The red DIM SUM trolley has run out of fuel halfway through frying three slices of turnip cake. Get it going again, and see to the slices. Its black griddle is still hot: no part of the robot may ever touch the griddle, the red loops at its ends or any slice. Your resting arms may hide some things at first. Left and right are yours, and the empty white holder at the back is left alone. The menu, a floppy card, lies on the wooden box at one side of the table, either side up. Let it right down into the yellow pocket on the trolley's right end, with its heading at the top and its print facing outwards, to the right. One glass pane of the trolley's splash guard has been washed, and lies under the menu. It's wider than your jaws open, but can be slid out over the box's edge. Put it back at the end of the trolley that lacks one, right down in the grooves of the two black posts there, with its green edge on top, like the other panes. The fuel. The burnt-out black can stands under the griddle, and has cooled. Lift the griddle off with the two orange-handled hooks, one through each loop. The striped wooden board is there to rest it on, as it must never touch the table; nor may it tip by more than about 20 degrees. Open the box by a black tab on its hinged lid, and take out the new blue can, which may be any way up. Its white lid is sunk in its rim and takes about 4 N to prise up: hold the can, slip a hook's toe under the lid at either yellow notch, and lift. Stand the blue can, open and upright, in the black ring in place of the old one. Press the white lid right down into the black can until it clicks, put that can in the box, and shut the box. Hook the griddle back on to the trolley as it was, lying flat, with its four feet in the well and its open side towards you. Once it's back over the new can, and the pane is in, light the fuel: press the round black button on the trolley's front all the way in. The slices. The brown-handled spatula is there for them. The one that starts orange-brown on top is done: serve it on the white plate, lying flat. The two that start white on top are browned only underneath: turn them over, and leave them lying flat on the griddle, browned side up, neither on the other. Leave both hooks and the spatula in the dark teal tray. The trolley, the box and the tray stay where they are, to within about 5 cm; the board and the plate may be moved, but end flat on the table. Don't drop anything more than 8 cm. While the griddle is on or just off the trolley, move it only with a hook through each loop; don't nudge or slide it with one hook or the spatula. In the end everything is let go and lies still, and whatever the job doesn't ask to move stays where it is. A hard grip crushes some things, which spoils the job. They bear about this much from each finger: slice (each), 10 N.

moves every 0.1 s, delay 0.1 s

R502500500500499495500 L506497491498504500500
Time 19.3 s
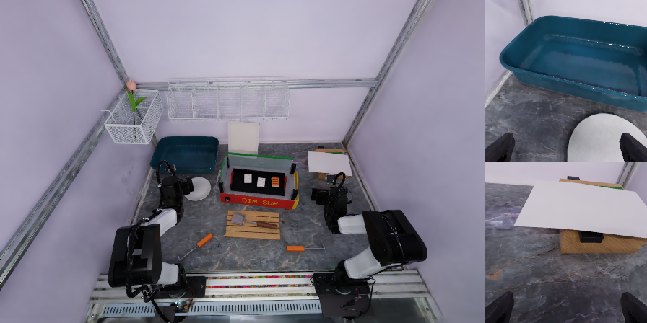C550 R596703381517538591598488487090 L422691384477542588597501525090

R504500501499497490500 L512494483496508501500
R507500502499496485494 L520488472493513501490
R509501502499495481494 L525484467492517502490
R508500502499495482500 L524489469491517502494
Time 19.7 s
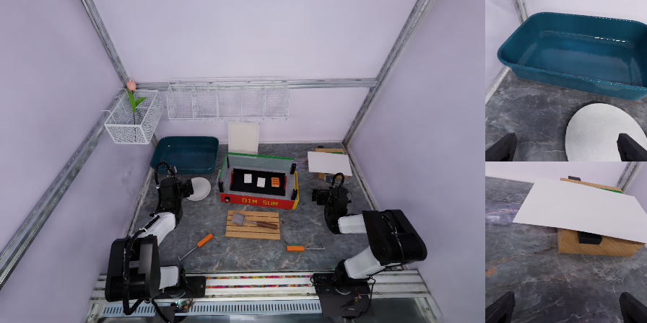C550 R597704381518537591597477490085 L426686378483544588598502518081

R507499502499494481495 L525497466489518502493
R508497502500494479495 L527501464486519502493
R507498502500495481500 L524499467488517502500
R507499502499494480500 L526493466489518502493
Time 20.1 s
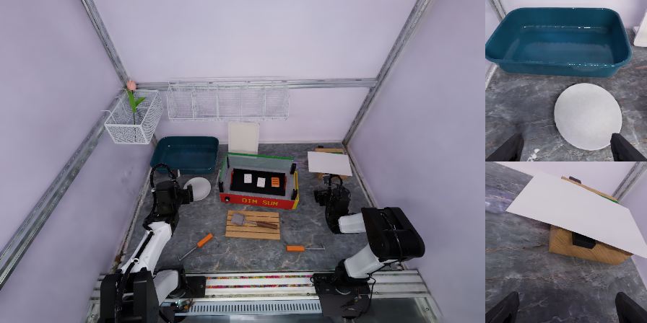C550 R600704382520536591591460496080 L433685367497553585600504502074

R507498503500494479500 L527488466489520502494
R507497503500494481500 L525485470491518502500
R507498502500494481492 L526484468491519502493
R507497502500493480492 L528486465490520502493
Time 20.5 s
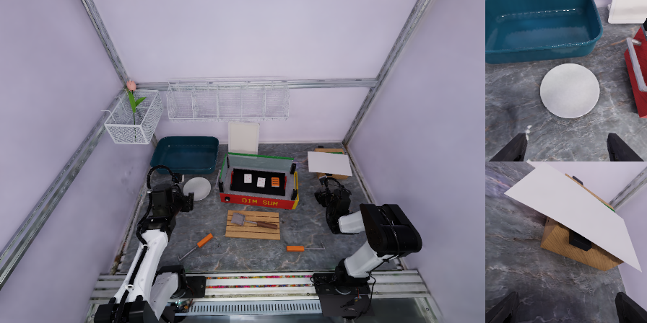C550 R602704382522534592582443501077 L438681358508560579599505486065

R506498502500494482495 L527488467491518501500
R506498502500494481495 L528485465491519501493
R506497503500493479500 L529485462491520501493
R505497502500494481500 L526486465492518501500
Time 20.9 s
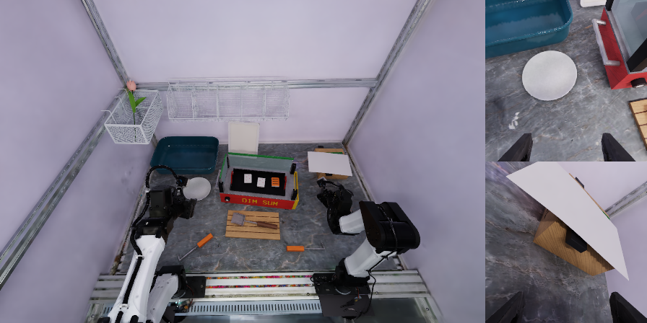C550 R604704383523531592570429507069 L446678349520568571595504470056

R506497502500494480500 L527485463492519501494
R505497502500493481500 L526486463491519501494
R506498502500494482500 L525485464492518501500
R506498502499493479492 L517488474495513500500
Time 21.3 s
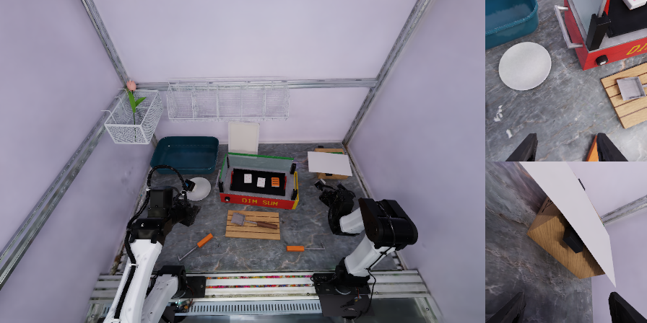C550 R607704383523528593556418511069 L453674340530573561589502454050

R506497503499492476492 L510493483497508500500
R508497503499491473492 L505495490498505499500
R508498503499491472495 L505493494500504499500
R508497504499490471493 L505491497502503499500
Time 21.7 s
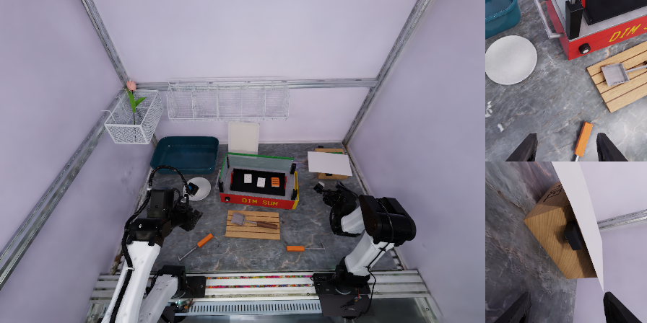C550 R610705383523526594534408517058 L454675336533576556587500450050

R507495504500490471495 L504489498503503499500
R507494505500490471494 L504491499503502499500
R506493505500490471500 L503494499
R503493505501492479500 L502498499
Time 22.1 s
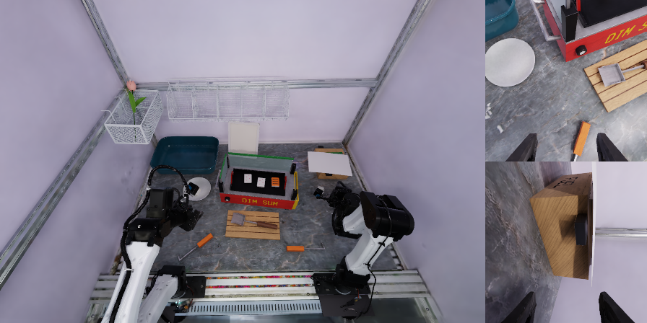C550 R613706383522523595507403522050 L455673335534575557586500448050

R503493506501492479495
R504493507501492478495
R505494506501493481500
R505494506501493480500
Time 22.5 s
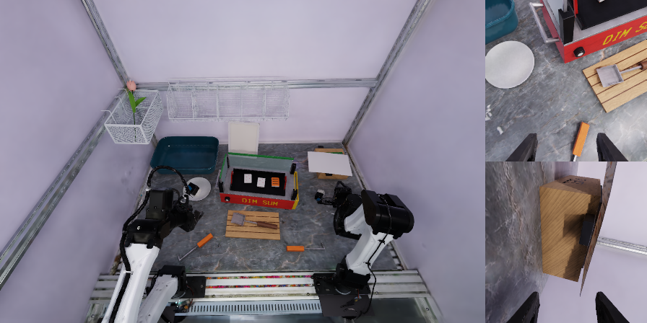C550 R615706384520521596487404524046 L455672335535574557585500448050

R505495506501492479500
R504496506501493482500
R502496505501495487500
R499494504502496492500
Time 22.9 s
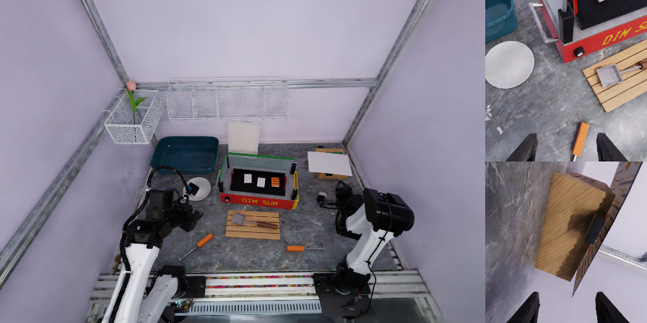C550 R617706385518519597470408524046 L455672335535574557585500448050

R499495504502497496500
R499496503502498498500
R500496503
R501497502
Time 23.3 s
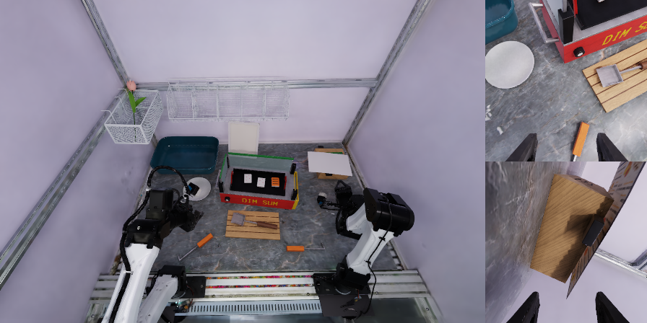C550 R616705385516517597467408522046 L455672335535574557585500448050

R501499502
hold
hold
hold
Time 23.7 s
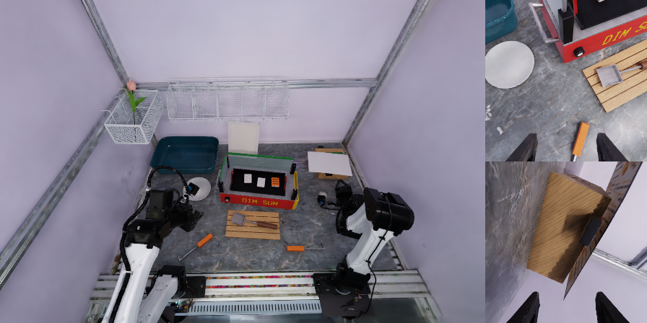C550 R616704386516517597466408521046 L455672335535574557585500448050

hold
R500500500502502512500
R500500500504504524500
R500500500507507543500
R500500500509509556500
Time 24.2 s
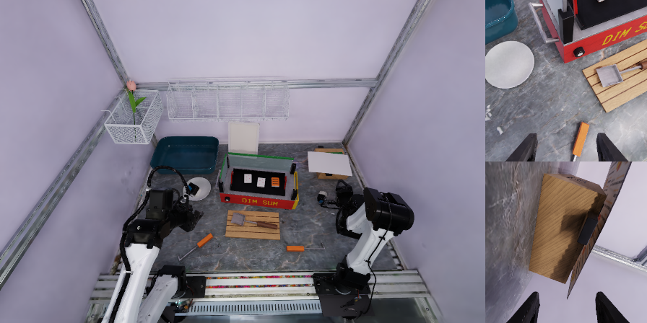C550 R616704386516516597482403519046 L455672335535574557585500448050

R500500500510511566500
R500500500511512570500
R499501500511512573500
R500500499511512574500
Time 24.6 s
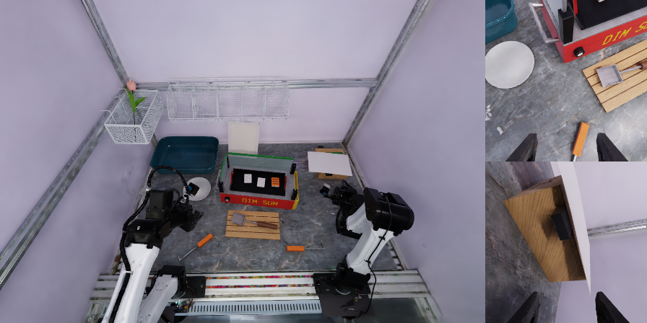C550 R617704386516516597544410508046 L455672335535574557585500448050

R501500499511513575500
R500500499511513575500
R499500500512512575500
R500499500512513575500
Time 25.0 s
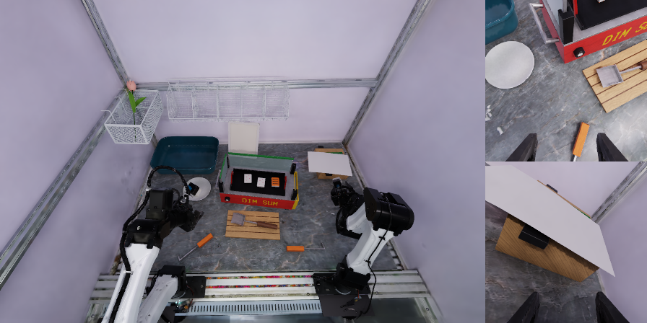C550 R617704386517517597591460491046 L455672335535574557585500448050

R501499500512513575500
R501499500512513574500
R500499500512513574500
R500499500512512574500
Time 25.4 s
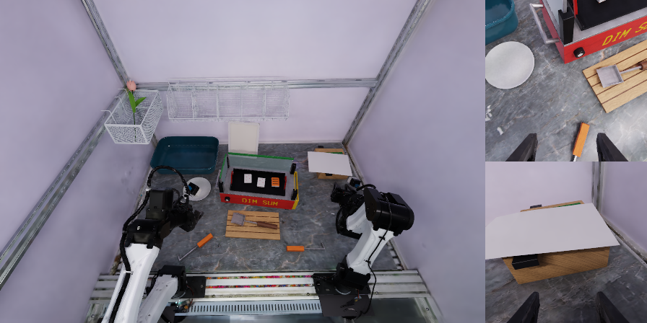C550 R617704386517517597593529479046 L455672335535574557585500448050

R500498500512512574500
R500498500512512574500
R500498500512512574500
R500498500512512574500
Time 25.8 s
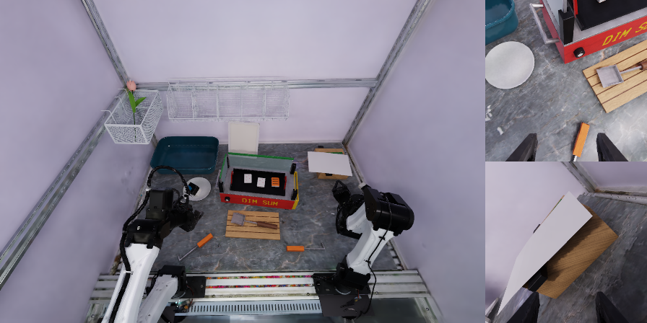C550 R617705386517518597548584476046 L455672335535574558585501448050

R494491509507504558500
R489483518504496542500
R490483516502494524500
R493488508501496513500
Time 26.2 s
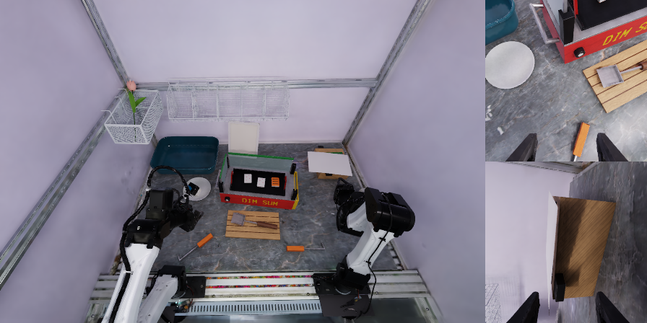C550 R615701390510516598504599483046 L455672335534574558585501448050

R496500500498498508500
R498503498497500505500
R499500498498500503500
R500498499
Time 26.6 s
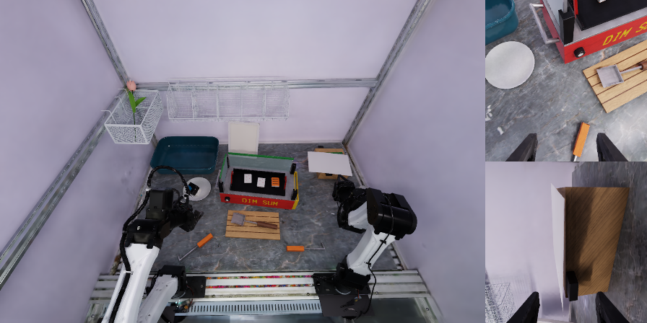C550 R614701390507519598498598481046 L455672335534574558585501448050

R500496499
R500497499
R501498499
hold
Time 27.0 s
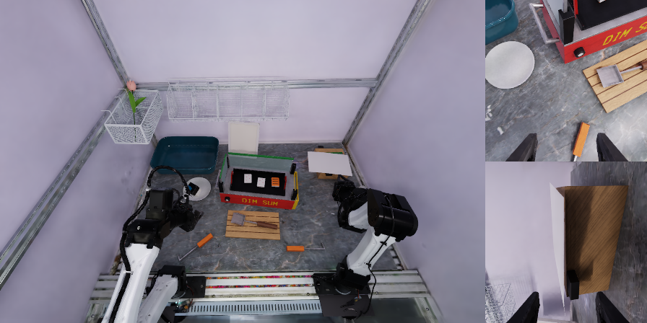C550 R614701390507519598497598481046 L455672335534574557585501448050

hold
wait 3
R500500507501500499500
R501500515502500499500
R503500522503500499500
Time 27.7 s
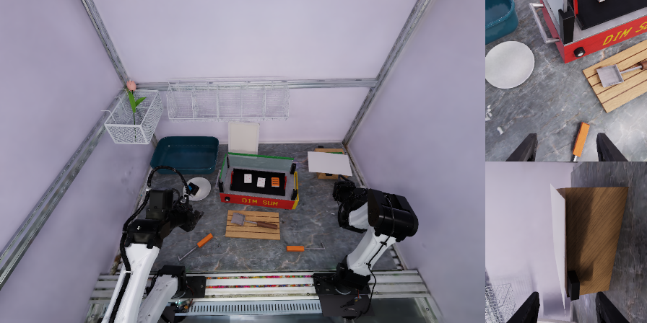C550 R614700391507518598497598482046 L455672335534574557585501448050

R504503527
R503506525502501499500
R501505522
R499506519
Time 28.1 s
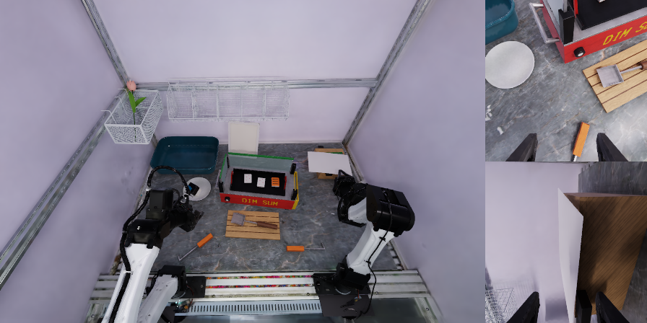C550 R616700398507515599498599485046 L455672335534574557585501448050

R499505513
R499507508
R499509505
R499510504
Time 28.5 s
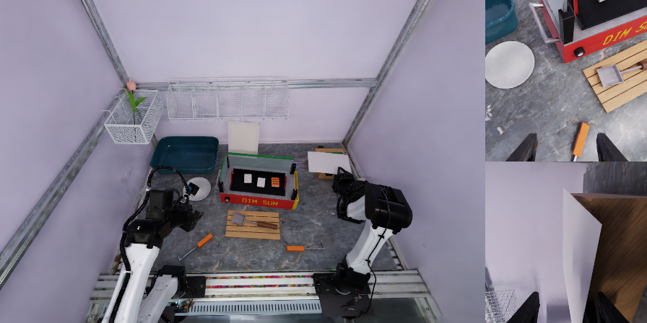C550 R616698400507513599499599487046 L455672335534574557585501448050

R499510504
R499510504
R498507503499500501460
R499502502500500500460
R500499502501500500475
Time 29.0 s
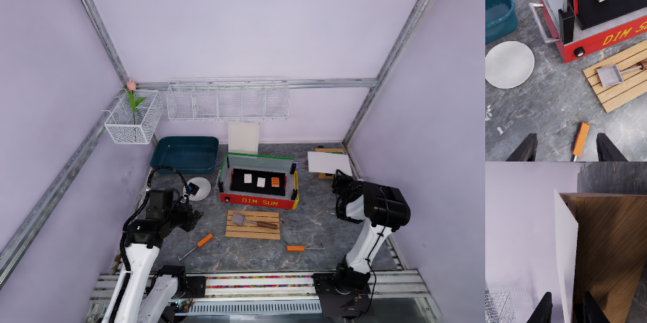C550 R616701401507515599498599485004 L455672335534574557585501448050

R500499501501500500495
R500505499
R499510497497500501500
R499510497497500501500
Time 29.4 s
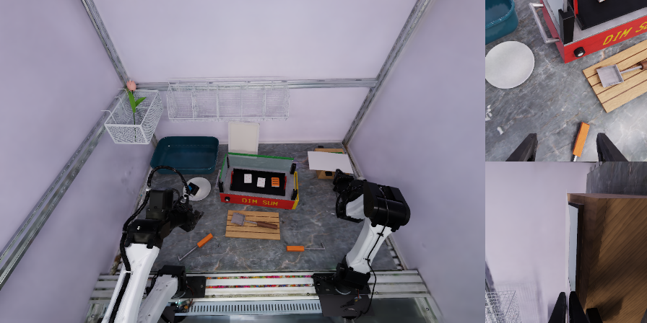C550 R616698402508511599499599489001 L455672335534574557585501448050

R499510497496500501499
R499501498496500501499
R499493498496500501499
R499493498496500501499
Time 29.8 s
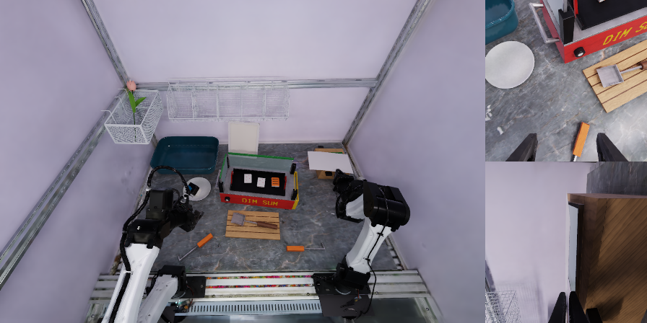C550 R616698402508512599499599488001 L455672335534574557585501448050

R499495498497500501499
R500496499
R500496499
R500496499
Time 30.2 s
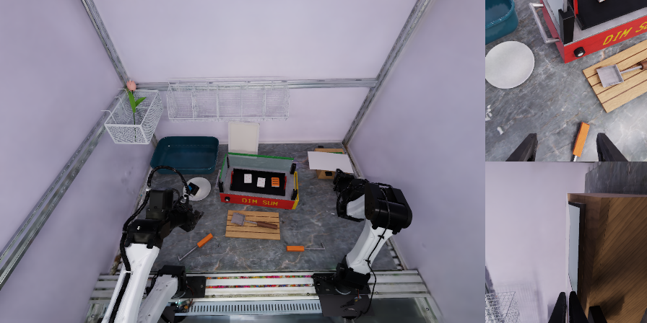C550 R616697402508513599498599487001 L455672335534574557585501448050

R500497499
R499497499
R500498500
R500498500
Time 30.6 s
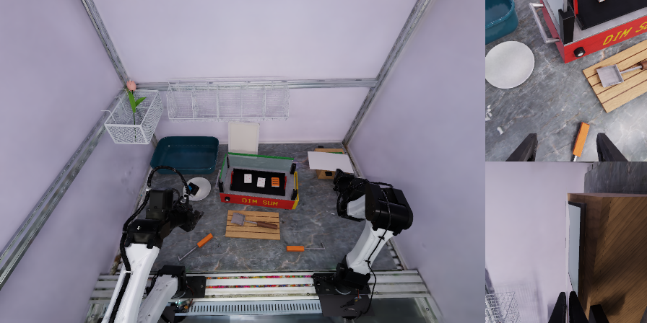C550 R616697402508515599498599485001 L455672335534574557585501448050

hold
hold
R499490497500499496499
R498481493500499491499
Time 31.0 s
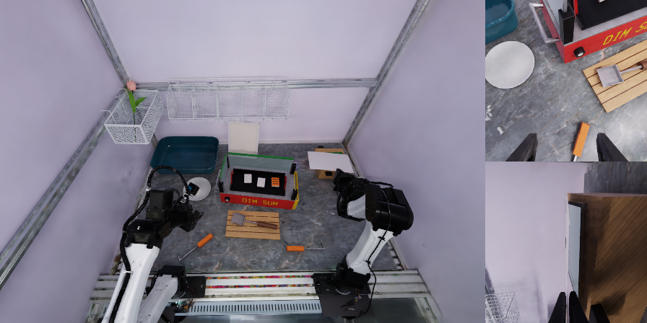C550 R616697402508515599498599485001 L455672335534574557585501448050

R496470490500498484499
R494462489501497477499
R493455491502496473499
R492456491502496471499
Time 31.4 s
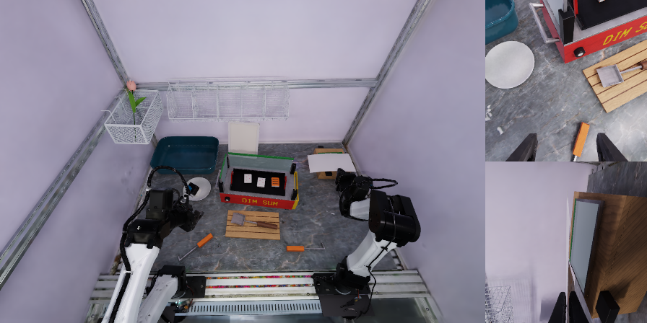C550 R614689398507518598513597481001 L455672335534574557585501448050

R491460490501496470499
R490463489501496470499
R484465485500496469499
R479465481500497469499
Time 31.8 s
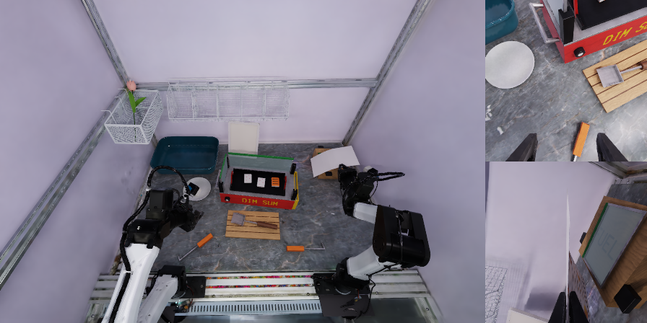C550 R610678394507517598539590481001 L455672335534574557585501448050

R473466477499497469499
R473467476499498470499
R474469475498499470499
R476472474497500471499
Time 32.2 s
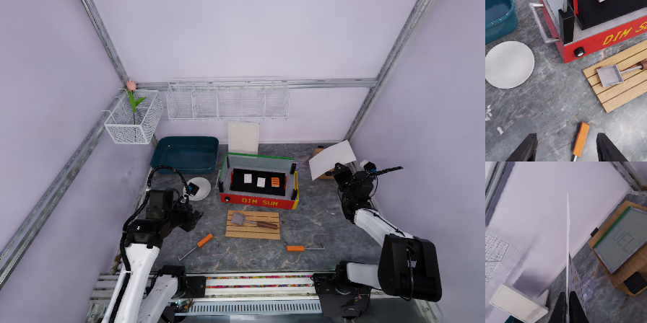C550 R599667386505517598563576483001 L455672335534574557585501448050

R476473474496500471499
R478471475497500471499
R478466476498500470499
R479460477500501471499
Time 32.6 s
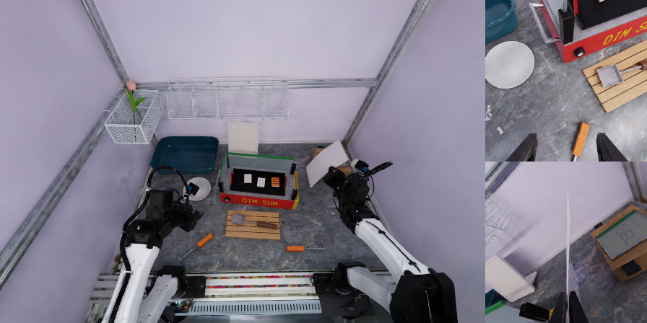C550 R587662377505523597582555483001 L455672335534574557585501448050

R478458477500501471499
R480459476500502471499
R481459476500503472499
R482460475500503472499
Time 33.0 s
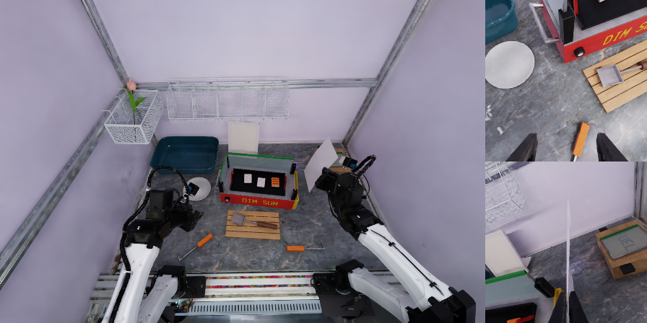C550 R575652368505525597595529488001 L455672335534574557585501448050

R482463478500503473499
R482466480499504474499
R493475489500505482499
R496491502499506489499
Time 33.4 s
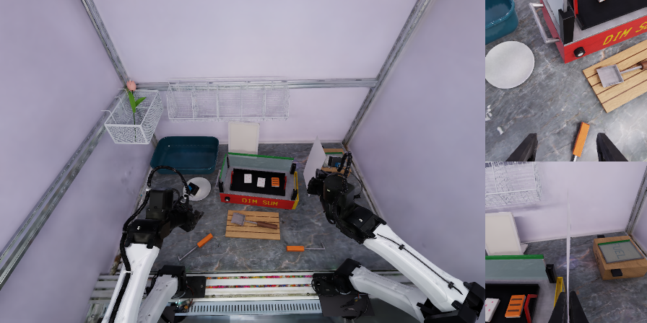C550 R565644361507527596600503492001 L455672335534574557585501448050

R499503511499507496499
R493504515499505499499
R492497514502503503499
R490489512504502506499
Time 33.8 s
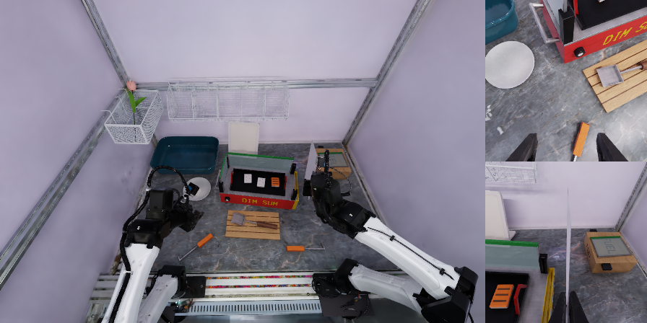C550 R564652363514534593599492488001 L455672335534574557585501448050

R489484510506502507499
R487483510507502507499
R488484510507502507499
R489483510507502507499
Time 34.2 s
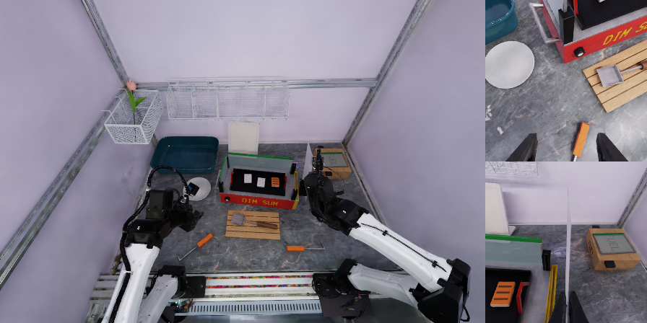C550 R562654364514536592599491489001 L455672335534574557585501448050

R489482511507503508499
R488480511508502508499
R489480510508502508499
R492480509508502508499
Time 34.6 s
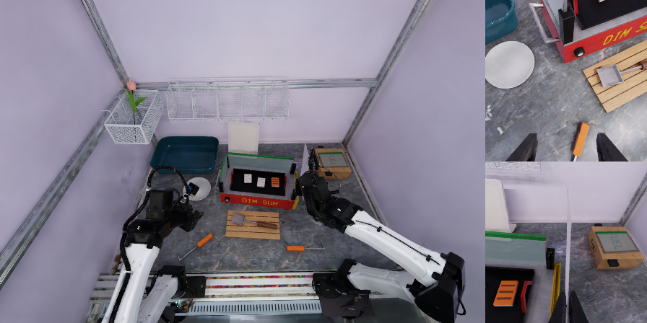C550 R560655365514537592599491489001 L455672335534574557585501448050

R494478508508502508499
R495477508509502508499
R495477508509502508499
R495478508508502507499
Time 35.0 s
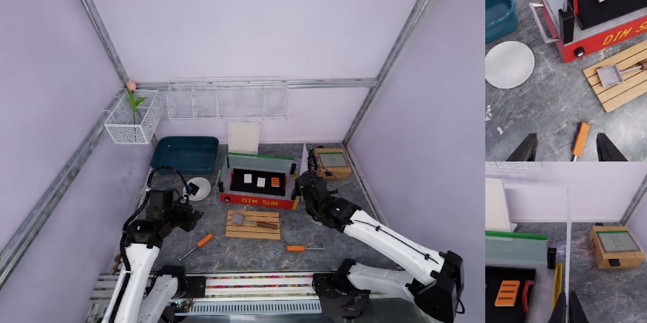C550 R559655365514536592599492488001 L455672335534574557585501448050

R495480507507502507499
R496486505505501505499
R498493503503501503499
R499498501
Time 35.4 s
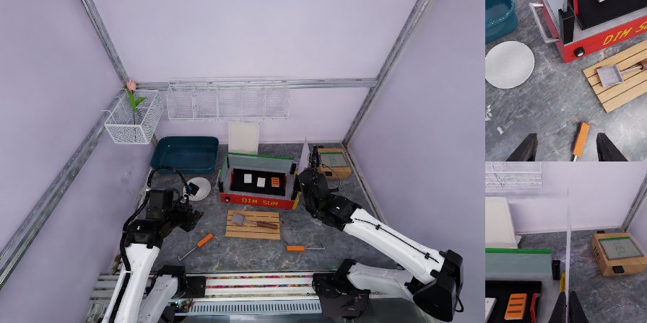C550 R558650367514531594599498486001 L455672335534574557585501448050

hold
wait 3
R499504499
R498507499
R498512499
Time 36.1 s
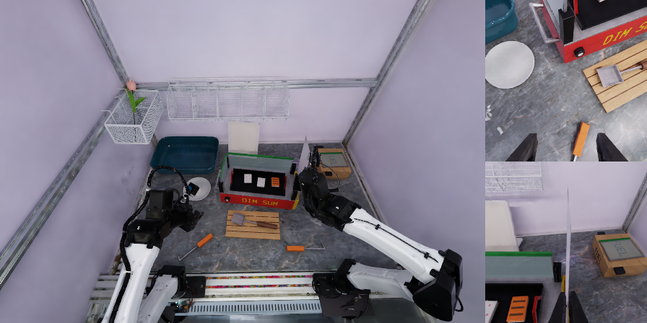C550 R558650367514530594599499486001 L455672335534574557585501448050

R499518499500500500499
R500524499
R501526499
R501521502
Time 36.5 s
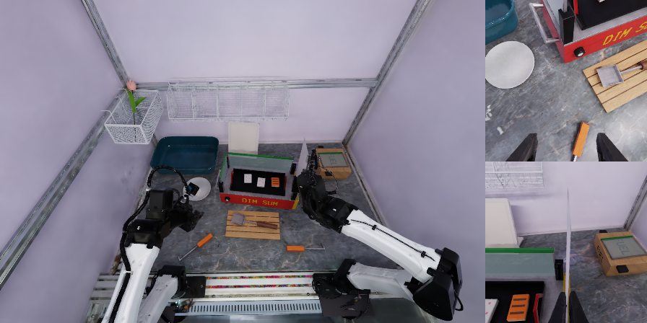C550 R557654367514530594599499486001 L455672335534574557585501448050

R502518505
R502515507501500499499
R502515508502499499499
R502515502505499498499
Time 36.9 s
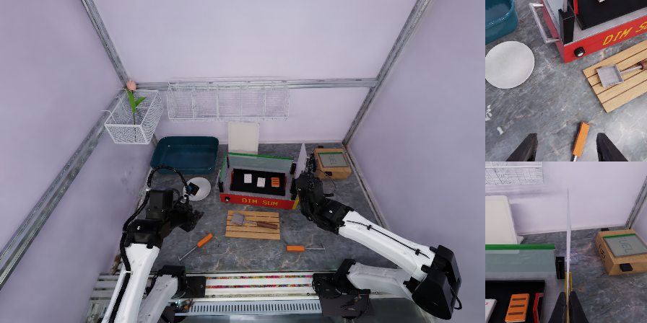C550 R557657368514528595599501485001 L455672335534574557585501448050

R502515495507499498499
R501514490510499498499
R502508487513500499499
R502502486515500500499
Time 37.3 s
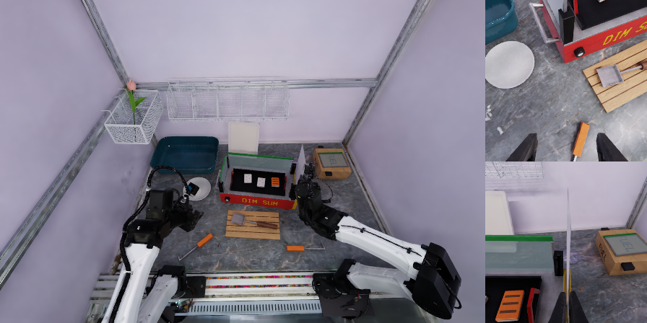C550 R557664367513522597599499487001 L455672335534574557585501448050

R503499486515501500499
R505500487512501502499
R507502488509501503499
R508506491506501504499
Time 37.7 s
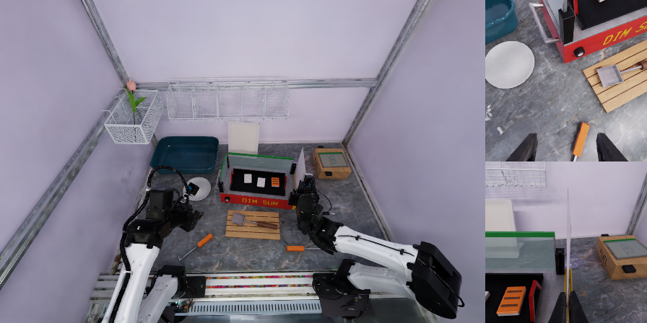C550 R557666363513511598599502487001 L455672335534574557585501448050

R508511494504501503499
R507517496502500503499
R506520496
R504522498
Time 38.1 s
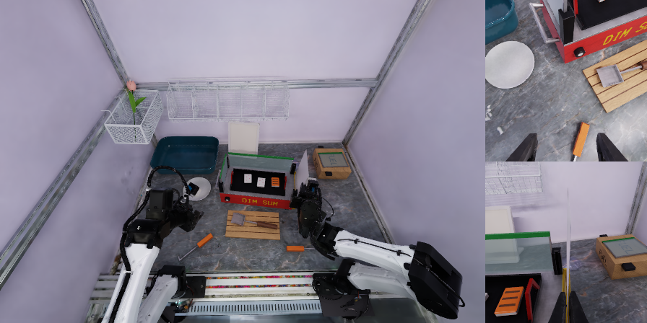C550 R558668361514508599599507486001 L455672335534574557585501448050

R503523499
R502522499
R502516499
R503514498
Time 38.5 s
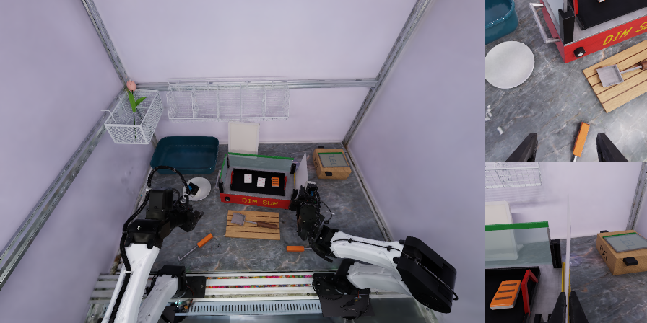C550 R558673361514508599599507486001 L455672335534574557585501448050

R503514498
R503517498
R503517499
R503515499
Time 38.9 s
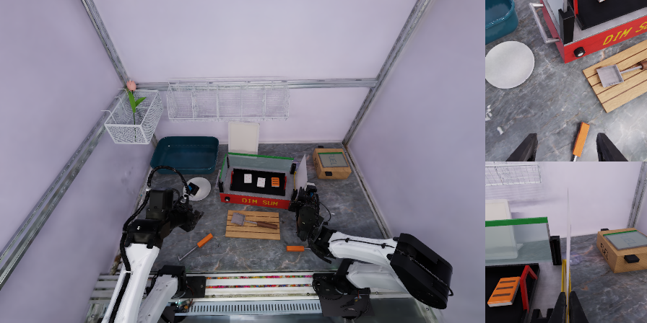C550 R558675361514508599599507486001 L455672335534574557585501448050

R503512498
R503509498
R503508498
R503509498
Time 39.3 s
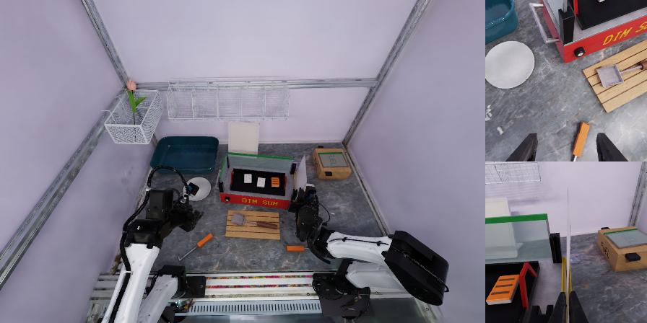C550 R558676362514507599599508486001 L455672335534574557585500448050

R504509498
R504510498
R503508498
R501506499
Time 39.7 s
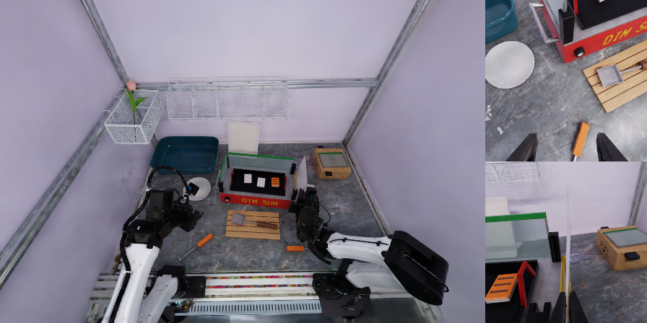C550 R559677361514507599599508486001 L455672335534574557585500448050

R500506499
R500506499
R500505499
R500504499
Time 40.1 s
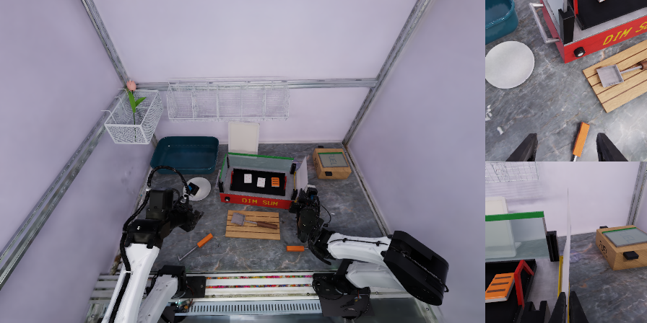C550 R559677361514507599599508485001 L455672335534574557585500448050

R499503500
R499502500
R499502500
hold
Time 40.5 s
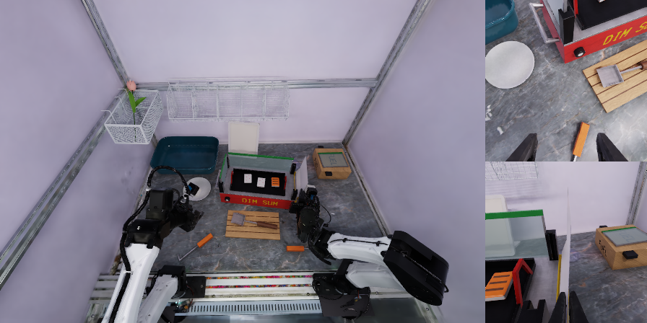C550 R560678361514508599599507485001 L455672335534574557585500448050

hold
hold
R499501499500500500514
R499501500500500500513
R499499500500500501510
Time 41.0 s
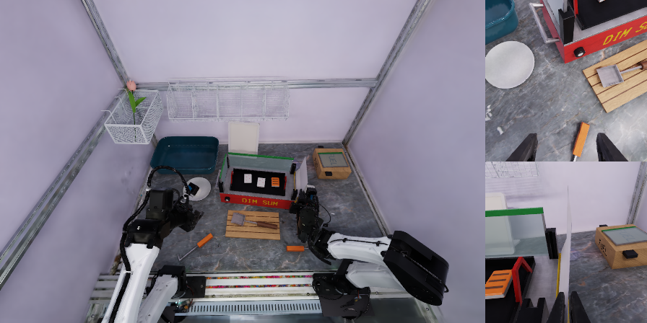C550 R559679361513510599599504486013 L455672335534574557585500448050

R499495501502500503500
R500493501503501503500
R500492501503501504500
R500492501503501503500
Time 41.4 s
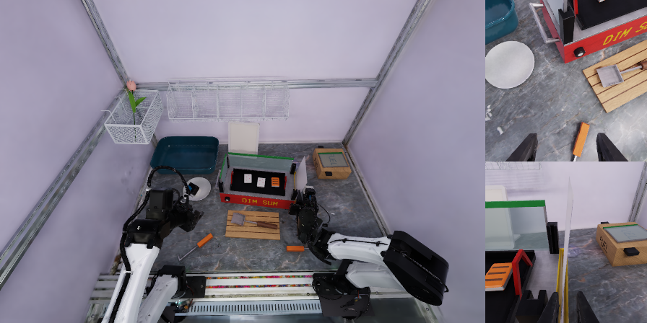C550 R559680361513510599599504487013 L455672335534574557585500448050

R500494501502501503500
R500494501502501502500
R501496501
R499497489
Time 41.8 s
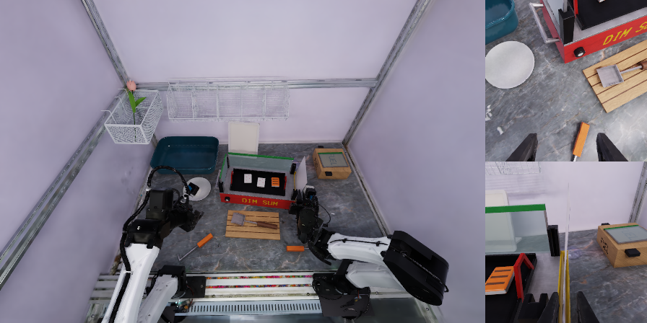C550 R559679361513509599599506487013 L455672335534574557585500448050

R497498478
R498499469
R500503466
R502502466497501498500
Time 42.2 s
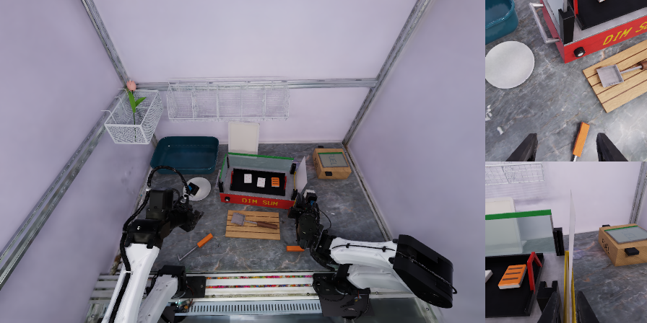C550 R555676353510506599599511490013 L455672335534574557585500448050

R506500467496504496500
R518496472494502489500
R526492478493500483500
R537493493491496477500
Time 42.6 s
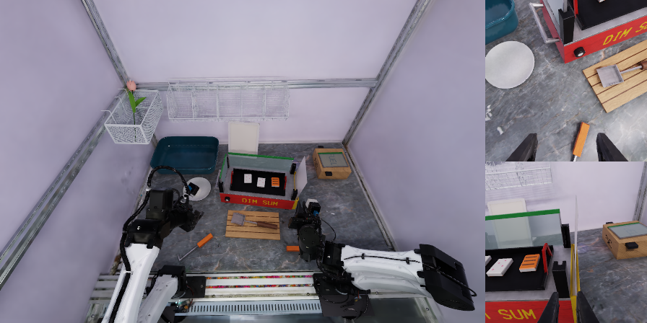C550 R557671343508508599599511491013 L455672335534574557585500448050

R539499504489492471500
R538506512487488466500
R531509513485484464500
R523509513483479464500
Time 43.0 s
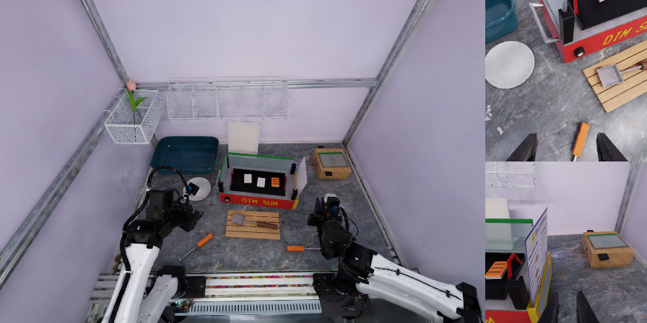C550 R574666346510511599599493490013 L455672335534574557585500448050

R518509512482475466500
R515508513482473468500
R511507513483471471500
R505507518483469473496
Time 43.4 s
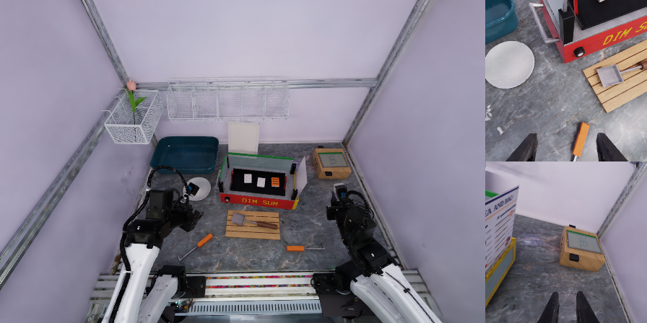C550 R589665352509524597593464501013 L455672335534574557585500448050

R503508523484469475500
R493506516489473482500
R493502519492475484500
R499499522493477483500
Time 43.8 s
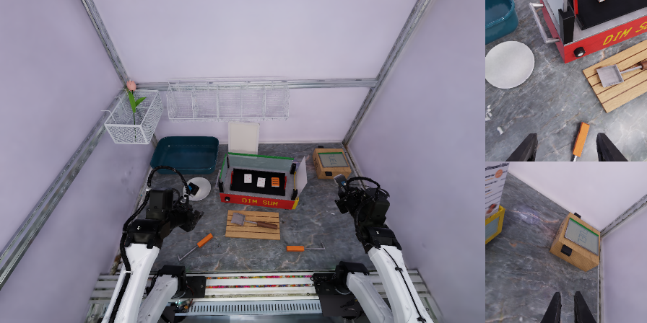C550 R593669359496541591581448527010 L455672335534574557585500448050

R506493522496483485500
R511497526495484485500
R511502527493483484500
R510495524496485485500
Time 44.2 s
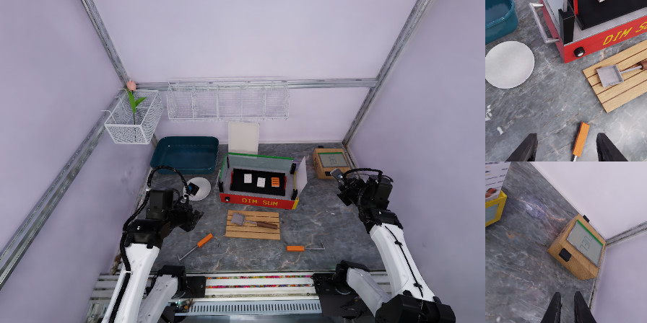C550 R598669369492549587569440541010 L455672335534574557585500448050

R513495526495486484500
R514499526494485483500
R514501523493487486500
R516504523492487485500
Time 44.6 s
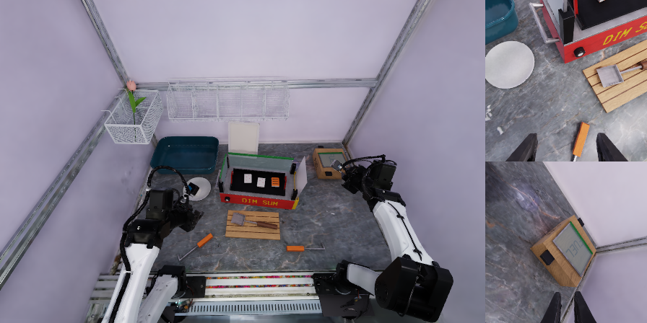C550 R605667380492554584553432550010 L455672335534574557585500448050

R516504523491486484500
R514503521492488486500
R516506522491488486500
R517509523490488485500
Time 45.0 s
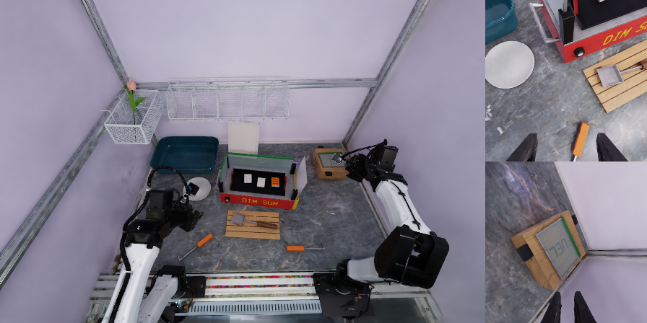C550 R610667390492560579537428559010 L455672335534574557585500448050

R518509522490490486500
R516515524490491487500
R513520524490492488500
R513522530490492488500
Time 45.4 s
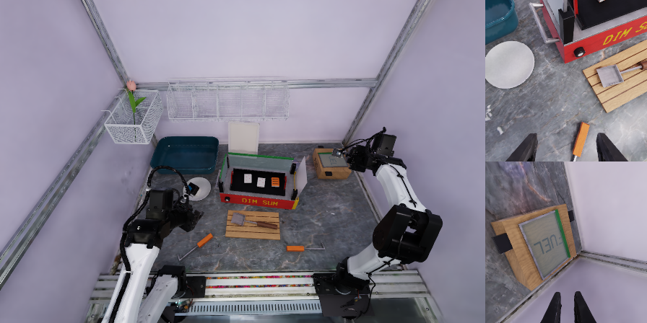C550 R615668401494566575521427565010 L455672335534574557585500448050

R509520519491494492500
R503522519492494494500
R498524521493494495500
R498526530494494494500
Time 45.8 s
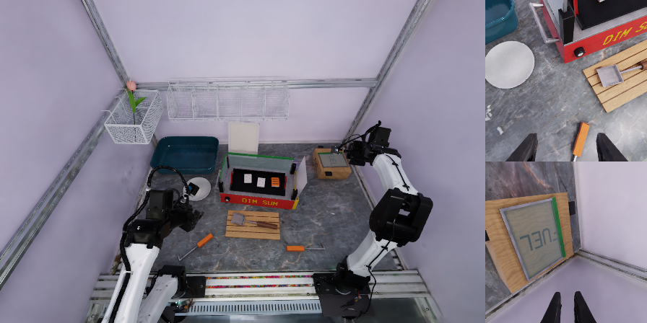C550 R619673410497570572512429569010 L455672335534574557585500448050

R498524522494496496500
R499525522494496496500
R499523525495497496500
R499524532496496495500
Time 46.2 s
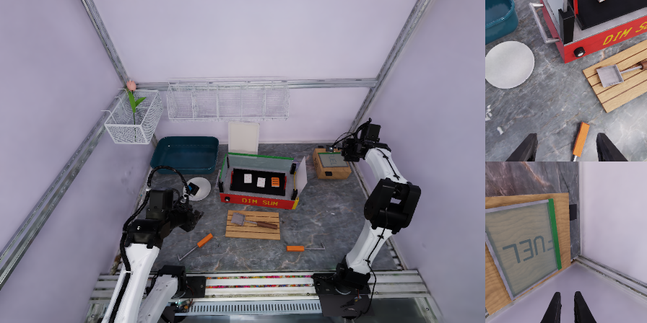C550 R619679420499572570506430571010 L455672335534574557585500448050

R498525521495497497500
R498529519493497497490
R499526518493497498490
R499523521494497497500
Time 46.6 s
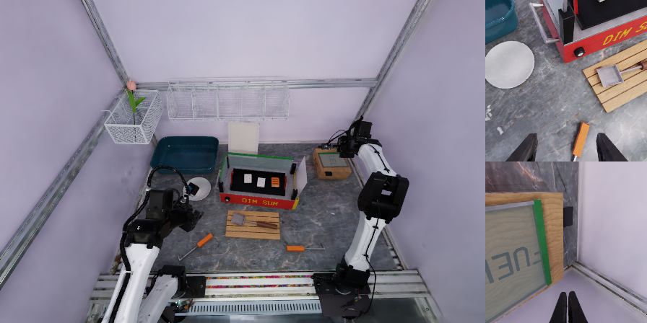C550 R619684430501573569502431572000 L455672335534574557585500448050

R497527515493497498500
R497525506492497499500
R497524501491497500500
R498523499491498501500
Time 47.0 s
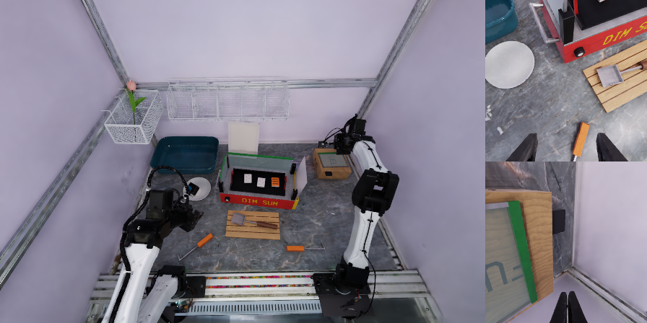C550 R619689436501574567499433574000 L455672335534574557585500448050

R498523498491498501500
R497525497490498501500
R496526496490498501500
R496524496490498501500
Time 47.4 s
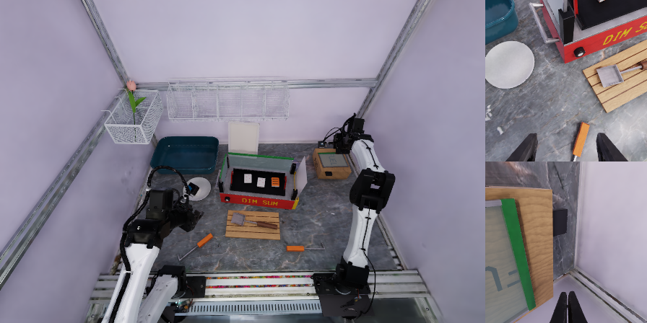C550 R619691438502576565499435576000 L455672335534574557585500448050

R496524495490498501500
R496522494491498501500
R496521492492498502500
R496518491493498502500
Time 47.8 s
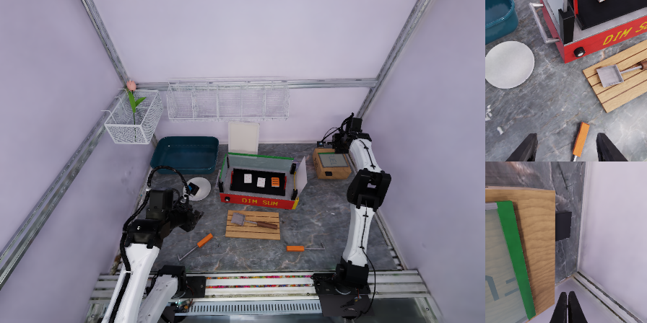C550 R619693438502578563499437578000 L455672335534574557585500448050

R496516493494498502500
R496516493494498501500
R496516493494498501500
R497514494495498501500
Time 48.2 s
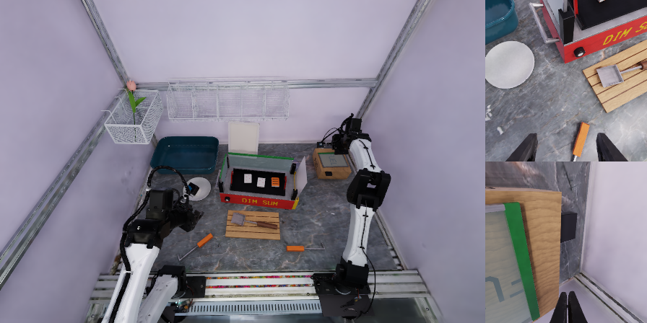C550 R619695438501579561498439579000 L455672335534574557585500448050

R497510496496499501500
R498504498
hold
R499497500
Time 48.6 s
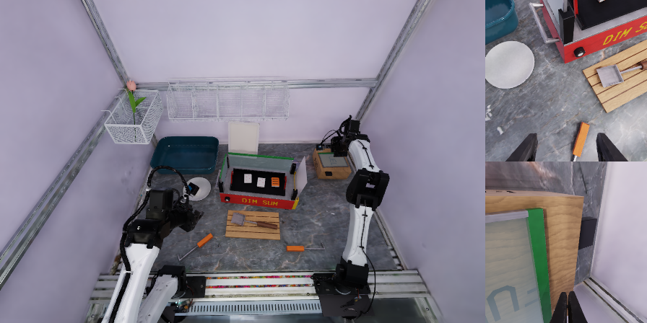C550 R619698436501582557498443582000 L455672335534574557585500448050

R499497501
R499498501
R499498501
R499497501
R500497501
R500498501
R500498501
R500498500
R501498500
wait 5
R499502501
R498505502
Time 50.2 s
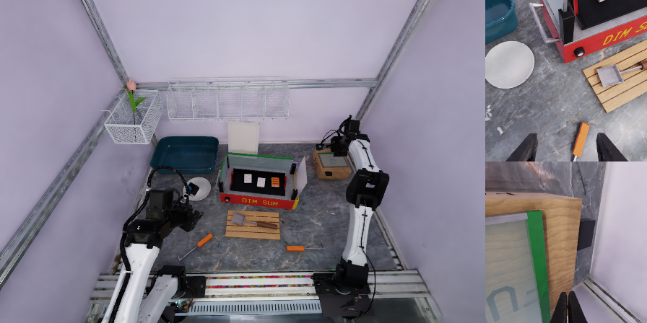C550 R618698437500581558498442581000 L455672335534574557585500448050

R497508503
R497509502
R497511501
R499514500
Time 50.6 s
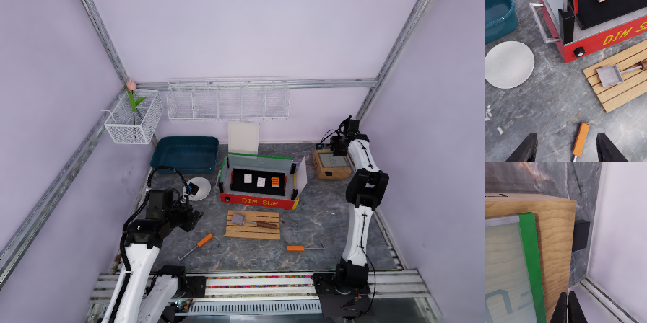C550 R618697438500580560497440580000 L455672335534574557585500448050

R500516499
R500516499
R500514499
R500512499
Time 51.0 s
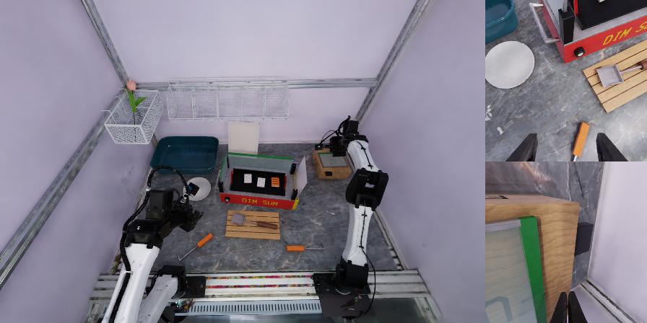C550 R618699438500580559497441580000 L455672335534574557585500448050

R500511499
R500511498
R499511498497500501500
R499511498497500501500
R499511498497500501500
R500510498
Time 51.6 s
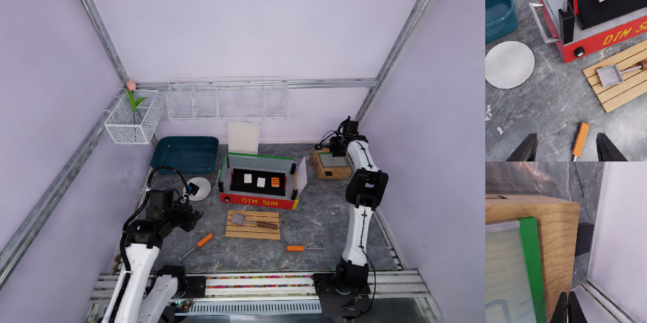C550 R618700438500581559497441580000 L455672335534574557585500448050

R499508498
R500504499
hold
hold
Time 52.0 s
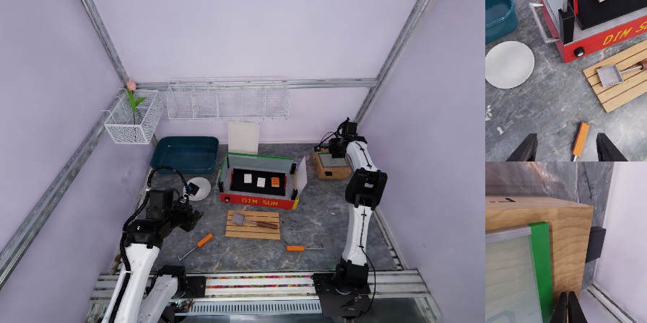C550 R618702438500582558498442582000 L455672335534574557585500448050

hold
hold
hold
hold
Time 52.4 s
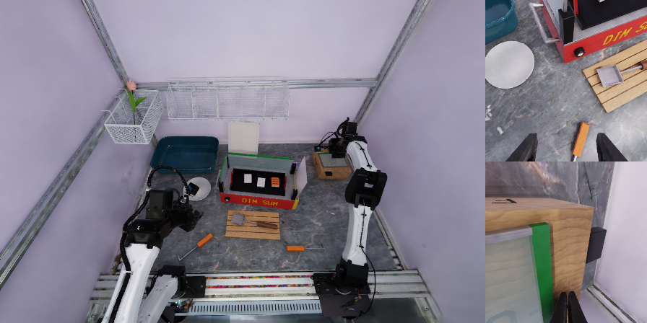C550 R617702437499582557498443582000 L455672335534574557585500448050

R501498501
hold
hold
hold
hold
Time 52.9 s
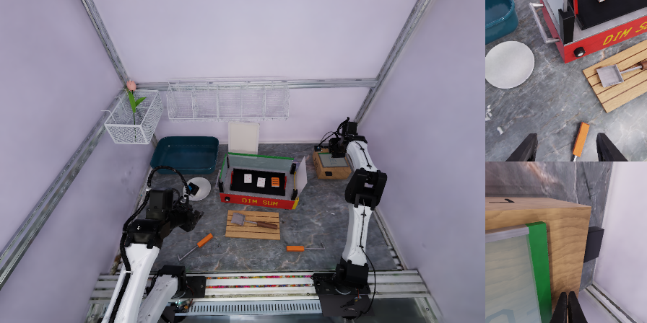C550 R617702438499582558498442582000 L455672335534574557585500448050

hold
R501501498
R501503496
R501503493498501500500
R500501490
R501502483495501500500
R501502478493500500500
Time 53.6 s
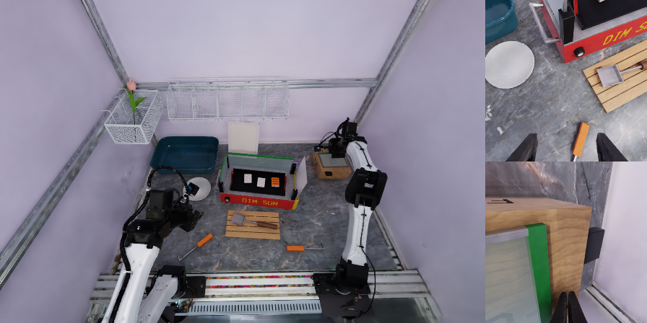C550 R617702438499581559498441581000 L455672335534574557585500448050

R501502473492500500500
R500502469490500500500
R499502466489500499500
R501502466489500499500
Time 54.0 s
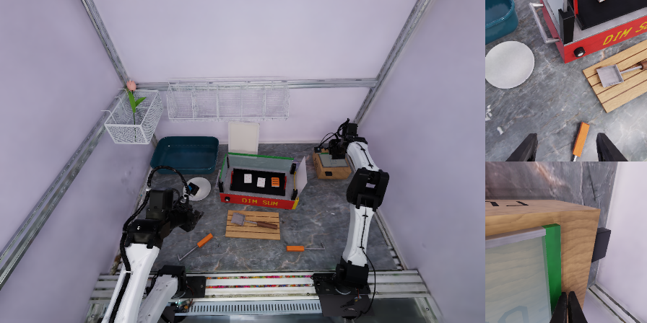C550 R617702435499582557498443582000 L455672335534574557585500448050

R501503464489500499500
R502504463488500499500
R503504465489500499500
R504505468489501499500
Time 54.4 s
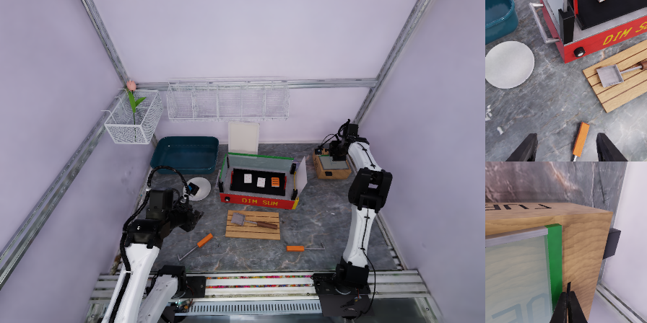C550 R616701430498584554498446584000 L455672335534574557585500448050

R505505469490501499500
R505506470490501499500
R505506472490501499500
R505506475491501498500
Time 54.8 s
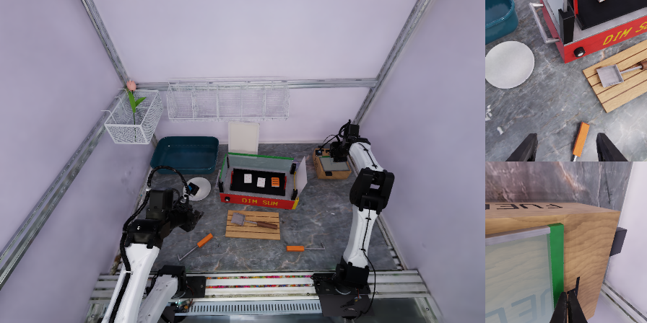C550 R616701428498585552498448585000 L455672335534574557585500448050

R505506476491501498500
R505507476491501498500
R505502479493501499500
R504498481494501499500
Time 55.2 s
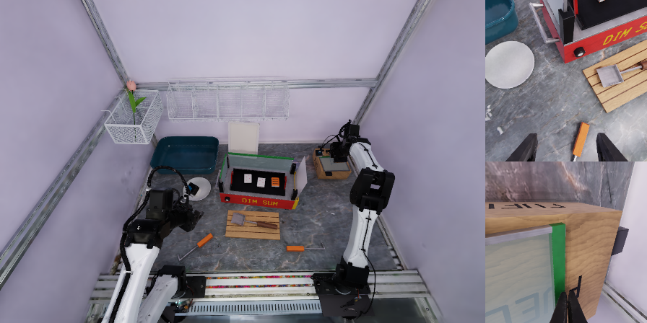C550 R616701427498586551498449586000 L455672335534574557585500448050

R504490482500501499500
R503482483506500499500
R503473482512500499500
R504465487517500499500
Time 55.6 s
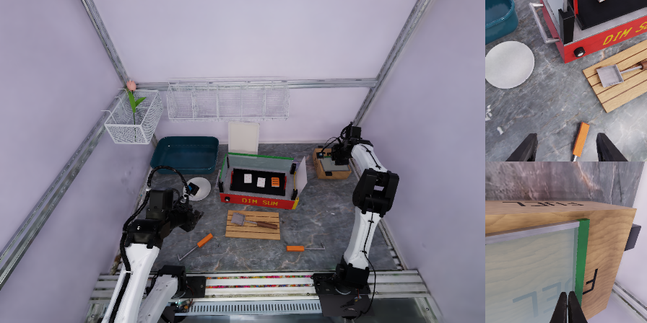C550 R616701419499587550499450587000 L455672335534574557585500448050

R503465499517500499500
R503466509516499498500
R502471514513499498500
R500478510510499499500
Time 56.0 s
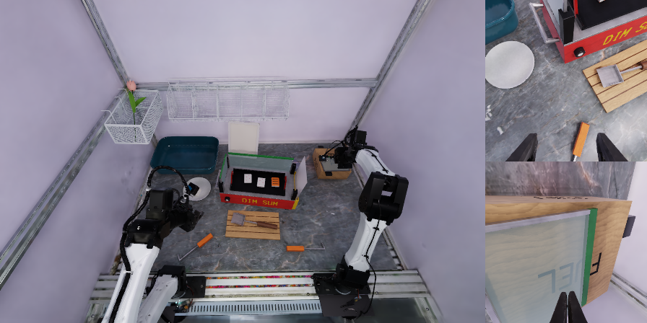C550 R617697417499582557499443582000 L455672335534574557585500448050

R500481507508499499500
R500481506507499499500
R500481505507499499500
R500484504505499499500
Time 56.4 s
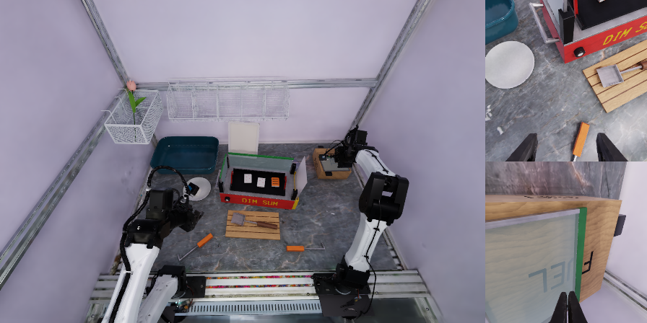C550 R617695419499580560499440580000 L455672335534574557585500448050

R500491502503499500500
hold
R501503500
R501504500
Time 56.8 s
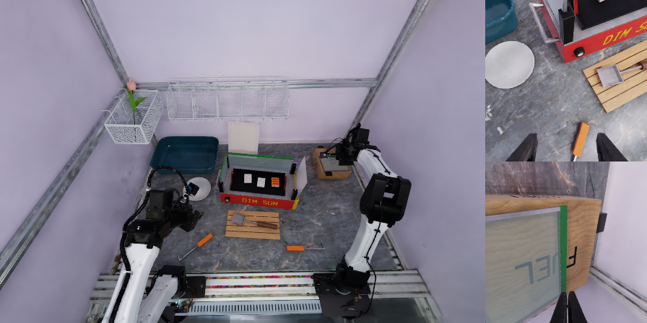C550 R617691419499578563498437578000 L455672335534574557585500448050

R501504500
R500504500
R500503500
R500503500
R500503500
R500503500
R500503500
R500503500
R500503500
R500502500
R500502500
R500502501
R500502501
R500505506498500500500
R500509511496501500500
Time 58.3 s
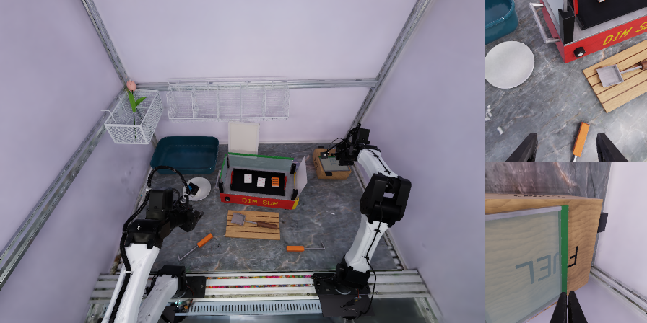C550 R617692419499578562498438578000 L455672335534574557585500448050

R500513518494501500500
R499517520491501499500
R499520520489502499500
R496522519487502499500
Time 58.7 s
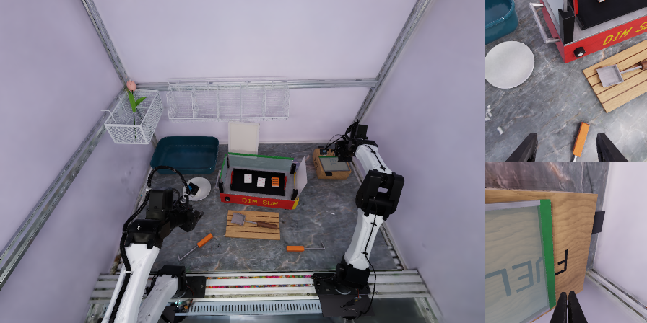C550 R620695429499580559498441580000 L455672335534574557585500448050

R494522508488501500500
R493522498489501500500
R494521489490502500500
R496516492494502500500
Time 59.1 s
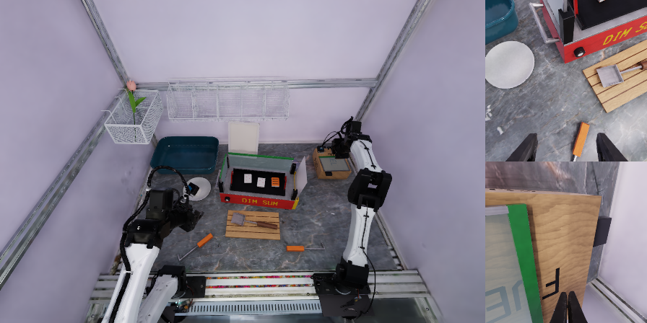C550 R619700432499585552498448585000 L455672335534574557585500448050

R496511496496501499500
R496509498497501499500
R496509495497501499500
R496508494496501499500
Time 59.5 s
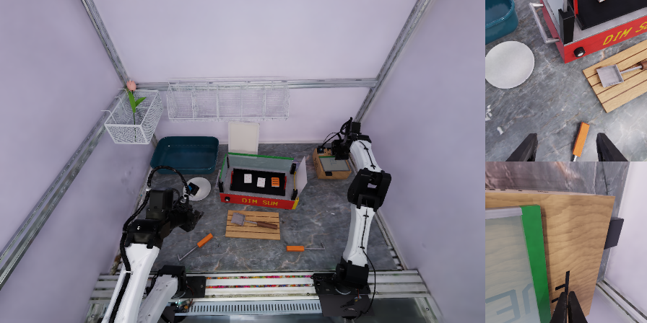C550 R619701431499586551499449586000 L455672335534574557585500448050

R496508490495501499500
R496506488495501499500
R496506485494501499500
R496505483494501499500
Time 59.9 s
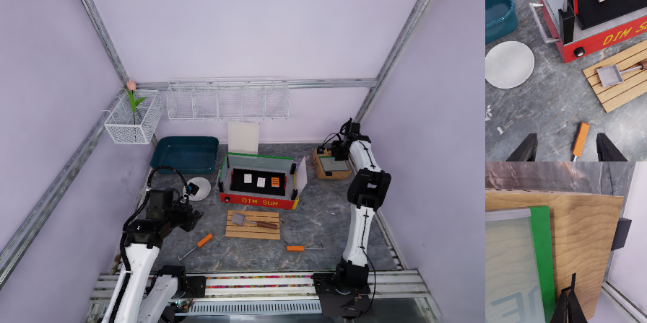C550 R619702431499587550499450587000 L455672335534574557585500448050

R496505480493501499500
R496505477492501499500
R496504475491501499500
R497505474490501499500
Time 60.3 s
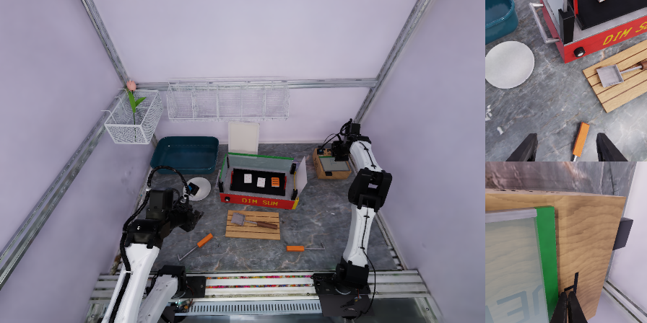C550 R619702429500587550499450587000 L455672335534574557585500448050

R497505473489501499500
R497505471489501499500
R497505471489501500500
R497505473490500500500
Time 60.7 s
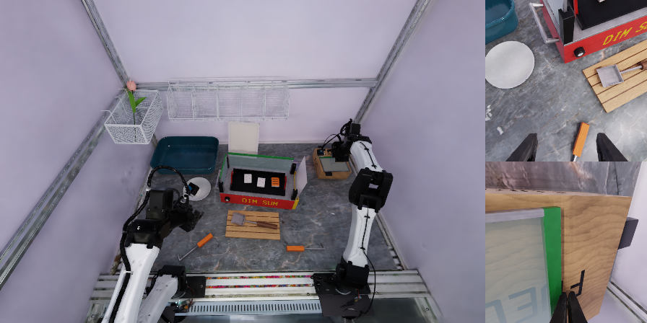C550 R619702427500588548499452588000 L455672335534574557585500448050

R497505477491500500500
R496505479491500499500
R495500481492500500500
R496495483493500500500
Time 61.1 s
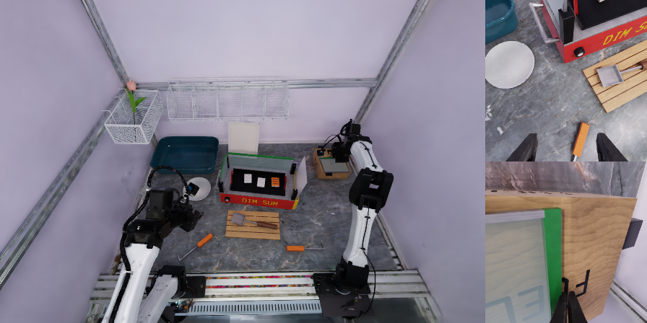C550 R619702426500588547499453588000 L455672335534574557585500448050

R498486480498501500500
R498478479505501499500
R498470477512500499500
R499461481518500499500
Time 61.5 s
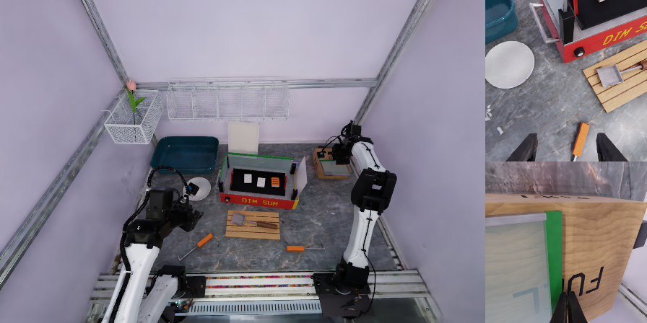C550 R617701418499589545499455589000 L455672335534574557585500448050

R502465495518500499500
R504469509516500499500
R503476515513500499500
R500484511509499499500
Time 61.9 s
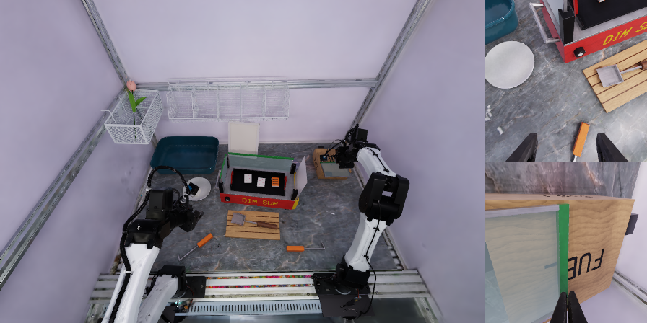C550 R617695415500585553499447585000 L455672335534574557585500448050

R500487507506499500500
R499487506506499500500
R500487505505500500500
R500488503504500499500
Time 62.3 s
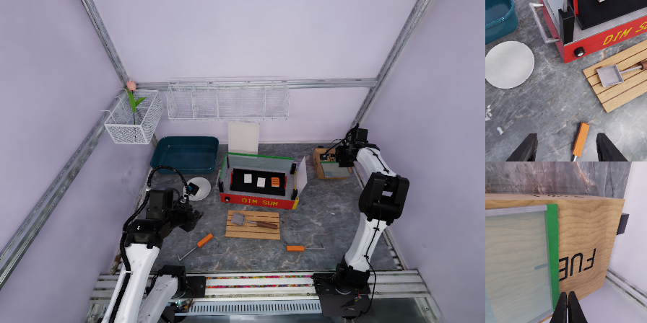C550 R617694417499583556499444583000 L455672335534574557585500448050

R500491501
R500495500
hold
R500504499
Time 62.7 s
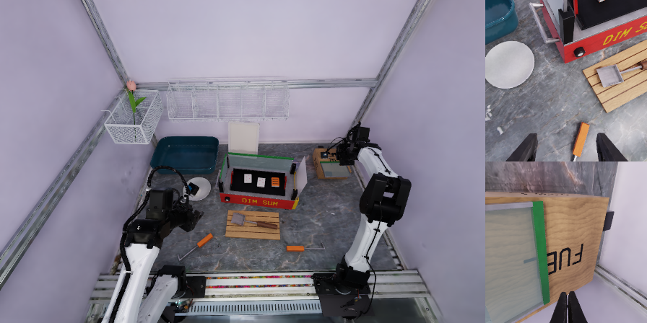C550 R617691418500581559498441581000 L455672335534574557585500448050

R500504499
R500504499
R500503499
R500503500
R500503500
R500503500
R500503500
R501503500
R501503500
R501503500
R500503500
R500502500
R500502500
R501503490504500501514
R502503481509499501507
R501500469516498501506
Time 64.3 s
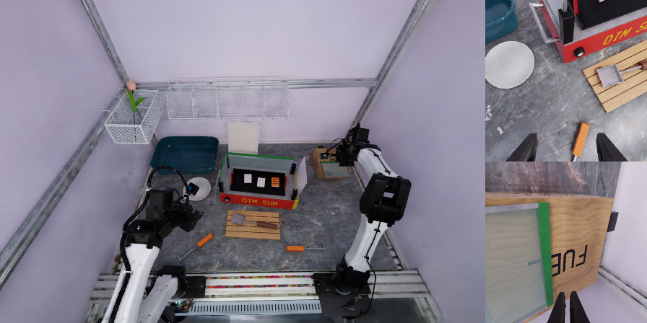C550 R617697413499583556499444583009 L455672335534574557585500448050

R503482469525497501500
R503469486527497500500
R502471487528496499506
R500474486530495499506
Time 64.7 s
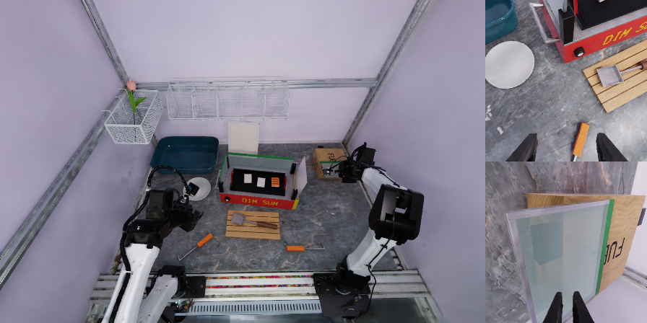C550 R618698401498573568501432573010 L455672335534574557585500448050

R499479485525495499500
R501474483527495499507
R501471485529495499507
R499475483525495499500
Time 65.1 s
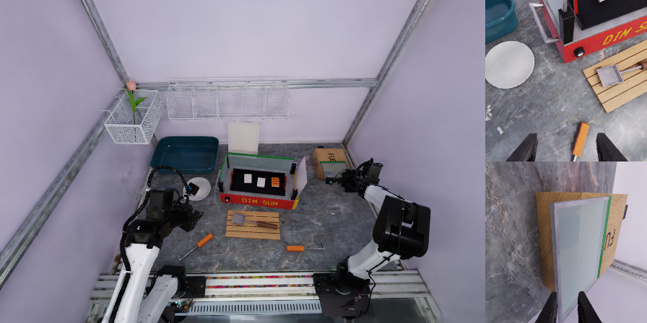C550 R618700390496560580501420560019 L455672335534574557585500448050

R499478489527495498512
R498479495529494498512
R498483496526495498506
R498484504523496499515
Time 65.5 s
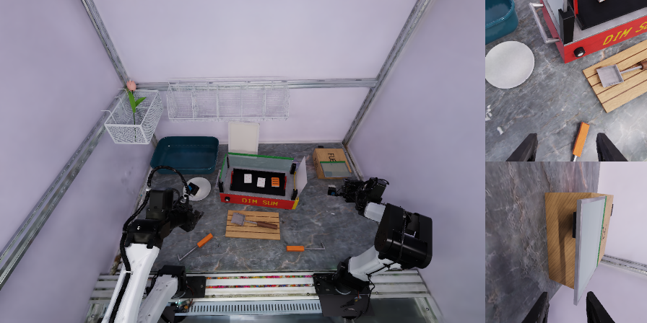C550 R618701383494545589501411545030 L455672335534574557585500448050

R499485511521496498515
R499490511518496499508
R499492508515497499500
R499490507514498499500
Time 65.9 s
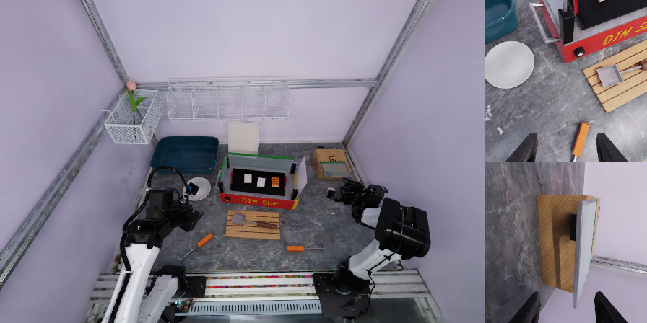C550 R618702386492534594500406534044 L455672335534574557585500448050

R499490506514498499500
R499493505513498500500
R498494504511498500500
R499491502509498500500
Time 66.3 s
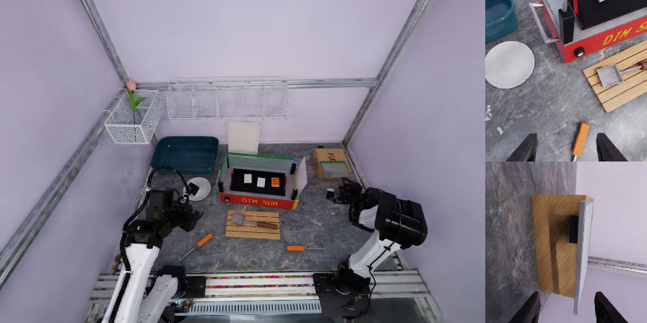C550 R618704388492527596500404527044 L455672335534574557585500448050

R499487501508499499500
R499488500506499499500
R499492499504499500500
R498495499503499500500
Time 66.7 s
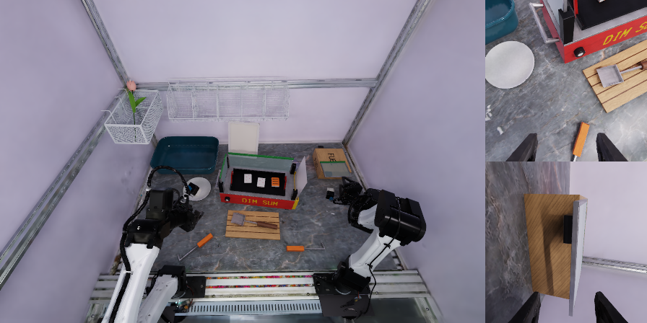C550 R618702388491522597499403522044 L455672335534574557585500448050

R499496499
R499497500
hold
hold
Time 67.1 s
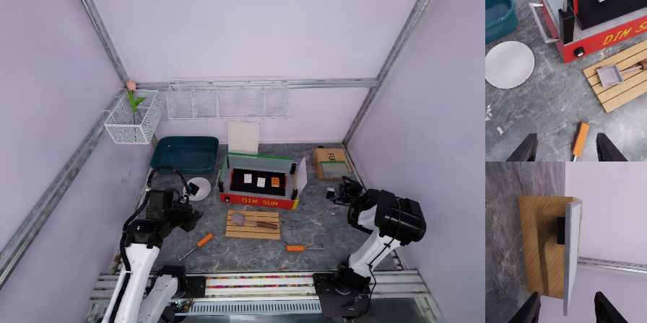C550 R618701388491520598498402520044 L455672335534574557585500448050

hold
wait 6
R500502508500501500500
R500502517502501500500
R501501525503501500500
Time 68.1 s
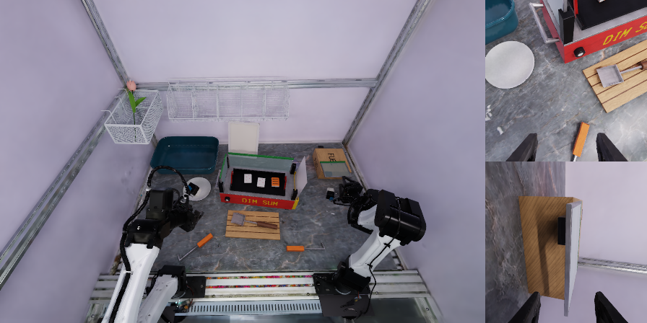C550 R618703389491521597500402521044 L455672335534574557585500448050

R500495528505501499500
R500490522505502499500
R500490519505502499500
R501491517505502499500
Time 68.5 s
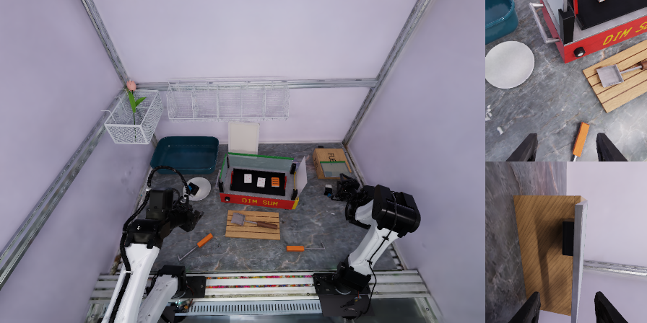C550 R618703395491519598500402519044 L455672335534574557585500448050

R501493518505502499500
R500493516504502499500
R499492514504501499500
R500491511504501498500
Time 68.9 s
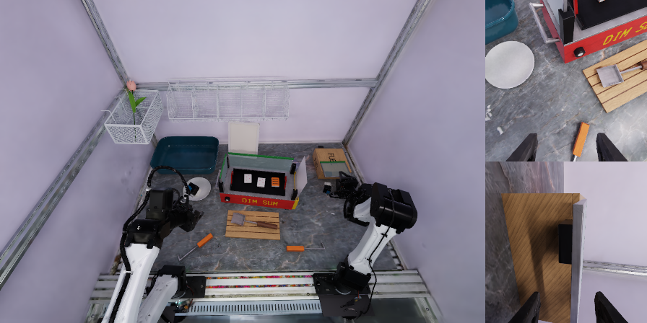C550 R618704398492518598500402518044 L455672335534574557585500448050

R500492508503501498500
R499492506503501499500
R499492506
R499492506
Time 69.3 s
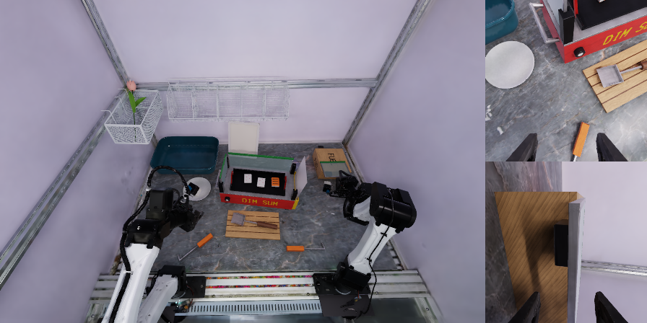C550 R619704399492517598500401517044 L455672335534574557585500448050

R499493506
R499492505502500499488
R500492503501500499488
R500493501500500499482
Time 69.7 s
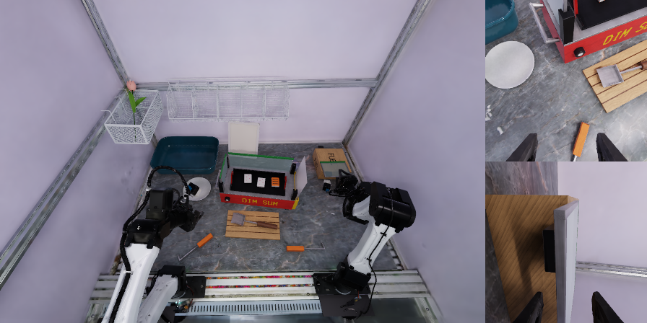C550 R618702400492515599500401515033 L455672335534574557585500448050

R500491501500500500488
R500491501500500500494
R500490501
R500489501501500499477
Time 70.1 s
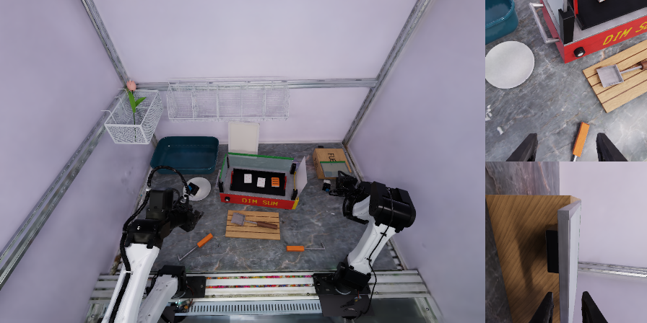C550 R618703400492516598500401517022 L455672335534574557585500448050

R500488501502500499477
R500490500501500499492
R499502498497500501495
R499500498499500500495
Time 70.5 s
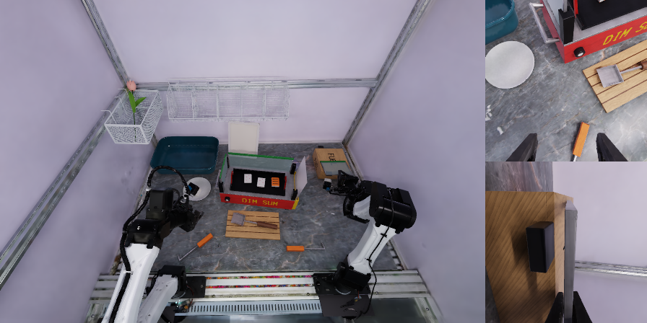C550 R618700401492514599499401514005 L455672335534574557585500448050

R499500498499500500495
hold
hold
hold
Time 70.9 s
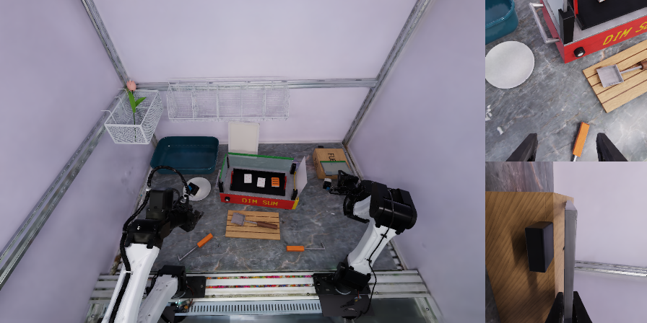C550 R618700401493515599499401515005 L455672335534574557585500448050

hold
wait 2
R500490497 L506497500498499496500
R500479494 L512494500497499491500
R498467487 L518490500496497486500
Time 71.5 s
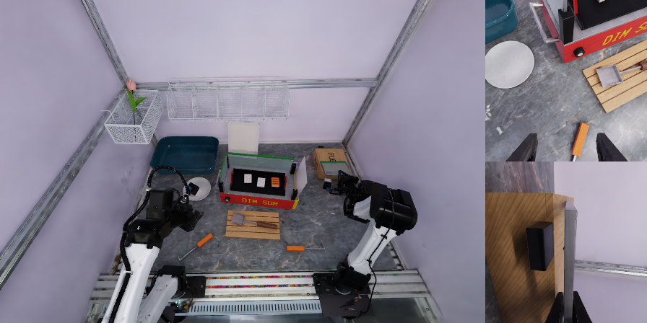C550 R618699399493517598500401517005 L456672335536574557586498448050

R497456484502499499495 L523487501495497482500
R498453484505498498495 L523485502496496481500
R495455481505497498495 L523484504496496481500
R491462476504495499495 L524483504497496480500
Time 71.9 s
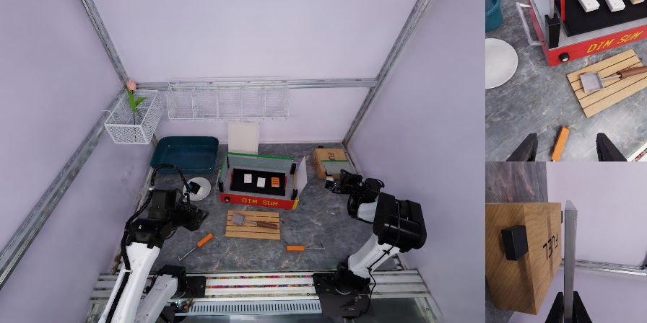C550 R615688394492517598500401517005 L462670334545571554586482452050

R489466471504495500495 L525482504497496480500
R488463471505494499495 L525482504496496480500
R487461471505494499495 L524483503496496480500
R487461471505494499495 L523485503496496480500
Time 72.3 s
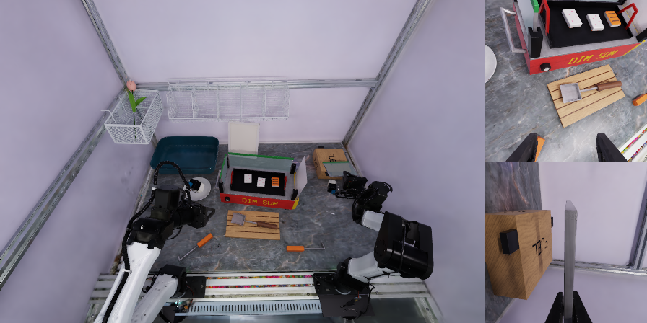C550 R611679383488516598501401517005 L469667334555564553583466456050

R487462470505494499495 L524485503495496480495
R487466470504493500495 L524488503495496480495
R487469470503493500495 L524489502494496480500
R485469470502493500495 L523489503494495480500
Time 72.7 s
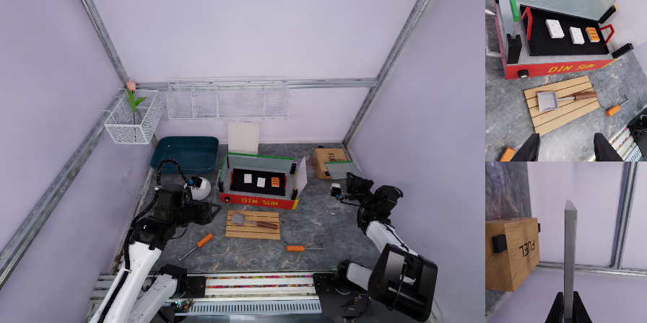C550 R607668373484512598500401513005 L476664335564557552577449461046

R484469469502493500495 L523487503495495480500
R484469469502493500495 L522486503496495480500
R483468469502493501495 L522485504496495480500
R482465470503492500495 L522485505496495480500
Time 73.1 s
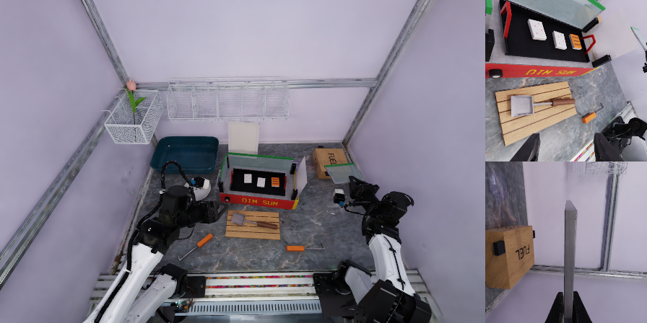C550 R603661362480512597501401512005 L483661334571548551568434467046

R480461471504492500495 L521484506496494480500
R473462474505490500495 L520485506496493480500
R466466477506488500495 L519483507496493480500
R463470479505487501495 L518483508497493481500
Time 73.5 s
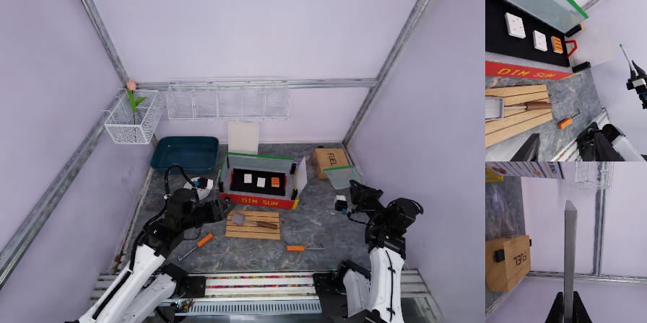C550 R596653353473509596501400510005 L490658333578538551556421473046

R458475485506486502495 L518482508497492481500
R455476489507485502495 L519483508497492480500
R455480493508486502495 L518483508496492480500
R459485496508489502495 L517483509496492480495
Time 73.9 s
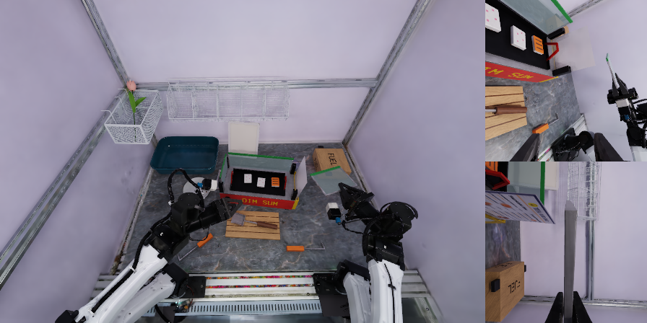C550 R579650348455505589501400506005 L497655333581527552542412479046

R462487498509491503495 L517481510497492480495
R465484500510493503495 L517482509496492480500
R465480501512493503495 L517483509496492480500
R465476502514494504495 L517482509496491479500
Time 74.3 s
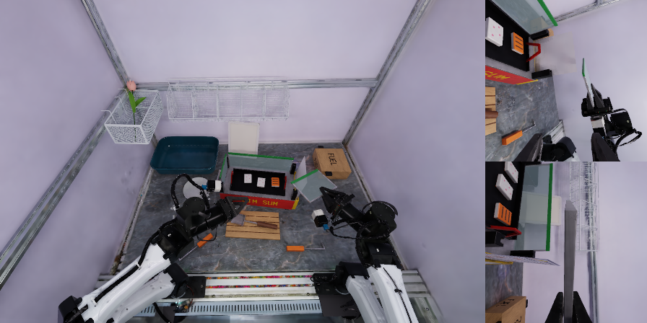C550 R563653346440504580502400506005 L503651333583516554527405486041

R466476503514494505495 L516482509496491479500
R466477505513494505495 L509485509498492484500
R465474505514494506495 L502486508500493488500
R467471504515494507495 L497489508501495492500
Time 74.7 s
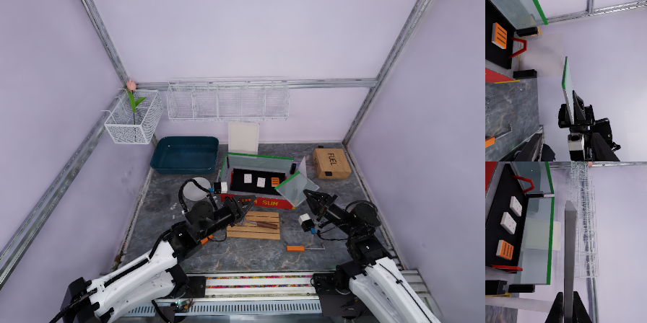C550 R549655345430502572501400504005 L508649334582507557514401491041

R478469503515497508495 L498494505501497495500
R483466503515498508495 L499498504501498497500
R485465503514498509495 L499500503
R484466501514497509495 L499501503
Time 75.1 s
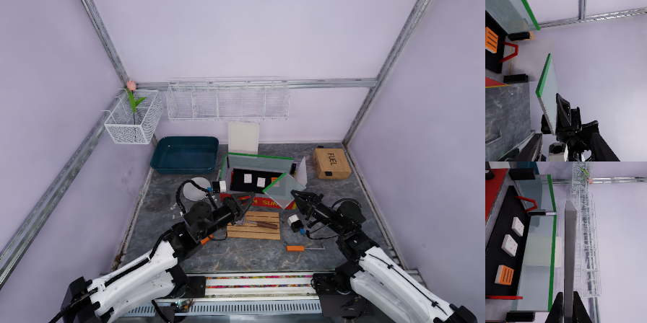C550 R540657346425500567502400502005 L508647335581503559511401490041

R486467501513497508495 L499501503
R489468501512498508495
R492469501511499508495
R492469501511499508495
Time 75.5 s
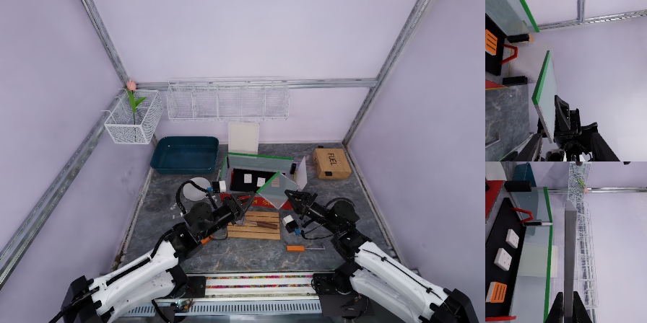C550 R535656345423497563503400500005 L508647336581502559510401490041

R493470501510499508495
R493471501510499508495
R493471501510499507495
R496471501510499507495
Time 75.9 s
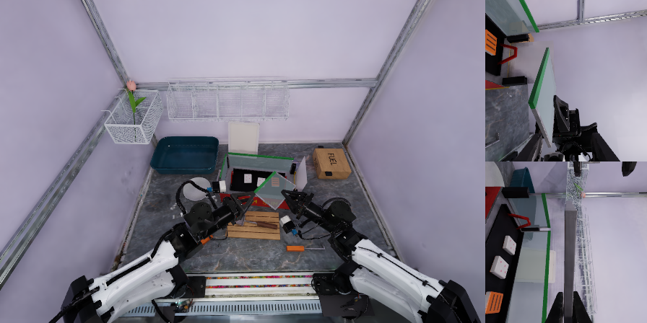C550 R532656345421496561504400498005 L508647336581502559510401490041

R499471501509500507495
R501470501509501507495
R501471501509501507495
R501471501509501507495
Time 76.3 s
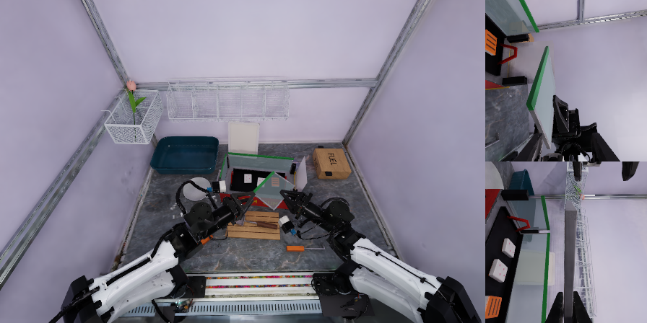C550 R532656345421495561504400498005 L508647336581502559510401490041

R501471501509500507495
R501473501508500506495
R501477500506500505495
R501481500505500504495
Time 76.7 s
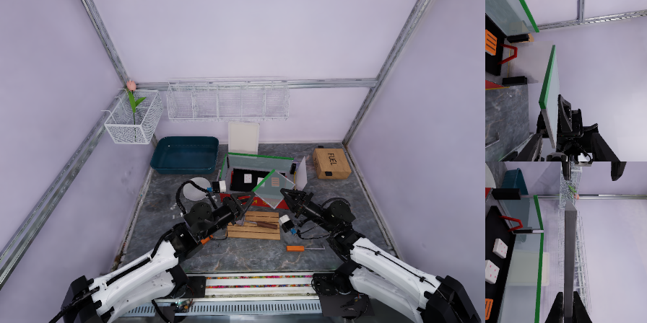C550 R532653345421490561507400494005 L508647336581502559510401490041

R501485500504500503495
R501493500
hold
hold
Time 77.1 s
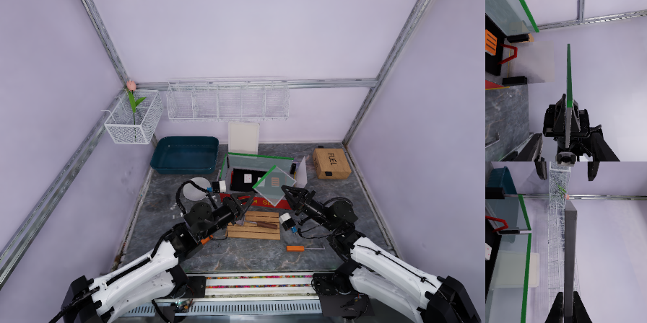C550 R532649345422485560511401489005 L508647336581502559510401490041

R499502500
R499502500
R499502500
R500502501
R500502501
R500502500
R499502500
R500502500
R500502501
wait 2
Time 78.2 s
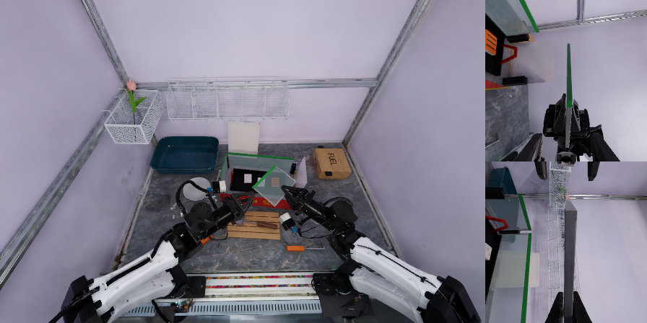C550 R532649345421486560510401490005 L508647336581502559510401490041

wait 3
L505499506
L510499512
L512496516501500500500
L512486515503500498500
L510475511505501496500
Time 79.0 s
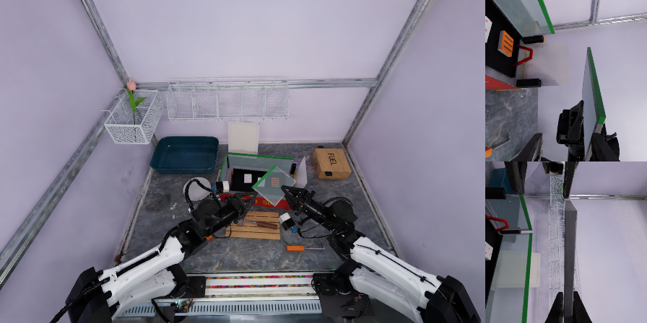C550 R532649345421486560510401490005 L510656340579512560517402497041

L507466506508501493500
L507469506507502494500
L507472506507502494500
L508472507507502494500
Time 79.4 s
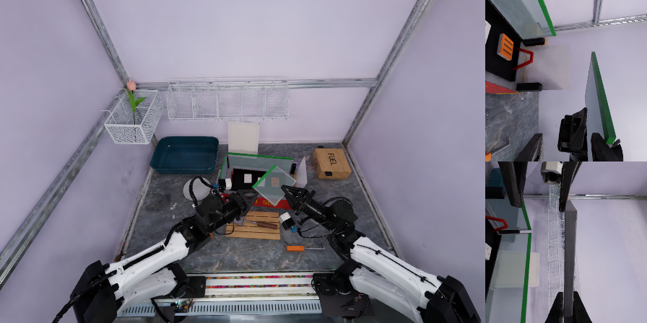C550 R532649346422486560510401490005 L512654343579511560517401496041

L509471506507502494500
L509470507507502494500
L507469505508501494500
R499502499 L505468503508501493500
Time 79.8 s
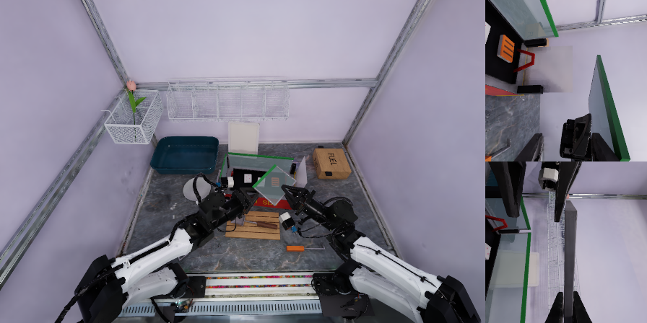C550 R532648346422485561511401490005 L514655345579512560518402497041

R499502499 L504467501508501493500
R499502499 L504468501508501493500
R500502499 L504467501508501493500
R500502499 L504468501508501493460
R500503499 L503469500508501493460
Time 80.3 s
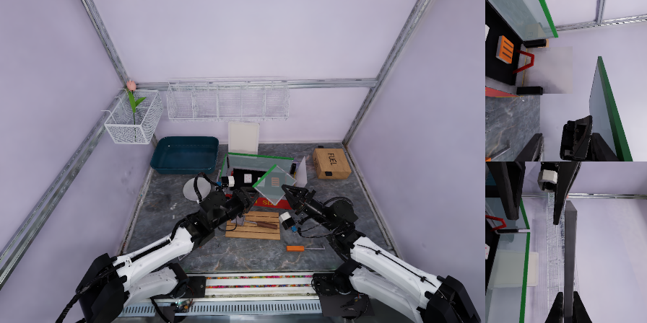C550 R532648346422485561511401490005 L514652345580509560516401494018

R500502500 L502479499505501495482
R500503500 L501492499502501498500
R500505500 L500494499
R500505500 L501494499
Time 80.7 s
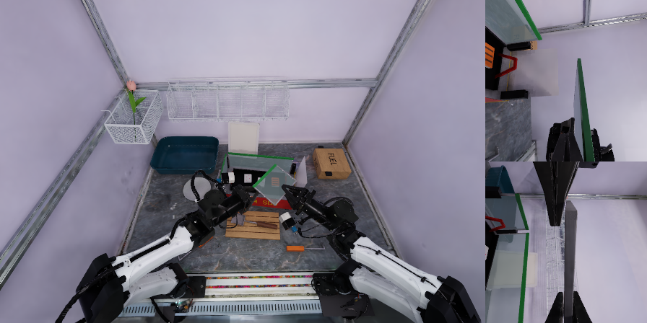C550 R532648345422484560511401489005 L514649345580505560513401491000

R500505501 L500494499
R499505501 L500495499
R499505501 L500495499
R499505501 L500495499
R500505501 L500496499
R500506501 L500496500
R499506501 L500496500
R499506501 L500497499
R499506501 L500497499
R500506501 L500497500
R500505501 L500497500
R500506501 L500497500
R499506500 L500497499
R499505500 L500497500
R499505500 L500498500
R500505501 L500498500
R500504500 L500498500
R500504500 L500498499
R500503500 L500498500
R500504500 L500498500
R500503500 L500498500
R499503500 L500498500
R500503500 L500498500
R500503500 L500498500
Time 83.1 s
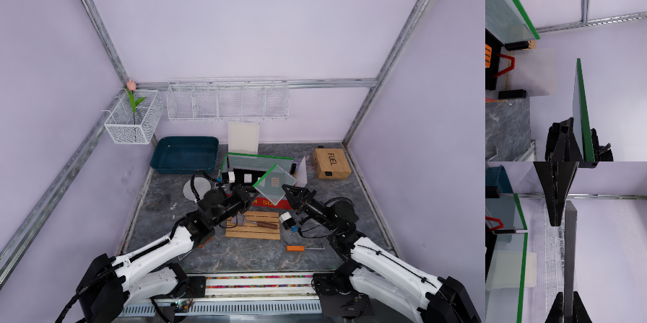C550 R532647345422484560512401488005 L515648345580504559512401491000

L500498500
R500502500 L500498500
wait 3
L498502500
L496505499
L493509496
L489512494
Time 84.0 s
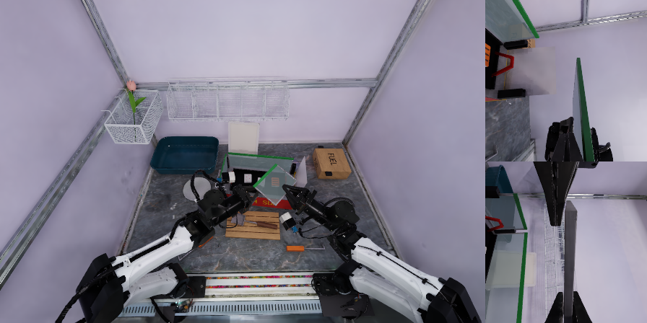C550 R532647345422484560512401488005 L515648345581504559512401490000

L484513490
L480513487
L479513486
R500498501 L480515485498500503500
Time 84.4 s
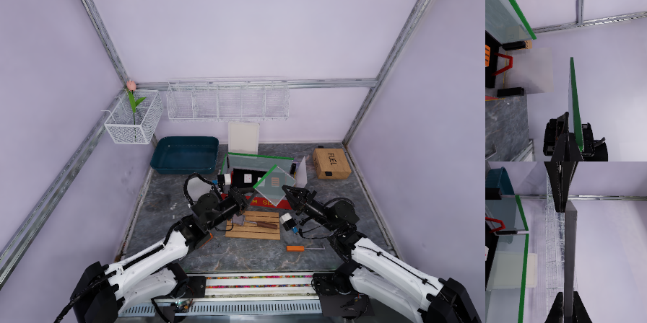C550 R532647344421484559512401489005 L510646341581500559509401487000

L486518490497500503500
R501500502 L492520494496500504500
R502490502503502503495 L498533500493500507500
R504467499509502508495 L502550505488499512500
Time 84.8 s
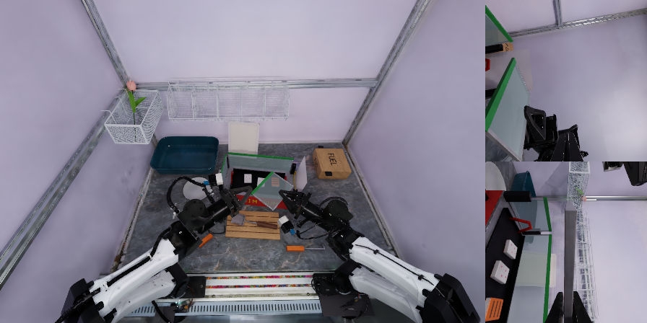C550 R531660346420500560501400501005 L506637337580487558500402478000

R504457498512501510495 L503554507487499513514
R503458497512500510495 L503553507487499513510
R502462498511500509495 L502550506487499513522
R501468498509500508495 L501542503489500511514
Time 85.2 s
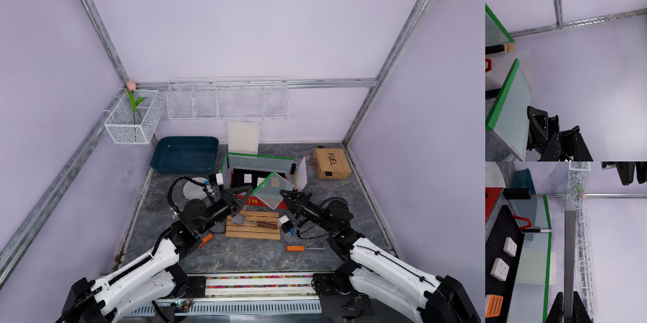C550 R532655346421494561505400496005 L506640339580491559503402481017

R500477498507500506495 L501534502490500510523
R501486499504500504495 L501531501491500509516
R500493499502500502495 L501529501491500509524
R500498500 L501526501491500508517
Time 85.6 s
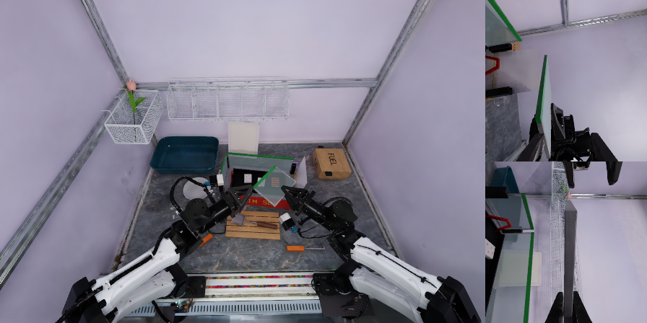C550 R532649346422486561510401490005 L506641339581493559505402482047

L501523501492500508524
L501520501492500508516
L500519501493500507508
L500520501493500507500
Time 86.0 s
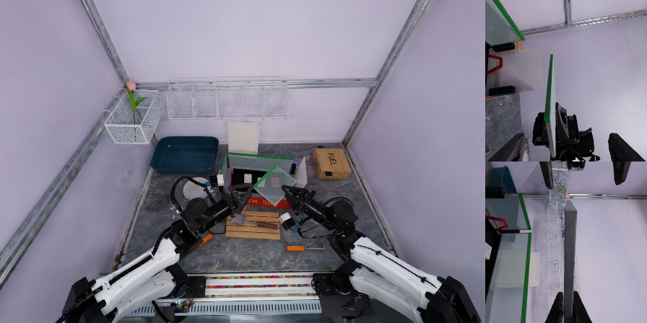C550 R532649345422486561510401490005 L506641339581494559505402483071

L503522503493500507500
L506522505493499507500
L511522508493499507500
L513521510493499506500
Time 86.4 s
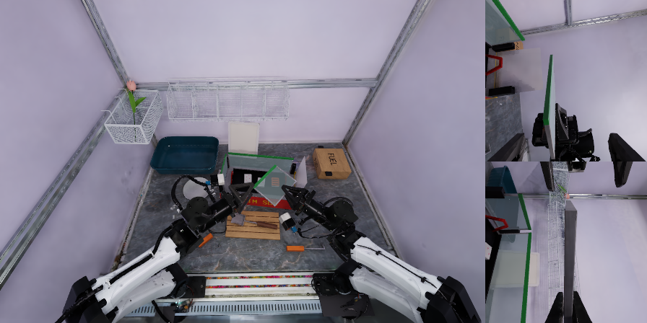C550 R532649345422486561510401490005 L507642340581496559507401485071

L514518510494499505500
L513515509495499504500
L511512507496499504500
L507512505496499504500
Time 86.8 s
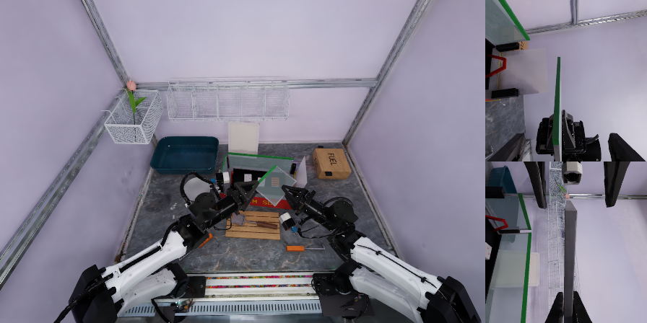C550 R532649345422486561510401490005 L511644343581498559508401486071

L506512504496499504500
L507514504496499504500
L509515505495499504500
L509516505495499505500
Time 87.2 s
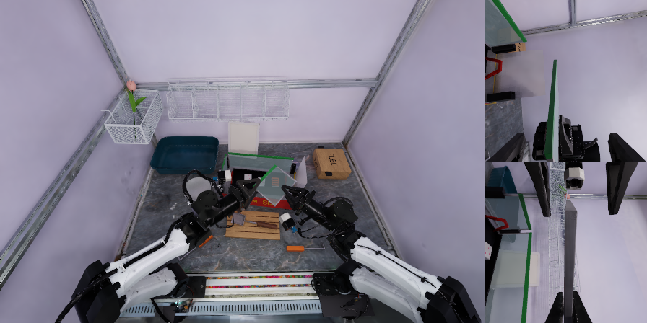C550 R532649346422486561510401490005 L513643344581498559508401486071

L507515504495499504500
L504514502496499504500
L503515501496499504500
L503516500495500505500
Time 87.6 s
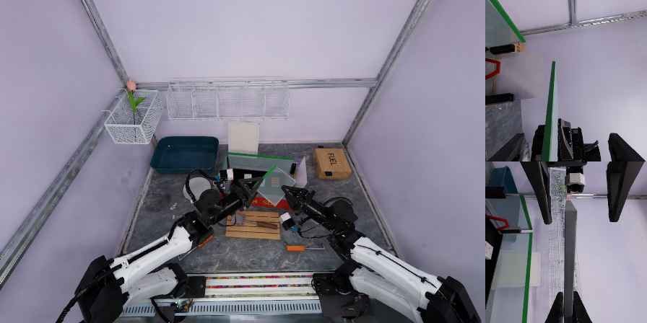C550 R532649346422486561510401490005 L514643345581497559507401485071

L503517500495500505500
L503518500494500505500
L503517500495500505500
L501515501495499505500
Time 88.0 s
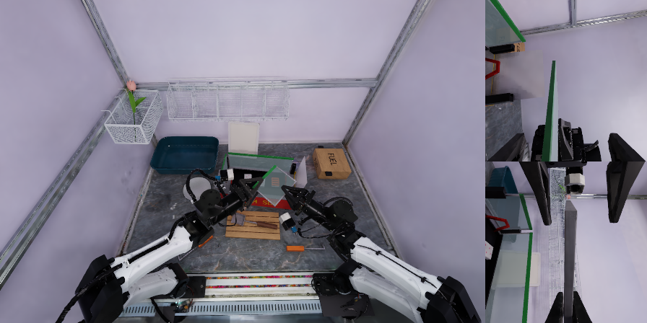C550 R532649346422486561510401490005 L514644345581499559508401486071

L500511501496499504500
L500506501498499502500
hold
hold
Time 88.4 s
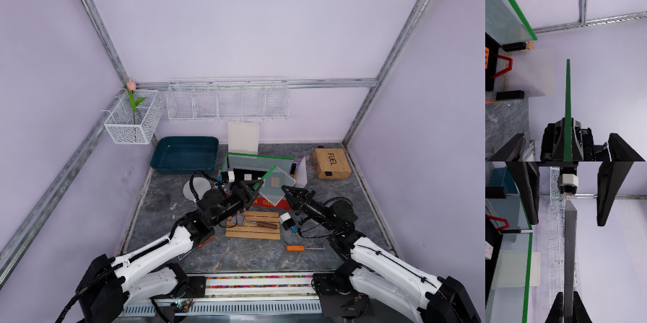C550 R532649346422486561510401490005 L514647345580503559512401490071

hold
hold
L500499500500500499460
L500498500500500499460
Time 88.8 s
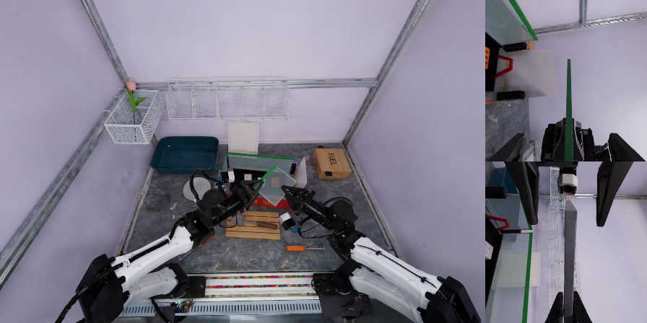C550 R532649346422486561510401490005 L514647345580504560512401490051

L500499500500501499460
L500499500500501499468
L500498500500500499478
L500499500500500500495
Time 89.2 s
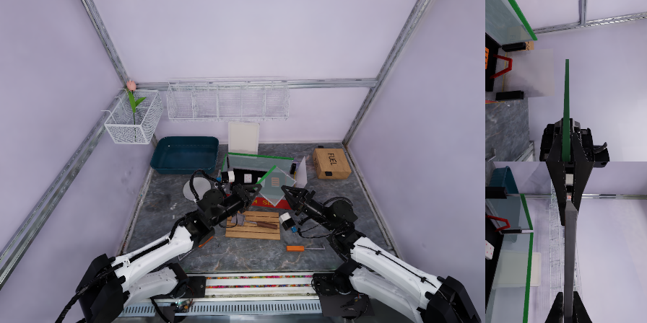C550 R532649346422486561510401491005 L514647345580503560511401490005

L499501500501500501495
L500500500501500500495
R500500500501500500540 L500501500
R500500500501500500540 L499501500
R505502497500500500540
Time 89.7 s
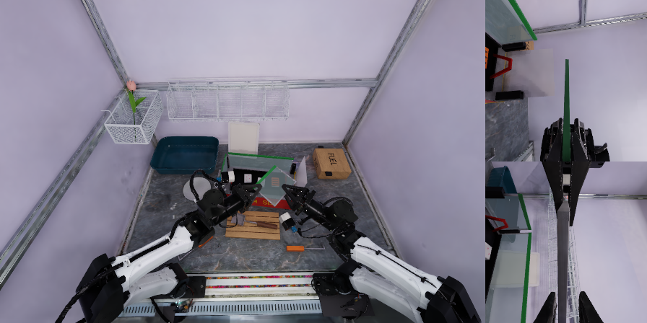C550 R532647345422484560511401488043 L515648346580505560512401491005

R511509495498500499533 L499496499
R520513490497499498525 L499495499
R527520487495499497509 L499495499
R533528492492498495500 L499495499
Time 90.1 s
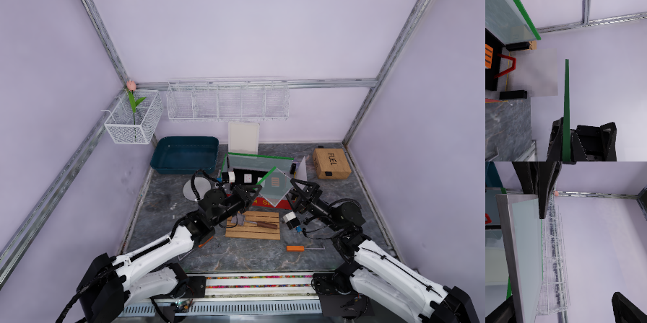C550 R538643343424478561513403482075 L515648345580504559512401490005

R536528497491497496500 L499497499
R536528501490496496500 L498498499
R532532500485496500500 L499497500
R530534499481497504500 L499495500
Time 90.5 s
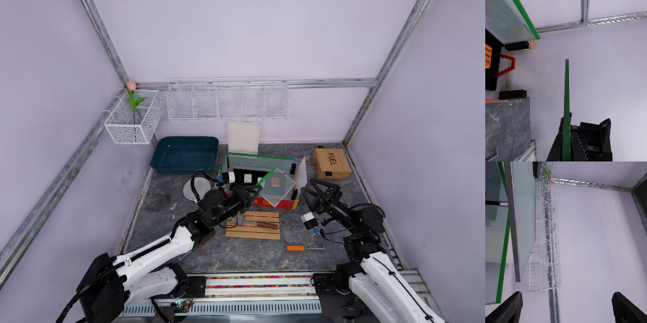C550 R554642344428478565510403479075 L515649345580504559512401490005

R520530496482496505500 L499495499
R514529496479499509500 L503493501503499504495
R510530498476503512500 L507492502504497508495
R513533500473508515500 L514489505506495515495
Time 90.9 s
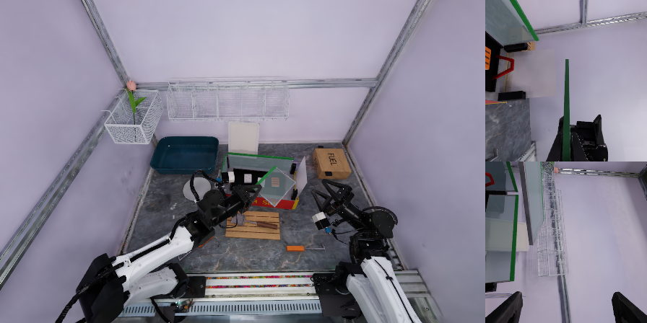C550 R561644343430480568516402487075 L515648345580504560514402488005

R518537506470512517500 L518486508508493520495
R522540510469515518495 L520489512508491524495
R524544514467516518495 L518498514508489527495
R525543513467517518495 L517504515507488530495
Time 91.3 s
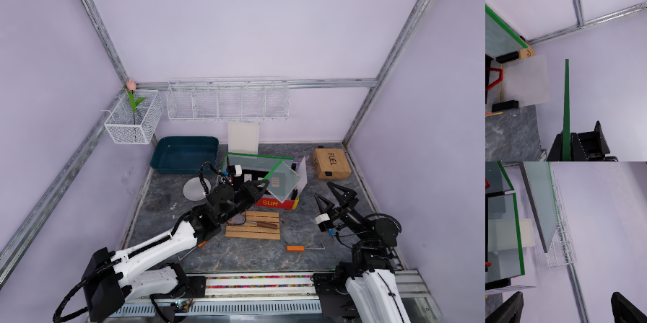C550 R565645341440481578529404499071 L522639346575509565530407478005

R526542512467518518500 L515506515507488531495
R526538510469518518500 L514504514507488531495
R526533507471518518500 L513503513508488530495
R525532506472518518500 L513503513508488530495
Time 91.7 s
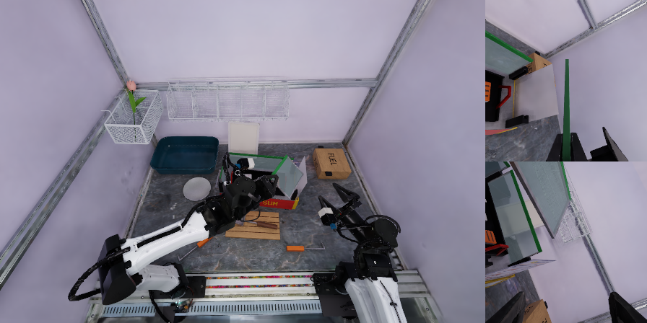C550 R572650343456491589544411513069 L529637349565520573553420474005

R524533505472518518500 L513505514508488531495
R524533504473518518495 L513508516508487531495
R524533502473518517495 L512510517508487532495
R524532502473518517495 L512513518508487532495
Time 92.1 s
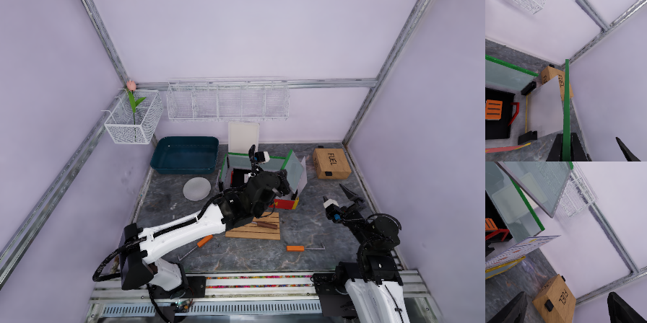C550 R579653344472503596560423520065 L536634353552526581573437473005

R523533501473517517500 L513514518509488532495
R522535502473517517500 L513515518509488532495
R522536501473517517500 L513515518509488532495
R522535499474518517500 L513514518509488532495
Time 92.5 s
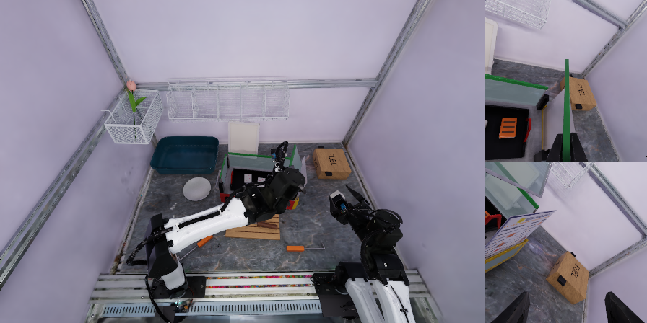C550 R585656345485518597574437523063 L543635358537529588588460475005

R522533498475518517500 L512514518509487532495
R523532497475518517495 L512518517508488532495
R523531496475518517495 L513522517508488531495
R522531495475518517495 L510530514505491525495
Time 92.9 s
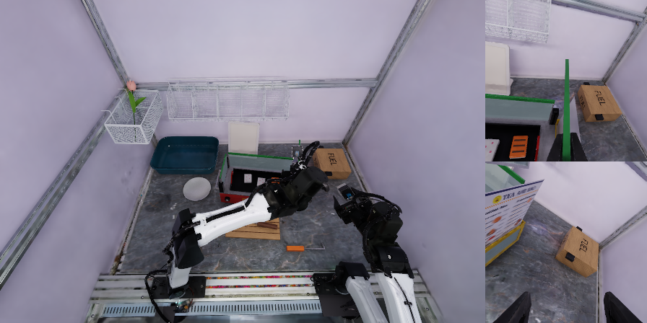C550 R591660346497535594586453520058 L550637364523526594597483481005

R520531494476517517500 L507535511503493519495
R519530493476517517500 L504536509501495514495
R518530492477517517500 L505533508501496509495
R517528491477517518500 L503529506500496507495
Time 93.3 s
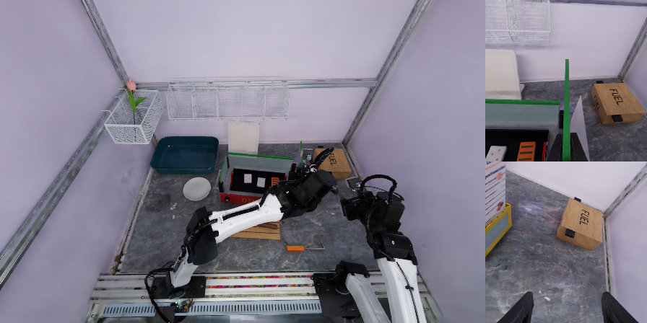C550 R598664347506551586594469512056 L552643366517525595599494484005

R517528490477517518500 L502526505499497507495
R515527489478516517495 L500522504499497507495
R512525489480513515495 L498519503499497507495
R507524488482511513500 L498520503499497507495
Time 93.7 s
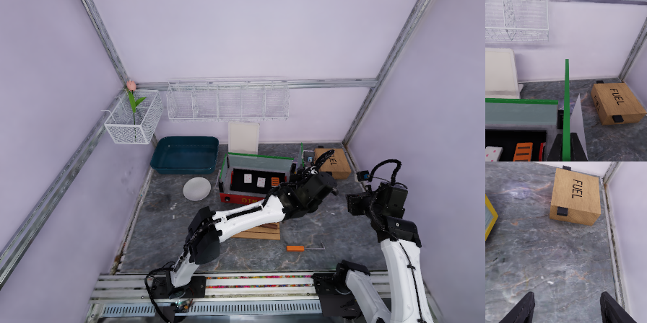C550 R605668348511566574599484500052 L554644367517525595599494484005

R502519488486507510500 L498520503499497508495
R500518488488506510500 L498520503498497507495
R502518488488507510500 L498516502498498506495
R504515489488508510500 L497508501499499504495
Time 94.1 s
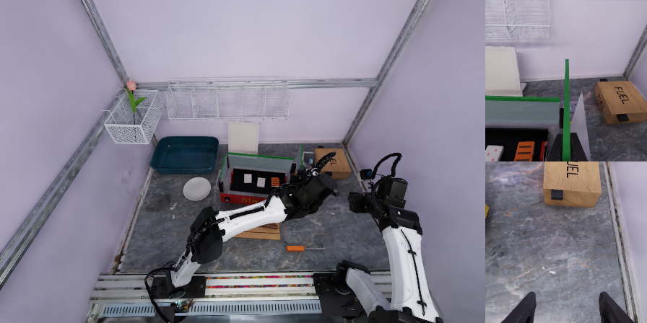C550 R608671347512574566599490493052 L554649367514526596599499486005

R503516490487507511500 L497500500
R500516489488506510500 L497497500
R497515488490503508500 L498497500
R494514488492501507500 L498497500
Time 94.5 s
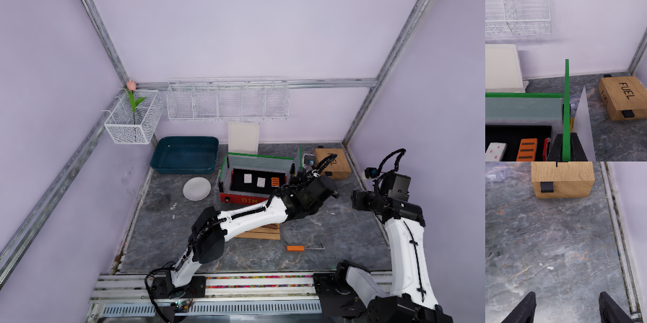C550 R610672347512578561599495487052 L553650367513527596599501487005

R494512489494501506500 L499497499
R494512490494501505500 L499497499
R493511491494500505500 L499497499
R494510492495500504500 L499496500
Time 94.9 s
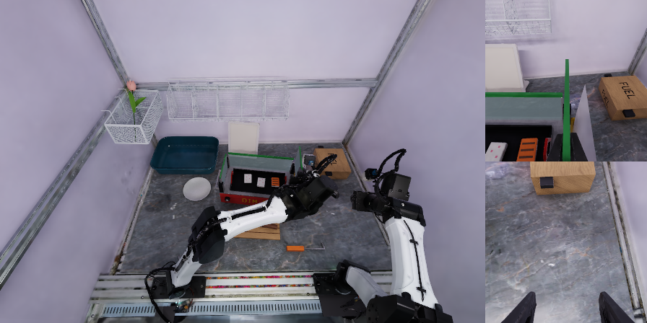C550 R610673346511580559599497487052 L553651367513527596599501487005

R496508494496500503500 L499496500
R498505497 L499495500
R499504498 L499495499
R500503500 L499496499
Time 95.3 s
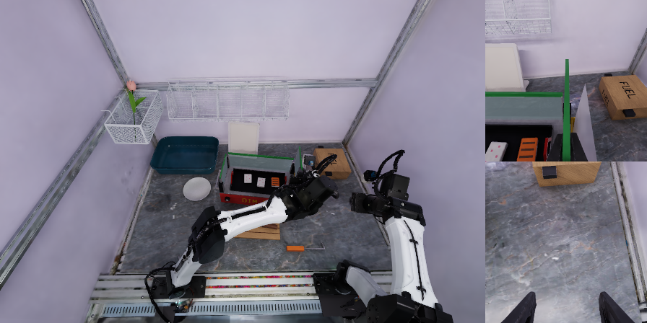C550 R609674345508582556599499487052 L553651367513527596599501487005

L499496500
L499496500
L499496500
L500496499
L499496499
L499496500
L499497500
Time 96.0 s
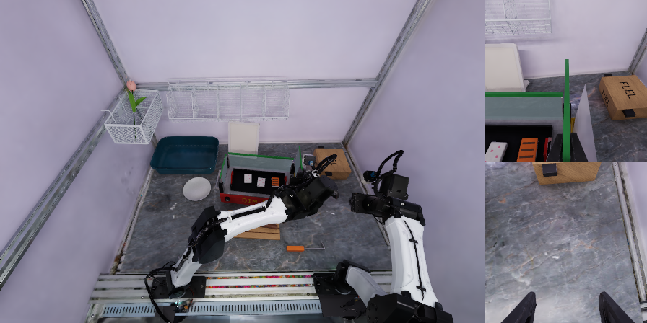C550 R609675345508583556599499487052 L553650367513527596599501487005

hold
hold
hold
hold
hold
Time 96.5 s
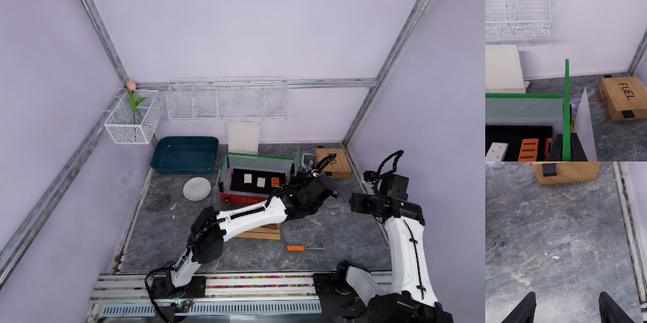C550 R609675345508582556599499487052 L553650367513526596599501487005

hold
L501507499
L500514499499500500495
L500512499
L501505500
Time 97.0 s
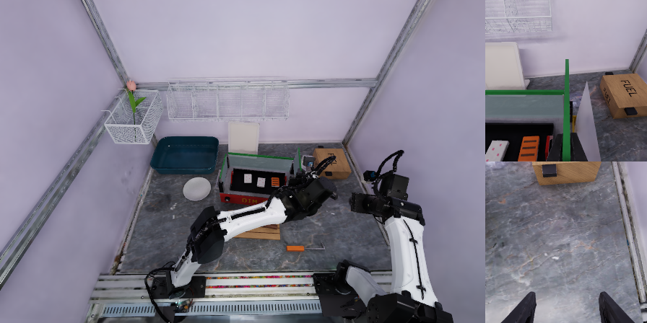C550 R609675345508582556599499487052 L552654367512528595599503487005

L502500500
L502501500500500497495
L502506501
L501509501
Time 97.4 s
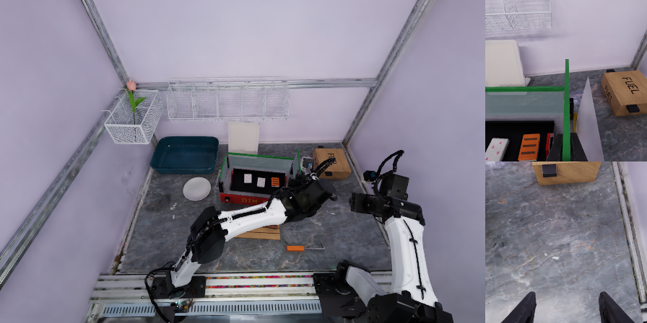C550 R609675345508582556599499487052 L552655367512528595599503487005

L502508503
L503507505501500498495
L503510502503501498495
L503513499505501499495
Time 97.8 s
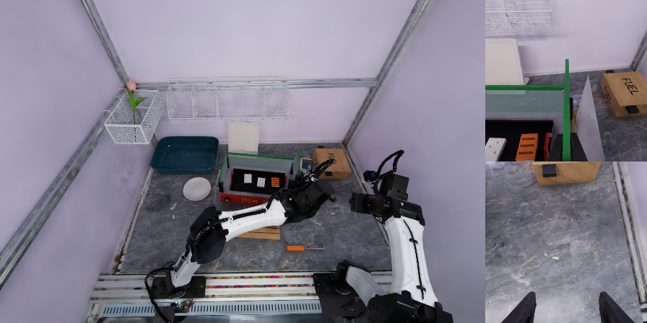C550 R609675345508582556599499487052 L553656367513526596599501487005

L502514497505501499495
L503515497505500501495
L503515498504500502495
L503516497502501503495
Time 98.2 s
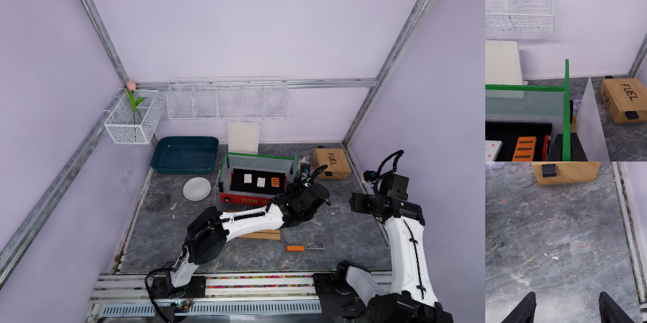C550 R609675345509582556599499487052 L552657367512519597599498488005

L503518497500501503495
L504522498499501503495
L504523498499501504495
L505523498498502505495
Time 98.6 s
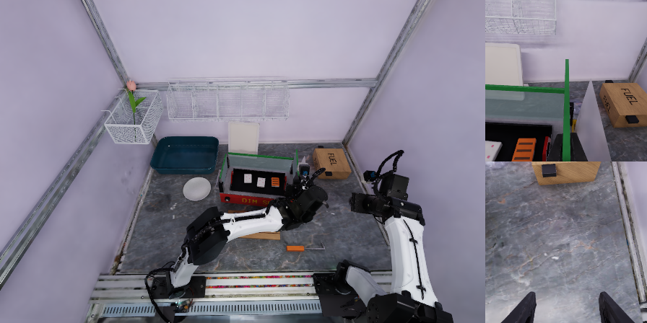C550 R609675345509582556599499487052 L551657367512516598599496489005

L505523498497502506495
L506523498497503506495
L506524498497503506495
L506524498497503506495
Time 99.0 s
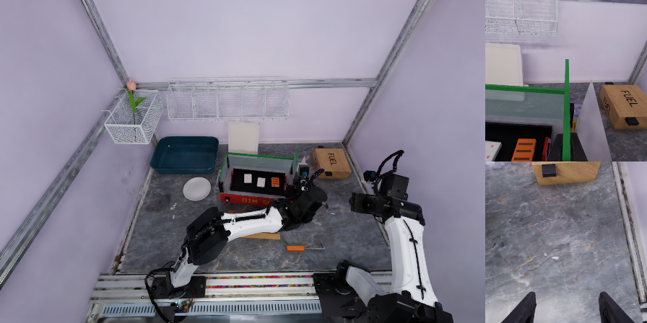C550 R609675345509582556599499487052 L551657367512515598599495489005

L506523498497503506495
L505523498496503506495
L505522498497502507495
L505514499495502507495
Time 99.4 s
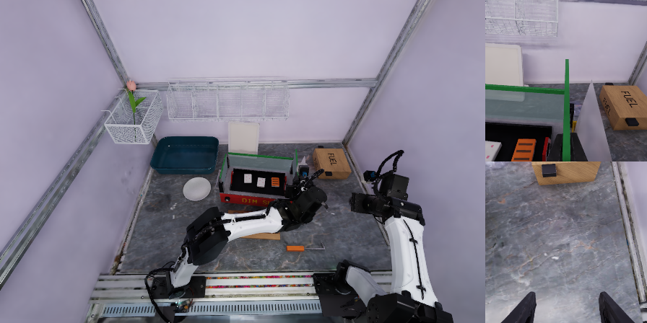C550 R609675345509582556599499487052 L551657367511515598599495489005

L505506500493502507495
L505498502491502507495
L504491503491501505495
L504485503492500502495
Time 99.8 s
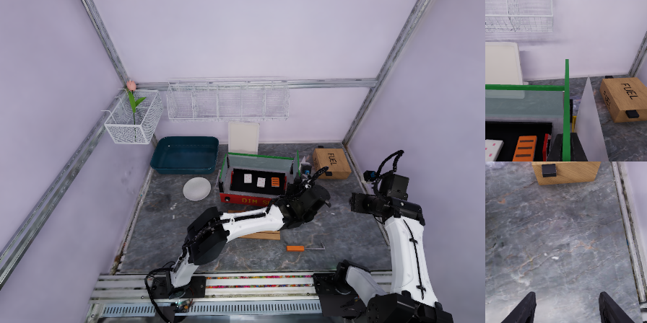C550 R609675345509582556599499487052 L553656366513522597599501487005

L503482503493500500495
L502484503496499498495
L499483504499498496495
L498481504502498494495
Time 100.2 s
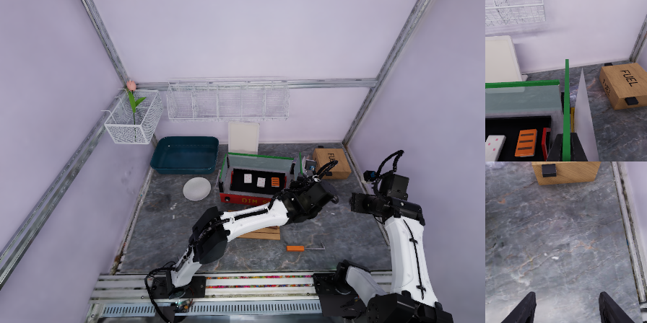C550 R609675345509582556599499487052 L554658366513531594598507484005

L499478505503497492495
L499478505503497493495
L499478505503497493495
L499479505504497493495
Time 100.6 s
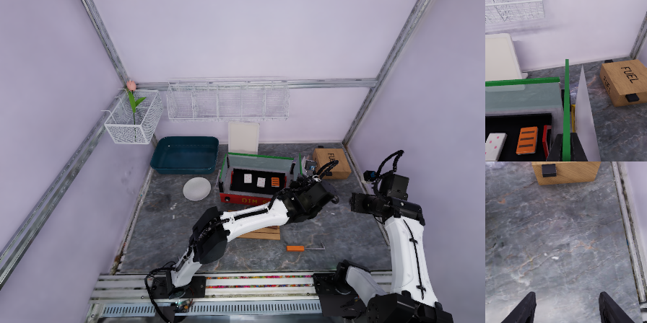C550 R609675345509582556599499487052 L554657366514532594598506483005

L499483505503497493495
L498488504503497495495
L498489504503497496495
L498492503502498497495
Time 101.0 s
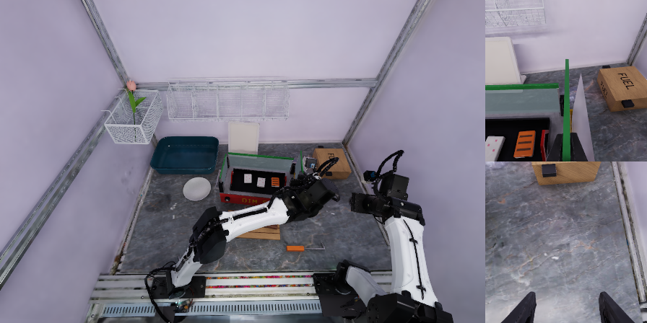C550 R609675345509582556599499487052 L554654366514530594599502485005

L498495502
L499498501
hold
hold
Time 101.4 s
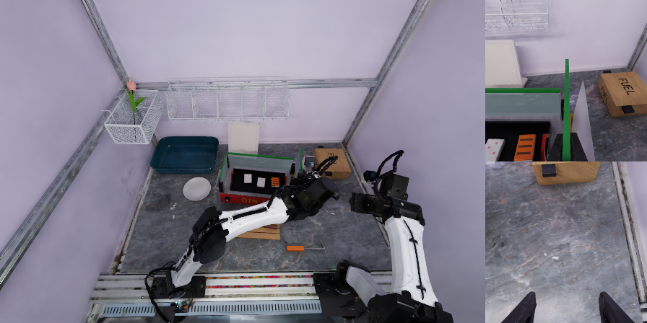C550 R609675345509582556599499487052 L554652367513528595599501486005

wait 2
L499501499
L498502499
L497503498
L496504498
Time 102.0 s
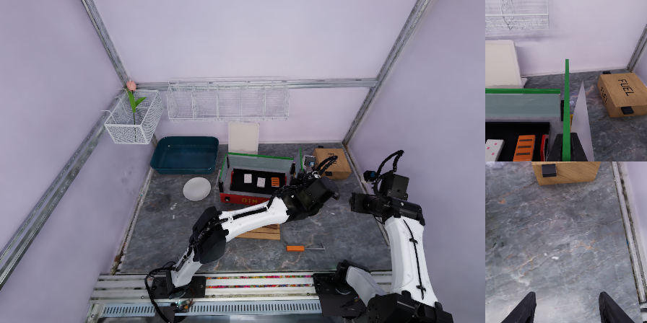C550 R609675345509582556599499487052 L554652367513528595599500486005

L496504498
L496502498
L496499498
L496499498
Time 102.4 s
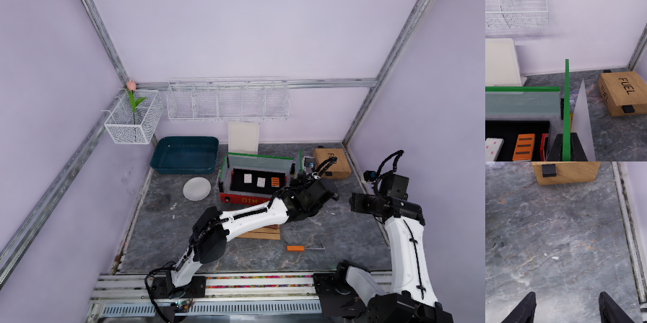C550 R609675345509582556599499487052 L554654367513528595599501486005

L496499498
L496497498
L497495498
L497495498
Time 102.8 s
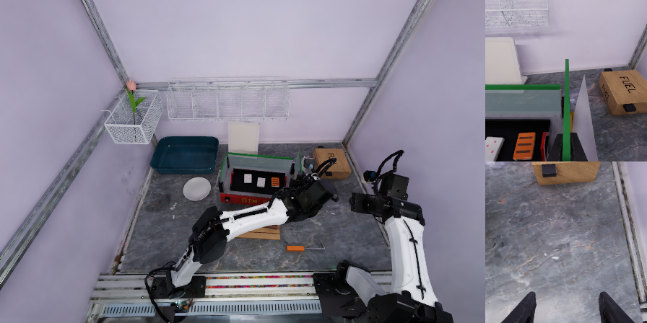C550 R609675345509582556599499487052 L554655367513529595599501486005

L498495499
L499497499
hold
L501502500
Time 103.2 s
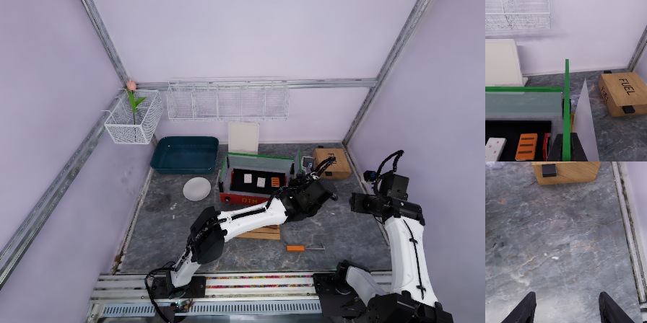C550 R609675345509582556599499487052 L553653367513528595599500486005

L501502500
L501502500
L501502500
L501502500
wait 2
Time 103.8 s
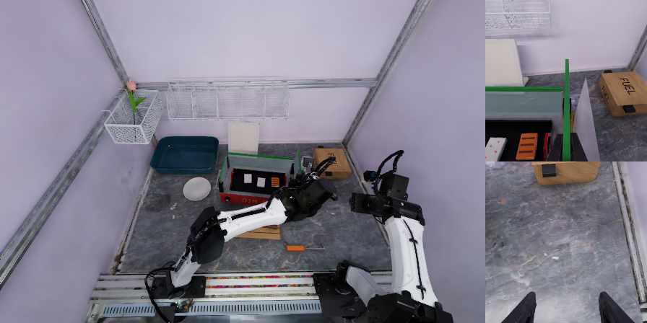C550 R609675345509582556599499487052 L553653366513528595599501486005

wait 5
L501503500
L501504500
L501506500
L501508500
L502509500
L502510500
L502508502
L502507503
L502506505
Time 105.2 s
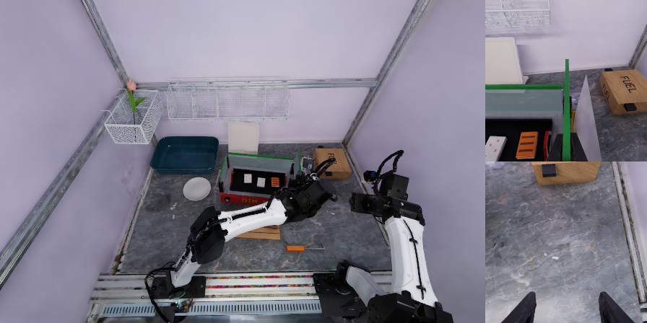C550 R609675345509582556599499487052 L553654366513529595599501486005

L502507506
L502507505
L503507504
L503507502
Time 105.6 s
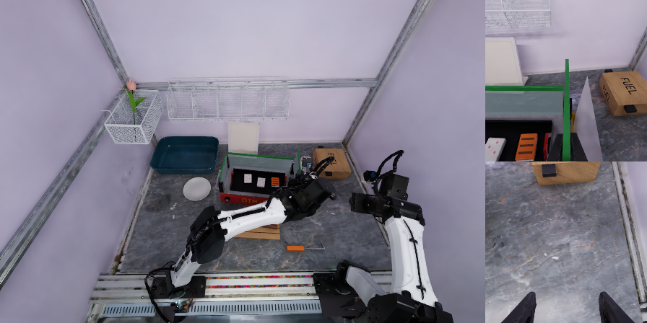C550 R609675345509582556599499487052 L553654367513529595599500486005

L504507502
L503507502
L504507502
L503507502
L503508502
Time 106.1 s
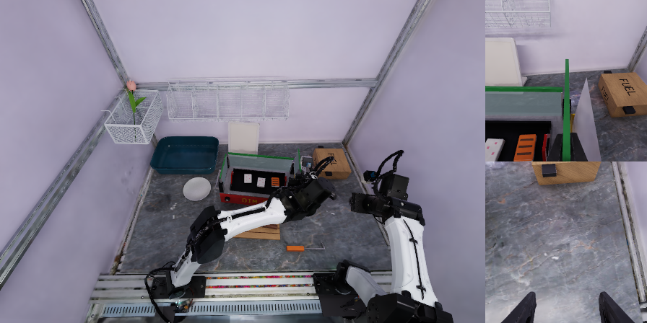C550 R609675345509582556599499487052 L553654368514528595599499486005

L502509502
L501509501
L500507500
L500503500
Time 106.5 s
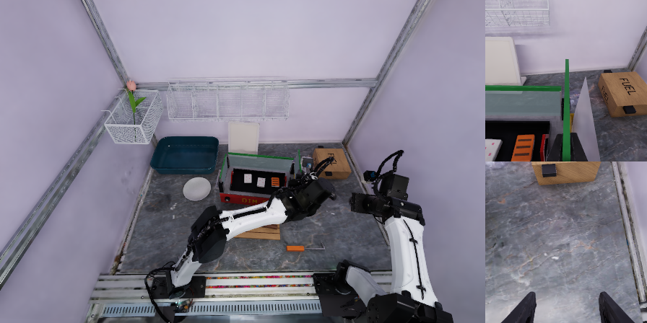C550 R609675345509582556599499487052 L553656368513528595599500486005

hold
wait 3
L500500499501500500495
L500501498502500500495
L500503497503500500495
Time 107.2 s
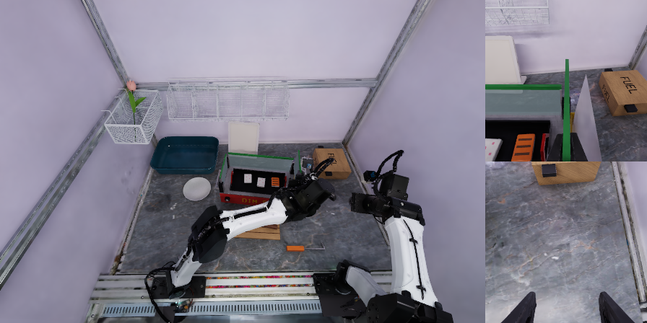C550 R609675345509582556599499487052 L554657368513528595599501486005

L499503496504500499495
L499500496506499498495
L498498496506499497495
L498494496506500497495
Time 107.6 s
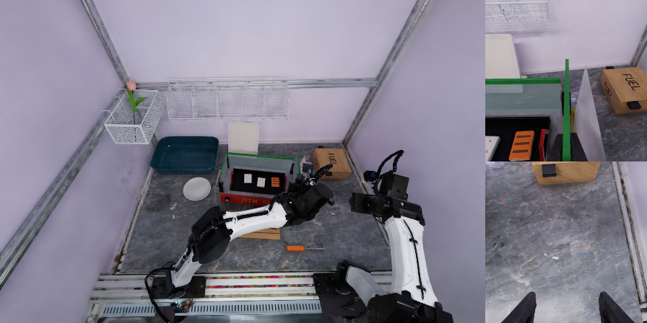C550 R609675345509582556599499487052 L554662367513525596599503486005

L497491495506500496495
L497491496505500496495
L497490496504500496495
L497488496503500497495
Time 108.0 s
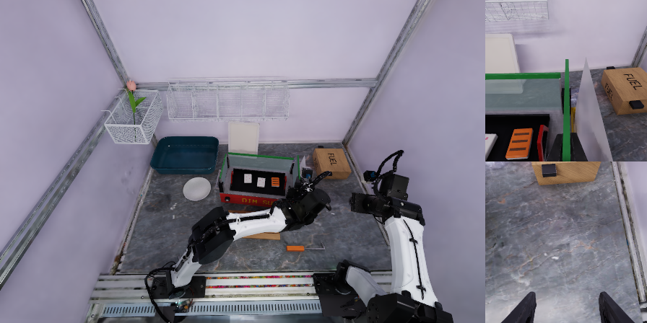C550 R609675345509582556599499487052 L554665367513521597599503486005

L497489496503500497495
L497491496502500497495
L497491496502500497495
L497490497501500497495
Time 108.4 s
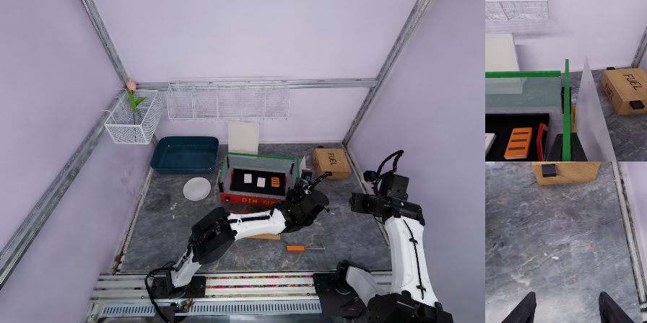C550 R609675345509582556599499487052 L554666366513520597599503486005

L497489497
L497488497
L498488497
L498488497
L497488497
L497489498
L497489498
L497489499
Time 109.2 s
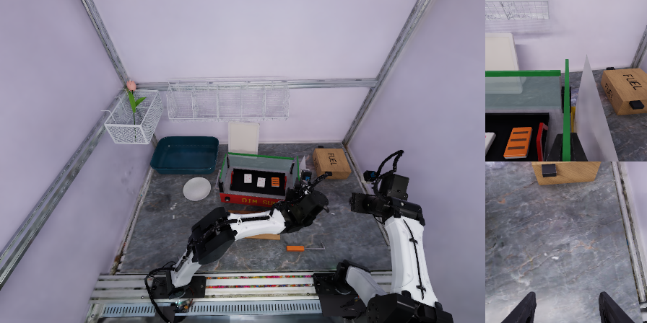C550 R609675345509582556599499487052 L553665366513520597599502486005

L497492499
L498497500
hold
L499503500
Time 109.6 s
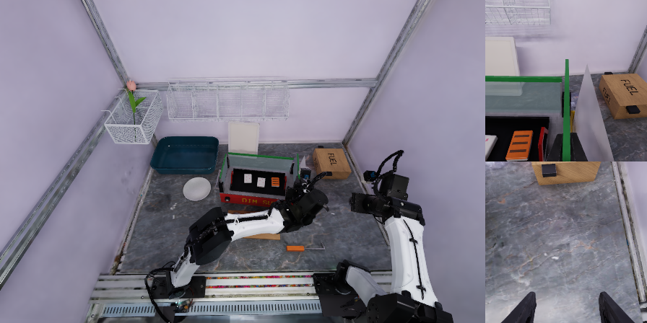C550 R609675345509582556599499487052 L553662366514519597599500486005

L499503500
L499503500
L499503500
L499503500
L499503500
L499503500
L499503500
L499503500
L499502500
L499502500
L499502500
L499502500
L500505500
L500508500
L500513500
L501518500
L501517500
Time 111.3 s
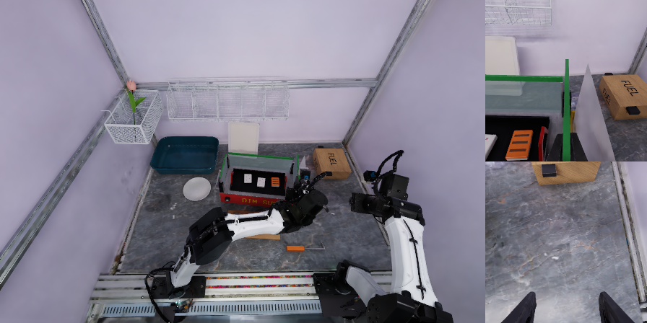C550 R609675345509582556599499487052 L553663366513518597599498487005

L501519500
L502521500499501503495
L502523500499501504495
L502525501499501505495
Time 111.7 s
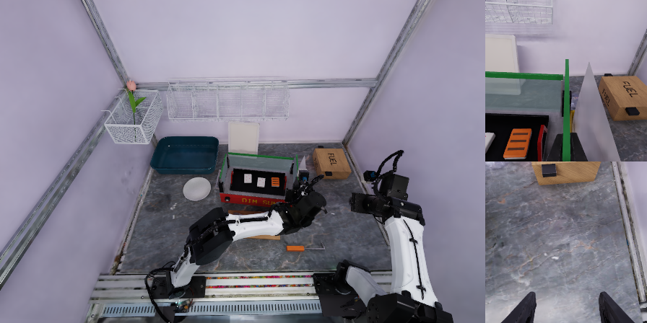C550 R609675345509582556599499487052 L553664366513517598599496487005

L503526501498501505495
L503528501498501505495
L503528501498501506495
L503528501498501506495
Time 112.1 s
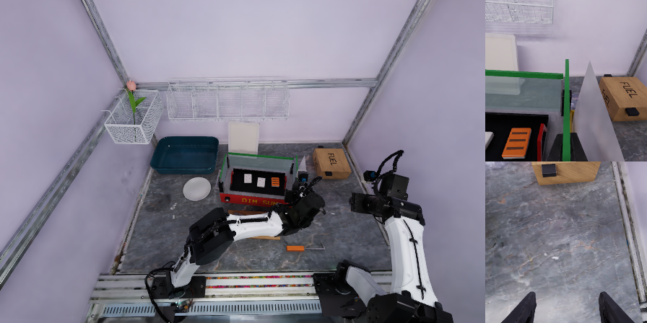C550 R609675345509582556599499487052 L552665366514516598599495487005

L504527501497501506495
L504527501497501506495
L504527501497501506495
L504527501497501506495
L503526501497501506495
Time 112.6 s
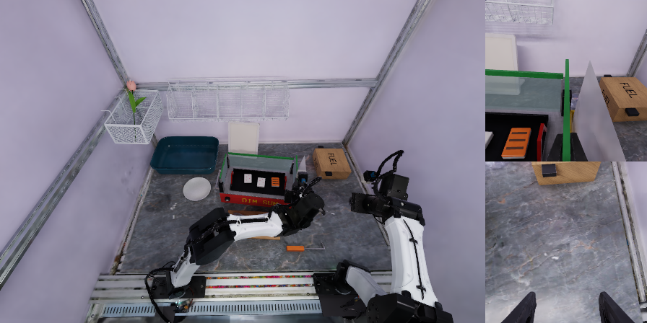C550 R609675345509582556599499487052 L553666366514516598599496487005

L503523500497501506495
L503520499497501505495
L503520499497501505495
L502519500497501505495
L502513500497501505495
L502507500497501505495
L502501500496501506495
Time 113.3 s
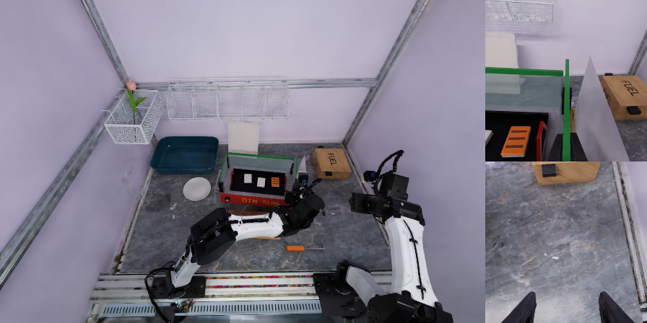C550 R609675345509582556599499487052 L553666366513516598599497487005

L502495501496501506495
L501488500498501503495
L500484500
L499484500
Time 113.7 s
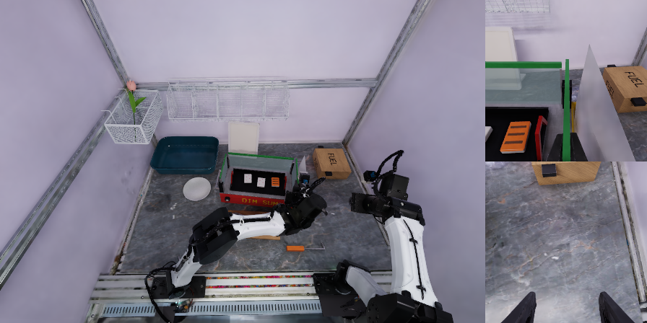C550 R609675345509582556599499487052 L553670366513520597599501487005

L499483500
L499485500
L500487499
L500489499
L499492500
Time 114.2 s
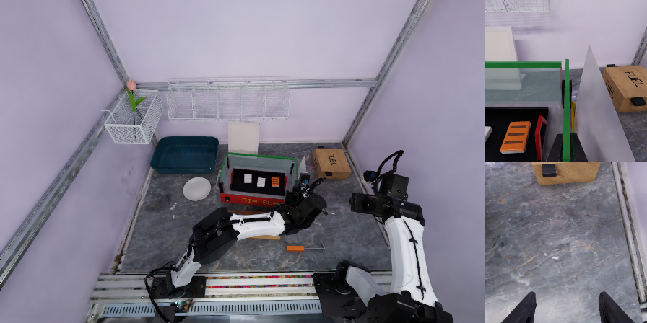C550 R609675345509582556599499487052 L553670366513520597599501487005

L499495500
L500497500
L500500500
L500502500
L500505500
L500507500
L500505500
L500502500
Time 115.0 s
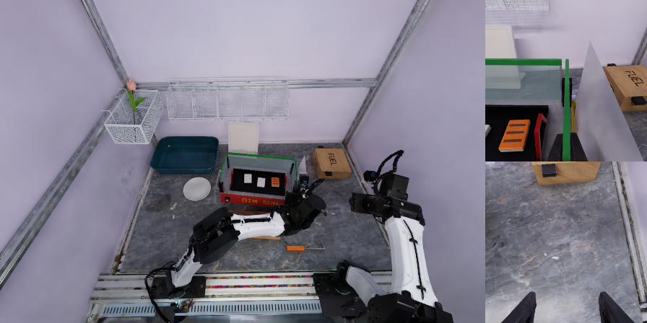C550 R609675345509582556599499487052 L553672366513520597599501487005

hold
hold
hold
hold
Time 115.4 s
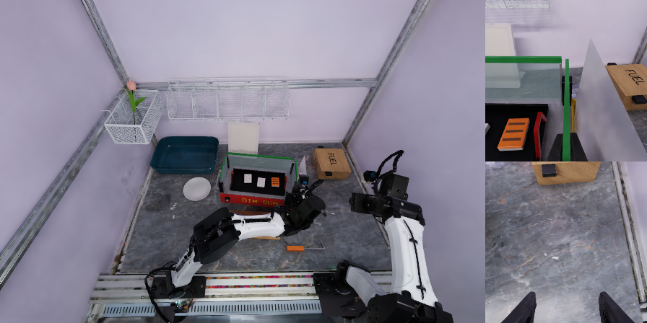C550 R609675345509582556599499487052 L553672366513520597599501487005

hold
L500498500
L500498500
L500498500500500501514
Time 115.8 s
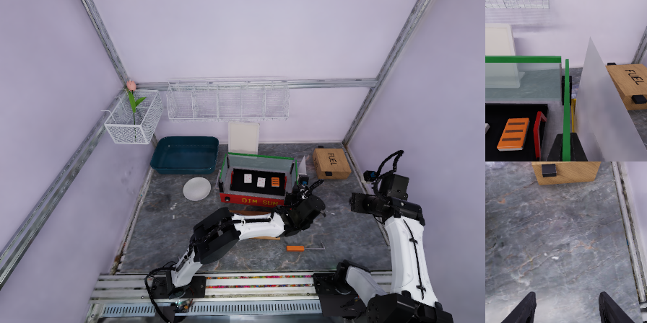C550 R609675345509582556599499487052 L553672366513520597599501486005

L500498500500500501511
L500498499500500500509
L502497500
L503496500500501496500
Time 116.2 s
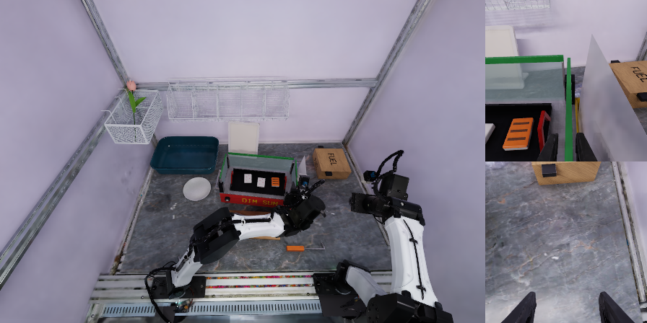C550 R609675345509582556599499487052 L552672366511520597599505487016

L503496500500501496500
L502494491500501496500
L501491483500501496500
L497488471498502498500
L494482461498504500500
L488479468495509504505
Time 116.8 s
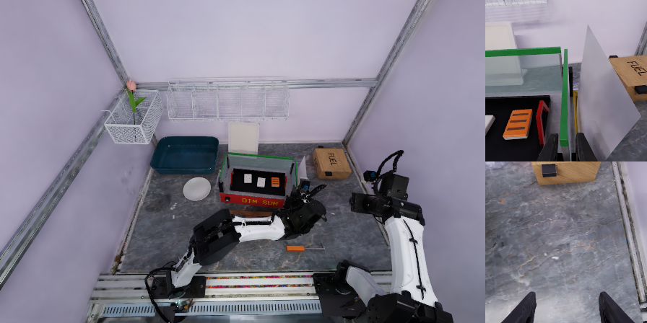C550 R609675345509582556599499487052 L553674360514522596598507484016

L484482479493512507505
L484489489491515510507
L485496493489518513505
L486503494488520516505
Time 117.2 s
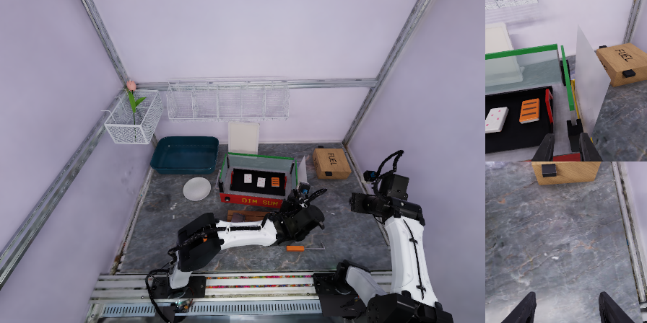C550 R609675345509582556599499487052 L548670353523531592595513472024

L487505493488521517500
L488507490488522517505
L488508489487522517500
L487511488487522517500
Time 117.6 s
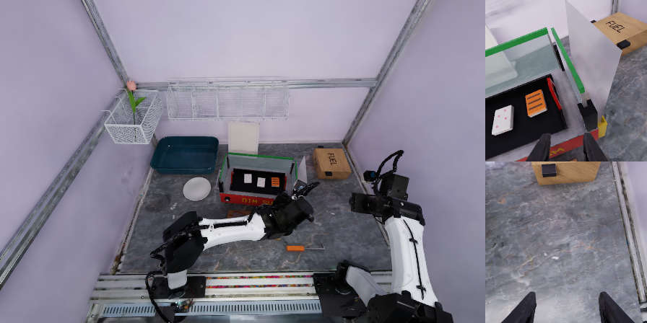C550 R609675345509582556599499487052 L543672352532546583585525453030

L487513488487522517500
L486515487488523516500
L486516486488523516500
L485516486487523516505
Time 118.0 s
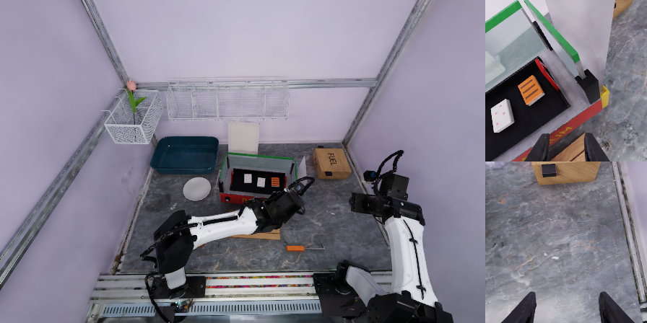C550 R609675345509582556599499487052 L538678351537562569569531435030

L486514486487523516505
L486512486487523515500
L488508486488523514500
L489504487489523513500
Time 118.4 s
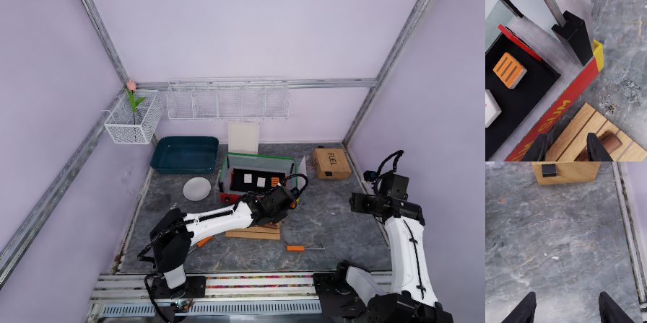C550 R609675345509582556599499487052 L532686348535578552549532419034

L491503488489522512500
L490507488488522513505
L489511488487522514505
L487517487486522516500
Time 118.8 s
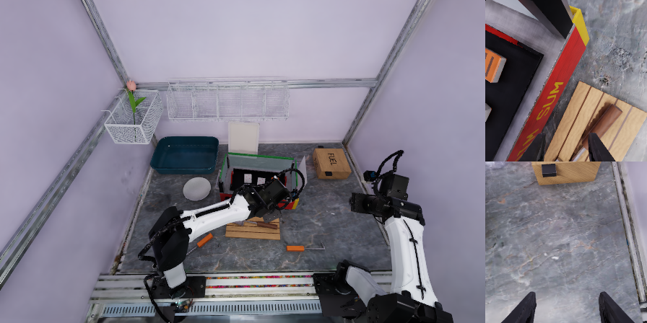C550 R609675345509582556599499487052 L528688346533586538529529409038

L486519486486523517500
L485518485486522516500
L485516486486522516500
L489510488489516511500
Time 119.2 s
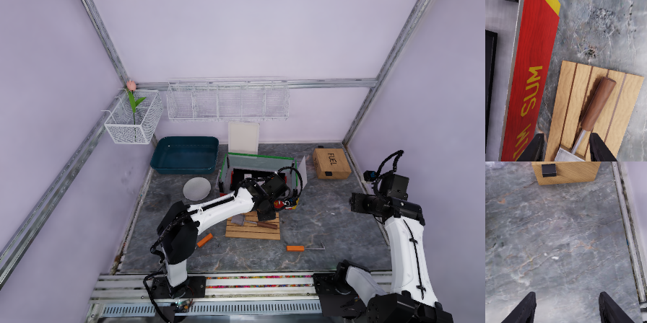C550 R609675345509582556599499487052 L523694344522595522506521402038

L490509489489515510505
L490508489489514509505
L491508491490513509500
L493506492492510506500
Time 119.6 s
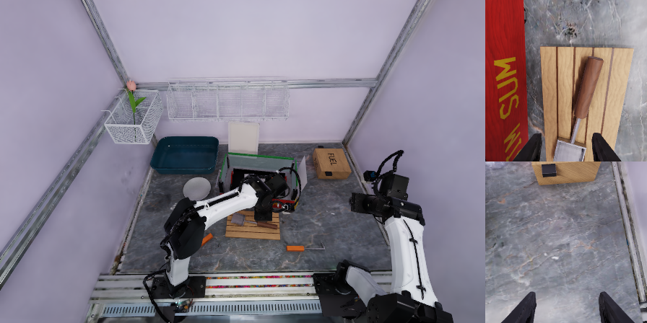C550 R609675345509582556599499487052 L520697342514598512491514401043

L493505492492509505500
L494504493492508505500
L495504494492508505500
L494506494492508506500
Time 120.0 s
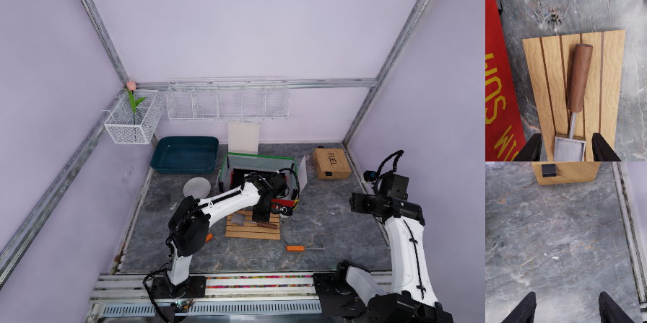C550 R609675345509582556599499487052 L518699341508599507482509402043

L493506493491508506500
L495503493493506504500
L497501494494504502500
L499499495495502501500
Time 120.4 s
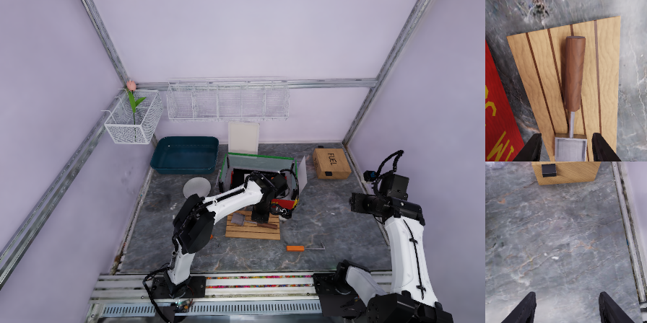C550 R609675345509582556599499487052 L517701341504600504476504403043

L500498495495501500500
L501498496496500500500
L501499496496500499500
L501499497496500499500
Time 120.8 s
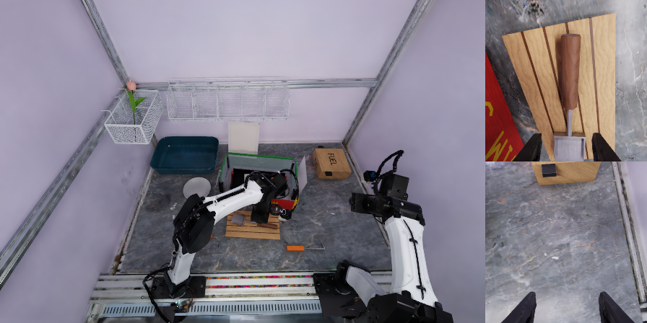C550 R609675345509582556599499487052 L517700340503600502475503403043

L500500498497500500500
hold
hold
hold
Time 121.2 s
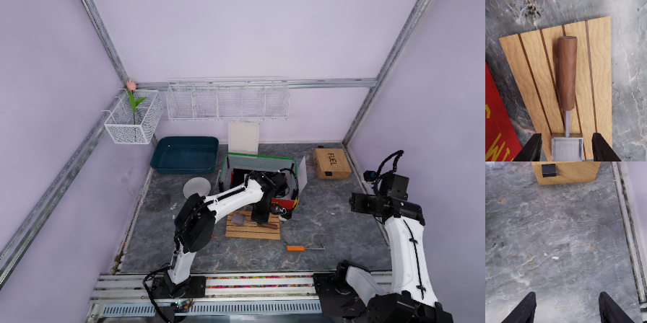C550 R609675345509582556599499487052 L517700340504600499475500403043

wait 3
L504506499
L508512499
L513520497
L516525497
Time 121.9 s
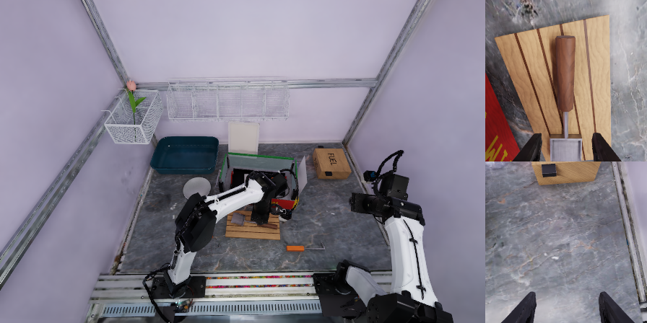C550 R609675345509582556599499487052 L517702340502600498475499403043

L515522496
L512521495
L507520496
L505520496
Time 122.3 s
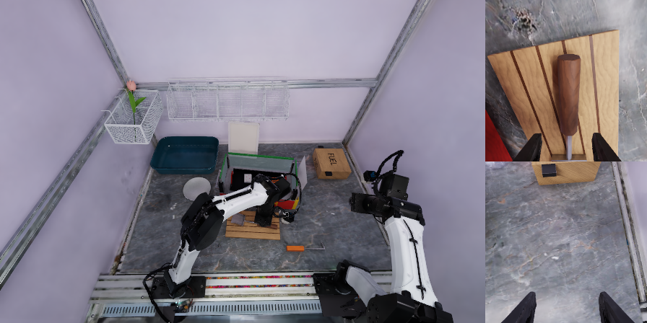C550 R609675345509582556599499487052 L520708340503600499474500403043

L504517496
L504515496
L503514496
L502515495
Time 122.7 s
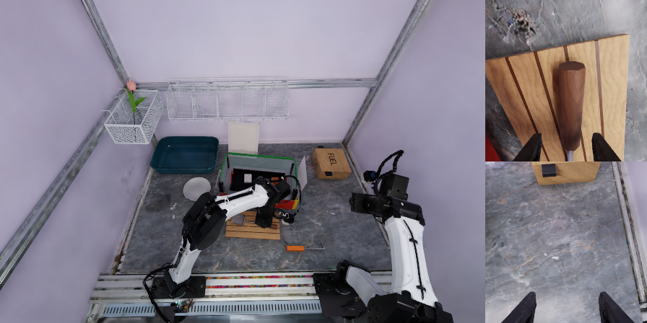C550 R609675345509582556599499487052 L521711340504600499475500403043

L501516495
L501516495
L501513495
L501510495
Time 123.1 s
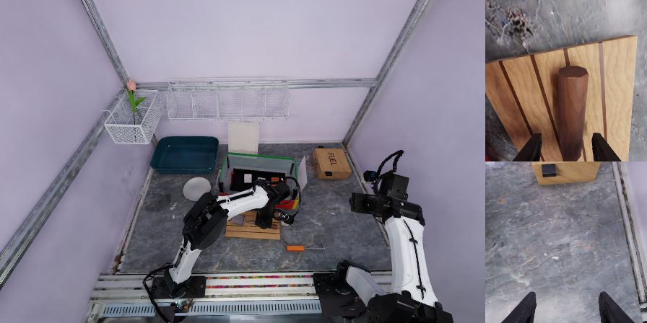C550 R609675345509582556599499487052 L521714340503600499475500403043

L501508495
L501507495
L501507495
L500507494
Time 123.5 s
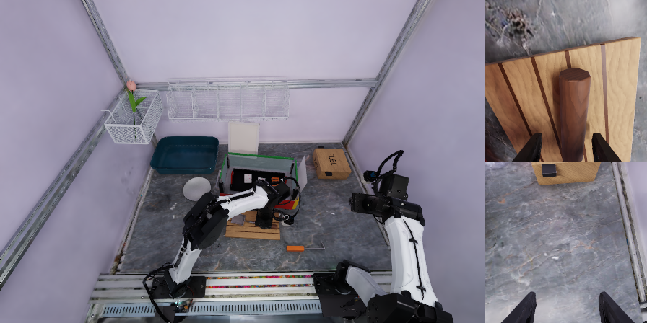C550 R609675345509582556599499487052 L521714340504600499475500403043

L500506495500499501464
L500504497500499500464
L500501500500499500482
L500501500500499500489
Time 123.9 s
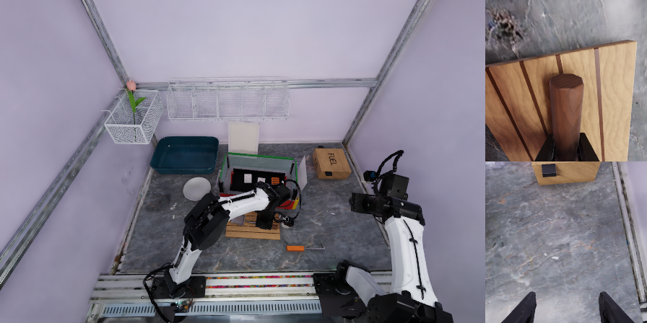C550 R609675345509582556599499487052 L521715338503600499476500403018

L500501500500499500489
L500501500500500500489
hold
hold
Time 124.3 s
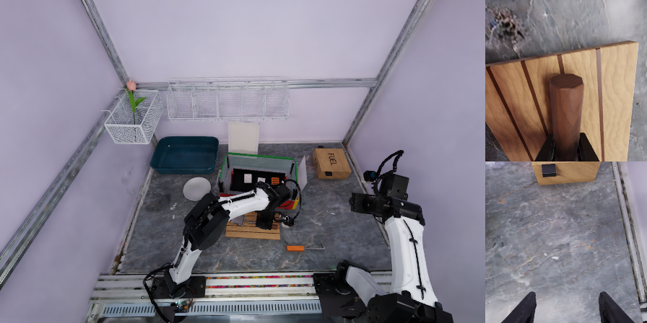C550 R609675345509582556599499487052 L521715338503600499476500403018

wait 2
R494503497499495499500 L500487500
R489505494497491497500 L499473500
R483509490495486496500 L486466499
R478512487493483495500 L475461498
R480513486493484495500 L467462497
R481513486493484494500 L458467497501502499490
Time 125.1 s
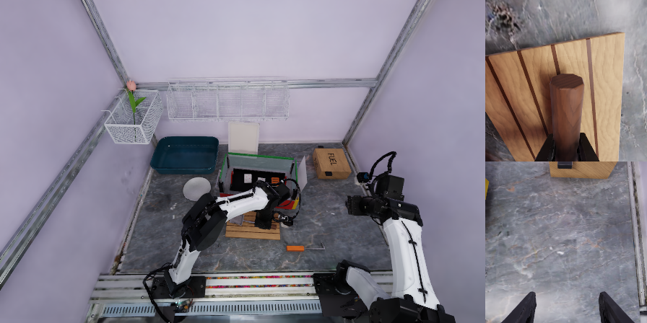C550 R603677343504584554600495501052 L517711337502600498476499403018

R483512486493484494500 L454475499501503498490
R482512486493484494500 L451483498501504499490
R488510489494488495500 L467485500502504498490
R488511488494488495500 L471485502503504496490
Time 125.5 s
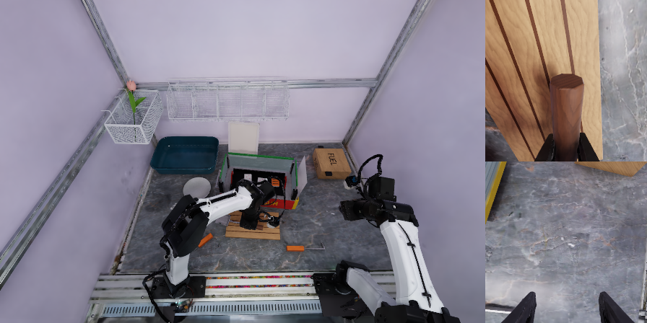C550 R598679340500587549598491517052 L502709335499600496476496403018

R487511488494487494500 L468485502503504496490
R484512486493485494500 L459487501503504496490
R488510488494489495500 L469485502503503497490
R489510488494489495500 L471486504503504496490
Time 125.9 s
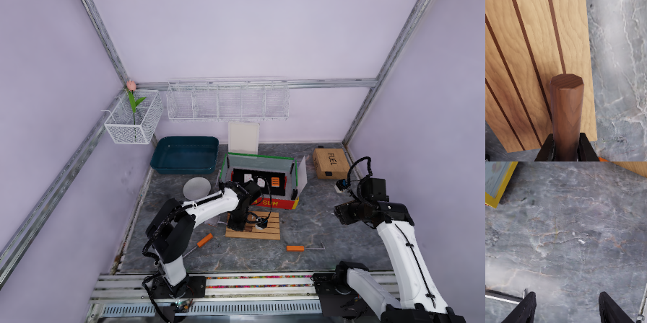C550 R593682338497589545594488531052 L490709334500600497475497403018

R488511487494488495500 L468487505503505497490
R485512486493486494500 L458489504502504498490
R490510487494489495500 L468487504503504498490
R490510487494489495500 L470488506503505497490
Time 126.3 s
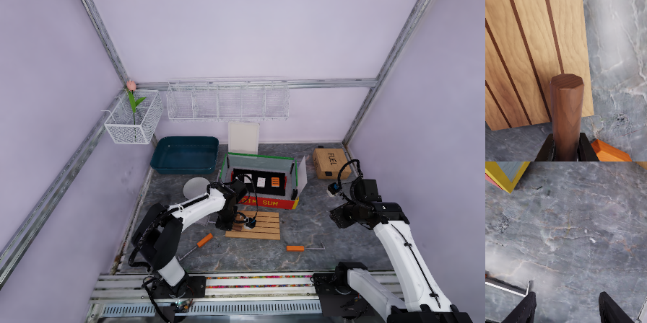C550 R588684335495591540589486543052 L479708335501600497475497403018

R489511487494488494500 L466489509503506498490
R485513485493485494500 L457490511502505498490
R490511488494489495500 L468489509503505498490
R491511488493490495495 L470489509503506498490
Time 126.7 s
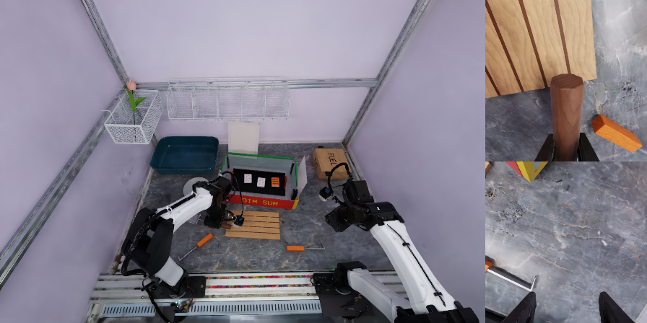C550 R584686333494593536582484555052 L468709338501600497475497403018

R489512487493488494495 L468490511502507499490
R486514485492486493500 L461491515502506499490
R491512487493489494500 L469490512502505499490
R492512488493490494500 L470491511502507499490
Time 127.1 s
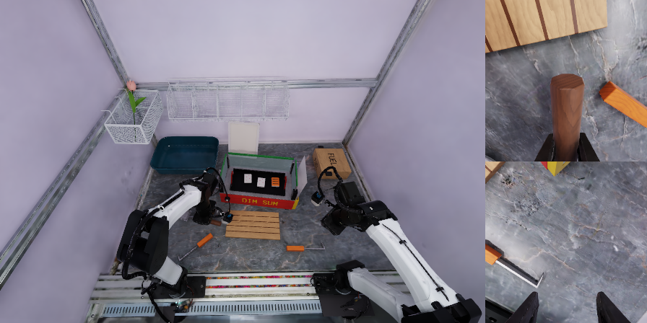C550 R578688330493595531573484566047 L457709341502600497474498404018

R491512487493489494500 L467491513502507499490
R487513485492486493500 L460491516502506499490
R492511487493489494500 L470491513502505499490
R493511487493489494500 L472491515502507500490
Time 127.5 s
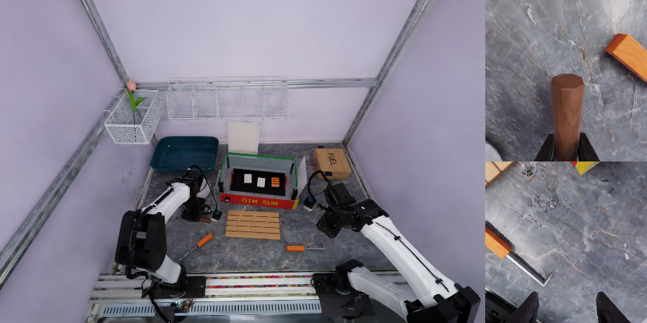C550 R574690328493596526564484575047 L446709344502600497473497404018

R492512487493488493500 L468491519503507500490
R488513485492485493500 L460491522503506500490
R493511487493489494500 L469491517503505500490
R491512485493487493500 L478501513503506500490
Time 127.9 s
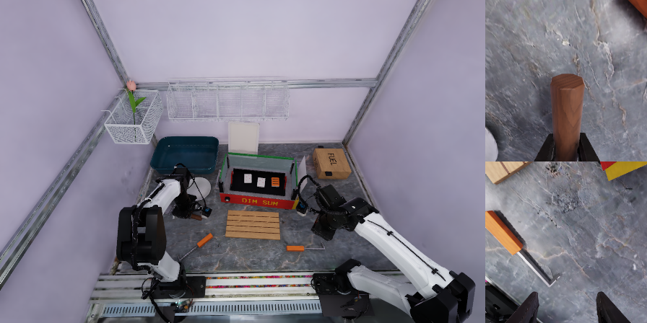C550 R570693326495598520553486583047 L436710348503600497471498404018

R486514483492483492500 L483511511502506500490
R480518480490478490500 L488521509502505500490
R480518479489477489500 L490527505
R489512485492485492500 L495516503
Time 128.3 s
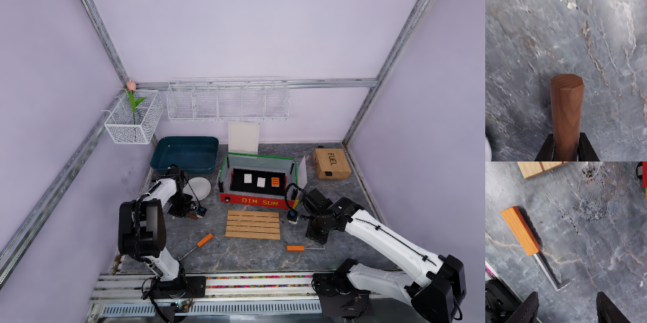C550 R562697321498599512534489594047 L433717350503600497467498406018

R490509488494486493500 L496504505
R489506490495487495500 L496498505
R487507490495485494500 L496498505
R490503493496489496500 L496498505
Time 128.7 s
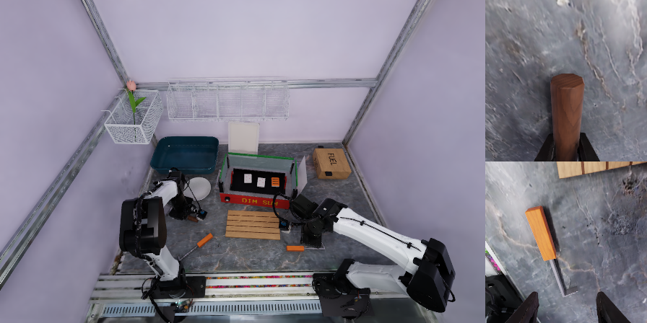C550 R559701318504600506519493598047 L433719350503600496466497406019

R491501495497491497500 L496498505
R492500495497492498500 L496498505
R492501494497491497500 L496498505
R493502494496491497500 L496498505
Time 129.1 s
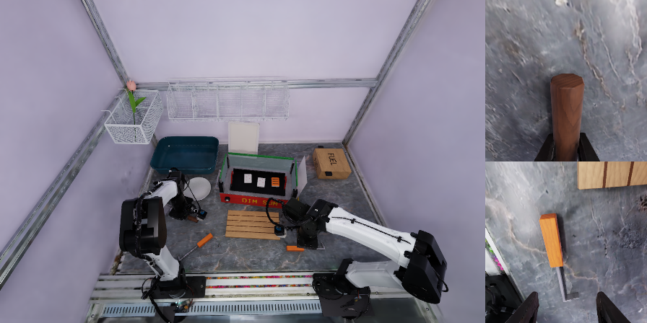C550 R556702317506600504512495599047 L433719350503600496466497406019

R492502494496491497500 L496498505
R492502494496492497500 L496498505
R493501494497493498500 L496498505
R496500495497495499500 L496498505
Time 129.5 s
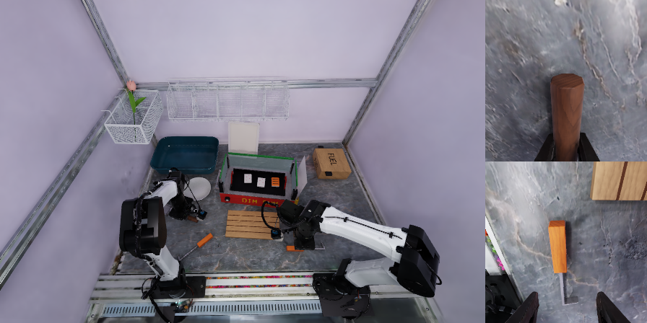C550 R554703315508600502504497600047 L433719350503600496465497406019

R498498496498496499500 L496498505
R499498497498497499500 L496499505
R499498497498498499500 L496498505
R499498497498498499500 L497498505
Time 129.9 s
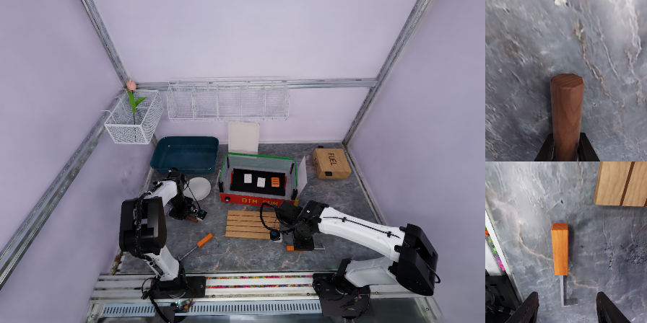C550 R553703316508600503503497600047 L433719350503600496465498406019

R500499496 L496499505
R502499496 L496498505
R502500496 L497498504
R502500498 L497499504
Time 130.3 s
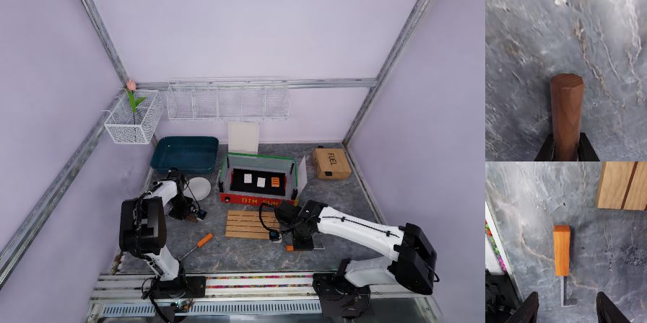C550 R553703315508600501501498600047 L433719350503600496465498406019

L497499505
L497499504
L497499504
L497498502
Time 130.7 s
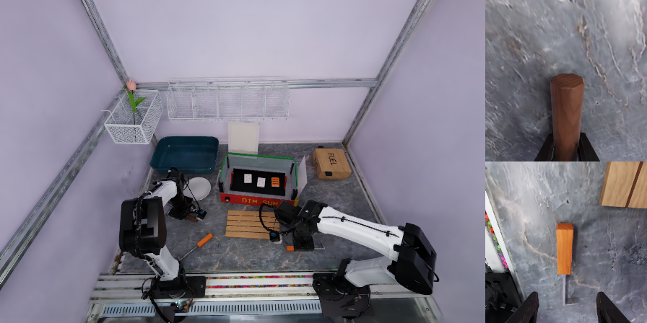C550 R553703314509600501501499600047 L433719351503600498465500406019

L499498500
L500498496
L501498494497500500490
L501498493497500500490
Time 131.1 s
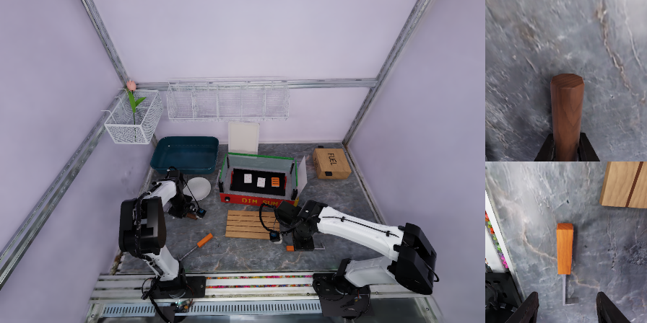C550 R553703314509600501501499600047 L432719353503600502465503406019

L501498493497500500490
L501499494497500500490
L501498495
L500498498
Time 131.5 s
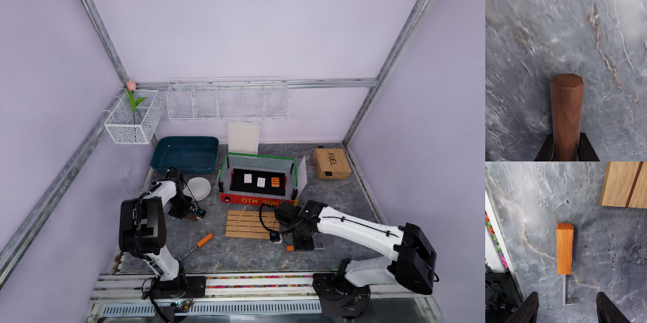C550 R553703314509600501501499600047 L432719351503600499465500406019

L500498500
hold
hold
L500499502
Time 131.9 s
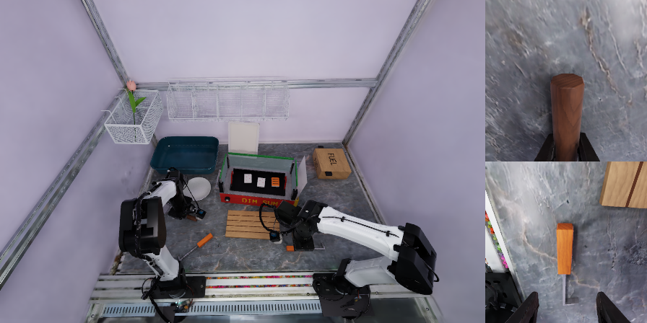C550 R553703314509600501501499600047 L432719351503600498465499406019

L500499502
L500499503
L500499503
L500499503501500500522
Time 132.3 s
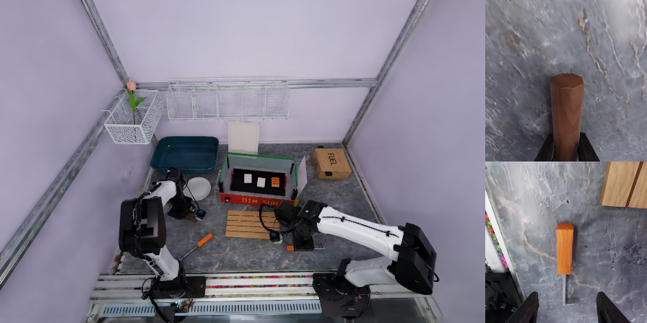C550 R553703314509600501501499600047 L432718351503600498465499406019

L500499502501499500522
L500499502501499500516
hold
hold
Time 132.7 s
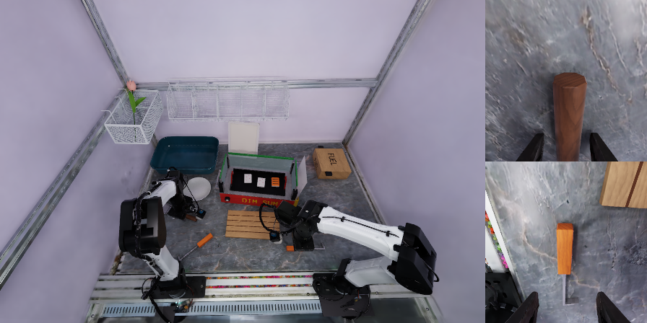C550 R553703314509600501501499600047 L432718351503600498465499406039

hold
L500487500
L500474500
L504460495500495501500
L508453488500490501500
L514466477498484501500
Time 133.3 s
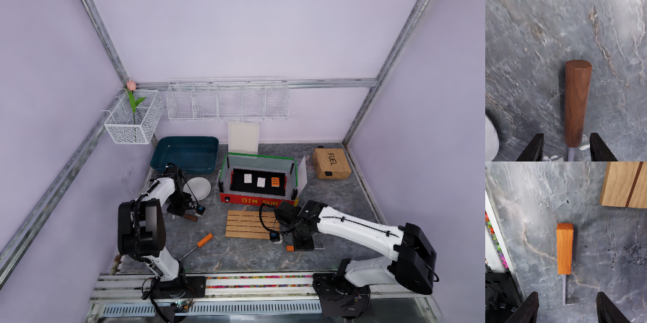C550 R553703314509600501501499600047 L432709353502600502469502405039

L519482469496479501500
L521495466494475502500
L520502464494472502500
L519503465495471502500
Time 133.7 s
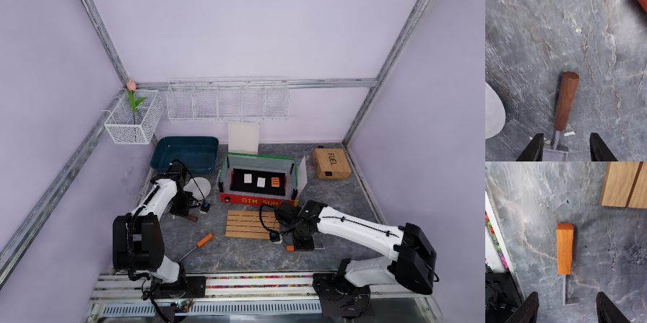C550 R553703314509600501501499600047 L439704346500600501488501401039

L517501467497470503500
L517500469497469503500
L517501469497469503500
L517502469497469503500
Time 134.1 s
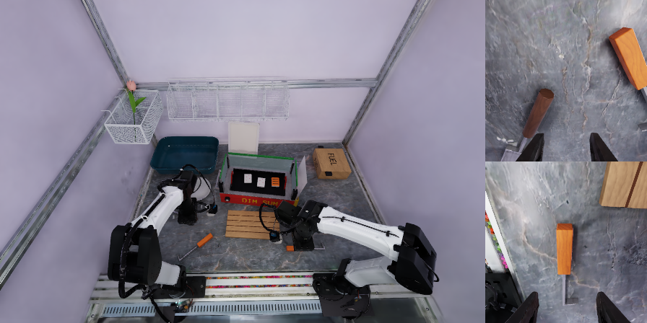C550 R553703315509600501501499600047 L445703338498600500514500401039

L517502468497469503500
L510501477498476503500
L508501479498478503505
L507502480498479503505
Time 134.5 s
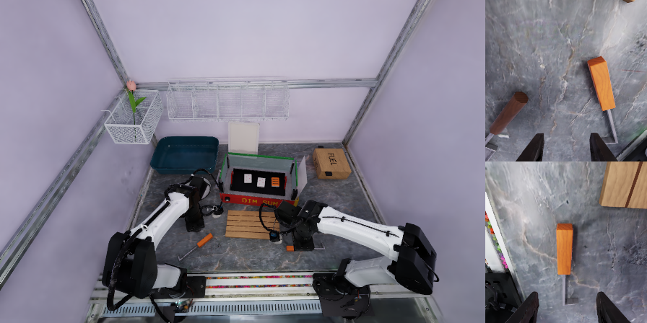C550 R553703315509600501501499600047 L450702331496600498537500407041

L508503478498481503500
L504503482498485502500
L503503485498487502500
L502502486498488502500
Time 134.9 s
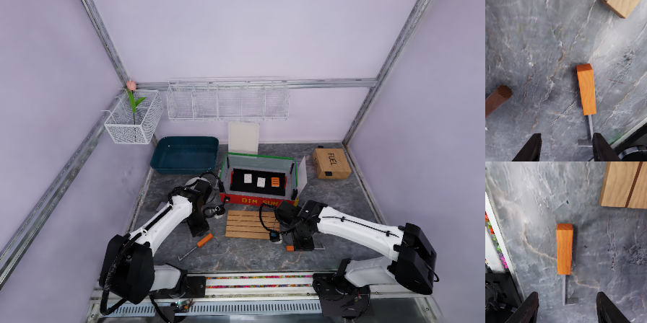C550 R553703315509600501501499600047 L453702327495600497550500414043

L504502486498490502500
L503502486498490502500
L503503486499490502500
L503503486499491502500
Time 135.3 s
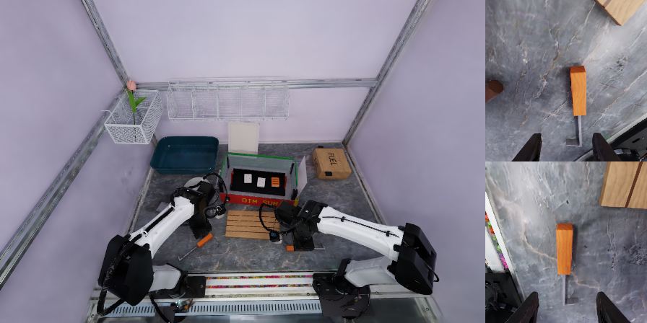C550 R553703315509600501501499600047 L455702325495600496558500418043

L502503487499492502500
L500502490499495502500
L498503492499497501500
L497503493
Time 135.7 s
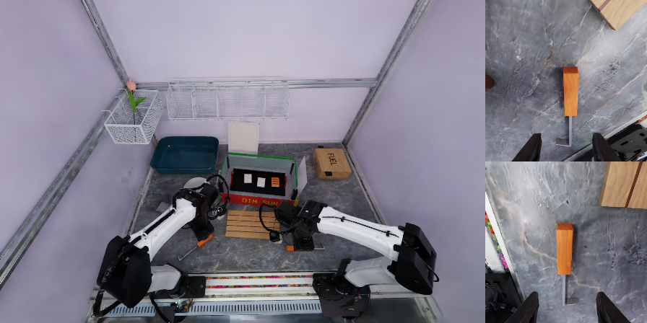C550 R553703315509600501501499600047 L457702323494600496562500422043

L497503494
L497503494
L497503494
L497502496
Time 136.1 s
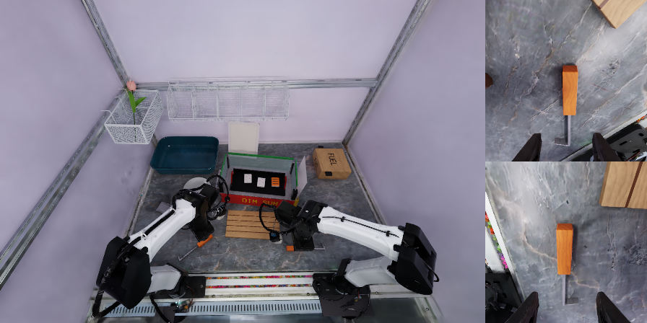C550 R553703315509600501501499600047 L456702322494600495563500422043

L498501498
hold
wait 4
R493512499500501500495 L506512504
R487521498500501500495 L511521508499499500500
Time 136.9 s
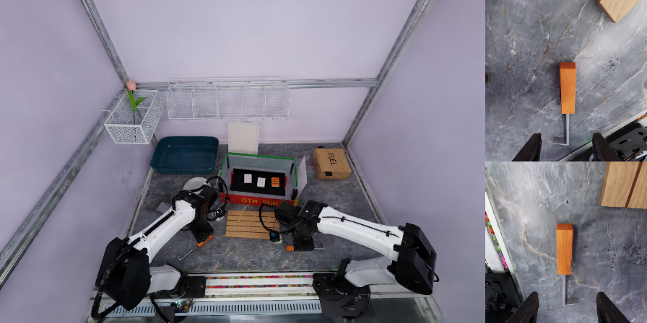C550 R553703315509600501501499600045 L456703322494600495563500422043

R488523498 L512522510
R491525497 L512523512
R493522497 L511521512
R494522497 L510521510
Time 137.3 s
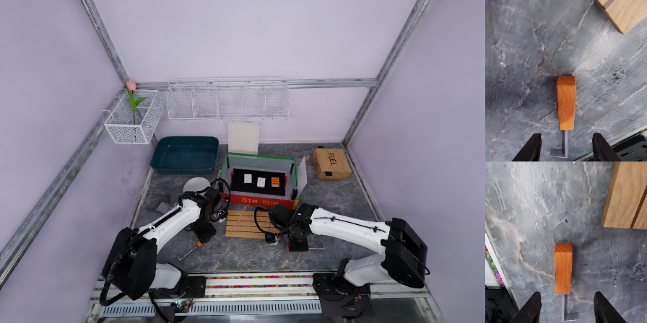C550 R549710315509600501501499600043 L458710323493599493563499423043

R496519496 L509517509
R498516497 L508515508
R499514496 L507513507
R501514496 L505513505
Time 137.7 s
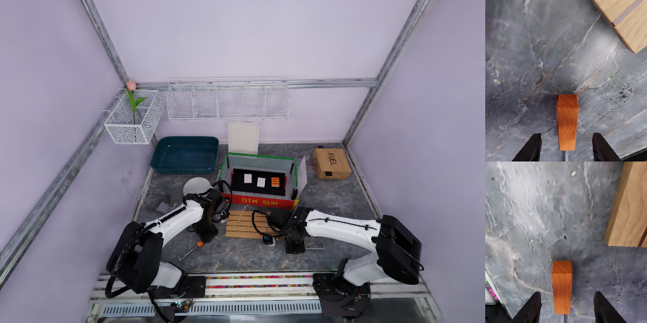C550 R547714315508600502501498600043 L459714324493600493564499423043

R502515495 L504513504
R502515495 L504513504
R502514495 L504513504
R502511495 L504510504
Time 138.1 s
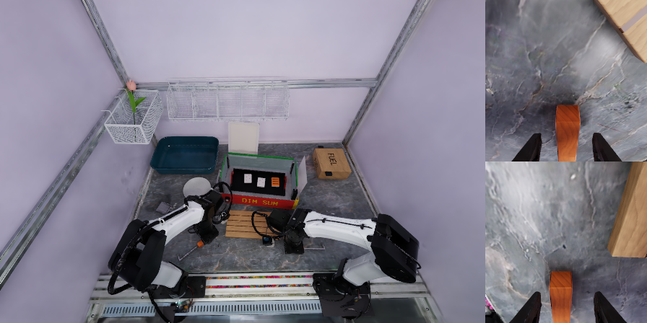C550 R547717315508600502501498600043 L459717324493600494564499423043

R502508495 L504507504
R503506495 L504504504
R504505494 L504504503
R504505494 L503503502
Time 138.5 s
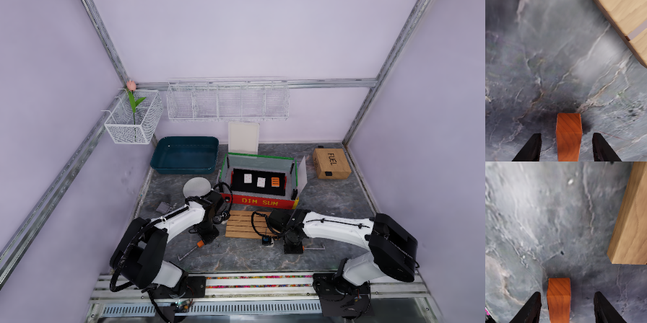C550 R547718316508600503501497600043 L459718325493600494564500423043

R504505493 L502501501
R504504494498501499460 L502500501501500500460
R502503496499501499460 L501500500500500500460
R501501498499501500480 L501500500500500500478
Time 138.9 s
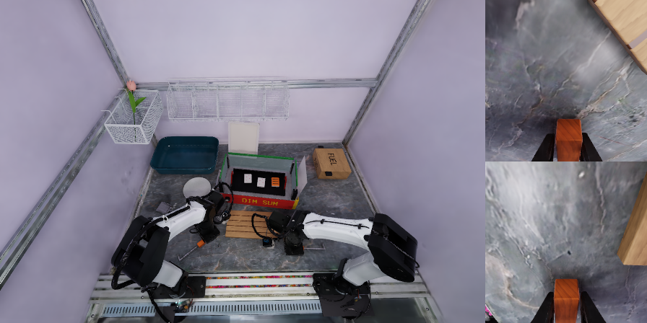C550 R548719314508600501502499600017 L460719325493600494564500423017

R501501499499500500483 L500500500500500500483
R501501499499500500483 L500500500500500500483
R501501499499500500483 L500500500500500500483
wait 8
R501487499 L500486500
R501474499 L500472500
R500452503502502502490 L503451504504499498490
R496432512507505506490 L507435508508497495490
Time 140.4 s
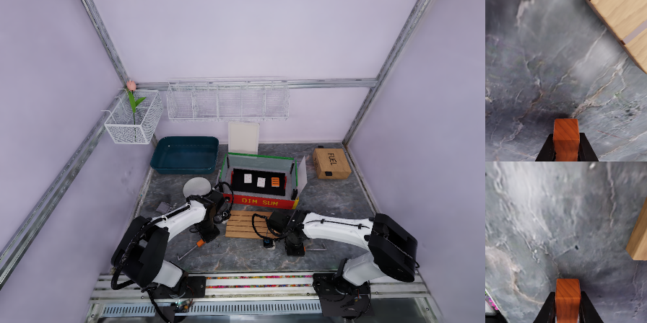C550 R548715313510599498502501600017 L461714326493600495564500423017

R494426521512509510490 L511433511513495492490
R499430525514513511490 L513438512515493490490
R503437527515516510490 L514446512515492489490
R503440528516517511490 L516447515517491488490
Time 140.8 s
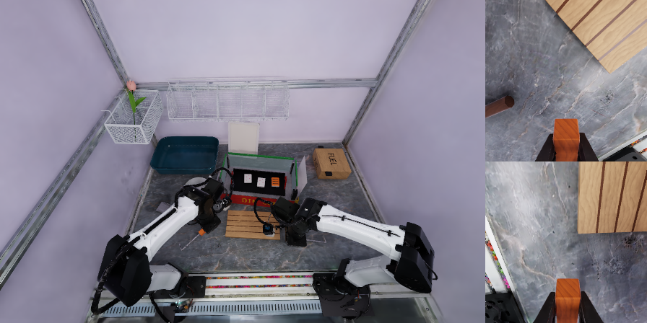C550 R544695319496600509513492599017 L465695332503599511568506427017

R500438531518518513490 L518446519519491487490
R499436533519518514490 L520443523521490486490
R498434534520519515490 L519442525523490485490
R498433535521519515490 L520440528524490484490
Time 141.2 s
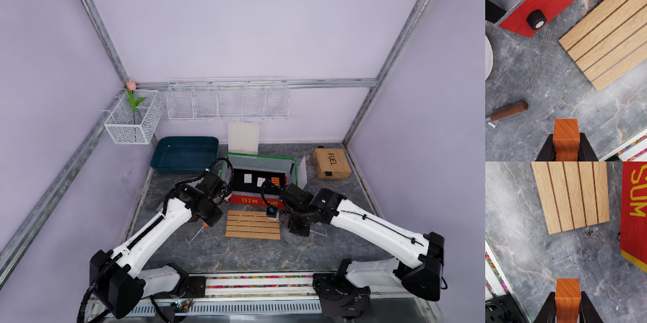C550 R543679327486596523530482594017 L471680337514595528574509433017

R499433535521519515490 L520438530526489484490
R500432536522520516490 L520435532527489484490
R500430536522520517490 L520433533528488484490
R500429536522521517490 L519431534529488483490
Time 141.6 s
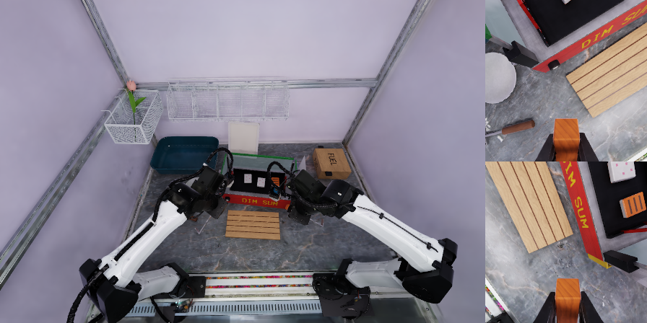C550 R541664336479589540547473584017 L478667343522585548580512441017

R499426538523521518490 L519429534530488482490
R499426539523522518490 L518427534530487481490
R498428540523522518490 L517429537531487481490
R499428540523522519490 L517431540531487480490
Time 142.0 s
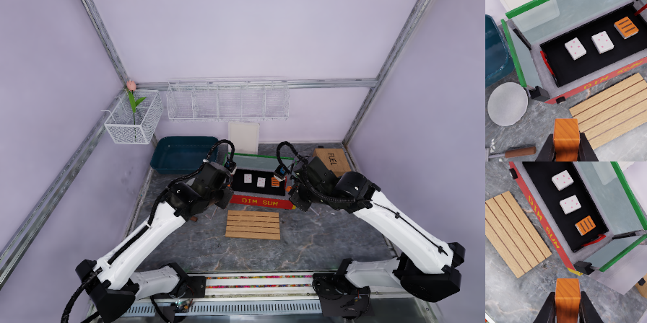C550 R539646344475578558564469570017 L484653351527570566586513451017

R500430538522521518490 L515442543530487481490
R501431535522520518490 L515451544528488482490
R503438530520518516490 L513463540524490484490
R504443529520518516490 L513474542523491485490
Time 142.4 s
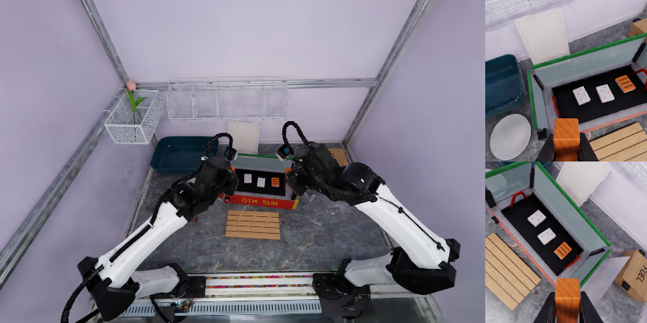C550 R537632353475566571577469555017 L489644361528550582592511462017

R504444529520519517490 L513478546525491484490
R504448527519517516490 L510477542523491485490
R503456527520517517490 L509475545524491485490
R504464527521518518490 L508470548527490483490
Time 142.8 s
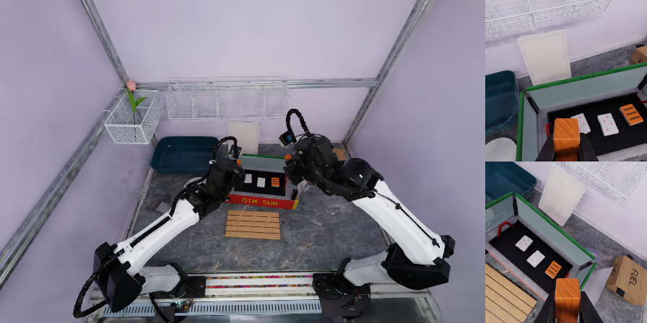C550 R536625359479556580586471543017 L495647372528537589594507467017

R504469524520517517490 L505470543526491484490
R505480526521518519490 L500471529520493488490
R506485527525519522490 L495467516516495491490
R507481521522516520490 L492464508514496493490
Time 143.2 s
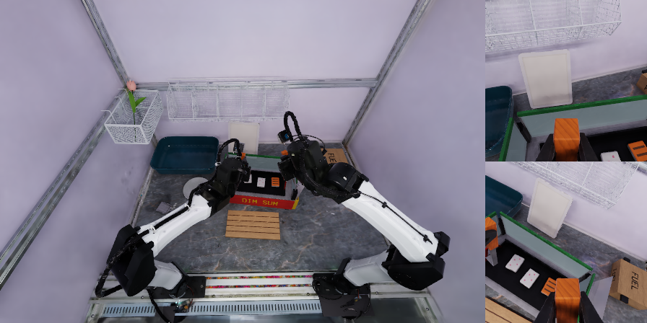C550 R535632366486547587592474529017 L499648382526523594596503472017

R507479522523517521490 L492470506511496495490
R506472522525517523490 L491475505509496496490
R507481521524517522490 L491478504508496497490
R508475515520513519490 L492480503507497497490
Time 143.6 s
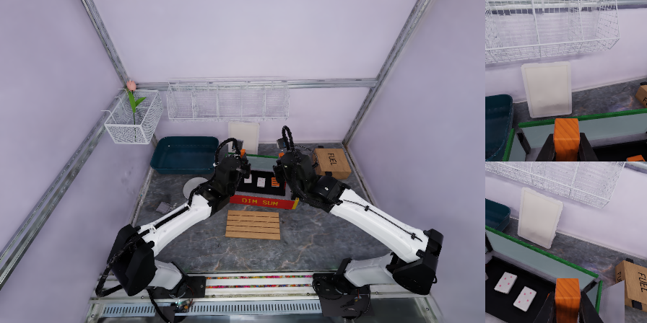C550 R534641372492536593596479517017 L498644383525517595597501474017

R508468513520512519490 L495485501505498498490
R507468512519512518490 L497489500503499498490
R508475511517512516490 L498492499
R508478510514511514490 L499495499
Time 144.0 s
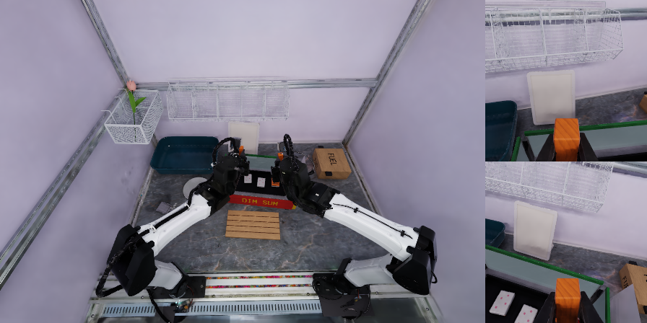C550 R534642375495526596599486509017 L497641384523513596597501476017

R507479509513510513490 L499496499
R507479508512509512490 L500498499
R507481507511509511490
R507481507511509511490
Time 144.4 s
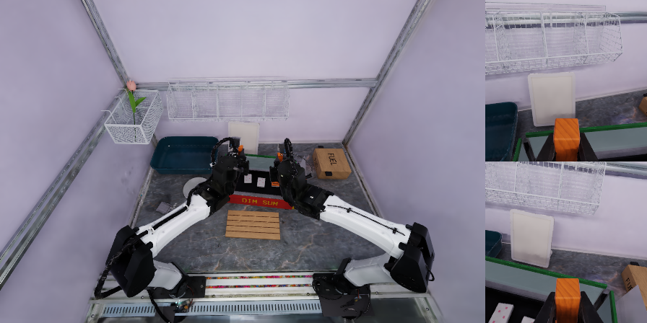C550 R534644377497521598599490505017 L496640383523513596597501476017

R508482507511509511490
R508481505510508510490
R508478504509507509490
R508475502508506508490
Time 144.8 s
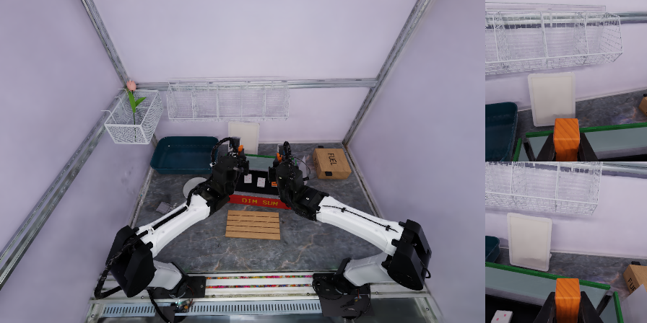C550 R533646378499518598600493502017 L496640383523513596597501476017

R508476502508506508490
R508477502507506507490
R508477502507506507490
R507480501506504506490
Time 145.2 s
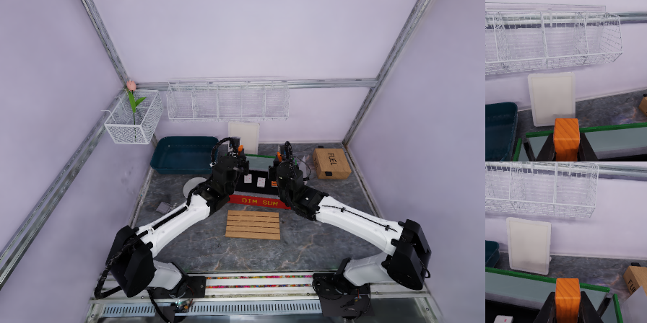C550 R534644378501516599600495500017 L496640383523513596597501476017

R505483500505503505490
R503486500503502504490
R502489499502501503490
R501492499
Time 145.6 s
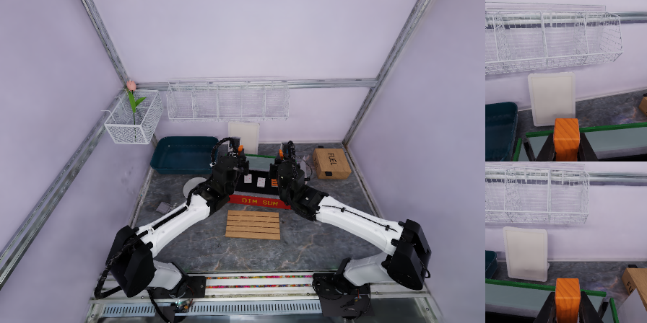C550 R535641379504512599600499496017 L496640383523513596597501476017

R500496499
R500498499
R500498499
hold
hold
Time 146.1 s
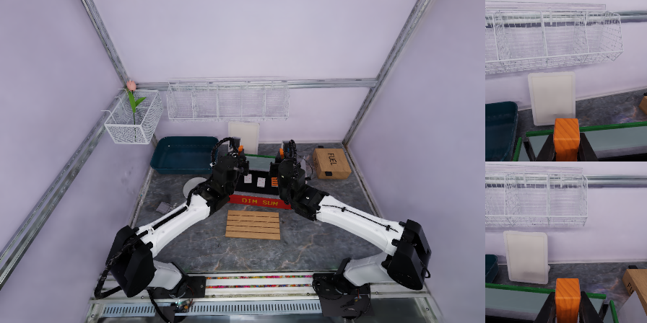C550 R535640379504512599600500496017 L496641383523513596597501476017

hold
hold
hold
hold
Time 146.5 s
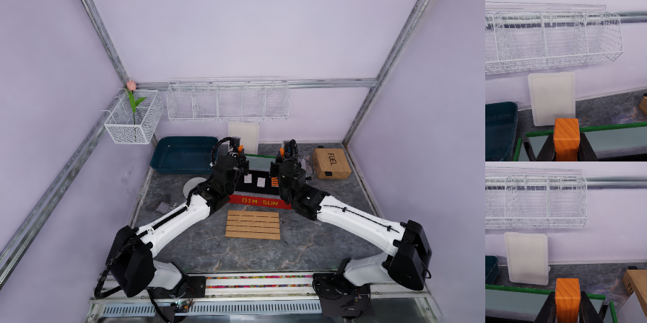C550 R535639379504512599600500496017 L496640383523513596597501476017

hold
hold
hold
hold
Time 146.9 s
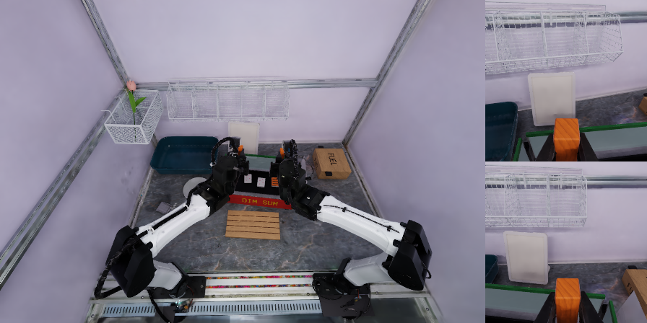C550 R535639379504512599600499496017 L496640383523513596597501476017

R500509501 L500509500
R500518501 L500518501
R499530501 L500530501
R499541501 L500542501
R503535500 L495539502
R508526501 L491530504
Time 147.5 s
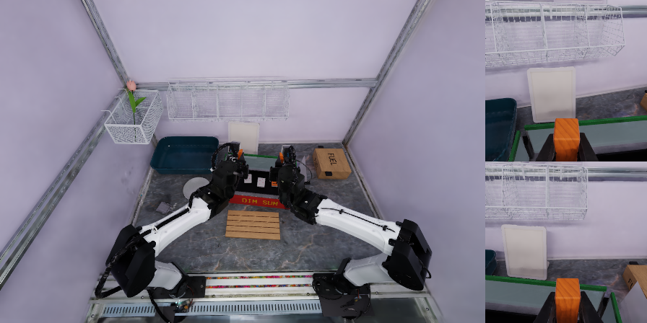C550 R536648378503513599600499497017 L496648383523513596597501476017

R515516501 L485519506
R520509500 L483514505
R517504498 L486511503
R512497498 L490503500500502501490
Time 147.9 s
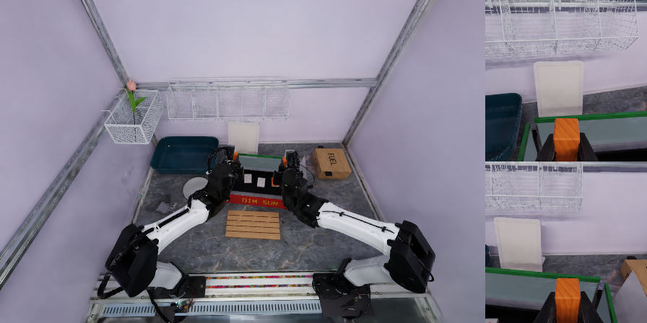C550 R542650378504512599600500496017 L490652385521514597598500479017

R507496498 L494496498
R504498499 L497494498
R502498500499499497490 L499496498
R501497501499499497490 L500495499499502502490
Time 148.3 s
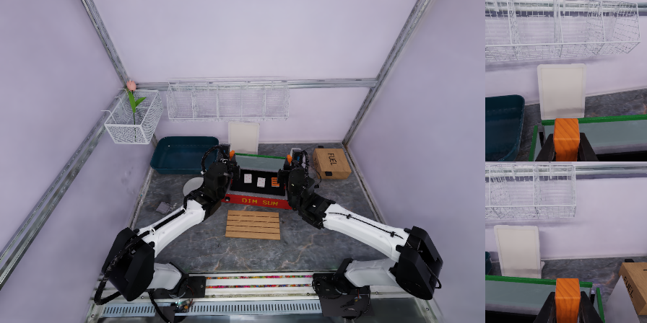C550 R543648377504511599600502496017 L488649385522512597597499478017

R501494501499499497490 L500494499
R501495501 L500496499
R501495501 L500497500
R501495501 L500497500
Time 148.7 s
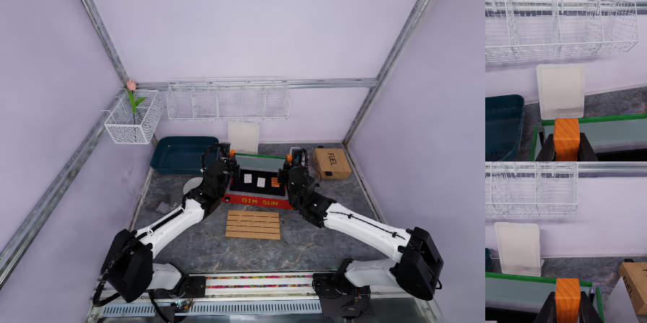C550 R543647377503513599600500497017 L488648385523514596597500477017

R502495501 L500497500
R502495501 L500497500
R502495501 L500497500
R501495500 L500497500
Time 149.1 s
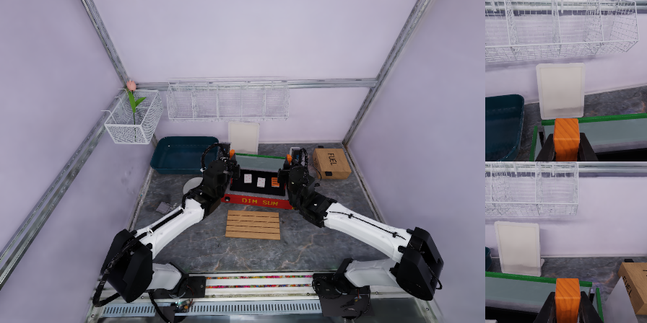C550 R543647377503513599600499498017 L488648385523514596597500476017

R501495500 L500497500
R501496500 L500497500
R500496500 L500497500
R500496500 L499497500
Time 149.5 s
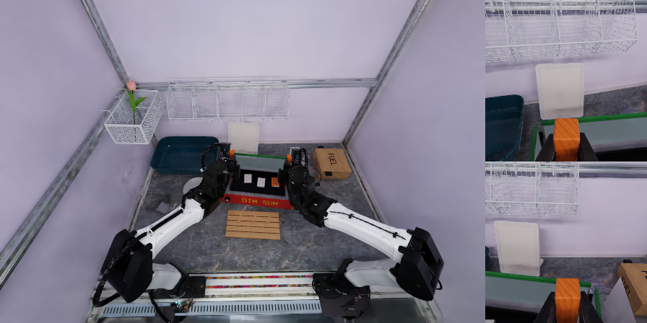C550 R543647377502513599600498498017 L488648385524514596597501476017

R500496500 L499497500
R500496500 L499497500
R500496500 L500497500
R500496500 L500497500
R500496500 L500497500
R500496500 L500497500
R500497500 L500498500
R500498500 L500498500
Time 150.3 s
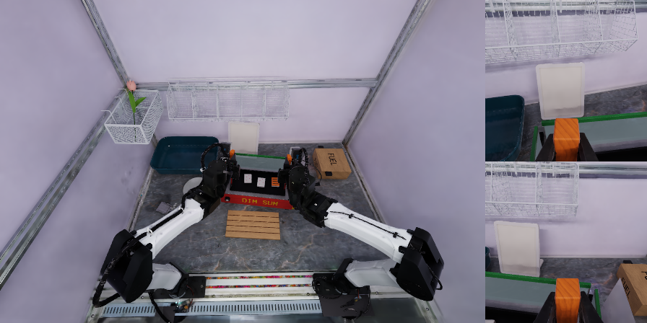C550 R543647377502513599600498498017 L488648385524514596597501476017

L500497500
L500498500
L500498500
L500498500
L500498500
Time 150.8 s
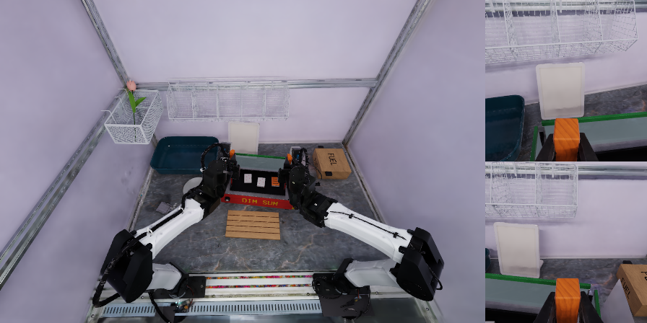C550 R543646378503512599600499497017 L488648385524514596597501476017

L500498500
L500498500
L500498500
R500495500 L500493500
R500490500 L500487500
R499479497 L500474498
R499471493 L500463495
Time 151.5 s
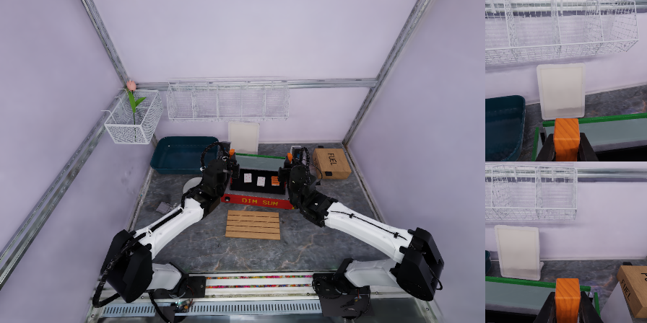C550 R543643378503511599600500497017 L488645385523514596597501476018

R497478481 L498471480500499500490
R495490470497498498490 L496486466
R493504469496497496490 L496504464497498502490
R493513467495498496490 L497517462495498503490
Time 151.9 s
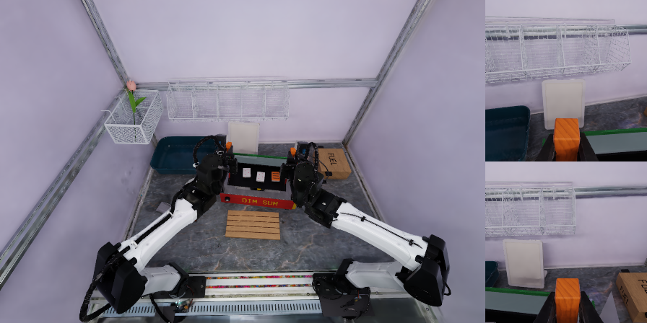C550 R543632370501508600600503499017 L485631377522508597598499478018

R493520464495499496490 L498527462493498504490
R493525467494499495490 L499530466493498504490
R494532467494499495490 L497532466494498502490
R495537468495500495490 L496535465495498501490
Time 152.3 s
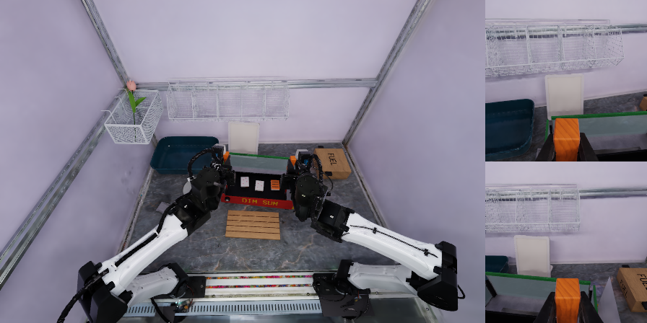C550 R540632360499508600600503501017 L484633365520509598598501480018

R495538472495500495490 L498535470494498502490
R495542474496500495490 L498541473495498502490
R497544476496500495490 L499545476495497501490
R497543478497500496490 L499548479495497502490
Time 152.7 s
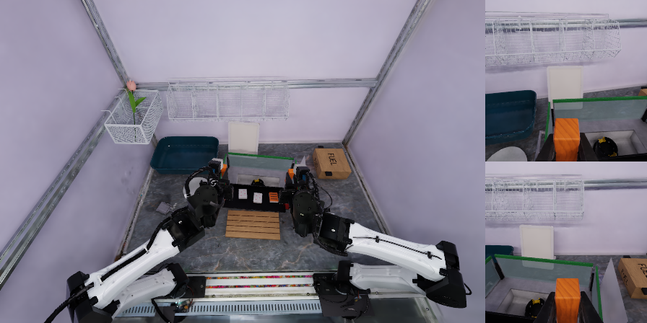C550 R538640350496510599600502504017 L482640354520511597598501480018

R498543480497501496490 L499546480496497501490
R499544481498502497490 L497543479498497499490
R500539484499502497490 L497537482499497499490
R502542488499502497490 L498539488499497499490
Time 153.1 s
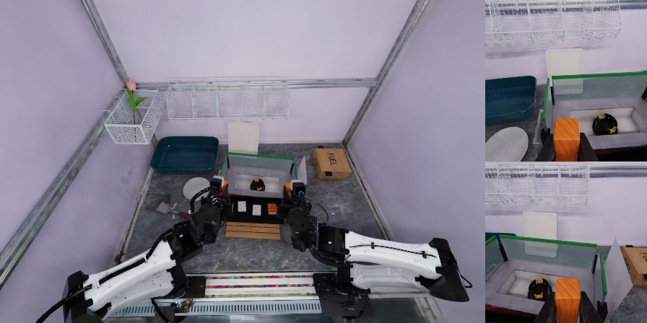C550 R536651344495511599600500505017 L482652347520514597598503480018

R503543492499502498490 L499540494499497499490
R503545495499502497490 L500545496499497499490
R502543497499502496490 L500543498
R502535498499502496490 L500532499
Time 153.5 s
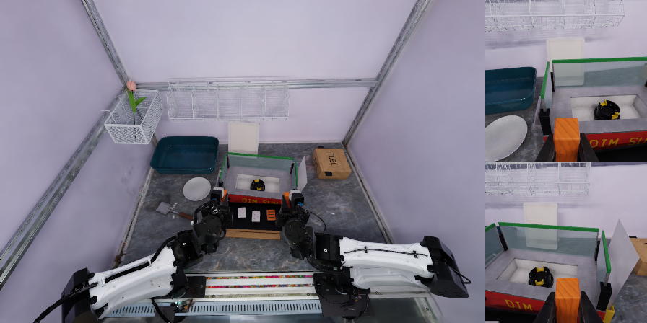C550 R537660342495511599600503505017 L481662345518513597598502481018

R501532498499502495490 L501527500
R502530498499502495490 L501524500
R502529498499502495490 L502524499
R501528498499501495490 L502525499
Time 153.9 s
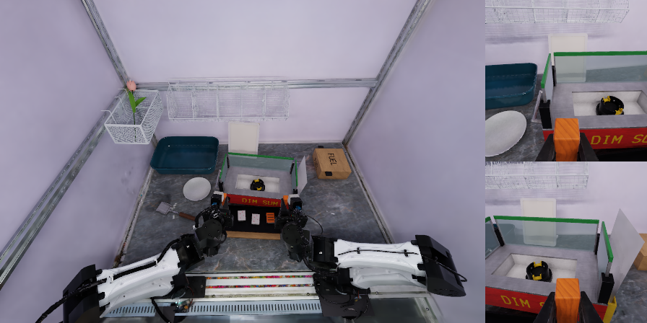C550 R537665342496511599600503504017 L481667346517512598599501483018

R501526498499501495490 L502523499
R501525498499500495490 L502524498
R501525498499500494490 L502523498
R501525498498500494490 L502523498
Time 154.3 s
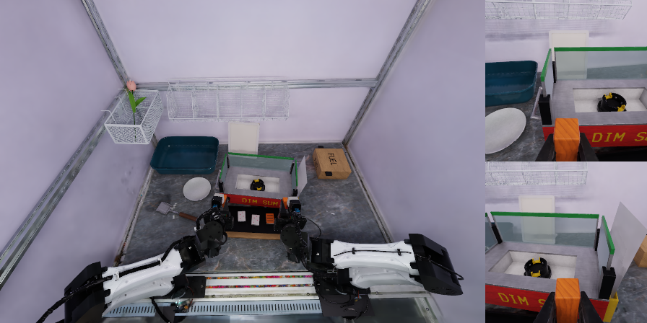C550 R537668342497510599600504503017 L481670346516512598599501484018

R501524498498500494490 L502521498
R501522497498500494490 L503519498
R502520497498500494490 L502518498498501502490
R502519497498500494490 L502518498497501502490
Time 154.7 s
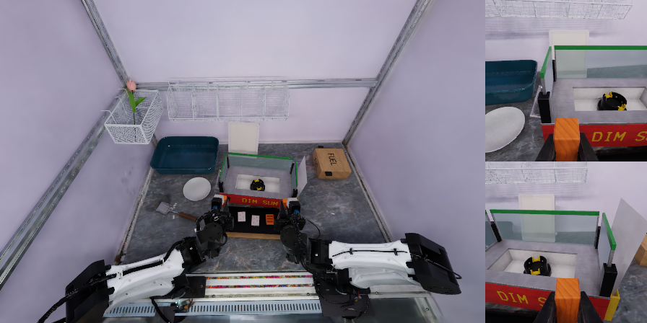C550 R537669342497510599600504503017 L481671346516511598599500484018

R502519497498500494490 L502518497497501502490
R502519497498500494490 L502518497497501503490
R501516498498500494490 L502518497497501503490
R503514499498500493490 L501518497497501503490
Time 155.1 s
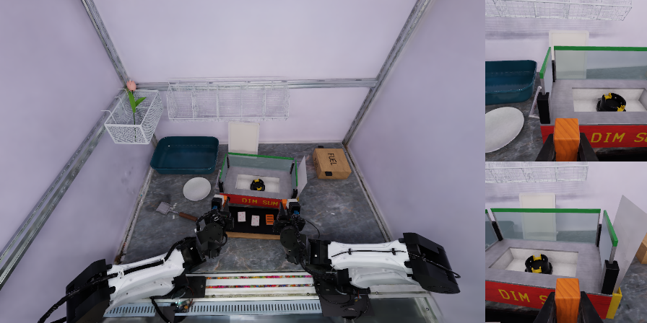C550 R536671342496510599600505503017 L481671346517510598599498483018

R504512499499500493490 L500517498497501504490
R504509499499500493490 L498515499497501505490
R502506500499500495490 L499509499498501504490
R500502500500500496490 L499506499498500503490
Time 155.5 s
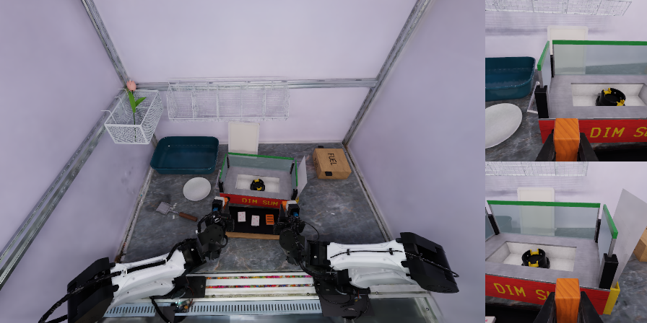C550 R537673341496511599600502503017 L481674345517512598598499483018

L499505500499500503490
L499504500
L499503500
L499502500
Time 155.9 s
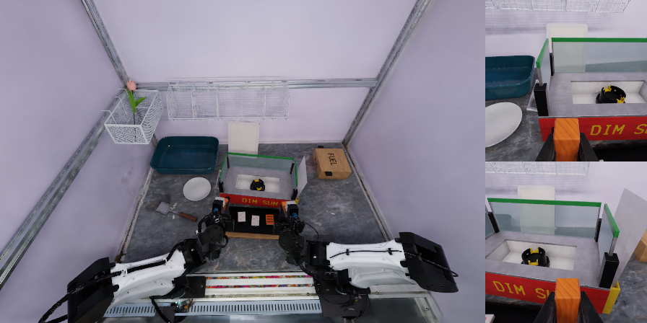C550 R537674341496512599600501504017 L481674345517513598598500482018

hold
hold
hold
hold
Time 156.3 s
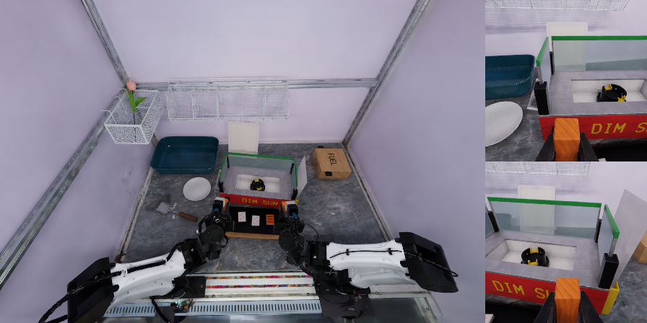C550 R537674341496512599600499504017 L481675345517513598598501482018

hold
R494500502 L506499501
R488500503 L512500502
R477497506500502501490 L520496503
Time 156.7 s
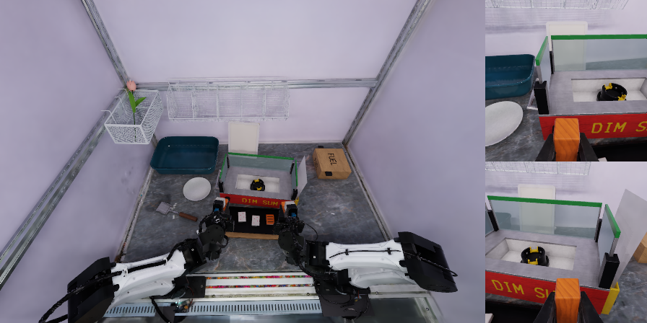C550 R536675342497512599600496504017 L482677345517515597598503482018

R469492507500502504490 L526485504502500497490
R474466505501501507490 L519462505502499496490
R485444502501500508490 L510441504503498494490
R496449496497496504490 L496434503500497494490
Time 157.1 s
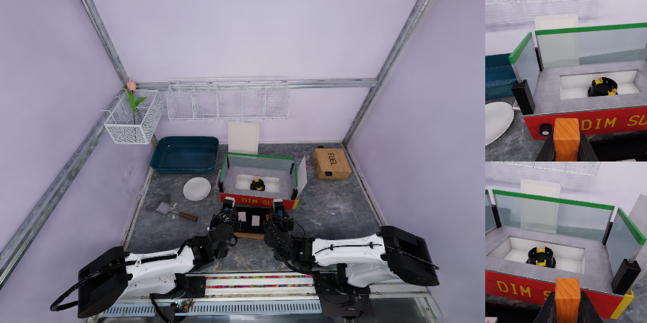C550 R528670344499512599600492502017 L489672346519516597598504480018

R503465492493492500490 L485442500496497497490
R504488491491490495490 L482463499493498501490
R502505489488488492490 L478475499489498505490
R499508489486486492490 L476478499487499506490
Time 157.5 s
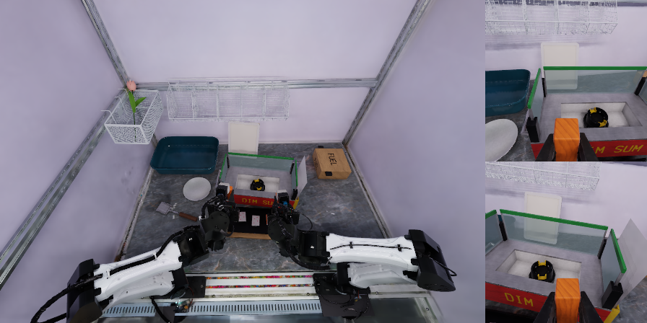C550 R531661342495518598599487507017 L486654346519516597598500481018

R499505489487487495490 L476477499488499504490
R500503487485485495490 L483484497491500501490
R501505486484485494490 L491496497494500501490
R502508485482483492490 L497503498495500501490
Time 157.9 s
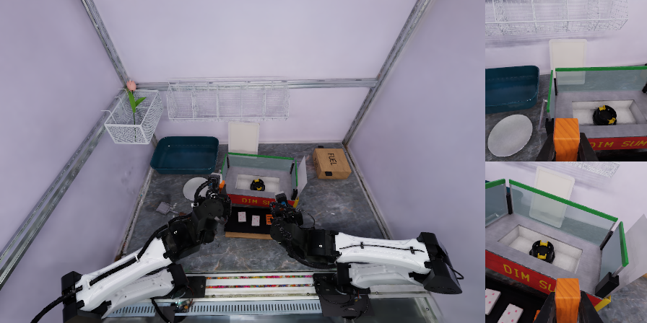C550 R532664339486531594595476522017 L480648346517526595598502482018

R503511485481483490490 L498499499
R504516485481482489490 L498494500
R504518483481482489490 L498490501501499496490
R503520482481482489490 L499490501501499496490
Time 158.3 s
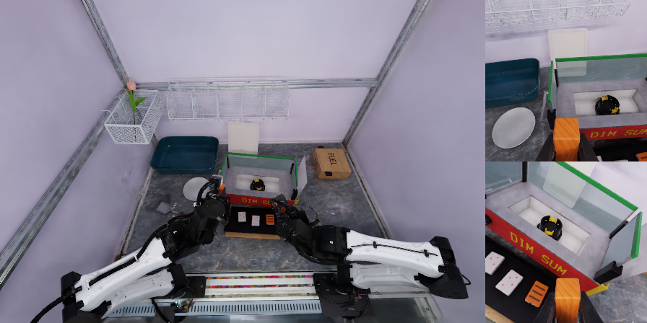C550 R535669336480549585586467540017 L480650346517529594598504481018

R503519481480482490490 L499492501501499497490
R502518481480482490490 L499495501
R502518480480482491490 L499498501
R501517480481482491490
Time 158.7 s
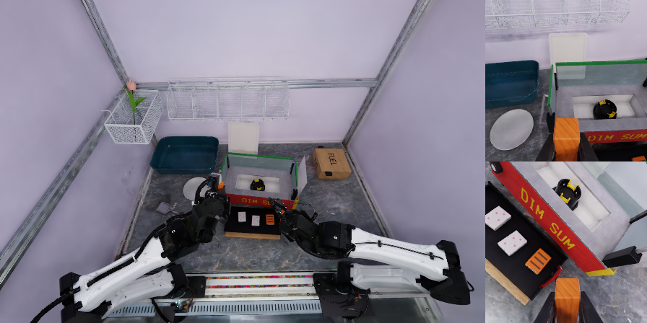C550 R538677332479568571572462558017 L479648346517528595598501482018

R501518480481482491490
R501517480481482491490
R500518480480482490490
R500519479480482490490
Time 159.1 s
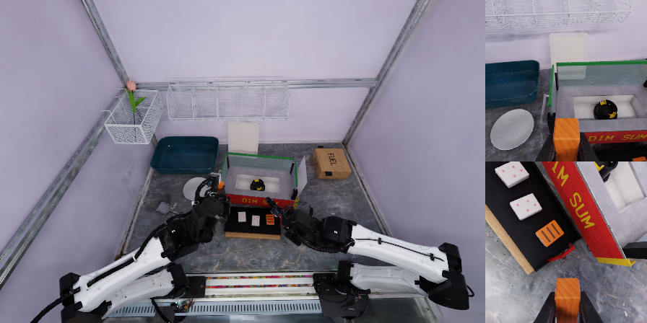C550 R541684328481582554556464575017 L479648346517528595598501482018

R501519479480482490490
R502519478480482490490
R502518479481483490490
R501517479481483490490
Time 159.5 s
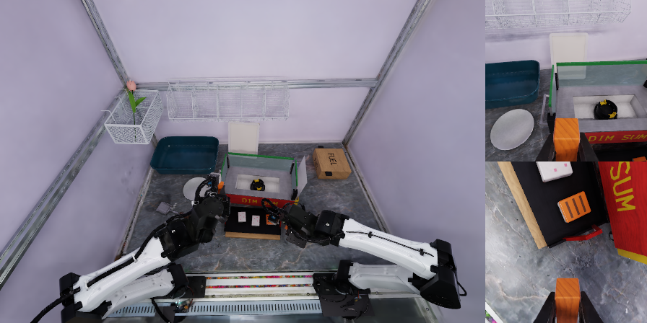C550 R544692323488593536536471588017 L479648346517528595598501482018

R502517480481484490490
R503517480481484490490
R504517480480485490490
R504519479480485489490
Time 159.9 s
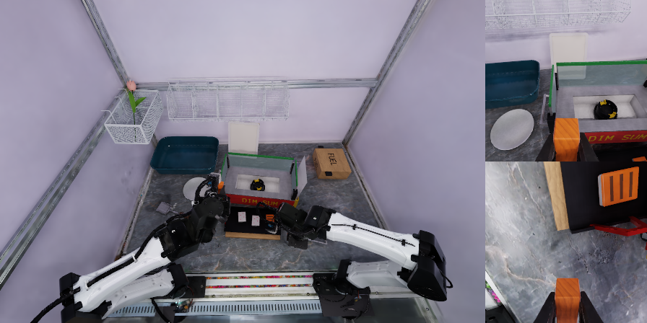C550 R547699319499598519517481597017 L479648346517528595598501482018

R504520480480485489490
R503523483485489493490
R501523487489494497490
R499523489492498501490
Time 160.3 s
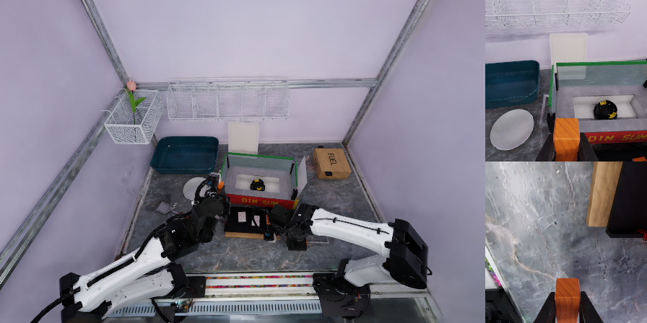C550 R548707316510599506502493600017 L479648346517528595598501482018

R498519491493500501490
R497517493495501502490
R495514494496502503490
R497514493496503503490
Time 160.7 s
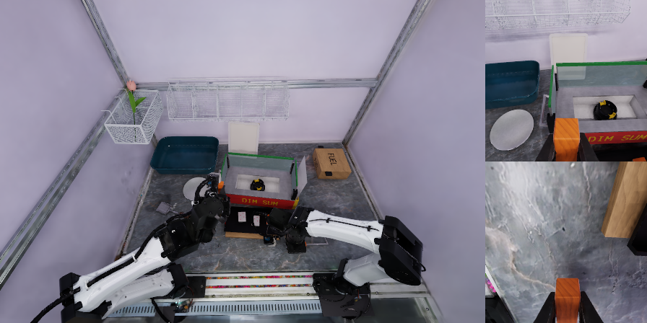C550 R549712315511599505499495600017 L479648346517528595598501482018

R497513493496503503490
R497512493496503503490
R497511493495503503490
R497511493495503503490
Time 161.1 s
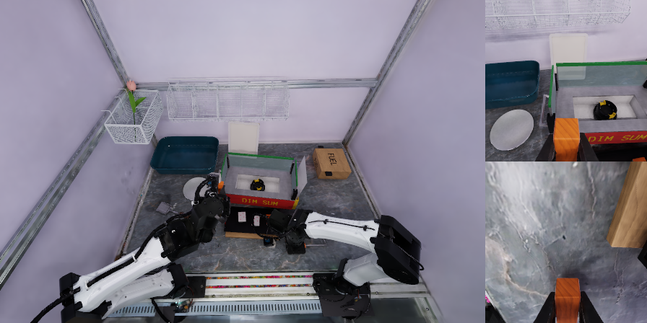C550 R549716315511599505499495600017 L479648346517528595598501482018

R497510493495504502490
R498507493495504502490
R498504493496504502490
R499503492496504502490
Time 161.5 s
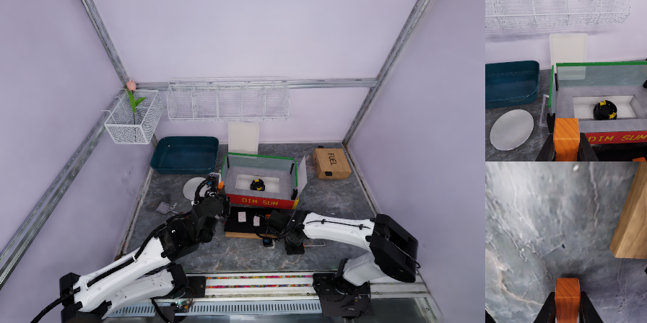C550 R548718316510599505498495600017 L479648346517528595598501482018

R499502492495504502490
R499502492495504502490
R499501493496503502490
R500501494497503501490
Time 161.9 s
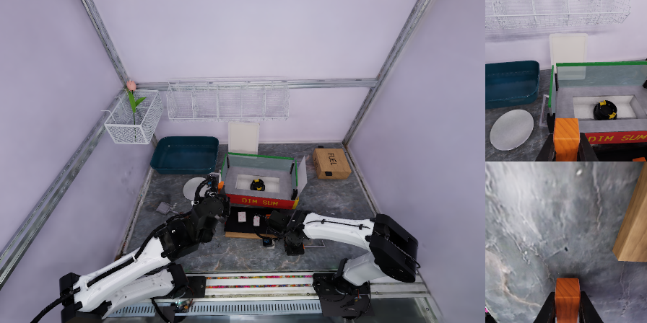C550 R548718315509600502500498600017 L479648346517528595598501482018

R501501496
hold
hold
hold
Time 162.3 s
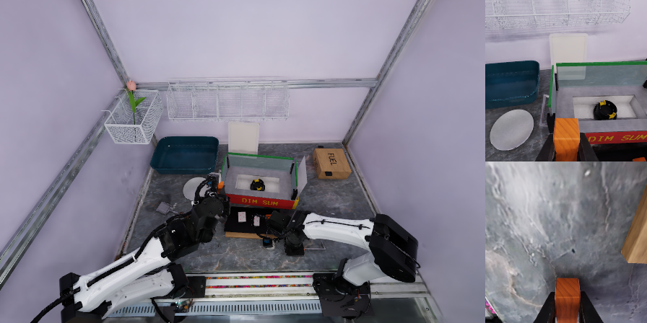C550 R548718314508600500502499600017 L479648346517528595598501482018

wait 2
R501499501500499500519
R501499501500499500519
R500485500500499500516
R500472500
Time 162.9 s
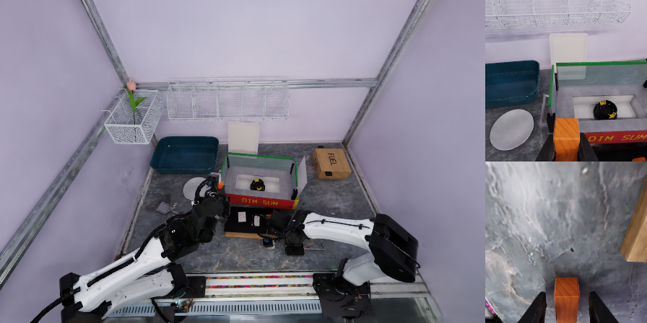C550 R549718313509600500503500600035 L479648346517528595598501482018

R508456505503503503500
R516446511505506507500
R530456513506510508500
R538470514506511508500
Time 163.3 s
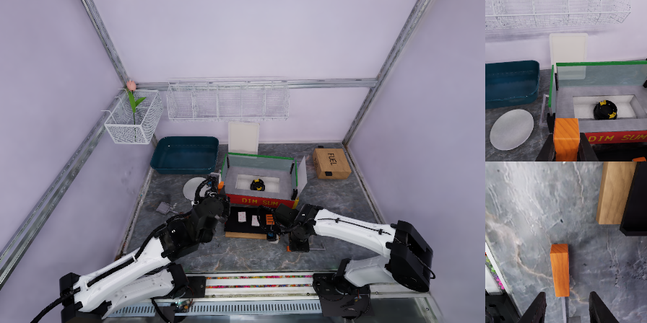C550 R553704317502600504511495599035 L479648346517528595598501482018

R534484511505508506500
R535491510505507507506
R533492511505507508506
R529491512505506509500
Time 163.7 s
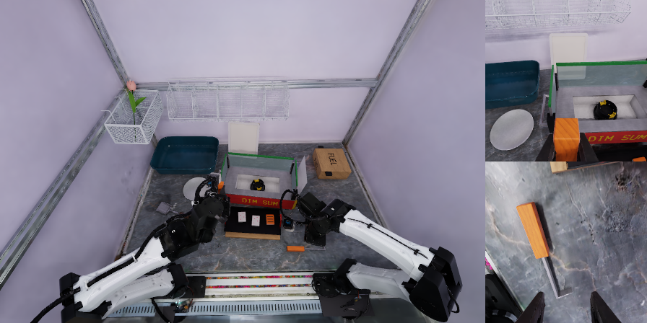C550 R566700321496599511528491596040 L479648346517528595598501482018

R528490515507505509500
R528490516508504509500
R528491517509504509500
R527490522512502507505
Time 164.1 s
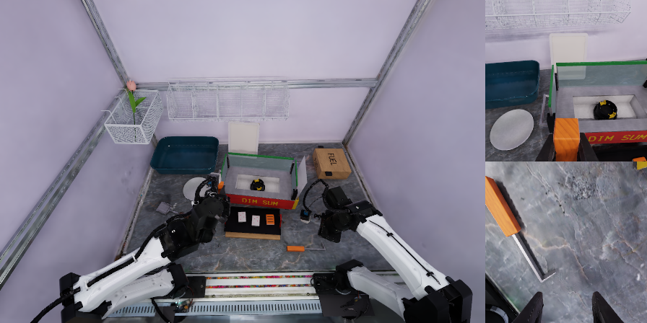C550 R579697326490598519543487589040 L479648346517528595598501482018

R525491525514499505505
R526491531516499504500
R515492526513497502500
R515491531516495500500
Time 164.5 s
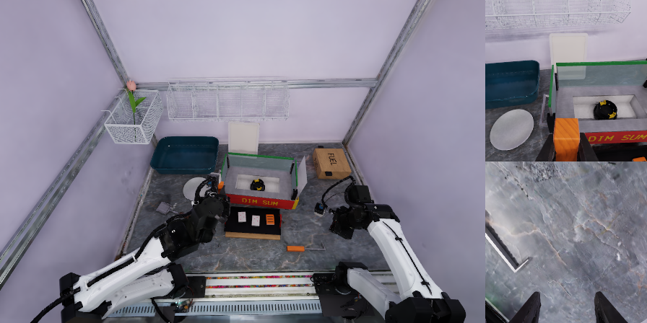C550 R589695331489595529551481584044 L479648346517528595598501482018

R517491535518495498500
R522492538519498497500
R525492542521498495505
R526491546523497494505
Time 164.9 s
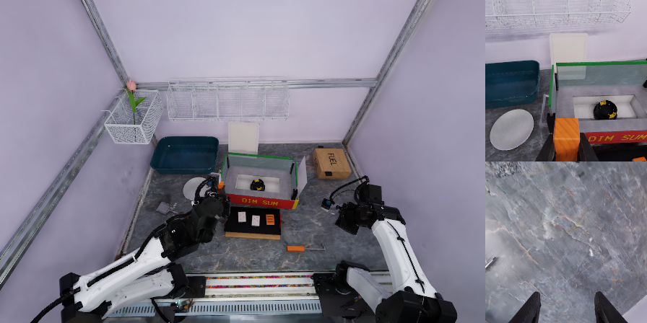C550 R596694338491591541551469580046 L479648346517528595598501482018

R525490544522498493500
R524488547524497492500
R524486551526496490500
R520486545523497491500
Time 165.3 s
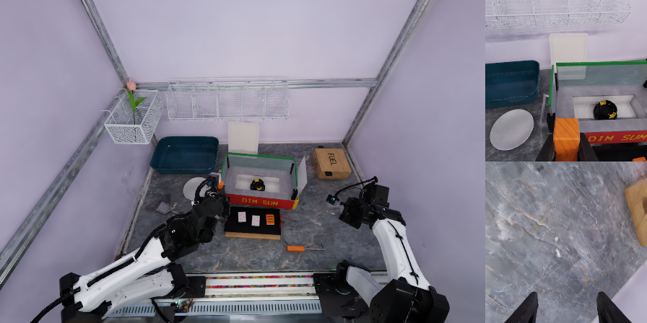C550 R603695348496583556549453573048 L479648346517528595598501482017

R518486548524496489500
R515485551526495486500
R512487554528493483506
R508486555529493481506
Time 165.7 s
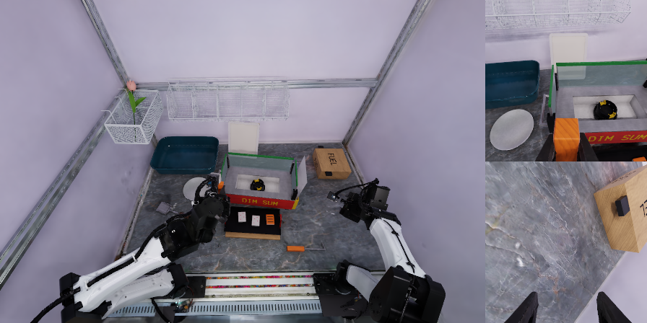C550 R608697358501573568542438566051 L479648346517528595598501482018

R505482557530492478505
R505477558531492477500
R505477557531494477500
R505477555532495478500
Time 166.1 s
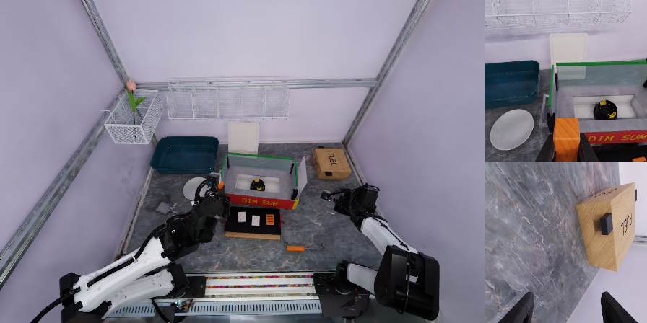C550 R608701370505559580525421556055 L479648346517528595598501482018

R503479549531496480500
R502479542530498483500
R502472533526499487500
R501470529525499490500
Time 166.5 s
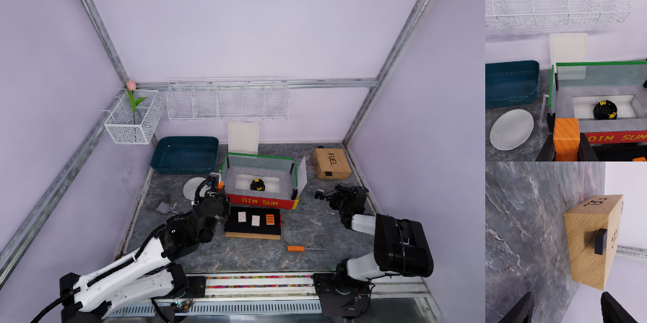C550 R607707380508546588512412545055 L479648346517528595598501482018

R501471525523500491500
R499480521519500493500
R498482515515500494500
R499480514515500495500
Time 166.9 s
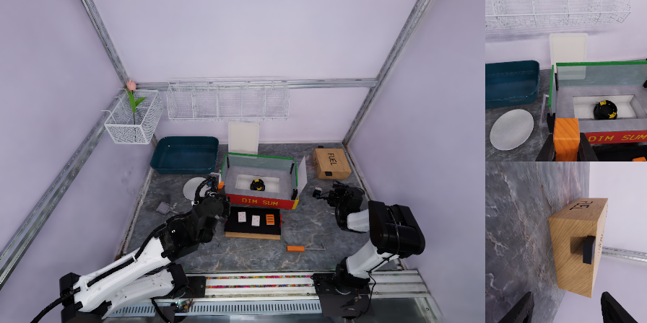C550 R607706384509536593507407536055 L479648346517528595598501482018

R499481514515500495500
R498487513513500495500
R497488513512500495500
R497486513513500495500
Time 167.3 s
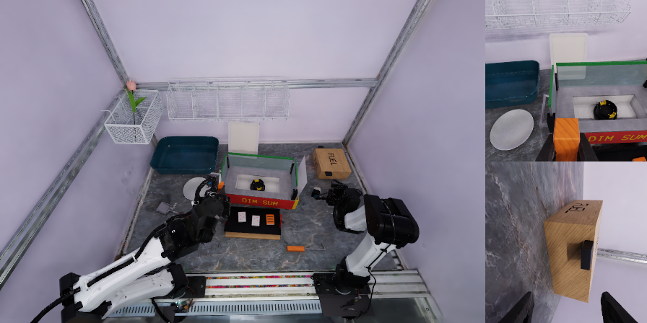C550 R607707386509531595505405531055 L479648346517528595598501482018

R498483512512500495500
R499481510511500496500
R500478509511501497500
R500480509510501497500
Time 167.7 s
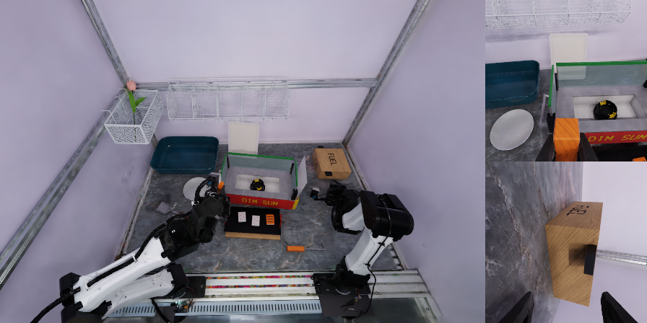C550 R607707387509528596504404528055 L479648346517528595598501482018

R499482508509501497500
R499485507508500498500
R499486506507500498500
R501487506505500498500
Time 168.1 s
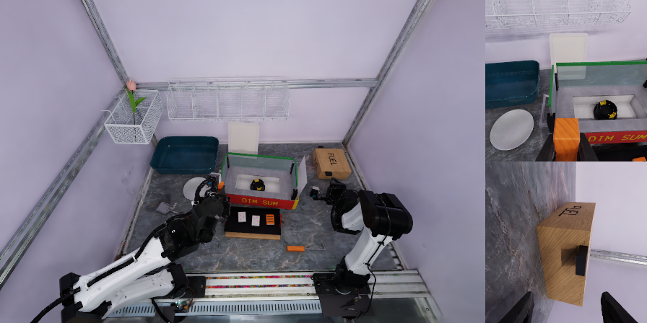C550 R606705388510524597502403523055 L479648346517528595598501482018

R501490504504500499500
R500495502
hold
hold
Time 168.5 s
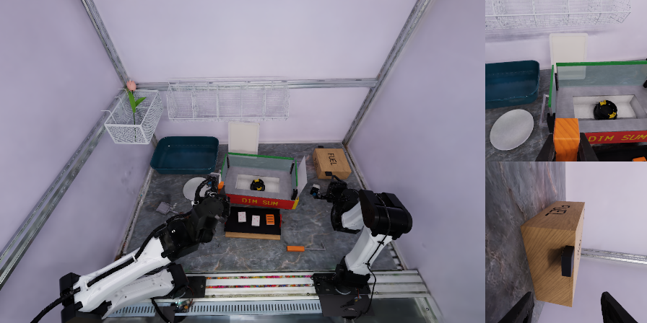C550 R607702389510519598501402519055 L479648346517528595598501482018

R499503499
R500503499
R500503499
R500503499
R500503499
R500503499
R500502499
R500502499
hold
hold
R500502499
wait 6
R500500504
R500500509
R501500516
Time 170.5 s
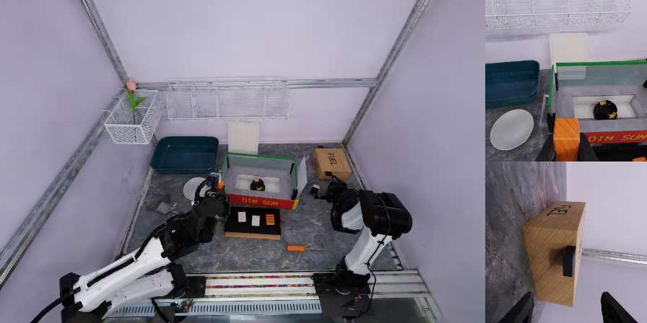C550 R607703389510521597501402521055 L479648346517528595598501482018

R501499522
R501498525
R500499525
R500499525
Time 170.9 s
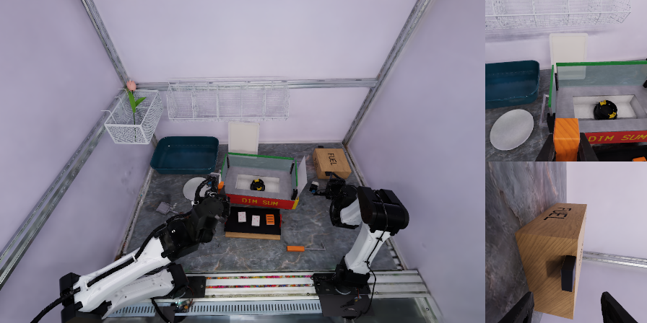C550 R607704396510520597501402520055 L479648346517528595598501482018

R500500525
R501499517
R501499510
R501495505500502504500
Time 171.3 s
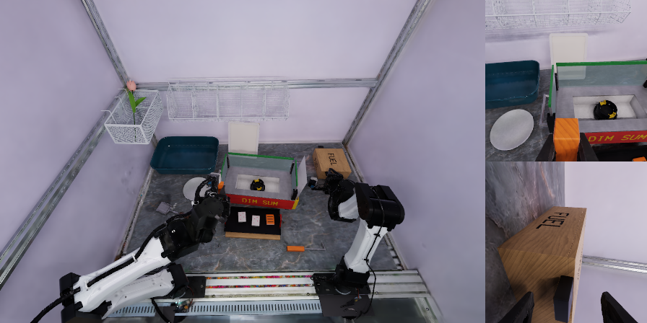C550 R607704401510521597501402521055 L479648346517528595598501482018

R501490504501503508500
R502483505502505514493
R503473506504506518493
R504463508505508521491
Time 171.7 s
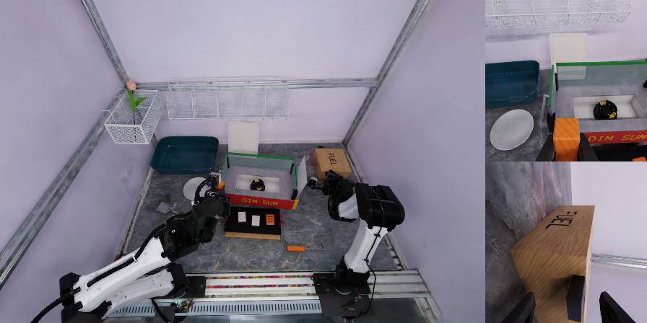C550 R607705401511525596512404524049 L479648346517528595598501482018

R505461508506508522495
R507464508505509524494
R509465508505509525500
R511458509507510526500
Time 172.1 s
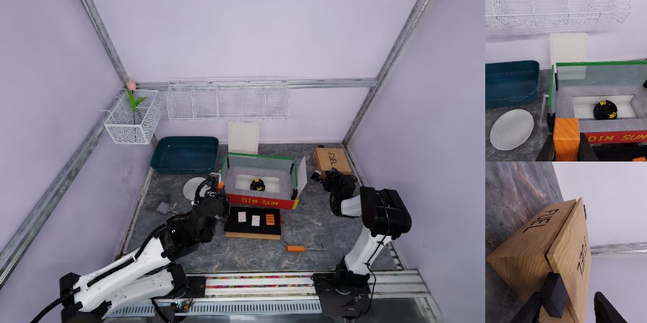C550 R608701401513530595535409524042 L479648346517528595598501482018

R514451511509511526500
R516447511511511526500
R519446511513512525500
R523446510513513525500
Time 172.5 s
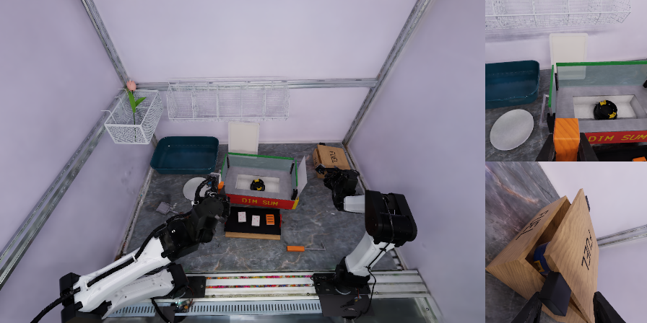C550 R610696402514534593558421520042 L479648346517528595598501482018

R524446509513513525500
R527446508513513525500
R528447508514514524500
R529449507514514524500
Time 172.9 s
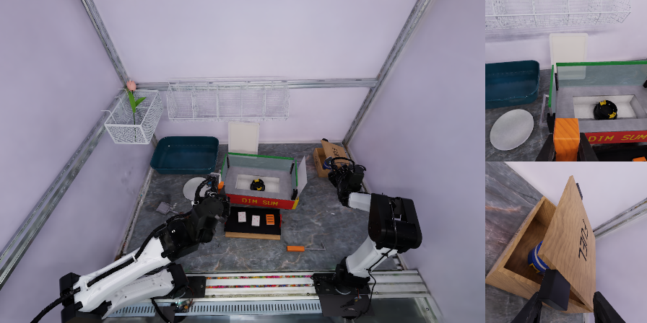C550 R615691402517536592578438510042 L479648346517528595598501482018

R528451507514513524500
R529451506514513524500
R530451505514513524500
R530453505514513523500
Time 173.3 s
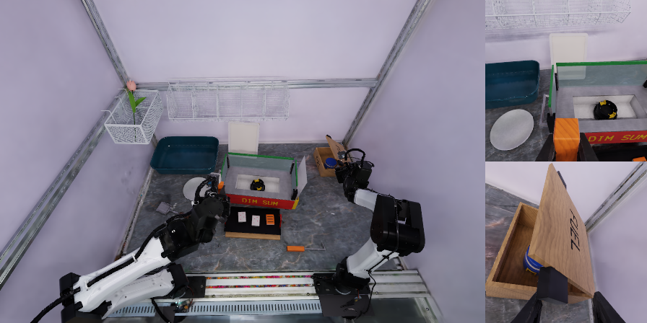C550 R622687403520538590591459498042 L479648346517528595598501482018

R530455504514513523500
R531458504514513522500
R531460504513513521500
R524464504512510515500
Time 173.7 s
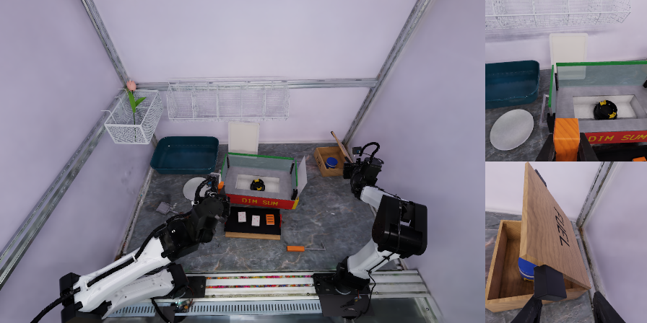C550 R629683403522538590597481484042 L479648346517528595598501482018

R523468503510508510500
R521472503509506507500
R522474503508506505500
R520475503507505503500
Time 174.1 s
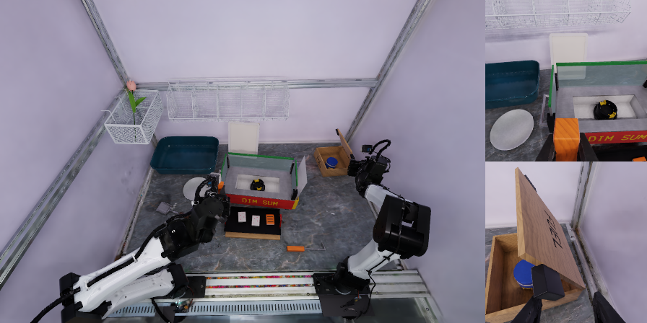C550 R633681403524538590597492477042 L479648346517528595598501482018

R518478503506504502500
R517480503505504502500
R519481503505504502500
R520482503505505502500
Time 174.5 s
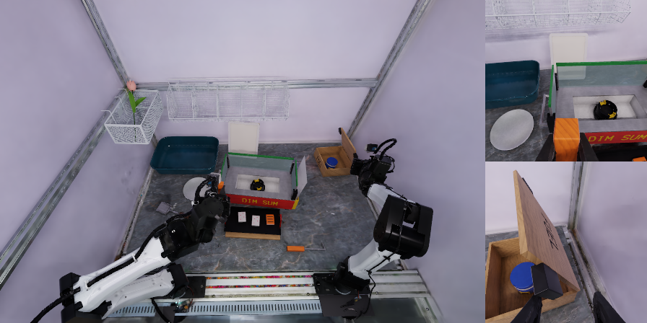C550 R636680403524538589597496475042 L479648346517528595598501482018

R521483503505505502500
R518485503505504501500
R515486503504503500500
R512486503504503499500
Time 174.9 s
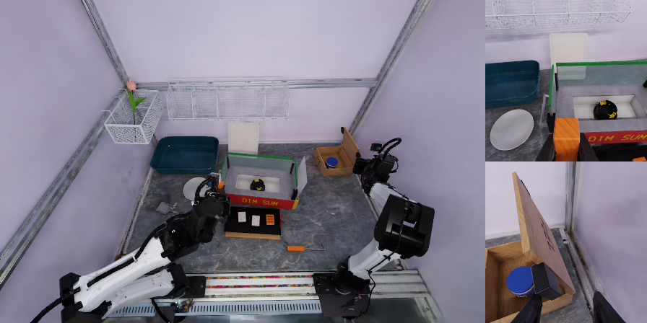C550 R638679403525537589596500473042 L479648346517528595598501482018

R512486503504503498500
R512487503504503498500
R512486503504503498500
R511487502503502498500
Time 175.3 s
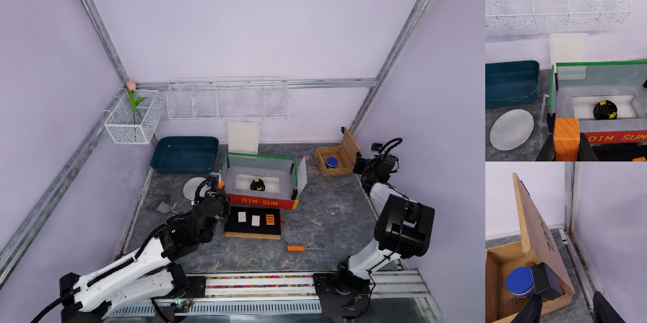C550 R639678403526537589596500472042 L479648346517528595598501482018

R507488502503502498500
R503490502503501498500
R501493501
R500494501
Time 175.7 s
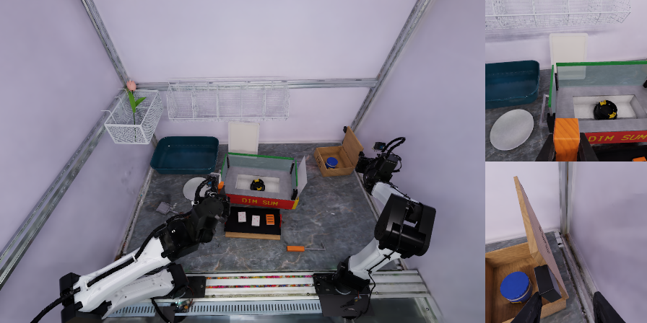C550 R641677403528536589596499471042 L479648346517528595598501482018

R500495501
R499496501
R499497501
R499499500
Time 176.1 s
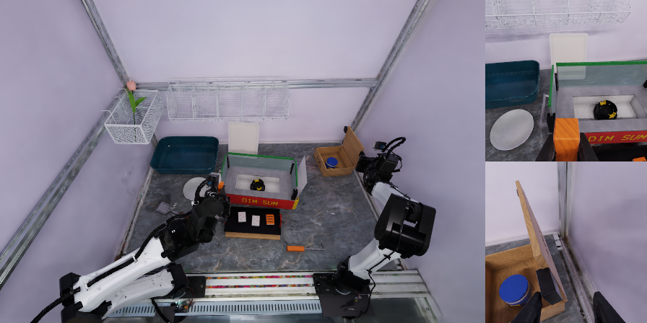C550 R641676403528534590595499470042 L479648346517528595598501482018

hold
hold
R498500500
R498501500
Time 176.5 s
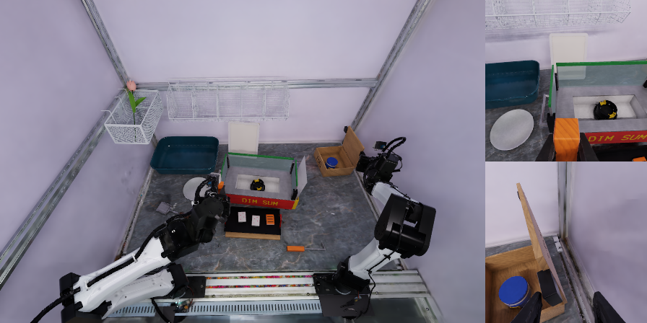C550 R642675403528533590595499470042 L479648346517528595598501482017

R498501500
R498501500
R498501500
R498501500
hold
R496498493
R493495487
R481496484494498502500
R469500482488497503500
R459513489480495505500
R453524497474494506500
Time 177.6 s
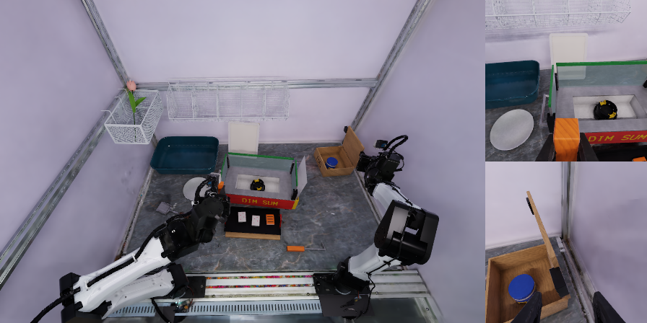C550 R635671400526537589596499473042 L479648346517528595598501482018

R468525498478496505500
R474532502475496505508
R477543507471496505508
R479547518469496505511
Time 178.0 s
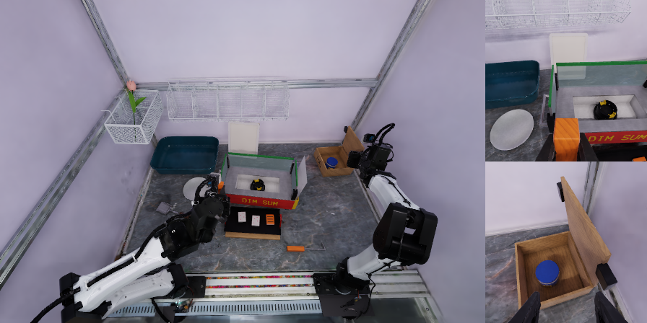C550 R626671405520551583598498478049 L479648346517528595598501482018

R477550523469494505507
R484547514472495505500
R488546513472496504508
R488545513473495504507
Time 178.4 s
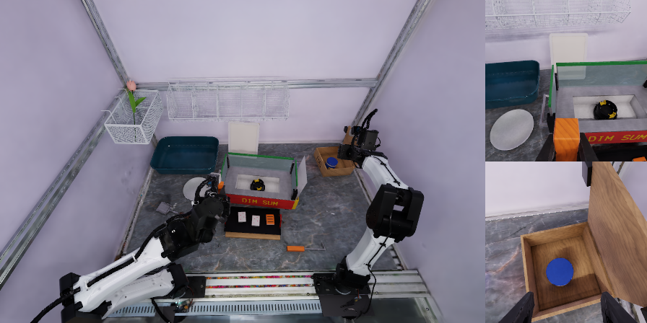C550 R621679416513568572599498484058 L479648346517528595598501482018

R486541515475495504500
R488545508477495504506
R491546500479496504506
R494542497481497503500
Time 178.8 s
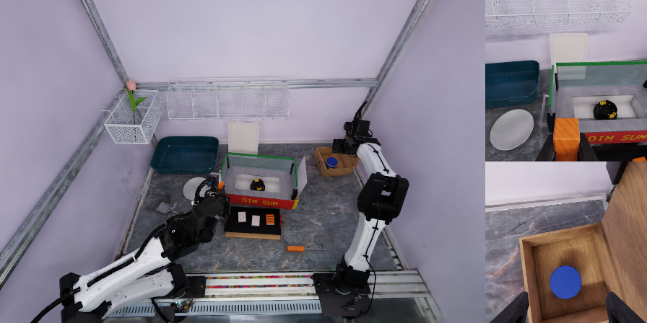C550 R620685425509578562599498487067 L479648346517528595598501482018

R495536496484497502500
R496533494487497502500
R497531492489498502500
R498530492491498501500
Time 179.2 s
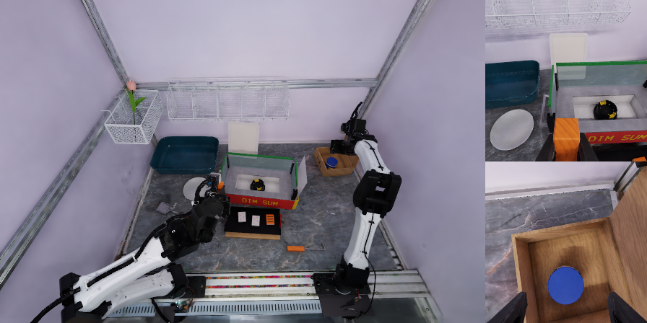C550 R620690427508582557599498488067 L479648346517528595598501482018

R499528494492498501500
R500528496493499501500
R501529497493499502500
R501528497494499502500
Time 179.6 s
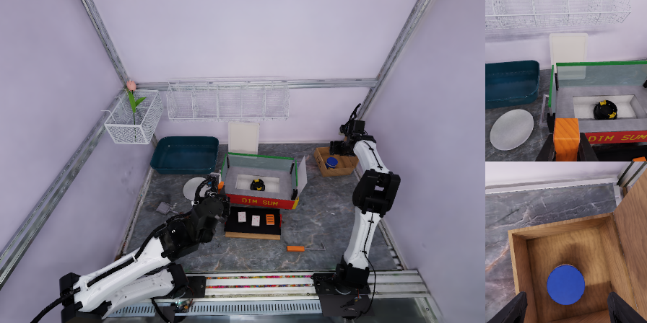C550 R620693427508583555599498489067 L479648346517528595598501482018

R499524497494499501500
R499519496495499501500
R499518496495499501500
R499519495495499501500
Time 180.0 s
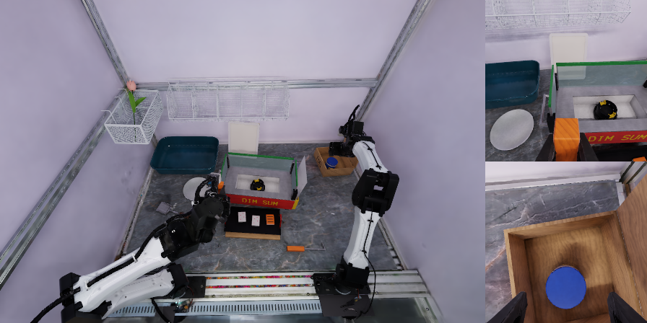C550 R620694427508583555599498489067 L479648346517528595598501482018

R499519495495499501500
R499518495495499501500
R499515495495499501500
R499510495496499501500
R499505495
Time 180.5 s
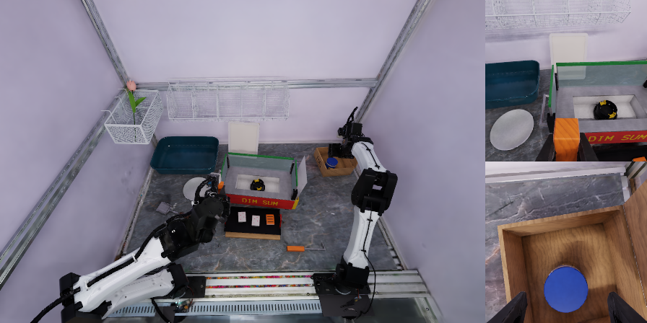C550 R620698427507585552600498490067 L479648346517528595598501482018

R499500497
R499499498
hold
R500498500
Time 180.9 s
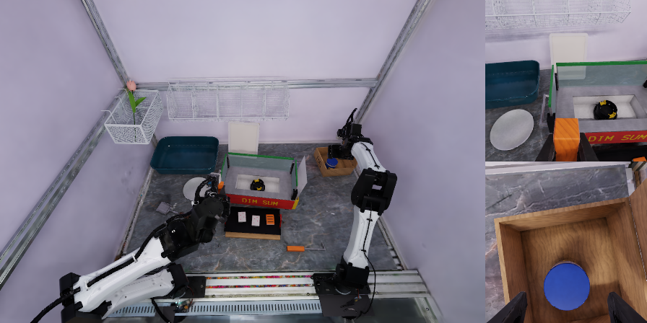C550 R620699426506586551600498491067 L479648346517528595598501482018

R500498500
R500498500
R500497501
R500498501501500500505
R500498501
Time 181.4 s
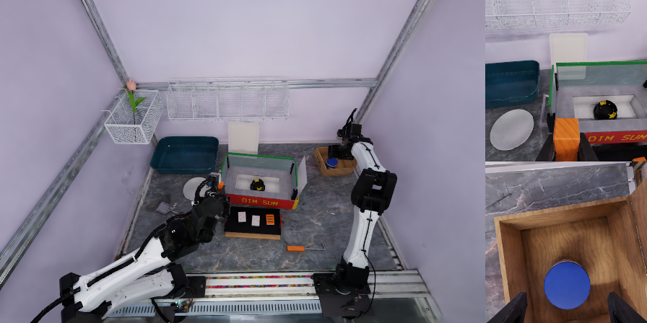C550 R620699426506586551600499491069 L479648346517528595598501482018

R500498501
R500498501
R501498501
R501498501
R500498501
R500498501
R500498501
R500504501
R501510502
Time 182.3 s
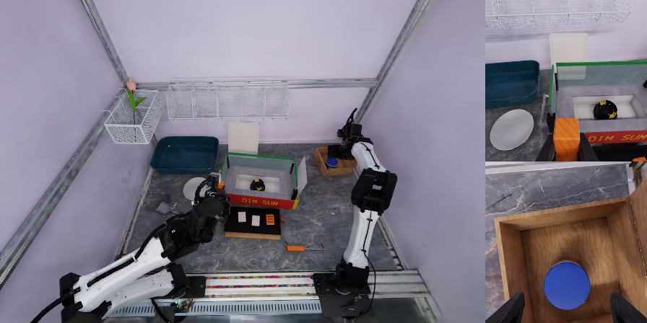C550 R620699426506586551600499491071 L479648346517528595598501482018

R501519502
R501522503
R501520503
R502520503
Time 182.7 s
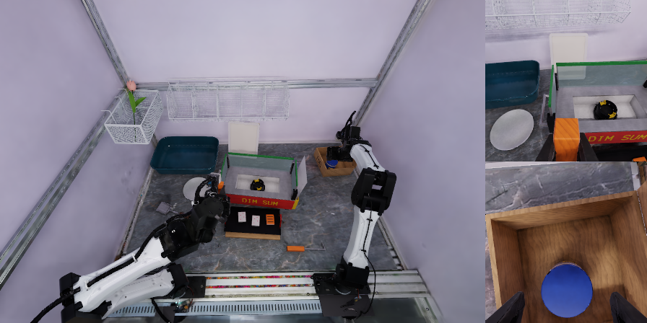C550 R620703426506586551600499491071 L479648346517528595598501482018

R501520503
R501522502
R500520501
R500520501
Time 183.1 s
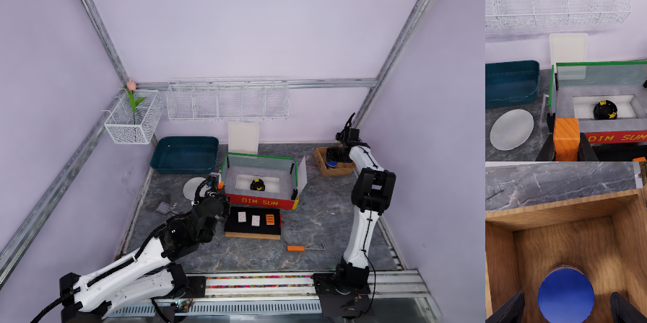C550 R621706427506585553600498491071 L479648346517528595598501482018

R500522500
R500523500
R500525500
R500523499
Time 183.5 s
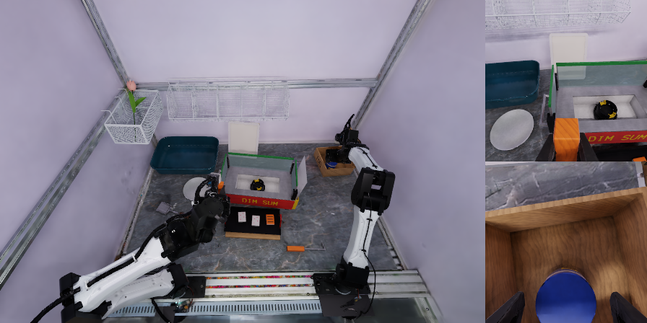C550 R621708427506584553600498491071 L479648346517528595598501482018

R500519499
R500516499
R500514499
R500514499
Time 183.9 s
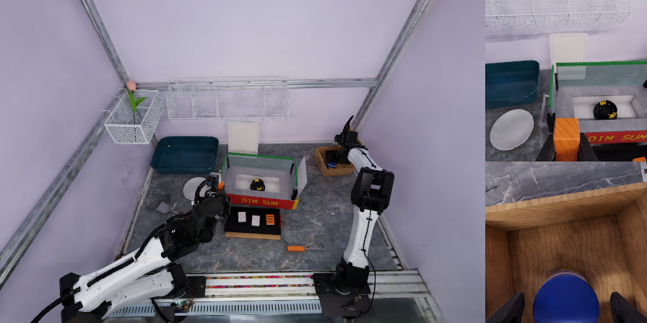C550 R621709427506584553600498491071 L479648346517528595598501482018

R500515498
R500513498
R500508498498500501470
R499503499499500500470
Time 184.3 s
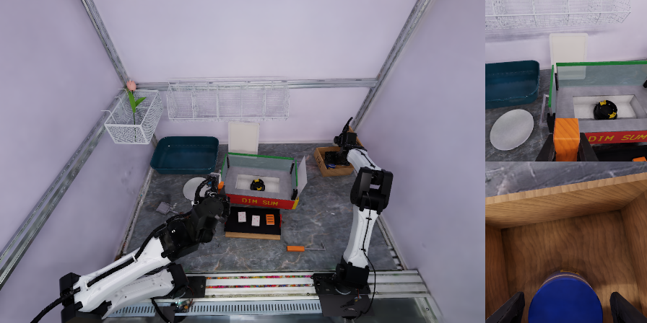C550 R621712427506585552600499490058 L479648346517528595598501482018

R498502499500500500484
R499501499500500500487
R499501499499500500487
R499501499499500500487
R499501499
R499501499
R499501499
hold
hold
R500501499
hold
hold
hold
R500501499
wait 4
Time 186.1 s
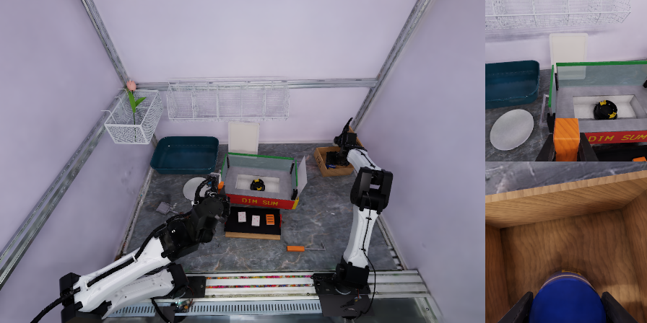C550 R621712427506585552600499491056 L479648346517528595598501482018

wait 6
R500492498
R500484498
R499469497
R499455499
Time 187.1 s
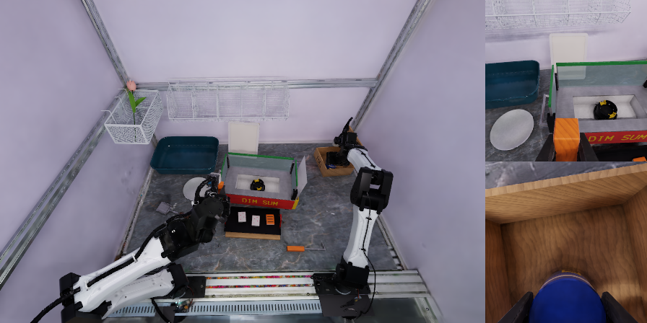C550 R620712425505588548600500491056 L479648346517528595598501482018

R496438501505500499490
R494426500508500498490
R490428487504503500490
R485427475501507503490
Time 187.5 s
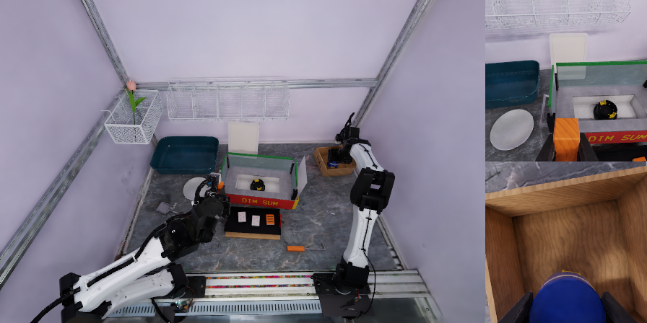C550 R619705422504591542600500490056 L479648346517528595598501482018

R486433482504506502490
R487442477503508504490
R488455469499510506490
R490464472498510506490
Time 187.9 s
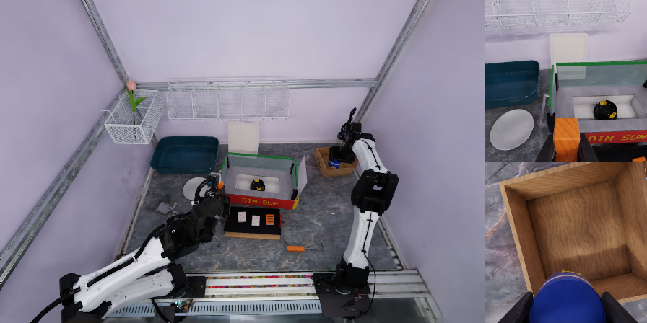C550 R616696414503594535598504483056 L479648346517528595598501482018

R488470467496511506490
R487473463495512507490
R488472468497511506490
R487471467497512507490
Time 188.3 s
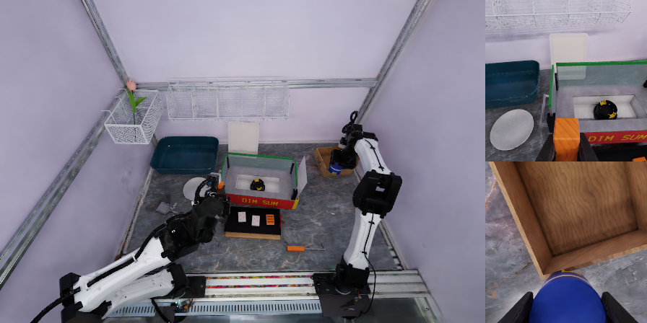C550 R613696402499598521595507471056 L479648346517528595598501482018

R486473466496512508490
R486476469497511507490
R486479467496511508490
R486482464495513508490
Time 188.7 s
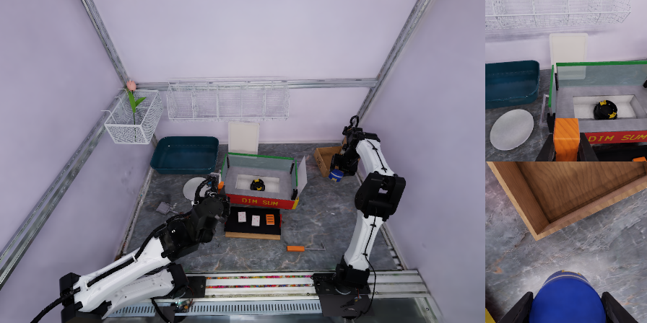C550 R610696392495599510591509460056 L479648346517528595598501482018

R487482469497511508490
R487483466496512508490
R486485464495513509490
R489485468496512508490
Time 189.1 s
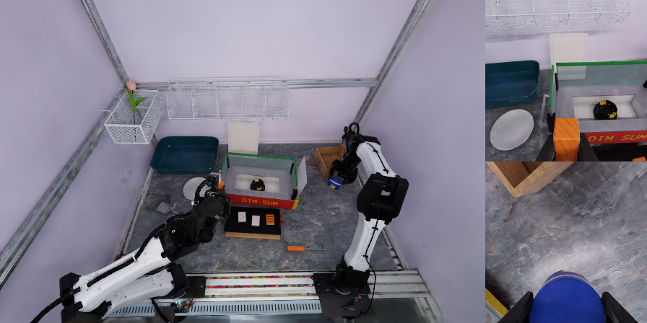C550 R606697381488599499586510450056 L479648346517528595598501482018

R489486465495513508490
R487487463494513509490
R488487467495512508490
R487487465494512509490
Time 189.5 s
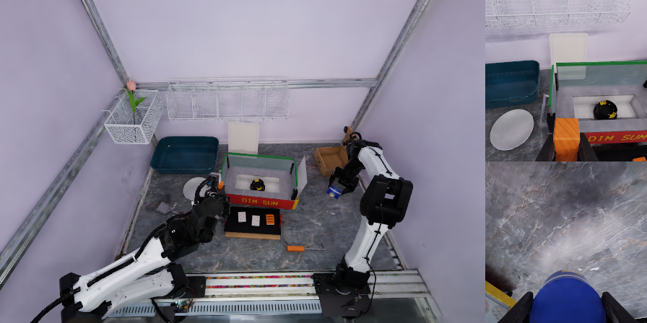C550 R603699369480597488579508439056 L479648346517528595598501482018

R486489463493513509490
R486489465494512508490
R485489463493513509490
R484490461492513509490
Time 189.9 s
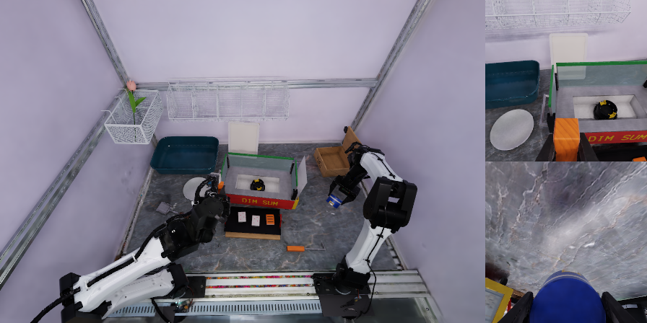C550 R601701359472594479571506430056 L479648346517528595598501482018

R486490465493512509490
R485491463492513509490
R484492461491513510490
R485491465492512509490
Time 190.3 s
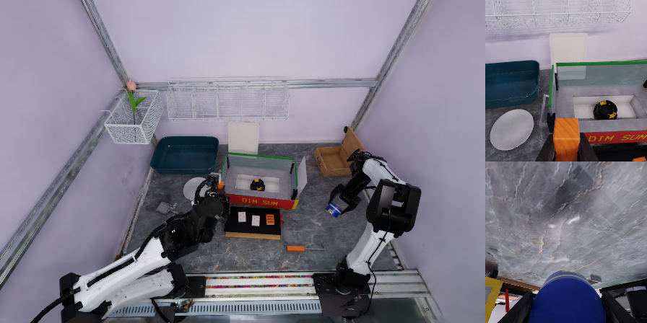C550 R598703347461588472562502422056 L479648346517528595598501482018

R486496469493511508490
R487500473494510507490
R488501477496508506490
R491504488500506504490
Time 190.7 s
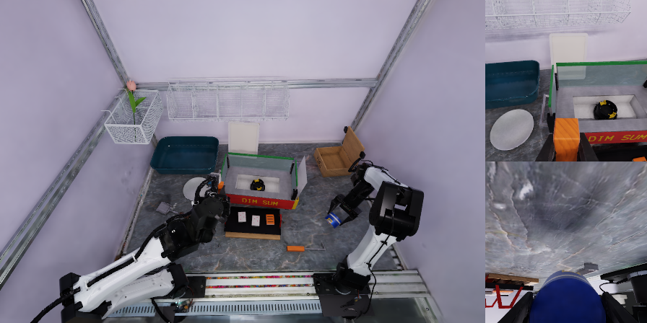C550 R595706337453581465555496417056 L479648346517528595598501482018

R494505497503504502490
R495506500504504501490
R496502501504503501490
R496502500503503502490
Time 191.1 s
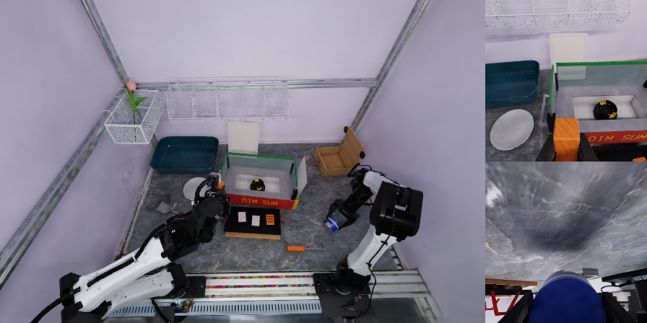C550 R594710337452581467554497416056 L479648346517528595598501482018

R496501499502503502490
R495503498501502502490
R495504497501502502490
R495505497501502502490
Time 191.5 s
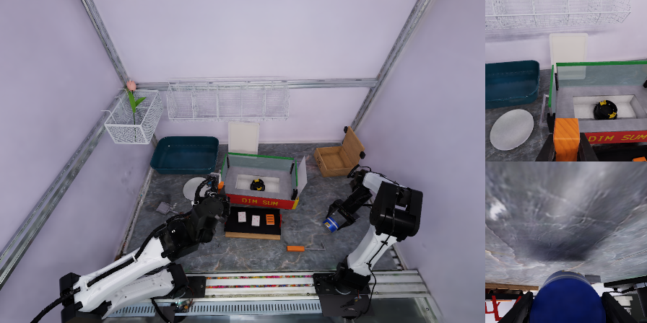C550 R594712337453582468553498415056 L479648346517528595598501482018

R495505497500502502490
R495501498500502502490
R495499498500502502490
R496498498500502502490
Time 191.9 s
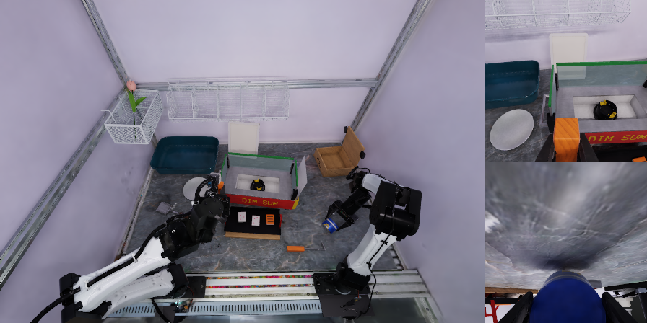C550 R594713337452582468553498415056 L479648346517528595598501482017

R496498498500502502490
R496498498500502502490
R496498498
R496498498
R497498498
R499498499
hold
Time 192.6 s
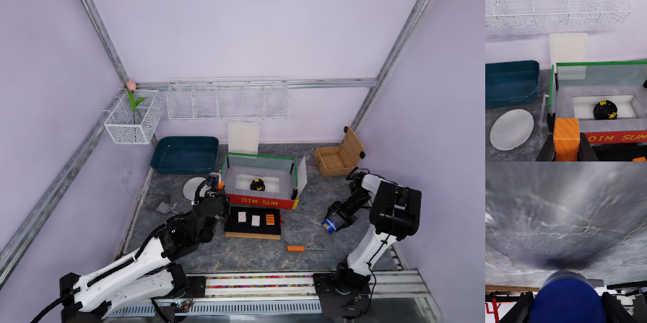C550 R593714337450581469552499414056 L479648346517528595598501482018

hold
hold
hold
hold
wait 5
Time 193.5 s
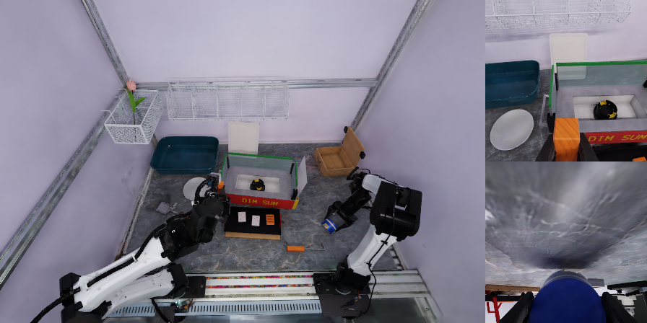C550 R593713337450581469552499414056 L479648346517528595598501482018

hold
hold
R500500499500500500515
R500500499500500500515
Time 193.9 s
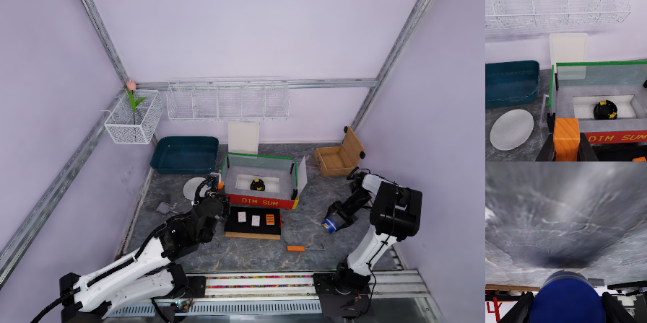C550 R593713337450581469552499414058 L479648346517528595598501482017

R500500499500500500511
hold
hold
hold
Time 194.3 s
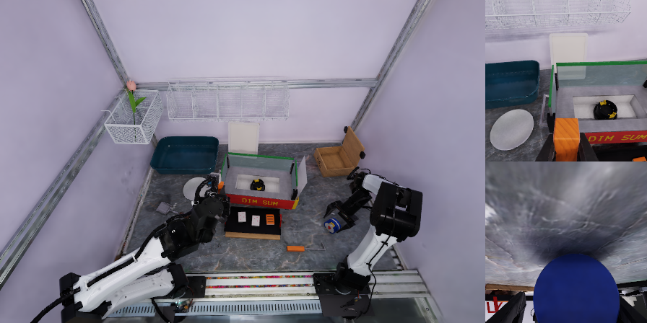C550 R593713337450581470552500414069 L479648346517528595598501482018

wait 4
R500492500500500500505
R500483500500500500505
R500479501505500493500
R502479504510500485500
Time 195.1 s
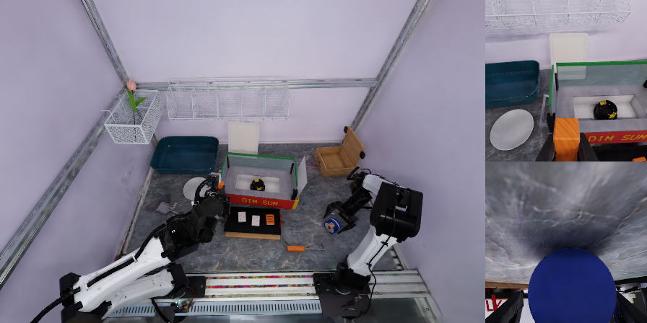C550 R593710336450581469551499414073 L479648346517528595598501482018

R503483504513500479500
R502491503513499477500
R505498505513500475500
R508500509513501474500
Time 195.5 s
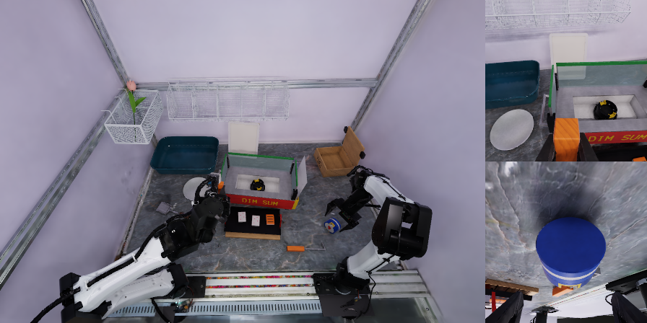C550 R592704334467592480552501415073 L479648346517528595598501482018

R509499512515502473500
R510498514516502473500
R511498514517503473500
R512497515518503473500
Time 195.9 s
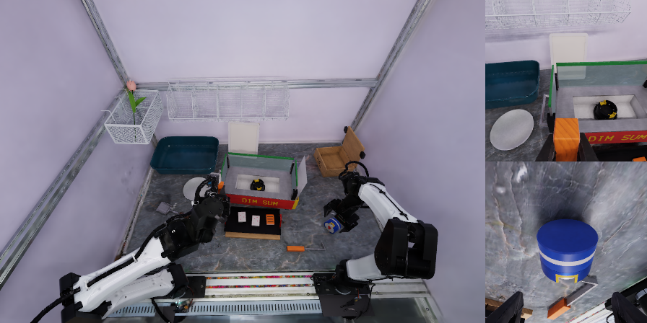C550 R592703334490599492554498416073 L479648346517528595598501482018

R512498516519504473500
R511497517519504473500
R511497518520504472500
R512497519520504472500
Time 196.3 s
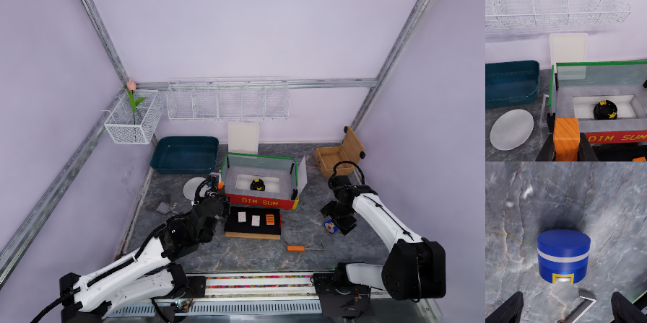C550 R592703333514599505554496416073 L479648346517528595598501482018

R512496519521505472500
R512494519522505473500
R511492519524505473500
R510491519524504473500
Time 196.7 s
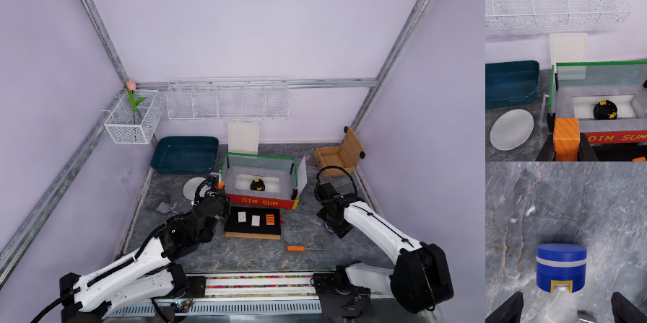C550 R593704333538591517554493416073 L479648346517528595598501482018

R509490519525504473500
R508489519525504474500
R508490517521504480500
R506490516516504488500
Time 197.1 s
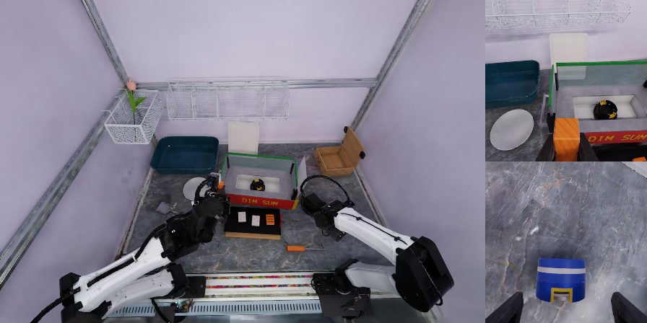C550 R594704334557577529553492416073 L479648346517528595598501482018

R505490515513503493500
R502492514510502496500
R500493512508501496500
R499494511507500497500
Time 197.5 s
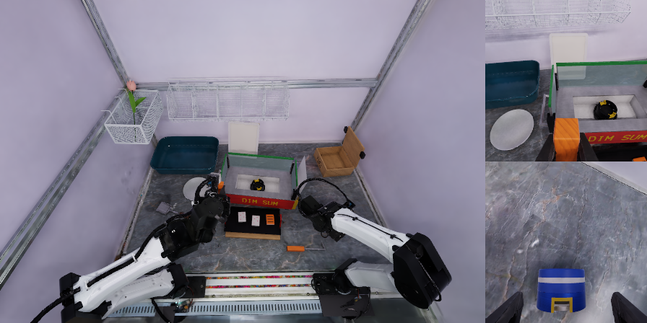C550 R596703336561573532550496414073 L479648346517528595598501482018

R499495510506500497500
R499496508505499498500
R499497505
R499498503
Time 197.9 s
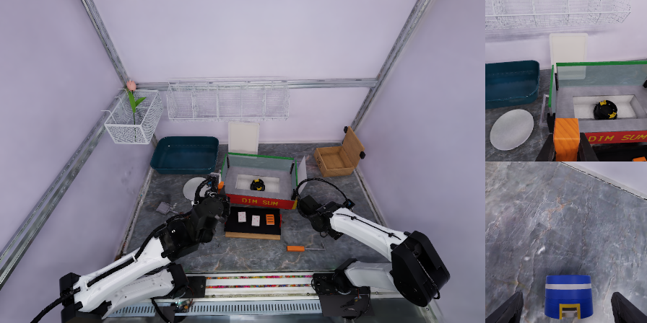C550 R596702338563569536550499414073 L479648346517528595598501482018

hold
hold
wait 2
R502508499501500498500
R504515498503500495500
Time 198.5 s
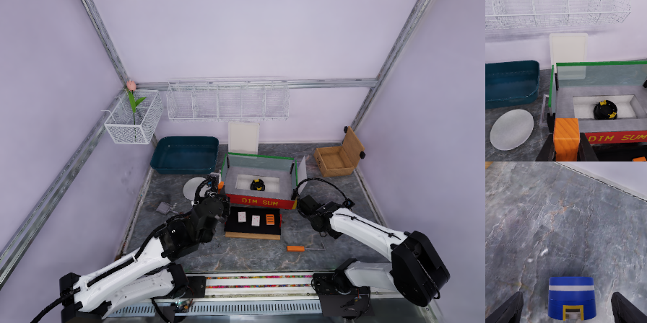C550 R596702338563568537550500414073 L479648346517528595598501482018

R505522497503499493500
R505522498503500494500
R504517501504501496500
R502512503505501498500
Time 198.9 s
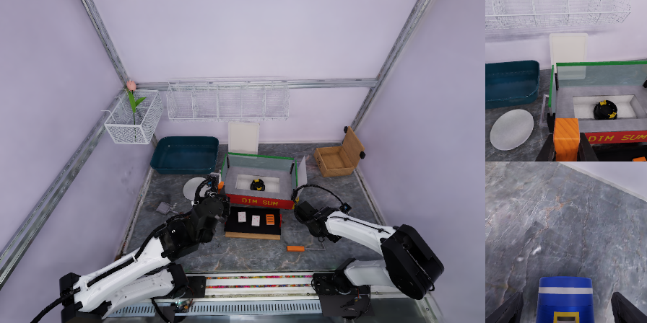C550 R597708337567564538551497414073 L479648346517528595598501482018

R502511502504501499500
R501511500
R501511499
R502511499
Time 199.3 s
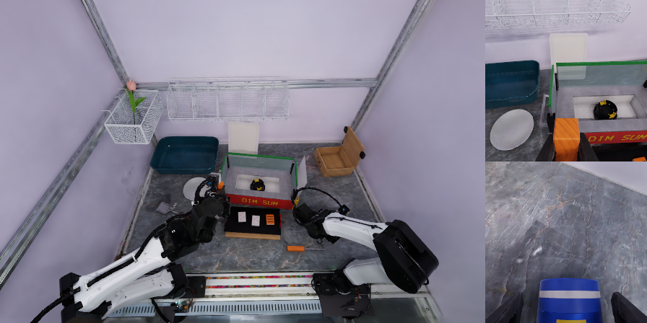C550 R597711338568562540551499414073 L479648346517528595598501482018

R502511499
R502509498
R502507498
R503504497
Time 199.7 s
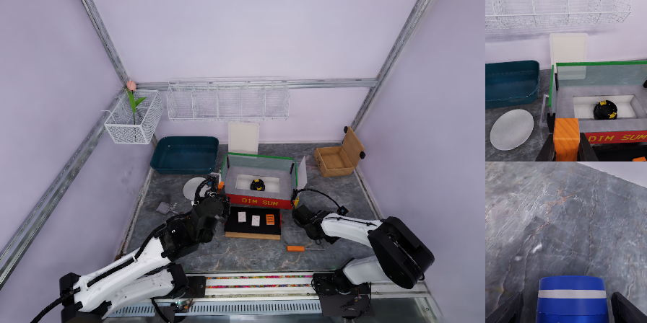C550 R597713338567562540551500414073 L479648346517528595598501482018

R503503497
R503503496
R503503496
R503502497
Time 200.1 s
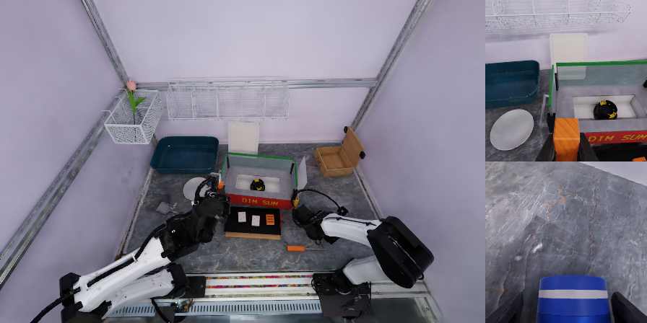C550 R597714338567562540551500414073 L479648346517528595598501482018

R502501498499500499468
R501501499500500499468
R501501499500500499483
R501501499500500500487
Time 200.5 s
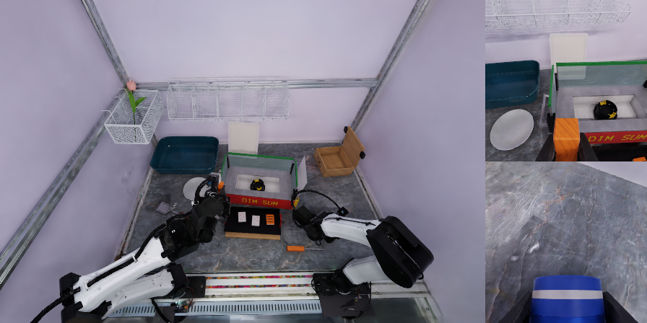C550 R597714338568561540551499414056 L479648346517528595598501482018

R500501499499500500487
R500501499499500500487
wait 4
R500491498
R500482497
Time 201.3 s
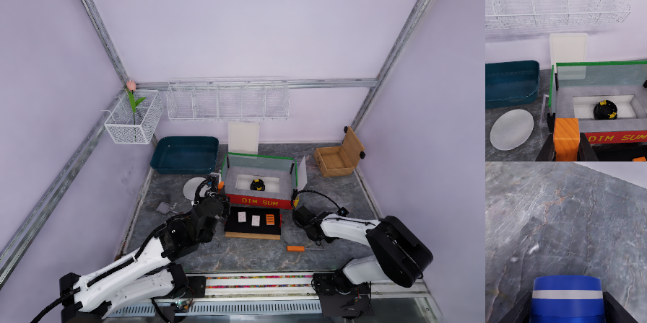C550 R598714338568561540551499414056 L479648346517528595598501482018

R500474495497501506490
R498468497497502512490
R498474496495503518490
R500485493490503521490
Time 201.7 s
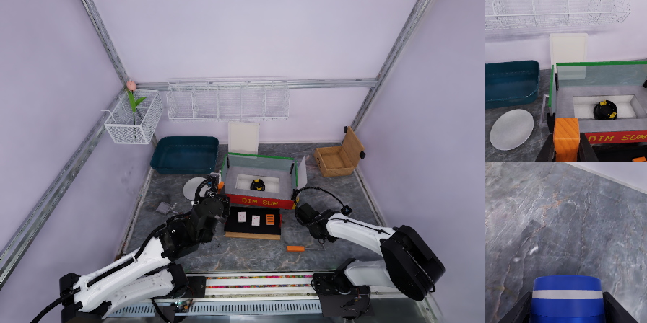C550 R598707336563568537549503413056 L479648346517528595598501482018

R500494490487502523490
R496496492487501525490
R493495494489500527490
R491494497491499528490
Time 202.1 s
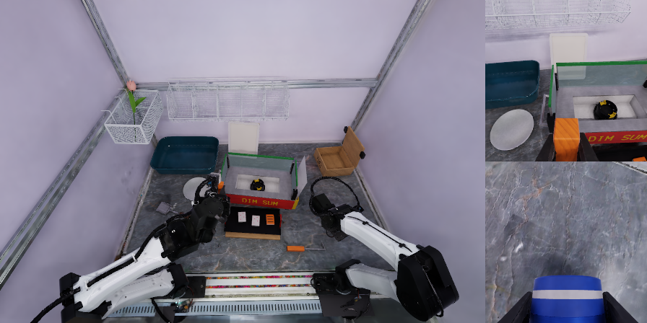C550 R600707332549584522541500409056 L479648346517528595598501482018

R490494498491498528490
R488493501492498529490
R486494504493498529490
R485495507493498529490
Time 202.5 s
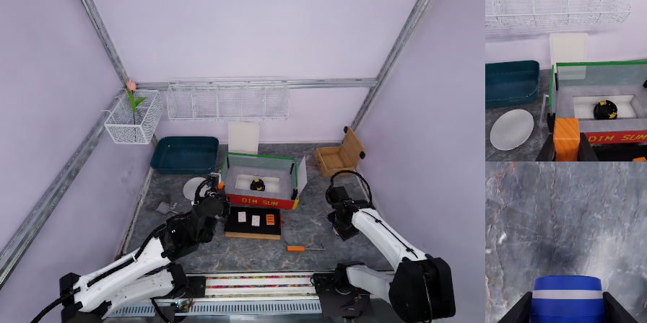C550 R601707330526596509535500406056 L479648346517528595598501482018

R484497507494498529490
R484495509495499529490
R485494509495499529490
R485493510496500529490
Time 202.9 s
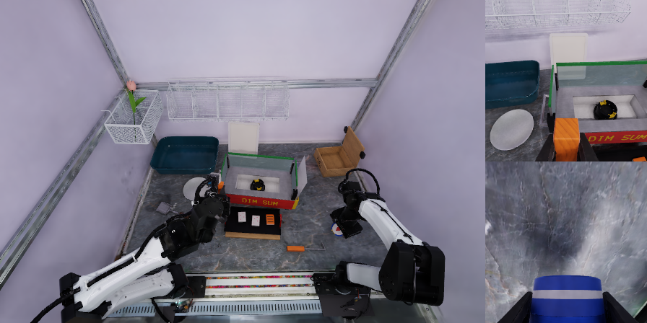C550 R599708330501600497531497405056 L479648346517528595598501482018

R486493509496500530490
R486493508496501530490
R486495508496501529490
R486497508497501528490
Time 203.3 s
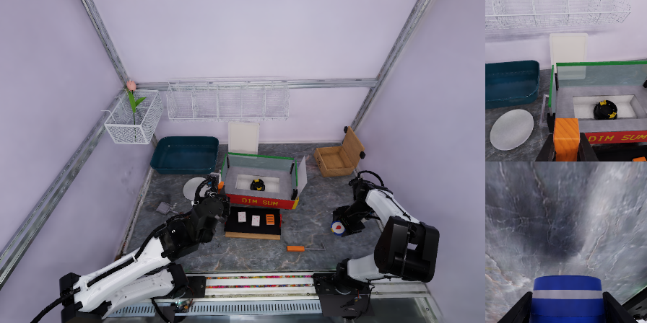C550 R598710331475596488527495404056 L479648346517528595598501482018

R487500507500500521490
R489501507502500514490
R491501507504499508490
R493500507505500506490
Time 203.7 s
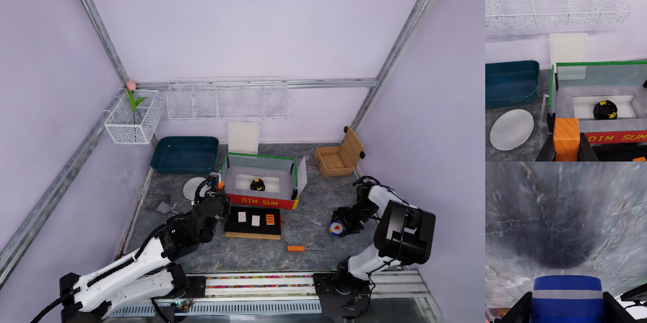C550 R597713331462591484527494404056 L479648346517528595598501482018

R494502506504500505490
R494503505504500505490
R494504505503500505490
R494505505503500505490
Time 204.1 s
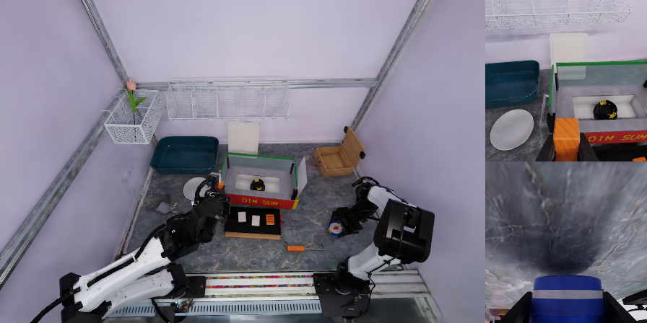C550 R596715331462591484528495404056 L479648346517528595598501482018

R495504505504500505490
R495501505504501504490
R495500505504501504490
R496500505503501503490
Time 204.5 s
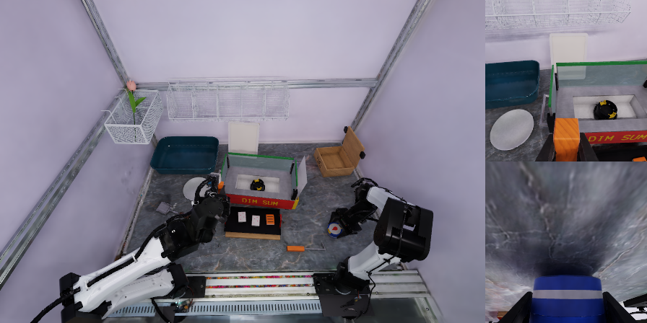C550 R596716331461591484528495404056 L479648346517528595598501482018

R496500505504501503490
R497500505503500503490
R497500505503501503490
R497500505503500503490
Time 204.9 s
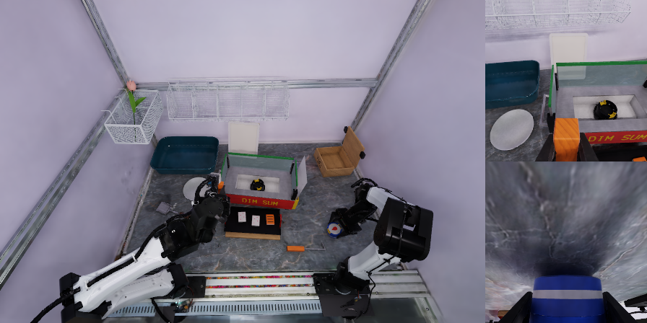C550 R595716331460590485528496404056 L479648346517528595598501482018

R498500504503500502490
R499500503
R500500502
hold
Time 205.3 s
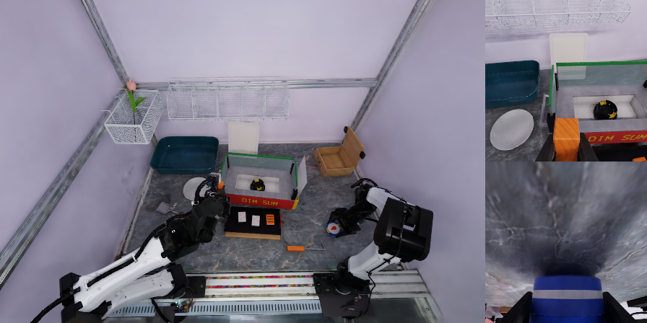C550 R595716332458590487528499404056 L479648346517528595598501482018

hold
hold
hold
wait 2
R501499501500500499521 L507501497501505500490
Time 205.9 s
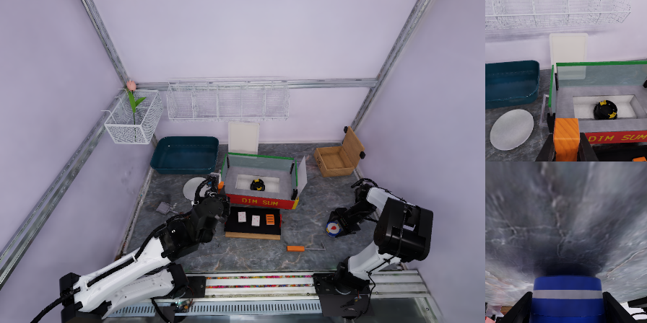C550 R595716332458590487528499404056 L479648346517528595598501482017

R501499501500500499521 L513503494501509499490
R501499500500500500516 L523505489501517499490
R500498498 L530508485501522499490
R500487497 L537508482501527498490
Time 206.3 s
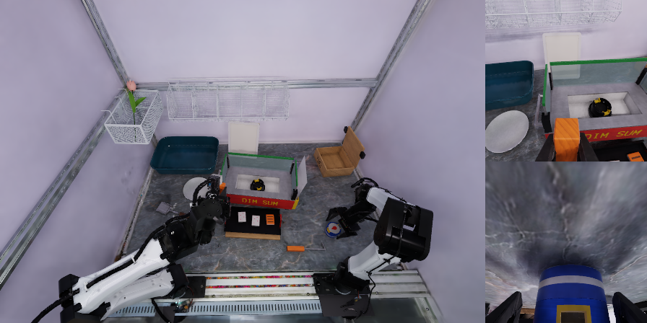C550 R595716333458590488528500404076 L483649344526528593596500473018

R499475497 L541507481502529498490
R499463497502497499500 L543505480502530497490
R500455498506494498500 L543504479503531497490
R499464495510488497500 L542503479503531497490
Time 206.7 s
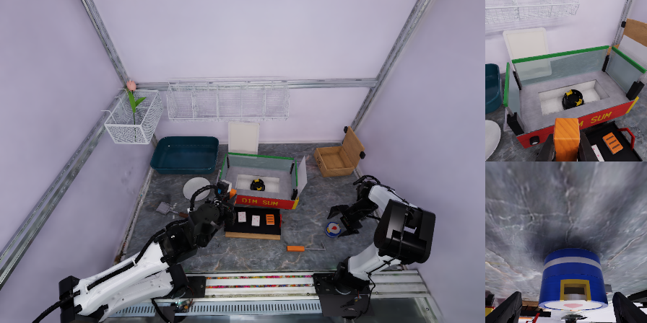C550 R596709334460591491529503404076 L493653339550528582586499449018

R498476494512484497500 L542502478503531496490
R498488493513481496500 L541501479504530496490
R499493494514479496500 L541503479504530496490
R499495495516478495500 L541504478504531496490
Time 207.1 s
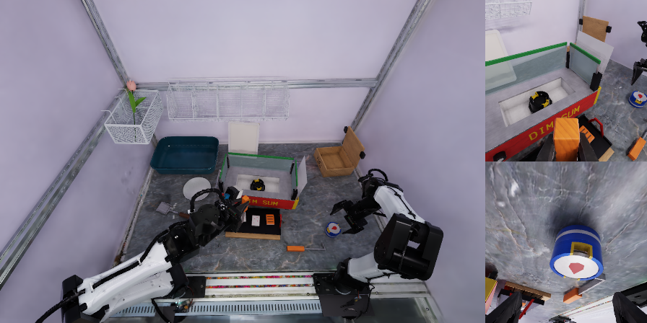C550 R596702333464593498543515411076 L504655334570526566569497428017

R500495499518478494500 L540503477504531496490
R500495501519478494500 L539500476504531495490
R500495502520477494500 L538499475504531494490
R501495503520477494500 L537500475504531494490
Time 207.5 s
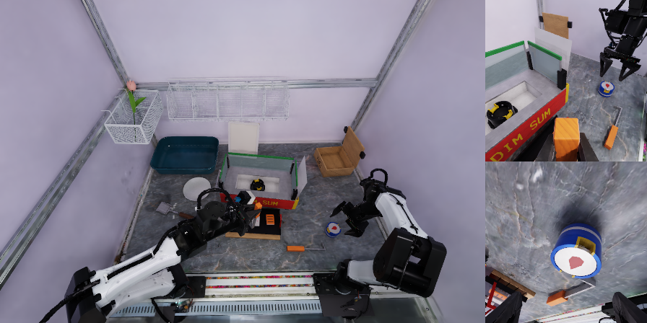C550 R595701332468594507560527425076 L515659329586525545547496412017

R501495504520477494500 L537501474504531494490
R500494505521478495500 L536500474505531494490
R500494505521478495500 L535498474505531494490
R499494506522478496500 L534493474505531493490
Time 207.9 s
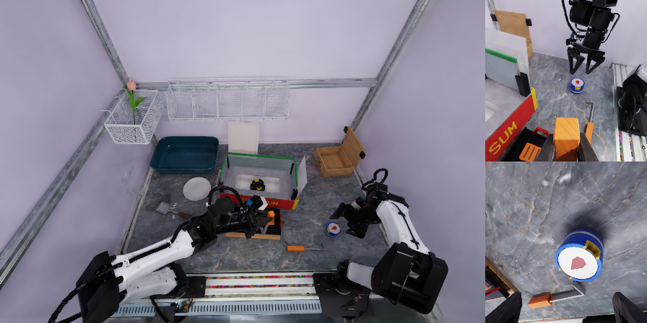C550 R596700332471594518576534445076 L525664323595525519521493403018

R498494506522477496500 L534488475506531491490
R498495507522477496500 L534484475507531490490
R498495507523477496500 L533486475507531490490
R497496508523477495500 L532488474506531491490
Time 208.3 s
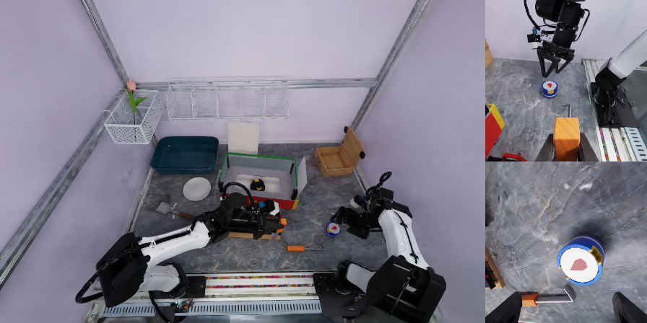C550 R596699331470591528586539467076 L536666319597522494495493400018

R497497508523476495500 L531490473505532491490
R496498508524476495500 L531492471505532491490
R497499508523477496500 L529495470505532492490
R497498508519482497500 L520495474504525493490
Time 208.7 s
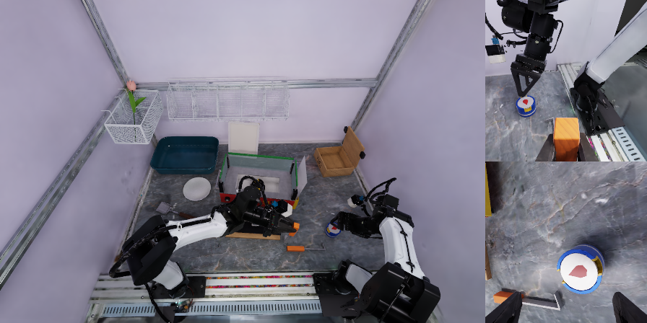C550 R596700331467587538592538491076 L546667314593518469469495405018

R496496509518483497500 L516495476503522494490
R496496509517484497500 L513497478502520495490
R496496507516486498500 L514499480502519496490
R497496507514487498500 L512502482501517498490
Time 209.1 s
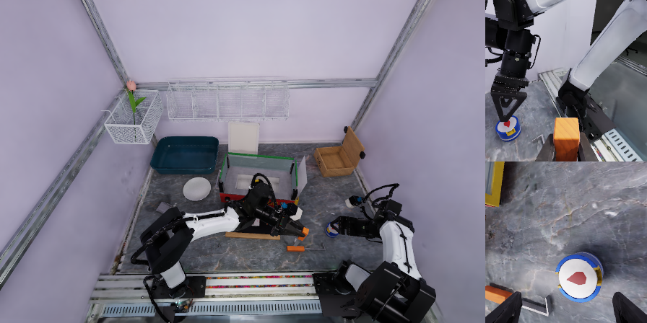C550 R596701332464583543593536509076 L552666310588514454453500412017

R497497507517485498500 L506503485500513499490
R496498506520482497500 L502502487500510500490
R495500505522479497500 L500502489499507500490
R494499506523477496500 L500502491499506500490
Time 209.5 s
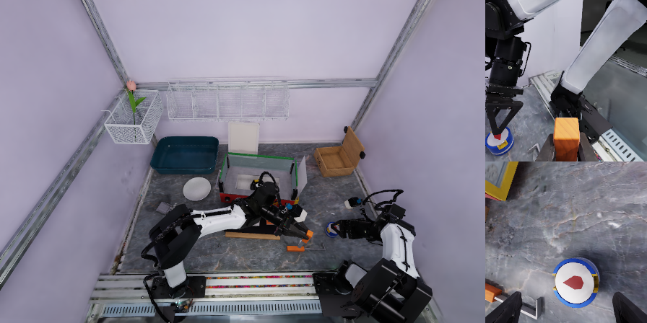C550 R596702332461578549592531525076 L553666309584514448447501415017

R494499507524476496500 L501501492499505500490
R494498507525476496500 L501502492499505500490
R494498506525477496500 L501501493499504500490
R494497505526477496500 L501501495
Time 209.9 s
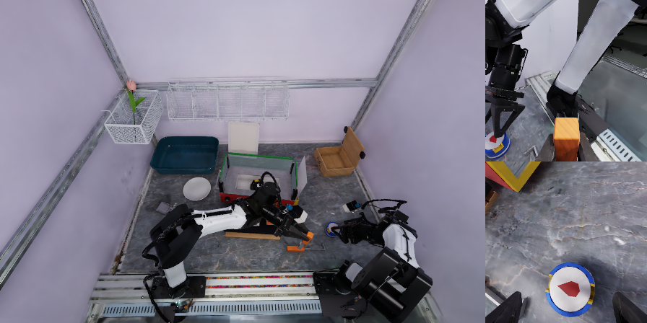C550 R596704332453571553585520548076 L553666307583513445445501417017

R494497505526477496500 L500500498
R494497504526477496500
R493495504520483498500
R493493503514489499500
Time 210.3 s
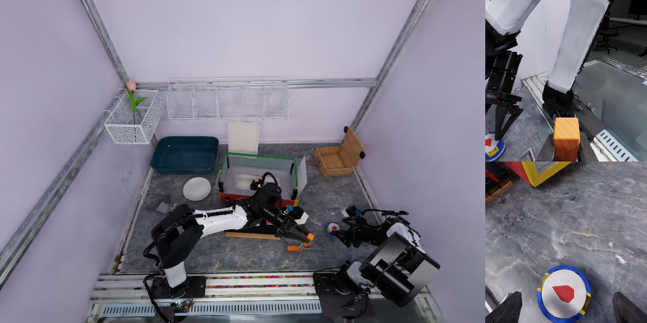C550 R597705333445562555574505567076 L553666306582513444443501418018

R493491503509494501500
R494492503506497502500
R494492502504499504500
R495492502503500504500
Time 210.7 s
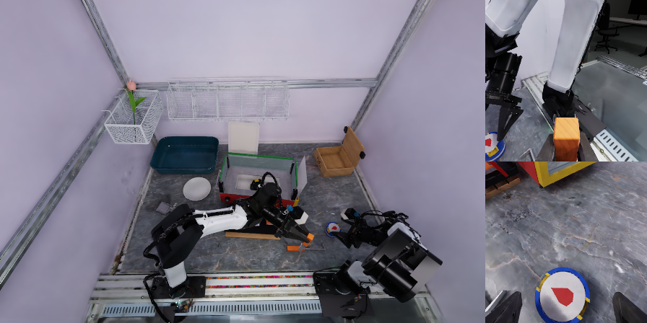C550 R596705333444561556570499571076 L553666306582513444443501418018

R495494502502500504500
R497496501501500503500
R499497501
hold
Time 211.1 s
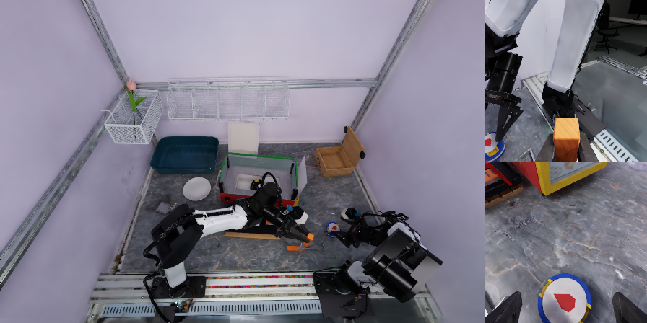C550 R595703333442557557570500571076 L553666306582513444443501418018

hold
hold
hold
hold
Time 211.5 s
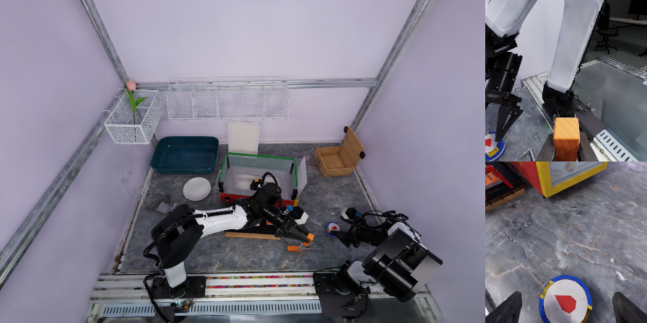C550 R595703334441557557570500571076 L553666306582513444443501418018

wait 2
R499507500
R498513499500501499500
R498521499
R497525498
R499520500
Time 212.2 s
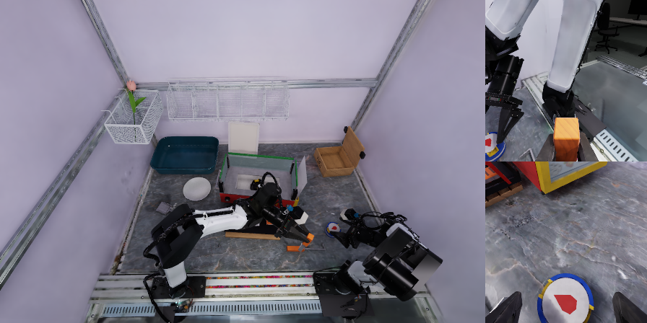C550 R594707333442557558571501571076 L553666306582513444443501418018

R500518501
R500516501
R499517500
R498512500
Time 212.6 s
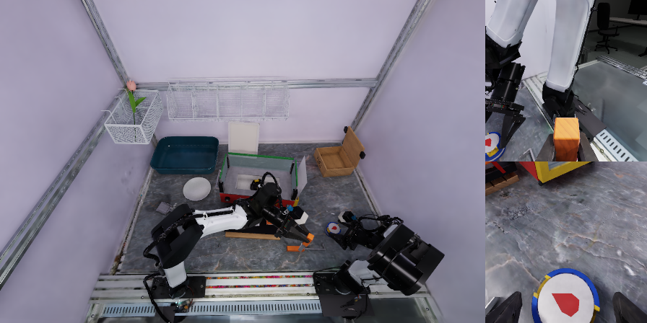C550 R595711333442558558571500571076 L553666306582513444443501418017

R499511500
R498511499
R497513499
R497513498
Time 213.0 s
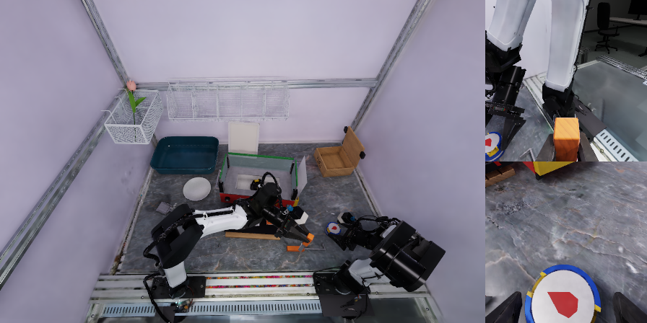C550 R595714334443558558571499571076 L553666306582513444443501418018

R497511499
R497508499
R497506499
R497504498
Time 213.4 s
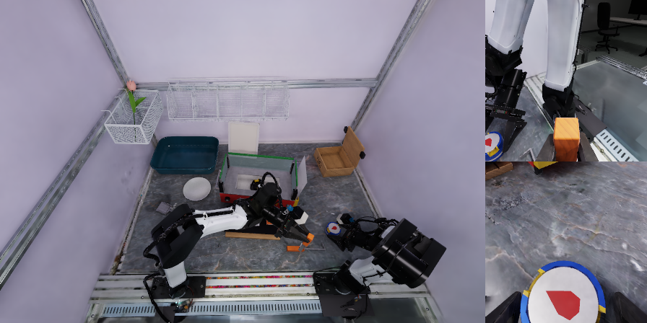C550 R595716334443558559571498570076 L553666306582513444444501417018

R496504498
R496504498
R496504498
R496503498499501501466
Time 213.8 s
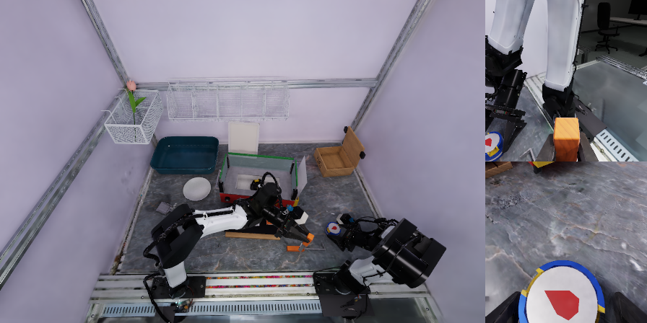C550 R595716334443558558571499570076 L553666306582513444444501417018

R497502499500501501466
R499501500500500500482
R500500500500500499487
R500501499500500499487
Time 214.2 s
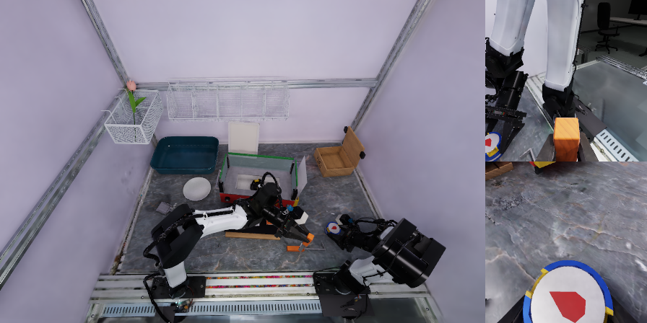C550 R594717334443557559571500570056 L553666306582513444444501417018

R500501499500500499486
hold
hold
hold
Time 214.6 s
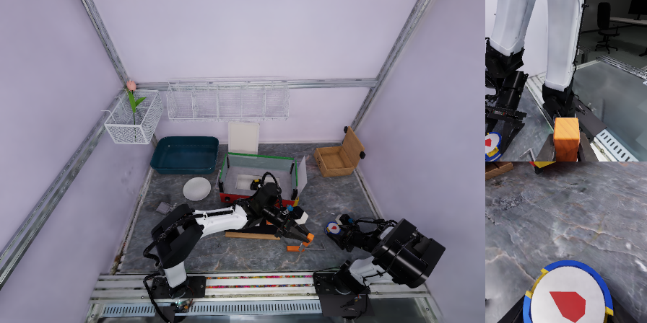C550 R594717334443557559571499570056 L553666306582513444444501417018

hold
R500492499
R500484499
R491479500499494500490
R483476502500488501490
R474481504499481502490
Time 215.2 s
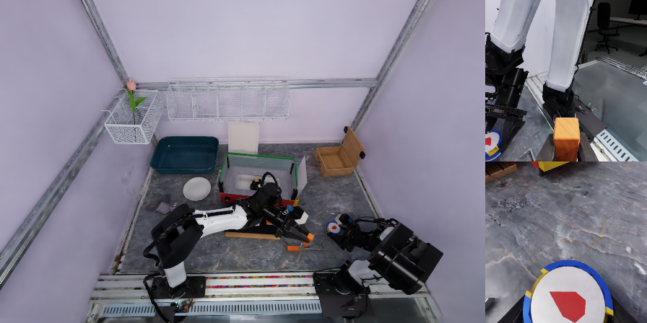C550 R592713333441559555567498574056 L553666306582513444444501417018

R470486503499479503490
R469490501500478502490
R469492500500478502490
R470494497500478502490
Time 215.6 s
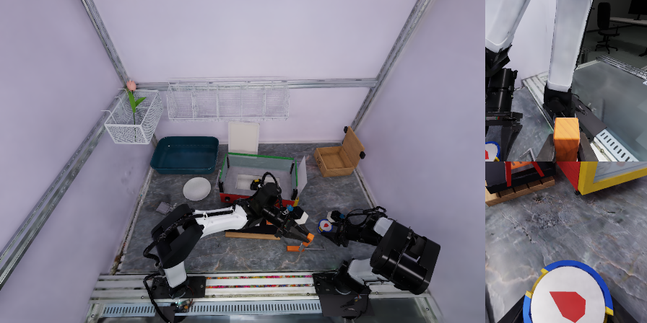C550 R581711333428558538547500588056 L553666306582513444444501417018

R471495495501477501490
R472497492501478501490
R474498491501480501490
R480497493501485501490
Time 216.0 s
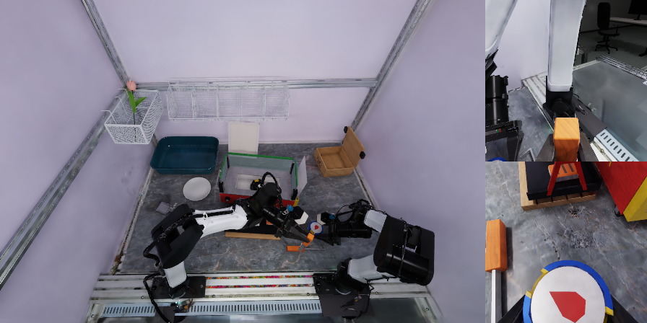C550 R571711330421558519523500597056 L553666306582513444444501417018

R486500496500488501490
R490502499500491501490
R492503500500492501490
R494502502502494501490
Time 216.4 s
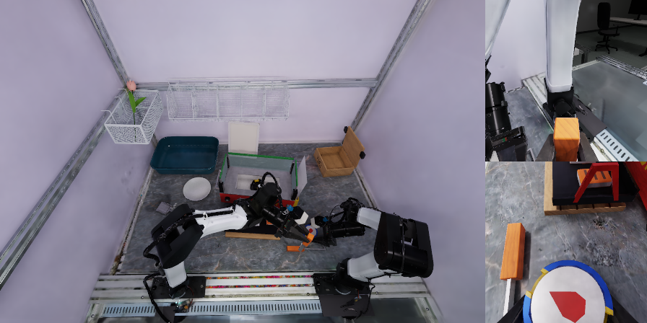C550 R566713327419558509512502599056 L553666306582513444444501417018

R497503504503496501490
R499504505502498501490
R500506505
R499507504
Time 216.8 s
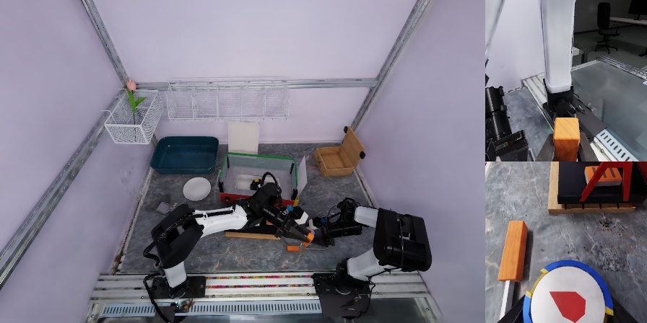C550 R565715328419558507509501600056 L553666306582513444444501417018

R499505503
R499502501
hold
hold
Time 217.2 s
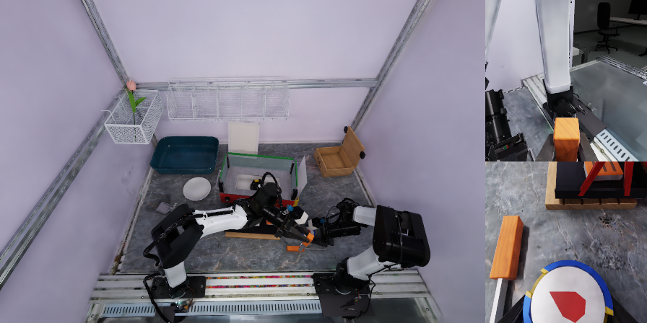C550 R565717328419558507509500600056 L553666306582513444444501417018

hold
hold
hold
hold
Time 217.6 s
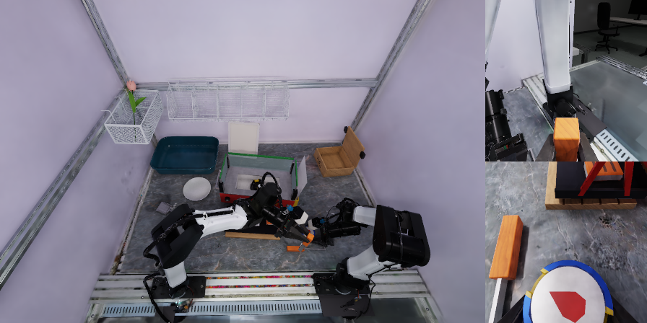C550 R565717328419558507508499600056 L553666306582513444444501417018

hold
hold
hold
hold
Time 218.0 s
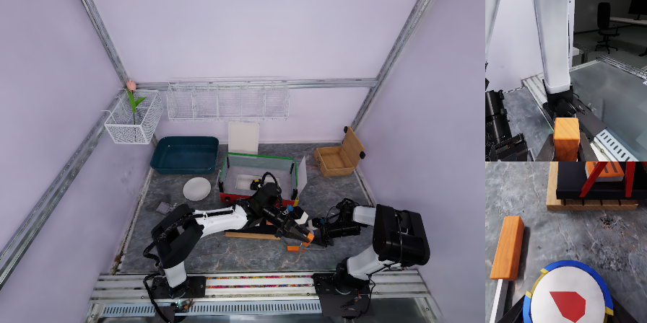C550 R565717328419558507508500600056 L553666306582513444444501417018

R500499502
R500499502
R500499502
hold
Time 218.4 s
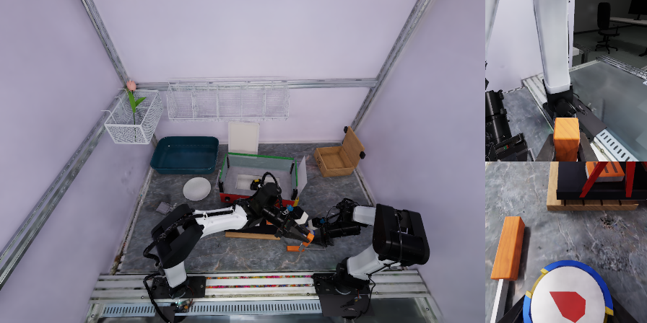C550 R565717328418558506508500600056 L553666306582513444444501417018

hold
L508511505
L514520509
L518524511
L516519510
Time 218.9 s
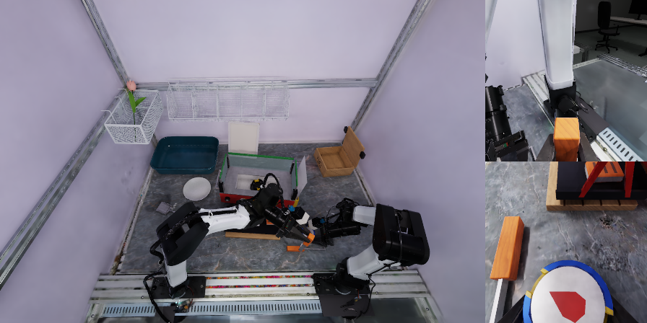C550 R565717328418558507508500600056 L556673308581515444444497417018

L511509509503500497490
L508503508503500496490
L506502508503500496490
L505504506503500496490
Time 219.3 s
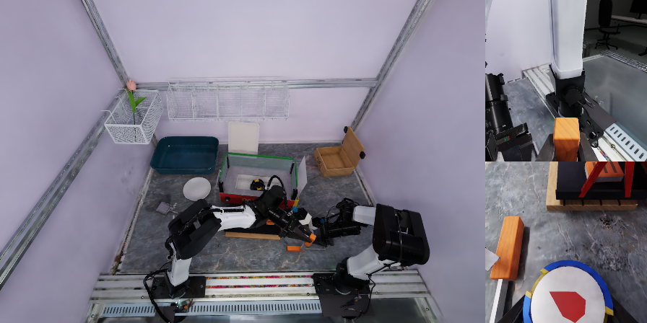C550 R565717328418558507508500600056 L559677310581515444444497417018

L504503505503500497490
L503500507503500497490
L502498509503500497490
L501498512502500497490
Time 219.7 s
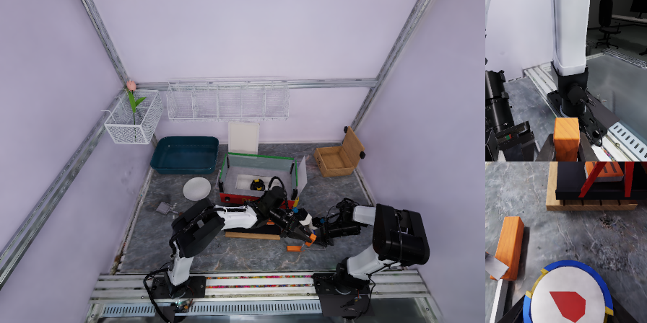C550 R565717328418558507508500600056 L560679311582514444444498417018

L500499511502500498490
L499500508
L499499504
hold
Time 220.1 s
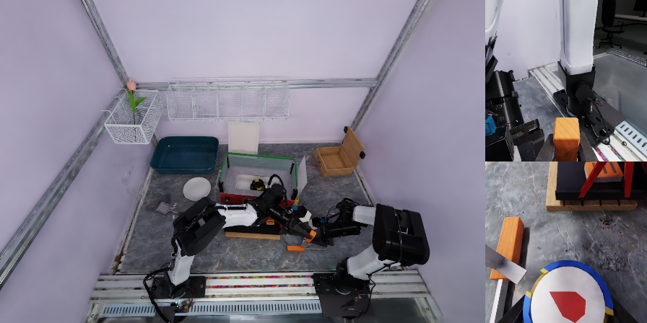C550 R565716328418557507508500600056 L560679314583514446445500417018

hold
hold
hold
hold
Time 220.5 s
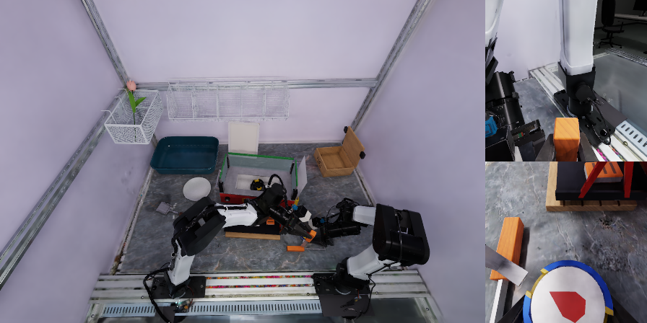C550 R565716328418557507508500600056 L560679314582514445444501417018

hold
hold
hold
hold
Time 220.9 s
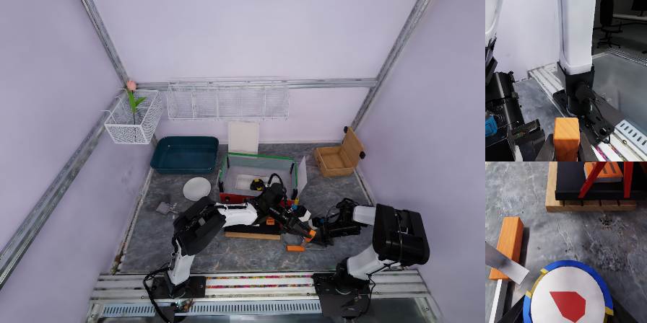C550 R565716328418557507508500600056 L560679314582514444444501417018

hold
L500500502499501499490
L499500505
L499499507499502499490
L499498508
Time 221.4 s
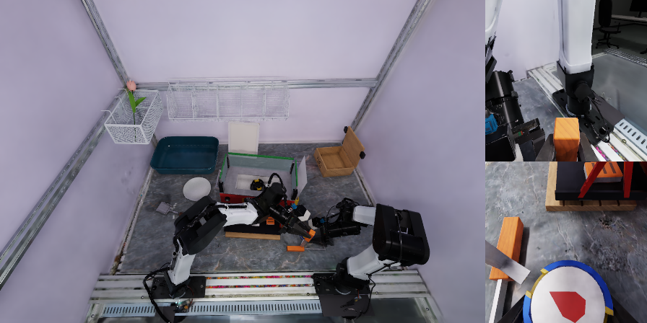C550 R565716328418557507508500600056 L560680315581513443443500418018

L499497504
hold
L501501501
L504501504
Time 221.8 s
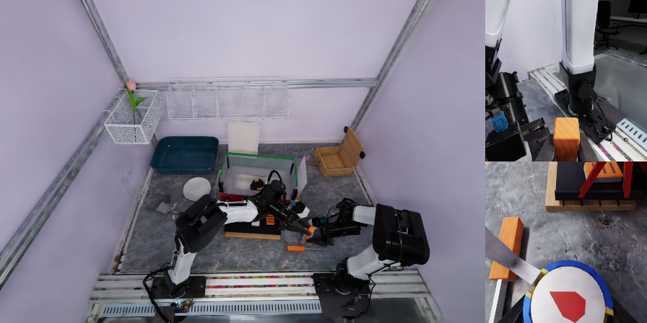C550 R565716328418557507508500600056 L560679317581513443442501418018

L503503504
L502506503
L499506501
L499504500
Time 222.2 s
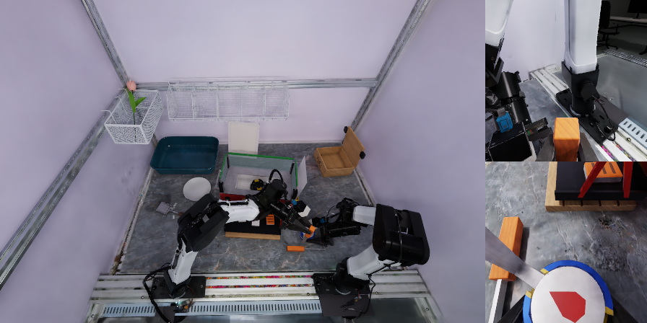C550 R565716328418557507508500600056 L561679318581512442442501419018

L502503502
L503502505
L505502507
L503502506
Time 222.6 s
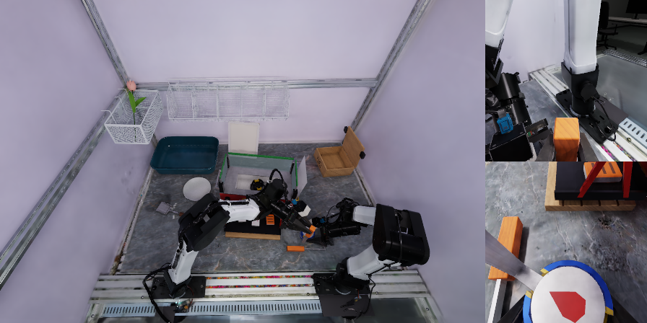C550 R565716329418557507508499600056 L561679319580512442441501419018

L501503503
L500504502
L500504502
L500504502
L500504502
L501503502
L501503502
L500503502
L500503502
L500503502
L500503502
L500503502
L500503501
L500503501
L500503501
L500503501
L500503501
L500503501
L500502501
L500503501
L500502501
L500502500
L500502500
L500502500
L500500500
L500497500
L500494500
L500489500
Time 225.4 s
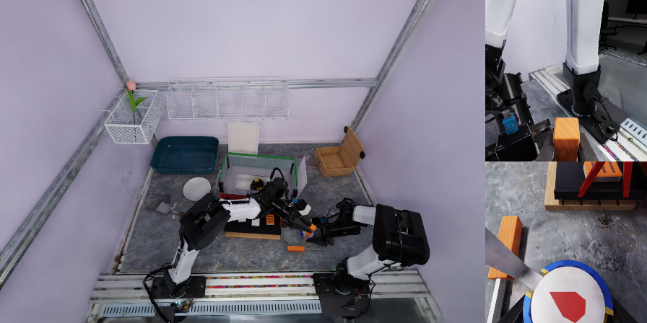C550 R565717329419558507508499600056 L562679319580512441441501419017

L500486500
L500482500
L499478499
L499475499
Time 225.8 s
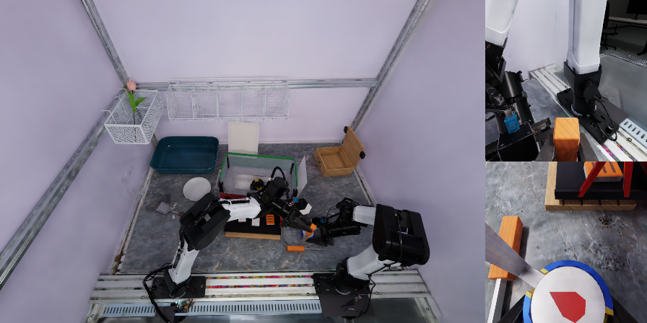C550 R565716328418557507508500600056 L562679319580513442441498419017

L499476498
L499476498
L498477498502500497490
L498477498502500497490
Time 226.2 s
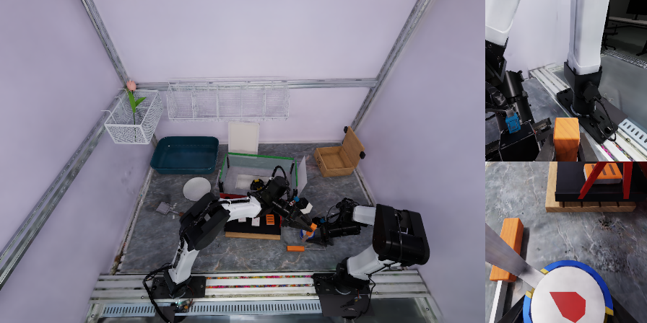C550 R565716328418557507508500600056 L562678320580513442441497419018

L498477498502500497490
L498477498502500497490
R502501500 L498478498502501497490
R503503500 L499481498502501496490
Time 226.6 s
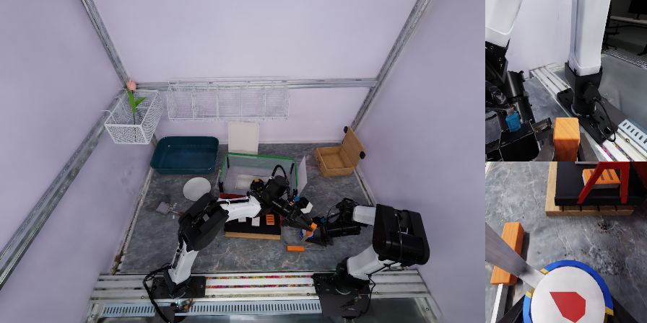C550 R564715329416554508509501600056 L562677320581515443443497418018

R504505500501499496490 L500484498502501496490
R504506500501499495490 L500486498502501496490
R504507500501499496490 L500487498502502496490
R504507500501499496490 L500488498502502496490
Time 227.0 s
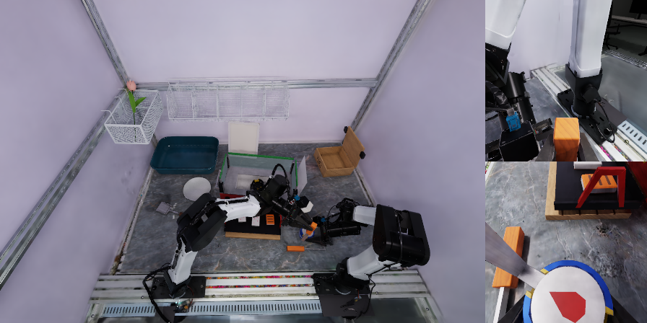C550 R564714329416554508510500600056 L562676320581515443443497418018

R504507500501499496490 L500488498502502496490
R503506499501499496490 L500489498501502496490
R503506499501499497490 L500489498501502496490
R503506499501499497490 L500489499502502496490
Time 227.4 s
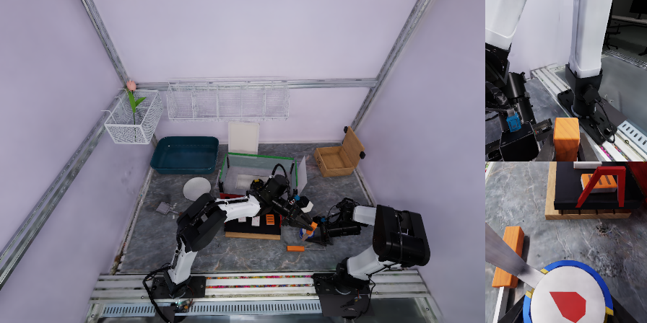C550 R565715329418556507509500600056 L562675320581514443443498418018

R502504500 L500493499501501497490
R498498501 L500506498
R498498501 L500520498497501504490
R498498501 L500523498496501506490
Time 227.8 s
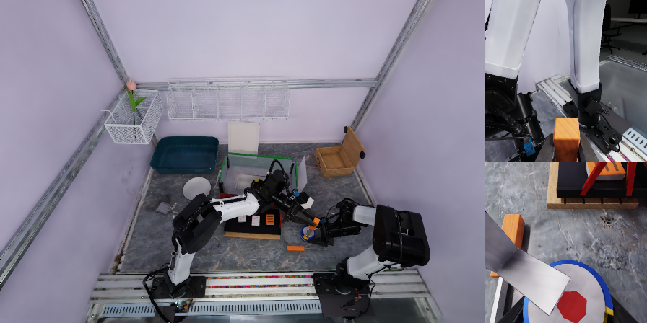C550 R566717328419559506507499600056 L562667320582511443442507419018

R498498501 L500523498496500506490
R498498501 L501523498496500506490
R498498501 L500520498496500505490
R498498501 L501514499497500504490
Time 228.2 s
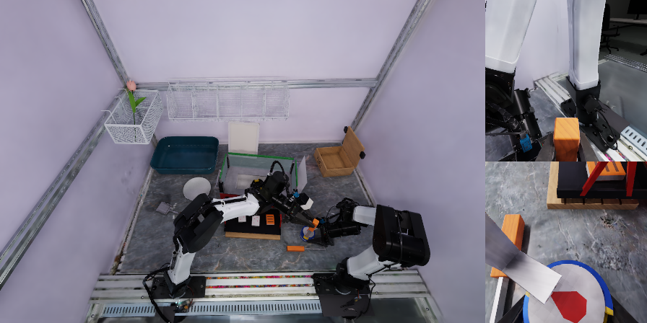C550 R565717328419558506507499600056 L562671320581512442442502419018

R498498501 L500506499
R499498501
R499498501
R499498501 L501498500
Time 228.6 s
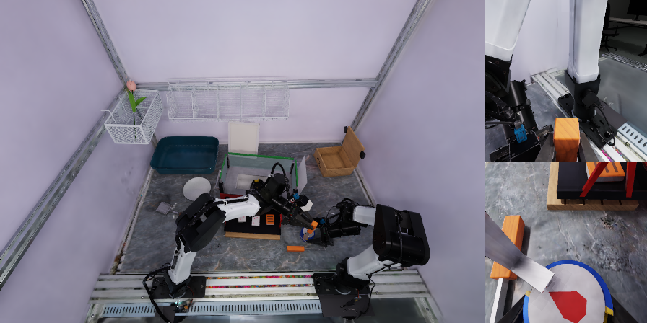C550 R565717328419558507508499600056 L562673320581513442442500419018

R499498501 L497498496
L494498492
L488494483
L484483476502499498490
R499499501500500501516 L483463471504499495490
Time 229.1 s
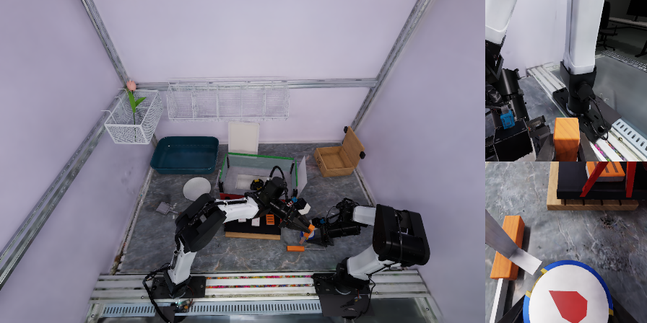C550 R565717328419558507508499600056 L558679316580515442442492419018

R499499501500501501516 L485448470506499493490
R499499500500500501513 L486444472506499493490
L490459481504498495490
R501487499 L483472491502490498490
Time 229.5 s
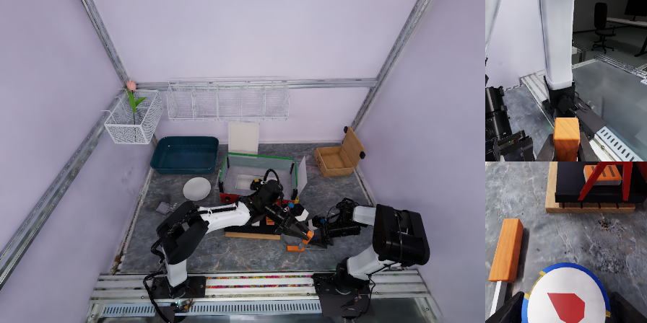C550 R565716329418556508508499600071 L553664307580513442441501419018

R501473499 L476480500500483501490
R501459500498503498500 L471481508500477501490
R501451500497506497500 L473474517502474498490
R500463495494507498500 L483477519503478497490
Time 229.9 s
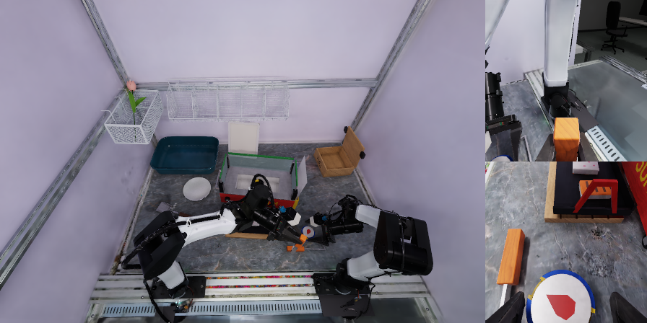C550 R565706330419557511510495599071 L544662305588516455455496411017

R500480493489513498500 L482482523502477498490
R500494493485518497500 L480485525501475499490
R500499495485523495500 L473485527501471499490
R501501498485525493500 L470481528502469498490
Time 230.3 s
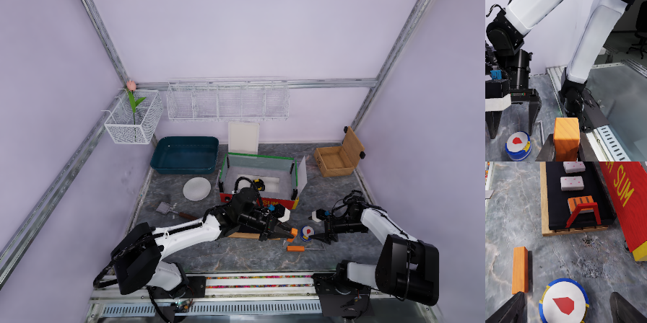C550 R564700328421559518524503597071 L537661310595518475476496403018

R503503502486526492496 L470482528502469499490
R506504505485528492500 L469486529500468500490
R507505506485529492500 L468489531499468501490
R508505507486530492500 L467491531499468501490
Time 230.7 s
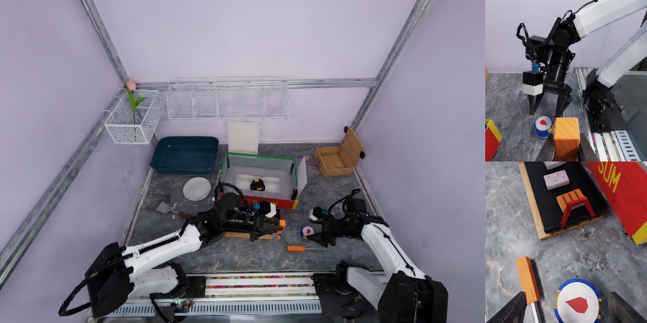C550 R563700327429566526545513588068 L528657316598518502503497400018

R508505508487531492500 L466491531499468501490
R509504509488532491500 L465492531499467501490
R510503510489533491495 L464492530499467502490
R511503512490534491495 L463493529499467502490
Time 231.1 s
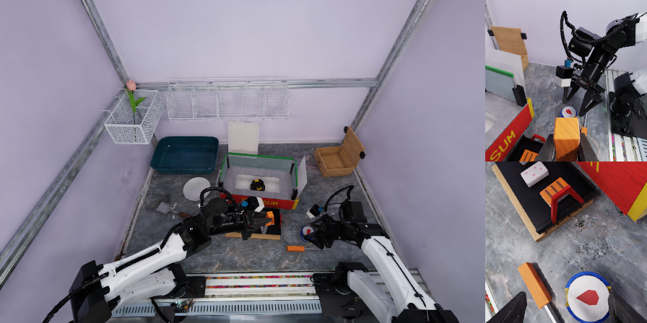C550 R562700326440574532565521573066 L518654323593520530531497405018

R513502513490535491500 L462493529499467502490
R513501514491535491500 L462492527499468501490
R513497516493535491500 L461491526499468501490
R513493518495535491500 L461488526500468500490
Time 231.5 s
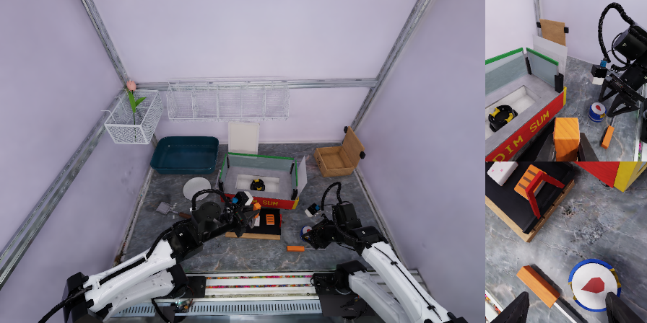C550 R563703324455583533582524551063 L508655330580525555557498418018

R512489519497535491500 L460485525501468499490
R512489518497535491500 L459480525502467498490
R511489517497535491494 L458475525502467497490
R511489517498535491494 L457472525503467497490
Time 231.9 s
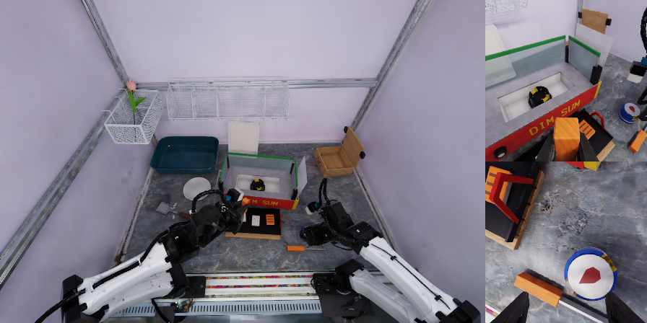C550 R563703324471590532594522526061 L498656336560530574577500437018

R511489516499534492500 L458472523503468497490
R510488516500531493500 L462476520503471497490
R509488515502527494500 L467480516503475498490
R508487515504522495500 L471482513503479498490
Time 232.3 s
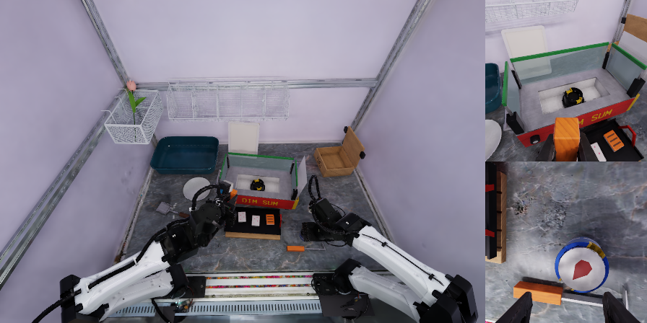C550 R564704325486595527599514499058 L489653342539530587591502459018

R506488514505518495500 L475482510503482497490
R506489514505515496500 L479480509503485496490
R505489514505513496500 L481480508504486496490
R504488514506512496500 L483480507504487496490
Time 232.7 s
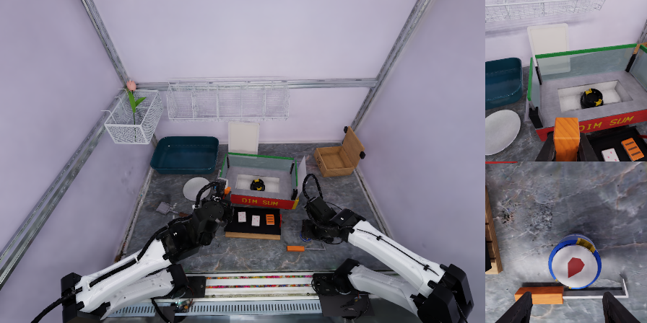C550 R565703325493597524598511485058 L484653344527531591595503470018

R503488514506511496500 L483481506504488496490
R503489514506509496500 L484480506504489496490
R504489514504515495500 L486481505504491496490
R504489513502520494500 L490482504504493496490
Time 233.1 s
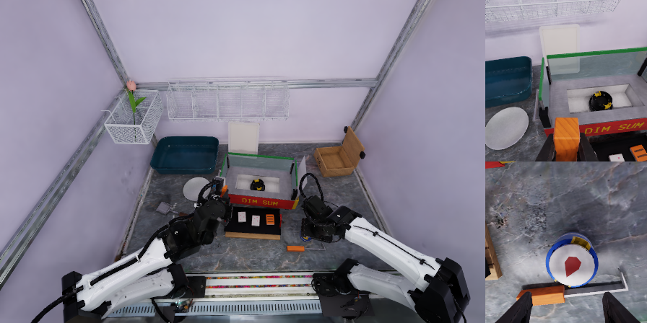C550 R565703325497598521597508477058 L482652345521531593597504477018

R504489513500524492494 L491483503504494496490
R505489511499527492494 L492482503504495496490
R506490510501520493500 L492482502504495496490
R506491510504513494500 L492482502503495496490
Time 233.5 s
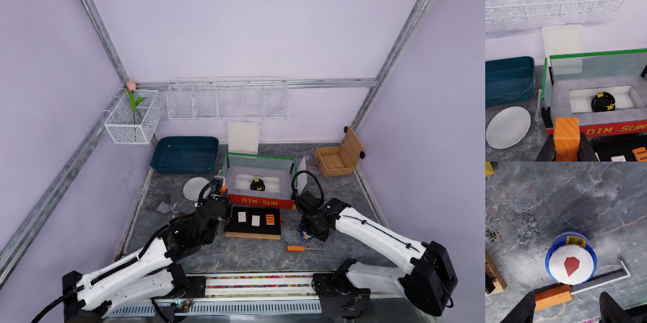C550 R565702326506599512590500456053 L481652346519530593598504478018

R506491509507507495500 L493485502503496496490
R505491511508504496500 L495490501502497497490
R505491512508503496500 L497497500
R504492513508502497500 L498498500
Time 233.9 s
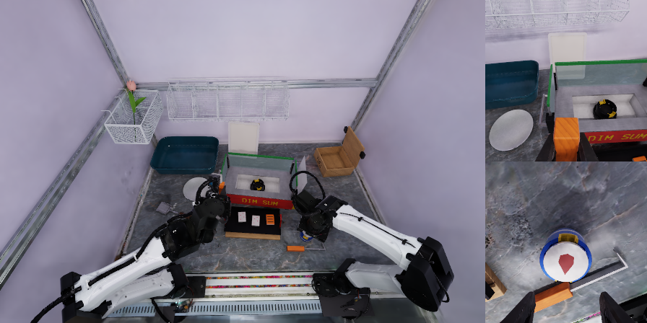C550 R565702325508599512588498452053 L480648346517528595598502482018

R504492512507501497500
R503494509505500498500
R502496506504500499500
R501498503
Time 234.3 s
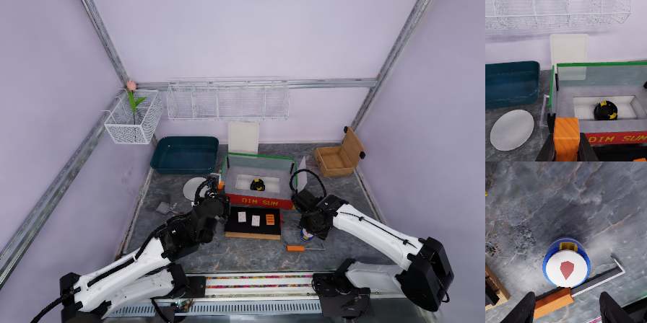C550 R566701327511598516587498451053 L479648346517527595598501483018

R500499502
hold
hold
hold
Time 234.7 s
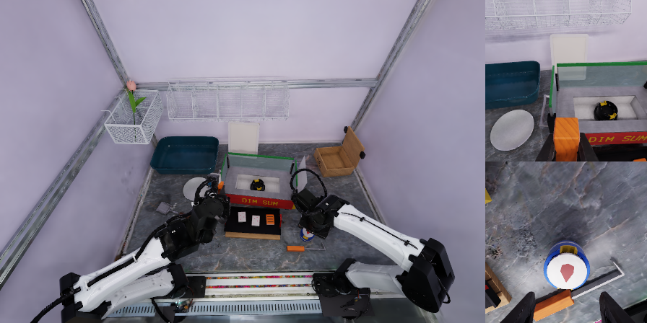C550 R566700328511598518587499451053 L479648346516527595598501483018

hold
hold
hold
R500506498502500498500
R500510498506500496500
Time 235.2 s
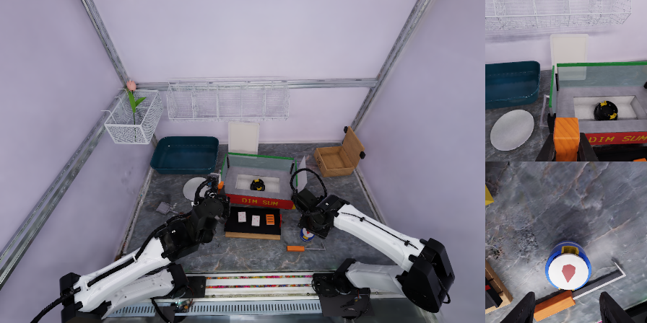C550 R566700328511598519587500451053 L479648346516527595598501483018

R501516498509500494500
R503517500511502493500
R503515503511503494500
R502512505508503496500
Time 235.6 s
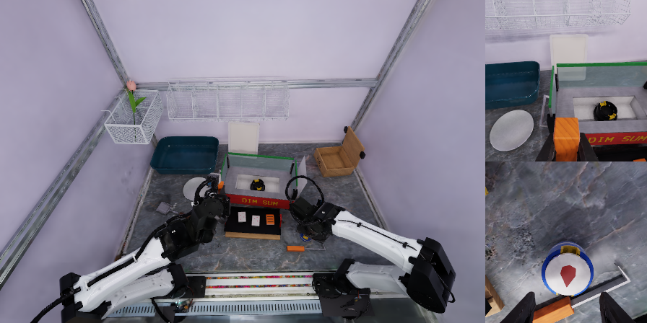C550 R566705327516595526588498453053 L479648346517527595598501482018

R503510505506503498500
R503509504504503498500
R503511501502502498500
R502511501
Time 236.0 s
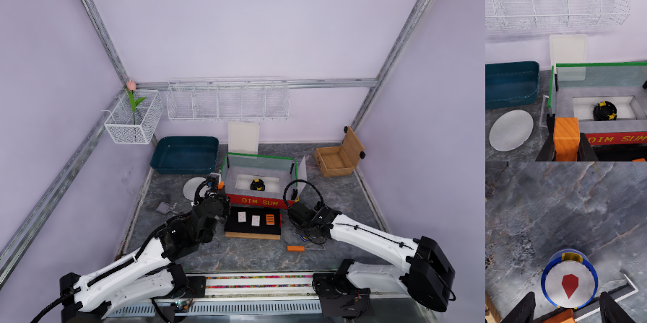C550 R566707328517594531587500451053 L480648346517527595598501482018

R503512500
R503510499
R503508499
R503507499
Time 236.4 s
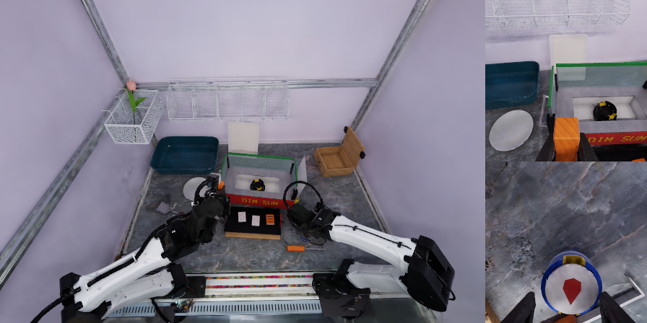C550 R565709328516594531587501451053 L480648346517527595598501482018

R504507498499501497500
R504506498
R504506498
R503505498
R503504498
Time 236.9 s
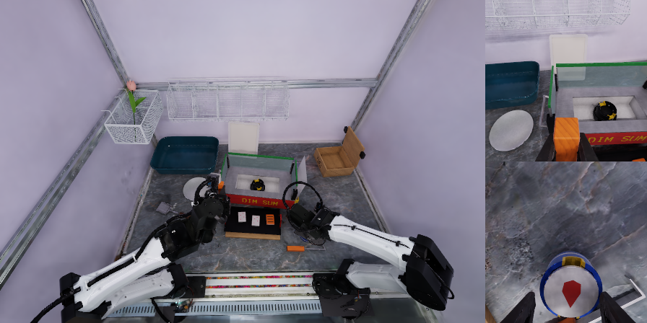C550 R566709328517593532587500451053 L480648346517527595598501482018

R503504498
R503504498
R503504498
R503504497
R503504497
R503504497
R503504497
R503504497
R503494497
R503484497
R502475498
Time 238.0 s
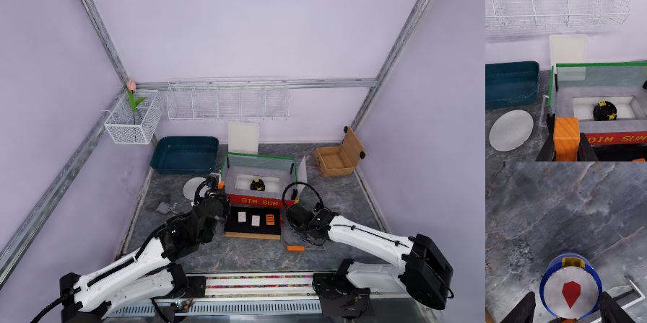C550 R566709328519593531587499451053 L480648346517527595598501482018

R500466500
R500472500
R502482498
R504490497
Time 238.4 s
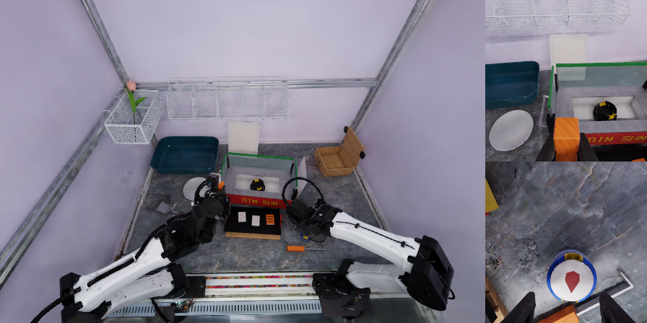C550 R566702328519593531587499451053 L480648346517527595598501482018

R502492498
R500492500
R500492501
R499492501
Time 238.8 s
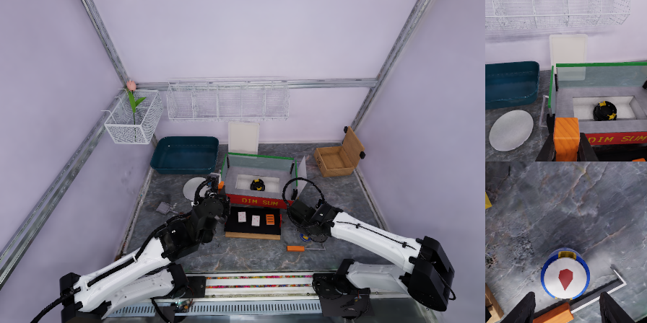C550 R566702328520593530587497451053 L480648346517527595598501482018

R499494501
R499497500
hold
hold
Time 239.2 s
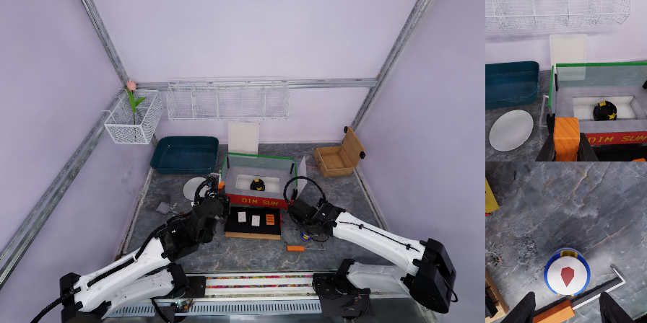C550 R566700328519593531587499451053 L480648346517527595598501482018

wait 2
R499506500
R499511501
R499515501
R501518499
R501517499
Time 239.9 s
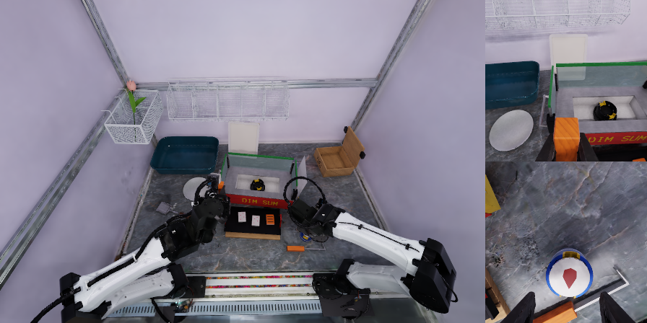C550 R566702328518593532587500451053 L480648346517527595598501482018

R501516499
R501516499
R501517499
R501516499
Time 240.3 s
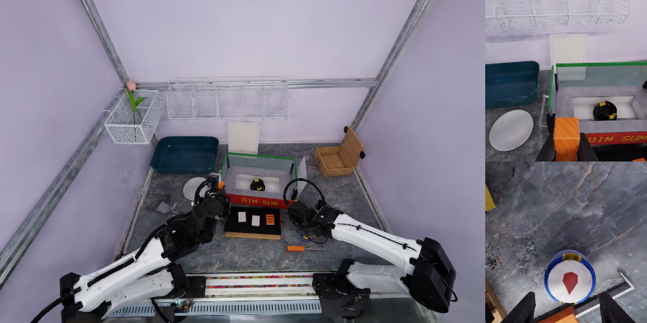C550 R566705328518593532587500451053 L480648346517527595598501482018

R501513499
R502510498
R502509498
R503509497
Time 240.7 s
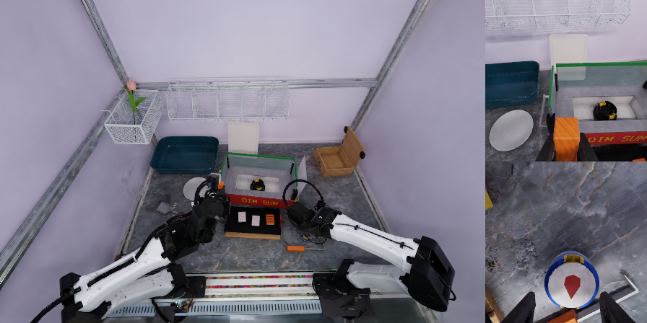C550 R566706328518593532587501451053 L480648346517527595598501482018

R502507498
R501505498
R500502499
hold
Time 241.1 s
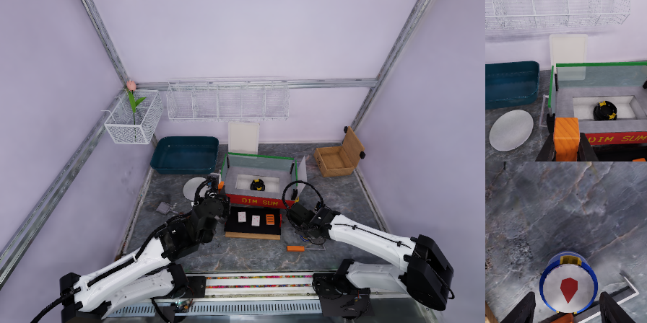C550 R566708328519593531587499450053 L480648346517527595598501482018

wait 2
R500502500
R501503500
R501505500
R500505500
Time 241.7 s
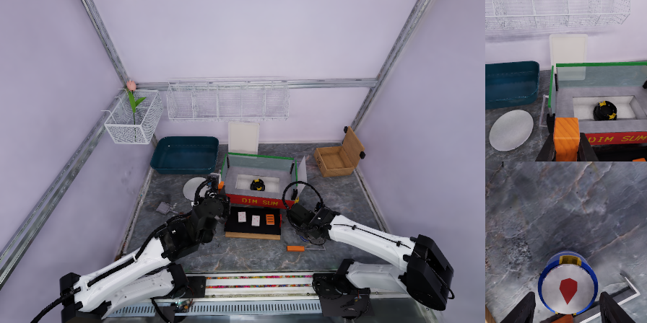C550 R566709328519593531587499451053 L480648346517527595598501482018

R499505501
R499505501
R500504501
R501504500
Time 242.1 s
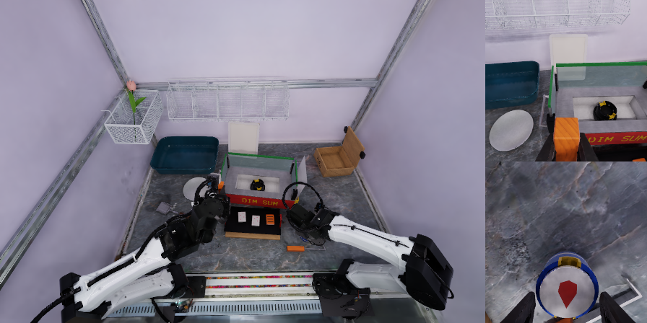C550 R566709328518593531587499451053 L480648346517527595598501482018

R501504499
R501504499
R501504499
R501504499
R501504499
R501504499
R501504499
R501504499
R501504499
R501504499
R501504499
R501503500
R501501501
R501500502
R501498503
R501500504
R501502504
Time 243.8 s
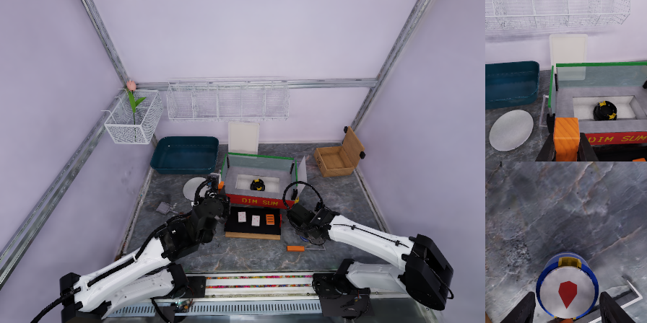C550 R566709328518593531587499451053 L480648346517527595598501482018

R500502504
R500502503
R500502501500500500485
R501502501499500500485
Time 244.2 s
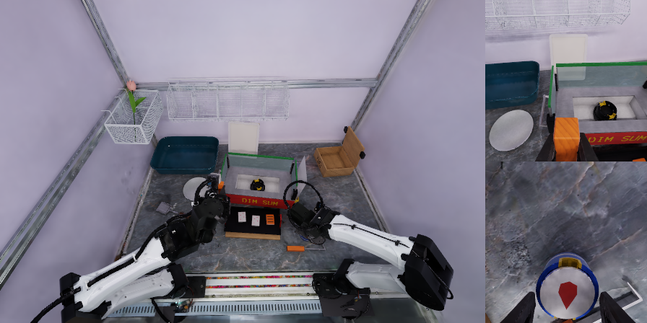C550 R566709329518593531587500451046 L480648346517527595598501482018

R501502500499500499491
R501502500499500499492
R501502500499500499492
R501502500499500499493
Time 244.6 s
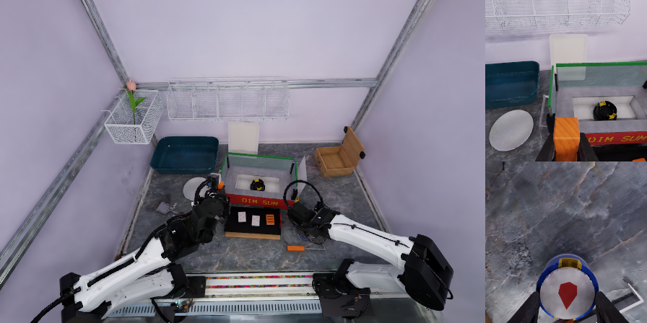C550 R566709329518593531587500451046 L480648346517527595598501482018

R501502500
R501502500
R501502500
R501502500
R501502500
R501502500
R501502500
R501502500
R500495500
R500487500500500500490
R499475501
R499463501
R498467502
R501478500
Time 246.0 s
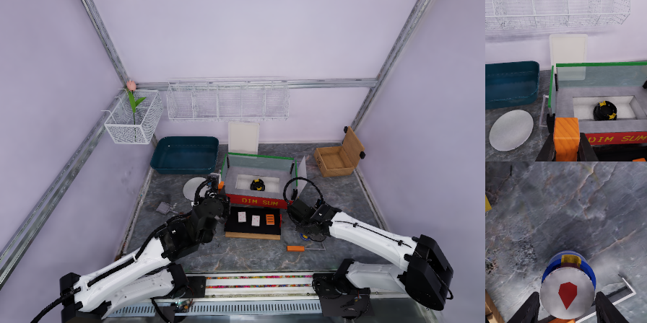C550 R565702330517593531587500451046 L480648346517527595598501482018

R503489497
R503492498
R501492500
R500492501
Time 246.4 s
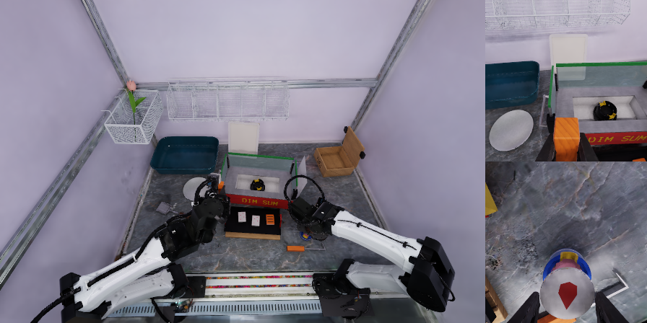C550 R567702329519594530587498451046 L480648346517527595598501482018

R499492502
R498493502
R499496501
hold
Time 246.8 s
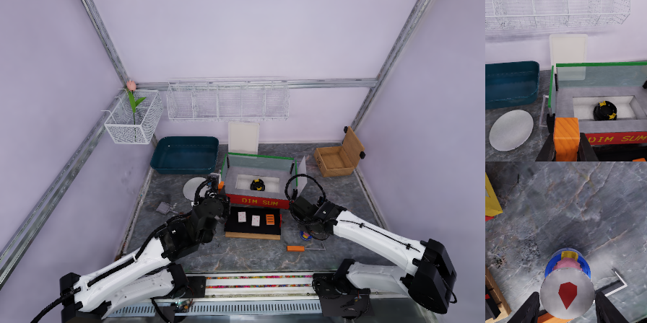C550 R566700329517593531587500451046 L480648346517527595598501482018

hold
hold
hold
R491490499500495500490
R483481496500490500490
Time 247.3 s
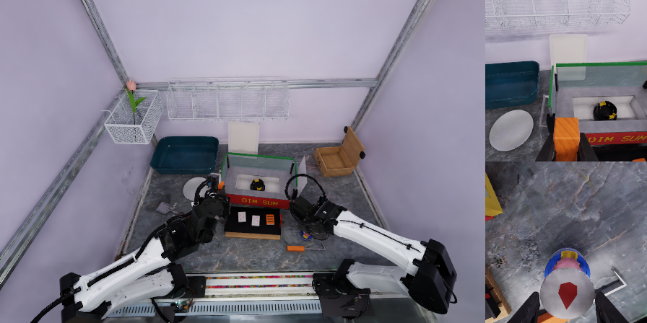C550 R566699329518593531587500452045 L480648346517527595598501482018

R470468495500483500490
R463464492500478499490
R462470495498476497490
R465479499497476495490
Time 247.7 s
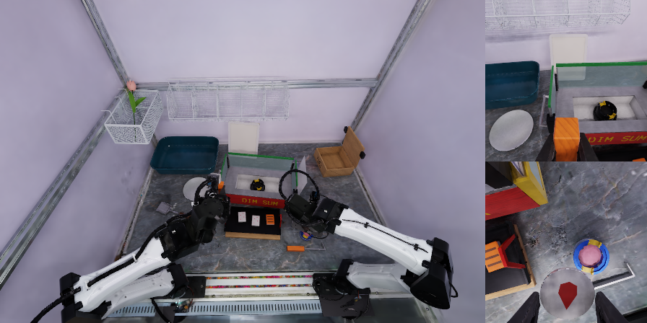C550 R553686329507593537595505470045 L480648346517527595598501482018

R476491500497482495490
R473493503497480496490
R468492506497478497490
R470493506498481498490
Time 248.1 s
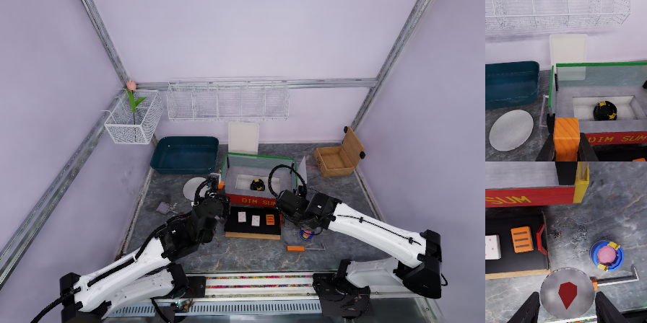C550 R546681331504593537599501488045 L480648346517527595598501482018

R467494511498479498490
R466495515498477498490
R469496515499480499490
R470498522499480500490
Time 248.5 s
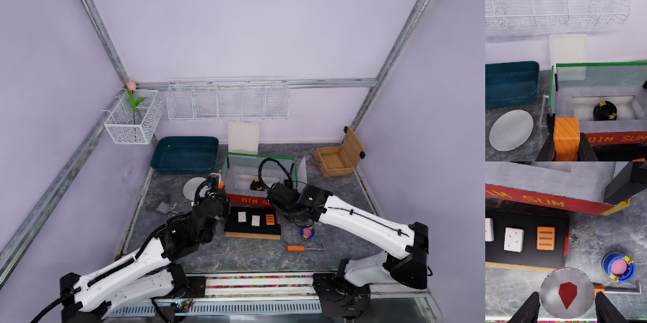C550 R536678335498593537600499508045 L480648346517527595598501482018

R473499529499480500490
R472499534499480501490
R472501537500480501490
R473502538499479501490
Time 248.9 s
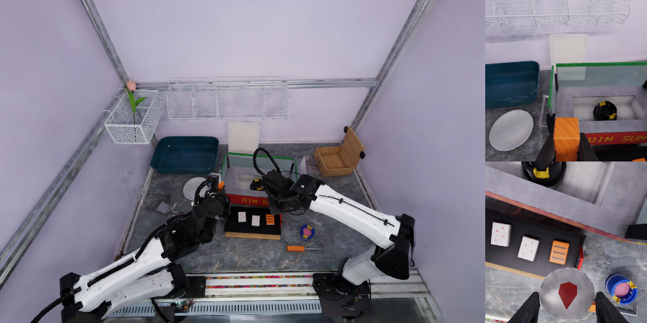C550 R531676344493593535597498523045 L480648346517527595598501482018

R473502542500479501490
R478503531500484502490
R479505530500483502490
R478504533499483502490
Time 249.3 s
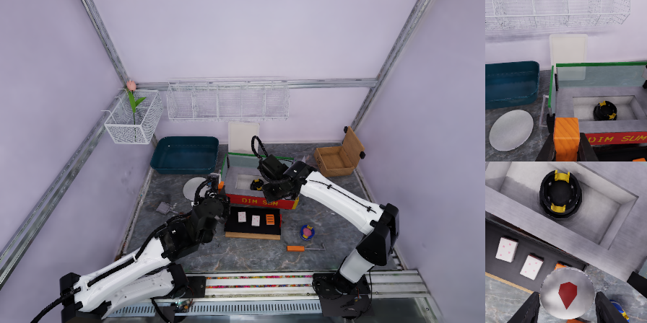C550 R527676355489593534593498537045 L480648346517527595598501482018

R475503542500482502490
R477510542499484501490
R480515533499485500490
R482516526498487501490
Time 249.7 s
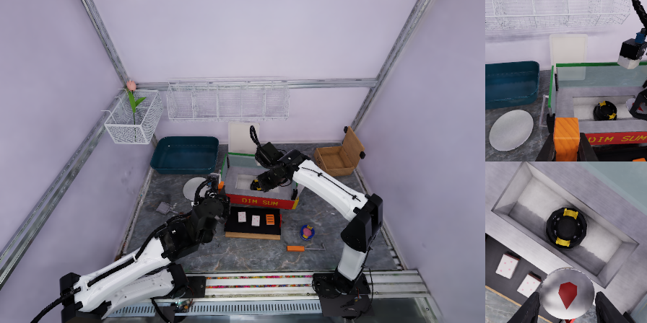C550 R521676368484593533587498548045 L480648346517527595598501482018

R485513519498490501490
R486512517499492502490
R487512514499494502490
R488514513499495502490
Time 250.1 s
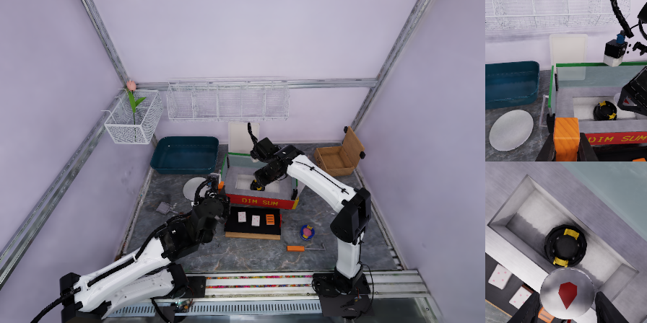C550 R519678373483593532584497554045 L480648346517527595598501482018

R488513513499496502490
R489513513499496502490
R489511514499497502490
R489511513499497503490
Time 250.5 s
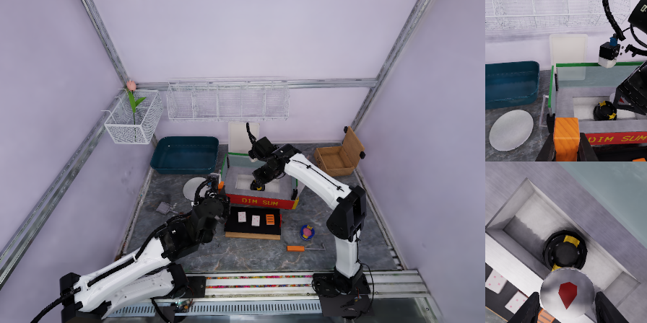C550 R518680376483593531582497556045 L480648346517527595598501482018

R489512513499497503490
R491512509499497502490
R491510507499498502490
R491509506499498503490
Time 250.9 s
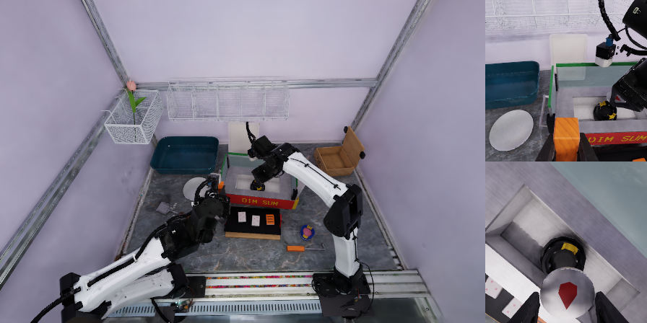C550 R518681377482594530582497557045 L480648346517527595598501482018

R491508506499498503490
R491508505499498503490
R491508506499498502490
R493507505
R495505504
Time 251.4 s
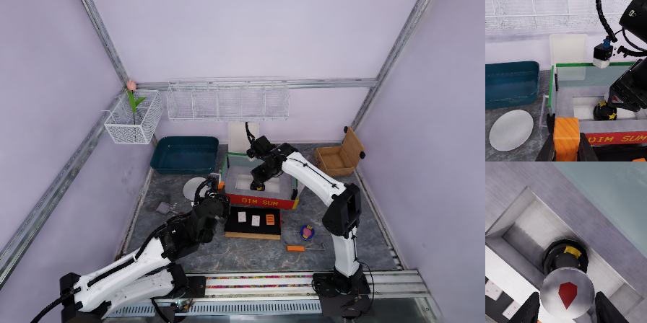C550 R516683378481594529581498558045 L480648346517527595598501482018

R498501502
hold
hold
hold
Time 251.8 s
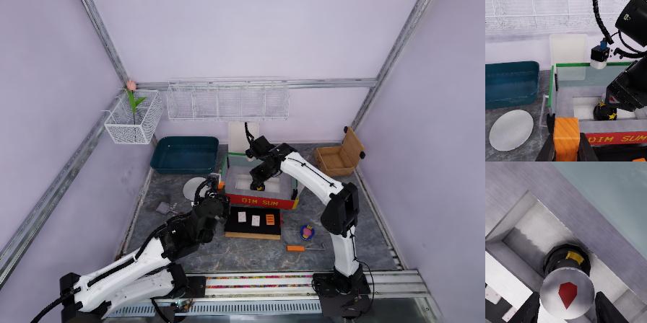C550 R515683379480594529581499559045 L480648346517527595598501482018

hold
R500506499
R501513500
R501513499
R502515497
R502512498
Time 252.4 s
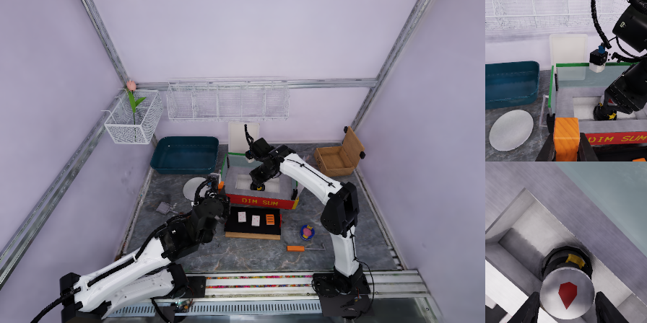C550 R515687379480594529581499559045 L480648346517527595598501482018

R502513498
R502508498
R502502499
R502499498
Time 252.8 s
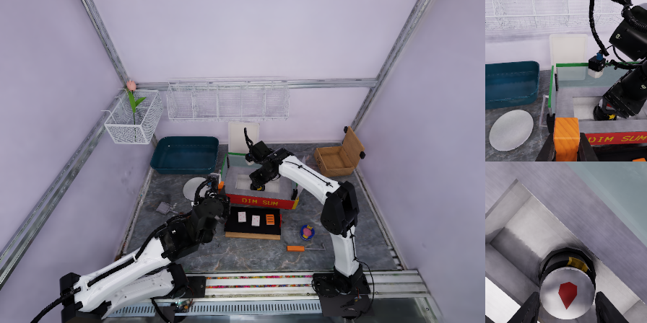C550 R515690380480594529581499559045 L480648346517527595598501482018

R503502497
R503505496
R503504496
R503505496
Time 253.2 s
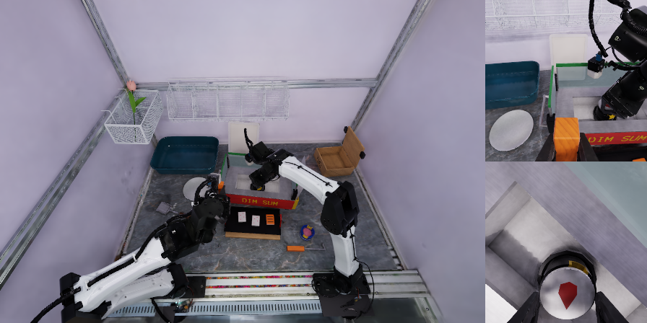C550 R515692380480594529581499559045 L480648346517527595598501482018

R503505497
R503504496
R504504496
R504504496
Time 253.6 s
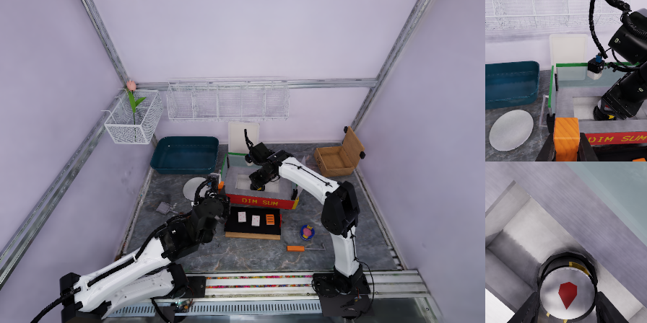C550 R515692380479593530581499559045 L480648346517527595598501482018

R504504495
R505504495
R505504495
R504504495
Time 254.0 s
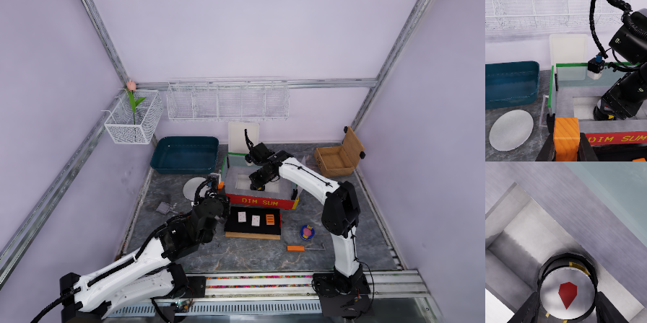C550 R515692380479593530581499559045 L480648346517527595598501482018

R503504496
R503504496
R503503496
R503503496
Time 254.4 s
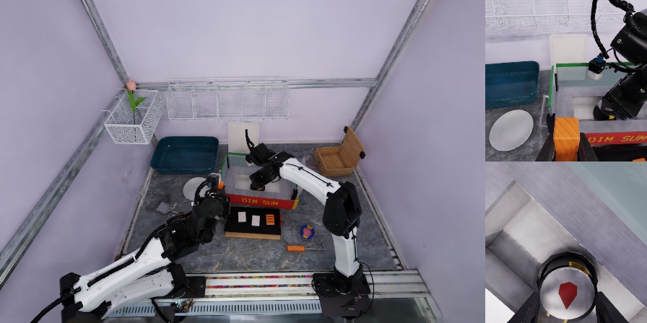C550 R515692380478593531581499559045 L480648346517527595598501482018

R502503496
R502503496
R502503496
R502503497
R502502498
R502502498
R502502498
R501503498
R501502498
R502502498
R502502498
R502502498
R502501497
R503500496
R503500496
R503500496
R502501497
R502502497
hold
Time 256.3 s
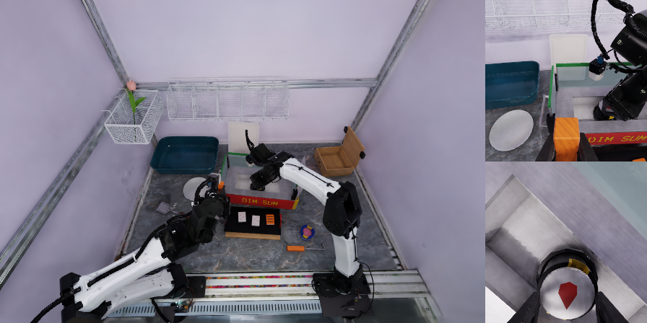C550 R516693378480594529581499559045 L480648346517527595598501482018

R499498502
R499498502502501501514
R498498502502501502510
R498498502502501502506
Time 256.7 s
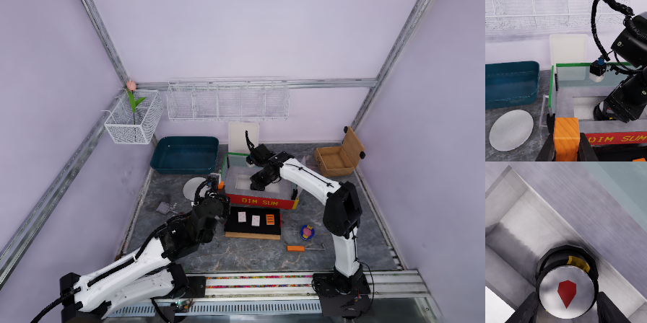C550 R517693378481594529581499559056 L480648346517527595598501482018

R497498504
R495495507503500502500
R496495507503500502500
R496495506503500502500
R496495506503500502500
R496495506503500502500
R493487509506500504500
R491480512509500507500
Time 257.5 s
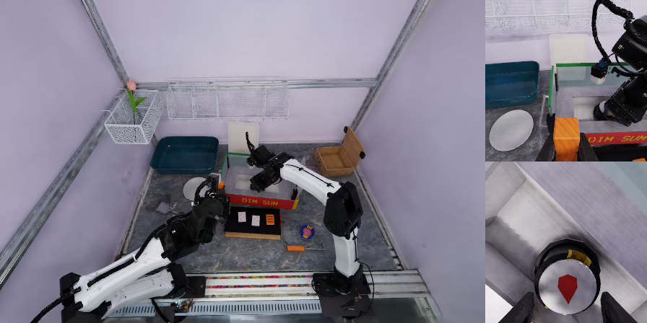C550 R517694377481594527581500559055 L480648346517527595598501482018

R491480511509500506500
R494482508507500505500
R496483506506500504500
R497484505505500504500
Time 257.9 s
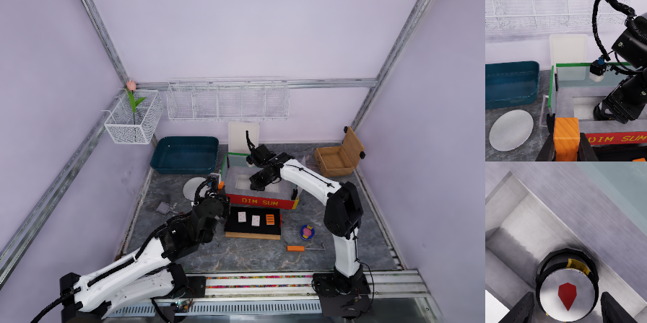C550 R516693379478593531581500559055 L480648346517527595598501482018

R498484504505500503460
R498484503505500503460
R498488503504500502460
R499492502502500502460
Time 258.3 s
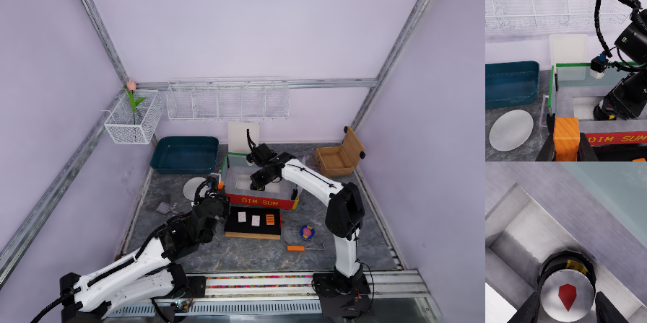C550 R515690380477591534581499558045 L480648346517527595598501482018

R499496502501500501460
R499498501
R499498500
R499498501
R499498501
R499498501
hold
R499498501
R499498501
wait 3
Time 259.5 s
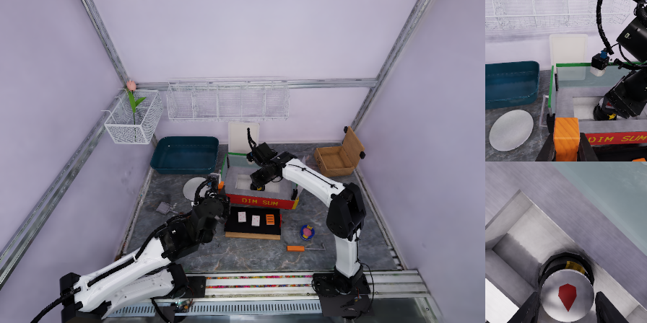C550 R515689380476591535581499558045 L480648346517527595598501482018

hold
hold
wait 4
R502504497497500497490
R504506495494500495490
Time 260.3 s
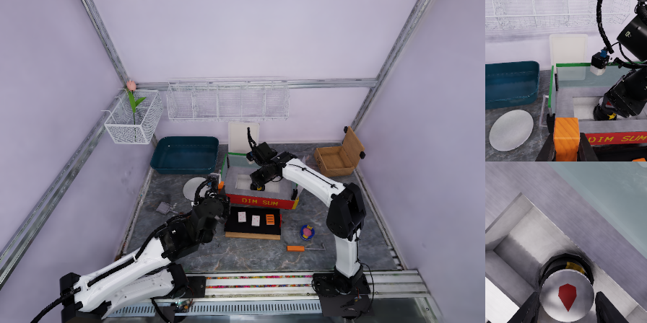C550 R515689380476591535581499558045 L480648346517527595598501482018

R504508495493500495490
R504515494493500495490
R505523493492500494490
R504525494493500494490
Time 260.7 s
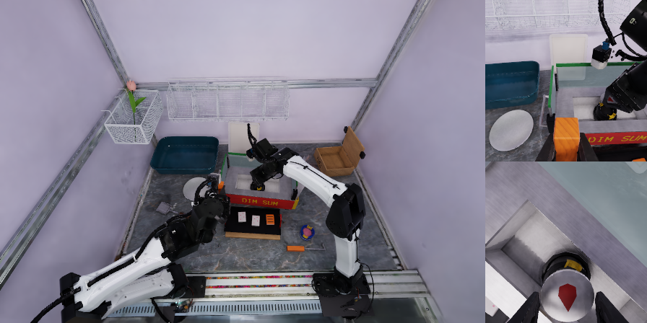C550 R515685380476591534581499558045 L480648346517527595598501482018

R503525496494500495490
R502523498495500496490
R502523498496500497490
R501524498496500497490
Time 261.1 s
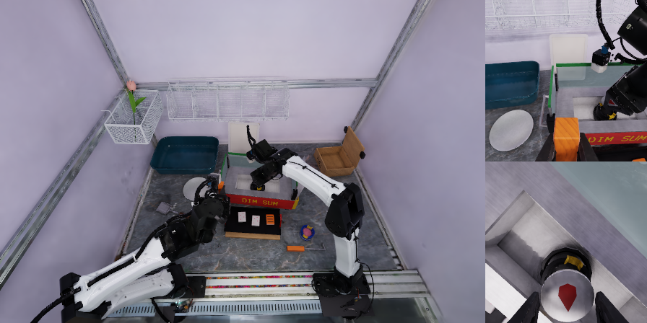C550 R516686379478592532581499558045 L480648346517527595598501482018

R502526498496500497490
R502525498496500497490
R502524498496500497490
R501522498496500497490
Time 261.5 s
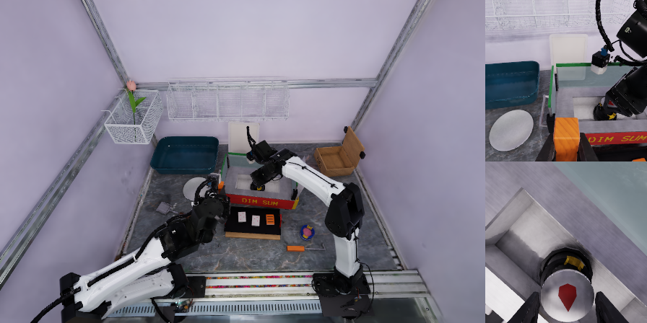C550 R516688379478592532581499558045 L480648346517527595598501482018

R501521498496500497490
R501519498496500497490
R501514498497500498490
R501507499
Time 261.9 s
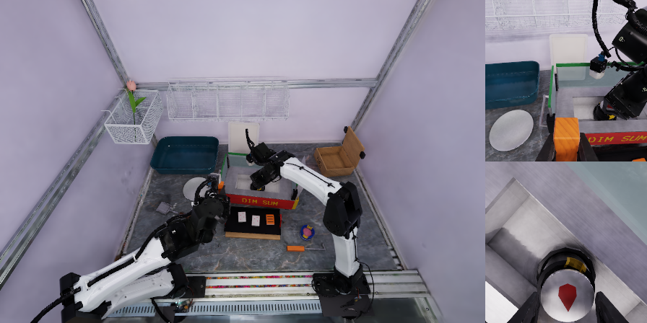C550 R516692379480593529581499558045 L480648346517527595598501482018

R501502499
R502501498
R501501498
R502501498
R502500498
R502500498
R501500498
R501500498
R502500498
R502500498
R501500498
R501500498
R501500498
R502500498
R501500498
R501500499500500499514
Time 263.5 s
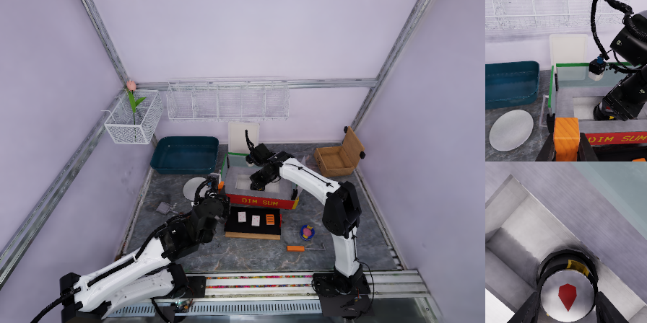C550 R515693379479593530581500559045 L480648346517527595598501482018

R501500499500500499510
R501500500500500500508
R498497504
R496495505503500502500
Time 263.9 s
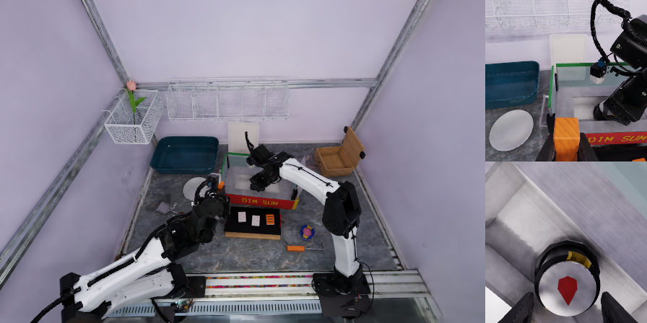C550 R517694377481595527581500559055 L480648346517527595598501482018

R496495505503500502500
R496495505503500502500
R497495506503500502500
R494487508506500504500
R494479509509500506500
R495481506508500505500
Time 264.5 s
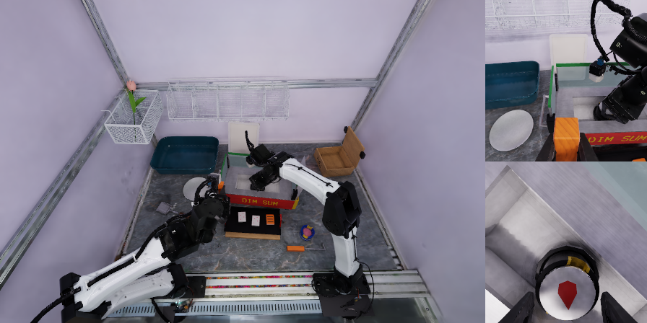C550 R515693379479593530581500559055 L480648346517527595598501482018

R498483503506500504500
R499486502504500503500
R500490501
R501493500
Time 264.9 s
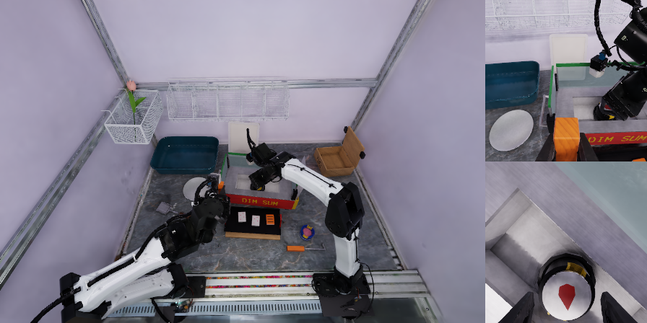C550 R515691380476591533581500558055 L480648346517527595598501482018

R501493499
R500493499
R500494499
R500496500
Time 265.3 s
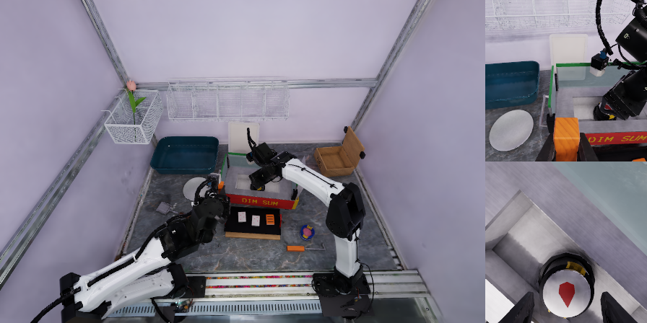C550 R515689380476591534581500558055 L480648346517527595598501482018

hold
hold
hold
R500501500500500500490
R500501500500500500490
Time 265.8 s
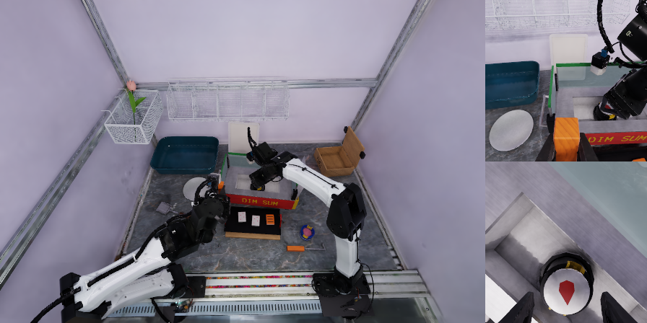C550 R515689380475591535581500558050 L480648346517527595598501482018

R500502500500500500480
R500502500500500500484
R500502500500500500477
R500503500500500500484
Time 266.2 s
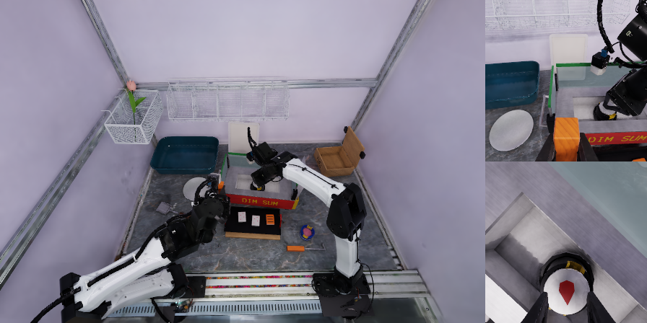C550 R515689380475591535581500558023 L480648346517527595598501482018

R500503500500500500476
R500503500500500500484
R499508500
R499514501
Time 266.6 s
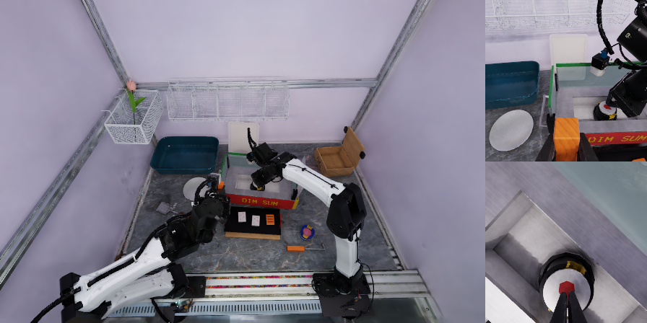C550 R515690380475591535581500558000 L480648346517527595598501482018

R503523496
R505528493
R507531490
R509536488497500498500
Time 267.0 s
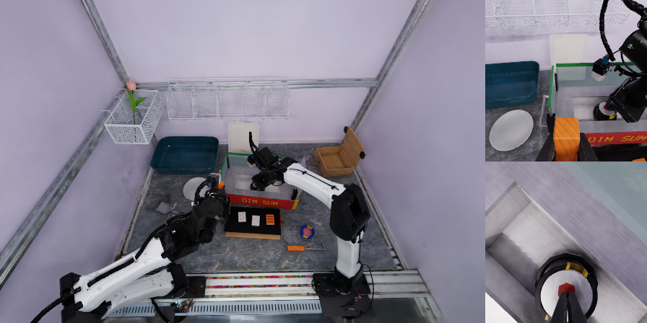C550 R515693380472588539581500558000 L480648346517527595598501482018

R510541486495500496500
R510542486492500494500
R512546484490500492500
R513550483489500491500
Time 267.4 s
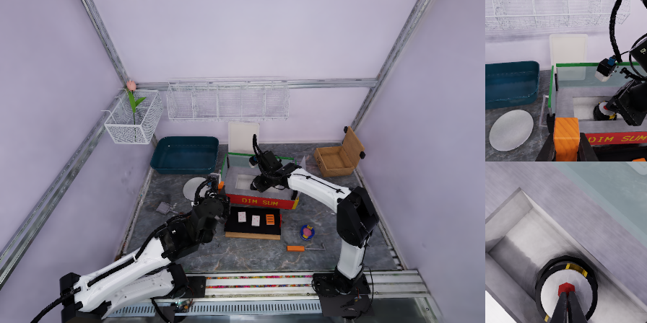C550 R515693380468584544581500558000 L480648346517527595598501482018

R514553481488500491500
R515555480487500490500
R515558479486500489500
R516560478486500489500
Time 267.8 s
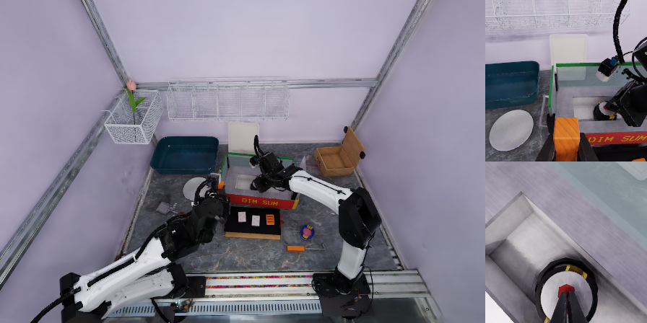C550 R515693380466582547581500558000 L480648346517527595598501482018

R518563476485500488500
R518563476484500487500
R518563476483500486500
R518563475482500486500
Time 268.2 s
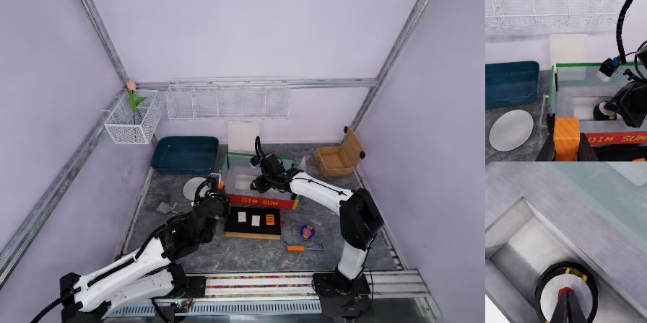C550 R515693380464580549581500558000 L480648346517527595598501482018

R519563475482500486500
R519563475482500486500
R519563474482500485500
R519563474481500485500
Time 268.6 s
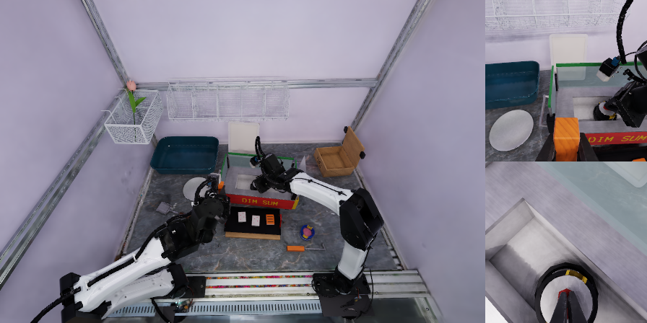C550 R515693381464579549581500558000 L480648346517527595598501482018

R519563474481500485500
R519563474481500485500
R519563474481500485500
R519563474481500485500
R514547480481500485500
R509531487481500485500
R505515493482500486500
R501501497484500488500
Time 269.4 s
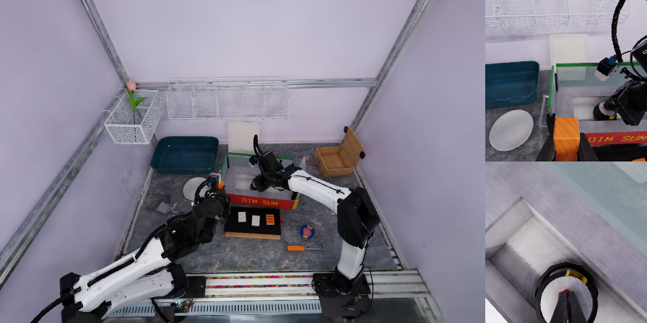C550 R514693381469584544581500558000 L480648346517527595598501482018

R503493496488501491514
R503487495492501493505
R506496491494508495511
R506504492495515496507
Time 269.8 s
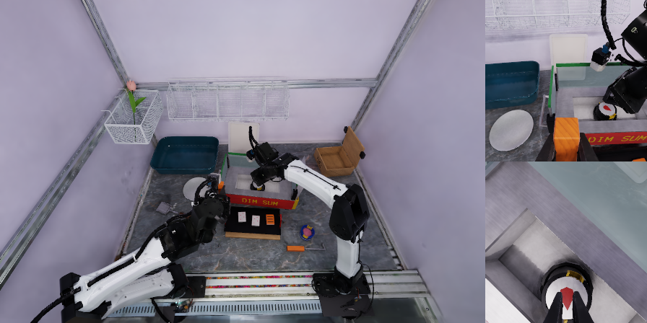C550 R514686382473587540582500557006 L480648346517527595598501482018

R505508492496522497522
R502506494498525499516
R502504496500527499523
R503502499501528500515
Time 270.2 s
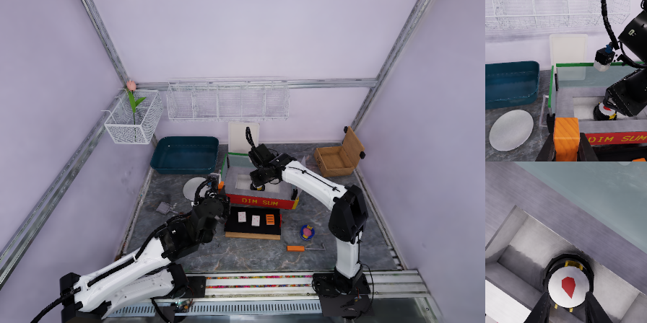C550 R514686379482588543592500540035 L480648346517527595598501482018

R504502500501529500522
R504501501502530500515
R504503501502530500522
R504507500501530499515
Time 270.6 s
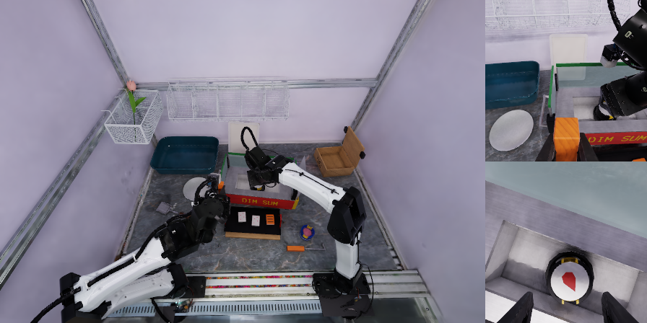C550 R515683379491586550599502515064 L480648346517527595598501482018

R505511500499522498508
R505512500499514497500
R506511500499508496500
R503510501499505496500
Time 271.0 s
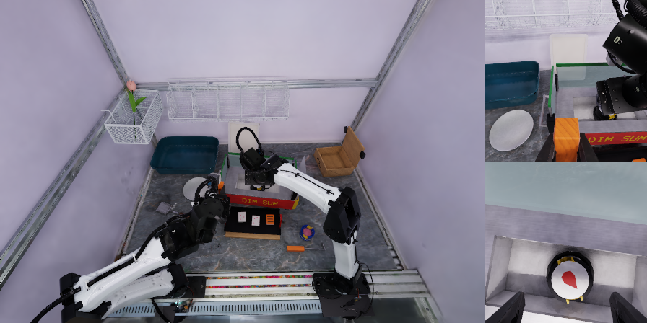C550 R515683379498586551600503499071 L480648346517527595598501482018

R502511500498503496500
R501510500498502496500
R500510500498501496500
R500506500
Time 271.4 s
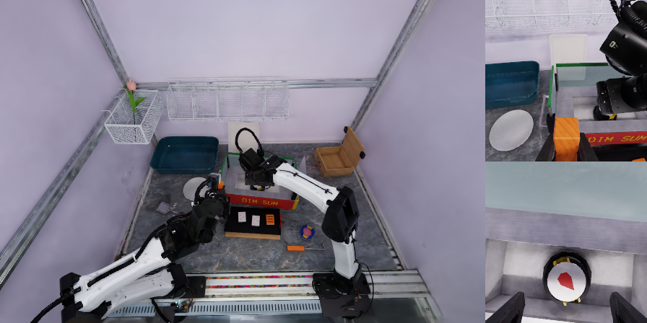C550 R516686379502587550600500496071 L480648346517527595598501482018

hold
hold
R500498501
hold
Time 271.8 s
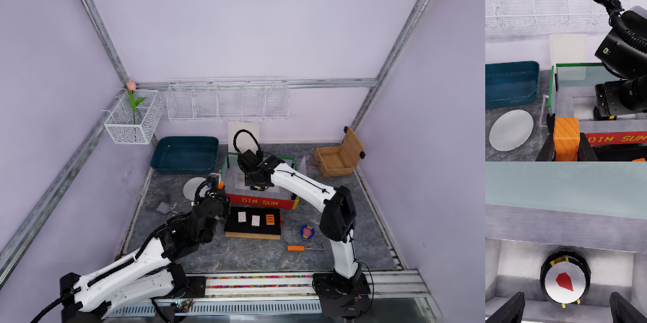C550 R516686379503587550600499496071 L480648346517527595598501482018

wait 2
R499509502501500501505
R499516504501500501505
R499522505
R499522505
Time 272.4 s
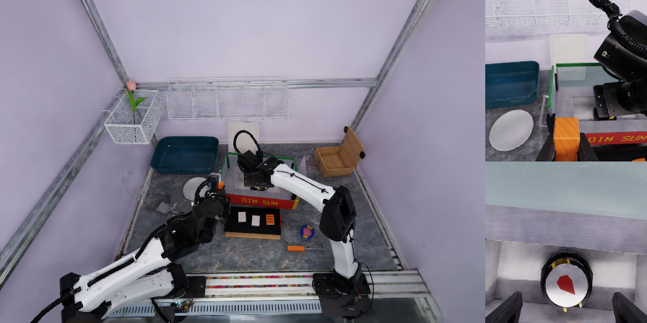C550 R516689379503587550600499496075 L480648346517527595598501482018

R499517506
R500516505
R501517503
R501517502
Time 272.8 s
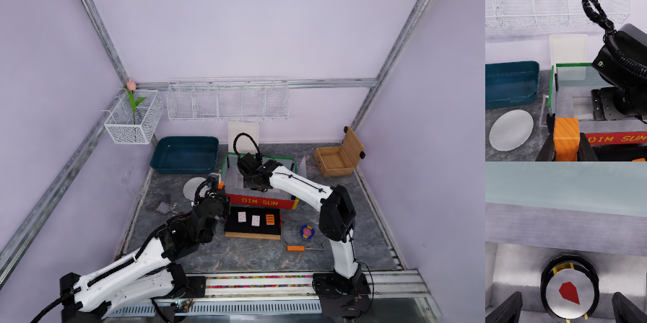C550 R515692380502586551600500496075 L480648346517527595598501482018

R501518502
R502517502
R502517501
R502514501
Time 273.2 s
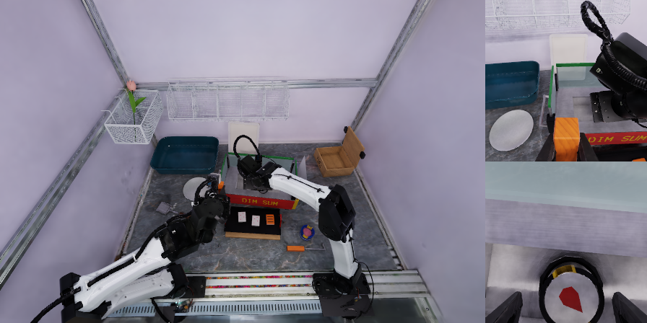C550 R515695380502586551600500496075 L480648346517527595598501482018

R502511501
R503509501
R503509501
R504509500
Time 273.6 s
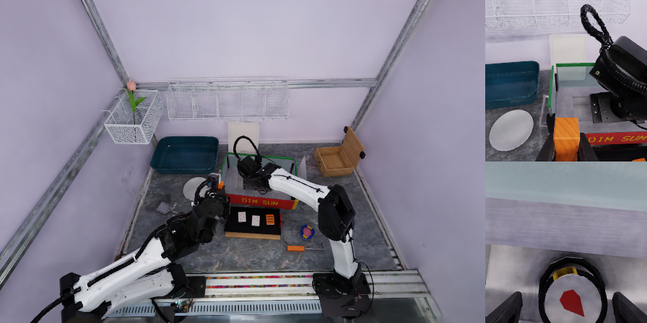C550 R514695380502586551600501496075 L480648346517527595598501482018

R503509500
R503508500499500499466
R501504500499500499466
R500502501499500500482
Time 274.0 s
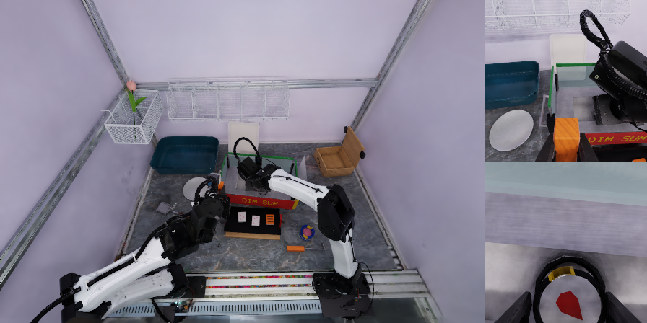C550 R515697380503586551600499495056 L480648346517527595598501482018

R498502500499499501486
R498502500499499501486
R498502500499499501486
R498502500
R498502500
R498502500
R498502500
R498502500
R498502500
R498502500
R498502500
R499496500
R499490500
R500477499500500500490
R500464499
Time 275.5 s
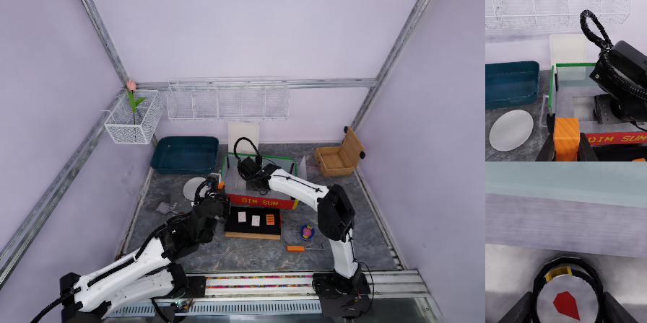C550 R515697380503587550600499496056 L480648346517527595598501482018

R501445498
R502432497
R508436481
R516449465
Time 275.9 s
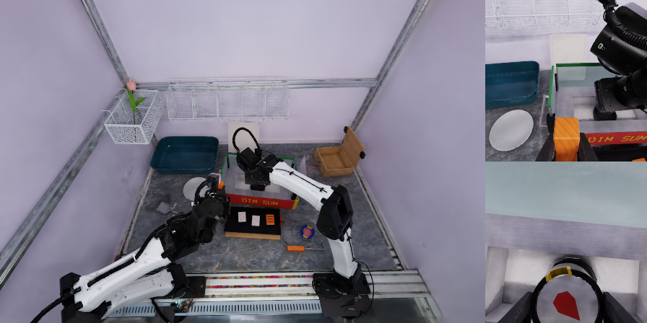C550 R514681382500585552600502496056 L480648346517527595598501482018

R523470450498501496490
R523471445
R523469447503503501490
R519469466505504503490
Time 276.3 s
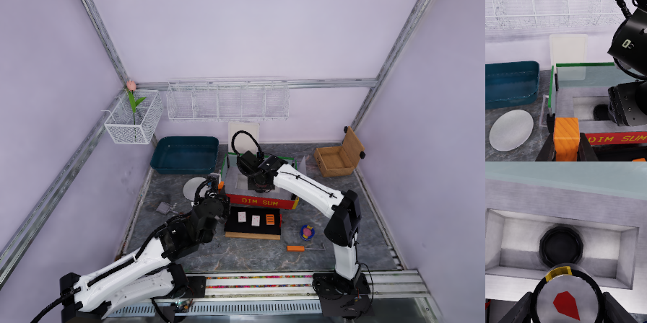C550 R518679366504589545600496498056 L480648346517527595598501482018

R519472469506505503490
R521476468506505502490
R524479460506504501490
R518476469506503502490
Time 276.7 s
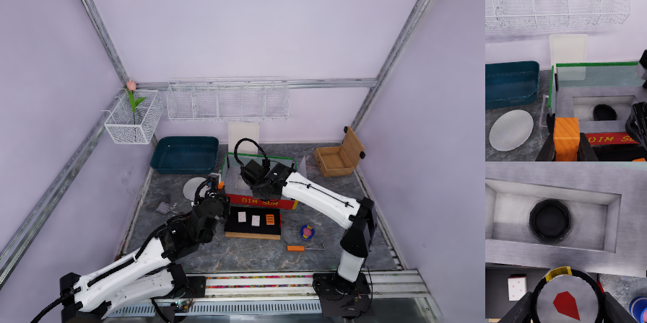C550 R522678355505589545600496497056 L480648346517527595598501482018

R524474473507504503490
R531477475506505502490
R539480469506505501490
R530479477506504502490
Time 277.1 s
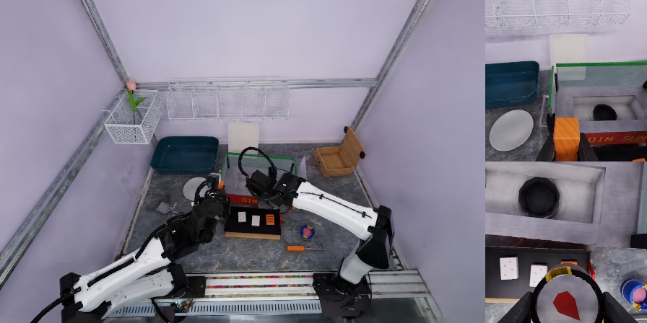C550 R528676345505589545600497496056 L480648346517527595598501482018

R534479482506504502490
R540482486505504501490
R549485484505504500490
R540484489505503500490
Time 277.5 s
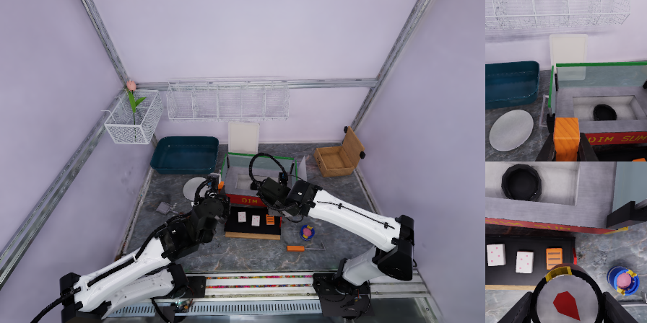C550 R537675339504589546600498495056 L480648346517527595598501482018

R542484493505504501490
R544487496504503500490
R552489495503503499490
R540488495504501500490
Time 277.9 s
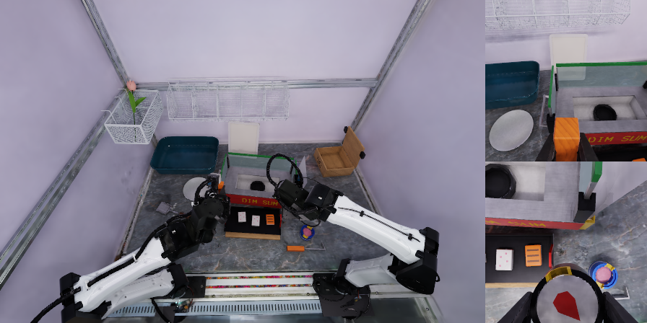C550 R550673337506588547600498490056 L480648346517527595598501482018

R538489495503500500490
R540492496
R547494498501500500490
R536492498
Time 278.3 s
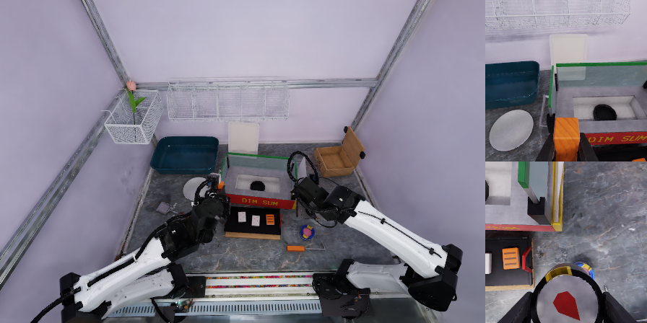C550 R563673337508588546599498487056 L480648346517527595598501482018

R533492500503498501490
R534495503502497500490
R542497506
R530494505503497500490
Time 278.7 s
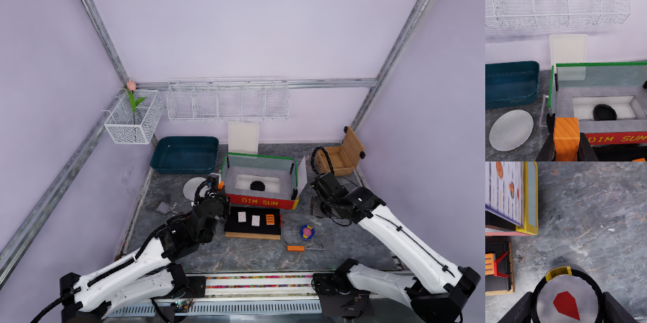C550 R576673339510589544598497483056 L480648346517527595598501482018

R525494508504495501490
R525495512504495501490
R535496516505497502490
R525494513505496501490
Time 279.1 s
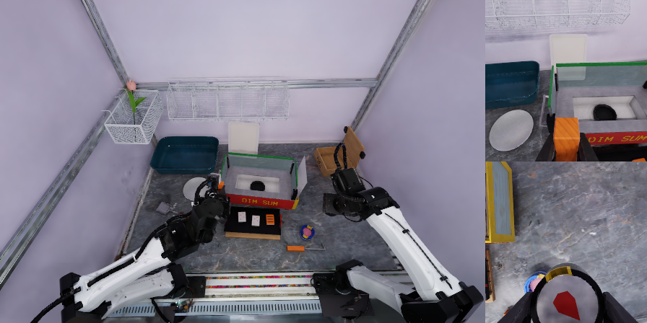C550 R587675341511590542598497480056 L480648346517527595598501482018

R520494518506494501490
R519495524505494501490
R527497530505496501490
R520494525506496500490
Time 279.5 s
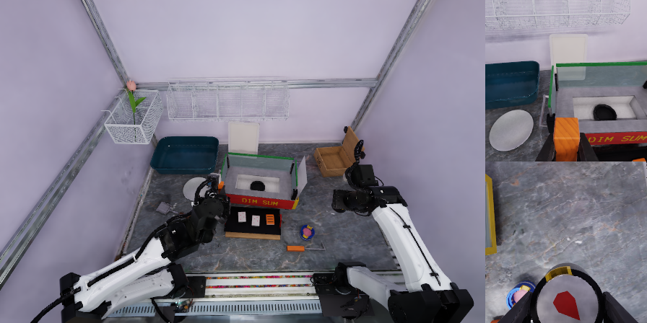C550 R597678346510591540598498480056 L480648346517527595598501482018

R515489530508495500490
R513486537509496500490
R517486545509497500490
R515485536509499499490
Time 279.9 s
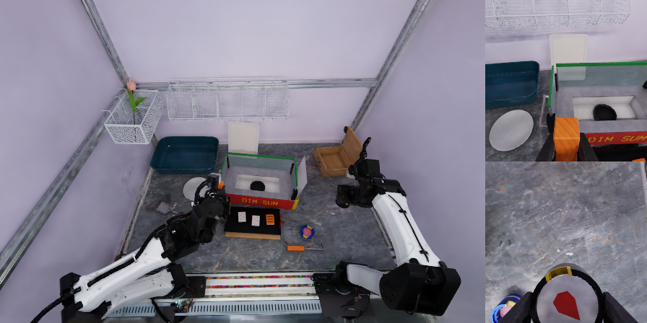C550 R603681355509592538598498481056 L480648346517527595598501482018

R511483538510498499490
R508482542510498499490
R510483550510499499490
R508484540509500499490
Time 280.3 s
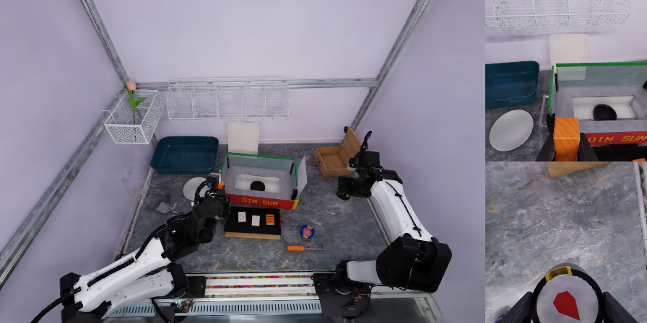C550 R607682366509591539598498482056 L480648346517527595598501482018

R507484539509500499490
R507482541509500499490
R509483550509501499490
R507484540508501500490
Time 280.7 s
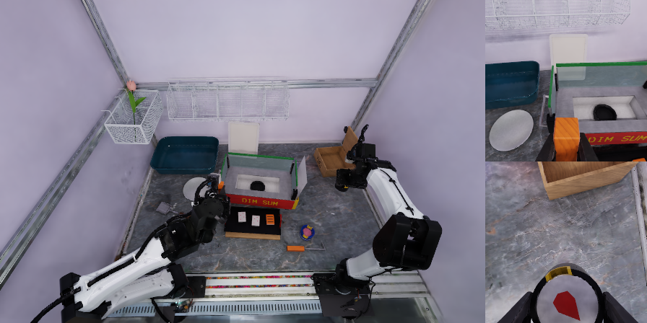C550 R609684377509591540598498482056 L480648346517527595598501482018

R507485539508501500490
R507483540508501500490
R509483548508501500490
R507484538507501500490
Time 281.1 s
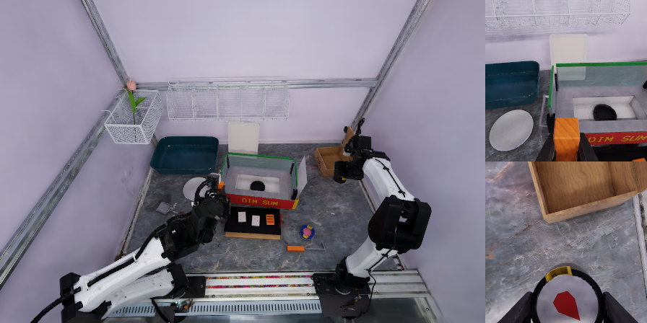C550 R611686389509591541598498482056 L480648346517527595598501482018

R507485537507501500490
R507485538506501500490
R509485546507501500490
R509490546505502500490
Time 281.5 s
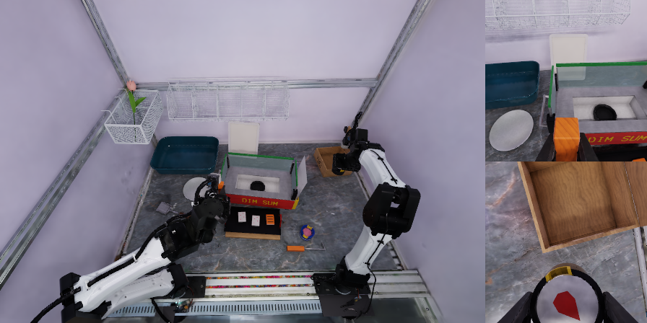C550 R614687402510590543598498482056 L480648346517527595598501482018

R508493540504502500490
R507492534504502500490
R505488522504502500490
R504486518504501500490
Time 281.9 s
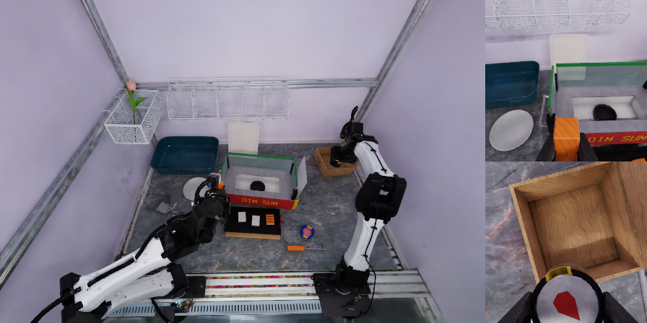C550 R616691413510590543598498482056 L480648346517527595598501482018

R504485517504501500490
R504485519504502500490
R503487516503502500490
R503488511503501501490
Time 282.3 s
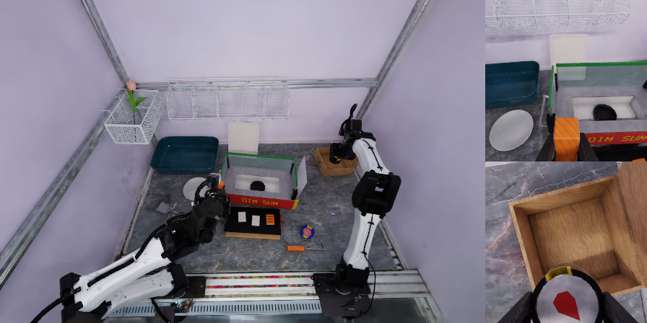C550 R617691419510589544598498482056 L480648346517527595598501482018

R502487509503501501490
R502486509503501500490
R502485511504501500490
R502486511504501500490
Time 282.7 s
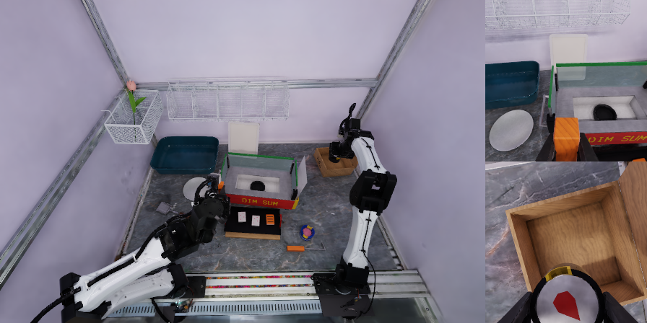C550 R617692422510589544598498482056 L480648346517527595598501482018

R502486507503501500490
R501485505503501500490
R501484502503501500490
R501483502504501500490
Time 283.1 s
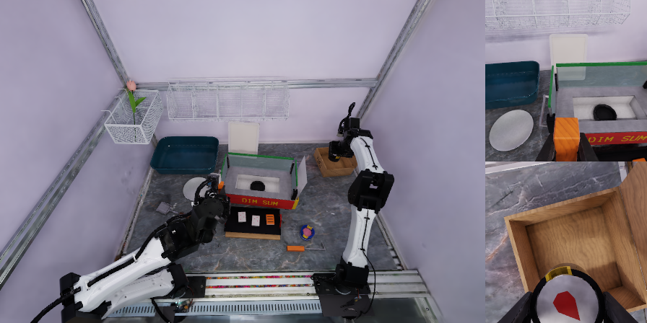C550 R618693423510590543598498482056 L480648346517527595598501482018

R501482503504501500490
R501482503504501500490
R501483503504501500490
R501489502503501500490
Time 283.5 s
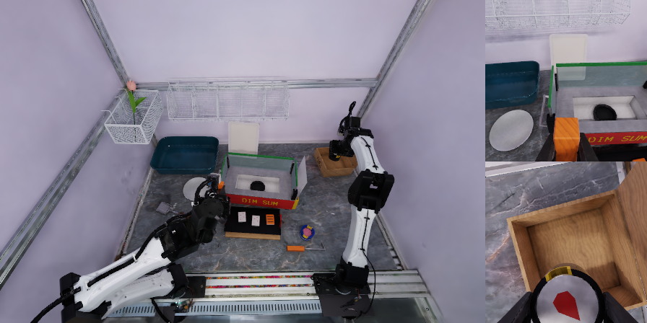C550 R618690423510589545598498482056 L480648346517527595598501482018

R500494499
R500494499
R500494499
R500495499
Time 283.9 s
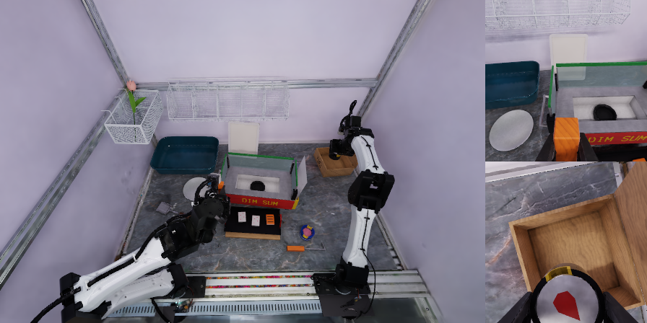C550 R618690424510589545598498481056 L480648346517527595598501482018

R500495499
R500495499
R500494500
R500493500
R500493501
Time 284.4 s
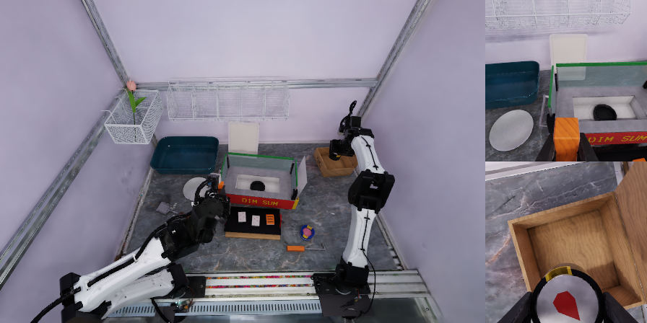C550 R618690423510589545598499481056 L480648346517527595598501482018

R500495501
hold
hold
hold
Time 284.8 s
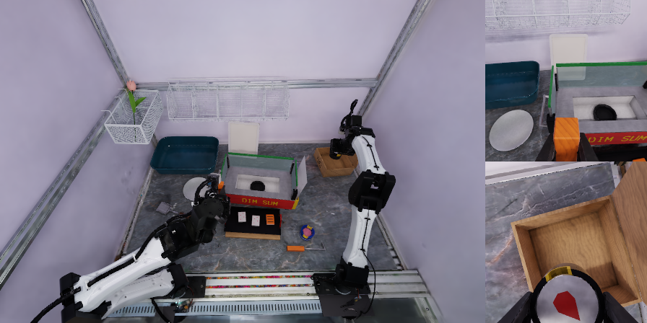C550 R618689423510588546598499481056 L480648346517527595598501482018

hold
R501508503
R503516504
R505528506
R506536506
R506537508
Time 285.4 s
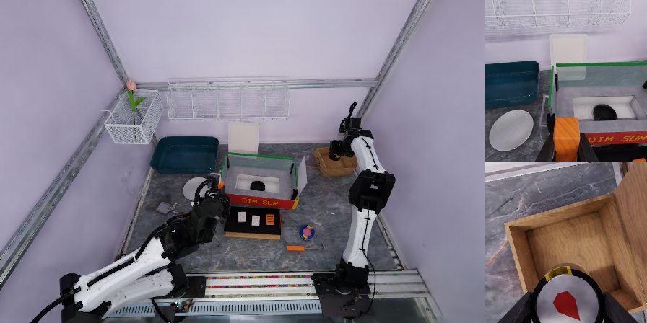C550 R619694424511589545598499480056 L480648346517527595598501482018

R506535510
R504530510
R503530509
R502533506
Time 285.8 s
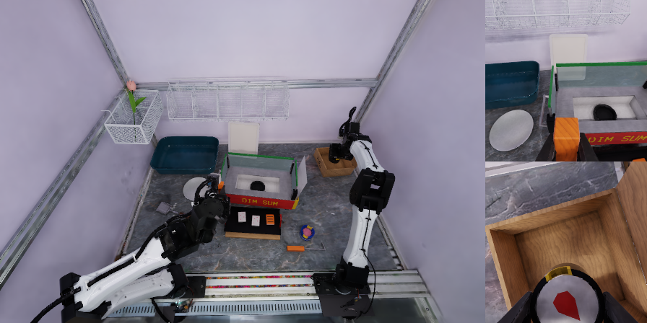C550 R621698426511587548598499479056 L480648346517527595598501482018

R501537503497499501490
R501535501496499501490
R501535501496499501490
R500534501496498501490
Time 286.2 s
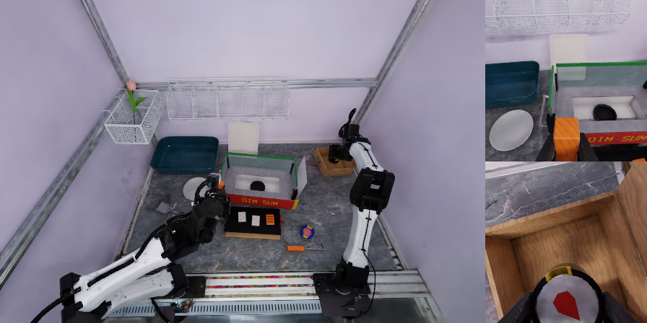C550 R622701427512586549598499479056 L480648346517527595598501482018

R500537500495498501490
R500538499495498501490
R500539499495498501490
R500537499495498501490
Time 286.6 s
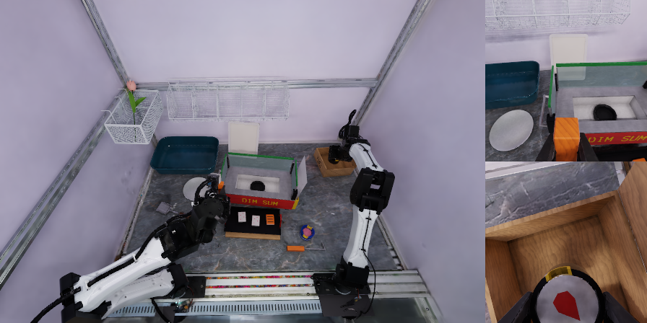C550 R622703427511586550598500479056 L480648346517527595598501482018

R499533499495499501490
R499530499495499500490
R498529498495499500490
R498529498494499501490
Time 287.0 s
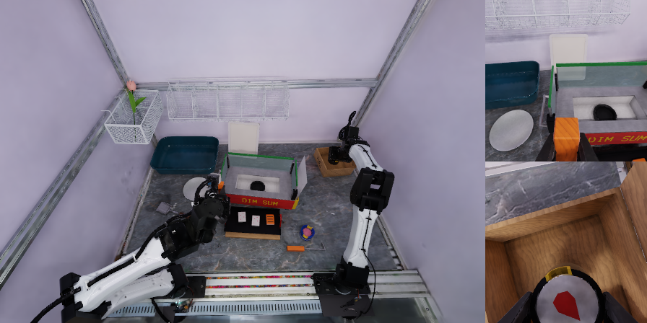C550 R622704427511586550598500479056 L480648346517527595598501482018

R498529497494498501490
R498525497495499500490
R498515498497499500490
R499504499
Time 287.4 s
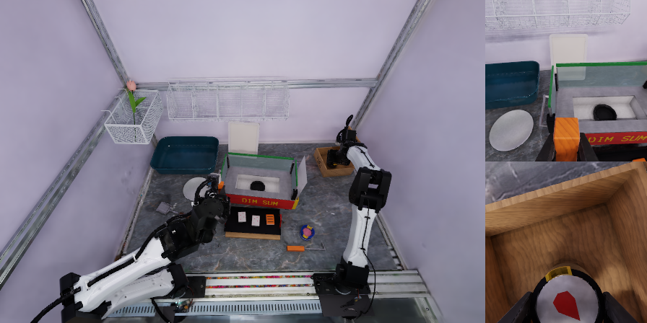C550 R622712426510588546598499479056 L480648346517527595598501482018

hold
hold
R499500500500500500514
R500500500500500500512
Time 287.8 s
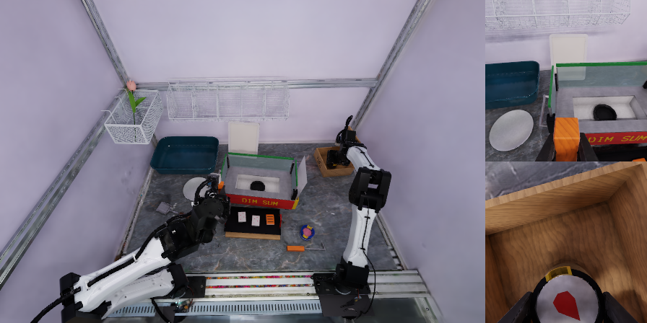C550 R622712426510588546598499480058 L480648346517527595598501482018

R500500500500500500510
R500501498
R499502497
R499502497
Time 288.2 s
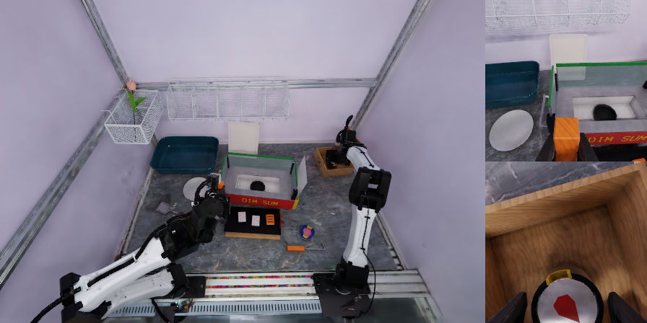C550 R622711427511587547598499480067 L480648346517527595598501482018

R499502497
R500501498
R500493498
R500485498
R496466495
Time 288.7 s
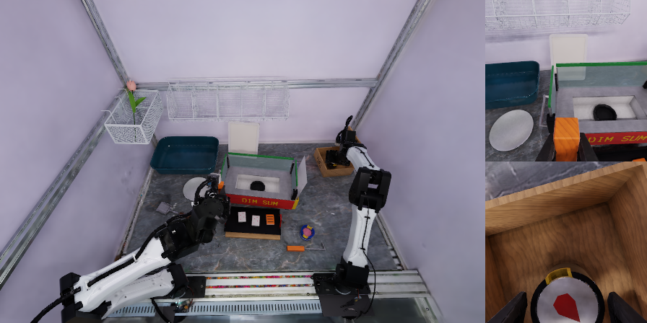C550 R622712426510588546598499480067 L480648346517527595598501482018

R493448495
R490432491
R486422486
R486425472509500497500
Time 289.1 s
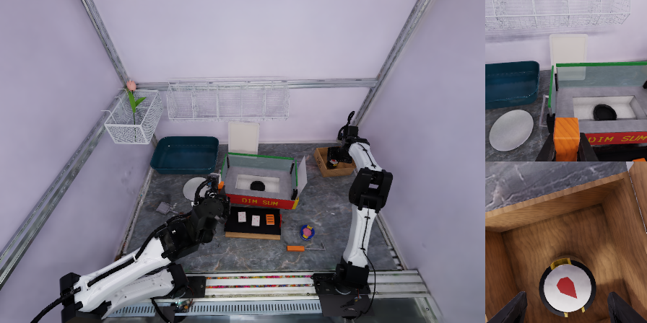C550 R621701425510589545598499480067 L480648346517527595598501482018

R487432461515501494500
R493447454519501492495
R501450467526502490495
R505461488525501491500
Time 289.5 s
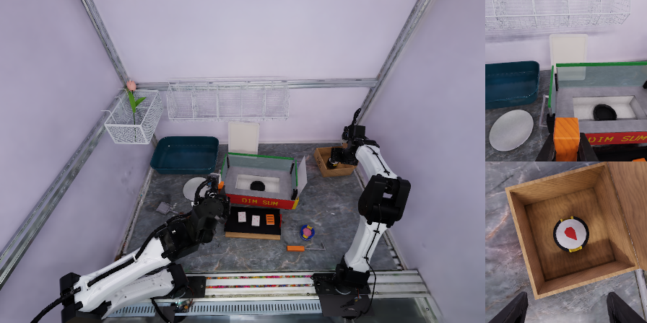C550 R617688407513584552598497480063 L480648346517527595598501482018

R510466490525501491500
R514467487527501490500
R512470486522501491500
R520464485524501491493
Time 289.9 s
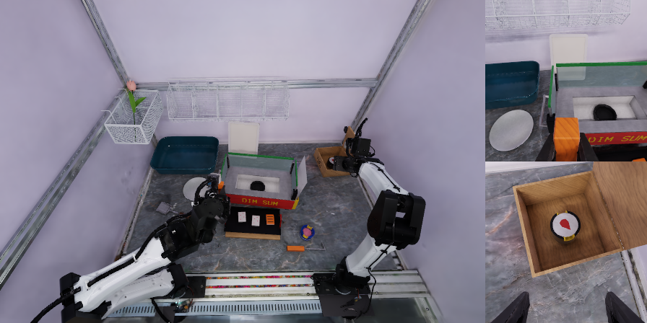C550 R617687397518575564598494480063 L480648346517527595598501482018

R524460487527501490493
R521470484523501491500
R522471483524500491500
R523469485525499490500
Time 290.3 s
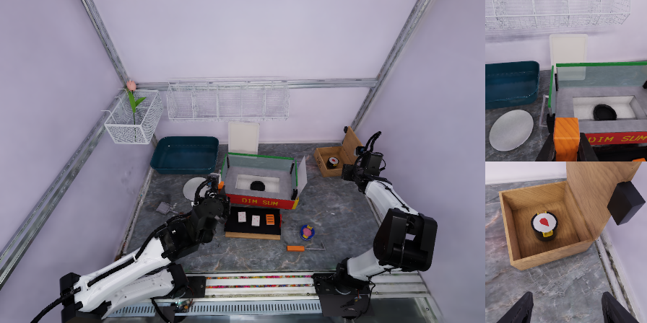C550 R624683390525561575596490476057 L480648346517527595598501482018

R523472483524498491500
R529469494525498490490
R529467506526497489490
R522469511522497490495
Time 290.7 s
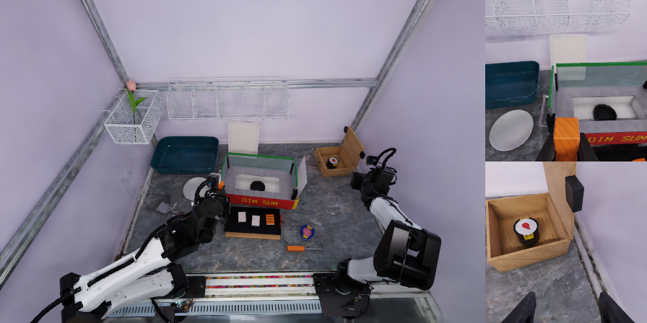C550 R634682383530546584595488472047 L480648346517527595598501482018

R513474520516496493494
R506479525511496495494
R504482526508497497500
R505478525507498497500
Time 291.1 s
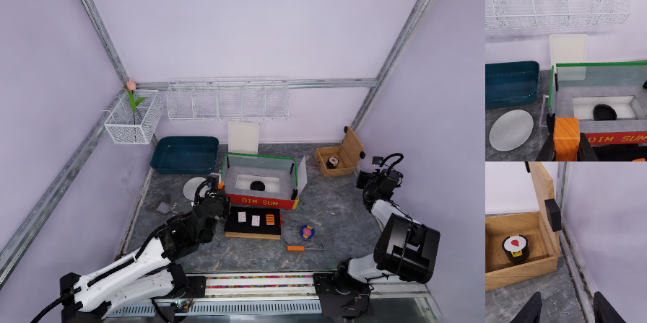C550 R638682387531539587595487472042 L480648346517527595598501482018

R503476522508498497500
R502478520507498497500
R501482518506499498500
R501483518505499498500
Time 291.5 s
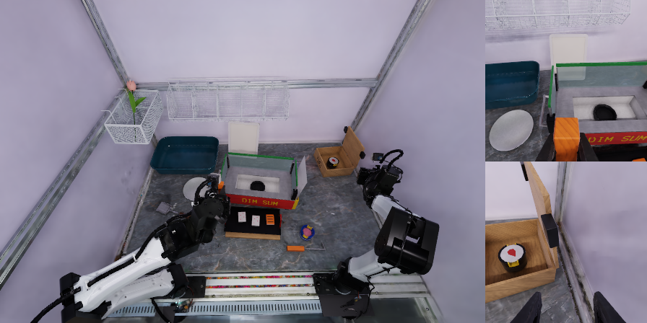C550 R639680391531537588595487472042 L480648346517527595598501482018

R501482517506499498500
R502482516506499498500
R501484513505500498500
R501483511505500498500
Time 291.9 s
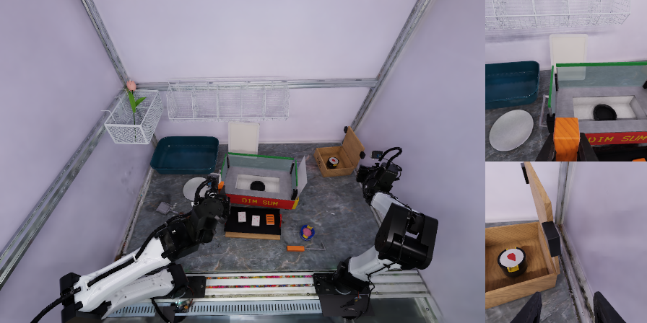C550 R640680393530536588595487473042 L480648346517527595598501482018

R500483509505500498500
R500483508505500498500
R500484508505500498500
R501484508505500498500
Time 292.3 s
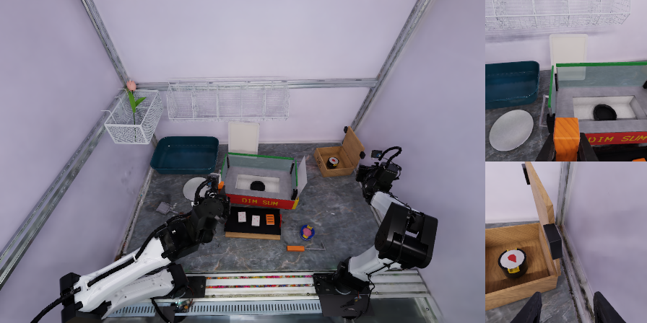C550 R639680394530536589595487473042 L480648346517527595598501482018

R501486507505500498500
R501490504503500499500
R501496502
hold
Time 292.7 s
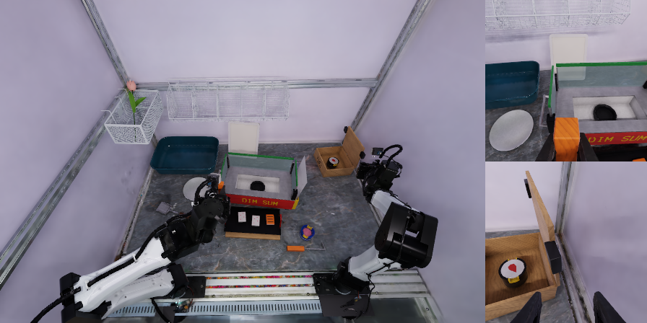C550 R640676396530531590595486473042 L480648346517527595598501482018

hold
R500502499
R500502499
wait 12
R499501508
R497501516
R496500524500499499500
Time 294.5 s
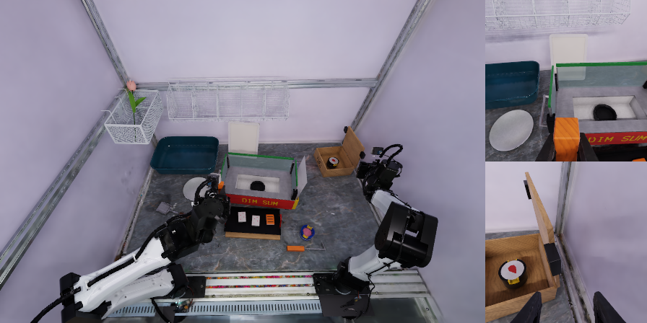C550 R640676397530532590595486473042 L480648346517527595598501482018

R495498527
R496496526501499498500
R497496526
R497497518
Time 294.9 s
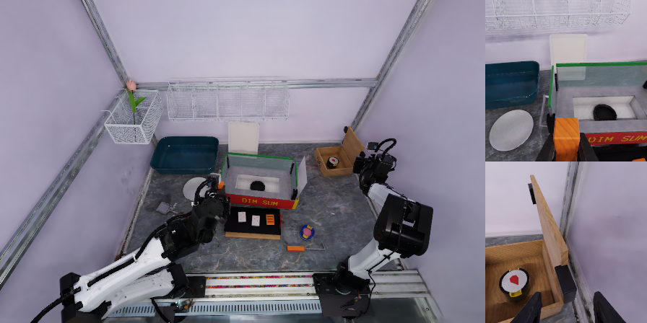C550 R638676406529532590596485475042 L480648346517527595598501482018

R498497510
R495498503499498495500
R492498502499497491500
R485500502497494485500
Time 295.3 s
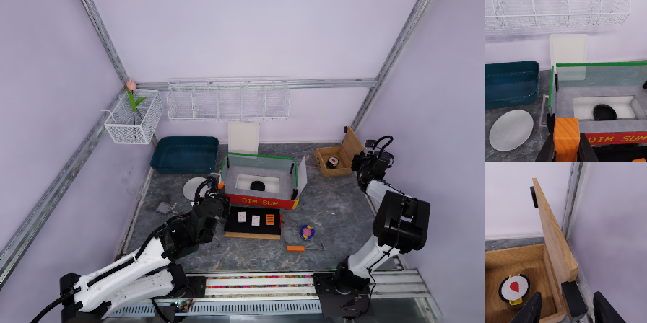C550 R638677408529532590595483475042 L480648346517527595598501482018

R480501500497492480500
R478504498496491477500
R477505497496490476500
R475504498497489475500
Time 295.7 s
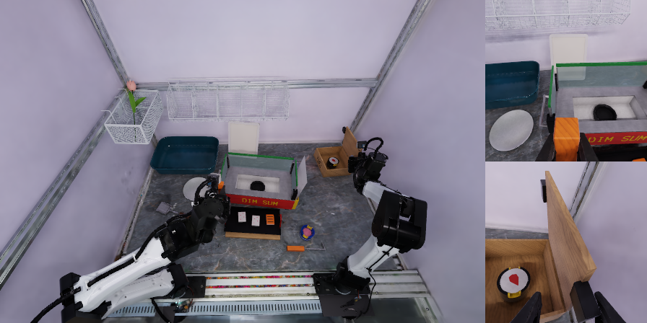C550 R633680408528532591592465483042 L480648346517527595598501482018

R475502498498489474500
R476502498498489474500
R478503498498489474500
R479504498499489473500
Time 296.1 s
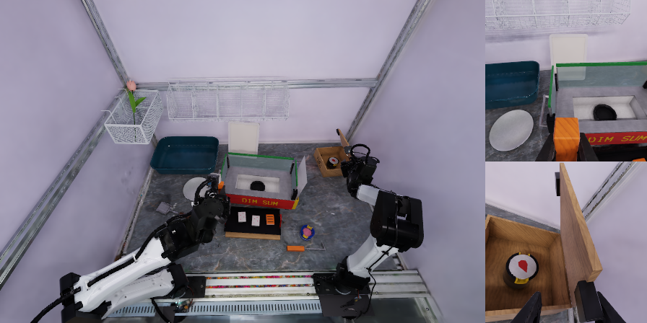C550 R626684407526531592584445495042 L480648346517527595598501482018

R479505499499489473500
R484501500501492480500
R487504501500493482500
R489507500500493483500
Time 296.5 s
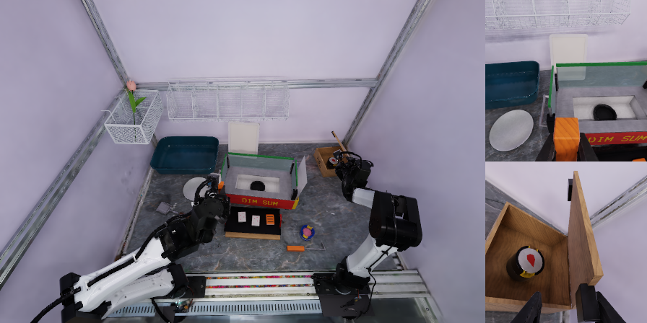C550 R622685406524527593571430503042 L480648346517527595598501482018

R488510499499494483500
R489510499499495488500
R490509499499495489500
R491508499500496490500
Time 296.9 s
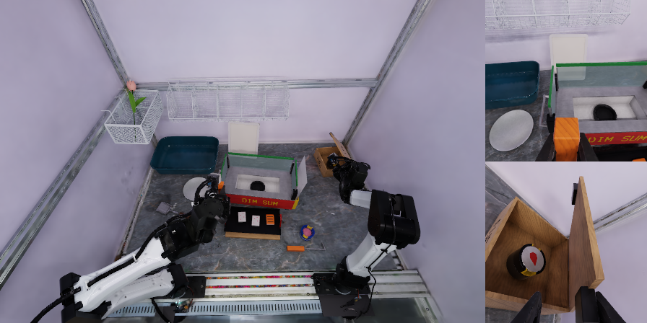C550 R620687406523526594562422507042 L480648346517527595598501482018

R490509499499495489500
R489510499499495489500
R490510499499495489500
R491507499499496492500
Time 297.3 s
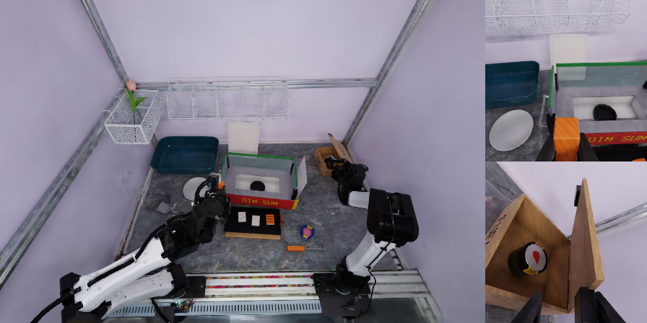C550 R618689406522525594554417509042 L480648346517527595598501482018

R493505499500497494500
R494503499500498496500
R495504499500498497500
R495504499
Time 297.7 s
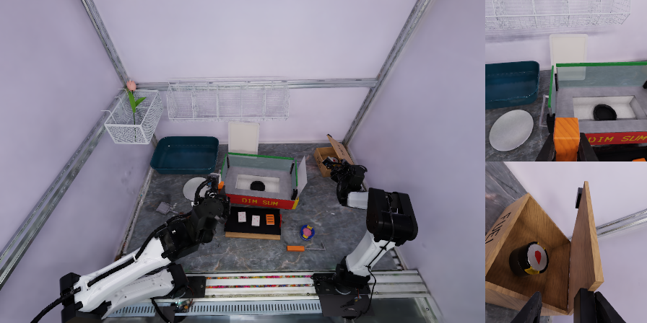C550 R618689406521524595551415510042 L480648346517527595598501482018

R495504499
R496504499
R497503499
R498501500
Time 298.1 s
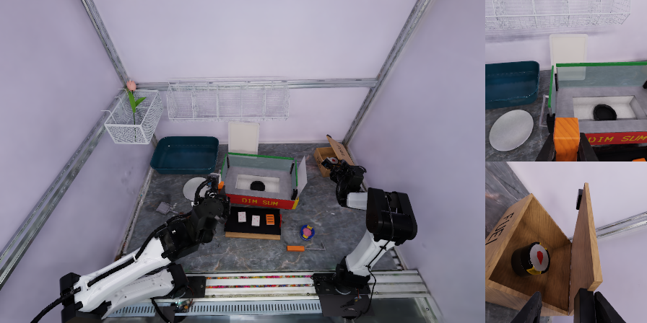C550 R617690406521524595550414511042 L480648346517527595598501482018

R499501500
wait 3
R499504499499499497500
R497508498499497493500
R495515497498495487500
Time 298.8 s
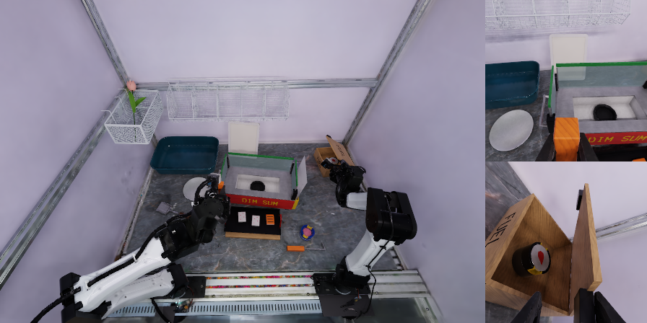C550 R617691406520523595547413511042 L480648346517527595598501482018

R494519497498493482500
R494520498498493479500
R495517499499492477500
R497513499500492477500
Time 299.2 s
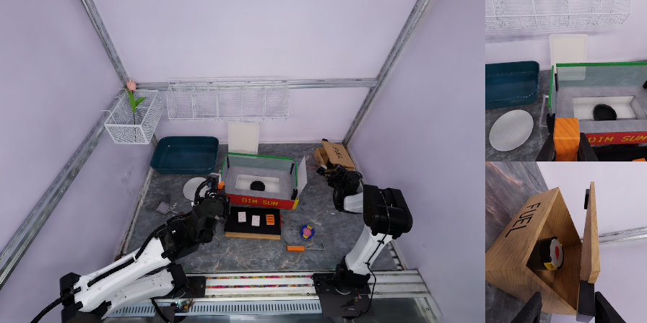C550 R615700404518525595530407519042 L480648346517527595598501482018

R498510500501492477500
R500509501502494481500
R502507501502495485500
R504505501503497489500
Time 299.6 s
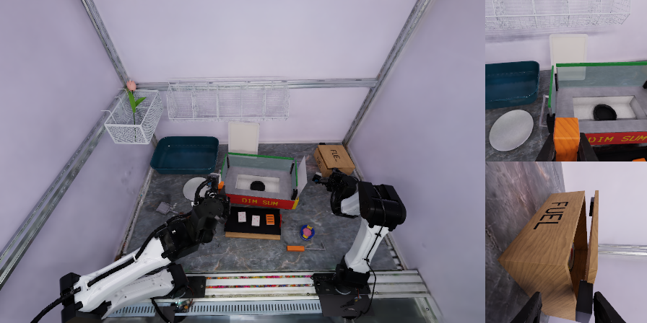C550 R613706404516524596511403522042 L480648346517527595598501482018

R504500501503498493500
R504500501503499495500
R505501501502499497500
R505504500
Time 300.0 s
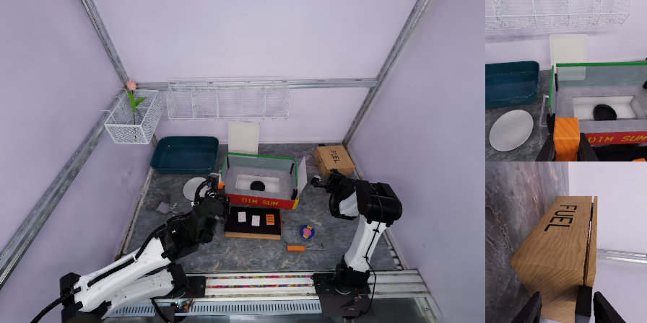C550 R613708404514521597505402521042 L480648346517527595598501482018

R506506500501500498500
R507505500
R506505500
R506505499
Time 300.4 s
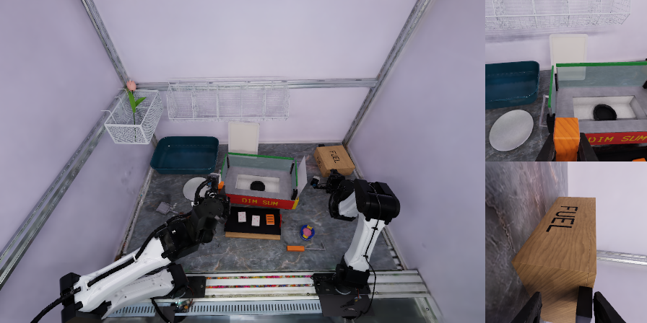C550 R613708405514518597503402518042 L480648346517527595598501482018

R506505499
R506505499
R506505499
R506505499
R506504499
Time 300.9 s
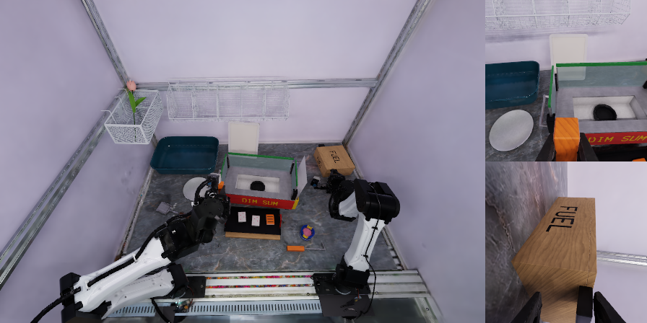C550 R613708404513518597502402518042 L480648346517527595598501482018

R505504500
R504504500
R504504500
R503504500
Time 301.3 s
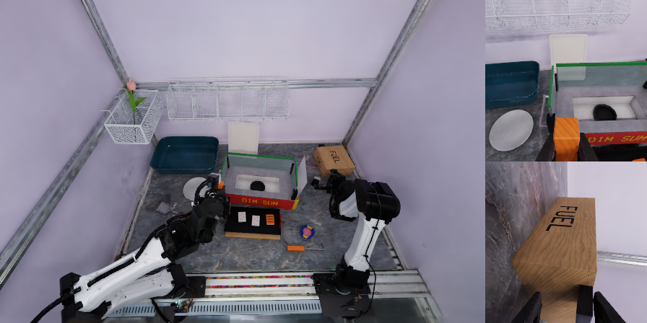C550 R613708405513518598502402518042 L480648346517527595598501482018

R502504499
R502504499
R502504499
R502504499
R502504499
R502504499
R502504499
R501498498
R501493496
R502489483
R503486470
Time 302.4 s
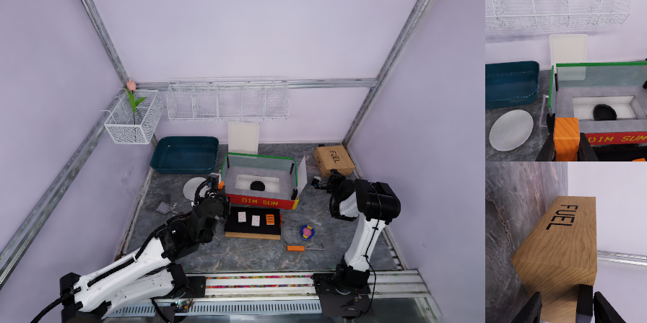C550 R614708404514520597503402520042 L480648346517527595598501482018

R502477462496500500500
R499467463495498499500
R494448473490497500500
R492433482488496500500
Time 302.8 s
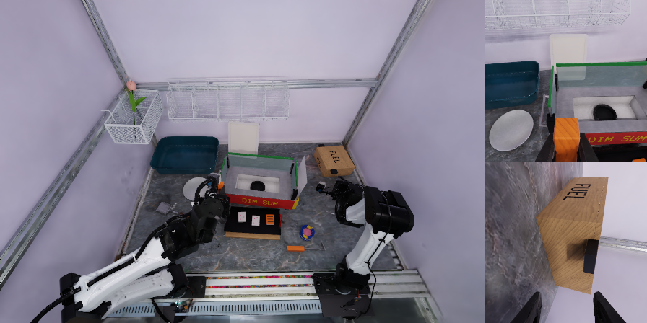C550 R618703391519532593505405531042 L480648346517527595598501482018

R490449481486500507500
R490474477485504513500
R490505470484507519504
R489513469486509522500
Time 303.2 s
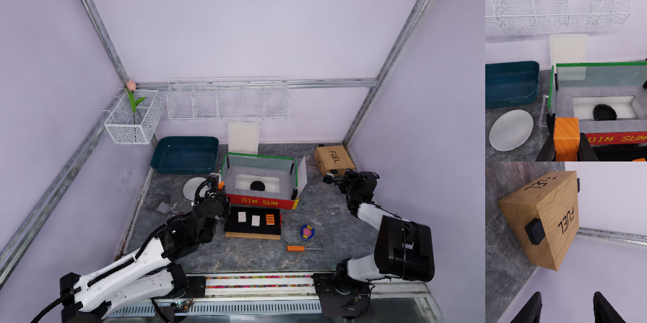C550 R618691385521546586515411544043 L480648346517527595598501482018

R491499473492511522505
R491486478497513522500
R492479481500513522500
R493479482501514522500
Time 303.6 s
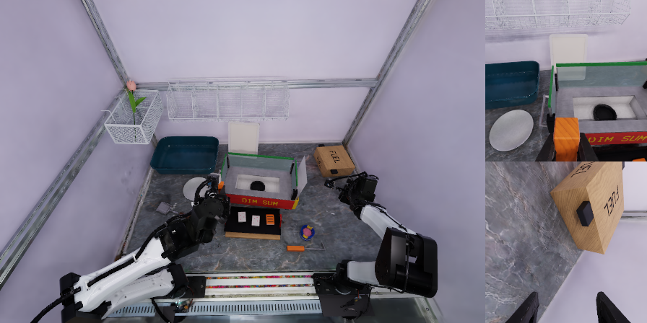C550 R617695374522563574539425552047 L480648346517527595598501482018

R490481479501514522505
R488482478500514522505
R480482474500514522505
R475481471500514522500
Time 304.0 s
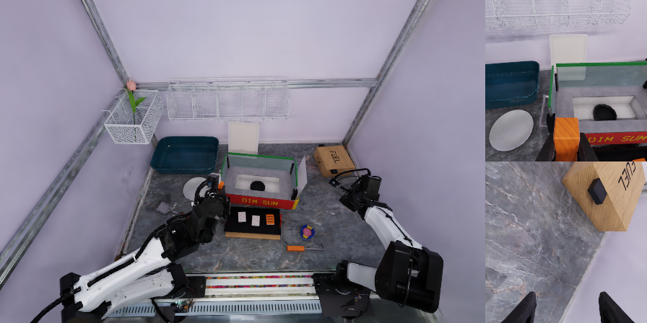C550 R616695365521574564562439549053 L480648346517527595598501482018

R478482481503510516500
R473483482504508515500
R469485481503508515500
R466484480504508515500
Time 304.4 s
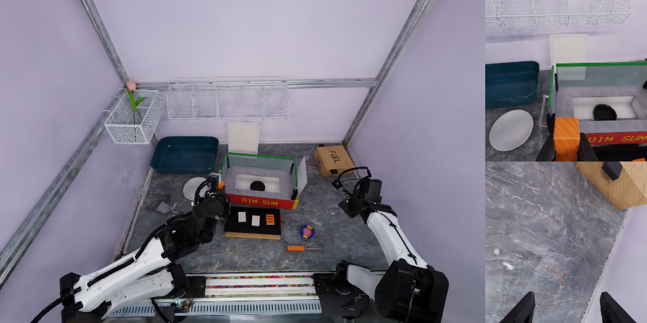C550 R610695355519580557576452543054 L480648346517527595598501482018

R465484477504509515505
R465487474503509516505
R464489472502510516500
R464492470501511517500
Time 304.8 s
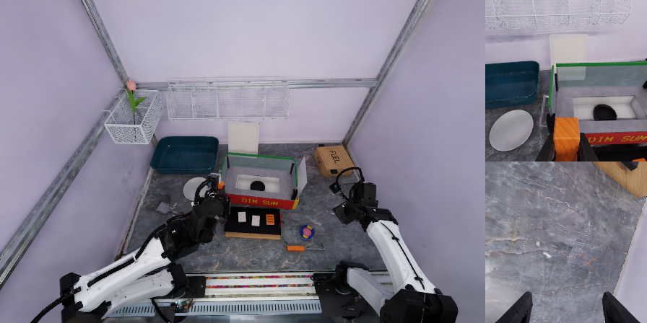C550 R601692345514584553585463536058 L480648346517527595598501482018

R464493470500511517500
R465494470500512517500
R465493469500512518505
R465492469500513518505
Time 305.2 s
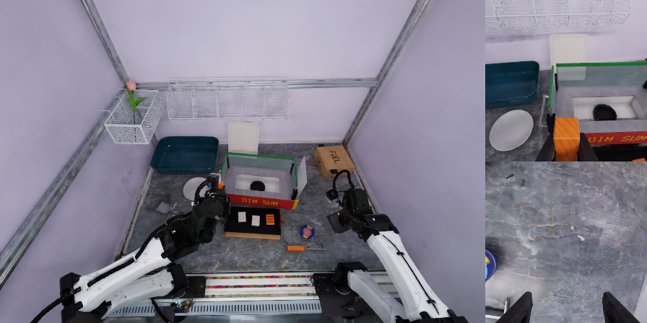C550 R591693334508588546592476530060 L480648346517527595598501482018

R466491470500514518500
R461495478501514518507
R459499485501515518507
R459501492502515518500
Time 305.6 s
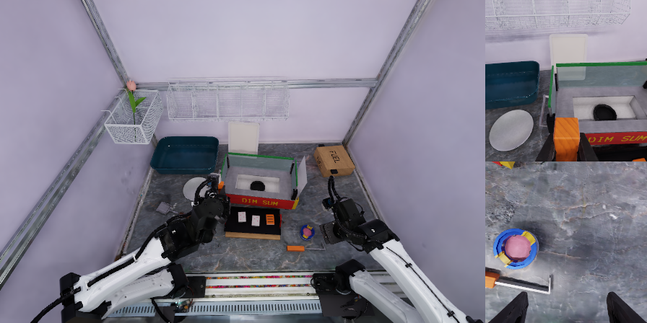C550 R580693324502591542596488523068 L480648346517527595598501482018

R467504504503513514508
R473506514504511512508
R477506519506507510500
R477504521507503509500
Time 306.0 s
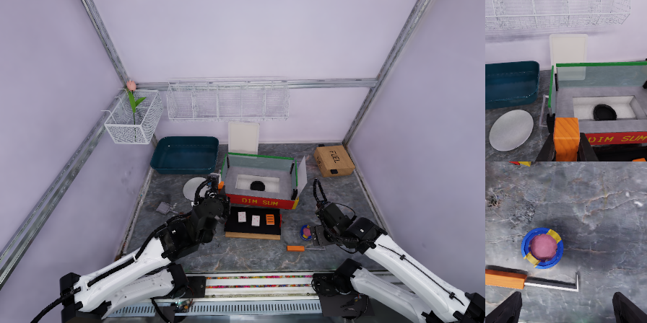C550 R574697323502593538599493512076 L480648346517527595598501482018

R476500520508500509500
R477499518508499509500
R478499516507498509500
R479499515507498508500
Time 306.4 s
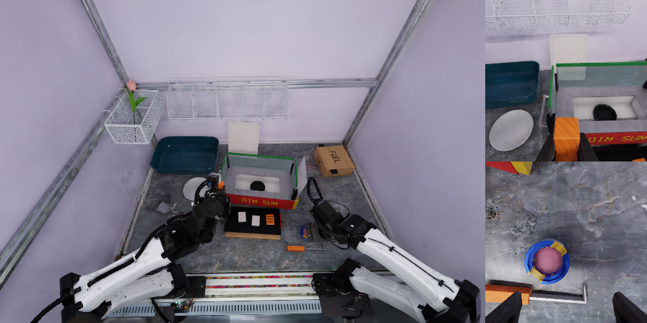C550 R572699326503593538599493510076 L480648346517527595598501482018

R479499514507498508500
R479498514507498508500
R482497512507498508500
R484496510506498508500
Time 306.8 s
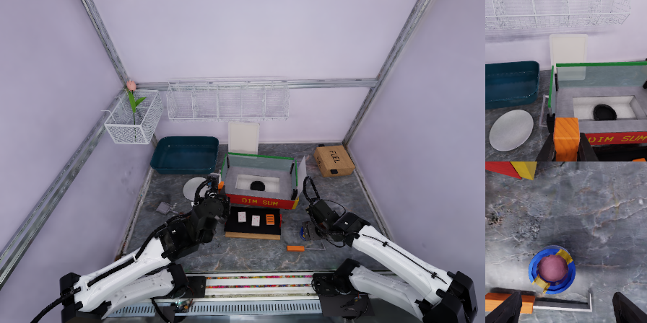C550 R570701328503592538599493509076 L480648346517527595598501482018

R485495508506497507500
R486495507506497507500
R486495507506497507500
R486495507506497507500
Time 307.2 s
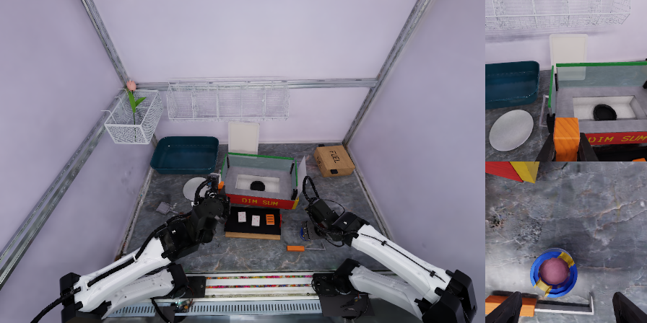C550 R570701329502592539599494510076 L480648346517527595598501482018

R487495506505498506500
R490495504504498505500
R493497503502499504500
R496499501
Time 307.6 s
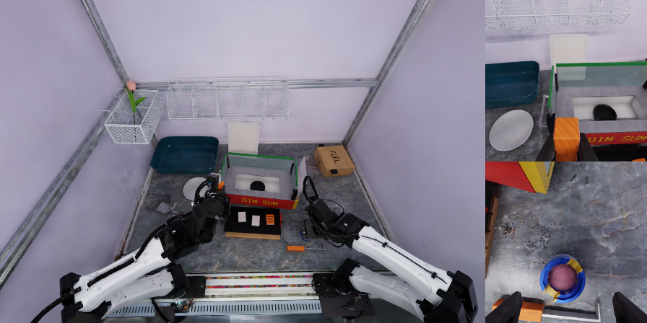C550 R567699330497590543599498511076 L480648346517527595598501482018

R498500500
hold
hold
hold
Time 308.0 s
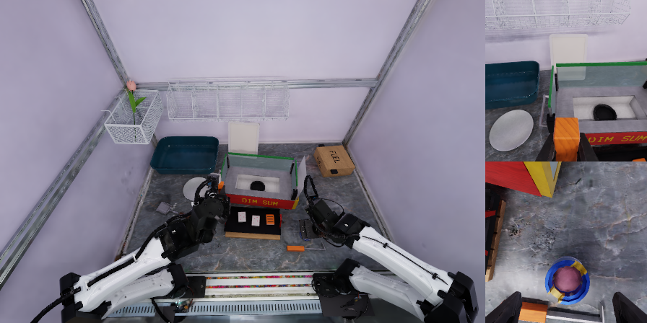C550 R566699331496590544599499512076 L480648346517527595598501482018

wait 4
R501512499
R500522500
R500527500
R498517503
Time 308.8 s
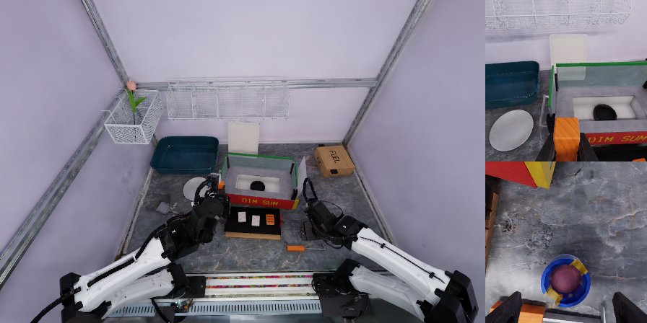C550 R567706329497591541599498512076 L480648346517527595598501482018

R496511506502500502500
R495509507503500502500
R496511505
R497509504
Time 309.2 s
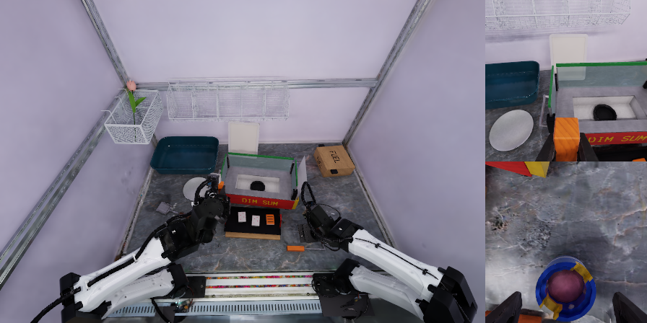C550 R567710329497591542599498512076 L480648346517527595598501482018

R497507504
R498507504
R498508503
R499509503
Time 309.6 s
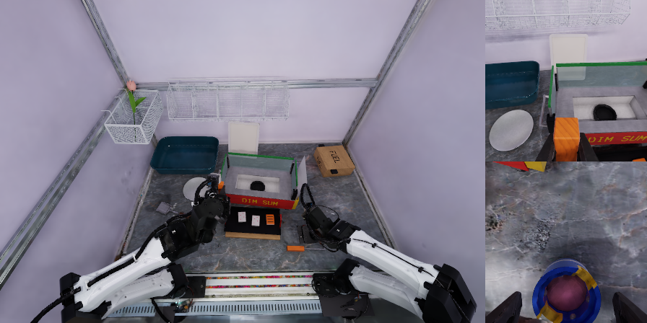C550 R567712330496591542599499512076 L480648346517527595598501482018

R498507503
R498504503
R498501503
R498500503
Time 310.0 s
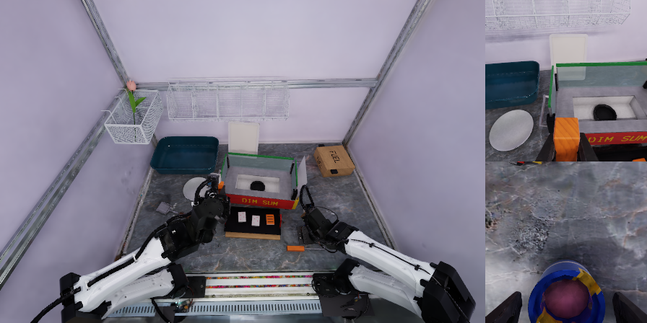C550 R567714330496590543599499512076 L480648346517527595598501482018

R499501502
hold
hold
R500500501500500500466
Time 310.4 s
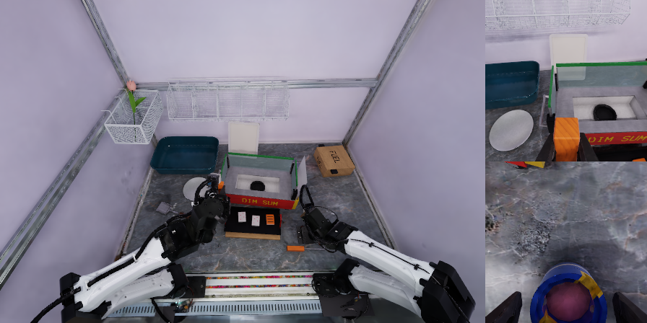C550 R566714330496590543599499512076 L480648346517527595598501482018

R501500500500500500466
R500500500500500500482
R500500500500500500487
R500500500500500500487
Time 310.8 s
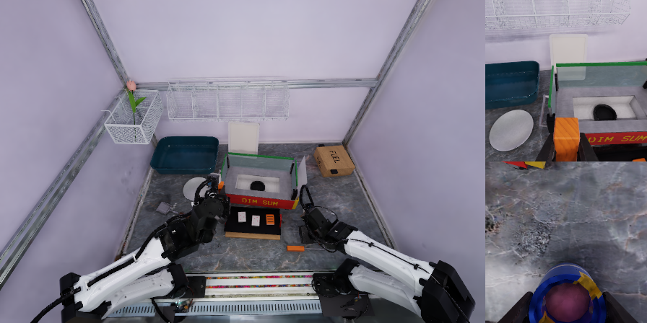C550 R566714330496590543599499512056 L480648346517527595598501482018

R501500500500500500486
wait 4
R500489500
R500478499
R495458496
R489441495
R481433492503501502490
R481435487502502501490
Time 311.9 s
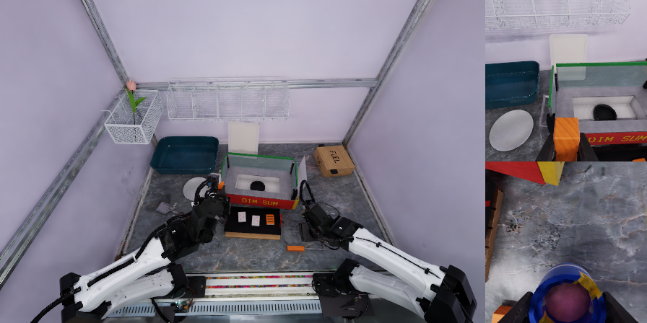C550 R561700330492590544599502514056 L480648346517527595598501482018

R476445490501504500490
R470453497500506499490
R467465505501507499490
R467472510503507500490
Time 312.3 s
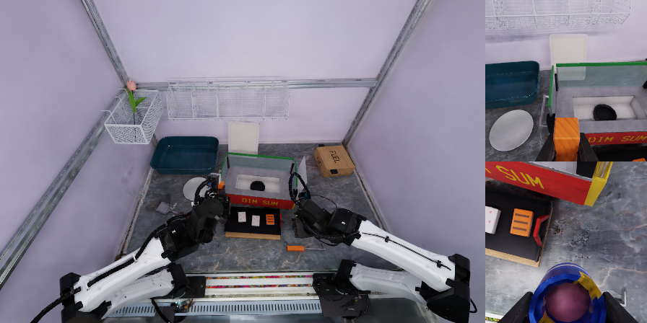C550 R549684327490590543599503516056 L480648346517527595598501482018

R470476511504507501490
R469474517505506502490
R467474523505505503490
R469476526505504503490
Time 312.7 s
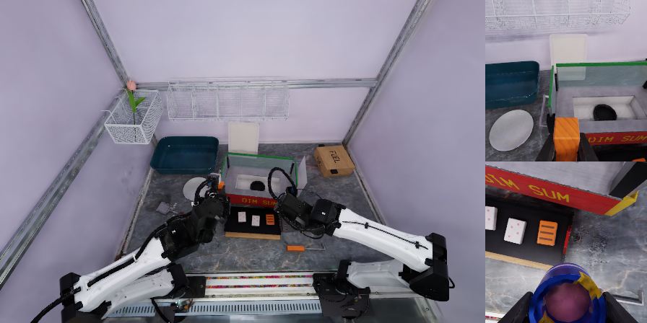C550 R538680331491590544599504512056 L480648346517527595598501482018

R472479532505503503490
R475481537506503503490
R476482541506502503490
R478484544505501503490
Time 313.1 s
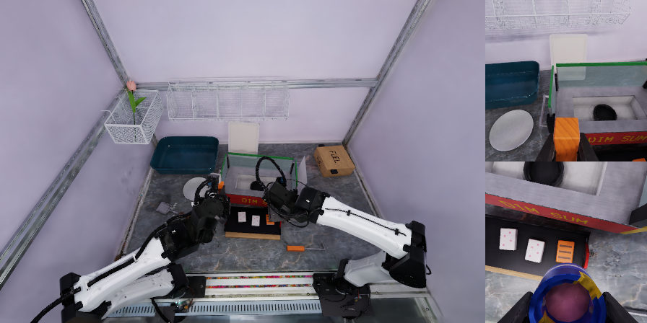C550 R530677340491589545599505509056 L480648346517527595598501482018

R479486546505500503490
R481487546505499503490
R480488546504498503490
R479488546504498504490
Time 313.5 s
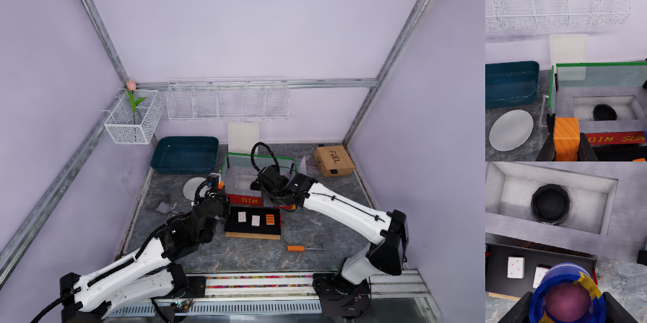C550 R526676354492588547600506507056 L480648346517527595598501482018

R479487545505498504490
R479491545505498504490
R479494545504498503490
R481495541504498503490
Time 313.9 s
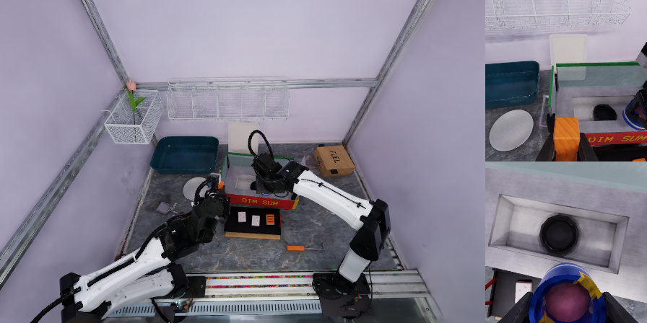C550 R521676367490587548599507507056 L480648346517527595598501482018

R482503539504498503490
R483508536504498503490
R484505529504498503490
R487499521504498503490
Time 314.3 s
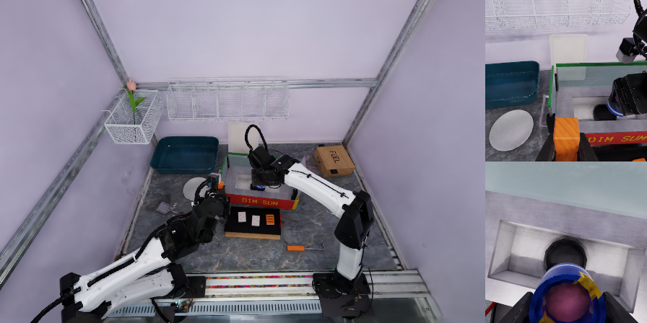C550 R518681377490587548599507507056 L480648346517527595598501482018

R490491513505499504490
R492494510507499506490
R493502509508499508490
R495502507507499507490
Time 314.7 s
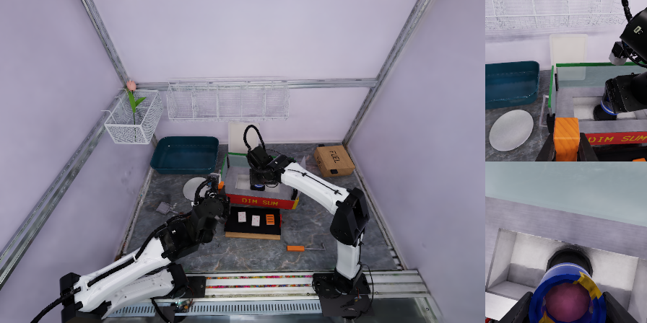C550 R516686378489587548599508508056 L480648346517527595598501482018

R495497507508499508490
R492487511510500511490
R493487510511500511490
R494484510509500509490
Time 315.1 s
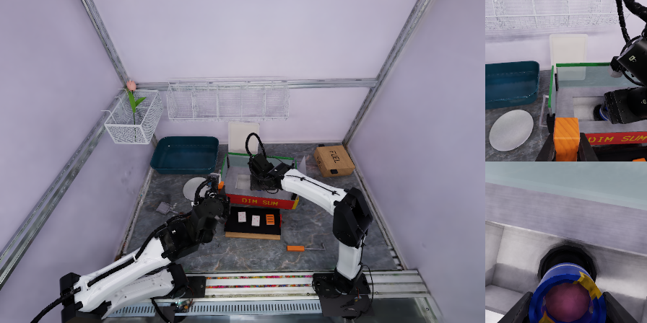C550 R517692377486586549599511508056 L480648346517527595598501482018

R493483510509500509490
R493482510509500509490
R495486509509500508490
R495486508508500508490
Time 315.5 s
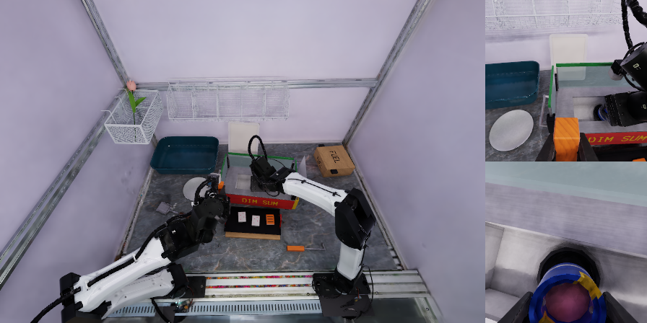C550 R517694378483584552599515509056 L480648346517527595598501482018

R495489508507500507490
R495491508506500506490
R496490506505500505490
R497489505504500504490
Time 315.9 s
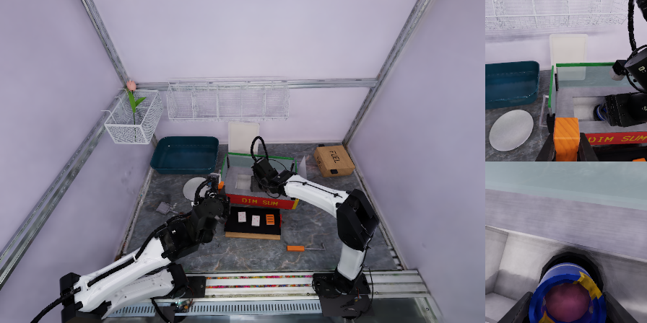C550 R516694379480581555598518509056 L480648346517527595598501482018

R497488504504500504490
R498487503503500503490
R498487503503500503490
R498486503503500503490
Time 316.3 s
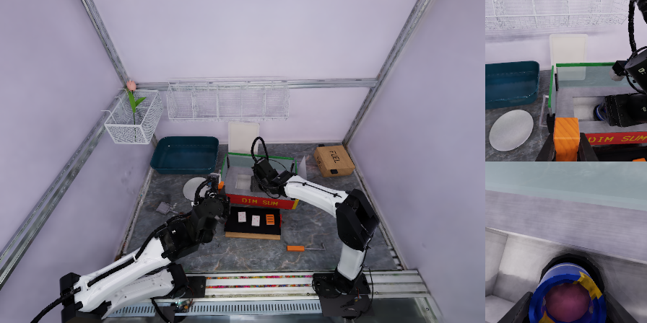C550 R516695379480581555598518509056 L480648346517527595598501482018

R498487503503500503490
R498487503503500503490
R498490503503500502490
R498494503
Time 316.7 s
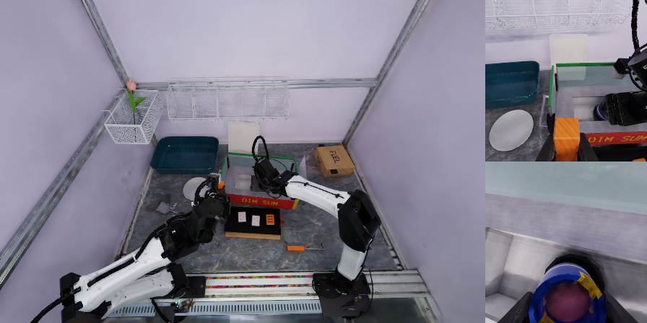C550 R516692379478580556598520510056 L480648346517527595598501482018

R499497503
R499499502
hold
hold
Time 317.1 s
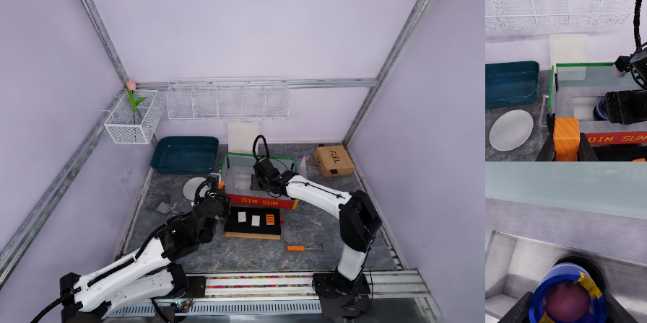C550 R515692379477579557597521510056 L480648346517527595598501482018

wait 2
R501503501
R501506501
R501509501
R502513500
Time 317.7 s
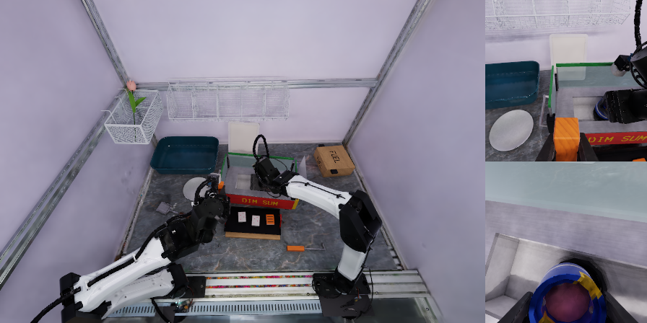C550 R515691380477578558597522510056 L480648346517527595598501482018

R503516499
R503517499
R502514500
R502511500
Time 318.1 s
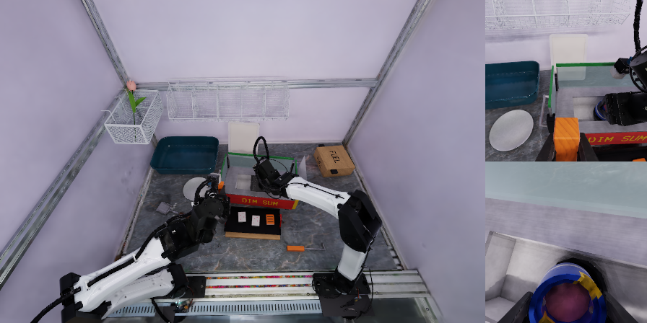C550 R515693380477578558597521510056 L480648346517527595598501482018

R503510499
R505511497498501498490
R507511495497501497490
R508510494497501497490
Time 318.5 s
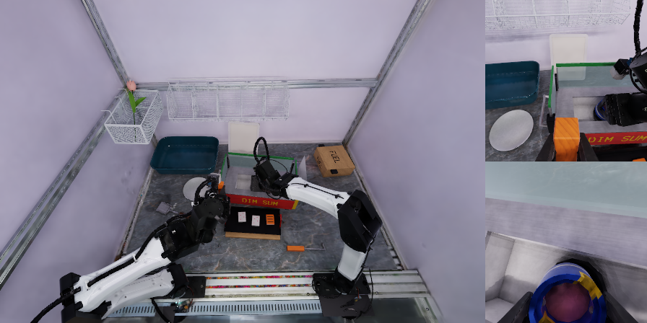C550 R516694380477578558597522510056 L480648346517527595598501482018

R508509495497500497490
R507509495497500497490
R506508496496500495490
R504508496495500494490
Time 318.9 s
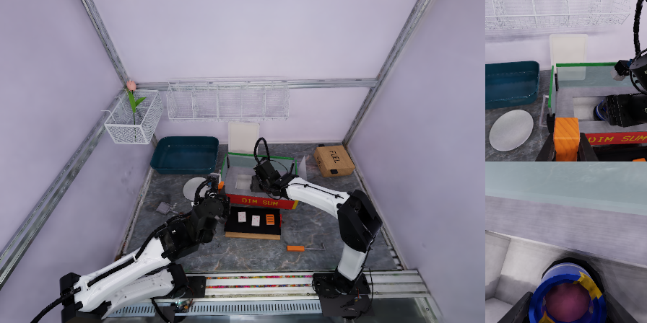C550 R516695380477578558597521510056 L480648346517527595598501482018

R503508497493500491490
R500508500492501488490
R499514500490501486490
R503522497488501483490
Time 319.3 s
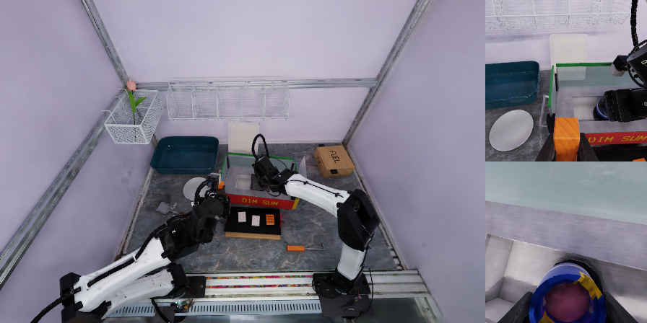C550 R515691382481580556598517509056 L480648346517527595598501482018

R505526492486500482490
R505525491486500481490
R505521490489499485490
R506520488491499488490
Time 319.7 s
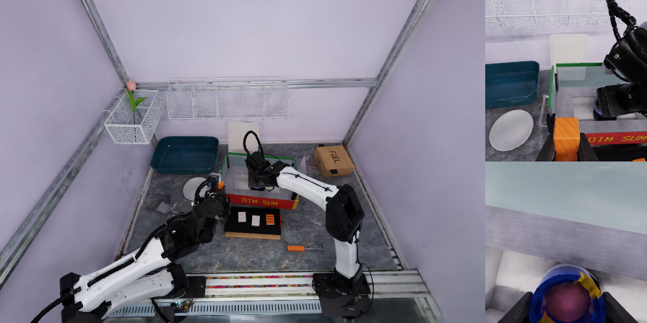C550 R515693383490586550599507507056 L480648346517527595598501482018

R507519487493499491490
R505517490494500492490
R502516493495500494490
R502515493496500494490
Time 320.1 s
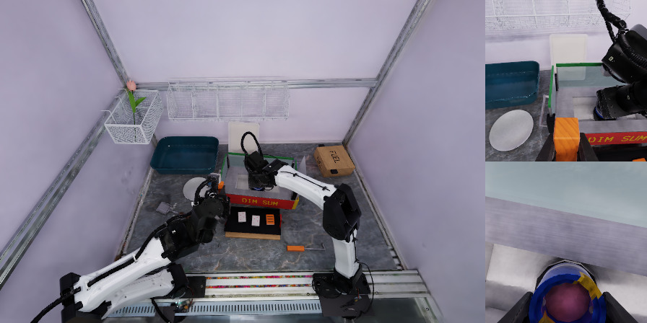C550 R516695382494588547600503507056 L480648346517527595598501482018

R501514494496500495490
R502512495497500496490
R502512495496500497490
R502511495496500498490
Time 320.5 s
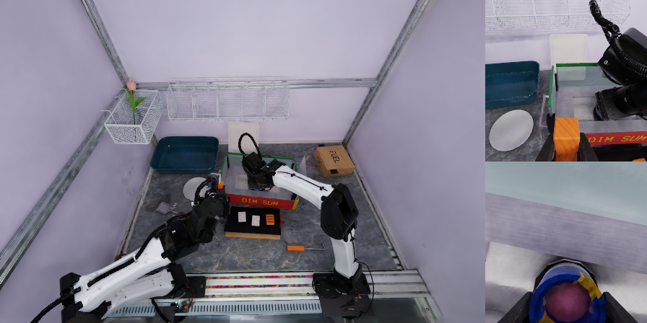C550 R516695381496588547600500507056 L480648346517527595598501482018

R502511495496500499490
R502511495496499499490
R502511495496499499490
R502508495500500500490
R502505495504500502490
R501503495507500503490
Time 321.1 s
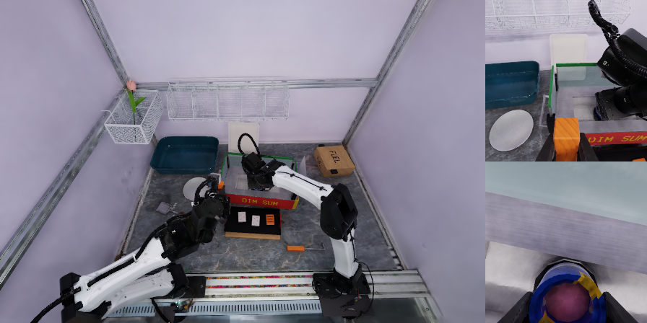C550 R516695381497587549600499507056 L480648346517527595598501482018

R501500496509500505490
R500499498506500504490
R500498498504500503490
R502494500503500503490
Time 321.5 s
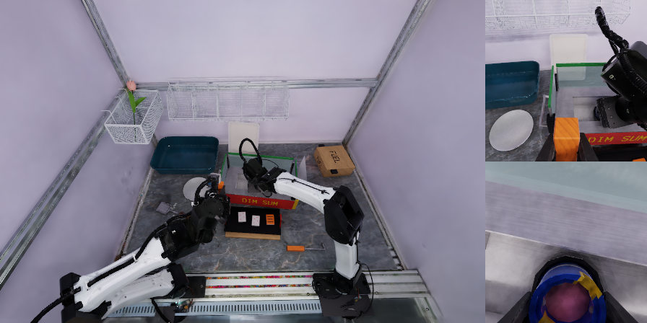C550 R516697380495584553600501508056 L480648346517527595598501482018

R502495499503500503490
R502496498502500502490
R502498497
R502498498
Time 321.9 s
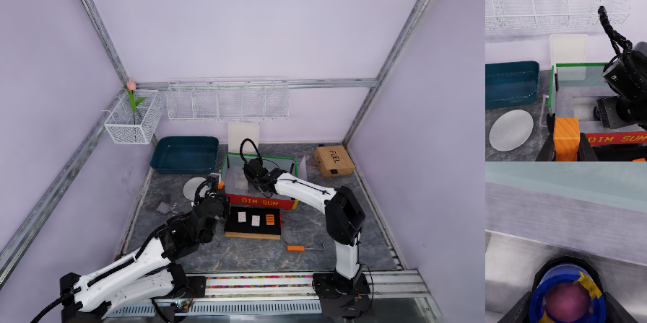C550 R516697380494584554600502508056 L480648346517527595598501482018

R502498498
R502499499498500500490
R502500499494500498490
R501501500490500497490
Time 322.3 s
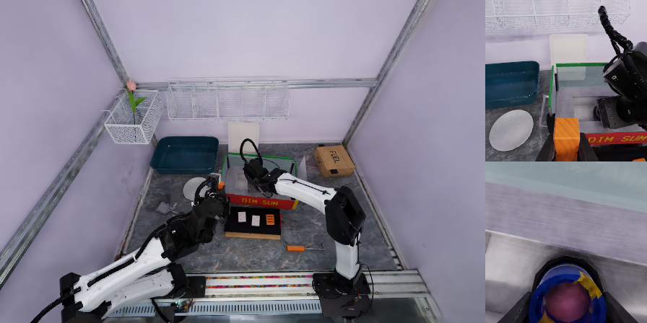C550 R516697380495584554600501508056 L480648346517527595598501482018

R501502500488500497490
R501502499491500499490
R501501498494500501490
R501500498497500501490
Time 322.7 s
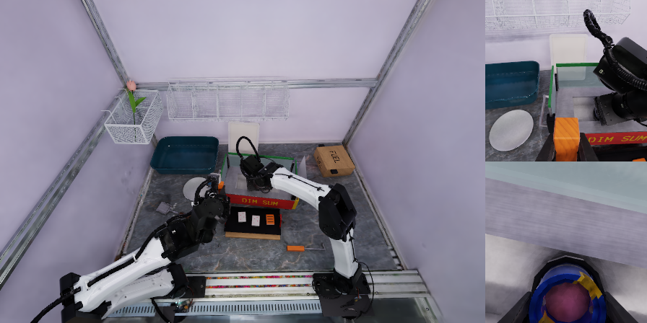C550 R515698380498589546600498508056 L480648346517527595598501482018

R501500498
R501499498
R501499498
hold
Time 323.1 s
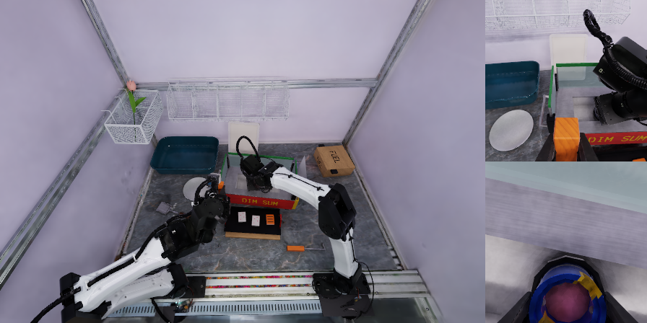C550 R515698380498589546600498508056 L480648346517527595598501482018

hold
hold
hold
hold
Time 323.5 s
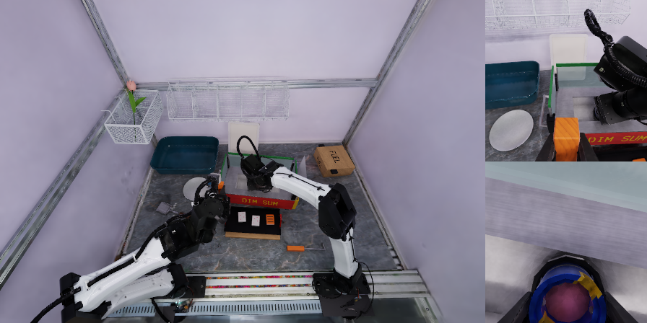C550 R515698380497589545600499508056 L480648346517527595598501482018

hold
hold
R501499501500500500509
hold
R500500501501500500514
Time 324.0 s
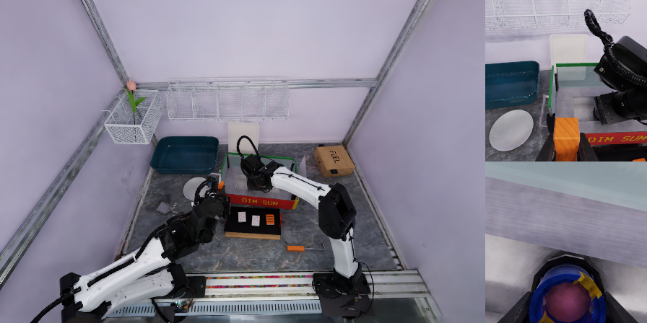C550 R515698380497589545600499508056 L480648346517527595598501482018

R499500501501500500512
R499500502502500500506
R498499502
R498492502
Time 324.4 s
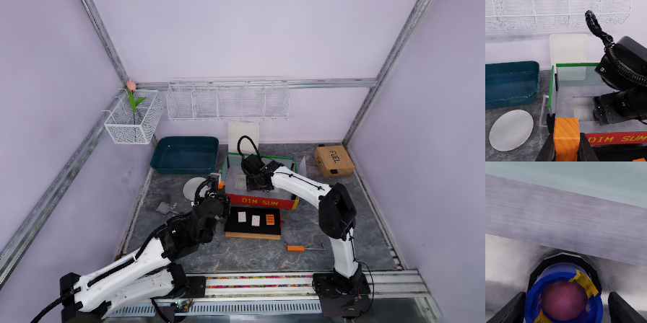C550 R516698380498590543600499507068 L480648346517527595598501482018

R499485502
R499469501
R498455501
R499444495503497500500
R502442487502495499500
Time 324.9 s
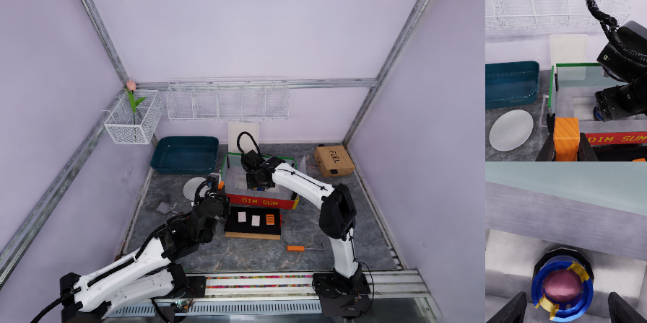C550 R516688379498590543600499507068 L480648346517527595598501482018

R510460473499488496500
R516474463498482494500
R514481470499484496500
R513481470500482497500
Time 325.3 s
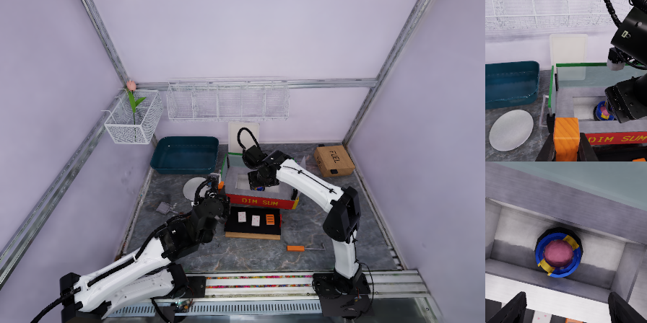C550 R521683369499593535598494518068 L480648346517527595598501482018

R511482470501479498500
R509486476501482499500
R509483474501481499495
R509483472501479499495
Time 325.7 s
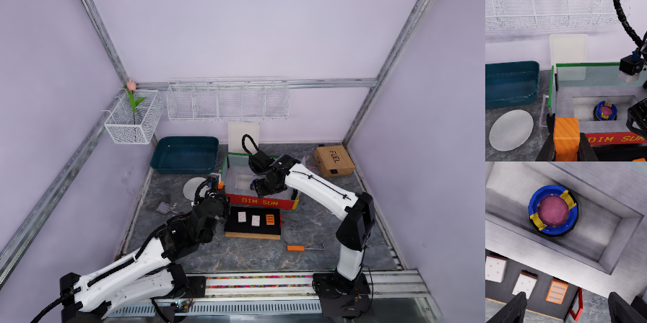C550 R525681361498595530594492534066 L480648346517527595598501482018

R508486476502483499500
R510486472501481499500
R511486470501479498500
R509488476501482499500
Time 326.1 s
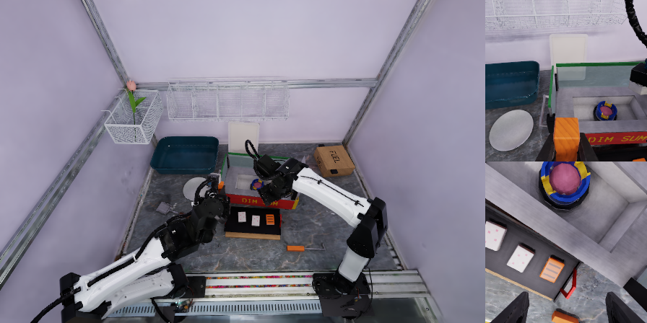C550 R529680351497597525586490550064 L480648346517527595598501482018

R510488473501480498500
R512489470500479498500
R511491475500482498500
R512489472500481499495
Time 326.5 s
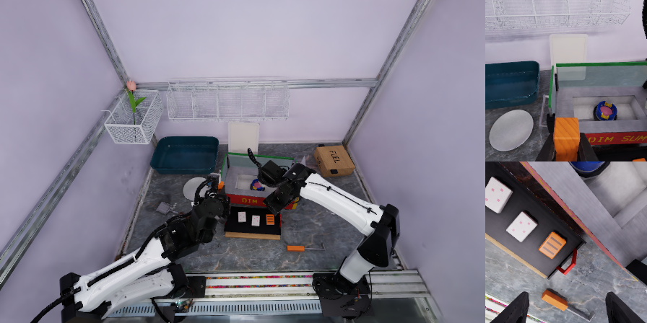C550 R533679341498598519575489565064 L480648346517527595598501482018

R513490470499479498495
R511492475500483499500
R512491472499481498500
R515493469499479498500
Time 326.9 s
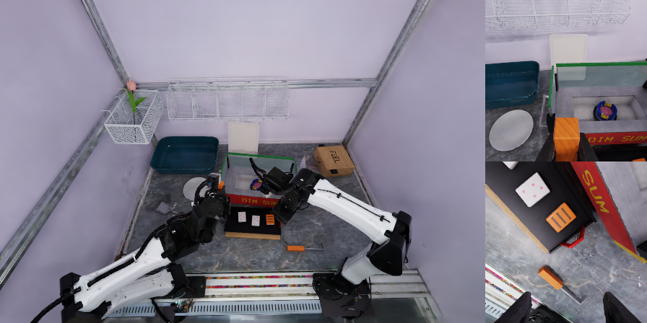C550 R537678334498599515564489576059 L480648346517527595598501482018

R511494475500482499500
R514498473499481498495
R515503474498479498495
R518516473497476496495
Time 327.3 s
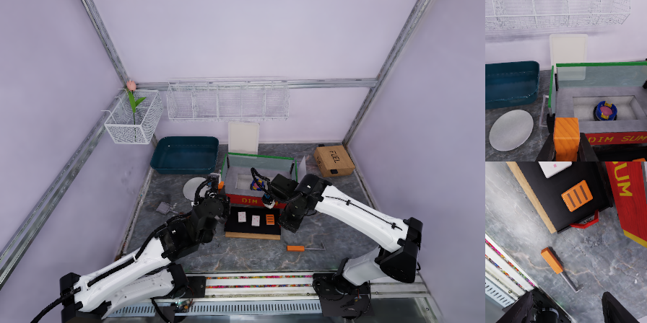C550 R542678324501599510549491587055 L480648346517527595598501482018

R519523474496474496500
R512517484498480499500
R507521491499481501500
R504524496500482502500
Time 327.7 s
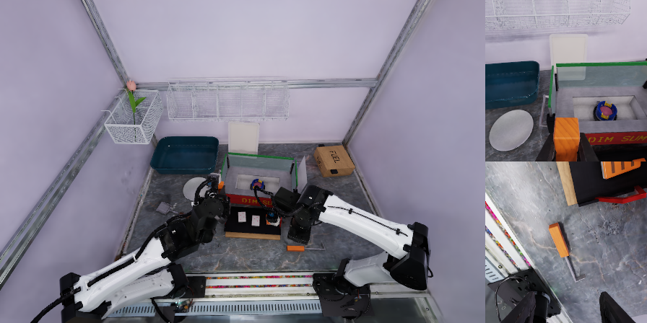C550 R548686317507600503530495595053 L480648346517527595598501482018

R505529497500482502500
R501519501502486504500
R498515503503488505492
R497512504503489505492
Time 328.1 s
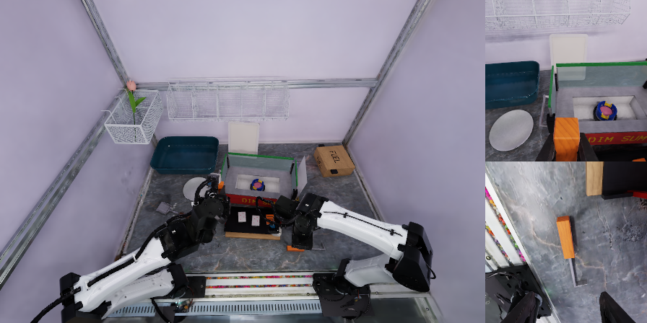C550 R552695314511599499517499599049 L480648346517527595598501482018

R499514503502490504495
R500513503502491504500
R499511503502492504500
R498509504503493504500
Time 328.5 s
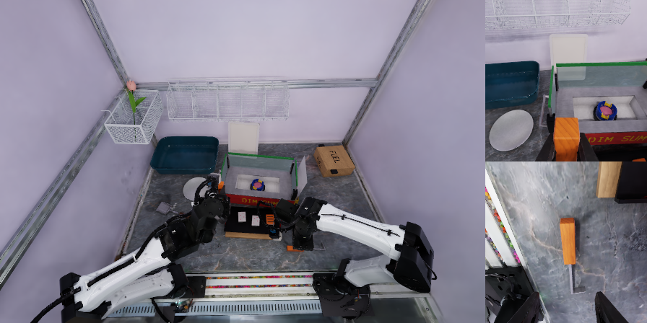C550 R553699313512599498509501600045 L480648346517527595598501482018

R498508504503494504500
R498508504503494504500
R499508503503495504500
R499506504503495504500
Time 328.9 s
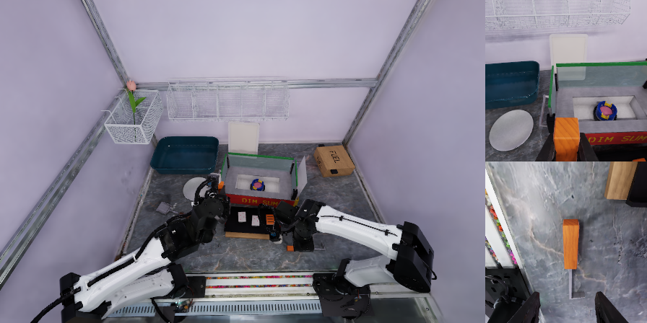C550 R554702313512599498505502600045 L480648346517527595598501482018

R498503504503496504500
R497500505503497504500
R497499505503498504500
R497499504503499504500
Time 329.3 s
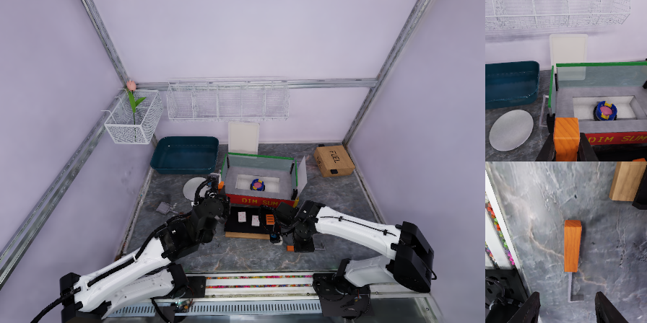C550 R554703313512599498503502600045 L480648346517527595598501482018

R497499504503499504500
R497499503503499503500
R498499502502499502500
hold
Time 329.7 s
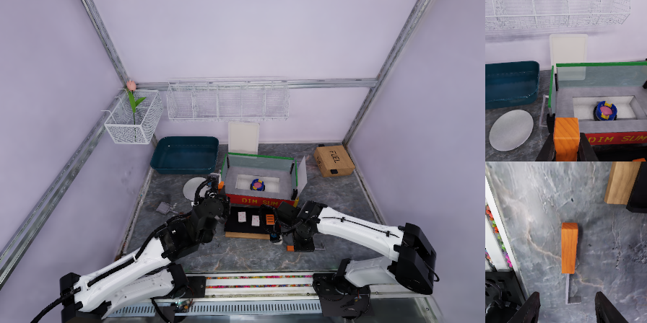C550 R553703313509600500502500600045 L480648346517527595598501482018

hold
hold
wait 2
R497507500
R494513501
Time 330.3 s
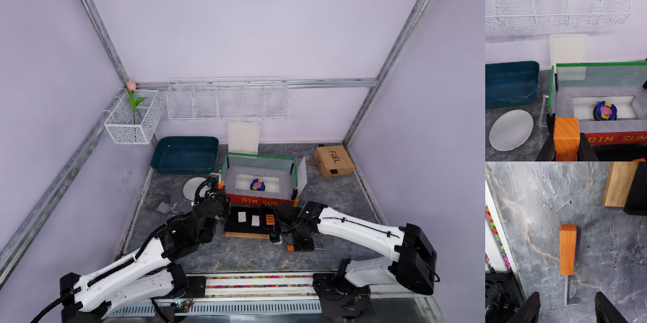C550 R553703314509600501501499600045 L480648346517527595598501482018

R489521501500501500500
R486526501
R486524501
R488521501
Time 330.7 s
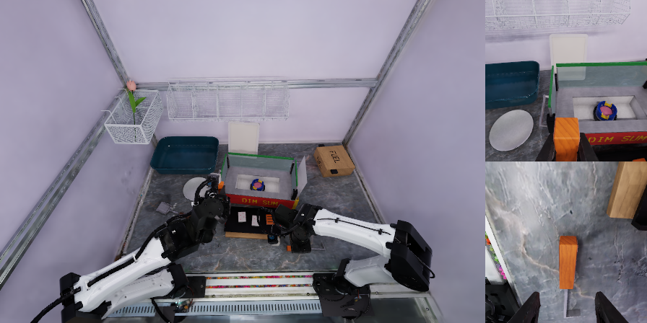C550 R551710314510600500501500600045 L480648346517527595598501482018

R490518502501503501500
R492517501
R494513500
R495512500
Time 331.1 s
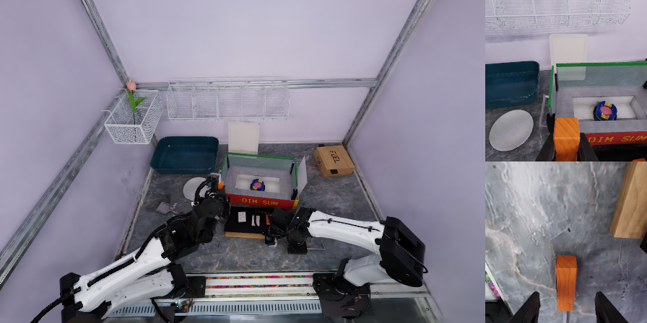C550 R549714314509600501502499600045 L480648346517527595598501482018

R496511499
R498513498
R498513498
R498512498
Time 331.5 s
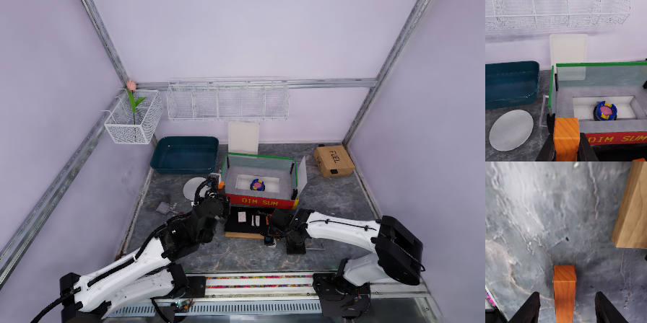C550 R549717314508600502503498600045 L480648346517527595598501482018

R497509499
R498507498
R498505498
R499505497
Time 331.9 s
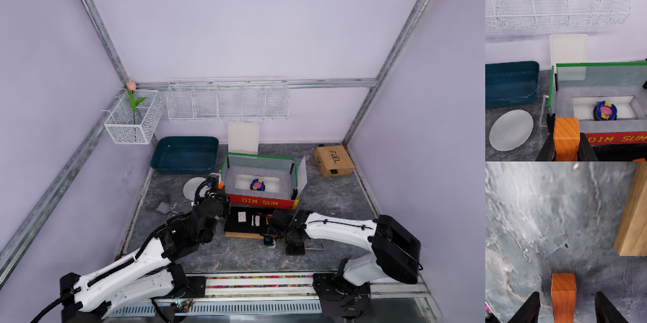C550 R549718315507600502503498600045 L480648346517527595598501482018

R499504497
R500504497
R500503498498500498460
R500502499499500499460
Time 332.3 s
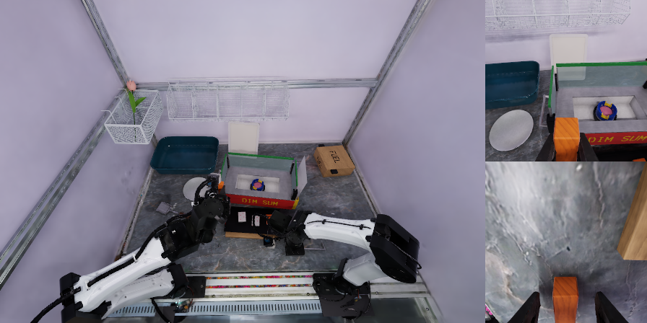C550 R549719314509600501503499600023 L480648346517527595598501482018

R499500499499500500477
R499500499500500500483
R499500499500500500483
R499500500500500500483
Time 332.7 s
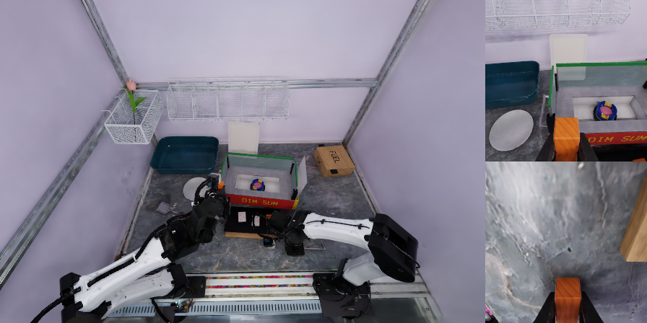C550 R548719314509600501503499600017 L480648346517527595598501482018

hold
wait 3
R500488500
R501477499
R502462499
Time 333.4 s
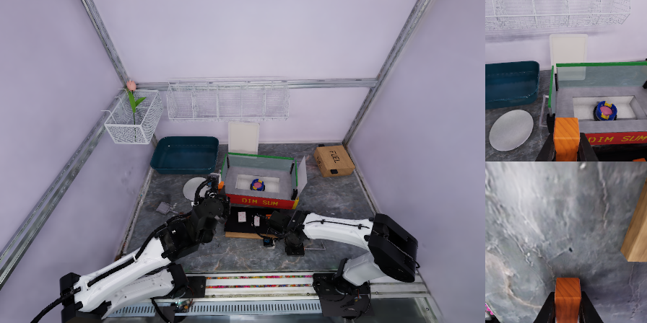C550 R549718314510599500503499600017 L480648346517527595598501482018

R502452498501501502490
R504452497
R505455499504505505490
R506459501508509508490
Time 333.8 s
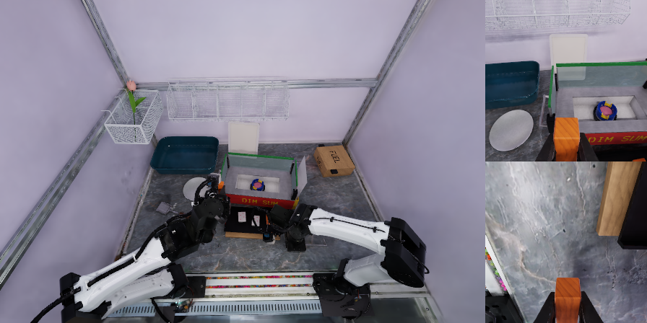C550 R547705315506600503505497600017 L480648346517527595598501482018

R503462505512513511490
R500464510515515514490
R497467513516516515490
R495469515517517515490
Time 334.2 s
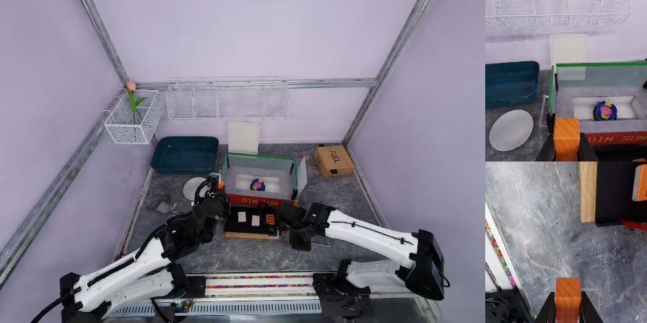C550 R547696315495599513518488598017 L480648346517527595598501482018

R493469517518517516490
R492469518519518517490
R492468520520518518490
R493467521520519518490
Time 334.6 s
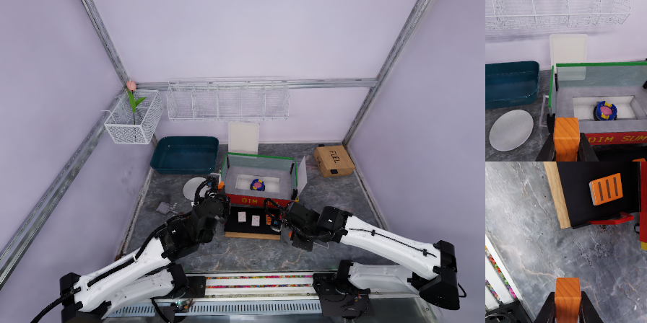C550 R546688318484595528535478591017 L480648346517527595598501482018

R493468522520519518490
R492468522520520518490
R491468523520520519490
R491466524521520520490
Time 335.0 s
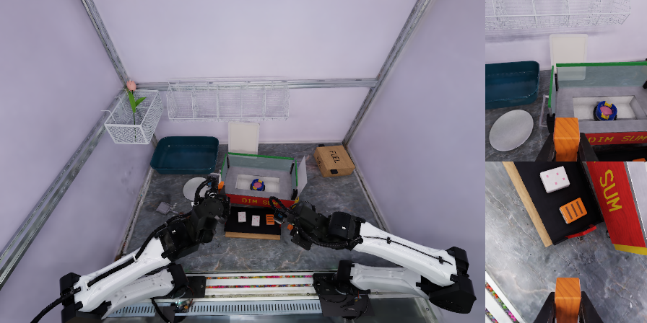C550 R543681322477586545552471581017 L480648346517527595598501482018

R491464525521521520490 L503502500501501500490
R490462526522521521490 L505504500502501500490
R490461526522521521490 L508507500503500500490
R490459527522522522490 L508509500504500500490
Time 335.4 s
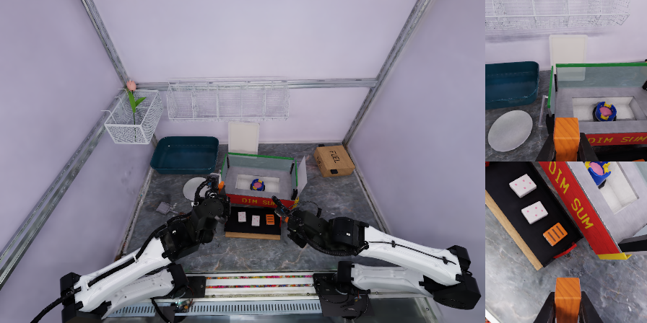C550 R540674326474574562568468566017 L480649346517526595598500482017

R491459526522522522490 L511509500506500500490
R492458526522522523490 L512510501507500500490
R492459525522522523490 L513509501508500499490
R492460525522522523490 L514508501508499498490
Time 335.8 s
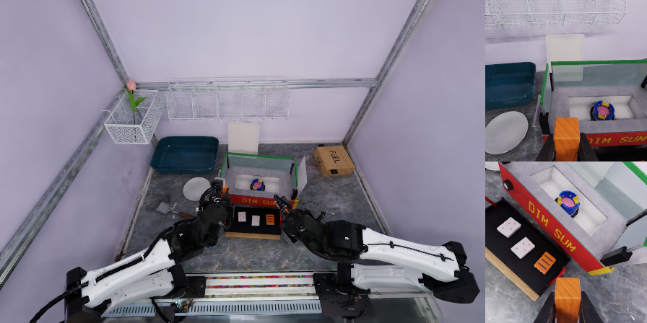C550 R536666331475558577582471549017 L484654346518522596598502481018

R492466524522522523490 L512506501508499498490
R493471523522522523490 L510506501507499498490
R494476522522522523490 L508507501506499498490
R494477521523522524490 L508508500505499498490
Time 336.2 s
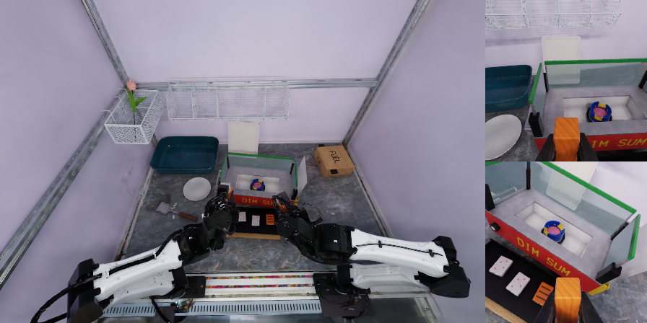C550 R532663337481541589592476531017 L487657346518517597598501482018

R494477520523522525490 L507509500504500499490
R494476519523522526490 L505511500503500499490
R498475514518517523490 L503507500
R502479509514513519490 L502505499
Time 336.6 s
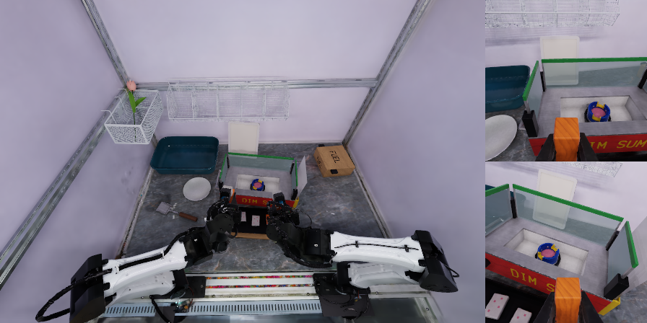C550 R528664342491523597598486513017 L488661347518515597598501482018

R506483505510509515490 L502504499
R507489504508508511490 L502505499
R506494503506506508490 L502507499
R506496503505506506490 L503507498
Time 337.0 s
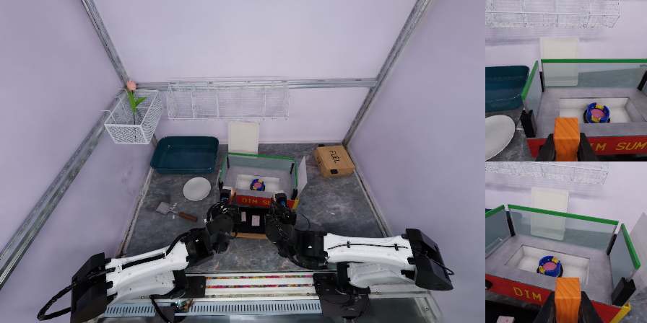C550 R527663343493517598600494508017 L489661347518514597598499482018

R506496502505506506490 L502507498
R506496502505506505490 L502508498
R507495502505505505490 L501507499
R507492502504504505490 L501506499
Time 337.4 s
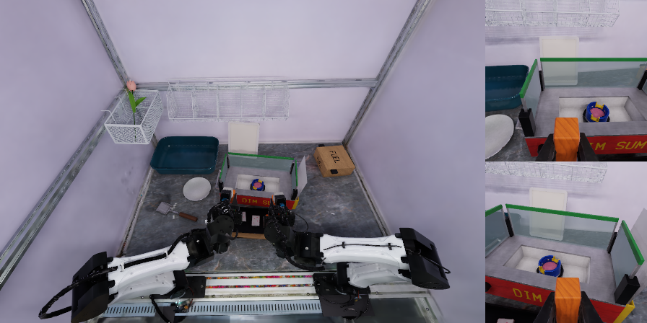C550 R527665343494516599600495506017 L489662347518513597598499482018

R507489501504504505490 L502504498
R506488501504504505490 L501504498
R507489501504504504490 L501504498
R507489501503504504490 L501504499
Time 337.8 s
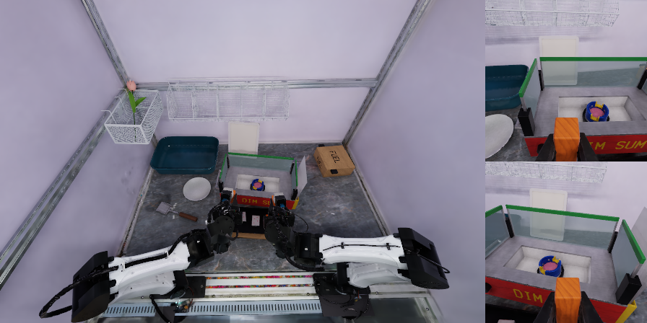C550 R527665343495515599600497506017 L489663346518513597598500482018

R507491501503504503490 L501502500
R505492501502503502490 L500501500
R504494500501502502490
R502496500
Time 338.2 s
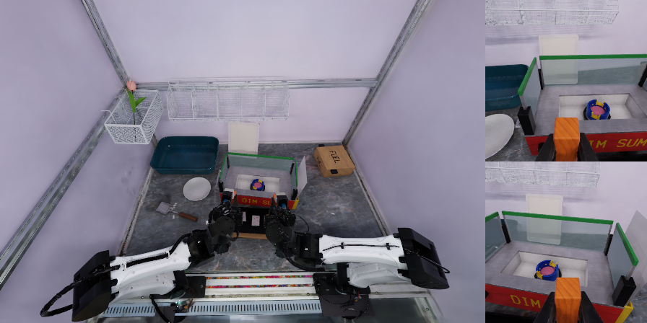C550 R529663344498512599600498503017 L489663346518514597598501482018

R501498500
hold
hold
hold
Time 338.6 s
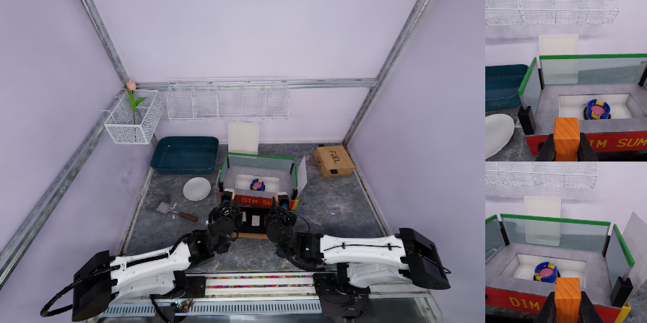C550 R529663343498512599600499502017 L489663346518514597598501482018

hold
hold
R499498500
R498498501
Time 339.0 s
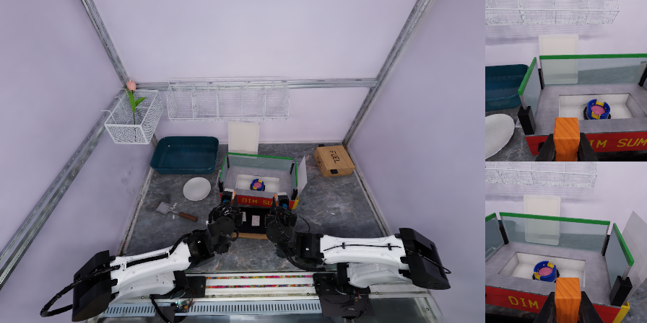C550 R529663343498512599600498502017 L489663346518514597598501482018

R498498501
R498498500
hold
hold
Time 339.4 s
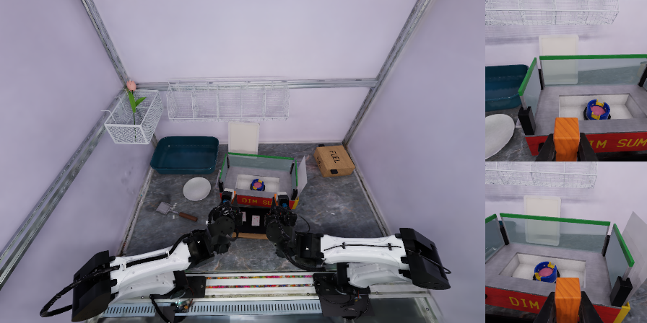C550 R529663343498512599600499502017 L489663346518513597598501482018

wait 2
R499511501 L500511499
R499521501 L500521498
R499530501 L500527498501500500490
R500538500 L502527499
R500533500 L502518501
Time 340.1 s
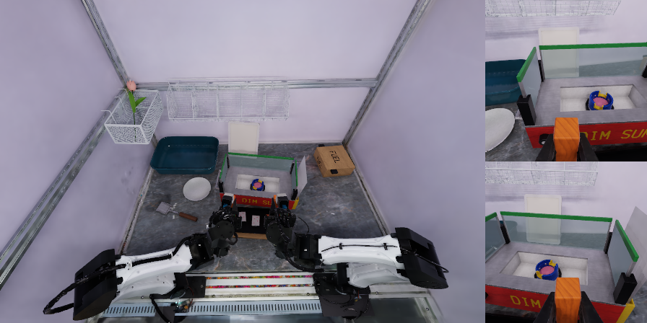C550 R529668344498512599600499502017 L488672345518515597598503481018

R501526500 L502511501502499497490
R501516501 L502502502502499496490
R501512500 L502499501502499497490
R509510500 L494498502
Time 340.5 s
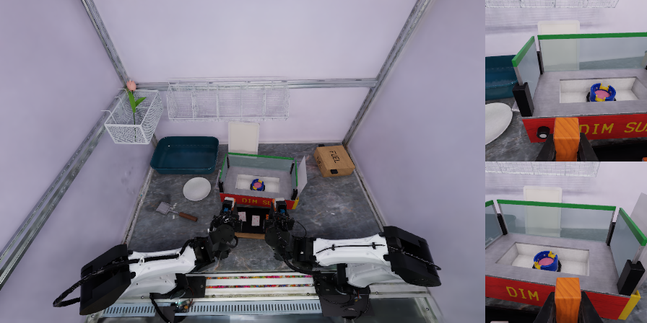C550 R528672344497512599600500503017 L489675346518513597598502482018

R518510499 L485500502
R525510498 L478500502
R526505499 L478499503
R519505499 L486502503
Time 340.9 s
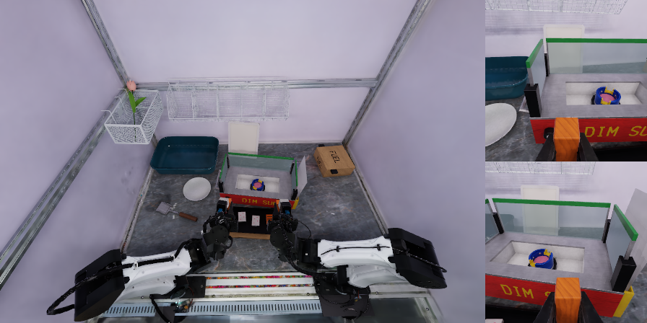C550 R534673343497512599600502503017 L482673346516510598599498484018

R512508500499499497490 L495506502498502504490
R506510500499499496490 L501508501497503505490
R505505500499500495490 L502503501498502504490
R505499500499500495490 L501496501498502503490
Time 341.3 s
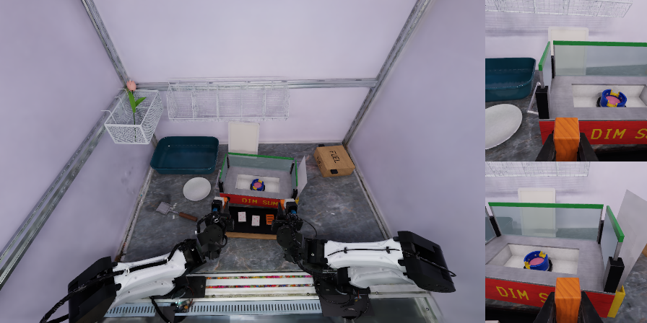C550 R536672343497512599600503503017 L481674346517511598599499483018

R505496500500500496490 L500492501499501503490
R503493500500500497490 L501488502
R502492501500500497490 L502485503
R501492501500500497490 L503485503
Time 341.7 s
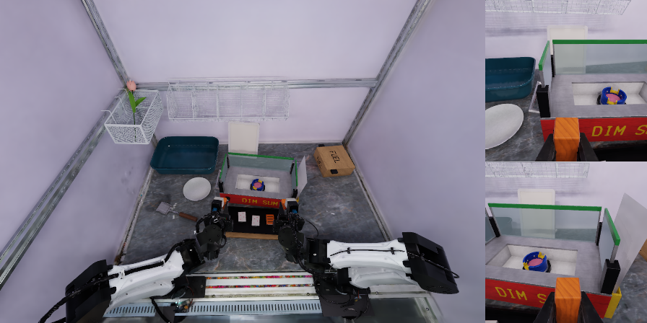C550 R536670343497512599600502503017 L481673345518512598598500482018

R502495501500500497490 L503488503
R502495501 L503491503
R502495501 L502494503
R502495501 L502493503
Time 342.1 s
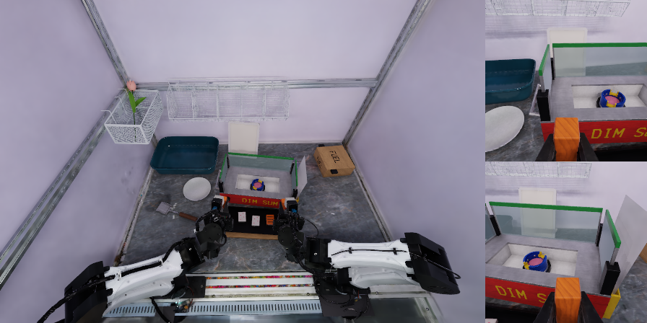C550 R536670343496513599600500504017 L481672345518512598598501482018

R502495501 L502493503
R502495501 L502492503
R502495501 L502493503
R502495501 L502496502
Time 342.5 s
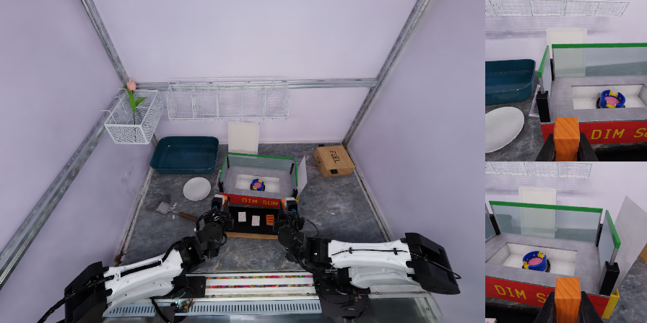C550 R536670343496513599600499504017 L481670346518513598598502482018

R501496501 L501497501
R501497501 L501497501
L501497501
L501497501
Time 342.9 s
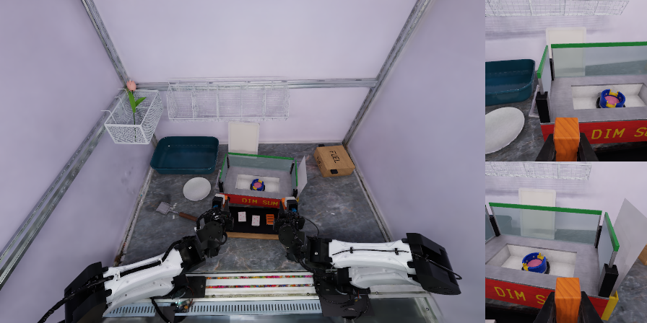C550 R537669343496513599600499504017 L481670346518513597598502481018

L500497500
L500497500
L500497500
L500497500
L500497500
L500497500
L500497500
L500497500
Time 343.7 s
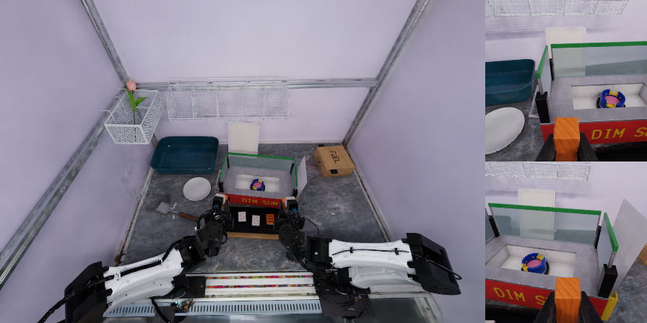C550 R537669343497512599600499504017 L481670346518513597598503481018

L500497500
L500497500
L500497500
L500497500
L500497500
R500495499 L500492500
R499489499 L500487499
R500477498 L500475498
R499468496 L500468498
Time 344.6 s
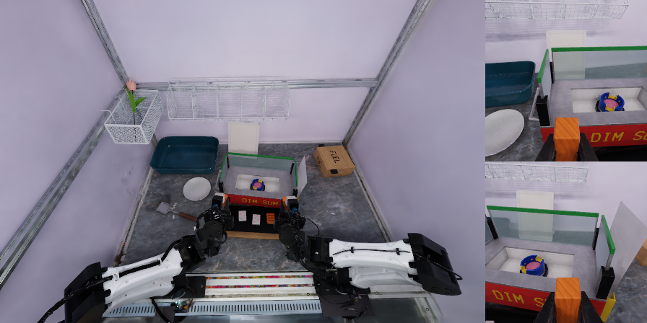C550 R537666343498511599600499502017 L481666346517511598598501482017

R500460495499500499490 L502461497499502501490
R501458494 L503459497498503503490
R500458492498500497490 L504461496497504504490
R500461491497499497490 L506464496496505506490
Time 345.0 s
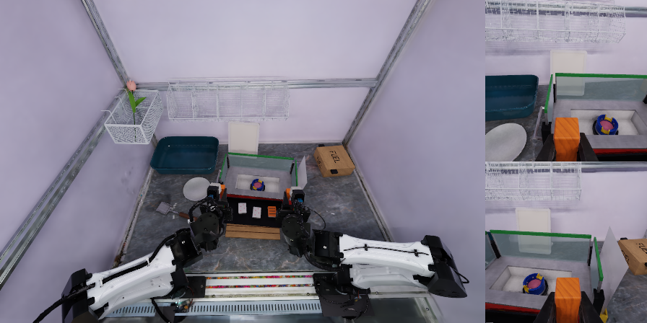C550 R538649343501510600600502499017 L480648347516508598599497484018

R501465497497500496490 L508471503495506507490
R502470504497500496490 L510476510495507507490
R503484518497500495490 L513490523495507507490
R502496531497500494490 L515502532495507508490
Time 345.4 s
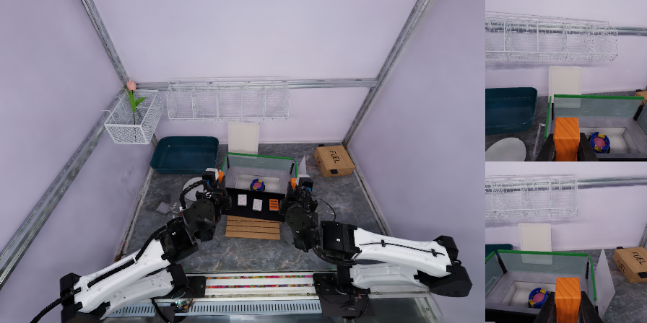C550 R540634343503510599600506496017 L481633350518507598598495482018

R499506540497498492490 L515511538496507508490
R494508542497496493490 L516511540497507507490
R493507542498494494490 L512506541499505505490
R494507543499494495490 L511500542501504503490
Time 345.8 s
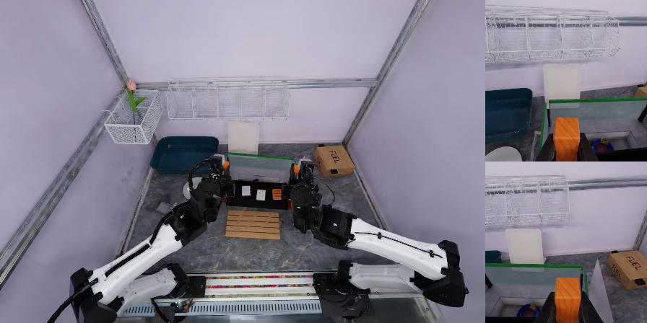C550 R543635357507512599600503492017 L485637363522514597598499478018

R494505543500494496490 L509498542502503502490
R493504540500494496490 L507498539503502502490
R491502530500494497490 L505498530503502503490
R491501524500494498490 L504498524503501503490
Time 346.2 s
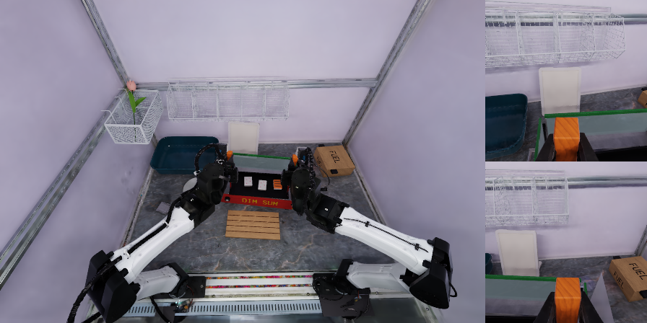C550 R545637370507513599600500493017 L487639376523514596597499477018

R492501520501494499490 L503498521503501502490
R493501519501495499490 L503498520503501502490
R492502518501495499490 L502499518
R492501513500495499490 L502499513
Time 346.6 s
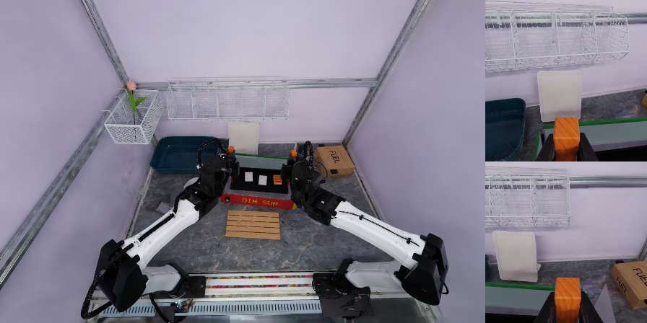C550 R545638376506513599600499494017 L488640382524514596597499476018

R492502509501496500490 L501500509
R492503505501496500490 L500502506
R492506504501496500490 L500505504
R492510503500496500490 L500508504
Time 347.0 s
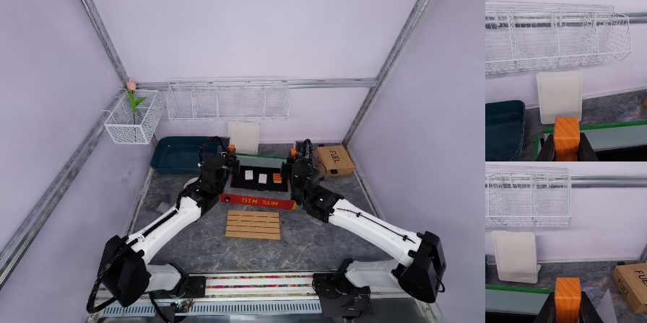C550 R545638377506512599600499494017 L488639383524513596597500476018

R492515503500496500490 L501513503
R491516503499496500490 L501516503
R491515503499496499490 L501517502
R492511503499496500490 L501515502
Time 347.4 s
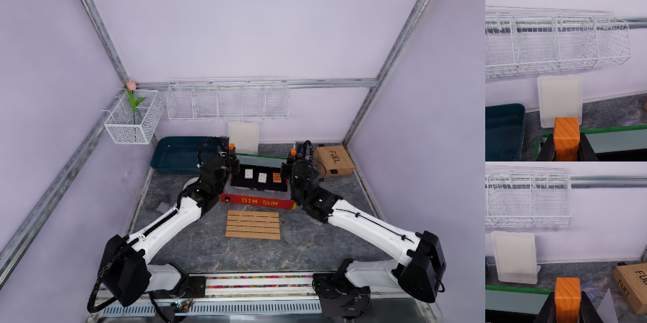C550 R545640378506512599600499494017 L488639384524511596597500476018

R492510502500496500490 L501513502
R492510502499496500490 L501513502
R491510502499496500490 L501513502
R492508502499497500490 L501512501
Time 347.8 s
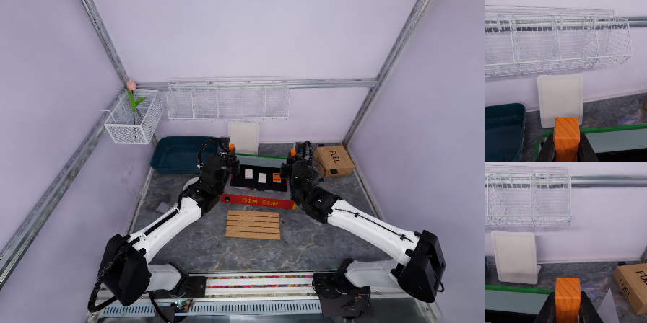C550 R545641378505512599600499495017 L488641384524511597597500476018

R494506501 L500507501
R496503500
R498499499
R499498499
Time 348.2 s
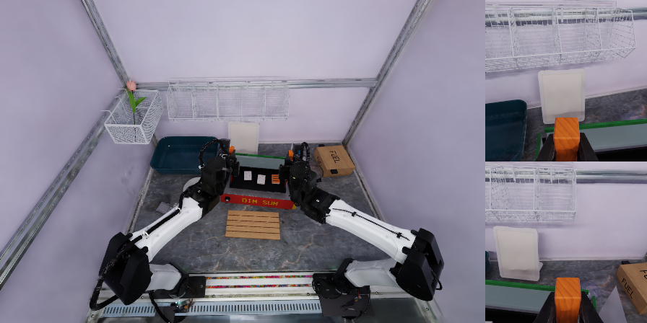C550 R544642378504513599600499497017 L488643384523513597597502477018

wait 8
R501501500 L501502499
R501503499 L502504498
R501506499 L502507498
R501508498 L502508498
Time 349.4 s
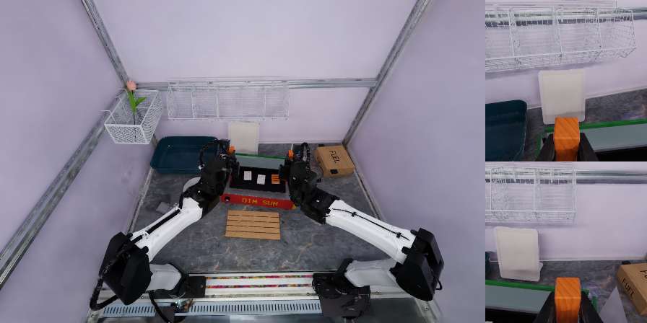C550 R544643378503513599600499497017 L488644384523513596597502476018

R501508498 L501507499
R501508499 L500507500
R501507499 L500506500
R501507499 L500507500
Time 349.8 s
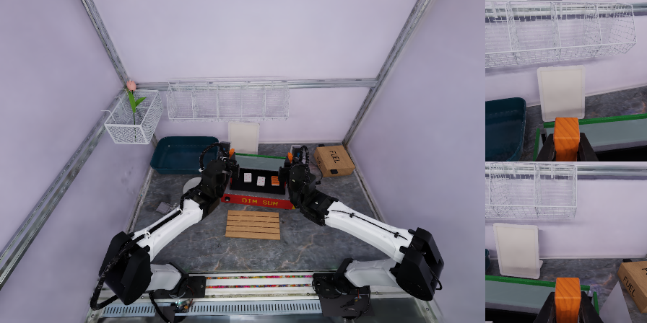C550 R544646378503513599600499497017 L488647384524513596597502476018

R501508499 L500508501
R501509499 L500508501
R500508500 L500507501
R500505500 L500506500
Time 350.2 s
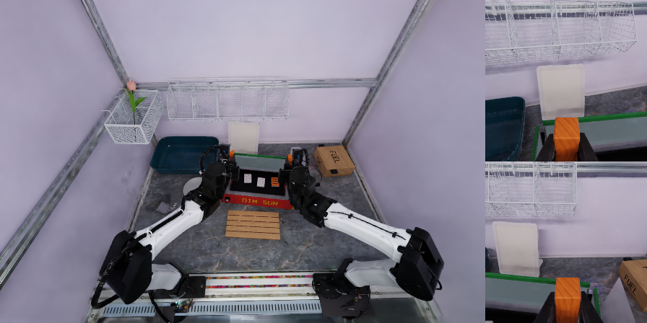C550 R544648378503512599600500497017 L488648384524512596597501476018

R500505500 L500506500
R500505500 L500506501
R500505500 L500506501
R500505500 L500506501
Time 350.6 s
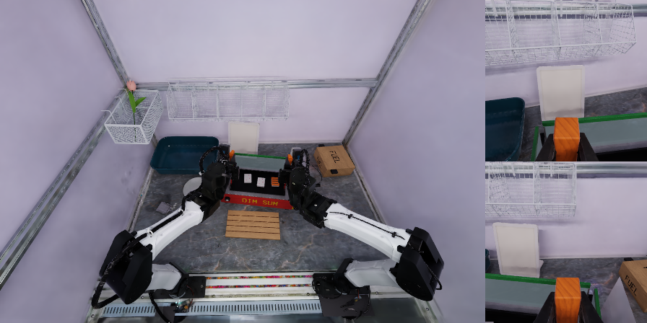C550 R544648378503512599600500497017 L488648384524511597597501476018

R500505500 L500505500
R500505500 L499505500
R500505500 L500505500
R500505500 L500505499
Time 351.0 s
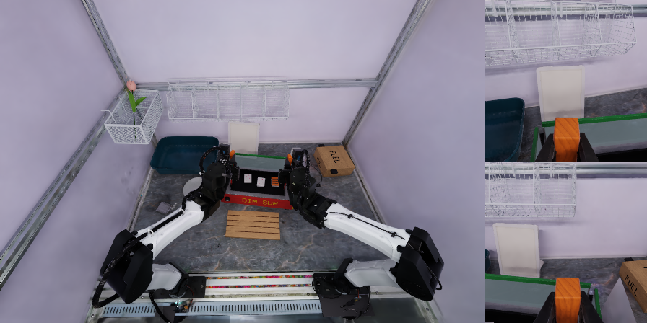C550 R544648378503511599600501497017 L488648384524511597597501476018

R500505500 L500505500
R500505500 L500505500
R500505500 L500505499
R500505500 L500505500
R500504500 L500505500
R501504500 L500505500
R501504499 L500504500
R501504499 L500504499
R501503499 L500504499
R500502500 L500504499
L499503500
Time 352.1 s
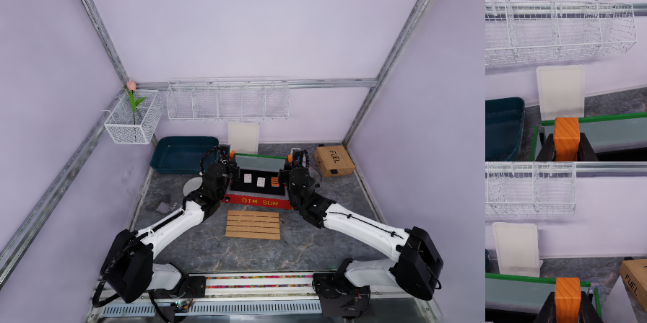C550 R544649378503512599600500497017 L488649384524511597597501476018

L499502500
hold
hold
hold
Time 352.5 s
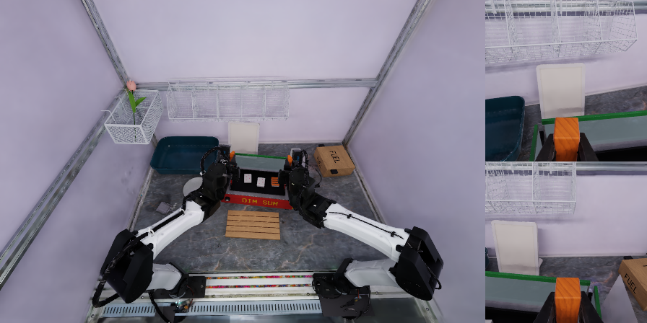C550 R544649378503513599600500497017 L488649384524512596597502476018

hold
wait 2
R500505500 L500505500
R500511500 L500511500
R491511501 L509510499
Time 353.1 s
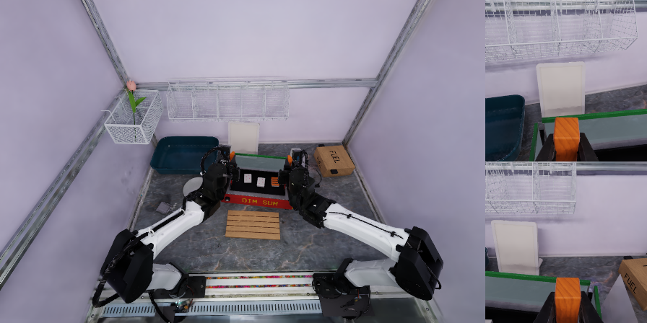C550 R544650378503513599600500497017 L488652383523514596597502476018

R482508502 L518503499
R475502503 L526495498502500498490
R473493503503500502490 L527489498503499497490
R483484503504501505490 L517483501504498496490
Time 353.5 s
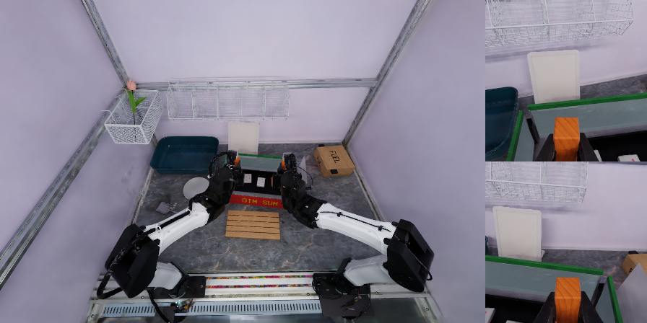C550 R537656378503516599600494498017 L495657382525517595596503474018

R493483502505501505490 L507481503505497496490
R500474502504502505490 L500469504505497496490
R501464502503501505490 L500458504505498496490
R500447500503500504490 L501441503504499496490
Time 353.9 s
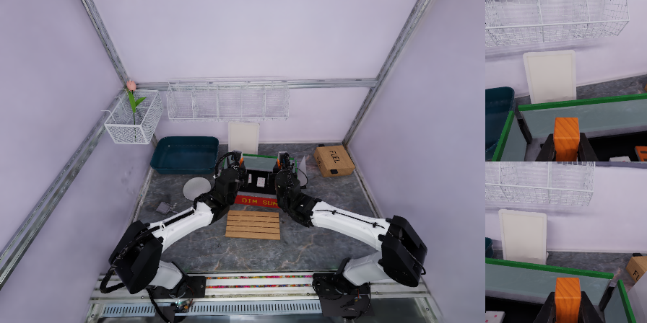C550 R535652379503515599600496498017 L497654382524516596597503476018

R502438497501500503490 L499432501503499497490
R501454488497496498490 L493433501501498496490
R500473479494493495490 L487438501500497496490
R497493473490491491490 L483447502498496496490
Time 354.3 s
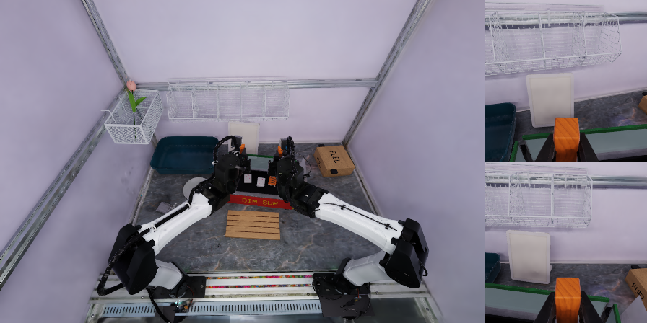C550 R534637378501514599600497499017 L498635384524512596597499476018

R493502473488489489490 L474457506496495494490
R492502474488488490490 L466463510495494492490
R495501473489488491490 L464470512494494492490
R496499473489488492490 L463481512493494491490
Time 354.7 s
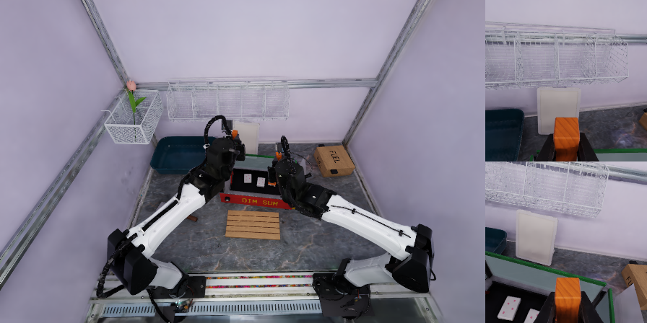C550 R531640371494527596598485511017 L488623388517514598598492484018

R495498473489489493490 L463490513493495489490
R494498473489489493490 L461500515492495489490
R493502475489489493490 L461502516492495488490
R493507477489488492490 L462499516493495487490
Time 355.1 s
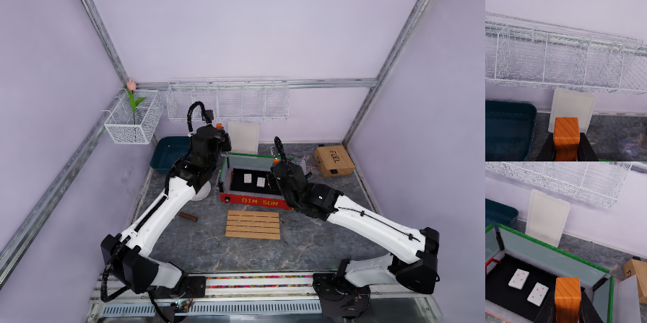C550 R528640363487538591595477523017 L474622392509520598598482495018

R493509479489489492490 L463496516494495487490
R491513481488488491490 L465500517494495486490
R488516484488487491490 L466504518494494485490
R487519487488488491490 L471507517494495485490
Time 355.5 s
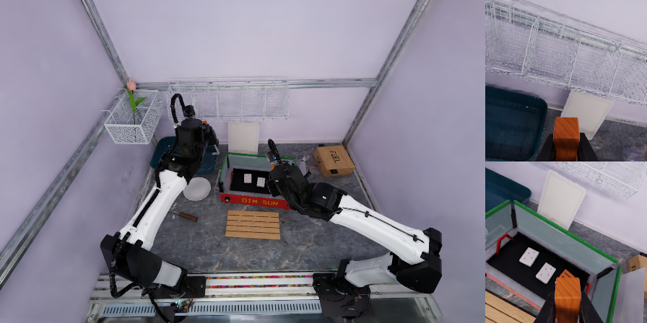C550 R526643358482549585590473535017 L461624398503526596595469505018

R485524487487487489490 L475513518494494484490
R483524487487486489490 L477517519494493483490
R485519488489487491490 L483513517495494485490
R486520487488487491490 L484516518495493485490
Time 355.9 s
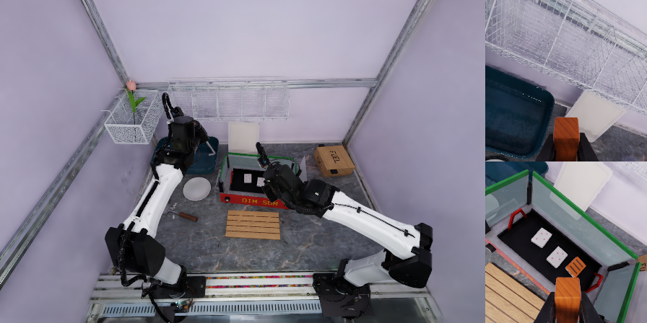C550 R522652356479562576582468548017 L452633404499535594589457517018

R485520487488486490490 L485518518495492484490
R486517488489487491490 L487515516497492485490
R485520487488487491490 L485518518496491485490
R485522486488486490490 L484520519496490484490
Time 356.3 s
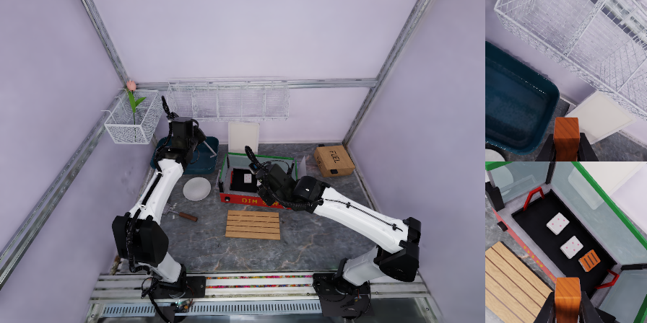C550 R518658353478572566573467560017 L449642409496543590580447528017

R486519487489487492490 L485516518497491486490
R486521486488487491490 L484519519496490485490
R486521486487486490490 L484520520495490484490
R486518487489488491490 L485515518497491485490
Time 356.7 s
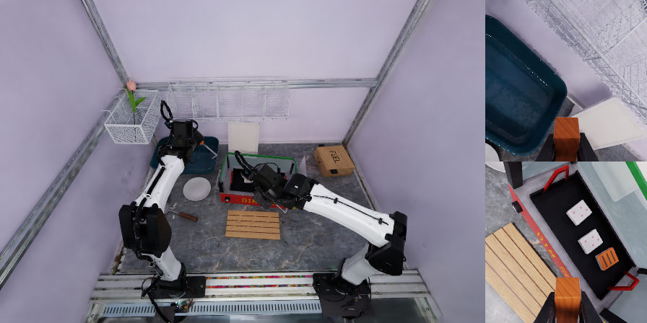C550 R514665351479581555562468571017 L444652414493550586569440540017

R486522486488487490490 L484519518495490484490
R486525484486486489490 L484523518494490483490
R488520487488487491490 L487516517496492486490
R487524486486486490490 L485521517495490485490
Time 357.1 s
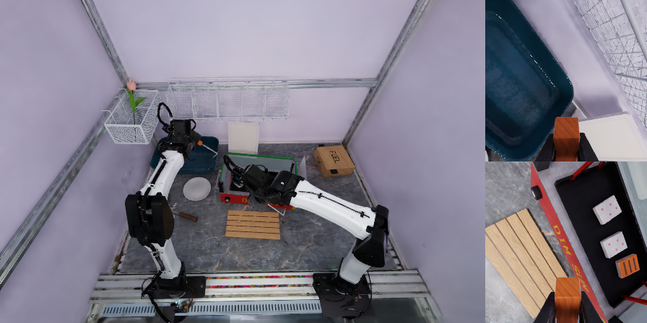C550 R509672349483588543551470581017 L440661420492557582555434551017

R486528484485485488490 L485524517493489483490
R489521487488488491490 L488515515495491486490
R489526485487487489490 L486518514494490485490
R489528484485485488490 L486522513492489483490
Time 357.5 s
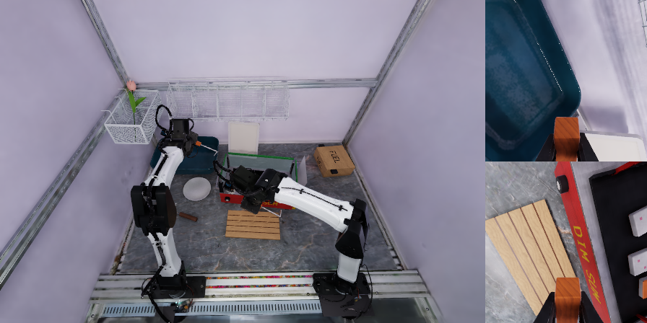C550 R505680347488594532539475589017 L436669424492564577540432561017

R484532484483483487490 L484526517491488481490
R484538482481482485490 L481533518490487479490
R487540480480482483490 L482537515488486479490
R488538479480482483490 L483537514488486478490
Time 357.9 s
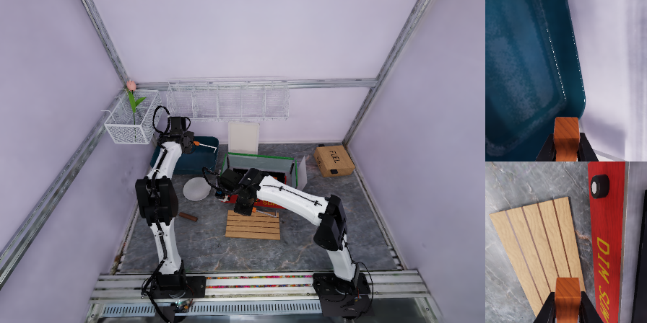C550 R497691346497598517522484596017 L431678431495571570518432571017

R493539479482485486490 L485537513488487479490
R500541479484488488490 L486539511488488479490
R507528482488492491490 L490529505491491485490
R506524487491495494490 L493530500493494490490
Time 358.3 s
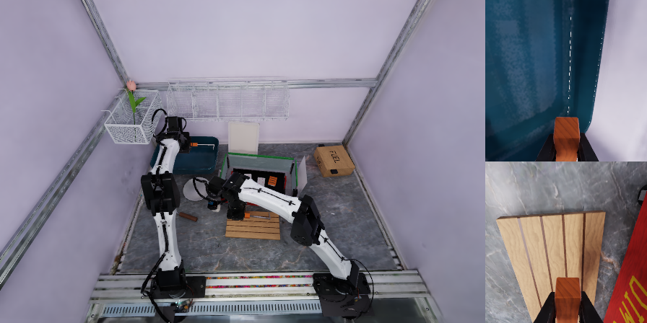C550 R493704343506600506510494599017 L426689437500578563497437578017

R505526489494497496490 L496529498495497493490
R505533490494497497490 L496532500497498496490
R504538491495498497490 L494538502498499497490
R500525493496498499490 L493531503
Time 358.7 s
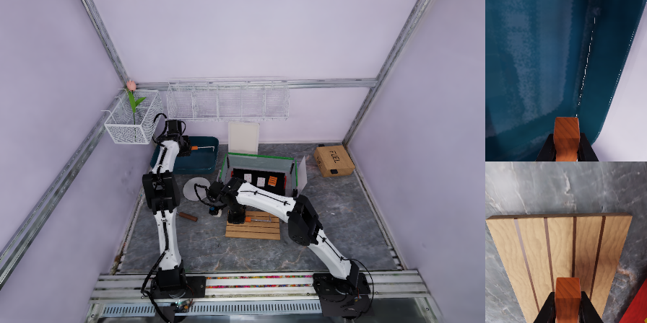C550 R495712342509600503508496600017 L426697435502581559492441580017

R499514494497499500490 L493527505
R500508493496499500490 L493522506
R503507492496499499490 L493522505
R504506491495499498490 L494518504
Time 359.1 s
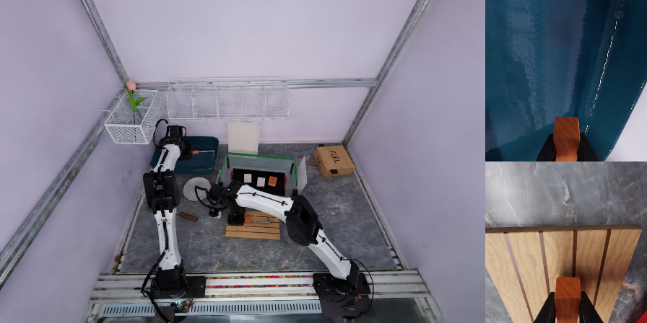C550 R493714343507600505508495600017 L425703436502581559491441580017

R505505490495499498490 L494518503
R505504491496499498490 L494517503
R505503493497499497490 L494518502
R504501495498499498490 L494518502
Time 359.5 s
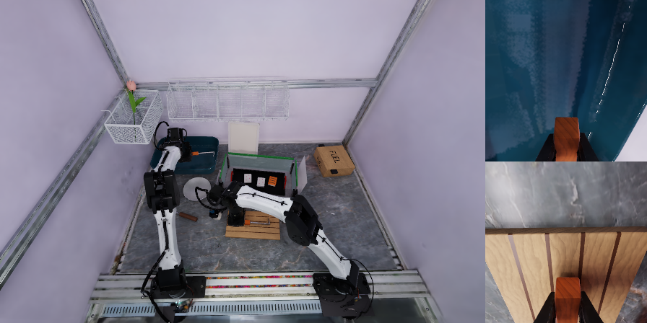C550 R494715341508600502507498600017 L425706437502580560491440580018

R502500498 L494519501
L494519500
L494518500
L494515500
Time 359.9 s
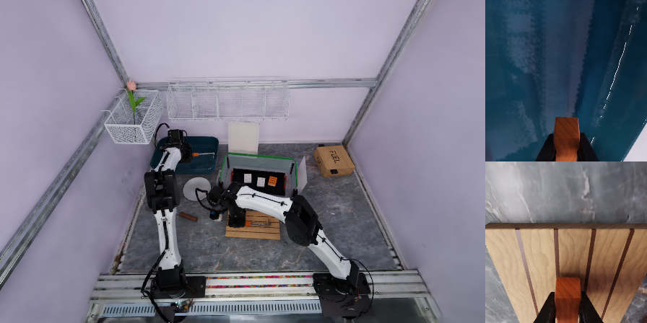C550 R494715340509600501506499600017 L424709437501580560491440580018

L495512501
L495510500
L495510500
L495510500
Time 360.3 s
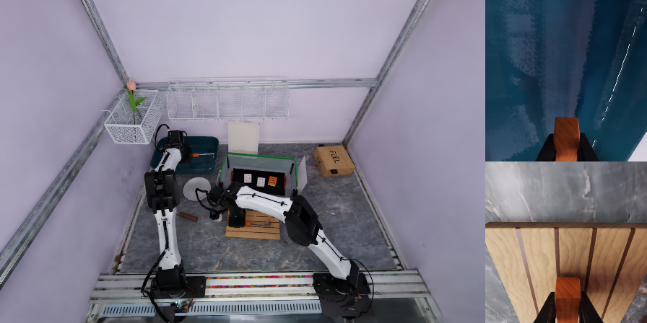C550 R495715340509600501506499600017 L424710437501580560491440580018

L495510500
L496508499
L498504500
hold
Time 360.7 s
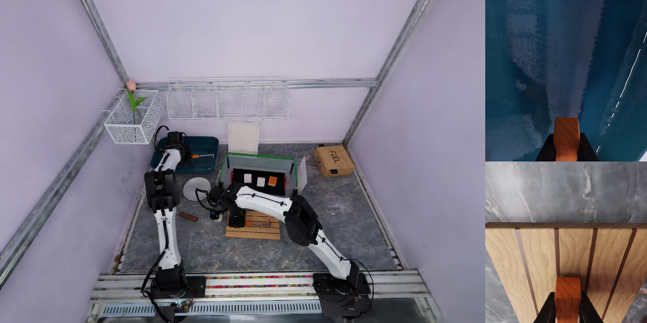C550 R495716340509600500506499600017 L423712437502581559490441580018

L501498501
L501498501
hold
hold
hold
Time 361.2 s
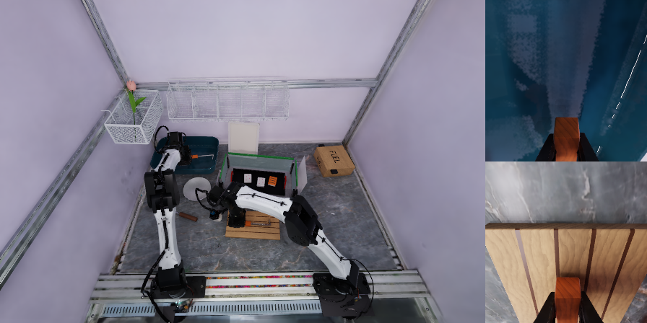C550 R494715340509600501506499600017 L423712437502581559490441580018

hold
hold
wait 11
R500500500500500500521 L500500500500500500516
R500500500500500500521 L500500500500500500516
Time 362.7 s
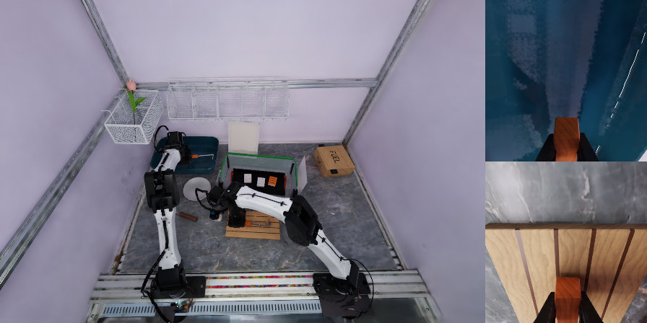C550 R494715340509600501506499600020 L423712437502580559491441580019

R500500500500500500518 L500500500500500500514
hold
hold
hold
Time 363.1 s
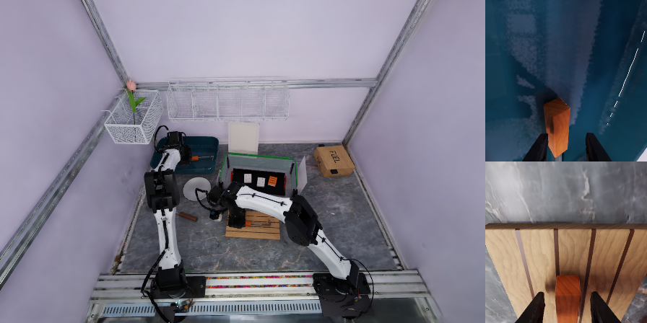C550 R494715340508600501506499600037 L423712437502580560491441580032

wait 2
R500486500 L500491499
R501473500 L500481500
R509456498501503501500 L501463498
R520446494501506500500 L503451495
R534453489502510501500 L505450487
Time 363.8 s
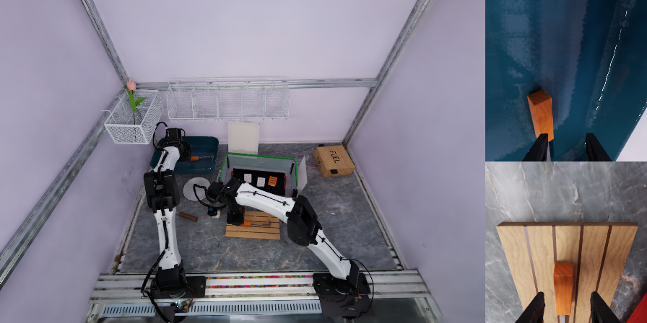C550 R494708340508600501507499600037 L423703439502578562491438578032

R539455489505514504500 L506453480496500499500
R542461491507517506500 L507457475495499499500
R537469496509519508500 L509458465496499499500
R534477498509519509500 L511455457
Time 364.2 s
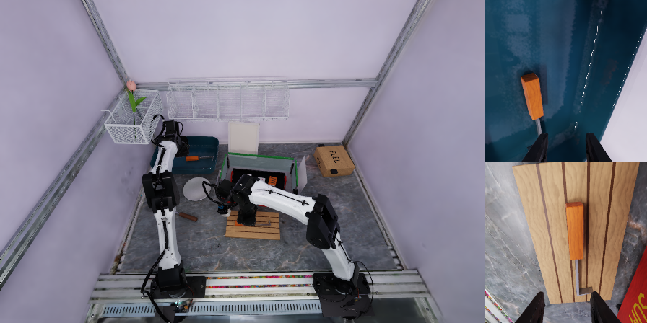C550 R507697336507600503519496598037 L423695436503581559491442581032

R533481498509519509500 L512457451
R532479499509519509500 L511463452
R532478499510519510500 L509471456503499501500
R533478498510519509500 L509478457503499501500
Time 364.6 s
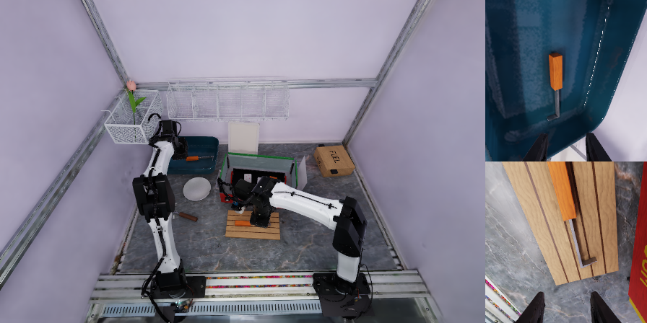C550 R519693333503600508536491593037 L426685420503582557491443582032

R535479497510519509500 L510482457504501503500
R535480498509519508500 L512483457506503506500
R536482498509519508500 L513483458507505508500
R538482498509520508500 L514486462509508511500
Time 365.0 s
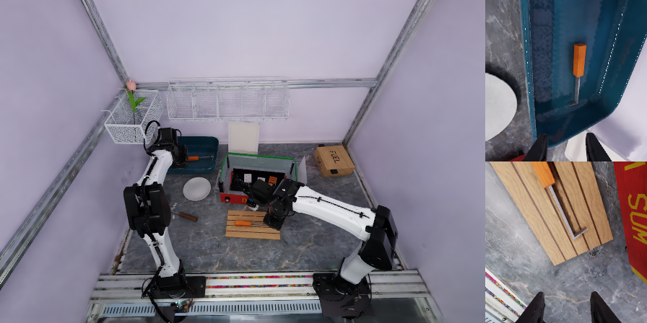C550 R531687331499599515551488585037 L431684405503582557495443582032

R541483497510520508500 L514490465510510513500
R537484498509518507500 L512494471510510514500
R539485499509519507505 L512496472510510515494
R541487499509519507505 L511496473511511515494
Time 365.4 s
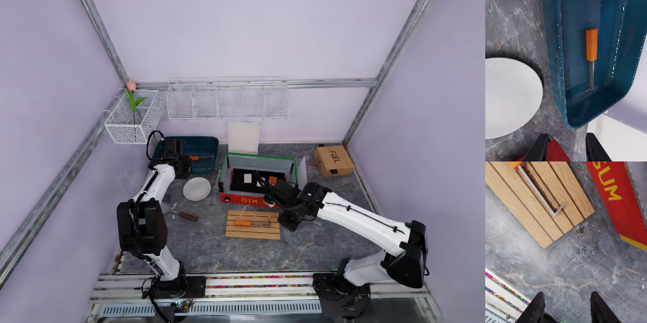C550 R542682330496597523566485574039 L436685394502579562510439578030

R541491498508518505500 L510495474510510515500
R542490498508518505500 L510494474511510515500
R543490499508518505500 L511495474511511516500
R542493499507518505500 L510497473510510515500
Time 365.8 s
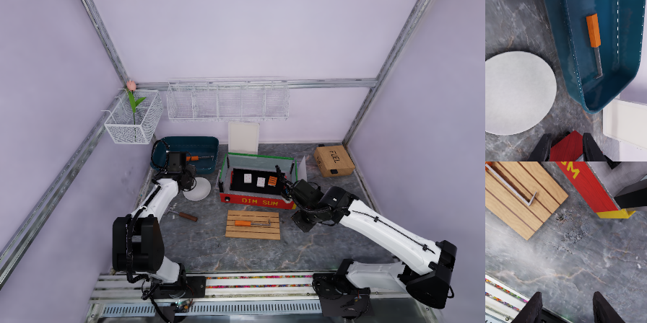C550 R555679329495595530579485560041 L441687384501574567528436571027

R543493498508518505500 L510498472510510515494
R544493498508517505500 L510497472511510515494
R541494498507516505500 L510498473510510514500
R541494501507516505500 L510499473510510515500
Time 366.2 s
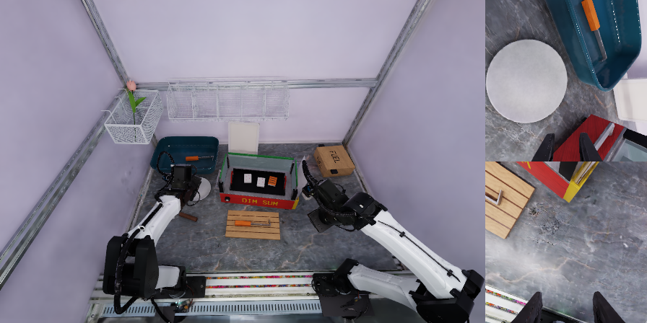C550 R570675329497593538590486541041 L446689375501570572544436562022

R540496502507515505500 L511499472511510515500
R535498502506512505500 L509501473510509514500
R533499506507511505505 L509501475509509515495
R532499512508510506505 L508500477510509515495
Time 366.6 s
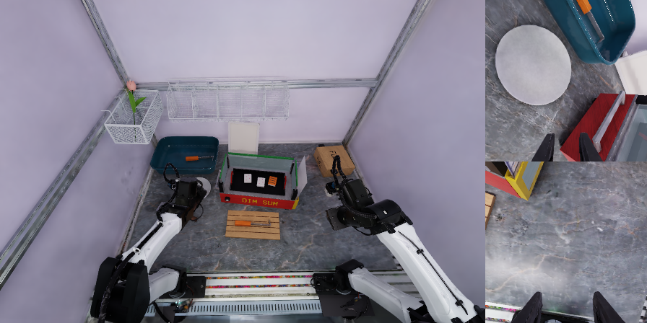C550 R584674330502591542597488521043 L451691366502565576559438551020

R529499515509509506500 L508502479509509514500
R527499521510508506500 L507503482509508514500
R525498526512507506500 L508503486509508515500
R524498529512507505500 L508503488509508514500
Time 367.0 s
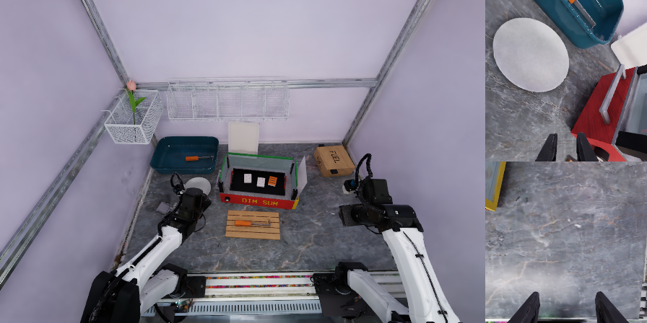C550 R596674333506589546600492503046 L456693360504560580573443539017

R527498532513509505500 L507502491510508514494
R528499534513510505500 L507501494511509514494
R529499534513510505500 L508501496510509513500
R518496526512506503500 L511502497511510515500
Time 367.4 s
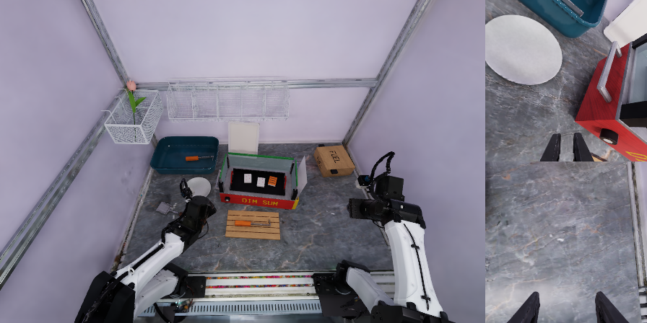C550 R607676340508587549599497488046 L461695357507556583584452526012

R507494518510501501500 L514502497512512516500
R500493511509499500500 L517505497513514518500
R498494508507499500500 L517506497513514519500
R498495507506499500500 L517504498514514519495
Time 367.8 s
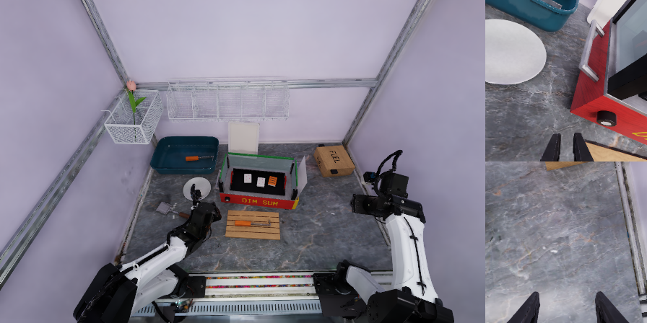C550 R609676343508585552599499486046 L467699355512551585593465508012

R498495506506499500500 L518502499515515518495
R499496504505499500500 L510497500513509513500
R499497503504499499500 L509496500512509511500
R500498502 L509494500512508510500
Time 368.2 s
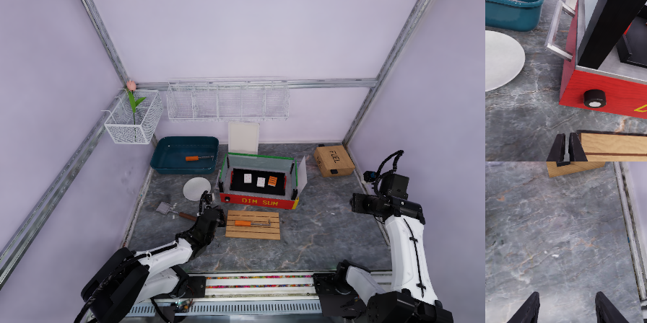C550 R609675345508583556599500487046 L473701355517546587598480491005

L509499498510509510500
L506499497508506508500
L504498498507505506495
L505497498507505506495
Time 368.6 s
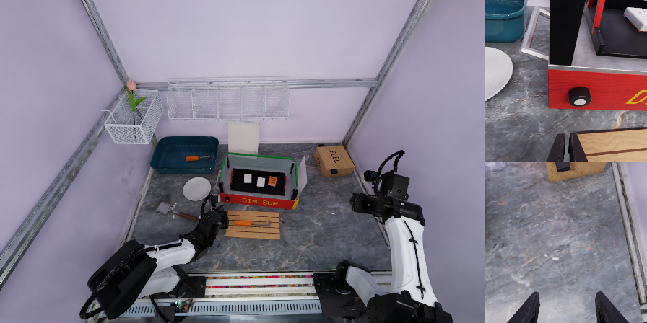C550 R609675345508582557599499487046 L476702355521542588598490481000

L504500497507505506500
L505502495506505507500
L505501495506505506500
L503499496506504505500
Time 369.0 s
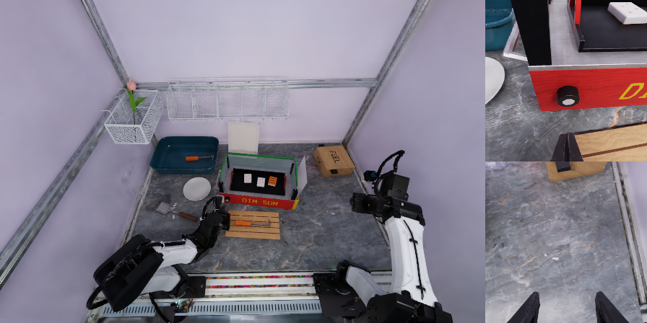C550 R609675345508582557599499487046 L479703354524541588597497475000

L499498497505502503500
L497498497504500501500
L497498497
L497499497
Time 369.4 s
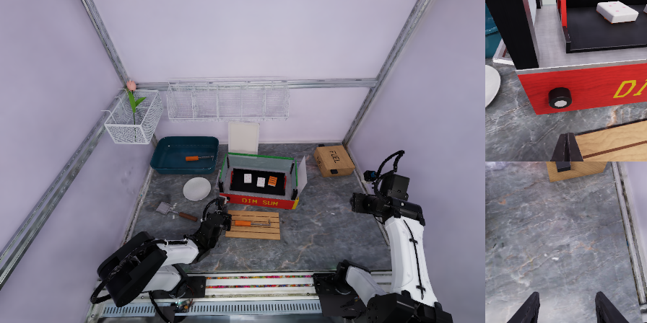C550 R609675345508582557599499487046 L480702355525539589596500472000

L496500496
L496500497
L497499499
L499497500
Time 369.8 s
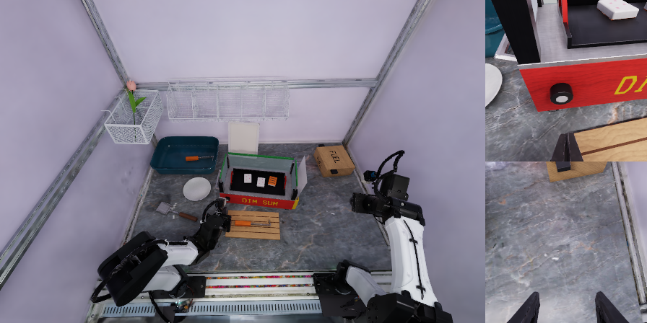C550 R609675345508582557599499487046 L479703353525538589596501473000

L500497501
L500498500
hold
hold
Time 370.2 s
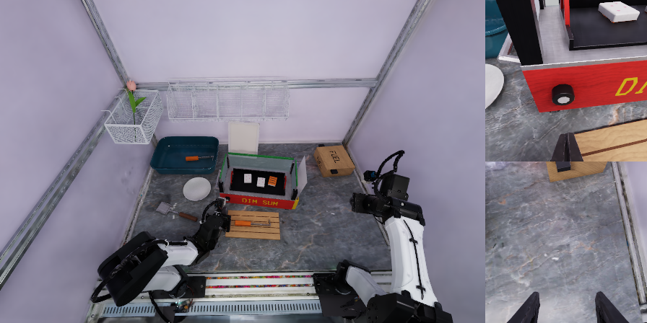C550 R609675345508582557599499487046 L479703354524537590596501473000

hold
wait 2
L501500507
L502499514
L503499514
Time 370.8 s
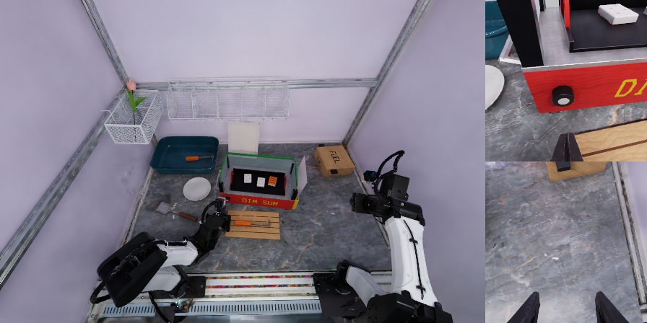C550 R609675345508582557599499487046 L479703354524537589596501473000

L505497518
L507494519
L507494519
L506494515
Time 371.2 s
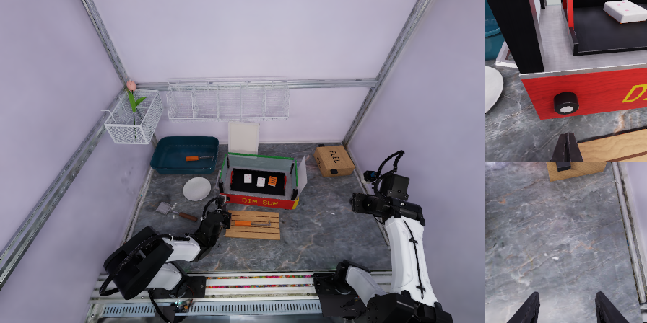C550 R609675345508582557599499487046 L479703358523538589597501474000

L505495511
L504496508
L504497509
L504496510
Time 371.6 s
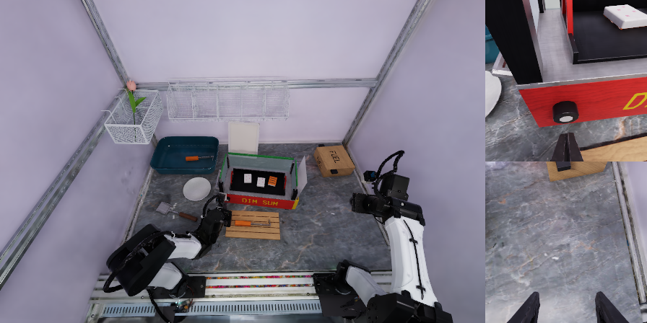C550 R609675345508582557599499487046 L479703359524538589596501473000

L504496513
L504496514
L504497515
L505497515
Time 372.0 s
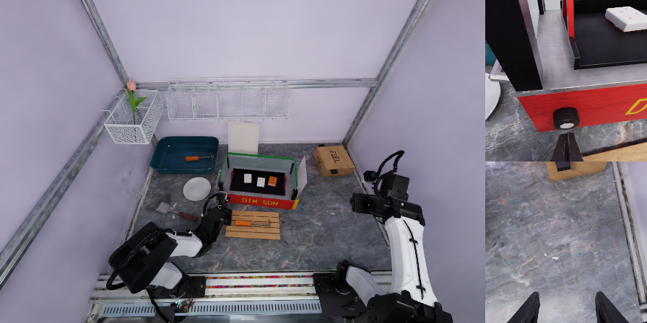C550 R609675345508582556599499487046 L480703361524538589596501474000

L505497513
L504496510
L504495509
L503495509
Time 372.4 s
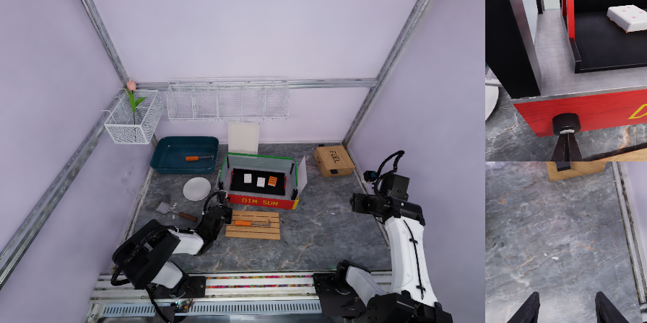C550 R609675345508582556599499487046 L480704362524539589596502473000

L503495509
L503495509
L503495507
L503495505
L502495504
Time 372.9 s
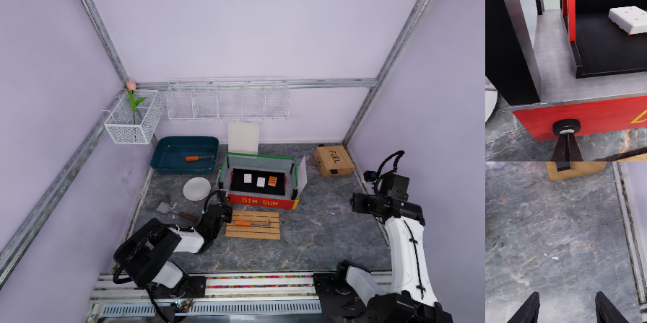C550 R609675345508582556599499487046 L480704363524539589596501473000

L502495503
L502495503
L500495494
L499495485
L498494470501502500514
L496494457500503500506
L495498462
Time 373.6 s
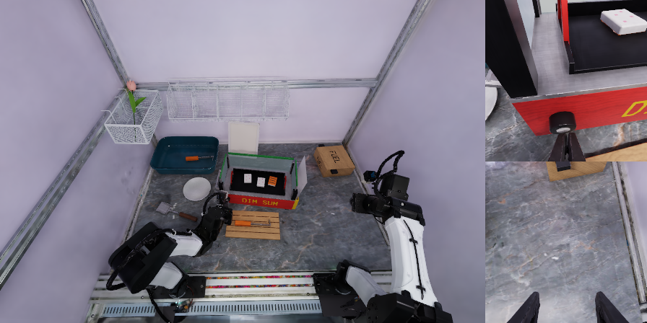C550 R609675345508582556599499487046 L482698358529534590595500470008

L494512471493506508500
L496522479488510514505
L501522481486516517507
L506517483486521517506
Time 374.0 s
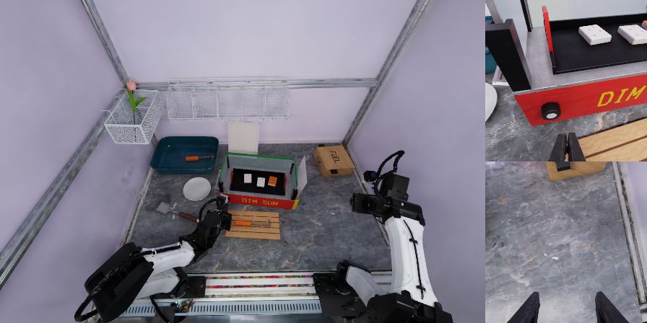C550 R609675345508582556599499487046 L482696353534537586593503462006

L509514484487523517506
L511516481486525518500
L512518478486526518507
L512517477486526518505
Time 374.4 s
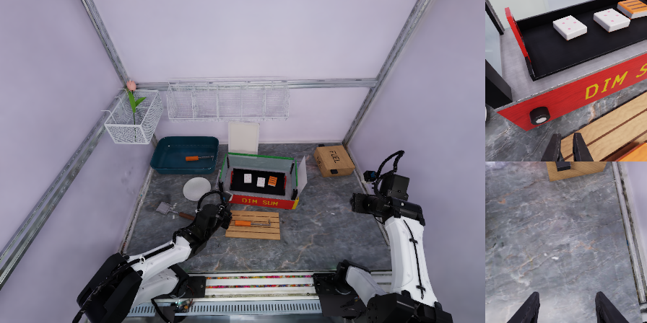C550 R609675345508582556599499487046 L486694352545548575582511444014

L511516477486526517506
L510517477485526517500
L509520476485525517506
L509522474485526517505
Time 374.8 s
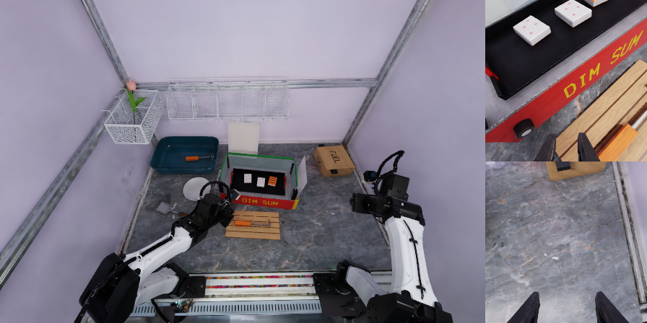C550 R609675345508582556599499487046 L490693351553559560565516426021

L508523473485526517506
L507523474485525517500
L507522473485525516506
L507521472485525516505
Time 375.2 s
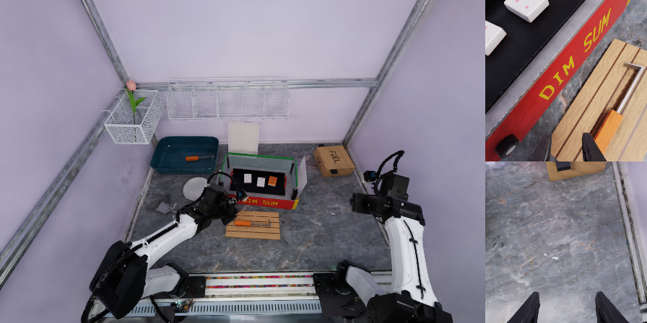C550 R609675345508582556599499487046 L495695349556571542544517412028

L506520471485525516506
L506519471485525516500
L501518472487519512500
L501517470487518511500
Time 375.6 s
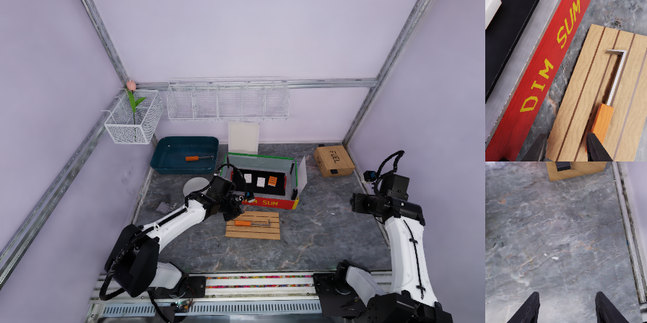C550 R609675345508582556599499487046 L498697349553581526524515404034

L501517468487517511500
L503514471488517511500
L503513472488517511508
L501513471487517511508
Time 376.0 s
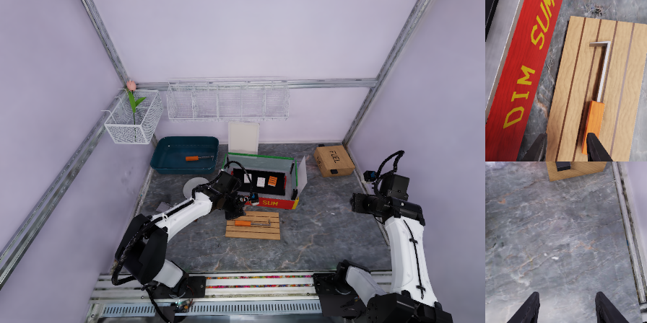C550 R609675345508582556599499487046 L500698347550586515509512401037

L501513470486518511500
L499513471487514509500
L496511471489509507500
L494510472490506506500
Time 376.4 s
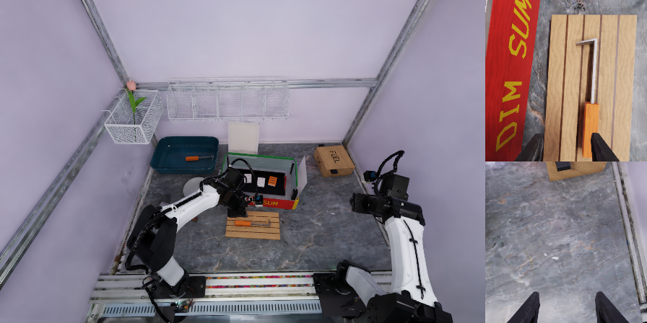C550 R609675345508582556599499487046 L502699346545589506497508400041

L494508474491504505500
L494507476491503504500
L495507478492503504500
L495506480493502503500
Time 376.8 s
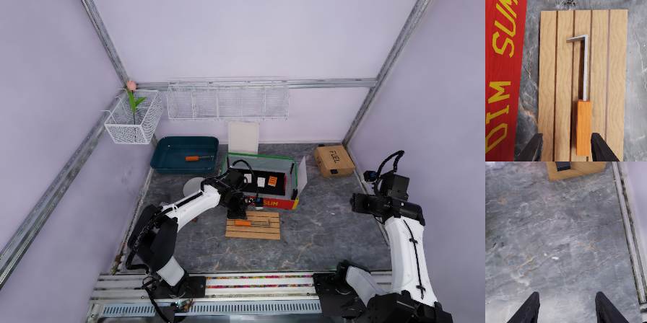C550 R609675345508582556599499487046 L501700344544590502494505400041

L496505485494501503500
L496504490496500502500
L496503494
L498503497
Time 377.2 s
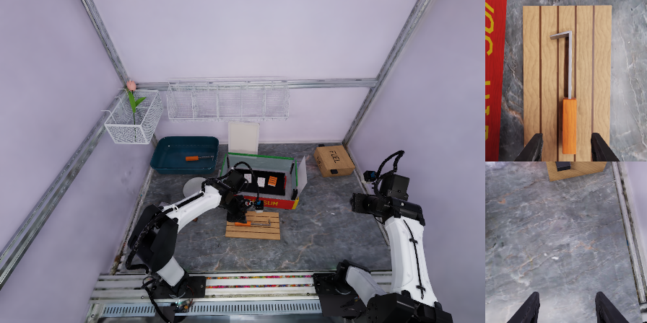C550 R609675345508582556599499487046 L501701340542591498493501400041

L499502498
hold
hold
hold
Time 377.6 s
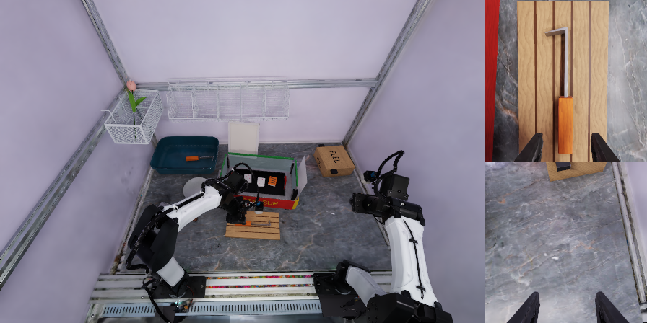C550 R609675345508582556599499487046 L500702340541591497492500400041

hold
L501505502
L501511502
L502519503
L503522504
L504519505
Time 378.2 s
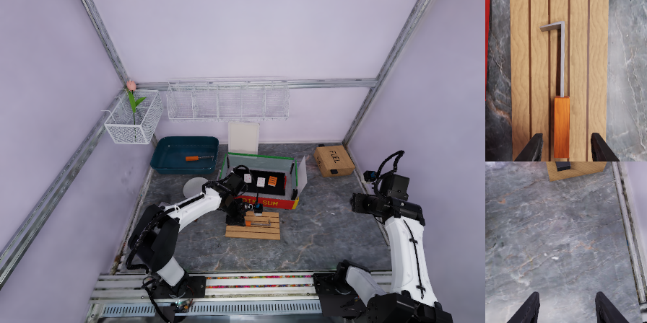C550 R609675345508582556599499487046 L500706339541591496493499400041

L505518506
L505516506
L504516506
L503513505
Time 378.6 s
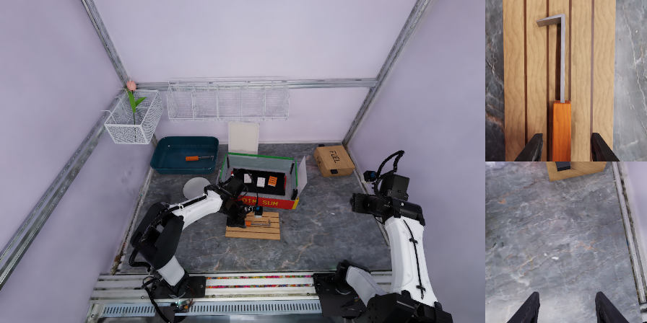C550 R609675345508582556599499487046 L500710339542591497493500400041

L502512505
L502512505
L502514504
L501515503
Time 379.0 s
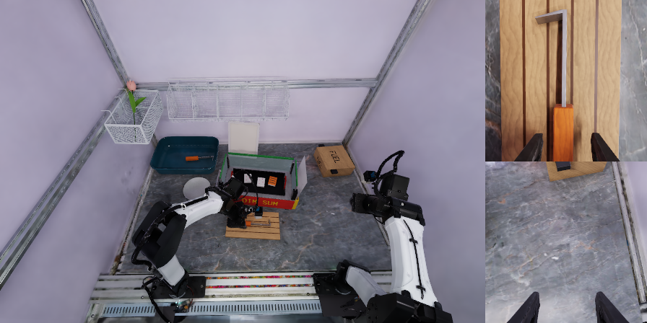C550 R609675345508582556599499487046 L501712339542591497493500400041

L501512503
L501509504
L502506504
L501506504
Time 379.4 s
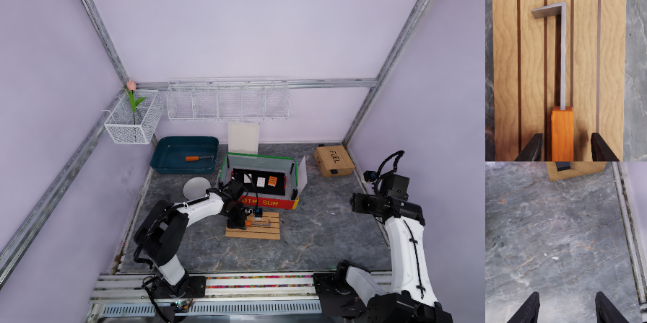C550 R609675345508582556599499487046 L501714339542591497493501400041

L501506503
L501506503
L500505502
L500502502500500500465
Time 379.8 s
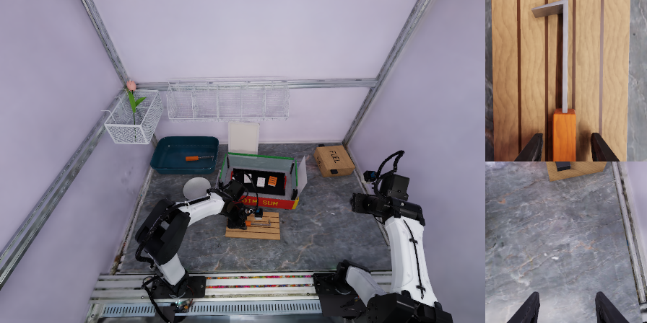C550 R609675345508582556599499487046 L501715340542591497493500400041

L500500502500500500465
L500500501500500500483
L500500501500500500489
L500500501500500500489
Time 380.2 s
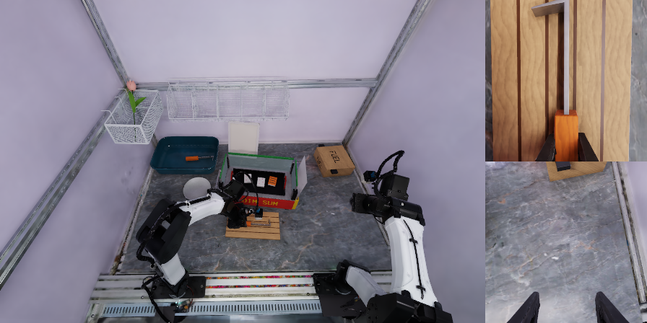C550 R609675345508582556599499487046 L501715340542591497493500400017

L500500501500500500489
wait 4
L500488499
L500476498
L491459495500498499490
L482445492502496499490
L470446487502493498490
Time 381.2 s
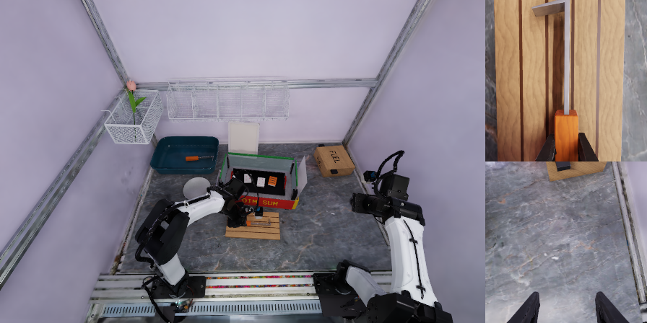C550 R609675345508582556599499487046 L500709339541591496493499400017

L462455486502490498490
L457468484500488499490
L466485482498491501490
L465489482497491501490
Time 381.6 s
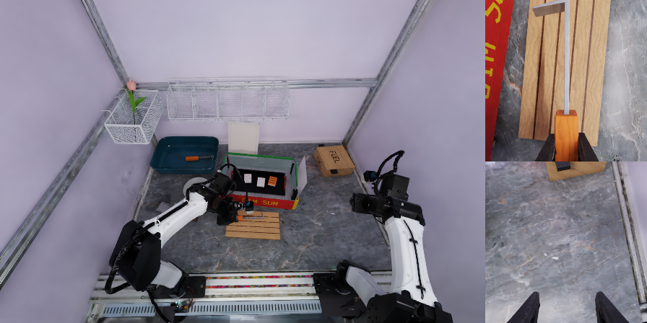C550 R609675345508582556599499487046 L489696337544590505504504400017

L463488485498489500490
L456484486499486500490
L468486487500490499490
L468489489500489499490
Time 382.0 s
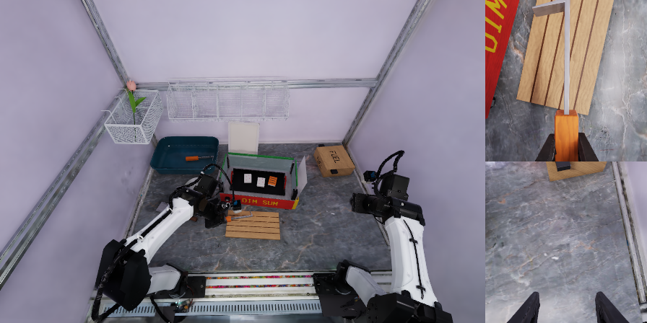C550 R609675345508582556599499487046 L478692335543590511517504402017

L464493491499487499490
L461493493499485499490
L460492496501484498490
L461494498502484498490
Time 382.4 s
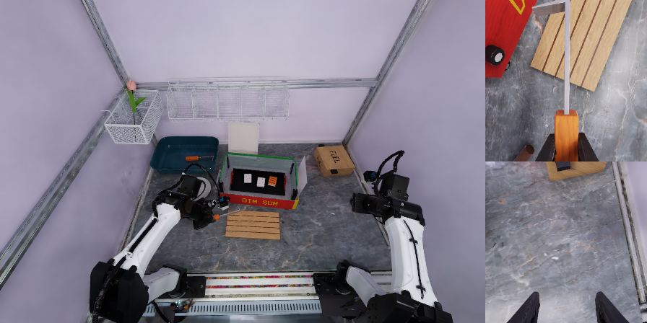C550 R609675345508582556599499487046 L466690336541589519534504406017

L468497497501487498490
L469496498502487498490
L467495500502485498490
L471496499502487498490
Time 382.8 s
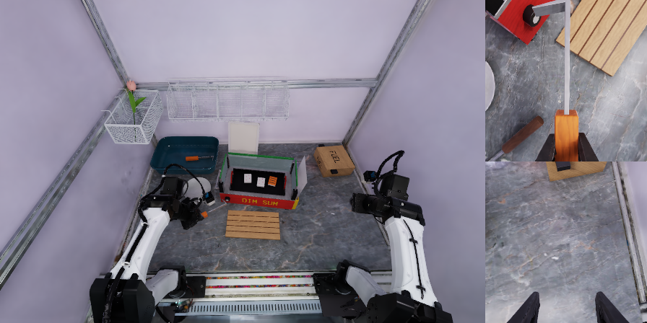C550 R609675345508582556599499487046 L453689338537589528552504415017

L470496501503486498490
L469495504503485498490
L474496503503487498490
L475495510504485498490
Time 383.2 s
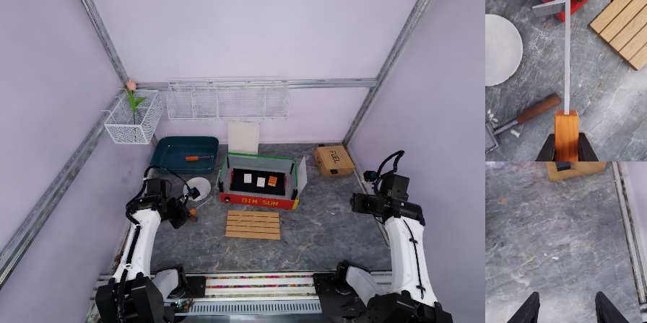C550 R609675345508582556599499487046 L442689339532588535568504427017

L474494517505483498490
L471494528505478498490
L472492537506475498490
L476489545507473499490
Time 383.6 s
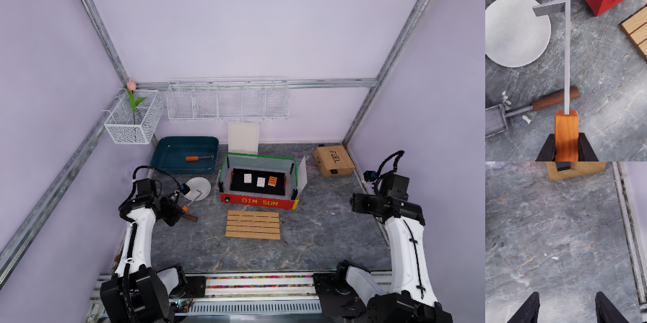C550 R609675345508582556599499487046 L435690344529587540580501440017

L476486551509472500490
L481486543508477501490
L483486544508477501490
L484486546508476501490
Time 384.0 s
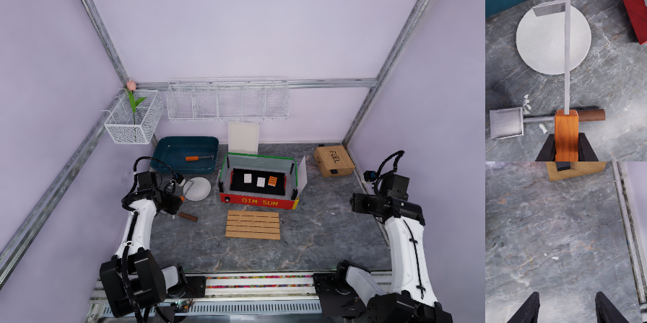C550 R609675345508582556599499487046 L430690356520586547591501460017

L485486542508479502490
L484485545509477502490
L483484547509475502490
L484483543509478502490
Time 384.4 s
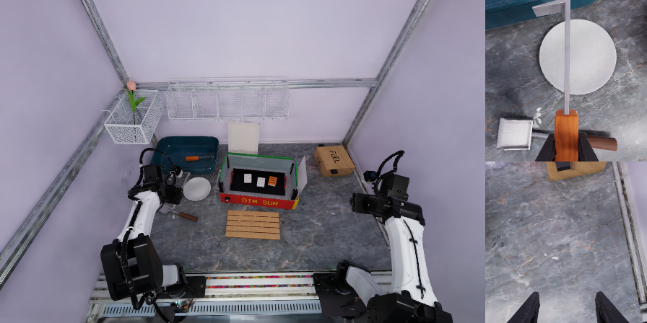C550 R609675345508582556599499487046 L428691367511586551598500478017

L483483545509477502490
L482482547509476502490
L484482543509479502490
L483484545509480502490
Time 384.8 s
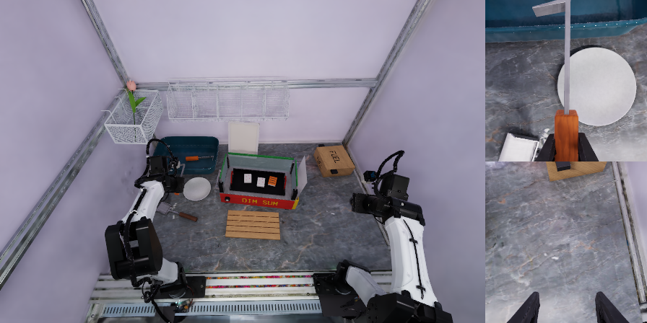C550 R609675345508582556599499487046 L425691379501585553600500497017

L482485545508480502490
L481485551508480502490
L485485538508485502490
L485485537508487503490
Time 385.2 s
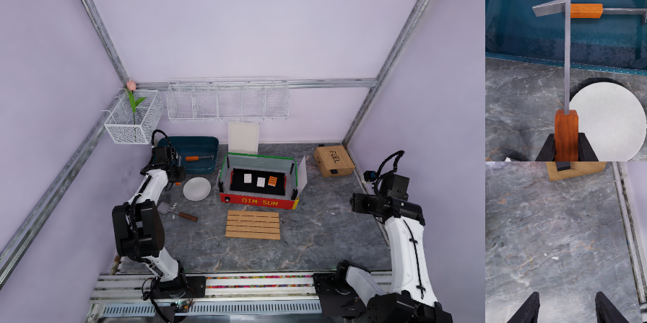C550 R609675345508582556599499487046 L422692392494584554599499512017

L484487539507489503490
L482488548507489503490
L486489536506492503490
L486490534505493503490
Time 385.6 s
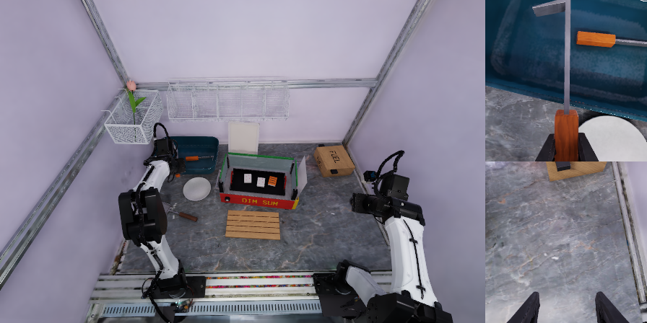C550 R609675345508582556599499487046 L418693403490583556598499520017

L484489537505493503490
L482490546505493503490
L485493532504494503490
L485497528502494503490
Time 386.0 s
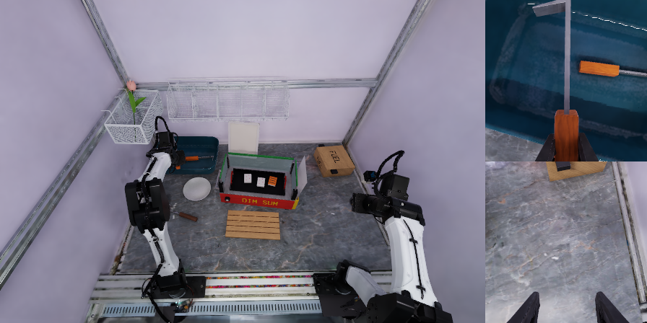C550 R609675345508582556599499487046 L416693416488581558597498523017

L484498529502494503490
L481496539503494503490
L482507533502494503490
L483517525501495503490
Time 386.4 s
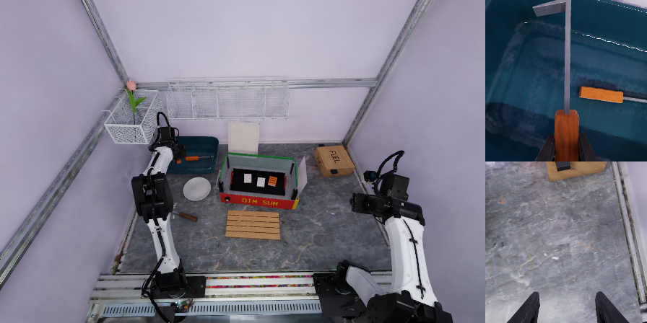C550 R609675345508582556599499487046 L413695427487580559597498525018

L484524517500495503490
L484523517501495503490
L484510515503496503490
L484502515506496504490
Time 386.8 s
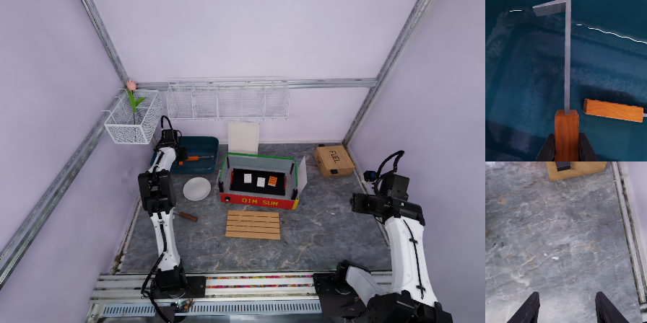C550 R609675345508582556599499487046 L413708430487584553597499525018

L485497515507496504490
L485497516508496504490
L486499513506496504490
L487501511505496503490
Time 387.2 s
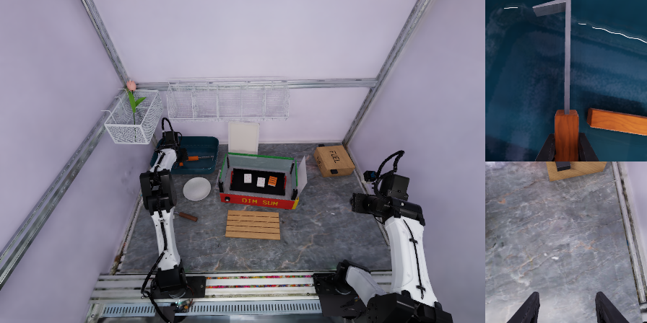C550 R609675345508582556599499487046 L412711432487582555597498525018

L487499510505496503490
L487498510505496503490
L487498510505496503490
L487499509505496503490
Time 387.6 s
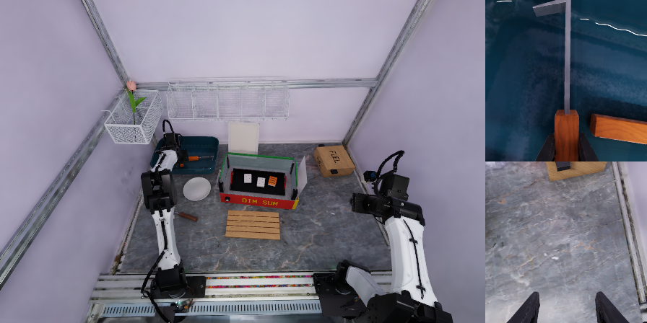C550 R609675345508582556599499487046 L411714433487582555597498526018

L487499509505496503490
L487496509505497503490
L488495507504497503490
L488494506504497503490
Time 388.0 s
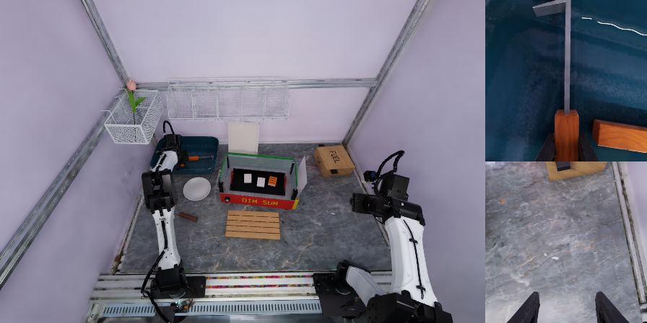C550 R609675345508582556599499487046 L411716434487582556597498526018

L489493506504497503490
L489492506504497503490
L489492506504497503490
L490493505504497503490
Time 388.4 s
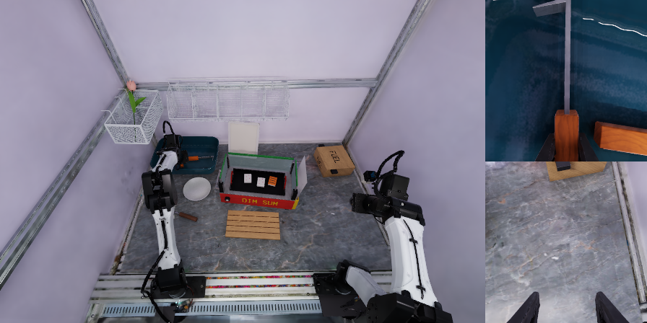C550 R609675345508582556599499487046 L410715434486581557596498526018

L492494504503497503490
L496496502502498502490
L499498501
hold
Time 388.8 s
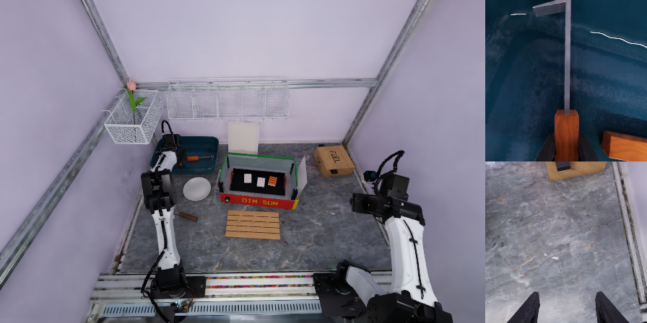C550 R609675345508582556599499487046 L408714436482579559596500529018

hold
L502500499
L502500499
L502500499
hold
L502500499
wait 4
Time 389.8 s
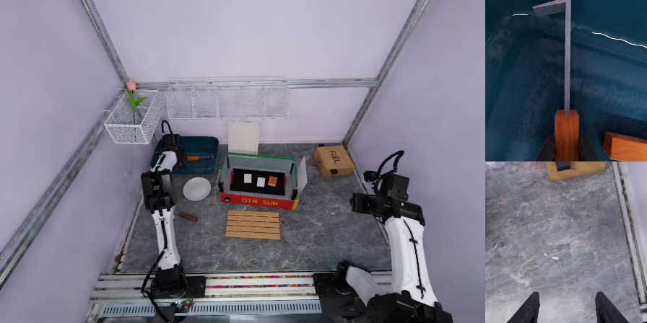C550 R609675345508582556599499487046 L408714435482579558596500529018

hold
L500498500
L500497500
L500497500500500500514
L501498500500500500512
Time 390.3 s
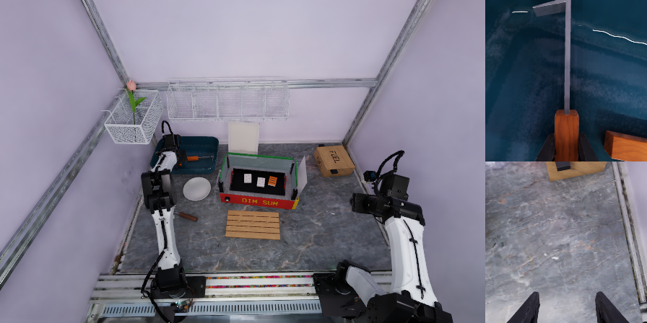C550 R609675345508582556599499487046 L408715435482579558596500529019

L500497500500500500509
L500497500
L500498500
L500498500
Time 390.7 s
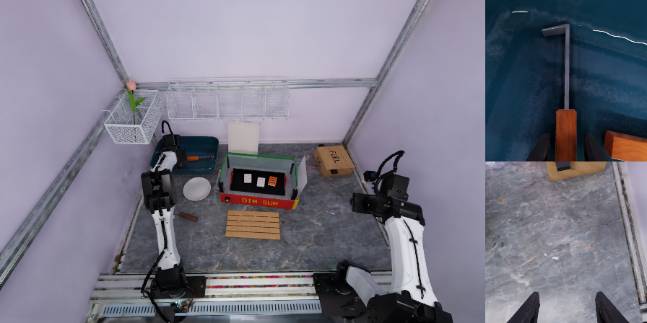C550 R609675345508582556599499487046 L408715435482579558596500529029

L500498500
L500498500
L501488498
L501479495
L503461489
L505442484
L507431473
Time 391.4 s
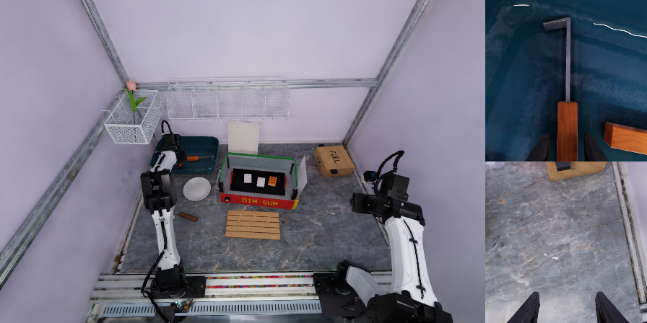C550 R609675345508582556599499487046 L408710432482581556596500529029

L509432463502499501500
L510458454501497501500
L509482451499495502500
L509500452499494502500
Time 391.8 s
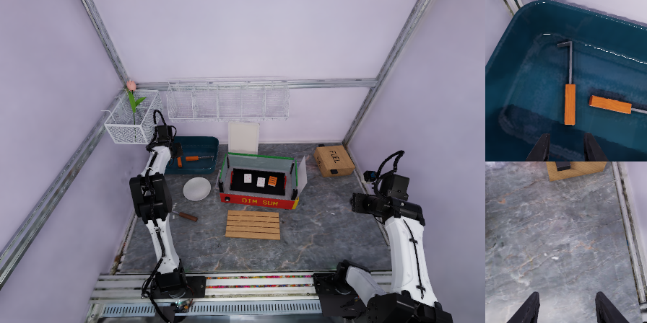C550 R609675345508582556599499487046 L410690419480578559595500531029

L505503472500495502500
L503497476504494502500
L502491474506493503500
L504491463506493503500
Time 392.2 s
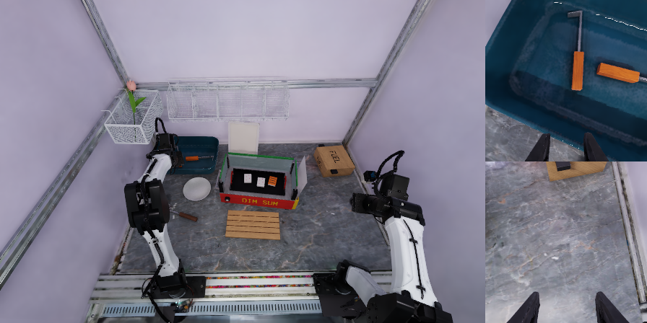C550 R609675345508582556599499487046 L412693407477580555593502536029

L503488476506495503500
L502488477507494504505
L502492474506493504505
L504498461504492504500
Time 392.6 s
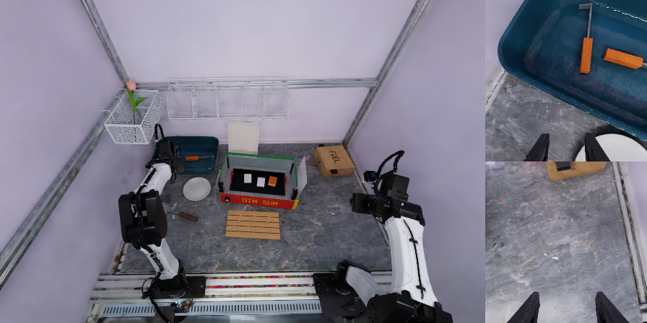C550 R609675345508582556599499487046 L414690396472577557591503541033

L502495473504494503500
L501494474506492504500
L502496472506490504500
L505501461505488505500
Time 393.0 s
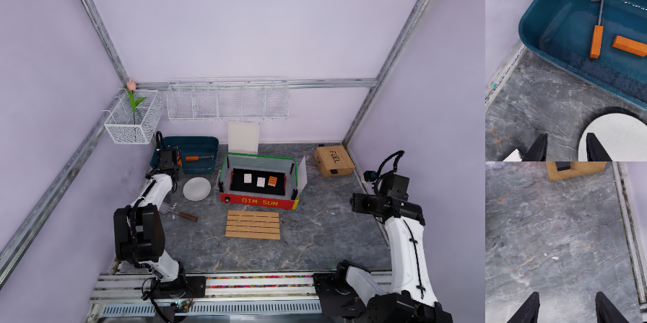C550 R609675345508582556599499487046 L415690385466574557588504547033

L503499472504490504500
L502498472506488505505
L502501469507485505505
L505506459506484506500
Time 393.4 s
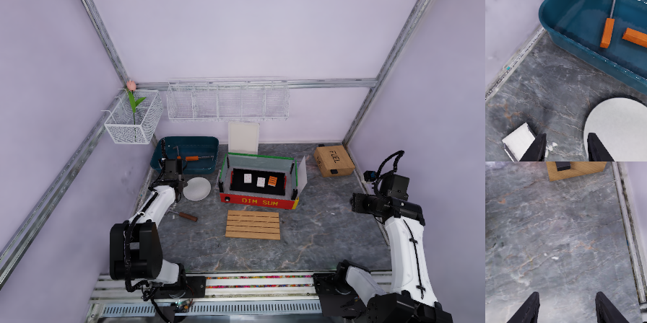C550 R609675345508582556599499487046 L419690375458571557583505555037

L504505457507481507500
L502504457508479507500
L500506459506479507500
L501509456505477508500
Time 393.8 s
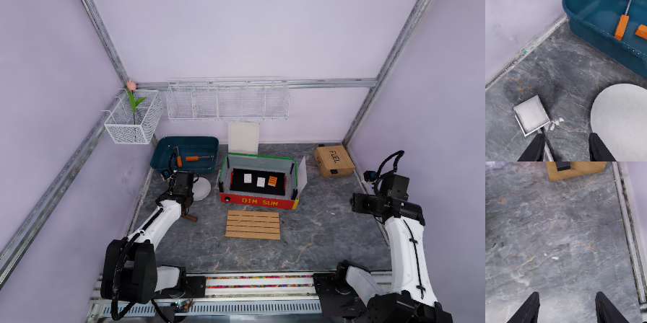C550 R609675345508582556599499487046 L423691363447564556574503567037

L502511453505476509500
L500510458504479509500
L500515464504477510500
L501518472504476511500
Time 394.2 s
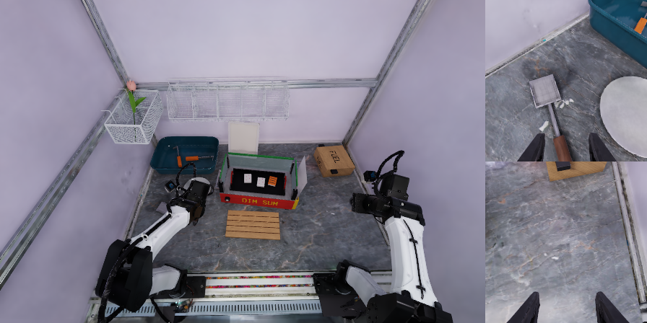C550 R609675345508582556599499487046 L427693354436559549561500579037

L503518478503479511500
L502510486505482509500
L500502491507485508500
L500502494505488508500
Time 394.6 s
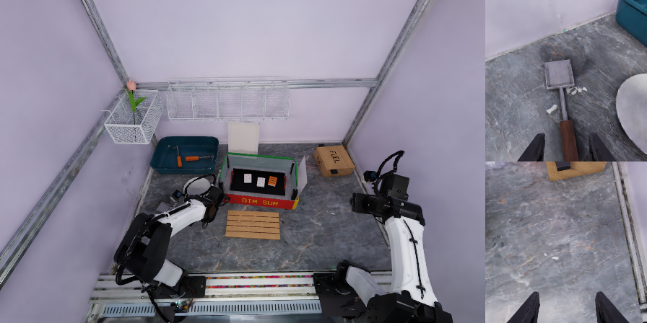C550 R609675345508582556599499487046 L431700351426554539546500589037

L500503494502491509500
L499502494500492509500
L499501494499494509500
L499501494499495509500
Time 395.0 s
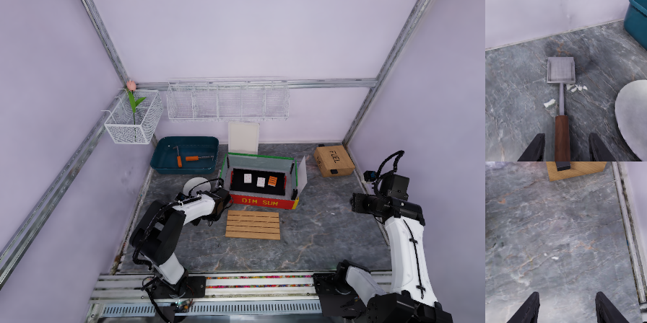C550 R609675345508582556599499487046 L434702351421551534538496593037

L499501494498496509500
L498500494497497509500
L496498494496498508500
L494497493495500508500
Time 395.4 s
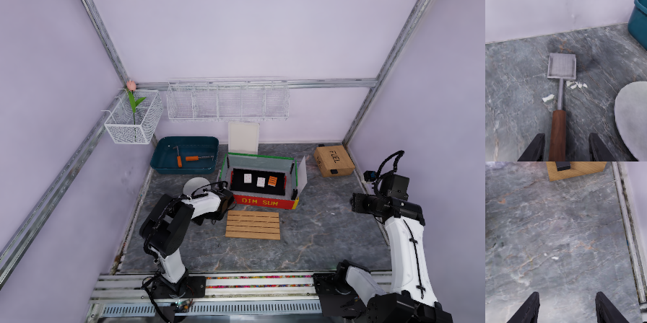C550 R609675345508582556599499487046 L435704351419550532533493594037

L494496493494501508500
L494496494494501508500
L494496494493502508500
L495497495494502508500
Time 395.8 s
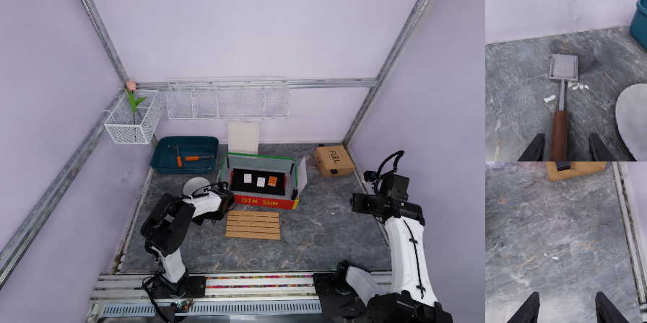C550 R609675345508582556599499487046 L434703351418548531532495594037

L497498496495502506500
L498498497497501504500
L499499499
hold
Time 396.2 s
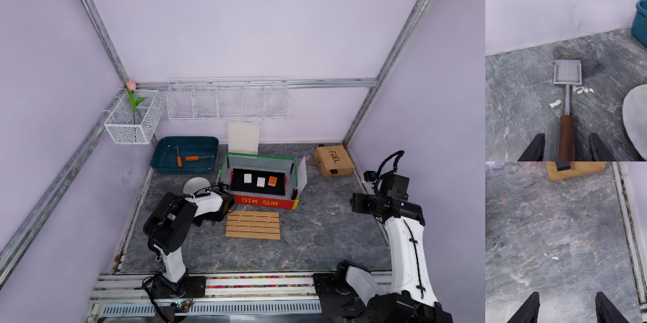C550 R609675345508582556599499487046 L434703349416545530534501594037

hold
hold
hold
L501513500
L502523499
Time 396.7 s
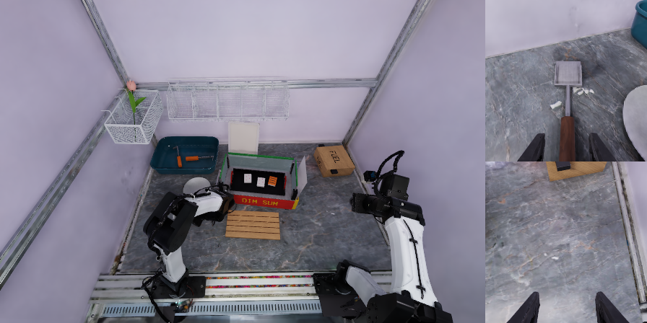C550 R609675345508582556599499487046 L434703350416545530534501594037

L503525499500501499500
L502525498
L502522499502501498500
L502521500
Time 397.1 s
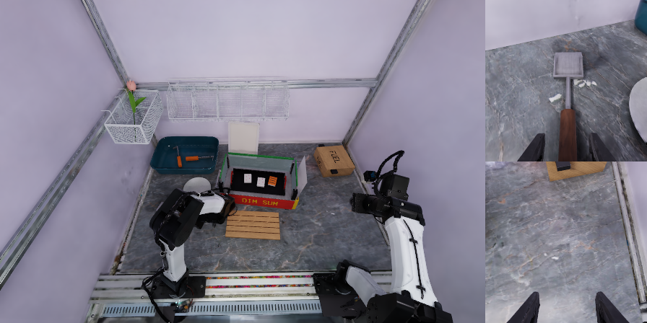C550 R609675345508582556599499487046 L434709350416545530535502594037

L501518499
L501515499
L500514499
L500514499
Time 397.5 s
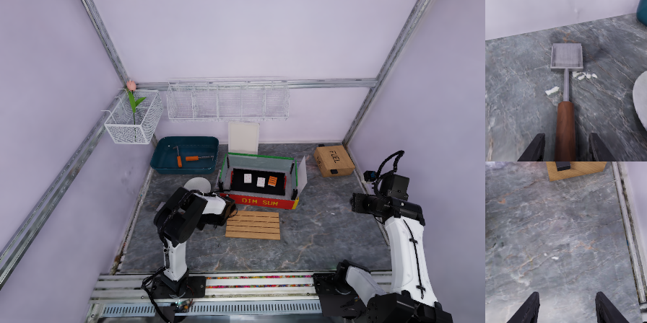C550 R609675345508582556599499487046 L435713350416545531535500594037

L500514498
L499514498
L499512497
L499509497
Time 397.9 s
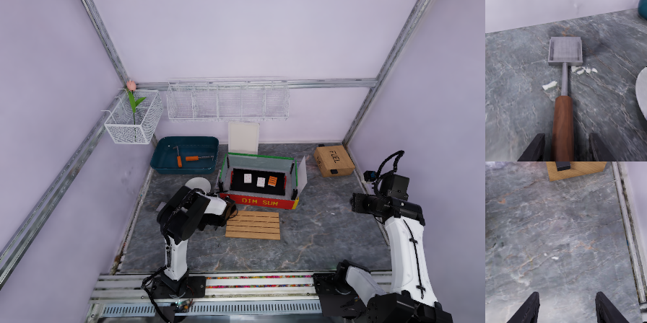C550 R609675345508582556599499487046 L435716350416545531535500594037

L499506497
L499505497
L499505497
L499505497
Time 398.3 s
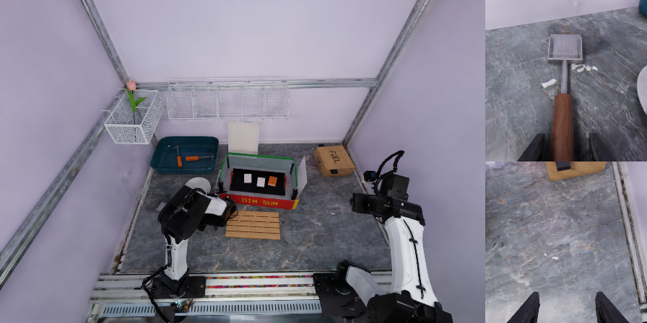C550 R609675345508582556599499487046 L435717350416545531535500594037

L499504497
L500502498499500499469
L500501499499500499469
L500501500499500500485
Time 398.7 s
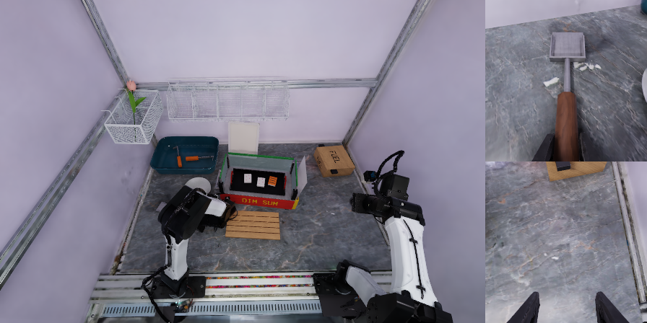C550 R609675345508582556599499487046 L434718350416545531535500594019

L500501500499500500489
L500501500500500499489
L500501500500500499489
hold
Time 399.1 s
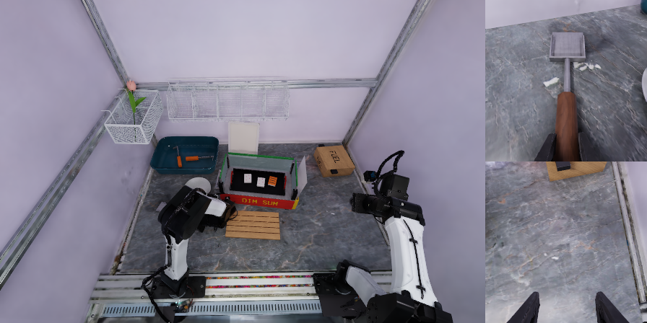C550 R609675345508582556599499487046 L434718350416545531535500594019

hold
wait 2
L500487500
L500473499
L501456493499505499490
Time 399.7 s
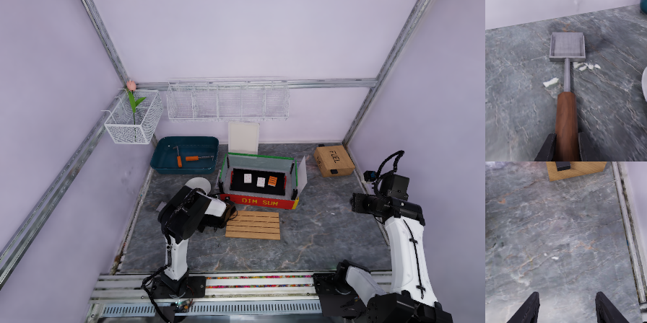C550 R609675345508582556599499487046 L435717349417546531535500594019

L500442487498512500490
L499443479496519501490
L497451472493524503490
L497459472492526505490
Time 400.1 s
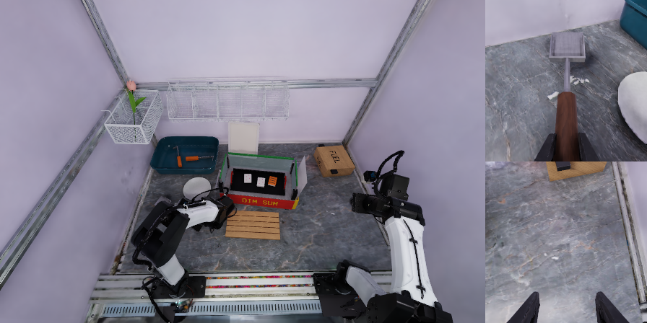C550 R609675345508582556599499487046 L435700345425549545548494587019

L499462473492527506490
L500461475492528505490
L500462474492528506490
L503465472492527506490
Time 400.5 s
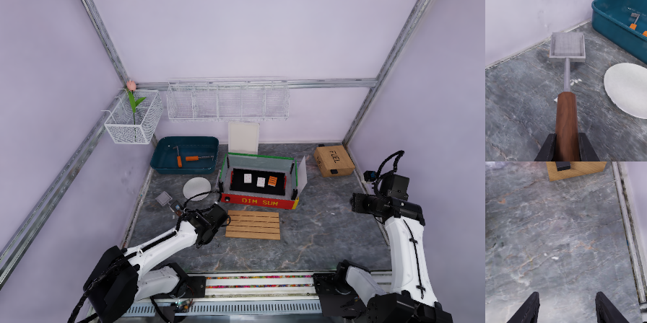C550 R609675345508582556599499487046 L436688337442551563571494570019

L507470471491527507490
L517477472491525507490
L526478475493523505490
L523482481496516503490
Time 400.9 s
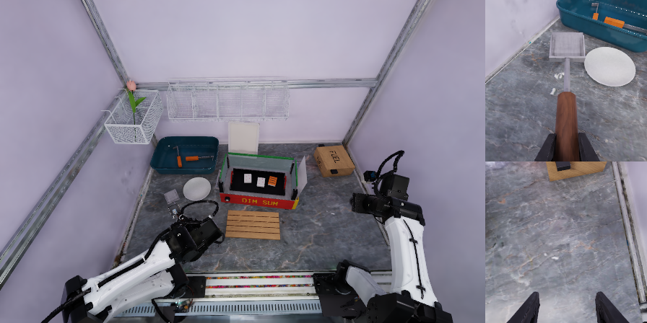C550 R609675345508582556599499487046 L444681328463554576590502543019

L523487483498510500490
L526490484499508499490
L534491485500509497490
L523491490501504496490
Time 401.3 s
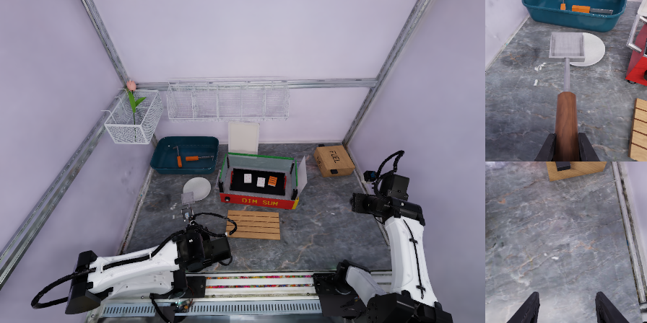C550 R609675345508582556599499487046 L455680323475557578596507526019

L523491491501504495490
L528490490501506494490
L538490487501510495490
L528491492501506495490
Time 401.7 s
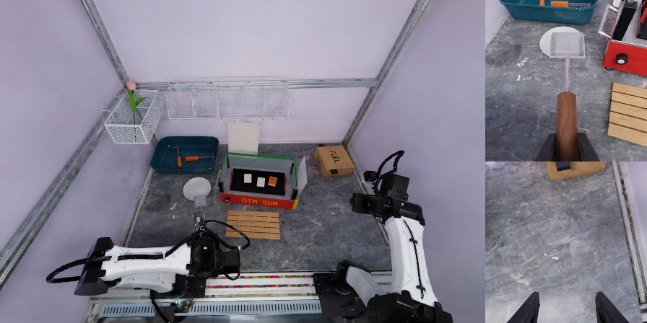C550 R609675345508582556599499487046 L465679319484558580599506516019

L528492492500506496490
L533492491500507494490
L544491488500511494490
L534492491500508495490
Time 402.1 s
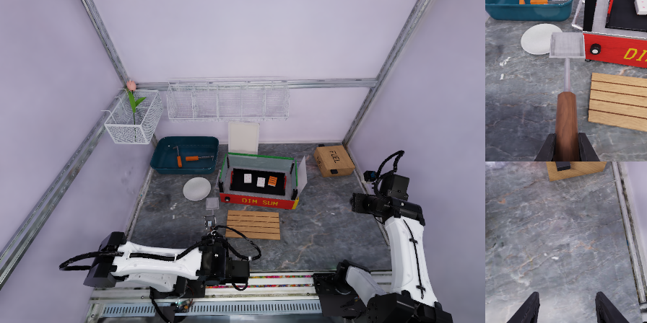C550 R609675345508582556599499487046 L474679316491559580600506507019

L535492491500508495490
L538492490500510495490
L546491488499513496490
L536492491500510496490
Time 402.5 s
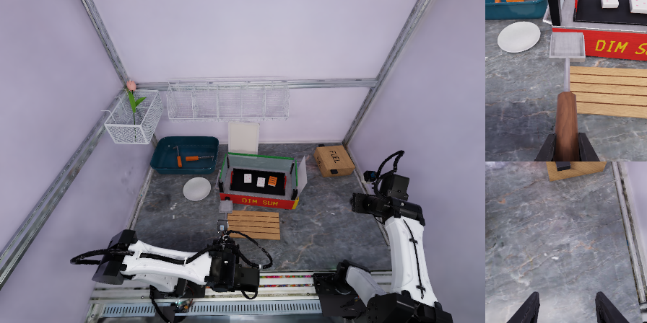C550 R609675345508582556599499487046 L485680313500560580600504497019

L538491494500510496490
L542492496500510496490
L550491496499512496490
L540491497500509496490
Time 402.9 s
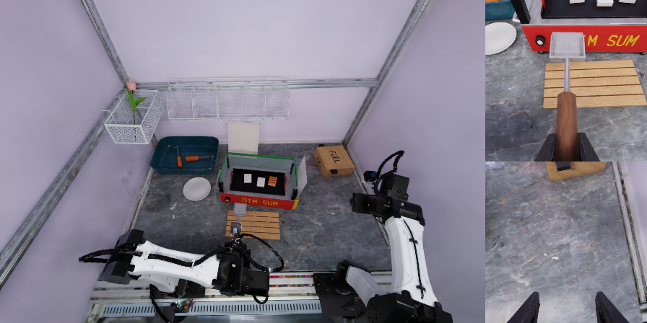C550 R609675345508582556599499487046 L496680311509561579599503486019

L538490507500507496490
L539490516500505496490
L543489522501504496490
L537489517501504495490
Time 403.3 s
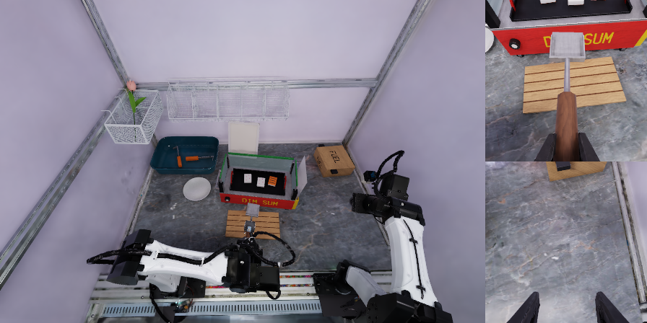C550 R609675345508582556599499487046 L505680314512563577598504481019

L532488516501504495490
L527488517501502495490
L526487519501501495490
L524488517502500495490
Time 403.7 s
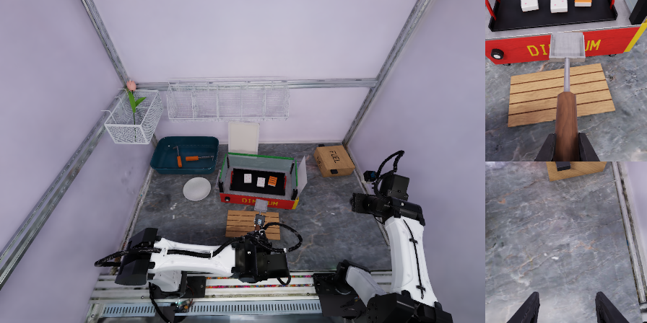C550 R609675345508582556599499487046 L512680318514563576597504478019

L521488513502501495490
L518487512502500494490
L517487511501500494490
L516487512501499494490
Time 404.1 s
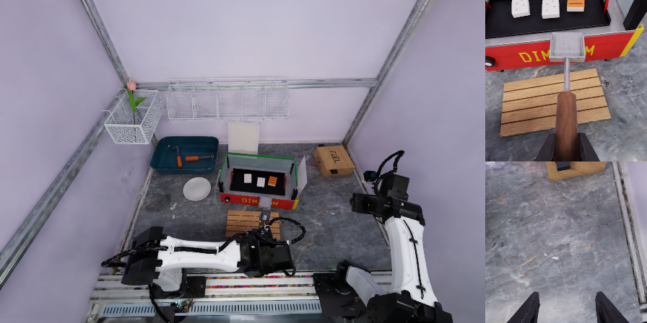C550 R609675345508582556599499487046 L515680321515563576597505477019

L516487511501499494490
L516488511502499494490
L514488509502499494490
L512488508502499494490
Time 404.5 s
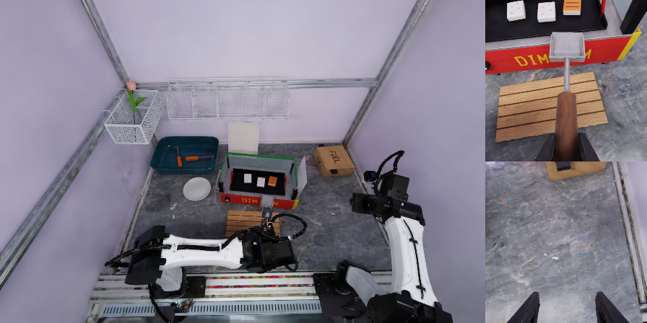C550 R609675345508582556599499487046 L517680323516563576597505476019

L510487506502498494490
L509486506502498494490
L509487506501498494490
L508487506501498495490
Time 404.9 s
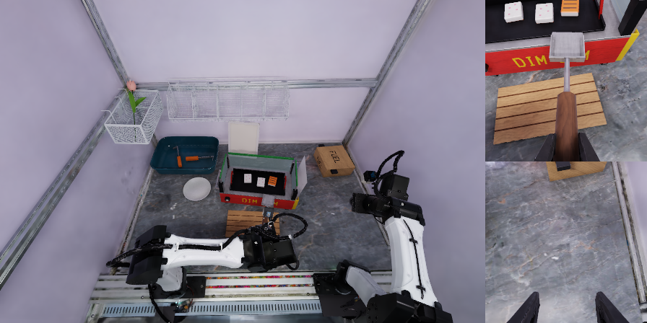C550 R609675345508582556599499487046 L518680323516563576597504476019

L507490505501498495490
L504494503501499497490
L501498501
hold
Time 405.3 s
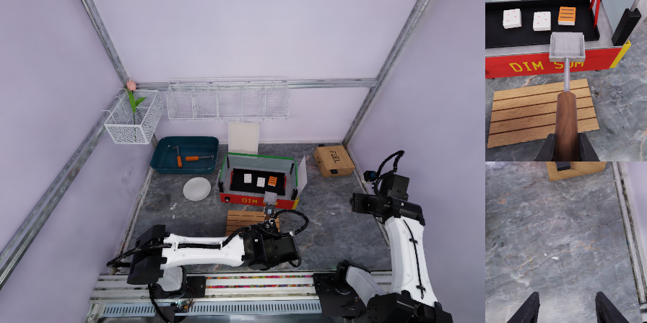C550 R609675345508582556599499487046 L520677324518562577597500477019

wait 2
L502497508495499501490
L504495515489499502490
L505496518485500503490
L503501515482502506490
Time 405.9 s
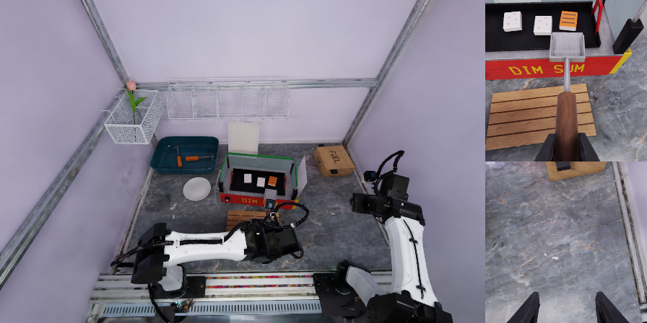C550 R609675345508582556599499487046 L522674330516565574598496482019

L501512505485505507490
L500520499489505507490
L498519493493506506490
L497515493495505505490
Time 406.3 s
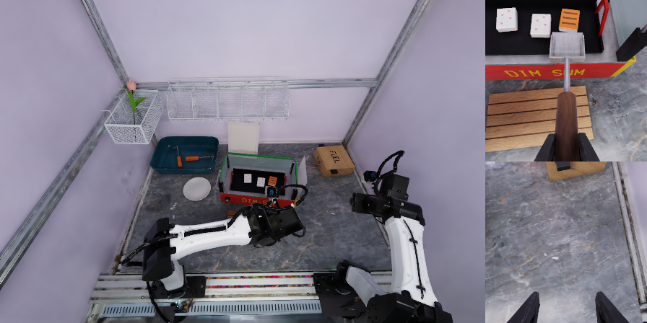C550 R609675345508582556599499487046 L523675333515573567598497481019

L496512494496503504490
L496511495497503503490
L497510499497502503490
L498510504497502503490
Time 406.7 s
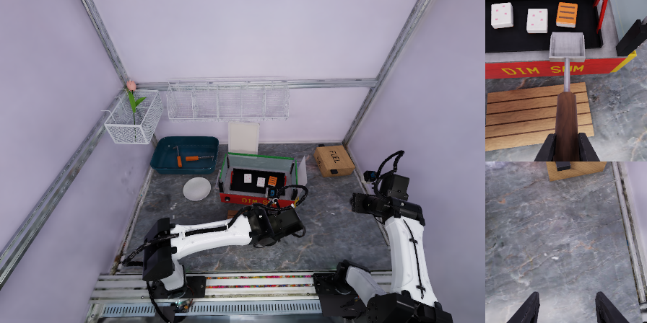C550 R609675345508582556599499487046 L523677333515574566598498479019

L501506511498502502490
L504505516
L507503519
L509500520
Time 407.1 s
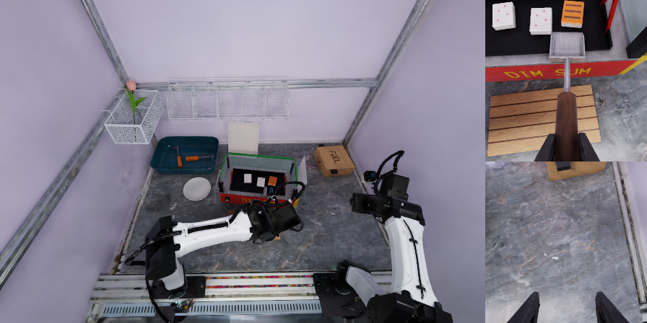C550 R609675345508582556599499487046 L522678338513574565598500480019

L510500520
L510500519499503500490
L511500519499503500490
L511500519499503499490
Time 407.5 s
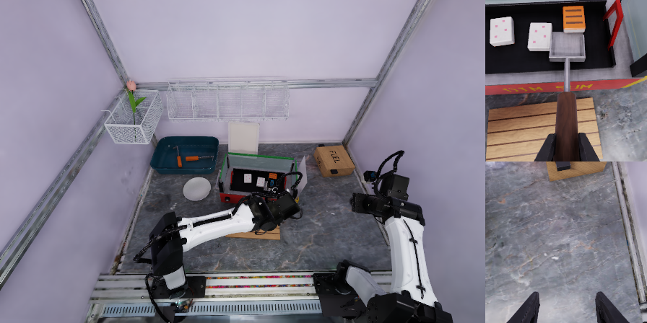C550 R609675345508582556599499487046 L523678345513574566598501481019

L511499520499503499490
L510499520499503499490
L509499513499503499490
L508500505499503499490
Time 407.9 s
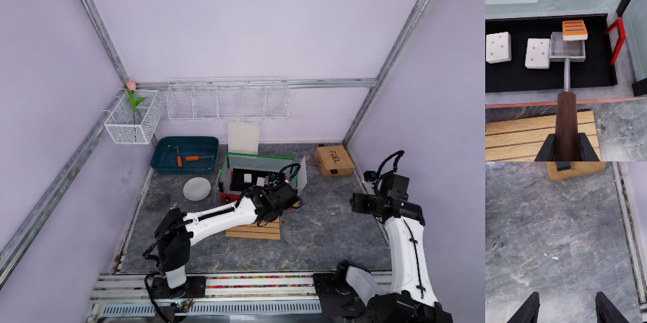C550 R609675345508582556599499487046 L525678352513574566598501481019

L506503497504503498490
L506507493510502497490
L504509491514502496490
L502506489515502496490
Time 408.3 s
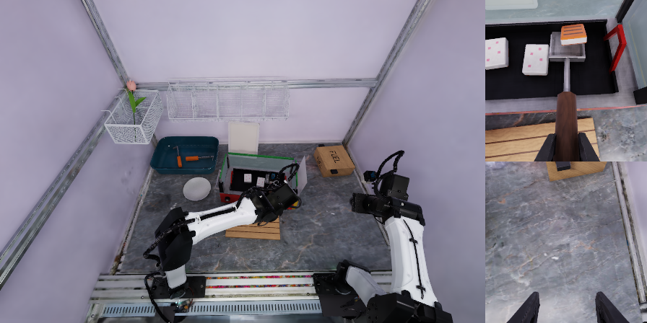C550 R609675345508582556599499487046 L525681352514569571598500481019

L502502490513502496490
L502499491513502496490
L502498491513502496490
L502497490513502496490
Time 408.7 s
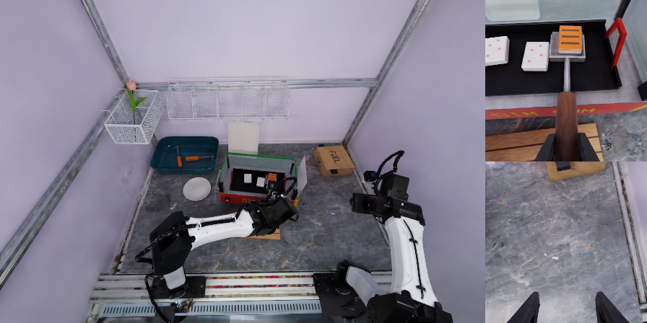C550 R609675345508582556599499487046 L524685350515559579598501480019

L502495492511502496490
L503492494507502497490
L503490496505501497490
L503489496503501497490
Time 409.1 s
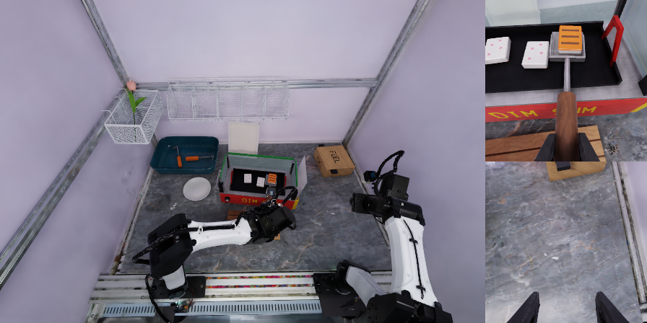C550 R609675345508582556599499487046 L524686349516554583598502480019

L503489496503501497490
L502490496503501497490
L501490497503501497490
L500492499502500498490
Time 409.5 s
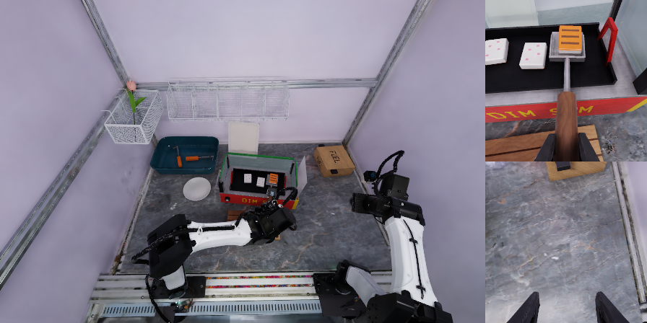C550 R609675345508582556599499487046 L525685348518553583598501478019

L500494500
hold
hold
hold
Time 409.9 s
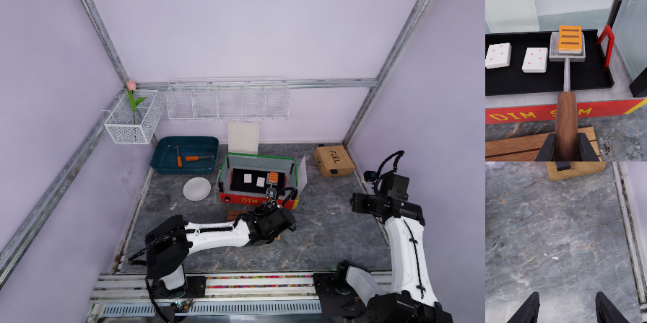C550 R609675345508582556599499487046 L525684348518551584598500479019

hold
L500495491498500500490
L500491482496499500490
L496485471495498501490
L492479465494496500490
L487483471495495501490
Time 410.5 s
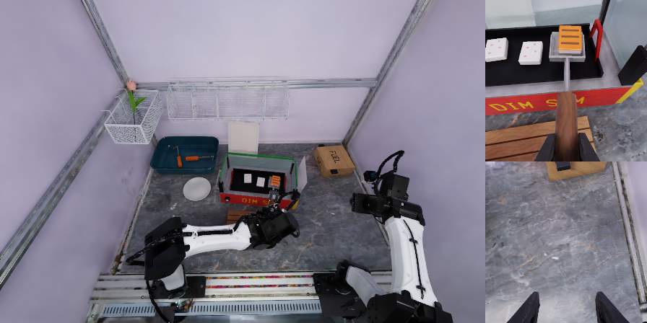C550 R609675345508582556599499487046 L526680340520554582597500477019

L477489471495493502490
L469495471496492503490
L469496472497492503490
L465494472497491502490
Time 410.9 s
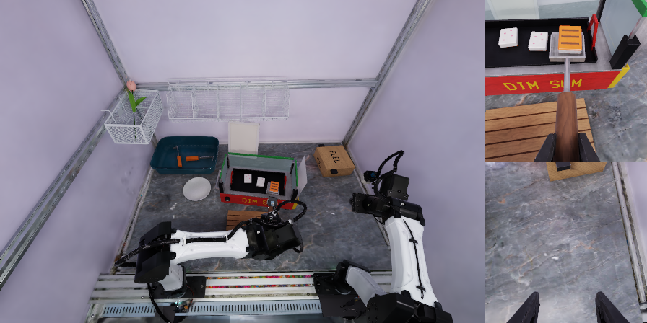C550 R609675345508582556599499487046 L522676330518557580598499480019

L460494474498490502490
L461494478499490502490
L455494482499490503490
L450496487500489504490
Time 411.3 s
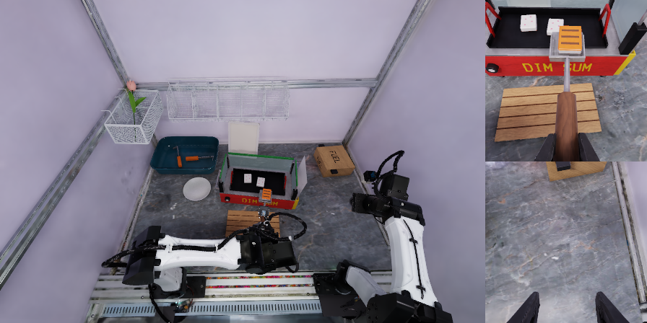C550 R609675345508582556599499487046 L514674321514559580599496485019

L450499490500489505490
L446503494500490506490
L443506498500490507490
L445506500501491507490
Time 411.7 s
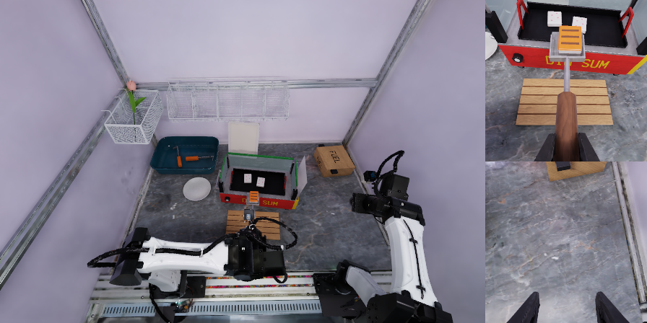C550 R609675345508582556599499487046 L502672318509560580600494493019

L445503500501491507490
L445503499501492507490
L448504499501492508490
L447504500501492508490
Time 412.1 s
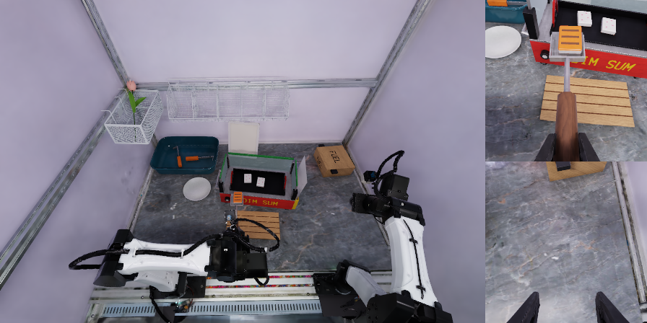C550 R609675345508582556599499487046 L488672317505560580600492500019

L445504500501492509490
L448505500500493509490
L447508505500492510490
L447513509500492510490
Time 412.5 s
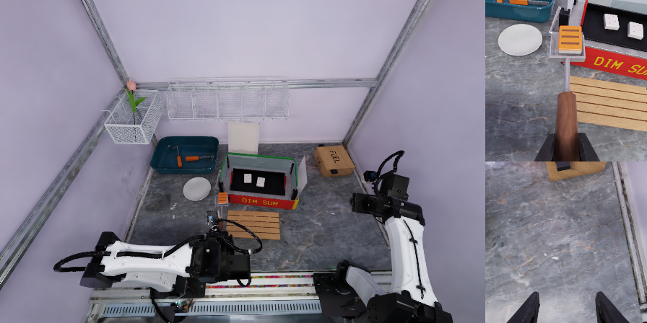C550 R609675345508582556599499487046 L476672317501560580599491505019

L451516510499492510490
L458521516499493510490
L467526521498494510490
L475529521498496510490
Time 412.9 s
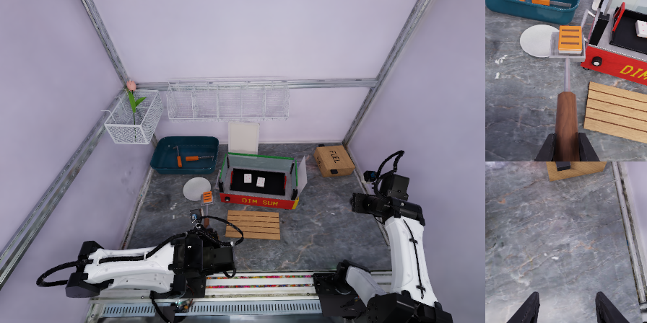C550 R609675345508582556599499487046 L462677322491560580598492517019

L484531522497499509490
L492533525496501507490
L495532524496501505490
L498533526496503504490
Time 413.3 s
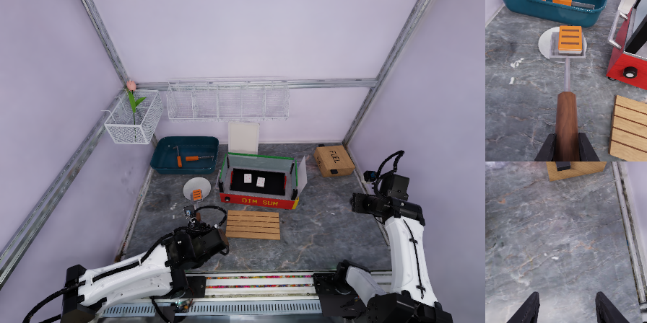C550 R609675345508582556599499487046 L454686330482559578597497525019

L501531526496503502490
L500530526496503501490
L505521518497504500490
L507519516497504500490
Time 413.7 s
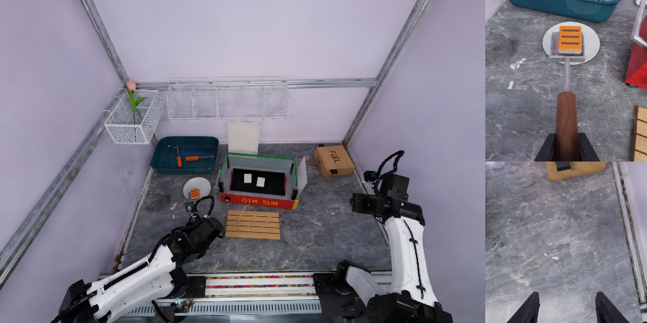C550 R609675345508582556599499487046 L452694337479560577596499527019

L505518514497503500490
L501520514497501500490
L500519511497501500490
L501517509497502499490
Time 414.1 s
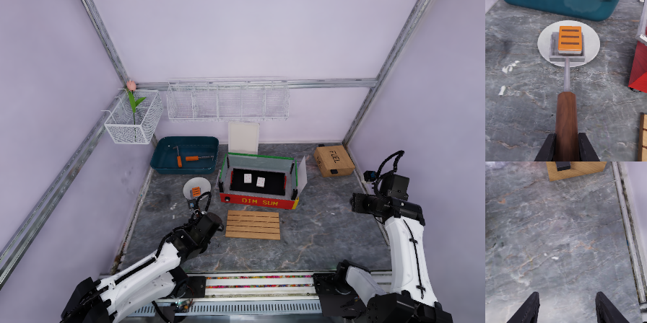C550 R609675345508582556599499487046 L452698341479561577596500527019

L501515508497502499490
L501514507497501499490
L501515506497501500490
L500515505497501500490
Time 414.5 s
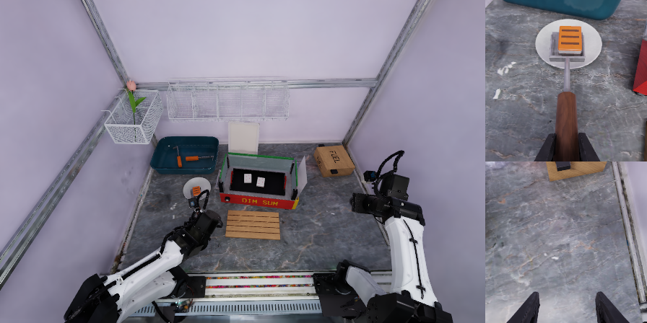C550 R609675345508582556599499487046 L452699343479561577596500527019

L499514504497501499490
L500512502496501499490
L501510501496501499490
L502510499496501500490
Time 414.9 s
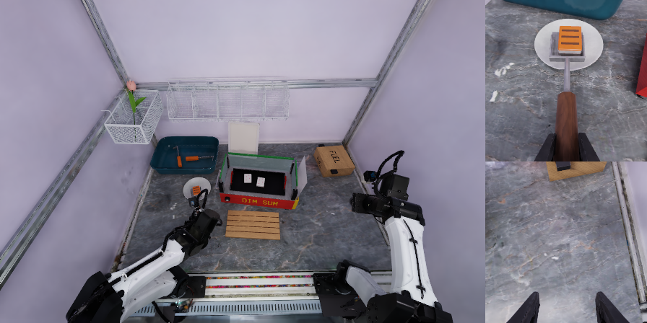C550 R609675345508582556599499487046 L451701345479561577596499527019

L501509499496501500490
L501509499497501500490
L500507499
L500505499
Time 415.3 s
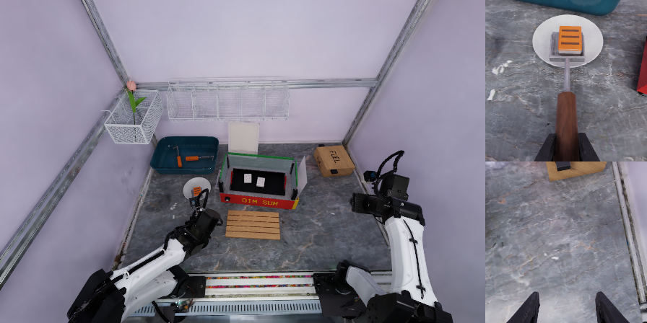C550 R609675345508582556599499487046 L452702345480562576597500526019

L499504499
L500503499
L499502499
hold
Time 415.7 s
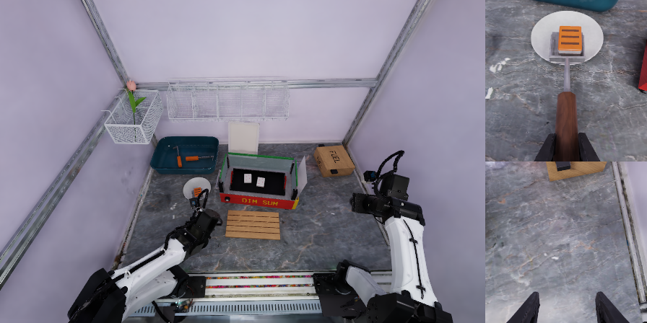C550 R609675345508582556599499487046 L452703344480563575597500526019

hold
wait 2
L499498502497500499490
L499497503493500498490
L500495506489500496490
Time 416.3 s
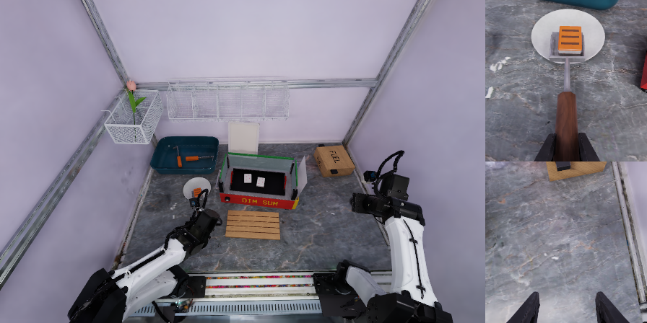C550 R609675345508582556599499487046 L451704344479565573596500527019

L503491508485502495490
L504490508483503494490
L504492505481504495490
L503493503480504495490
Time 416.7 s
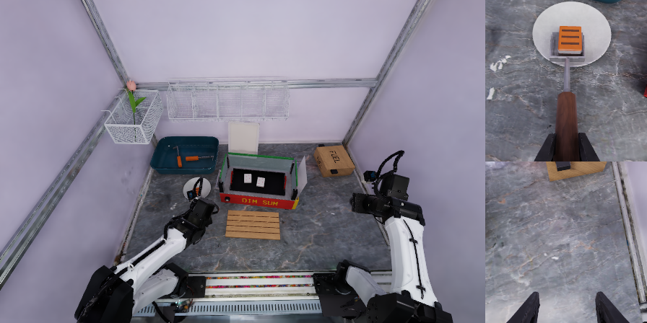C550 R609675345508582556599499487046 L450701348482575564596499529019

L502491503479504495490
L501488504479504494490
L502486504479504494490
L502486503478504494490
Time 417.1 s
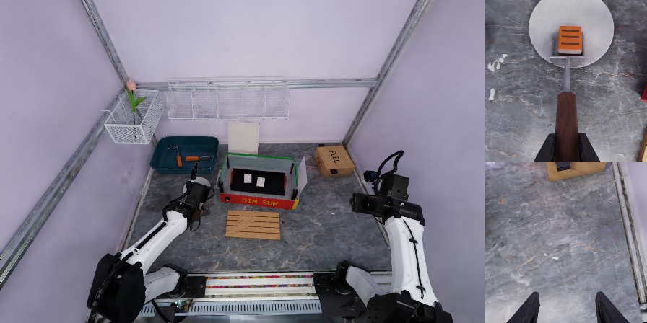C550 R609675345508582556599499487046 L449697353486586549596499529019

L502487501478504494490
L502492496483504496490
L503497491488503497490
L505498481490503498490
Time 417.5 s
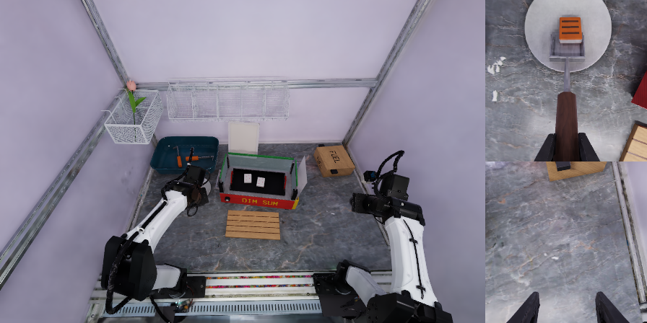C550 R609675345508582556599499487046 L449693355491593537596499527019

L506495479491502498490
L507493477496501499490
L508493474499501500490
L507494473502500500490
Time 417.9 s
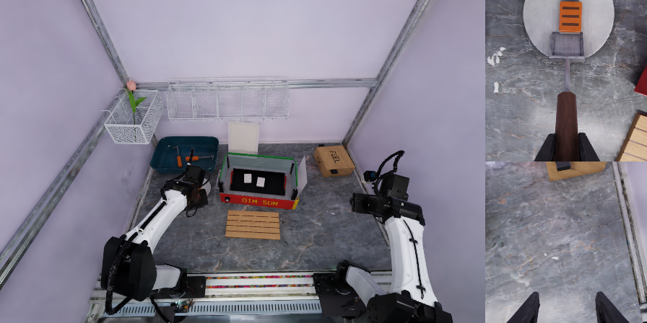C550 R609675345508582556599499487046 L450692352492593535597499525019

L504496476503499501490
L501499481503498502490
L501499485504497503490
L501499487505497503490
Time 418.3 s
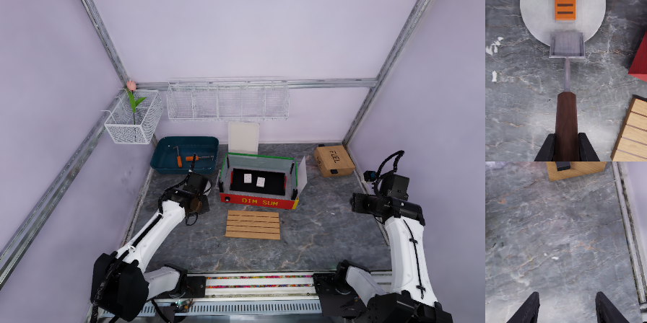C550 R609675345508582556599499487046 L452692346492592539597498524019

L501497489506497503490
L500496491506497502490
L499496495504497501490
L499497497503497501490
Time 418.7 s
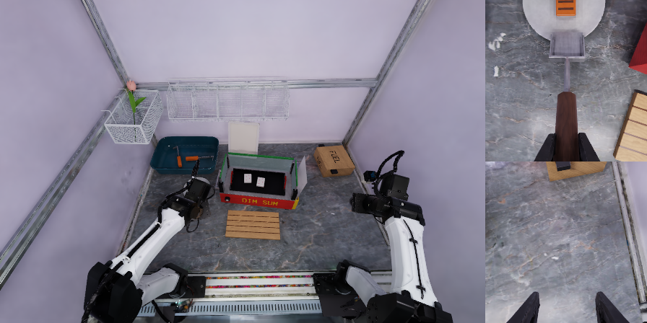C550 R609675345508582556599499487046 L452692343491590543597499524019

L499498498502498501490
L499498498
L499498498
L499498498
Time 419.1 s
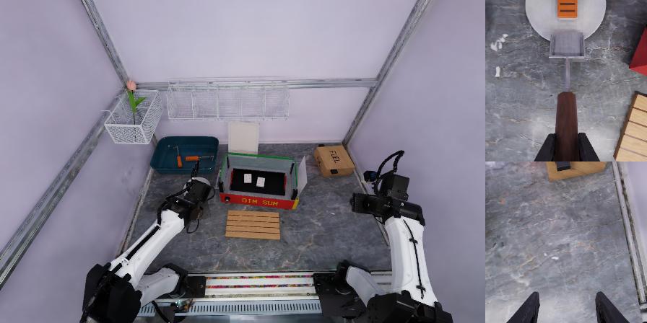C550 R609675345508582556599499487046 L452692343490589544597499525019

L500498498
L500499498
L499500498
L499501498
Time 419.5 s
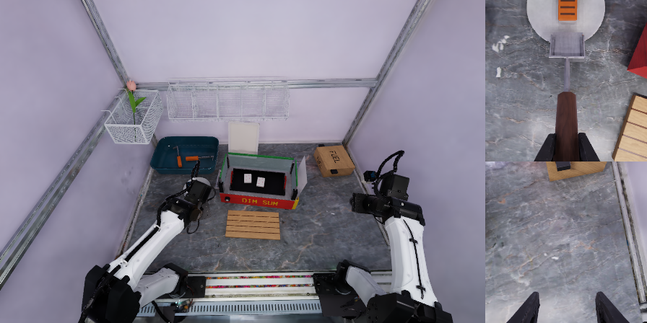C550 R609675345508582556599499487046 L452691343489588545597499525019

L499501498
L499501498
L499501498
hold
hold
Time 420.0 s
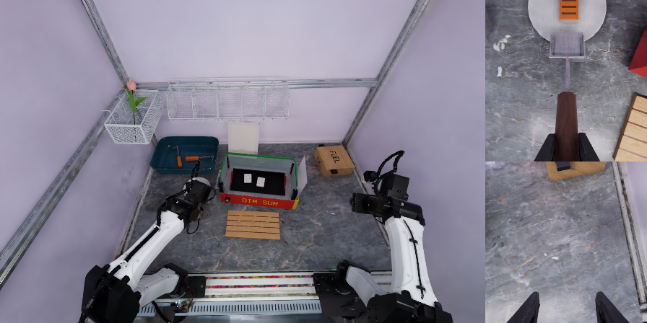C550 R609675345508582556599499487046 L452691343489589545597499526019

hold
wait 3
L503494491503501501490
L506487482506503501490
L509477468511505502490
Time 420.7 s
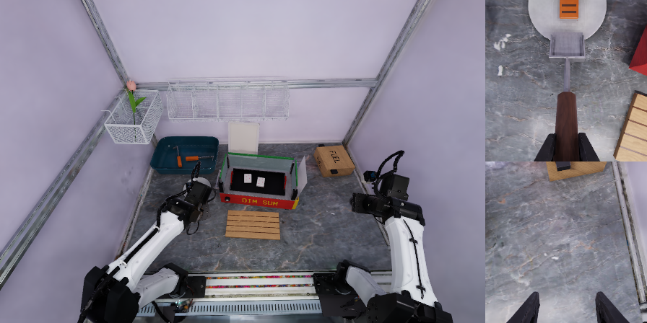C550 R609675345508582556599499487046 L453690340490588547597499523019

L509471460514505503490
L509470456516504504490
L507472456516501505490
L509477465514498506490
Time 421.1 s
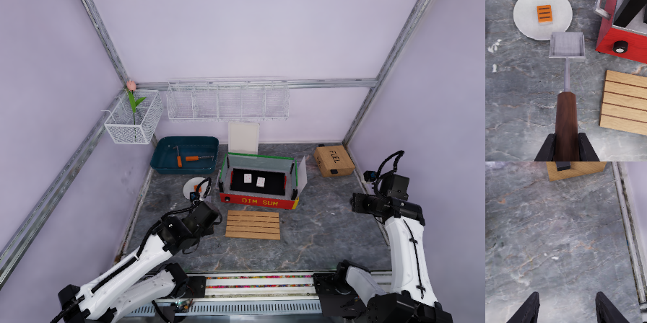C550 R609675345508582556599499487046 L462680325500578562600496506019

L511476475515495504490
L510477486514493502490
L516481493513494501490
L523483497512495499490
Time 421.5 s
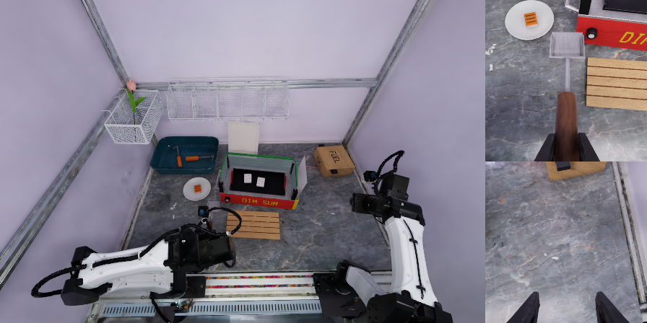C550 R609675345508582556599499487046 L469677317500572569600500501019

L525485499511497499490
L532488500510499498490
L536490501509501499490
L536489502508502498490
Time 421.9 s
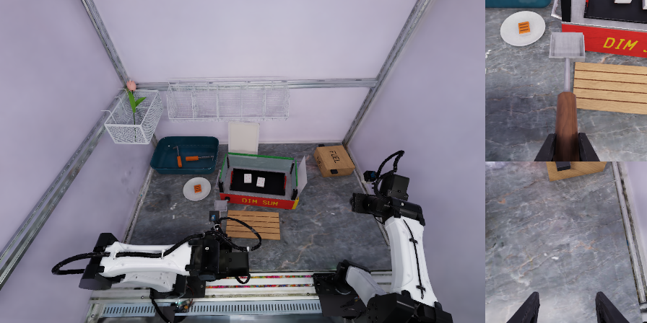C550 R609675345508582556599499487046 L479676315499567574600502500019

L540491508507503497490
L540494515507503497490
L540495518506503498490
L529495515505503499490
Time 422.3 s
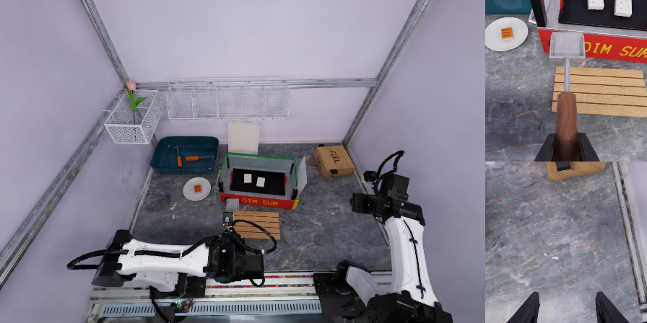C550 R609675345508582556599499487046 L490676317502564577600499498019

L524495517505503500490
L519495519504502500490
L517497521504502501490
L517498519504502501490
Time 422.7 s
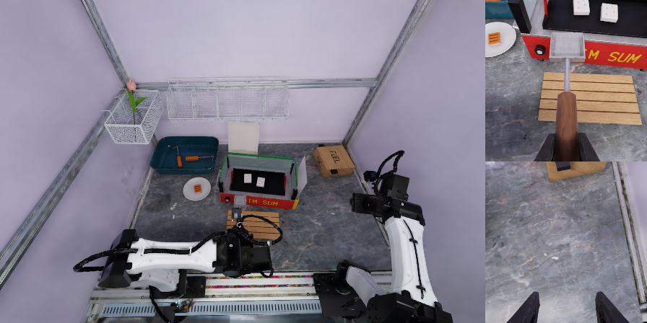C550 R609675345508582556599499487046 L495677321504563577600498496019

L515498515503502501490
L513499513503502502490
L511499512502501502490
L510499512
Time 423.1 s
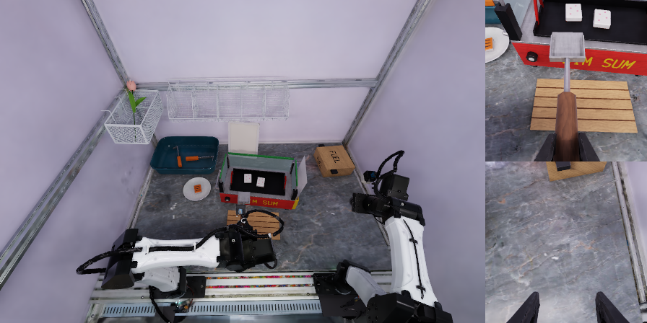C550 R609675345508582556599499487046 L498677324506562578600498494019

L510499512
L510499511
L509498508
L507498506
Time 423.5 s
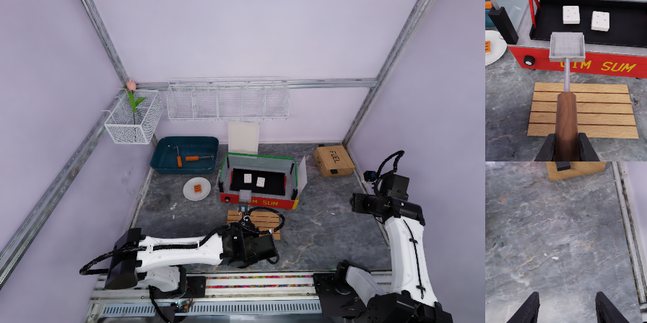C550 R609675345508582556599499487046 L500678326505562578600499494019

L506497505
L505497504
L505497504
L505497504
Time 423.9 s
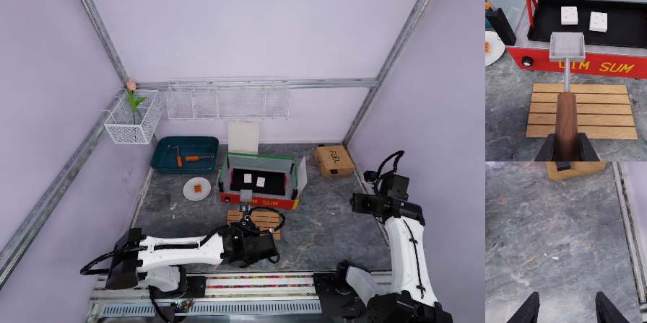C550 R609675345508582556599499487046 L500678327505562579600499494019

L504497504
L503498503
L501498501
hold
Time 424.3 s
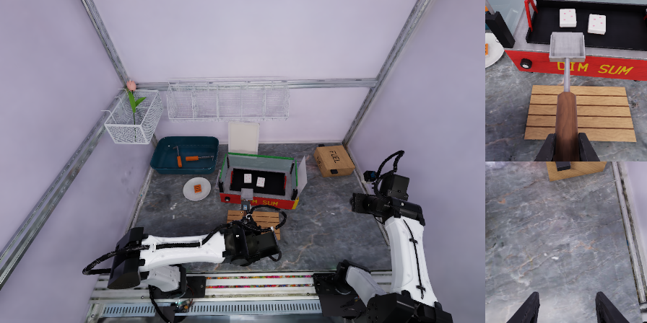C550 R609675345508582556599499487046 L501677328505561579600500494019

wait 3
L500499506494501501490
L499497513488501501490
L499498516483501502490
L499502514481503503490
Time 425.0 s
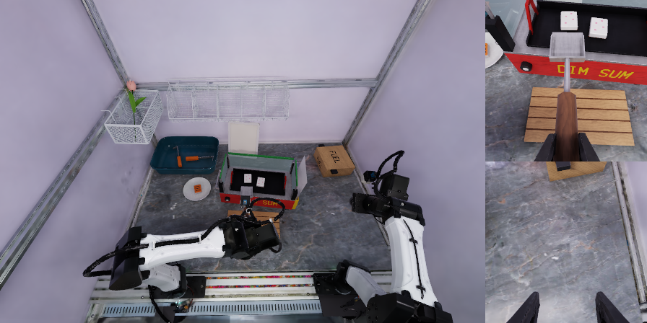C550 R609675345508582556599499487046 L501674333504566575600497497019

L501512506484505504490
L501520500489505504490
L501518495492505503490
L501514494495504502490
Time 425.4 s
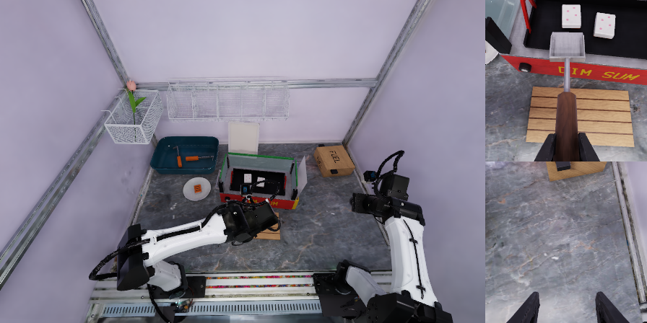C550 R609675345508582556599499487046 L501676336504574567600499495019

L499511495496502501490
L499511496497501501490
L499510501
L499510505
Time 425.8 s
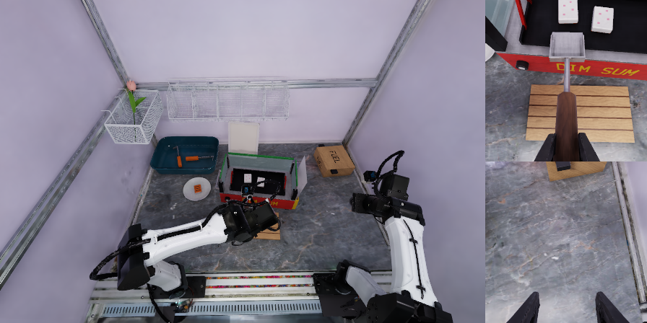C550 R609675345508582556599499487046 L501677335504575566600500494019

L500508513
L502506517
L503505520
L505503520
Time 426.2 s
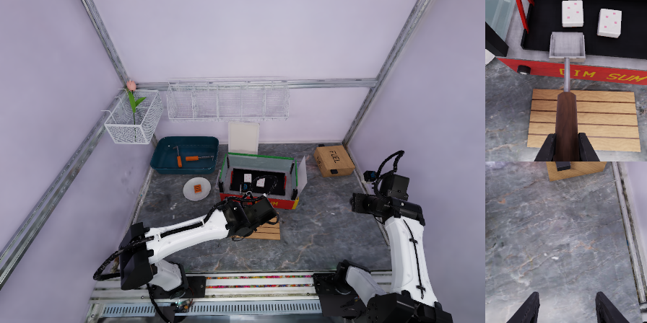C550 R609675345508582556599499487046 L500678341502575566600501496019

L506502520498503499490
L507501520498503499490
L508501520498503499490
L508501520498503499490
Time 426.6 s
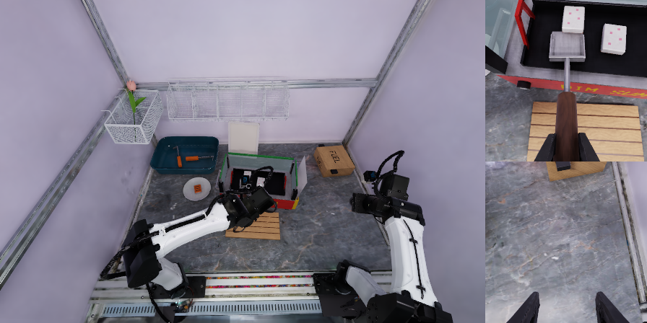C550 R609675345508582556599499487046 L500678348501575566600501496019

L508501520499503498490
L508501520499503498490
L507501513498503498490
L508501507498503498490
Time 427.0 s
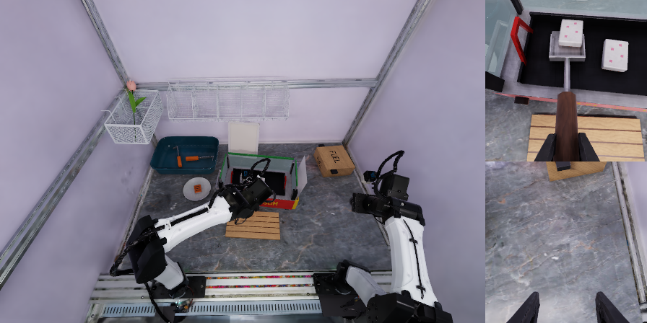C550 R609675345508582556599499487046 L501678355502575566600501496019

L507501501498503498490
L506504497504503498490
L506508494510502498490
L505510491515502497490
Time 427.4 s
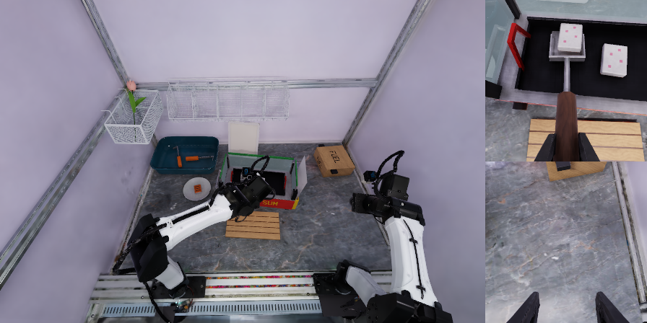C550 R609675345508582556599499487046 L501679356502573569600501495019

L503508489515501498490
L503504491514501497490
L503501494513501497490
L503500494513501496490
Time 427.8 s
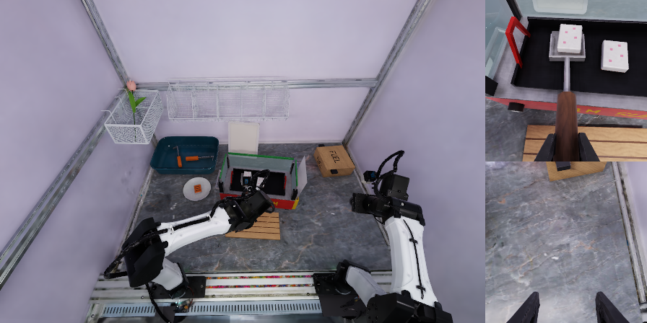C550 R609675345508582556599499487046 L501684353503563578600502495019

L503499493514501496490
L503497494512501497490
L503494496508501497490
L503492498505500497490
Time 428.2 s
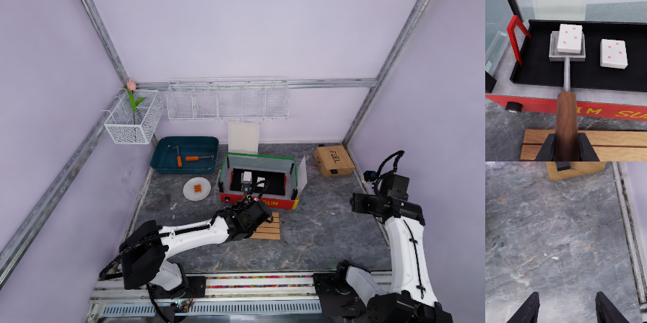C550 R609675345508582556599499487046 L501686352503556583600503494019

L502491499504500496490
L502491499504500497490
L502492499504500497490
L501492499503500497490
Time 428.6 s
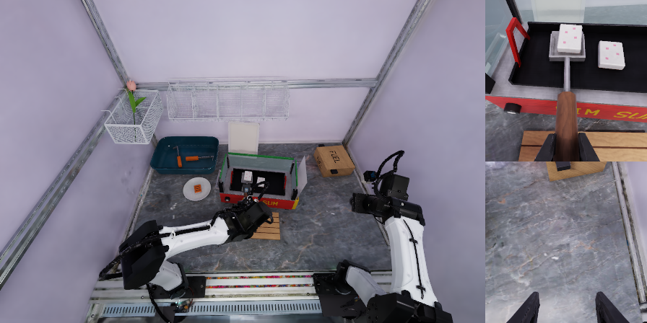C550 R609675345508582556599499487046 L502685352504554584600502494019

L500494499502500498490
L500496500
hold
hold
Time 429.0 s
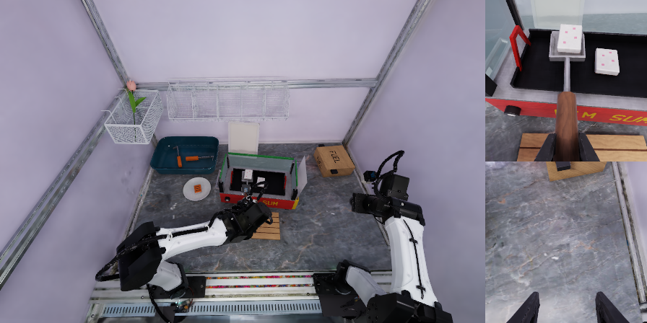C550 R609675345508582556599499487046 L502683352505552585600500494019

hold
L500502499
L500502499
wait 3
L500500500499500495490
L500499500498501490490
L501496500497502482490
L505492500496503475490
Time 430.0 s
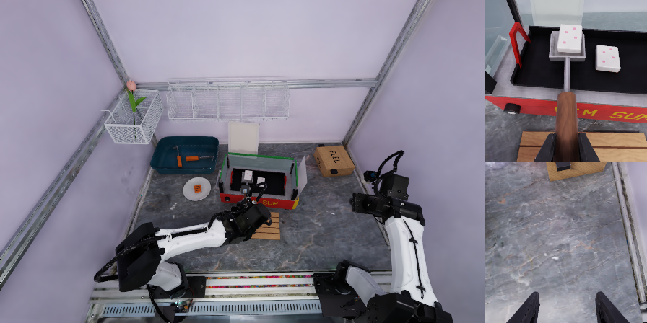C550 R609675345508582556599499487046 L501684350508553584600496492019

L506490503495503470490
L509490503495503468490
L511491502494504467490
L513490501494505466490
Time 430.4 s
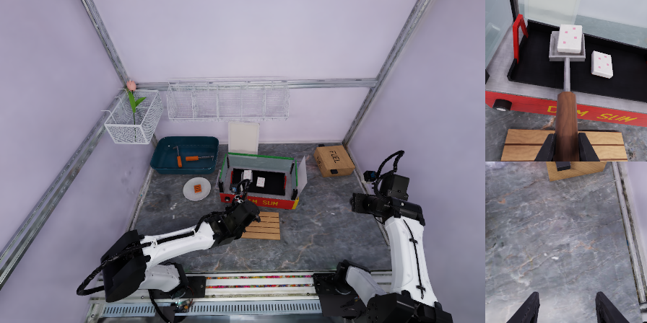C550 R609675345508582556599499487046 L500683351522552583596472492019

L513488501495505466490
L514486501495505465490
L513486501495505465490
L512485502495505465490
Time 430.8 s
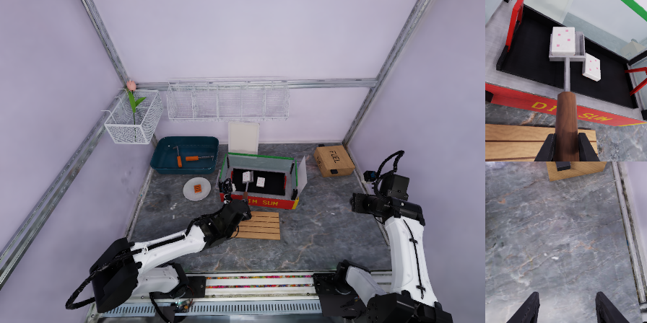C550 R609675345508582556599499487046 L500682351537548580584446494019

L509486502495504464490
L508485502495503464490
L508486501495503464490
L507487500495503465490
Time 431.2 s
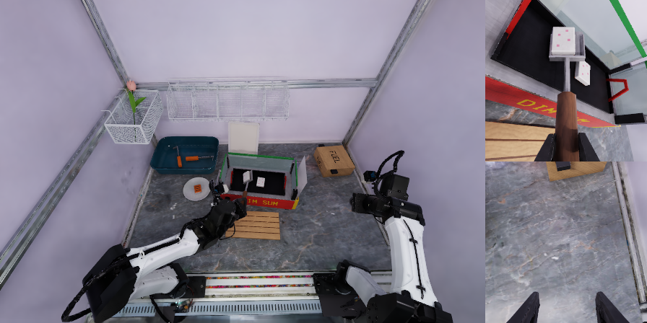C550 R609675345508582556599499487046 L499682352548539578565424498019

L507488500495503465490
L505488500495503465490
L505488500494504465490
L504489500494504465490
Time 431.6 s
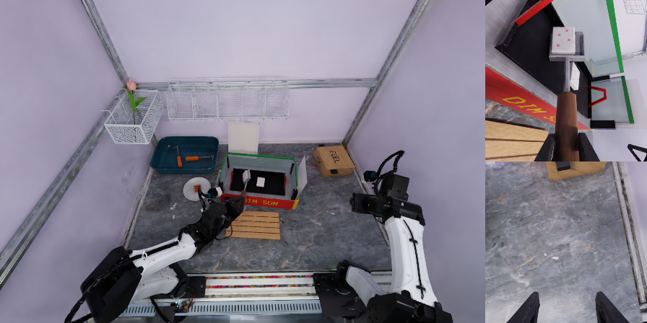C550 R609675345508582556599499487046 L498682352556527578540408503019

L505489500494504466490
L505490499494503466490
L505490498493503467490
L504490498493502467490
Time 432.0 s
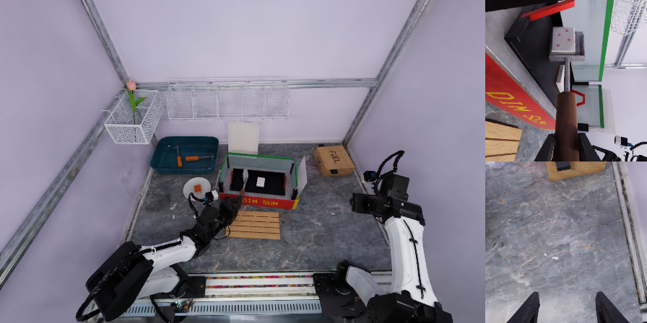C550 R609675345508582556599499487046 L497681353559514579512401508019

L503490498493502467490
L502490498493501467490
L501490499492501467490
L500490499492500468490
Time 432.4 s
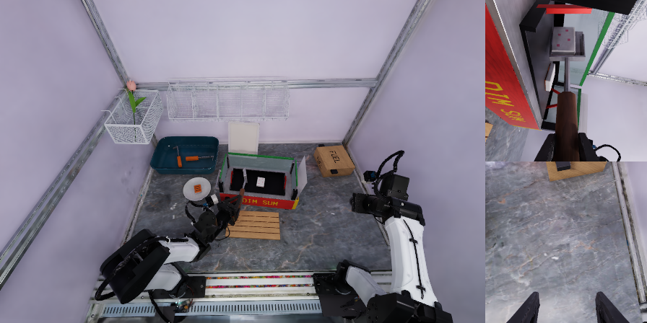C550 R609675345508582556599499487046 L497680354559502581483403514019

L500491499494501476490
L502492498497502484490
L503494497499503490490
L504494497500503493490
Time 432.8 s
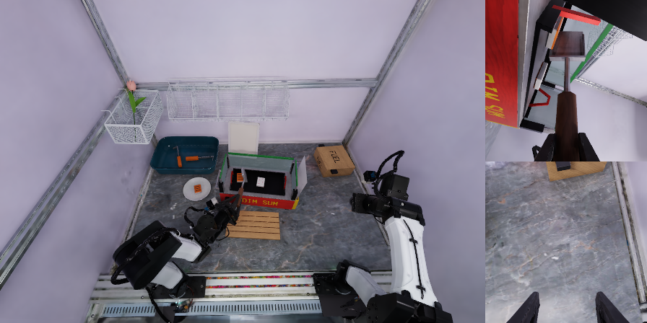C550 R609675345508582556599499487046 L496679354557496582467408519019

L505495497500503495490
L505495497501504496490
L504496498501503497490
L503498499
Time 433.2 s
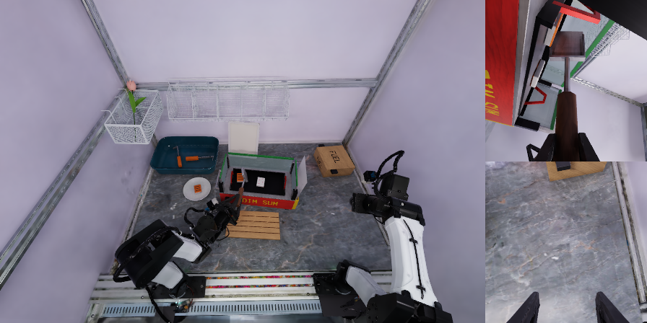C550 R609675345508582556599499487046 L496678354557494582463409519019

L502498499
L502499499
hold
hold
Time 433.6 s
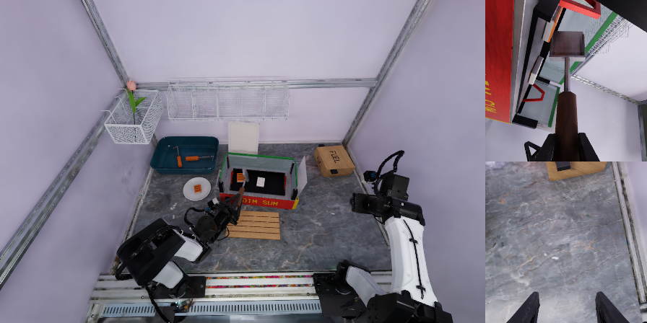C550 R609675345508582556599499487046 L497678353558493581462409519019

hold
hold
hold
L501493500499501506490
L503485499499502511490
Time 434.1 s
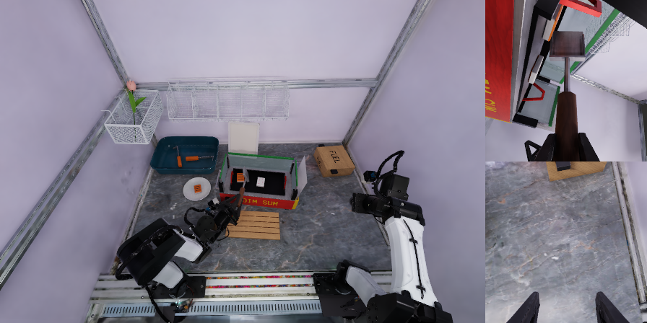C550 R609675345508582556599499487046 L497678353559494581463409520019

L505480496500503518490
L508483495501504525490
L509503493499504532490
L511518489497504536490
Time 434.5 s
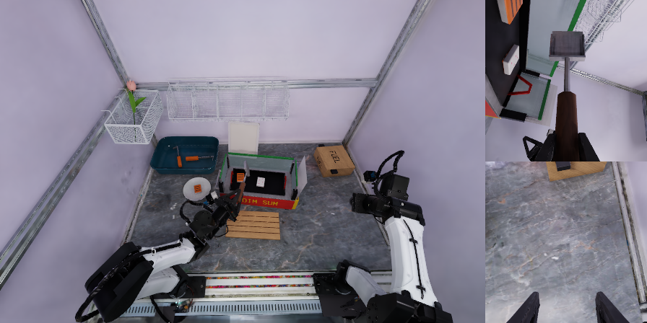C550 R609675345508582556599499487046 L498665352561495579475404514019

L510523487498504537490
L507518487500503537490
L504510488503502535490
L502505489504501534490
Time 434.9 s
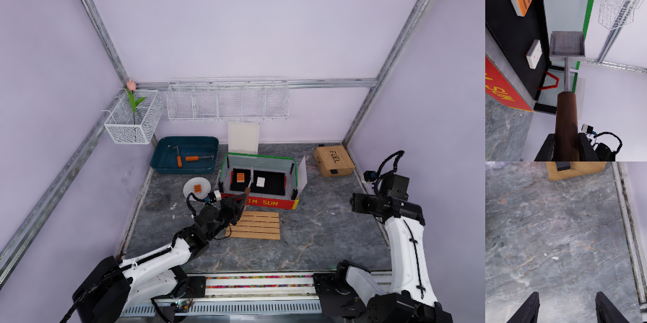C550 R609675345508582556599499487046 L503669347565516574506401516019

L500503489505501534490
L498503489505501534490
L496503489506500534490
L495502489506500534490
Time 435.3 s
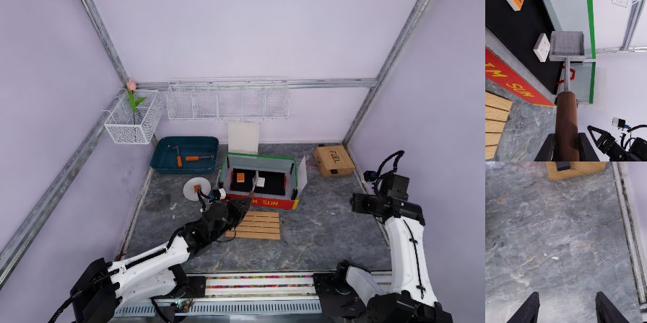C550 R609675345508582556599499487046 L506669342563530572534407510019

L495503490506500534490
L494505491506500534490
L493510491506500535490
L492512491507500535490
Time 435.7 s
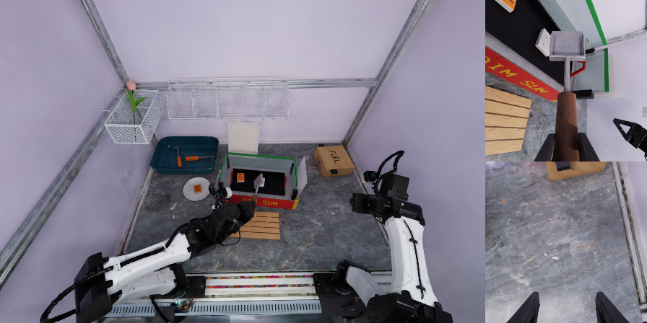C550 R609675345508582556599499487046 L509668338556543571558419503019

L491512491507500535490
L491510492508500535490
L490509492508500534490
L489508492509500534490
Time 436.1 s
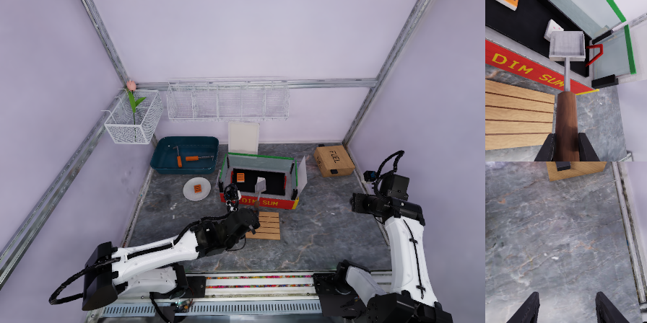C550 R609675345508582556599499487046 L511672334546554571579439496019

L488507492509500534490
L488506493509500534490
L486502497508499526490
L485501498508499525490
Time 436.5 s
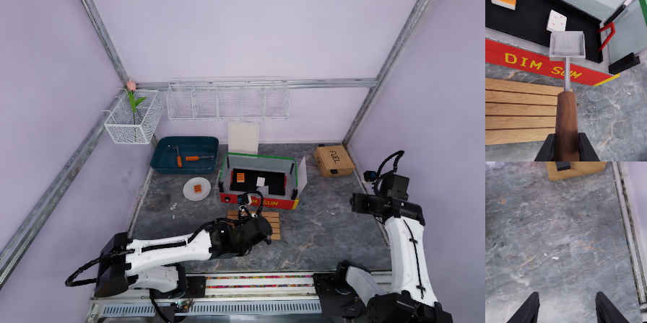C550 R609675345508582556599499487046 L513676330534561572592461490019

L484500498508499524490
L488499497508500524490
L487498500507499519490
L485497500507499519490
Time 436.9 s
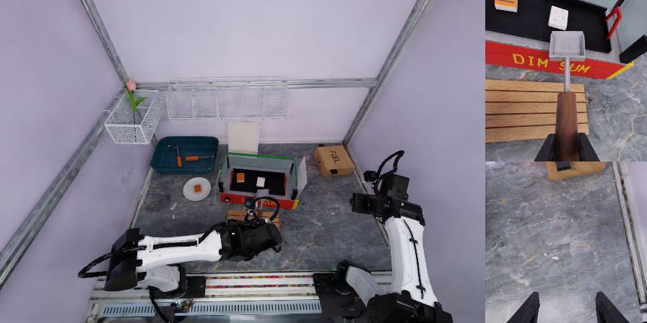C550 R609675345508582556599499487046 L513678327526564573596476487019

L486496500507499520490
L489496498508500521490
L488497498507500520490
L485496501507499516490
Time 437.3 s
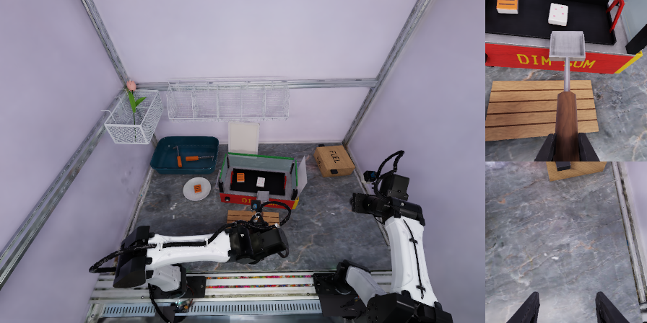C550 R609675345508582556599499487046 L514679326519565574598489484019

L484493503506499512490
L485491505506498509490
L487490505506499508490
L488490505506499507490
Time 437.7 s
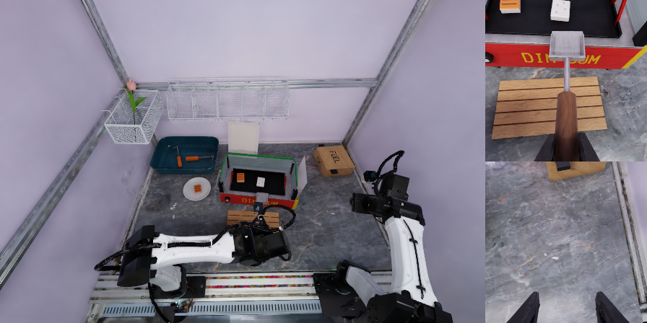C550 R609675345508582556599499487046 L513680325516565574599493484019

L488490504506499507490
L489491504505499506490
L492493502504499505490
L494496501502499503490
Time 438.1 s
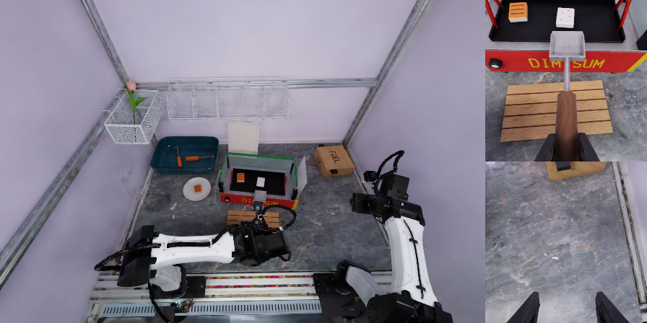C550 R609675345508582556599499487046 L511678327513563577599499485019

L497498500
hold
hold
hold
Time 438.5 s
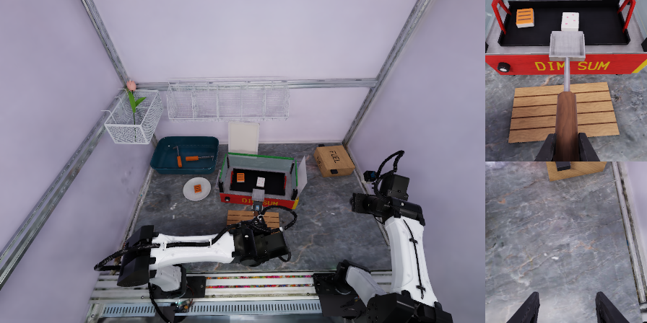C550 R609675345508582556599499487046 L510677327511562577599501485019

hold
L503499505494500500490
L504497510488501501490
L506499513483502502490
L504506513480502504490
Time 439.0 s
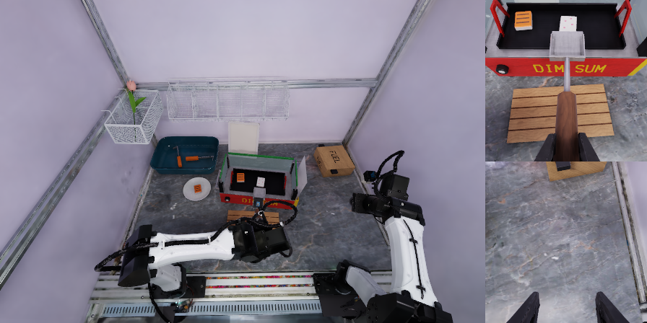C550 R609675345508582556599499487046 L511673330512566574599497487019

L503518507483504506490
L503526501487504505490
L501524497491504504490
L501519497493503503490
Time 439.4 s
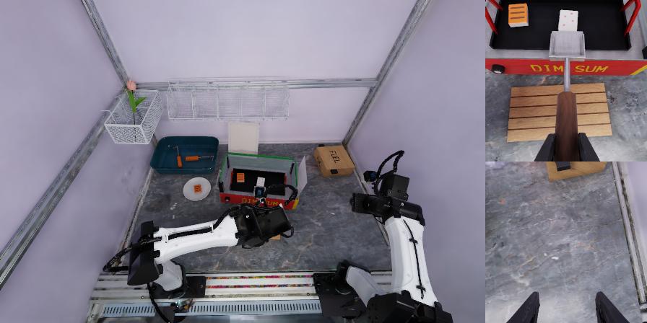C550 R609675345508582556599499487046 L512674332511574567599499486019

L500516498495502502490
L499515499495501502490
L500515504496501502490
L500515509496501502490
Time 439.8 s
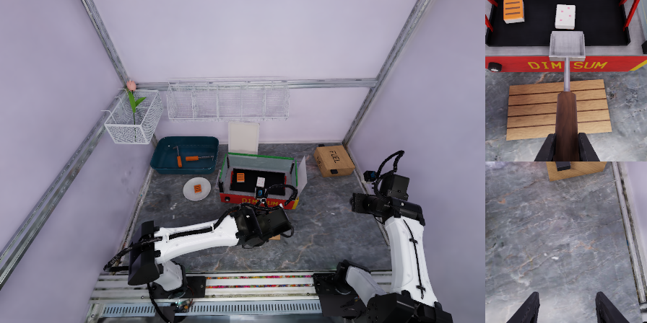C550 R609675345508582556599499487046 L512675332511575566599499485019

L502513515497501502490
L505510519497501501490
L507508522
L510504523
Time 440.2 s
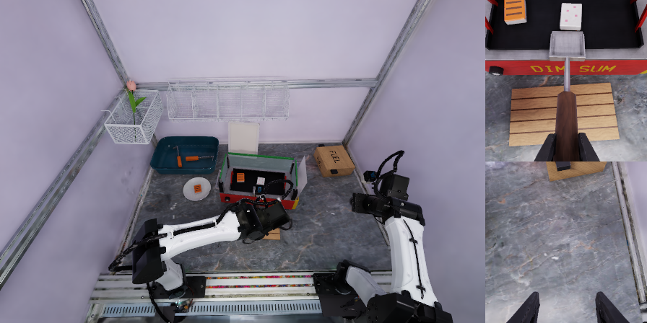C550 R609675345508582556599499487046 L512678338508576565599502486019

L511502523498503498490
L511502523498503498490
L511502523499503498490
L512502524499503498490
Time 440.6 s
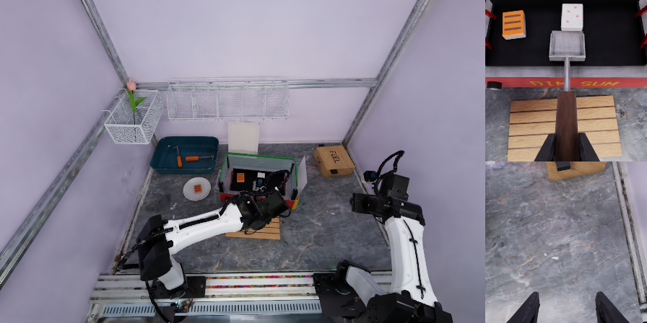C550 R609675345508582556599499487046 L512678345508576565599502486019

L512502524498503498490
L512502524498503498490
L510502517498502498490
L509502509499503498490
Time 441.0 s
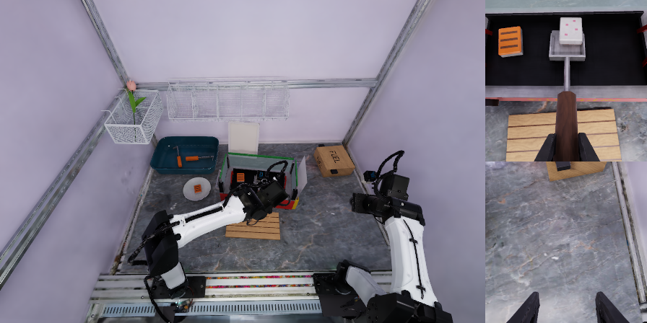C550 R609675345508582556599499487046 L514678353508576565599502486019

L508502503499503498490
L507506499504502497490
L506509496510502496490
L505509497510501496490
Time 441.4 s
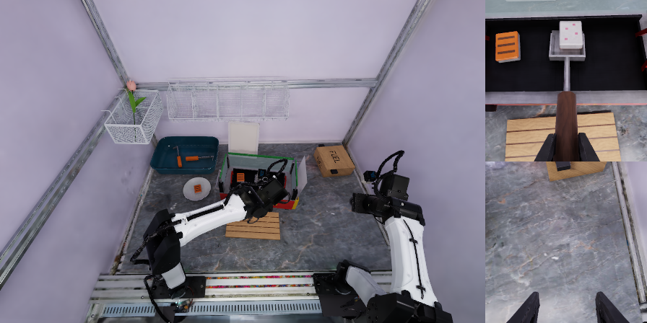C550 R609675345508582556599499487046 L514679353508574567599502486019

L503506494511501496490
L503504495511501496490
L502503494512501496490
L503501494512501495490
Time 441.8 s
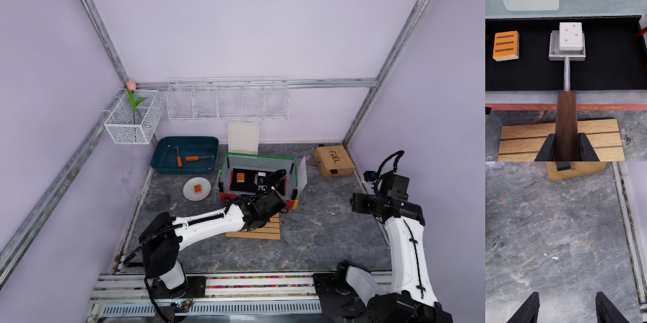C550 R609675345508582556599499487046 L514683352509566575599502486019

L503500495513501495490
L503500495513501495490
L503498496511501495490
L503495498508501496490
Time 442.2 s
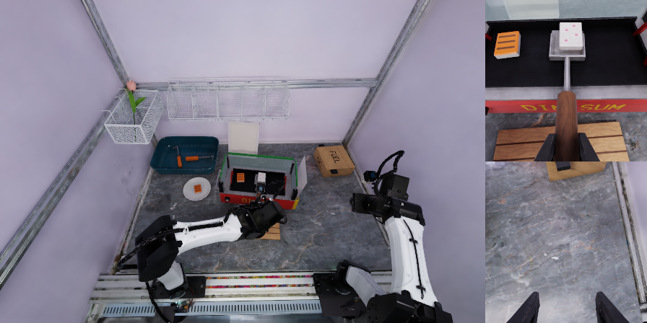C550 R609675345508582556599499487046 L514685350510557581599503485019

L503493500505501496490
L503492500504501496490
L503492500503500496490
L502492500503500496490
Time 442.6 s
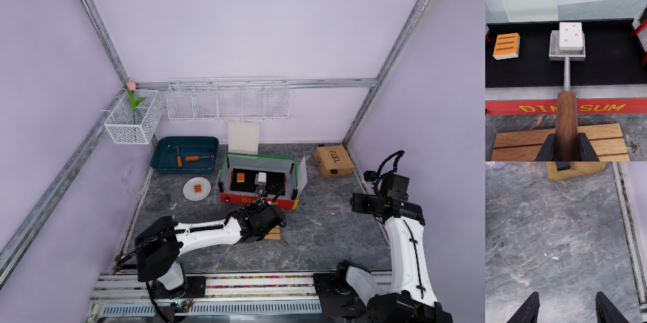C550 R609675345508582556599499487046 L514686350511556582599503485019

L502492500503500497490
L501494500502500497490
L501497500
hold
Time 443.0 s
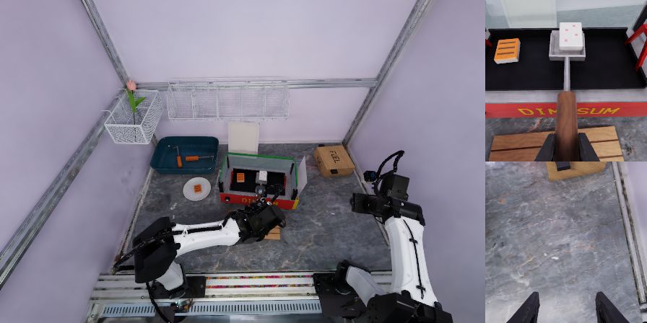C550 R609675345508582556599499487046 L515683350513553584599500485019

hold
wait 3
L501500499499500496490
L503499499498500491490
L506497498496500483490
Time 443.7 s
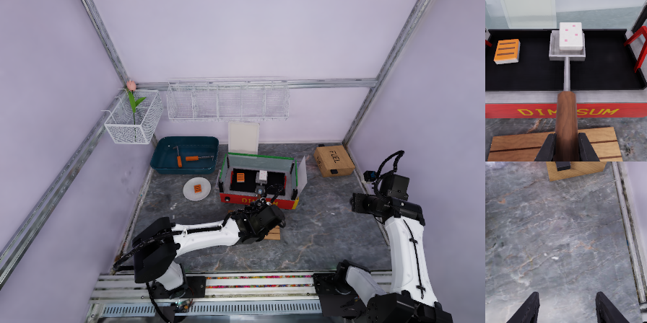C550 R609675345508582556599499487046 L515684350513553584599499485019

L510494498495500475490
L513492498494501470490
L515492498493501468490
L516491500492501467490
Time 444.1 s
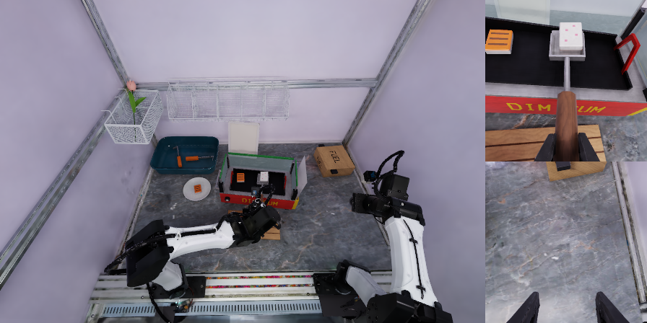C550 R609675345508582556599499487046 L516683348525551582596478485019

L517490500492500467490
L517489500493501466490
L517489499493501466490
L514489501493501466490
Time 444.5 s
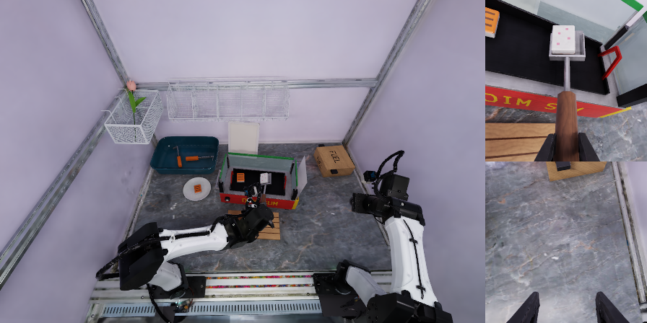C550 R609675345508582556599499487046 L519682347538548579587452488019

L512487502493501465490
L508487503493501465490
L506487503492501465490
L506486503493501465490
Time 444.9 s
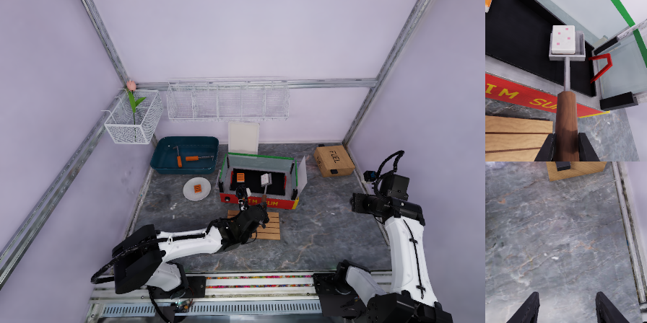C550 R609675345508582556599499487046 L519683347548541578570429493019

L506486503493502464490
L505487502493502464490
L504487502493503465490
L504488501492503465490
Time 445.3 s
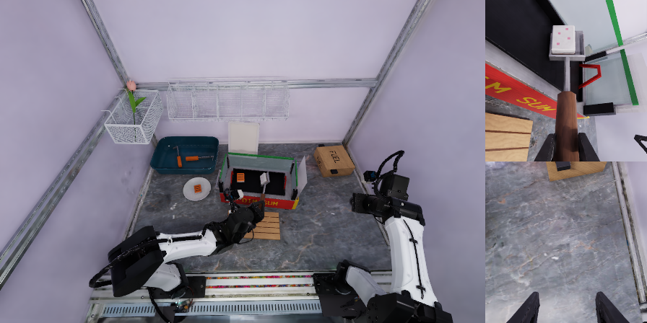C550 R609675345508582556599499487046 L517682348556530577547412500019

L504488501493503466490
L504488501493503466490
L504489501493502466490
L504490502493501466490
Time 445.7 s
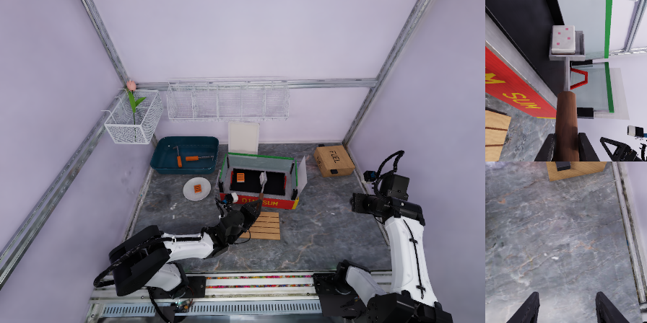C550 R609675345508582556599499487046 L516681349561517577520402506019

L504490501492501466490
L503490501492501467490
L501490501492500467490
L500491502492499468490
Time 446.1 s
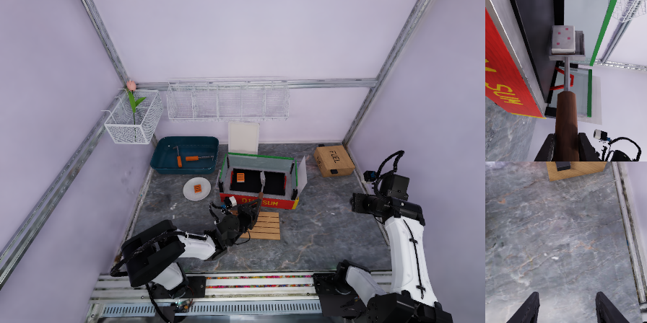C550 R609675345508582556599499487046 L516680349562505578491401513019

L500491501492499468490
L500492501494500476490
L501493500497501483490
L502494499499502490490
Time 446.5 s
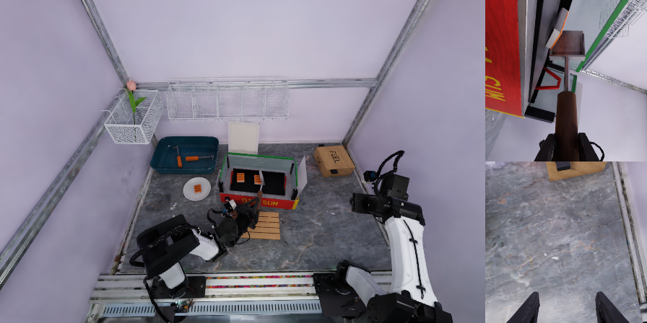C550 R609675345508582556599499487046 L515679350558496581468407518019

L504496498499503494490
L505499497499504496490
L505501497499504497490
L505501497500503498490
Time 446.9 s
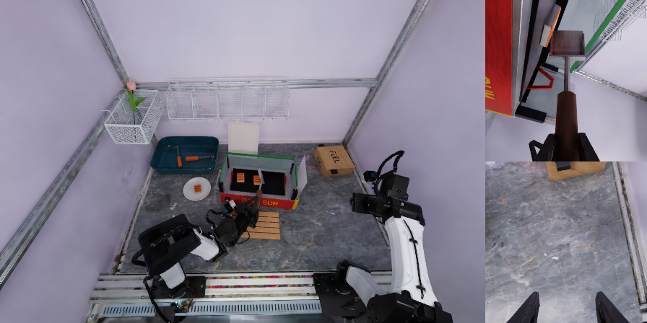C550 R609675345508582556599499487046 L514677350557493582463409518019

L504502498500503499490
L503501498
L502500498
hold
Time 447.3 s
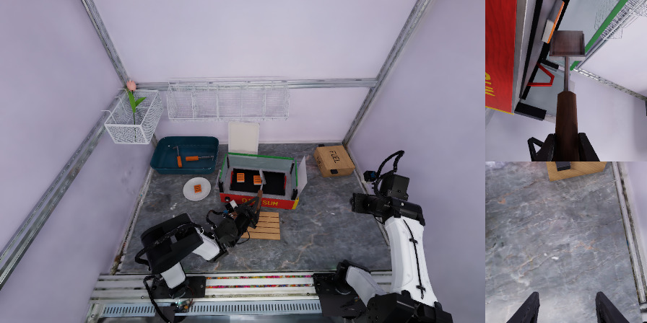C550 R609675345508582556599499487046 L515677350559492580463409519019

hold
hold
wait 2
L501493500500501506490
L503485499500502510490
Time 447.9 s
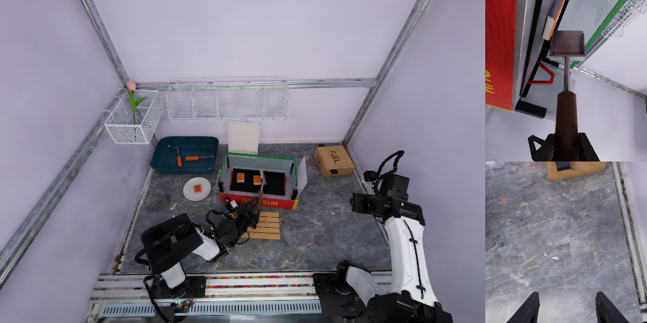C550 R609675345508582556599499487046 L516678349560493580463409520019

L502473498501503518490
L502464499502503523490
L500466499502503529490
L497477499501503535490
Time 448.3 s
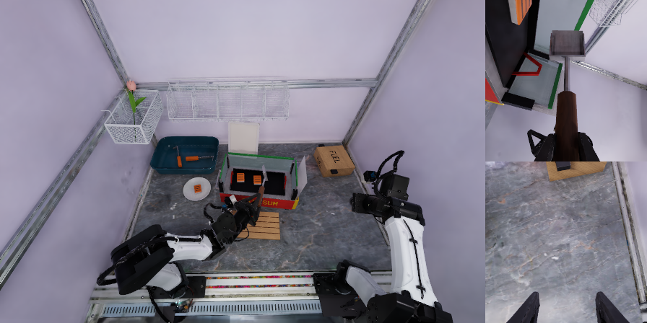C550 R609675345508582556599499487046 L516662348563496577473405517019

L492488500500502539490
L488492500500502540490
L478494502501501539490
L469493502503501538490
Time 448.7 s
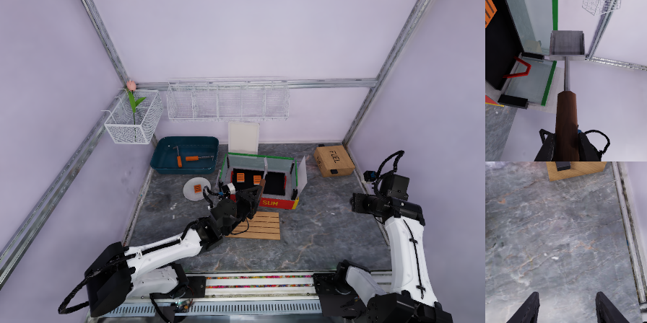C550 R609675345508582556599499487046 L515653348564513576503401514019

L458496504504501536490
L453498505504501533490
L459500503504501527490
L460499502504502526490
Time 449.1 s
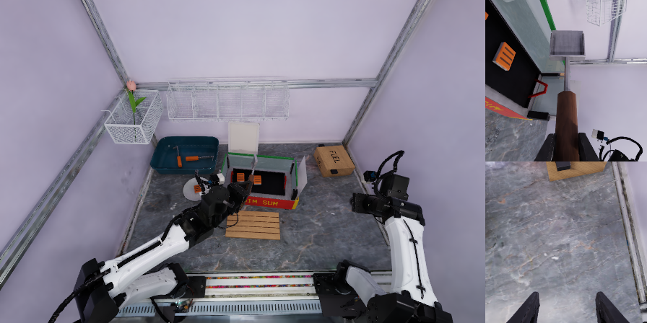C550 R609675345508582556599499487046 L502652351557527578531405511019

L459496502505503525490
L459491503505502522490
L457487502506502522490
L457487502507503522490
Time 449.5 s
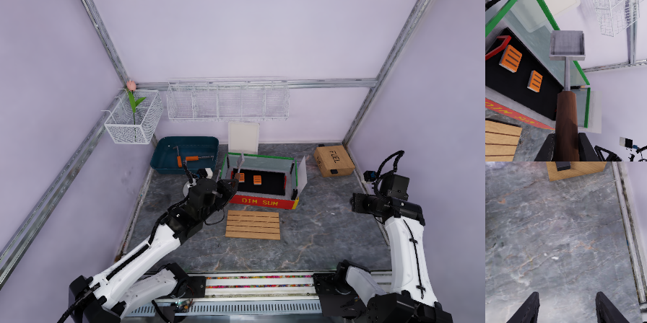C550 R609675345508582556599499487046 L490652354550537578549413509019

L460488502506503521490
L460491504506503522490
L461492506505504523490
L463493506505504521490
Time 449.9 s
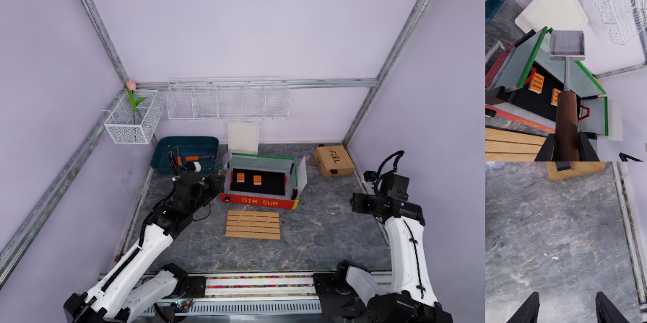C550 R609675345508582556599499487046 L477651357542542580565424506019

L466497512503504522490
L469502517502505522490
L471504520501505522490
L473506523501504521490
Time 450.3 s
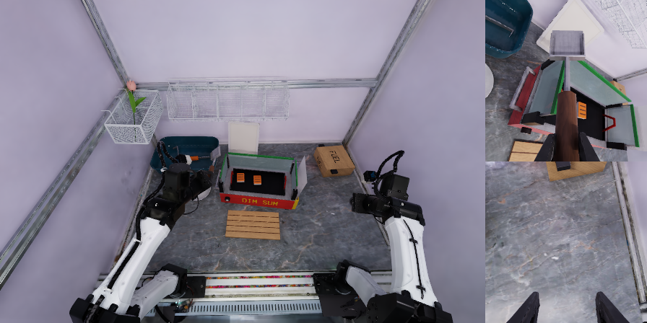C550 R609675345508582556599499487046 L465654364534550580578438506019

L476506525501504520490
L476506529501504520490
L482501520501503515490
L482499522502503514490
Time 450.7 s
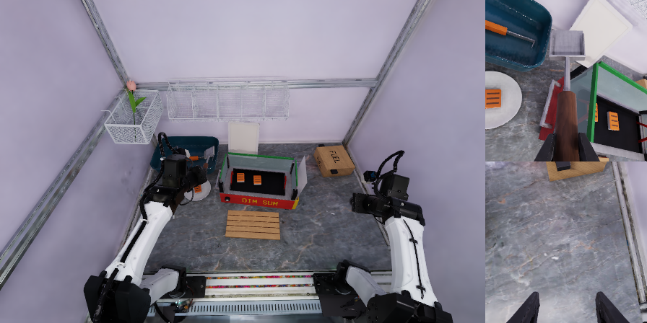C550 R609675345508582556599499487046 L458660373527558577588452506019

L481499525502502515490
L477503533501501517490
L481500526501500514490
L481500526502500514490
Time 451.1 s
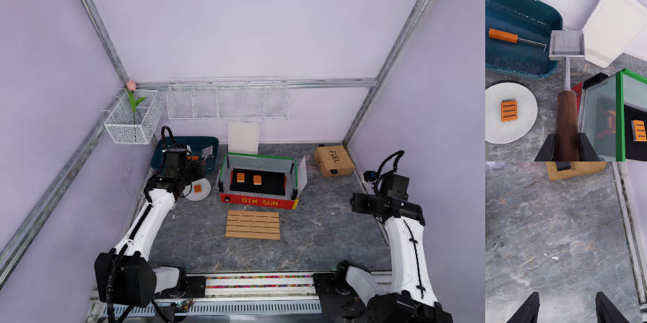C550 R609675345508582556599499487046 L455666381522564573593463505019

L479499530503500515490
L476501537503499516490
L475507540502499516490
L477509539501499516490
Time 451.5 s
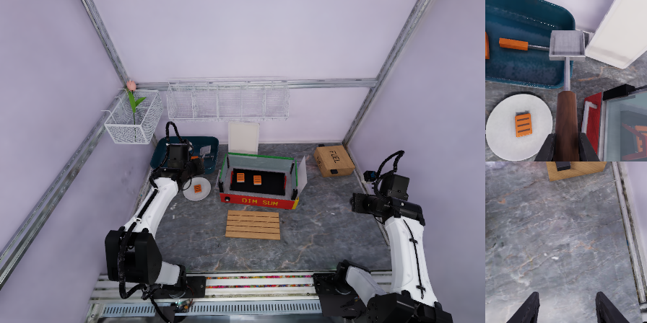C550 R609675345508582556599499487046 L450672390515568572596474504019

L479507537502499515490
L482507538502500514490
L483509538502499513490
L484508536502499511490
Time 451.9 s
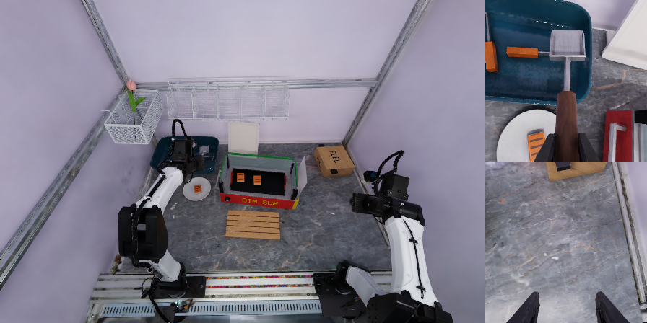C550 R609675345508582556599499487046 L447680401509572569599485504019

L485510535501499510490
L486512536501499510490
L487509534501499509490
L488513534501499509490
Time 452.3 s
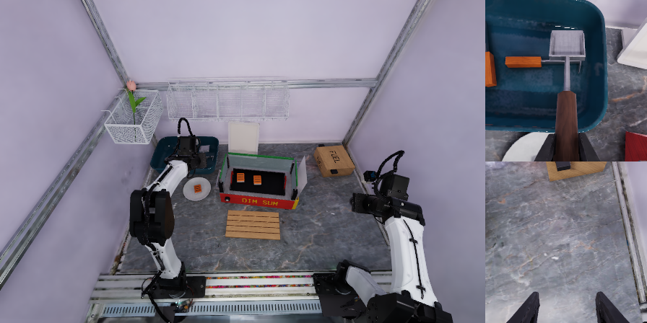C550 R609675345508582556599499487046 L446688411504574567600491503019

L488515534501499509490
L489511531501499508490
L490513527501499507490
L491512523502499506490
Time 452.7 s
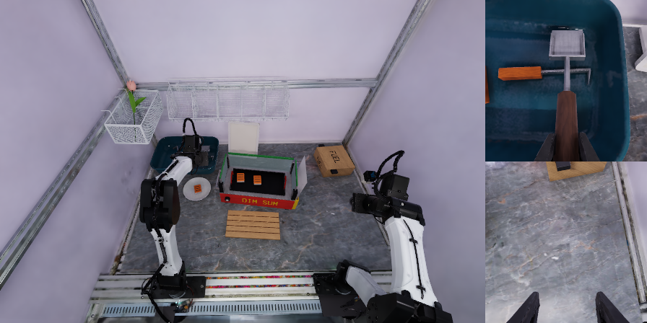C550 R609675345508582556599499487046 L445697419501576565600496503019

L491506518502499505490
L492506516503498504490
L492504515503498503490
L492503515503498503490
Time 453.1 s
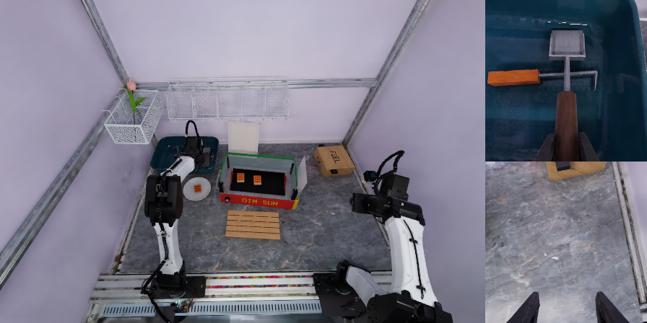C550 R609675345508582556599499487046 L445702422500576565600498502019

L492500512503499503490
L492499511503499503490
L492498511503499503490
L492500511502498503490
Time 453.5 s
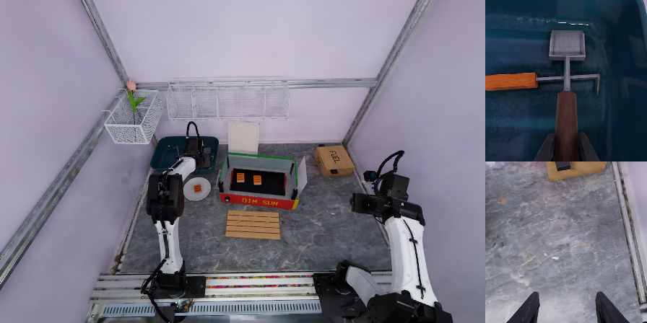C550 R609675345508582556599499487046 L445705424500575566600498502019

L492503510501498503490
L492504509501498503490
L492506508501498503490
L492506506500499503490
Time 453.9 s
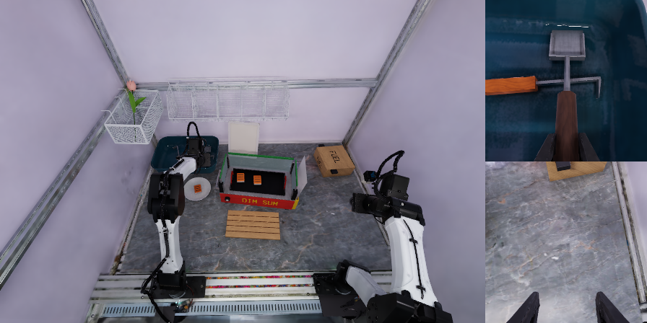C550 R609675345508582556599499487046 L445706426500574567600498502019

L492505504499499503490
L492504502498499503490
L492504502498499503490
L492504502498499503490
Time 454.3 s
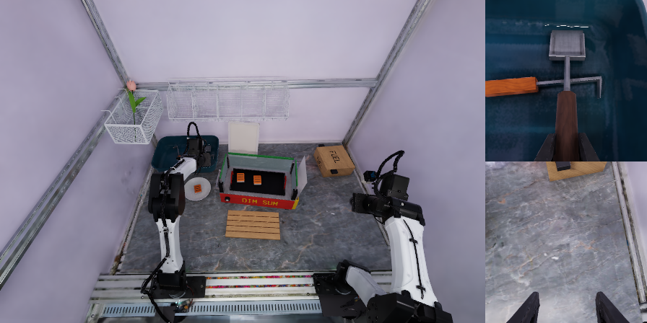C550 R609675345508582556599499487046 L445706427500573568600498502019

L492504501498499503490
L492504500498499502490
L493503498498498502490
L494504497498498501490
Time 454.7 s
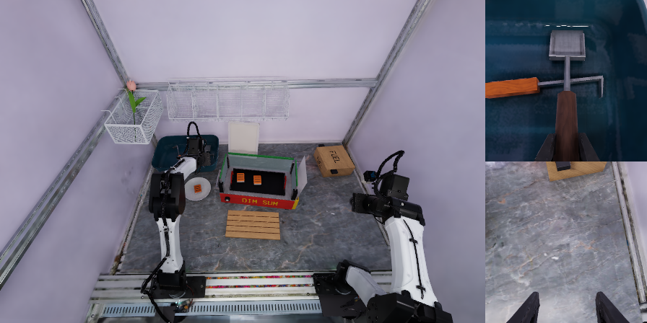C550 R609675345508582556599499487046 L444706428499573568600499502019

L496503497
L498502498
L499501499
hold
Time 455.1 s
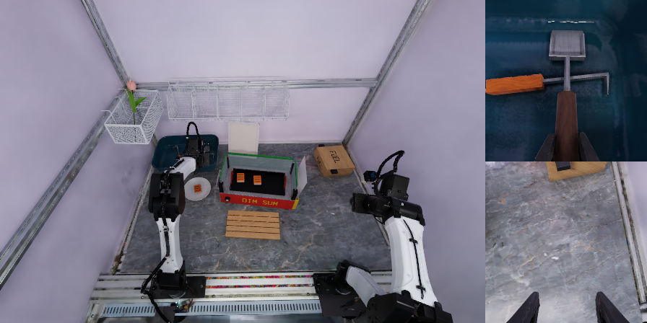C550 R609675345508582556599499487046 L443707428498574567600500503019

hold
L500501499499500500518
L500501500499500500518
L500500500500500500513
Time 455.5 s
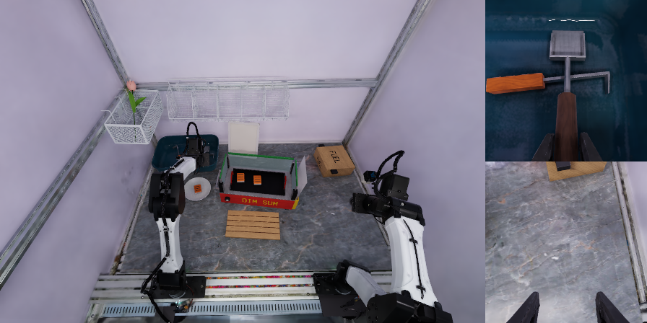C550 R609675345508582556599499487046 L443707427497575566600501504035

L502498501
L503497501
L502497501
L502498501
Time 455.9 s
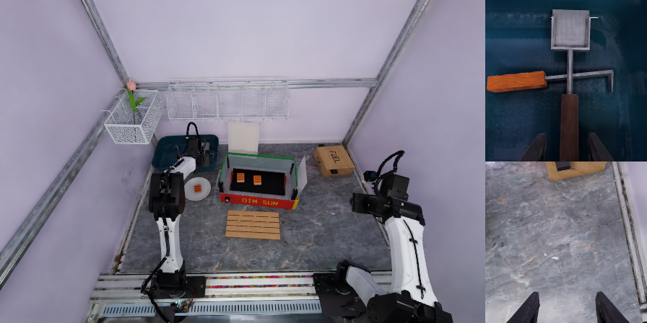C550 R609675345508582556599499487046 L442708427497575566600501504035

L502498501
L502488500
L502478499
L502462493
L502445488
L502430476502500499511
L502419467504500499511
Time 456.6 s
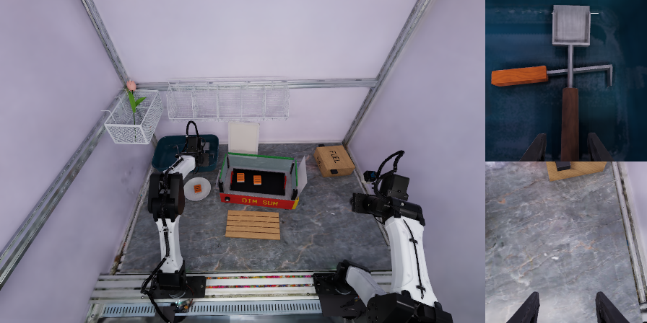C550 R609675345508582556599499487046 L442702424497577564600501504040

L503435473504500499514
L502450463502500499509
L501469450498500500505
L500481441496500500508
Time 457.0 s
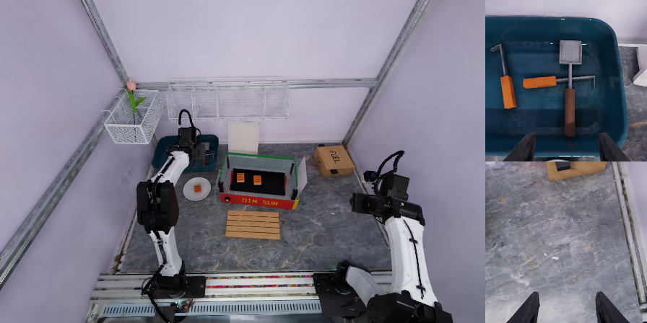C550 R609675345508582556599499487046 L442683415497574568600501504054

L500478444498500500508
L501475453501500500505
L502482467
L502488471500500499508
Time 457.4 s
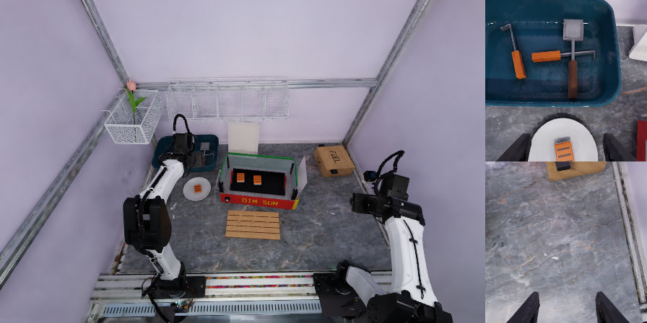C550 R609675345508582556599499487046 L441677401497574567600501504062

L503492474499500499508
L503493473
L503490475
L503489478
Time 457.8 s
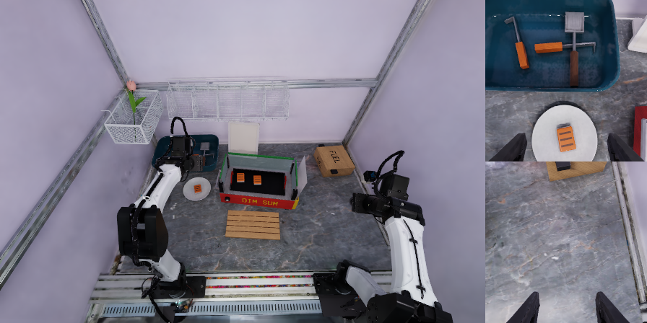C550 R609675345508582556599499487046 L441676395497575566600501504069

L503491481
L503492483
L504494483
L504493483
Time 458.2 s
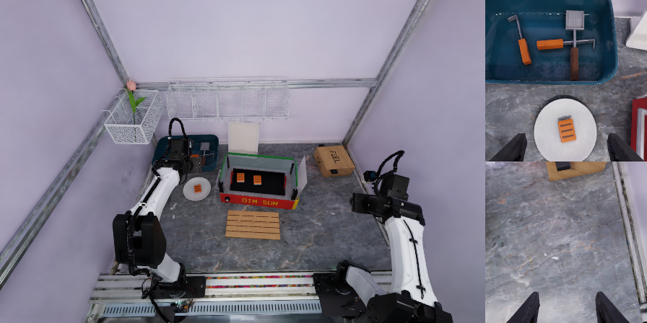C550 R609675345508582556599499487046 L440675391497575566600501504069

L504493484
L504493487
L504495489
L504496491
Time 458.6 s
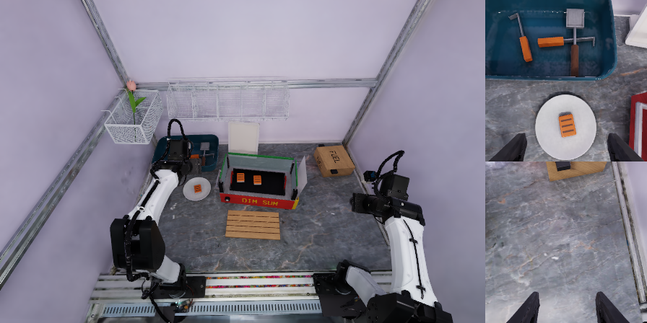C550 R609675345508582556599499487046 L440674389497575566600501505069

L504497491
L504496492
L504496492
L503495494
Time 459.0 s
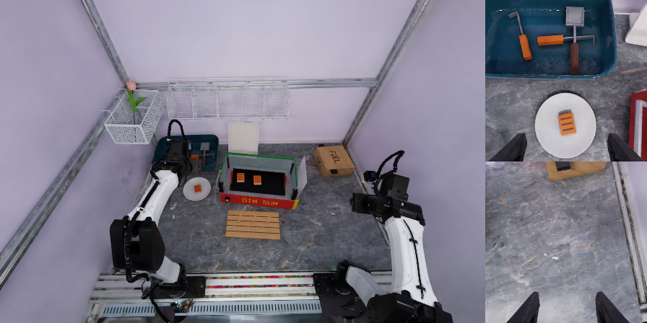C550 R609675345508582556599499487046 L441674388497575566600500504069

L502496496
hold
L500502499
L500502500
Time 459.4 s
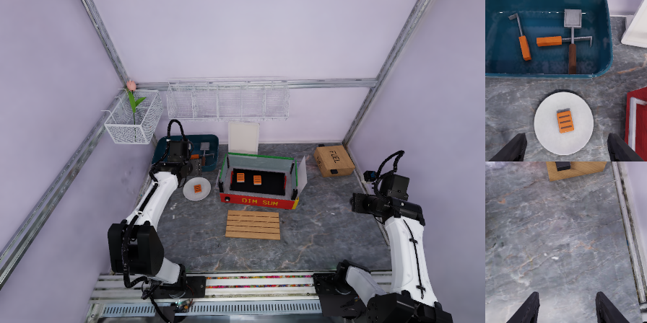C550 R609675345508582556599499487046 L441672387497575567600500504069

hold
hold
hold
hold
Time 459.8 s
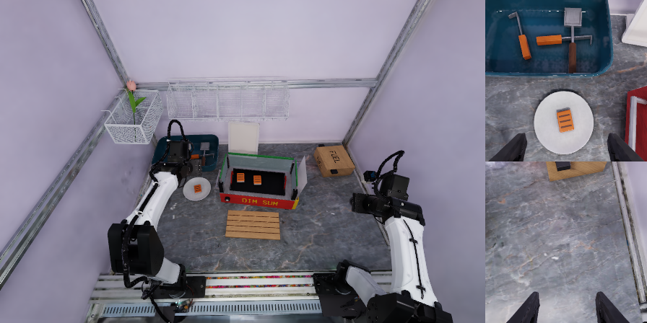C550 R609675345508582556599499487046 L441673387497575566600500504069

hold
hold
hold
hold
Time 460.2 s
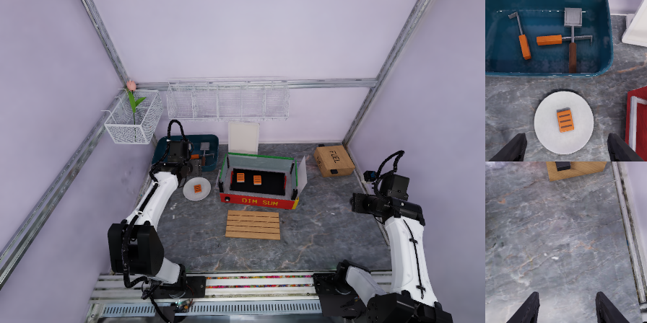C550 R609675345508582556599499487046 L441673387497575566600500504069

hold
hold
hold
hold
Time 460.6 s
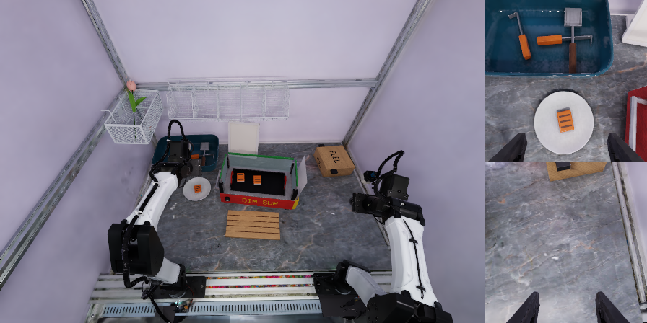C550 R609675345508582556599499487046 L441673387497575566600500504069

done
